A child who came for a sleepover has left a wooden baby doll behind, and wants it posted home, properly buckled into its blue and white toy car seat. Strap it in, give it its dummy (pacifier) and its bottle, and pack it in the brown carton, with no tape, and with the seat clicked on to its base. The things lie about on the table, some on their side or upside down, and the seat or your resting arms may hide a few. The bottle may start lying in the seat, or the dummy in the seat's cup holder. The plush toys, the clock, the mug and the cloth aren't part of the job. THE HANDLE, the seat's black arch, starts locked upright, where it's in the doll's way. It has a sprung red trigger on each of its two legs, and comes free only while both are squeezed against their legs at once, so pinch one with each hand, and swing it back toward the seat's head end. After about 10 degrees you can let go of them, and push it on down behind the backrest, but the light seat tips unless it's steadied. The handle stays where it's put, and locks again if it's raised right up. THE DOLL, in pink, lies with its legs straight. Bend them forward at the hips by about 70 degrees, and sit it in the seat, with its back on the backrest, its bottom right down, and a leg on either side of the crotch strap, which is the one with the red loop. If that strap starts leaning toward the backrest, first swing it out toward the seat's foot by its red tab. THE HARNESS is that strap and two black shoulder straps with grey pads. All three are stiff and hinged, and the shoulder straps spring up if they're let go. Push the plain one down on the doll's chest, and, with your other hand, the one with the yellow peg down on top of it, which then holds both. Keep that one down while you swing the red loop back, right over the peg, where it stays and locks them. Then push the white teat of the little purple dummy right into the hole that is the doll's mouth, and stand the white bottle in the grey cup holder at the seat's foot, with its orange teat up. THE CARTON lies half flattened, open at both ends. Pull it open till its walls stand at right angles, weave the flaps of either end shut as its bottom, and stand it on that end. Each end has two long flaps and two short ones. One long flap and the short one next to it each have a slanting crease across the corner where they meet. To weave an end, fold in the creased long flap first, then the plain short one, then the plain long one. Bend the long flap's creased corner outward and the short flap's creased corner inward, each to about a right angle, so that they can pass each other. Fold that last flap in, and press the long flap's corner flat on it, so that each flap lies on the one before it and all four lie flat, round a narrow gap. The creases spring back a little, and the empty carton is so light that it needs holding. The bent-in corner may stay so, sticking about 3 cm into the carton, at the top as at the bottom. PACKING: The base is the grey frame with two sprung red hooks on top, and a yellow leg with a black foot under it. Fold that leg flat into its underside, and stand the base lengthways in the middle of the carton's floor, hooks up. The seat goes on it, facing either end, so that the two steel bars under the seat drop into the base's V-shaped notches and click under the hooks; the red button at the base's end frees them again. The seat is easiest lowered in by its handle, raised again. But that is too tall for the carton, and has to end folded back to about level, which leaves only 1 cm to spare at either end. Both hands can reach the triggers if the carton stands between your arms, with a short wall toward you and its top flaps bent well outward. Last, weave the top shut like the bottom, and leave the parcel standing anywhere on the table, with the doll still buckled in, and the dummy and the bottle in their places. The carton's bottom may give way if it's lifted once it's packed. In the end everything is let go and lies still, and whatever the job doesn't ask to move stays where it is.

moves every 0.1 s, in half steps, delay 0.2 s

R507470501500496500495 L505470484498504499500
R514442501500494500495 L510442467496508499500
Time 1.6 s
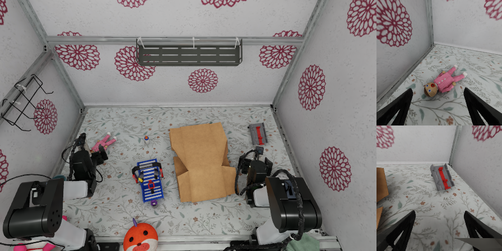C550 R582702371529532590596492473092 L391694377466532589593499537092

R520414498500492500493 L528436451496524499500
R520406498501490498500 L538456441492536501500
R497436478491480498494 L549504444483546502500
R477470454484470498500 L559534450478554503500
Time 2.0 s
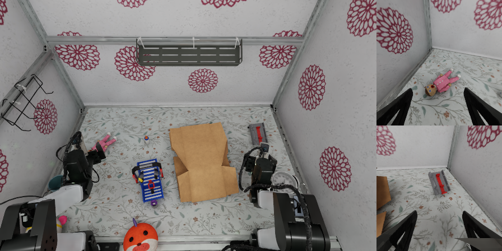C550 R585690371528528592596493473084 L393681372472527592595497530092

R450496441480458500500 L566530458480558502494
R435510434480450500500 L568514462485560503494
R441530449479458501500 L555506472492546504500
R435526457480456500500 L557494473495548503500
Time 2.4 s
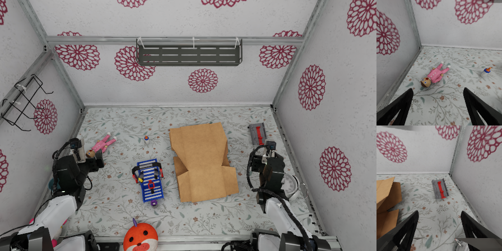C550 R582681363515529595599492487080 L400683365494535594600499507087

R428508462486452499500 L558484474498552503500
R420486460491448498500 L560476468499556504500
R413466462497444498500 L565464469503560505500
R406468465497440498500 L570466466502564504494
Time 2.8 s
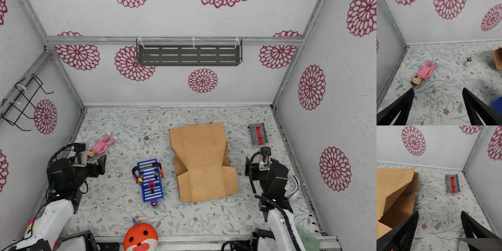C550 R573683357495535593599492508080 L407683361514538592599499485087

R403470465497440498500 L571474461499564504494
R402480464494440498495 L570486459496564502494
R402484464493440499495 L570496456493564499500
R403488468490440500500 L569498455493564499500
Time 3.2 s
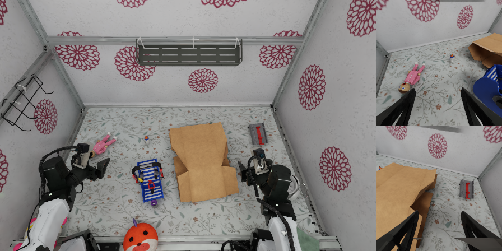C550 R561679352472536589594491534078 L416679357538538584591501459080

R407490470490440500500 L570496453492564497500
R405490472490440500500 L571488449494564498500
R407486470492442501500 L573484445497564498500
R405480472496442502500 L573482443498564496494
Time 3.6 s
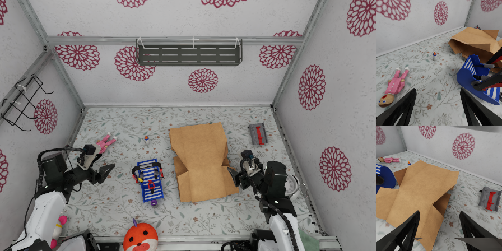C550 R550679349452541577583493556076 L423679353556542571578500438079

R407476473499442502500 L572484440497564495494
R409478477499444502500 L568484442495560493494
R408478479499444502500 L564484441493556492500
R408478481498444503500 L559484444495550491500
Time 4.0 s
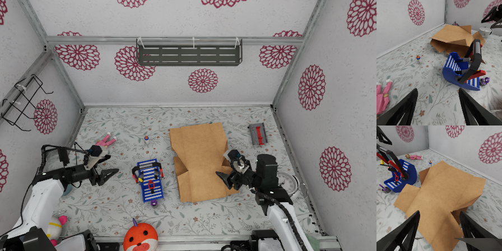C550 R536678346433544560565496576076 L431678348573545552558500418073

R408476481499444504500 L551482448495544491500
R410480483498444503495 L540486455493536492500
R408476481499444504495 L532488459492530494500
R407480486499444504500 L527490465492522494500
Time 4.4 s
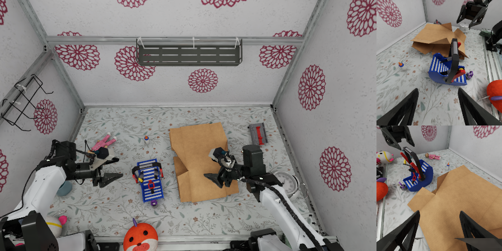C550 R522678345420546538542499591075 L438677343582547533537500407071

R407484486496444505500 L522490469492518494500
R407486489496444505500 L516490477495512493500
R408488491493444505500 L510490485498506493500
R414490493493446505500 L507492488498502493500
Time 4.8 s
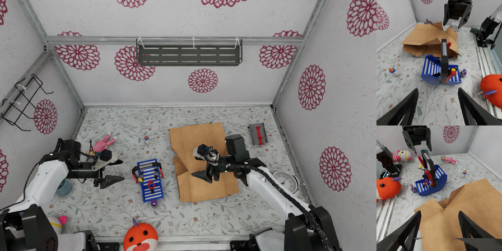C550 R507677346413547515517500598071 L441677340584549524527500404071

R424494494492452507500 L507490488496502492500
R447496487491464505500 L507492488495502493500
R458496485491470505500 L507492488495502493500
R465494486492472504500 L507490488495502493500
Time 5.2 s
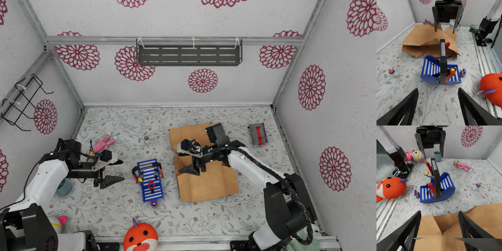C550 R492677349412547493492500600071 L441677340584549523526501403071

R469492488492476504500 L507492488495502493500
R473496486489478504500 L507492488495502493500
R478498483488482503500 L507490488495502493500
R480496484488482503500 L507490488495502493500
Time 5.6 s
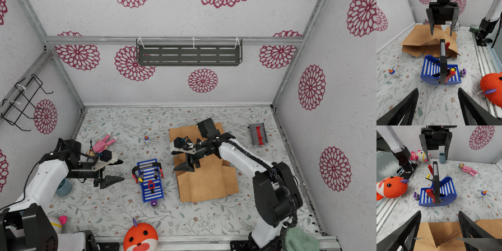C550 R488677350413547486484499599071 L441677340584549523526501403071

R481496485488484503500 L507492488495502493500
R482496484489486504500 L507492488495500493500
R490496487493492502500 L507492488495500493500
R497496490496496502500 L507492488495500493500
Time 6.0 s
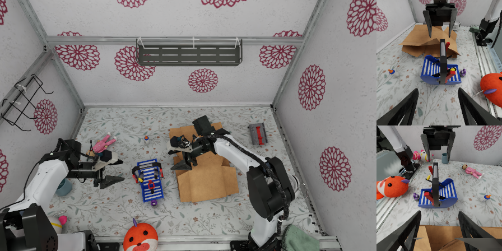C550 R485677351414547481478500598071 L441677340584549523526502403071

R499494492 L507492488495502493500
R499494492 L507492488493502492500
R499494492 L507494488493502492500
R499494492 L507494488493500492500
R499494492 L506494489493500492500
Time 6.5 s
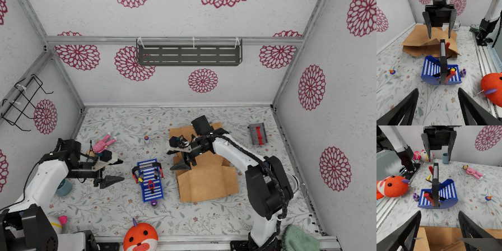C550 R484678351414547480477500597071 L441677340584549524526502403071

R499494492 L506492489493502492500
R499494492 L507494488495502493500
R499494492 L507494488493502492500
R499494494 L506494489493500492500
R498494496 L506494489493500492500
R498496496 L506494489493502492500
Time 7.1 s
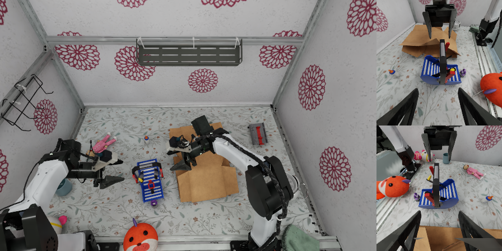C550 R484678351414547479477501597071 L441677340584549523526502403071

R498496496 L507492491495502493500
L509494489493502492500
R500498497 L507492491493502492500
R500498497 L506494489493500492500
R500498497 L506492489493500492500
R498498496 L506492489495500493500
R498498496 L507492491495502493500
L507492491495502493500
L506494489495500493500
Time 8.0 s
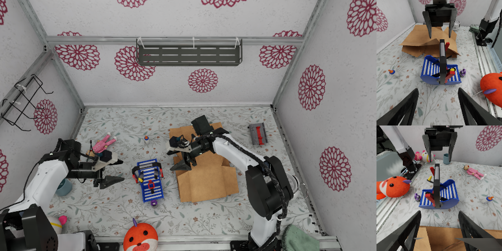C550 R484677350414547479477501597071 L441677340584549523526502403071

L506494489493500492500
L506494489493500492500
L506494489495502493500
L507494491495502493500
R488504496 L521500493493502492500
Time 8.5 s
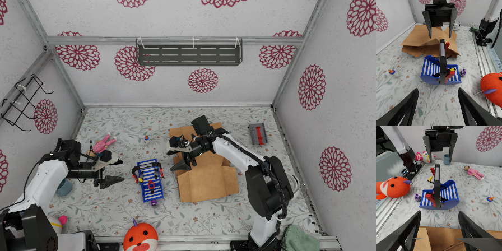C550 R484677350414546478476501597071 L441677340584549523526502403071

R476508492 L532508495493500492500
R466512489 L544514496495500493500
R463516492 L543516500495498493500
R477520497 L528506507497496495500
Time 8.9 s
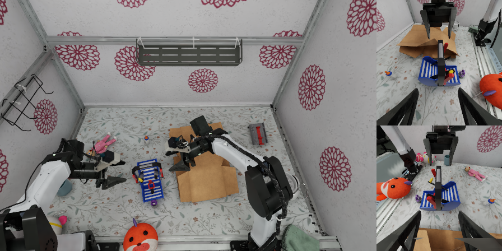C550 R482677349414545477475501597071 L444678339585548521524500403071

R482524501498506496500 L523508510497496495500
R483528502499506494500 L521510509497496498500
R483530502499506494500 L523512506
R485530503501506493500 L519508505
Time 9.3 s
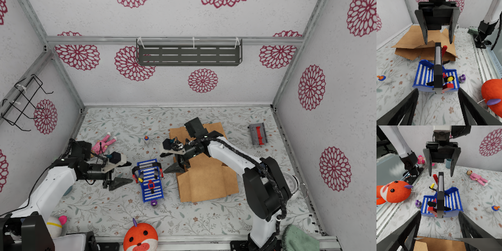C550 R478676347413544476473500596071 L449680339586547521524500403071

R488532506501508493500 L508504506
R489532507501508493500 L502502504
R488532506501508493500
R485532506501508493500 L502502497
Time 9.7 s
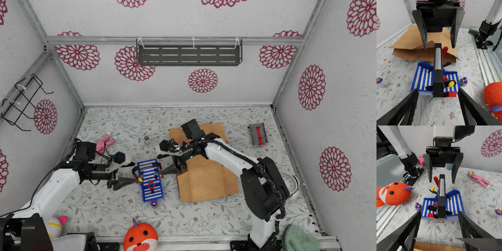C550 R475677346413543475472501596071 L452681340586547522525500403071

R488530506502508491500 L501504496
R494528508502508491500 L501502496
R499526512502508491500
R502526514501508493500 L501500496
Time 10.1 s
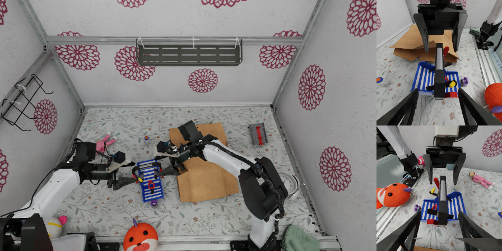C550 R472678345414543474472501596071 L452681341586547522525499403071

R503526512502508494500
R503522512502508494500
R501522511502508494500
R501522511502508494500
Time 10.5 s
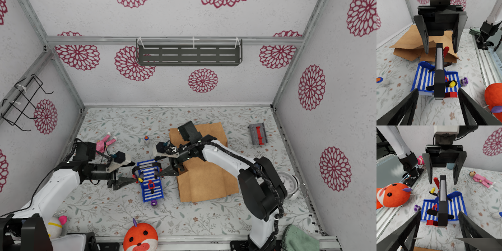C550 R472678345414544474472502596071 L452681341586547522525499403071

R503522512502508494500 L501502496
R504522511502508494500
R504522511502508494500
R503522510502508494500
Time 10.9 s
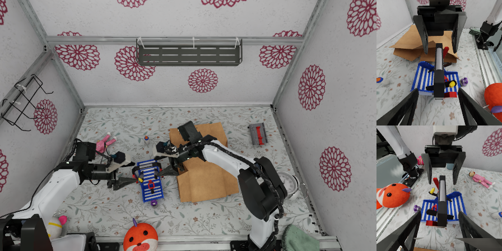C550 R472678345413543475473501596071 L452681340586547522525499403071

R503522510502508494500
R504522511502508494500
R504520511503508492500
R504520511503506492500
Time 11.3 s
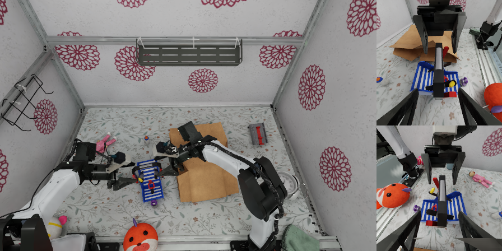C550 R472678345413543475473501596071 L452681340586547522525499403071

R503520510503506492500
R504520511502506494500
R504520511502508494500
R503520510502508494500
R503520510502506494500
R503520510502506494495 L500500500498500499495
R504520511503506492495 L500500500498500499495
R503520510503506492490 L500500500498500499490
R504520511502506494490 L500500500498500499490
R503520510502506494490 L500500500498500499490
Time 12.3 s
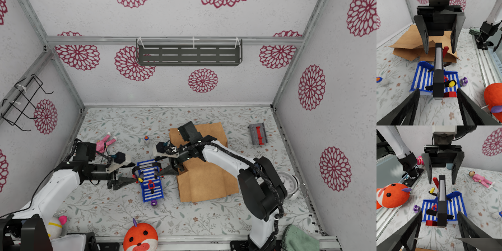C550 R472678345413543475473502596065 L452681340586547522525499403065

R503520510502506494490 L500500500498500499490
R503520510502506494490 L500500500500500500490
R504520511502506494490 L500500500501500498490
R503520510502506494490 L502498501501500498490
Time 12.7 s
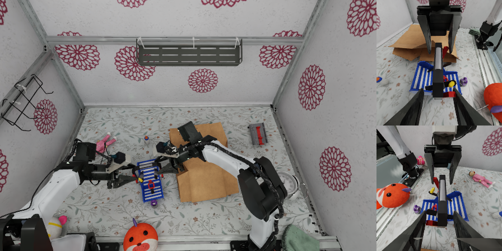C550 R472678345413543475473502596049 L452681340586547522525498403050

R503518510502506494490 L502498501501500498490
R502518507502506494490 L500498503501500498490
R504518508502506494490 L500496503503500500490
R504518508502506494490 L500498503503502500490
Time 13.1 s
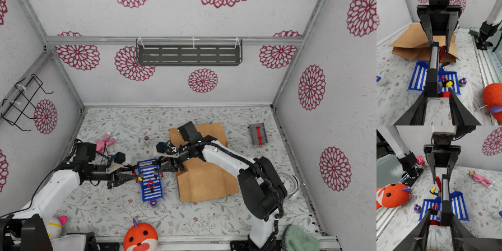C550 R472679345413544475473502596033 L452682340586547521526497403034

R504518508502506494490 L500498503503502500490
R504518508502506494490 L500498503503502500490
R504518508502506494490 L500498503503500500490
R503518505501506493491 L500498503503500500491
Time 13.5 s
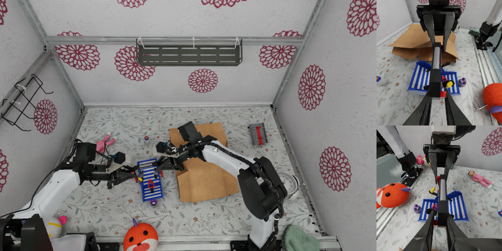C550 R472679345413544476473501596020 L452682340586547521526497403022

R503518505499506494493 L500498503503500500492
R503518505499506494495 L500498503503502500493
R503518505501504493495 L500498503501500498495
R503518505502504494505 L500498503500500500495
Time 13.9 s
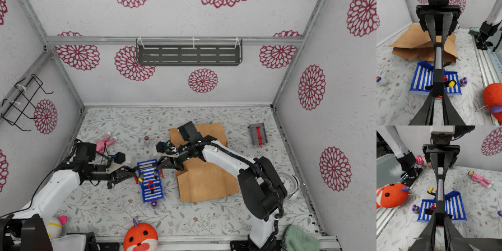C550 R472679346413544476474501597014 L452682340586547522525498403014

R503518505502504494500 L502498501500500500505
R505518507501504493500
R503518505501504493500
R503518505501504493500
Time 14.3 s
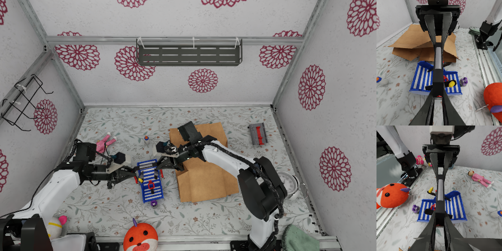C550 R472679346413544476474501597014 L452682340586547522525499403014

R503518505501504493500
R503518505501504493500
R503518505501504493500
R503518505501504496500
R503518505499504494500
R503516505499504494500
R503516505501504496500
R503516505501504496500
R503516505501504496500
R503518512487504490500 L497498510485500496500
R501518521473504486500 L495498519471500492500
R499518517474504487500 L496500518473500492500
R497518513471502488500 L496502512472500491500
R498520506470500489500 L495502503472500491500
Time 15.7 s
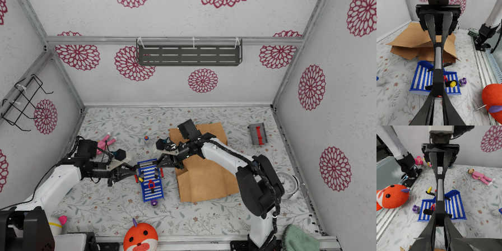C550 R472679348414544475476508597014 L452682342586547518525491404014

R497520508466498489500 L495502506469500488500
R498520506464498487500 L495504506467500490500
R496522505464498487500 L493504505467500490500
R498522503464498487500 L495504506466502489500
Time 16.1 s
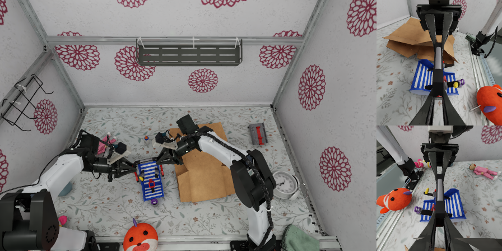C550 R472679351415544469477521595014 L452682345588547512525478406014

R498520499475498490500 L497502500476502492500
R501518493483498492500 L497502495486502492500
R501516488492498494500 L497500490494502495500
R500516487494498495500 L497500490494500495500
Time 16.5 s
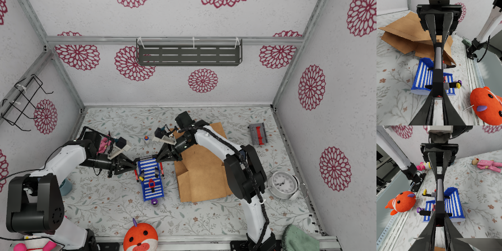C550 R471680354417542464478535591014 L451683347589545506524464410014

R499516489494498495500 L497500490494500495500
R499516489494498495500 L497500490494500495500
R499516489494498495500 L497500490495500493500
R500516490494498495500 L497500490497500495500
R499516489494498495500 L497500490494500495500
R500516490494498495500 L497500490494500495500
R500516490494498495500 L497500490497500495500
R500516490494498495500 L497500490497500495500
R500516490494498495500 L497500490497500495500
R500516490494498495500 L497500490495500493500
R500516490494498495536 L497500490497500495537
R500516490494498495536 L499500492495500496537
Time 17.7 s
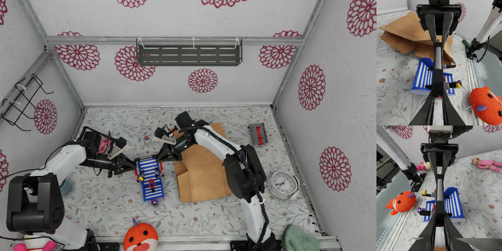C550 R471680354417542463478535591014 L451683347589545506524464410014

R501506493497500498522 L498500493497500495523
R502482504503502505500 L498500493
R503472510508502509500 L498500493
R501468511507502511500 L497502495
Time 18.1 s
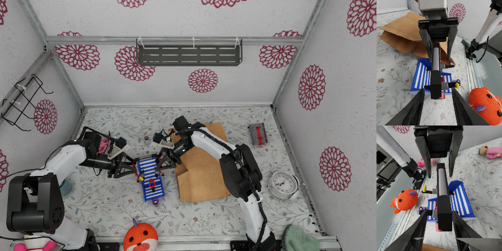C550 R471686350421545459479543588049 L452683347589545505524463410050

R501468511507502511500 L497502495
R501468511507502511500 L497502495
R501468511507502511500 L497502495
R501468511507502511500 L497502495
R501468511507502511500 L497502495
R500468510507502511500 L498504496
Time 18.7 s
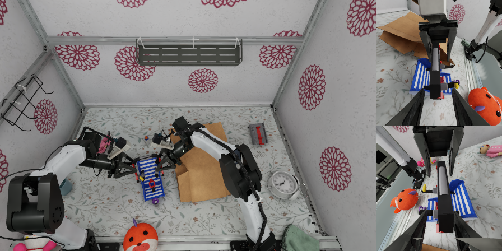C550 R471687350421545459479543588049 L451682347590544505524462411050

R501470508507502511500 L500504497
R499470504505500509500 L500502497
R499472502504500508500
R497472500502500507500
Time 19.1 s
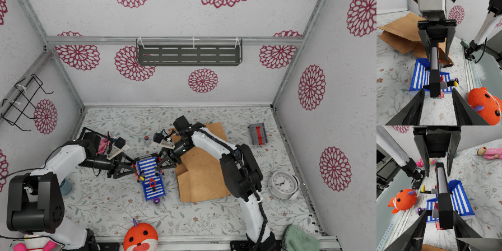C550 R471686351420545460479541589049 L451682346590543505523462411050

R497472500502500507500
R497472500502500507500
R497472500502500507500
R498472499502500507500
R498472499502500507500
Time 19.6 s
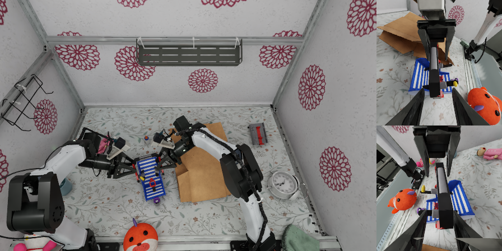C550 R471686351420545460479540589049 L451682346590543505523462411050

R498472499502500507500
R498472499502500507500
R523460510498498509500 L478494498496502502500
R546448519493498509500 L455488496492502504500
R572432525497502508500 L441468484503500512500
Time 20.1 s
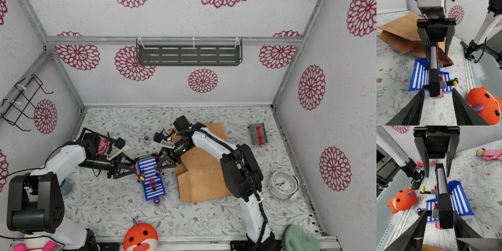C550 R471686352419544461479540589049 L451683346590543505523461411050

R582428521502504504500 L442452467517500524500
R583460504507514495500 L462458448526498535500
R577472489514522488500 L478468444534496544500
R574470477518532486500 L490484451534492547500
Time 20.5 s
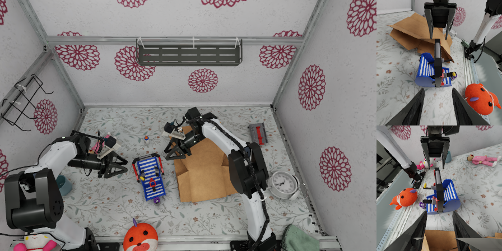C550 R484678359416543466483539591049 L442678344588547510528466410050

R571468484521538486500 L492500468530486549500
R572470495521546486494 L493504487530482549500
R576476504518550486494 L492500497530480549500
R578480505517554485494 L492494507531476547500
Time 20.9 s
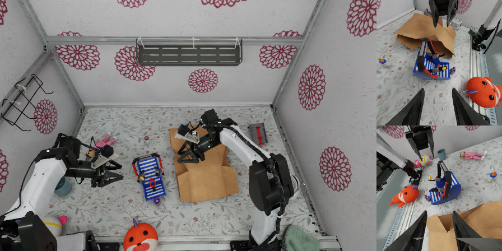C550 R497672352415550484501532595047 L442674335577560521535488407050

R578480505515554484500 L492490514534474547500
R579478503515554484500 L491490518535470546496
R582478503515554484500 L489488524537468544500
R585488495509554482495 L488484531536466541500
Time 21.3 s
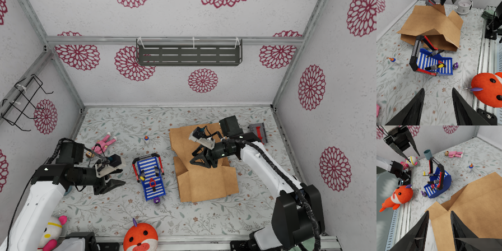C550 R508669349417555506524525594042 L444673331565569532538507408049

R585496488505554481495 L488480539537466537500
R565502492500542484500 L482478542533468529500
R567506489497542485500 L484474543536468526500
R575506488498544483500 L488470544539468525500
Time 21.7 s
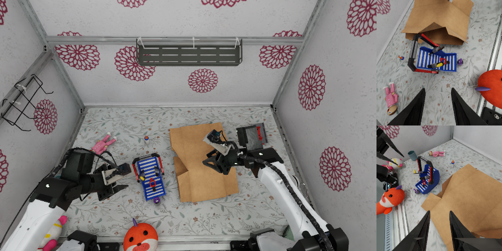C550 R522665345426559532550515585037 L447673328548575544539527412047

R562508492497536485500 L491468541534474519500
R560498491501536486495 L491466544536472518500
R563496494504538485495 L494464546540470521500
R571498494504540485495 L508464545542472525500
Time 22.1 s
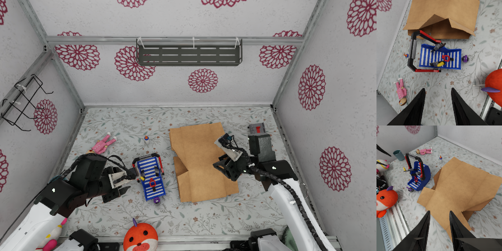C550 R531664342435562543563512577036 L447674329538578550538537415047

R569494493505540487500 L509466547545470527500
R555496498504534488500 L505460555549466525495
R548500500501528488500 L508448557553464523495
R538496504502524491500 L513436558560464521500
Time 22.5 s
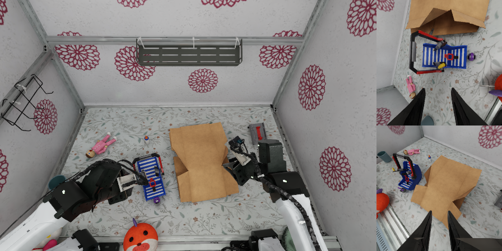C550 R540661339448563558577505564030 L451675330522577559531552420045

R532492507503520492500 L518428558564464519500
R515488514504510495500 L523422561565466518500
R505486519507504498500 L526422564566466516500
R500484520506502499500 L528426565566468516500
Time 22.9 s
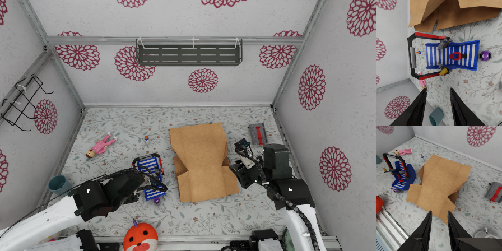C550 R544661338454563562581502558030 L454677332506572569522567429042

R498484522507500501500 L532432563565470515500
R498484522507500501500 L530434559559474513500
R498482522508500499500 L528432555557476509500
R500482520508500499500 L520428543548482500500
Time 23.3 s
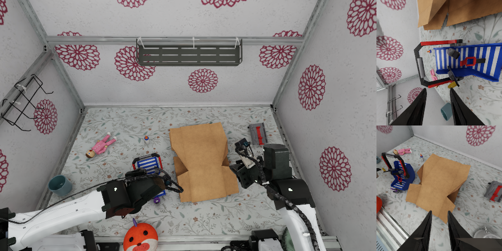C550 R544661338454564562581502558030 L460677339488557581509582444042

R500482520508500499500 L517432536545484497500
R500482520508500499500 L518434532542486498500
R500482520508500499500 L517438526538488497500
R498482519508500499500 L517442524535488497500
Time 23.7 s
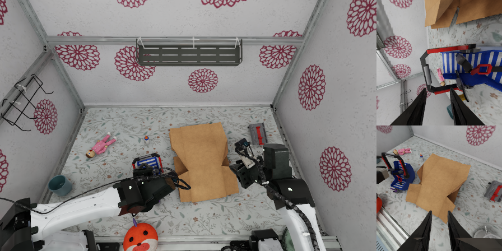C550 R544661338454564562581502558030 L462676343481547586506588453042

R498482519508500499500 L514442521535488494500
R500482520508500499500 L509446517531490493500
R500480520508500499500 L501452511525492491500
R500482520508500499500 L497456508520492490500
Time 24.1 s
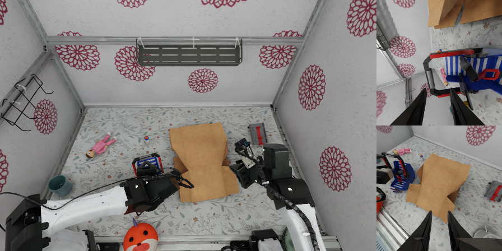C550 R544661338454564562581502558030 L463676345478543588503590456042

R500482520508500499500 L495456506520492490500
R498480519508500499500 L496456505520492490500
R498480519508500499500 L499456504520494490500
R498480519508500499500 L499456504520494490500
R500480520508500499500 L499456504521494489500
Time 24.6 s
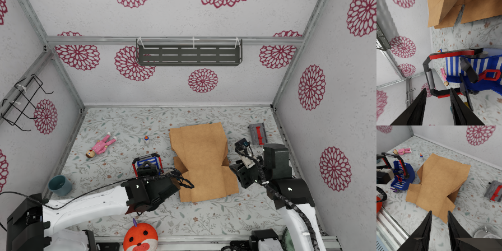C550 R544661338454564562581502558030 L463676345478543587502590456042

R500480520508500499500 L499456504521494489500
R500480520508500499500 L499456504521494489500
R498478516510500500500 L499456504521492489500
R499478514510500500500 L498456506521492489500
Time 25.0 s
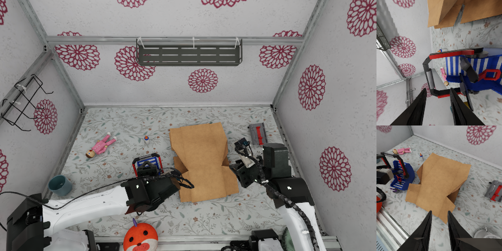C550 R544662338454564561581503558030 L463676345478543587502590456042

R499478514510500500500 L497458508520492490500
R499478514510500500500 L497460508520492490500
R499478514510500500500 L498460506520492490500
R499478514508500499500 L498460506520492490500
R499480512508500499500 L498460506520492490500
R499480512508500499500 L497460508520492490500
R500480513508500499500 L497460508520492490500
R500480513508502499500 L498464506519494492500
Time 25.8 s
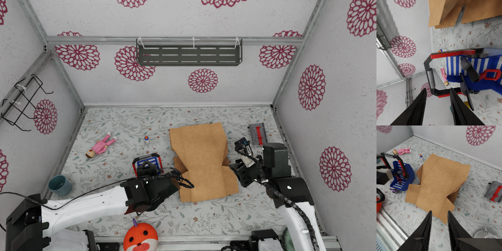C550 R544661339454564562581502558030 L463675345478543588503590457042

R500480513508502499500 L499468507518494494500
R500480513508502499500 L498470506517494495500
R502480514508502499500 L498472506515494497500
R502480514508502499500 L498472506514494495500
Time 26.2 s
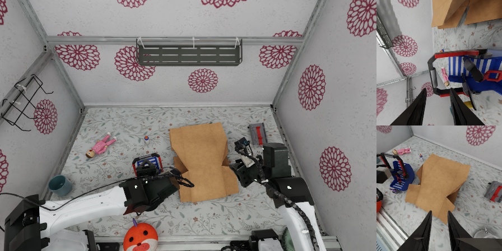C550 R544661339454564562581502558030 L463674345479541588505591459042

R503482512508502499500 L498472506514494495500
R501484511507502501500 L498474506514494495500
R501484511506502499500 L498474506514494495500
R503486510506502499500 L498472506514494495500
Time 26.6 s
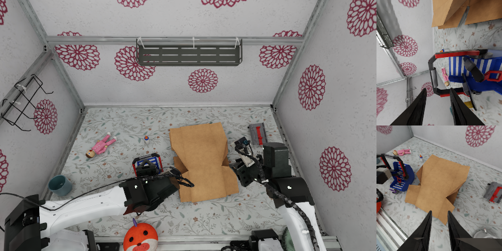C550 R544661339454563562581502558030 L463674345479541589505591459042

R503486510506502499500 L498472506514494495500
R503486510 L498474506514494495500
R501486508 L498472506514494495500
R501486508 L498474506514494495500
R501486508 L498474506514494495500
R503486510 L498474506514494495500
R503488510 L498474506514494495500
R503492510 L498472506514494495500
R501492508 L499474504514494495500
R501492508 L500478503511496496500
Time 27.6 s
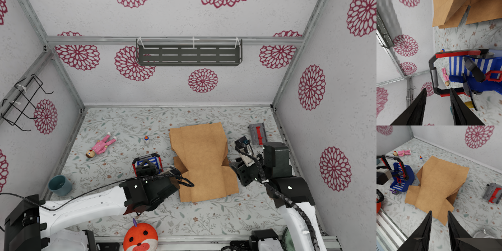C550 R544660339454563563581501558030 L463673345478540589505592460042

R502492507 L502482504508498496500
R502492507 L502484504508498496500
R502492507 L502484504507498495500
R502492507 L500484503505498497500
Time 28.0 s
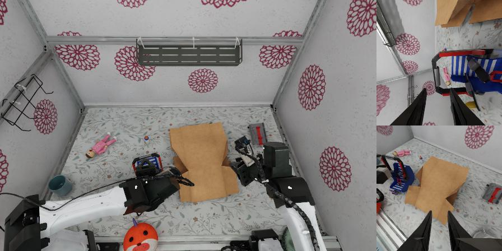C550 R544660340454562563581501558030 L463672345477538590506592462042

R502492507 L500486503505498497500
R502492507 L500486503505498497500
R502494507 L500486503505498497500
R501496506 L500486503505498497500
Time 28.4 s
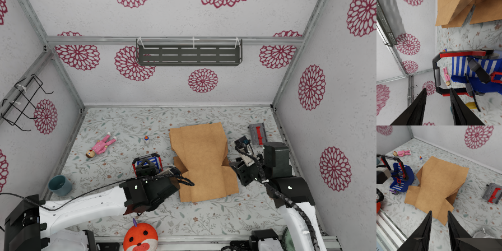C550 R544659340454562563582501558030 L463672345477538590506592462042

R502498504 L500486503505498497500
L502486501
L502488501
L502492501
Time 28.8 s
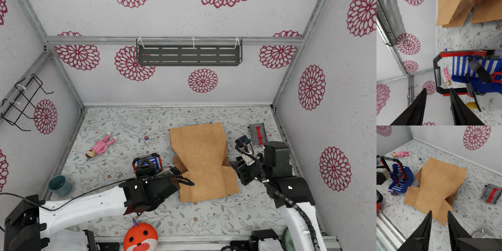C550 R544659340455562564582500557030 L463672345477537590507593463042

L502496501
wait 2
L499502512500498500500
L496506522500496500500
L497512530500496500500
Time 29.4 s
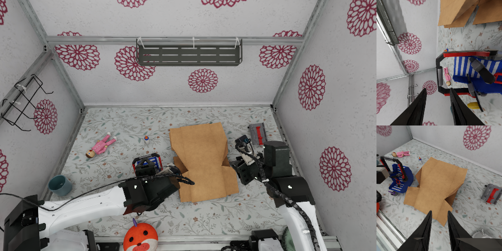C550 R544659340455562564582500557030 L463671346477537590508593464042

L494518536498494503500
L496526535496496505500
L499532530495498506500
L500530526495498506500
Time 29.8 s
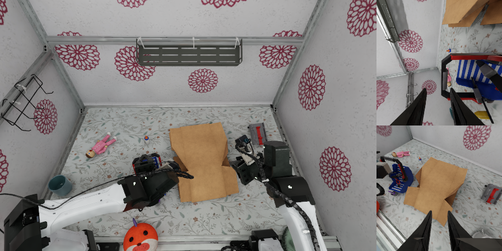C550 R544659340455562564582500557030 L462670349475535590512594467042

L501528518493500505500
L500530516492500507500
L499530517492500507500
L500530520492500507500
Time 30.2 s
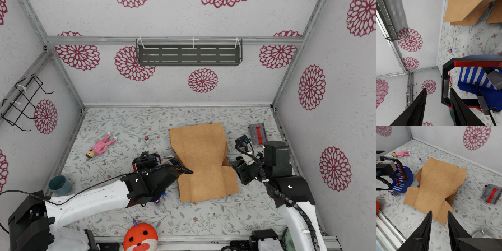C550 R544659340455562564582500557030 L461671353472534590512594468042

L500532520491500505500
L500528516492502504500
L503526510492502504500
L505524507492504504500
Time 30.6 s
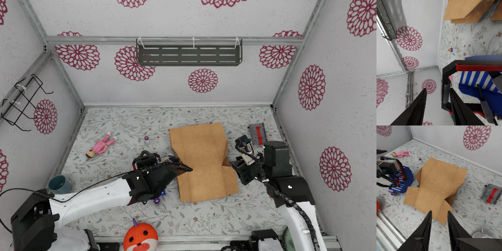C550 R544659340455562564582500557030 L460672355470534589512594468042

L505526504492504504500
L505526504492504504500
L505526504491504505500
L503526502491504505500
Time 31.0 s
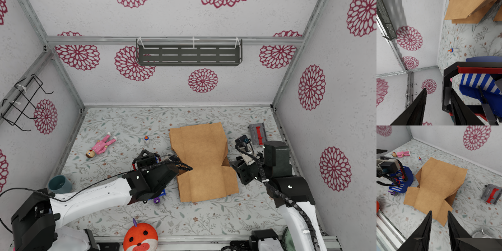C550 R544659340455562564582500557030 L461672356470534589512594469042

L503526502491504505500
L503526502491504505500
L503526502492504504500
L503526502492504504500
L502526504492502504500
L500524503492502504500
L500524503492502504500
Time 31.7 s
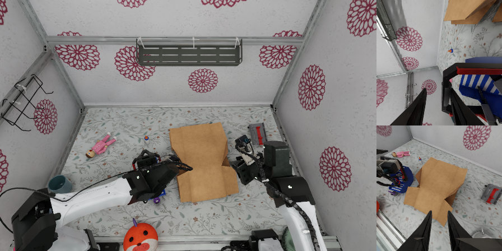C550 R544659340455562564582500557030 L461672356471534590512594468042

L499520502492502504500
L499520502492502504500
L499520502492502504500
L500520500492502504500
L500520500493502505500
L500520500493502505500
L500520500493502505500
L500518500493502505500
L500518500493502505500
L500518500493502502500
L500516500493502502500
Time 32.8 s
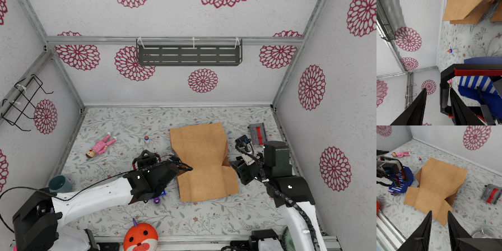C550 R544659340455562564582500557030 L461673356471535589512594467042

L500516500495502503500
L497514500
L497514500
L497514500
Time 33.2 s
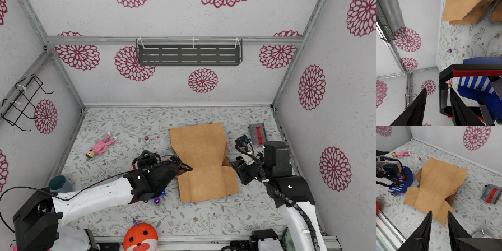C550 R544659340455562564582500557030 L461674356471535589511594467042

L497514500
L497514500
L498514499
L500510500
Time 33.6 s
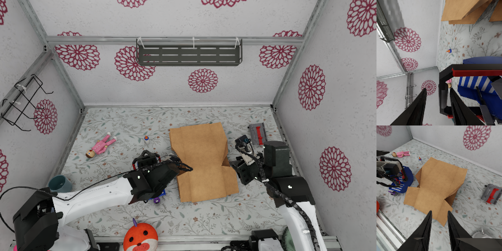C550 R544659340455562564582500557030 L461674356471535589511594466042

L500506500
hold
hold
L500502500498500499460
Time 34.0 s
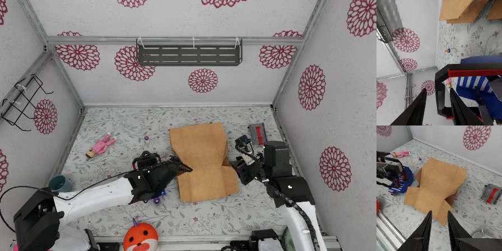C550 R544659340455562564582500557030 L461675356471536589510593465042

L500502500498500499460
L500502500500500500479
L498498499500498500487
L498498499500498500487
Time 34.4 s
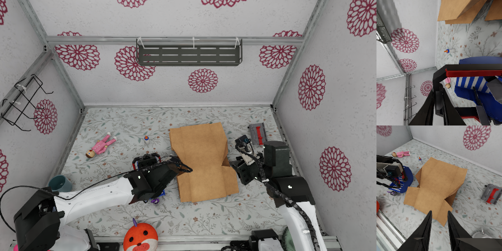C550 R544659340455562564582500557030 L461676356472537588510593464015

L498498499500498500487
hold
hold
hold
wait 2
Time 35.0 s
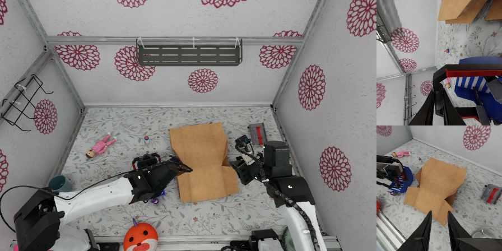C550 R544659340455562564582500557030 L461676356471537588510593464015

hold
hold
hold
L496470499
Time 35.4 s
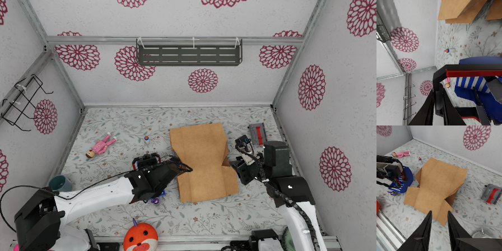C550 R544659340455562564582500557030 L461676356471537588511593464015

L491444498
L464444507499496502490
L436446516500490497490
L439456516501490496490
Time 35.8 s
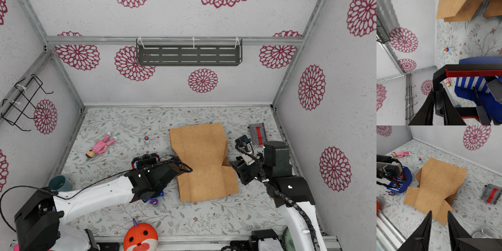C550 R544659340455562564582500557030 L460674356470540587508592461015

L437462522509490492490
L439472526513488487490
L447476525515490487490
L442472528516488490490
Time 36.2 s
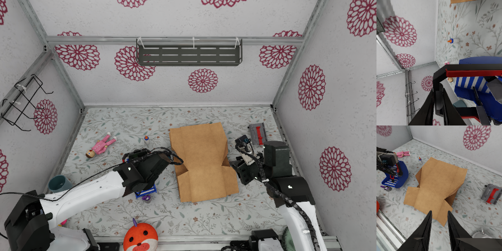C550 R544659340455562564582500557030 L449672359463541583511591460015

L441468530516488490490
L445466528516488490490
L436468526517488491490
L439470526517488491490
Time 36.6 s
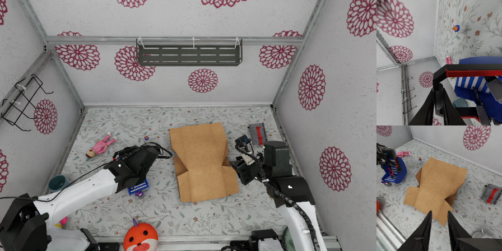C550 R544659340455562564582500557030 L437672363456541579515591461015

L453472521517492491490
L459474524516492492490
L469478524517494491490
L471480521517496491490
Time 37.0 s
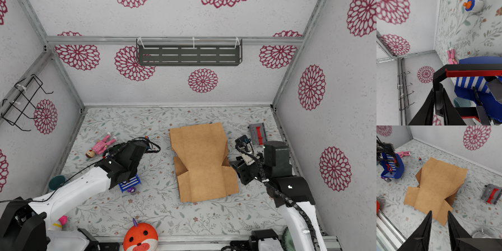C550 R544659340455562564582500557030 L428673365450541576517591462015

L474482520516496492490
L481484518515498494490
L485482519516498492490
L492480517518498494490
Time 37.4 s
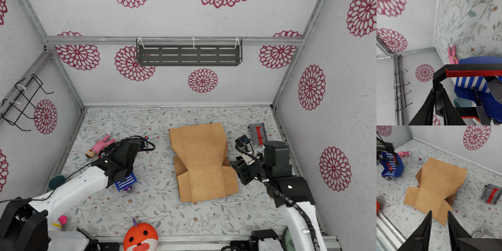C550 R544659340455562564582500557030 L422675367447542574518591462015

L494482518515498494490
L492484517515498494490
L492484517515498494490
L493476512517496495490
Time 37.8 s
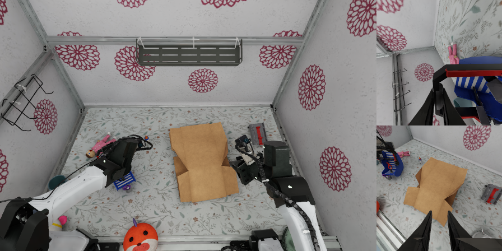C550 R544659340455562564582500557030 L420675368446542573519591462015

L495470506517496498490
L497470508517496498490
L497470508517496498490
L497470508517496498490
L497470508517496498490
L497470508517496498490
L497470508514496498490
L498474506514498498490
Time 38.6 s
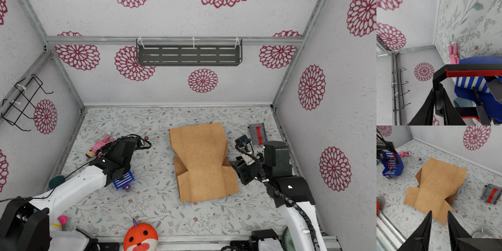C550 R544659340455562564582500557030 L420675368445541573520591464015

L498480503510498497490
L499482502510498497490
L499484502507498498490
L499484502507498498490
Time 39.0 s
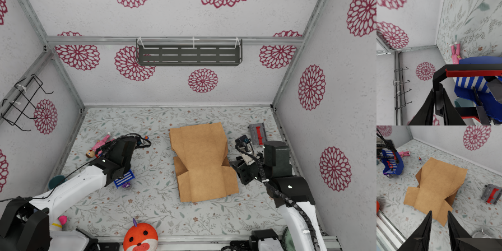C550 R544659340455562564582500557030 L419674369445539574520592466015

L499484502508500496490
L499484502508500496490
L500484503508500496490
L500486500507500498490
L500486500507500498490
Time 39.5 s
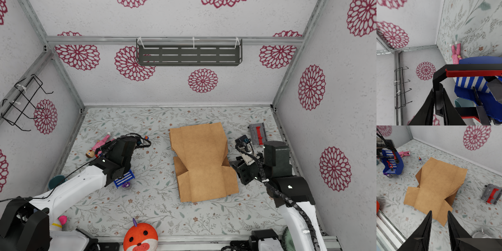C550 R544659340455562564582500557030 L419674369444539574520592467015

L500486500507500498490
L500486500507500498490
L500486500507500498490
L500486500507500498490
L500488500507500498490
L500492500
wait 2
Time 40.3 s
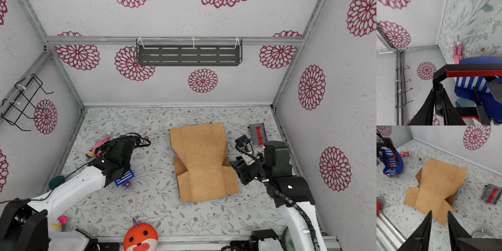C550 R544659340455562564582500557030 L419672369445537575520593469015

hold
L500506500
L500514500
L502518501
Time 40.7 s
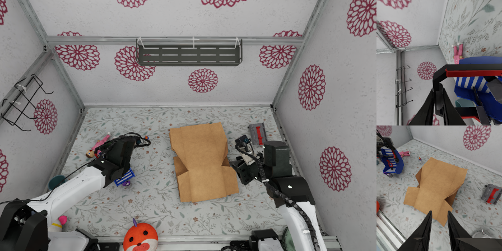C550 R544659340455562564582500557030 L419672369445537575520593469015

L500520503
L502516504
L502518504
L502522504
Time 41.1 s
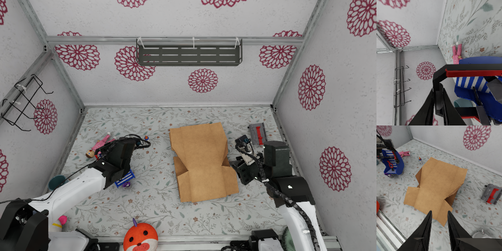C550 R544659340455562564582500557030 L419674368445536575521593470015

L502522504
L502520504
L503516505
L503514505
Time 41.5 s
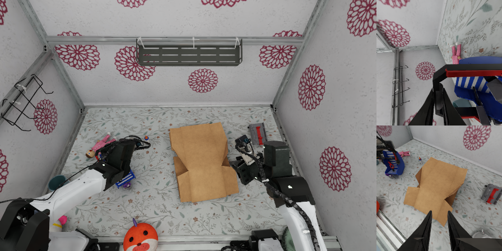C550 R544659340455562564582500557030 L419675368445536575521593471015

L502514504
L502514504
L502514504
L502514504
L502514504
L502514504
L503514502
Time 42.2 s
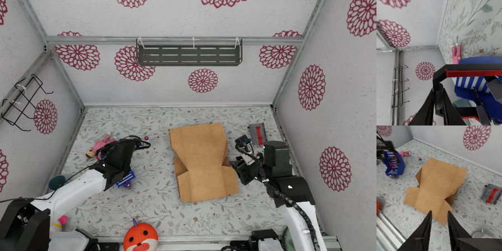C550 R544659340455562564582500557030 L419675368445536576521593471015

L503512502
L503512500493502499490
L503512500493502499490
L503512500493502499490
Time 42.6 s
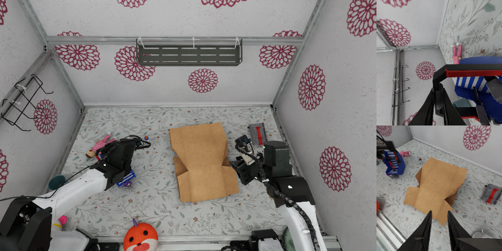C550 R544659340455562564582500557030 L419676369444535575521594472015

L503514500493502499490
L503512500493502499490
L503512500493502499490
L503512500493502499490
L503512500493502499490
L499532507479502491490
L498550516466504481490
L492558519455504473490
L489566514449506468490
L492572507444506464490
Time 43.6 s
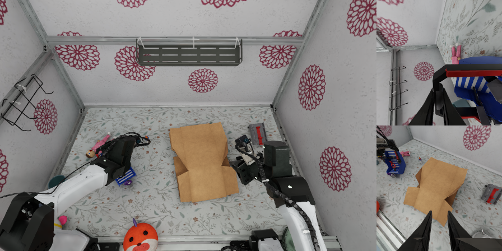C550 R544659340455562564582500557030 L418676372444540573525592468015

L494574501443506463490
L498578496441508462490
L500580490440508460490
L504584485438508459490
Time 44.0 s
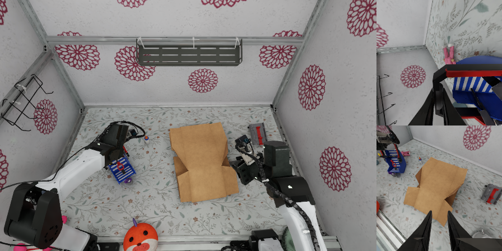C550 R544659340455562564582500557030 L413680378452562562539578451015

L505586481438510459490
L507588478438510459490
L510588475438510459490
L513578470449508468490
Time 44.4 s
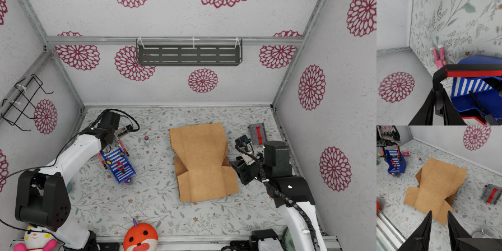C550 R544659340455562564582500557030 L411685381462578549548562438015

L517574465451508469490
L518572464454508471490
L517572462451506472490
L518566461458506475490
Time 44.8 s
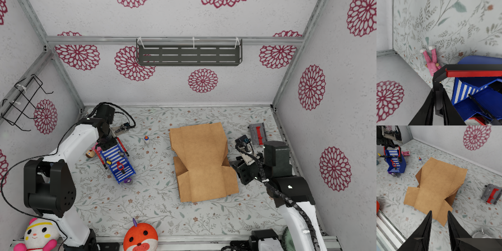C550 R544659340455562564582500557030 L410689383473589537554546430015

L519554459460506476490
L519544459462506478490
L517536462470504484490
L514526465479504491490
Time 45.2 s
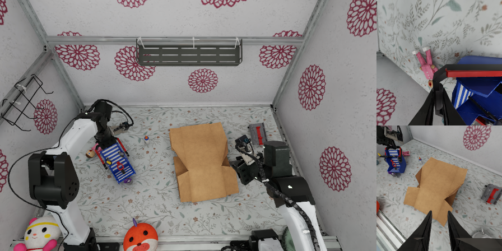C550 R544659340455562564582500557030 L409692384480594528557535426015

L514522465482504494490
L516522464482504494490
L517522465482504494490
L517522465482504494490
L517522465482504494490
L514522465482504494490
L514522465482504494490
L513522467483502492490
L513522467485502493490
L513520467485502493490
L513522467484502495490
L511522466482502494490
L511522466482502494490
L513522467484502495490
L515520468484504495490
L513520467485502493490
L512522469485502493490
L516526457479504491490
L521532448475504490490
L521534440470504489490
L522534443473504489490
L517530452476504492490
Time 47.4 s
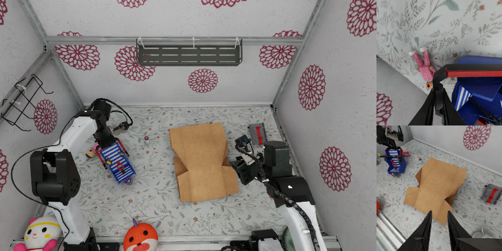C550 R544659340455562564582500557030 L409694383483595524558530424015

L511524463482502494490
L509520469485502496490
L507518475487502497490
L506516479490502497490
L507516478490502497490
L507516475488502496490
L508516476488502496490
L508516476488502496490
L510516475488502496490
L510516475488502496490
L508516476488502496490
L510516475488502496490
L511516476488502496490
L511516476488502496490
L508516476488502496490
L508516476488502496490
L508516476488502496490
L511516476488502496490
L515520468484504495490
L516524464481504495490
L515526458479504494490
L512524461481504495490
L510522467482502496490
L507518472487502497490
L504516478488502499490
L505514481491502498490
L505514481490502497490
L506514479490502497490
L506514479490502497490
L507514478490502497490
L507514478490502497490
L507514478490502497490
L507514478490502497490
L507514478490502497490
L506514479490502497490
L505514481491502498490
L504514482491502498490
L504514482491500498490
L504512482491500498490
L504512482491502498490
L504512482491502498490
L504512482491502498490
L504514482491500498490
L504512482491500498490
L504512482491500498490
L504512482491502498490
L504512482491502498530
L504512482491500498530
L503508487493500499525
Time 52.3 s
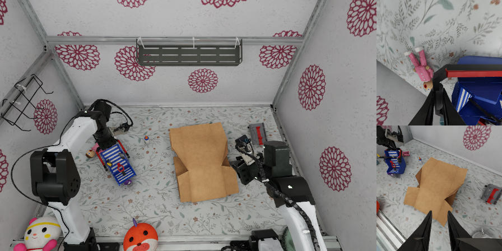C550 R544659340455562564582500557030 L410695382484596522558527423017

hold
L504496508
L504496511
L504496511
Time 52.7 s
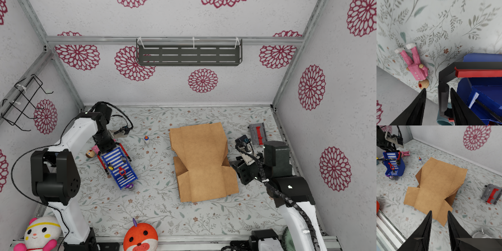C550 R544659340455562564582500557030 L410697378484597517558523422044

L504496511
L504496511
L504496511
L504496511
L503496510
L503494510
L501492508
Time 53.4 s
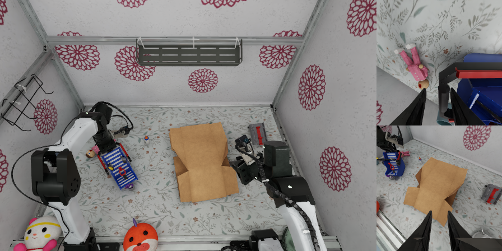C550 R544659340455562564582500557030 L410697378484597517558523422044

L501492508
L501492508
L501492508
L501492508
L501492508
L499492507
L499492504
L499494504
L499494504
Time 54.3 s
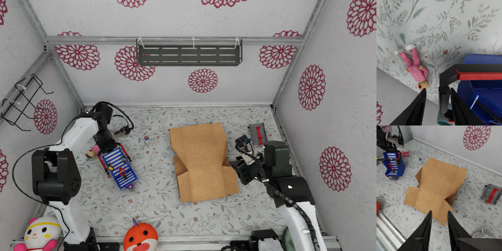C550 R544659340455562564582500557030 L411697379484597517558523422044

L498494503
L498494503
L496494505
L496494505
L496494505
L496494505
L496494505
L498496503
L499496502
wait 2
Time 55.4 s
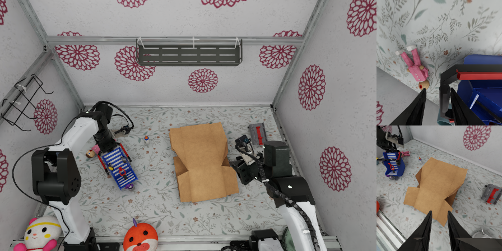C550 R544659340455562564582500557030 L411696379485597517558523422044

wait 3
L502464494
L507430488
L514406478
L521396466499498502500
L541404435489496501496
L553410409482496501500
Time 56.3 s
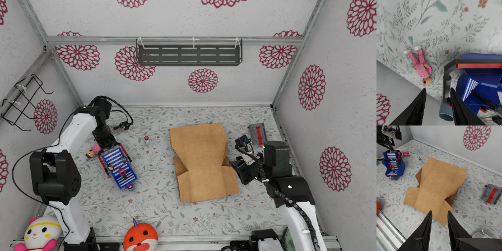C550 R544659340455562564582500557030 L412688380485597518558524422044

L558442393476494499493
L553466389473492499495
L548484393473492499500
L532492421478492498500
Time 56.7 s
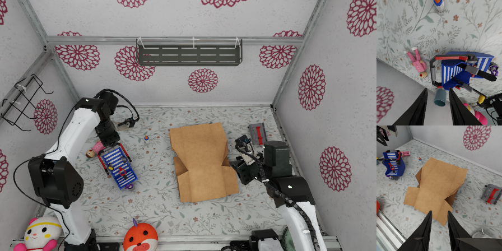C550 R544659340455562564582500557030 L423676369485598512557518420037

L532504421480492497495
L536512419480492497495
L543518409480492497500
L534510430487494497500
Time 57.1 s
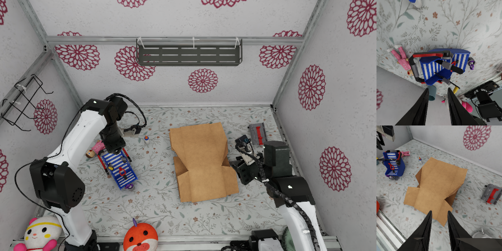C550 R544659340455562564582500557030 L429677359486599501558509419032

L539520444491494495500
L542532456494492495500
L545542462497492495500
L540544468497494495495
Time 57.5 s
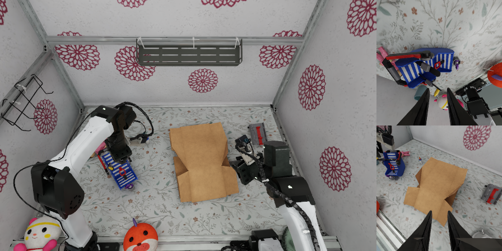C550 R544659340455562564582500557030 L436681351487599495559503419032

L528538474498494496495
L516532477498494496500
L510524480500494497500
L501518486
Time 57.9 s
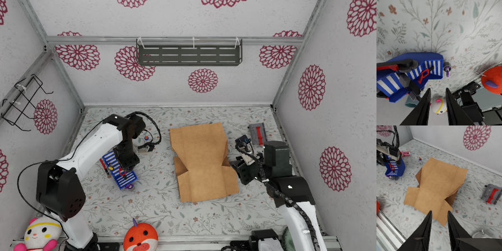C550 R544659340455562564582500557030 L442688347488599491559500419028

L496514489503498500500
L492512491
L491512493503500502500
L489512494
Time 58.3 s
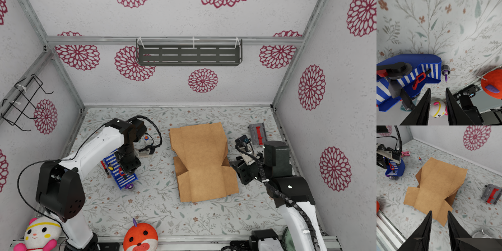C550 R544659340455562564582500557030 L442692346488599490560499420028

L487508490501500506500
L484502485497500508500
L485498486497500508500
L485498486495500506500
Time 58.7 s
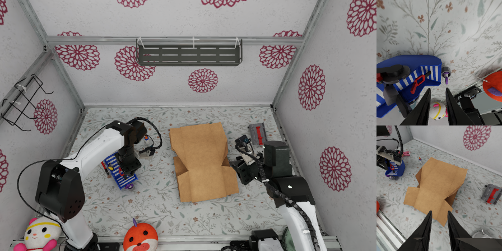C550 R544659340455562564582500557030 L442694345488599491560500420028

L487498485495500506500
L487498485496500505500
L488498486496500505500
L488498486496500505500
L488498486496500505500
L488498486496500505500
L488498486496500505500
L488498486496500505500
L488498486496500505500
L490498484496500505500
L490498487
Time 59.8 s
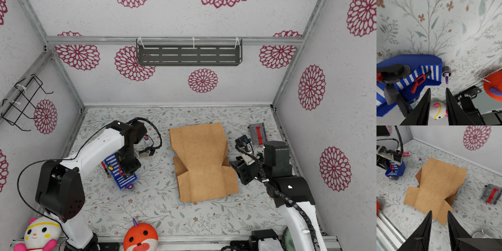C550 R544659340455562564582500557030 L442694345488599491560500420028

L493498489
L495498493
L497498495
L497498495
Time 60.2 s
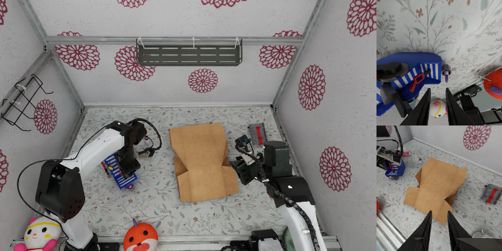C550 R544659340455562564582500557030 L441694344486598489560500420028

L497496495
L497496495
L497498495
L497498495
L497498495
L497498495
L497496495
L498496496
L500498497
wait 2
L497506490509500489500
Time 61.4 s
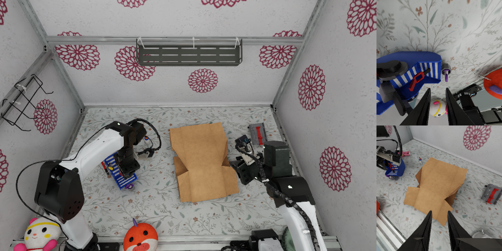C550 R544659340455562564582500557030 L441694344486598489560500420028

L498512483517502475500
L501514483527502463500
L508510499535502451500
L517512511539504450495
L523514516538508451495
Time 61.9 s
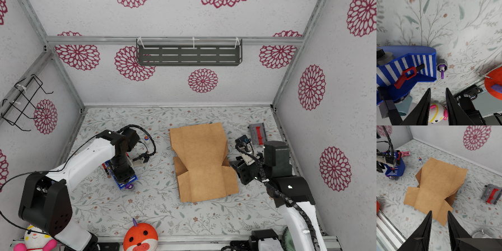C550 R544659340455562564582500557030 L437696337496600496562500421028

L524512521534508456495
L524506524532508462500
L523500528525508471500
L522498527521508476500
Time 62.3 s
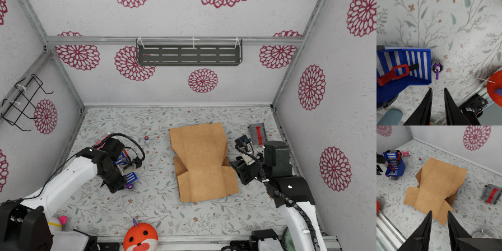C550 R544659340455562564582500557030 L436699333512599508562498421022

L520496526520508478500
L515500520518506481500
L515496520516506482500
L510496520511504489500
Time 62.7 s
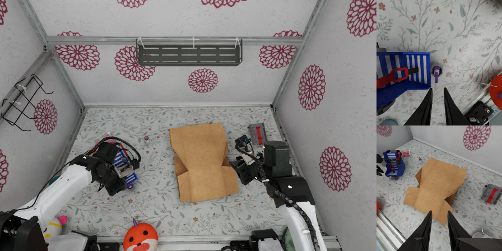C550 R544659340455562564582500557030 L437700333521597515561499421021

L505498519507502495500
L506498518
L506498518
L506498518
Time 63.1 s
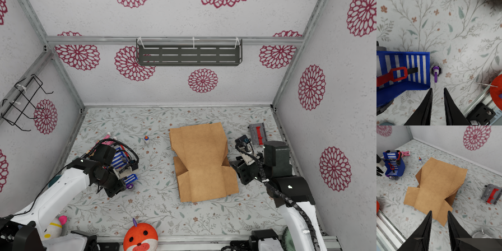C550 R544659340455562564582500557030 L437700333523596516561499421021

L506498518
L506498518
L506498518
L506498518
L506498515
L506496512
L505496509
L503496505
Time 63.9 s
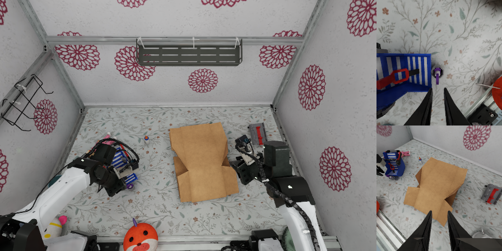C550 R544659340455562564582500557030 L437700334523596517560500420021

L503496505
L505496504
L505496504
L505496504
L505496504
L505496504
L503496502
L503496502
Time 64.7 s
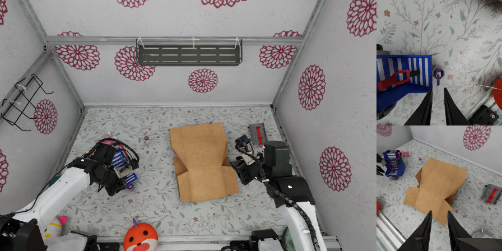C550 R544659340455562564582500557030 L437700335524595518560500420021

L502496504
L500496503
L500496503
L500496503
L500496503
L500496503
L500496503
L500496503
L500496503
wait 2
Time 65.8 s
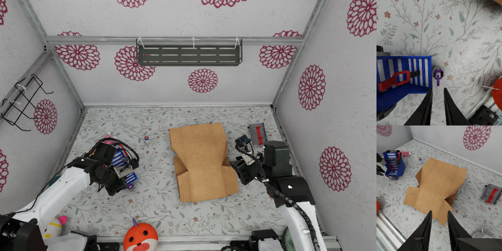C550 R544659340455562564582500557030 L438700335525595518560499420021

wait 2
L503508502
L505516504
L505516504
L506522499
L505526497496498502500
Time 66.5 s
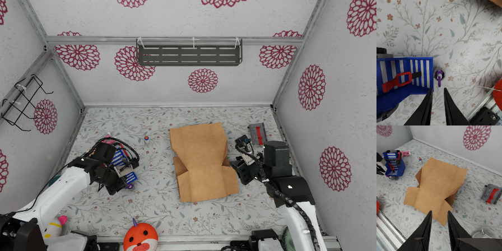C550 R544659340455562564582500557030 L438700336525595519560500420021

L507530495493498502500
L505532494493498502500
L505534494493498502500
L505532491
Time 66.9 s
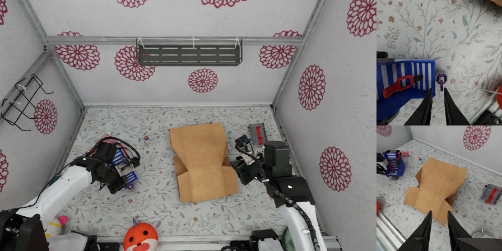C550 R544659340455562564582500557030 L439702338525595519560500420021

L505528491
L501522488
L500518490
L499518489
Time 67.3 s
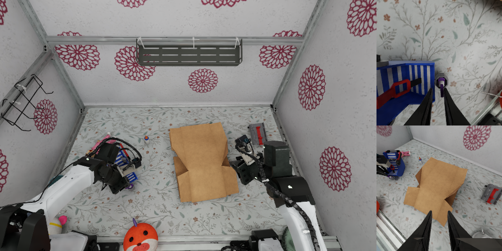C550 R544659340455562564582500557030 L439704338525595519560500420021

L498518486495498503500
L498518486495498503500
L498518486495498503500
L498518486495498503500
L498518486495498503500
L498518486495498503500
L497514488495498503500
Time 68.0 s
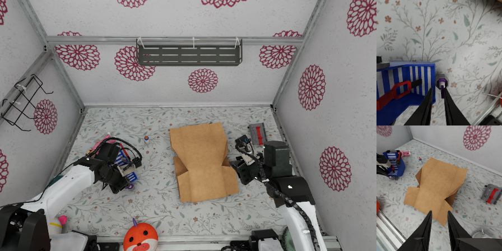C550 R544659340455562564582500557030 L440704339525595519560500420021

L497508495
L497504498
L497504498
L497502498
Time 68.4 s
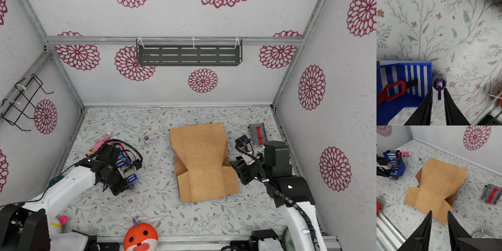C550 R544659340455562564582500557030 L440705337525595518560499420021

L497502498
L497504498
L497504498
L497504498
L497502498
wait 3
L498502499500498500495
L498502499500498500495
L498502499500500500491
L500500500500500500492
L499498502500500500493
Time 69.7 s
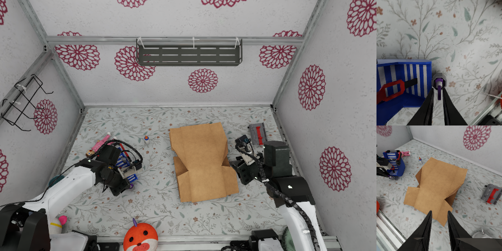C550 R544659340455562564582500557030 L439706337524595517561499421015

L499498502500500500495
L499498502500500500495
hold
hold
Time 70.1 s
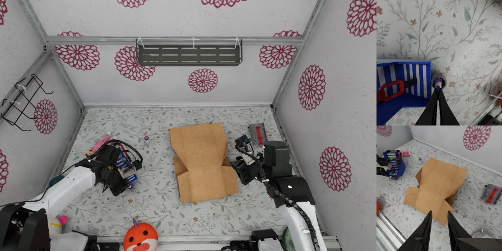C550 R544659340455562564582500557030 L439706337524595517561499421005

hold
L502498501500500500505
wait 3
L498480496
L496460492
L494446488501502498500
L492438484
L481438470501496498500
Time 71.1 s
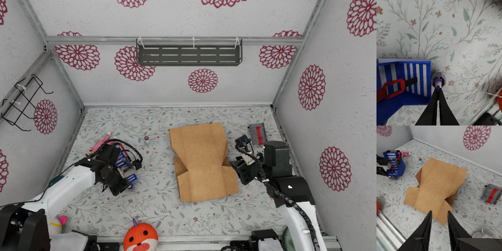C550 R544659340455562564582500557030 L439703336524596517561499421004

L469440455501488498500
L454462459502474497500
L445484470504462495500
L439500490508454493500
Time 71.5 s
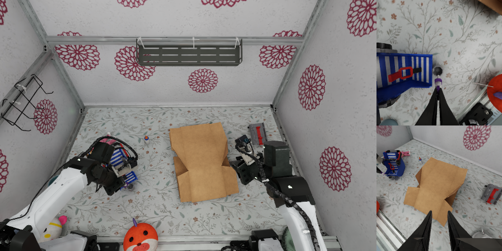C550 R544659340455562564582500557030 L436694333524595521564501423004

L439508503509452492500
L442506513515452491500
L441504517517452491500
L443512514516452492500
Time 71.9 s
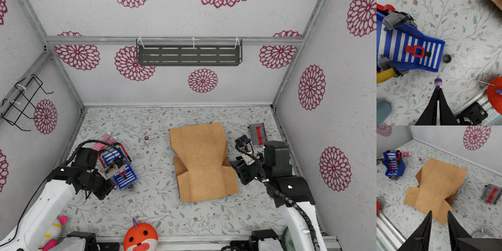C550 R544659340455562564582500557030 L427694331521593529579501439005

L445516512516452492500
L445524512516452492500
L440528514519452492500
L444532517518456494500
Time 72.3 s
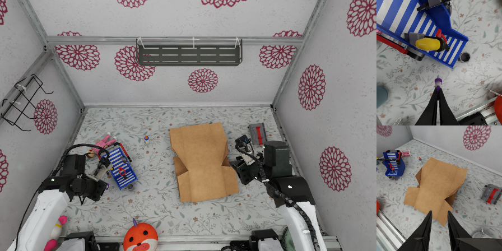C550 R544659340455562564582500557030 L417698331515591539593500464005

L452528519517464495500
L461522520517470498500
L474510520516480500500
L484510518513488500500
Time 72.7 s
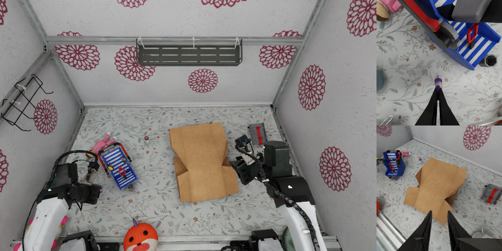C550 R544659340455562564582500557030 L410704330510590543598498482005

L488510516510494500500
L490514513507496501500
L493516509506496499500
L495516509
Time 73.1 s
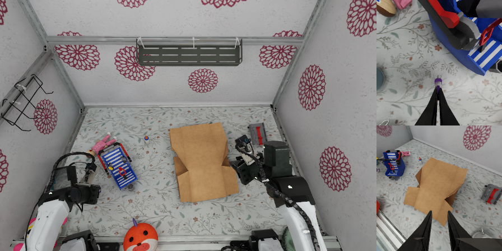C550 R544659340455562564582500557030 L408707331507588547599498488005

L495514509
L497504508504500501500
L499494507
L498490509
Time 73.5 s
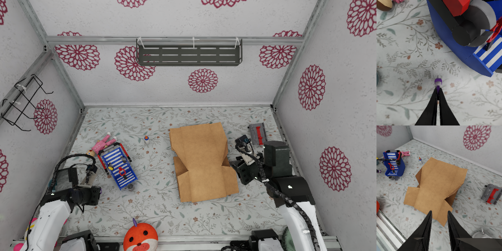C550 R544659340455562564582500557030 L408710331508589546599498488005

L497490508
L497490508
L498490509
L498490509
L498490509
L497490508
L497490508
L498490509
L498490509
L498490509
L497490508
L497490508
L498490509
L499490507
L498492506
L497492508
L498492506
L498492506
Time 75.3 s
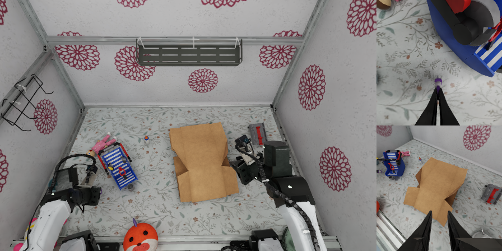C550 R544659340455562564582500557030 L408710331508589546599497488005

L498492506
L498492506
L498492506
L498492506
L498494506
L498494506
L498496506
L498496506
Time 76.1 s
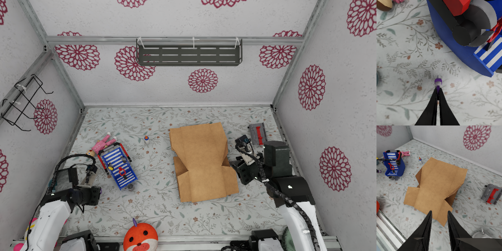C550 R544659340455562564582500557030 L408709331507588546599498488005

L498496506
L499502504
L499508504506502499500
L499508504
L500516500
L505524497504502498500
L506526492
L505518494
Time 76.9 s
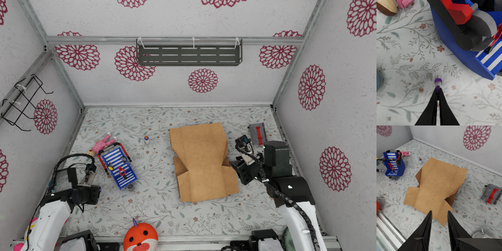C550 R544659340455562564582500557030 L407709332507587549599498489005

L504510498
L504510498
L505510497
L505512497
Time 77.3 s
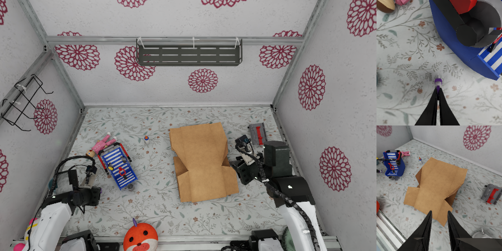C550 R544659340455562564582500557030 L407711332507587550599499489005

L505512494
L505512494
L505512494
L505512494
L505512494
L505512494
L505512494
L505510494
L504508495
hold
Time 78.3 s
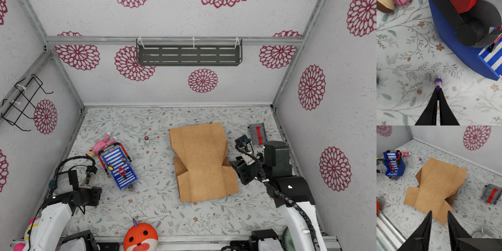C550 R544659340455562564582500557030 L407711332507587550599498489005

hold
hold
L500504500
L500508500
L500510500
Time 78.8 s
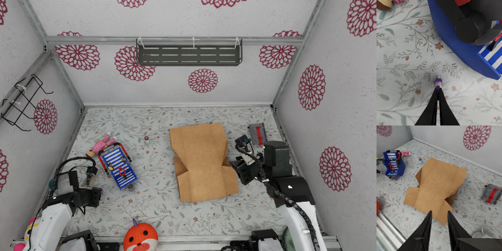C550 R544659340455562564582500557030 L408712332508587549599498488005

L500512500
L500508500
L499504502
hold
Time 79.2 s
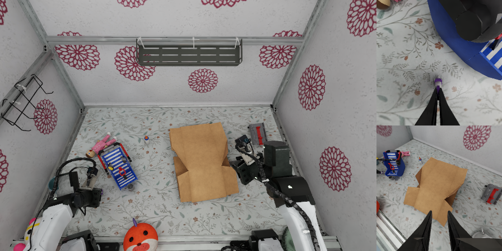C550 R544659340455562564582500557030 L408713332508586550599498488005

hold
hold
hold
L500504500
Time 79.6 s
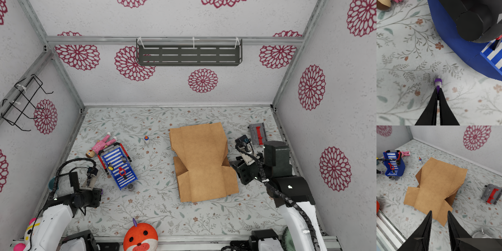C550 R544659340455562564582500557030 L408713332508586550599498488005

L500506500
L500506500
hold
hold
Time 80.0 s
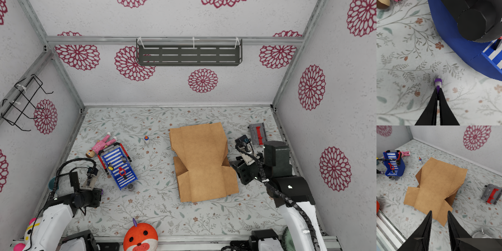C550 R544659340455562564582500557030 L408714332508586550599498488005

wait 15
L501506496
L501508496
L502508494
L502508494
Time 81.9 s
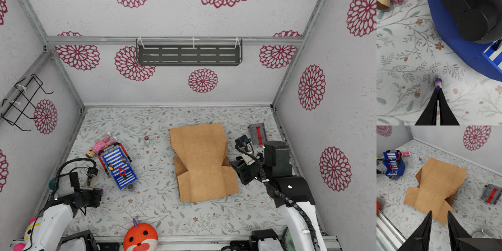C550 R544659340455562564582500557030 L408714332508586551599498488005

L502508491
L502508491
L502508491
L502508491
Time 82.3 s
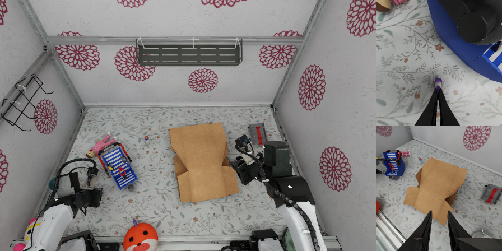C550 R544659340455562564582500557030 L408714333508585552599498488005

L502508491
L502508491
L502508491
L502508491
L502508491
L500508490
L500508490
L500508490497500500522
L500508490497500500522
L499502494497500500515
L496484512
L494480518508500503500
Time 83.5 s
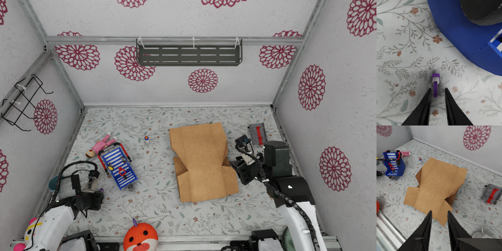C550 R544659340455562564582500557030 L409717329509587548599496488025

L494478521509500505500
L493476522510500503500
L493476522510500503500
L493476522510500503500
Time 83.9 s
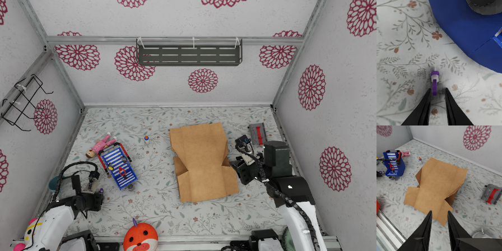C550 R544659340455562564582500557030 L408718329509588547599496488026

L496476522510500503500
L496476522510500503500
L496476522510500503500
L493478522510500503500
L494478521510500503500
L494478521510500503500
L496476522510500503500
L494478521510500503500
L494478521510500503500
L494478521510500503500
R474506505504502501500 L499456512510502500505
R447510507512504501500 L502436501511504499505
R427522509510506503500 L497414498512506497507
R431526517508512503500 L491402498514506498500
R453512527506518505500 L494420498510506497500
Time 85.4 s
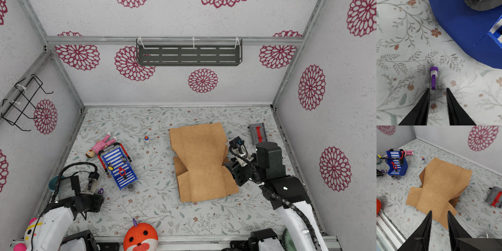C550 R538661339452562562579500561030 L408715327509588547599496489031

R452508529508518506500 L492422501502508497500
R443516527508518506500 L483414509498508496500
R438520520506514505500 L475404519501508496500
R434518519508514506500 L470412535499512502500
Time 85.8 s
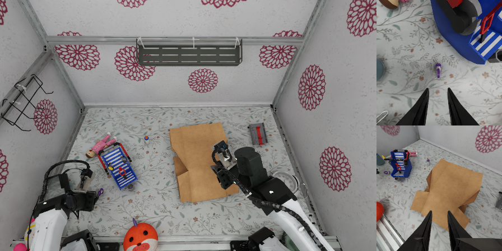C550 R527665339451560563579500562030 L406705326509587548599496489034

R433512524512516507500 L472426542494516508500
R426512521514514508500 L469432552493518512500
R421504520514514511500 L466436563493518515508
R422496522515514514500 L469440569496518515508
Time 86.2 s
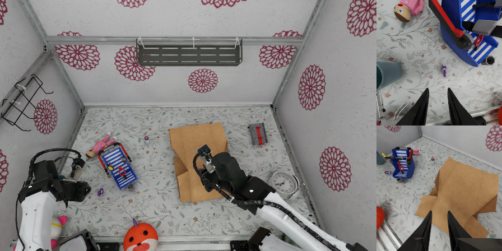C550 R512671339451561562578499563030 L400694331511591540599494485034

R419492523516514515500 L471442573496520515500
R444482522515514514500 L478454551500514510500
R440476522516512515500 L481462554500514510500
R432470523516512518500 L482466559498516509500
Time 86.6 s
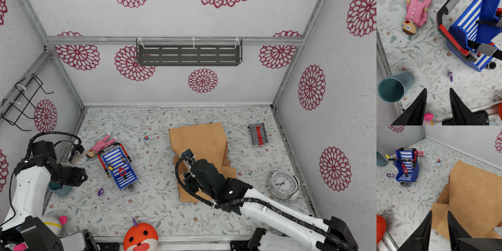C550 R499676339450560563578499562030 L395689342510594534597497477041

R411472519516510518500 L477462578497518510500
R432470518513508515500 L481466564501514508500
R435472518513510515495 L483472560499514507507
R431476517515510517495 L485478565497516508507
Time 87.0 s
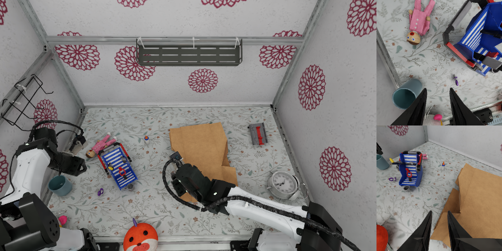C550 R488678339449557565578499562030 L393687351510595528596498471041

R414486516513508515500 L483480583497518508505
R407496511512506514500 L484492589495520509505
R411492514512508514500 L486498583495520509500
R409486515514510518500 L486500583495522509500
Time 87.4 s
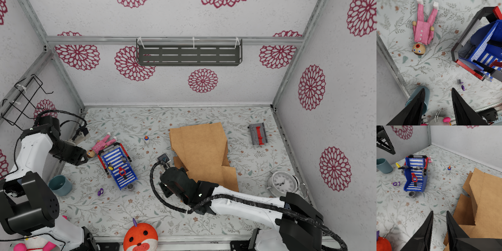C550 R477681339448554566578498563026 L390688361511597522593498464050

R408486514514510518500 L489506575494520508500
R409490513512508517500 L492512572494520508500
R409494513512508514500 L497516566495518506500
R410494511512508514500 L498514557495518506507
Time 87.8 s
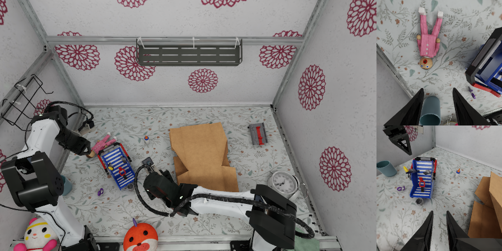C550 R462684339446551567578499563026 L388693374509598517589499455052

R410496511512508514500 L499512550496516505507
R414498509512508514500 L498508544498514506500
R441492510509508512500 L499498530499510504500
R451492517507508511500 L500498526500510503500
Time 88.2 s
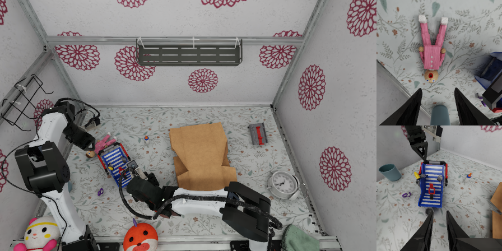C550 R448688340444547568577499564026 L388699383509599511586498449058

R456492524507508511500 L500496526500508503500
R452496526508506509500 L499498530502508504500
R470500519505506507500 L502496524502506504500
R477500520505504504500 L504492518502506501500
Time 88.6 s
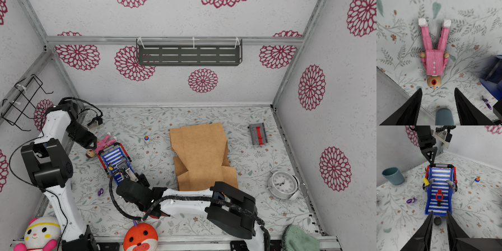C550 R441689340443545568577500564026 L388701385508599509584498446058

R478496521503502505500 L502488517502506501500
R477494523503500505500 L499486517503504502500
R482500524 L500488516
R483502522502498504500 L503490512
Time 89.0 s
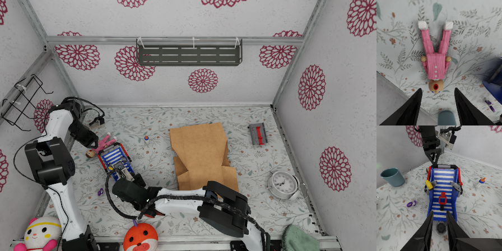C550 R437691342443545568577501564026 L388702387508599508583498445058

R490498515503500502500 L503484515506504499500
R497496510503502500500 L504478521510502497500
R505494507504504498500 L504474524514500495500
R505494507 L506476522512500497500
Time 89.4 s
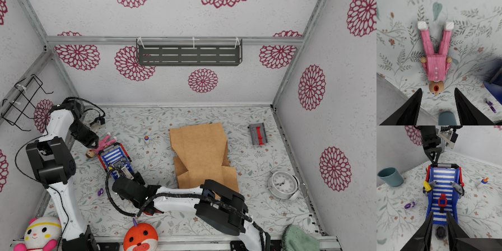C550 R436692343442546568576501565026 L388703388507599508583498444058

R505494507 L506476522512500497500
R505494507 L505476519510500497500
R505494507 L505476517510500497500
R505494507 L505476517510502497500
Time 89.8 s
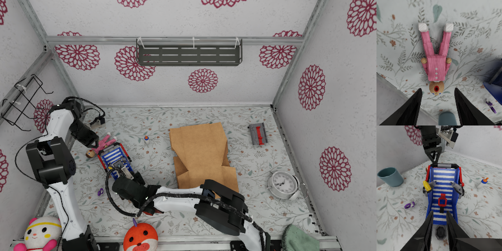C550 R436692344442546568576501565026 L388703388508599508583498444058

R505494507 L505476519510502497500
R503494505 L505478519510500497500
R502494504 L505476519510500497500
R500494503 L505476519511500499500
R500496503 L505476519511500499500
R499494502 L504476518511500499500
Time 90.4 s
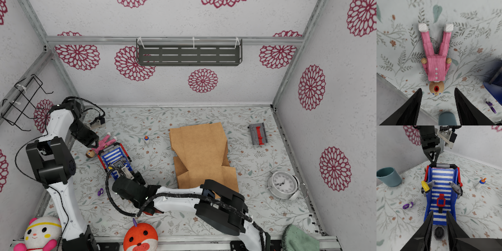C550 R437692344444546569577499564026 L388703388508599508583498444058

R499494502 L505478517510500497500
R499494502 L505478517510500497500
R499494502 L505478517510500497500
R499494502 L505478517510500497500
R499494502 L505478517510500497500
R499494502 L505476517510500497500
R499494502 L503478515510500497500
R497494500 L502478514508500499500
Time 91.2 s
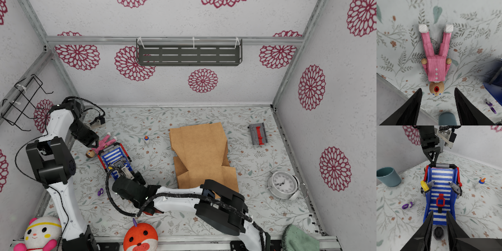C550 R437692344444546569577499563026 L389703388509599509583498444058

R499496502 L501480511507500501500
L501480511507500501500
L500482510507500501500
L500482510507500501500
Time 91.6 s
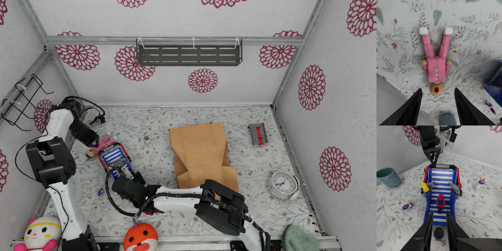C550 R437692344444545569577499563026 L389702389509599509583498444058

L500482510506500499500
L501482508
L501482508
L501484508
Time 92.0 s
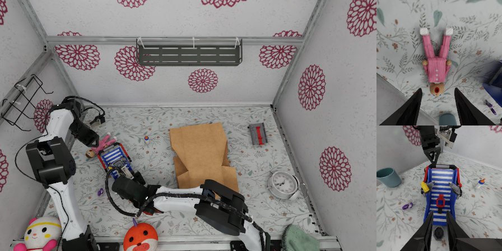C550 R437692344444545569577499563026 L389702389509599510583498444058

L501484508
L501484508
L501484508
L499486507
L499486507
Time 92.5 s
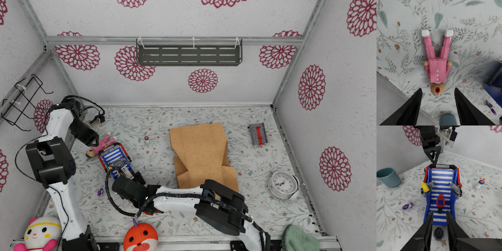C550 R437692344444545569577499563026 L389702390509599511583498444058

L502486507
L502486507
L502486507
L501486506
L499486507
L501488506
L501488506
L502490504
L501490506
L501490506
L499490504
L500490503
L500490503
L502490504
L502490504
L500490503
L500490503
L500490503
R493504512 L502508507
R487508523 L504526508
R480512532 L505542509
R476522534 L504556508
R473536527 L506556512
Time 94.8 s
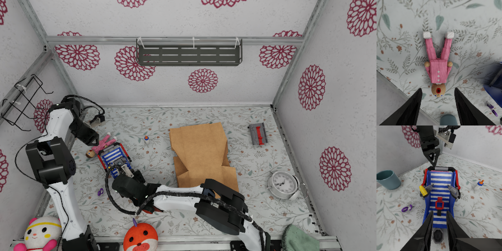C550 R436690347444544570578499562026 L389702390509599512583499444058

R474540520497496495500 L505554514
R478534508495496496500 L505546509
R481530505495496496500 L505542507
R482528506495494496500 L503538505
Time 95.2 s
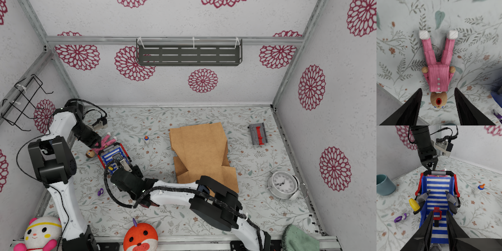C550 R434692352445543572579499561026 L389708391509599513582499443058

R481530508495494496500 L505538504
R487534507497496495500 L504538501
R487534507497496495500 L504532501
R487532507497496495500 L503524500
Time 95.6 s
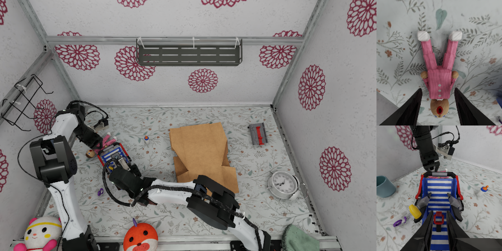C550 R431693354444543571579500562026 L390712392509599513582500443058

R485530509497496495500 L504520498
R485530509497496495500 L502518497
R489528504497496495500 L502518497
R493528502495496493500 L504518495
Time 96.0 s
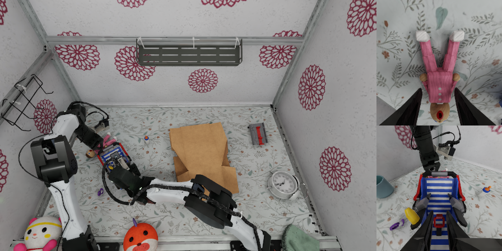C550 R430694356444542571579500561026 L390712393509599514582500443058

R494528498495496493500 L504518495
R494526498495496493500 L504518495
R495528496497496495500 L504518495
R497528498497496495500 L504518495
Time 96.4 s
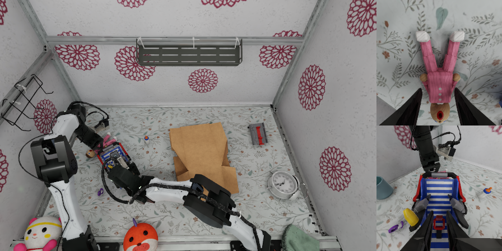C550 R430694356444542571579500561026 L390712393509599514582500443058

R495528496495496496500 L504518495
R495528496495496496500 L504518495
R495528496495496496500 L502514497
R495528496495496496500 L501508498
R497528498495496496500
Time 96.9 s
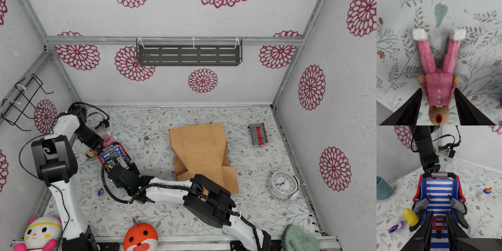C550 R430694356444543571579500562026 L390714392509599512583499444058

R497524498495496496500
R497516498
R498510499
R498508499
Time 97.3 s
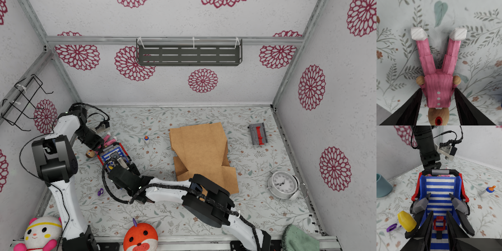C550 R429696356444544570578500563026 L390715392509599512583499444058

R498508499
R498508499
R498508499
R498508499
R498506499
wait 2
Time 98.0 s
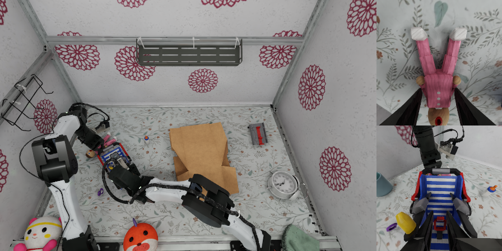C550 R429697356444545570578500563026 L390715392509599512583499444058

hold
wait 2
R501502498500500497495
R501502498500500500495
R501502498500500500495
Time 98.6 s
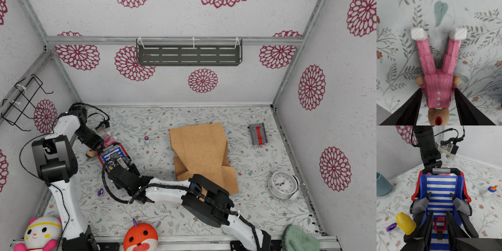C550 R429697356444545569578500563024 L390715392509599512583499444058

R501502498500500500495
R501502498500500500495
R501502498500500500495
R501502498500500500495
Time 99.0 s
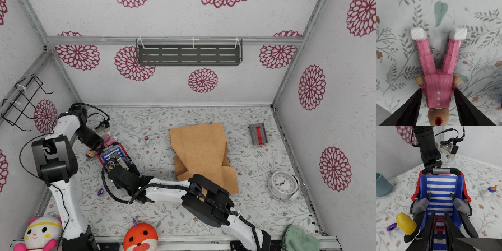C550 R429697356444545569578500563016 L390715392509599512583499444058

R501502498500500500495
R501502498500500500495
R500502497500500500495
R500502497500500500495
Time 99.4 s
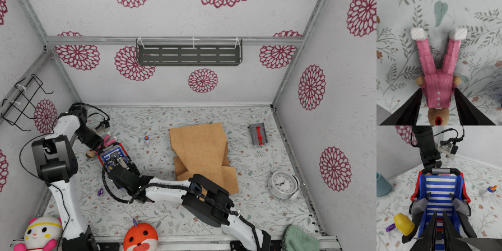C550 R429697356444545570578500563012 L390715392509599512583499444058

R500502497500500500508
hold
hold
hold
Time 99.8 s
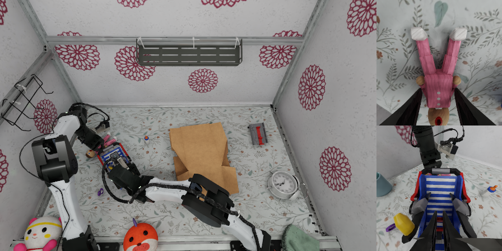C550 R429697356444545570578500563012 L390715392509599512583499444058

hold
L500500500500500500495
L500500500500500500495
L500500500500500500490
L501500498500500500490
L500500500500500500490
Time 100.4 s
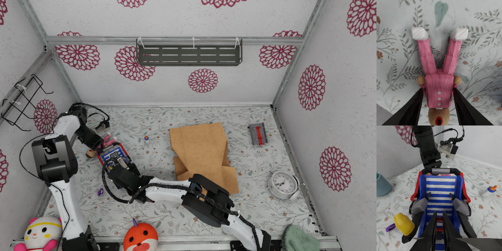C550 R429697356444545570578500563012 L390715392509599512583499444052

L500498500500500500490
L500500500500500500490
L500500500499500502490
L498500499499500502495
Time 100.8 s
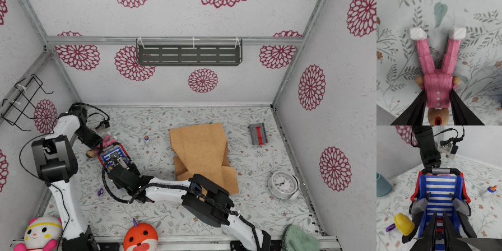C550 R429697356444545570578500563012 L390715392510599513583499444042

L498500499499500502495
L500500500499500502495
L499500502500500503505
hold
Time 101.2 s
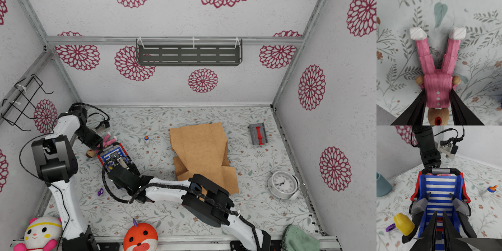C550 R429697356444545570578500563012 L390715392510599513583499444042

hold
R507500495 L500482500499506502500
R510498490 L500464500499510502500
R510498490 L499464502502510501500
R515498487 L500462503502524501500
R519496482498500493500 L501462506504536501500
R524494478496500492500 L501464508506546502500
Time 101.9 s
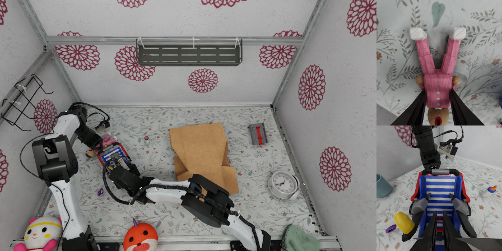C550 R429697356443542571578501563012 L390714391511599510581497441042

R525494474496500492500 L501468508507550501500
R527494473496500492500 L502474504504554501500
R525492471496500492500 L502478504506554499500
R520492478497502495500 L502478504506542499500
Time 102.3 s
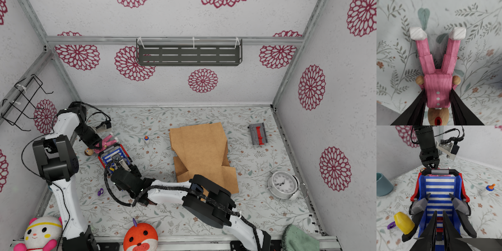C550 R431697355443542571578500563012 L391712392512599508569498428042

R520492478497500495500 L503476502506540499500
R518492476497500495500 L502476504506542499500
R518492476497500495500 L501474506506536499500
R515492481497500495500 L502482504506540499500
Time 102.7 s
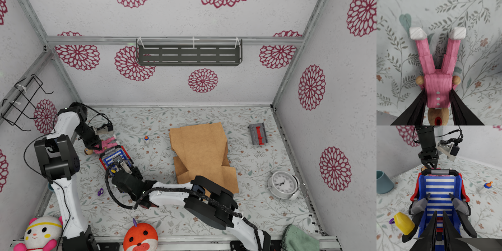C550 R433697352444542571578500562012 L391713392514599505553497415042

R512492484497500495500 L502488501506544499500
R511492486497500495500 L500486503506536499500
R510492487497500495500 L499482504506524499500
R511490489497500495500 L501476506506514499500
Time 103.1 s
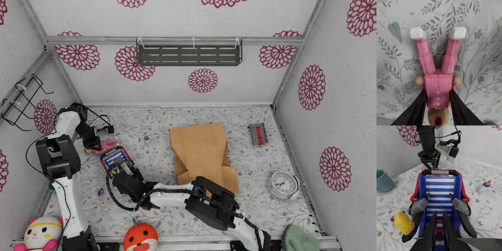C550 R433697351444542571578500562012 L392714392515599503537497407042

R510490487497500495500 L501474506506508499500
R510492487497500495500 L499474504504506498500
R510492487497500495500 L499474504503504500500
R510492487497500495500 L501474506504504498500
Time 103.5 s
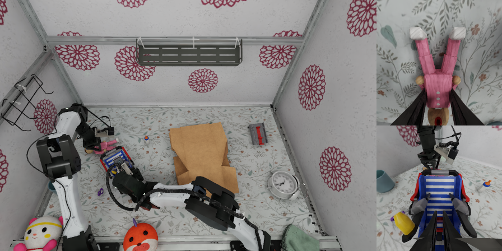C550 R433697351444542571578500562012 L392715392516599502531497405042

R510492487497500495500 L499476504
R510492487497500495500 L499476504
R511492489497500495500 L499476504
R509492492 L499476504
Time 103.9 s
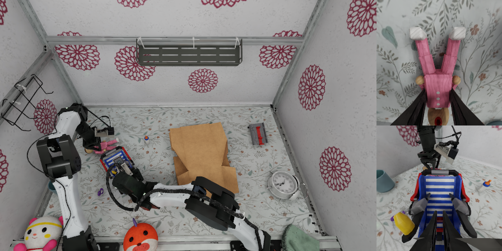C550 R434697351444543571579500562012 L392714392516599502530497405042

R504490498 L499476504
R502490501 L499476504
R500490503 L499476504
R500488503 L499476504
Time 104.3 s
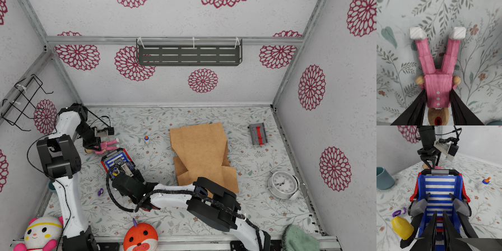C550 R435697350445545570579500562012 L392714392516599502530497405042

R500488503 L499476504
R500490503 L499476504
R500488503 L499478504
R500488503 L498484503
R500488503 L499488502
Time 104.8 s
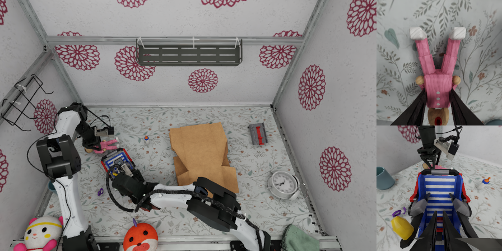C550 R435697350445545570579500562012 L392713392516599503529498404042

R500490503 L498488503
R500490503 L498488503
R500490503 L498488503
R499490502 L497490500
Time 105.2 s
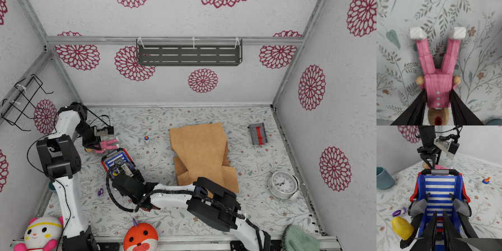C550 R435697350445545570579500562012 L392713392516599503529498404042

R499490502 L497490500
R500490503 L497490500
R499488502 L497492500
R499490502 L497492500
R499490502 L497492500
R499488502 L497492500
R499488502 L496490502
R500488503 L497492500
R499488502 L497492500
R499488502 L496492502
R499490502 L496492502
R499490502 L496492502
R499488502 L496492502
R499488502 L497492500
R499488502 L497492500
R499490502 L497494500
R498488503 L497494500
R498488503 L497500500
R498488503 L497506500
R498488503 L497506500
R498490503 L497512500
R498488503 L497518500
R498490503 L497518500
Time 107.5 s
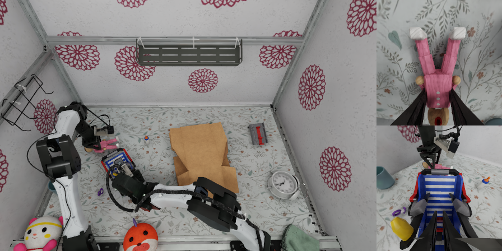C550 R435697349445546570579499562012 L392712393517599503529498404042

R498490503 L497514500
R498490503 L498510503
R498490503 L497508500
R498490503 L496506502
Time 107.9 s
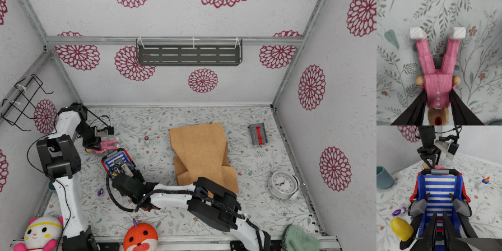C550 R435697349445546570579499562012 L392714392517599503529498404042

R498490503 L497506500
R498490503 L497506500
R496490502 L497506500
R497490500 L497506500
R497490500 L497506500
R496490502 L497506500
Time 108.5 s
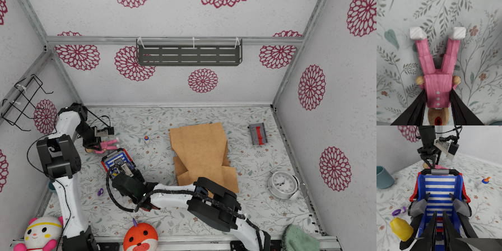C550 R435697349445546570579499562012 L392714392517599503529498404042

R496490502 L497504500
R494490501
R496490499
R496490499 L499502502502500501519
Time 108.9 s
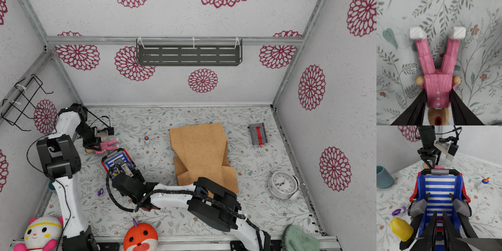C550 R435697349446546570578499562012 L392715392517599503529498404042

R496490502 L499502502502500501519
R496490502 L499500502500500503513
R496490502
R496490502
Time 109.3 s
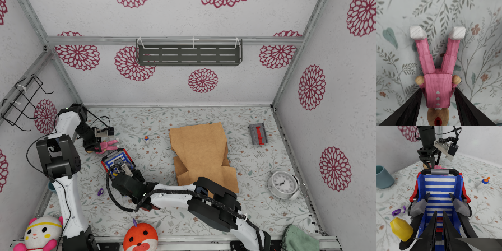C550 R435697349446546570578499562012 L392715392517598504529498404059

R494490501
R494490501
R494490501
R496490502
R496490502
R494490501
R496490499
R496492499
R494490501
R496490502
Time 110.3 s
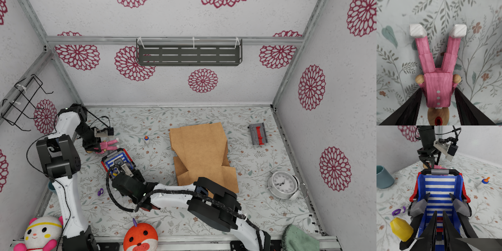C550 R435697349446546570578498562012 L391715392516599503529499404059

R496490502
R496490502
R494490501
R494490501
R494490501 L495468493
R494492501 L491438488498502499500
R494490501 L491404483499498502500
R494490501 L493382477499494504500
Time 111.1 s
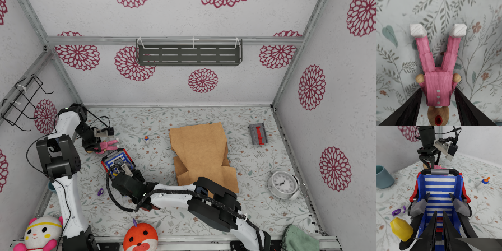C550 R435697349446546570578498562012 L391713393516599504529499404059

R496492502 L519390446491486508494
R496492502 L543396422486480512494
R496492502 L565402416489470514490
R496492499 L582410424495466516493
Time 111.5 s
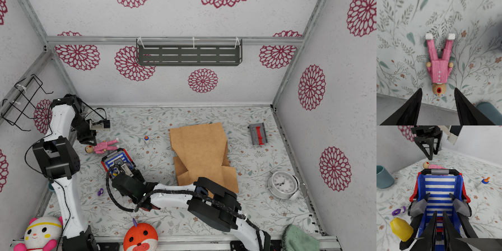C550 R435697349446546570578498562012 L391696390512599505533501406055

R496492499 L581436442504462518488
R494492501 L570460453506458518491
R496492502 L542484472507464513495
R496492502 L531500483506466512492
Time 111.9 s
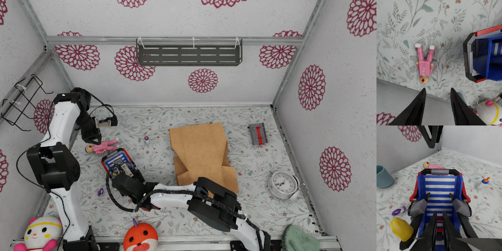C550 R435697349446546570578498562012 L407683378503600505543504410040

R496492502 L523512487507470511493
R496492499 L521514483505474509500
R496490502 L521510486507480508500
R496492499 L519502492508482506500
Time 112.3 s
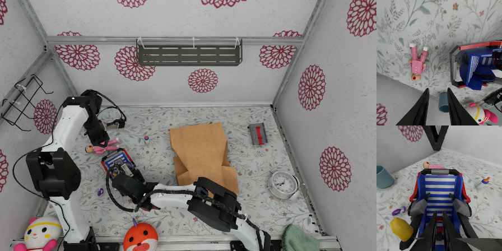C550 R435697349446546570578498562012 L412684374497600505554506416033

R496492502 L514504495508484506500
R496492499 L507506498506486505500
R496492502 L507506498505488504500
R496492499 L507506498505490504500
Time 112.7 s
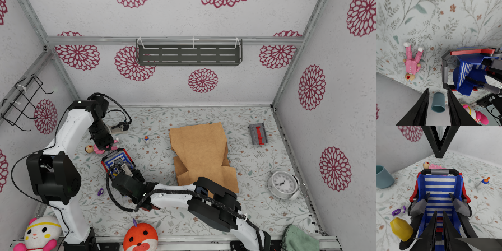C550 R435697349446546570578498562012 L416685371495600506559508419033

R497492500 L505504497505492504500
R496492499 L508504493500494500500
R496492502 L506504492495496496500
R496492499 L503504492
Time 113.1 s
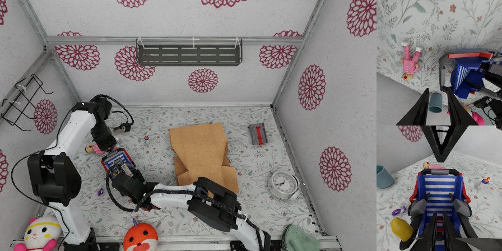C550 R435697349446546570578498562012 L417685370494600506561508421033

R496492502 L502504497
R497492500 L504504498
R496492502 L503504500
R496492499 L503504500
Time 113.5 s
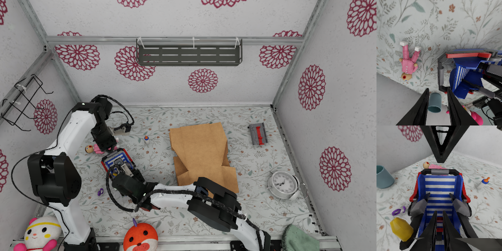C550 R435697349446546570578498562012 L417685370494600505561508421033

R496492499 L503504500
R496492499 L503504500
R497492500 L503504500
R496492502 L503504500
R496492502 L503504500
R496492499
R496492499
R496492499
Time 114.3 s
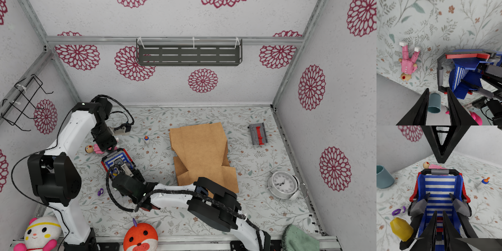C550 R435697349446546570578498562012 L418685370495600505562507422033

R496492502
R496492502 L500514500
R496492502 L500524500497502498500
R496492502 L500534500
R496492502 L500542503495502496500
R496492502 L501534506
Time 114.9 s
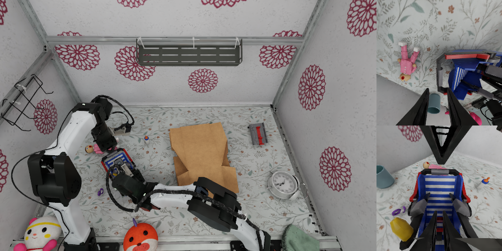C550 R435697349446546570578498562012 L418686369495600504562506422033

R497492500 L501532508
R497494500 L499530507
R497494500 L499532504498504499500
R497494500 L498532506
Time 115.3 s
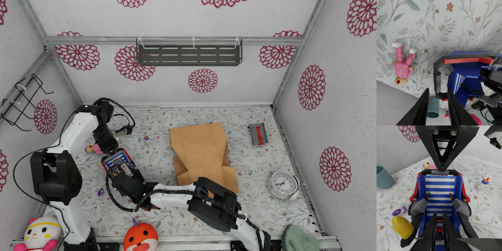C550 R435697349445546570578498562012 L419690369496600502562504422033

R497494500 L498530506497504498500
R497494500 L498532503
R497494500 L498528503
R497494500 L496524502
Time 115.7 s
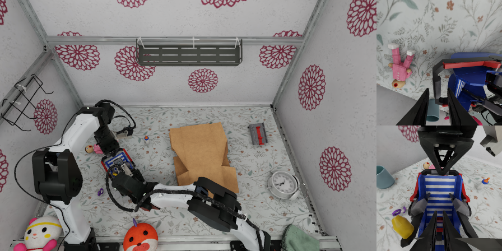C550 R435697349445546570578498562012 L419693370497600501562503421033

R497496500 L496516505
R497496500 L495514503
L496514502
L494514501
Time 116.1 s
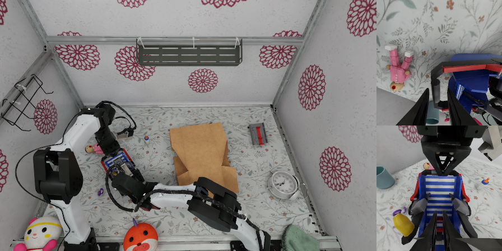C550 R435697349445546570578498562012 L419695370498600501562502421033

L494514501
L494514501
L494514501
L494514501
L494512501
L496508499
hold
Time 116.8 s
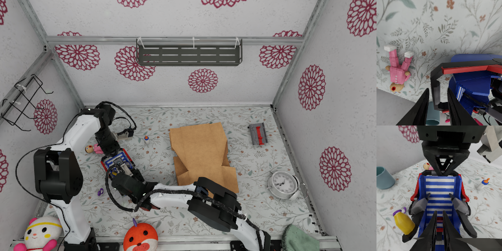C550 R435697349445546570578498562012 L419696370498600501561502421033

hold
L500498500500500500495
L501498498498500499495
L501498498498500499495
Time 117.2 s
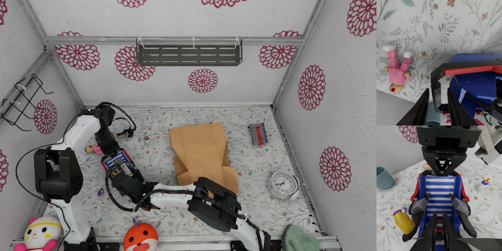C550 R435696349445545570578499562012 L418697370498600501561502420032

L501498498500500500495
L500498500500498500495
L500496497500498500495
L500496497500500500495
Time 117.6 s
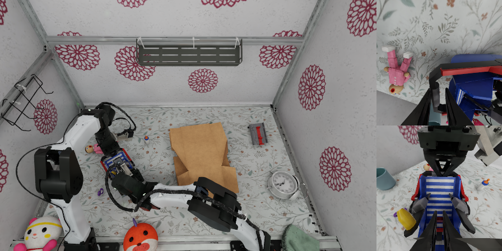C550 R434696350445545570578499562012 L418697370498600501561502420025

L501498496498500499495
L502498494497500500495
L503498492497500500495
L503498492497500500495
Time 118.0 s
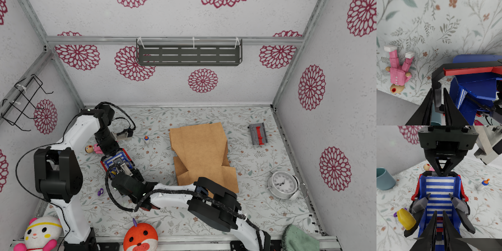C550 R434696350445545570578499562012 L418697371498600502561503421018

L505498491496500499495
L506498489496500499495
L506498489496500499495
L506498489496500499508
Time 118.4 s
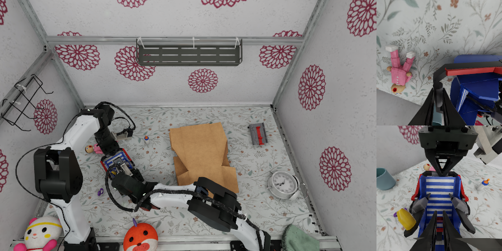C550 R434696350445545570578499562012 L418697371498600502561503421015

L506498489
L506498489
L506498489
L505498491
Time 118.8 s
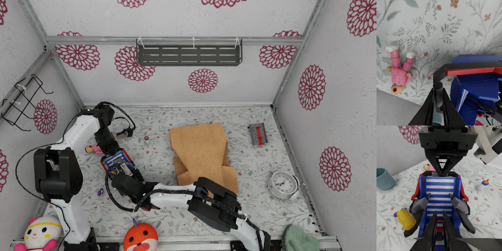C550 R434696349445545570578499562012 L418697371498600502561503421015

L503498490
L502498491
L502498491
L502498491
L502498491
L502498491
L502498491
L502498491
L502498494
L502496494
L502496497
L502496497
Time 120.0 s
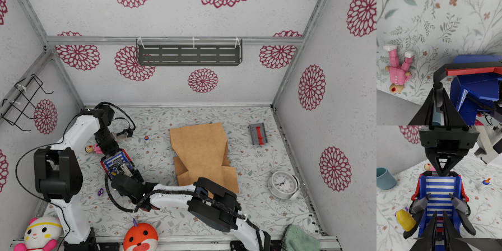C550 R434696349445545570578499562012 L418697371498600501561502421015

L501496498
L501496498
L501496498
L501496498
L501496498
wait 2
R504502501500494500500 L499500504
R507504501500490500500 L495504509
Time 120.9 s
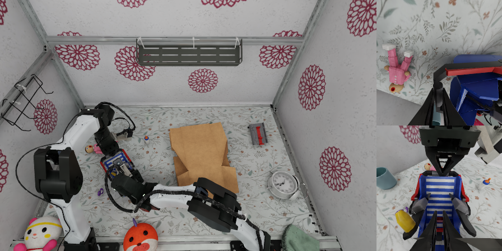C550 R434696349445545570578499562012 L418697370498600500561502421015

R507502501500490500500 L493504512
R507498501500492500500 L492502517
R506496499 L488500521
R506496499 L485500526506502502500
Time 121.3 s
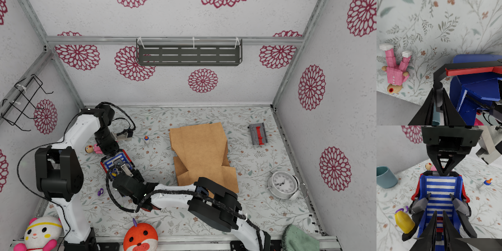C550 R434697349443545568576499565012 L418697370499600498562499421015

R507496498 L483498528506502502500
R507496498 L481498531509502502500
R507496498 L479498534510502503500
R508498496 L476496537512502504500
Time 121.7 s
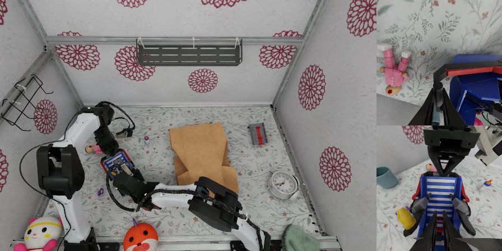C550 R434696349442545568576499565012 L418698371500600495562496422015

R508500496 L474496540513504505500
R509502495 L473496545515504507500
R509506495 L473496545515504507500
R511510493 L470496548515504507500
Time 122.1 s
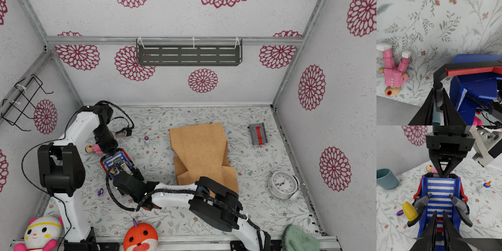C550 R434695349442544568576499565012 L417698371501600494562494422015

R511512493497498495500 L471496546517504508500
R512516491497498495500 L472496542517502508500
R512518491495498493500 L474494540518502509500
R512518491495498493500 L474494540518502509500
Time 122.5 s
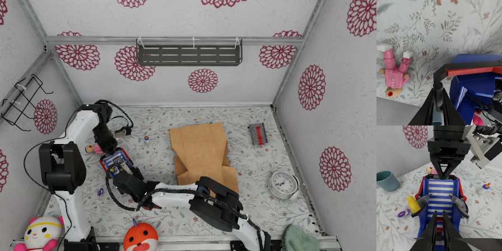C550 R434694349441542569576500565012 L416698372502600492562493422015

R512518491495498493500 L475494542518502509500
R512520491495498493500 L474496540518502509500
R512518491495498493500 L475496539518502509500
R512520491495498493500 L475494539520502510500
R512520491495498493500 L474496540520502510500
R512520491495498493500 L474496540520502510500
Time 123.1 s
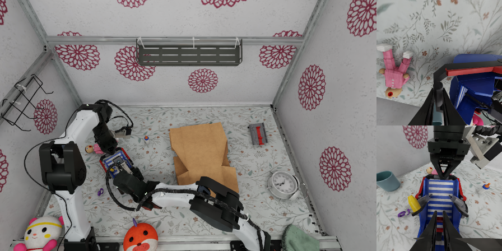C550 R434693349441542569576500565012 L416698372503600492562492422015

R512520491495498493500 L475496539520502510500
R511520493495498493500 L475496539518502509500
R511520493495498493500 L476496540518502509500
R500500500500500500500 L500500500500500500500
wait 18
R502506497498500499509
R505510497497500498500
R508516493498498496500
R510520490497498495500
R514524488495498493500
R515526487495498493500
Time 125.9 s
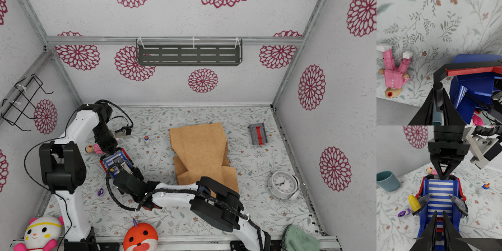C550 R434693349440542568575500566012 L416698372503600491562492422015

R518528484496500492500 L498500506
R520528480496500492500 L499500507
R523528480496500492500 L498500509
R526530483495502491500 L497500510
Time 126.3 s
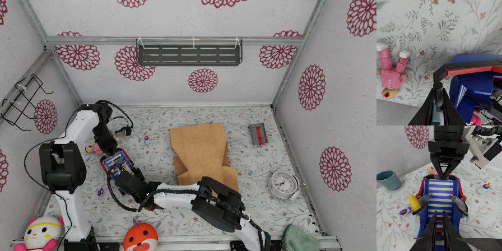C550 R435693348439542568575501566012 L417698371504599490562490422015

R526532483495502491500 L496500512506502502500
R526534483495504491500 L496500512506502502500
R524534486495504491500 L496500512506502502500
R521536489496504489500 L496500512506502502500
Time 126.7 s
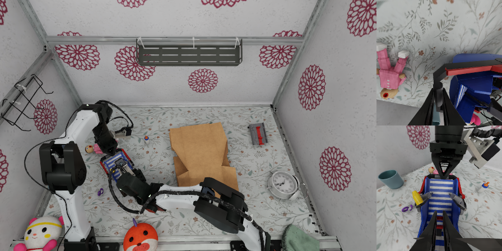C550 R436692346438541567574501567012 L417698371504599489562489422015

R519538492496504489500 L495500513506502502500
R519538495496506489500 L495500513506502502500
R519538495496506489500 L496500512506502502500
R519538495496506489500 L496500512506502502500
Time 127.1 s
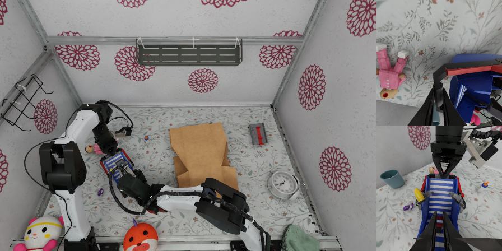C550 R437692346438541567574501567012 L417698371504599489562489422015

R519538495496506489500 L496500512506502502500
R519538495496504489500 L495500513506502502500
R519538495496504489500 L495500513506502502500
R518538496494504488500 L496500512506500502500
R517538495494504488500 L496500512506500502500
R517538495494504488500 L495500513506502502500
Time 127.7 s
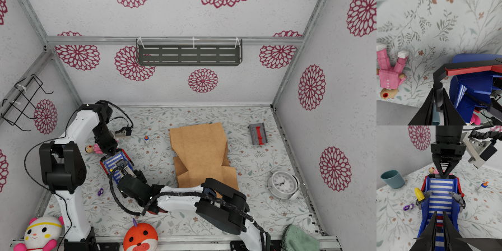C550 R437692345438540567574501567012 L417698371504599489562489422015

R517538495494504488500 L496500512506502502500
R500500500500500500500 L496500512506502502500
L496500512506500502500
L496500512506500502500
L496500512506500502500
L496500512506500502500
L496500512506500502500
L496500512506500502500
L496500512506500502500
L495500509
L495500509
L495500509
L495500509
L495500509
L495500509
L495500509
L495500509
L495500509
L497500508
L497500508
R510512497499502494500 L497500508
R520524498496504489500 L497500508
R525528497495506486500 L497500508
R529532495495508486500 L498500506
R529536495494510485500
R531540496494510485500
R531540496494510485500
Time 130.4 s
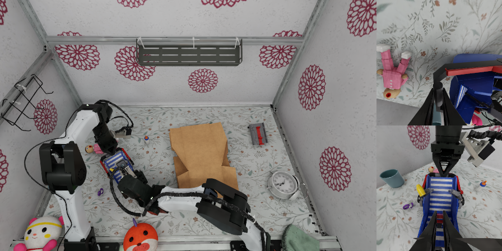C550 R438692345439541568575500567013 L417698372503600491562491422015

R532538495494508485500
R529532492496508489500
R523522490497506495500 L499500494
R517514491498504499500 L501498493
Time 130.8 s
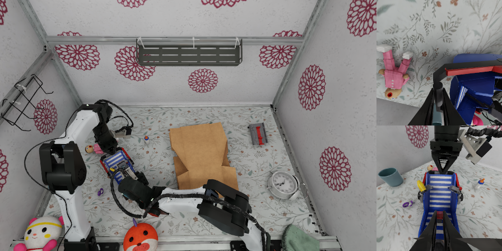C550 R440692343441543568576500565012 L416698373503600492562492422015

R515506494500504503500 L502498491
R510504497 L503498490
R507504501 L503498490
R503508502498504499500 L501498488
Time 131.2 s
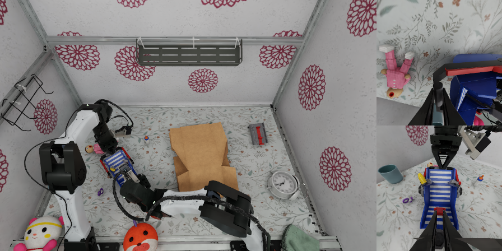C550 R442694341441543568576500565012 L416698373502600493562493422015

R500514503498502496500 L503498490
R499520502497500495500 L503498490
R499520502497500495500 L501498488
R499520502497500495500 L501498488
R499520502497498495500 L501498488
R497520500497498495500 L501498488
R497518498497498495500 L503498490
R497518498497498495500 L503498490
R497518498 L502498491
R496518499 L502498491
R496516499 L503500492
R496516499 L503498492
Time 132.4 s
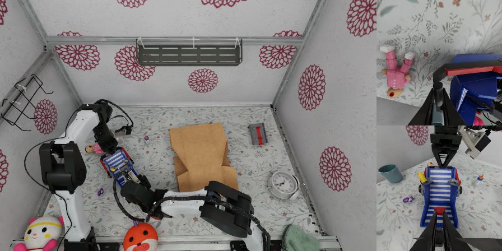C550 R442694341441543568576500565012 L416698373502600493562493422015

R496516499 L503498492
R496516499 L502500491
R496516499 L502500491
R496516499 L503498492
R494516498 L502498491
R496516499 L502498491
R496514499 L503498492
R496514499 L502498491
R494514498 L502500491
R494514498 L502498491
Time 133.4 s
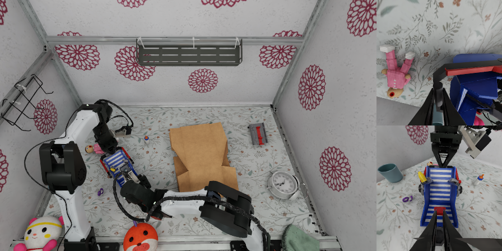C550 R442694341441544568576499565012 L416698373502600493562493422015

R496514499 L503498492
R496514499 L502500491
R502510494500500500500 L502500491
R507504491 L502498491
R511502489500502503500 L502500491
R517500488 L502498491
R520504485 L502498491
R518504486502504504500 L503498492
R516504490502504504500 L503498492
R515506491502504504500 L502498491
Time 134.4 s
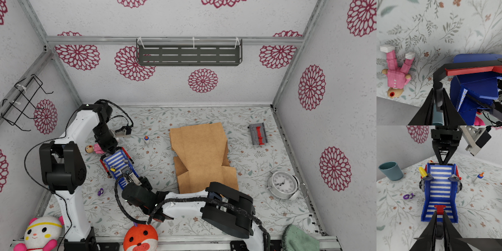C550 R444696339441544568575499566012 L416698374502600493562494422015

R516508490 L502498491
R517510488 L502498491
R517512488 L502498491
R517510491 L503498490
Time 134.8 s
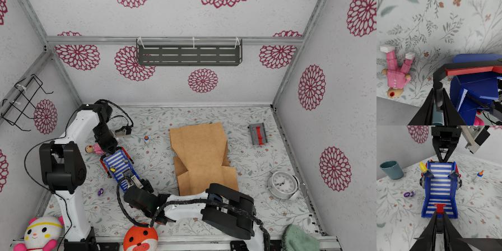C550 R445697337441543568575500566012 L416698374502600493562494422015

R515508494500506503500 L503498490
R515512494 L503498490
R514514495 L503498490
R512510497 L503498490
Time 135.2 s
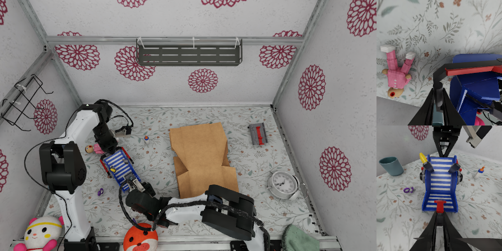C550 R446699335441544568576500566012 L416698374502600494562494422015

R514512495 L503498490
R515516494 L503498490
R514516495 L502498491
R512512497 L503498492
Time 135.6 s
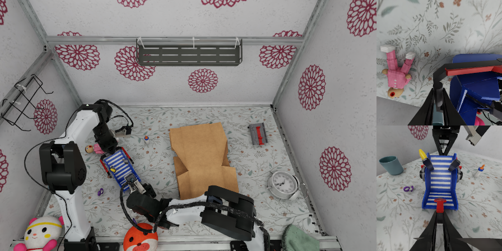C550 R447701334441544568576500565012 L416698374502600493562494422015

R510508500 L502498494
R508510499501502496500 L501498496
R506510499499500494500 L501498496
R506510499 L501498496
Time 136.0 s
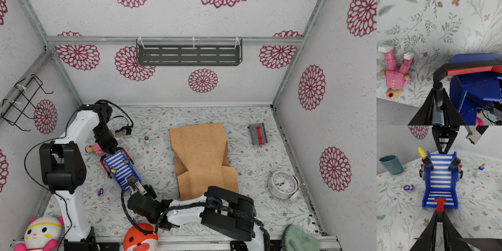C550 R447701334441544568576501565012 L416698373503600493562493422015

R506510499 L501498496
R506510499 L501498496
R506510499 L501498496
R504510498 L501498496
R504510498 L501498496
R504508498 L500498497
R503506500
R503506500
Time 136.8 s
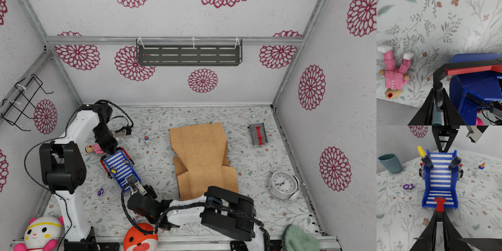C550 R448702334441544568576500565012 L416698373503600492562492422015

R503504500
R502504501
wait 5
R500502500500500500516
R500502500500500500516
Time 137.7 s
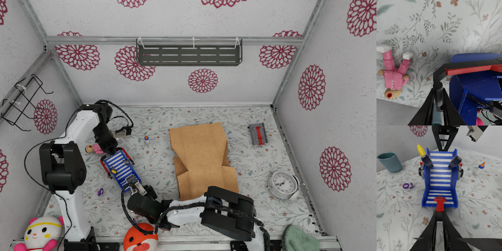C550 R448702334442545568576500565012 L417698373503600492562492422015

R500500500502500501509
R497494500 L507498501
R496494502 L510498500
R496492502 L509498502
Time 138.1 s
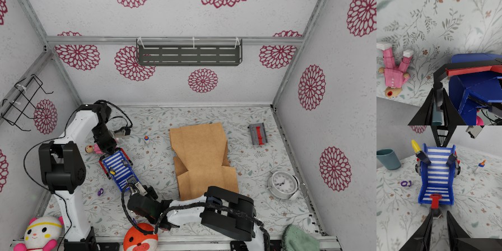C550 R449703334443547567576498565027 L415698372502600492562492422015

R496492502 L509498502
R496494502 L509498502
R496494502 L509498502
R496492502 L509498502
R496492502 L509498502
R494492501 L507498501
R496492502 L507500501
R496492502 L504500501
R496492502 L504500501
R496492502 L504498501
R496492502 L504500501
R494492501 L504500501
R493490502502500507500 L504500501
R493490502 L504500501
R494492501 L504500501
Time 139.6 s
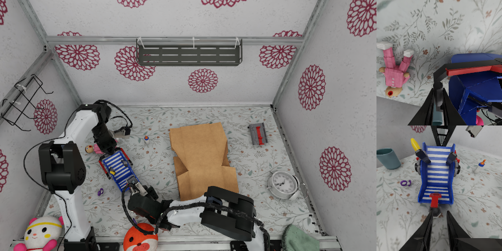C550 R449703334443547567576498565027 L415698372502600492562492422015

R496494502 L504500501
R496494502
R515478491503502500500 L496494512509502507490
R533462480502506497500 L487490523519504515490
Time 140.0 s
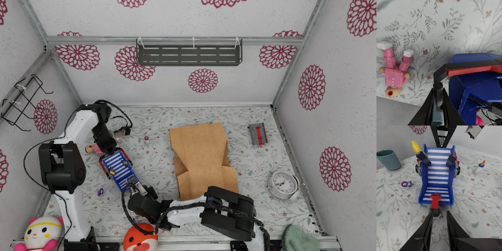C550 R449703334442546567576499565027 L415698372502600492562492422015

R546436480500502497500 L483484528522504517490
R547406486499500502500 L481482531525504517490
R532422497 L482488526520502513490
R534436509497496500500 L486492522516502512490
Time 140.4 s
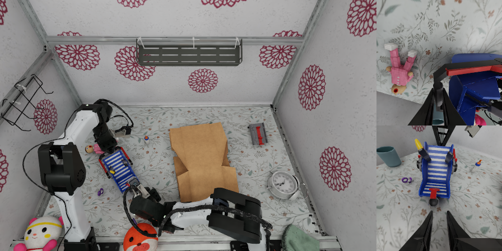C550 R453699331444548567575496566027 L415696374498600497561499421015

R544454522495494493500 L487492520516502512490
R547456524493492492500 L487490520517502511490
R549444528494482495500 L489496514512500507490
R547442527494472495500 L494500511506500502490
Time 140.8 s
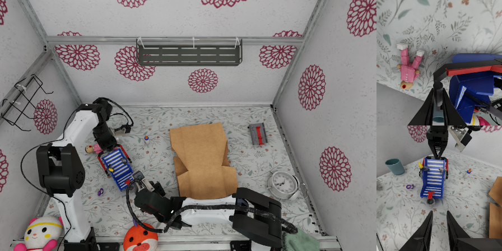C550 R460687333443547567576498565027 L414695376493600503560506420015

R539462518495472493500 L497504508
R533470516495466493494 L498504506
R524474511493458492494 L498504506502500501490
R525466517495450493493 L498504506
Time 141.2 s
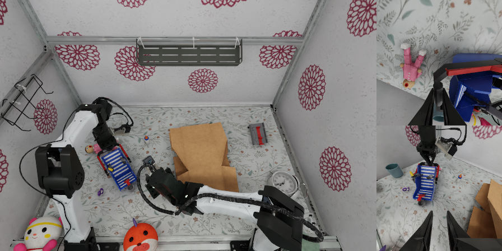C550 R467678340439548563572498570026 L413694376493600504560508420015

R524448524497448498500 L498504506
R520446520497444498495 L498504506
R515448517494442498500 L498504506
R519458515492438497494 L498504506
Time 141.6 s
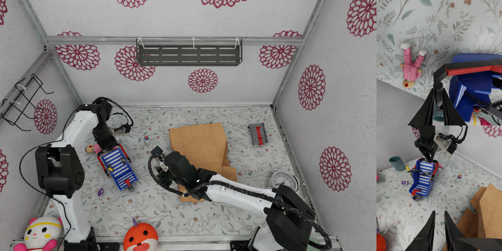C550 R474677347433554551560498580018 L413694376493600504560508420015

R523474516489436494495 L498504506
R526482515489436491495 L498504506
R530486511486436492500 L498504506
R529482502487438495500 L499504504
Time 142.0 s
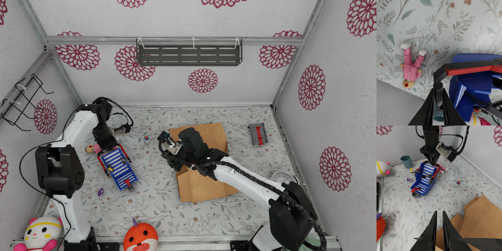C550 R480669356425556536541498591011 L413694376493600504560508420015

R526478495487442497500 L499504504
R516486482488454499500 L499504502
R514492478486460499500 L499504502
R514494478486464499500 L499504502
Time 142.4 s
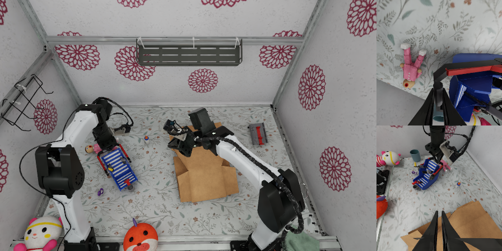C550 R486665363422560516518498598008 L413694376493600504560508420015

R513492487486472502500 L499504502
R514492488488476503492 L499504502
R512494484486478502492 L499504502
R508490486488478503500 L499504502
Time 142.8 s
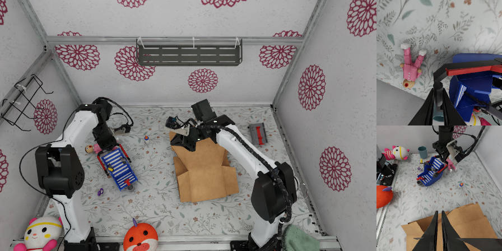C550 R488664364422562507508499600004 L413694376493600504560508420015

R509490489486480505500 L499504502
R509494489486482505500 L500504503
R507494488486484505500 L500504503
R504494485485486506500 L499504502
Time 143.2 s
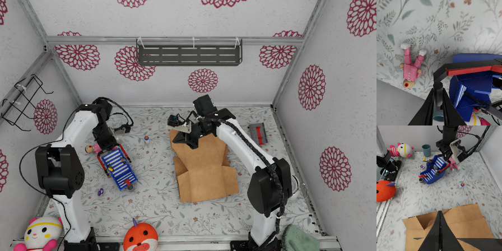C550 R490663365423563501500499600000 L413694376493600504560508420015

R501492486491490505500 L499504502
R499492489493494505500 L499504502
R497494490493496505500 L499504502
R497492490493498505500 L499504502
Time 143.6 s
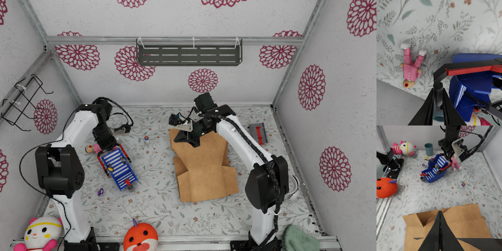C550 R490663365423564499497499600000 L413694376493600504560508420015

R497492490493498505500 L499504502
R497492490493498505500 L499504502
R499494489493496505500 L500504500
R499494489492496504500 L500504503
R499494489492498504500 L500504500
R499494489492498504500
R497494490492498504500
R497494490493496505500 L499504502
R497494490493496505500
R497494490493498505500
R497494490492498504500
R497494490492498504500 L500504500498500499517
R499494489493496505500 L499504502498500499517
R497494490493496505500 L500504500498500499514
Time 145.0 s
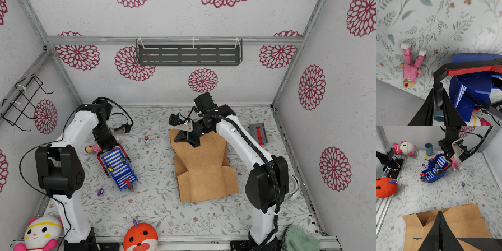C550 R490663366423564499497499600000 L413694376493600504560508420017

R497494490493498505500 L503504492
R499494489492498504500 L503502490
R499494489492496504500 L504502488494500498500
R497494490493496505500 L504502488494500498500
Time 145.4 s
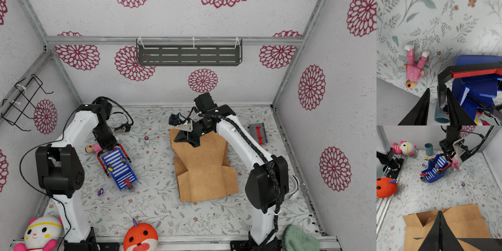C550 R490663366423564499497499600000 L413694378492599506560510420031

R497494490493498505500 L504504488494500498500
R497494490493498505500 L503504487492500497500
R497494490493498505500 L504504485492500497500
R497494490493496505500 L504504485492500497500
R497494490493496505500 L504504485492500497500
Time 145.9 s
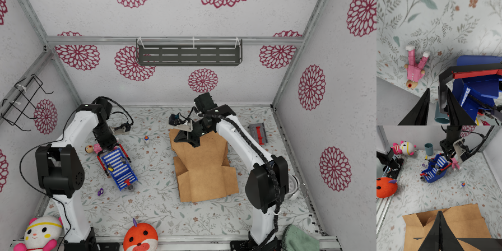C550 R490663365423564498497499600000 L413694378492599507560511421031

R497494490493496505500 L504504485492500497500
R497494490493498505500 L505504484492500497500
R497494490493498505500 L505504484492500497500
R499496492493498502500 L504502485492500497500
R501496493493498502500 L503502487494500498500
R501496493495498503500 L504502488494500498500
R499494494 L503502490
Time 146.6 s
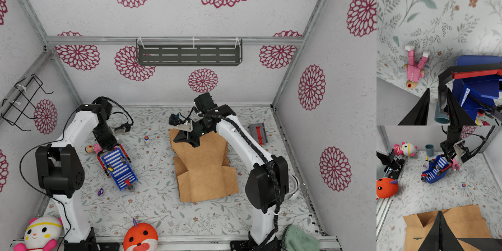C550 R490663365423563498496499600000 L413694378492599507560510420031

R498496496 L503502490494500498500
R500496497 L503502490
R500496497 L503502490
R500496497 L503502490
R500496497 L503500490
R500496497 L503500490
R500496497 L503498492
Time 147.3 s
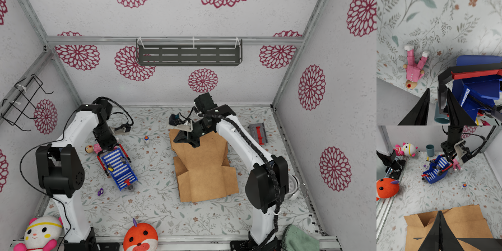C550 R490663365422563497496500600000 L413695378492599506560510420031

L504498495
L502498497
L502498497
L502498497
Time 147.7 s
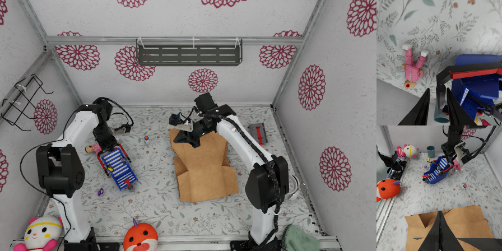C550 R490662364422562496496501600000 L413695377492600505560509420031

L502498497
L502498497
L502498497
L502496497
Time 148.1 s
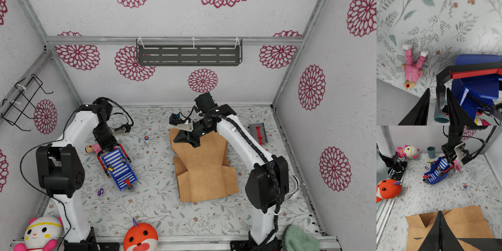C550 R490662364422562496495501600000 L413695377492600505560509420031

L503498500
L503498500
L502496501
L502496501
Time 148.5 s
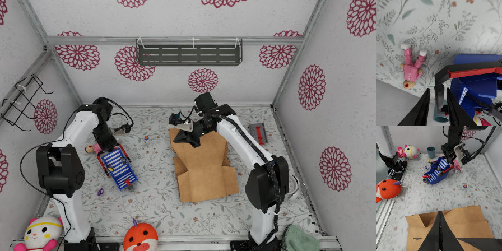C550 R490662364422562496495501600000 L413695377492600504560508420031

hold
L502498501
L502498501
L502470497
L505444491497500500500
L505430494496492499500
L503432492496486499500
L496462489491470498500
L491484488491456498500
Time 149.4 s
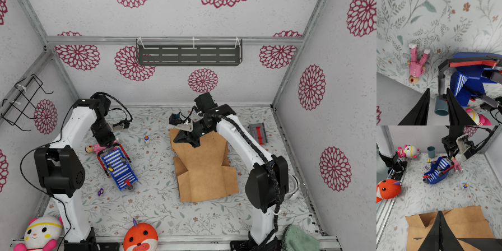C550 R490662364422562495495502600000 L413687378492600506560509421031

L487496495493448499500
L482498501497442500500
L479496507500440500505
L478496508502438501505
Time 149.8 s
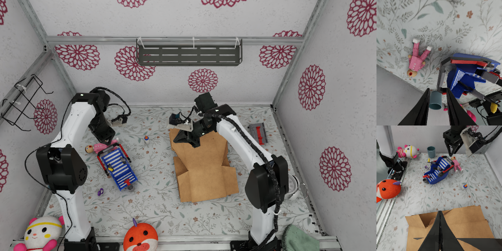C550 R490662364422562495495502600000 L413684378492600501575507434031

L480496510503438500505
L481498508504438501500
L480500510504438501500
L480500512506438502500
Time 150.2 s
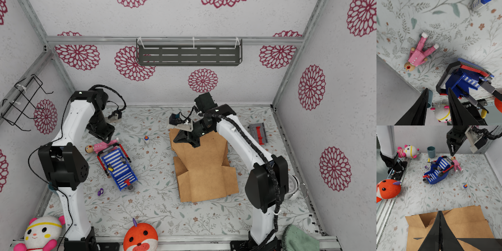C550 R490662364422562495495502600000 L411683380492600500590507457037

L478502521509438502500
L477502526512438501500
L477502526512438501505
L477502526513438500505
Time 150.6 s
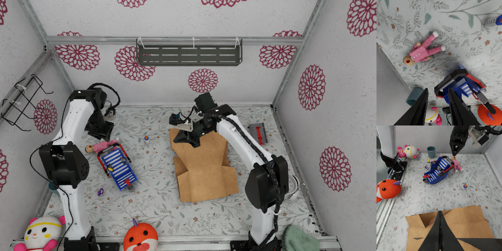C550 R490662364422562495495502600000 L409684382492600501598508483037

L476504524513438500500
L477504523512438501500
L476504524512438501500
L477504526512438501500
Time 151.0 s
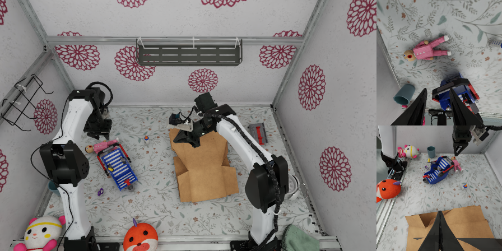C550 R490662364422562495495502600000 L407685383492600501599508510041

L476506522510438500500
L474506520510438500500
L474508520509438502506
L476508522509438502506
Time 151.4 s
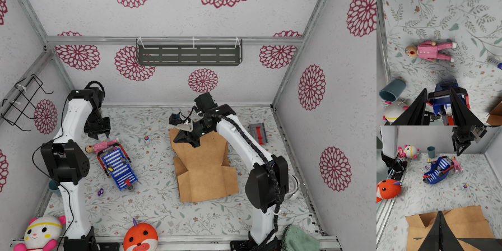C550 R490662364422562495495502600000 L405687386492600502593507537041

L476508522509438502505
L476510517509438502500
L473510515509436502500
L473510515509436502500
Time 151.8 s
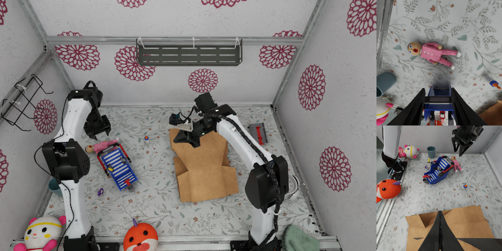C550 R490662364422562495495502600000 L404689388492600502579505561048

L472512516506438502500
L472514519506438502500
L472516516506438502500
L474516507503438502500
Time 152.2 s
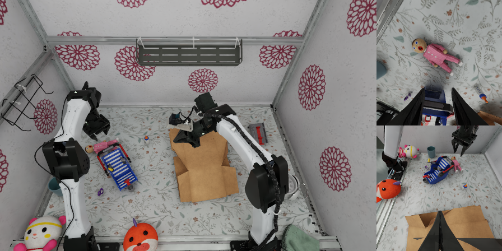C550 R490662364422562495495502600000 L402690390492600502560503580048

L474514507505438504506
L471514511505438504506
L471516511505438504505
L470516512505438504500
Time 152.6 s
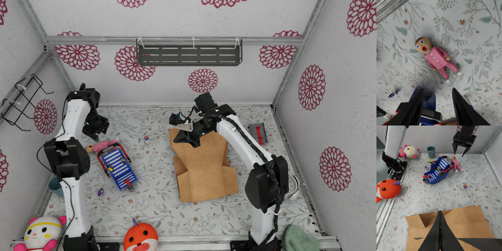C550 R490662364422562495495502600000 L400693391492600501539502592052

L470518509505436504500
L470520509503438505500
L472520506502440504500
L472520503501442506500
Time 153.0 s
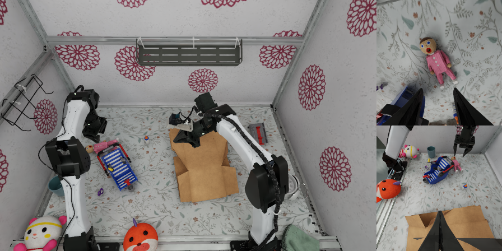C550 R490662364422562495495502600000 L398696392493600499509501600055

L476520499496448505505
L479518494495454503500
L482514491495460503500
L484512485493466502500
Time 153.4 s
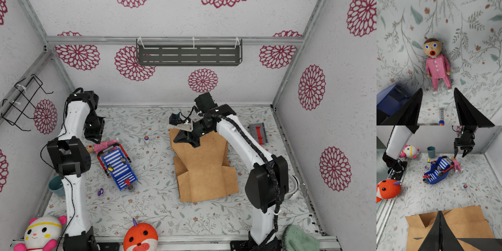C550 R490662364422562495495502600000 L396699394493600498488501599058

L484508488495472503500
L486510489495478503500
L487504495498486503500
L490496500502492504500
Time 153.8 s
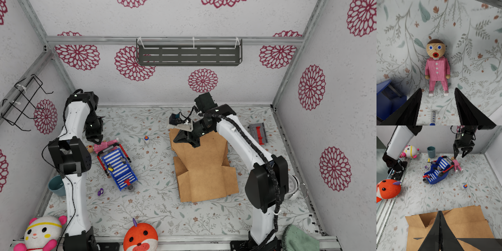C550 R490662364422562495495502600000 L395701394493600497473501596059

L490496500502496504500
L488496499
L490496497
L491496495
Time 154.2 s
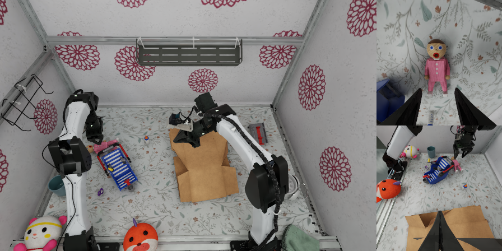C550 R490662364422562495495502600000 L395701394493600497472501596059

L491494495
L491494495
L491494495
L491494495
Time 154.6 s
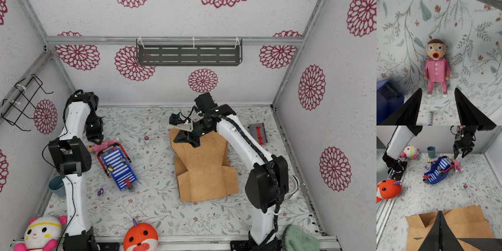C550 R490662364422562495495502600000 L395702394493600497472501596059

L490492497
L490492497
L491492495
L490492497
L490492497
L491492495
L490492497
L490492497
L491492495
L490492497
L491492495
L490492497
L490492497
L491492495
L491492495
L486504492
L483512489
L480514490500498503500
L480492500506498505500
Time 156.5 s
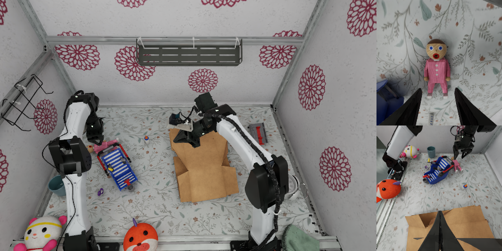C550 R490662364422562495495502600000 L395706392494600493471505596059

L479478507511500506500
L483480502511500506500
L484484498508500506500
L483482499508500506500
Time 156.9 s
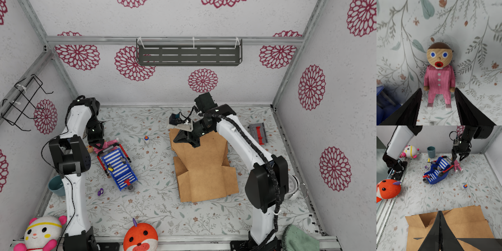C550 R490662364422562495495502600000 L394710392494600493471505596059

L482480504509500505500
L483476502509500505500
L484474500508500506500
L486468502508500506500
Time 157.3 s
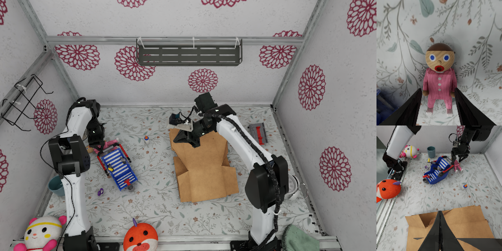C550 R490662364422562495495502600000 L394712392494600493471505596059

L486464502508500506500
L487464500508500506500
L487464500508500506500
L487464500508500506500
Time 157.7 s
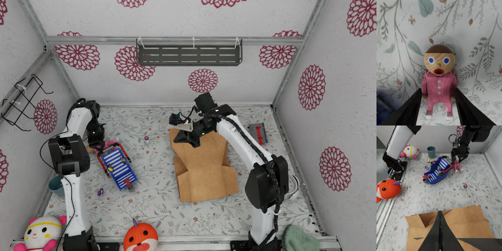C550 R490662364422562495495502600000 L394713392494600493471505596059

L487464497506500505500
L487466497506500505500
L488470499506500505500
L488478496
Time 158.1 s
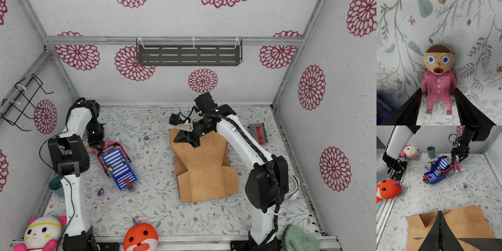C550 R490662364422562495495502600000 L393711392494600495471503596059

L490482497
L488482499
L488480499
L488480499
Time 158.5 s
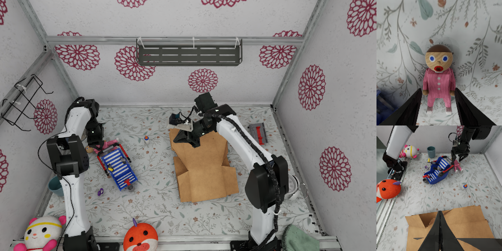C550 R490662364422562495495502600000 L393711392494600495471503596059

L488482499
L488482499
L488482499
L488480499
L488482499
L488482499
L488480499
L488482499
L488482499
L488480499
L488480499
L488482499
L488482499
L488482499
L488480499
L488480499
L490482497
L491484498
L493484499
L493486499
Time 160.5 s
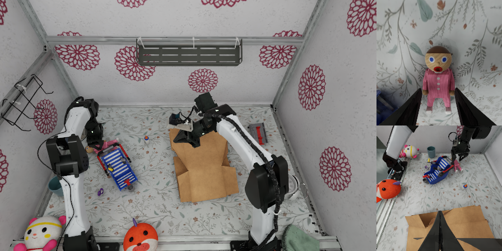C550 R490662364422562496495502600000 L393710392493600496471502596059

L493486499
L491494498
L491504498
L491510498
L490510500
L490506503
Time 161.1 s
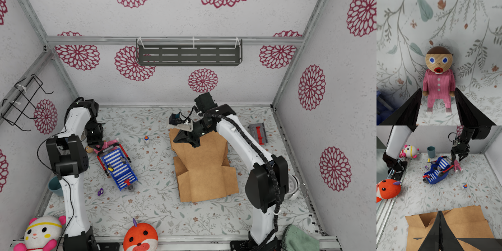C550 R490662364422562496495502600000 L393711392493600495471503596059

L489504504
L488504503
L490504503
L492502501
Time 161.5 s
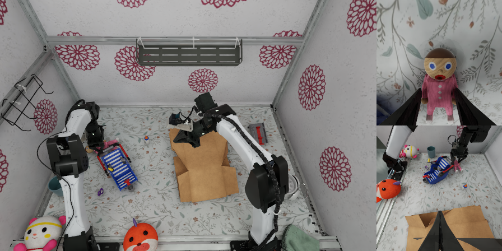C550 R490662364422562496495502600000 L392715392493600495471503596059

L494500501
hold
hold
hold
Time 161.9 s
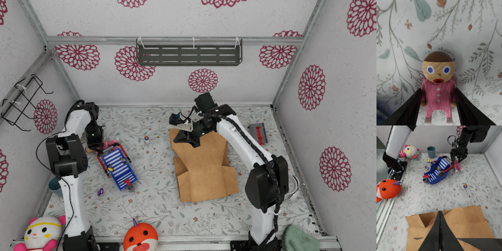C550 R490662364422562496495502600000 L392715392492600496471502596059

L497498500500500500460
L498498499500500500460
L500500497497500500460
L500502497497500500460
L500500497499500502460
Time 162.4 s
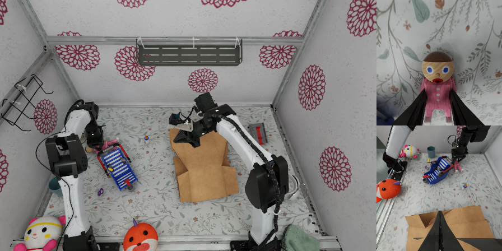C550 R490662364422562496495502600000 L391715392492600497471501596042

L500500497499500502460
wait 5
L494482495495512503490
L487464490492522507490
L479466507497538510490
L476476524504546511490
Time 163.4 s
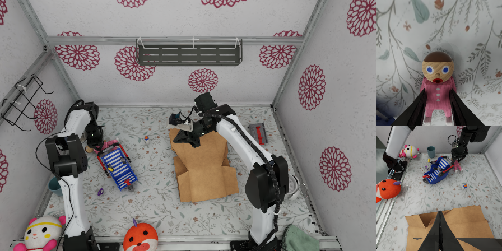C550 R490662364422562496495502600000 L391714392491600496473501596042

L477488530504554511490
L477490533507556511490
L477492533505558509490
L477492530504558508490
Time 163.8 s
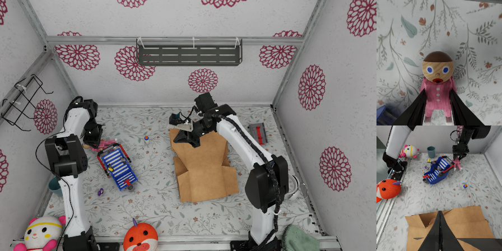C550 R490662364422562496495502600000 L389711394486599499497501600042

L480490522504558508490
L481488518504558508490
L488488519505558507490
L489478524509560505490
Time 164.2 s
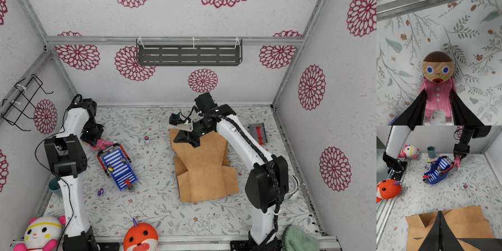C550 R490662364422562496495502600000 L387712395484599502525502597042

L491470531513560503490
L495472532514560501490
L499474534516560500490
L503476535515562497490
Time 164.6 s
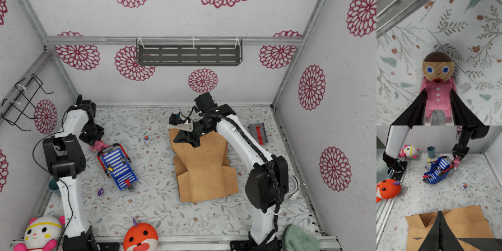C550 R490662364422562496495502600000 L385712396484599505551504586042

L502474537517562498490
L500472536518562499490
L498472532520560500490
L497468533522562502490
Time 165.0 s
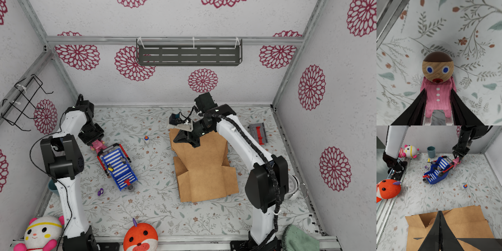C550 R490662364422562496495502600000 L385713397487599510573502568042

L497468536522562502490
L498468539523562503490
L498468539523562503490
L499468537523562503490
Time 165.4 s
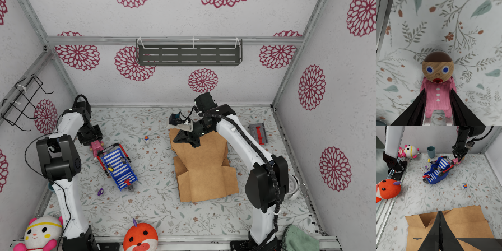C550 R490662364422562496495502600000 L385713397491598516589501545042

L495468542532548505490
L493468545543536506490
L492466549553522506490
L487462559559512508490
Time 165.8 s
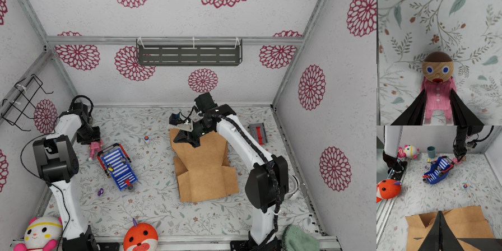C550 R490662364422562496495502600000 L385713397495597522597500523042

L484458569565508508490
L482456575568506510490
L481456579571504510490
L481456579571504510490
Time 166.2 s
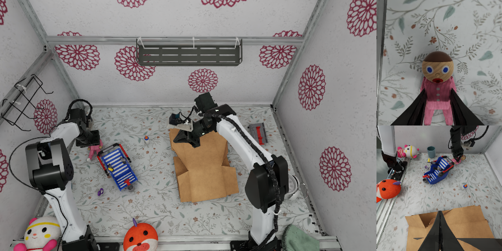C550 R490662364422562496495502600000 L384712397493592539598500520042

L482456578571504510490
L484456576569504509490
L486458570568504507490
L487460566565504508490
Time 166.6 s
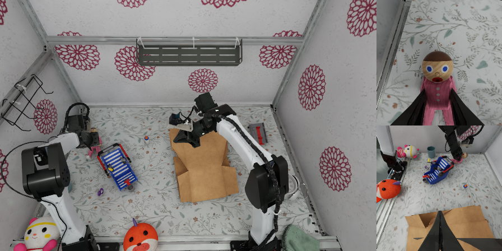C550 R490662364422562496495502600000 L383711400488579560598500520042

L488474557561504507490
L491488551556504506490
L493490545546504503490
L492492542544504502490
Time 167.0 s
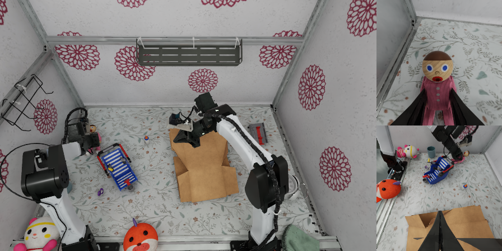C550 R490662364422562496495502600000 L381710404485564576598500519042

L493494538544504502490
L494494533549504503490
L495494532550506504490
L495494529549506505490
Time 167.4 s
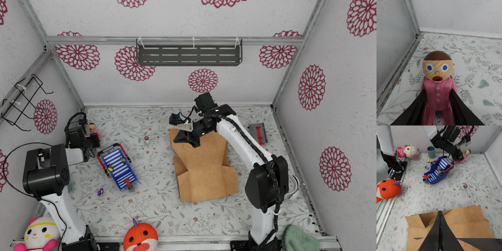C550 R490662364422562496495502600000 L380709407484551584598500519042

L497494526548506504490
L498494522543506503490
L499494517539506502490
L499492517533504503490
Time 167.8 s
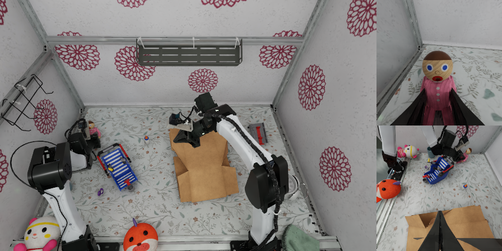C550 R490662364422562496495502600000 L379709410482532593598500519042

L500490516532504502490
L497494513526502503490
L497496513522502502490
L497498510514502501490
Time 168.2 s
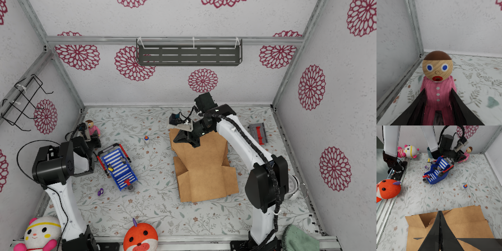C550 R490662364422562496495502600000 L378707412481517597598500519042

L497500510507502501490
L498502509
L498502509
L498502509
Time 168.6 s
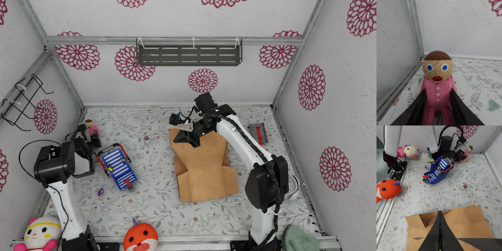C550 R490662364422562496495502600000 L378706413481515597598500519042

L498502509
L500502510
L498502509
L499502507
L499502504
L499504504
L500502503
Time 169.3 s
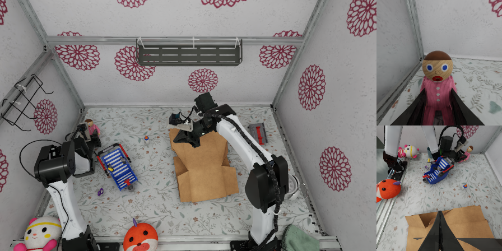C550 R490662364422562496495502600000 L378706413481514597598500519042

L499502504
L500502503
L500502503
L500504503
L500502503
L500502503
L500504503
L500508503507502501490
L500512503509502502490
L500512503509502502490
L502514501
L502516501
L500518500
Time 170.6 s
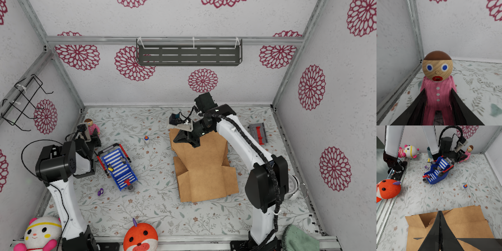C550 R490662364422562496495502600000 L378706414481509598598500519042

L503518500
L500518500
L503518500
L501518498
L502518501
L500520500
L503518500
L503518500
L500518500
L500518500
L500518500
L502518501
L503518500
L501520498
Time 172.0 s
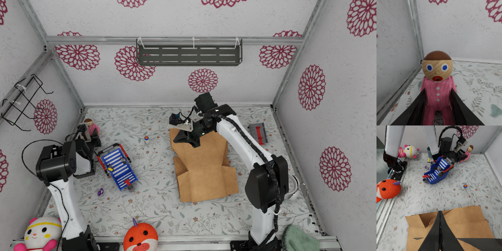C550 R490662364422562496496502600000 L378705414481509598598500519042

L501520498
L501520498
L501520498
L501520498
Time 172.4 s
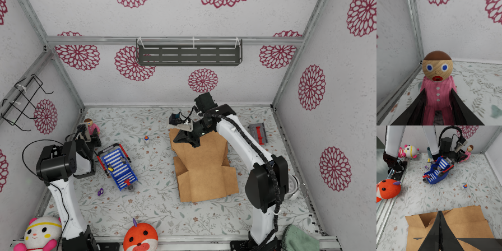C550 R490662364422562496496501600000 L378705414481508598598500519042

L501520498
L501520498494500498490
L501520498494500498490
L501520498494500498490
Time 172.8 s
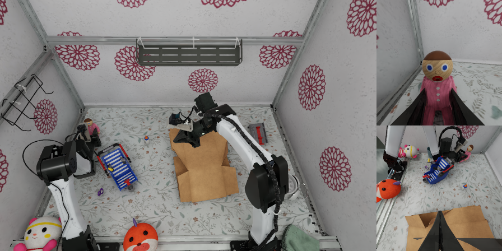C550 R490662364422562496496501600000 L378705414481506598598500519042

L501520498494500498490
L502520497492500497490
L500520497492500497490
L503494490488502496490
L505468484485502496490
L506438479485502496490
L506406479492502497490
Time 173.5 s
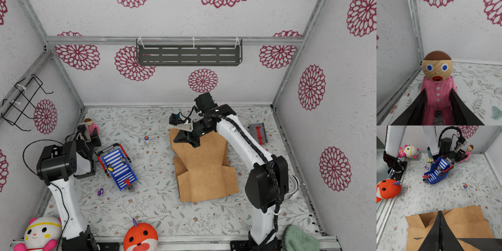C550 R490662364422562496496501600000 L378706414482509598598500518042

L505366484503500500490
L504330485513496503490
L505344491519496505490
L518340476519492505490
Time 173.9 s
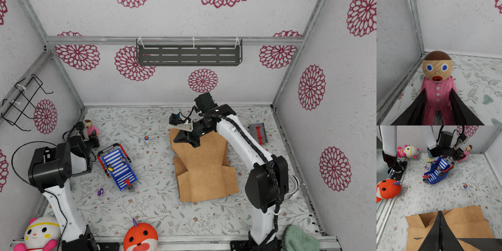C550 R490662364422562496496501600000 L378701410482523596598498519042

L534346460513488503490
L552338437507486501490
L546348455514490501490
L549352447514488501490
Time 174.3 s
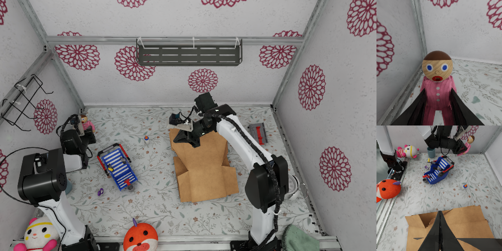C550 R490662364422562496496501600000 L381688404478526594597499524042

L546390442508486499490
L551408428501482498490
L555400426506484499490
L554402425508482499490
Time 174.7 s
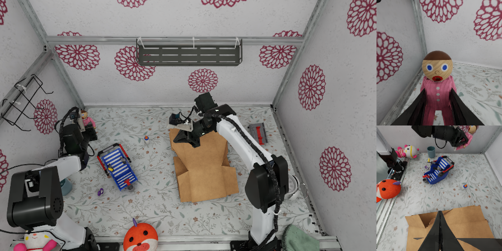C550 R490662364422562496496501600000 L389675396474529592596500527042

L548414423507480498490
L543424422507480498490
L543430422507480498490
L543430419508478496490
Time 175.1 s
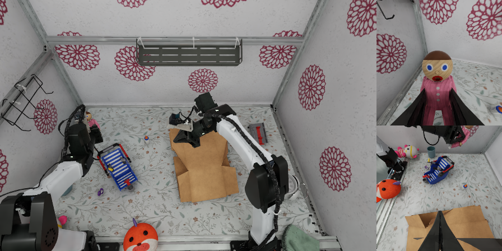C550 R490662364422562496496501600000 L399668386470533589595501532042

L542430421508478496490
L542432421509476495490
L539432421512474494490
L534428427515476494490
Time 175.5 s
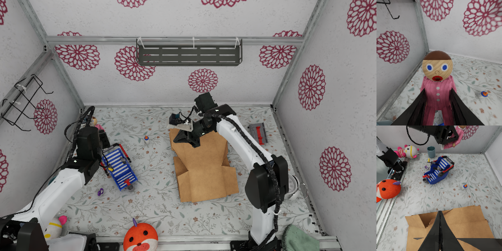C550 R490662364422562496496501600000 L408665377466538586593503536042

L532434426516474492490
L529442424515472491490
L522450433515474491490
L521468438512476494490
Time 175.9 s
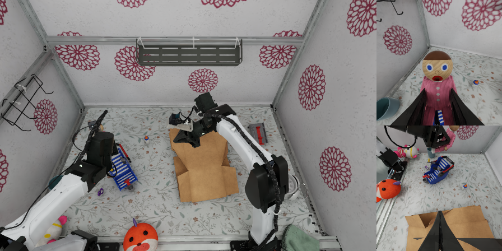C550 R490662364422562496496501600000 L418664367461542582591505540042

L522484439508474496490
L515482448510476497490
L521486448511478496490
L518486441514476495490
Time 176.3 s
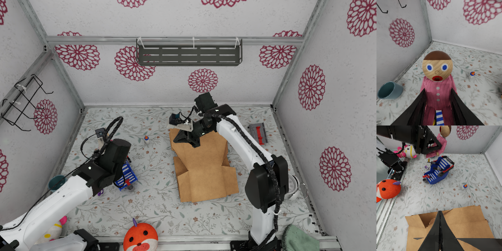C550 R490662364422562496496501600000 L425667358457546578589507545042

L524494437514476495490
L529502437514478495490
L509498449515478497490
L503504451514480495490
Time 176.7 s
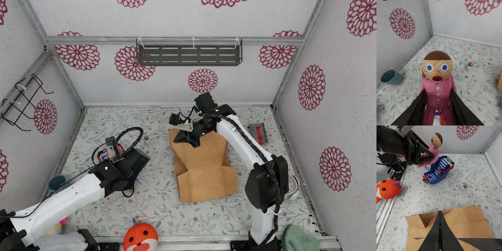C550 R490662364422562496496501600000 L434673350454550573587508549042

L504510455515482494490
L510516457514484495490
L511512463512486497490
L499510479512490494490
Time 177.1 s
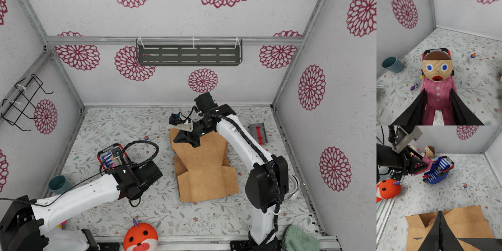C550 R490662364422562496496501600000 L438679343450552569583507555042

L492508491511492493490
L490508500509496492490
L492512501508498493490
L495510503507500495490
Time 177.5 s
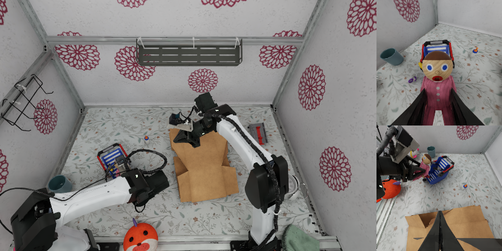C550 R490662364422562496496501600000 L440685340448553567581506558042

L495506503507500495490
L493488502510500497490
L489470501512500501490
L490466500510502503490
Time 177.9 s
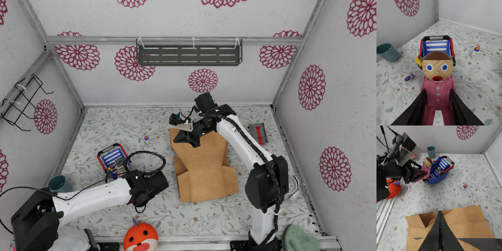C550 R490662364422562496496501600000 L440689341449555567581502559042

L490466500510502503490
L490466500510502503490
L490466500510502503490
L490466500510502503490
L490470500510502503490
L492476501508502506490
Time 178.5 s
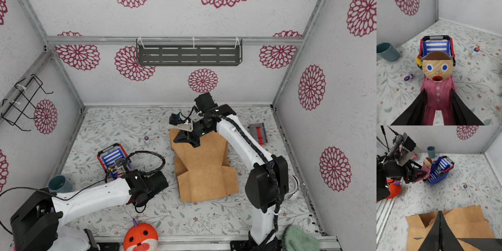C550 R490662364422562496496501600000 L440688341450555567581501559042

L494486501505500507490
L497492500503500505490
L499494502
L500494503
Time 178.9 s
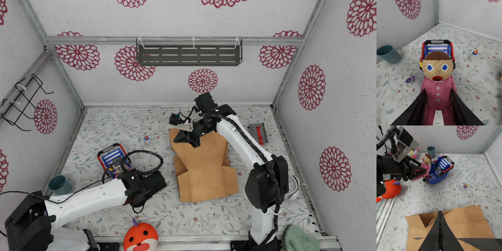C550 R490662364422562496496501600000 L439685340450553569581500559042

L500494503
L500494503
L500494503
L500494503
L500494503
L500496503
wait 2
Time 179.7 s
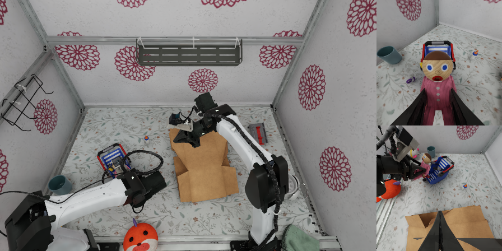C550 R490662364422562496496501600000 L438685341449552569581500559042

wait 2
L498506503
L494510508
L491514511502500501490
L487518510
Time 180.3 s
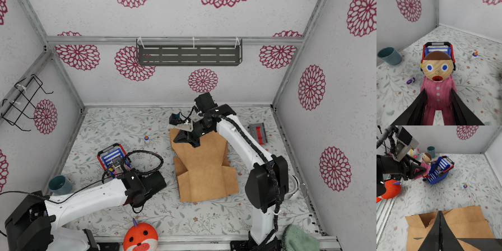C550 R490662364422562496496501600000 L438685341449551570581500559042

L486518512
L487518513
L490514513503500500490
L494508508
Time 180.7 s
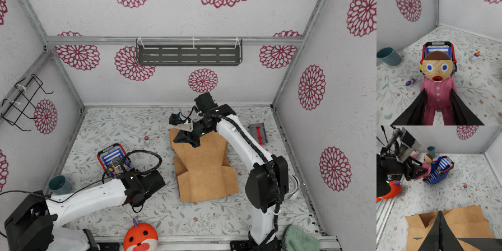C550 R490662364422562496496501600000 L437687342448550569580501559042

L496504505
L498502503
L496504502
L496504502
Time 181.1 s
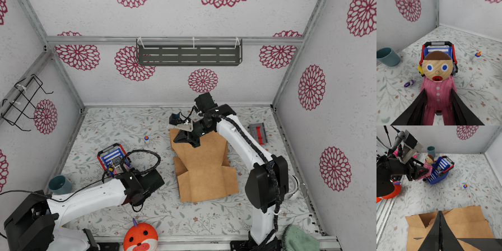C550 R490662364422562496496501600000 L436688343448550570581501559042

L494504501
L494504501
L494504501
L494504501
L494504501
L494504501
L496502502
hold
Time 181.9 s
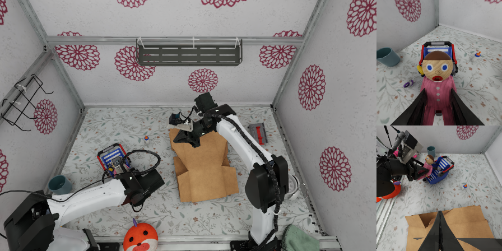C550 R490662364422562496496501600000 L436688343448549570581501559042

hold
hold
hold
L492508507
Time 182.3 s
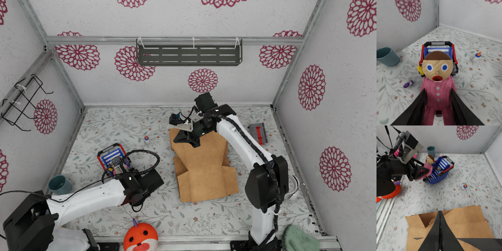C550 R490662364422562496496501600000 L436688343449549570581500559042

L486518515498500499490
L483526522
L486526527498502496490
L500518523499502494490
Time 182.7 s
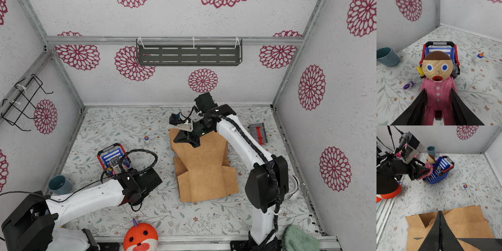C550 R490662364422562496496501600000 L433690345447549569580501560042

L504518521498504493490
L508518519496504492490
L504522518496504492490
L507520513496504492490
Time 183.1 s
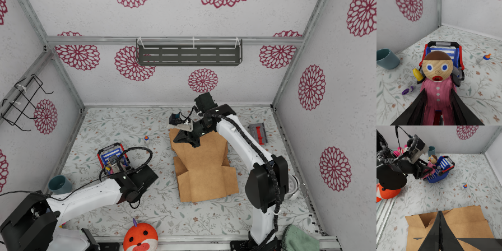C550 R490662364422562496496501600000 L430692347446549569579502561042

L509520512496504492490
L507520513496504492490
L506522515496504492490
L506524515495504491490
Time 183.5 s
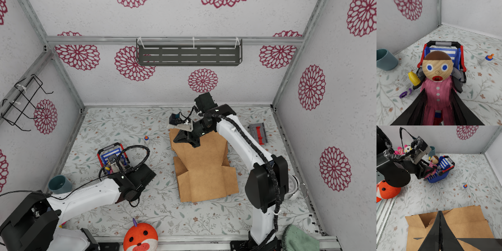C550 R490662364422562496496501600000 L429693349446549569579502561042

L509522512495504491490
L511520509495504491490
L515520504495504491490
L513520503495504491490
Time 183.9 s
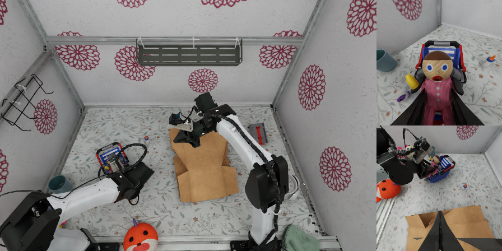C550 R490662364422562496496501600000 L428694351446549569579502561042

L513520503495504491490
L514520501495504491490
L514520501495502491490
L514520501495502491490
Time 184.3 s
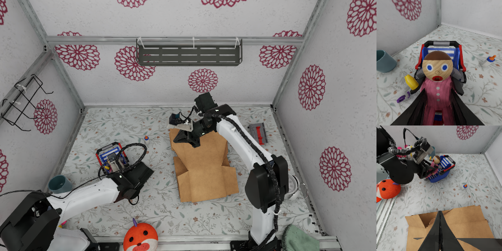C550 R490662364422562496496501600000 L428694351446549569580502560042

L514520501495502491490
L514520501495502491490
L514520501495502491490
L514520501495502491490
L514520501495502491490
L514520501495502491490
L514520501495502491490
L513518503495502491490
L513516503496502492490
L512510501497502490490
L509504502499502494490
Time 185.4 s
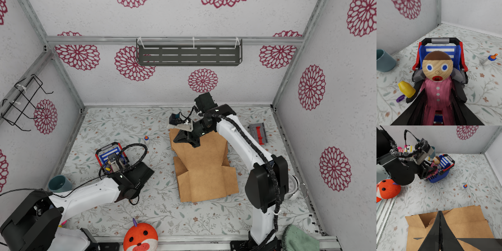C550 R490662364422562496496501600000 L428696351447550568580503560042

L508502503
L508500503
L506500502
L506500502
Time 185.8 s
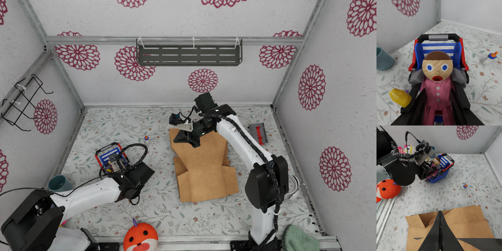C550 R490662364422562496496501600000 L429696351447552568580503560042

L505500504496504489490
L502500507488508483490
L498500509482510481490
L497498508480512484490
L500498503483512492490
L504496498488510496490
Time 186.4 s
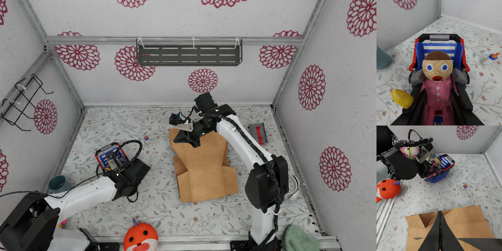C550 R490662364422562496496501600000 L427697352451558566580499560042

L507496495493508499490
L502496494493506502490
L499500494496504505490
L499500494496504505490
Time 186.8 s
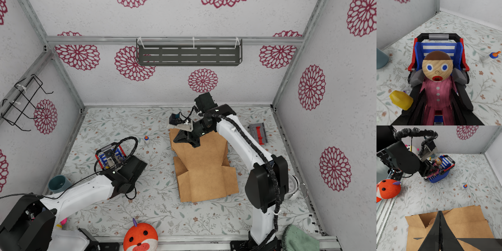C550 R490662364422562496496501600000 L427697353454561564581499559042

L499500494496504505490
L499500494496504505490
L499500494496504505490
L499500494496504505490
L498500496496504505490
L498500496496504505490
L498500496496502505490
L498500496
L497500495
L497500495
L497500495
L497500495
L497500495
L498500496
L498498496
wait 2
L496504502
L492510507501502506490
L492510507
L489514507502502507490
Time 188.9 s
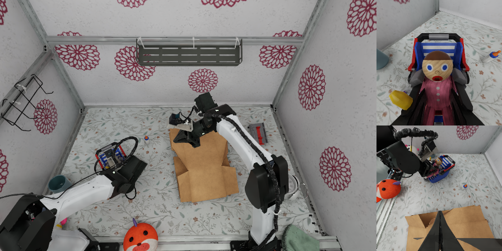C550 R490662364422562496496501600000 L427697353454561564581500558042

L488518509
L486522512503498505490
L486524512503496502490
L487522510
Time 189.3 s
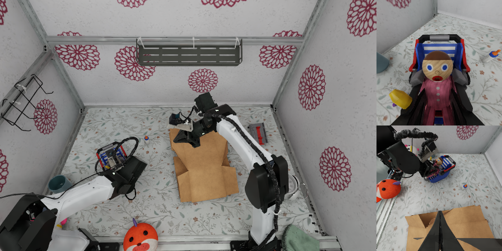C550 R490662364422562496496501600000 L427697354454559566583502556042

L491520505
L493516502
L497514500499498494490
L497512500499498494490
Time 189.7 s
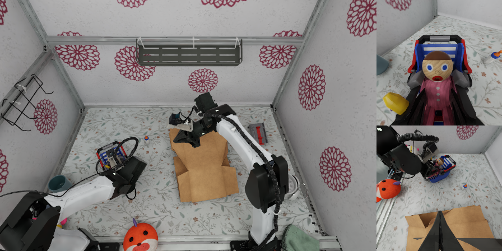C550 R490662364422562496496501600000 L426698354452557567583503556042

L497512500499498494490
L497514500499498494490
L497514500499498494490
L497514500499498494490
L497514500499498494490
L497512500499498494490
L497512500499498494490
L498512499
L498512499
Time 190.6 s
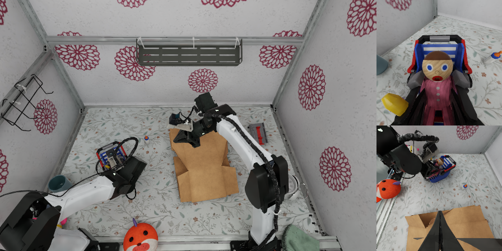C550 R490662364422562496496501600000 L426698355453557567582502557042

L498512499
L498510499
L498510499
L498510499
L498510499
L498510499
L500510497
L500510497
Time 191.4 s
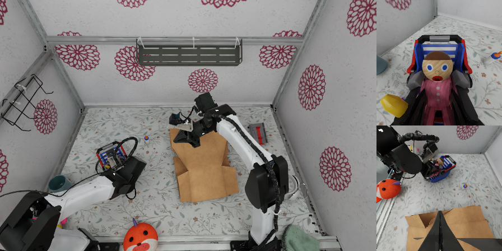C550 R490662364422562496496501600000 L426698355453557567582502557042

L500510497
L500510497
L500510497
L500510497
L501510496
L501510496
L501510496
L499510494
L501510496
L499516502497500498490
L498522506497502495490
L497524508495504496490
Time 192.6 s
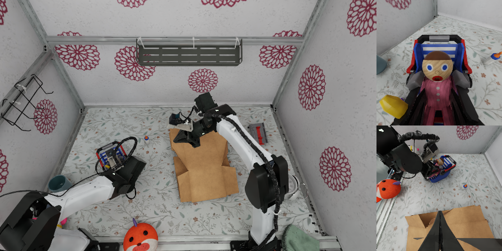C550 R490662364422562496496501600000 L426698355453557567582501557042

L498528509494506498490
L497528508492508501490
L497530508492508501490
L499528502490508503490
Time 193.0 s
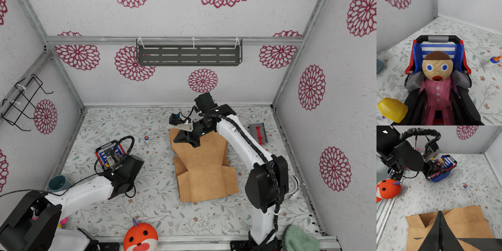C550 R490662364422562496496501600000 L425699357454556568582498557042

L502528497489508501490
L502520491489506504490
L500512490489504504490
L500512490489504504490
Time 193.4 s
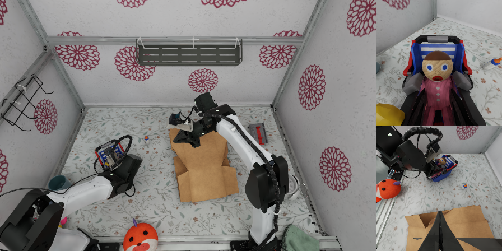C550 R490662364422562496496501600000 L424700359455556569582497556042

L500512490489504504490
L502512491489504504490
L502512491489504504490
L502512491489504504490
L502512491489504504490
L502512491490504503490
L502512491492504504490
L502510491492504504490
L502510491492504504490
L502510491492504504490
L502510491492504504490
L502510491492504504490
L502510491492504504490
L502510491492504504490
L501510493492502504490
L501510493492502504490
L498510493493502502490
L498510493493502502490
L498510493493502502490
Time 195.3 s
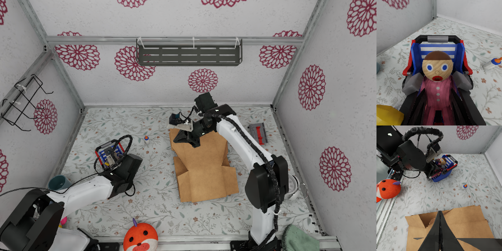C550 R490662364422562496496501600000 L424700359454556569583498556042

L501510493493502502490
L501510493493502502490
L496514499495502503490
L491520505496500505490
L493520505496502505490
L491522508499500504490
L488522509
L489520507
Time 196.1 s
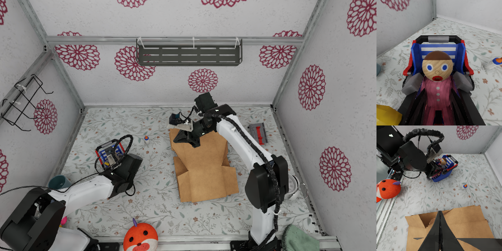C550 R490662364422562496496501600000 L423701360453556569583501556042

L488502516510496500490
L488504516509496502490
L489504514509494502490
L490502510507494501490
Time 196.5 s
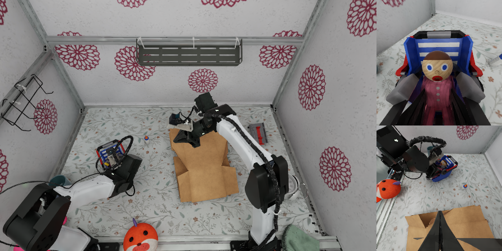C550 R490662364422562496496501600000 L423704361454557568584503555042

L491500505506496499490
L493498505507496498490
L496494505505496497490
L496494505505496497490
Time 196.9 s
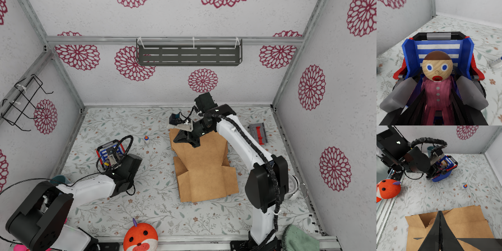C550 R490662364422562496496501600000 L422704361453556568584503555042

L496496505505496497490
L496494505505496497490
L496494505505496497490
L496494505505496497490
L496494505505496497490
L496494505505496497490
L496494505505496497490
L496496505505496497490
L496496505505496497490
L496494505505496497490
L496494505505496497490
L496496505505496497490
L496494505505496497490
L496494505505496497490
L496496505505496497490
L496494505505496497490
L496494505505496497490
L496496505505496497514
L496494505505496497509
L496494505505496497508
L498494506508496496500
L498492506508496496500
L498494506508496496500
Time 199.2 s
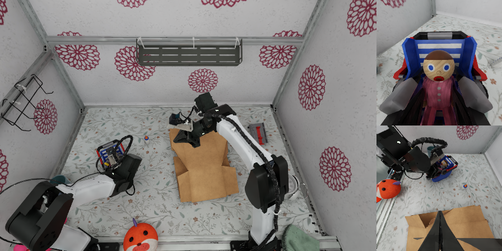C550 R490662364422562496496501600000 L422704361453557568583503555050

L498494506508496496500
L498492506508496496500
L498492506508496496500
L498492506508496496500
L498492506508496496500
L498492506508496496500
L498492506508496496500
L498492506508496496500
L498494506508496496500
L498494506508496496500
L498492506508496496500
L498492506508496496500
L498492506508496496500
L501480498510496497500
L503466492510494500500
L508458483511494499500
L513448480511494499500
L518434476517492498500
L521422476521490496500
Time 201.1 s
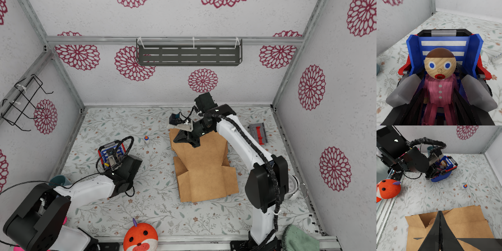C550 R490662364422562496496501600000 L423704357454560566585507553050

L522412479526488495500
L520406485531484493500
L515404494536482493500
L510406500539482492500
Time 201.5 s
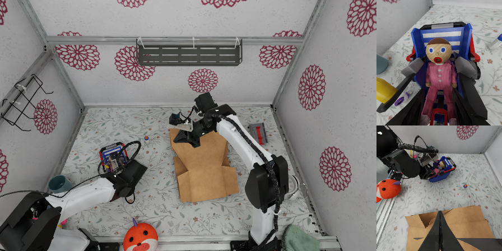C550 R490662364422562496496501600000 L428702350455564563586512549050

L507410508541482494500
L506414512541484494500
L507418521542484492500
L506422522542484492500
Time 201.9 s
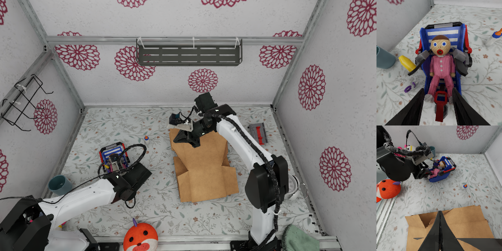C550 R490662364422562496496501600000 L430698345454564561586514550050

L506432528540486491500
L510440533539488490500
L509442537540490488500
L510442539540490488500
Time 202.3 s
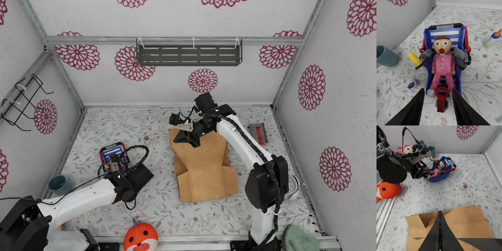C550 R490662364422562496496501600000 L430696343453564561585514551050

L510442539540490488500
L509442537540490488500
L510442539540490488500
L510442539540490488500
L510442539540490488500
L510442539540490488500
L510442539540490488500
L510444536536492490500
L507450531532492492500
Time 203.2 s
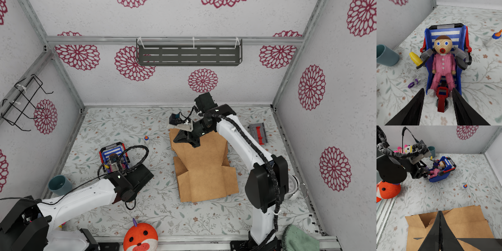C550 R490662364422562496496501600000 L430696343453564561584513552050

L503464522522494497500
L498476516517496501500
L499480514514496501500
L499480514514498501500
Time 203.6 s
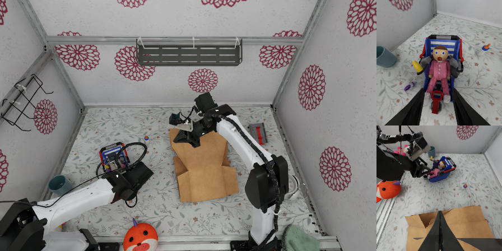C550 R490662364422562496496501600000 L432692345454560565584504555050

L500480513513498503500
L500480513513498503500
L499480512513498503500
L497482513513496503500
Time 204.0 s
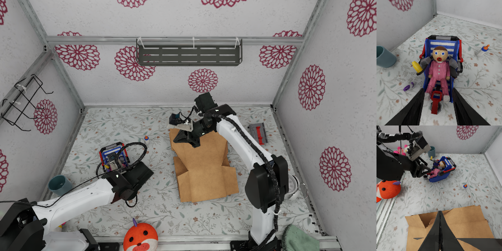C550 R490662364422562496496501600000 L432692346454560566583503555050

L497482513513496503500
L497482513513498503500
L497482513513498503500
L499482512513498503500
L499482512513498503500
L497482510510498503500
L497482510510498503500
L497482510510498503500
L497482510510498503500
L497482510510498503500
L500484510510498503500
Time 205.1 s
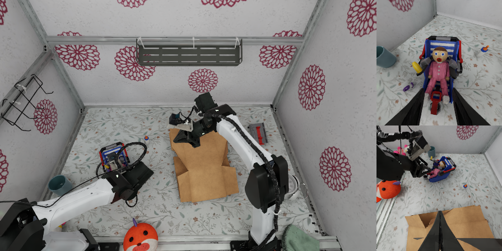C550 R490662364422562496496501600000 L432691346454559566583503555050

L501486508509498502500
L502490507507500501500
L501496506
L500498503
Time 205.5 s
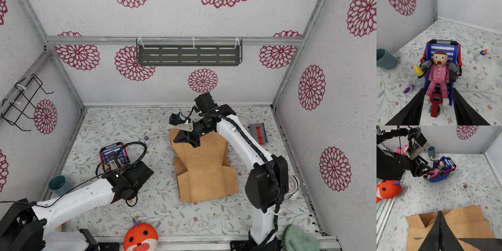C550 R490662364422562496496501600000 L431690347453556568583502556050

hold
hold
hold
hold
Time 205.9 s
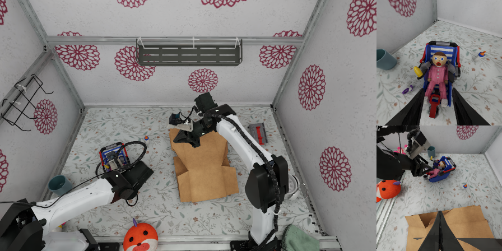C550 R490662364422562496496501600000 L432689347453556569583501556050

hold
hold
L498504499
L497504498
L498504499
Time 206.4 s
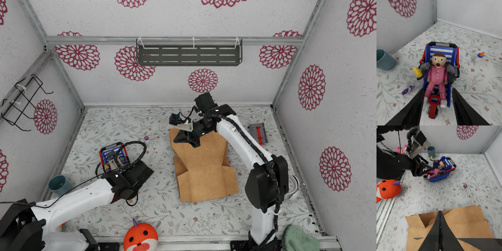C550 R490662364422562496496501600000 L432689347453555569583500556050

L498504499
R489500491493508505500 L501474493
R475500483486516512500 L500444487500498500500
R470496477483518515500 L501430486
R463486479482526519500 L499426492488500493500
R458478482484532520500 L491440493467504490500
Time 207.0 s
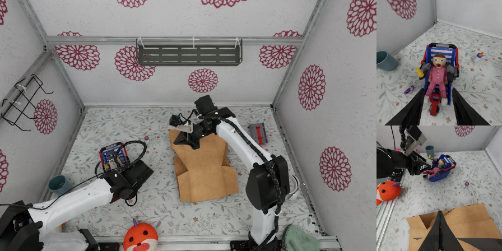C550 R489667363421561496502510600000 L433683347454555570583499555050

R458484485478538521500 L487466500450506486505
R457486494478544521500 L486492505438508485505
R456488498476546522500 L490514503434512484507
R456486498476546524500 L497524500432516480500
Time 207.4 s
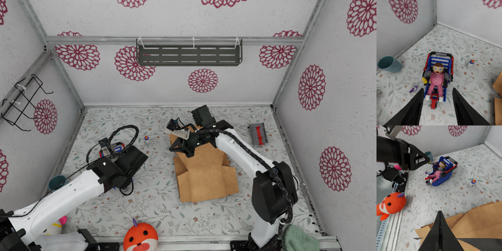C550 R485669358417556499514521597000 L431672349457562565582498557053

R454480497476546527500 L500522500436518475505
R454476497478546528500 L503514500438516472500
R454470497477546530500 L504516501439516470505
R453468499477546530500 L507520501441516469500
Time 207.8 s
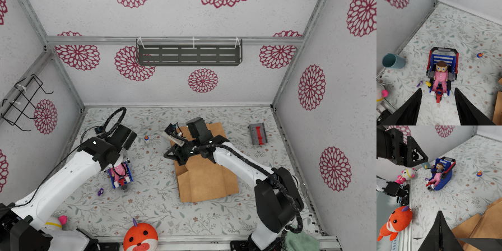C550 R479674353415551507532541585000 L427671353464582545584507554060

R454468500477548530500 L505524497441514469505
R456468498478548531500 L505524497442514467500
R457474500475548532500 L507526498443512466505
R459480501475548532500 L505530497443512466500
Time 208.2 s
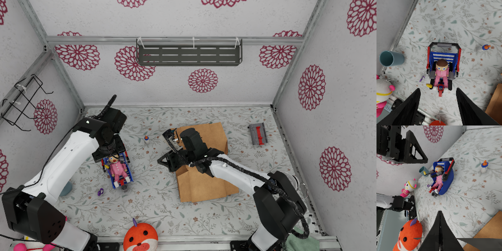C550 R472677349413547516544558569000 L424672357475594524586510550066

R459482504475550532500 L509540492446510468500
R458486505475550529500 L512550484450508473500
R458490505475550529500 L514562483461504482500
R458496505473550527500 L511570486469500491500
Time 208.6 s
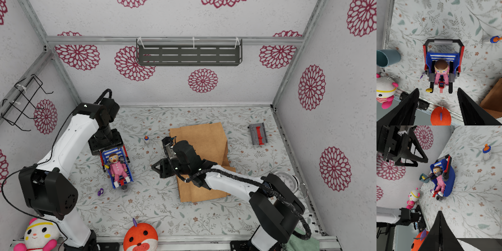C550 R466681344414544525550572548000 L422677360486599504589511544069

R461502505472552526500 L509544489481498492500
R462502503471552528500 L509520492491496493500
R461488505473552532500 L509504495496496492500
R458478508476552534500 L509500495496496492500
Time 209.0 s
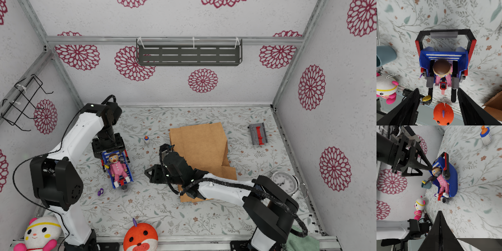C550 R459684340416543534552582526000 L423684360486599495590515542069

R459482506474552533500 L509500492496496492500
R458482505474552530500 L509500492496496492500
R462488503472554526500 L509500492496496492500
R466496501472554523500 L509500492496496492500
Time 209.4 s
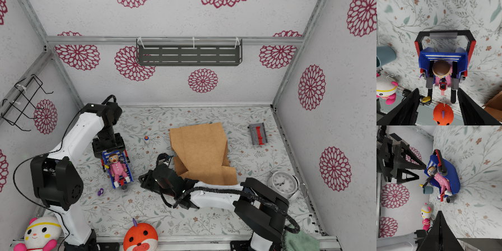C550 R454687336420543542549587504000 L423684360486599495590515542069

R464500504476548527500 L509500492496498492500
R455504508482542529500 L509500492495498493500
R462508513492534527500 L506500492495498493500
R465502516499524524500 L505498494497498495500
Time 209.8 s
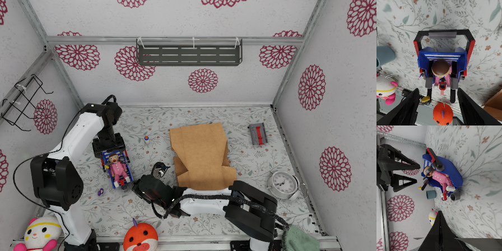C550 R447691332427545551540589480000 L423684360487599495590514542069

R469498517506518522500 L503498492495498496500
R469492517508514519500 L503498492495498496500
R472484513509512517500 L503498492495498496500
R473480509509510517500 L503498492495498496500
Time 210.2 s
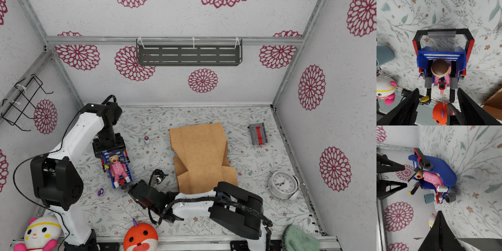C550 R445698332429545554536589474000 L423684360488599495590513542069

R474478510509508517500 L503498492495498496500
R476482512510508516500 L503498492495498496500
R477484513510508513500 L502498494
R479480511510508513500
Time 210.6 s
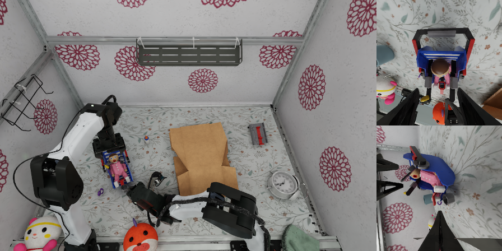C550 R443701332429544555534590473000 L423684359488599494590513542069

R484478508509506512500
R491476505507502508500
R495478503506502505500
R495480503506502505500
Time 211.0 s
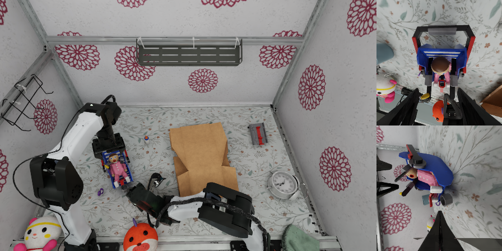C550 R442703332429543555534590474000 L424683359490599493590512542069

R493480502506502505500 L500504503
R495478503506502505500 L500504503
R495478503506502505500
R495478503506502505500 L500504500
R495478503505502507500
R493478502505502507500
R493478505507502508500
R493478505505502507500
R493478505505502507500
R495478503505502507500
R493478502505502507500
R493478502505502507500
R493478505505502507500
R493478505505502507500
R493478505505502507500
R493478502505502507500
R493478502505502507500
R495478503505502507500
R493478505505502507500
R493478505505502507500
R493478505505502507500
R495478503505502507500
R495478503505502507500 L499510502
R495478503505502507500 L499518502
R495478503505502507500 L497522500
R495478503505502507500 L498514503
R495480503506502505500 L499510504
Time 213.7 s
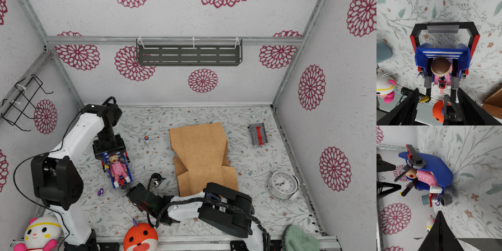C550 R442703332429544555535590474000 L424686358489599491590513543069

R496484505505502504500 L499508504
R498488503 L498512503
R498490503 L499512502
R499490502 L499506502
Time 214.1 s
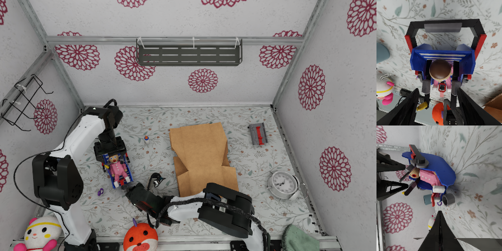C550 R441701332428542556533591475000 L423689358489599491590513542069

R499490502
R499492502 L498494503
R499492502 L498492503
R499492502 L497492500
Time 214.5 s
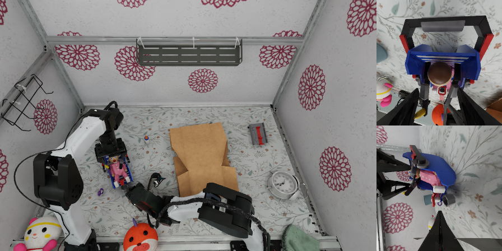C550 R441701332428541556533591475000 L423691358489599491590514542069

R499492502 L497492500
R499492502 L497492500
R499492502 L498492499
R499492502 L498492499
R499492502 L498492499
R499492502 L498492499
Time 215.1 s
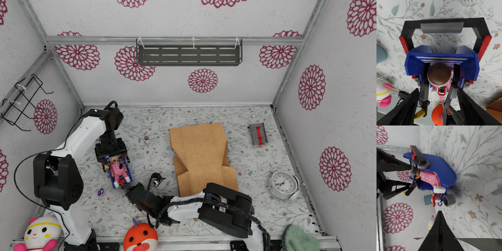C550 R441701333429541557533591475000 L423691358489599491590513543069

R499494502 L497492498
R500496500 L497492498
L498492499
L497492500
L497490500
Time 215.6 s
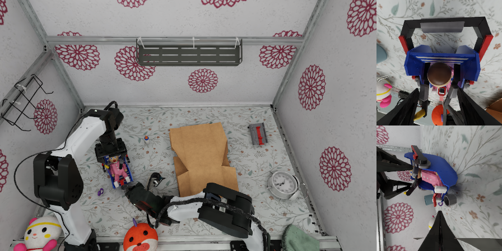C550 R441701333428541557532591475000 L423691358489599491590513542069

L497490500
L497490500
L497492500
L497490500
L497490500
L497492500
L497490500
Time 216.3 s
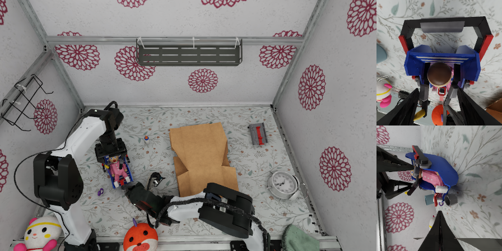C550 R441700333428540557532592476000 L423691358489599491590513542069

L500492497503500500495
L501496493503500500495
L502498491503500500492
L503498490506500499495
L505498491507500501492
L506500492507500501495
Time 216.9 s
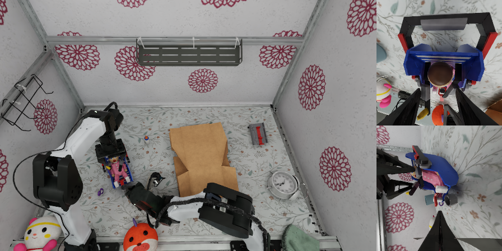C550 R441700333428540557532592476000 L423692357489599491590513543062

L508496496506500502500
L504494501
L506494502
L506494502
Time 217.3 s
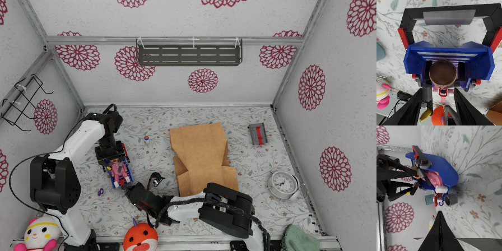C550 R441700333428540557532592476000 L423693356489599492589513544056

L506494502
L506494502
L506494502
L506494502
L504494501
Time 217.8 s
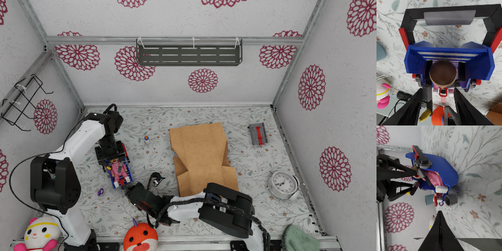C550 R441700333428540557532592476000 L423693356488599493589514544056

L504494501
L503496502
hold
hold
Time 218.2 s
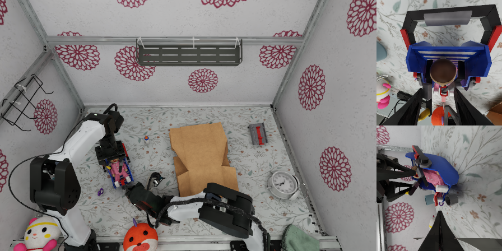C550 R441700333428540557532592476000 L423692356488599494589514544056

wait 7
L503492502
L503486502
L505482507500500497506
L507480508495498496506
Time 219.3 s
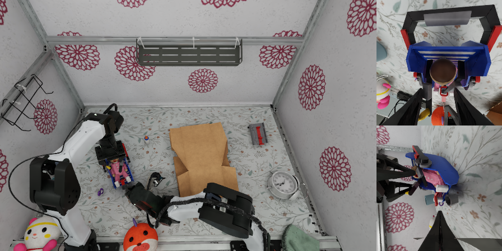C550 R441700333428540557532592476000 L423692356488599494589513544056

L505488504494498498500
L499502492490498500500
L494514482486498502500
L494516482485498503500
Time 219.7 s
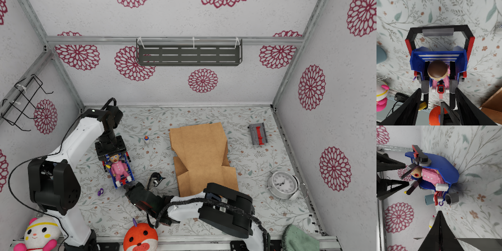C550 R441700333428540557532591476000 L425687359491600499589509544061

L492516484485498503500
L492516484486498505500
L493514487488498503500
L493512487488498503500
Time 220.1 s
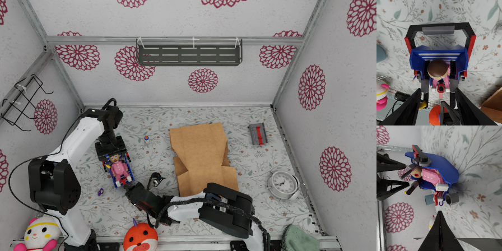C550 R441700333428540557532591476000 L425688359491600497589509544061

L493512487488498503500
L493512487488498503500
L494512488489500504500
L494512488489500504500
L493512489489500504500
L491512488489498504500
L491512488489498504500
L491512488489498504500
L491512488489500504500
L491512488489500504500
L492510491490500503500
L492508491490500503500
L493508489490500503500
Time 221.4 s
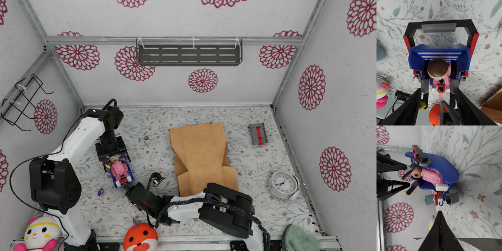C550 R441700333428540557532591476000 L425688358491600496589510545061

L495508491492500504500
L495508491493500502500
L493508492493500502500
L493508492493500502500
L495508491493500502500
L495508491493500502500
L495512491493498502500
L496516492495498503500
L497518490495496503495
L497522490496496505495
L497522488498498506493
L497520488
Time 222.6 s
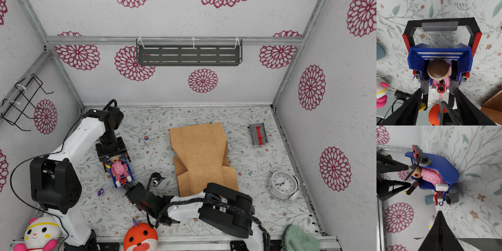C550 R441700333428540557532591476000 L425689358491599495588510546057

L495512491
L492504497
L491500498
L491500498
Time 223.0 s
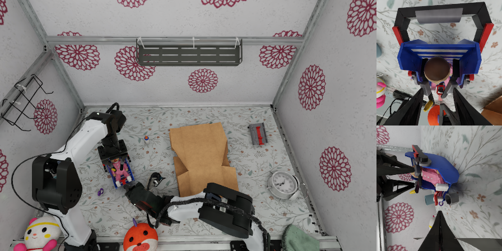C550 R441700333428540557532591476000 L426692356490599494588512546054

L490500497
L491500498
L490500497
L490500497
L490500497
L490500497
L490500497
L491498498
L494498498
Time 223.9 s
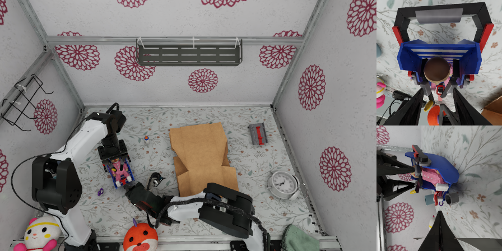C550 R441700333428540557532591476000 L426692356490599494588511546054

L494500498
L497500498
L497500498
L497500498
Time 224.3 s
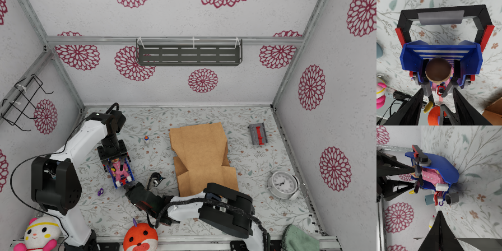C550 R441700333428540557532591476000 L426692357489599495588512546053

L495500496
L495500496
L497500498
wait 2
L500502497502500501495
L499506494503500502495
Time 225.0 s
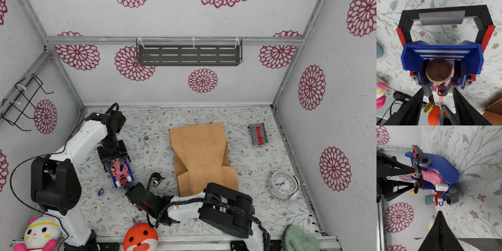C550 R441700333428540557532591476000 L426692356489599495588512546053

L501510496503500502492
L502510497503500502495
L503510500503500500493
L504512501
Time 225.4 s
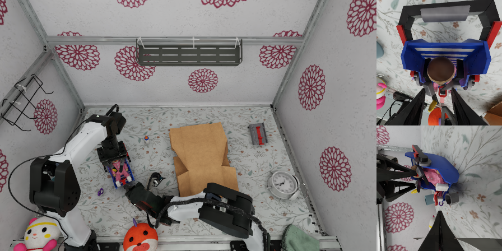C550 R441700333428540557532591475000 L425693355488599495588513546046

L503510502
L503506505
L503504505
L503502505
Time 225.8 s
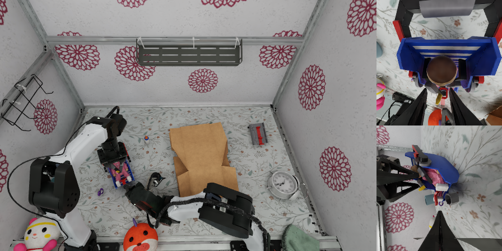C550 R441700333428540557532591475000 L425694355487599496588514546041

L502502507
L503500505
L503500505
L505500507
L503500505
L503500505
L503500505
L503500505
L503500505
L503500505
L503500505
L503500505
L503500505
L502500504
L505504507502500501500
L505508509
L505508509
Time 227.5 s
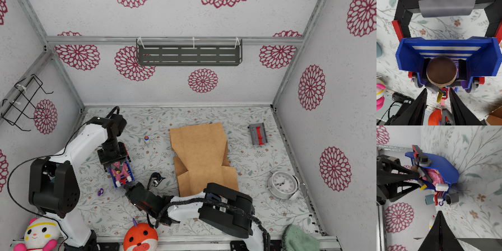C550 R441700333428540557532591475000 L425694355487599496588513546041

L502508507
L499506504
L499508504
L500508503
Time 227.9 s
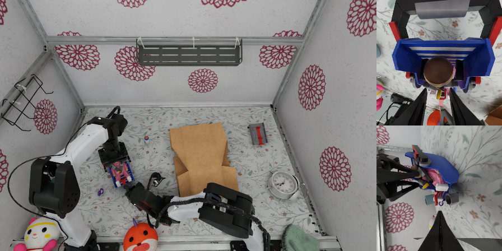C550 R441700333428540557532591475000 L426694355487599497588513546041

L500506503
L500508503
L499506502
L499506502
L499508502
L499506502
L499508502
L499508502
L499506502
L499506502
L499506502
L499506502
L499508502
L498510503498500503493
L495512503498500503493
L495512503
L496512502
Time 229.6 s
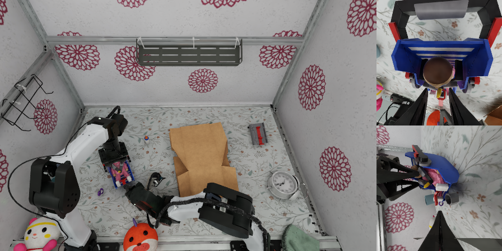C550 R441700333428540557532591475000 L426695356487599498588512546036

L497512500
L496512502
L494512501
L494512501
L494512501
L496512502
L496512502
L497510500
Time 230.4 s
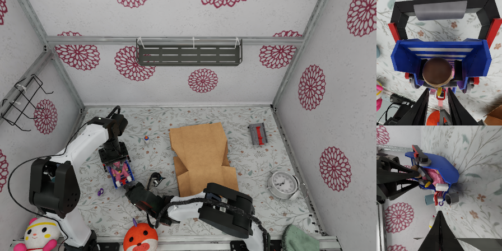C550 R441700333428540557532591475000 L426695356487599498588512546034

L496508499
L496508499
L496508499
L496508499
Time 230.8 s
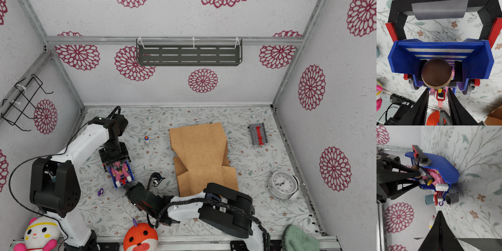C550 R441700333428540557532591475000 L426695356487599497588513546034

L496508499
L496508499
L496508499
L496506499
L497506500
L497504500
L497504500
L497504500
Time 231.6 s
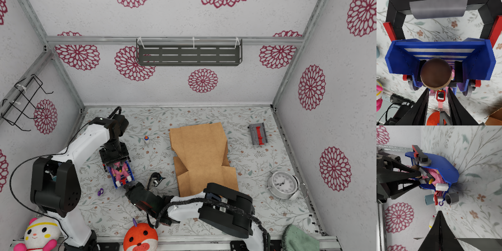C550 R441700333428540557532591475000 L426696356487599497588513546034

L497504500
hold
hold
hold
hold
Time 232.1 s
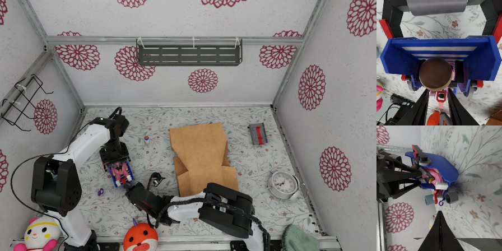C550 R441700333428540557532591475000 L426696356486599496588514546034

R495510509500498500500
R492518517502496501500
R492518514
R488526516500492500500
R488534519500492497500
R485534519500492497500
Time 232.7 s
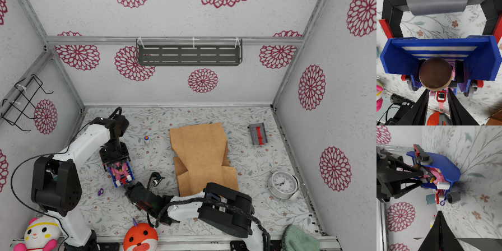C550 R440700333427539556530592476000 L426696356486599496588514546034

R483528515501494498500
R479518511501494498500
R475510513
R472508516
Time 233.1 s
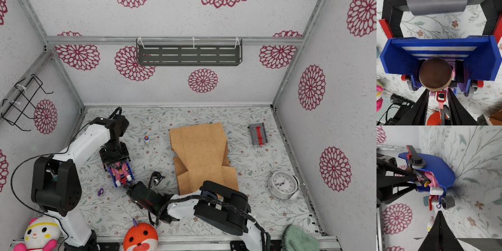C550 R440704335427541555532591475000 L426696356486599496588514546034

R475514516
R482518514
R487518510
R491516508
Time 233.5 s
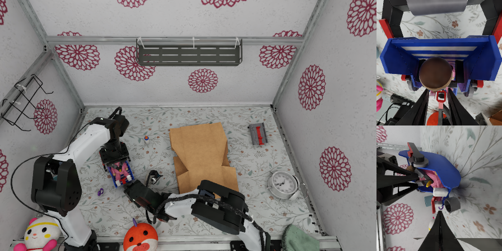C550 R437704336426539555531592476000 L426696356486599496588514546034

R491514508
R491514508
R491514508
R491514508
R493512505
R496510502
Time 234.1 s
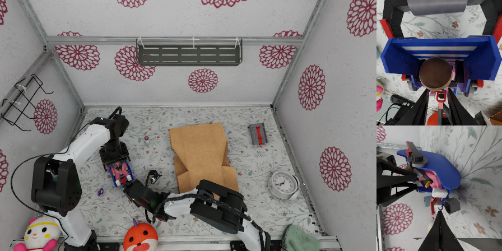C550 R437704337426539555531592476000 L426696356486599497588514546034

R498504499
hold
hold
R498496506
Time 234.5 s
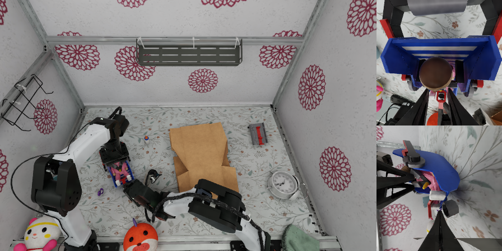C550 R436705337426540554532592477000 L426696356486599497588514546034

R496490512
R495484516
R496484515
R499492507
R500494503
R499494502
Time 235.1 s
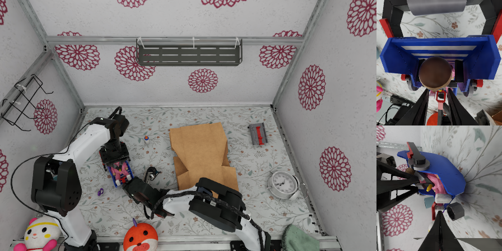C550 R436703340426540554532592477000 L426696356486599497588514546034

R500494500
R500492500
R500494500
R500494500
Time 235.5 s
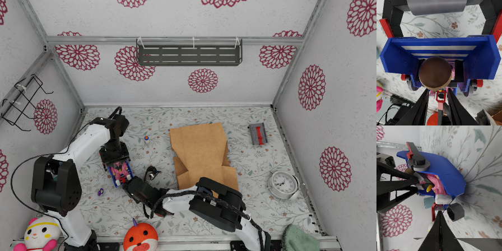C550 R436704340426540554533592477000 L426696356486599497588514546034

R500494500
R500492500
R500494500
R500494500
R500494500
R500494500
R498488506
R497482510
R493478515
R492474517
R493478509
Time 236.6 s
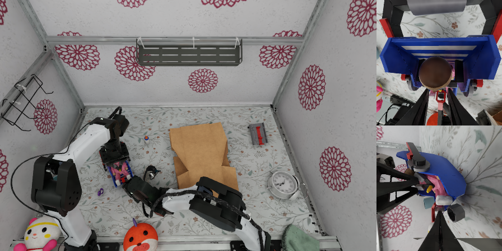C550 R435703341426541554534591476000 L426696356486599497588514546034

R496484505
R497490500
R498490499
R498490499
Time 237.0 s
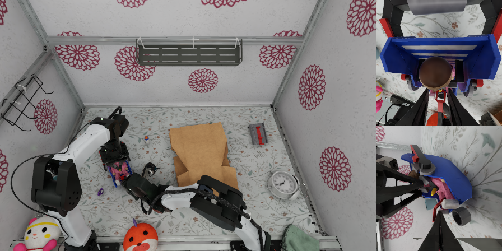C550 R435701342426541554533591476000 L426696356486599497588514546034

R498490499
R498490499
R498490499
R498490499
R498490499
R498490499
R500492500
R498490499
R498492499
R500492500
R500490500
R498492499
R500492500
R498492499
R498492499
R498492499
R498492499
R498492499
R495484506
R493476512
R488472519500502503500
R489472524
R490480523500506503500
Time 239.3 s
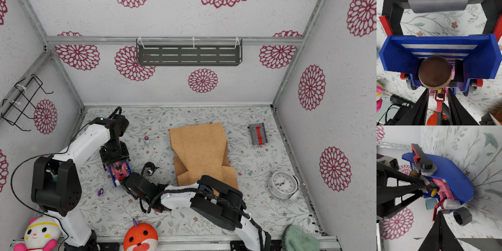C550 R434700343426541554534591476000 L426696356486599497588514546034

R491490521500506503500
R492498519500506500500
R495506519500508500500
R502518517498508496500
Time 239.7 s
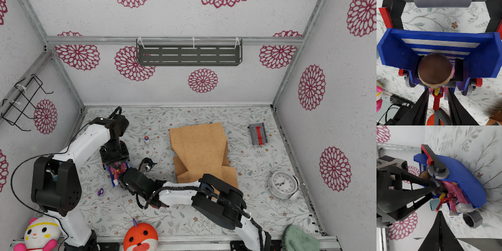C550 R431694346425538555531592477000 L426696356486599497588514546034

R507532513497508495500
R510538513496508492500
R510538513496508492500
R510538513496508492500
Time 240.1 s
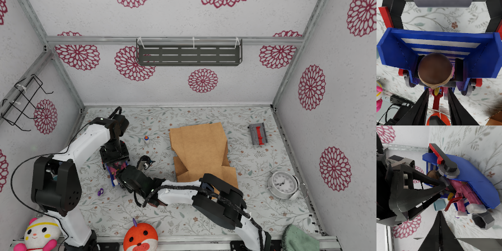C550 R430692346425537555529593478000 L426696356486599497588514546034

R510536513497508495500
R510536513497506495500
R510536513497508495500
R509536512497506495500
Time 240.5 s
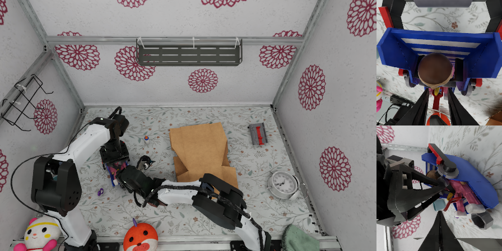C550 R430692346425537555530593478000 L426696356486599497588514546034

R507536511497506495500
R508536509497506495500
R508536509497506495500
R508536509497506495500
R507536511497506495500
R508536509497506495500
R508534509497506495500
R510546513496508492500
R513554515496510492500
R514562518495512491500
R513556515495510491500
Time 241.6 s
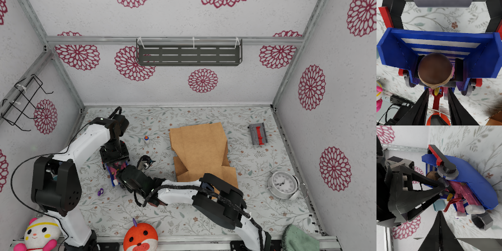C550 R430692347426537555530593477000 L426696356486599497588514546034

R510536510497506495500
R505524504498502496500
R505524504497502495500
R506524505497502495500
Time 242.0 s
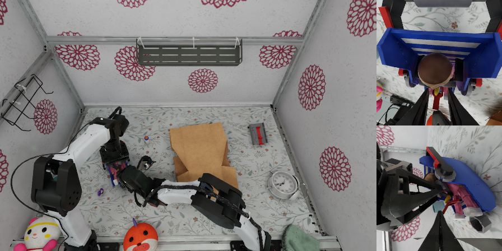C550 R431693348426538556530593477000 L426696356486599497588514546034

R506524505497502495500
R505524504497502495500
R505524504497502495500
R505524504497502495500
R505524504497502495500
R506524505497502495500
R505524504
R506524502
R506524502
R504524501
R504524501
R506522492498504496500 L496500502500500497500
R507520485497506495500 L492500504501498496500
R507520485497506495500 L492500504
R509522482497508495500 L495500503
R509524479497508495500 L499500504
R510524477497506495500
R508530483497504495500
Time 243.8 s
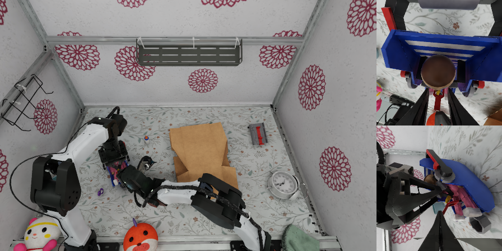C550 R431693348428537558529593476000 L425696356488599496587513547034

R509536489497502495500
R508540493497502495500
R508540493497502495500
R508540493497502495500
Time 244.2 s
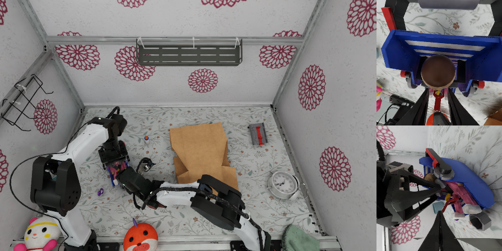C550 R431693347428537559528593476000 L425696356488599496587513547034

R508540493497502495500
R507540491497502495500
R508538493498502493500
R508538493496502492500
R509538495497500490500
R508538493496500489500
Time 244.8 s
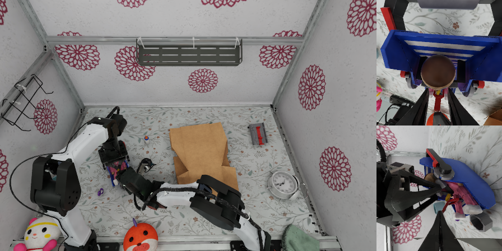C550 R431693347428536560526593476000 L425696356488599496588512547034

R508538493496500489500
R508538493496500489500
R508538493496500489500
R508538493496500489500
R509538495496500489500
R509538495496500489500
R512548491495500486500
R515558491494500485500
R516564490494500482500
R516564490492498481500
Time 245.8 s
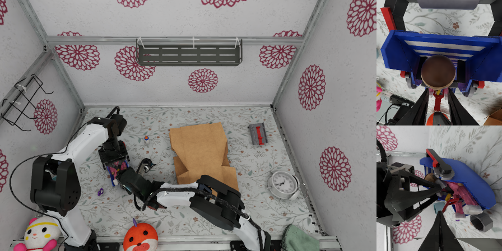C550 R431693347428535560526594476000 L425696356488599496588512547034

R512550491494500485500
R508536493494498488500
R509538495494498488500
R508538493494498488500
R509538492494498488500
R509538492494498488500
R508538493494498488500
R508538493494498488500
R509538492494498488500
R509538492494498488500
R509538492494498488500
R509538492494498488500
R508538493494498488500
R508538493494498488500
R508536493496500489500
R510532487494498488500 L497498500500504500500
R512528481494498488500 L495500503500506500500
R512528481494498488500 L495500503500506500500
R513524477494498488500 L495500503501508498500
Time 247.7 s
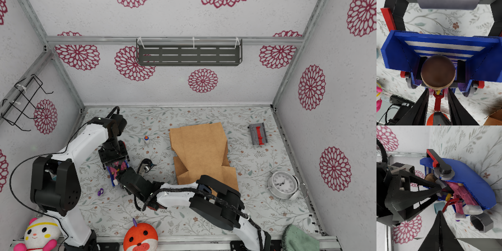C550 R431693347428535561525594476000 L425696357488599497588512546034

R514522473494498488500 L495500503501510498500
R515520471494498488500 L495500503501510498500
R514524473494498488500 L495500503502508501500
R516528477493498489500
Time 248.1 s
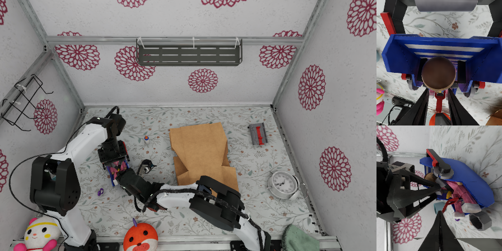C550 R431694346429534561525594477000 L424696357488599497589512543034

R515526484495498491500
R512514491495498493500
R500486497
R497482498
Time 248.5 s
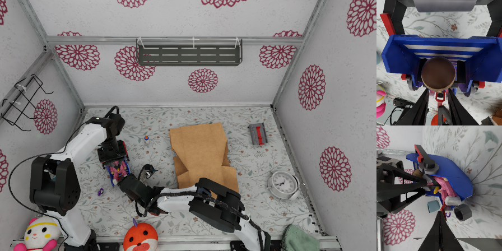C550 R433699342431541559531591474000 L424696357488599497590512541034

R495482496
R497482495
R497482495
R497482495
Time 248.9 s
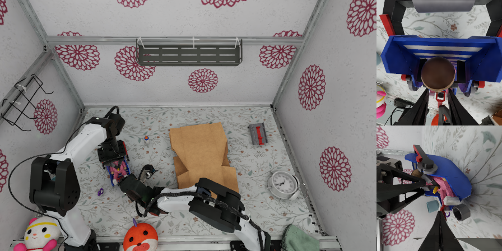C550 R433700342431541559531591474000 L424696357489599497591512541034

R495480496
R497480498
R497482498
R495482496
R497482495
R497482495
R501474488498496499500
R506466482495492496500
R517466472493492492500
R523468464492494491500
R525474458492494494500
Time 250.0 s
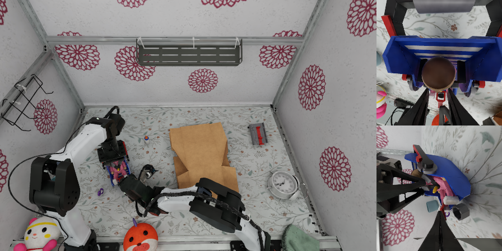C550 R434699341431544558534590473000 L424696357488599498591512541034

R524480456494496495500
R514486465
R501474483501498508500
R490456497503500515500
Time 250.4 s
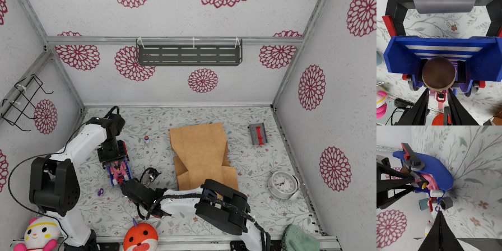C550 R439704336435553554543585469000 L424696357488599498591512541034

R485452503505500519500
R481456505505500519500
R479460507505500519500
R477460507507500521500
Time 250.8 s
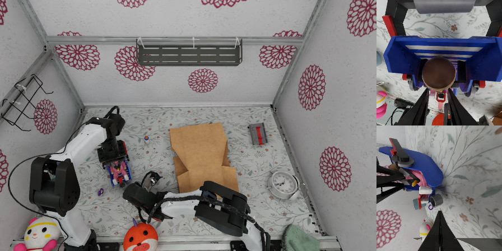C550 R441707333436556553545583468000 L424696357488599498591512541034

R475466509507500521500
R475474509508500519500
R477480510506500518500
R478478508506500518500
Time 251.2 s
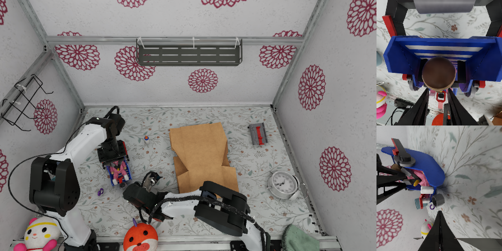C550 R440707334434553554543585469000 L424696357488599498591512541034

R480470510506500518500
R479462507506500518500
R481460505506500515500
R482462506506500515500
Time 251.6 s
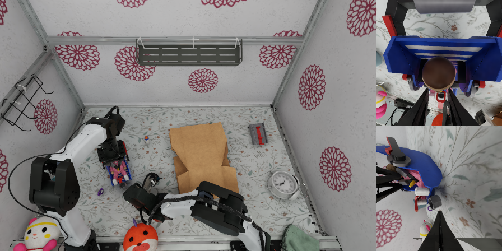C550 R439709334434553554542585469000 L424696357488599498591512541034

R482464506506500515500
R484464508506500515500
R482464506506500515500
R482464506505500514500
R483464505505500514500
R483464505505500514500
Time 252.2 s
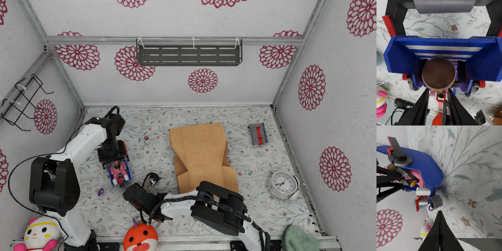C550 R439709334434552554542585469000 L424696357488599498591512541034

R483464505505500514500
R483464505505500514500
R483464505505500514500
R483466505505500514500
R486470505504500511500
R489474504504500508500
R492478504502500507500
R492480504503500505500
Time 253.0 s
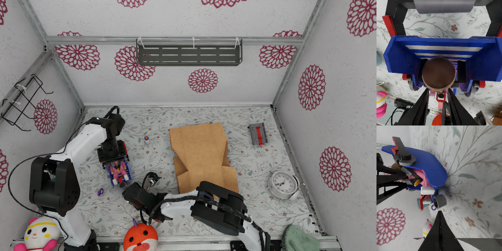C550 R438707334432550554539587470000 L424696357488599498591512541034

R493480502503500505500
R493480502503500505500
R493482502
R493482502
R495482503
R495482503
R495484503
R495482503
R495482503
R495484503
R495484503
R495484503
R495482503
R495484503
R495484503
R495484503
R495484503
R495484503
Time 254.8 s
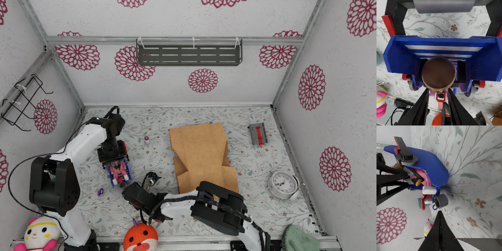C550 R437706334431548554538588470000 L424696357488599498591512541034

R495484503
R495484503
R496486502
R496486502
R496488502
R498488503
R498488503
R498488503
R496488502
R492490507502500504500
R489492511505500507500
R486496515505500507500
R486504517506500505500
R489512517
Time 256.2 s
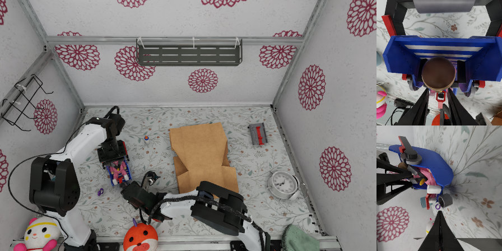C550 R436704335430546555536589471000 L424696357488599498591512541034

R492518519504502501500
R491518521504502501500
R494516521
R496514518
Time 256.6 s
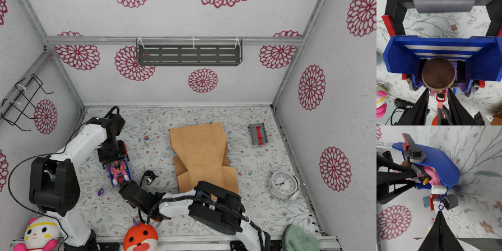C550 R434704336428542555533591473000 L424696357488599498591512541034

R502512514
R503512512
R503514512
R504516511
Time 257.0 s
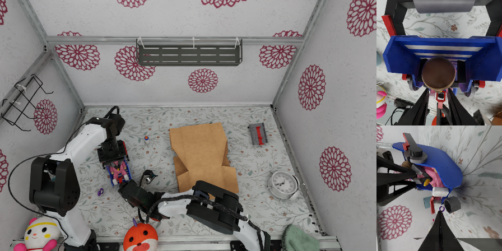C550 R432704337428541556532591474000 L424696357488599498591512541034

R504516511
R504516511
R504516511
R504516511
R503514510
R502510507
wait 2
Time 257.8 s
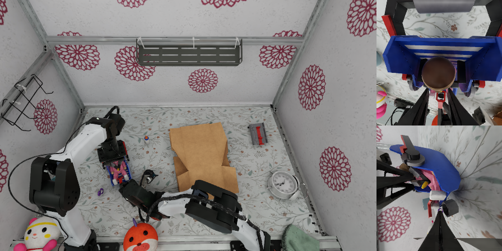C550 R433706338429542556533591474000 L424696357488599498591512541034

hold
R498494506502502504500
R496486512505504507500
R495482516507506508500
R495478519507506508500
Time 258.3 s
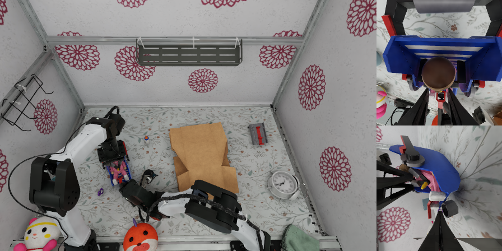C550 R433705339428540557532591475000 L424696357488599498591512541034

R495476519505506507500
R494474521505504507500
R492472524505504507500
R492474524505504507500
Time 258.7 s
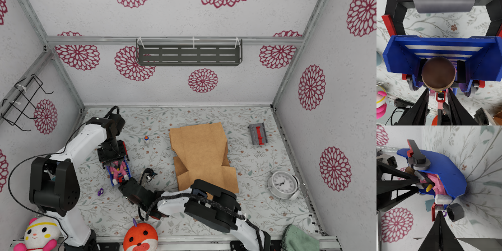C550 R432703341429537559529593476000 L424696357488599498591512541034

R492476524505506507500
R491478521505506507500
R493484515503504505500
R497486510505502504500
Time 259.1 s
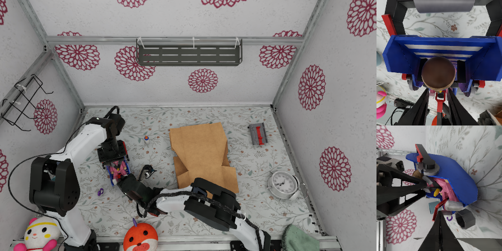C550 R431700344429535561526594478000 L424696357488599498591512541034

R499486507
R501488506
R498488506
R498488506
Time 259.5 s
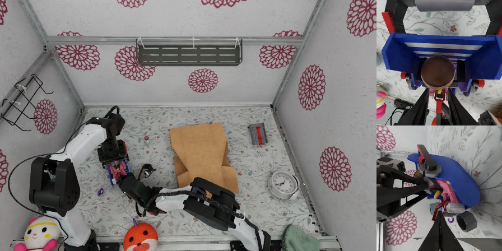C550 R430700345429534562526594478000 L424696358488599498591512541034

R499488504
R499488504
R501488506
R499488504
R499488504
R501488506
R501488506
R496484512502504507500 L499500502
R492482519502506507500 L498500503500502500500
R490480523504506508500 L498500503500504500500
R490480525504506508500 L496500505
R494482521502506507500 L495500506498504499500
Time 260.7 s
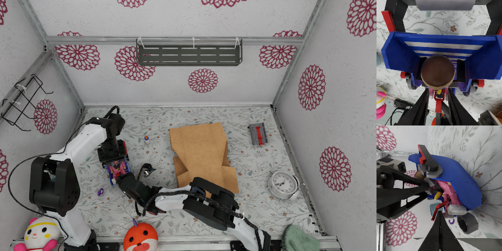C550 R429700346429533563526594479000 L424696358488599499591512540034

R494482521502506507500 L495500506
R494480521502506507500 L494500508499504502500
R494482521502504507500 L494500508
R496484515501504506500 L494500508
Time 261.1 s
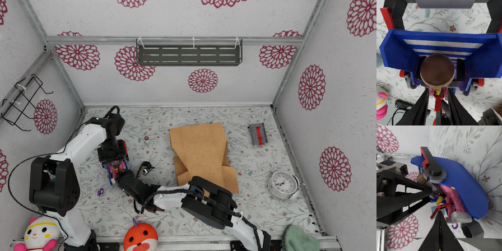C550 R428699349430531564524595479000 L424696358488599498592512539034

R497488510 L494500508
R498488506 L494500508
R499490504 L494500508
R499490504 L495500506
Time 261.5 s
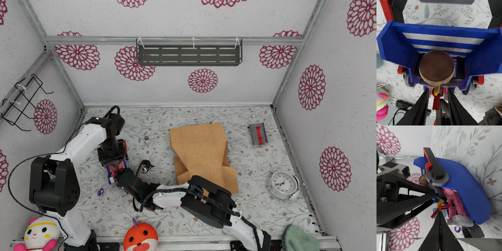C550 R427698350430530565522595480000 L424696358488599499592512538034

R501492506 L493500505
R501492506 L495500503
R502492504 L495500503
R500492503 L495500503
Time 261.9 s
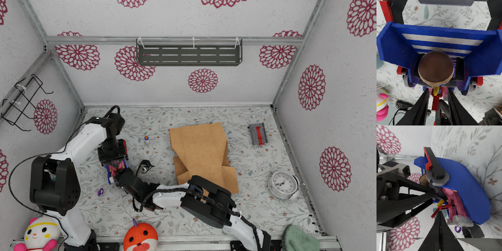C550 R427698350430530565522595480000 L424696358488599499592512537034

R501492506 L493500502
R502492504 L493500502
R500492503 L493500502
R501492506 L495500503
R502492504 L495500503
R501492506 L495500503
R500492503 L496500502
R500492503 L496498502
R500492503 L494498501
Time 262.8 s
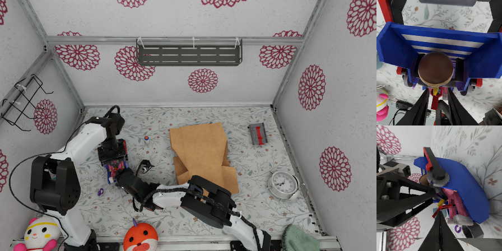C550 R427698350430530565522595480000 L423696359488599499592512537034

R498492503 L492498504499502502500
R496494502502504501500 L489500504497506500500
R493494499 L488498506497508500500
R492498497498504499500 L488500506496508502500
R491502493 L489500504494510501500
R490504490498504496500 L490500503494510501500
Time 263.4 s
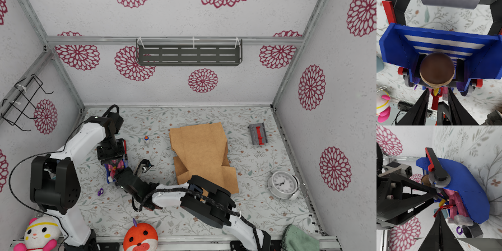C550 R427697351431529566521596480000 L422696360488599499593511535034

R493506489 L492500501494508501500
R497512490 L496500499
R500518487495500496500
R501520486494500495500
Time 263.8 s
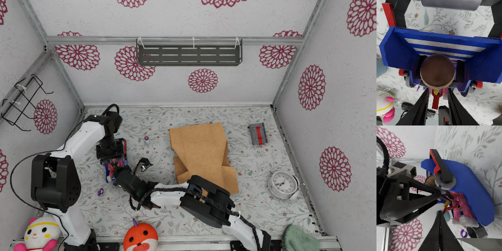C550 R426695353433528569520596481000 L421696360488599498594512531034

R500520484494498495500
R498520486494498495500
R498520486495498493500
R498520486497498495500
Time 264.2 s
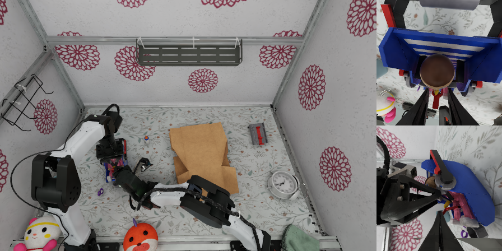C550 R426695353433528569520596481000 L421696360488599497594512530034

R498518486495498496500
R498518486495498496500
R498518486495498496500
R498518486495498496500
R498518486495498496500
R500518487495498496500
R500516490497498495500
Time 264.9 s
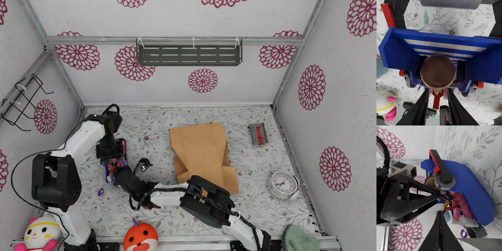C550 R426695352433528569520596480000 L421696360488599497594512530034

R500514490
R500514490
R499512492
R499510492
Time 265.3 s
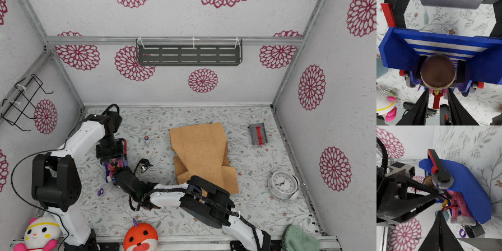C550 R426696352433529569521596480000 L421696360488599497594513530034

R499510492
R499510492
R498510493
R498510493
R499508494
R499506494
R499504494
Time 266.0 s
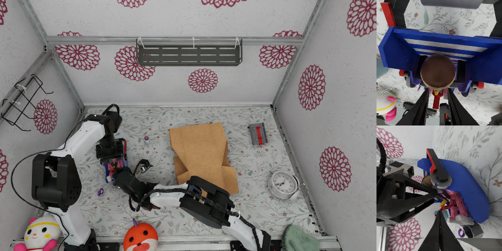C550 R426697352434530569522595479000 L421696360488599497594513530034

R500504497
hold
hold
hold
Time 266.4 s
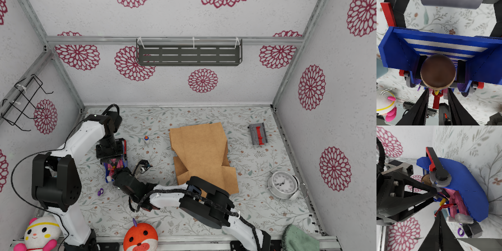C550 R426697351433530568522595479000 L421696360488599497594513530034

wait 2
R502502491499506502500 L499500502503506492500
R504502485500510503500 L498500503507510485500
R504502488502510501500 L498500503507510485500
R502502491503514502500 L502500504510514480500
R501502498505520504500 L508494506516518477500
R502502504503518502500 L510490510516516480500
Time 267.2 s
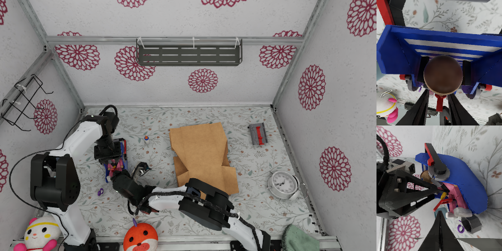C550 R425697348434530569521595479000 L419698359491600495596510528034

R497494510505518504500 L511488511514512485500
R493484509506518505500 L514488511513508490500
R490480510506518505500 L514488511512506491500
R495486506505514504500 L514488508512504491500
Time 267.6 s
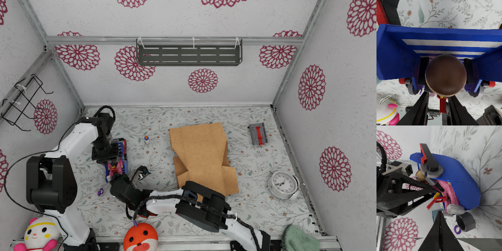C550 R424699347438530572520595478000 L418698359497600497597504523034

R502490507503510502500 L512488507511502493500
R507492511502508501500 L512488507511502493500
R505492509502508501500 L512488507511502493500
R505492507502506501500 L512488507511502493500
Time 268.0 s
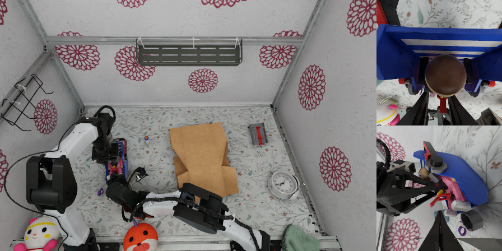C550 R422698347440528575518596479000 L419698359497600497597503522034

R505492507502506501500 L512488507511502493500
R504490508502506501500 L512488507511502493500
R504490508502506501500 L512488507511502493500
R504490508503506500500 L509492507507502495500
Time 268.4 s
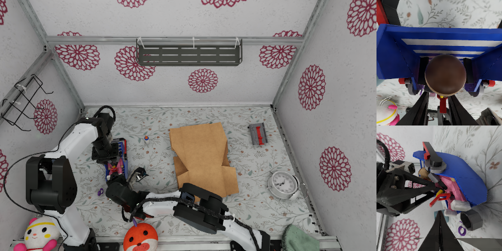C550 R423698347440528575518596479000 L419698360498600499598502522034

R504490508503506502500 L506496505
R502490507503506502500 L505500504
R502488507503506502500 L504500501
R504488508503506502500 L504500501
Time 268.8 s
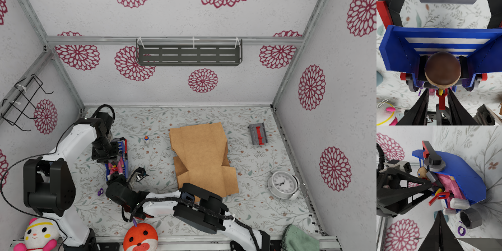C550 R423699347440528575518596478000 L420697360499600502598500522034

R504488508503506502500 L503500502
R504488508503506502500 L504500501
R502488507503506502500 L503500502
R502488507503506502500 L504500501
R502490507 L504500501
R501490506 L504500501
R501490506 L503500502
R501490506 L504500501
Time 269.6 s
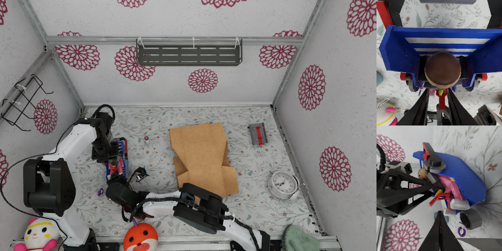C550 R423698347441528576518596479000 L420697360499600502598500522034

R501490506 L504500501
R499490504 L503500502
R499492502 L503500502
R499494502 L503500502
L504500501
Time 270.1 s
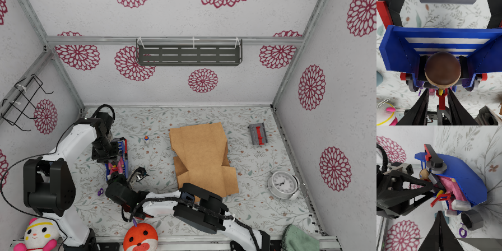C550 R423698347442527577517596479000 L420697360500600502598500522034

L504500501
R503486500494500495500 L504500501
R507476498487502490500
R510468497481502485500 L504500501
R514456498477502484500
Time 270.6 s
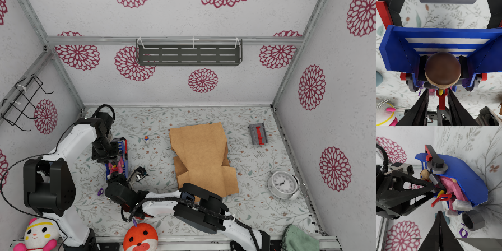C550 R423698348443530577519596477000 L420697360500600502598500522034

R513454505480500487500
R511450511482500491500
R512456514487498495500
R509466515488498496500
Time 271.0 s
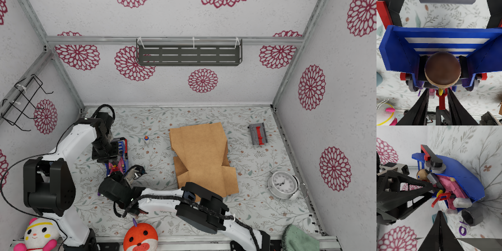C550 R423697348447539575525592470000 L420697360500600502598500522034

R507474511491496495500
R504476511491496498500
R502482514493496499500
R502490517493496499500
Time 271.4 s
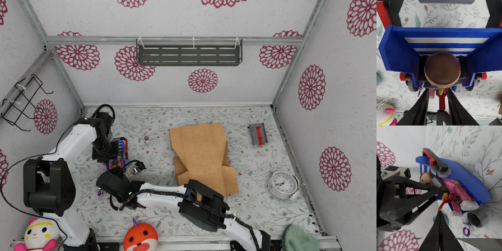C550 R423694350448544574527590466000 L420697361500600502598499522034

R500494516494496498500
R501500508494496498500
R502506504495496496500
R503514500494496495500
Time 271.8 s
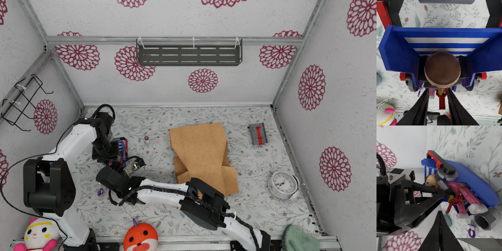C550 R423691353448544573526590465000 L420697361500600502598499522034

R503514500495496496500
R502512501495496496500
R502512501495498496500
R502512501495498496500
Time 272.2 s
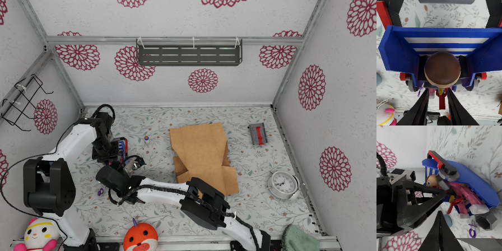C550 R423691353448544573527590465000 L420697361500600502598499522034

R502510501495498496500
R503510500
R503510500
R502510501
R503510500
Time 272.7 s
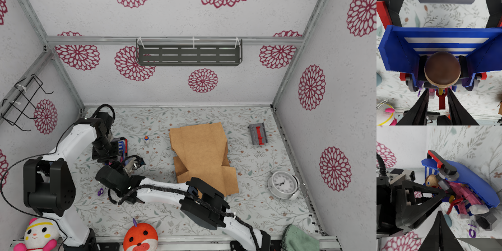C550 R423691353448545573527589464000 L420697361500600502598499522034

R503510500
R503510500
R503510500
R504514501495496496500
R506518502495494496500
R507520498494494495500
R509524495494496495500
R511526489492496494500
R512528484493496492500
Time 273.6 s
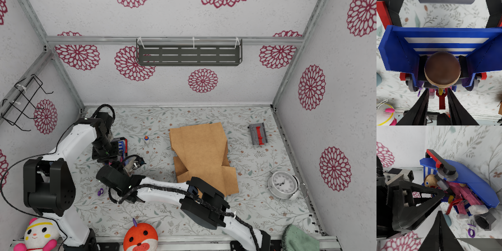C550 R423692353447546571528589463000 L420697361500600502598499522034

R511522486495496493500
R509516489497498495500
R509516489497498495500
R509516489495498493500
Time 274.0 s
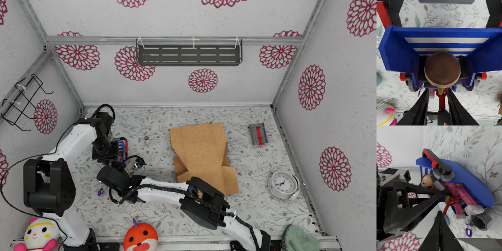C550 R423693353447547571529588463000 L420697361500600502598499522034

R509516489495498493500
R509516489495496493500
R509516489495496493500
R510516487495496493500
R509516489495496493500
R509516489495496493500
R509516489495496493500
R509516489495496493500
R510516487495496493500
R511520486497496495500
R512522481497496495500
R512524479495496493500
R514528478495498491500
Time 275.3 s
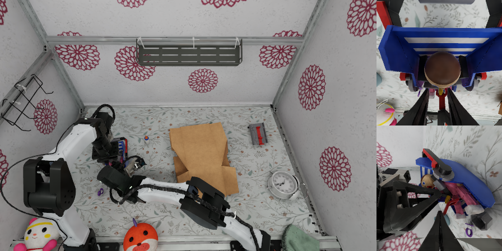C550 R423693352446546571527589463000 L420697361500600502598499522034

R514528483496498489500
R515526487496498489500
R515526487496500489500
R515526487496500489500
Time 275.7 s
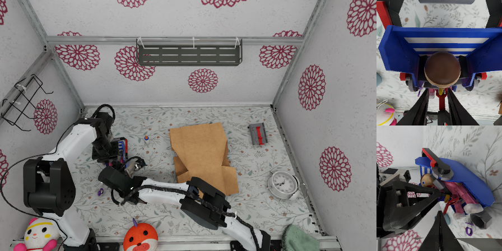C550 R423693352446546570526589463000 L420697361500600502598499522034

R515526487496498489500
R515526487497498488500
R517526488497498488500
R516526490495498486500
R516526490495498486500
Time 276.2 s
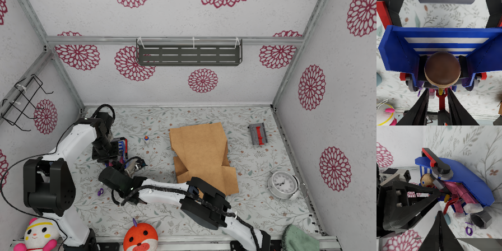C550 R423693352445545570526589463000 L420697361500600502598499522034

R516526490495500486500
R514526488495498486500
R514526488495498486500
R516526490495500486500
R516526490495500486500 L503498502
R516526490495498486500 L506496502500502500500
R516526490495498486500 L508496506
R516526490495498486500 L509498507500504500500
R514526488495498486500 L509500512
R515526487495498486500 L509504515
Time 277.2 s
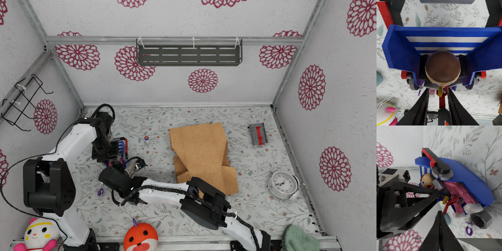C550 R423693352445545570526589463000 L420696360500600502598500522034

R516526490497500488500 L507508513
R515526491497500488500 L507510511
R515524491496500489500 L504510508
R515524491496500489500 L504510508
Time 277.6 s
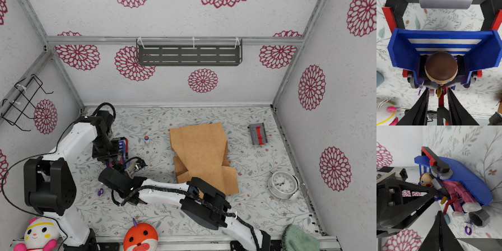C550 R424693352446546570526589462000 L420695361500600502598500521034

R515524491496500489500 L504510508
R515524491496500489500 L504510508
R515524491496500489500 L503510505
R515524494497500490500 L503510505
R511522499497500490500 L503510505
R503506502 L503508505
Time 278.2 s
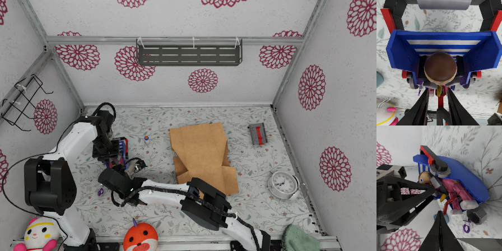C550 R424695350446548569529588462000 L421695361500600502598500520034

R488478509504500508500 L503508505
R485472509504500511500 L503508505
R485472509504500511500 L502508504
R485472509504500511500 L502506504
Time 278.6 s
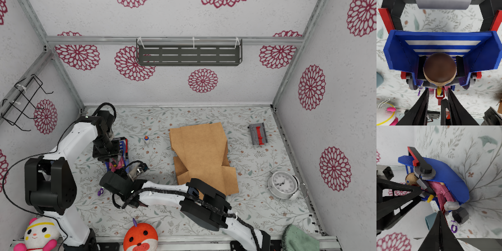C550 R427700348450554568535584459000 L421695362500600502598500520034

R485472509504500511500 L502506504
R485472509504500511500 L502504504
R485474509504500511500 L502504504
R485472509504500511500 L502504504
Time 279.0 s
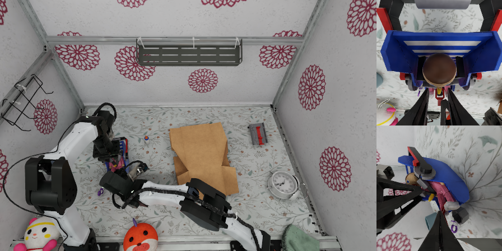C550 R427700348450554568535584459000 L421696362500600502598500520034

R485474509504500511500 L502504504
R485474509505500509500 L502504504
R485474509504500511500 L500504503
R485474509504500511500
R485474509504500511500
R485474509505500509500
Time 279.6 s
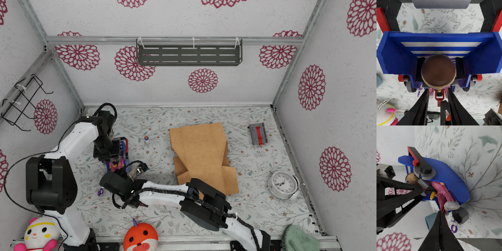C550 R427700348450554568535584459000 L421696362500600502598499520034

R488464499505502509500
R493456489504504508500
R499454479504506508500
R505450468502508507500
R512454459502508507500
R517458450502508507500
R523468454503508505500
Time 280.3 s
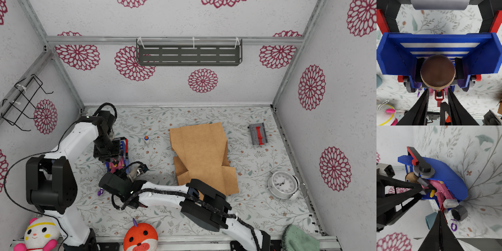C550 R427699345450555567535584458000 L421696362501600502598499520034

R524478463505510507500
R519490482505510507500
R512492494507512508500
R503480505507510511500
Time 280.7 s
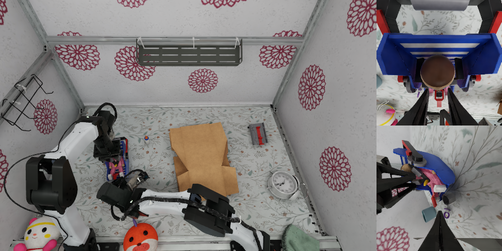C550 R429701337451557566537582456000 L421696362501600502598499520034

R498480509509510512500
R497486510509510512500
R499494512508510509500
R500496510507510508500
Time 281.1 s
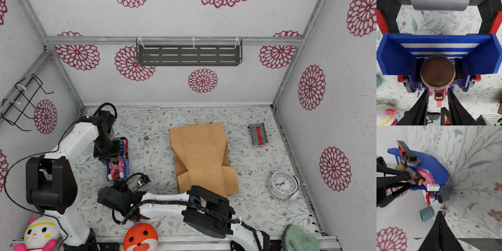C550 R430702336451557566536582456000 L421696362501600502598499520034

R499504512508508506500
R497510513506508505500
R496518515506508505500
R497520513508508503500
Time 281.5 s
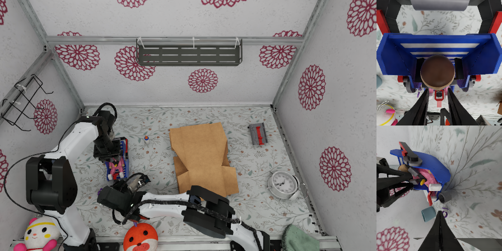C550 R429702336451555567533583456000 L421696362501600502598499520034

R500514513508508503500
R501506511508508503500
R501502511508508503500
R501504511508508503500
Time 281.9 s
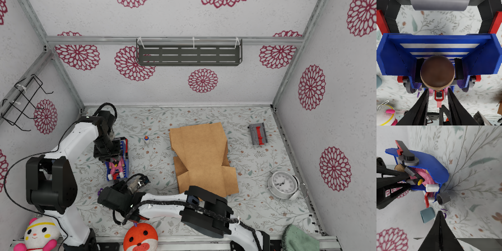C550 R429704336451555567533583456000 L421696362501600502598499520034

R501502511508508503500
R503504510506508502500
R503504510506508502500
R503504510506508502500
R503504510506508502500
R503504510506508502500
R503504510506508502500
R501504508506506502500
R499502504503504502500
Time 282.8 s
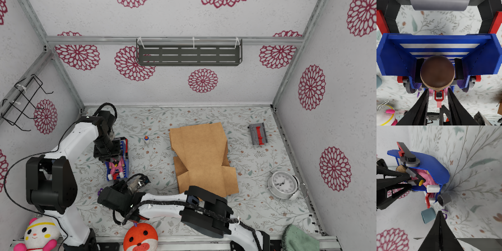C550 R429704337452554568532584456000 L421696362501600502598499520034

hold
hold
hold
R494502508503502502500
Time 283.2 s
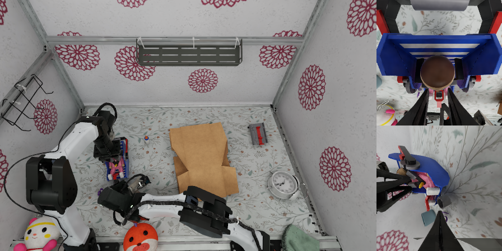C550 R429704338453553570531585457000 L421696362501600502598499520034

R488506516505504504500
R484508520506504505500
R480504525506504505500
R481486528509506507500
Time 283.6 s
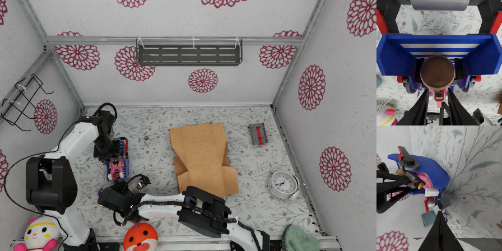C550 R429707339454552571530585457000 L421696362501600502598499520034

R480470532514506511500
R486464535514506511500
R489460537515506510500
R492456537515506510500
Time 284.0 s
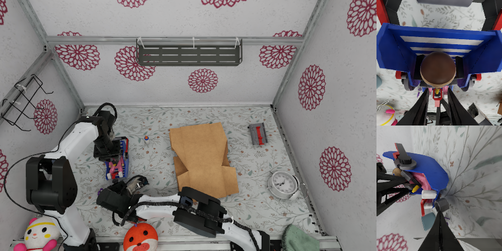C550 R426707341454548574527588460000 L421696362501600502598499520034

R490454535515504507500
R491458534515502507500
R490462535515502507500
R490464538514502508500
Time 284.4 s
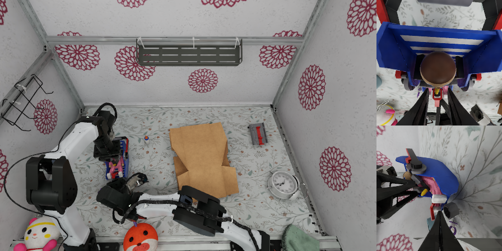C550 R426704344454543578523590463000 L421696362501600502598499520034

R491462541514504508500
R491462534512502507500
R492464524509502507500
R492468517506500505500
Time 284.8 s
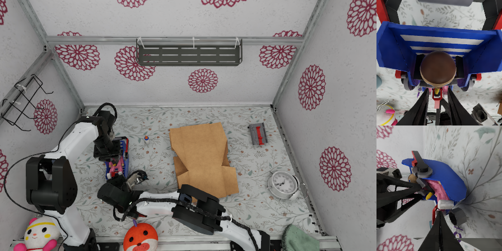C550 R425702348454539580521592467000 L421696362501600502598499520034

R493472512505500504500
R493472512505500504500
R493474512505500504500
R493476512
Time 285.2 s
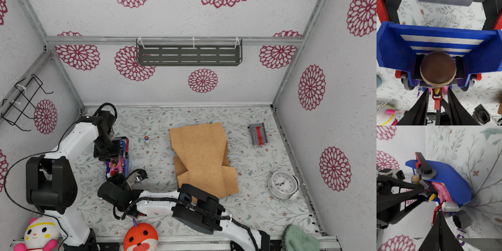C550 R425701349454538581520593468000 L421696362501600502598499520034

R493476512
R493476512
R493476512
R494476511
R497478510
R498482509
R498482509
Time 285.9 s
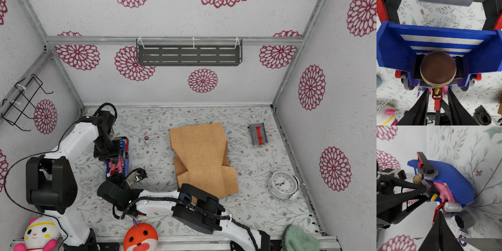C550 R424700350454537581520593469000 L421696362501600502598499520034

R498482509
R498482509
R497484508
R498484506
R496486505
R496488502
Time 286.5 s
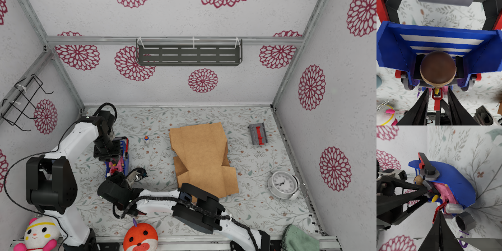C550 R425700350454536581520593469000 L421696362501600502598499520034

R496488502
R496488502
R494486501
R496488499
R496490499
R498494499
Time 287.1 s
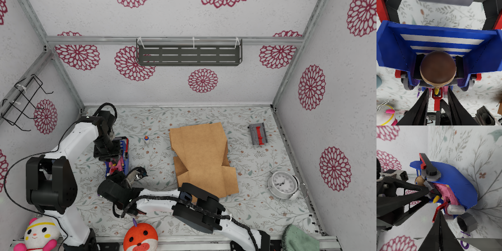C550 R424699351454536581519593470000 L421696362501600502598499520034

R498494499
R498494499
R498494499
R497494498
R498494499
R498494499
R498496499
R498494499
R498494499
R496496499502502501500 L498498503500504500500
R494496498 L496498505500510500500
R491498498502506501500 L497498508500512500500
R491508495498506499500 L497498510501510498500
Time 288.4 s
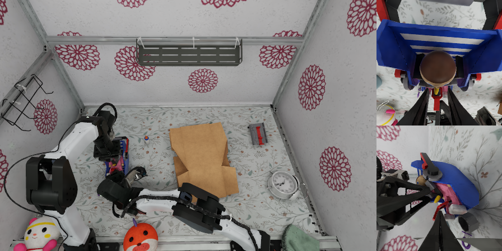C550 R424698351454535582518594470000 L421696362501600502598499518034

R493518492498508496500 L496498515501506498500
R496528489497508495500 L495500516
R501536488495506491500 L495498516
R505544487493504489500 L495498513
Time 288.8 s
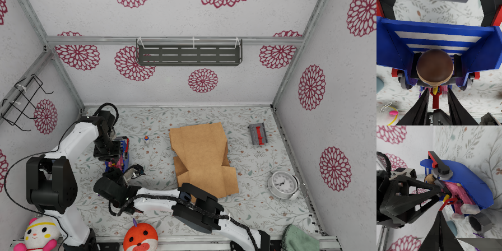C550 R422694353455531584514595472000 L421697363501600502599499514034

R508544486493502489500 L493496512
R507544485493500489500 L494496511
R507544485494500488500 L494496511
R505544484494500488500 L494496511
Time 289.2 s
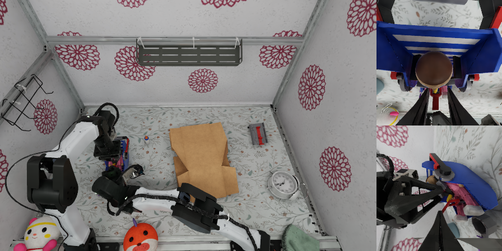C550 R422693353457531585512595472000 L421697363501600502599499513034

R505544484494498488500 L494496511
R504542485494498488500 L494496511
R505544484494498488500 L494498511
R504542482494498488500 L495500506
R505544484494498488500
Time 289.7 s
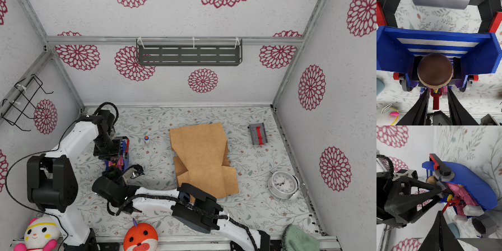C550 R422693353457531585512595472000 L421696364501600502599498514034

R505544484494498488500
R505544484494498488500
R500500500500500500500 L500500500
hold
hold
R497502495
R497500495
R497502495
R497500495
R498502496
R497502495
R497500495
R498502496
R497502495
R497502495
R497502495
R497502495
R497502495
R498502496
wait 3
R499502494
R497502490
R496502489500498500500
R494504488
R494504485
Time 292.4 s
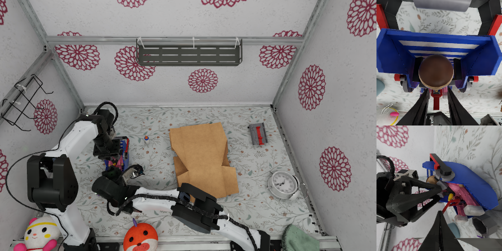C550 R422693353457530585512595472000 L421696364502600502599498514034

R492504484498496499500
R494504485
R494504485
R496504489
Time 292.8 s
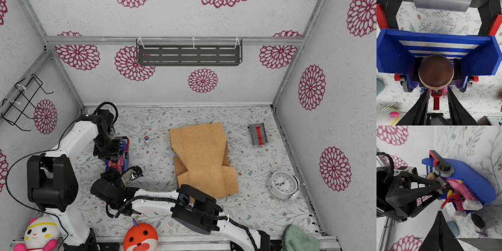C550 R421693351456530585512595472000 L421696364502600502599498514034

R498504493
R500504497
R501506498
R503506500
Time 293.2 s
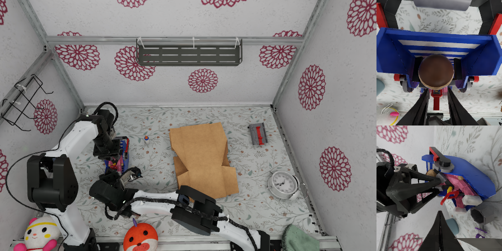C550 R420693350455530584512595472000 L421697364502600502599498514034

R503508500
R503508500
R503508500
R503508500
R501508498
R501508498
R501506498
R501506498
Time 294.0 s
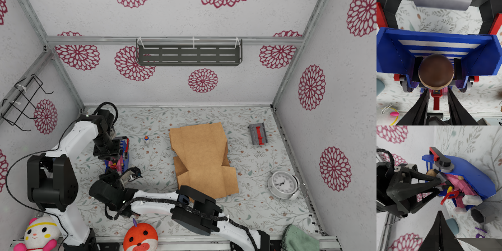C550 R420693350455530584512595472000 L421697364502600502599498514034

R500510500
R500514500
R500520500500500497500
R502522501
R501522506
R501518508500500497500
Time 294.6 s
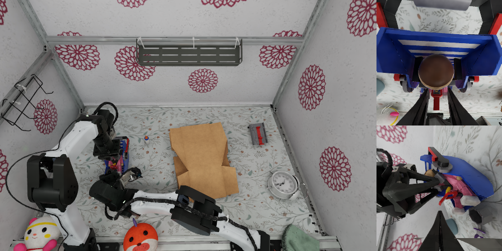C550 R420694350456531584513595472000 L421697364502600502599498514034

R500518510
R500516510498500499500
R499510507
R499504507
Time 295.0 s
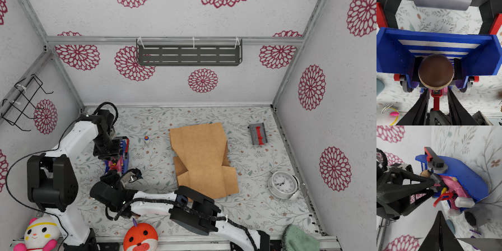C550 R420697350456532584515595471000 L421697364502600502599498514034

R499502507
R499500507
R499502507
R501502506
R501504506
R501504506
R501504506
R501504506
R501504506
R501504506
R501504506
R499504504
hold
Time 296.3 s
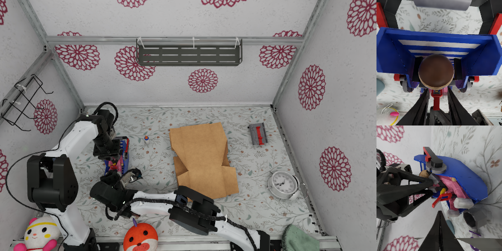C550 R420697350456532584515595471000 L421697364502600502599498514034

R497502498
R495500496
R495498496
R495498496
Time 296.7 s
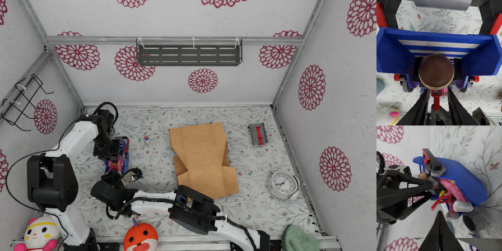C550 R420698351457532584515595471000 L421697364502600502599498514034

R497498500502500501500 L499500502500502500500
R499498504 L498500503500504500500
R499498507 L496500505500506500500
R501496511500502503500 L496500505500508500500
R502494514 L496500505500506500500
R500494513 L495500506
R499496507 L497500508
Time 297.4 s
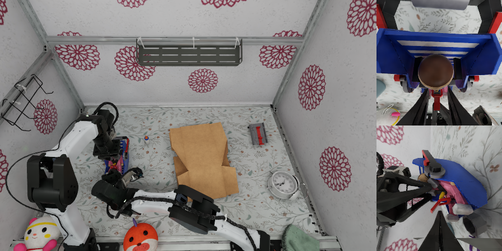C550 R421698352458532585515595471000 L421697364502600502599498512034

R496496502 L497500508
R496496499 L497500508
R496496499 L497500508
R496494499 L497500508
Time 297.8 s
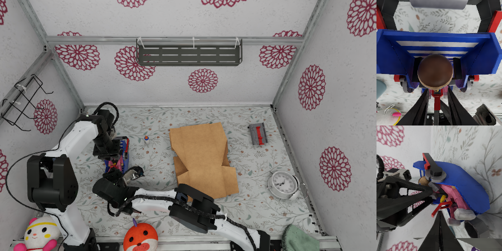C550 R421698354458532585514595471000 L421697364501600502599498511034

R496496499 L497500508
R496496499 L497500508
R496494499 L498500506
R494496498 L499504504
R494496498 L502504501
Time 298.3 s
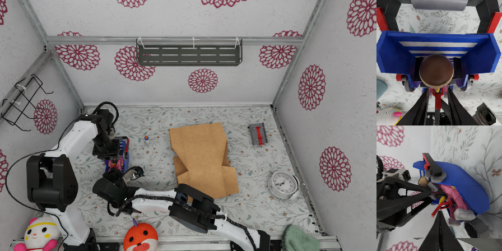C550 R421698354458532585514595471000 L420696364501600502599498510034

R496496499 L502506501
R496494499 L502506501
R496494499 L502506501
R494494498 L500508503
R496494499 L499508504
R494494498 L500508503
R494494498 L500508503
R494494498 L500506503
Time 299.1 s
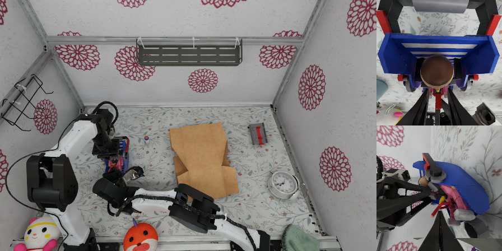C550 R421698354458532585514595471000 L420696364501600502599498510034

R496494499 L500506503
R496494499 L500506503
R497496498 L500506503
R497496498 L500506503
R497494498 L500506503
R497496498 L500504500
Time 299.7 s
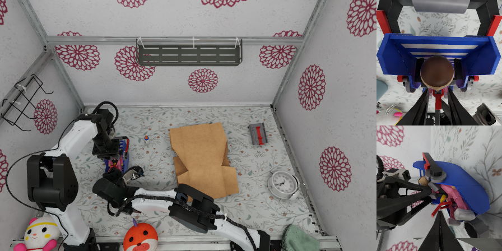C550 R421698354458532585514595471000 L420696364501600502599498510034

R497496498
R497496498
R497496498
R497496498
R497496498
R497496498
R498496499
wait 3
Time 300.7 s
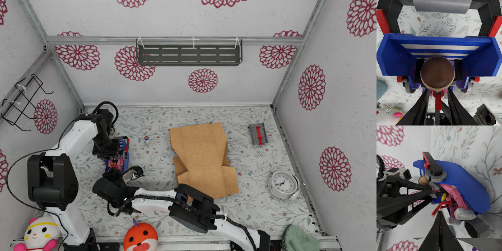C550 R421698354458532585514595471000 L420696365501600502599498510034

hold
R498498503 L502502501
R497498508502502501500 L500502503
R496498512
R498498516
R501500518502504501500 L500500503
R501500521
R501500521 L500498503
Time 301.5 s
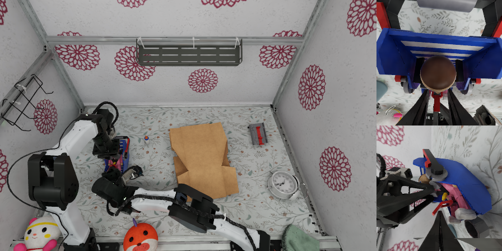C550 R420698355457531585512595471000 L420697365501600502599498510034

R501498521502504501500 L500496503
R501498521 L500494500
R501498521502504501500 L500492500
R502498517 L500492500
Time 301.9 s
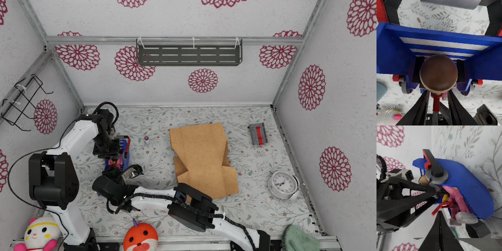C550 R420698356458531585511595471000 L420698365501600502599498511034

R503498512 L502492501
R503498510 L502492501
R503498510 L502492501
R504498508 L500492500
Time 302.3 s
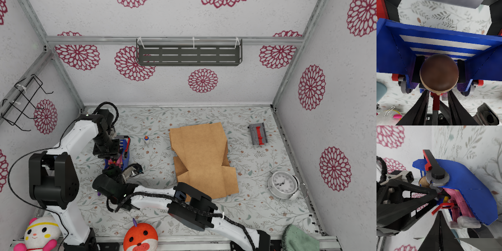C550 R419698358458530586510595471000 L420698365501600502599498511034

R504500508 L500490500
R503500505 L500490500
R502500507 L500490500
R502500507 L500492500
R503500505 L500492500
R503500505 L501492498
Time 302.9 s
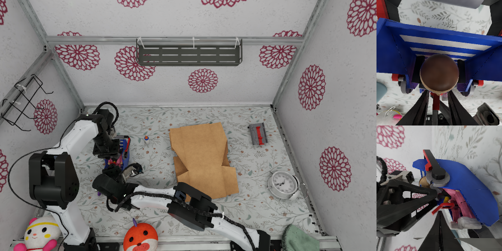C550 R419698358458530586510595472000 L420698366501600502599498511034

R503500505 L501494498
R503500505 L501494498
R503500505 L501494498
R503500505 L501494498
R503500505 L501494498
R503502502 L501494498
R503502502 L501496498
L501498496
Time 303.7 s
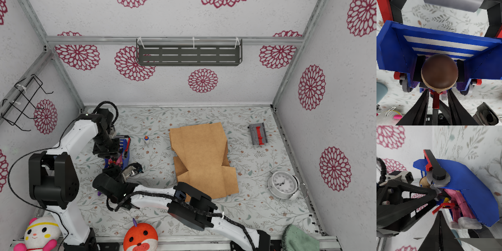C550 R419697359459530586510595472000 L420697366502600503599498510034

L501498496
L501500496
L501500496
L501498496
L501498496
R502502507
R501502511500504500500 L500500497498502499500
R502502514 L500500497498504499500
R502504514 L498500499
R503504512502504501500 L500500500497506500500
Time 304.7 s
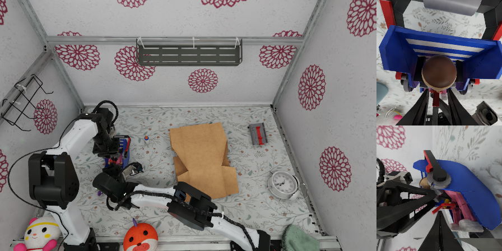C550 R419698360459530586510595472000 L420697367502600503599498510034

R502504514 L499500502
R503504515 L499502502497506500500
R503504515502504501500
R503502515 L499504502500504500500
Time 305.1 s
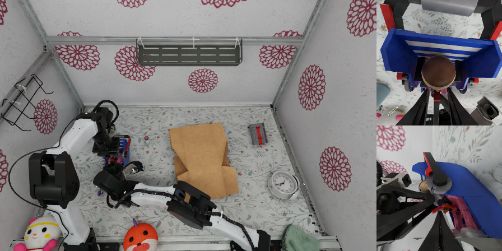C550 R420698362460530587509595472000 L419696367502600503600498508034

R500500516500504503500 L499504502500504500500
R500500510 L498502503500504500500
R499498504 L498502503500506500500
L498502503
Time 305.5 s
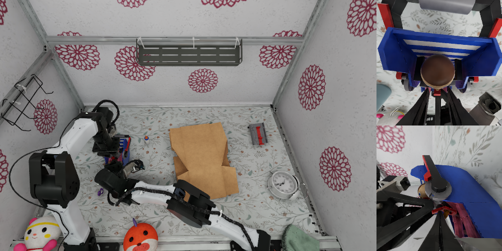C550 R420699365461529588509596472000 L419696367501600503600498505034

hold
hold
hold
R502500504 L499502502
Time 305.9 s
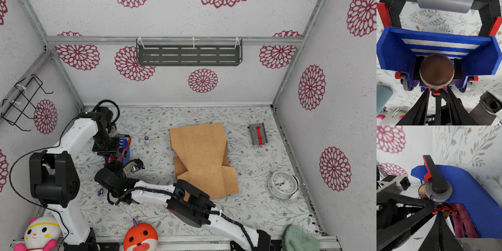C550 R420699365461529588509596472000 L419696368501600503600498503034

R501502508500504503500 L499502504
R500502513 L499500504500502500500
R502504517502504504500 L501500506
R502504517
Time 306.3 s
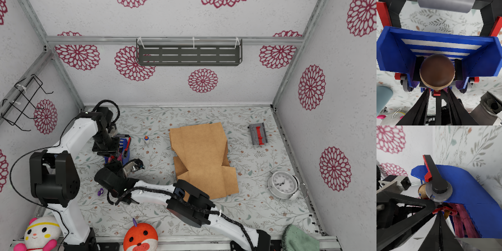C550 R420699365462529588508596472000 L419697368501600503600498503034

R502504520502504504500 L500500503498504499500
R500502520501504506500
R501500518501504506500 L500500500
R502500514 L501502496
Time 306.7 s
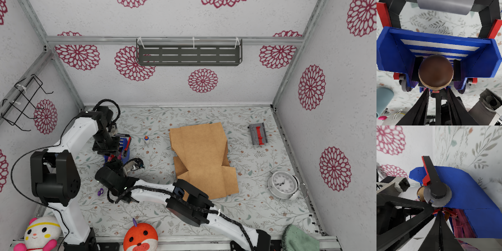C550 R419700368463528588507596472000 L419697369502600503600498501034

R501500508 L501500496
R502502504 L502500494
R502502504 L502500494
L502500494
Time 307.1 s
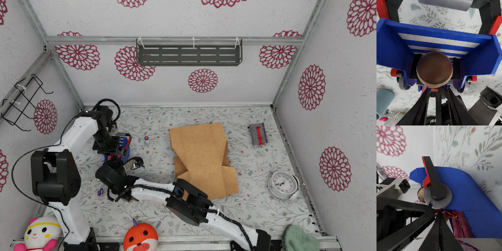C550 R419699369463527589506596473000 L419697370502600503600498500034

L502500494
L502500494
L502500494
L501502493
L502502494
L501500496
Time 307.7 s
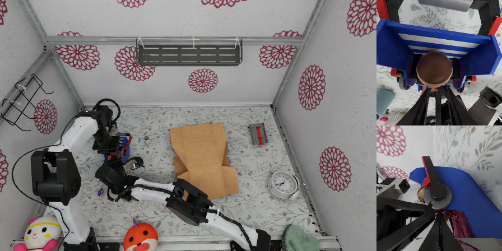C550 R419699369463527589505596473000 L419696370502600503600498500034

L501502496
L501502496
hold
hold
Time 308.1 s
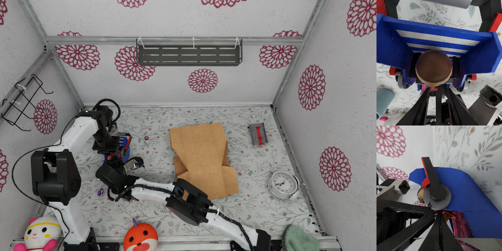C550 R419700370463527589505596472000 L419697369502600503600498500034

hold
R506484489503502502500
R512466479505504507500
R515462471505506507500
R512448461504504508500
R513444451502500501500
R513442444498496499500
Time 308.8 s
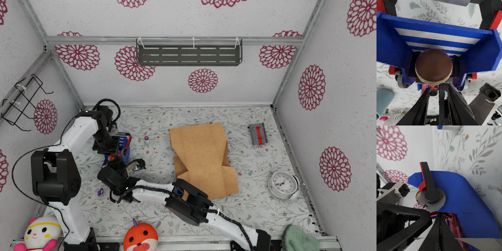C550 R422701370466526591503596474000 L419697369502600503600498500034

R511440430496494492500
R510436422493492487500
R507430419494490485500
R508430422493490487500
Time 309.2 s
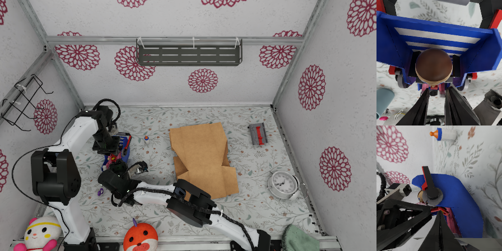C550 R425700365468528591506596473000 L419697369502600503600498500034

R509442436496492489500
R511446437494494488500
R513448431493492487500
R506454444495492491500
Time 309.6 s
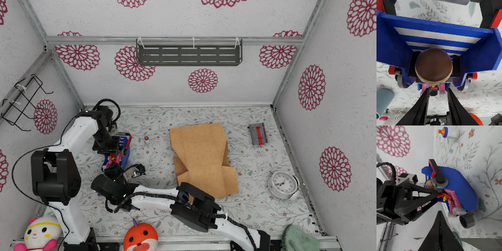C550 R425694356466532589511595471000 L419697369502600502600498500034

R500452462497492498500
R493458474498490503500
R493464477499490502500
R493462477499492502500
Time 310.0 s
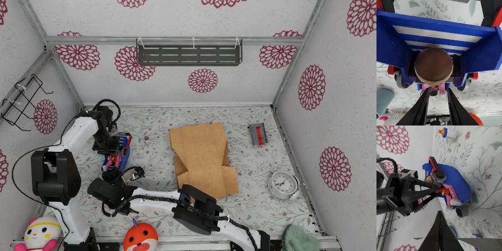C550 R425692351466535587516594469000 L419697369502600502600498500034

R493462477498492503500
R493462477498490503500
R493462477498490503500
R491462475499490502500
R491462475499492502500
R493462477498490503500
R493462477498492503500
R493462477498492503500
R493462477499490502500
R493462477499490502500
R493462477499492502500
R500500500500500500500
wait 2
R498500496
R495490486498496499500
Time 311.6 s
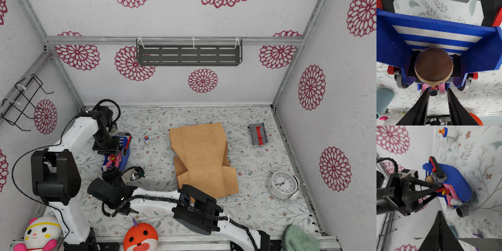C550 R425692352466534588515594469000 L419697369502600502600498500034

R491472473497492500500
R490462467499490502500
R490462467499490502500
R493462474499490502500
R494464475499490502500
R494464475499490502500
R494464475499490502500
R494464475499490502500
R494464475499490502500
R493464477499492502500
R495472483499494502500
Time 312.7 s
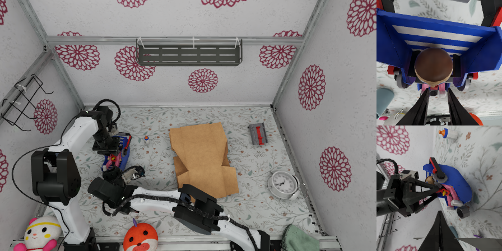C550 R425692352466534587515594469000 L419697369502600502600498500034

R499488492
hold
R501506498
R501506498
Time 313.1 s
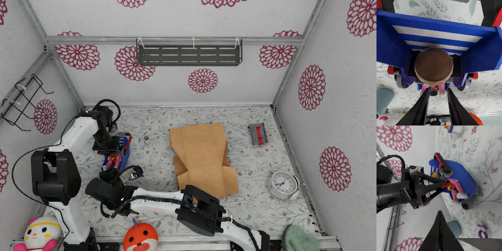C550 R424687349462533586514594469000 L419697369502600502600498500034

R501504498
hold
hold
hold
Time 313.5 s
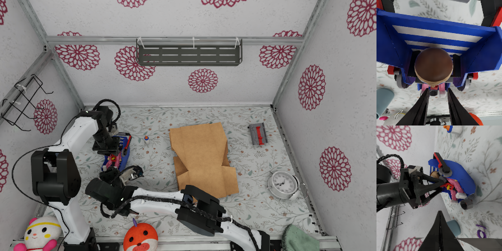C550 R424687349462534586515594469000 L419697369502600502600498500034

hold
hold
hold
hold
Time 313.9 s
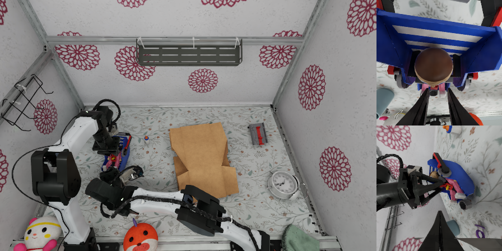C550 R424688349462535586516594469000 L419697369502600502600498500034

L497498495500506500495
L496498489500510500495
L496498489502508501500
L491492493503508500485
L487486497506508499485
L486482502507506501478
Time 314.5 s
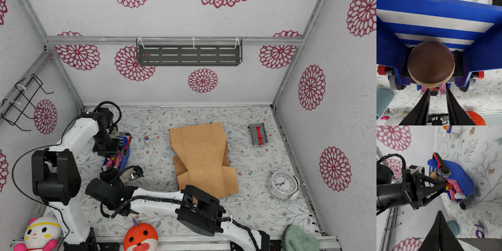C550 R424688349462535586516594469000 L419699367502600499600498497023

L485484503507504501486
L489486504507502501500
L492486504507502501500
L493486505507500501500
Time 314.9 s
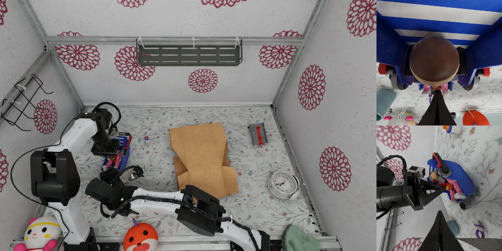C550 R424688349462535586516594469000 L418699366502600499600498495000

L494484508508500499500
L494482508508500499500
L494482508508500499500
L495482506508500499500
L497482508508500499500
L497482508508500499500
L497484508508500499500
L497484508508500499500
L497484508508500499500
L497484508508500499500
L496484512508500499500
L498488516507500501500
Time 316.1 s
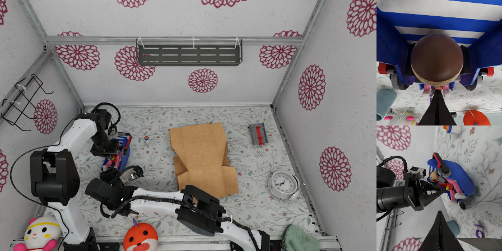C550 R424688349462535586516594469000 L417699366502600499600498495000

L498494519
L500498523
L502498527
L501502528
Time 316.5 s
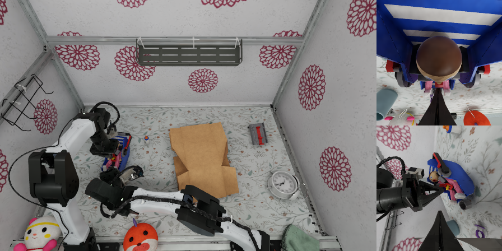C550 R424688349462535586516594469000 L417698367502600501600498495000

L501508521
L500512516
L500514513
L500514513
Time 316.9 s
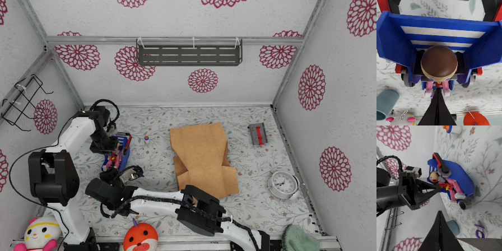C550 R424688349462535586516594469000 L417696369502600503600498495000

L502514514
L502514514
L500514513
L500514513
L500514513
L500514513
L500514513
L501512511
L501512511
L501510508
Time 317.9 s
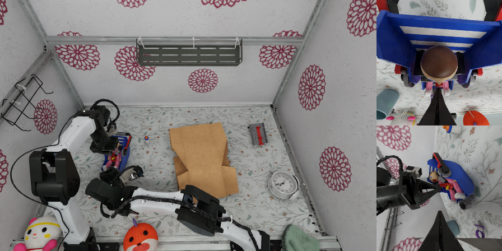C550 R424688349462535586516594469000 L417696369502600501600498495000

L501502508
L501496508
L501496508
L501496508
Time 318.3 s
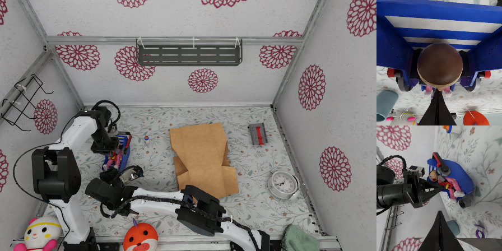C550 R424688349462535586515594469000 L417698369502600500600498495000

L503496510
L503496510
L501496508
L501496508
L501496508
L502496507
R509488495509488495500 L501480488503500500500
R521476489519478489500 L499464469500500500500
R537474486525472481500 L497438462501500498514
R540470488532470479500 L495414461504500501507
R539472492536470477500 L488418450514502498508
R544480496538470474500 L480434444524502496500
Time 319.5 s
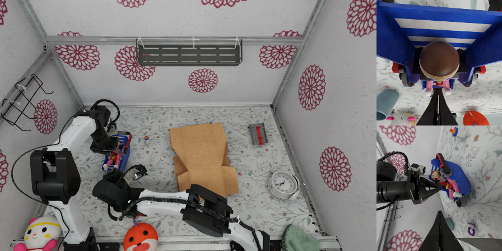C550 R430684346455531584526594479000 L417694368502600502600498495010

R542486498537472473500 L474458423528504494508
R540484498537472473500 L473472421529506492505
R534482496538470474500 L477486426533508493505
R531484493538470474500 L476492430536508496500
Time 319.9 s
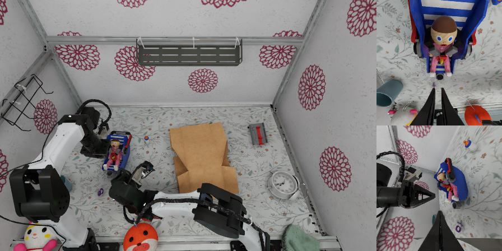C550 R437683345449525582540592497000 L413687359504599511600497495013

R528488494539470472500 L480506431536508496500
R523490493539470472500 L482514435537510498500
R521494493538470471500 L490528439535510497505
R521494493537470473500 L494538442532510497505
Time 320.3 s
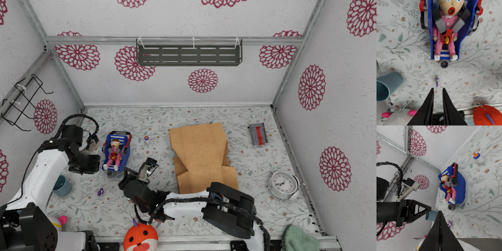C550 R443680344440519577553582521000 L408688343506596528600496493017

R514496495528476481500 L500526467526510500500
R512498494528478481500 L501526470526510500500
R513500493529476479500 L500532467527510498500
R513504493524480483500 L500532464522506497500
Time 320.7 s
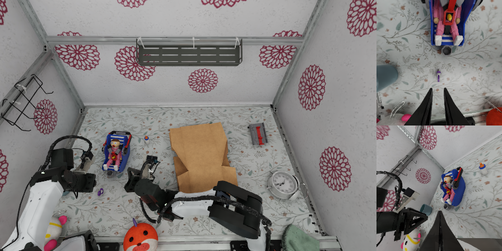C550 R445679343433516573558572537000 L407694334507593537600496491021

R518502494525478481500 L504532475521508499500
R518500494529476479500 L506534492520510500500
R523504490533472475500 L504550501508504499500
R523504490534470473500 L503554510500500500500
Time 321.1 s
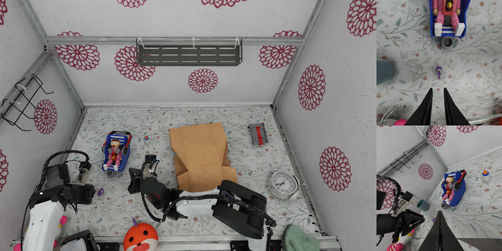C550 R448678342427515567561559553000 L406701328507588547599498489021

R523514487533470467500 L499528517
R524522486531468463500 L499506514
R525530484531468461500 L497492510508500503500
R528540484528468458500 L498490506508500503500
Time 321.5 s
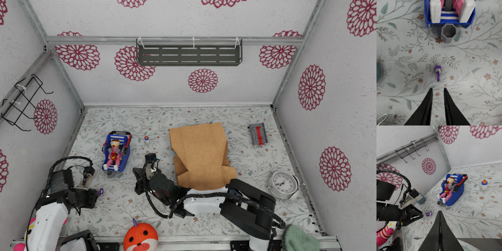C550 R451677342421516560560540569000 L407708328508590543599496489021

R526540483526468460500 L499492504506500502500
R524536483524468463500 L500494503
R522532484522472469500 L500494503
R521532483519474472500 L500494503
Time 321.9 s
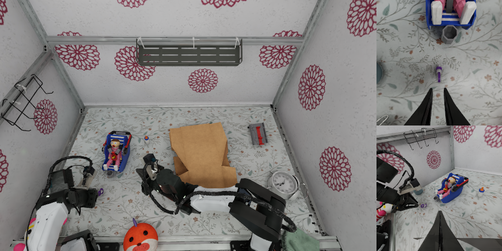C550 R454677341418520553556522580000 L407708328508589544599497489021

R518532486516478477500 L500494503
R515532487512482479500 L500496503
R512526491508486483500 L500496503
R509520492506488489500 L500496503
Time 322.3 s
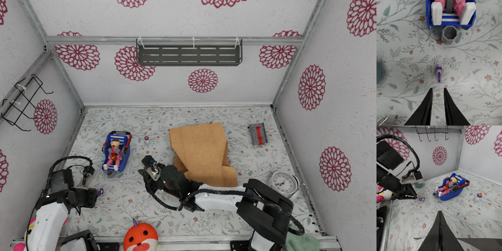C550 R456677340415524546549506587000 L406707328508589545599497489021

R506518499504494495500
R502518507501500498500
R502518507
R502518507
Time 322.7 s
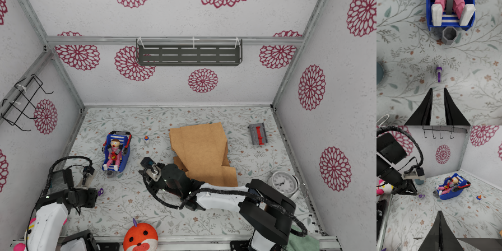C550 R457677339414526544545499589000 L406707328508589545599497489021

R502518507
R502518507
R502518507
R502518507
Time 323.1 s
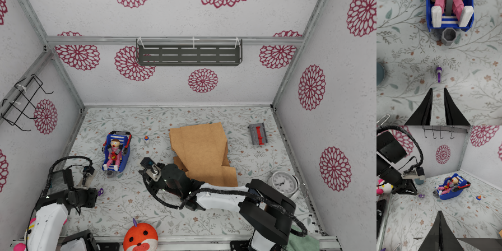C550 R457677339414526544545499589000 L407707328507588546599498488021

R502518507
R502518504
R502520501
R501522498
R501522498
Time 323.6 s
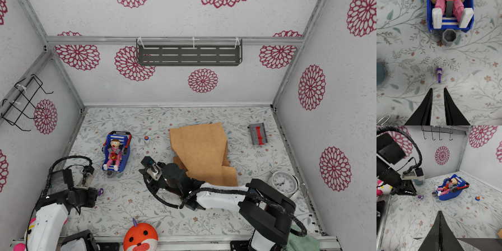C550 R457676340414524544546499589000 L406707329507588546599498489021

R501522498
R501522498
R501522498 L500510503
R501522498 L501516508
R501522498 L503522512
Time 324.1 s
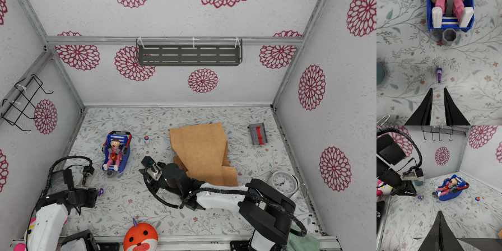C550 R457676340414524544545499589000 L407707329507588546599498489021

R501514498 L502522517
R500506500 L499520517
L496516518
L496512518
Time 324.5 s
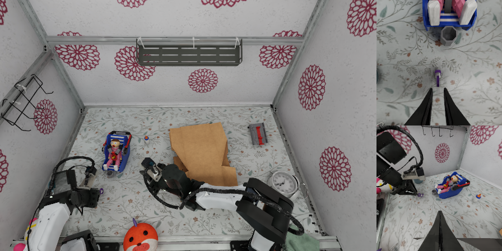C550 R457679340414526544546499589000 L407710330508589546599498488021

L498512516
L499512514
L499514514
L499508512
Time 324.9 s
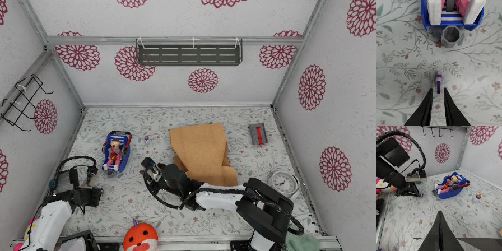C550 R457679340414526544546499589000 L407713331507588546599498488021

L498504509
L498500506
hold
hold
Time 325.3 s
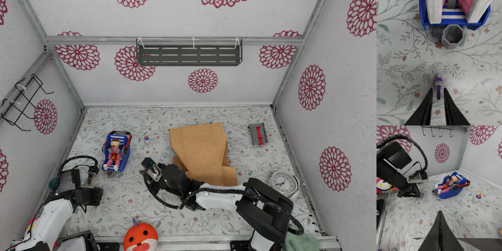C550 R457679340414526544546500589000 L407714333507588546599498488021

hold
hold
L500502500497500500495
L500502500497500500495
L500500500497500500490
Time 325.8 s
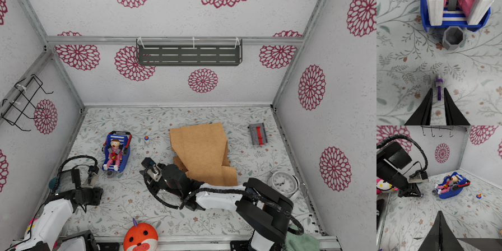C550 R457679340414526544546500589000 L407714333507588546599498489020

L499496502500498500492
L499496502500500500493
L499496502500500500495
L499496502500500500495
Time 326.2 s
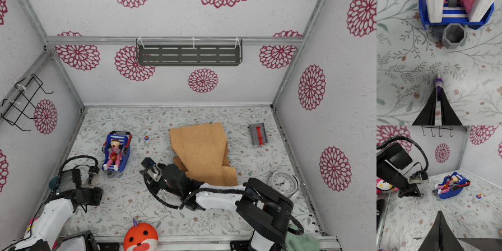C550 R457679340414526544546500589000 L407715333507589545599498489008

L499496502
L499496502
L499496502
L499496502500500500505
L499496502
L499496502
L499496502
L500496503
L500496503
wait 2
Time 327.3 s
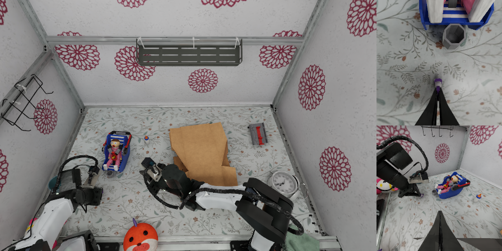C550 R457679340414526544546500589000 L407715333507589545599498489005

hold
L501464496
L502432491
L502408497500500500500
L505408497494496501500
L515424514486496499500
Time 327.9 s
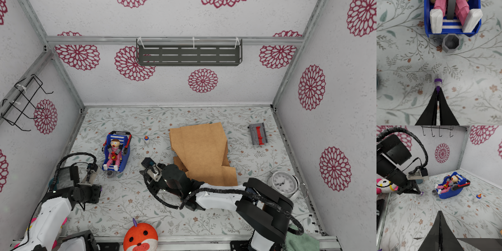C550 R457679340414526544546500589000 L407708334506588547599499489004

L523432533483494499500
L527430554486494499500
L525426563490490500500
L521424567496488499500
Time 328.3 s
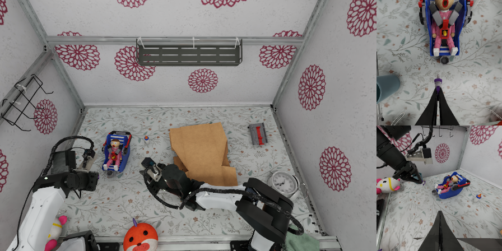C550 R457679340414526544546500589000 L410690342506589545599499487005

L520422572497490500500
L512458573501490498500
L507490572506492499500
L504512564507494501500
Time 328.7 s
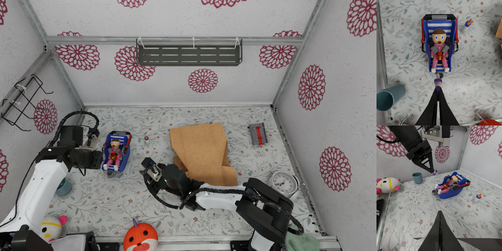C550 R457679340414526544546500589000 L414677356506588547599499489005

L502506550510496500500
L502504550512496501500
L500506546512496501500
L501512544510498500500
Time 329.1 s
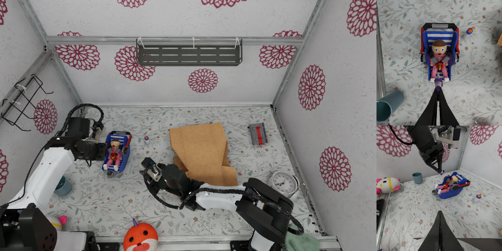C550 R457679340414526544546500589000 L415681362505589545600499491005

L502516540507498501500
L503512532506498499500
L503512528506498499500
L502510524
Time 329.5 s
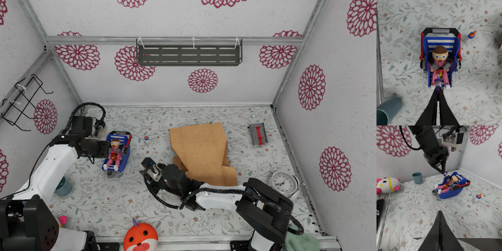C550 R457679340414526544546500589000 L415683366505588546600499491005

L501504521506498499500
L503500510504500498500
L504498501
L507496495502504497500
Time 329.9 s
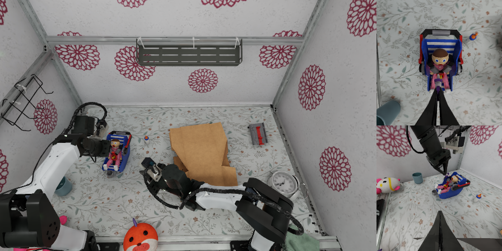C550 R457679340414526544546500589000 L415685368505588546600499492005

L505496494
L505496497
L507496495
L507496495
L504496495
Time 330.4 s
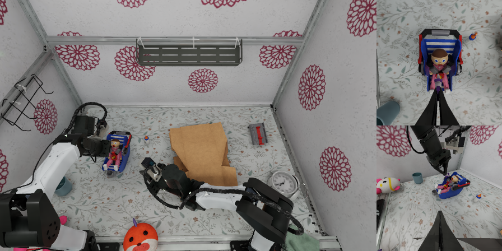C550 R457679340414526544546500589000 L416685368506588546600498491005

L504496495
L504496495
L504496495
L505496497
L504496495
L504498495
L504496495
L504496495
L504496495
L504496495
L502496494
L501498496
hold
L501506498
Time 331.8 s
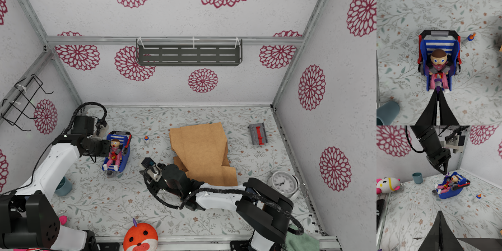C550 R457679340414526544546500589000 L416684368507588547600497491005

L501506498
L501506498
L500506497
L500506497
L501506498
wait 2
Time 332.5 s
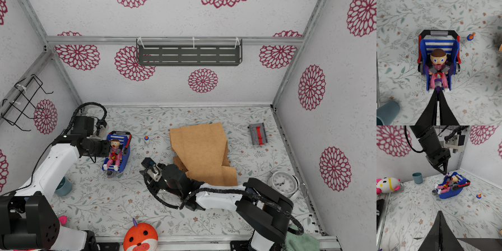C550 R457679340414526544546500589000 L416684368507588547600497490005

L501506506497500500500
L501508508
L502512514494502501500
L502514517493502502500
L503514522493504502500
L504510521493504502500
L502506517
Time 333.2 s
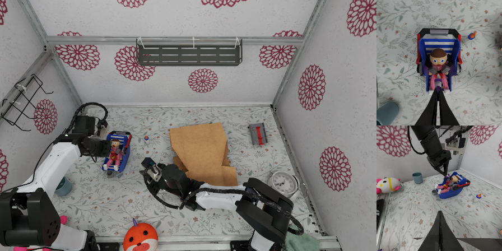C550 R457679340414526544546500589000 L416686369507589545599497490005

L501504511
L501504506
L501502506
L501502506
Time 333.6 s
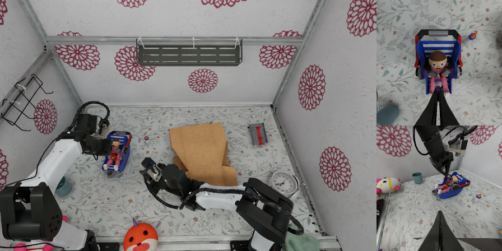C550 R457679340414526544546500589000 L417687370507590544599498489005

L501502506
L501502506
L499502507
L499502507
L501502506
L500502503
L499500504
L499500504
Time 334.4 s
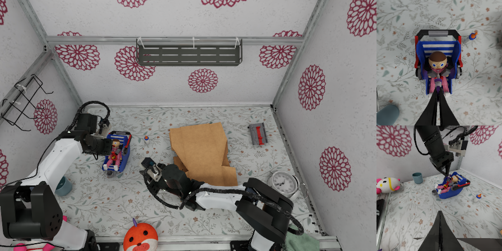C550 R457679340414526544546500589000 L417687371507590544599498488005

L499500504
L499502504
L499502504
hold
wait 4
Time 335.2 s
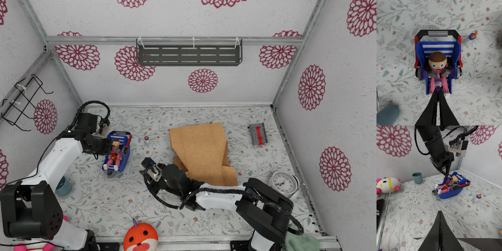C550 R457679340414526544546500589000 L417687371507590543599498488005

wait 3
L500502503
L499504504
L501506506
L501506508500498497500
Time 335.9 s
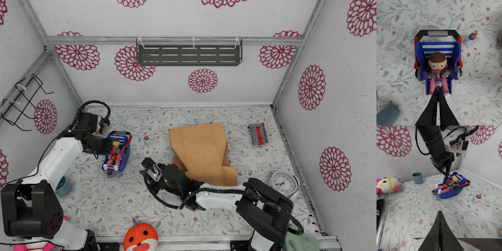C550 R457679340414526544546500589000 L417687371507590543599497488005

L503504510
L501504511
L501504511
L502504514502498497500
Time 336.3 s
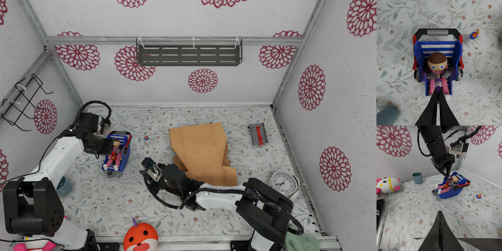C550 R457679340414526544546500589000 L417689372507591541599497488005

L500500513
L501498511
L501494511505498497500
L503494510505500497500
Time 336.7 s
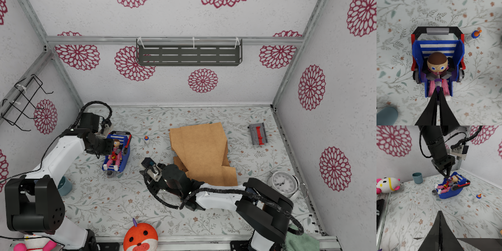C550 R457679340414526544546500589000 L417690372507591540599497488005

L501494511505498497500
L503494510505498497500
L503494510505498497500
L503494510505498497500
L503494510505498497500
L503494510505498497500
L503494510505498497500
L503494510505498497500
L501496508
L501496506
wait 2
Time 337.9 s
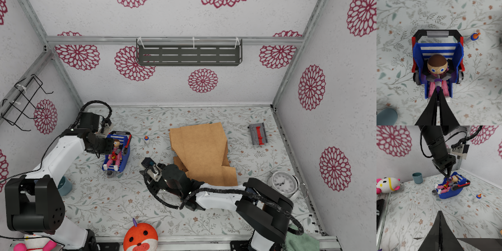C550 R457679340414526544546500589000 L417689373508590542599497489005

hold
L500502503
L502504504
L501506506
L501508508
L500508510
L501508511
L501508511
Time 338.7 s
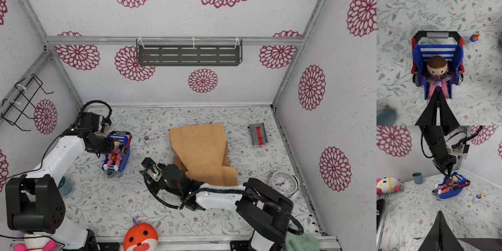C550 R457679340414526544546500589000 L417690374508590542599496489005

L501508511
L501504508
L501502506
L500502503
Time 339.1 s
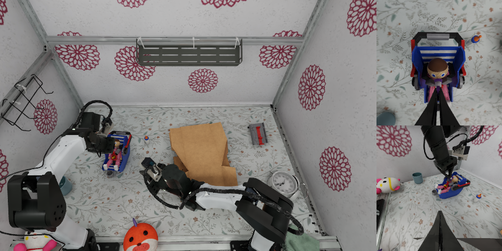C550 R457679340414526544546500589000 L417691375508590542599496489005

L500502503
L500502503
L500502503
L500502503
L500502503
L500502503
L500502503
L500502503
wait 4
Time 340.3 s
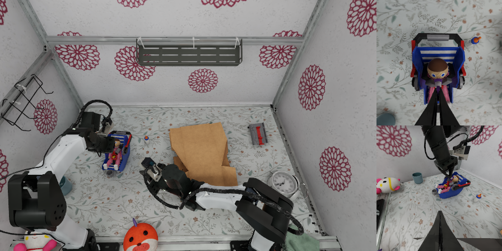C550 R457679340414526544546500589000 L417691376509590543599496489005

hold
L500504500
L500506500
L500508500
L500508500
L500508497
L500508497
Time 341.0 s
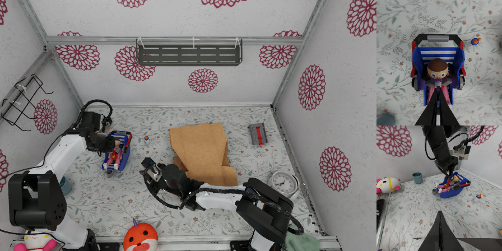C550 R457679340414526544546500589000 L417691376509590543599496489005

L499508494
L499508494
L498508493
L499508492
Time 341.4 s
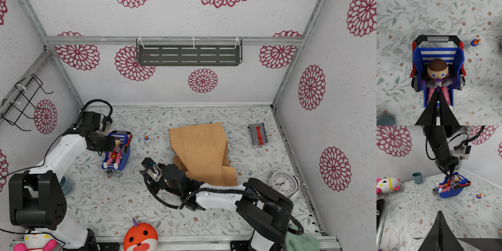C550 R457679340414526544546500589000 L418691377509589544599496489005

L499508492
L499508492
L498508493
L499508492
L499508492
L499508492
L498508493
L499508492494500501515
L498508493496500499515
L499506494497500500511
L499500494
L499496494
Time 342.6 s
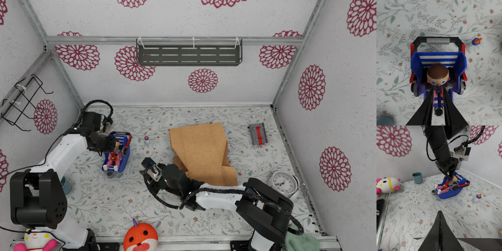C550 R457679340414526544546500589000 L418692377509590542599496489019

L499496494
L499496494
L499496494
L499496494
L499496494
L499496494
L499496494
L499496494
L500494497
L498494499
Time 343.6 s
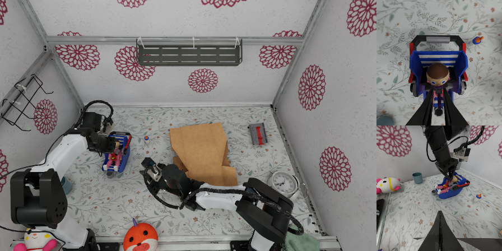C550 R457679340414526544546500589000 L418693376509590542599496489019

hold
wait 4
R525494484498504499500 L499486494
R550488468498506499500 L500474487
R571480451498508499500 L498462483
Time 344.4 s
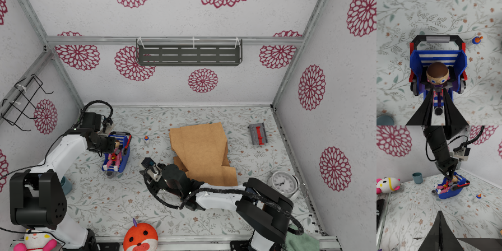C550 R457679340414526544546500589000 L418692376509590542599496489019

R556466465500510503500 L499466489
R550458463502508504500 L497464490500502500507
R555468459499508502500 L499462489500502500507
R556482460497508498500 L499466489
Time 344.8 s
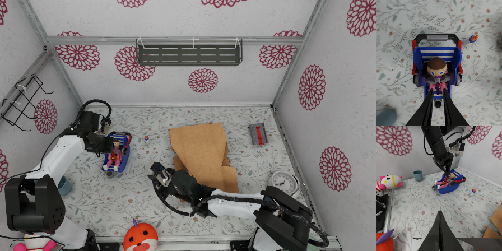C550 R466677335415526546548499588000 L418688373509590542599496489020

R556476460497508500500 L504448482502500501500
R552476462497508500500 L510436477503496505500
R550490465497506498500 L536448496511492506506
R541492474497506498500 L560466514519488505506
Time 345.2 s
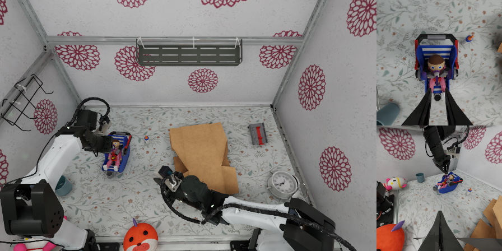C550 R475671328416524548549500587000 L418682371508590542599496489025

R532498482498506496500 L569488531522486502500
R525506484497506495500 L566508542522482502500
R521506486498504496500 L561518548522478502500
R519504489 L563524552522478502500
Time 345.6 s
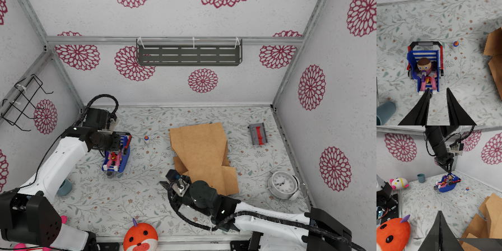C550 R480668324416523549550500587000 L430678371507587550599499489030

R511496493498502499500 L567530557523476503505
R502490494500500503500 L566536562524474501505
R497488495 L553530559524476501500
R495486493502498504500 L536540564527476501500
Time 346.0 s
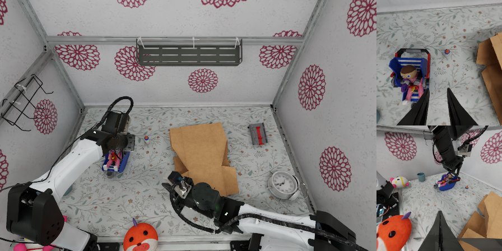C550 R481669323416524549550499586000 L443681376502582557600501495035

R495484493 L524552570530476501500
R495484493 L513548561524478501500
R495484493 L509554563524482501500
R495484493 L508546562526484500500
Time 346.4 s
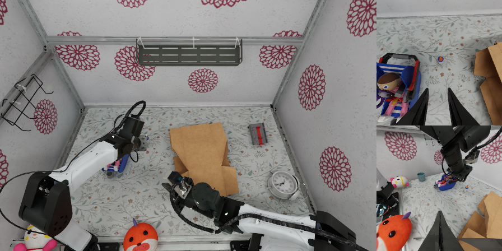C550 R481669323416524549550499586000 L449687381498577564600502501035

R495484493 L506544558523486500500
R495484496 L503546551517488501500
R496484499 L500538546514492501500
R497484500 L498532539513494500500
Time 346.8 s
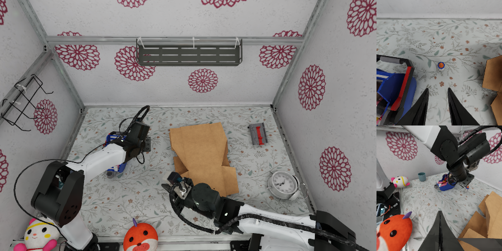C550 R481669322416524548550499587000 L450695387494572569600502507035

R497484500 L499530534510496500500
R497484500 L501526531507498501500
R499484502 L499526530507498501500
R499484502 L498524529
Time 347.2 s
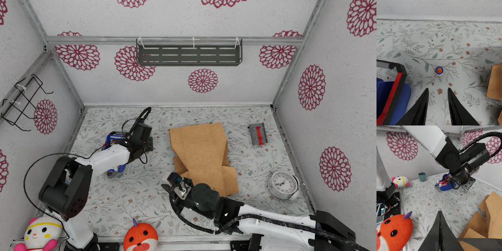C550 R481669322416524548549499587000 L451699391494569572600501508035

R499484502 L496520528
R499484502 L495512519503500500500
R499484502 L496504512
R499484502 L495502509
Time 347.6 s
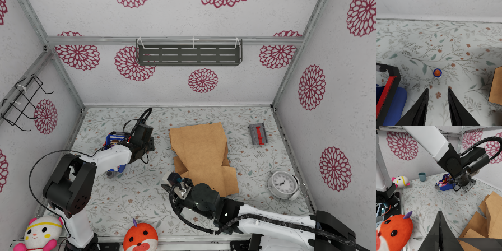C550 R481669322416524548549499587000 L451701393494569572600500508035

R499484502 L497504510
R499486502 L497502510
R499490502 L497502510
R499490502 L497502510
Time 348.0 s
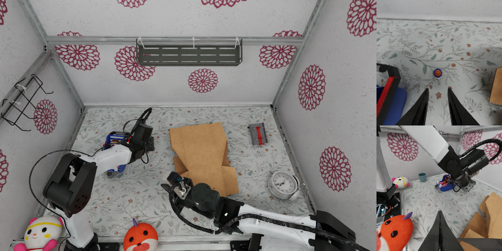C550 R481668322415524548549499587000 L451701393494569572600500508035

R500490503 L497504510
R500490500 L497502510
R499490502 L497502510
R499490502 L497502510
R500490503 L495502509
R500492503 L495504509
R500492503 L497504508
R502492501 L499504507
R500492503 L498506506
R500492503 L498506506
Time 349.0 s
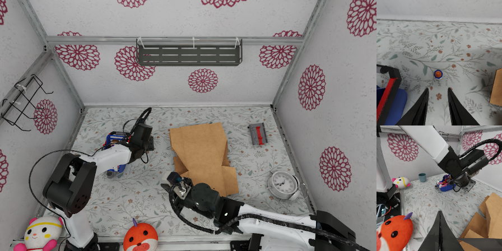C550 R480668322415523548549499587000 L451701393494568573600500508035

R500492503 L498506506
R500492503 L499506504
R500492503 L498506506
R502492501 L499506504
R500492500 L499508504
R502494501 L499508504
R500494503 L499508504
R502496501 L498508503
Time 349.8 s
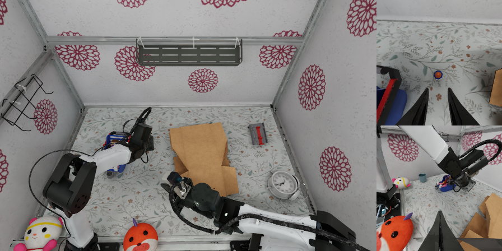C550 R480667322415523548549500587000 L451701394494568573600500508035

R502494501 L498508503
R502496501 L499508502
R502496501 L499508502
L499508502
R502496501 L499508502
L499508502
L499508502
L500508500
L500506500
hold
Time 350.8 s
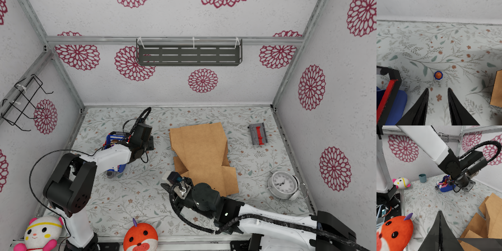C550 R480667322415523548549500587000 L451701394494568573600500508035

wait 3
L500512510
L497520520
L498526529
L500518533
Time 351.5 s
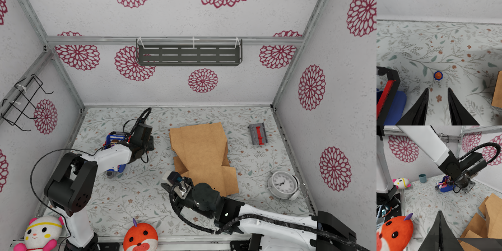C550 R481667322415522548549500587000 L451703394494568573600500508035

L504498531
L507488531507502498500
L508488529505502497500
L506494528
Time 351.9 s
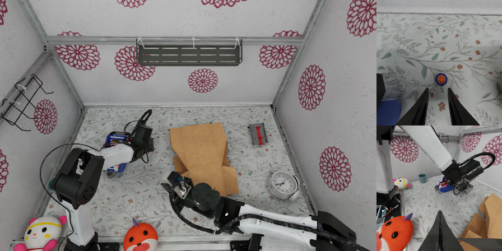C550 R481667322415522548549500587000 L449709397493570571600502508035

L506498525
L506500522
L504496524
L506492522
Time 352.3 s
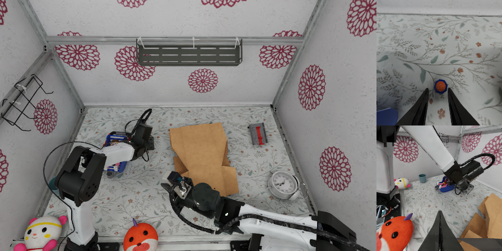C550 R481667322415522548549500587000 L449710399493570571600501508035

L504488518
L506484515
L506484512
L506484512
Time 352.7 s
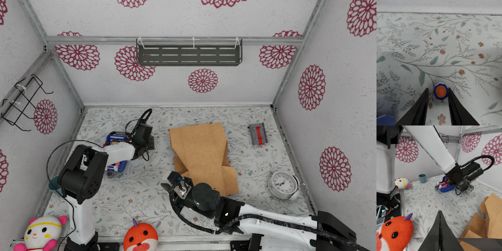C550 R481667322415522548549500587000 L449712401494570571600501508035

L506484512
L507486511
L506484512
L506486512
L507486511
L504486511
L505486509
L505486509
L505486509
L505486509
L505486509
L505486509
L505490507
L502496504
hold
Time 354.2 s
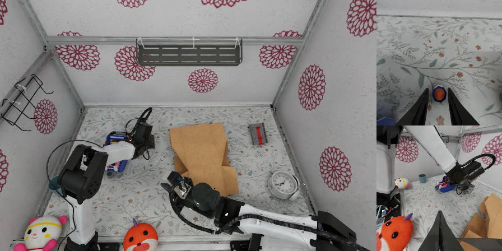C550 R481667322415522548549500587000 L450710402494569572600500508035

hold
L500500500500500500493
L500500500500500500493
L500500500500500500486
L500500500500500500486
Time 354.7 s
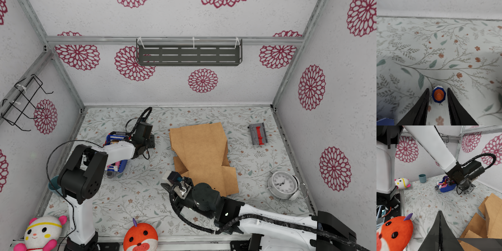C550 R481667322415522548549500587000 L450710402494569572600500508029

L500500500500500500486
L500500500500500500488
L500500500500500500493
L500500500500500500493
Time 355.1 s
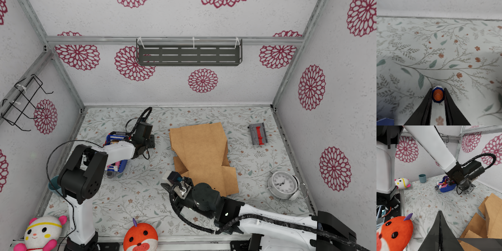C550 R481667322415522548549500587000 L450710402494569572600500508021

L500500500500500500493
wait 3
L501466496
L501432493
L498424463498500503490
L495420435496504502490
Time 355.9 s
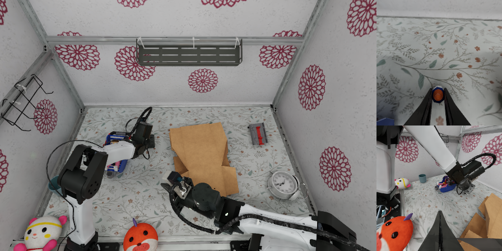C550 R481667322415522548549500587000 L450709402494569572600501508022

L495434428496504502490
L492454413495504503490
L496472405492506504490
L493478393491508505490
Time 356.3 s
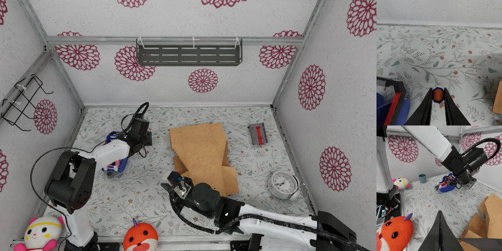C550 R481667322415522548549500587000 L449697396495568573600499507021

L493476421495504503490
L491472424497508500490
L488478417496510499490
L483482398493514499490
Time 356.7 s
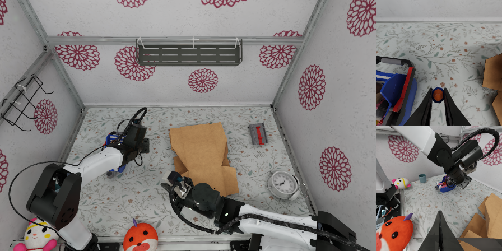C550 R481667322415522548549500587000 L449693386497569572600501504021

L471480401494514501490
L459482410496514499490
L447492413494512501490
L456504436493508502490
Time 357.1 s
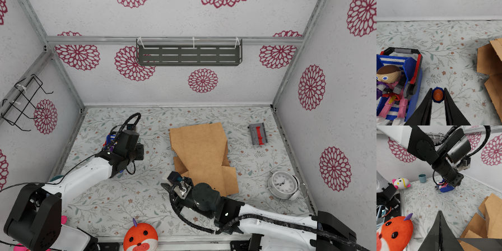C550 R481667322415522548549500587000 L445688372503569572600499497021

L454506439493510502490
L451510436493512502490
L435512424493512502490
L434508423494514501490
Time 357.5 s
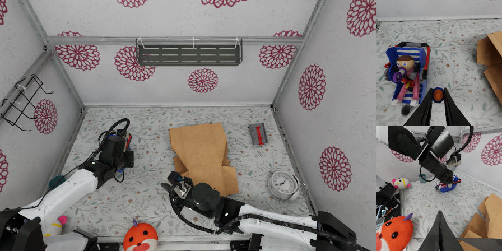C550 R481667322415522548549500587000 L438687365505569572600498495021

L438510426494516501490
L449520435492518501490
L454530461497518500490
L459534488503516500490
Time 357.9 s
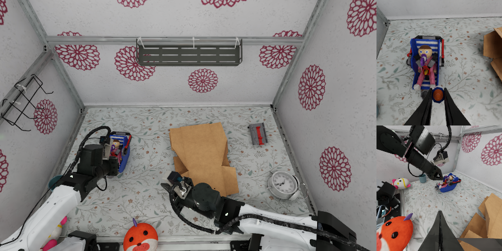C550 R481667322415522548549500587000 L425685356506568573600498494021

L473530499503514500490
L493528505504514498490
L506528505504514498490
L506536502501510498490
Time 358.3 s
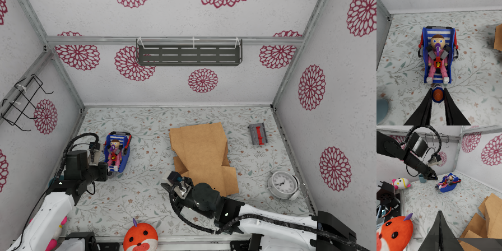C550 R481667322415522548549500587000 L416690354508569572600498491021

L504528498501506498490
L503520500
L503516500504502501490
L501520498
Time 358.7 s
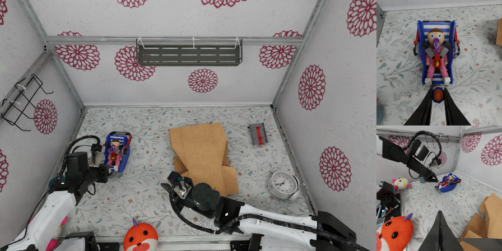C550 R481667322415522548549500587000 L416694354510570571599498488021

L500522497502498501490
L500520497
L499508494
L502498494
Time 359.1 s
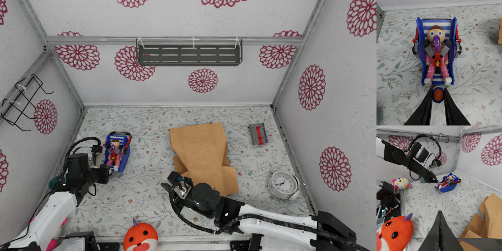C550 R481667322415522548549500587000 L416696354510570571599498488021

L502496494
L502496494
L502496494
L502498494
L502498494
L502498494
L502498494
L502498494
L502500494
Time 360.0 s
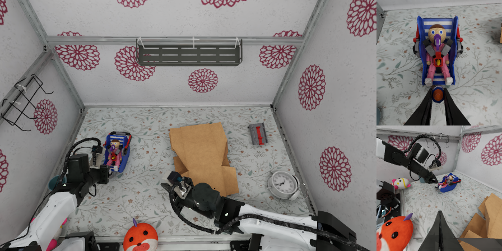C550 R481667322415522548549500587000 L415697354509569572599499489021

L502504494
L502508494
L502510494
L501508496
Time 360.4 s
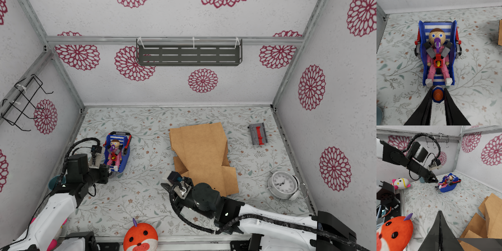C550 R481667322415522548549500587000 L415695354509568573599499489021

L501506496
L501504496
L501504496
L501504496
L502506497
L502504497
L502504497
L501504498
L501504498
L501504498
L501504498
L500508497
L501512496
L500516497
L500514500
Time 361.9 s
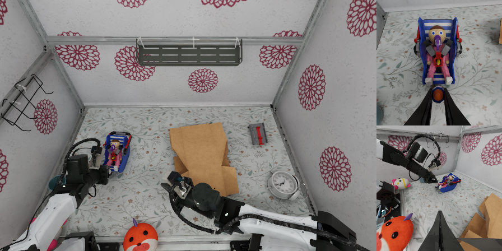C550 R481667322415522548549500587000 L415696353509569572599499489021

L499510504
L499510507
L498510506
L499510504
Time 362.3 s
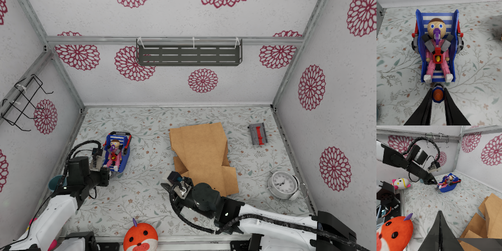C550 R481667322415522548549500587000 L415699353509569572599499489021

L499508502
L502506501
L500506500
L500506500
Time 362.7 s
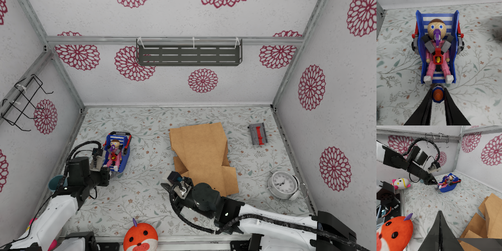C550 R481667322415522548549500587000 L415699353509569572599499489021

L499506502
L500506500
L500506500
L500506500
L500506500
L499506502
L500506500
L500506500
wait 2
L500508500
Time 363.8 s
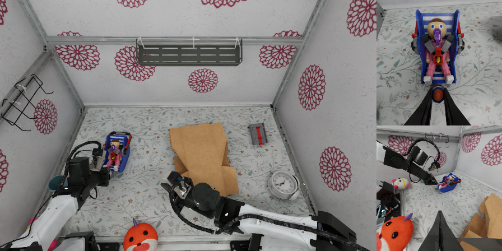C550 R481667322415522548549500587000 L415699353509568572599499489021

L500512500
L500516500
L500516500
L500516500
L500514500
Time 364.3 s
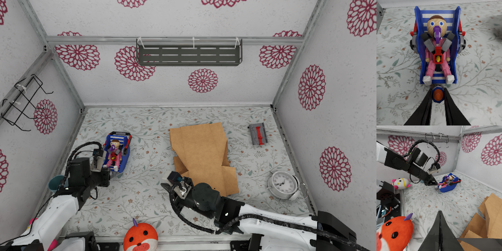C550 R481667322415522548549500587000 L415701353509569572599499489021

L500510500
L500506500
hold
hold
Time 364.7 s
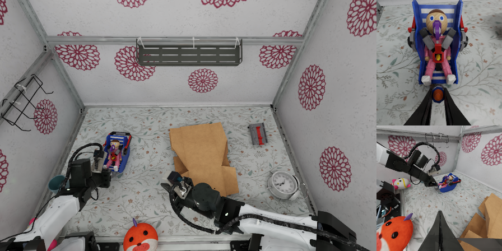C550 R481667322415522548549500587000 L415703353509569572599499489021

hold
L500502500500500500514
L500502500500500500514
L500500500500500500511
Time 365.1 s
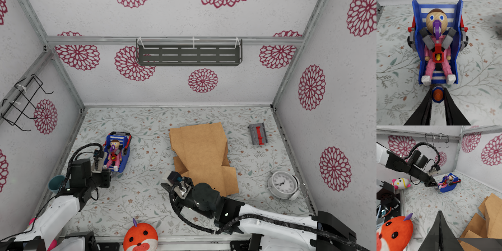C550 R481667322415522548549500587000 L415703353509569572599499489023

hold
L500496503
L500496503
L500496503
L500496503
L500496503
L500496503
L500496503
L500496503
L500496503
L500496503
L500496503
L500496503
L500496503
L500496503
hold
R526506513497502498514 L499492494
R553512526494506495509 L500486487
R575520534492508491506 L500480480498502499500
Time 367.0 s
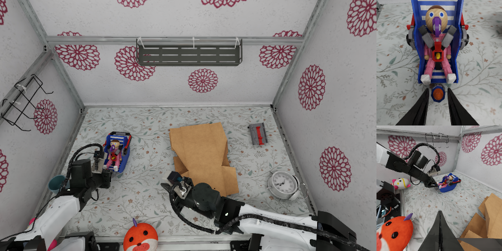C550 R481666322415522548549500587003 L415704353509569572599499489034

R559532518491504488500 L500486480
R555550515490502484507 L502486478
R558558520488504483507 L504482478497504498500
R571558530488508483500 L504474478
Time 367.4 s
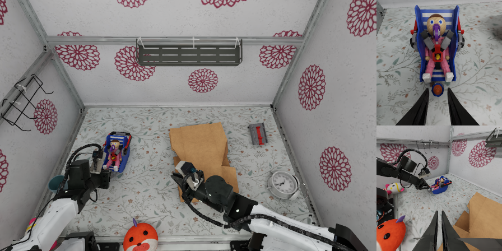C550 R491662329419519555556501583011 L415701351509568573599499489034

R578550536488510486508 L503464477
R574548532488508486508 L500464474
R569552531488506486500 L498466470496504499500
R568554530485506486508 L498466473496504499500
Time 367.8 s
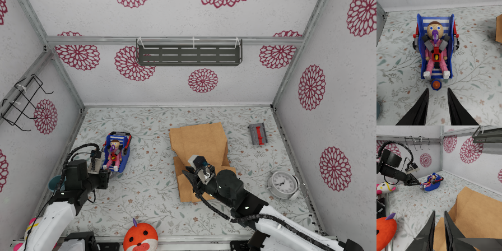C550 R504663337425522563565502576022 L416695349509567574599499489034

R568554530487506487508 L500464477493504499500
R567552527486504489500 L502462481493504499500
R563552529485504490507 L500468484493504499500
R559554531483502489507 L500474484493504499500
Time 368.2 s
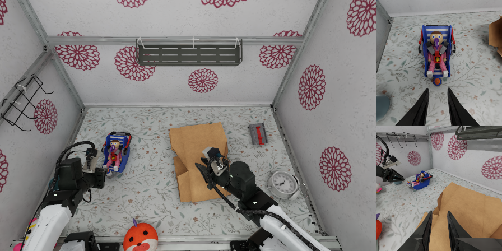C550 R515665344432525569571502570030 L415688348510566574599498489034

R557554534482502491500 L497480485492504501500
R535546520485498493500 L500486487494504501500
R534530521491498495508 L499490489494502501500
R539510528498500496508 L496494489493500502500
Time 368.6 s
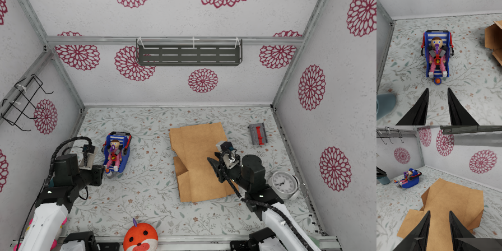C550 R528668352439530573578504563036 L415683347510567574599498489034

R553496539502504497505 L493490492493500502500
R540496534 L494490495
R537496531504500498508 L492494494
R543500536504500498508 L493500492495500503500
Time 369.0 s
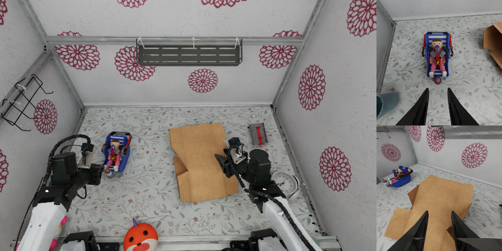C550 R537671358444533576582504558044 L415680347510568573599498489034

R555500546505504497500 L493498492495498503500
R541500535505502497500 L494496495
R538502532505500497507 L495498496
R544506534502500497507 L497500498499500502500
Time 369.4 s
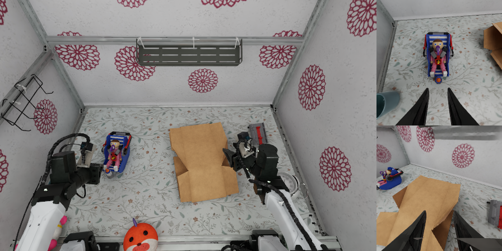C550 R547671365451532581586503551052 L414679347508568573599499489034

R558512546500504497500 L498500499502500501500
R543512533
R539514531500502497508
R545514533500502497508 L498504499
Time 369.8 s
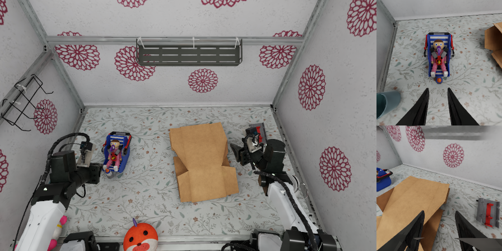C550 R557672372456533584589502546058 L414679347508569572599499490034

R561516542500506497505 L498504499
R545516533 L498504499
R542516530498504496508 L497504500
R547516534498506496508 L497504500
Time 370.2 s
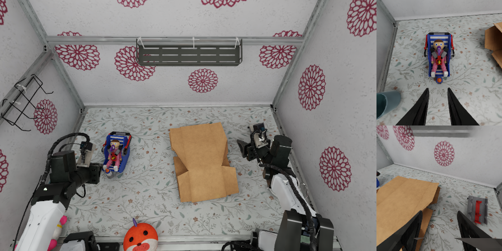C550 R565674377461534586591502541066 L414679347508569572599499490034

R564520542498510496500 L500504500
R554524535497508498500
R554528535495510496507
R559526538497512495507
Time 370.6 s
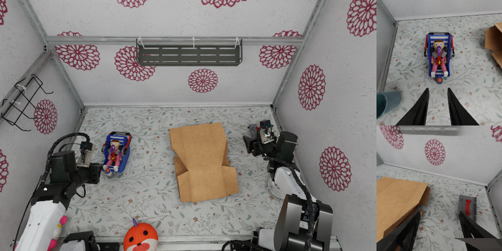C550 R574675383467535588594501535074 L414679347508569572599499490034

R572528544495516493500 L497504500
R563528534495514493500 L497504500
R563532534494514495508 L498504499
R566534536494514495508 L501504498
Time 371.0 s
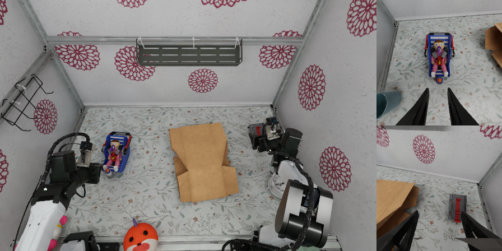C550 R585678389475537589596500527081 L414679347508568573599500490034

R575538544494518495500 L501504498
R561536532494514495500 L501506498
R545544530495512496500 L501506498
R534546531497508498500 L500506497
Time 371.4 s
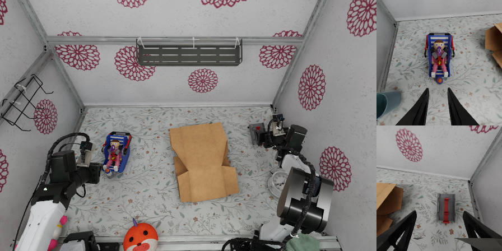C550 R593681395482539590598499520088 L414679347508568573599500490034

R531548532496506499500 L498506499
R521548529496504502500 L498506499
R508540522 L501506498
R501536518 L501506498
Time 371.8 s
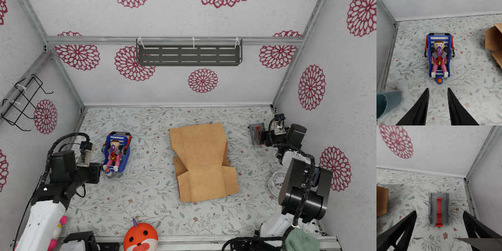C550 R599687400487541590599498515088 L414679347508568573600500490034

R498534516 L501506498
R497530513 L500506497
R491526505496498505500 L500506497
R486524499493496505500 L500506497
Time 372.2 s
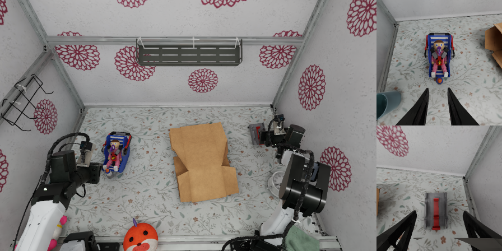C550 R600690401488540591599497514088 L414679347508568573600500490034

R482524494492494507500 L501506498
R482524491492492507500 L501504498
R482524491492494507500
R482524491492494507500
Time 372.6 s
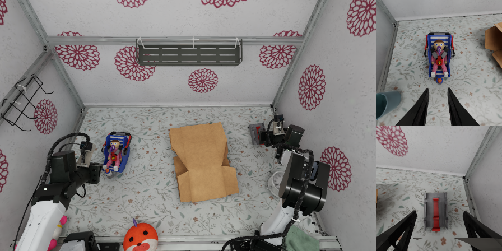C550 R600690402489540591599497514088 L414679347508568573600499490034

R482524491492494507500
R482526491492494507500
R482524491492494507500
R483524492492494507500
R485524490492494507500
R485524490492494507500
R486524492492494507500
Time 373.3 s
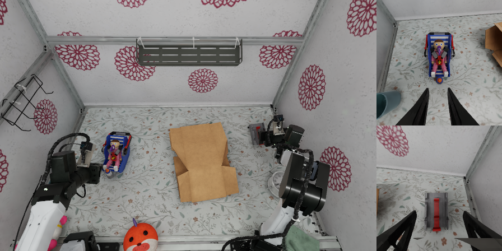C550 R599690402488540591599498514088 L414680347508569572600499490034

R486524492492496507500
R486524492493496505500
R489524491493496505500
R489524491492496504500
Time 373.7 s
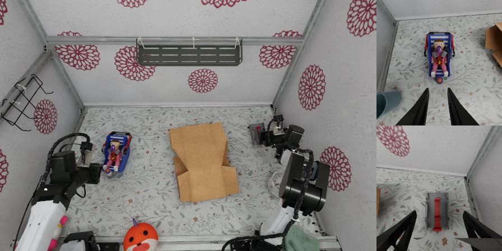C550 R599690402487540591599498515088 L414680347508569572599500490034

R489524491492496504500
R489524491493496505500
R488524493493496505500
R488524493493496505500
R488524493493496505500
R489524491493496505500
R486530489491496505500
R483536486489494507500
R481540485488494509500
R486530489491496505500
R492520494493498502500
R494520495495498503500
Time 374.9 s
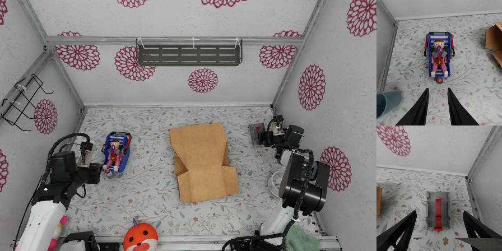C550 R598691402486541590599499516088 L414680347508569572599500490034

R495520493495498503500
R495520493495498503500
R495520493495498503500
R495520493495500503500
R495520493495498503500
R495520493495498503500
R495520493495498503500
R495520493493500502500
R495520493493500502500
R495520493493500502500
R497518495
R497518495
R497516495
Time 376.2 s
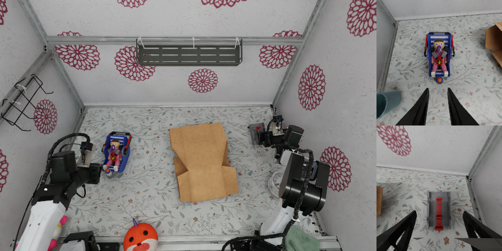C550 R598691401485541590599500516088 L414680347508569572599500490034

R495514496
R497514498
R497514498
R498514496
R498514496
R498512496
R498512496
R498512496
R498512496
R498512496
R498512496
R498510499
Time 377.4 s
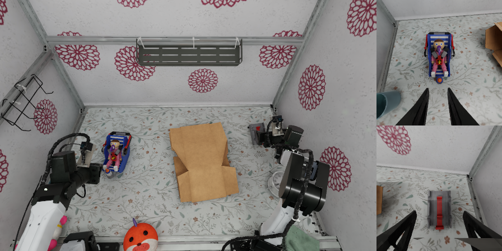C550 R598692401485542589599500516088 L414680347508569572599500490034

R498506499
hold
hold
hold
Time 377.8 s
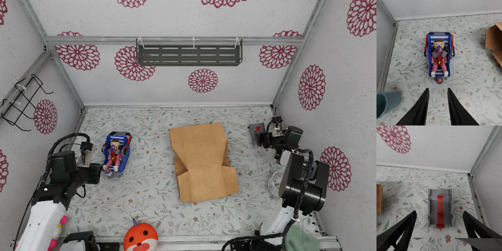C550 R598693401485543589599501516088 L414680347508569572599500490034

R500514510501498498500
R498526522
R499534530503496500500
R500524536507496498500
R504496536514498495500
R505474542518498494500
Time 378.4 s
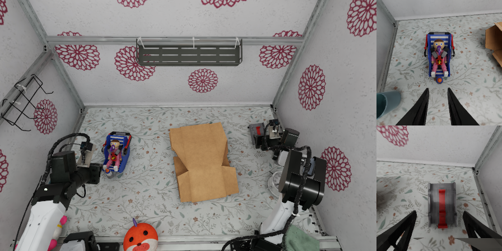C550 R596703401482548586598505517088 L414680347508569572599500490034

R506466545518498494500
R507470543515500494500
R506474535514500495500
R507478531511502496500
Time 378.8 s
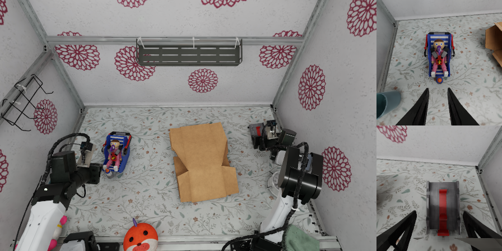C550 R596704405482546587598503519088 L414680347508569572599500490034

R508478532511502496500
R510478536511502496500
R509478537511504496500
R511478531511504496500
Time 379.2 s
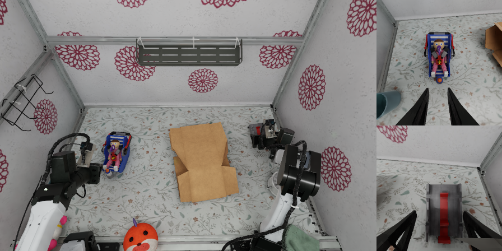C550 R595705407481546587598503520088 L414680347508569572599500490034

R510476526510504497500
R510474520510502497500
R510474520510502497500
R510474520508502496500
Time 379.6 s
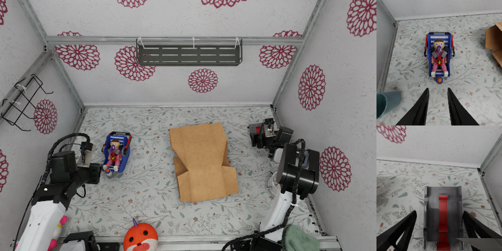C550 R595706409481545587598503520088 L414680347508569572599500490034

R510474520508502496500
R510474520508502496500
R509476517508502496500
R509478515508502496500
R507482513507502498500
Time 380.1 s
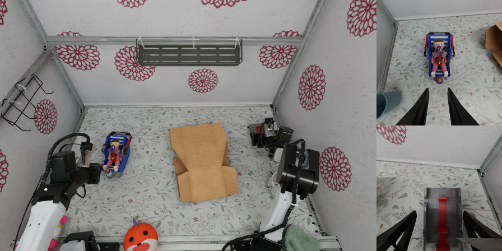C550 R595705409481544588598502520088 L414680347508569572599500490034

R507484511507502498500
R507484511507502498500
R507484511507502498500
R507484511507502498500
R507484511507502498500
R507486511505502497500
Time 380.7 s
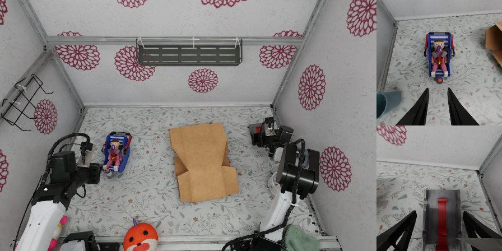C550 R595705410481544588598502520088 L414680347508569572599500490034

R505488509
R505492507
R503496502
hold
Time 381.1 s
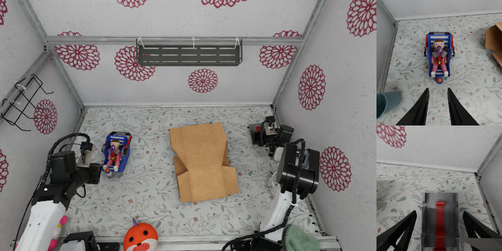C550 R596703411482542589598501519088 L414680347508569572599500490034

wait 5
R499502512
R495506519
R495508516
R493510515
R496510515
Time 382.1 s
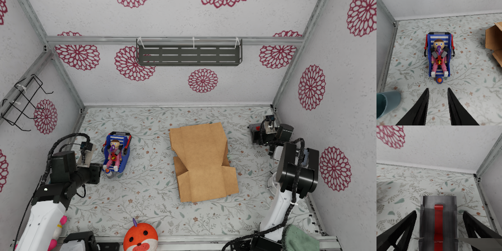C550 R596703413483542589598500519088 L414680347508569572599500490034

R498508516
R495510516
R493508515500500503500
R495508516
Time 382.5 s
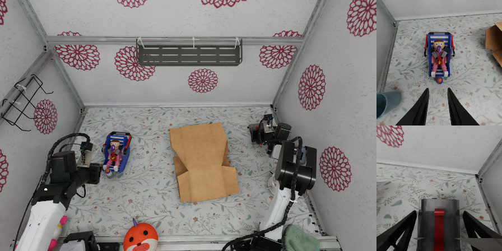C550 R595705415483542589598500519088 L414680347508569572599500490034

R496506512
R497504508
hold
hold
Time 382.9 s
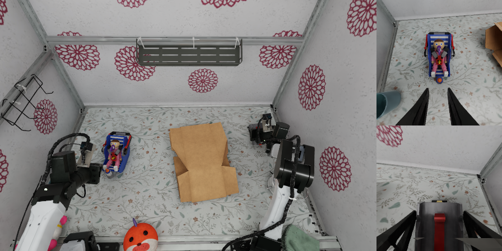C550 R595706417483542589598500519088 L414680347508569572599500490034

hold
hold
hold
R500500500500498500460
R500500500500498500460
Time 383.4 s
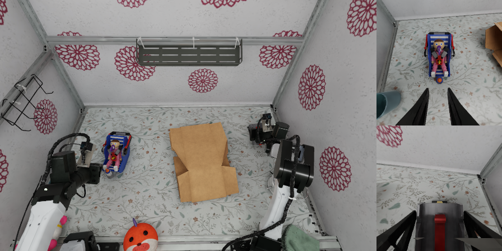C550 R595706418483542589598500519088 L414680347508569572599500490034

R500500500500498500460
R500500500500498500460
R501500498500498500460
hold
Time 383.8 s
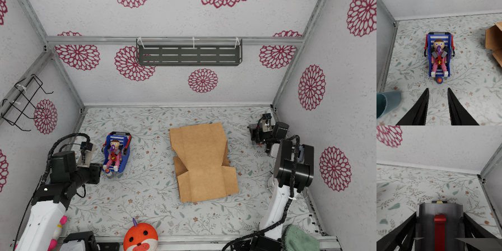C550 R595706418483542589598500519076 L414680347508569572599500490034

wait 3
R502472497494504498490
R504446495489510494490
R502434484479512491490
R499424472473512489490
R496426464469512488490
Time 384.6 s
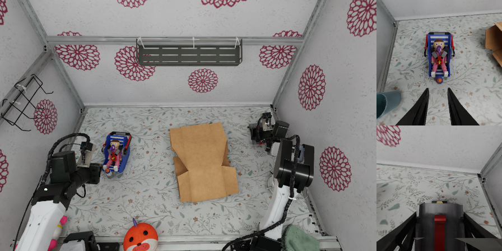C550 R595705418485547587599501516076 L414680347508569572599500490034

R494440455465512490490
R493460447458512492490
R492472438454514494490
R492476435452514493490
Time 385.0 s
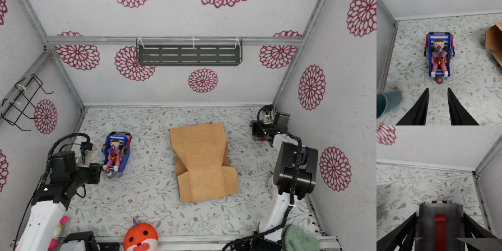C550 R594696415491560580599500511076 L414680347508569572599500490034

R492472433452514493490
R492478433451514495490
R493486431447516497490
R492496425444516497490
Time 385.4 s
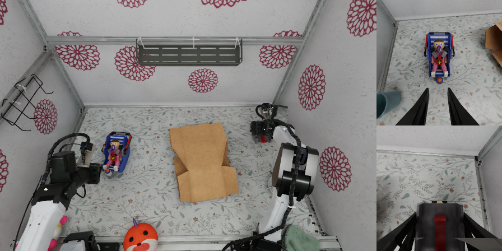C550 R593695409496576565600500506076 L414680347508569572599500490034

R493512421440516499490
R491530417433516501490
R491536411430518501490
R489530407430518501490
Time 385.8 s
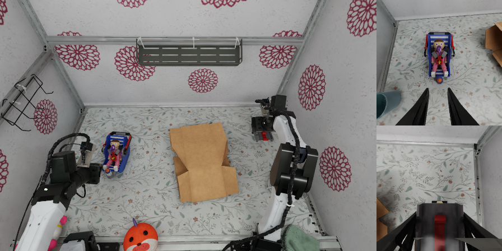C550 R592691405500587549600499501076 L414680347508569572599500490034

R487518406433516501490
R489518407436516501490
R489522407437514499490
R491522417449512501490
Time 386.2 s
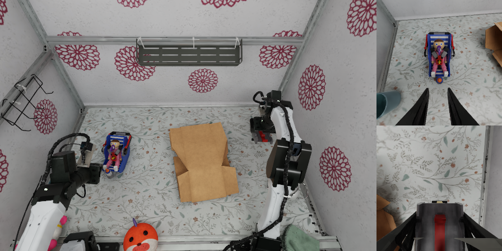C550 R590693399502596526600500494076 L414680347508569572599500490034

R493524434464506500490
R495522451479504501490
R497520465487502500490
R497520472490500500490
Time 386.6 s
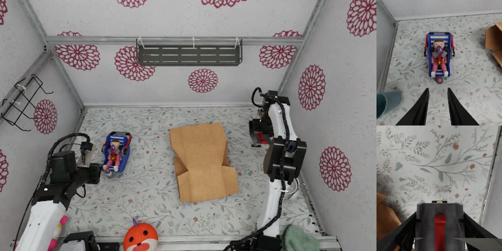C550 R590696395502599513600500490076 L414680347508569572599500490034

R497512478494500501490
R495500474493500502490
R494492465490500503490
R494486465490500503490
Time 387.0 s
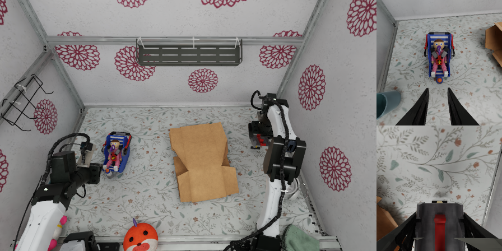C550 R590699395502599512600500490076 L414680347508569572599500490034

R493486464490500503490
R493486464490500503490
R493486464490500503490
R493486464490500503490
R493486464490500503490
R493484467492500501490
R494482475494500501490
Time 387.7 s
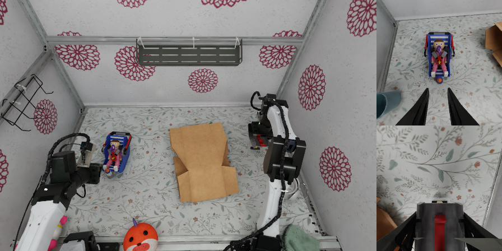C550 R590700394501599511600500490076 L414680347508569572599500490034

R495484486
R499492492
R499496494
R501496496
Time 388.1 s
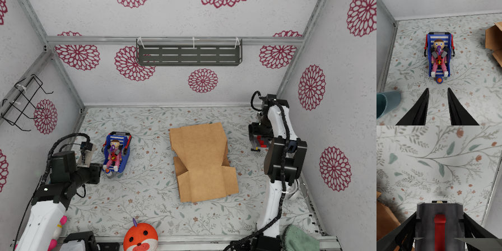C550 R589698391501600509600500490076 L414680347508569572599500490034

R499496494
R499496494
R499496494
R499496494
R499496494
R499496494
R499496494
R501496496
R500494497
R501494498
R500496500
R500496500
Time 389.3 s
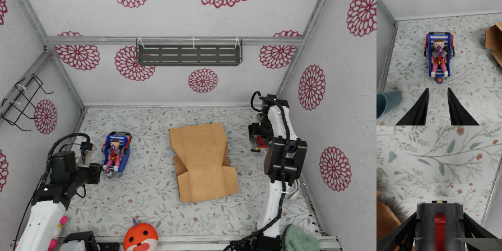C550 R589698391501600508600500490076 L414680347508569572599500490034

R500496500
R502508501
R502522501
R501532511511500499490
R503534525522500497490
R505528539534500496490
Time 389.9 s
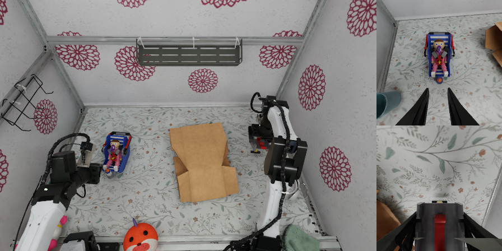C550 R589700389500600506600500490076 L414680347508569572599500490034

R508522552542500495490
R507534556544500496490
R506540558544500496490
R505546552542500498490
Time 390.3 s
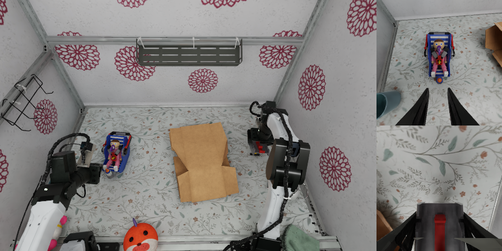C550 R589705390502598521600500490076 L414680347508569572599500490034

R506546545540500498490
R504534536530500498490
R503524535528500497490
R504512536528500497490
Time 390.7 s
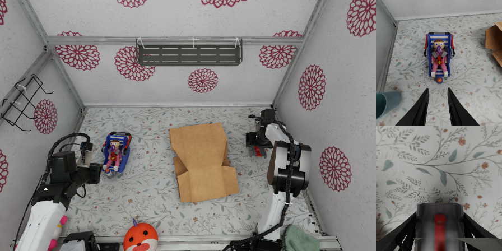C550 R588712393503593535600500491076 L414680347508569572599500490034

R506510535531500496490
R507506533527500498490
R504504534525500497490
R505506532522500497490
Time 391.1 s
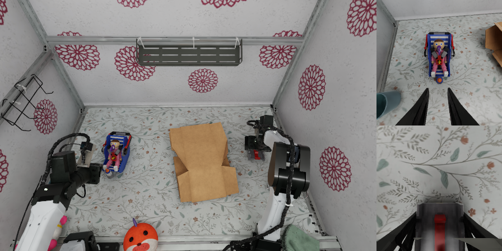C550 R588716393504591542600500491076 L414680347508569572599500490034

R505508529522500497490
R506508528520500498490
R506508525516500500490
R506508522511500499490
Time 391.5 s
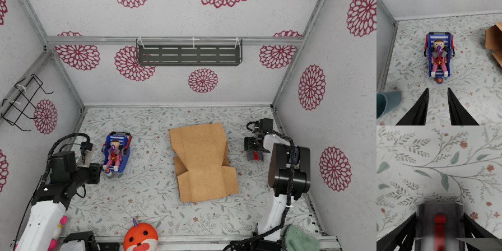C550 R588717395504587549600500491076 L414680347508569572599500490034

R505506519508500499490
R506506518507502498490
R506506518507502498490
R506506518507500498490
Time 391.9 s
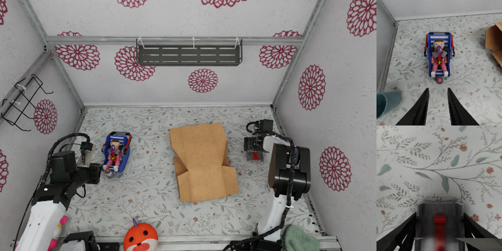C550 R588717395504586551600500491076 L414680347508569572599500490034

R506506518507502498490
R506506518507502498490
R506506518507502498490
R506506518507502498490
R506506518507502498490
R506506515506500499490
R506508512
R502512507
R502514504
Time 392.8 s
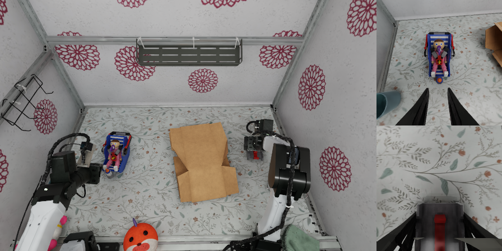C550 R588716397505584553600500491076 L414680347508569572599500490034

R503514502
R503514502
R503514502
R503514502
R503512502
R503512502
R503512502
R503512502
R503512502
R503510502
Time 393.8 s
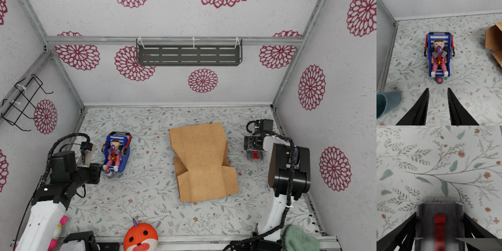C550 R588716397505584554600500491076 L414680347508569572599500490034

R502506501
R502504501
R503504500
R503504500
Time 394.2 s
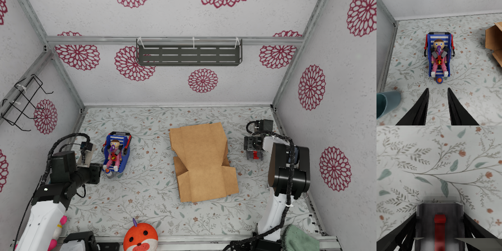C550 R589717397504584554600500491076 L414680347508569572599500490034

R502468491
R500430484
R495400474
R489372469
R470352467507498498490
R452352460507496495490
R434364448504494495490
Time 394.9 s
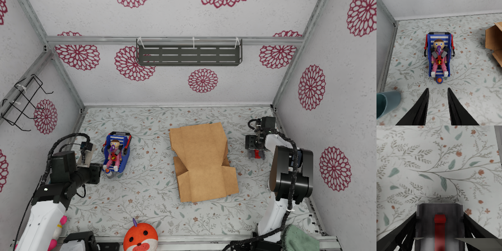C550 R588706394504585553600501491076 L414680347508569572599500490034

R419374444501494496490
R410384443500494497490
R408390443500494497490
R411408448501496498490
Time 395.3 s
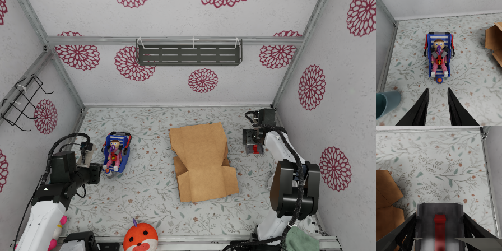C550 R578690389503584555600500496076 L414680347508569572599500490034

R417426453
R428438459502502497490
R429452467502502497490
R424458474
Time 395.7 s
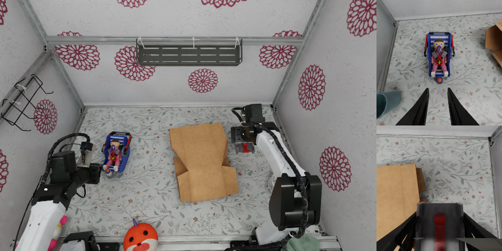C550 R560680383499584554600500502076 L414680347508569572599500490034

R426460478507502498490
R425466482507504498490
R427470486507504498490
R425476489505506497490
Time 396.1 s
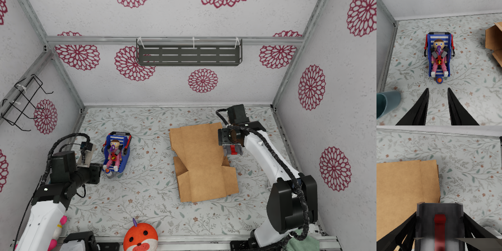C550 R546678380498585553600499506076 L414680347508569572599500490034

R423480491505504497490
R425484489504506495490
R429482487505506497490
R427476489507506495490
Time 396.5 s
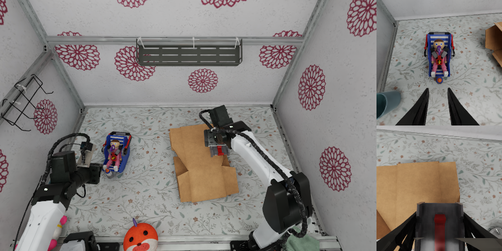C550 R531677378496584554600499509076 L414680347508569572599500490034

R427474489508506496490
R427474489508504496490
R427478489507504495490
R427478489507506495490
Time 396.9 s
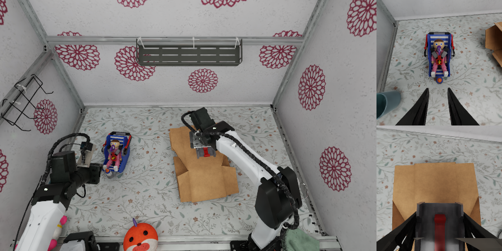C550 R517676376495583555599499511076 L414680347508569572599500490034

R429478490507506495490
R430482486507506495490
R433484485507506495490
R433486485507506495490
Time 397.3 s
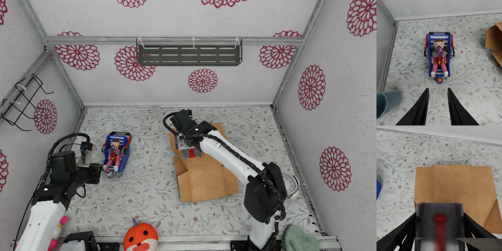C550 R502676375493582556599499513076 L414680347508569572599500490034

R433496485507508495490
R435504485505510494490
R438510485503512492490
R441520484503514492490
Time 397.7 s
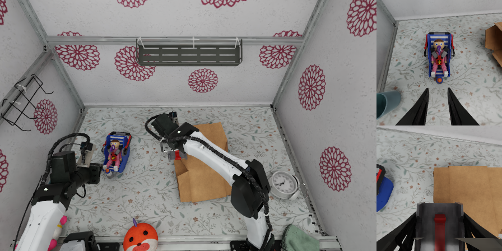C550 R489677373493582557599499514076 L414680347508569572599500490034

R447526484502516494490
R454532481501516493490
R455536483501518493490
R457538484501520493490
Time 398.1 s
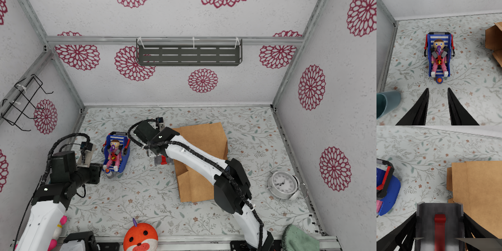C550 R474684371495583556599499511076 L414680347508569572599500490034

R464536484502518491490
R470544484502518491490
R478550483502516491490
R489538489503514490490
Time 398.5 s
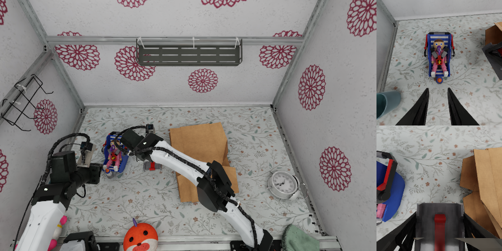C550 R465692369497584554600499506076 L414680347508569572599500490034

R494546495505512494490
R493546502508508499490
R495542503510506500490
R496540505510504500490
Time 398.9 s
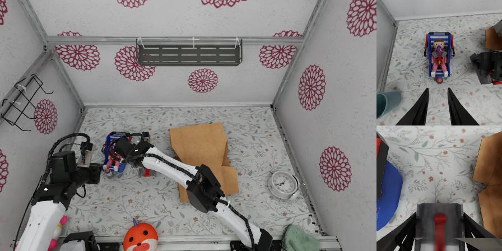C550 R460703367500585552600498503076 L414680347508569572599500490034

R494526508512504501490
R496524505510504500490
R502522501507502498490
R503522500505502497490
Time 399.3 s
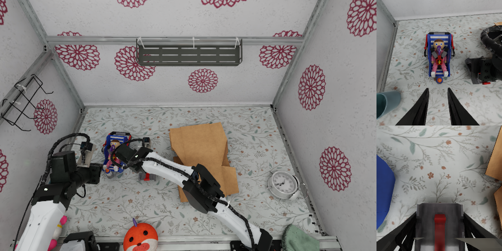C550 R458711367499585553600500501076 L414680347508569572599500490034

R507522498504502495490
R505516497504502495490
R509500495502500494490
R513486493503500492490
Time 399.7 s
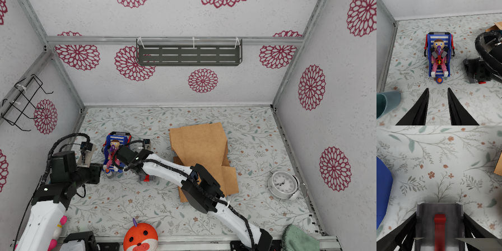C550 R458714368498585553600502501076 L414680347508569572599500490034

R513484493503500492490
R512484491503500492490
R512484491503500492490
R512484491502500494490
R513484493503500492490
R512484491503500492490
R512484491503500492490
R512484491503500492490
R513484493503500492490
R512484491503500492490
R514484495502500494490
R514484495502500494490
R514484495502500494490
R511482493502500494490
R509482495502500494490
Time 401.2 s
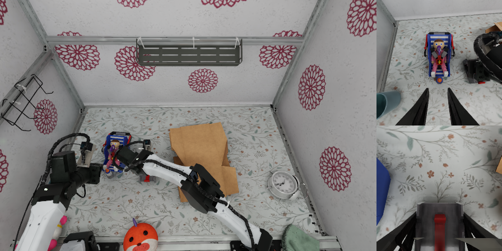C550 R458715367498585553600501501076 L414680347508569572599500490034

R510480497
R508480499
R506480499
R504478501
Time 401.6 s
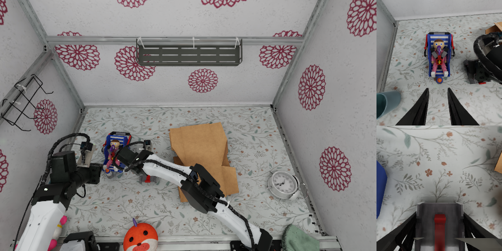C550 R459716367500585552600500501076 L414680347508569572599500490034

R504478501
R504484501
R503490500
R503496500
R502502501
R502504501
R500506503506500499490
R502504504
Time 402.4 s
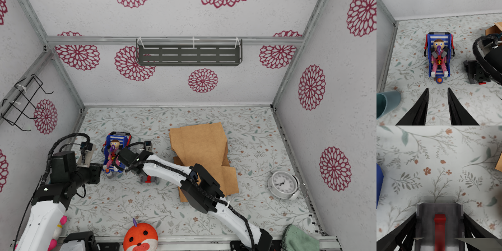C550 R460717367500585552600499501076 L414680347508569572599500490034

R503502502
R505502497
R505502497
R505502497
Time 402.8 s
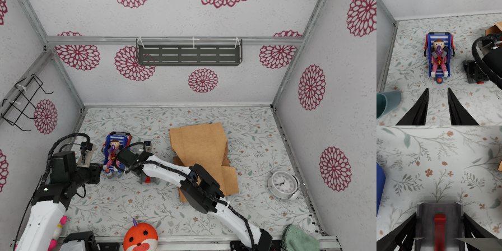C550 R459717367499584554600500501076 L414680347508569572599500490034

R505502497
R507502495
R507500495
R507502495
R507502498
R508502496
R507502495
R507502495
R507502495501500496516
R507502495501500496516
R507500495501500496515
R507500498
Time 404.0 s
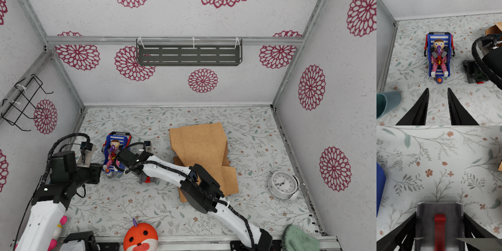C550 R459717367499584554600500501083 L414680347508569572599500490034

R506498499
R506498499
R505498497
R505498497
R505498497
R506498499
R506498499
R506498499
R506498499
R506498499
R506498499
R506498499
R506498499
hold
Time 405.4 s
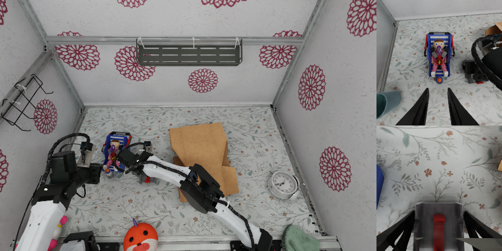C550 R459717367500584554600499501091 L414680347508569572599500490034

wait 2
R501474488 L503498515497514508500
R500446477502502501500 L508494532490530515500
R499430472 L511486547488542521500
R496416469503502502500 L512486553487548526500
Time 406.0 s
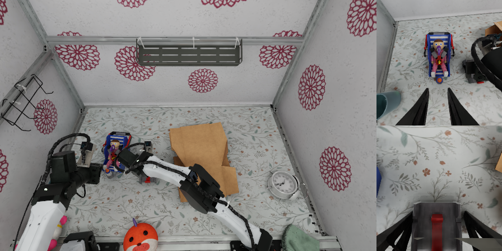C550 R460717366502584554600497501091 L414679348509569571599502485034

R497394472508504506500 L514488544487550526500
R500380474509504507500 L514484537487552526500
R503400480507504508500 L513490523490540520500
R503410480511498511500 L514496521488542521496
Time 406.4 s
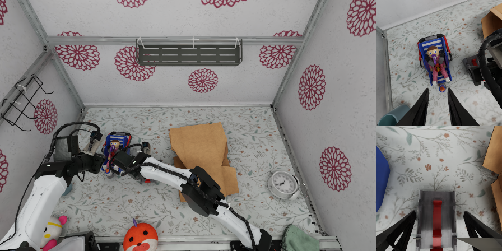C550 R460710361503584554600495502091 L416678357515576564594510466034

R506422477516492515500 L518498522486544522500
R515434471519488515500 L513494535485548526500
R511436473522484517500 L509494540484550530500
R506440477525482520495 L501502534481548534500
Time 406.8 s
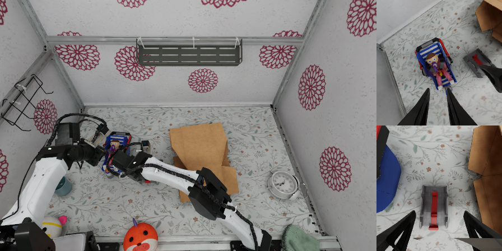C550 R464700355501582557600496504091 L417675365518581556582519446031

R505446481527482521495 L495506532480546538500
R509450479528480519494 L497514530479546537500
R507448478530478521500 L499518530479548537500
R510444475531476522495 L502524530477550536500
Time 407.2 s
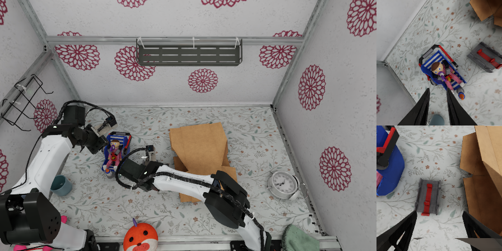C550 R469696350494577563599498512086 L417673374517585549567527430031

R511440473533474526500 L502530530477550533500
R513438470535474527494 L502534530475550532500
R516436467537472527500 L502538530475550532500
R514434463539470528494 L502538530474550533500
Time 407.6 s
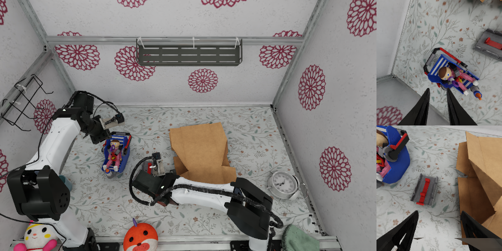C550 R478693342482569570597500525079 L418675384513591539541531414031

R516434460539468528500 L503540528474550533500
R520432458541468529493 L502538524475548532500
R523428454541466529495 L501540518474546530500
R506436469533476526500 L497532500476534524500
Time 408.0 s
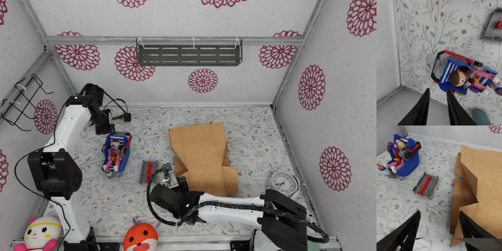C550 R485690335468558575592501539072 L419679393508594532518530406031

R503434470530474526500 L496536499476530522500
R504438465530472526500 L497542498474528520500
R506454469522476520500 L495536496478522516500
R500450467521476522491 L498546499483514512500
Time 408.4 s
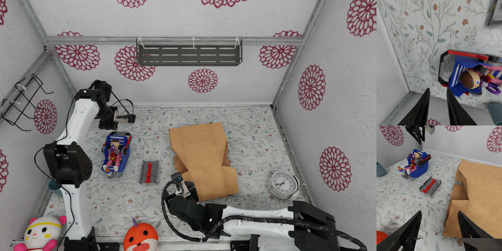C550 R492685327452542577585500552069 L420682401502596527496527404031

R492450468518476522491 L498546499487508507500
R493464469515478517495 L499536504492506504500
R491464473512480517500 L502542507493504502500
R486464476510480516500 L505542507493502499500
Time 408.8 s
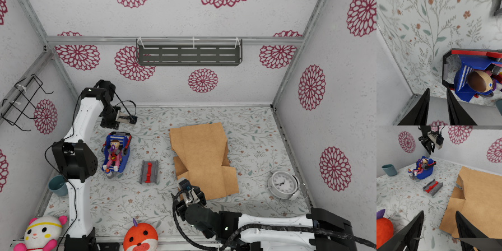C550 R496682323445534576581499559060 L420685403500597524490524403031

R487470477509482515500 L506542505491500498500
R485470480506482515500 L507544498490500497500
R484470482506484515500 L506536489487500497500
R484472482506484515500 L505520481487500497500
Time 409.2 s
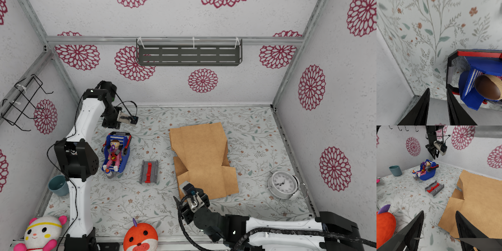C550 R498680321440529575577497563060 L420689405500597525489524404031

R485474480505484514500 L505514474487500497500
R483480486501488511500 L504514472487500497500
R482484494499492507500 L505514471485500496500
R481486495499494507500 L504512472487500497500
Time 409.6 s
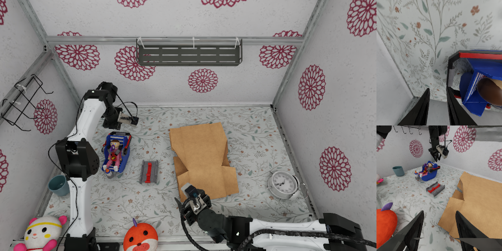C550 R498679320438527574576497565060 L420690406500597524489524404031

R481486492499494507500 L505510474487500497500
R482486494499494507500 L505510474487500497500
R482482494498494509500 L505510474487500497500
R482482496498494509500 L505510474488500499500
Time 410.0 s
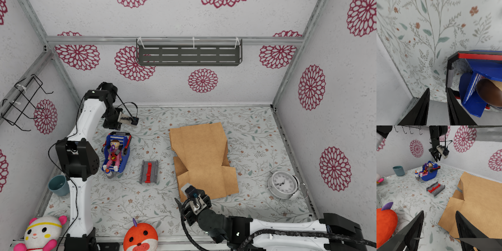C550 R498680319438527573575496566060 L420690405501597524489524403031

R482482496498494509500 L506510477488500499500
R482482496500494510500 L504510475488500499500
R482482496500494510500 L503508477490500497500
R482482496500494510500 L503508477490500497500
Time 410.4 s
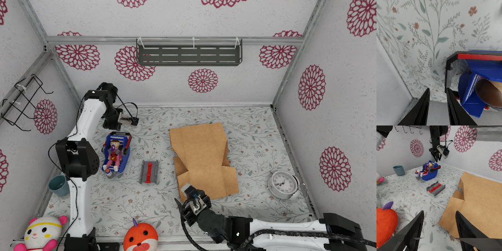C550 R498680319438527573575496566060 L420690405501597523489523403031

R482482496500494510500 L504508478490500497500
R482480496500494510500 L507506478490500497500
R484482495500494510500 L506506479490500497500
R485482496499494507500 L504506478490500497500
R487484497499496507500 L504506478491500498500
R488484496499496507500 L504506478490500500500
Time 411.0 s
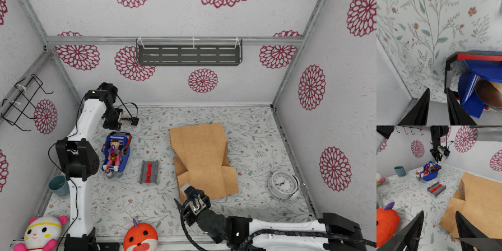C550 R497680319437527573575497566060 L420691405501597523489523403031

R488484496499496507500 L506506479490500500500
R488484499499496507500 L503504480491500498500
R488484499499496507500 L503504480491500498500
R488484496499496507500 L503504480491500498500
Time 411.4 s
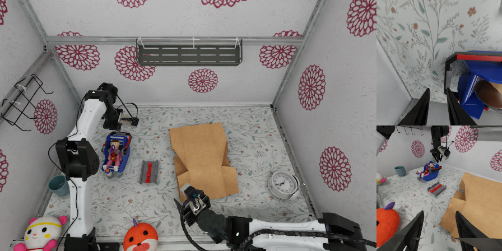C550 R497680319436527572575497567060 L420691405501597522489522403031

R488484496499496507500 L503504480491500498500
R490484497499496507500 L503504480491500498500
R488484499499498507500 L503504480491500498500
R490484497499496507500 L506504479491500498500
R490484497499496507500 L506504479491500498500
R488482499499498507500 L503504480491500498500
R490482497499496507500 L503504480491500498500
R490482497499498507500 L503504480491500498500
R488482499499498507500 L503504480491500498500
R490482497499498507500 L503504480491500498500
R490482500501498506500 L503504480491500498500
R490482500501498506500 L504502482493500499500
R490482500499498507500 L501500488
R490482500499498507500 L501498493
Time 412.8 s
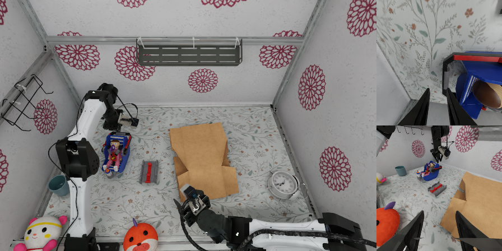C550 R497680319436527572574497567060 L420692403501598520489520403031

R490482500499498507500 L501498496
R488482499499498507500
R490482497499496507500 L501496498
R490482497499498507500 L500492500
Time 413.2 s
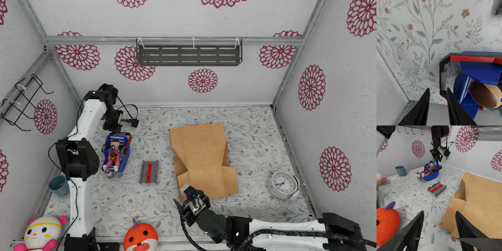C550 R497680319436527572574497567060 L420692402501598518489518402031

R488482499499498507500 L502492501
R488482499499498507500 L503492505507500498494
R490482500501498506500 L508490509510500497494
R490482500501498506500 L509494507511500496494
R490482500499498507500 L510490513514500495500
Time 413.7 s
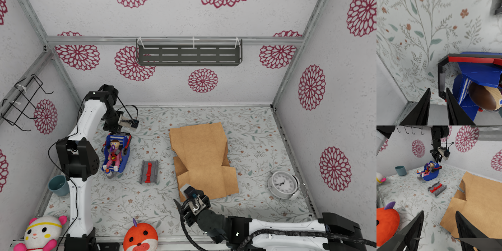C550 R497680319436527572574497567060 L420693401502599517489517402027

R490482500499498507500 L510490513514500495500
R490482500499498507500 L512490514514500495500
R490482497499498507500 L509488515512500497500
R490482497499498507500 L504488511508500499500
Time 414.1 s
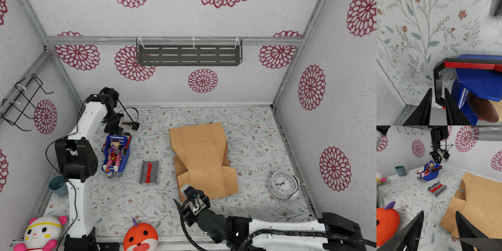C550 R497680319436527572574497567060 L421696401503598517489518402023

R490482497499498507500 L499488507504498501500
R490482500499498507500 L498490503503498502500
R490482500499498507500 L498488503
R490482500499498507500 L496488505
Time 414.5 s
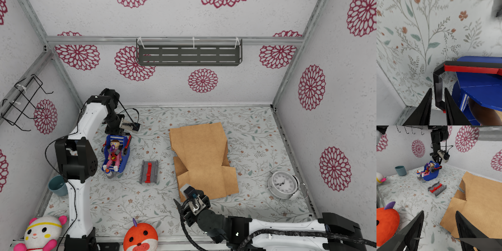C550 R497680319436527572574497567060 L422697401504598518489518402023

R490482497499498507500 L498488503
R490482497499496507500 L496488505
R491484498501498506500 L498488506
R493486499501498506500 L496488505
R491484498501498506500 L496488505
R493486499 L498488506
R493486499 L498488506
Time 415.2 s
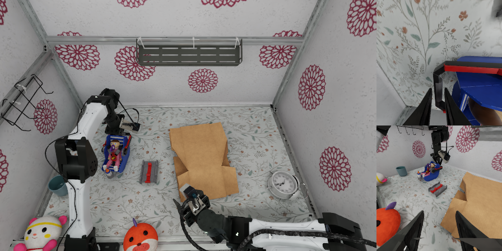C550 R497680319436527572574498567060 L422697401504598518489518402023

R493486499 L498488506
R493486499 L498488506
R493486499 L498488506
R493486499 L498488506
R493486499 L498488506
R492486497 L498488506
R491486498 L498488506
R493486499 L498488506
R494486501 L498488506
R493486499 L498488506
R492486497 L498488506
R494486498 L498488506
R493486499 L496488505
R494486501 L496490505
R493486499 L499492502
R493486499 L499494502
R493486499 L499498502
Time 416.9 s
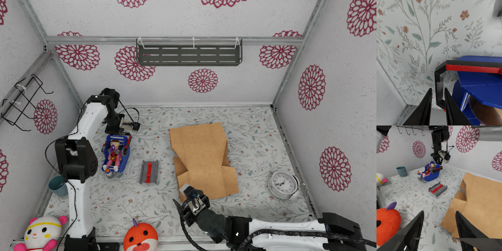C550 R497679319436527572574498567060 L422696401503598519489519402023

R493486499 L499504502
R493486499 L499508502
R494488498 L500514503
R496492499 L500518503
R497496500 L499520504
L499514504
R498496499 L498510503
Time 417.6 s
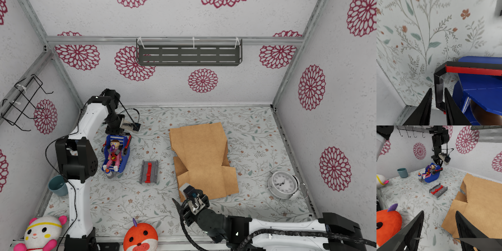C550 R496678319435526572574499567060 L422698401503598519489519402023

L499508502
L499508502
L499506502
L499504502
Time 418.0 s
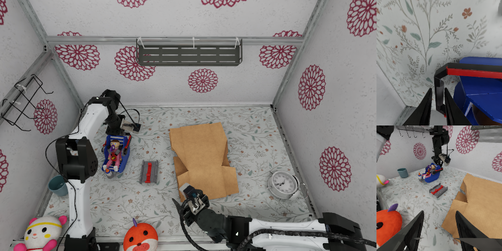C550 R496678319435526572574499568060 L422699402503598519489519402023

L499504502
L499504502
L499504502
hold
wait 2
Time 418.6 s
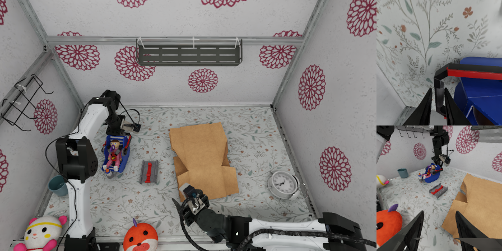C550 R496678319435525571574499568060 L422699402502598519489519402023

L498500499500500500495
L500500497498500499495
L500500497498500499490
L500498500500500500491
L502498501500500500492
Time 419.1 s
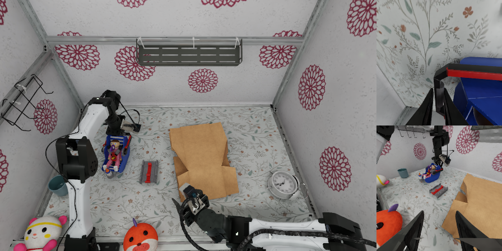C550 R496678319435526571574499568060 L422699402502598519489519402017

L502498501500500500493
L499498502500500500495
L499498502500500500505
hold
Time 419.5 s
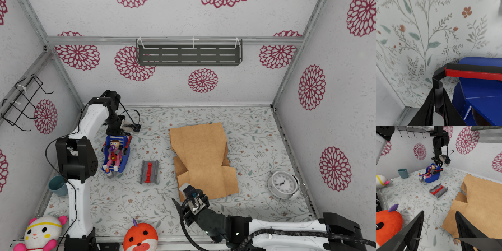C550 R496678319435525571574499568060 L422700401502598519489519402015

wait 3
L500486500507500501500
L498472499513500500500
L497460495521498499500
L496452492526498500500
L498446493534500499500
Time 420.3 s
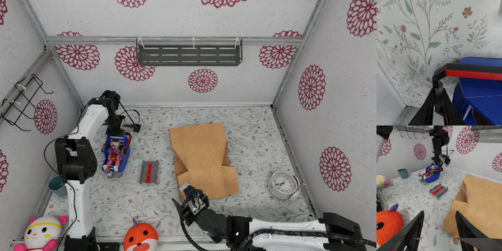C550 R496678319435525571574499568060 L422698401503598522490522403015

L498444499541500496500
L499440502549500495500
L501440506555500495500
L500442510559500493500
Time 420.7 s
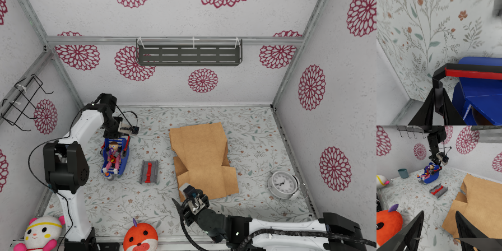C550 R496678319435525571574499568060 L422693396503594534490535407015

L500444513560500491500
L500446516563500491500
L499450514563500491500
L497454510561500490500
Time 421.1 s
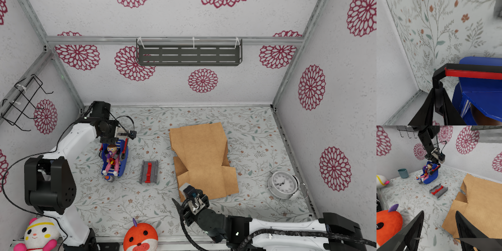C550 R496678319435525571574499568060 L421687392505585553490553416015

L498458506559502490500
L499462502557502492500
L498464496556502493500
L499468492555502492500
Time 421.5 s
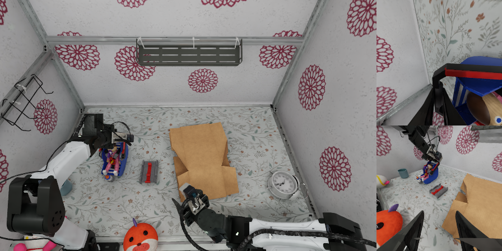C550 R496678319435525571574499568060 L421681390507567574493574433015

L497470488552502492500
L499478494538502494500
L502486501524502496500
L502492507512504497500
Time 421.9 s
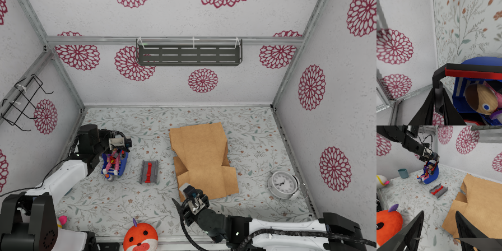C550 R496678319435525571574499568060 L420677386508544589496590456015

L502494507510504497500
L502494507510504497500
L502494507508504499500
L502494507508504499500
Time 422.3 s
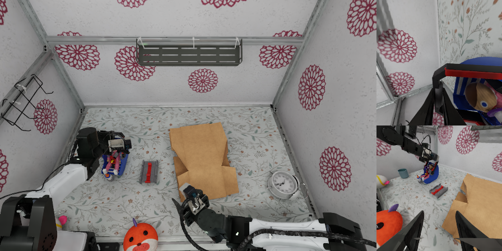C550 R496678319435525571574499568060 L420677386508543590496590458015

L502494507508502499500
L502494507508502499500
L502494507508504499500
L502494507508504499500
L502494507508502499500
L502494507508502499500
L501500506507504498490
L499506504507504498490
L499508504507504498490
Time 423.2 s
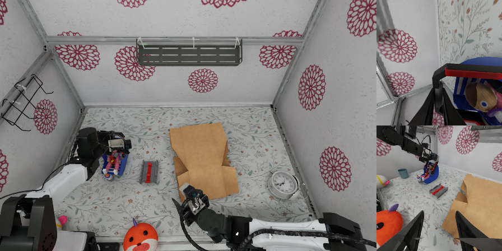C550 R496678319435525571574499568060 L420677386508543590496590458015

L499508504510504497490
L499508504514502498490
L501508506515502497490
L499510507514502498490
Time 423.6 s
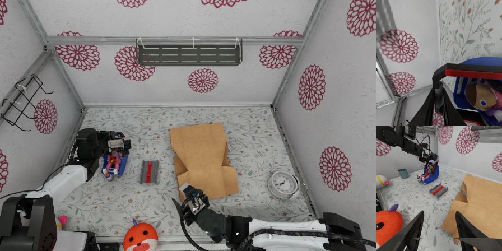C550 R496678319435525571574499568060 L420676387509540591496592461015

L499512507512502497490
L499512507512502497490
L499512504514502498490
L499512504514502498490
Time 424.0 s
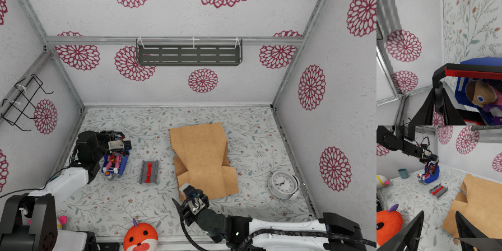C550 R496678319435525571574499568060 L420676387510534594497594466015

L499510504515502497490
L498510503515502497490
L498512503512502497490
L498512503508502499490
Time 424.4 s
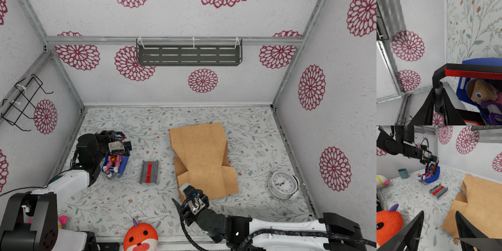C550 R496678319435525571574499568060 L420676387510529595497596471015

L498514503
L498516503
L496516502
L496516502
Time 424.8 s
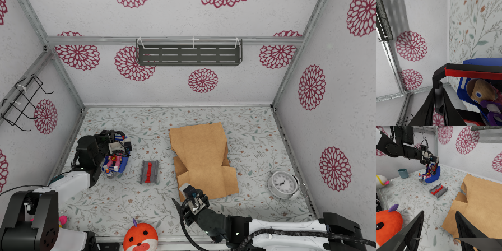C550 R496678319435525571574499568060 L420676387511525596497597475015

L496516502
L496516502
L496516502
L497516500
L497516500
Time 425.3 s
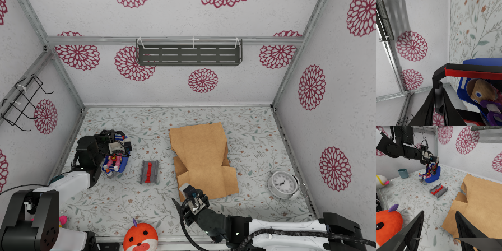C550 R496678319435525571574499568060 L420675387511524596498597476015

L497516498
L497518498493498499490
L497518498493498499490
L497518498493498499490
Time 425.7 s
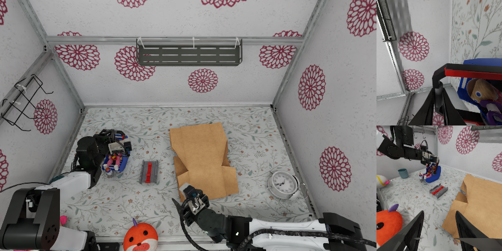C550 R496678319435525571574499568060 L420675388512522597498598478015

L498508499496498499490
L498498499
L498488499497500500490
L500478500500500500490
L500478500
L500478500
L498478499
L500478500
L500478500
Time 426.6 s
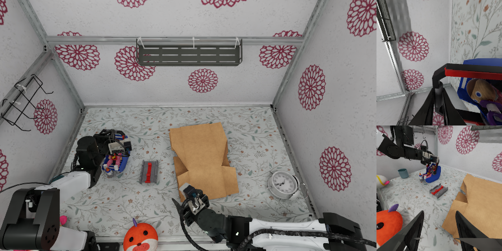C550 R496678319435525571574499568060 L420675388512522597498597478015

L500478500
L500478500
L500478500
L500478500
L500478500
L500478503
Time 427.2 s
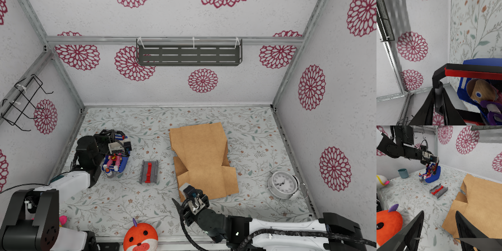C550 R496678319435525571574499568060 L420676387512525596497597475015

L499476504506500499490
L499476504508500499490
L499476504508500499490
L499476504508500499490
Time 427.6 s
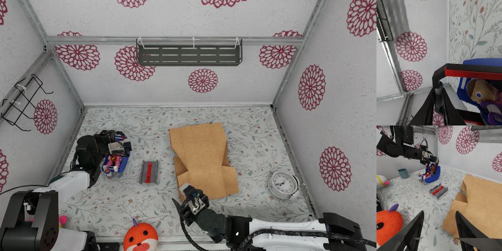C550 R496678319435525571574499568060 L420676387512526596497597474015

L499476504508500499490
L499476504508500499490
L499476504508500499490
L501466506511500499490
L499454507516500500490
L499462507514500498490
L501468506511500499490
L501474506508500499490
L499476504508500499490
L499476504508500499490
L499476504508500499490
L501476506508500499490
L501476506508500499490
L501476506508500499490
L501478506508500499490
L499478504508500499490
L501478506508500499490
L501478506508500499490
L501478506508498499490
L499478504508498499490
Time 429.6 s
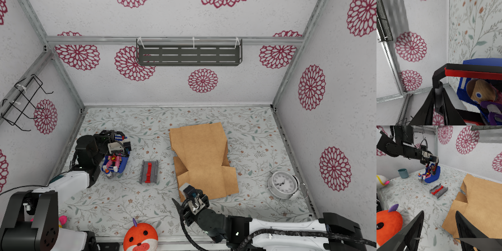C550 R496678319435525571574499568060 L420676387512526596497597474015

L501478506508498499490
L499478504508498499490
L504450501508496499490
L509422495508492499490
L524404488510492500490
L535388487516492500490
L555406482516492500490
L564434474511488499490
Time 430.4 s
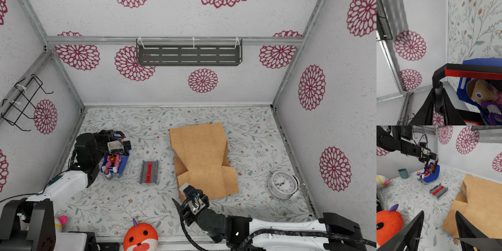C550 R496678319435525571574499568060 L423669385510528595497596472015

L570454469511484499490
L567456469511480499490
L536452483515480497490
L531448486515478497490
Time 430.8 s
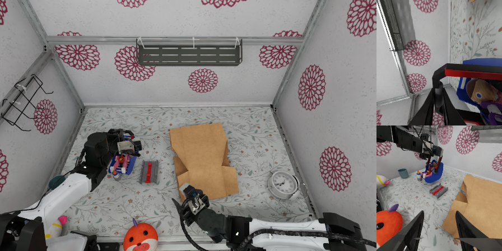C550 R496678319435525571574499568060 L437666379511530595496595471015

L537442486518476496490
L529440489518478496490
L543448490519482495490
L535460494515480497490
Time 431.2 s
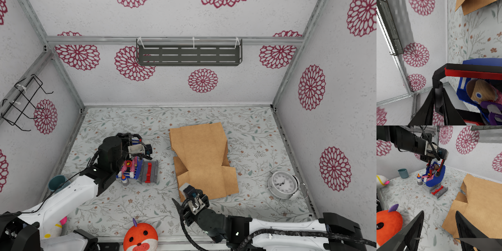C550 R496678319435525571574499568060 L444666375506531595495595469015

L531470496514480498490
L534470499515484494490
L526466503517484491490
L522460504521486489490
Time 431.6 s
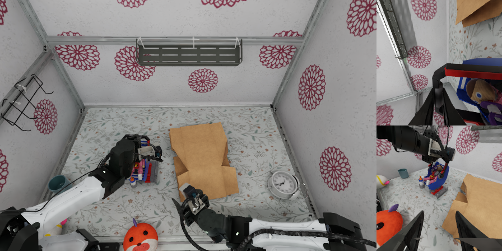C550 R496678319435525571574499568060 L452665372503530596494595471015

L514454508521486489490
L513456510521488489490
L513460510520490488490
L515464510520490488490
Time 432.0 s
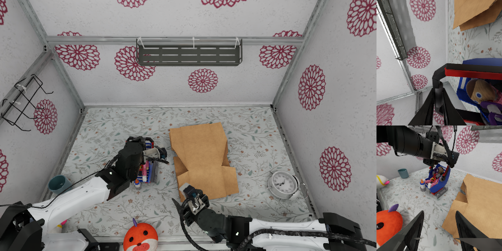C550 R496678319435525571574499568060 L455666371500529596495596471015

L517466508520492488490
L515466507520492488490
L511466506517496491490
L508468503513498493490
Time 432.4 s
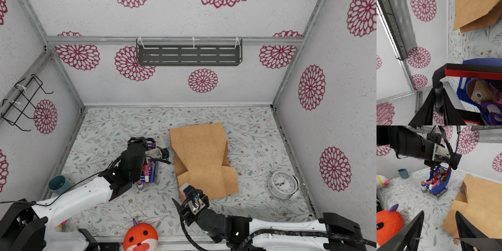C550 R496678319435525571574499568060 L457667371500528596496596472015

L505470504512498494490
L505470504512498494490
L506470502512498494490
L508470503512498494490
L508470503512498494490
L505470504512498494490
L505470504512498494490
L506470502512498494490
L508472503512498494490
L508470503512498494490
L506470502512498494490
L506472502512498494490
L505470504512498494490
L508460503516496492490
L509450505522496492490
L508456503519496492490
L503464505516496492490
L502472504512496494490
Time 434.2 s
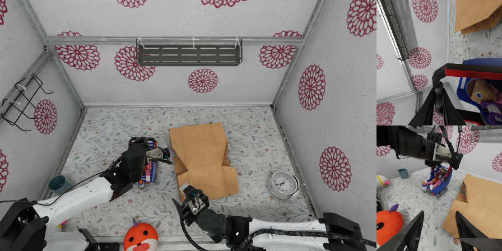C550 R496678319435525571574499568060 L458666371500527596496596474015

L502476504511496496490
L503476502511498496490
L503476502511498496490
L503476502511498496490
L505476504511498496490
L505476504511498496490
L503476502511498496490
L503476502511498496490
L503476502511498496490
L503476502511498496490
L503476502511498496490
L502476504511496496490
L500482503508496496490
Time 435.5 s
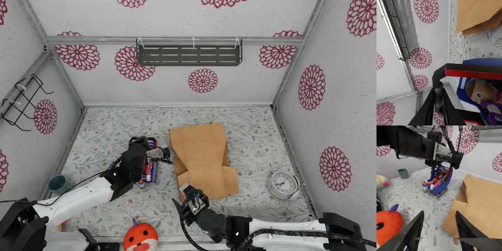C550 R496678319435525571574499568060 L458665371501525597497597475015

L499488502505498497490
L499492502
L499494502
L500494500
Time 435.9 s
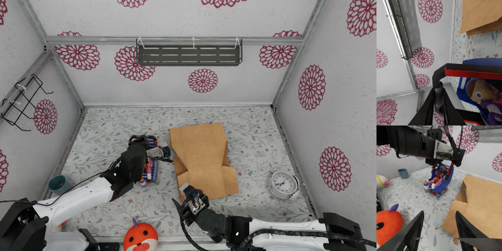C550 R496678319435525571574499568060 L458664372500523597498597477015

L500494500
L500494500
L499494502
L499494502
L499494502
L500496500
L500496500
L500496500
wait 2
L500502500
L500508500497498498490
L500514500
L498520499494498498490
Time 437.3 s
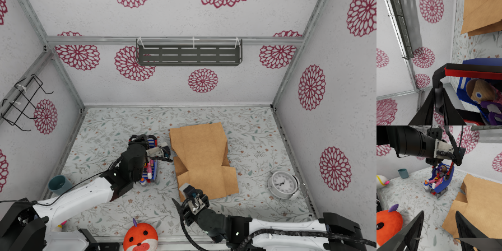C550 R496678319435525571574499568060 L459663372500522598499598478015

L498524499492498497490
L498530499490498497490
L498530499490500497490
L498530499490500500490
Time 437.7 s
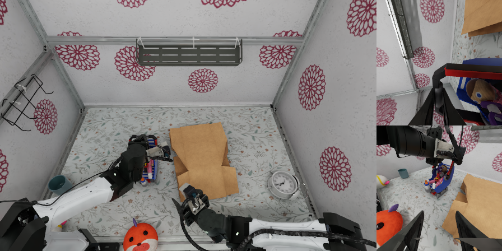C550 R496678319435525571574499568060 L458663372500522598500598478015

L501530498489500501490
L502530497490500503490
L502530497490500503490
L501528498490500503490
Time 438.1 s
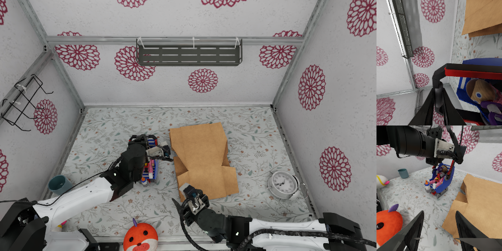C550 R496678319435525571574499568060 L458663372500522598502598478015

L498528499490500503490
L498528499490500503490
L500528500490500503490
L501528498490500503490
L501528498490500503490
L501528498490500503490
L501528498490500503490
L500536497488500503490
L498540499486500505490
L498538499486502505490
L501518498493502502490
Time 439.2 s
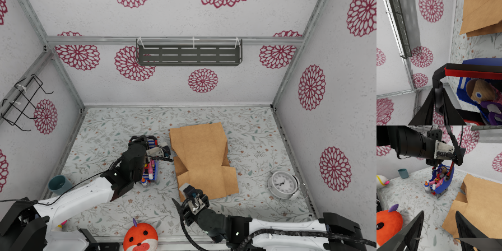C550 R496678319435525571574499568060 L458666372500525597502597475015

L504500498500502500490
L503496500
hold
hold
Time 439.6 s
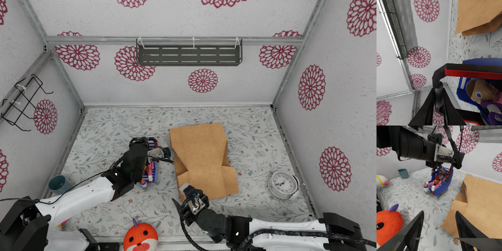C550 R496678319435525571574499568060 L458667371500527596501596473015

hold
L501502496
L501506493504502498490
L499510492507500498490
L499510489507500498490
L501506493510500497490
L498502496510498497490
L497506498508498499490
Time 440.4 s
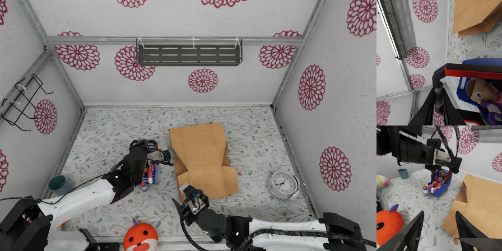C550 R496678319435525571574499568060 L458670370501526596501596474015

L498508499506498499490
L497514500
L498520499
L500524500
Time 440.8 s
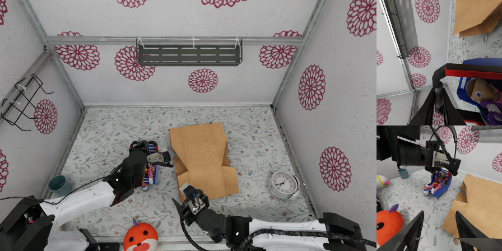C550 R496678319435525571574499568060 L458670369501523597502597477015

L501530498
L501530498
L502530497
L502530497
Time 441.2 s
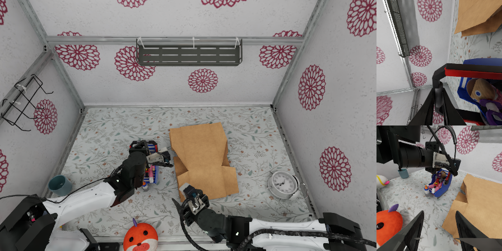C550 R496678319435525571574499568060 L458670370499520598503598480015

L502528497495502503490
L502528497495502503490
L502528497495502503490
L502528497495502503490
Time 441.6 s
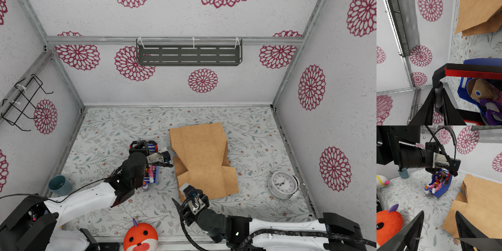C550 R496678319435525571574499568060 L458670370499520598503598480015

L502528497495502503490
L502528497495502503490
L502528497493502502490
L502528497493502502490
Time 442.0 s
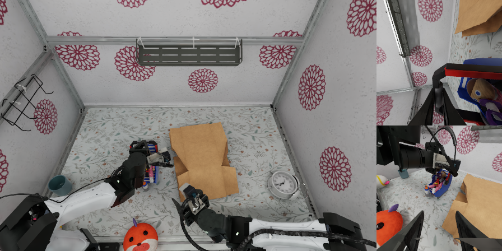C550 R496678319435525571574499568060 L458671370499519598503598481015

L502528497493502502490
L501528496493502502490
L501536496492502504490
L501542496490502503490
L501548496489504504490
L501538496492502504490
L502526497493502502490
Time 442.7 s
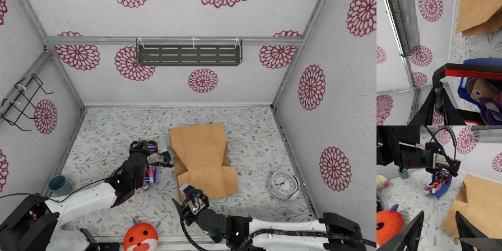C550 R496678319435525571574499568060 L458671370499519598503598481015

L502524497493502502490
L501522496493502502490
L501522496493502502490
L501522496493502502490
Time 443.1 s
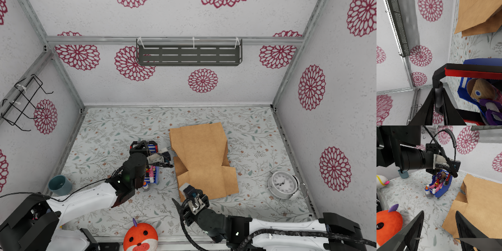C550 R496678319435525571574499568060 L458671370499519598503598481015

L501522496493502502490
L501522496493502502490
L501522496493502502490
L501522496493502502490
L501522496493502502490
L501522496493502502490
L501520496495502503490
L500520497495502503490
L500520497495502503490
L500520497495502503490
L500520497495502503490
L500520497495502503490
L498500499499500502490
L500480500504500498490
L498478499503498500490
L497474498499498502490
L498466499
L501458498500502500490
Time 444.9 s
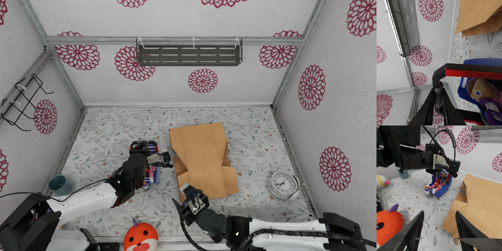C550 R496678319435525571574499568060 L458671370499519598504598481015

L502448501
L500440503
L501444506508498499490
L501448508511498496490
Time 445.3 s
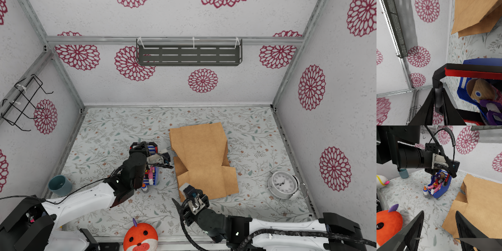C550 R496678319435525571574499568060 L458672369501524597502597476015

L500448510514498495490
L500448510514498495490
L501448508514498495490
L503448510514498495490
L501448508514498495490
L500448510514498495490
L500448510514498495490
L501448508514498495490
L503448510514498495490
L501448508514498495490
L500448510514498495490
L501448508514498495490
L501448508514498495490
L501448508514498495490
L500500500500500500490
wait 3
L500486503504500498490
L501460508511498496490
L500446510514496495490
L500448510514496495490
L500448510514496495490
L500448510514496495490
L500448510514496495490
L500448510514498495490
L500450510514498495490
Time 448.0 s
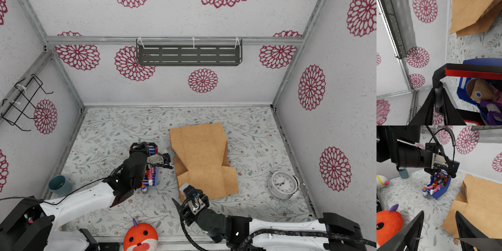C550 R496678319435525571574499568060 L458672369501525597501597475015

L499456507512498494490
L499462504511498496490
L499462504511498496490
L499462504511498496490
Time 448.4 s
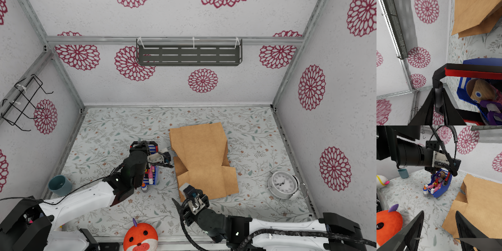C550 R496678319435525571574499568060 L459670369501524597501597476015

L499462504511498496490
L499462504512498494490
L499462504512498494490
L499464504511498493490
L499464504511498493490
L499464504511498493490
L499466504511498493490
L499466504511498493490
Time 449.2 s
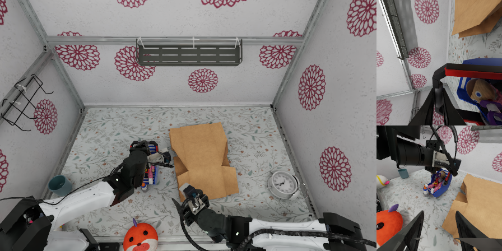C550 R496678319435525571574499568060 L459670369501524597500597476015

L498468503509498495490
L499468504509498495490
L499468504509498495490
L498468503509498495490
L498468503509498495490
L498470503509498495490
L498470503509498495490
L498470503509498495490
L499470502509498495490
L499470502509498495490
L498470503509498495490
L498472503509498495490
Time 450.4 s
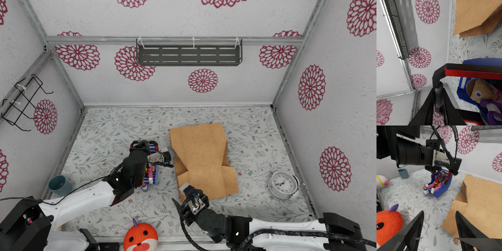C550 R496678319435525571574499568060 L459669369501523597501597477015

L500472503509498495490
L500472503509498495490
L499472504509498495490
L499472504509498495490
L500472503509498495490
L500472503509498495490
L500472503509498495490
L499472504508498493490
L500472503508498493490
L500474503508498493490
L499480502507498495490
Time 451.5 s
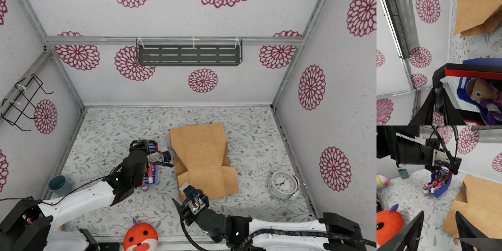C550 R496678319435525571574499568060 L459668369501523597501597477015

L499484502507498495490
L499484502507498495490
L500484500507500495490
L500486500507500495490
L500486500505500497490
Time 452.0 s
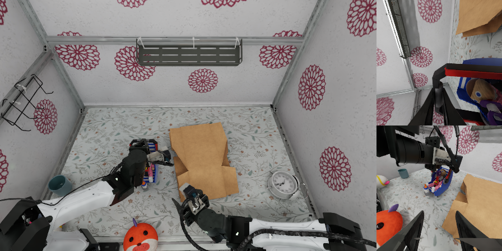C550 R496678319435525571574499568060 L459668370500522598501598478015

L500486500505500497490
L500488500
L500488500505500497490
L500488500505500497490
L500488500505500497490
L486474502502500497490
L472458503501500498490
L448458515
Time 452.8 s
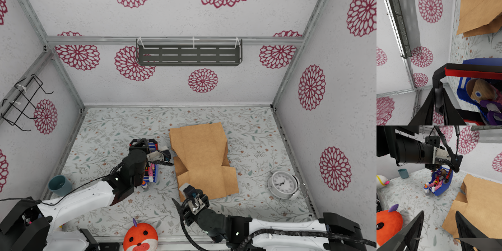C550 R496678319435525571574499568060 L459667370500521598501598479015

L431468527498498503490
L447490525495502503490
L453510527492504507490
L454516530491508505490
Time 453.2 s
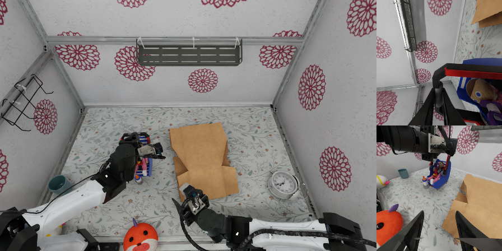C550 R496678319435525571574499568060 L449659372496518598505598483015

L458510528493508502490
L450508532496506502490
L450506535496508502490
L461506530497510500490
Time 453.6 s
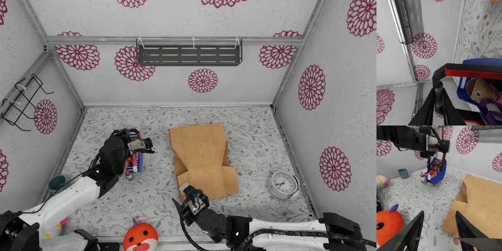C550 R496678319435525571574499568060 L439660377493520598503598480015

L453504534497508500490
L455504538498510499490
L463502537500510497490
L456500540501510498490
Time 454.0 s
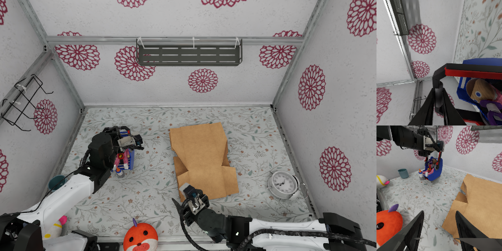C550 R496678319435525571574499568060 L428660381492522597503598478015

L454496543504512498490
L462490539504512498490
L455488541507510498490
L454486543507510498490
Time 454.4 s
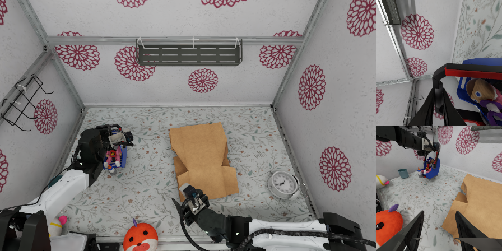C550 R496678319435525571574499568060 L416663386489525596504597475015

L465488539507512498490
L458490541507510498490
L453490544507510498490
L468490538507510498490
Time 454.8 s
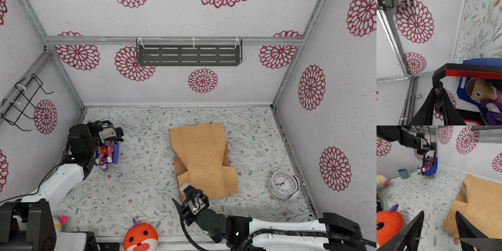C550 R496678319435525571574499568060 L407663390489525596505597475015

L462490539507510501490
L464490536507510501490
L466492537508512499490
L466494534508510499490
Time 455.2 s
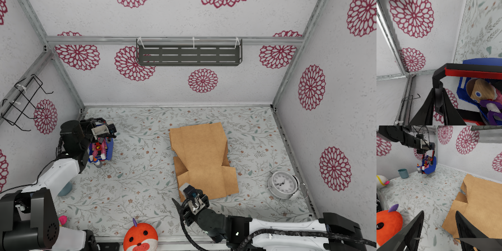C550 R496678319435525571574499568060 L399663394488525596506597475015

L475496529507510501490
L482496526507510501490
L486494525507510501490
L488492521508510499490
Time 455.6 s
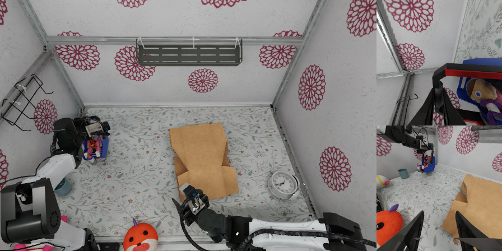C550 R496678319435525571574499568060 L392664398488525596506597475015

L495490516508510499490
L497496513507510498490
L500500513506510499490
L497506513506510499490
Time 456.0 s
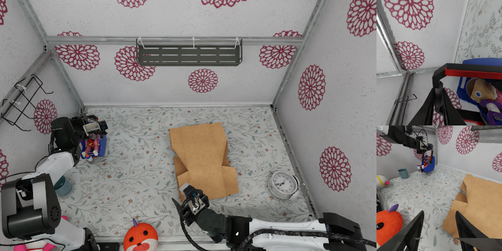C550 R496678319435525571574499568060 L389665400488525596506597476015

L496510512506508499490
L500506510506508499490
L503502510506508499490
L505500507506508499490
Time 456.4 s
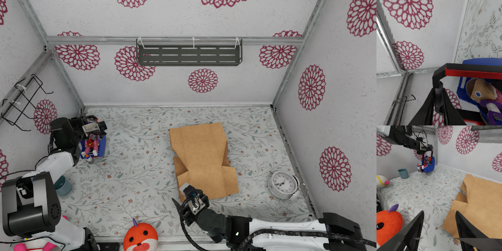C550 R496678319435525571574499568060 L388666400488525596506597476015

L505502507506508499490
L505502507504508498490
L505504507504508498490
L505506507504508498490
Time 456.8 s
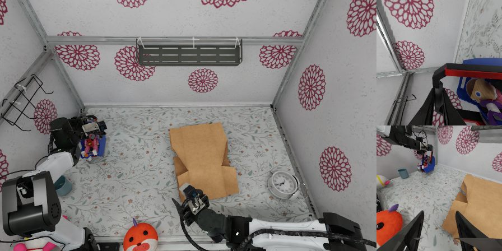C550 R496678319435525571574499568060 L388665400488524596506597477015

L505506507504508498490
L505506507503508500490
L505508507501508498490
L506508505501508498490
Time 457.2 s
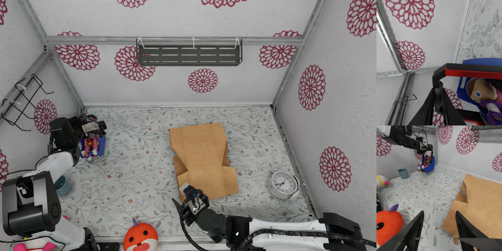C550 R496678319435525571574499568060 L388665401488523597505597477015

L506508505501508498490
L506508505501508498490
L505516507501508498490
L506526505501508498490
L506534505501508498490
L505538504502508497490
L507538501501508498490
L507538501501508498490
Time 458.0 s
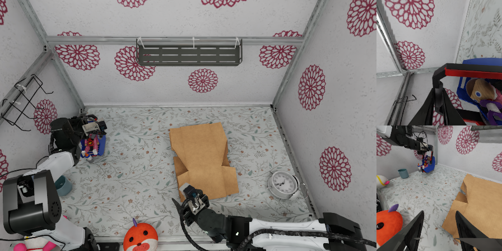C550 R496678319435525571574499568060 L388666401488522597505597478015

L507536501501508498490
L507528501501508498490
L507530501501508498490
L507532498500508497490
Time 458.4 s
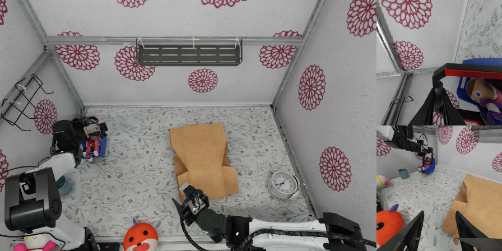C550 R496678319435525571574499568060 L388669401488522597505597478015

L507532498500508497490
L507530498500508497490
L507526498500508497490
L507522498500508497490
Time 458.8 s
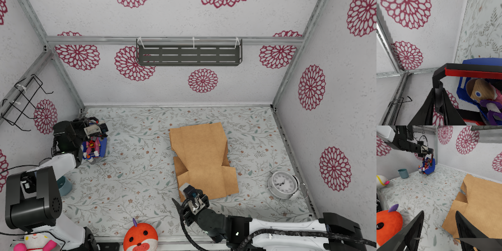C550 R496678319435525571574499568060 L388670401489522597505597478015

L507522498500508497490
L507524498500508497490
L507524498500506497490
L507524498500506497490
L507524498500506497490
L507524498500506497490
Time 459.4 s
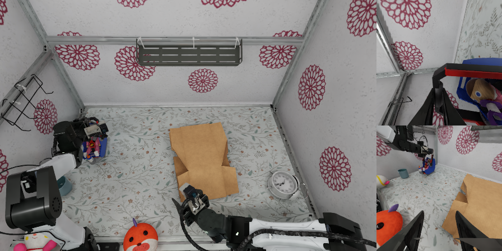C550 R496678319435525571574499568060 L388670402489521597505598479015

L507526498500506497490
L507526498498506496490
L507526498498506496490
L508534496498510496490
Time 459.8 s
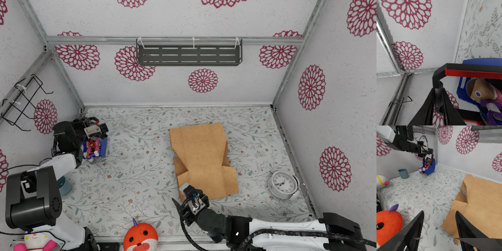C550 R496678319435525571574499568060 L388670402489521597505598479015

L509540495497510495490
L511544496497512495490
L508530496498508496490
L504520498497504498490
L505520497
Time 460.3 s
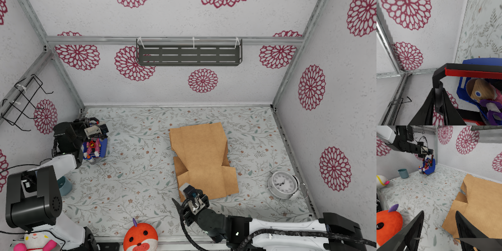C550 R496678319435525571574499568060 L388671402490521597505598480015

L505520497497504498490
L505520497497504498490
L507520498497506498490
L507520498497506498490
L507520498497506498490
L505520497497504498490
L505520497497504498490
L505520497
L505520497
L505520497497504498490
L505520497
L505520497
L505520497497504498490
L505520497497504498490
L505520497
L505520497
L505520497
L504518498
L503518500495502496490
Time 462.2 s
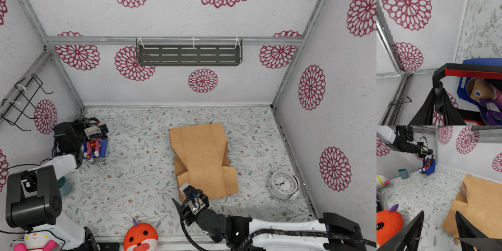C550 R496678319435525571574499568060 L388671401490520598504598480015

L501518498495502496490
L501518498495502496490
L501514498495502496490
L501510498495500496490
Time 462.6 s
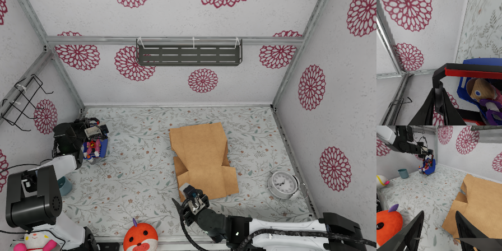C550 R496678319435525571574499568060 L388671401491519598504598481015

L501510498495500496522
L501510498495500496522
L501510498494500498518
L500524497488500496500
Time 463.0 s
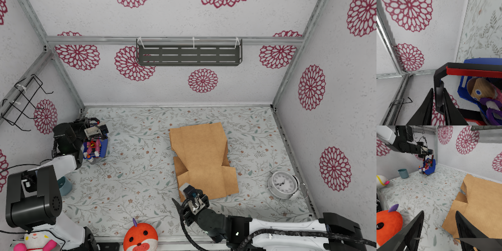C550 R496678319435525571574499568060 L388670402492518598504598483027

L501526496487500495500
L501526496487500495500
L501526496487500495500
L501526496487500495500
L501526496487500495500
L501526496487500495500
L501526496487500495500
L501526496488500496500
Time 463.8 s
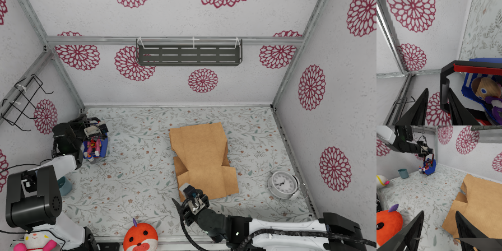C550 R496678319435525571574499568060 L389669402492516598503599484036

L499524494490498497500
L498520496492498497500
L498516496494498498500
L498514496494498498500
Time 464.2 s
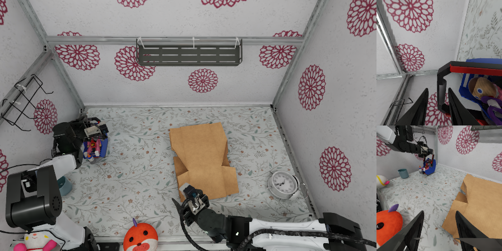C550 R496678319435525571574499568060 L389670402492519598504598481036

L498514496494498498500
L498514496494498498500
L498514496494498498500
L498514496
L498512496
L498512496
L497512498
L497512498
L498512499
L498512496
L497512498
L497512498
L500512497
R524504496489498501500 L505514468491502498500
R547506489478498503500 L511516440488504496500
R565502485469498507493 L520516416484504488500
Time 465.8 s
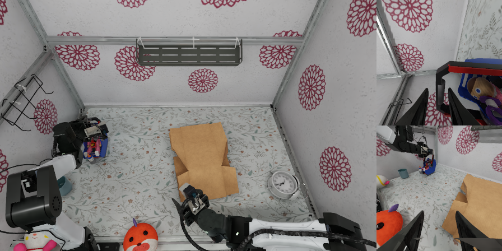C550 R496678319435525571573499568060 L389670401492520598505598481036

R574508487465498503493 L527522407479502481500
R576526491460498496492 L535522426473500473500
R577532492455498496495 L539522444466496466500
R571532494455496496494 L543538455458494460500
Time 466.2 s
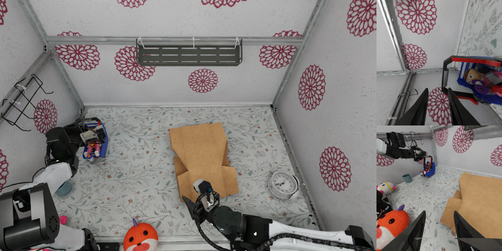C550 R506673318433526569573513567053 L391664390494520598508598481036

R563530491457492497500 L545550459453494456500
R550530488461488498495 L550556463450494453500
R539526482464484497500 L552560462449496452500
R529522482464482500495 L554562466447496451500
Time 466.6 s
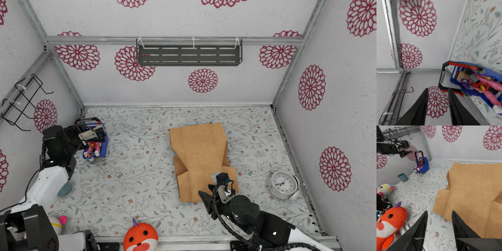C550 R521675322436538567577526558045 L398662383499533594527591468036

R522520484466482501500 L554562466447496451500
R520516488466480504495 L557564469447498451500
R517518488466480504500 L559566470447498451500
R517512491468480508495 L561572471444498451500
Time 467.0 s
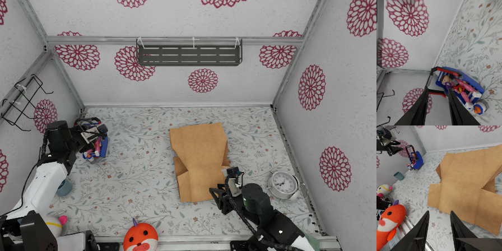C550 R528678324438546563578535552040 L404664381506547588544578456036

R516506490470478512500 L562578470441498452500
R521500496469478514494 L562574470441498452500
R526500503466480517500 L565570469443498450500
R529502508465480519493 L565564469444498451500
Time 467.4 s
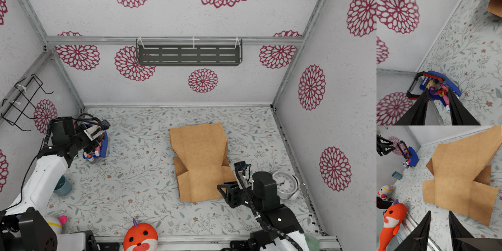C550 R536681328438555556578546542033 L413668379518561577561554442036

R530504511466480521495 L567560469446498453500
R530502513467482523493 L567554469447498454500
R529500518467484523495 L567552469447500454500
R531504522467486520492 L566550471449500452505
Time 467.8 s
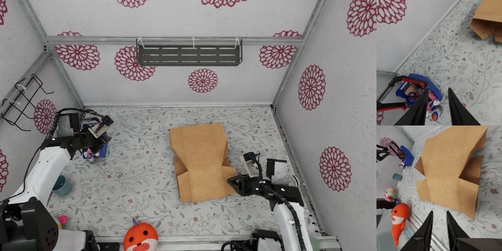C550 R545683333436561546576556532025 L420671377530569566571531436036

R534508524464488520495 L567550473449500452505
R536514526460492515492 L567548473449500455500
R539518525459494514495 L567544476450500456500
R524512511466494511500 L554538476459502465500
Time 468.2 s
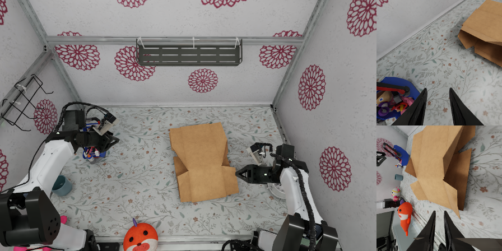C550 R555687343432566531573565521015 L428674376545571554576501435040

R525518514461496510500 L553538478459502465500
R522518520457498512500 L556538478458502462500
R518514516462498513500 L549536480462502468500
R513522523458500515494 L551534487465504467500
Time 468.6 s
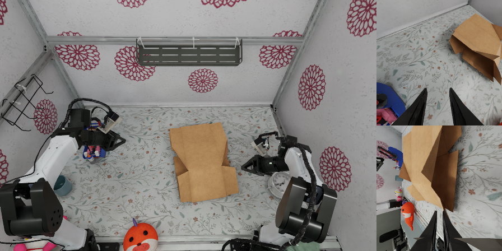C550 R562690351430568522571569513012 L435676376556569545575480437040

R506522525455502515494 L552530495469504465500
R500518526458502515500 L548528497473504469500
R485524529468504515500 L551530497473504469500
R468526528475504516500 L552528498472504468500
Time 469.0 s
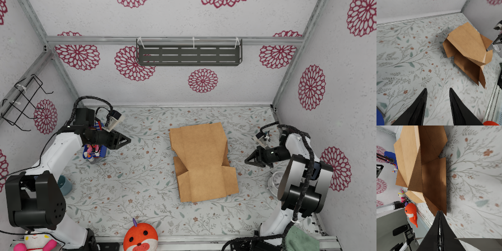C550 R567694361429569514570571503002 L440677377566565539572462441040

R461524530483502515500 L550530498473506469500
R450530522484504518496 L553540493466504466500
R441534507483506522500 L559542490461504459500
R433534501482506524500 L564548486456504456500
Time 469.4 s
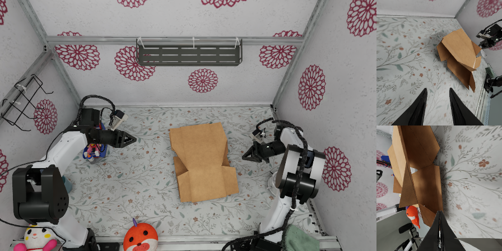C550 R564700368429569511570572500000 L446679378574558534566448446040

R430536499482504524500 L568558482450506453500
R433538501484504520500 L568560482447506454500
R436538504485504519500 L567554486449504452500
R457522497486504515500 L563544488455504454500
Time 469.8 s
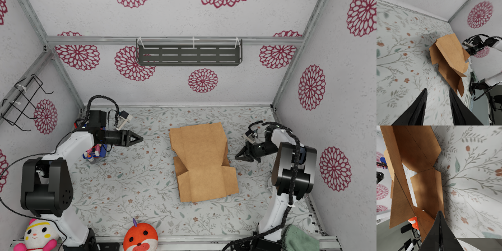C550 R556705370427567510567574499000 L454682379584547526554428456040

R475506490486504512500 L559540490458504457500
R486498482484504510500 L553536493461506462500
R487496477484502510500 L548536494463506466500
R487496477485502509500 L543536493468506470500
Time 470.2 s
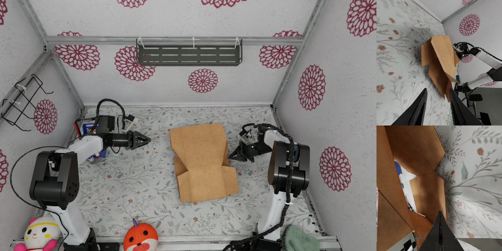C550 R553707373427567511567574498000 L462685380592533520538412470040

R488496476485500509500 L539538490468506473500
R488496476485500509500 L536540493471506475500
R490496477487500510500 L535540494473506479500
R488496476487500510500 L532540495475504480500
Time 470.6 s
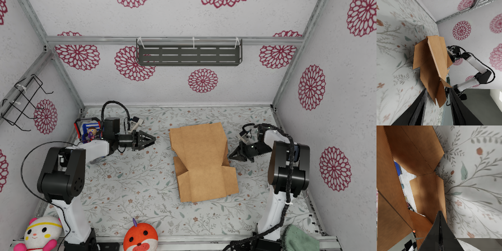C550 R553707373427567511567574498000 L468687382596522517525405480040

R487496477485500509500 L532540495475504483500
R487496477487500510500 L530540501478502483500
R487496477487500510500 L529540508478500483500
R488496476487500510500 L529536515481498482505
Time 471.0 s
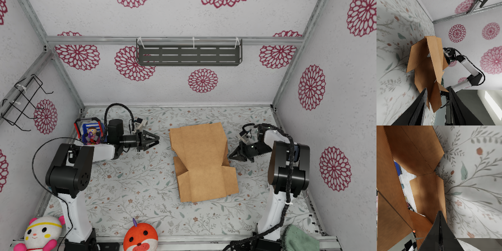C550 R553707373427567511567574498000 L472688384598514516516402488040

R487496477487500510500 L528530519484496485505
R487496477485500509500 L522522517489496489500
R487496477487500510500 L521518522492494491500
R488496476487500510500 L518520522492492491500
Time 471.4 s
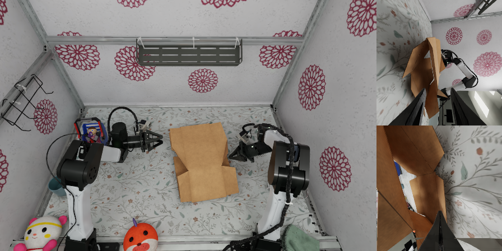C550 R553707373427567511567574498000 L475690387599506516507400495045

R488496476487500510500 L515530517489492494500
R487496477485500509500 L517540511487494495500
R487496477487500510500 L515540510487494495500
R487496477487500510500 L515538510489494494500
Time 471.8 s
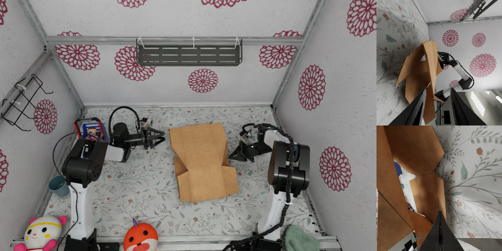C550 R553707373427567511567574498000 L477688389599502517503400495045

R488496476487500510500 L512538507488494496500
R487496477487500510500 L508538499488498499500
R487496477485500509500 L505536494489500501500
R487496477485500509500 L505538491489502501500
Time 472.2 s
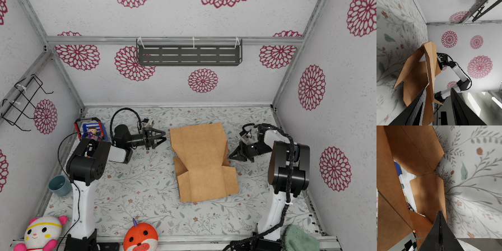C550 R553707373427567511567574498000 L478689390598499517499400498045

R488496476487500510500 L505540491490502503500
R488496476487500510500 L507540491490502503500
R488496476487500510500 L506540492492500504500
R487496477487500510500 L508540493492500504500
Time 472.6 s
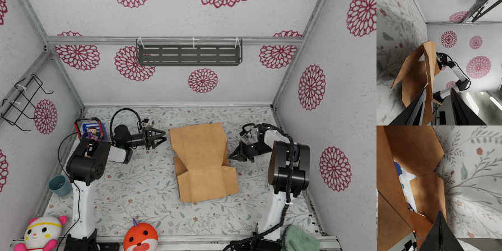C550 R553707373427567511567574498000 L478688389599499516499400499045

R487496477485500509500 L507540495492500504500
R487496477487500510500 L508540493492500504500
R489496479487500510500 L507540495492500504500
R489496479488500509500 L507540495492500504500
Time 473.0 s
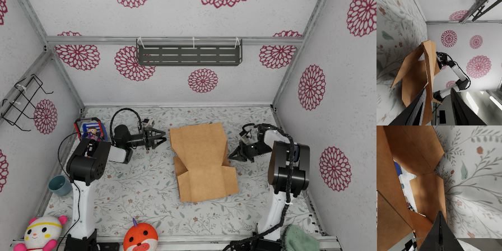C550 R553707372426567510567574497000 L478688389599499516499400499045

R488496480488500509500 L507540495492500504500
R489496481488500509500 L507540495492500504500
R489496481488500509500 L507540495492500504500
R489496481488500509500 L504540495490498503500
R489496481488500509500 L502536497490498503500
R489496481488500509500 L502524497493498502500
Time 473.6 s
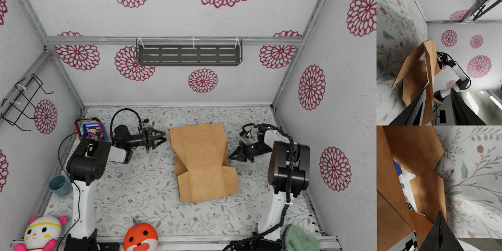C550 R552707372426567510567574497000 L478690389599500516500400500045

R490496484491500508500 L501514498
R491496488494500508500 L501512498
R493498492496500505500 L501512498
R497500495 L501512498
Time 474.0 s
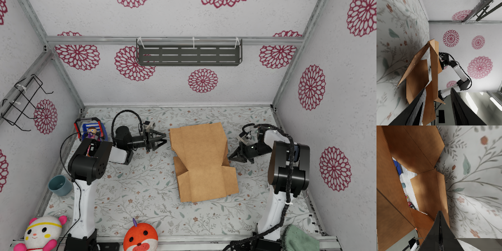C550 R552707370425566508566575495000 L479692389599501516500400502045

R495502496 L500510497
R497500498 L498508499
R497502498 L499506502
R498500496 L499504502
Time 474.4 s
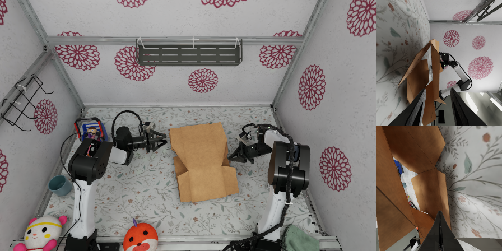C550 R552707370425566508565576494000 L479693388599501516501400502045

R497500498 L499504502
R497502498 L499504502
R497502498
R497500498
R497502498
R497502498
R497502498
R497502498
R497502498
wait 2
R500502497
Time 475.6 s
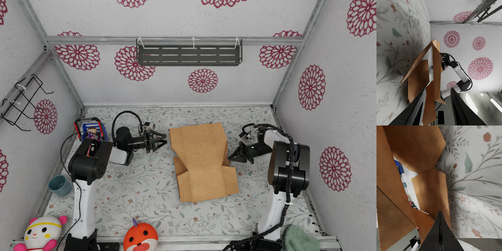C550 R551707370425565508565576494000 L479693389599501517501400503045

R500502497
R500504497
R497514498 L519502502
R496524499 L536506506
R494534501 L549508508
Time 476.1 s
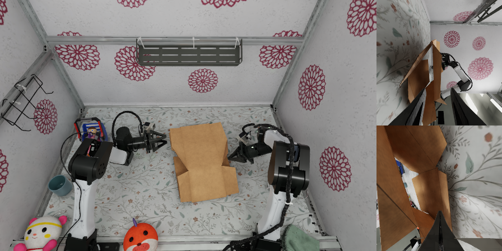C550 R551706370424565508564576494000 L479693389599501517501400503045

R496538505 L556504513504500501500
R495536506 L546496519507498501500
R494534508 L541492522508498499500
R494532508 L537494521506496499500
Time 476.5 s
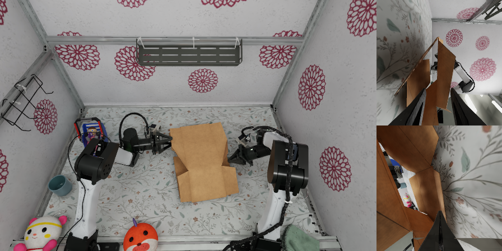C550 R551711369424564507564576492000 L487697388599502515502400505045

R497532508 L535498520
R498530506 L533496516
R499528504 L530494516
R499524504 L527492514
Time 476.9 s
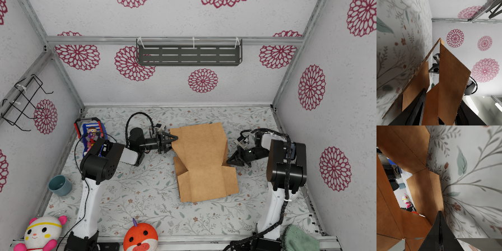C550 R550714370423564507564577493000 L492698390599503516502400504045

R499518504 L519490512
R500518503 L516490512
R499518502 L516492512
R499520502 L519492512
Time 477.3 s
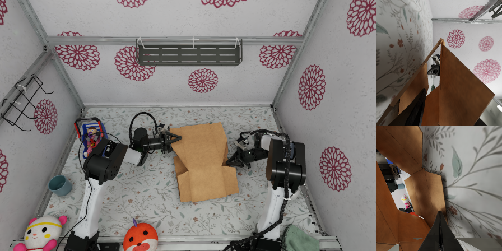C550 R550717370423564508563577493000 L496699390599503517502400504045

R499522502 L523492510
R499520502 L518492509
R499516502 L514490508
R500516500 L507488508
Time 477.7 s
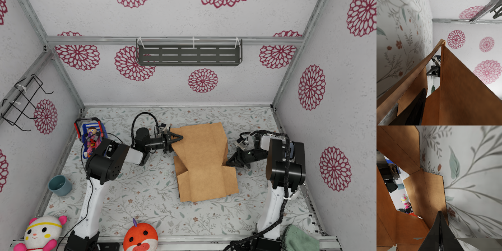C550 R550718370423564508563577493000 L498699391598503517502400504045

R500516500 L506488505
R501516498 L506488505
R501516498 L506488505
R501516498 L506488505
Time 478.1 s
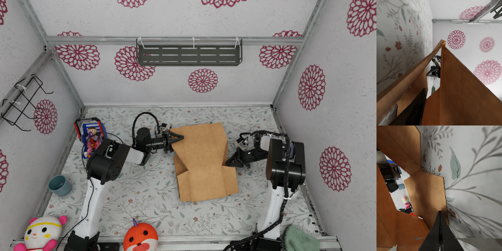C550 R550718370423563508563578493000 L499699391598503517502400504045

R501516498 L505488507
R501516498 L503490505
R501516498 L502492504
R504514498 L500494503
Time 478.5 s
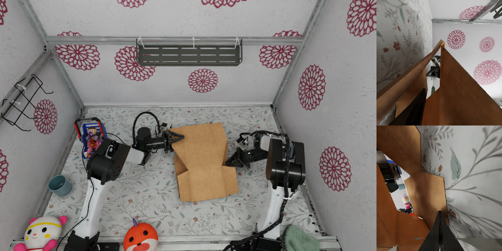C550 R550718371423563509562578493000 L499699392598503517502400503045

R504514498 L500494503
R502514497 L500494503
R502514497 L500494503
R504514495 L500494503
R504514495 L500494503
R504514495 L500494503
R504514495 L499494502
R504514495 L499496502
R504514495497498495500
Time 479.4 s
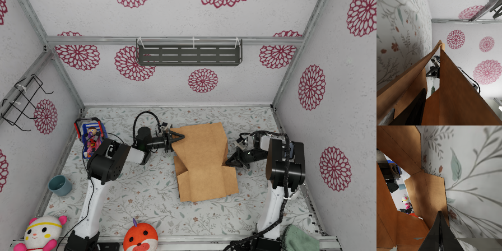C550 R550718371422562509562578493000 L500698392599502517502400503045

R504514495497498495500
R504514495497498495500 L500498500501502498460
R505514497498498493500 L500498500501502498460
R505514497498498493500 L501498498501502498475
R505514497498498493500 L502500494
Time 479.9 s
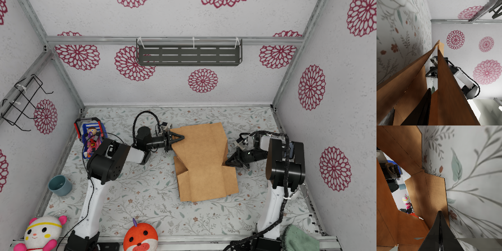C550 R549718371422562509562579493000 L499698393598502517502400502015

R505514497498498493500 L503500492
R505514497498500493500 L502500494
R505514497498498493500 L502500494
R505514497498498493500 L503500492
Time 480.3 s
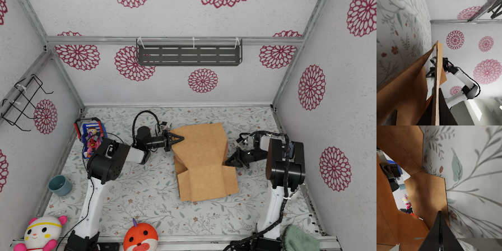C550 R549718371422562509561579493000 L499698393598502518502400501003

R507514495498498493500 L503500492
R505514497498498493500 L503500492
R505514497498498493500 L503500492
R505514497498498493500 L503500492
R505514497498498493500 L502500494
R505514497498498493500 L502500494
R507514498498498493500 L502500494
R505512497498498493500 L502500494
R505512497498498493500 L502500494
R505512497498498493500 L501500496
R505512497498498493500 L502500494
R505512497498498493500 L502500494
R505512497498498493500 L501500496
R505512497498498493500 L501500496
R505512497498498493500 L504490485
R507512498498498493500 L505478474
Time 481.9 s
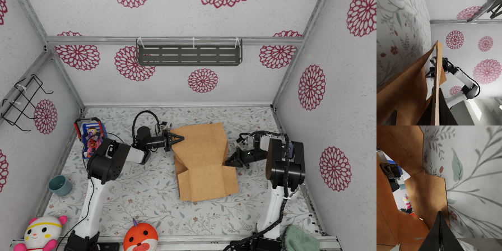C550 R549718371422561509561579493000 L499698393598501518501400501003

R507512498498498493500 L507468462
R507512498498498493500 L510454455
R508512496498498493500 L515444448
R508512496499498492500 L517440442498508499499
R508512496499498492500 L518442438498508499499
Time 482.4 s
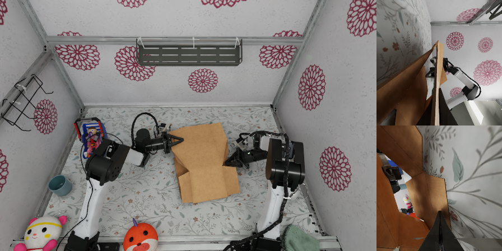C550 R549718371421561509561579493000 L499697390598502521502400501003

R508512496499498492500 L519446436498510499498
R508512496499498492500 L519452434498510499499
R508512496499498492500 L520456432497512500499
R508512496499498492500 L519462426497512500498
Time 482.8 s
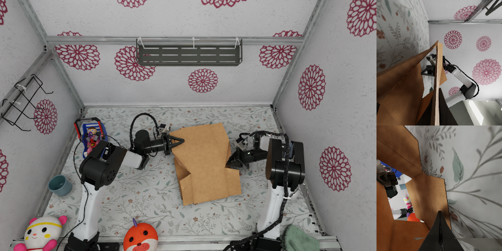C550 R549718371421561509561579493000 L500691384597502522502400501003

R508512496499498492500 L521466425497512500499
R508512496499498492500 L518476438497512500499
R508512496499498492500 L517482442499512502499
R508512496499498492500 L516486444499512502499
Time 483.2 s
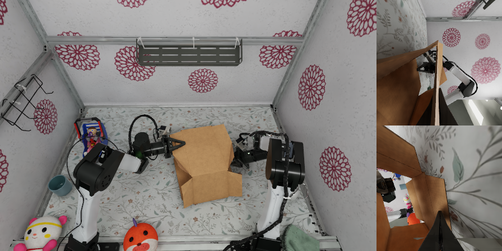C550 R549718371421561509561579493000 L501687377597501523501400501003

R508512496499498492500 L517486440499512502498
R508512496499498492500 L516488447497512500498
R508512496499498492500 L515492451497512500498
R508512496499498492500 L515494451499512502498
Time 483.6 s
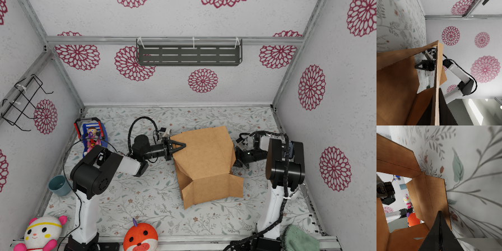C550 R549718371421561509561579493000 L502686374597501523501400501003

R508512496499498492500 L515494448498512503499
R508512496499498492500 L515494448498512503498
R508512496499498492500 L517496450498512503498
R508512496499498492500 L516498454498512503498
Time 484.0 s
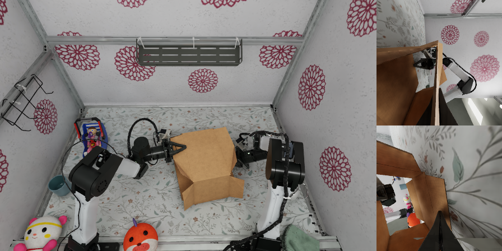C550 R549718371421561509561579493000 L502685371597500523500400501003

R508512496499498492500 L514500460498512503499
R508512496499498492500 L513500464498512503498
R508512496499498492500 L513500464498512503498
R508512496499498492500 L513500464498512503498
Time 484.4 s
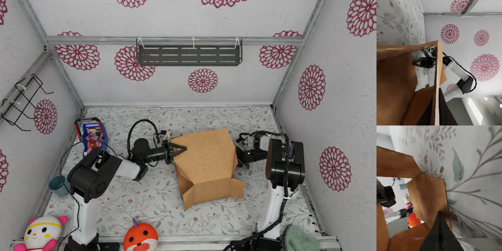C550 R549718371421561509561579493000 L502684370597500523500400501003

R508512496499498492500 L513502464498512503499
R508512496499498492500 L511502466498512503498
R508512496499498492500 L511502466498512503498
R508512496499498492500 L511502466498512503498
R508512496499498492500 L511502466498512503498
R508512496499498492500 L513502467498512503499
R508512496499498492500 L513502467498512503498
R508512496499498492500 L513502467498512503498
R508512496499498492500 L513502467498512503498
R508512496499498492500 L514502455496516505498
R508512496499498492500 L517502450495518506499
R508512496499498492500 L518504448495520506498
R508512496499498492500 L514506455495520506498
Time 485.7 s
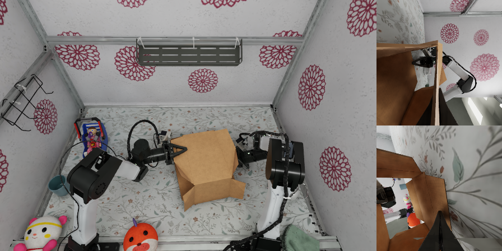C550 R549718371421561509561579493000 L503684368597500522500400500003

R508512496499498492500 L509510469496516505498
R508512496499498492500 L504512478496514505498
R508512496499498492500 L502512484498512503498
R508512496499498492500 L502512491498510503498
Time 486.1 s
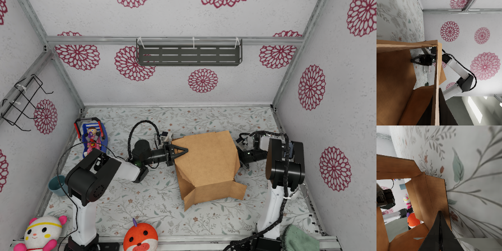C550 R549718371421561509561579493000 L504683366598501521501400501003

R508512496499498492500 L501512493498508503498
R508512496499498492500 L501512493498508503498
R508512496499498492500 L501512493498508503498
R508512496499498492500 L501512493498508503498
R508512496499498492500 L501512493498508503498
R508512496499498492500 L501510493498508503498
R508512496499498492500 L501510493498508503498
R508512496499498492500 L501510493498508503498
R508512496499498492500 L501510493499508502498
R508512496499498492500 L501510493499508502498
R508512496499498492500 L501510493499508502498
R508512496499498492500 L501510493499508502498
R508512496499498492500 L501510493499508502498
R508512496499498492500 L502510491499506502498
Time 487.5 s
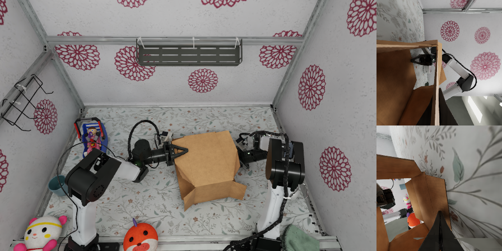C550 R549718371421561509561579493000 L504683366598501521501400501003

R508512496499498492500 L502510491
R508512496499498492500 L503508492
R508512496499498492500 L503508492
R508512496499498492500 L504508485
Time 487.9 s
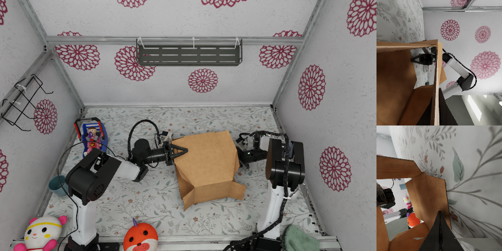C550 R549718371421561509560579493000 L504683366598501519501400500003

R508512496499498492500 L505510481
R508512496499498492500 L506510477
R508512496499498492500 L507512472
R508512496499498492500 L507512468
R508512496499498492500 L509510469
R508512496499498492500 L511510473
R508512496499500492500 L510510477
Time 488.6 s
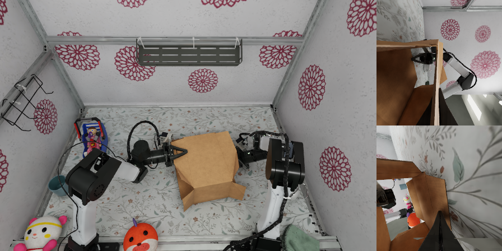C550 R549718371421561509560579493000 L503684365598500519500400500003

R508512496499498492500 L509510479
R508512496499498492500 L509510479
R508512496496498492500 L509510479
R508512496499498492500 L510510480
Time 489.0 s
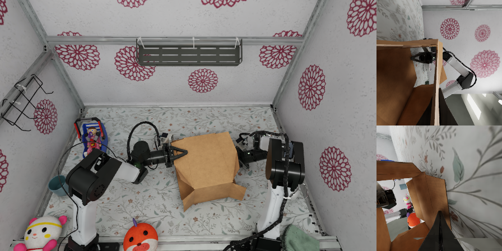C550 R549718371421561509560579493000 L503684364598500519500400500003

R508512496499498492500 L509510482
R508512496499498492500 L509510482
R508512496499498492500 L509510482
R508512496499498492500 L509510482
R508512496499498492500 L509510482
R508512496499498492500 L508510483
R508512496499498492500 L507510488
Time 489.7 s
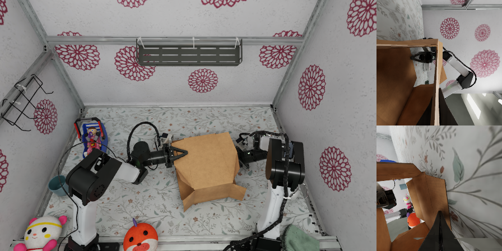C550 R549718371421561509560579493000 L503684364598500518500400500003

R508512496499498492500 L507510491
R508512496497498490500 L505510494
R508512496497498490500 L504510495
R508512496497498490500 L504510495
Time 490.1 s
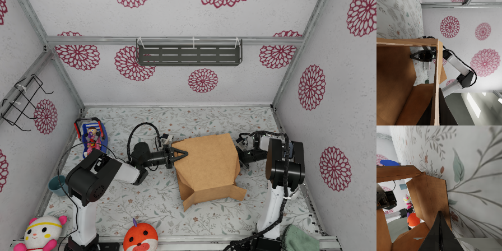C550 R549718371421561509560579493000 L504684363598500517500400500003

R508512496499498492500 L505510497
R508512496497500490500 L505510497
R508512496497498490500 L505510497
R508512496497498490500 L505510497
R508512496499498492500 L504510495
R508512496499498492500 L504510495
R508512496497498490500 L505510497
R522486494497498490500 L505510497
R538460494499498489500 L505510497
R536460493500498490500 L504510498
R543446488501498493500 L498510506498496503499
R550430485504498495500 L488508519498490503499
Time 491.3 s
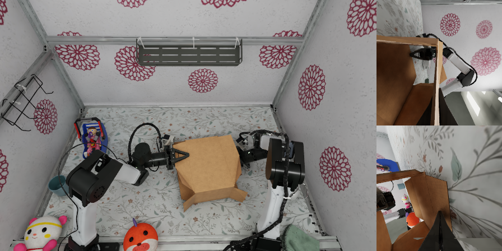C550 R550718370423564507563577493000 L506684360599500514500400500003

R556412480505500497500 L472492519493490505499
R555400475508500499500 L460476515492492507499
R526388460507504508500 L446462517491492505499
R498378450505506517500 L437446525492490501499
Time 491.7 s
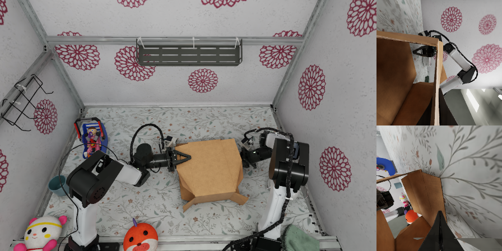C550 R559715367426567504567574490000 L507684356600502509502400501003

R474374449505508519500 L423434544495488496498
R463372450504510524500 L414424555499486492498
R460374456506512522500 L412416558505486491498
R461374459506514522500 L410406557509488489498
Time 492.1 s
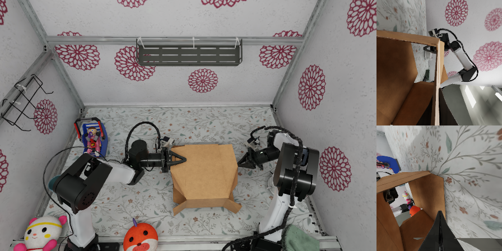C550 R559704360425566505565575489000 L499681355600506503506400507003

R460378456504514521500 L413400553514490488498
R459380455504512521500 L413396553517490488498
R460384454504512521500 L414394552521490489498
R461386452504512521500 L412392548524492488498
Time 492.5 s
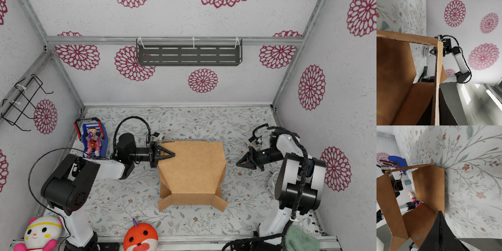C550 R556693355424564509563577487000 L489677357600505499505401511003

R461382452504512521500 L411398545526492490498
R460380454505510519500 L411406545526492490498
R456382456505510519500 L434424542522484492498
R454382459506510518500 L457444542516480492498
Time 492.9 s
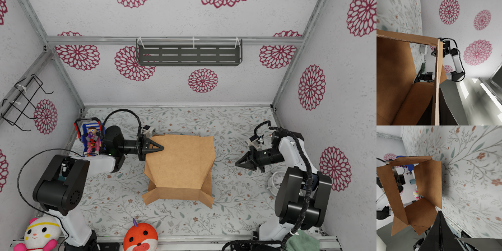C550 R551681349423562512561578486000 L477668360600502493502400508003

R451384472512508517500 L475460542511476493498
R448384482518506516500 L480464545509474495498
R446392491520506513500 L480466548511472493498
R447400494520506510500 L480466548511472493498
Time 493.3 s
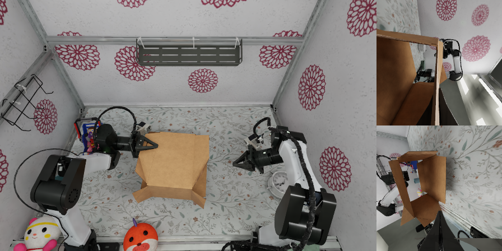C550 R545671344422561514560579486000 L474666360600501490502400506003

R451406492518506509500 L480464548512472494498
R455412490515506507500 L480464548512472494498
R471426492514506508500 L480464548512472494498
R476432492513506505500 L480462548513472493498
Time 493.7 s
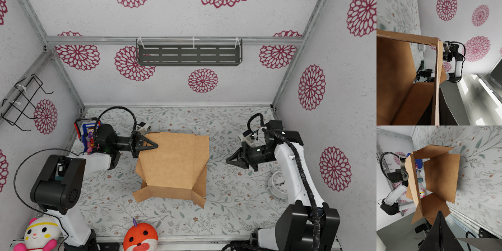C550 R537664343422561516559580488000 L474666360600501490502400507003

R481436492513508503500 L479462547513472493498
R483440492516506502500 L480462545513472493498
R483438492518504504500 L481464544512474494498
R488438493518504504500 L483466545512474494498
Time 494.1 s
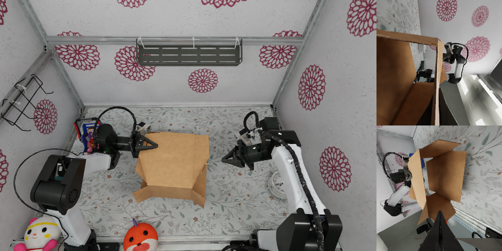C550 R534661342423561516560579485000 L474666360600501491502400507003

R489442494516502505500 L483466545511474493498
R489440494518502506500 L483466545512474494498
R491442493518502506500 L481466544512474494498
R491448488514500508500 L483466545512474494498
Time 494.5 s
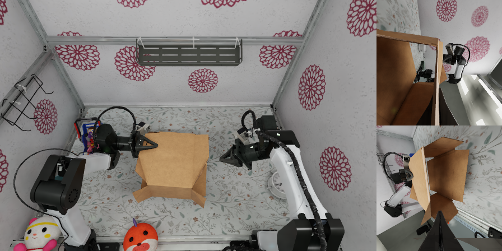C550 R532659342423562516560578484000 L474666360600501491502400507003

R491454485510500510500 L484466543511474493498
R494458482509500512500 L484466543511474493498
R494458482509498512500 L482466542511474493498
R492458484509498512500 L481466544511474493498
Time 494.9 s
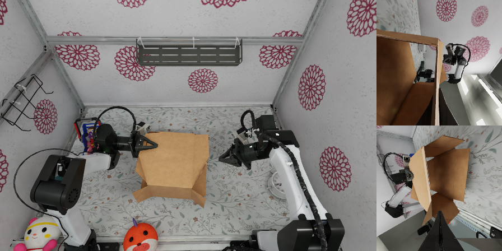C550 R532659342423562516560578483000 L474666360600501491502400507003

R492458484509498512500 L482468542511474493498
R494458485511498511500 L482468542509474495498
R494458485511498511500 L481470544509474495498
R494458485511498511500 L481470544509474495498
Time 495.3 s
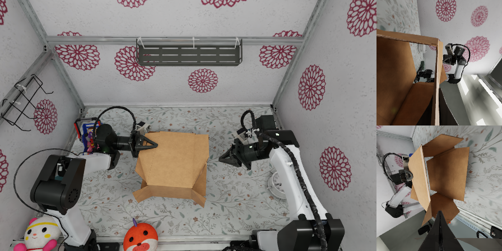C550 R532659341423562516560578482000 L474665360600501491502400506003

R493458487511498511500 L482468542511474493498
R494458485511498511500 L482468542512474494498
R493460487510498510500 L482466542512474494498
R494462488510498510500 L482468542512474494498
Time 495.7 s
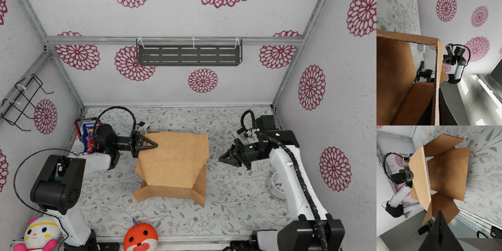C550 R532659341423562516560578482000 L474666360600501491502400507003

R494462488510498510500 L482468542511474493498
R493462489510498510500 L482468542511474493498
R493464489510498510500 L482466542511474493498
R493464489510498510500 L481468544509474495498
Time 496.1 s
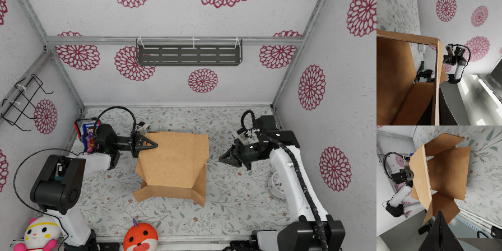C550 R531659341423562516559578482000 L474665360600501491502400506003

R495464491510498510500 L483468545509474495498
R495464491510498510500 L484470543509474495498
R495464491510498510500 L482468542511474493498
R493464489510498510500 L482466542512474494498
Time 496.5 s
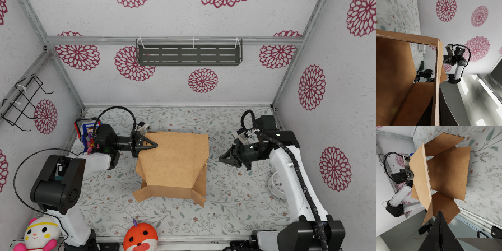C550 R531659341423562516559579482000 L474666360600501491502400507003

R493464489510498510500 L482466542512474494498
R495466491509498507500 L482468542511474493498
R496472492508498506500 L482466542511474493498
R497474495508498506500 L482466542511474493498
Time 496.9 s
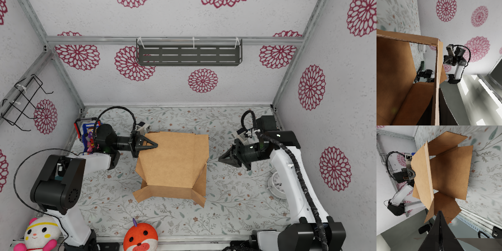C550 R531658340422560516558580483000 L474666360600501491502400507003

R497472495508498506500 L482468542509474495498
R497472495508498506500 L482468542509474495498
R497472495508498506500 L482468542509474495498
R495474496509498505500 L482468542512474494498
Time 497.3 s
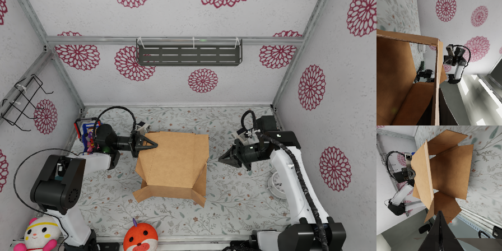C550 R531657340422560516558580483000 L474666360600501491502400507003

R495474496509498505500 L482466542512474494498
R497474498509498505500 L485468539512476494498
R498474499511500506500 L489468534512480494498
R497474498511500506500 L490468533511480496498
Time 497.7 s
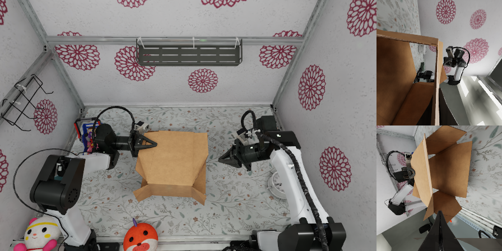C550 R531657340422560515558580483000 L473666361600501494501400507003

R497474498509498505500 L490468533511482496498
R497474498509498505500 L488468531511480496498
R497474498509500505500 L489468530511482496498
R497474498509500505500 L489468530511482496498
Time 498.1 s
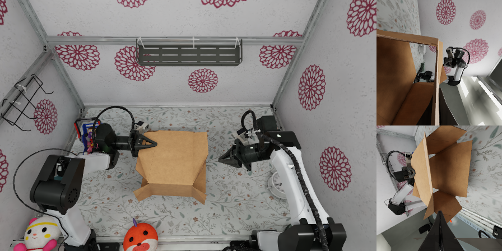C550 R531657340422560516558580483000 L473666362600501494501400507003

R498474499509500505500 L489468530511482496498
R498474499509500505500 L489468530511482496498
R498474499509500505500 L489468530511482496498
R497476498509500505500 L489468530511482496498
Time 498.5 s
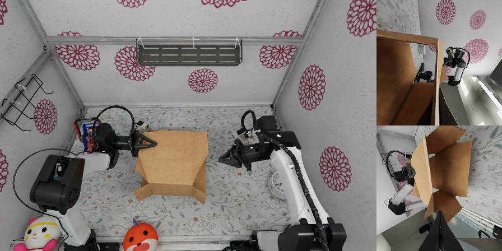C550 R531657340422560516558580483000 L473666362600501494502400507003

R498474499509500505500 L489468530511482496498
R498476499509500505500 L490472525509482495498
R497464498512500507500 L490470525511482493498
R495454496515498510500 L492470524511482493498
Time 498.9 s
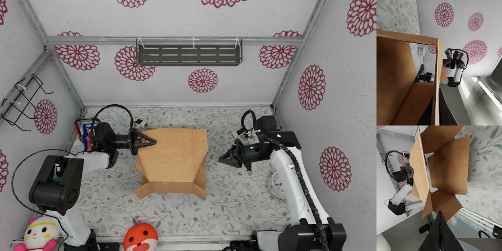C550 R531657340422560516558580483000 L472663364600500499500400504003

R495460496514498508500 L495482516507488495498
R495468496511498506500 L499492507502494497498
R497482498506500505500 L501500498500500500498
R498488499505500504500 L504506495497504500498
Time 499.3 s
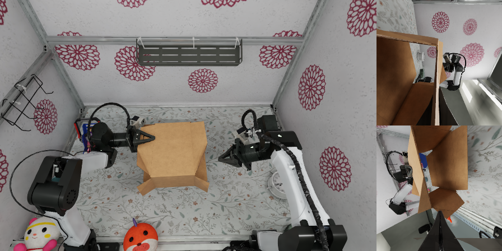C550 R531656340421559516557581485000 L471661366600499504499400501003

R498488499 L504506495
R498486499 L504506495
R498486499 L504506495
R498486499 L502506497
R498486499 L502506497
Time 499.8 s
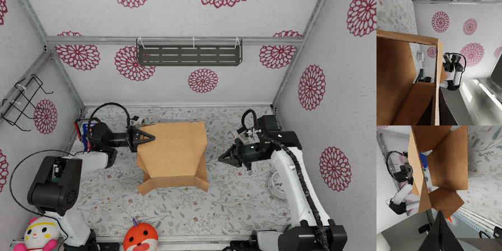C550 R531656340421559516557581485000 L471661366600499503499400501003

R498486499 L502506497
R500486500 L502506497
R500486500 L502506497
R498488499 L504506498
R498488499 L504506498
R498488499 L503506500
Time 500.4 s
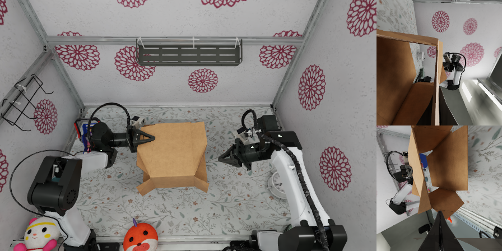C550 R531656340421559516557581485000 L471661366600499503499400501003

R498488499 L503506500
R498486499 L503506500
R498488499 L503506500
R498488499 L503506500
R498488499 L503506500
R498488499 L503506500
R498488499 L503506500
R498490499 L502508501
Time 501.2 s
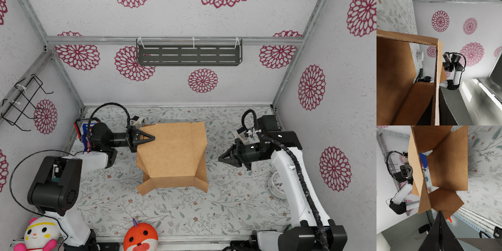C550 R531655340421559517557581485000 L471661366600499503499400501003

R500492500 L502508501
L499508502
L499508502
L499508502
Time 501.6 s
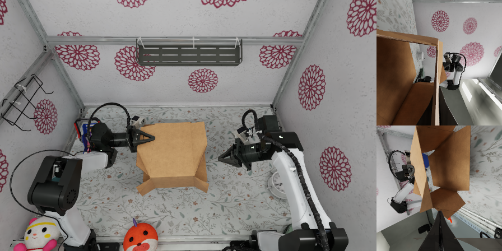C550 R530654339420558517556582486000 L471661366600499503498400501003

L502508501
L502508501
L502508501
L500508503
R480498497 L500508503
R462498493 L499506502
R447498489501498498500 L499506502
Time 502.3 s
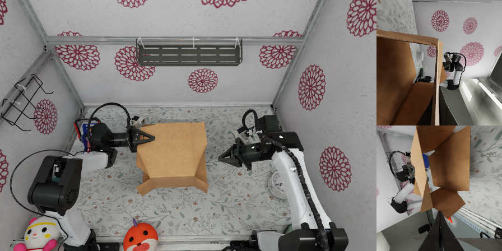C550 R530654340420557518556582486000 L471661366600499503499400501003

R443504488 L500506500
R451508505498504496500 L502504501
R460508519498508493500 L500504500
R479510524498510493500 L500506500
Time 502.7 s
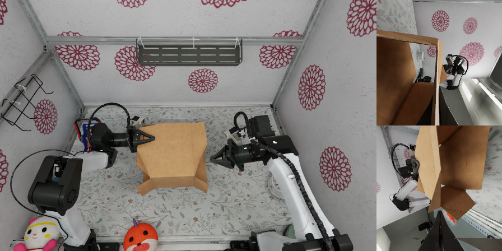C550 R520651336418555514554583489000 L471661366600499503499400501003

R481508528501510493500 L499506502
R479508530501508493500 L500504500
R475506529503506492500 L500504500
R481504528505504494500 L502504501
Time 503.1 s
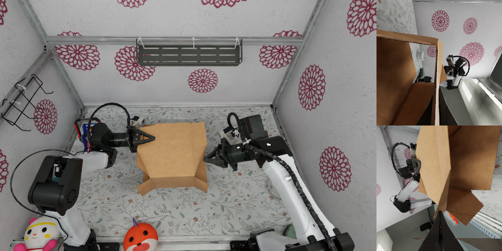C550 R516651337418556515554583486000 L471661366600499503499400501003

R485504529505504494500 L500506500
R485506529507504495500 L500506500
R484508530507504495500 L499506502
R482510529509504495500 L500504500
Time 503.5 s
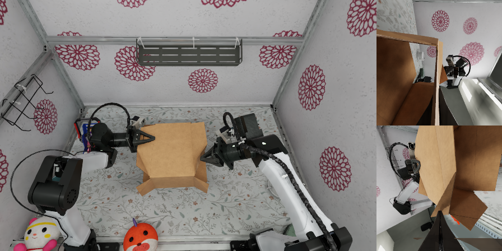C550 R514651338419556514554583485000 L471661366600499503499400501003

R481512531508504493500 L500504500
R485512529508504493500 L500506500
R492512527507504495500 L500506500
R496510525507504495500 L500504500
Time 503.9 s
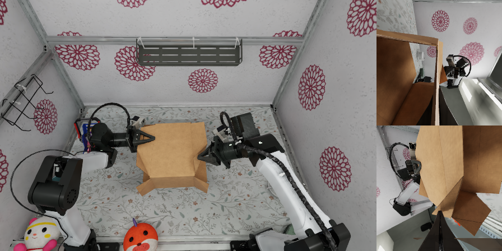C550 R512652339419556514555583485000 L471661366600499503499400501003

R497508523507504495500 L500504500
R497510520507504495500 L500504500
R497510520507504495500 L500504500
R498510522508504493500 L500504500
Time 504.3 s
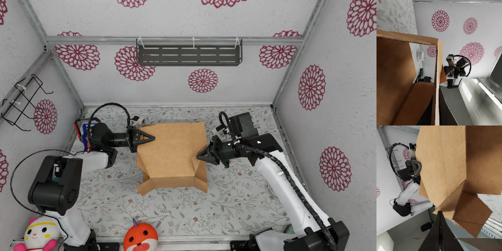C550 R511652340418556514554583485000 L471661366600499503499400501003

R498510519508504493500 L499504502
R498510519508504493500 L499504502
R498510519507504495500 L500504500
R498510519505504494500 L500504500
R498512519505504494500 L500504500
R498512519506504492500 L500504500
R498512519506504492500 L500504500
R498512519506504492500 L500504500
R498510519505504494500
R498510519505504494500
R499510517507504495500
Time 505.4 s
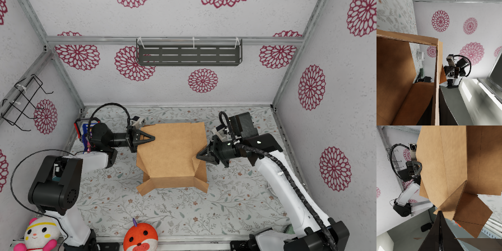C550 R511652340419556515554583485000 L471661366600499503499400501003

R500508516507504495500
R500508516507502495500
R500508513504502495500
R500508513504502495500
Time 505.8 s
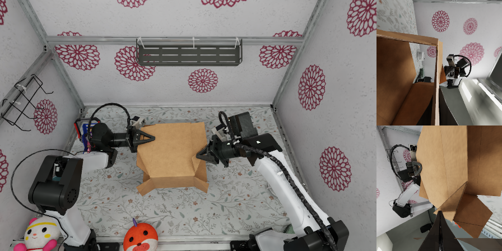C550 R511652341419556516555583486000 L471661366600499503499400501003

R495514516504502495500
R491520518504502495500
R500502513504502495500
R511486506504502495500
R530466498504502495500
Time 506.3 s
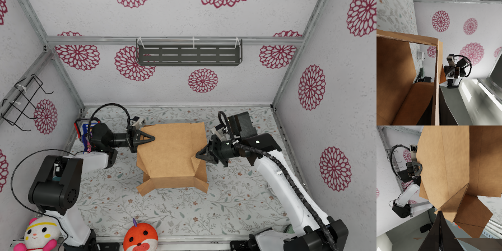C550 R510652341419556516555583486000 L471662366600499503499400502003

R544454489
R558458497501504496500
R563466501
R542492528494504498500
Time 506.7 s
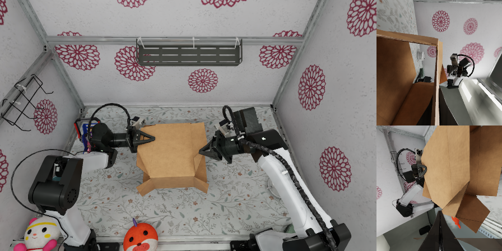C550 R516644342420556521555583488000 L471662366600499503499400502003

R518512552494506498500
R501522541493504499500
R497516556497508500500
R499508573503514500500
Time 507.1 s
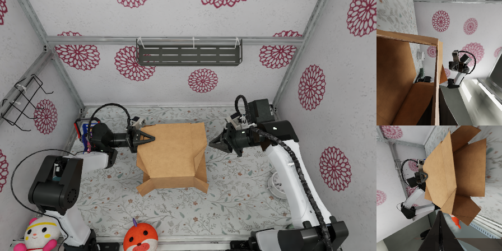C550 R522644348422558522555581482000 L471662366600499503499400502003

R498502564506512499500
R499508576504514498500
R502512582504518498500
R503508571504516498500
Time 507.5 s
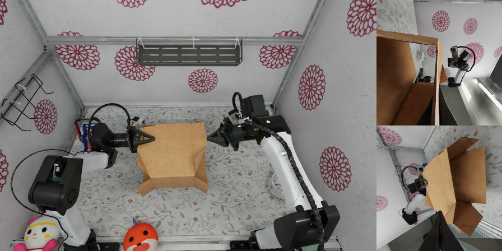C550 R521645355422557525554582480000 L471662366600499503499400502003

R493518568504514495500
R482522565504512495500
R478530557505510497500
R477542546505508497500
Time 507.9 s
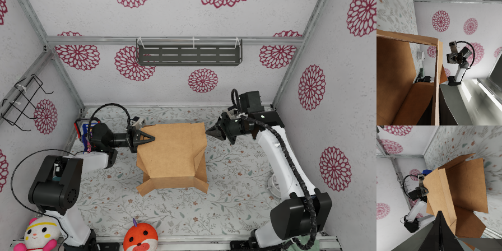C550 R520648365424557529552582475000 L471662366600499503499400502003

R492548529505506497500
R506556522502506497500
R512556517502506497500
R512552514505504497500
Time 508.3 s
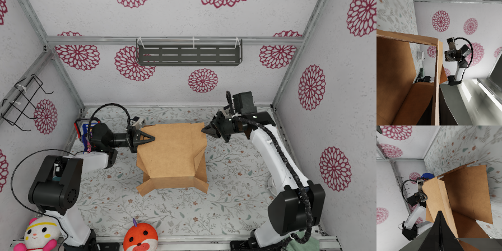C550 R517653369424557531552582475000 L471662366600499503499400502003

R504550511505504497500
R500548510507504498500
R491544508507504498500
R484540508507504498500
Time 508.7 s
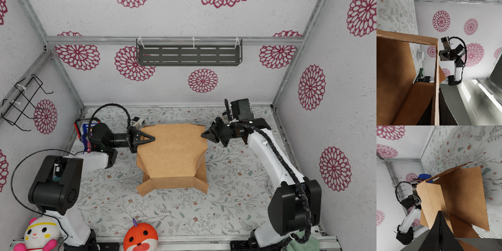C550 R517662370424558530552582474000 L471662366600499503499400503003

R488526506507504495500
R483522505507504495500
R481518505505504497500
R478522503505502497500
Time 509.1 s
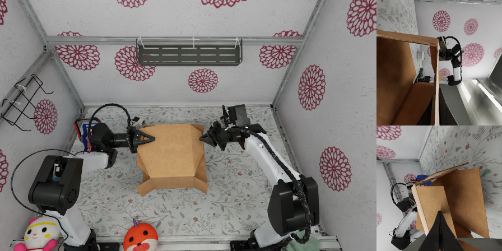C550 R516667371424557531551582474000 L471662366600499503499400503003

R483518502
R483516502
R483514502
R479516501
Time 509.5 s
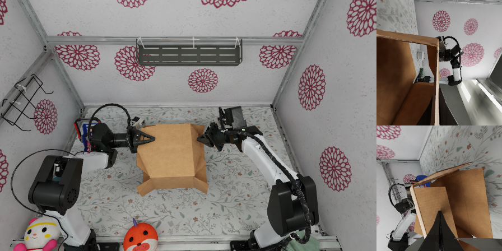C550 R513669371425557532552582475000 L471662366600499503499400503003

R477516500
R476518499
R478516498
R483516499
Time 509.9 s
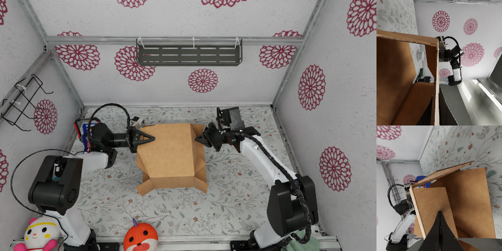C550 R511669371425558533552582475000 L471662366600499503499400502003

R487514500
R488514499
R488514499
R488514499
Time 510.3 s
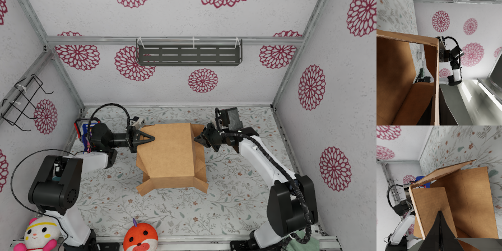C550 R510669371426558534552582475000 L471662366600499503499400502003

R488514499
R488514499
R490512500
R496512499
R498510499
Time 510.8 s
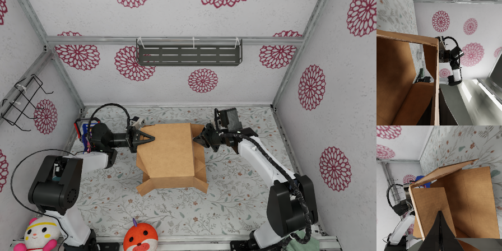C550 R509670371425557534552582476000 L471662366600499503499400502003

R500510500
R500510500
R500510500
R500510500
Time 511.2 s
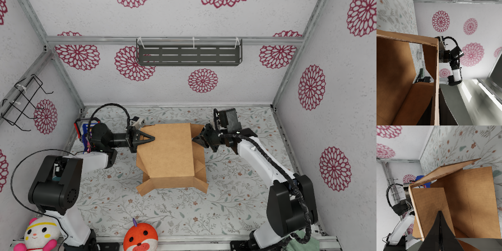C550 R509670371425557534552582477000 L471662366600499503499400502003

R500510500
R500510500
R501508498
R501506498
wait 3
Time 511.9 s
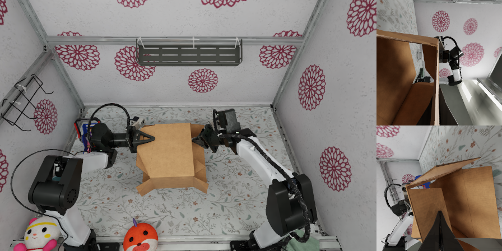C550 R509671371425558533552582476000 L471662366600499503499400502003

R528500499
R556500500
R577506512500496503500
R590508525501490506500
R577516538503480510500
R561518548505472514500
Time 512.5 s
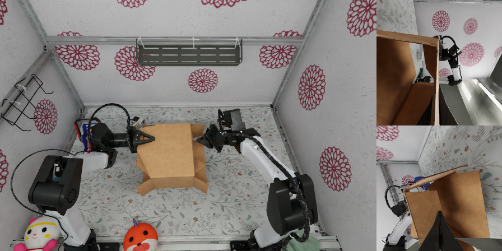C550 R518673374426558534552582475000 L471662366600499503499400502003

R537502537507472513500
R529498538509470517500
R524498541511468519500
R520494536511474519500
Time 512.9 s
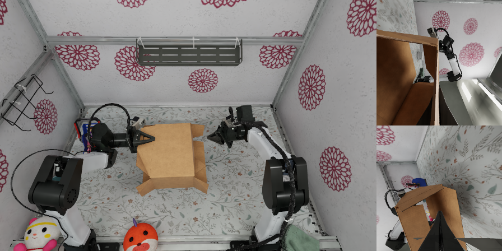C550 R526680382421555526551583478000 L471662366600499503499400502003

R513508538507474521500
R504510536506472522500
R497506549507470523500
R500512543506472522500
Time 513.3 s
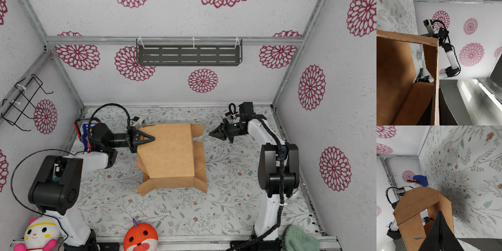C550 R528684390415550519548587486000 L471662366600499503499400502003

R492506529501476521500
R483498522500480520500
R465486509498486516500
R448478498497492513500
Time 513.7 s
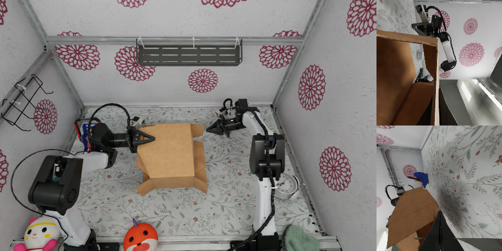C550 R525691401410543508543590496000 L471662366600499503499400502003

R437474486496496512500
R434472487497498510500
R447462484498500509500
R459440488505502509500
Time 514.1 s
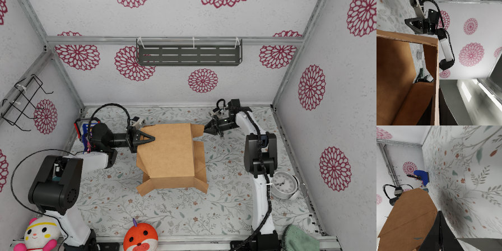C550 R516696400409542502542591495000 L471662366600499503499400502003

R464430484508504509500
R467432484509504507500
R474440482508504506500
R476448482508504506500
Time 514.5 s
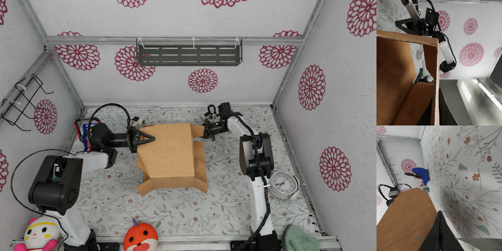C550 R508696397409540502540591494000 L471662366600499503499400502003

R486454476508504503500
R497454478508504503500
R504450478509504502500
R506450477509502502500
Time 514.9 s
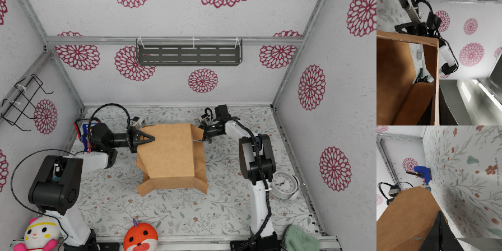C550 R504695393408539503539592493000 L471662366600499502499400502003

R504452475508500503500
R503454477508500503500
R500456477506500502500
R500458477506500502500
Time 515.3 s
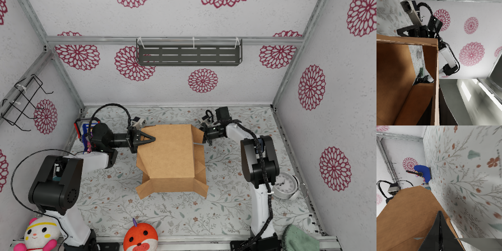C550 R505694390408539504539592494000 L472662365600499502499400502003

R500456477506500502500
R501456476506500502500
R500458480505500504500
R500458487505498504500
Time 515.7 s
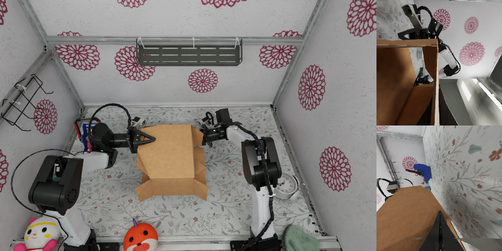C550 R505694387408539504539592494000 L472662365600499501499400502003

R499458492505498504500
R501458493506498502500
R501458493506498502500
R501458493505498504500
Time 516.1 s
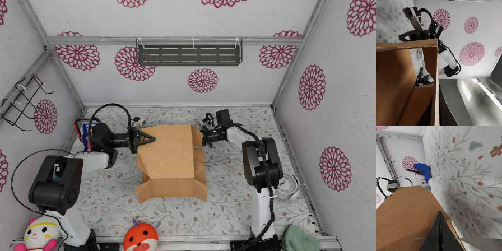C550 R505694386408539505539592494000 L472662365600499501499400502003

R501458493505498504500
R501458493505498504500
R501458493506498502500
R501458493506498502500
R501462493505498504500
R501466493505498504500
R501468493
R501468493
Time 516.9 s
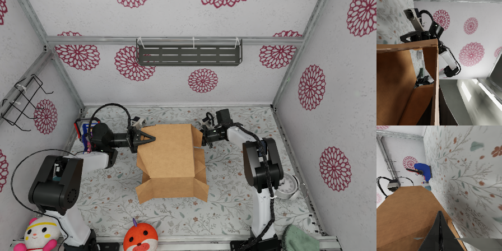C550 R505693386408539505539592494000 L472662366600499502499400502003

R501468493
R501468493
R499470494
R499480494
R501492496
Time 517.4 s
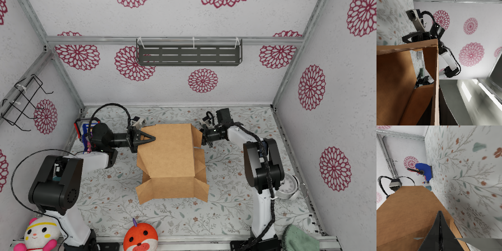C550 R505690386408539506539592496000 L472661366600499503499400502003

R500498497
R500498497
R500498497
R500498497
R500498497
R500498497
R500498497
R500496497
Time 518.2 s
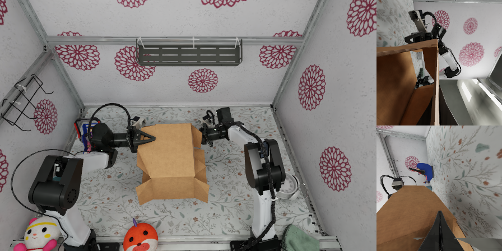C550 R505689386408539506539592496000 L472661366600499502499400502003

hold
hold
hold
hold
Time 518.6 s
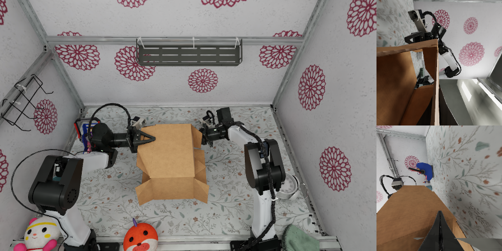C550 R505689385408539505539592496000 L472661365600499502499400502003

R513496505
R529496512
R541494506502500501500
R544500499500502497500
R547510486498506493500
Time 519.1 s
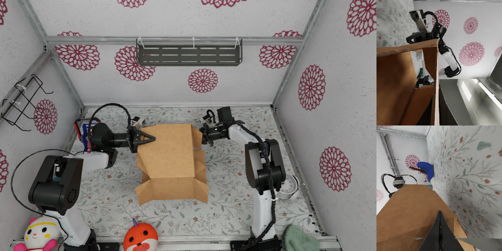C550 R506686385407537504537593498000 L472661366600499503498400502003

R543506478497508490500 L501502496
R540500468500510487500 L501502496
R540500465501510486500 L501502496
R524506466499516479500 L501502496
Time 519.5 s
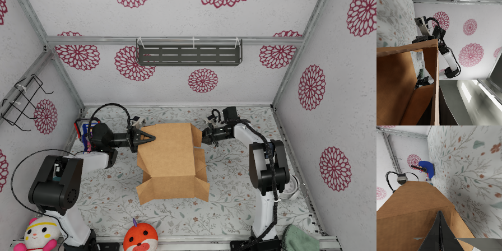C550 R511685382407537504537593496000 L472661366600498503498400502003

R507516465497520475500
R493522474495522474500
R481524485496518476500
R480526500498516480500
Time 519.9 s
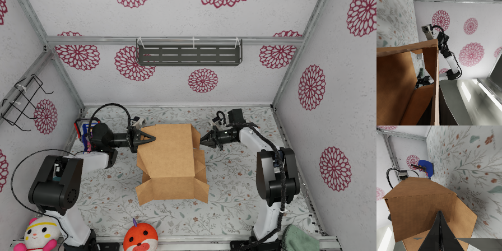C550 R514681374410543509542590494000 L472662366600499502499400502003

R493530509497516485500
R499530512498516486500
R497528513499514489500
R493526512500512487500
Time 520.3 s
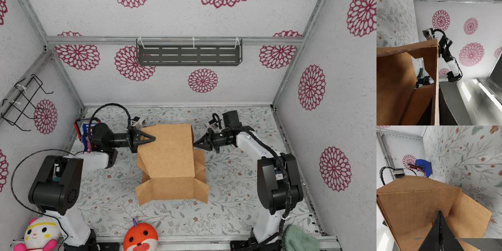C550 R510681372412546511545589492000 L472662366600499502499400502003

R489524511501510488500
R489524511501510488500
R491522511502510491500
R494522511502508491500
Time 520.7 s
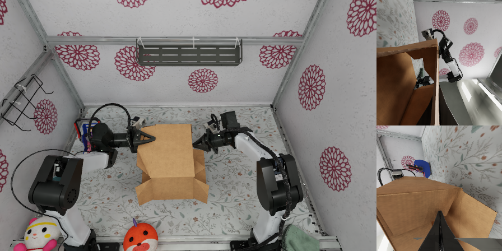C550 R508682372413547511546588491000 L471662366600499503499400502003

R497522508502508491500
R498522509502508491500
R498520509502506491500
R498522509502506491500
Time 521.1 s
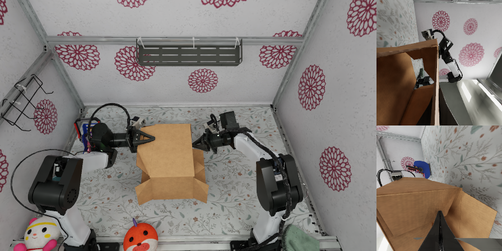C550 R508682372413548512547588490000 L471662366600499503499400502003

R498522509502506491500
R498520509502506491500
R498520509502506491500
R498522509502506491500
R498520509502506491500
R498520509502506491500
R498520509501506493500
R498520509502506494500
R528520509501506493500
R558522510501506493500
R558522510501506493500
R577520512502506494500
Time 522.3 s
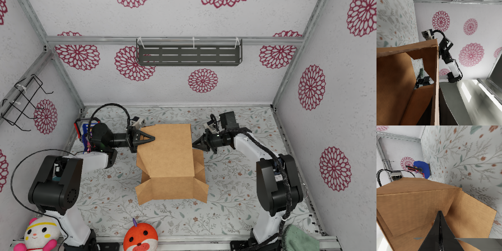C550 R508682372413548511547588491000 L471662366600499503499400502003

R584518510503504492500
R568516507502502494500
R574514509502502494500
R578518508502500494500
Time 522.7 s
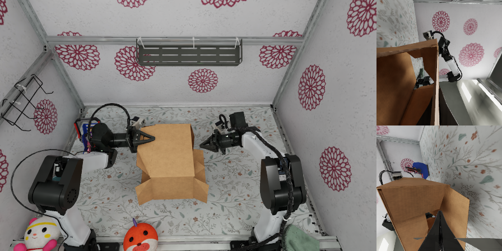C550 R520683373414548514547588489000 L471662366600499503499400502003

R565524505499500494500
R559548496497504498500
R548570481495508503500
R532586472494510508500
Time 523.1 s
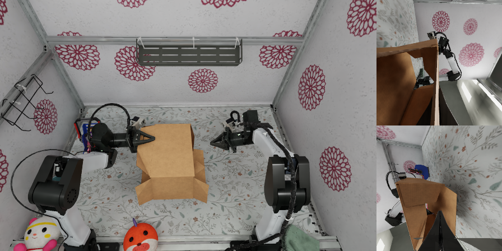C550 R529680374413547517547588493000 L471662366600499503499400502003

R521584470498512509500
R514562483508514509500
R509544492513516510500
R511540499513518510500
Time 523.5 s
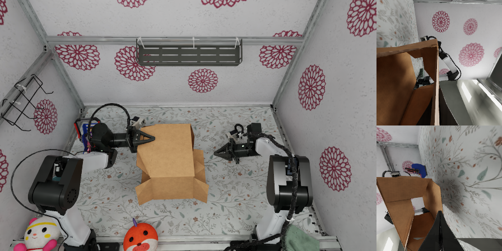C550 R532693365411543517541590487000 L471662366600499503499400502003

R513542500510518510500
R513544500510518510500
R512542501510518510500
R512538501509518507500
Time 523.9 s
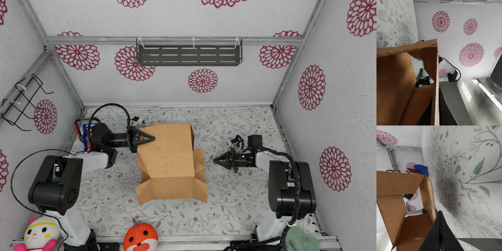C550 R532699361410536523534593487000 L471662366600499503499400502003

R509532505509516507500
R502528507509516507500
R497528508508516506500
R473526509503514502500
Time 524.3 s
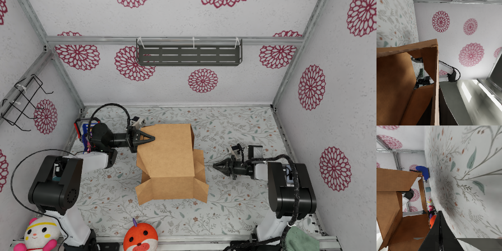C550 R532703359409530528528595488000 L471662366600499503499400502003

R450522512502512501500
R436518516502512497500
R442520523501516496500
R461512530499522494500
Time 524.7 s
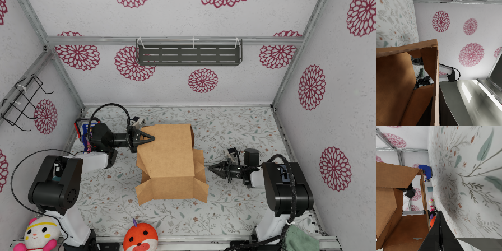C550 R525704356407525527524597491000 L471662366600499503499400502003

R473504532499524494500
R494492531498524493500
R508478529499522494500
R513464528502520494500
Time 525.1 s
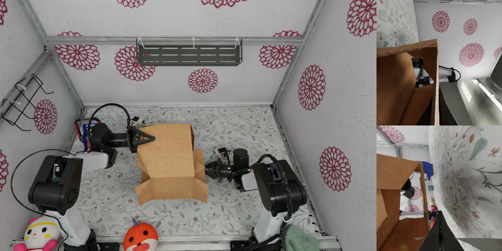C550 R515703356407526526524597491000 L471662366600499503499400502003

R513458528502518494500
R508462529499518494500
R503466528499518494500
R495468529499518494500
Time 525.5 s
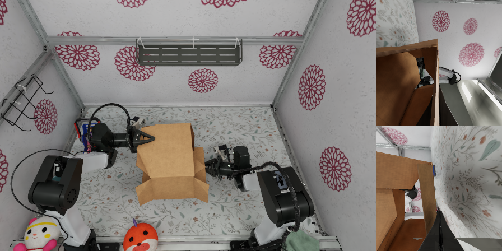C550 R515695356407525528524597491000 L471662366600499503499400502003

R488470529499516494500
R478468528501516496500
R468466528502514497500
R471470528507514498500
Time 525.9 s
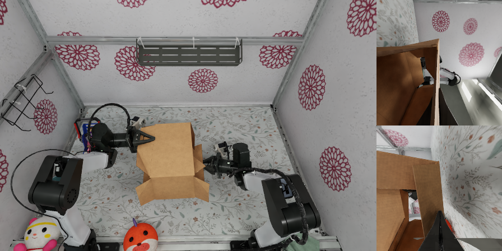C550 R513691356408528529525596488000 L471662366600499503499400502003

R477474530508514499500
R483478532510514500500
R481474531510512500500
R477472530512510501500
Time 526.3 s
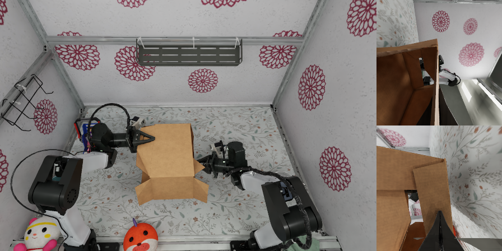C550 R509690356409530529527595484000 L471662366600499503499400502003

R479472530514510501500
R487474530514510501500
R488472529516510502500
R489472530515508504500
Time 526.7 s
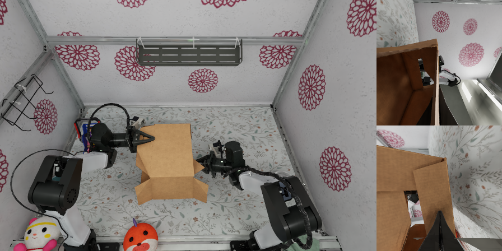C550 R508690356410531530527595483000 L471662366600499503499400502003

R491472528515508504500
R491472528516508502500
R491472528516508502500
R491472528516508502500
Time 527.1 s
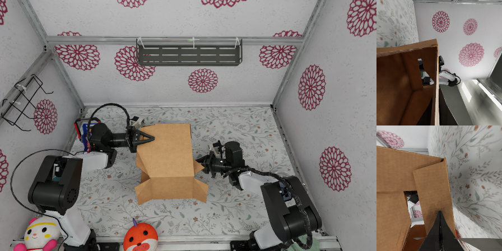C550 R508690356410532530527595483000 L471662366600499503499400502003

R491472528516508502500
R491472528516508502500
R491472528516508502500
R490472525516506502500
R491472521515504504500
R492476517513502505500
R493480512513500505500
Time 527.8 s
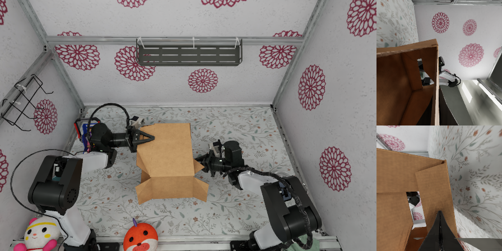C550 R507689358411532533528595483000 L471661367600498504498400501003

R494480511512500504500
R493482509512500504500
R494482508512500504500
R494484508512500504500
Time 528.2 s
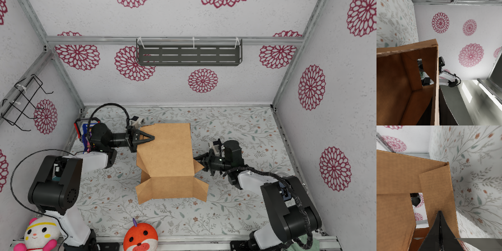C550 R507689358411532534527595483000 L471661367600498504498400501003

R494484508512498504500
R494484508512498504500
R494484508512498504500
R494484508512498504500
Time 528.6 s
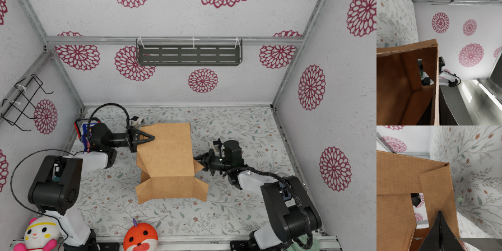C550 R507689359411531534527595484000 L471662366600498504498400501003

R495484506510498503500
R495486506510498503500
R495486506510498503500
R495486506510498503500
R495486506510498503500
R495486506510498503500
R495486506510498503500
R495486506510498503500
R495486506510498503500
R495486506510498503500
R495486506510498503500
R495488506510498503500
R495488506509498502500
R493488505509498502500
R495488503508498503500
R495488503508498503500
R495488503509498502500
R495490503508498503500
R489488511510502503500
R481490518512504501500
R506488502508498503500
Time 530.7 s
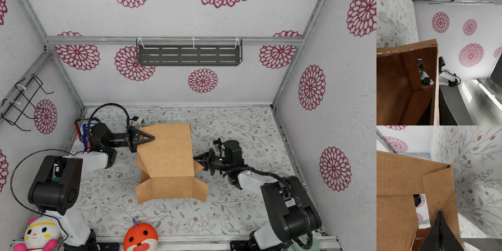C550 R507688359411530535527595485000 L471662366600499504498400501003

R531488483502490504500
R562488482502488504500
R584494484500490503500
R567508486496494499500 L486498512503494500498
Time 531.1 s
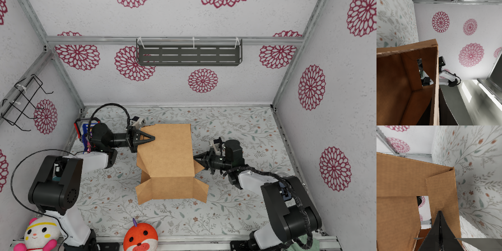C550 R509685359410527534525596489000 L473662365600499500499400502003

R571520490491498498500 L481496518503490500498
R577522492490498497500 L481496518503490500498
R567520492488498499500 L482494516506490499498
R560522463485502496500 L482492516508490499498
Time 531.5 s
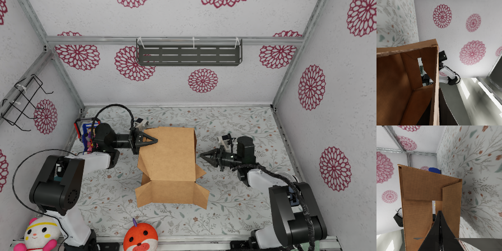C550 R519682360409524533524597495000 L474663364600500498500400505003

R542530424478502496500 L482490516508490499498
R534534417475502496500 L482490516510490497498
R535538413472510491500 L482490516510490497498
R537544414467518484500 L482490516510490497498
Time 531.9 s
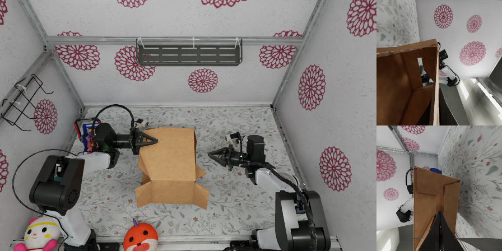C550 R525678358409524534525597499000 L474663364600500498500400506003

R532540401465520483500 L482490516510490497498
R530536399467520484500 L482490516508490499498
R528550423464518487500 L482492516508490499498
R527550427461516488500 L482492516508490499498
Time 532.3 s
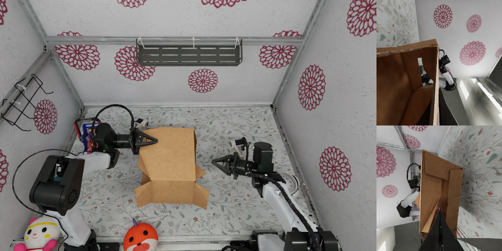C550 R527672345411526537528596501000 L474663364600500498500400506003

R528540425461518488500 L482490516510490497498
R527528414464518487500 L482490516510490497498
R525512410471516488500 L482490516510490497498
R522522436470514489500 L482490516510490497498
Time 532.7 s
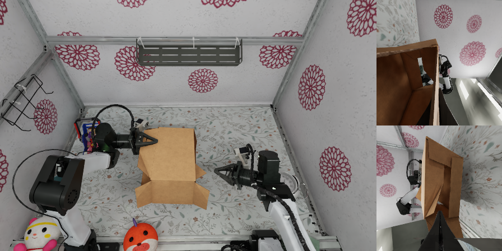C550 R528668334413530539532595497000 L474663364600500498500400506003

R522530436466514489500 L482490516508490499498
R523538434463516489500 L482492516508490499498
R522536439467516490500 L482492516508490499498
R506526457475514493500 L482490516510490497498
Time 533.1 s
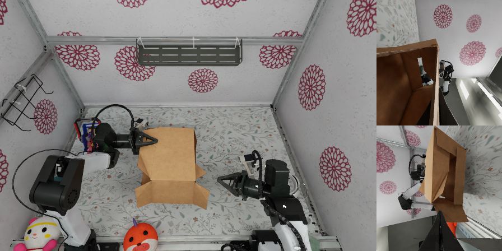C550 R529662323415532541534594498000 L474663364600500498500400506003

R493526474477514494500 L482490516510490497498
R485534486475514496500 L482490516510490497498
R490538503476518499500 L482490516510490497498
R502546520475524496500 L482492516508490499498
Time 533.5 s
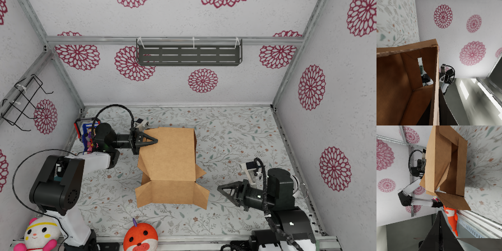C550 R526659313414533540536593498000 L474663364600500498500400506003

R506554528474524495500 L482492516508490499498
R505554526477522494500 L482492516508490499498
R507554526479520494500 L482490516510490497498
R507554526481518492500 L482490516510490497498
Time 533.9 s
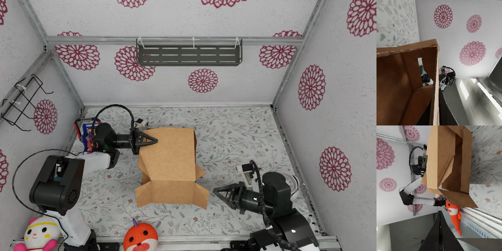C550 R524659313415533540534594495000 L474663364600500498500400506003

R509552527481518492500 L482490516510490497498
R509550517479512491500 L482490516510490497498
R510552510476510492500 L482492516508490499498
R511552509477510490500 L482492516508490499498
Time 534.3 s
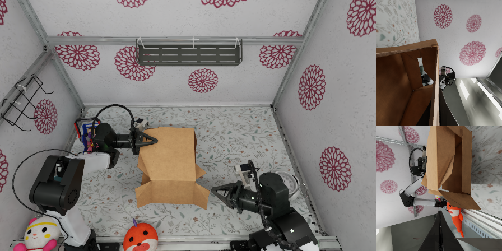C550 R522659313415533541533594493000 L474663364600500498500400506003

R511552509477510490500 L482492516508490499498
R513552510477510490500 L482490516508490499498
R513552513477510490500 L482490516510490497498
R513552513477510490500 L482490516510490497498
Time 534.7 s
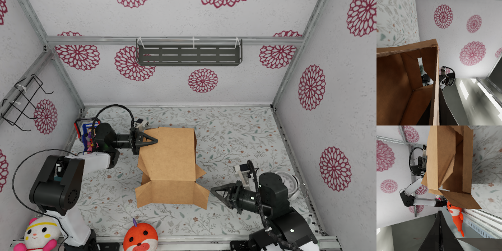C550 R522659313415533540533594493000 L474663364600500498500400506003

R514552511477510490500 L482488516511490499498
R513550510479510491500 L482490516510490497498
R513550510479510491500 L482490516508490499498
R513550510479510491500 L482490516508490499498
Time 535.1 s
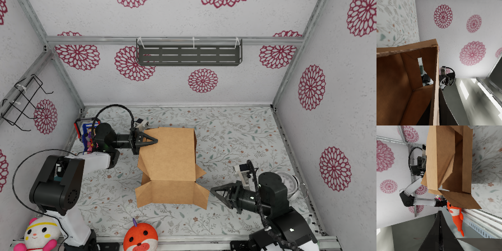C550 R522659313415533540533594492000 L474663364600500498500400506003

R514550511479510491500 L482490516508490499498
R514550511479510491500 L482488516510490497498
R513550510479510491500 L482488516511490499498
R511550509479510491500 L485488513510492497498
R513550510479510491500 L489488511510492497498
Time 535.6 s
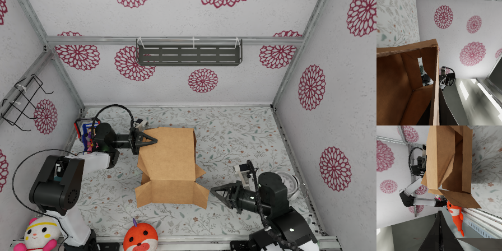C550 R522659313415533540533594492000 L473663364600500499500400506003

R514550511480510490500 L490488510508494499498
R514550511480510490500 L490490510508494499498
R513550510480510490500 L490490510507494498498
R513550510480510490500 L490490510507494498498
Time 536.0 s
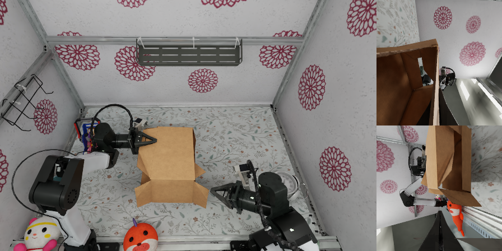C550 R522659313415533540533594492000 L473663364600500500500400505003

R514550511480510490500 L490490510507494498498
R514550511480510490500 L489492511507494498498
R514550511480510490500 L489492511507494498498
R514550511480510490500 L490492513507492498498
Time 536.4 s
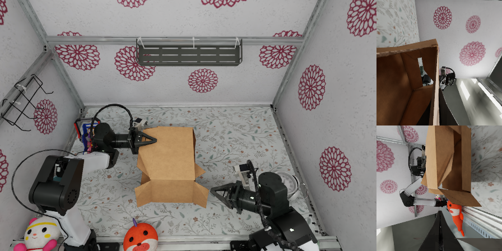C550 R522659313415533540533594492000 L473662364600500499500400505003

R514550511480510490500 L490494513506492499498
R511546509482508491500 L490494513506494499498
R511542509483508492500 L490494513506494499498
R511542509486508492500 L490492513507494498498
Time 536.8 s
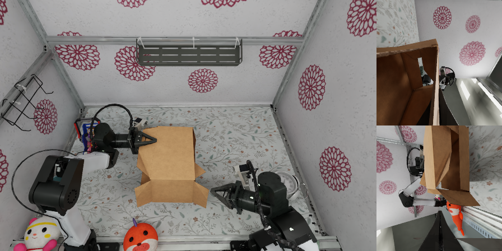C550 R522660313415535540534594490000 L473662364600499499500400505003

R511542509486508492500 L490492513507492498498
R511542509486508492500 L490492513507494498498
R511542509486508492500 L490494513506494499498
R511542509486508492500 L490494513506494499498
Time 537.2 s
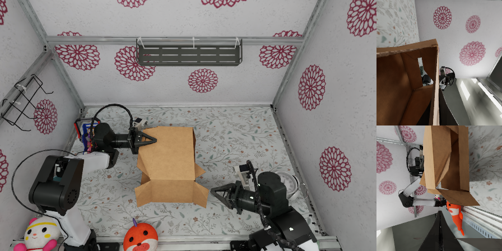C550 R522660313415535540534594490000 L473662364600500499500400504003

R509538507486508492500 L490494513506494499498
R506528505489506494500 L490492513506494499498
R505514504494504498500 L490492510507494498498
R503508502 L490492510507494498498
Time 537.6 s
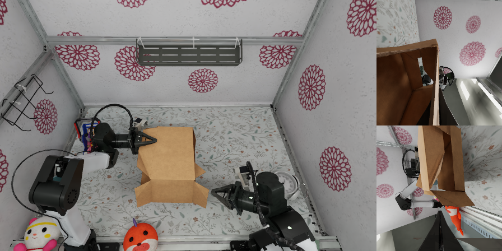C550 R523664314417539540536592485000 L473663364600500500500400505003

R502506501 L490492510507494498498
R500506500 L490492513507494498498
R500504500 L490494513506494499498
L490494513506494499498
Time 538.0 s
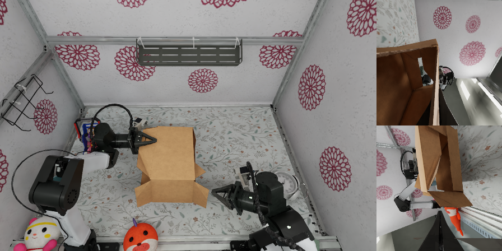C550 R523665314418540540536592483000 L473662364600499499499400504003

L490494513506494499498
L489494511506492499498
L490492513507494498498
L491492511507494498498
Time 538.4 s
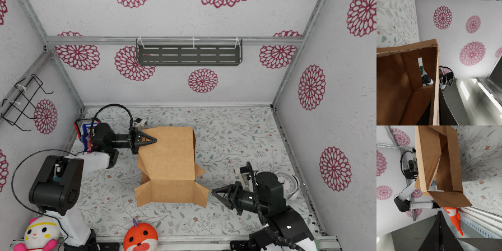C550 R523665314418540540536592483000 L473663364600500500500400505003

L490492510507494498498
L490492513506494499498
L490494513506494499498
L490494513506494499498
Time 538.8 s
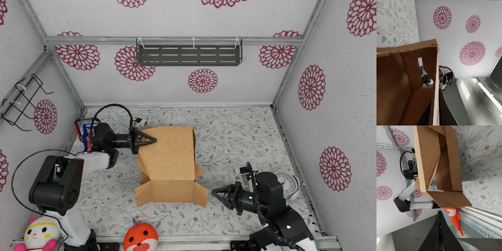C550 R523665314418540540536592482000 L473662364600499499500400504003

L489492511507494498498
L490492513507494498498
L490492510507494498498
L490494513506494499498
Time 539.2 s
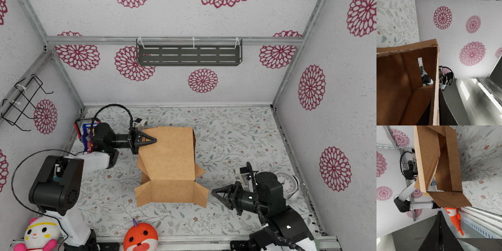C550 R523665314418540540536592482000 L473662364600500499500400504003

L490494513506492499498
L490494513506494499498
L490494513506494499498
L490492510507494498498
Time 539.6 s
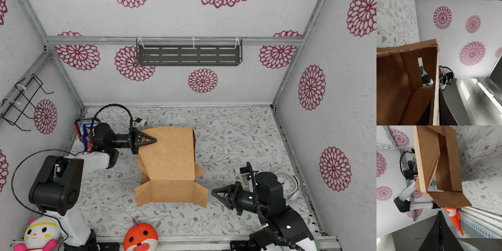C550 R523665314418540540536592482000 L473663364600500500500400505003

L490492510507494498498
R484500498 L490492510507494498498
R468502493 L490492513506494499498
R460504496 L490494513506494499498
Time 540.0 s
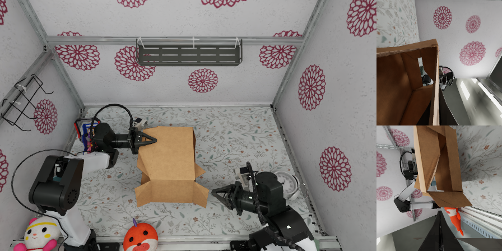C550 R523665314418540541536591482000 L473662364600500500500400504003

R466498511504506501500 L491494511504494498498
R489494534506512502500 L493494509506494499498
R501496544505510504500 L493494509506494499498
R511500544505506504500 L493494509504494498498
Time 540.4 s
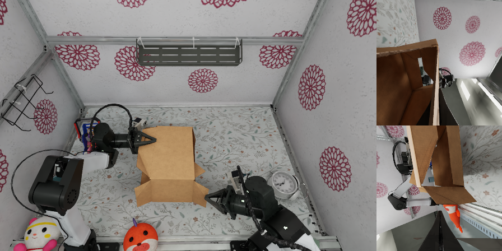C550 R517668312417542536538591482000 L473662364600499500499400504003

R512500537505502504500 L493494509504494498498
R503502525508494503500 L494494508503494500498
R495504519508490503500 L494496508
R489508517509490502500 L495496506
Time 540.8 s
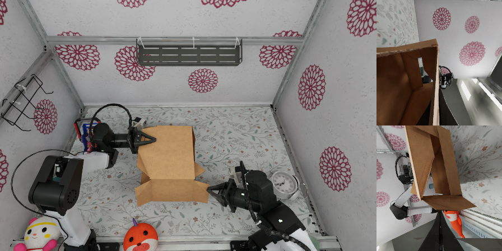C550 R520670319420543542536590477000 L472662365600499501499400503003

R486508515509490502500 L495496506
R486504512509490502500 L495494506
R487498507509492505500 L495494506
R486496505509494505500 L495494506
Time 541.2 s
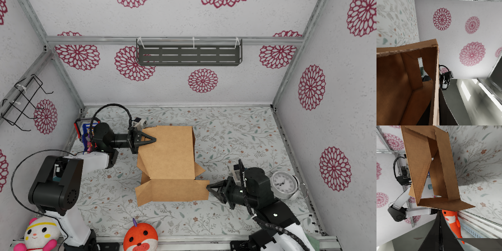C550 R520673322420543541537590478000 L472662365600500501499400503003

R485498503508494503500 L495494506
R483500505508496503500 L495494506
R483500505506496502500 L495494506
R488500506 L495494506
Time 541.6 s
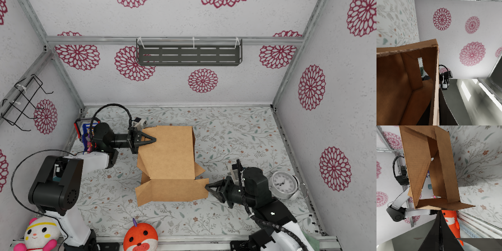C550 R519674322419542541537591480000 L472662365600500501500400503003

R494494508 L495494506
R495492506 L495494506
R496492505 L496496505
R496494505 L496498505
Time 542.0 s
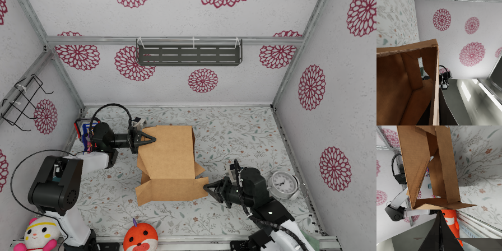C550 R518675322418542540537591481000 L472662365600499502499400503003

R495494503 L498498503
R495494503 L498498503
R495494503 L498498503
R496494502 L498500503
R496494502 L498500503
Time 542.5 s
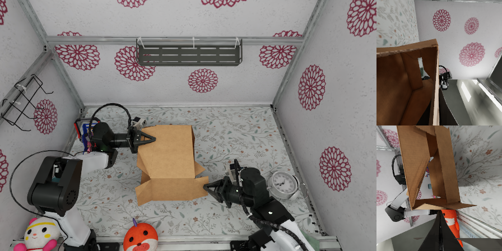C550 R518675323418541540537591481000 L472662365600499502499400503003

R496494502
R496494502
R496494502
R496496502
R498496503
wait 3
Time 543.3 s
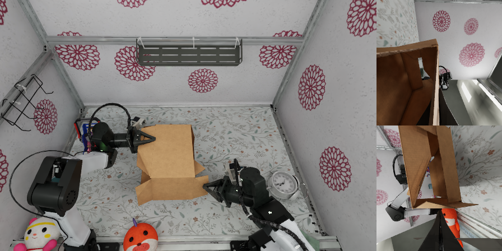C550 R517674323418541540537591482000 L472662366600499503499400502003

hold
R518484481502496501514
R534470466503494502506
R532470462503492502500
R528480474517484508500
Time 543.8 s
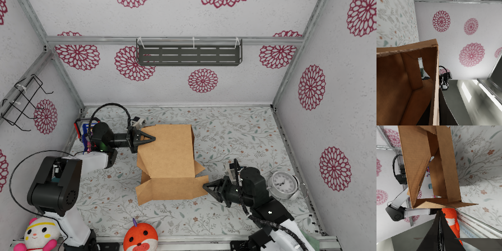C550 R518674323418541541536591481005 L472662366600499503499400502003

R523498490525476510508
R518508494522478507508
R509510492524474508518
R500504490525470510514
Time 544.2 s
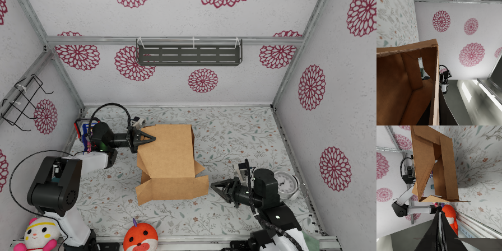C550 R525673323418535544533593487008 L472662366600499503499400502003

R504508495523474510508
R505508497521478509500
R497498490518478506500
R493494492524478508516
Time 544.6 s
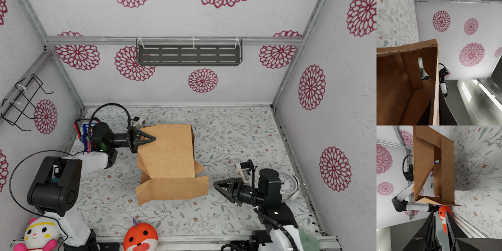C550 R528676325413529541531595499023 L472662366600499503499400502003

R492494494529476512516
R494496495527478514521
R494492495526478513513
R492486494523480510507
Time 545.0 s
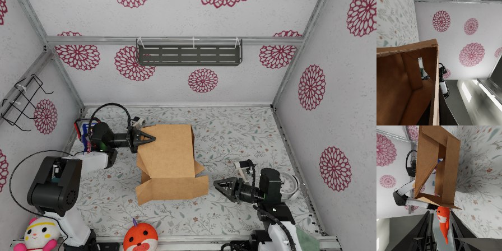C550 R528677326410522537527596510045 L472662366600499503499400502003

R492486494521484509500
R493490492515486507500
R495494491511488506500
R498492493505494504500
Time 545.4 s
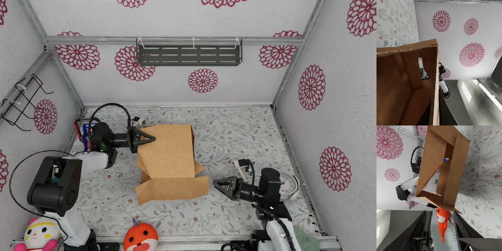C550 R527676326407516534523595520051 L472662366600499503499400502003

R498494496502498501500
R499494494
R499496494
R501498496
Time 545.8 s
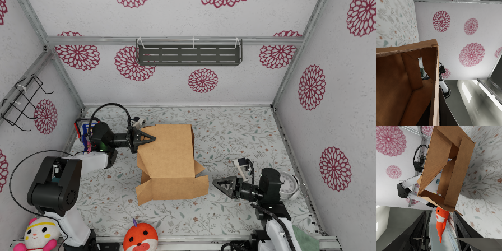C550 R527675327406514533522594524051 L472662366600499503499400502003

R501498496
R499498494
R499498494
R499498494
R499498494
R499498494
R499498494
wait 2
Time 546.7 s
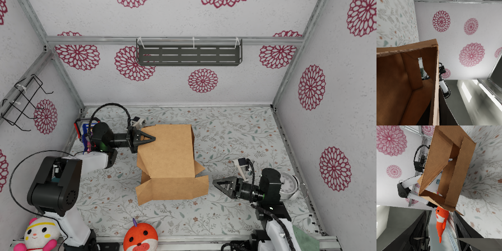C550 R527675326406513533522594525051 L472662366600499503499400502003

hold
hold
hold
hold
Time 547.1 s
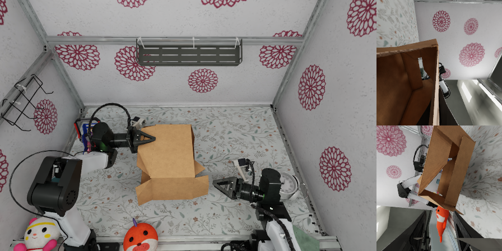C550 R527675326406514533522595523051 L472662366600499503499400502003

hold
R500496500
R500496500
R494500511500502500500
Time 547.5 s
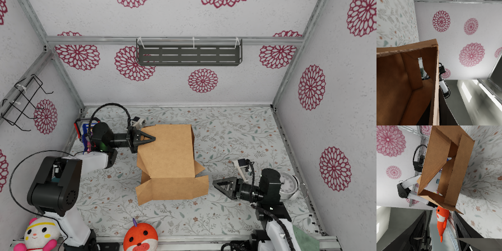C550 R527676326406514532522595523051 L472662366600499503499400502003

R491506521498506499500
R493506522501506498500
R492508524501508498500
R489508524501508498500
R491510518500506500500
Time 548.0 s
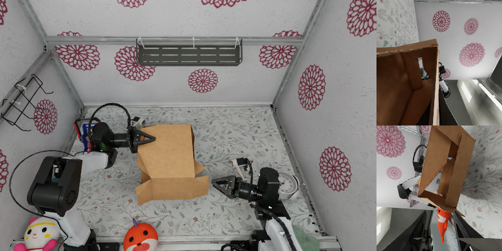C550 R526675327406514532522595521051 L472662366600499503499400502003

R492512519498506499500
R492510519500508500500
R491510518501506498500
R493506509503504500500
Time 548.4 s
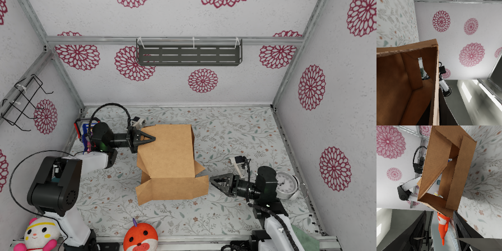C550 R524675329406514532521596520051 L472662366600499503499400502003

R499502502503502500500
hold
hold
R500506500
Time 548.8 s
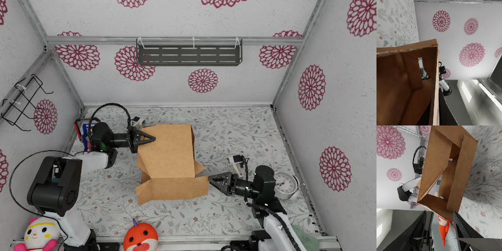C550 R523675330406514532521596520051 L472662366600499503499400502003

R499508502
R499508502
R500508503
R502506501
R502506501
R502506501
R500508503
R500508503
R500508503
R500506500
R497506500500502500500
R493508499497502500500
R489510501494502501500
R488510503494504501500
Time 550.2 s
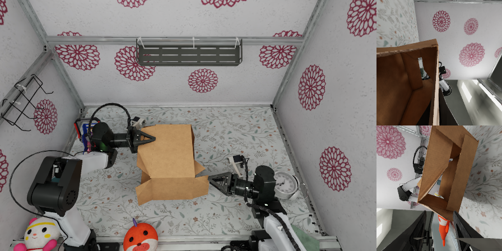C550 R522675329406513532520596520051 L472662366600499503499400502003

R489508504496504502500
R491508505494506501500
R494508508486508505492
R495508506479508507492
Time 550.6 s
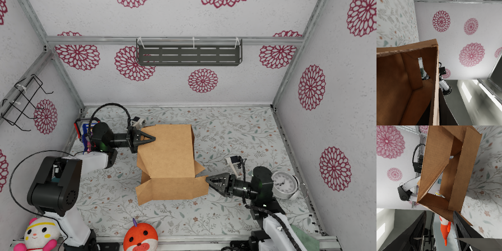C550 R520675328406513530519597517051 L472662366600499503499400502003

R498508506477508507493
R499508502474508507500
R498508499474506507500
R497508498473506509500
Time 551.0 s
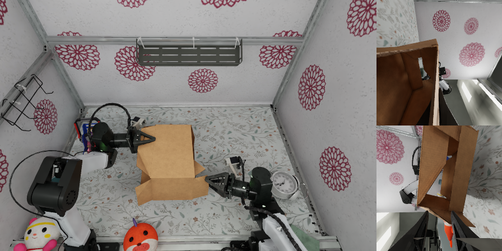C550 R520675329406513532517598509043 L472662365600499502499400502003

R495510496471506508495
R494512495470506509495
R492510497470506509495
R492512497470506509500 L500498503
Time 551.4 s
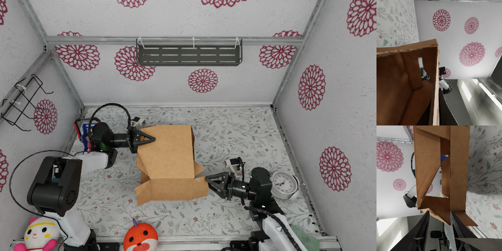C550 R519676329406514532513599495039 L472662365600499502499400502003

R491510498475504509495 L501498506
R493508499482504506500 L501498506
R492508501488504506495 L501498506
R492508501491504505500 L501498506
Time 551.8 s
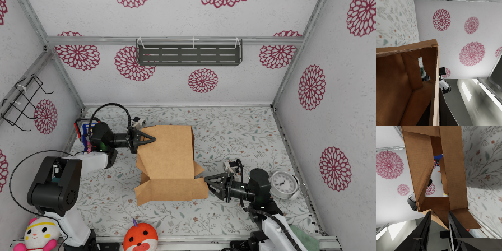C550 R518676328406514532508598480032 L472662365600500502499400502003

R490508503493502505495 L501498506
R490510503 L501498506
R489510504497502500494 L499498504
R489508504 L500498503
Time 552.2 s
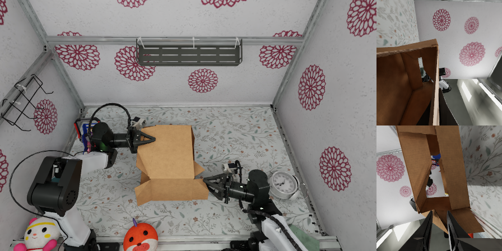C550 R517677328406514532506597476026 L472662365600499502499400502003

R492508504
R496504505
R498504503
R499504502
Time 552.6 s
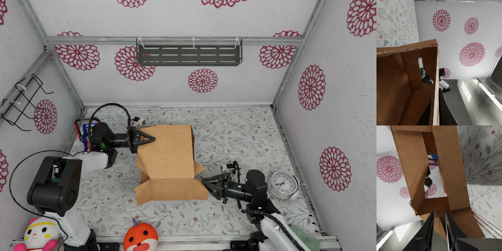C550 R516677328406514532506597475023 L472662365600499502499400502003

hold
hold
hold
hold
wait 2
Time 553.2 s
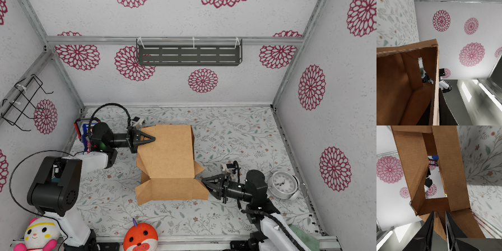C550 R516677328407514533506597475023 L472662365600499502499400502003

hold
hold
hold
R515492491500496500506
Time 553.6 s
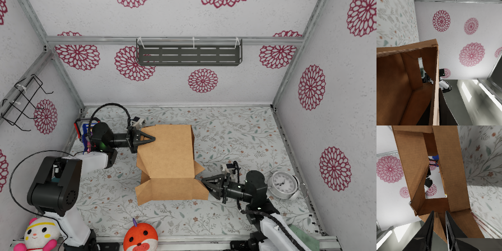C550 R516678328407514533506597476023 L472662365600499503499400502003

R528482484502494501506
R541480474502492501500
R547476469504492501500
R539482467501490498500 L501502493500506500498
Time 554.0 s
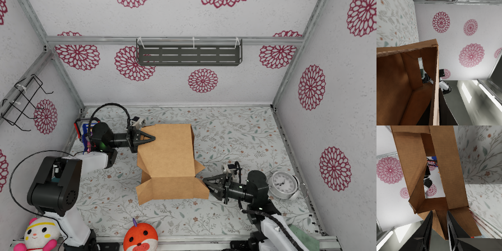C550 R518678328407514534505597475028 L472662366600499505499400502003

R531482466500488497500 L500502490500508500498
R520494475499494489495 L500502490502508501498
R516502482499502482495 L500504490502508501498
R508508476501502476491 L502506491502508501498
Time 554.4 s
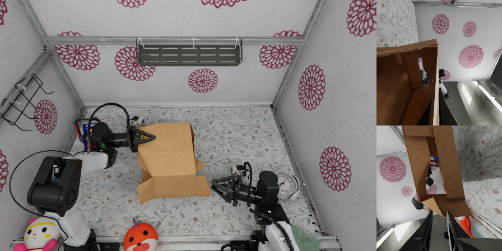C550 R526675325407515535507597476026 L471661367600498506498400502003

R505512474501502470494 L502504491502508501498
R504514465500500464488 L502506491502508501498
R504518460499500459491 L500504490502508501498
R504522460497502455492 L502506491502508501498
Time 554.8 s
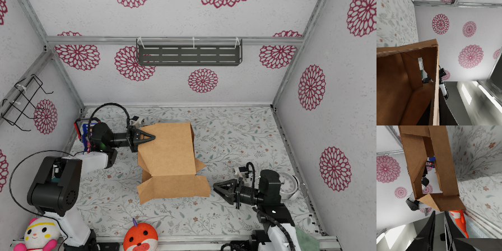C550 R526676322409524535516596477016 L471661367600498506498400502003

R501526460496506454500 L502504491502508501498
R493518479501508460495 L500506490502508501498
R486504502510512467500 L502506491502508501498
R486504517507514472500 L502506491502508501498
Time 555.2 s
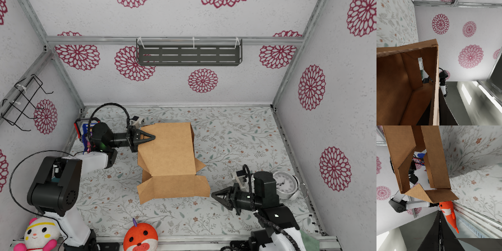C550 R524680315415543531538590479000 L471661367600498506498400502003

R487502526504518478500 L502506491502508501498
R497496530504518485500 L502506491502508501498
R496490528506516489500 L500506490502508501498
R496484522509514492500 L502506491499508502498
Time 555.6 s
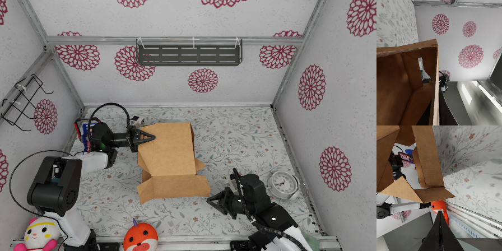C550 R520684313421554530549584478000 L471661367600498506498400502003

R492478517509510495500 L502506494
R494476518508508496500 L501506496
R498478516506508499500 L500506497
R501480508504504501500 L501506498
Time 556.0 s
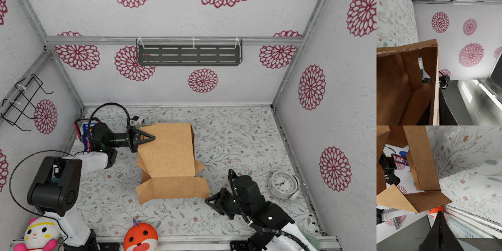C550 R519686314426559533554581476000 L472661366600499504499400501003

R502482501503502502500 L501506498
R502484497503500502500 L501506498
R502484497 L501506498
R502486497 L501506498
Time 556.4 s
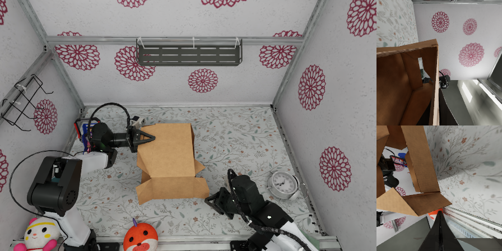C550 R519686315427560533554580475000 L472661366600499504499400501003

R502488497 L500506500
R503488500 L500506500
R503488500 L500506500
R503490500 L500504500
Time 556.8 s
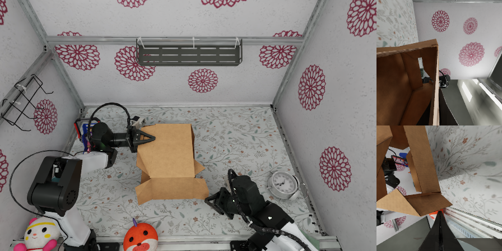C550 R519686314426559534554581476000 L472661366600499503499400501003

R503490500
R503490500
R503490500
R503490500
R503490500
R501488498
R498488499
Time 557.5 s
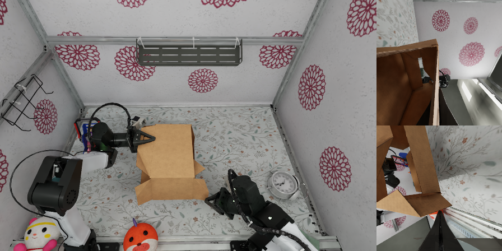C550 R519686314427559533554581476000 L472661365600499502499400502003

R498488499
R499488502
R500488503
R499488502
R499488502
R490488510
R482488519
R484490530
R489490540503500505500
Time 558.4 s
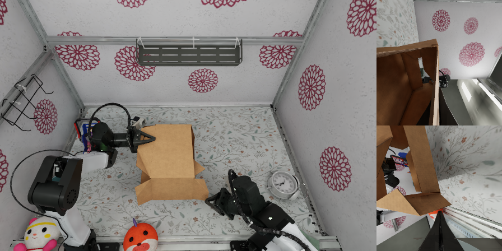C550 R519686314427560533554580475000 L472662366600499502499400502003

R496486548508500509500
R499484547511500511500
R494484546514496511500
R491486544514494511500
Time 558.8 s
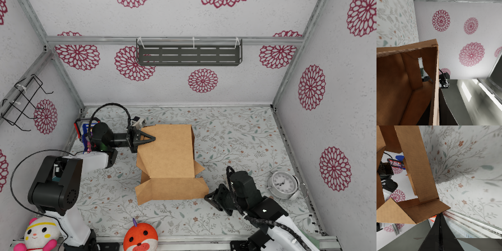C550 R519688319428561533554579471000 L472662366600499502499400502003

R488490544514494511500
R486492545514496511500
R481492544514496511500
R478494544513498513500
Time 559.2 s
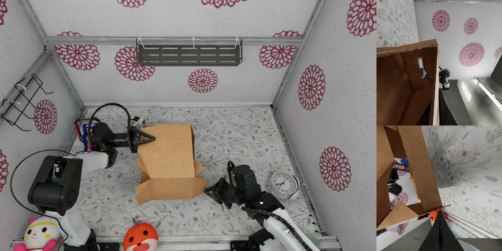C550 R519688325426558534551582473000 L472662366600499502499400502003

R474494540513498513500
R470494538513498513500
R467492533510500513500
R467490530510502513500
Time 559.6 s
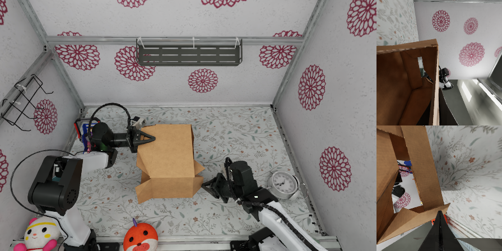C550 R516689331424554536548584476000 L472662366600499503499400502003

R472492523510502510500
R477490520510504510500
R478490518509504507500
R478490518509504507500
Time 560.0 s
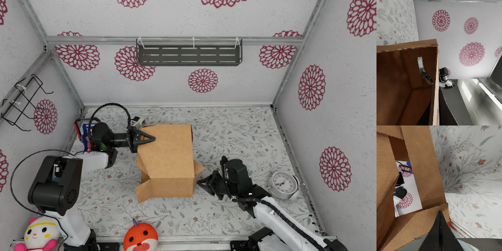C550 R512689333422551536545586476000 L472662366600499502499400502003

R479490517509504507500
R480490515509504507500
R481490511508504506500
R485492509506502505500
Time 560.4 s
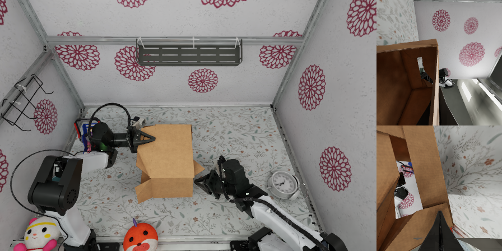C550 R510689334421549537543587477000 L472662365600499502499400502003

R490492510506502505500
R493492509506502505500
R494492508506500505500
R492492507506500505500
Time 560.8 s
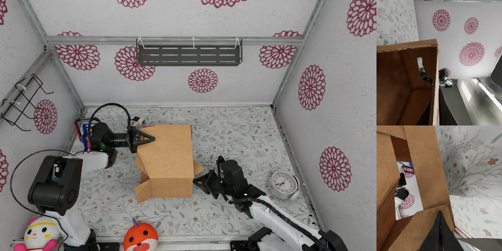C550 R509689335421548538543587477000 L471662365600499502499400502003

R492492507506500505500
R493492505505500504500
R493492505505500504500
R493492505505500504500
R493492505505500504500
R493492505505500504500
R493492505505500504500
R493492505506500502500
R493492505506498502500
R495492503505498504500
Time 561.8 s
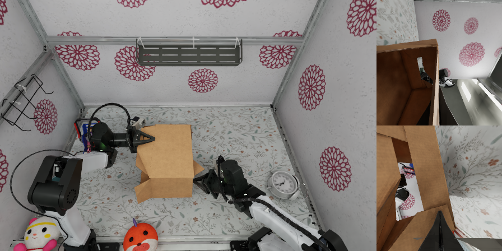C550 R509689335421548539542588477000 L471662366600499502499400502003

R496492502
R494492501
R494492501
R494492501
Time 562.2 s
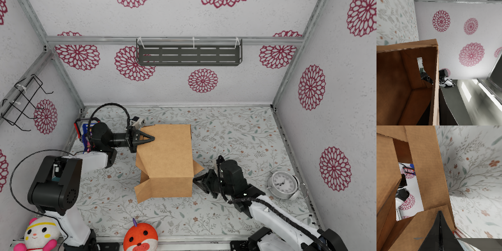C550 R509689336421548539542588477000 L471662366600499502499400502003

R494492501
R494492501
R496492502
R497494500
R496494499
R515492491
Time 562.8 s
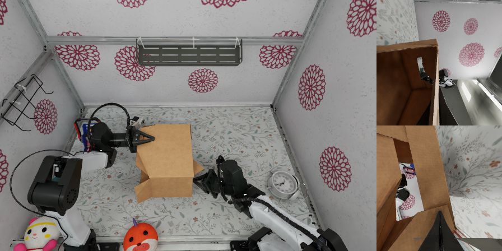C550 R508689336421547539542588477000 L471662366600499503499400502003

R534490483
R534494456501498498500
R529506431496496492500
R518530412487496485500 L496500499
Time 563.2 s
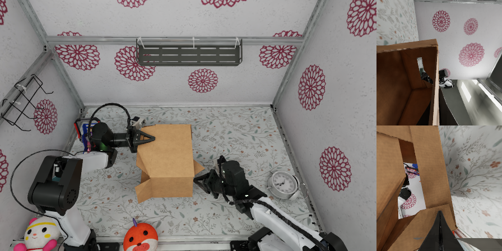C550 R510687335420544541539590480000 L472662366600499503499400503003

R514550407482500478500 L497502498
R500558432479506478500 L497500498
R488556457479510478500
R483550492482516481500
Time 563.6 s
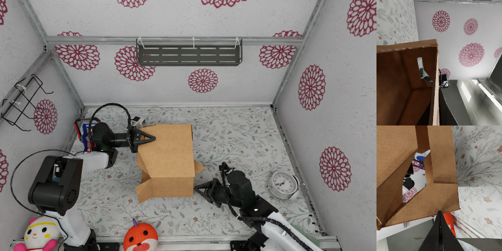C550 R508683320416542536540591487000 L472661366600499503499400503003

R483544512485518483500
R490522520493518489500
R497504530501516496500
R503492535502512497500
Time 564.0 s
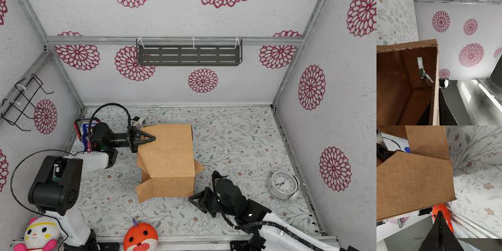C550 R504690317420551532546586480000 L472661366600499503499400503003

R505488532504510498500
R507490531502508497500
R506492528502506497500
R507492526502506497500
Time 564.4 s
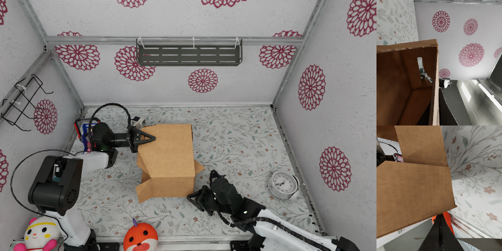C550 R503691320422552535546586477000 L472662366600499503499400503003

R506490528504504498500
R507490531504504498500 L501502496
R507488531505504497500 L501502496
R505488526505504497500 L502502494
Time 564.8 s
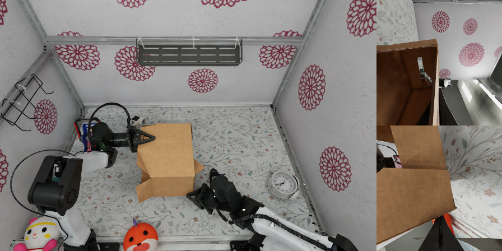C550 R503692321422552534546585476000 L471661366600499504499400501003

R506486522507504498500 L503502492
R507486521507506498500 L503504492
R508486522507506498500 L503502492
R508486522507506498500 L503502492
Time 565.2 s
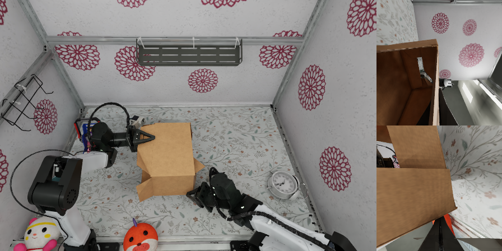C550 R502692322421552533546585476000 L471661367600499505499400500003

R508486522507506498500 L503502492
R508486519507506498500 L503504492
R508486519507506498500 L503504492
R508486519507506498500 L503504492
R508486519507506498500 L503504492
R508486519507506498500 L503504492
R508486519507506498500 L502504494
R508488519505506497500 L499504494
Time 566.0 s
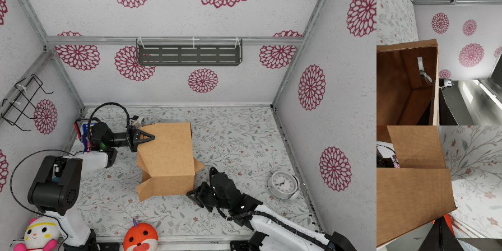C550 R503692323421552533546585476000 L471661367600499505499400500003

R506490515505506497500 L499502494
R505496509502506497500 L499502494
R505502507501504496500 L501504493
R506502505501504496500 L502504494
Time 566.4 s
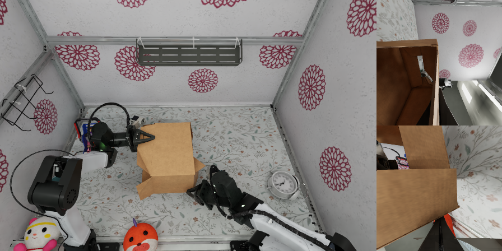C550 R503690324421551535546586478000 L471661367600499505498400502003

R506502505501504496500 L502504494
R506502505 L499504494
R505502507500506497500 L499504494
R505502507500506497500 L499504494
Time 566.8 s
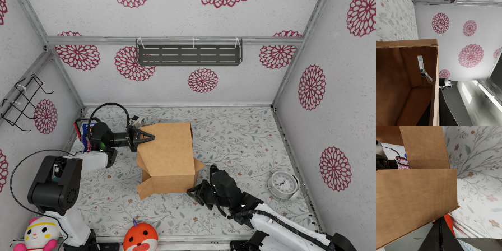C550 R503690324422551535546586478000 L471661367600499505498400502003

R505502507 L502504494
R506502505 L501504493
R505502507 L499504494
R506504505 L499502494
R506504505 L502504494
R505504504 L502504494
R524508483498502496500 L499504494
R544514463495502493500 L499504494
R564488464497500498500 L499502494
R576478468495496496500
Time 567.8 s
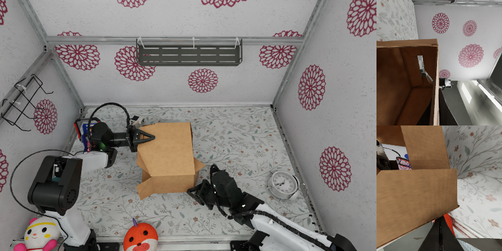C550 R504689324422550536546586479000 L471661367600499504499400502003

R580478479489494491500
R569472480483488489500 L501500506504496498499
R554468486477484490500 L501500508504492498499
R543472490472482491500 L500500510504492498499
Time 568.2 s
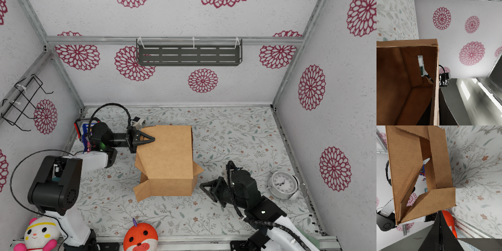C550 R516678326424545547542589482000 L471662365600500500500400504003

R531472496471480492500 L500500510504492498499
R523466500472480496500 L500500510504492498499
R501468508480482500500 L500500510504492498499
R485472519486484502500 L500500510504492498499
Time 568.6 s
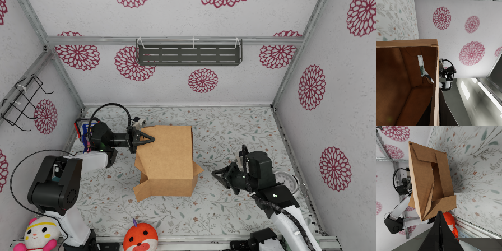C550 R527665335429552547547585477000 L471661365600500500500400504003

R474484523490488503500 L500500510504492498499
R465490529490490503500 L500500510504492498499
R459494529492494501500 L499500507504494498499
R459492529493496502500 L501502506506496499499
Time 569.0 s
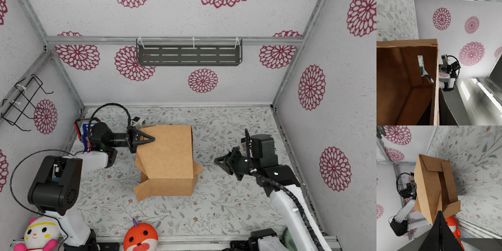C550 R527660343429554545549584476000 L471661365600499501499400504003

R462504519493498502500
R465518506490500503500
R465526496489498504500
R471526492486498505500
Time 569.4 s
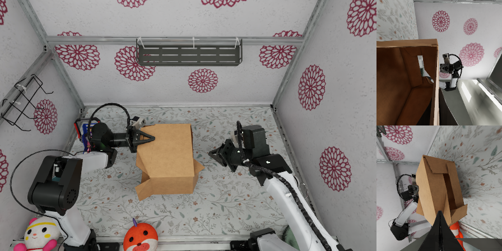C550 R522658347429554545550584478000 L471661366600499503499400502003

R475534493485498503500
R480536490483498502500
R484532482485496503500
R488530473485494503500
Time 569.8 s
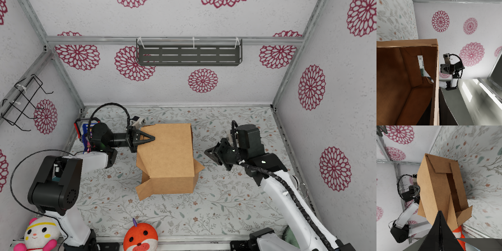C550 R518658349429553546549584478000 L471661366600499503499400501003

R490528467483492505500
R490528467483492505500
R490526467485492503500
R490526467485492503500
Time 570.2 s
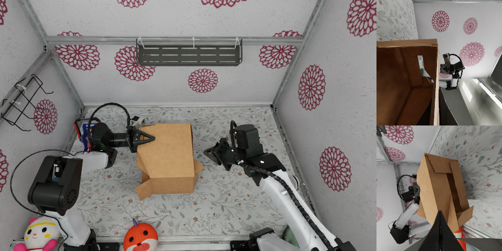C550 R518658349429553546549584478000 L471661366600499503499400500003

R489528469482492504500
R489528469482492504500
R489530469482492504500
R489530469482492504500
R489530469482492504500
R489530469482490504500
R489530469482490504500
R491526473485492503500
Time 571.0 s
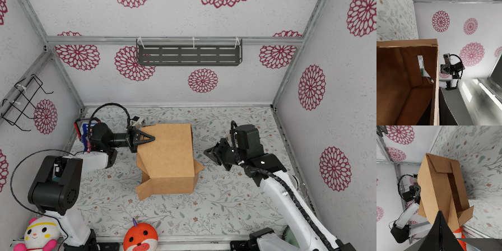C550 R518658348429553546548585478000 L471662366600499503499400501003

R491522475486492502500
R493522477486494502500
R493522477488494503500
R492520478488494503500
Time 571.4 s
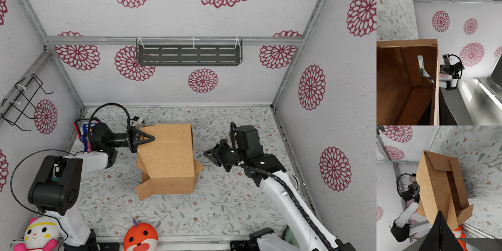C550 R518659348428553545548584477000 L471662366600499503499400501003

R492520478488494503500
R492518478488494503500
R492518478489494501500
R492518478489494501500
R492518478489494501500
R493518479489494501500
R493518479489494501500
R495516481490494503500
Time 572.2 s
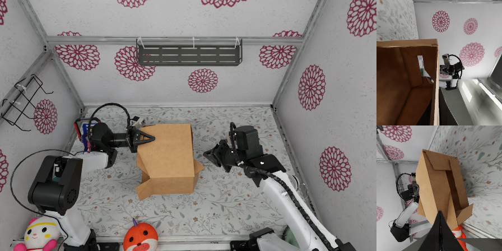C550 R518659347428554544548584476000 L471662366600499503499400501003

R494516482490494503500
R494516482490494503500
R495514483490496503500
R495514483492496501500
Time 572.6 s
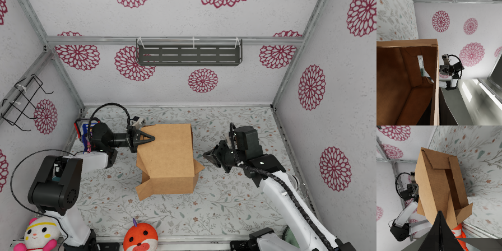C550 R518660347428554543548584476000 L471662366600499503499400501003

R495514483492496501500
R497514485492496501500
R495514486492496501500
R495514486492496501500
R495514486492496501500
R495514486492496501500
R495514486492496501500
R497512488493496502500
R497510490493498502500
R499506494
hold
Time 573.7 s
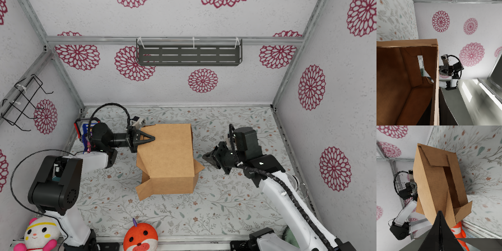C550 R517661345427555540549583474000 L471662366600499503499400501003

hold
hold
R489510489
R478518480
R480522480
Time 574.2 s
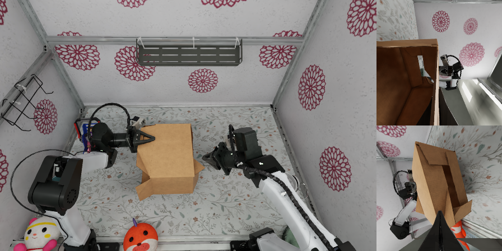C550 R517662344426555539548583473000 L471662366600499503499400501003

R492518491507504501500
R503514502510506500500
R506514505510506500500
R505514504510506500500
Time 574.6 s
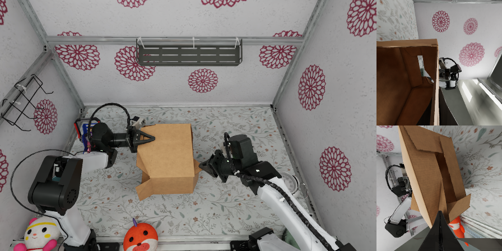C550 R514667339425556535549583471000 L471662366600499503499400501003

R503518502508506499500
R499518502508504499500
R493518502508504499500
R486514505508504499500
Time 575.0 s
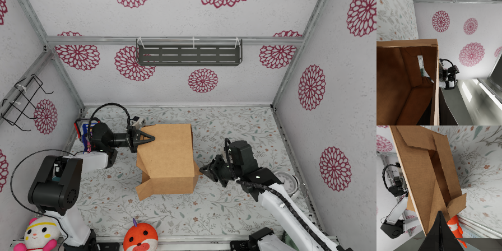C550 R515671337425556536548583472000 L471662366600499503499400501003

R482512504508506499500
R478508506507506501500
R476510504507504501500 L499496504
R478506506 L499494504
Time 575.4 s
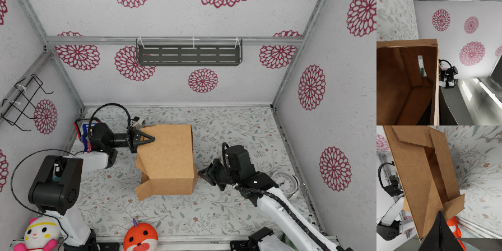C550 R513674335426556538549583472000 L471662365600499501499400501003

R479504507 L501494506
R480500510 L501494506
R480498510 L501494506
R479498511 L501494506
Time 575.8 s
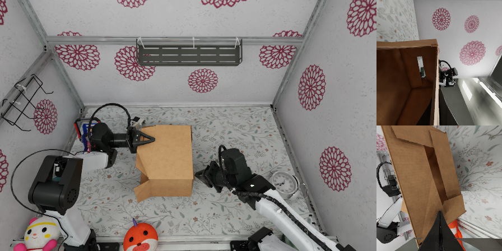C550 R511675335427556539549583473000 L471662365600499501499400501003

R479496511 L501494506
R477494510 L501494506
R480490510 L501494506
R480488510505500504500 L501496506
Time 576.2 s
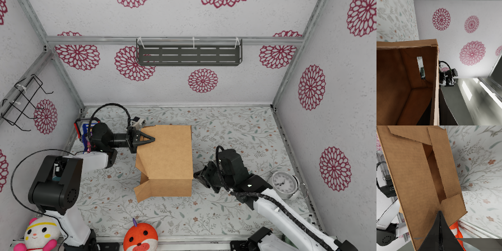C550 R509676335427557539550582472000 L471662365600499501499400501003

R481486508506498505500 L501496506
R481484508506496505500 L501494506
R481484508506496505500 L501494506
R481482508506496505500 L501496506
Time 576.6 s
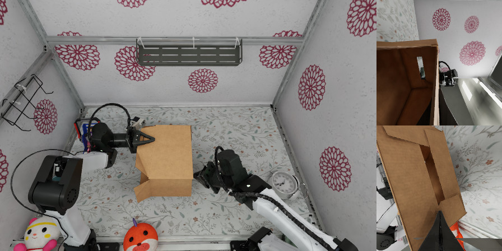C550 R509677335429558539550581470000 L471662365600499501499400501003

R481482508508496506500 L501496506
R481482508508496506500 L501496506
R481482508508496506500 L501496506
R481482508508496506500 L502494504
R481482508508496506500 L502496504
R482482506508496506500 L502496504
R485482506506496505500 L502496504
R488482506505496507500 L503496502
R489482504505496507500 L504496501
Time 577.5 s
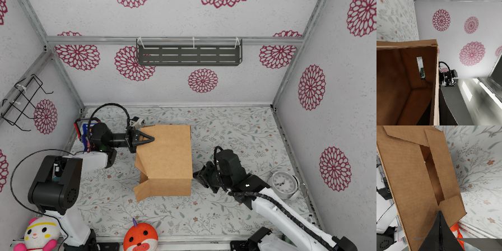C550 R508677335429558540550581471000 L470662366600499502499400501003

R489482504505496507500 L504496501
R489482504505496507500 L504496501
R489482504505496507500 L504496501
R489482504505496507500 L504496501
R489482504505496507500 L504496501
R489482504505496507500 L504496501
R489482504505496507500 L504496501
R489482504505496507500 L504496501
R489482504505496507500 L506496499
R489482504505496507500 L506496499
R489482504505496507500 L504496501
R490482503505496507500 L504496501
R490482503505496507500 L506496499
R504478495503492505500 L506496499
R518472486502490507500 L506496499
R535460487508486506500 L506496499
R548452484515482504500 L502496497
R556450483524476498500 L498498496
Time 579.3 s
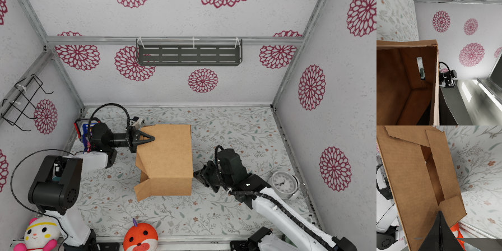C550 R509676336428557539549582471000 L471662366600499503499400503003

R561452484533472493500 L495500491503506502498
R562460482537470488500 L494500485503508502498
R563466478538466484500 L495500483503510502498
R557474479535466484500 L495500481506512502498
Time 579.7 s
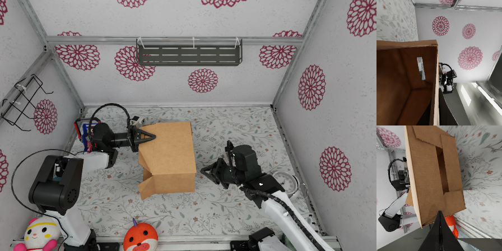C550 R517669336423550539549586487000 L472662368600498508498400504003

R553482478530468485500 L495500481505512504498
R536494477519474489500 L496500479506512502499
R530498478512476491500 L496500479506512502498
R527496478511480493500 L496498479508512503498
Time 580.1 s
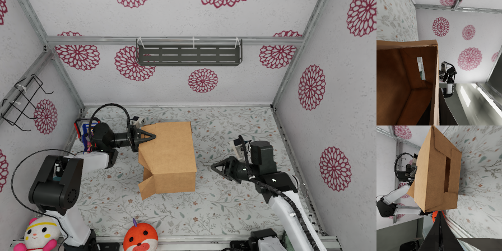C550 R526663337421546539554583512000 L472662369600498509498400505003

R526494483508484496500 L494500478508512503498
R525494481508486496500 L494500478508512503498
R523490477508486496500 L494498478508512503498
R522488479507488498500 L494500478508514503498
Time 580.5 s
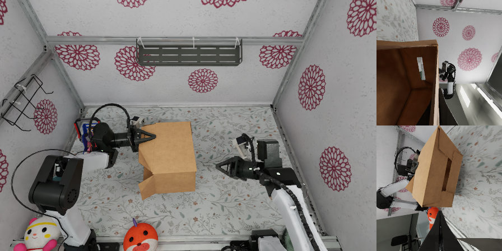C550 R529663337419546536555581521000 L472662369600498509497400505003

R519490479504490498500 L494498478508514503498
R514500483501496496500 L494498478508514503498
R511504486501500496500 L496498476508514503498
R510504487 L496498476508514503498
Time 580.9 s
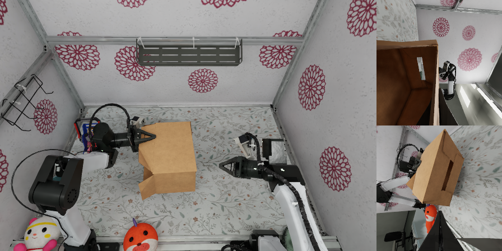C550 R532661337418546535556578530000 L472662369600498509498400505003

R510504487 L496498476508514503498
R510504487495504496500 L496498476508514503498
R510506487495504496500 L496498476508514503498
R510506487495504496500 L497498478508514503498
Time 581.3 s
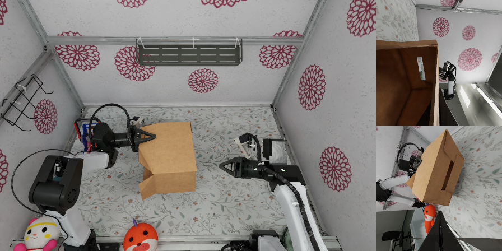C550 R532661336418545535556577531000 L472662369600498509498400505003

R511506489494504498500 L498498480506512502498
R511506489494504498500 L498498486504508501499
R511508489494504498500 L499498489504506501498
R510508487494504498500 L497498490504506501498
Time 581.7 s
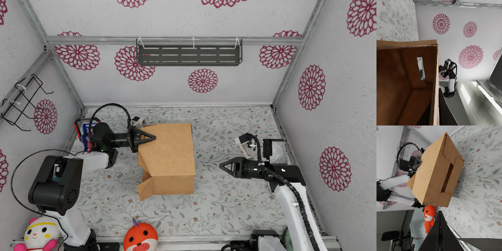C550 R532661336418545535556577531000 L472662367600499505498400504003

R510508487494504498500 L497498490504506501498
R510506487494504498500 L497498490504506501498
R510508487494504498500 L497498490504504501498
R509508489494504498500 L499498492
R510508490494504498500 L499498492
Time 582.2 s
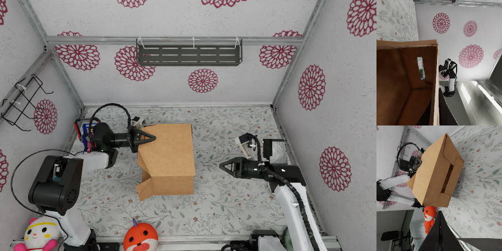C550 R532661336418545535556577532000 L472662367600499505499400504003

R510508490492504497500 L498500493
R511508489492504497500 L498500493
R510508487492504497500 L498500493
R511508489492504497500 L498500493
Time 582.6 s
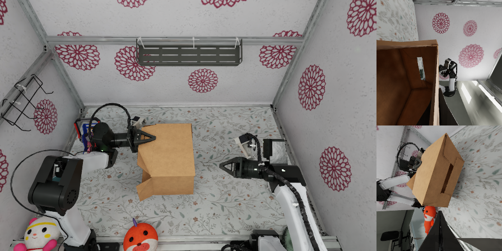C550 R532661336418545535556576532000 L472662367600499505499400503003

R511508489492504497500 L498500493
R511508489492504497500 L498500493
R510508487491504498500 L498500493
R510508487491504498500 L498500493
R509508489491504498500 L498500496
R509508489494504498500
R509506489494504498500
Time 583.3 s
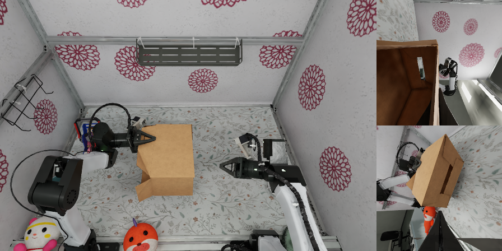C550 R532661336418545535556576532000 L472661366600499503499400502003

R509508489493504499500
R509508489491504498500
R507508491491504498500
R507508491491504498500
R507508491491504498500
R507508491491504498500
R507508491491504498500
R507506491494504498500
R508504493
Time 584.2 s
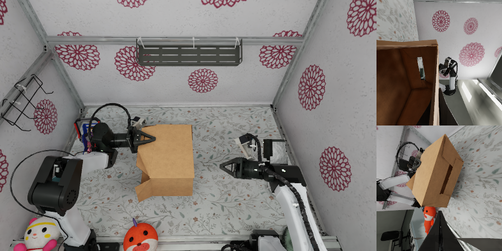C550 R532661336418546535556577531000 L472662366600499503499400502003

R505502497
hold
hold
hold
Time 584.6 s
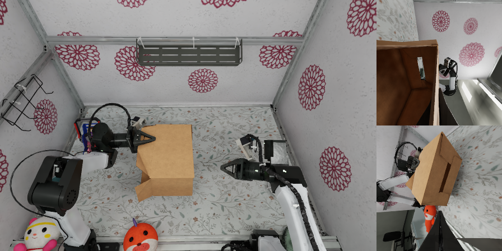C550 R533662335419547535557577528000 L472662366600499503499400501003

L509484502502498501498
L520468503505498504498
L527462501505498507498
L532460502505498507498
L534470499503498510498
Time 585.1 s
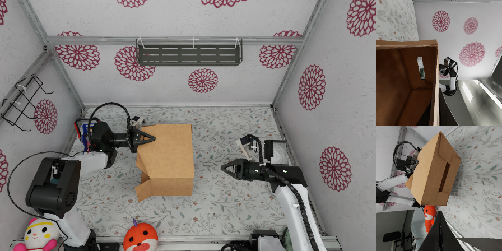C550 R533662335419547535557577528000 L472659365600500503500400499003

L532482497499498512498
L529486495497496513498
L529484492500498513498
L527484488500498516498
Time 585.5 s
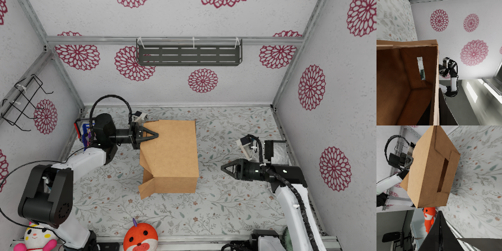C550 R533662335419547535557577528000 L477654364600504504504400495003

L525482484502498517498
L522482482504498518498
L520482478505498519498
L518484476506500522498
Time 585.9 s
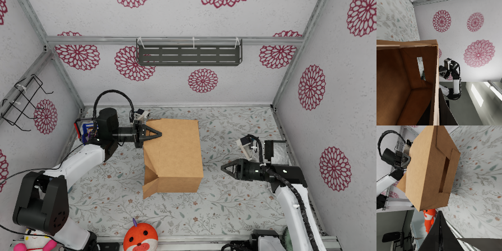C550 R533662335419547535557577528000 L480651363599511506511401492003

L515486474506500525498
L512488471506500528498
L507492468505498529498
L503494464505498532499
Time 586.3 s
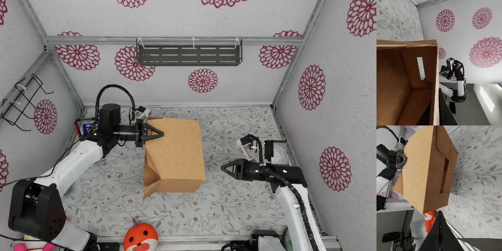C550 R533662335419547535557577528000 L481648361598520508521403488003

L498496463506498535498
L491498463506500541498
L487504462507500543498
L478516463505502549498
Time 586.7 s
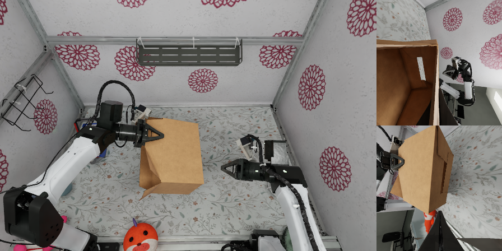C550 R533662335419547535557577528000 L481646358593534512536408484003

L474528465501502554498
L466538469498502557498
L463550473494502559498
L457560477490502561498
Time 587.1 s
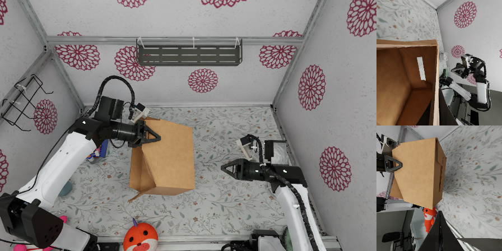C550 R533662335419547535557577529000 L478645354583553516555419479003

L453562476488502561498
L448558475488504561498
L444554477489504560498
L442558480486506560499
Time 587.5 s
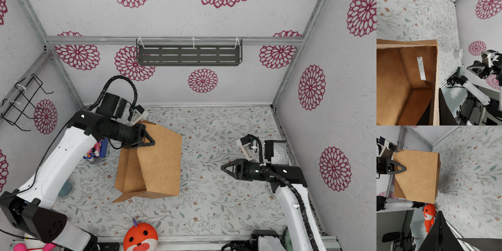C550 R533662335419547535557577529000 L472650352566573517575437479003

L440562483485506562498
L440568486483508560499
L437572489480510561499
L439572490478510557499
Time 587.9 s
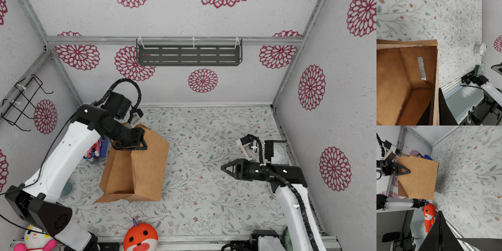C550 R533662335419547535557577529000 L463658351541590514590462479003

L442570493479510552499
L447566489479510547499
L453560486480510542499
L465548483480508532499
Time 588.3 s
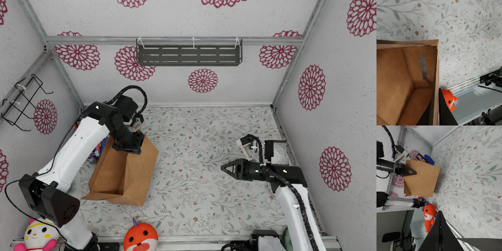C550 R533662335419547535557577529000 L456666352522597509595480477003

L469548481479506530499
L470546479479506527499
L470546479477506526499
L473544479477504526499
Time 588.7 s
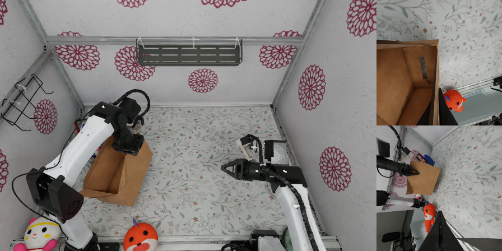C550 R533662335419547535557577529000 L452670354511599506596491475003

L490526484485502513499
L501510488491500505499
L503506487493500502499
L504506485490500503499
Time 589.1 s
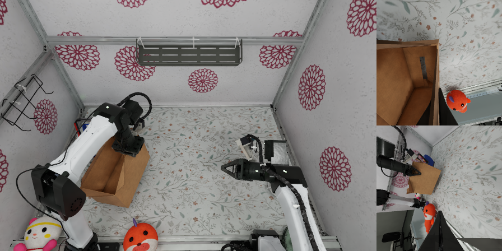C550 R533662335419547535557577529000 L450674354506600504596496474003

L502506484490500503499
L502506481489500504499
L499506482489500504499
L499506482489500504499
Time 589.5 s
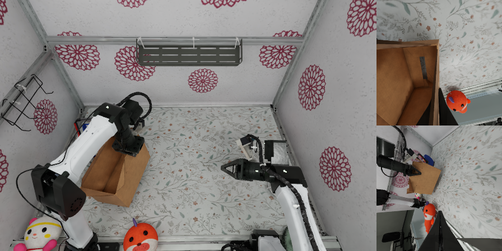C550 R533662335419547535557577529000 L450674355506600504596495474003

L499506482489500504499
L502506481489500504499
L502506481489500504499
L500506484492500504499
L498506486492500504499
L498506486492500504499
L500506484492500504499
L500506484492500504499
L501506486492500504499
L498506486492500504499
L498506486492500504499
L498506486492500504499
L498506486492500504499
L498506486492500504499
L498506486492500504499
L499506489492498504499
L499506492493498502499
L500504497
hold
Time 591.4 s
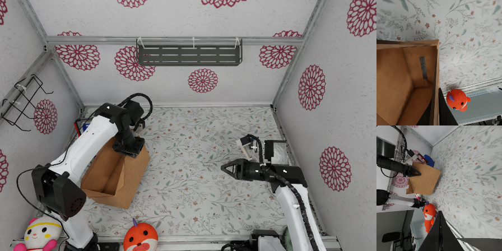C550 R533662335419547535557577529000 L451674353505600502596496473003

hold
hold
hold
hold
hold
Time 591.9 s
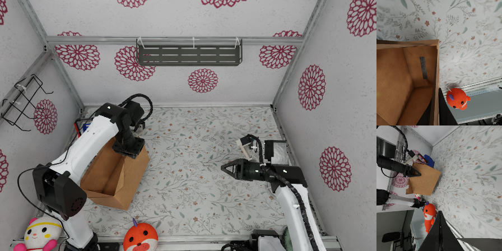C550 R533662335419547535557577529000 L450674353504600501596496473003

hold
hold
hold
hold
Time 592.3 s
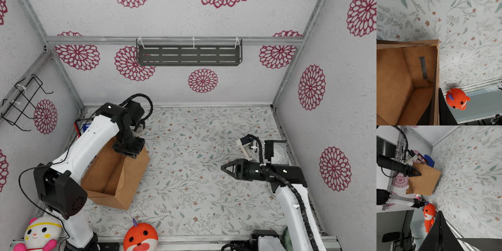C550 R533662335419547535557577529000 L451674353504600501596496474003

L500508503
L501516506
L503524510
L504532511
L504536511497502500499
L504536511
L502532507
L502530504
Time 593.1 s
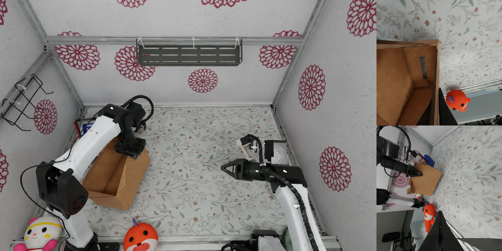C550 R533662335419547535557577529000 L451677354504600500596496474003

L500526500
L500522497
L497516490
L495510483
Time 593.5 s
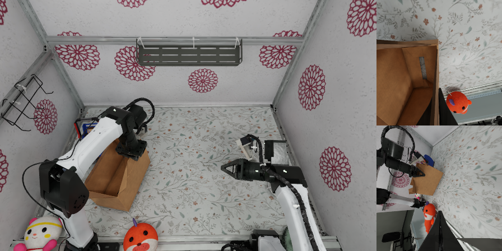C550 R533662335419547535557577529000 L451681354504600498596496474003

L495508483
L495508481
L493508477
L492506478
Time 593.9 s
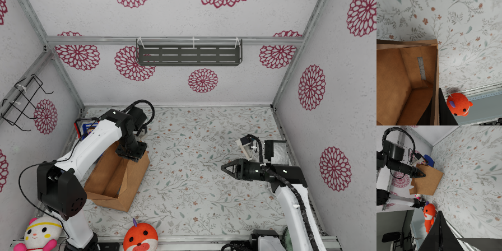C550 R533662335419547535557577529000 L451682353504600500596496474003

L492506481
L494506485
L495506486
L495506486
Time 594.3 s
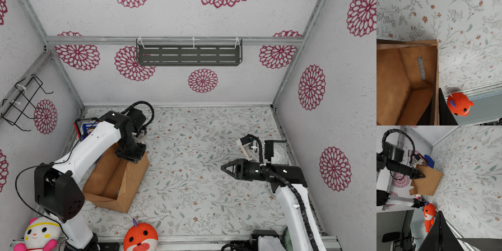C550 R533662335419547535557577529000 L451682352504600500596496473003

L495506486
L495506486
L494506488
L496506489
L498506493
L499506494
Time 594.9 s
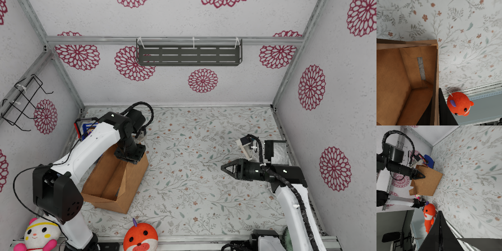C550 R533662335419547535557577529000 L450682351504600501596496473003

L498506496
L498506496
L498506496
L499506494
L499506494
L499506494
L500506497
L500506497
L500506497499500502535
L500506497499500502535
L498502499499500502524
L501496506
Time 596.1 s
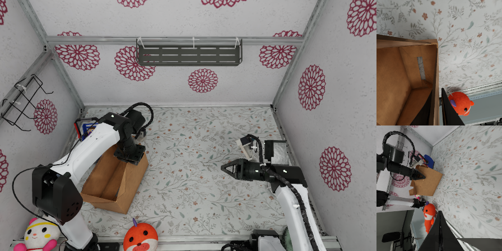C550 R533662335419547535557577529000 L450684350504600499596496473036

L501496506
L502496504
L499470502
L497446498500498500500
L497418498507498498500
L498406496511500496500
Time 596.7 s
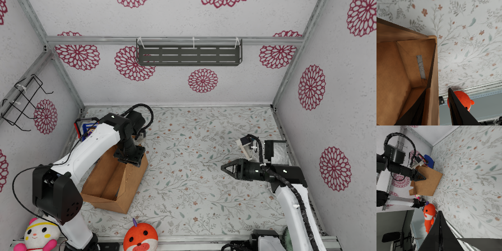C550 R533662335419547535557577529000 L449682349503600498596496473036

L498406496522498492500
L500400500532498485500
L484406508546500490500
L472416516554504499500
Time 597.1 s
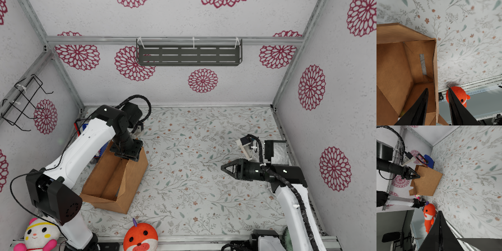C550 R533662335419547535557577529000 L450670349506600505596495473036

L455440528555506510500
L444462540557508522500
L441470550559508526500
L438464553562508525500
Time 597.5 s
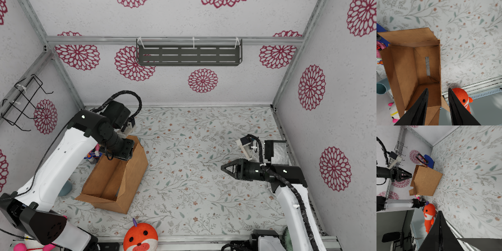C550 R533662335419547535557577529000 L444661346506597525596502471036

L440456557564508525500
L442452558566508523500
L445460561567508522500
L451468563566508519500
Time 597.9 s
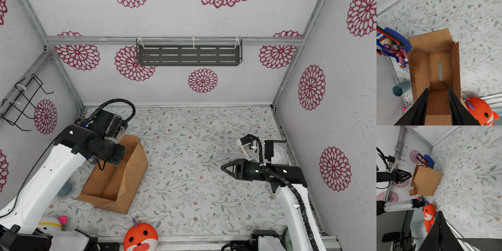C550 R533662335419547535557577529000 L435661348497589545593519469036

L468466561554506512500
L476462563554506509500
L481460564551506507500
L482464552545504504500
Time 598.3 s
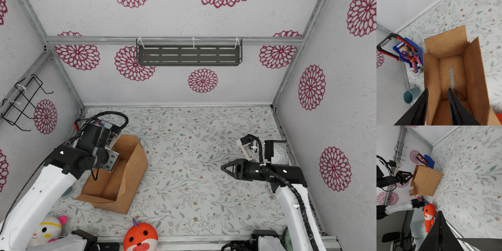C550 R533662335419547535557577529000 L429663350493580559590531469036

L486458550546506503500
L493456551546508500500
L496458545540506501500
L500454543537508498500
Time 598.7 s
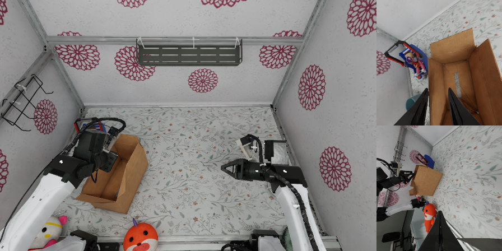C550 R533662335419547535557577529000 L426666353493572569588537471036

L501452544537508498500
L500456538535506497500
L500454536532506497500
L500454533525502497500
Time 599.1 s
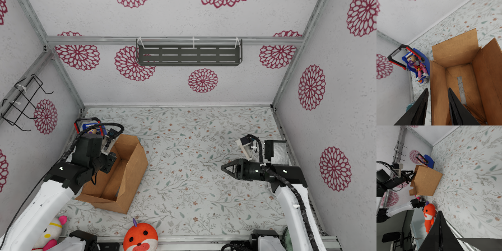C550 R533662335419547535557577529000 L425668355495567574587539471036

L498456532518500499500
L499458527518498499500
L499458527518498499500
L500456526518498499500
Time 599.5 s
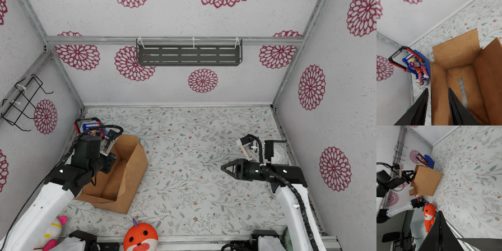C550 R533662335419547535557577529000 L425668356495566575587540471036

L500456526518500499500
L500456526518500499500
L500456526518500499500
L500456526518498499500
L500456526518498499500
L500456526518498499500
L500456526518498499500
L500456526518498499500
L499458524518498499500
L499458524518498499500
L499458524518498499500
L500458523516498500500
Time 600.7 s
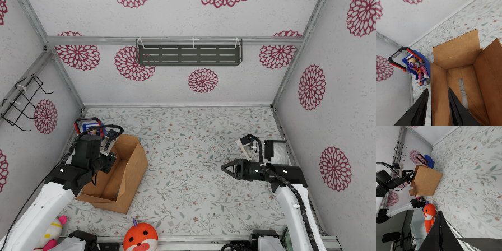C550 R533662335419547535557577529000 L425668356495565576587540471036

L500460523516498500500
L498460522516498500500
L498460522516498500500
L498458522516498500500
L498458522516498500500
L498458522516498500500
L498458522516498500500
L498460522516498500500
L498464519516498500500
L499476514513498500500
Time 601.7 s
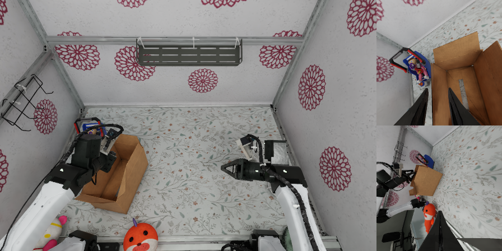C550 R533662335419547535557577529000 L425666357495564577587540471036

L497484510508500499500
L498486509507500501500
L498486509506500499500
L501488506506500499500
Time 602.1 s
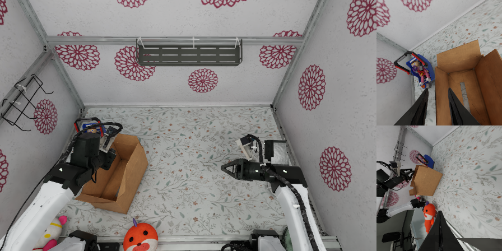C550 R533662335419547535557577529000 L425664358495562579587541473036

L501488506506500499500
L501488506506500499500
L499488507506500499500
L499488507506500499500
L501488506506500499500
L501488506506500499500
L499488507506500499500
L499488507506500499500
L501488506506500499500
L502488507506500499500
L501488506506500499500
L499488507506500499500
L499488507507500498500
L499488507506500499500
L502488507506500499500
L502488507506500499500
L502488507506500499500
L502488507506500499500
L497498513506498499500
L492510517506498499500
L493512515
L490522513
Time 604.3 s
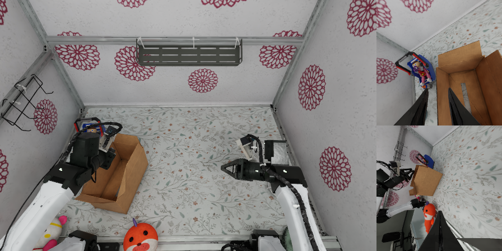C550 R533662335419547535557577529000 L425664359495561579587542474036

L491528511
L490532510
L495528506
L499526507498502499500
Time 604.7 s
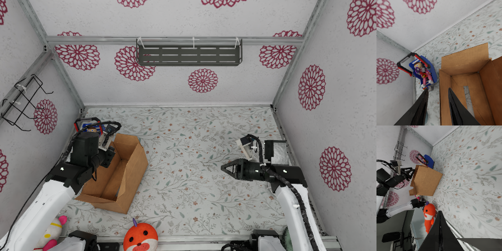C550 R533662335419547535557577529000 L422665361493559580587543476036

L499526507
L497530508498500499500
L495532506
L498526506
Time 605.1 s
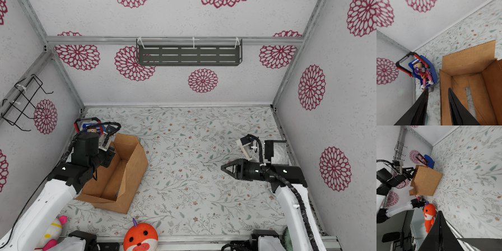C550 R533662335419547535557577529000 L422667363493559581587543477036

L499520504
L502516501
L501516498
L500518497
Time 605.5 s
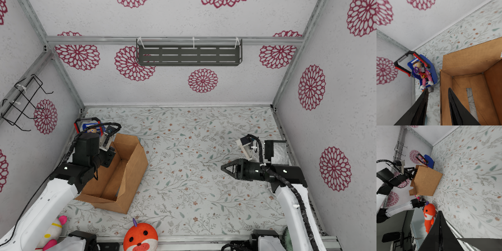C550 R533662335419547535557577529000 L421668364492559581587543477036

L501518496
L501518496
L502516497
L502516497
L502516497
L502516497
L502516497
L502516497
L501510498
hold
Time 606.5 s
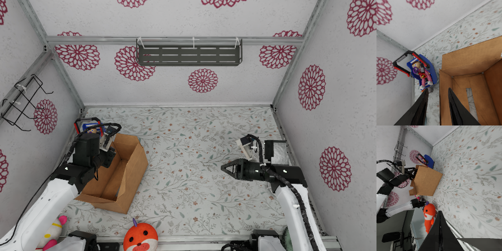C550 R533662335419547535557577529000 L422670363493559580587542477036

hold
hold
L497502500500500500495
L498502499500500500495
L498502499500500500490
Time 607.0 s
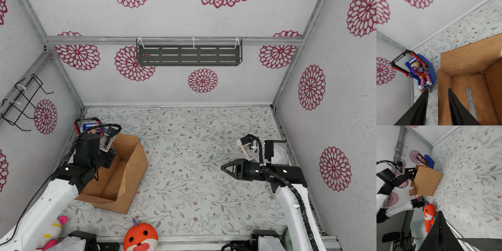C550 R533662335419547535557577529000 L422670363493559580588542476036

L500500500500500500490
L500500500500500500490
L500498500500500500490
L500500500500500500490
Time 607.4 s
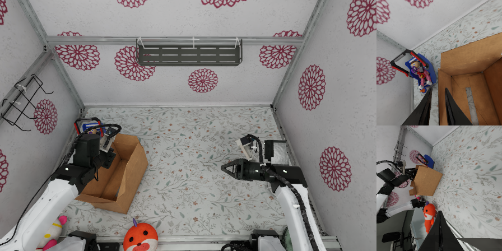C550 R533662335419547535557577529000 L421671363493559580588542476023

L500500500500500500491
L500500500500500500493
L500500500500500500495
L500500500500500500495
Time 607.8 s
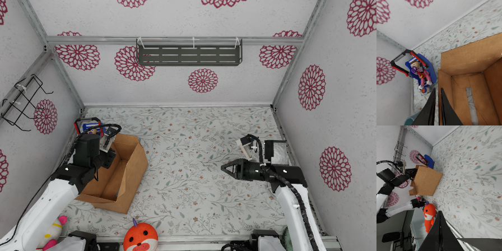C550 R533662335419547535557577529000 L421671363493559580588542476006

hold
hold
hold
L494500501495500486505
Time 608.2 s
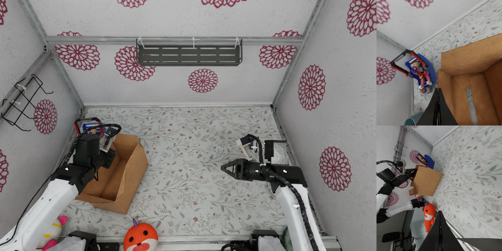C550 R533662335419547535557577529000 L421671363493559580588542476003

L490500503492500471500
L488498506489500459500
L495498503485502450500
L503498500483504444500
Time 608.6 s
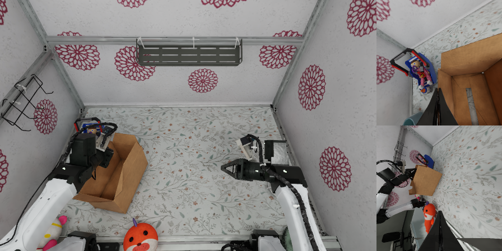C550 R533662335419547535557577529000 L418670364496561579591535478003

L507498498483506441500
L510500497481506440500
L511502496482508438500
L514504495482508438500
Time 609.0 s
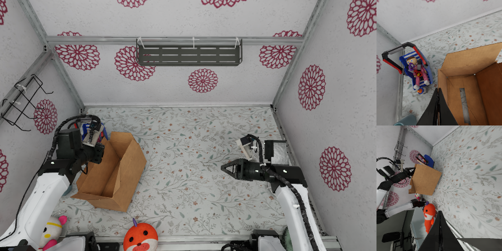C550 R533662335419547535557577529000 L414670366508564577596515478003

L513504493481508437500
L516506492480508438500
L515508491478508437500
L515510491478508437500
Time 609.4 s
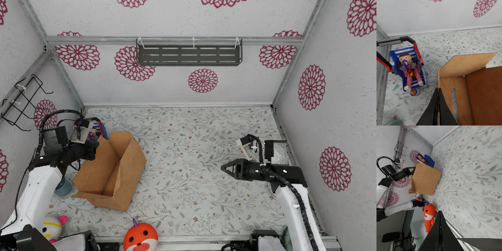C550 R533662335419547535557577529000 L411670367526563573597485478003

L513512490478508437500
L513512490478508437500
L513514490478508437500
L513516490478508440500
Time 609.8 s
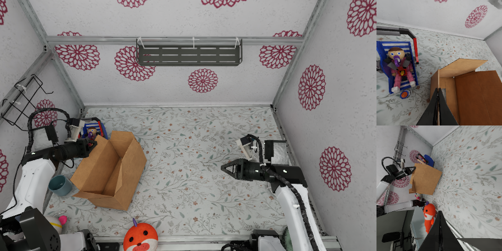C550 R533662335419547535557577529000 L409671368543558569589459480003

L511516489478508440500
L511518489478508440500
L509518489478508440500
L511520489479506443500
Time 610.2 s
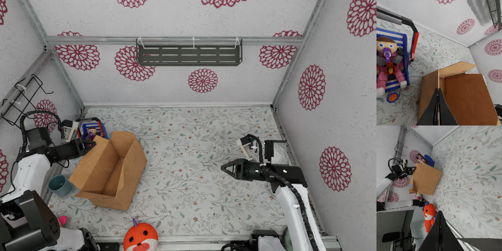C550 R533662335419547535557577529000 L407673369558548566574435482003

L511520489479506446500
L514516488480506457500
L511516489480506457500
L509518489480504454500
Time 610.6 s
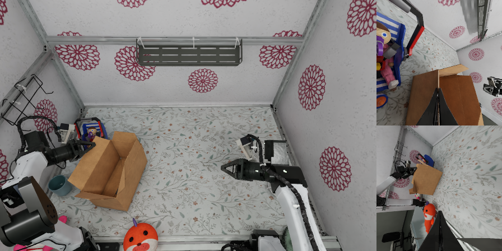C550 R533662335419547535557577529000 L407674369568538563558420485003

L506516489481504460500
L509512489484502472500
L510508487486502482500
L511506489487502487500
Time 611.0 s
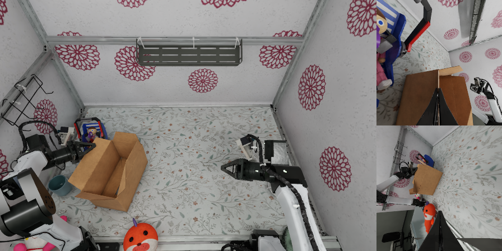C550 R533662335419547535557577529000 L406676369575527560542410488003

L511506489487502487500
L511506489487502487500
L511508489487502487500
L511506489489502489500
L509506489489502489500
L509506489489502489500
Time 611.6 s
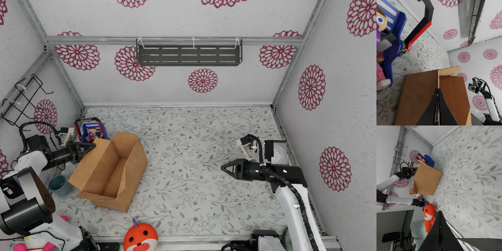C550 R533662335419547535557577529000 L407676369575527560542410488003

L509506489489502489500
L507506491489502491500
L507506491491500493500
L507504491491500493500
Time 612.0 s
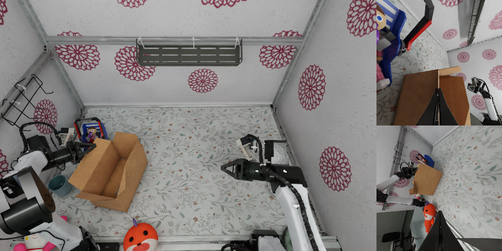C550 R533662335419547535557577529000 L407676369576526559541409488003

L507506491491500493500
L507506491489500491500
L507506491489500491500
L507506491489500491500
L507506491489500491526
L509506489489500491526
L507504491491500493517
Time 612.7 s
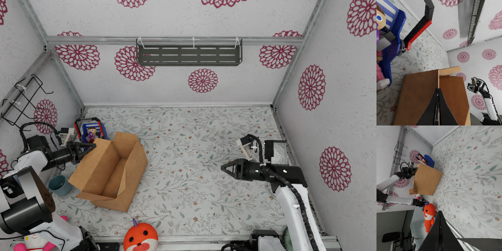C550 R533662335419547535557577529000 L407676369576526559540409489011

L505504494494502495500
L504502495
L504500498
L488484503500500497500
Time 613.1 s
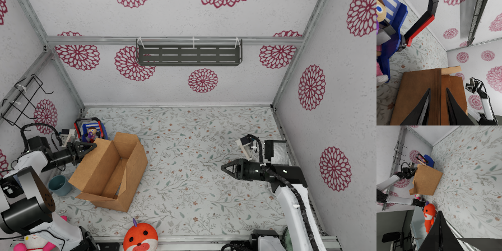C550 R533662335419547535557577529000 L407677368577527558538408492028

L471468508501500496500
L457448532504492511500
L453436550509486525500
L470434561503478525505
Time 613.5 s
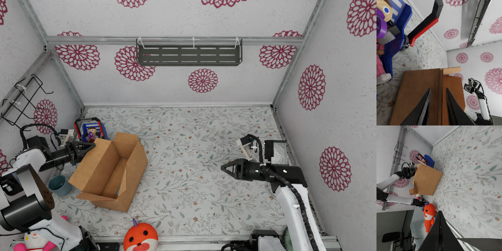C550 R533662335419547535557577529000 L405676369576527559537407495028

L480432571497470523505
L491446569490462513500
L495462568486456505500
L500500500500500500500
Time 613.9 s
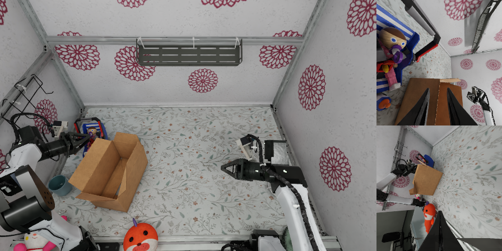C550 R533662335419547535557577529000 L400672375569535563544410503032

L500500500500500500500
L496492492510508500500
L498490499507504501500
L504486501507506501500
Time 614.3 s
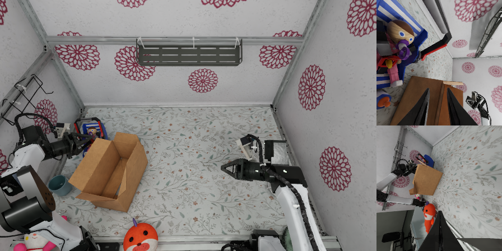C550 R533662335419547535557577529000 L400676376566540564542410513032

L504484501507506501500
L504484501508504499500
L505482504508504499500
L503482505508504499500
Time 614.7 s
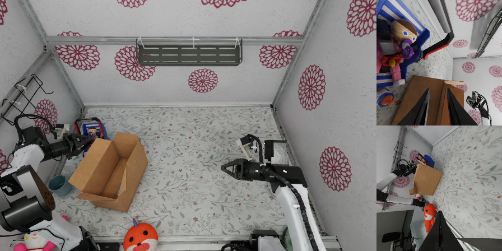C550 R533662335419547535557577529000 L400676375566541563543410513032

L503482505508504499500
L503482505508504499500
L503482505508504499500
L503482505508504499500
L502482504507504501500
L502486504507504501500
L500490503506502502500
hold
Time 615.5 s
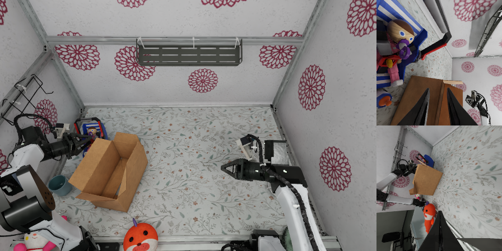C550 R533662335419547535557577529000 L400675375567539563542410511032

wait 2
L507498485500500500500
L510496467498500499500
L507492475500490513500
L501484486503480525500
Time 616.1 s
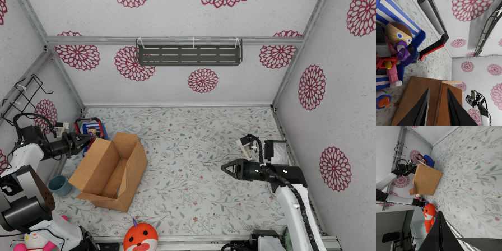C550 R533662335419547535557577529000 L401674375567539563542410510032

L492478504506468538500
L482478516508462545500
L477484523511454541500
L467486525512448540500
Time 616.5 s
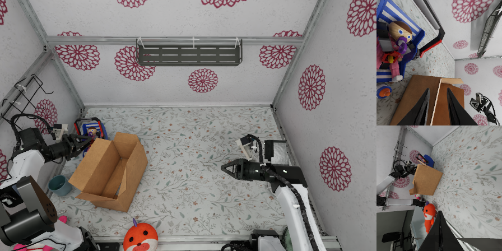C550 R533662335419547535557577529000 L402671373557544570552415511032

L460482525519442535500
L452470526523440533500
L443470537523438523500
L438470550523438513500
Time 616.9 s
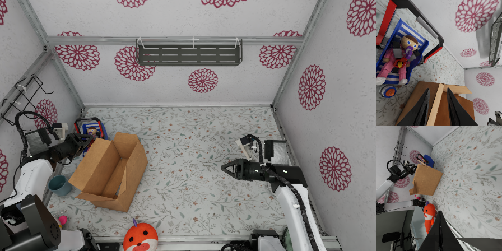C550 R533662335419547535557577529000 L402671374535548581562424518032

L437472565520438498500
L439474569517442485500
L447478555514454485500
L455468548514458483500
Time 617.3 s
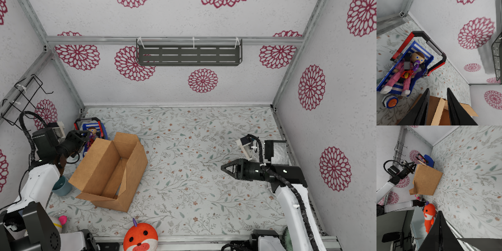C550 R533662335419547535557577529000 L397670381514544589558424529032

L460450548519460482500
L468446541520468488500
L470456535517470485500
L471464531515470484500
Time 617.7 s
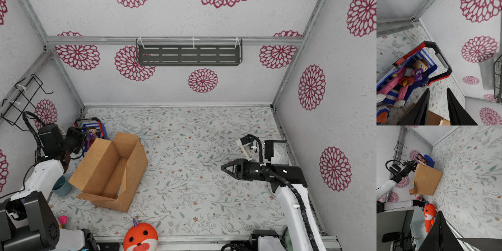C550 R533662335419547535557577529000 L394671386507543590546419535032

L473464532515472484500
L474466530515474484500
L475464526514476488500
L477462523515480491500
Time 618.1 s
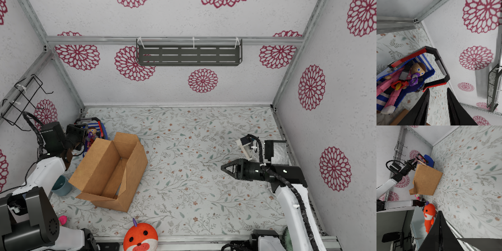C550 R533662335419547535557577529000 L392671389503542591535414538032

L485466513512486497500
L489472507510490500500
L493478502509492502500
L494480501506494502500
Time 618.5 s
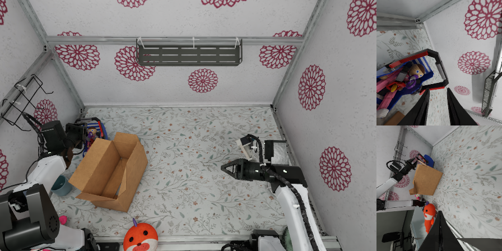C550 R533662335419547535557577529000 L391670390501541591528412539032

L493480499506494502500
L492480501508492503500
L493480499508492503500
L492480501508492503500
L492480501508492503500
L492480501508492503500
L492480501508492503500
L492480501508492503500
L493480499508494503500
L493480499506494502500
L496486499506496502500
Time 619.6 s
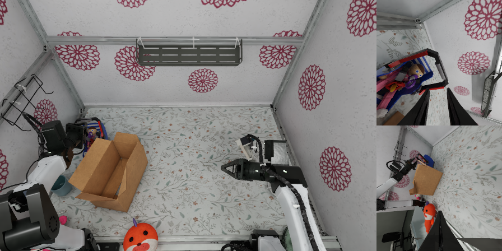C550 R533662335419547535557577529000 L391670390500540591527412539032

L496490499
L496492499
L498492499
L498494499
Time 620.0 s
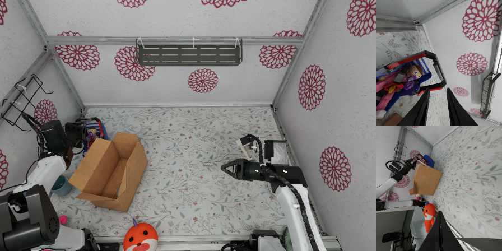C550 R533662335419547535557577529000 L391669390499539592527412538032

L498494499
L498494499
L498494499
L498494499
L498494499
L498494499
L498496499
hold
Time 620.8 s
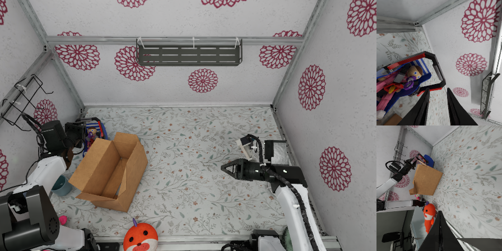C550 R533662335419547535557577529000 L391668390498538592528411537032

hold
L498502503499496494500
L496504512501488483500
L494506523502480468500
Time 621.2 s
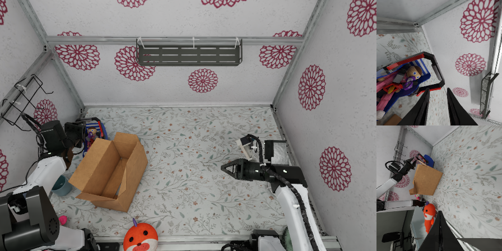C550 R533662335419547535557577529000 L391668390498538593527411537032

L493508532503472457500
L490514538501468453500
L489510534502472461500
L487498526504480475500
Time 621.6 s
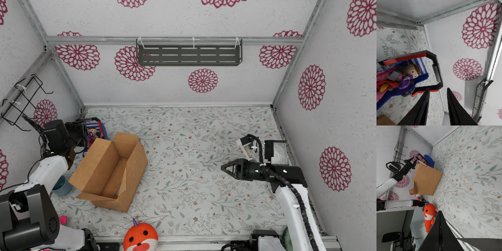C550 R533662335419547535557577529000 L391670393494538592508408539032

L486492517504488485500
L490492515503494492500
L492494514
L493496515
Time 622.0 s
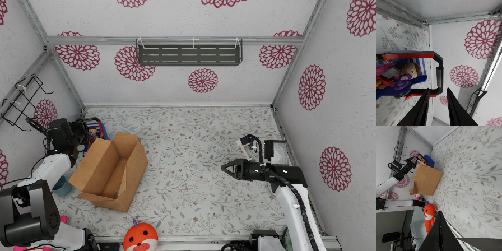C550 R533662335419547535557577529000 L391670394491538592496407538032

L495498513
L495498513
L495498513
L493498512
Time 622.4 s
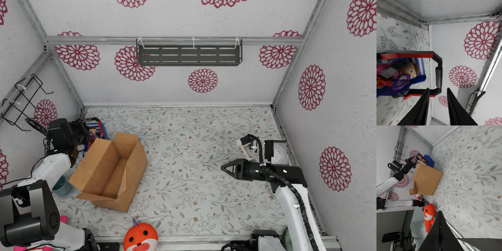C550 R533662335419547535557577529000 L391669394491537592495407537032

L495498513
L495498513
L495498513
L493498512
L493498512
L494500511
L497500510
L498502509
L498502509
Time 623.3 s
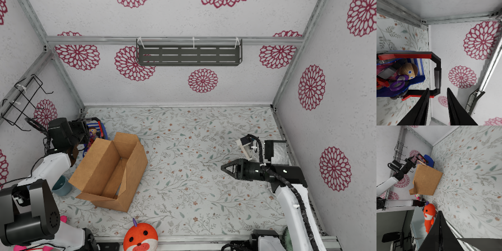C550 R533662335419547535557577529000 L390669395491537592495407537032

L497502508
L497502508
L497502508
L497500508
L496498505
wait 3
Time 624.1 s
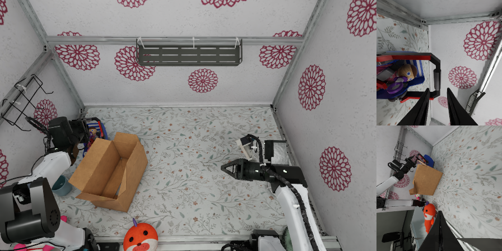C550 R533662335419547535557577529000 L390669396491537592495407537032

hold
L498506509
L495512519
L496512518
L496510518
L496504515503498500500
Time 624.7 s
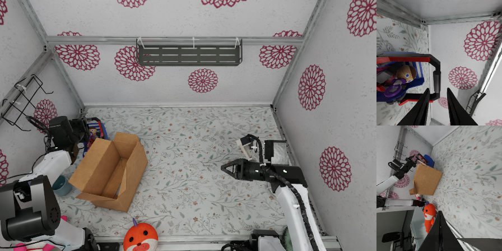C550 R533662335419547535557577529000 L390670397491538592495407537032

L495502519
L495502513
L496502512
L496502512
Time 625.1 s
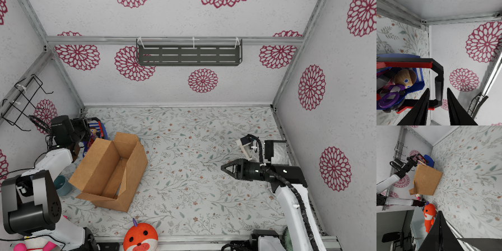C550 R533662335419547535557577529000 L389672400490538592494407537032

L495502516
L495506516
L497504510
L499500504
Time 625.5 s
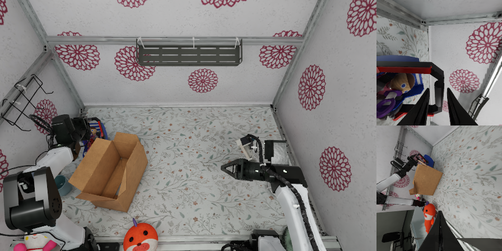C550 R533662335419547535557577529000 L388673402490537592494407537032

hold
L499496502
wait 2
L500498500502500501468
L500498500502500501468
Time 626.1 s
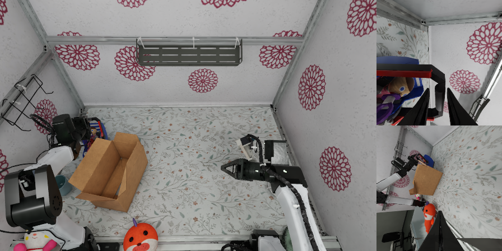C550 R533662335419547535557577529000 L388673403490537592494407537032

L500502500500500500486
L501504498500500500486
L501504498500500500486
L501504498
L501504498
L501504498
L501504498
L501504498
L501504498
L500504497
L500504497
L501504498
L501504498
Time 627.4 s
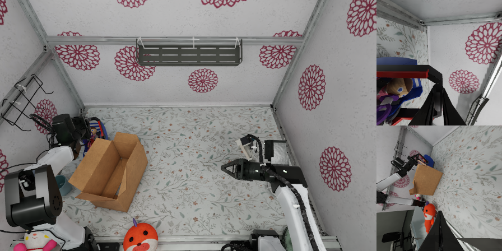C550 R533662335419547535557577529000 L388673403490536593495407536015

L500504497
L501504498
L500504497
L500498497
L501490498
L501484498
L500478497
L500478497
L500478497
L501478498
L501478498
L501478498
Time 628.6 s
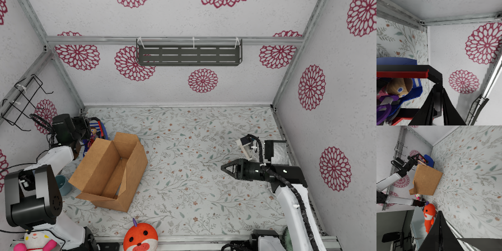C550 R533662335419547535557577529000 L388673403490537592494407536015

L501478498
L501478498
L501478498
L501478498
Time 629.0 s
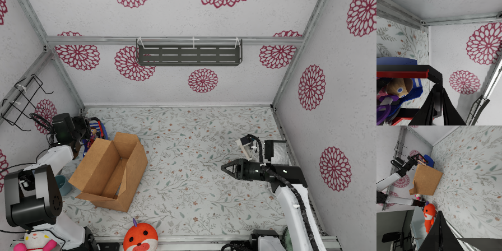C550 R533662335419547535557577529000 L388673403490538592494408538015

L501478498
L500478500
L499478502506500502490
L500478503506500502490
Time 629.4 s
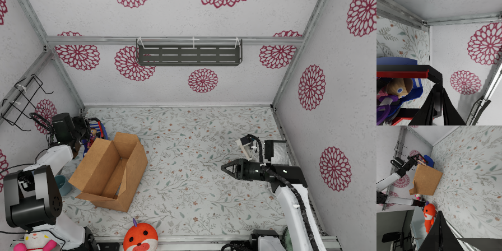C550 R533662335419547535557577529000 L388673403490540591494408539015

L501478506508500503490
L499478504509500502490
L498478506509500502490
L498478506509500502490
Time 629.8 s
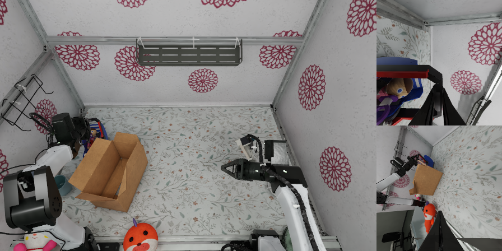C550 R533662335419547535557577529000 L388673402490540591494408540015

L498478506509500502490
L501478506509500502490
L501478506509500502490
L498478506509500502490
L498478506509500502490
L498478506509500502490
L501478506509500502490
L501478506509500502490
L498478506509500502490
L498478506508500503490
L498478506508500503490
L501478506509500502490
L498478506509500502490
L498478506509500502490
L498478506509500502490
L501478506509500502490
L501478506509500502490
L498478506508500503490
L498478506508500503490
L498478506508500503490
L498478506509500502490
L499478504509500502490
L501478506509500502490
L501478506509500502490
L498478506509500502490
L498478506508500503490
L508456519508500503490
L518434532509500502490
L521410544509500502490
L519404550509500502490
L510418549
L503440545
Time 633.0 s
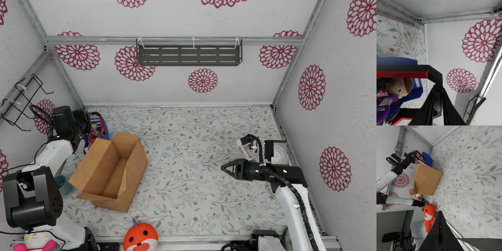C550 R533662335419547535557577529000 L391663406490537592495407537015

L498462542491496498490
L498470539488498499490
L498464532488498499490
L499454527491498498490
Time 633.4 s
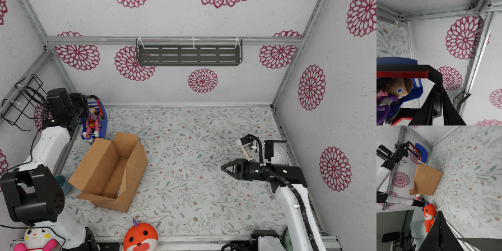C550 R533662335419547535557577529000 L392646413490533594496406533015

L500446520493498499490
L500446516494498501490
L503450510493498499490
L502454507493498499490
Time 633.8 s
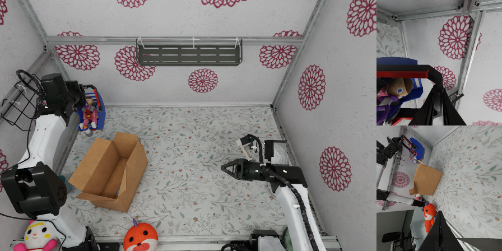C550 R533662335419547535557577529000 L393632416490534594495406533015

L507458495491500498490
L508460483491500498490
L517468465491504498490
L525474451491508498490
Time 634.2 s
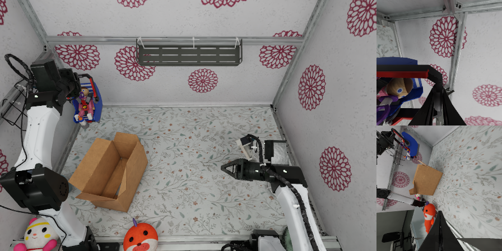C550 R533662335419547535557577529000 L394621415490533594495406533015

L534478440493510499490
L542464424497512500490
L536454437503512502490
L542460434503514502490
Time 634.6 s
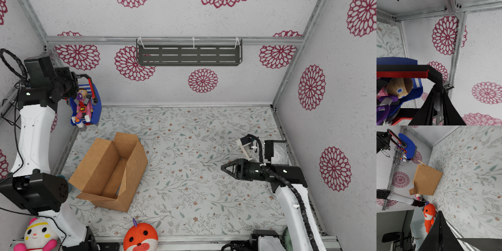C550 R533662335419547535557577529000 L396617408492539592495408538015

L544480438500514503490
L537504456498514503490
L545514452496516502490
L548512449499516502490
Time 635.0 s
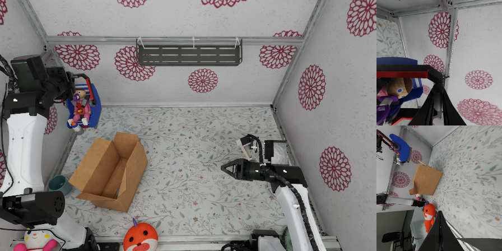C550 R533662335419547535557577529000 L402609396496536593496407536015

L541510461500514503490
L546504455500514503490
L547500450503516502490
L540506462500514503490
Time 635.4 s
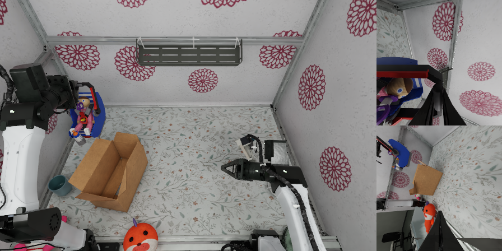C550 R533662335419547535557577529000 L409609386502537593498407537015

L544512456500514503490
L547512456500516503490
L537518473498512503490
L537514468499512502490
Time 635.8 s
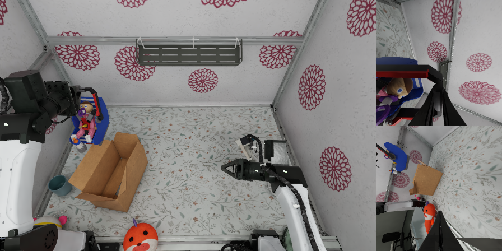C550 R533662335419547535557577529000 L415608377508536593500407536015

L543516465500514503490
L548524459498514503490
L545524459498514503490
L527518478499508502490
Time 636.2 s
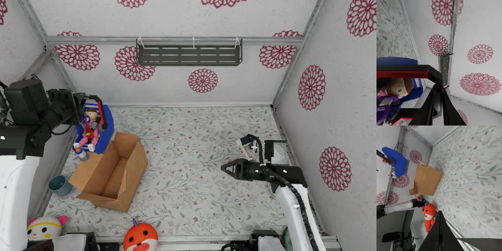C550 R533662335419547535557577529000 L424609367515536592504407536015

L520526490498504503490
L517532501496504502490
L519534502496504502490
L511526509
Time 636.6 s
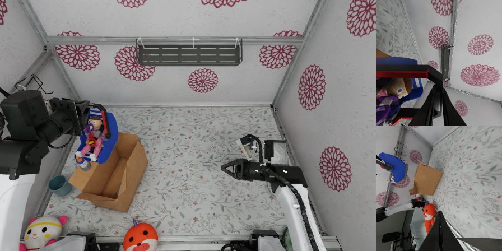C550 R533662335419547535557577529000 L428609360520535592506406534015

L510520510
L509518512499500502490
L510522510
L510522510497502500490
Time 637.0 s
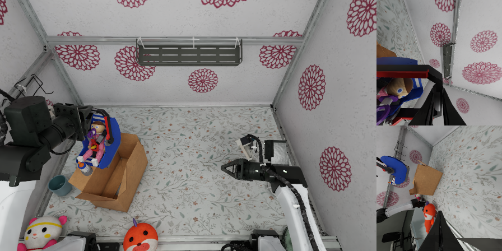C550 R533662335419547535557577529000 L430610357521535591507406535015

L510522510
L509520512
L508520516
L505520519
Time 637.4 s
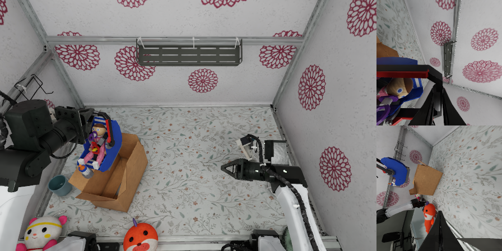C550 R533662335419547535557577529000 L432611355523535591507406534015

L502520524
L502520524
L502520524
L502520524
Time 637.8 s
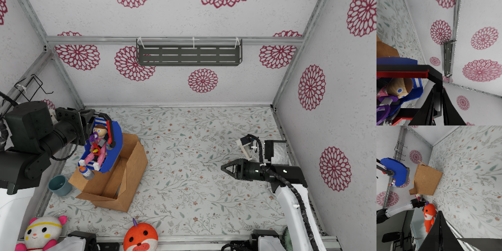C550 R533662335419547535557577529000 L432611354523535591507406534015

L502520524
L502520524
L502520524
L503516522
L501510521
L501510521
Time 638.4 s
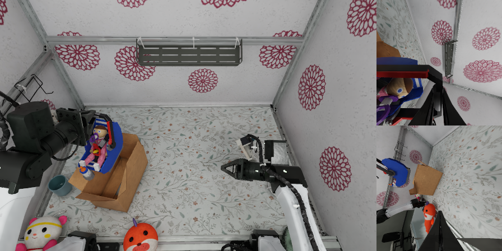C550 R533662335419547535557577529000 L432612355523536590507407535015

L503510522
L501510521
L501510521
L501510521
L504510521
L501510521
L502510520
L502506520
L502504520
L502504517
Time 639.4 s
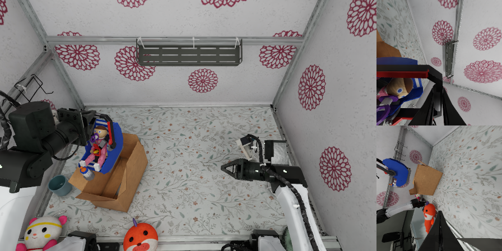C550 R533662335419547535557577529000 L432613355522537590507407536015

L502504517
L502502517
L502502517
L502502517
L502502517
L502502517
L503502515
L501500511
L501496506
L500496503
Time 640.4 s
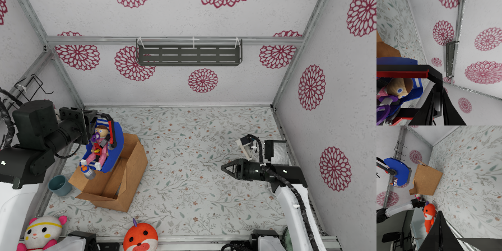C550 R533662335419547535557577529000 L432614357522538590508407537015

L500496503
L500496503
L499496502
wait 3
L500514503500502500490
L502532504499502502490
L503546502496502502490
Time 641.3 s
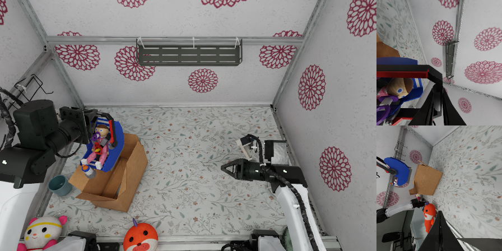C550 R533662335419547535557577529000 L432614357522537590508407536015

L502544497498502503490
L499534494500502503490
L498528493
L499528494506502502490
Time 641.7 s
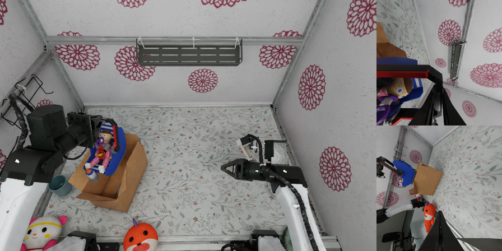C550 R533662335419547535557577529000 L432625359522542588508409542015

L501532493506504502490
L502516494506504502490
L502512494506504502490
L502508494507504501490
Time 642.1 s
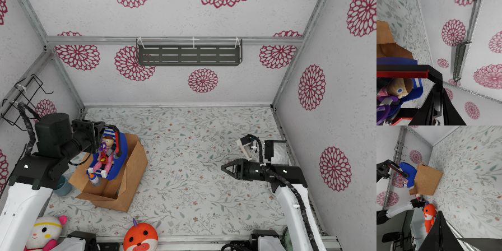C550 R533662335419547535557577529000 L432631359522543588508410542015

L502512494507502501490
L502508491506502502490
L502504494
L502500494506502502490
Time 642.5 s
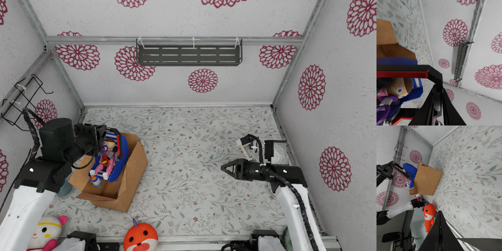C550 R533662335419547535557577529000 L432636359522542588508409542015

L502504494
L501508493
L501510493
L498504493
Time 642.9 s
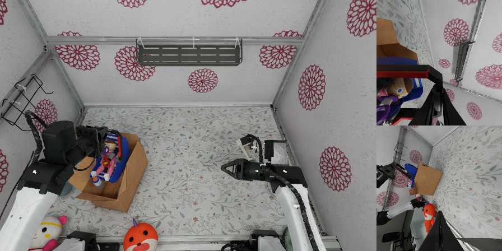C550 R533662335419547535557577529000 L432638359522542588509409541015

L499496494
L499490494
L501490493
L499492492
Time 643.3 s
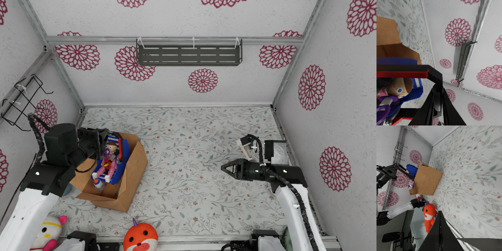C550 R533662335419547535557577529000 L432640359522542588509409541015

L499494492
L499494492
L498494493
L498494493
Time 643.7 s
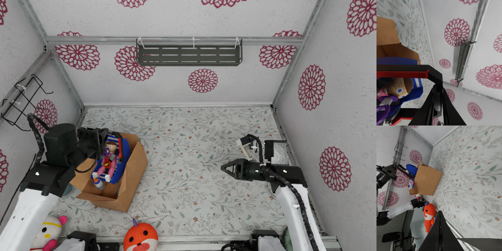C550 R533662335419547535557577529000 L432639359522541588508409540015

L499494494
L501496496
L501496496
L499496494
L499496494
L499496494
L500498497
hold
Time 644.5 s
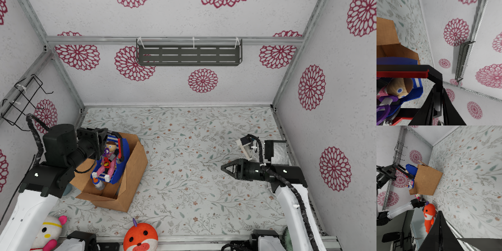C550 R533662335419547535557577529000 L432639358522540589509409539015

hold
hold
hold
hold
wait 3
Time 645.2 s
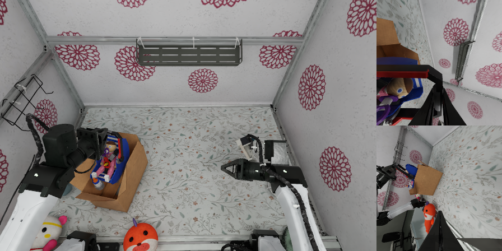C550 R533662335419547535557577529000 L432639358522540589509408539015

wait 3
L500518500
L500534500
L500550500
L502550501
L502544504
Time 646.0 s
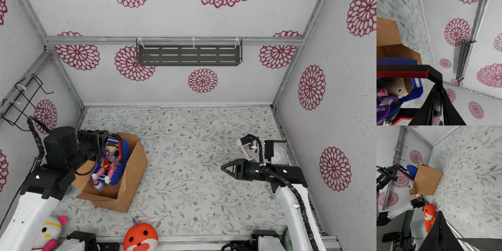C550 R533662335419547535557577529000 L432642358522541588510409540015

L501536506507500498490
L499532507507500498490
L499530507507500498490
L502530507507500498490
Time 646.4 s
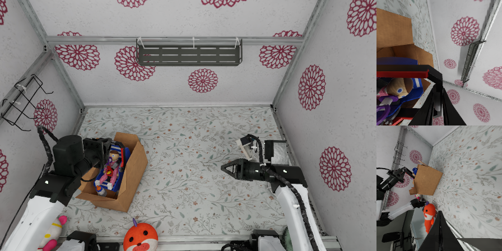C550 R533662335419547535557577529000 L432653357522543587510410542015

L502530507507500498490
L501530506507500498490
L502530507507500498490
L502530507507500498490
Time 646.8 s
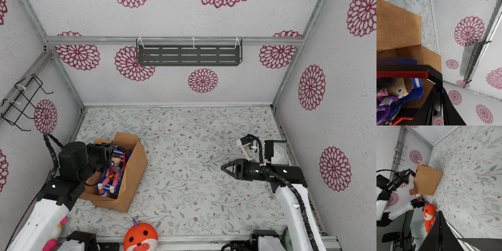C550 R533662335419547535557577529000 L432661357522543587510410542015

L502530507507500498490
L501522506507500498490
L501516506507500498490
L501510506507500498490
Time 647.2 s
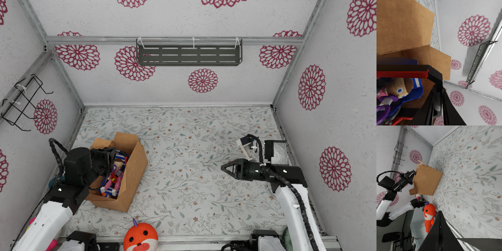C550 R533662335419547535557577529000 L432667357522543587511410542015

L502508507507500498490
L501510506
L502510504
L502508504
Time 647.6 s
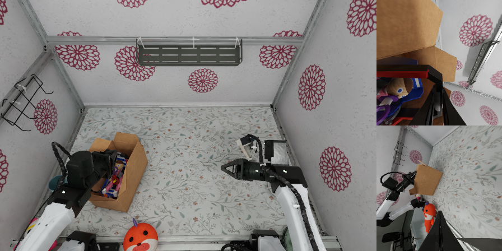C550 R533662335419547535557577529000 L432671357522542588510409541015

L502510504
L500516503
L500520503
L500520500
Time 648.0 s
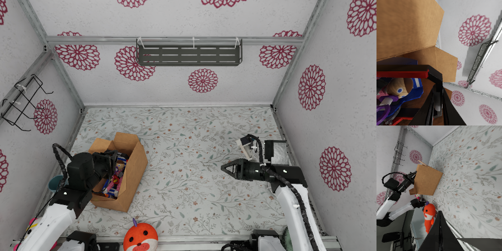C550 R533662335419547535557577529000 L432672358523539589510408538015

L500520500
L498522499493498499490
L500522497493498499490
L500522497493498499490
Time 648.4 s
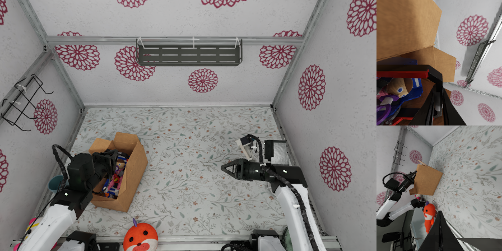C550 R533662335419547535557577529000 L432671358523537590510407536015

L498522499493500499490
L498522499493500499490
L498522499493500499490
L501522498493500499490
L501522498493500499490
L501522498493500499490
L498522499493500499490
L498522499493500499490
L500522497493500499490
L501522498493500499490
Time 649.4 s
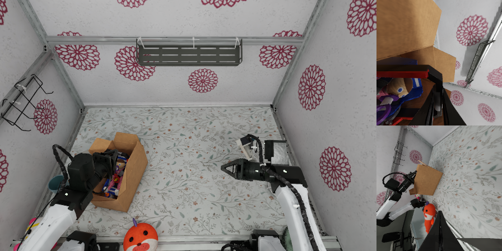C550 R533662335419547535557577529000 L432671358523537590510407536015

L501522498493500499490
L500522497492500501490
L500522497492500501490
L501530511477498507490
L503538525462498513490
L503542532448498518490
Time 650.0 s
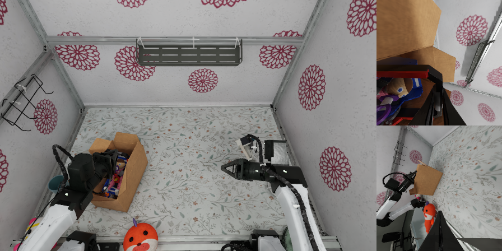C550 R533662335419547535557577529000 L433671358523537590510407536015

L499550527441496520490
L494560511438496520490
L493560502438498520490
L492558497440498519490
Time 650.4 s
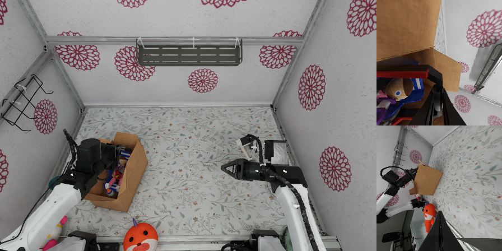C550 R533662335419547535557577529000 L434674366520554582514416552015

L492558491442498518490
L489552481452498516490
L487550475456498514490
L487546472456498514490
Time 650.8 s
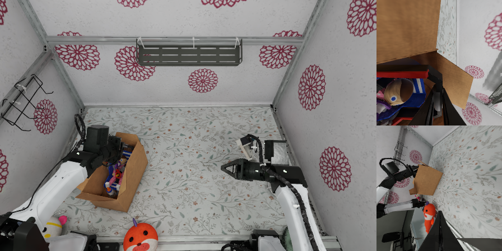C550 R533662335419547535557577529000 L435677370517570569518429568015

L490540474460498512490
L489536471461498510490
L491534465465500509490
L494532465468500505490
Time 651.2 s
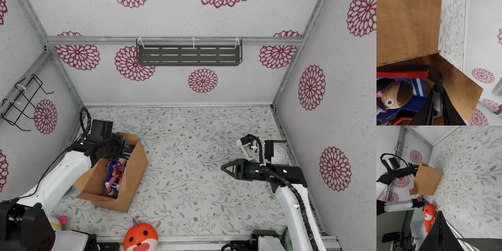C550 R533662335419547535557577529000 L435680372514578561520438575015

L496524466475500503490
L496518469480500502490
L496518469482500501490
L496518469482500501490
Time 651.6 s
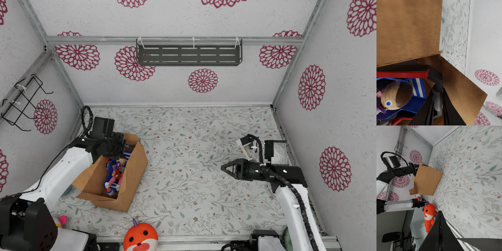C550 R533662335419547535557577529000 L435680372514580558521440577015

L496518469482500501490
L496518469482500501490
L496518469482500501490
L496518469482500501490
L497518472483500502490
L498514476486500502490
L498512480488500503490
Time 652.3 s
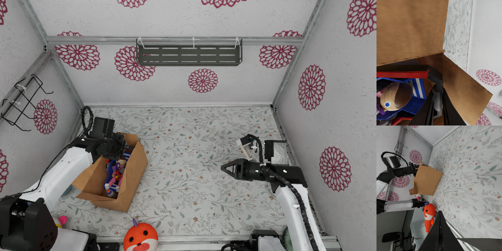C550 R533662335419547535557577529000 L436681371514582556521442579015

L496510482489500501490
L496510482489500501490
L496512482490500503490
L496512482490500503490
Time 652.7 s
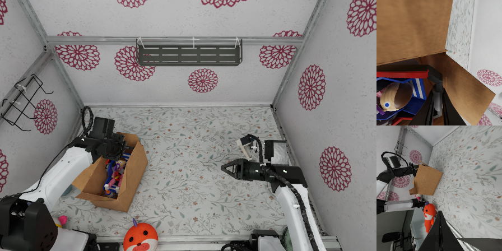C550 R533662335419547535557577529000 L436681370514582556521443579015

L495512483490500503490
L495512483490500503490
L495512483490500503490
L496512482490500503490
L496512482490500503490
L496512482490500503490
L495512483490500503490
L495512483490500503490
L495510483490500503490
L497510485490500503490
L497508488492500501490
L497508488492500501490
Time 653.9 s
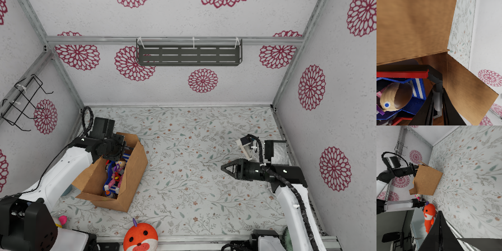C550 R533662335419547535557577529000 L436681370514583555521444580015

L497508488493500502490
L499508489493500502490
L499508489493500502490
L496508489493500502490
L496508489493500502514
L497506490
L499506492494500501512
L497514488493500502500
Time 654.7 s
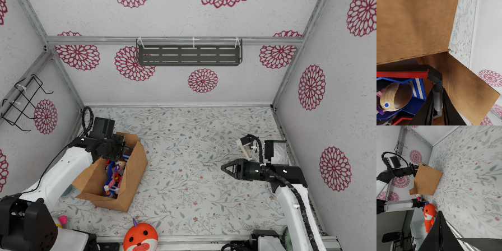C550 R533662335419547535557577529000 L436680370514582555521443579027

L497518488493500502500
L497518488493500502500
L494510482493500502500
L493502477492500501500
L492494471493500502500
L493490467492500501500
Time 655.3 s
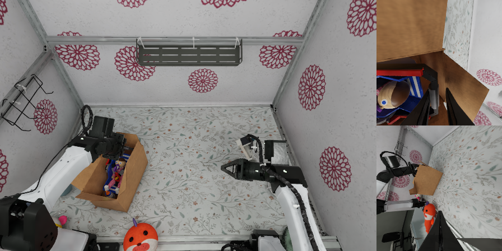C550 R533662335419547535557577529000 L436679370515582556521442579027

L493488467492500501500
L492488468490500503500
L495494474491496508494
L496502476487492513494
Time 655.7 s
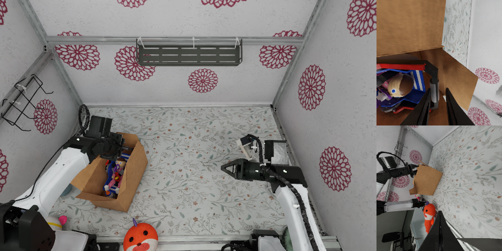C550 R533662335419547535557577529000 L435675368515581556521442578027

L491520473482486519489
L487530472477480523492
L481536472475478526490
L478540476473476527494
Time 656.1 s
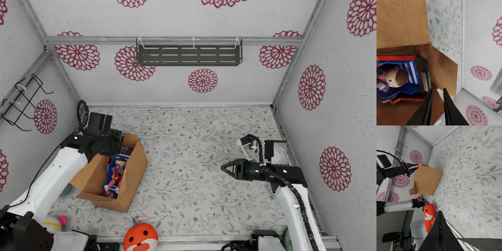C550 R533662335419547535557577529000 L437669368511579560522439576015

L475546473474480523500
L473548473478484518500
L473550473479486514500
L477548474480490512500
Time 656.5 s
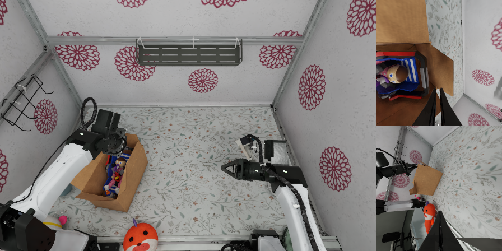C550 R533662335419547535557577529000 L438668368503581559521442578008

L478548476479492511500
L480548474479492511500
L480548474479494511500
L481548475479494511500
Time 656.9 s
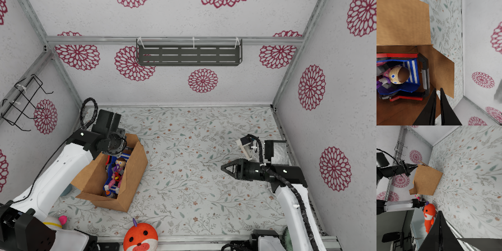C550 R533662335419547535557577529000 L437668368501581559520442579008

L481548475479494511500
L481546475479494511500
L481546475479494511500
L481546475480494510500
L482546478480494510500
L482546478480494510500
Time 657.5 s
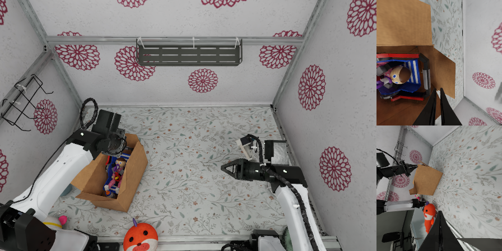C550 R533662335419547535557577529000 L437668368500581559520442579008

L483546476480494510500
L483546476480494510500
L483546476480494510500
L483546476480494510500
L483546476480494510500
L484542478481496511500
L488536483484496508500
L491524485491498505500
L493518489493498502500
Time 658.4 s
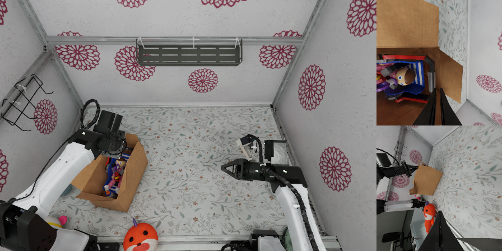C550 R533662335419547535557577529000 L436671366497584555520447582008

L495514491
L496512492
L496512492
L496512492
L496512492
L498512493
L496512492
L496512492
L496512492
L498512493
L498512493
L498512493
L498512493
L497512495
L497510495
L497510495
L498510493
L498510493
L498510493
L497510495
L497510495
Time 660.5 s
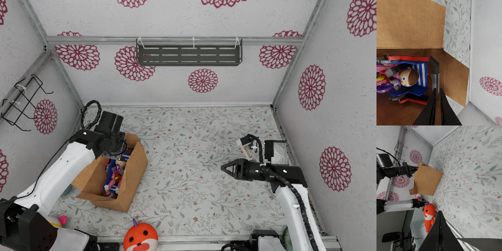C550 R533662335419547535557577529000 L435672365496585553519449584008

L498508496
L498506496
L498506496
L497514500
L498520503500500500500
L498526506
L501524511
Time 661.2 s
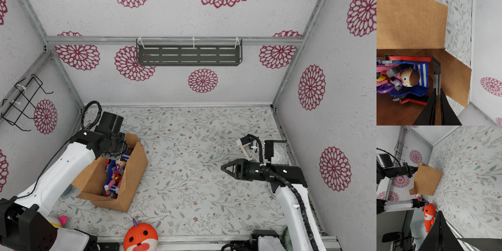C550 R533662335419547535557577529000 L435674365496586551520450585008

L502518520503502500500
L504516524502502501500
L505518526499502504500
L503518525497502508500
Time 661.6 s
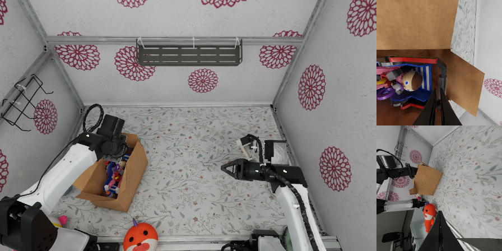C550 R533662335419547535557577529000 L435678365495586550520451585008

L502508520501502506500
L504500521501504506500
L504496521502504504500
L503498522501504506500
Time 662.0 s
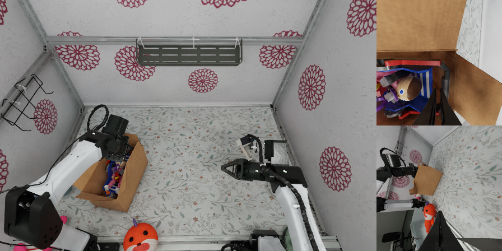C550 R533662335419547535557577529000 L435682366493588547520456587008

L502502520499504507500
L504504518499504507500
L502502517499504507500
L503498512499504504500
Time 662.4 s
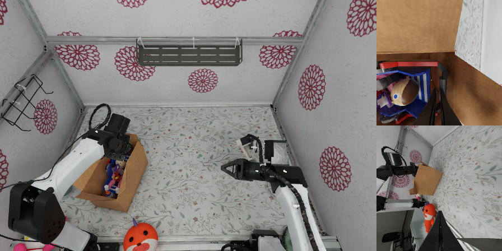C550 R533662335419547535557577529000 L435684369491589545522457588008

L503494510
L501490508
L502492507
L502492507
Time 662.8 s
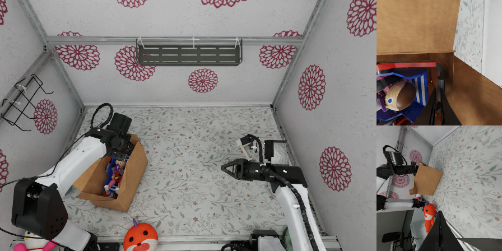C550 R533662335419547535557577529000 L435684369490589545522458588008

L501494506
L501494506
L502494504
L502494504
L501494506
L502494504
L502494504
L501494506
L501494506
L502494504
L502494504
L502494504
L501494506
L501494506
L502494504
L500496503
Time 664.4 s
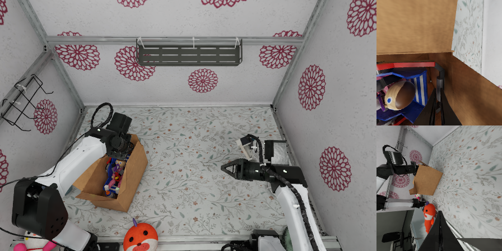C550 R533662335419547535557577529000 L435684370490589545523458588008

L500496503
L501502506499502504500
L501506508496504505500
L501512511495504506500
L503514512492504507500
L501514511492504507500
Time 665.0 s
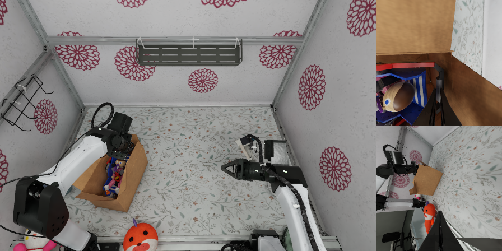C550 R533662335419547535557577529000 L435685370490589544523459588008

L501514508492504507500
L500510503496504505500
L500510503496504505500
L501512506
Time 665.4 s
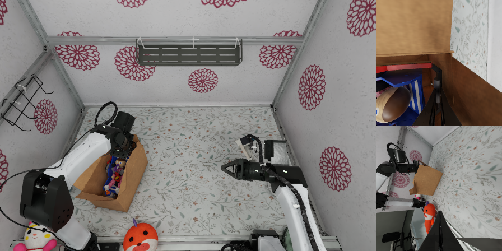C550 R533662335419547535557577529000 L435688372488591541525463590008

L501512506
L501514506
L501516506498502503500
L501514506
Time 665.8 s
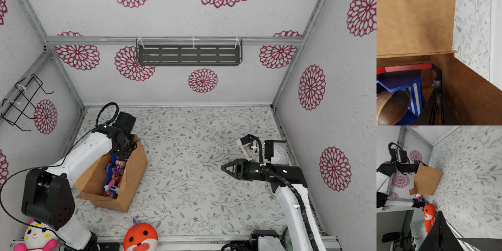C550 R533662335419547535557577529000 L435689372487591539526465590008

L501514506
L502508504
L502504504
L502504504
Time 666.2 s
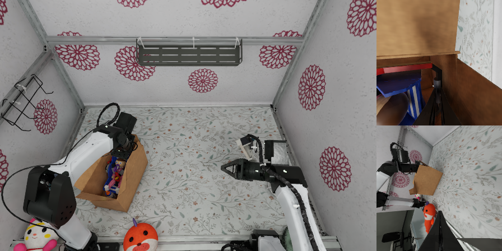C550 R533662335419547535557577529000 L435690372487591538526466590008

L502504504
L502504504
L502504504
L502504504
L502502504
L502500504
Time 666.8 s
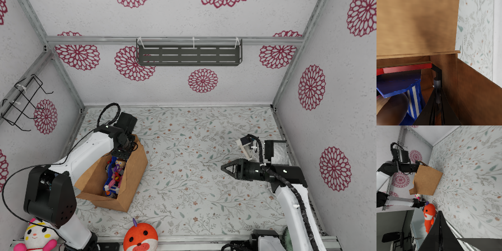C550 R533662335419547535557577529000 L435691372486591538527467590008

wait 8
L502474491
L503450480
L504434472503498500500
L501424466
L494418455500496503500
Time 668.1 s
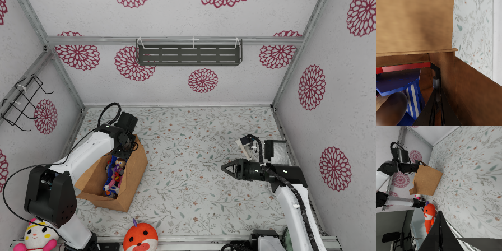C550 R533662335419547535557577529000 L436689372486591539528466590008

L488416450498494503500
L488412447496494505500
L486408443495494503500
L484408436492504501500
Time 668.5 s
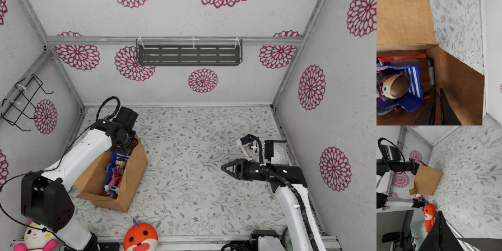C550 R533662335419547535557577529000 L439679371487590542529463588008

L481410430491512498500
L466432433496528499492
L456456440500540500492
L444478451504548501500
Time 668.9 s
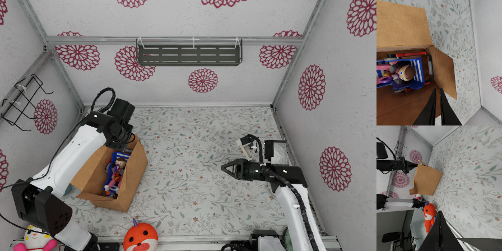C550 R533662335419547535557577529000 L439664367490589545533461586001

L448492462506554502500
R471506508502502494500 L457494471509560502500
R444510517504504488500 L461492475512562501500
R447510519507504488500 L479488478510550500500
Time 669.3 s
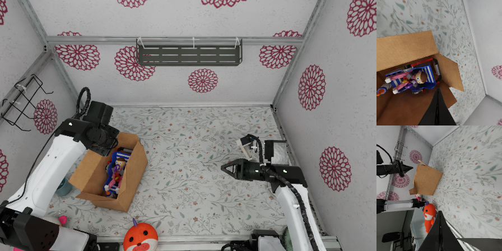C550 R533662335420548536558577528000 L428663361498588548550459577000

R450506535504512488500 L484486478512548501500
R449502549504516488500 L487486477512546501500
R440502547504512488500 L477490474509542502500
R431496545506512489500 L477492467506542499500
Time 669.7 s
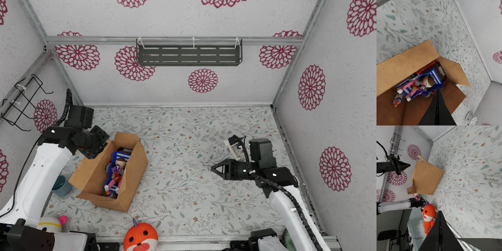C550 R523663335421551533560573532000 L423662360506586551564458564000

R428486550510514490500 L482494461504544498500
R420478547513514490500 L485502450500544497500
R444472545515514494500 L496502454497536498500
R444478545515514494500 L499504459497536495500
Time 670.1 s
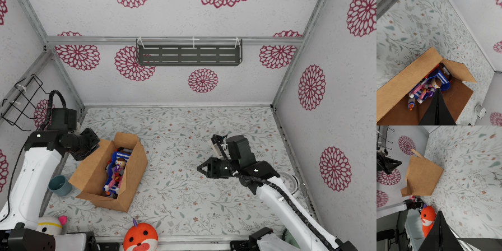C550 R509667337425559529566569531000 L415662358513585552575458551000

R437484542513514493500 L497506462498536493500
R420486541512510491500 L487508465498538493500
R434482535512510494500 L496508469496532492500
R439490536509512492500 L498506476499536492500
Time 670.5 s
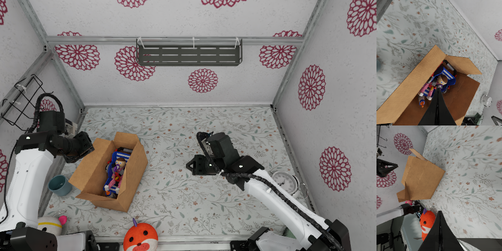C550 R500668340428563531570565531000 L412662355518585550581458541000

R435496531507510488500 L496496479503538492500
R425504528504508482500 L489488481509540492500
R420510524502508481500 L489486481511542493500
R423510526503510480500 L492488481513544493500
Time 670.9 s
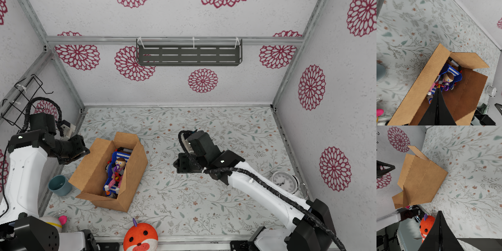C550 R486669342433568530574559532000 L407665354526585546587459528000

R425508528505510481500 L494490478512544491500
R425506528506508482500 L492494478512548491500
R425508528506508482500 L489494479515552491500
R449504523505508487500 L499492479512544491500
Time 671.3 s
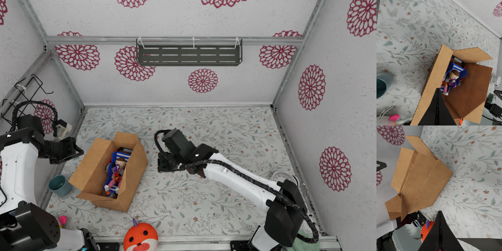C550 R474671344438573529578553533000 L402666353532584544590458513000

R457504522504508488500 L498492476513546490500
R464504520504508488500 L497490475513550490500
R460500519506508489500 L495510474511548486500
R466504517506508489500 L505530471508542483500
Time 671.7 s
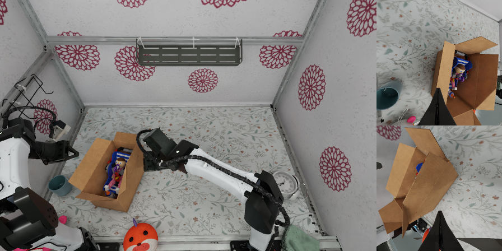C550 R464673346443577529581548534000 L396668353540582540591460492000

R480506510505506491500 L521524470505532484500
R489502511503506492500 L523520480509520489500
R493500512505508494500 L519516489511510496500
R492498514505506497500 L515516497512504497500
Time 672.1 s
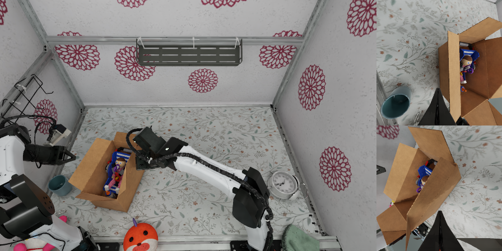C550 R458673347446579529583544534000 L392674351547582534588461474000

R493496512506506499500 L514508498512502497500
R493494509504504501500 L515498497510500497500
R493492509506504502500 L518496494508500496500
R491490508505504504500 L520498490505500494500
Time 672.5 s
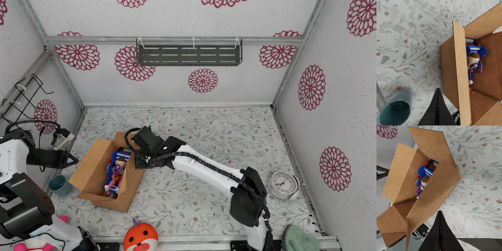C550 R458673347447580529584543533000 L392680352546581535588463470000

R490488510505502504500 L523498487503498492500
R490486510506502505500 L523494487503498492500
R488486509505502507500 L524488483500498490500
R487484507505502507500 L525482481497498488500
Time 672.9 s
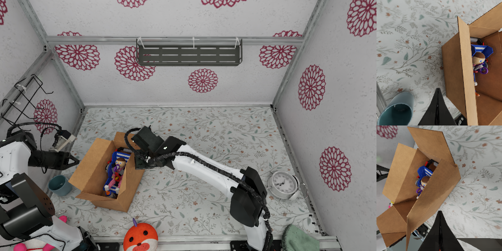C550 R458673347447580529584543533000 L392683352545581537588465469000

R487484507505502507500 L524480483497498488500
R488484509505502507500 L524480483497498488500
R488484509505502507500 L525480481497498488500
R488484509505502507500 L525480481497498488500
R488484509505502507500 L524482483497498488500
R487484507506502505500 L524480483497498488500
R489486507506502505500 L524480483497498488500
R489486507506502505500 L525480481497498488500
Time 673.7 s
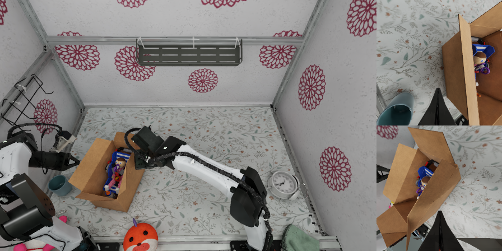C550 R458673347447579529583544534000 L392683352545581537588465469000

R489486507503502505500 L524480483497498488500
R492488507503502505500 L524480483497498488500
R492488507505502504500 L525480481497498488500
R492488507505502504500 L525480481497498488500
R491488505505502504500 L524480483497498488500
R492488507503502505500 L524480483497498488500
R492488507505502504500 L525480481497498488500
R492488507505502504500 L524480483497498488500
R491488505505502504500 L524480483497498488500
R492488507505502504500 L524480483497498488500
R492488507505502504500 L533472477495498483500
R492488507505502504500 L541464471496498479500
R492488507505502504500 L533468477498498483500
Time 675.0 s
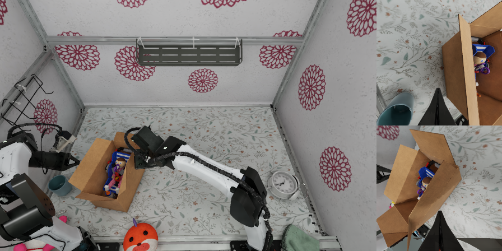C550 R457673348446579530583544534000 L392683352545581536588464469000

R492488507505502504500 L525474487500498487500
R492488507 L515484494502498491500
R493490505 L510490497501498493500
R496496505 L510490497501498493500
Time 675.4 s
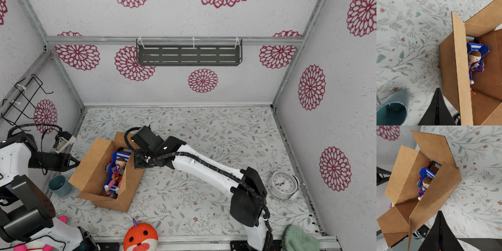C550 R457672348445578530583545534000 L394682350547581535588462470000

R499500504 L510490497501498493500
R501500506 L511490496501498493500
R502500504 L511490496501498493500
R502500504 L511490496501500493500
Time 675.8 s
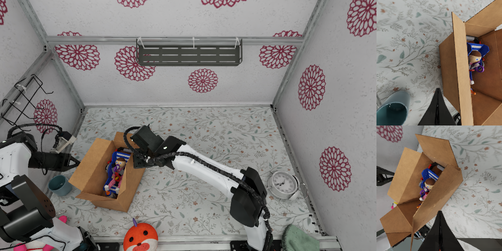C550 R456671348445578531582545535000 L393682350547581535588463470000

R502500504 L511490496501500493500
R502500504 L511490496501498493500
R502500504 L511490496501498493500
R502500504 L511490496501498493500
L511490496501500493500
L511490496501500493500
L511490496501500493500
L511490496501500493500
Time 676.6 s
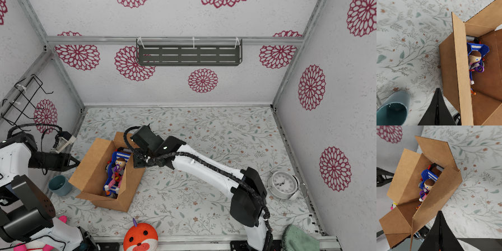C550 R456671348445577532583545534000 L394682350547581535588463470000

L511490496501500493500
L510492497
L510492497
L510492497
L507494498
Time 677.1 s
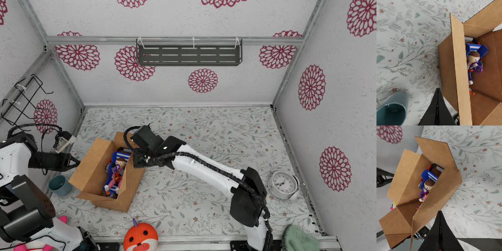C550 R456671348445577532583545534000 L394682350548580535587461470000

L507494498
L507494498
L507494498
L507494498
L507494498
L505494497
L505494497
L502496497
L503496500
L501496498
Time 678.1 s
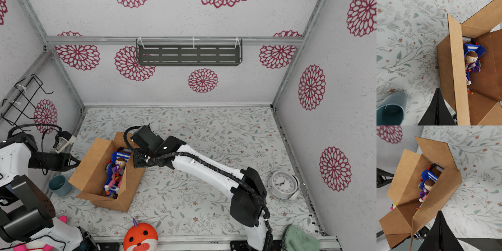C550 R456671348445577532583545534000 L395682350549579535586460470000

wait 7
R489506501498502496500
R476512502496504492500
R464510507498504493500
R463514509499504492500
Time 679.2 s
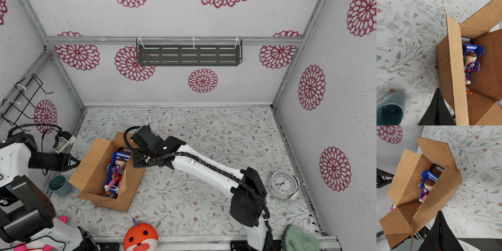C550 R455671349445577532583545534000 L395681350550579535586460470000

R469518511497504490500
R470516512496504492500
R467520513497504495500
R466526511
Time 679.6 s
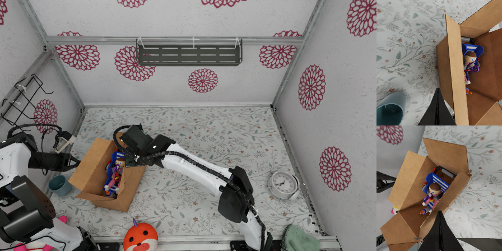C550 R449671350447578533584543533000 L395681350550579535586460470000

R462526513500502500500
R455526518502500504500
R458534515
R456544517503500505500
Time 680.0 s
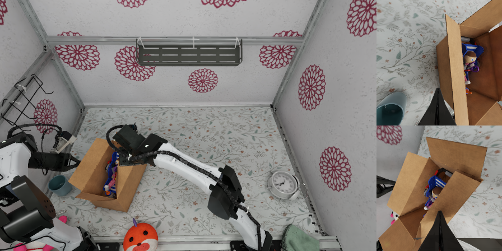C550 R443674351448579533584543532000 L395681350549579535586460470000

R466552511
R474558507502500501500
R489546501497498498500
R498526496494496498500
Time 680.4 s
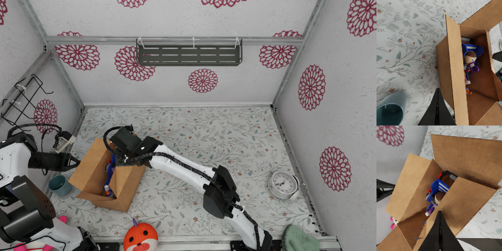C550 R438677353445576534583545533000 L395681350549579535586460470000

R509496492494494495500
R518474486489492494500
R525450487493486505500
R530436491502478517500
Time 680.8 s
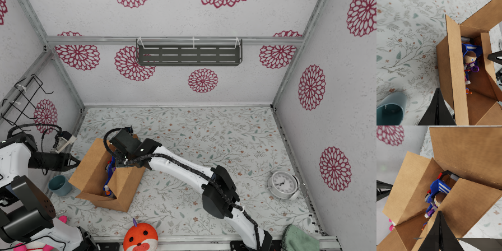C550 R438678352445577533583545534000 L395681350549579535586460469000

R552448498504474521500
R558430507509472530500
R556416526515468540500
R552418538520462543500
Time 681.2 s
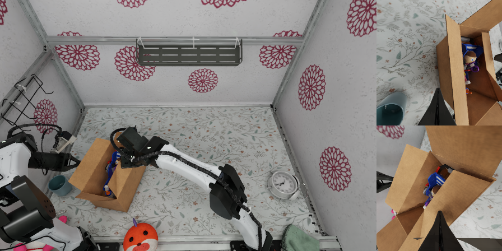C550 R446676352441576527579548538000 L395681350549579535586460469000

R535436533519466538500
R532450537517464536500
R532454537517460536500
R529454531515462532500
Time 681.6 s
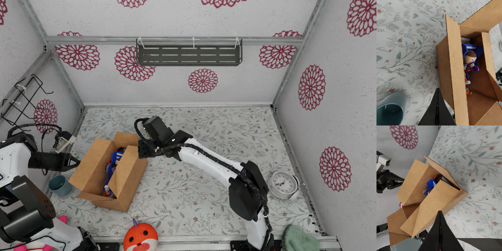C550 R456671360428565524567557547000 L395681350549579535586460469000

R527454547517462534500
R518458552519460535500
R507472549515462532500
R487492559513462528500
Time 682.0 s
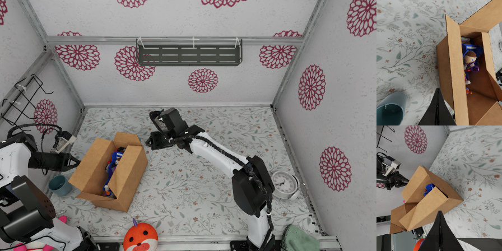C550 R462669368419555519555562556000 L395681350549579535586460469000

R469502562512464527500
R469496539511470521500
R465498531506474518500
R461498530503476515500
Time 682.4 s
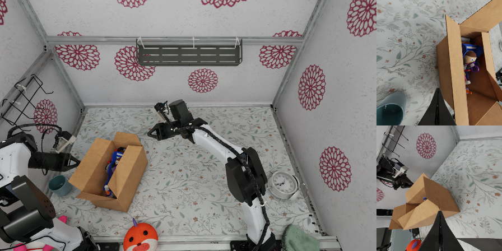C550 R460671380411544510539565565000 L395681350549579535586460469000

R448504531500484510500
R445528518492492501500
R448540502487496495500
R446536498488500493500
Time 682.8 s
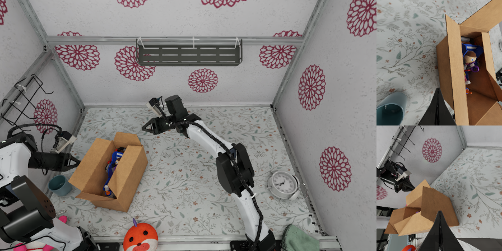C550 R454670386408538506532565570000 L395681350549579535586460469000

R462516493492498497500
R484498495497496500500
R495484486502498504500
R498474483506502505500
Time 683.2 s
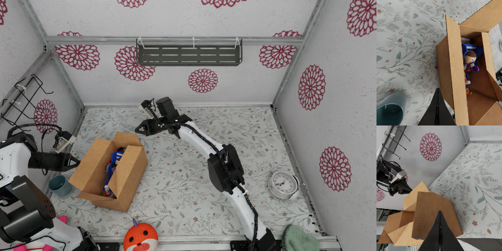C550 R445674386408540504531566568000 L395681350549579535586460469000

R496474469506502505500
R494456459508502506500
R490434454510500510500
R489426453511498511500
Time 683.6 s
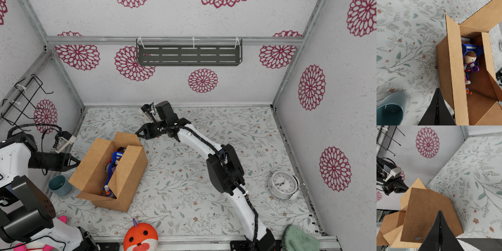C550 R446679383410542505535567566000 L395681350549579535586460469000

R492438455511500509500
R491452453508498506500
R494480442501496496500
R498500438495494486500
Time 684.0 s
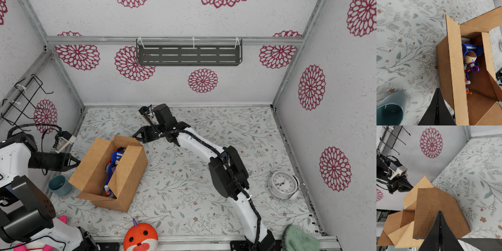C550 R444675377409541507535565567000 L395681350549579535586460469000

R500506442498494483500
R502510446500494480500
R502516456502494478500
R500528457497494478500
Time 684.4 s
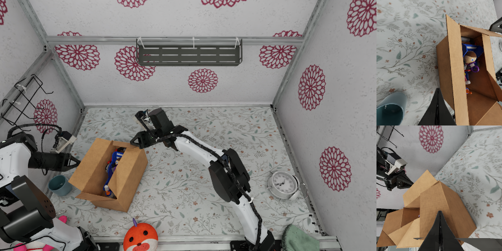C550 R443676372412546507539563568000 L395681350549579535586460469000

R501534463496492479500
R500538467495492481500
R502542471492492481500
R504546475491494483500
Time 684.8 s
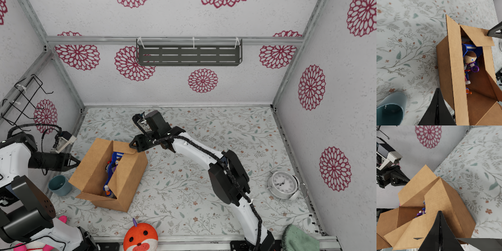C550 R442678369415552508542559569000 L395681350549579535586460469000

R505544481491494485500
R504532485492494491500
R502520484492492497500
R504520485491492495500
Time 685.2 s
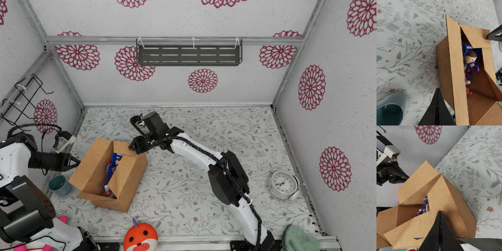C550 R442678367416554507543558569000 L395681350549579535586460469000

R502520484491492495500
R502520484491492495500
R502520484491492495500
R502520484491492495500
R502520484491492495500
R503520487492494497500
R502518491494496498500
R502516494
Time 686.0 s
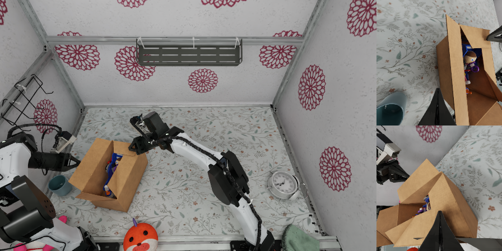C550 R442679366416554505542559569000 L395681350549579535586460469000

R502516497
R502516497
R502518497
R503518500
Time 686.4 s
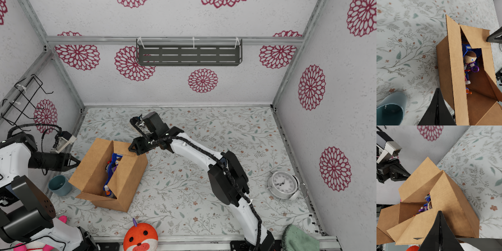C550 R442679365416554503541559569000 L395681350549579535586460469000

R503518500
R503516500
R503516500
R501516498
R501516498
R503516500
R503516500
R503518500
R503518500
R503516500
R512488494500498497500
R520460490
R523448487500496497500
R538440477513494503500 L513498503503498502500
R556434470527492508500 L525496504505498504500
R573430458538490510500 L532478495502498501500
R578420459544490512500 L534464486497498498500
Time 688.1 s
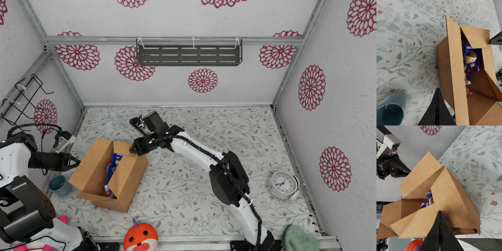C550 R445679362418558500542559569000 L396681350549579536587461469000

R560420476545492514500 L524464483491496495500
R549428470549490513500 L524466483489496494500
R544440460553490511500 L526468483491496495500
R539452460548492507500 L526474483492496497500
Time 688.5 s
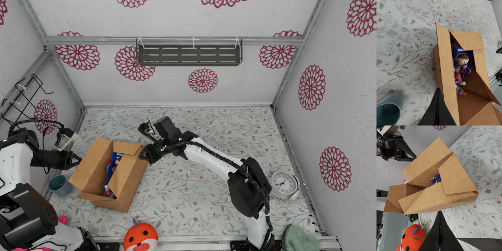C550 R457673352418557502536549580000 L400675350548579537587462468000

R533450452551490509500 L530474481492496497500
R524448443555486510500 L533474480492496497500
R521456453548490510500 L528480484494496498500
R521456453550490511500 L531490483493496499500
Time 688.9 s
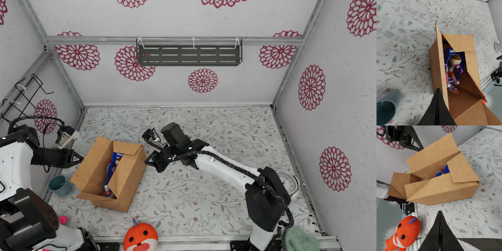C550 R464672343418557505530535589000 L404671348549579537587462468000

R521456453551490512500 L535500484494496501500
R524462450550490511500 L539506490496496502500
R520458452548490510500 L536514493498494506500
R515456468544494512500 L533522493498494506500
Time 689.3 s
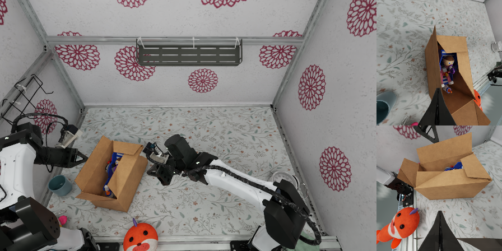C550 R468671331417556507521519596000 L410668346549579537586462467000

R514462478539496512500 L533530493498492506500
R511468489530500511500 L531538493496492505500
R509470495525502510500 L528544494495492503500
R504472501517502508500 L520550498495492503500
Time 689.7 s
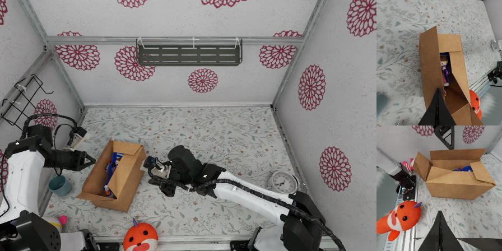C550 R470669324416554509514505599000 L417670344548579538587463467000

R503478502509502507500 L514554498495492503500
R502480504507502508500 L507552501495492503500
R502482504505502507500 L502550501496492505500
R502480504505502507500 L499538502493494502500
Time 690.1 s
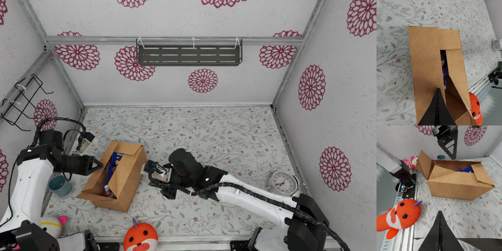C550 R470669323416554510513502599000 L422675343549579538587462467000

R502482504505502507500 L497526500493496499500
R502480504504502508500 L494496495490498500500
R502480504504502508500 L493470489488498499500
R502480504504502508500 L493452477489500501500
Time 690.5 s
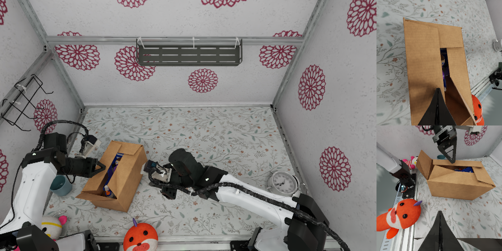C550 R470669323416554510513502599000 L422677343549579537586461468000

R502480504504502508500 L492446468492500507500
R500480503504502508500 L500476439485502509500
R502480501505502507500 L507500419480504512500
R500482500505502507500 L504514430480504512500
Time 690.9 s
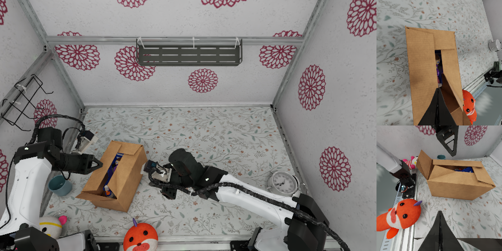C550 R470669323416554510513502599000 L423668340549580535586461468000

R500480503504502508500 L505520435480504512500
R502480504504502508500 L504528440479504511500
R502480504504502508500 L504530442480504510500
R500482503505502507500 L501526453483502509500
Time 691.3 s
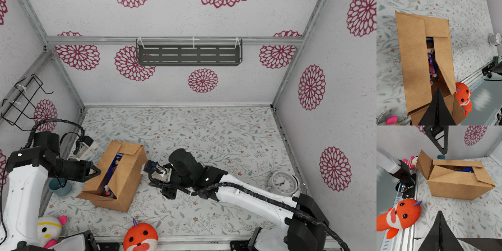C550 R470669323416554510513502599000 L424667332547583531587462469000

R500482503505502507500 L497530475490502510500
R500480503504502508500 L495534491497500510500
R502480504504502508500 L490536500500498510500
R500480503505502507500 L492532507502498507500
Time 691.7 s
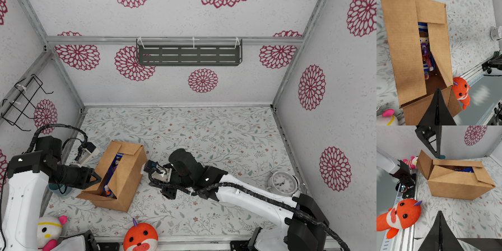C550 R470669323416554510513502599000 L426669326546585526587462468000

R500480503504502508500 L494528511
R500480503504502508500 L497530510500498503500
R500480503505502507500 L497526508
R500480503505502507500 L496518505497496500500
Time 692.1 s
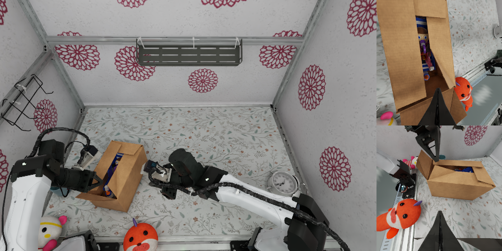C550 R470669323416554510513502599000 L426673325545585527587464467000

R500480503504502508500 L497512500493496499500
R502480504504502508500 L497510500493496499500
R502480504505502507500 L497510500493496499500
R500480503504502508500 L497510500493496499500
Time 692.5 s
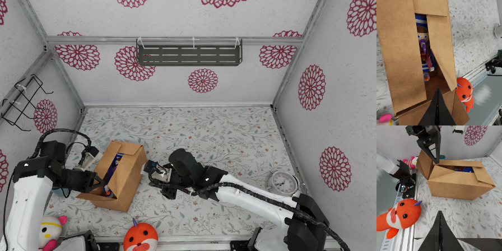C550 R470669323416554510513502599000 L426674326545585527587464467000

R500480503504502508500 L497510500493496499500
R500482503505502507500 L497508500
R500482503505502507500 L498506499
R500480503504502508500 L498504499
R502480504504502508500 L498504499
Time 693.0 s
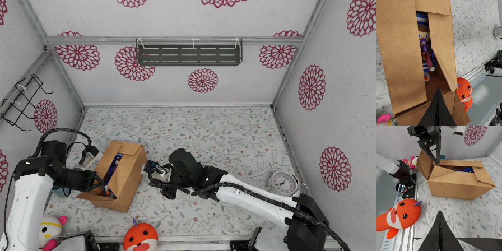C550 R470669323416554509513502599000 L426674326546585525587462469000

R502480504505502507500 L497504498
R500480503505502507500 L497504498
R502482501504502508500 L498504499
R500480503504502508500 L498504499
R500480503505502507500 L498504499
R500480503505502507500 L498504499
R500482503504502508500 L498504499
R502480504504502508500 L507510498
R502480504504502508500 L517516498
R500480503505502507500 L527518498
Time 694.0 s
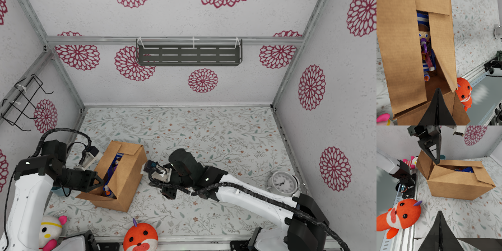C550 R470669323416554509513502599000 L426674326546585525587462470000

R500480500505502507500 L526514503
R500480503504502508500 L523502510505496504500
R502480504504502508500 L520492513505496504500
R502480504505502507500 L523490516505496504500
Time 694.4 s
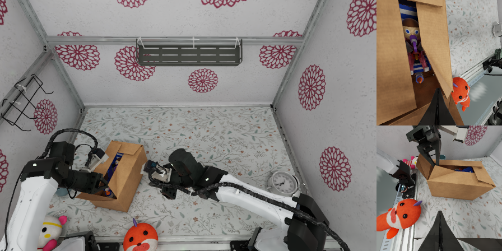C550 R470669323416554509513502599000 L432676324547585523586461469000

R500480503505502507500 L525490517505496504500
R500482503505502507500 L524490521508496503500
R500480503504502508500 L524490524509494502500
R500480503504502508500 L514490524510494503500
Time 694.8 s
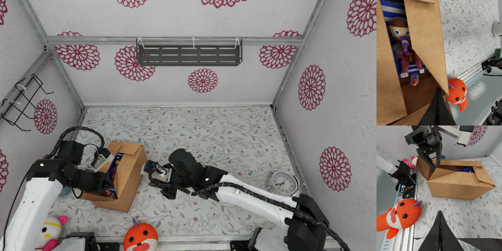C550 R470669323416554509513502599000 L436676324546586520587461469000

R502480504504502508500 L506490525512494501500
R500482503505502507500 L499490524512496501500
R500480503505502507500 L498490522512498501500
R500480503505502507500 L484476518513498503500
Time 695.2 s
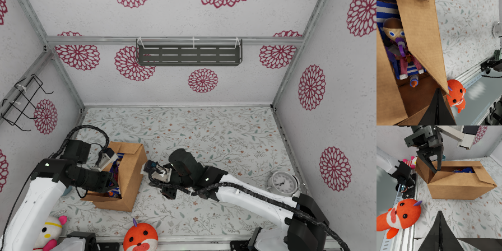C550 R470669323416554509513502599000 L439676325546586520587460471000

R502480504505502507500 L470462515513500503500
R502480504504502508500 L464448504518506509514
R502480504504502508500 L465446490519516518509
R500482503505502507500 L473454476523526526517
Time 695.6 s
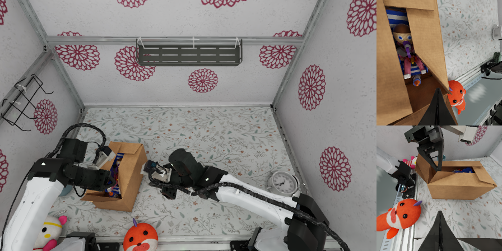C550 R470669323416554509513502599000 L435672327545586525588462472002

R502480501505502507500 L474458472527530534509
R502480501504502508500 L472462471530532539518
R502480504504502508500 L472464471532532543512
R502480504505502507500 L471474469531532545517
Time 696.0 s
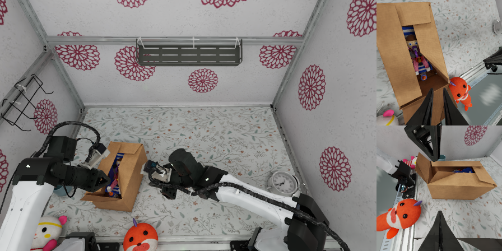C550 R470669323416554509513502599000 L433664323539587530587475458024

R500480503505502507500 L467480467531530545511
R500480503505502507500 L466490463533528546516
R500480503505502507500 L464496462532528543510
R502480504504502508500 L470502474524520534506
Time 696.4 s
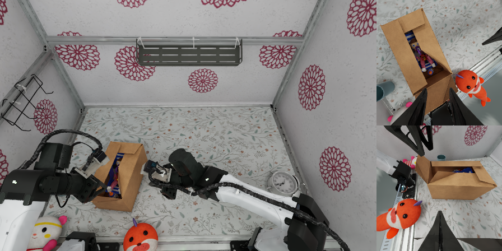C550 R470669323416554509513502599000 L430660317529588538581498442045

R502480504504502508500 L469512481518514532510
R502480504505502507500 L474512485516512528510
R500482500505502507500 L477510484517512526506
R502482501505502507500 L477506487517510524500
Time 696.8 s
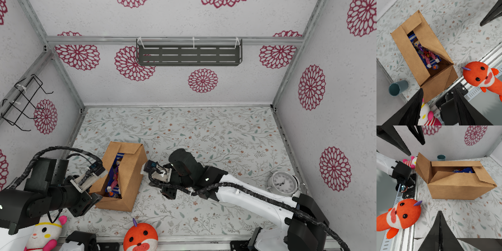C550 R470669323416554509513502599000 L428661311523587544573515434060

R502480504504502508500 L480504497514506518500
R502482504504502508500 L482508501509500515500
R500482503505502507500 L483512502507498511500
R500482503505502507500 L484514500507498508500
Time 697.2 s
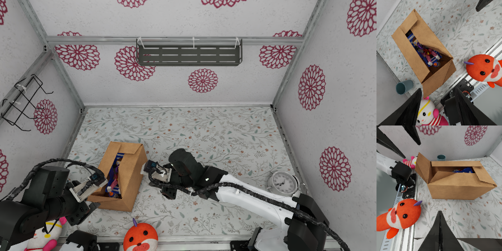C550 R470669323416554509513502599000 L427662308519586548569523431060

R500480503505502507500 L486514499508498506500
R502480504504502508500 L488508503508498506500
R502480504505502507500 L489502507508500506500
R502480504505502507500 L490498510508498506500
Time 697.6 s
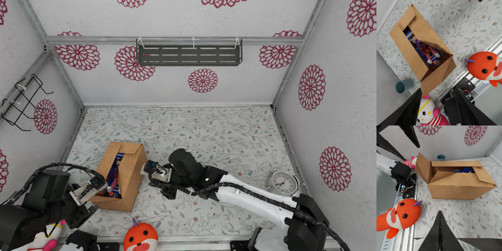C550 R470669323416554509513502599000 L426664306519586548568524431060

R500480503505502507500 L491498511508498506500
R500480503505502507500 L491498511506498505500
R500480503504502508500 L490498510506498505500
R502480504504502508500 L493498509506498505500
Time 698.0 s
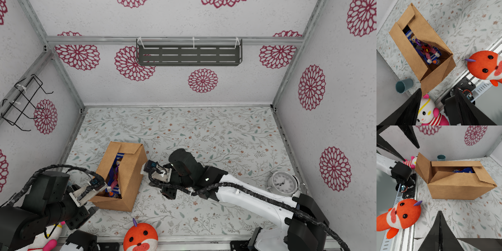C550 R470669323416554509513502599000 L426664306518586548568524431060

R502482504505502507500 L493498509506500505500
R500480503505502507500 L493498509506500505500
R500482503505502507500 L493498509506498505500
R500480503504502508500 L495498509506498505500
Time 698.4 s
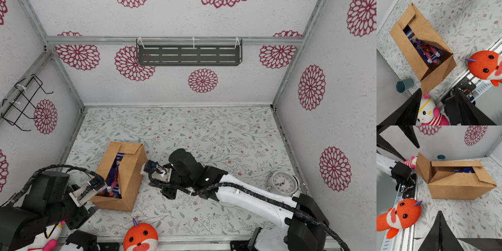C550 R470669323416554509513502599000 L425664306518586548568524431060

R502480504505502507500 L495498509506498505500
R502480504505502507500 L493498509506498505500
R500480503505502507500 L489498511508494503500
R500480503505502507500 L489498511508496503500
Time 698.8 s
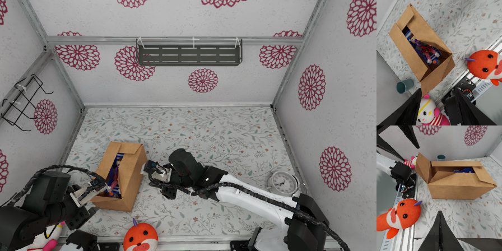C550 R470669323416554509513502599000 L426664306518586548567525430060

R500480503505502507500 L491498511506496505500
R502482504505502507500 L494498511505498504500
R502482504504502508500 L495498509505500504500
R502482504505502507500 L493498509506498502500
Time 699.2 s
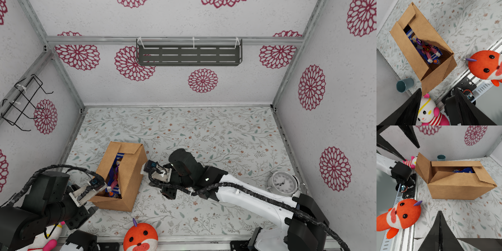C550 R470669323416554509513502599000 L426664306518586548567525430060

R500482503505502507500 L494498511506498502500
R500482503505502507500 L495498509506498502500
R500484503505502507500 L495498509506500505500
R500482503505502507500 L495498509506500505500
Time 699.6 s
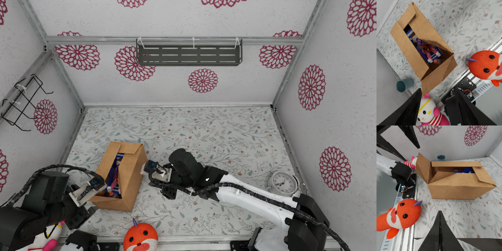C550 R470669323416554510513502599000 L425664306517586548568525431060

R502484504505502507500 L495498509506500505500
R502482504505502507500 L493498509506498505500
R502484504505502507500 L491498511508496503500
R500484503505502507500 L491498511506496502500
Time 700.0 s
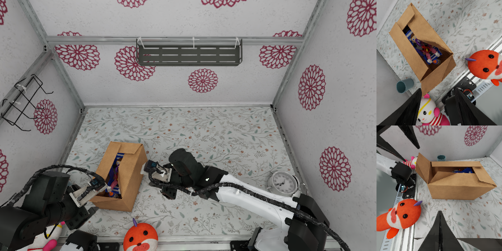C550 R470668323416554510513502599000 L426664306518586548567525430060

R500484503503502505500 L491498511506496502500
R500484503505502507500 L494498511506498502500
R500484503505502507500 L495498509506500505500
R502484504505502507500 L497498508506500505500
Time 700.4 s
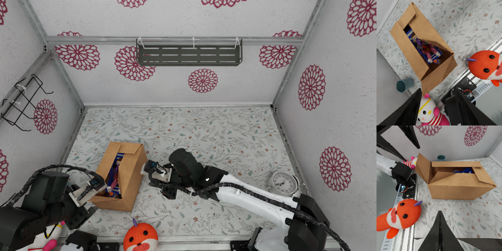C550 R470668323416554510513502599000 L425664306517586548568525431060

R501484506505502507500 L495498509506500505500
R501484506503502505500 L493498509505496504500
R500484503503502505500 L491498511506496502500
R500484503505502507500 L491498511506496502500
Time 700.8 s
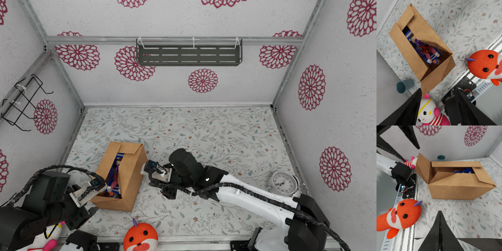C550 R470668323416554510513502599000 L426664306518586548567525430060

R500484503505502507500 L494498511508498503500
R500484503503502505500 L495498509506500505500
R500484503503502505500 L495498509506500505500
R500484503505502507500 L493498509506498505500
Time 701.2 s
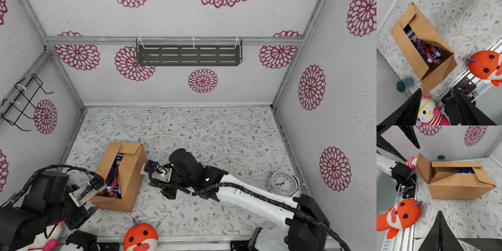C550 R470668323416554510513502599000 L425664306518586548567525430060

R500484503505502507500 L491498511508496503500
R501484506505502507500 L491498511508496503500
R519478502504498511500 L500500510508496503506
R534474499505494517500 L508502509508494503506
R548468494506490522500 L513504510509492502506
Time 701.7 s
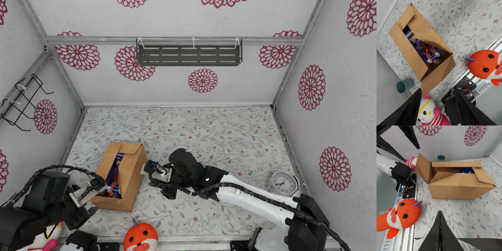C550 R470668323416554509512502599000 L426664306518586548567525430062

R551462494507488523500 L507502513510484500500
R529466492507488521500 L505500519511476499500
R511474493506490515500 L508498522514476498500
R499484494505492509500 L504496524514478498500
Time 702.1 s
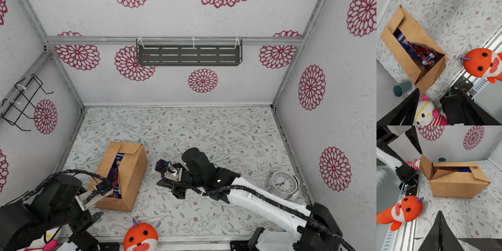C550 R479666323412547507510503599000 L430666304520587545563524426068

R498492499503496505500 L496496528514476498500
R500494500503498505500 L491502534511478499500
R500494503 L497510536511484499500
R500494503 L502512537511490499500
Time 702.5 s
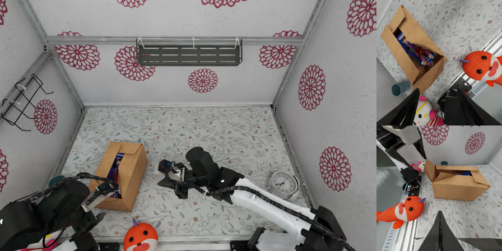C550 R478664321411545505506502600000 L431667304518586547567524430068

R500494503 L507510533511496499500
R500494503 L509504530512500497500
R500494503 L509504530512500497500
R500492503 L509504530512500497500
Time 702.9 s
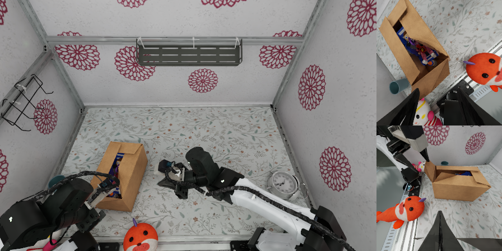C550 R478664321411545504506502600000 L430670306515587547570524433068

R500492503 L508504529514500498500
R500492503 L507500526514500498500
R502494501 L507496523514500498500
R502496501 L506492522514500498500
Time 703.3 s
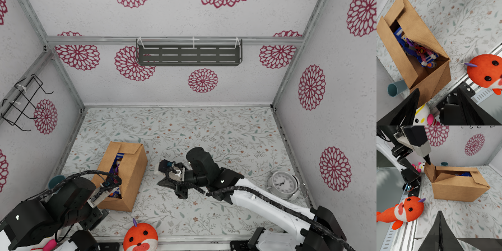C550 R478664322410544505506501600000 L431673308515587547570524433068

R502496501 L502490520511500499500
R502496501 L501490518511498499500
R502496501 L501490518511500499500
L502490520511500499500
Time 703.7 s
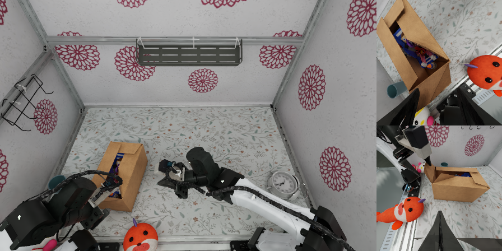C550 R478664322410544505506501600000 L431673308516587547570524433068

L502490520511500499500
L504490518513500500500
L504490518513498500500
L501490518513498500500
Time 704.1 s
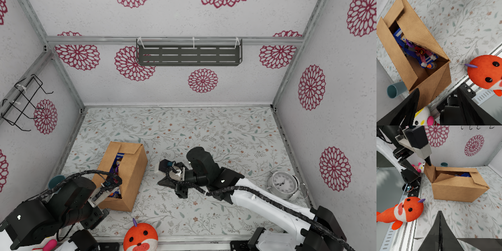C550 R478664322410544505506501600000 L431673308516587547570524433068

L500490520513496500500
L497490520513496500500
L500490520513496500500
L500490520513496500500
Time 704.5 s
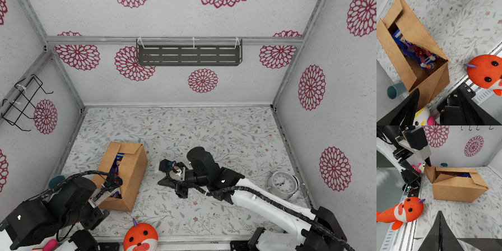C550 R478664322410543505506501600000 L432673308517587547569524432068

L500490520513496500500
L497490520513496500500
L497490520513496500500
L498492519510496500500
L498494516510496500500
L498494516509496502500
L499494514509498502500
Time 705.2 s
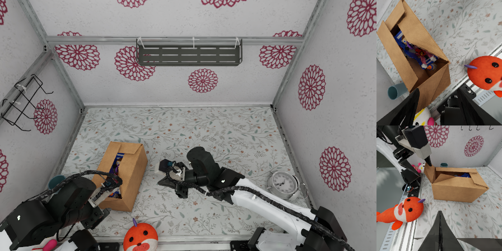C550 R478664322410543505506501600000 L432672309517586548569525432068

L497494513507498501500
L497494513507496501500
L500494513507498501500
L500494513507498501500
L500494513507498501500
L498494516505484491494
L498492519502472484494
L500492520500460477487
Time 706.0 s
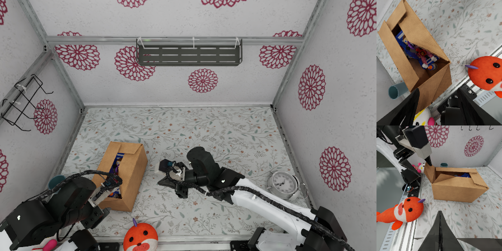C550 R478664322410543505506501600000 L431672309516586549570525433067

L505492519498456473490
L507490521497456472490
L506490522497454472495
L504488524498458473495
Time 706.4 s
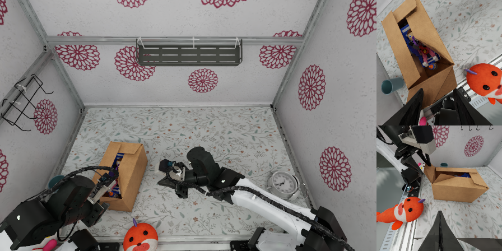C550 R478664322410543505506501600000 L431672310516585550582517445053

L506486525498460473500
L506486525498462476495
L506486525498464476500
L505486526500468477494
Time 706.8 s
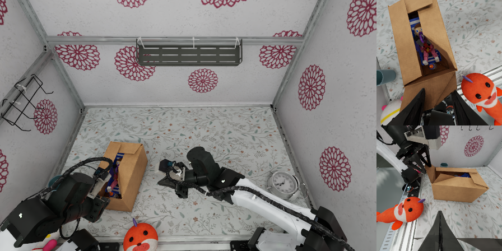C550 R478664322410543505506501600000 L431672311515586550592506462047

L502484527502468478495
L503486525502478484494
L503488525504484488500
L500490526506492492494
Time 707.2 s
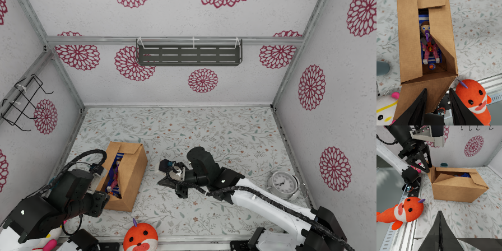C550 R478664322410543505506501600000 L431672313515586549597496477040

L499492527507496495495
L499496527507502501493
L499500527508508506500
L498500522508508506500
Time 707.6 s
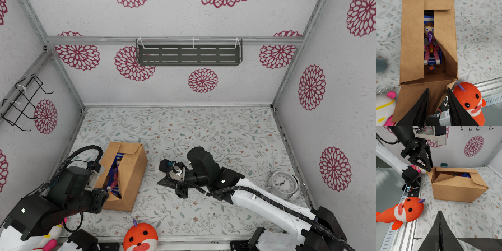C550 R478664322410543505506501600000 L430672315516585549598491483032

L498500519508506506500
L498500516506504505500
L498500516505502504500
L496500515505502504500
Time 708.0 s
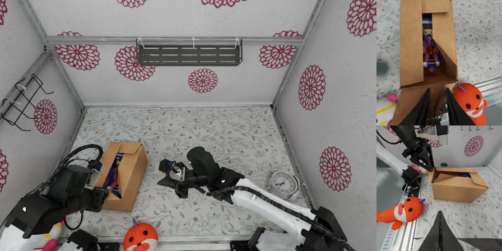C550 R478664322410543505506501600000 L431672316517585550598492480029

L496500515
L496500515505500504500
L497500513505500504500
L497500513505500504500
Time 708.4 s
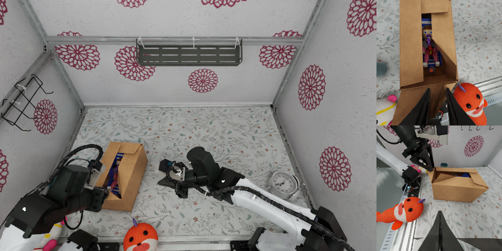C550 R478664322410543505506501600000 L431672316518585550597492479029

L496500515505500504500
L496500515505500504500
L497500513505500504500
L497500513505500504500
L494496508503500505509
L492490501503500505509
L489478494503498505507
L485468486503498505500
L480458480507498508500
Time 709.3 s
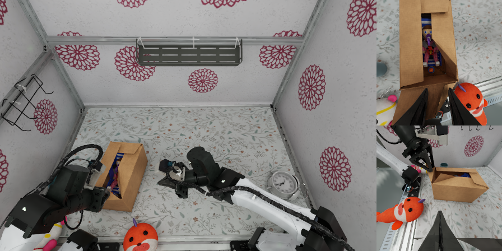C550 R478664322410543505506501600000 L430672316518585549597492479037

L476460476508498509500
L471468472507502513485
L465472470508504516485
L465480467506506518481
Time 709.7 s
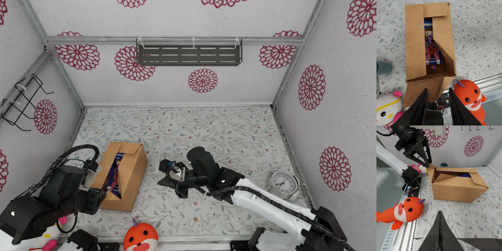C550 R478664322410543505506501600000 L429666313516585551597494478036

L463484466505506519489
L471500465499508514488
L477510467496510512494
L486512476495510509500
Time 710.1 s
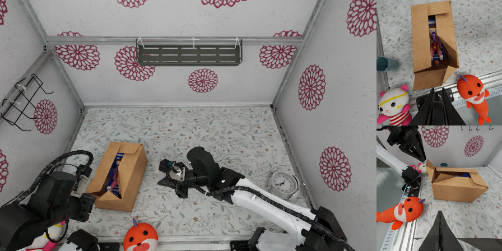C550 R478664322410543505506501600000 L425664308513585552597499476013

L489514479494510508494
L489518481494508508494
L489520481495508506500
L490518484495508506500
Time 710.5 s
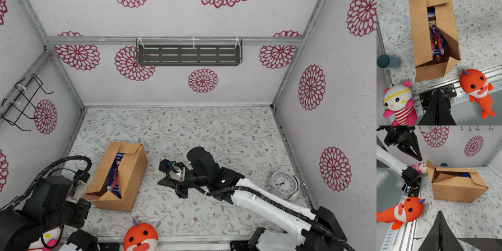C550 R478664322410543505506501600000 L423666304512587548596502473000

L492506497501504506500
L495496509503504505500
L497496510506502505500
L497496510505502504500
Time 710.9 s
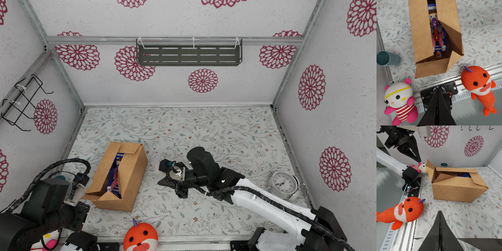C550 R478664322410543505506501600000 L422667302511588547596503472000

L497496510505500504500
L496496512505500504500
L497496510
L497496510
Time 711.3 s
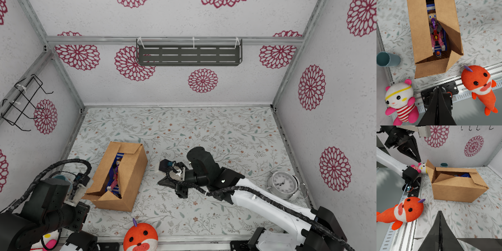C550 R478664322410543505506501600000 L422667302511588547596503471000

L497496510
L497496510
L496496512
L497496510
L497496510
L497496510
L496496512505500504500
L497496510
L497496510
L497496510
L497496510
L497496510
L496508515502492501500
L496522518498484499500
L499532524497478498500
L498534532498474496500
L500518543501474496500
L501504551502476497500
L501490557504482498500
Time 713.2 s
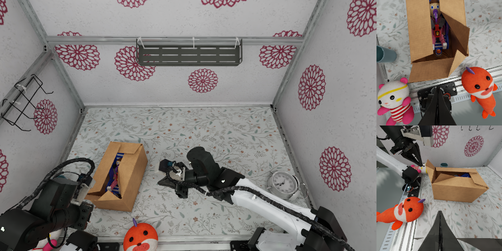C550 R478664322410543505506501600000 L422673303509590543598500478000

L501482557507486498500
L501476557511488499500
L504470559514492498500
L508472562515494497500
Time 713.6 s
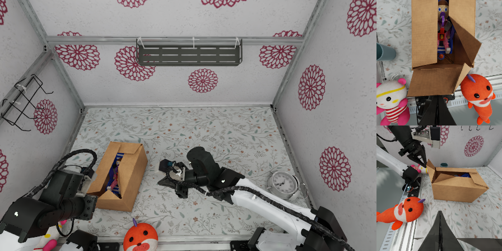C550 R478664322410543505506501600000 L422673309506591541599499488000

L505478565515492497500
L505484565515492497500
L505488565517492498500
L505496565517492498500
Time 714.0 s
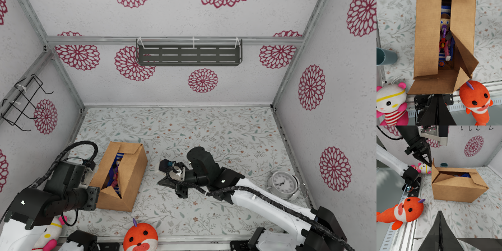C550 R478664322410543505506501600000 L423672316506590543600498490000

L504502564517492498500
L502514560517492498500
L499518553516492500500
L498512544516494500500
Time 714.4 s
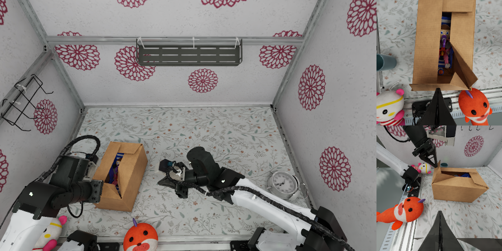C550 R478664322410543505506501600000 L425674322506589546600497492000

L498510539514494501500
L497510536513494500500
L497512533513494500500
L497508530513494500500
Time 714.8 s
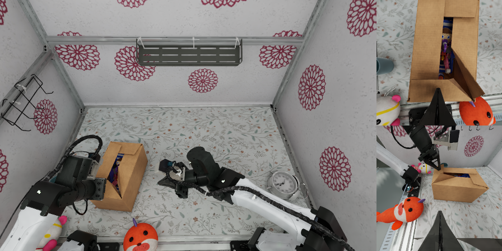C550 R478664322410543505506501600000 L425677325506588548600496494000

L495508526512494501500
L494508523512494501500
L494512521512494501500
L494510518509496502500
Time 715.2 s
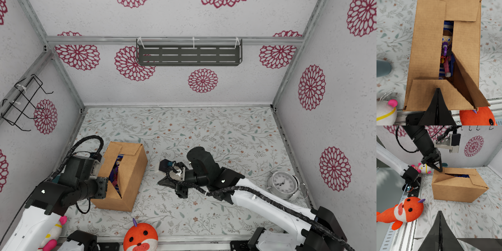C550 R478664322410543505506501600000 L425679327507586550600495494000

L493506515508496503500
L493504512505496504500
L493504509505496504500
L491504508503496505500
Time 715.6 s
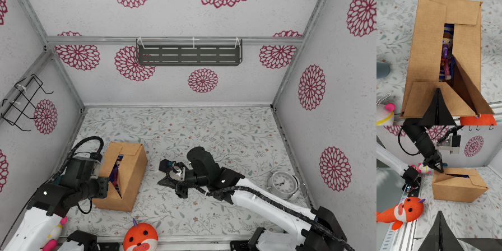C550 R478664322410543505506501600000 L426680328507585552600495495000

L491506508503498505500
L491504508503496505500
L491504508503496505500
L492504507
L489504507502496504500
L489504507
L491506505
L492506507
L492504507
L493486499499500504500
L491466493495502503500
R476514512500500487500 L479446491499502502500
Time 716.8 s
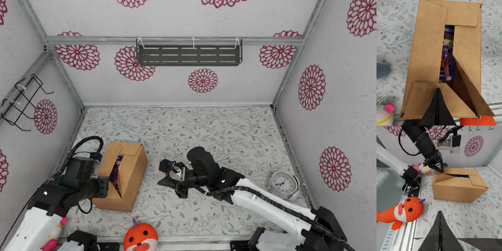C550 R478664322410543505506501600000 L426680328507585553600495496000

R453528521500500474500 L468430493506502499500
R450530525500500474500 L472448491507504501500
R446540524499498469500 L466456489510506503500
R446542521499498466500 L459458488515508504500
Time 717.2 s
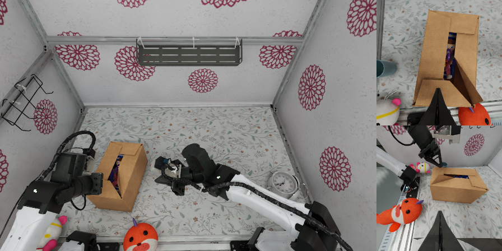C550 R472664325412548505505500600000 L421671328505584554600494499000

R432538525500496464500 L445458495516506505500
R430544524501496463500 L449458501516510505500
R438550520500496462500 L454464507515514504500
R445552515498496463500 L456468511513514503500
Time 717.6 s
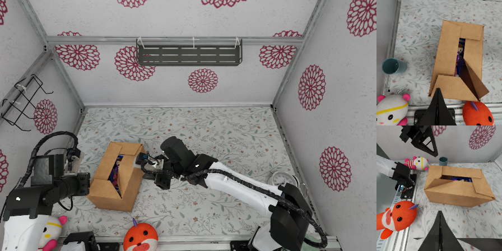C550 R461667330419558502503500600000 L412667326503581558600494504000

R451546507498500473500 L453468514516516502500
R455540503499502482500 L450466515518516504500
R456532498500504490500 L444460517522516507500
R450524502501504498500 L443456521527516511500
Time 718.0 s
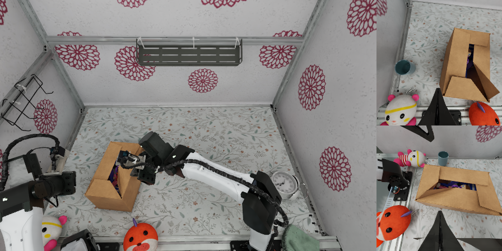C550 R450671332425566501500499600000 L401664327501579561600493506000

R465518503 L464462520523518510500
R483514499497502498500 L467464520523518510500
R495508496 L466462521524516511500
R499506494497500495500 L464464517521510512500
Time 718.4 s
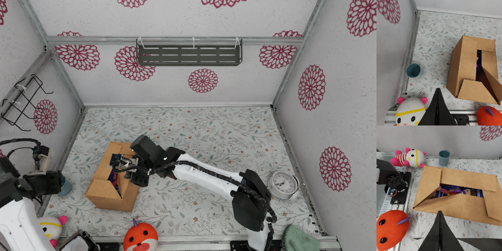C550 R446673332425567501500499600000 L394661327501575566600494505000

R501508493497500495500 L468468518520510513500
R502510491497500495500 L471468518519510512500
R502510491495498496500 L469466517519508512500
R502510491495498496500 L478470516515508510500
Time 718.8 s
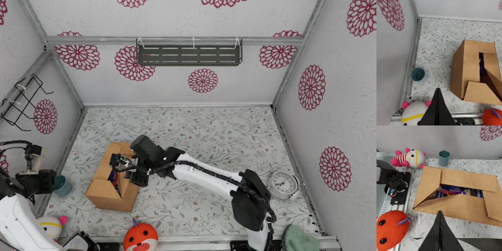C550 R446673332425567501500499600000 L389659328501572570600495503000

R500510490497498495500 L483472515514508511500
R500510487497498495500 L485474513514508511500
R500510487497498495500 L483474512513506510500
R501510488494498495500 L487480507509504507500
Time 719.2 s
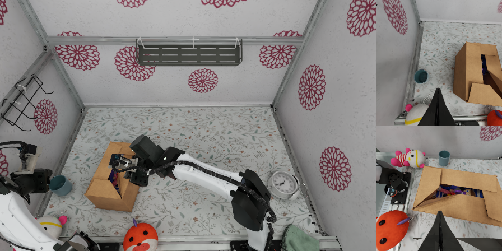C550 R446673332425567501500499600000 L386658329501569572600496502000

R501510488495498496500 L495486503507502508500
R501510488497498495500 L498490499504500508500
R501510488497498495500 L497492500503500505500
R501510488497498495500 L497492500503500505500
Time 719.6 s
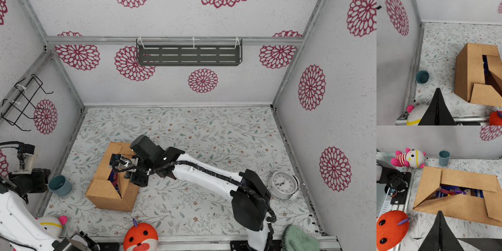C550 R446673332425567501500499600000 L384658329501569572600496502000

R500510490495498496500 L496494502
R501510488495498496500 L496494502
R501510488497498495500 L496494502
R501510488497498495500 L496494502
R501510488497498495500 L496494502
R501510488495498496500 L496494502
R501510488495498496500 L496496502
R502510491495500496500 L496496502
R502508491495500496500
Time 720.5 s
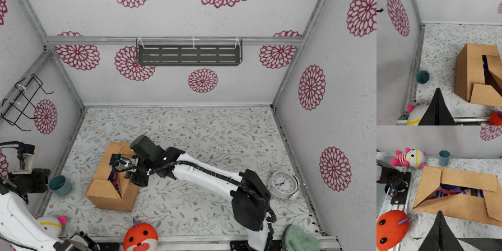C550 R446673332425567501500499600000 L385657329500568573600498502000

R502510491497498495500
R502508491497500495500
R501508493
R499506494
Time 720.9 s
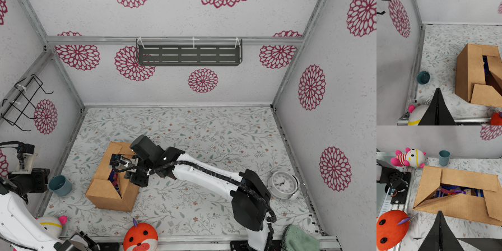C550 R446673332426567501500499600000 L384657330500568573600498502000

R499506494
R499506494
R499506494
R499506494
R499506494
R498504496
R498504496
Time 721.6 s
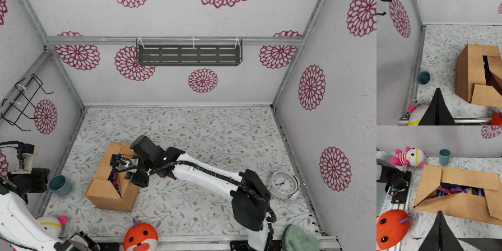C550 R446673331426568500500500600000 L384657330499568573600498502000

R498504499
R499506502
R499506502
R499506502
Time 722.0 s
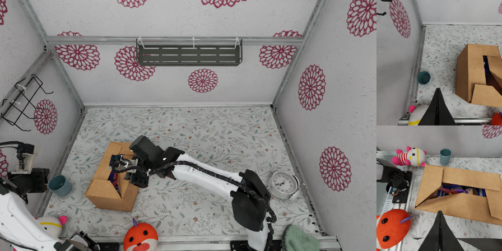C550 R446673331427568500500500600000 L384657330499568573600499502000

R489506494
R481506488
R474506482
R471510482
R470512489
R468510495
R467512500
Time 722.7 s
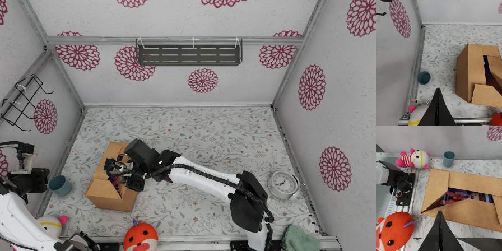C550 R442673326426567498498501600000 L384657330499568573600499502000

R467516500
R472524501
R473530502
R476532504
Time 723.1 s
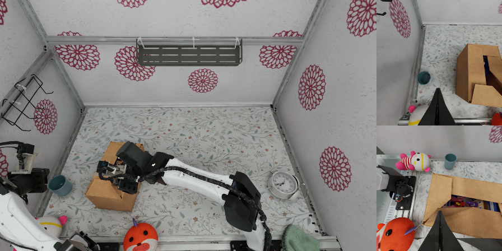C550 R437673325426567498498501600000 L384657330499568573600499502000

R479530507
R483526509
R486526512
R487526510
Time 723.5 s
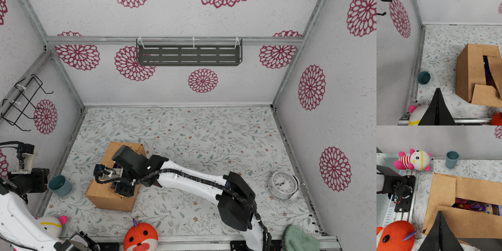C550 R435677324427569498498502600000 L384657330499568573600499502000

R490526510
R494532508
R497538508
R499538507
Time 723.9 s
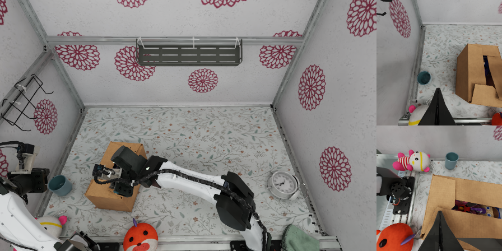C550 R433677324426567498498501600000 L384657330499568573600499502000

R499536507
R502536507
R503536505
R503536505499502494500
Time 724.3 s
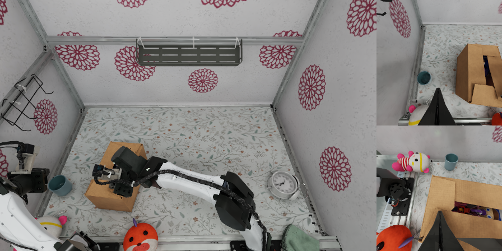C550 R433677324425566499498500600000 L384657330499568573600499502000

R503536505499502494500
R503536505499504494500
R503536505499504494500
R503536505499504494500
R505536504498502493500
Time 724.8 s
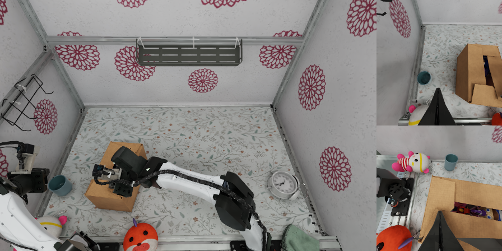C550 R432677324425566499498500600000 L384657330499568573600499502000

R505536504498502493500
R505536504498502493500
R505536504498504493500
R508536503499502489500
R509538505498502483500
R510538503499502479500
R512538504500504474500
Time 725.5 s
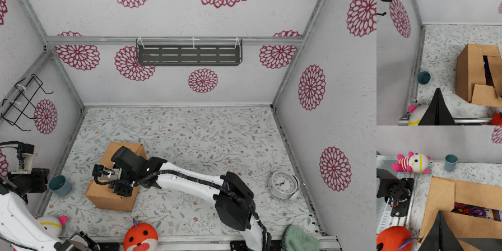C550 R432677324425566499499500600000 L384657330499568573600499502000

R515540504500502474500
R515540504501502473500
R515540504500502477500
R515540504502502481500
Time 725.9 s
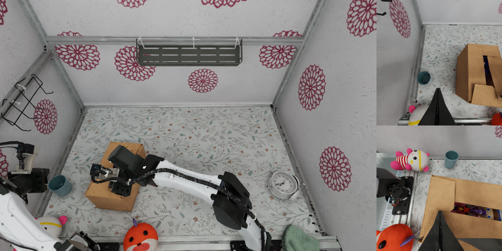C550 R432677324429571499499501600000 L384657330499568573600499502000

R515538504501502486500
R515538504501502486500
R515538504501502486500
R515538504501502486500
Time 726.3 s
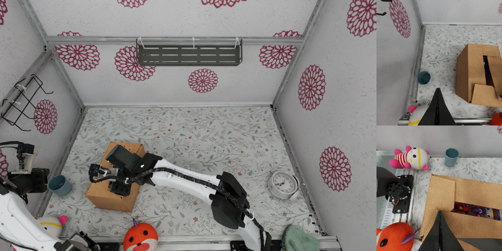C550 R432677325431572499499501600000 L384657330499568573600499502000

R515538504501502486500
R515538504501502486500
R515538504501502486500
R513536503500500487500
R509530502500500490500
R507524501499500492500
R507522501498500493500
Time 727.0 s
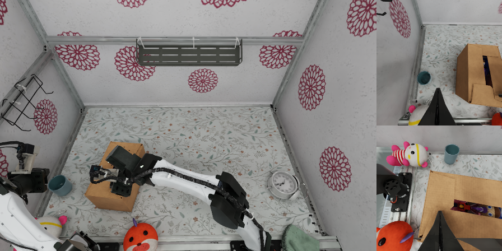C550 R433679325433574499500500600000 L384657330499568573600499502000

R507522501498500493500
R507522501498500493500
R507522501498500493500
R507524501498500493500
R507522501498500493500
R507522501498502493500
R507522501498502493500
R507522501498502493500
R507526501498500493500
R507530501498500493500
R507530501498500493500
R507530501498502493500
R507530501498502493500
R507528501498502493500
R507530501498500493500
R507530501498500493500
R507530501498502493500
R507528501498500493500
R507528501498502493500
R507530501498502493500
R507528501498500493500
R507528501498500493500
R507530501498500493500
R507530501498502493500
R507530501498502493500
R507530501498502493500
R507528501498500493500
R514506498496500492500
R518482496496500489500
R521468496496500489500
R518454496496500492500
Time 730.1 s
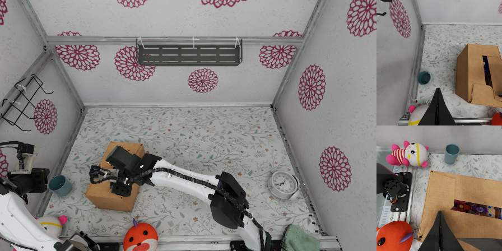C550 R433679325434575499499500600000 L384657330499568573600499502000

R523424503498500509500
R528396509503500525500
R549398518504504531500
R567388522506506538500
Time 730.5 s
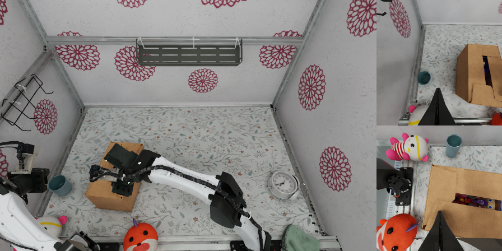C550 R437679324441581498501503600000 L384657330499568573600499502000

R569382526510506543500
R563384526510506546500
R541398519510502543500
R541406519509502540500
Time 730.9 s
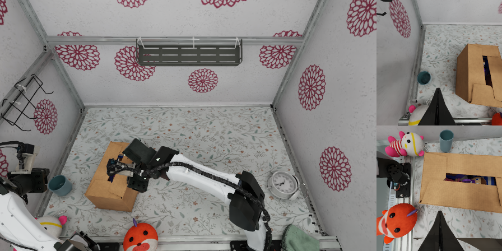C550 R453674328437578502508503600000 L384657330499568573600499502000

R542410518510500539500
R533416513510500536500
R532410515513498535500
R525412510513498535500
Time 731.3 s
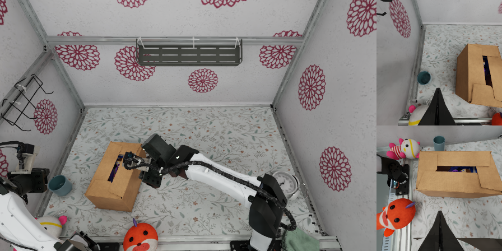C550 R461671331433574506512504599000 L384657330499568573600499502000

R522420507511496531500
R521422506512496530500
R513424505512496530500
R512428501511496529500
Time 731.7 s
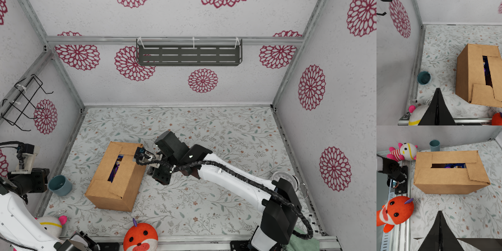C550 R468668334429570509516503599000 L384657330499568573600499502000

R509428502512496527500
R506428502512496527500
R503430500512494527500
R500438500511496521500
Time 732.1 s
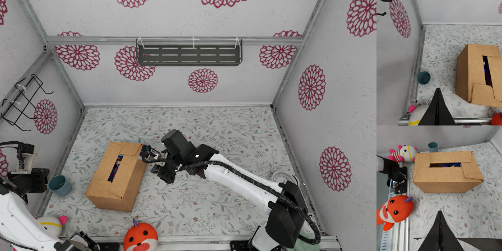C550 R471667335428569510517503598000 L384657330499568573600499502000

R496446502509496517500
R494450501509498515500
R494450501509498515500
R493450502509498515500
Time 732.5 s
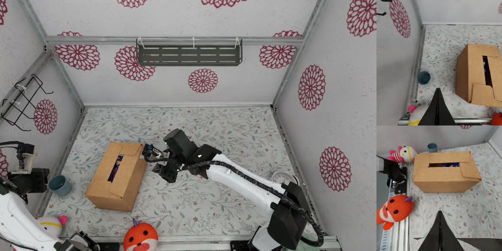C550 R472667335427568511518504598000 L384657330499568573600499502000

R493448502509498515500
R493448502510498516500
R492446504510498516500
R492446504510498516500
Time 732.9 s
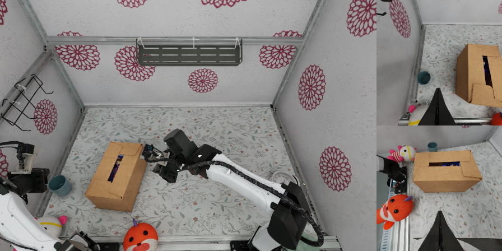C550 R473667335428569510518504598000 L384657330499568573600499502000

R492446504510498516500
R492446504510498516500
R492446504510498516500
R492446504510498516500
R492446504510498516500
R492450504510498516500
R493458502507498513500
R494476501504498508500
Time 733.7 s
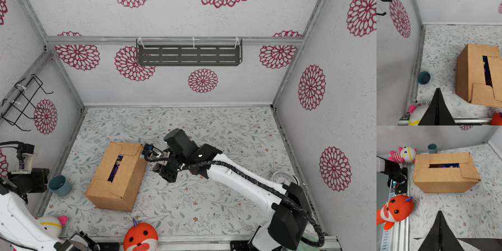C550 R472665335427567511518503598000 L384657330499568573600499502000

R494490501
R496496499
R497496500
R497496500
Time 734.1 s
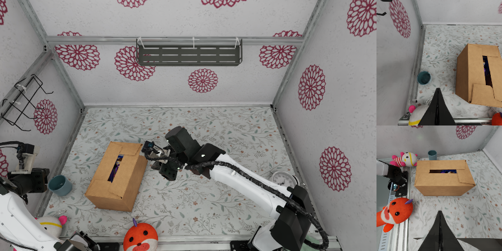C550 R472661335424564513517500598000 L384657330499568573600499502000

R496496499
R496496499
R496496499
R496496499
R496496499
R496498499
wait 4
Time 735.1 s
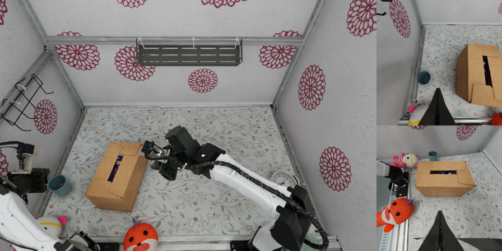C550 R472661335424563513517501599000 L384657330499568573600499502000

R516498502499506502515 L500500500500500500515
R533494500500512500515 L500500500500500500515
R548492500500518500528 L500500500500500500528
R556494496498522499516 L500500500500500500516
R558502500497524498524 L500500500500500500524
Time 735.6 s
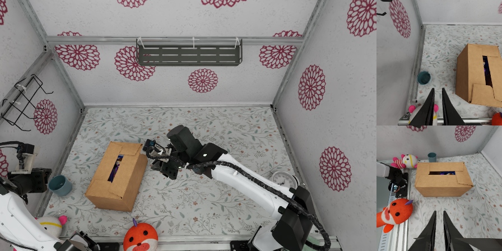C550 R473659336423562514518500598018 L384657330499568573600499502018

R560510504495526493516 L500500500500500500516
R562518505493528492524 L500500500500500500525
R563518504492528491516 L500500500500500500516
R550524501492522491509 L500500500500500500509
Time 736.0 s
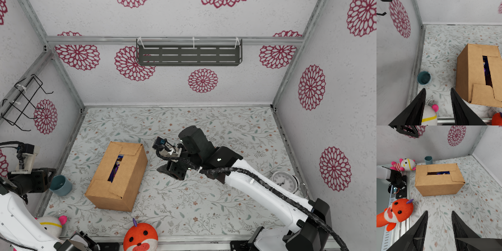C550 R481654335422559522526499597049 L384657330499568573600499502049

R547526501492522491516 L500500500500500500516
R543530500491520488515 L500500500500500500516
R546532500491520488508 L500500500500500500509
R537528501491518488500
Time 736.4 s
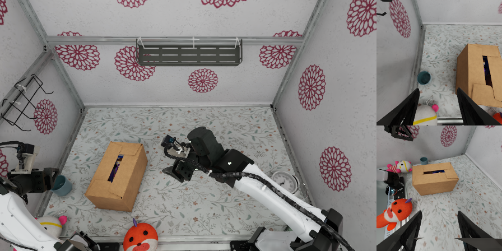C550 R487652335424558529534499594076 L384657330499568573600499502076

R534530501492516491516 L500500500500500500516
R532530502492516491516 L500500500500500500516
R534530501492516491509 L500500500500500500509
R534528501492516491500
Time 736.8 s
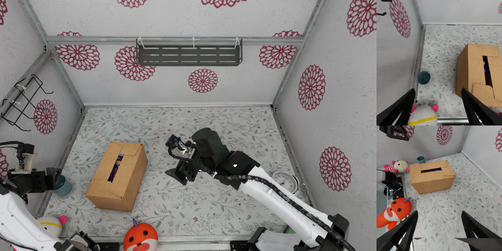C550 R490651335425558532538499592087 L384657330499568573600499502087

R536528500492516491500
R530530501492514491500
R526532500493512489500
R520534500493510489500
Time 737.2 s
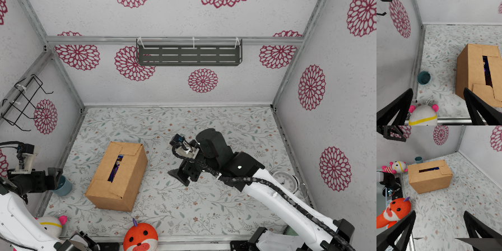C550 R493650335426558535542499591091 L384657330499568573600499502091

R517534501492508491500
R514534501492508491500
R514534501492508491500
R513534500492508491500
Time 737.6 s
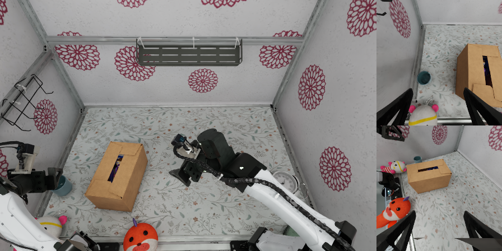C550 R494650335427559535543500590091 L384657330499568573600499502091

R514534498492508491500
R514532498492508491500
R513532500492508491500
R513532500492508491500
R513532500492508491500
R513532500493506492500
R513532500495506491500
R513532500495506491500
R513530500495506491500
R513530500495506491500
R513530500495506491500
R513530500495506491500
R513530500495506491500
R511528499493506492500
R508520499497504495500
R503510500
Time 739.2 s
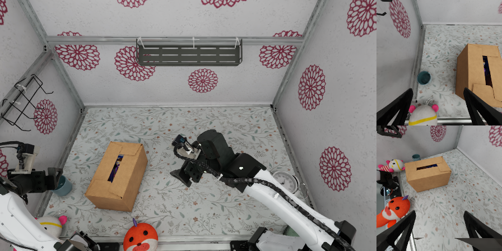C550 R495653335430561536545500589091 L384657330499568573600499502091

hold
hold
hold
hold
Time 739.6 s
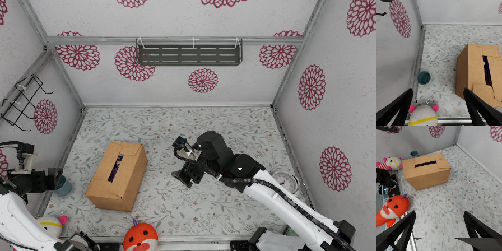C550 R496654335431563536546500589091 L384657330499568573600499502091

hold
hold
hold
hold
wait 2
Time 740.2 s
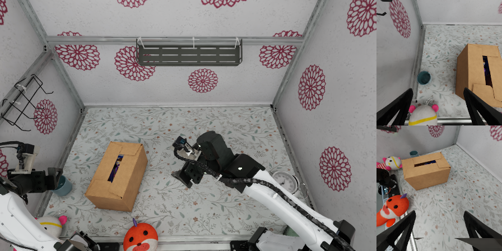C550 R496655335431563536546500589091 L384657330499568573600499502091

hold
hold
hold
hold
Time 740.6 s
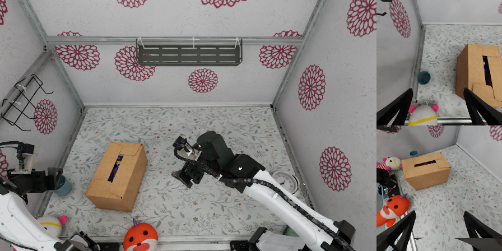C550 R496655335431563536546500589091 L384657330499568573600499502091

done
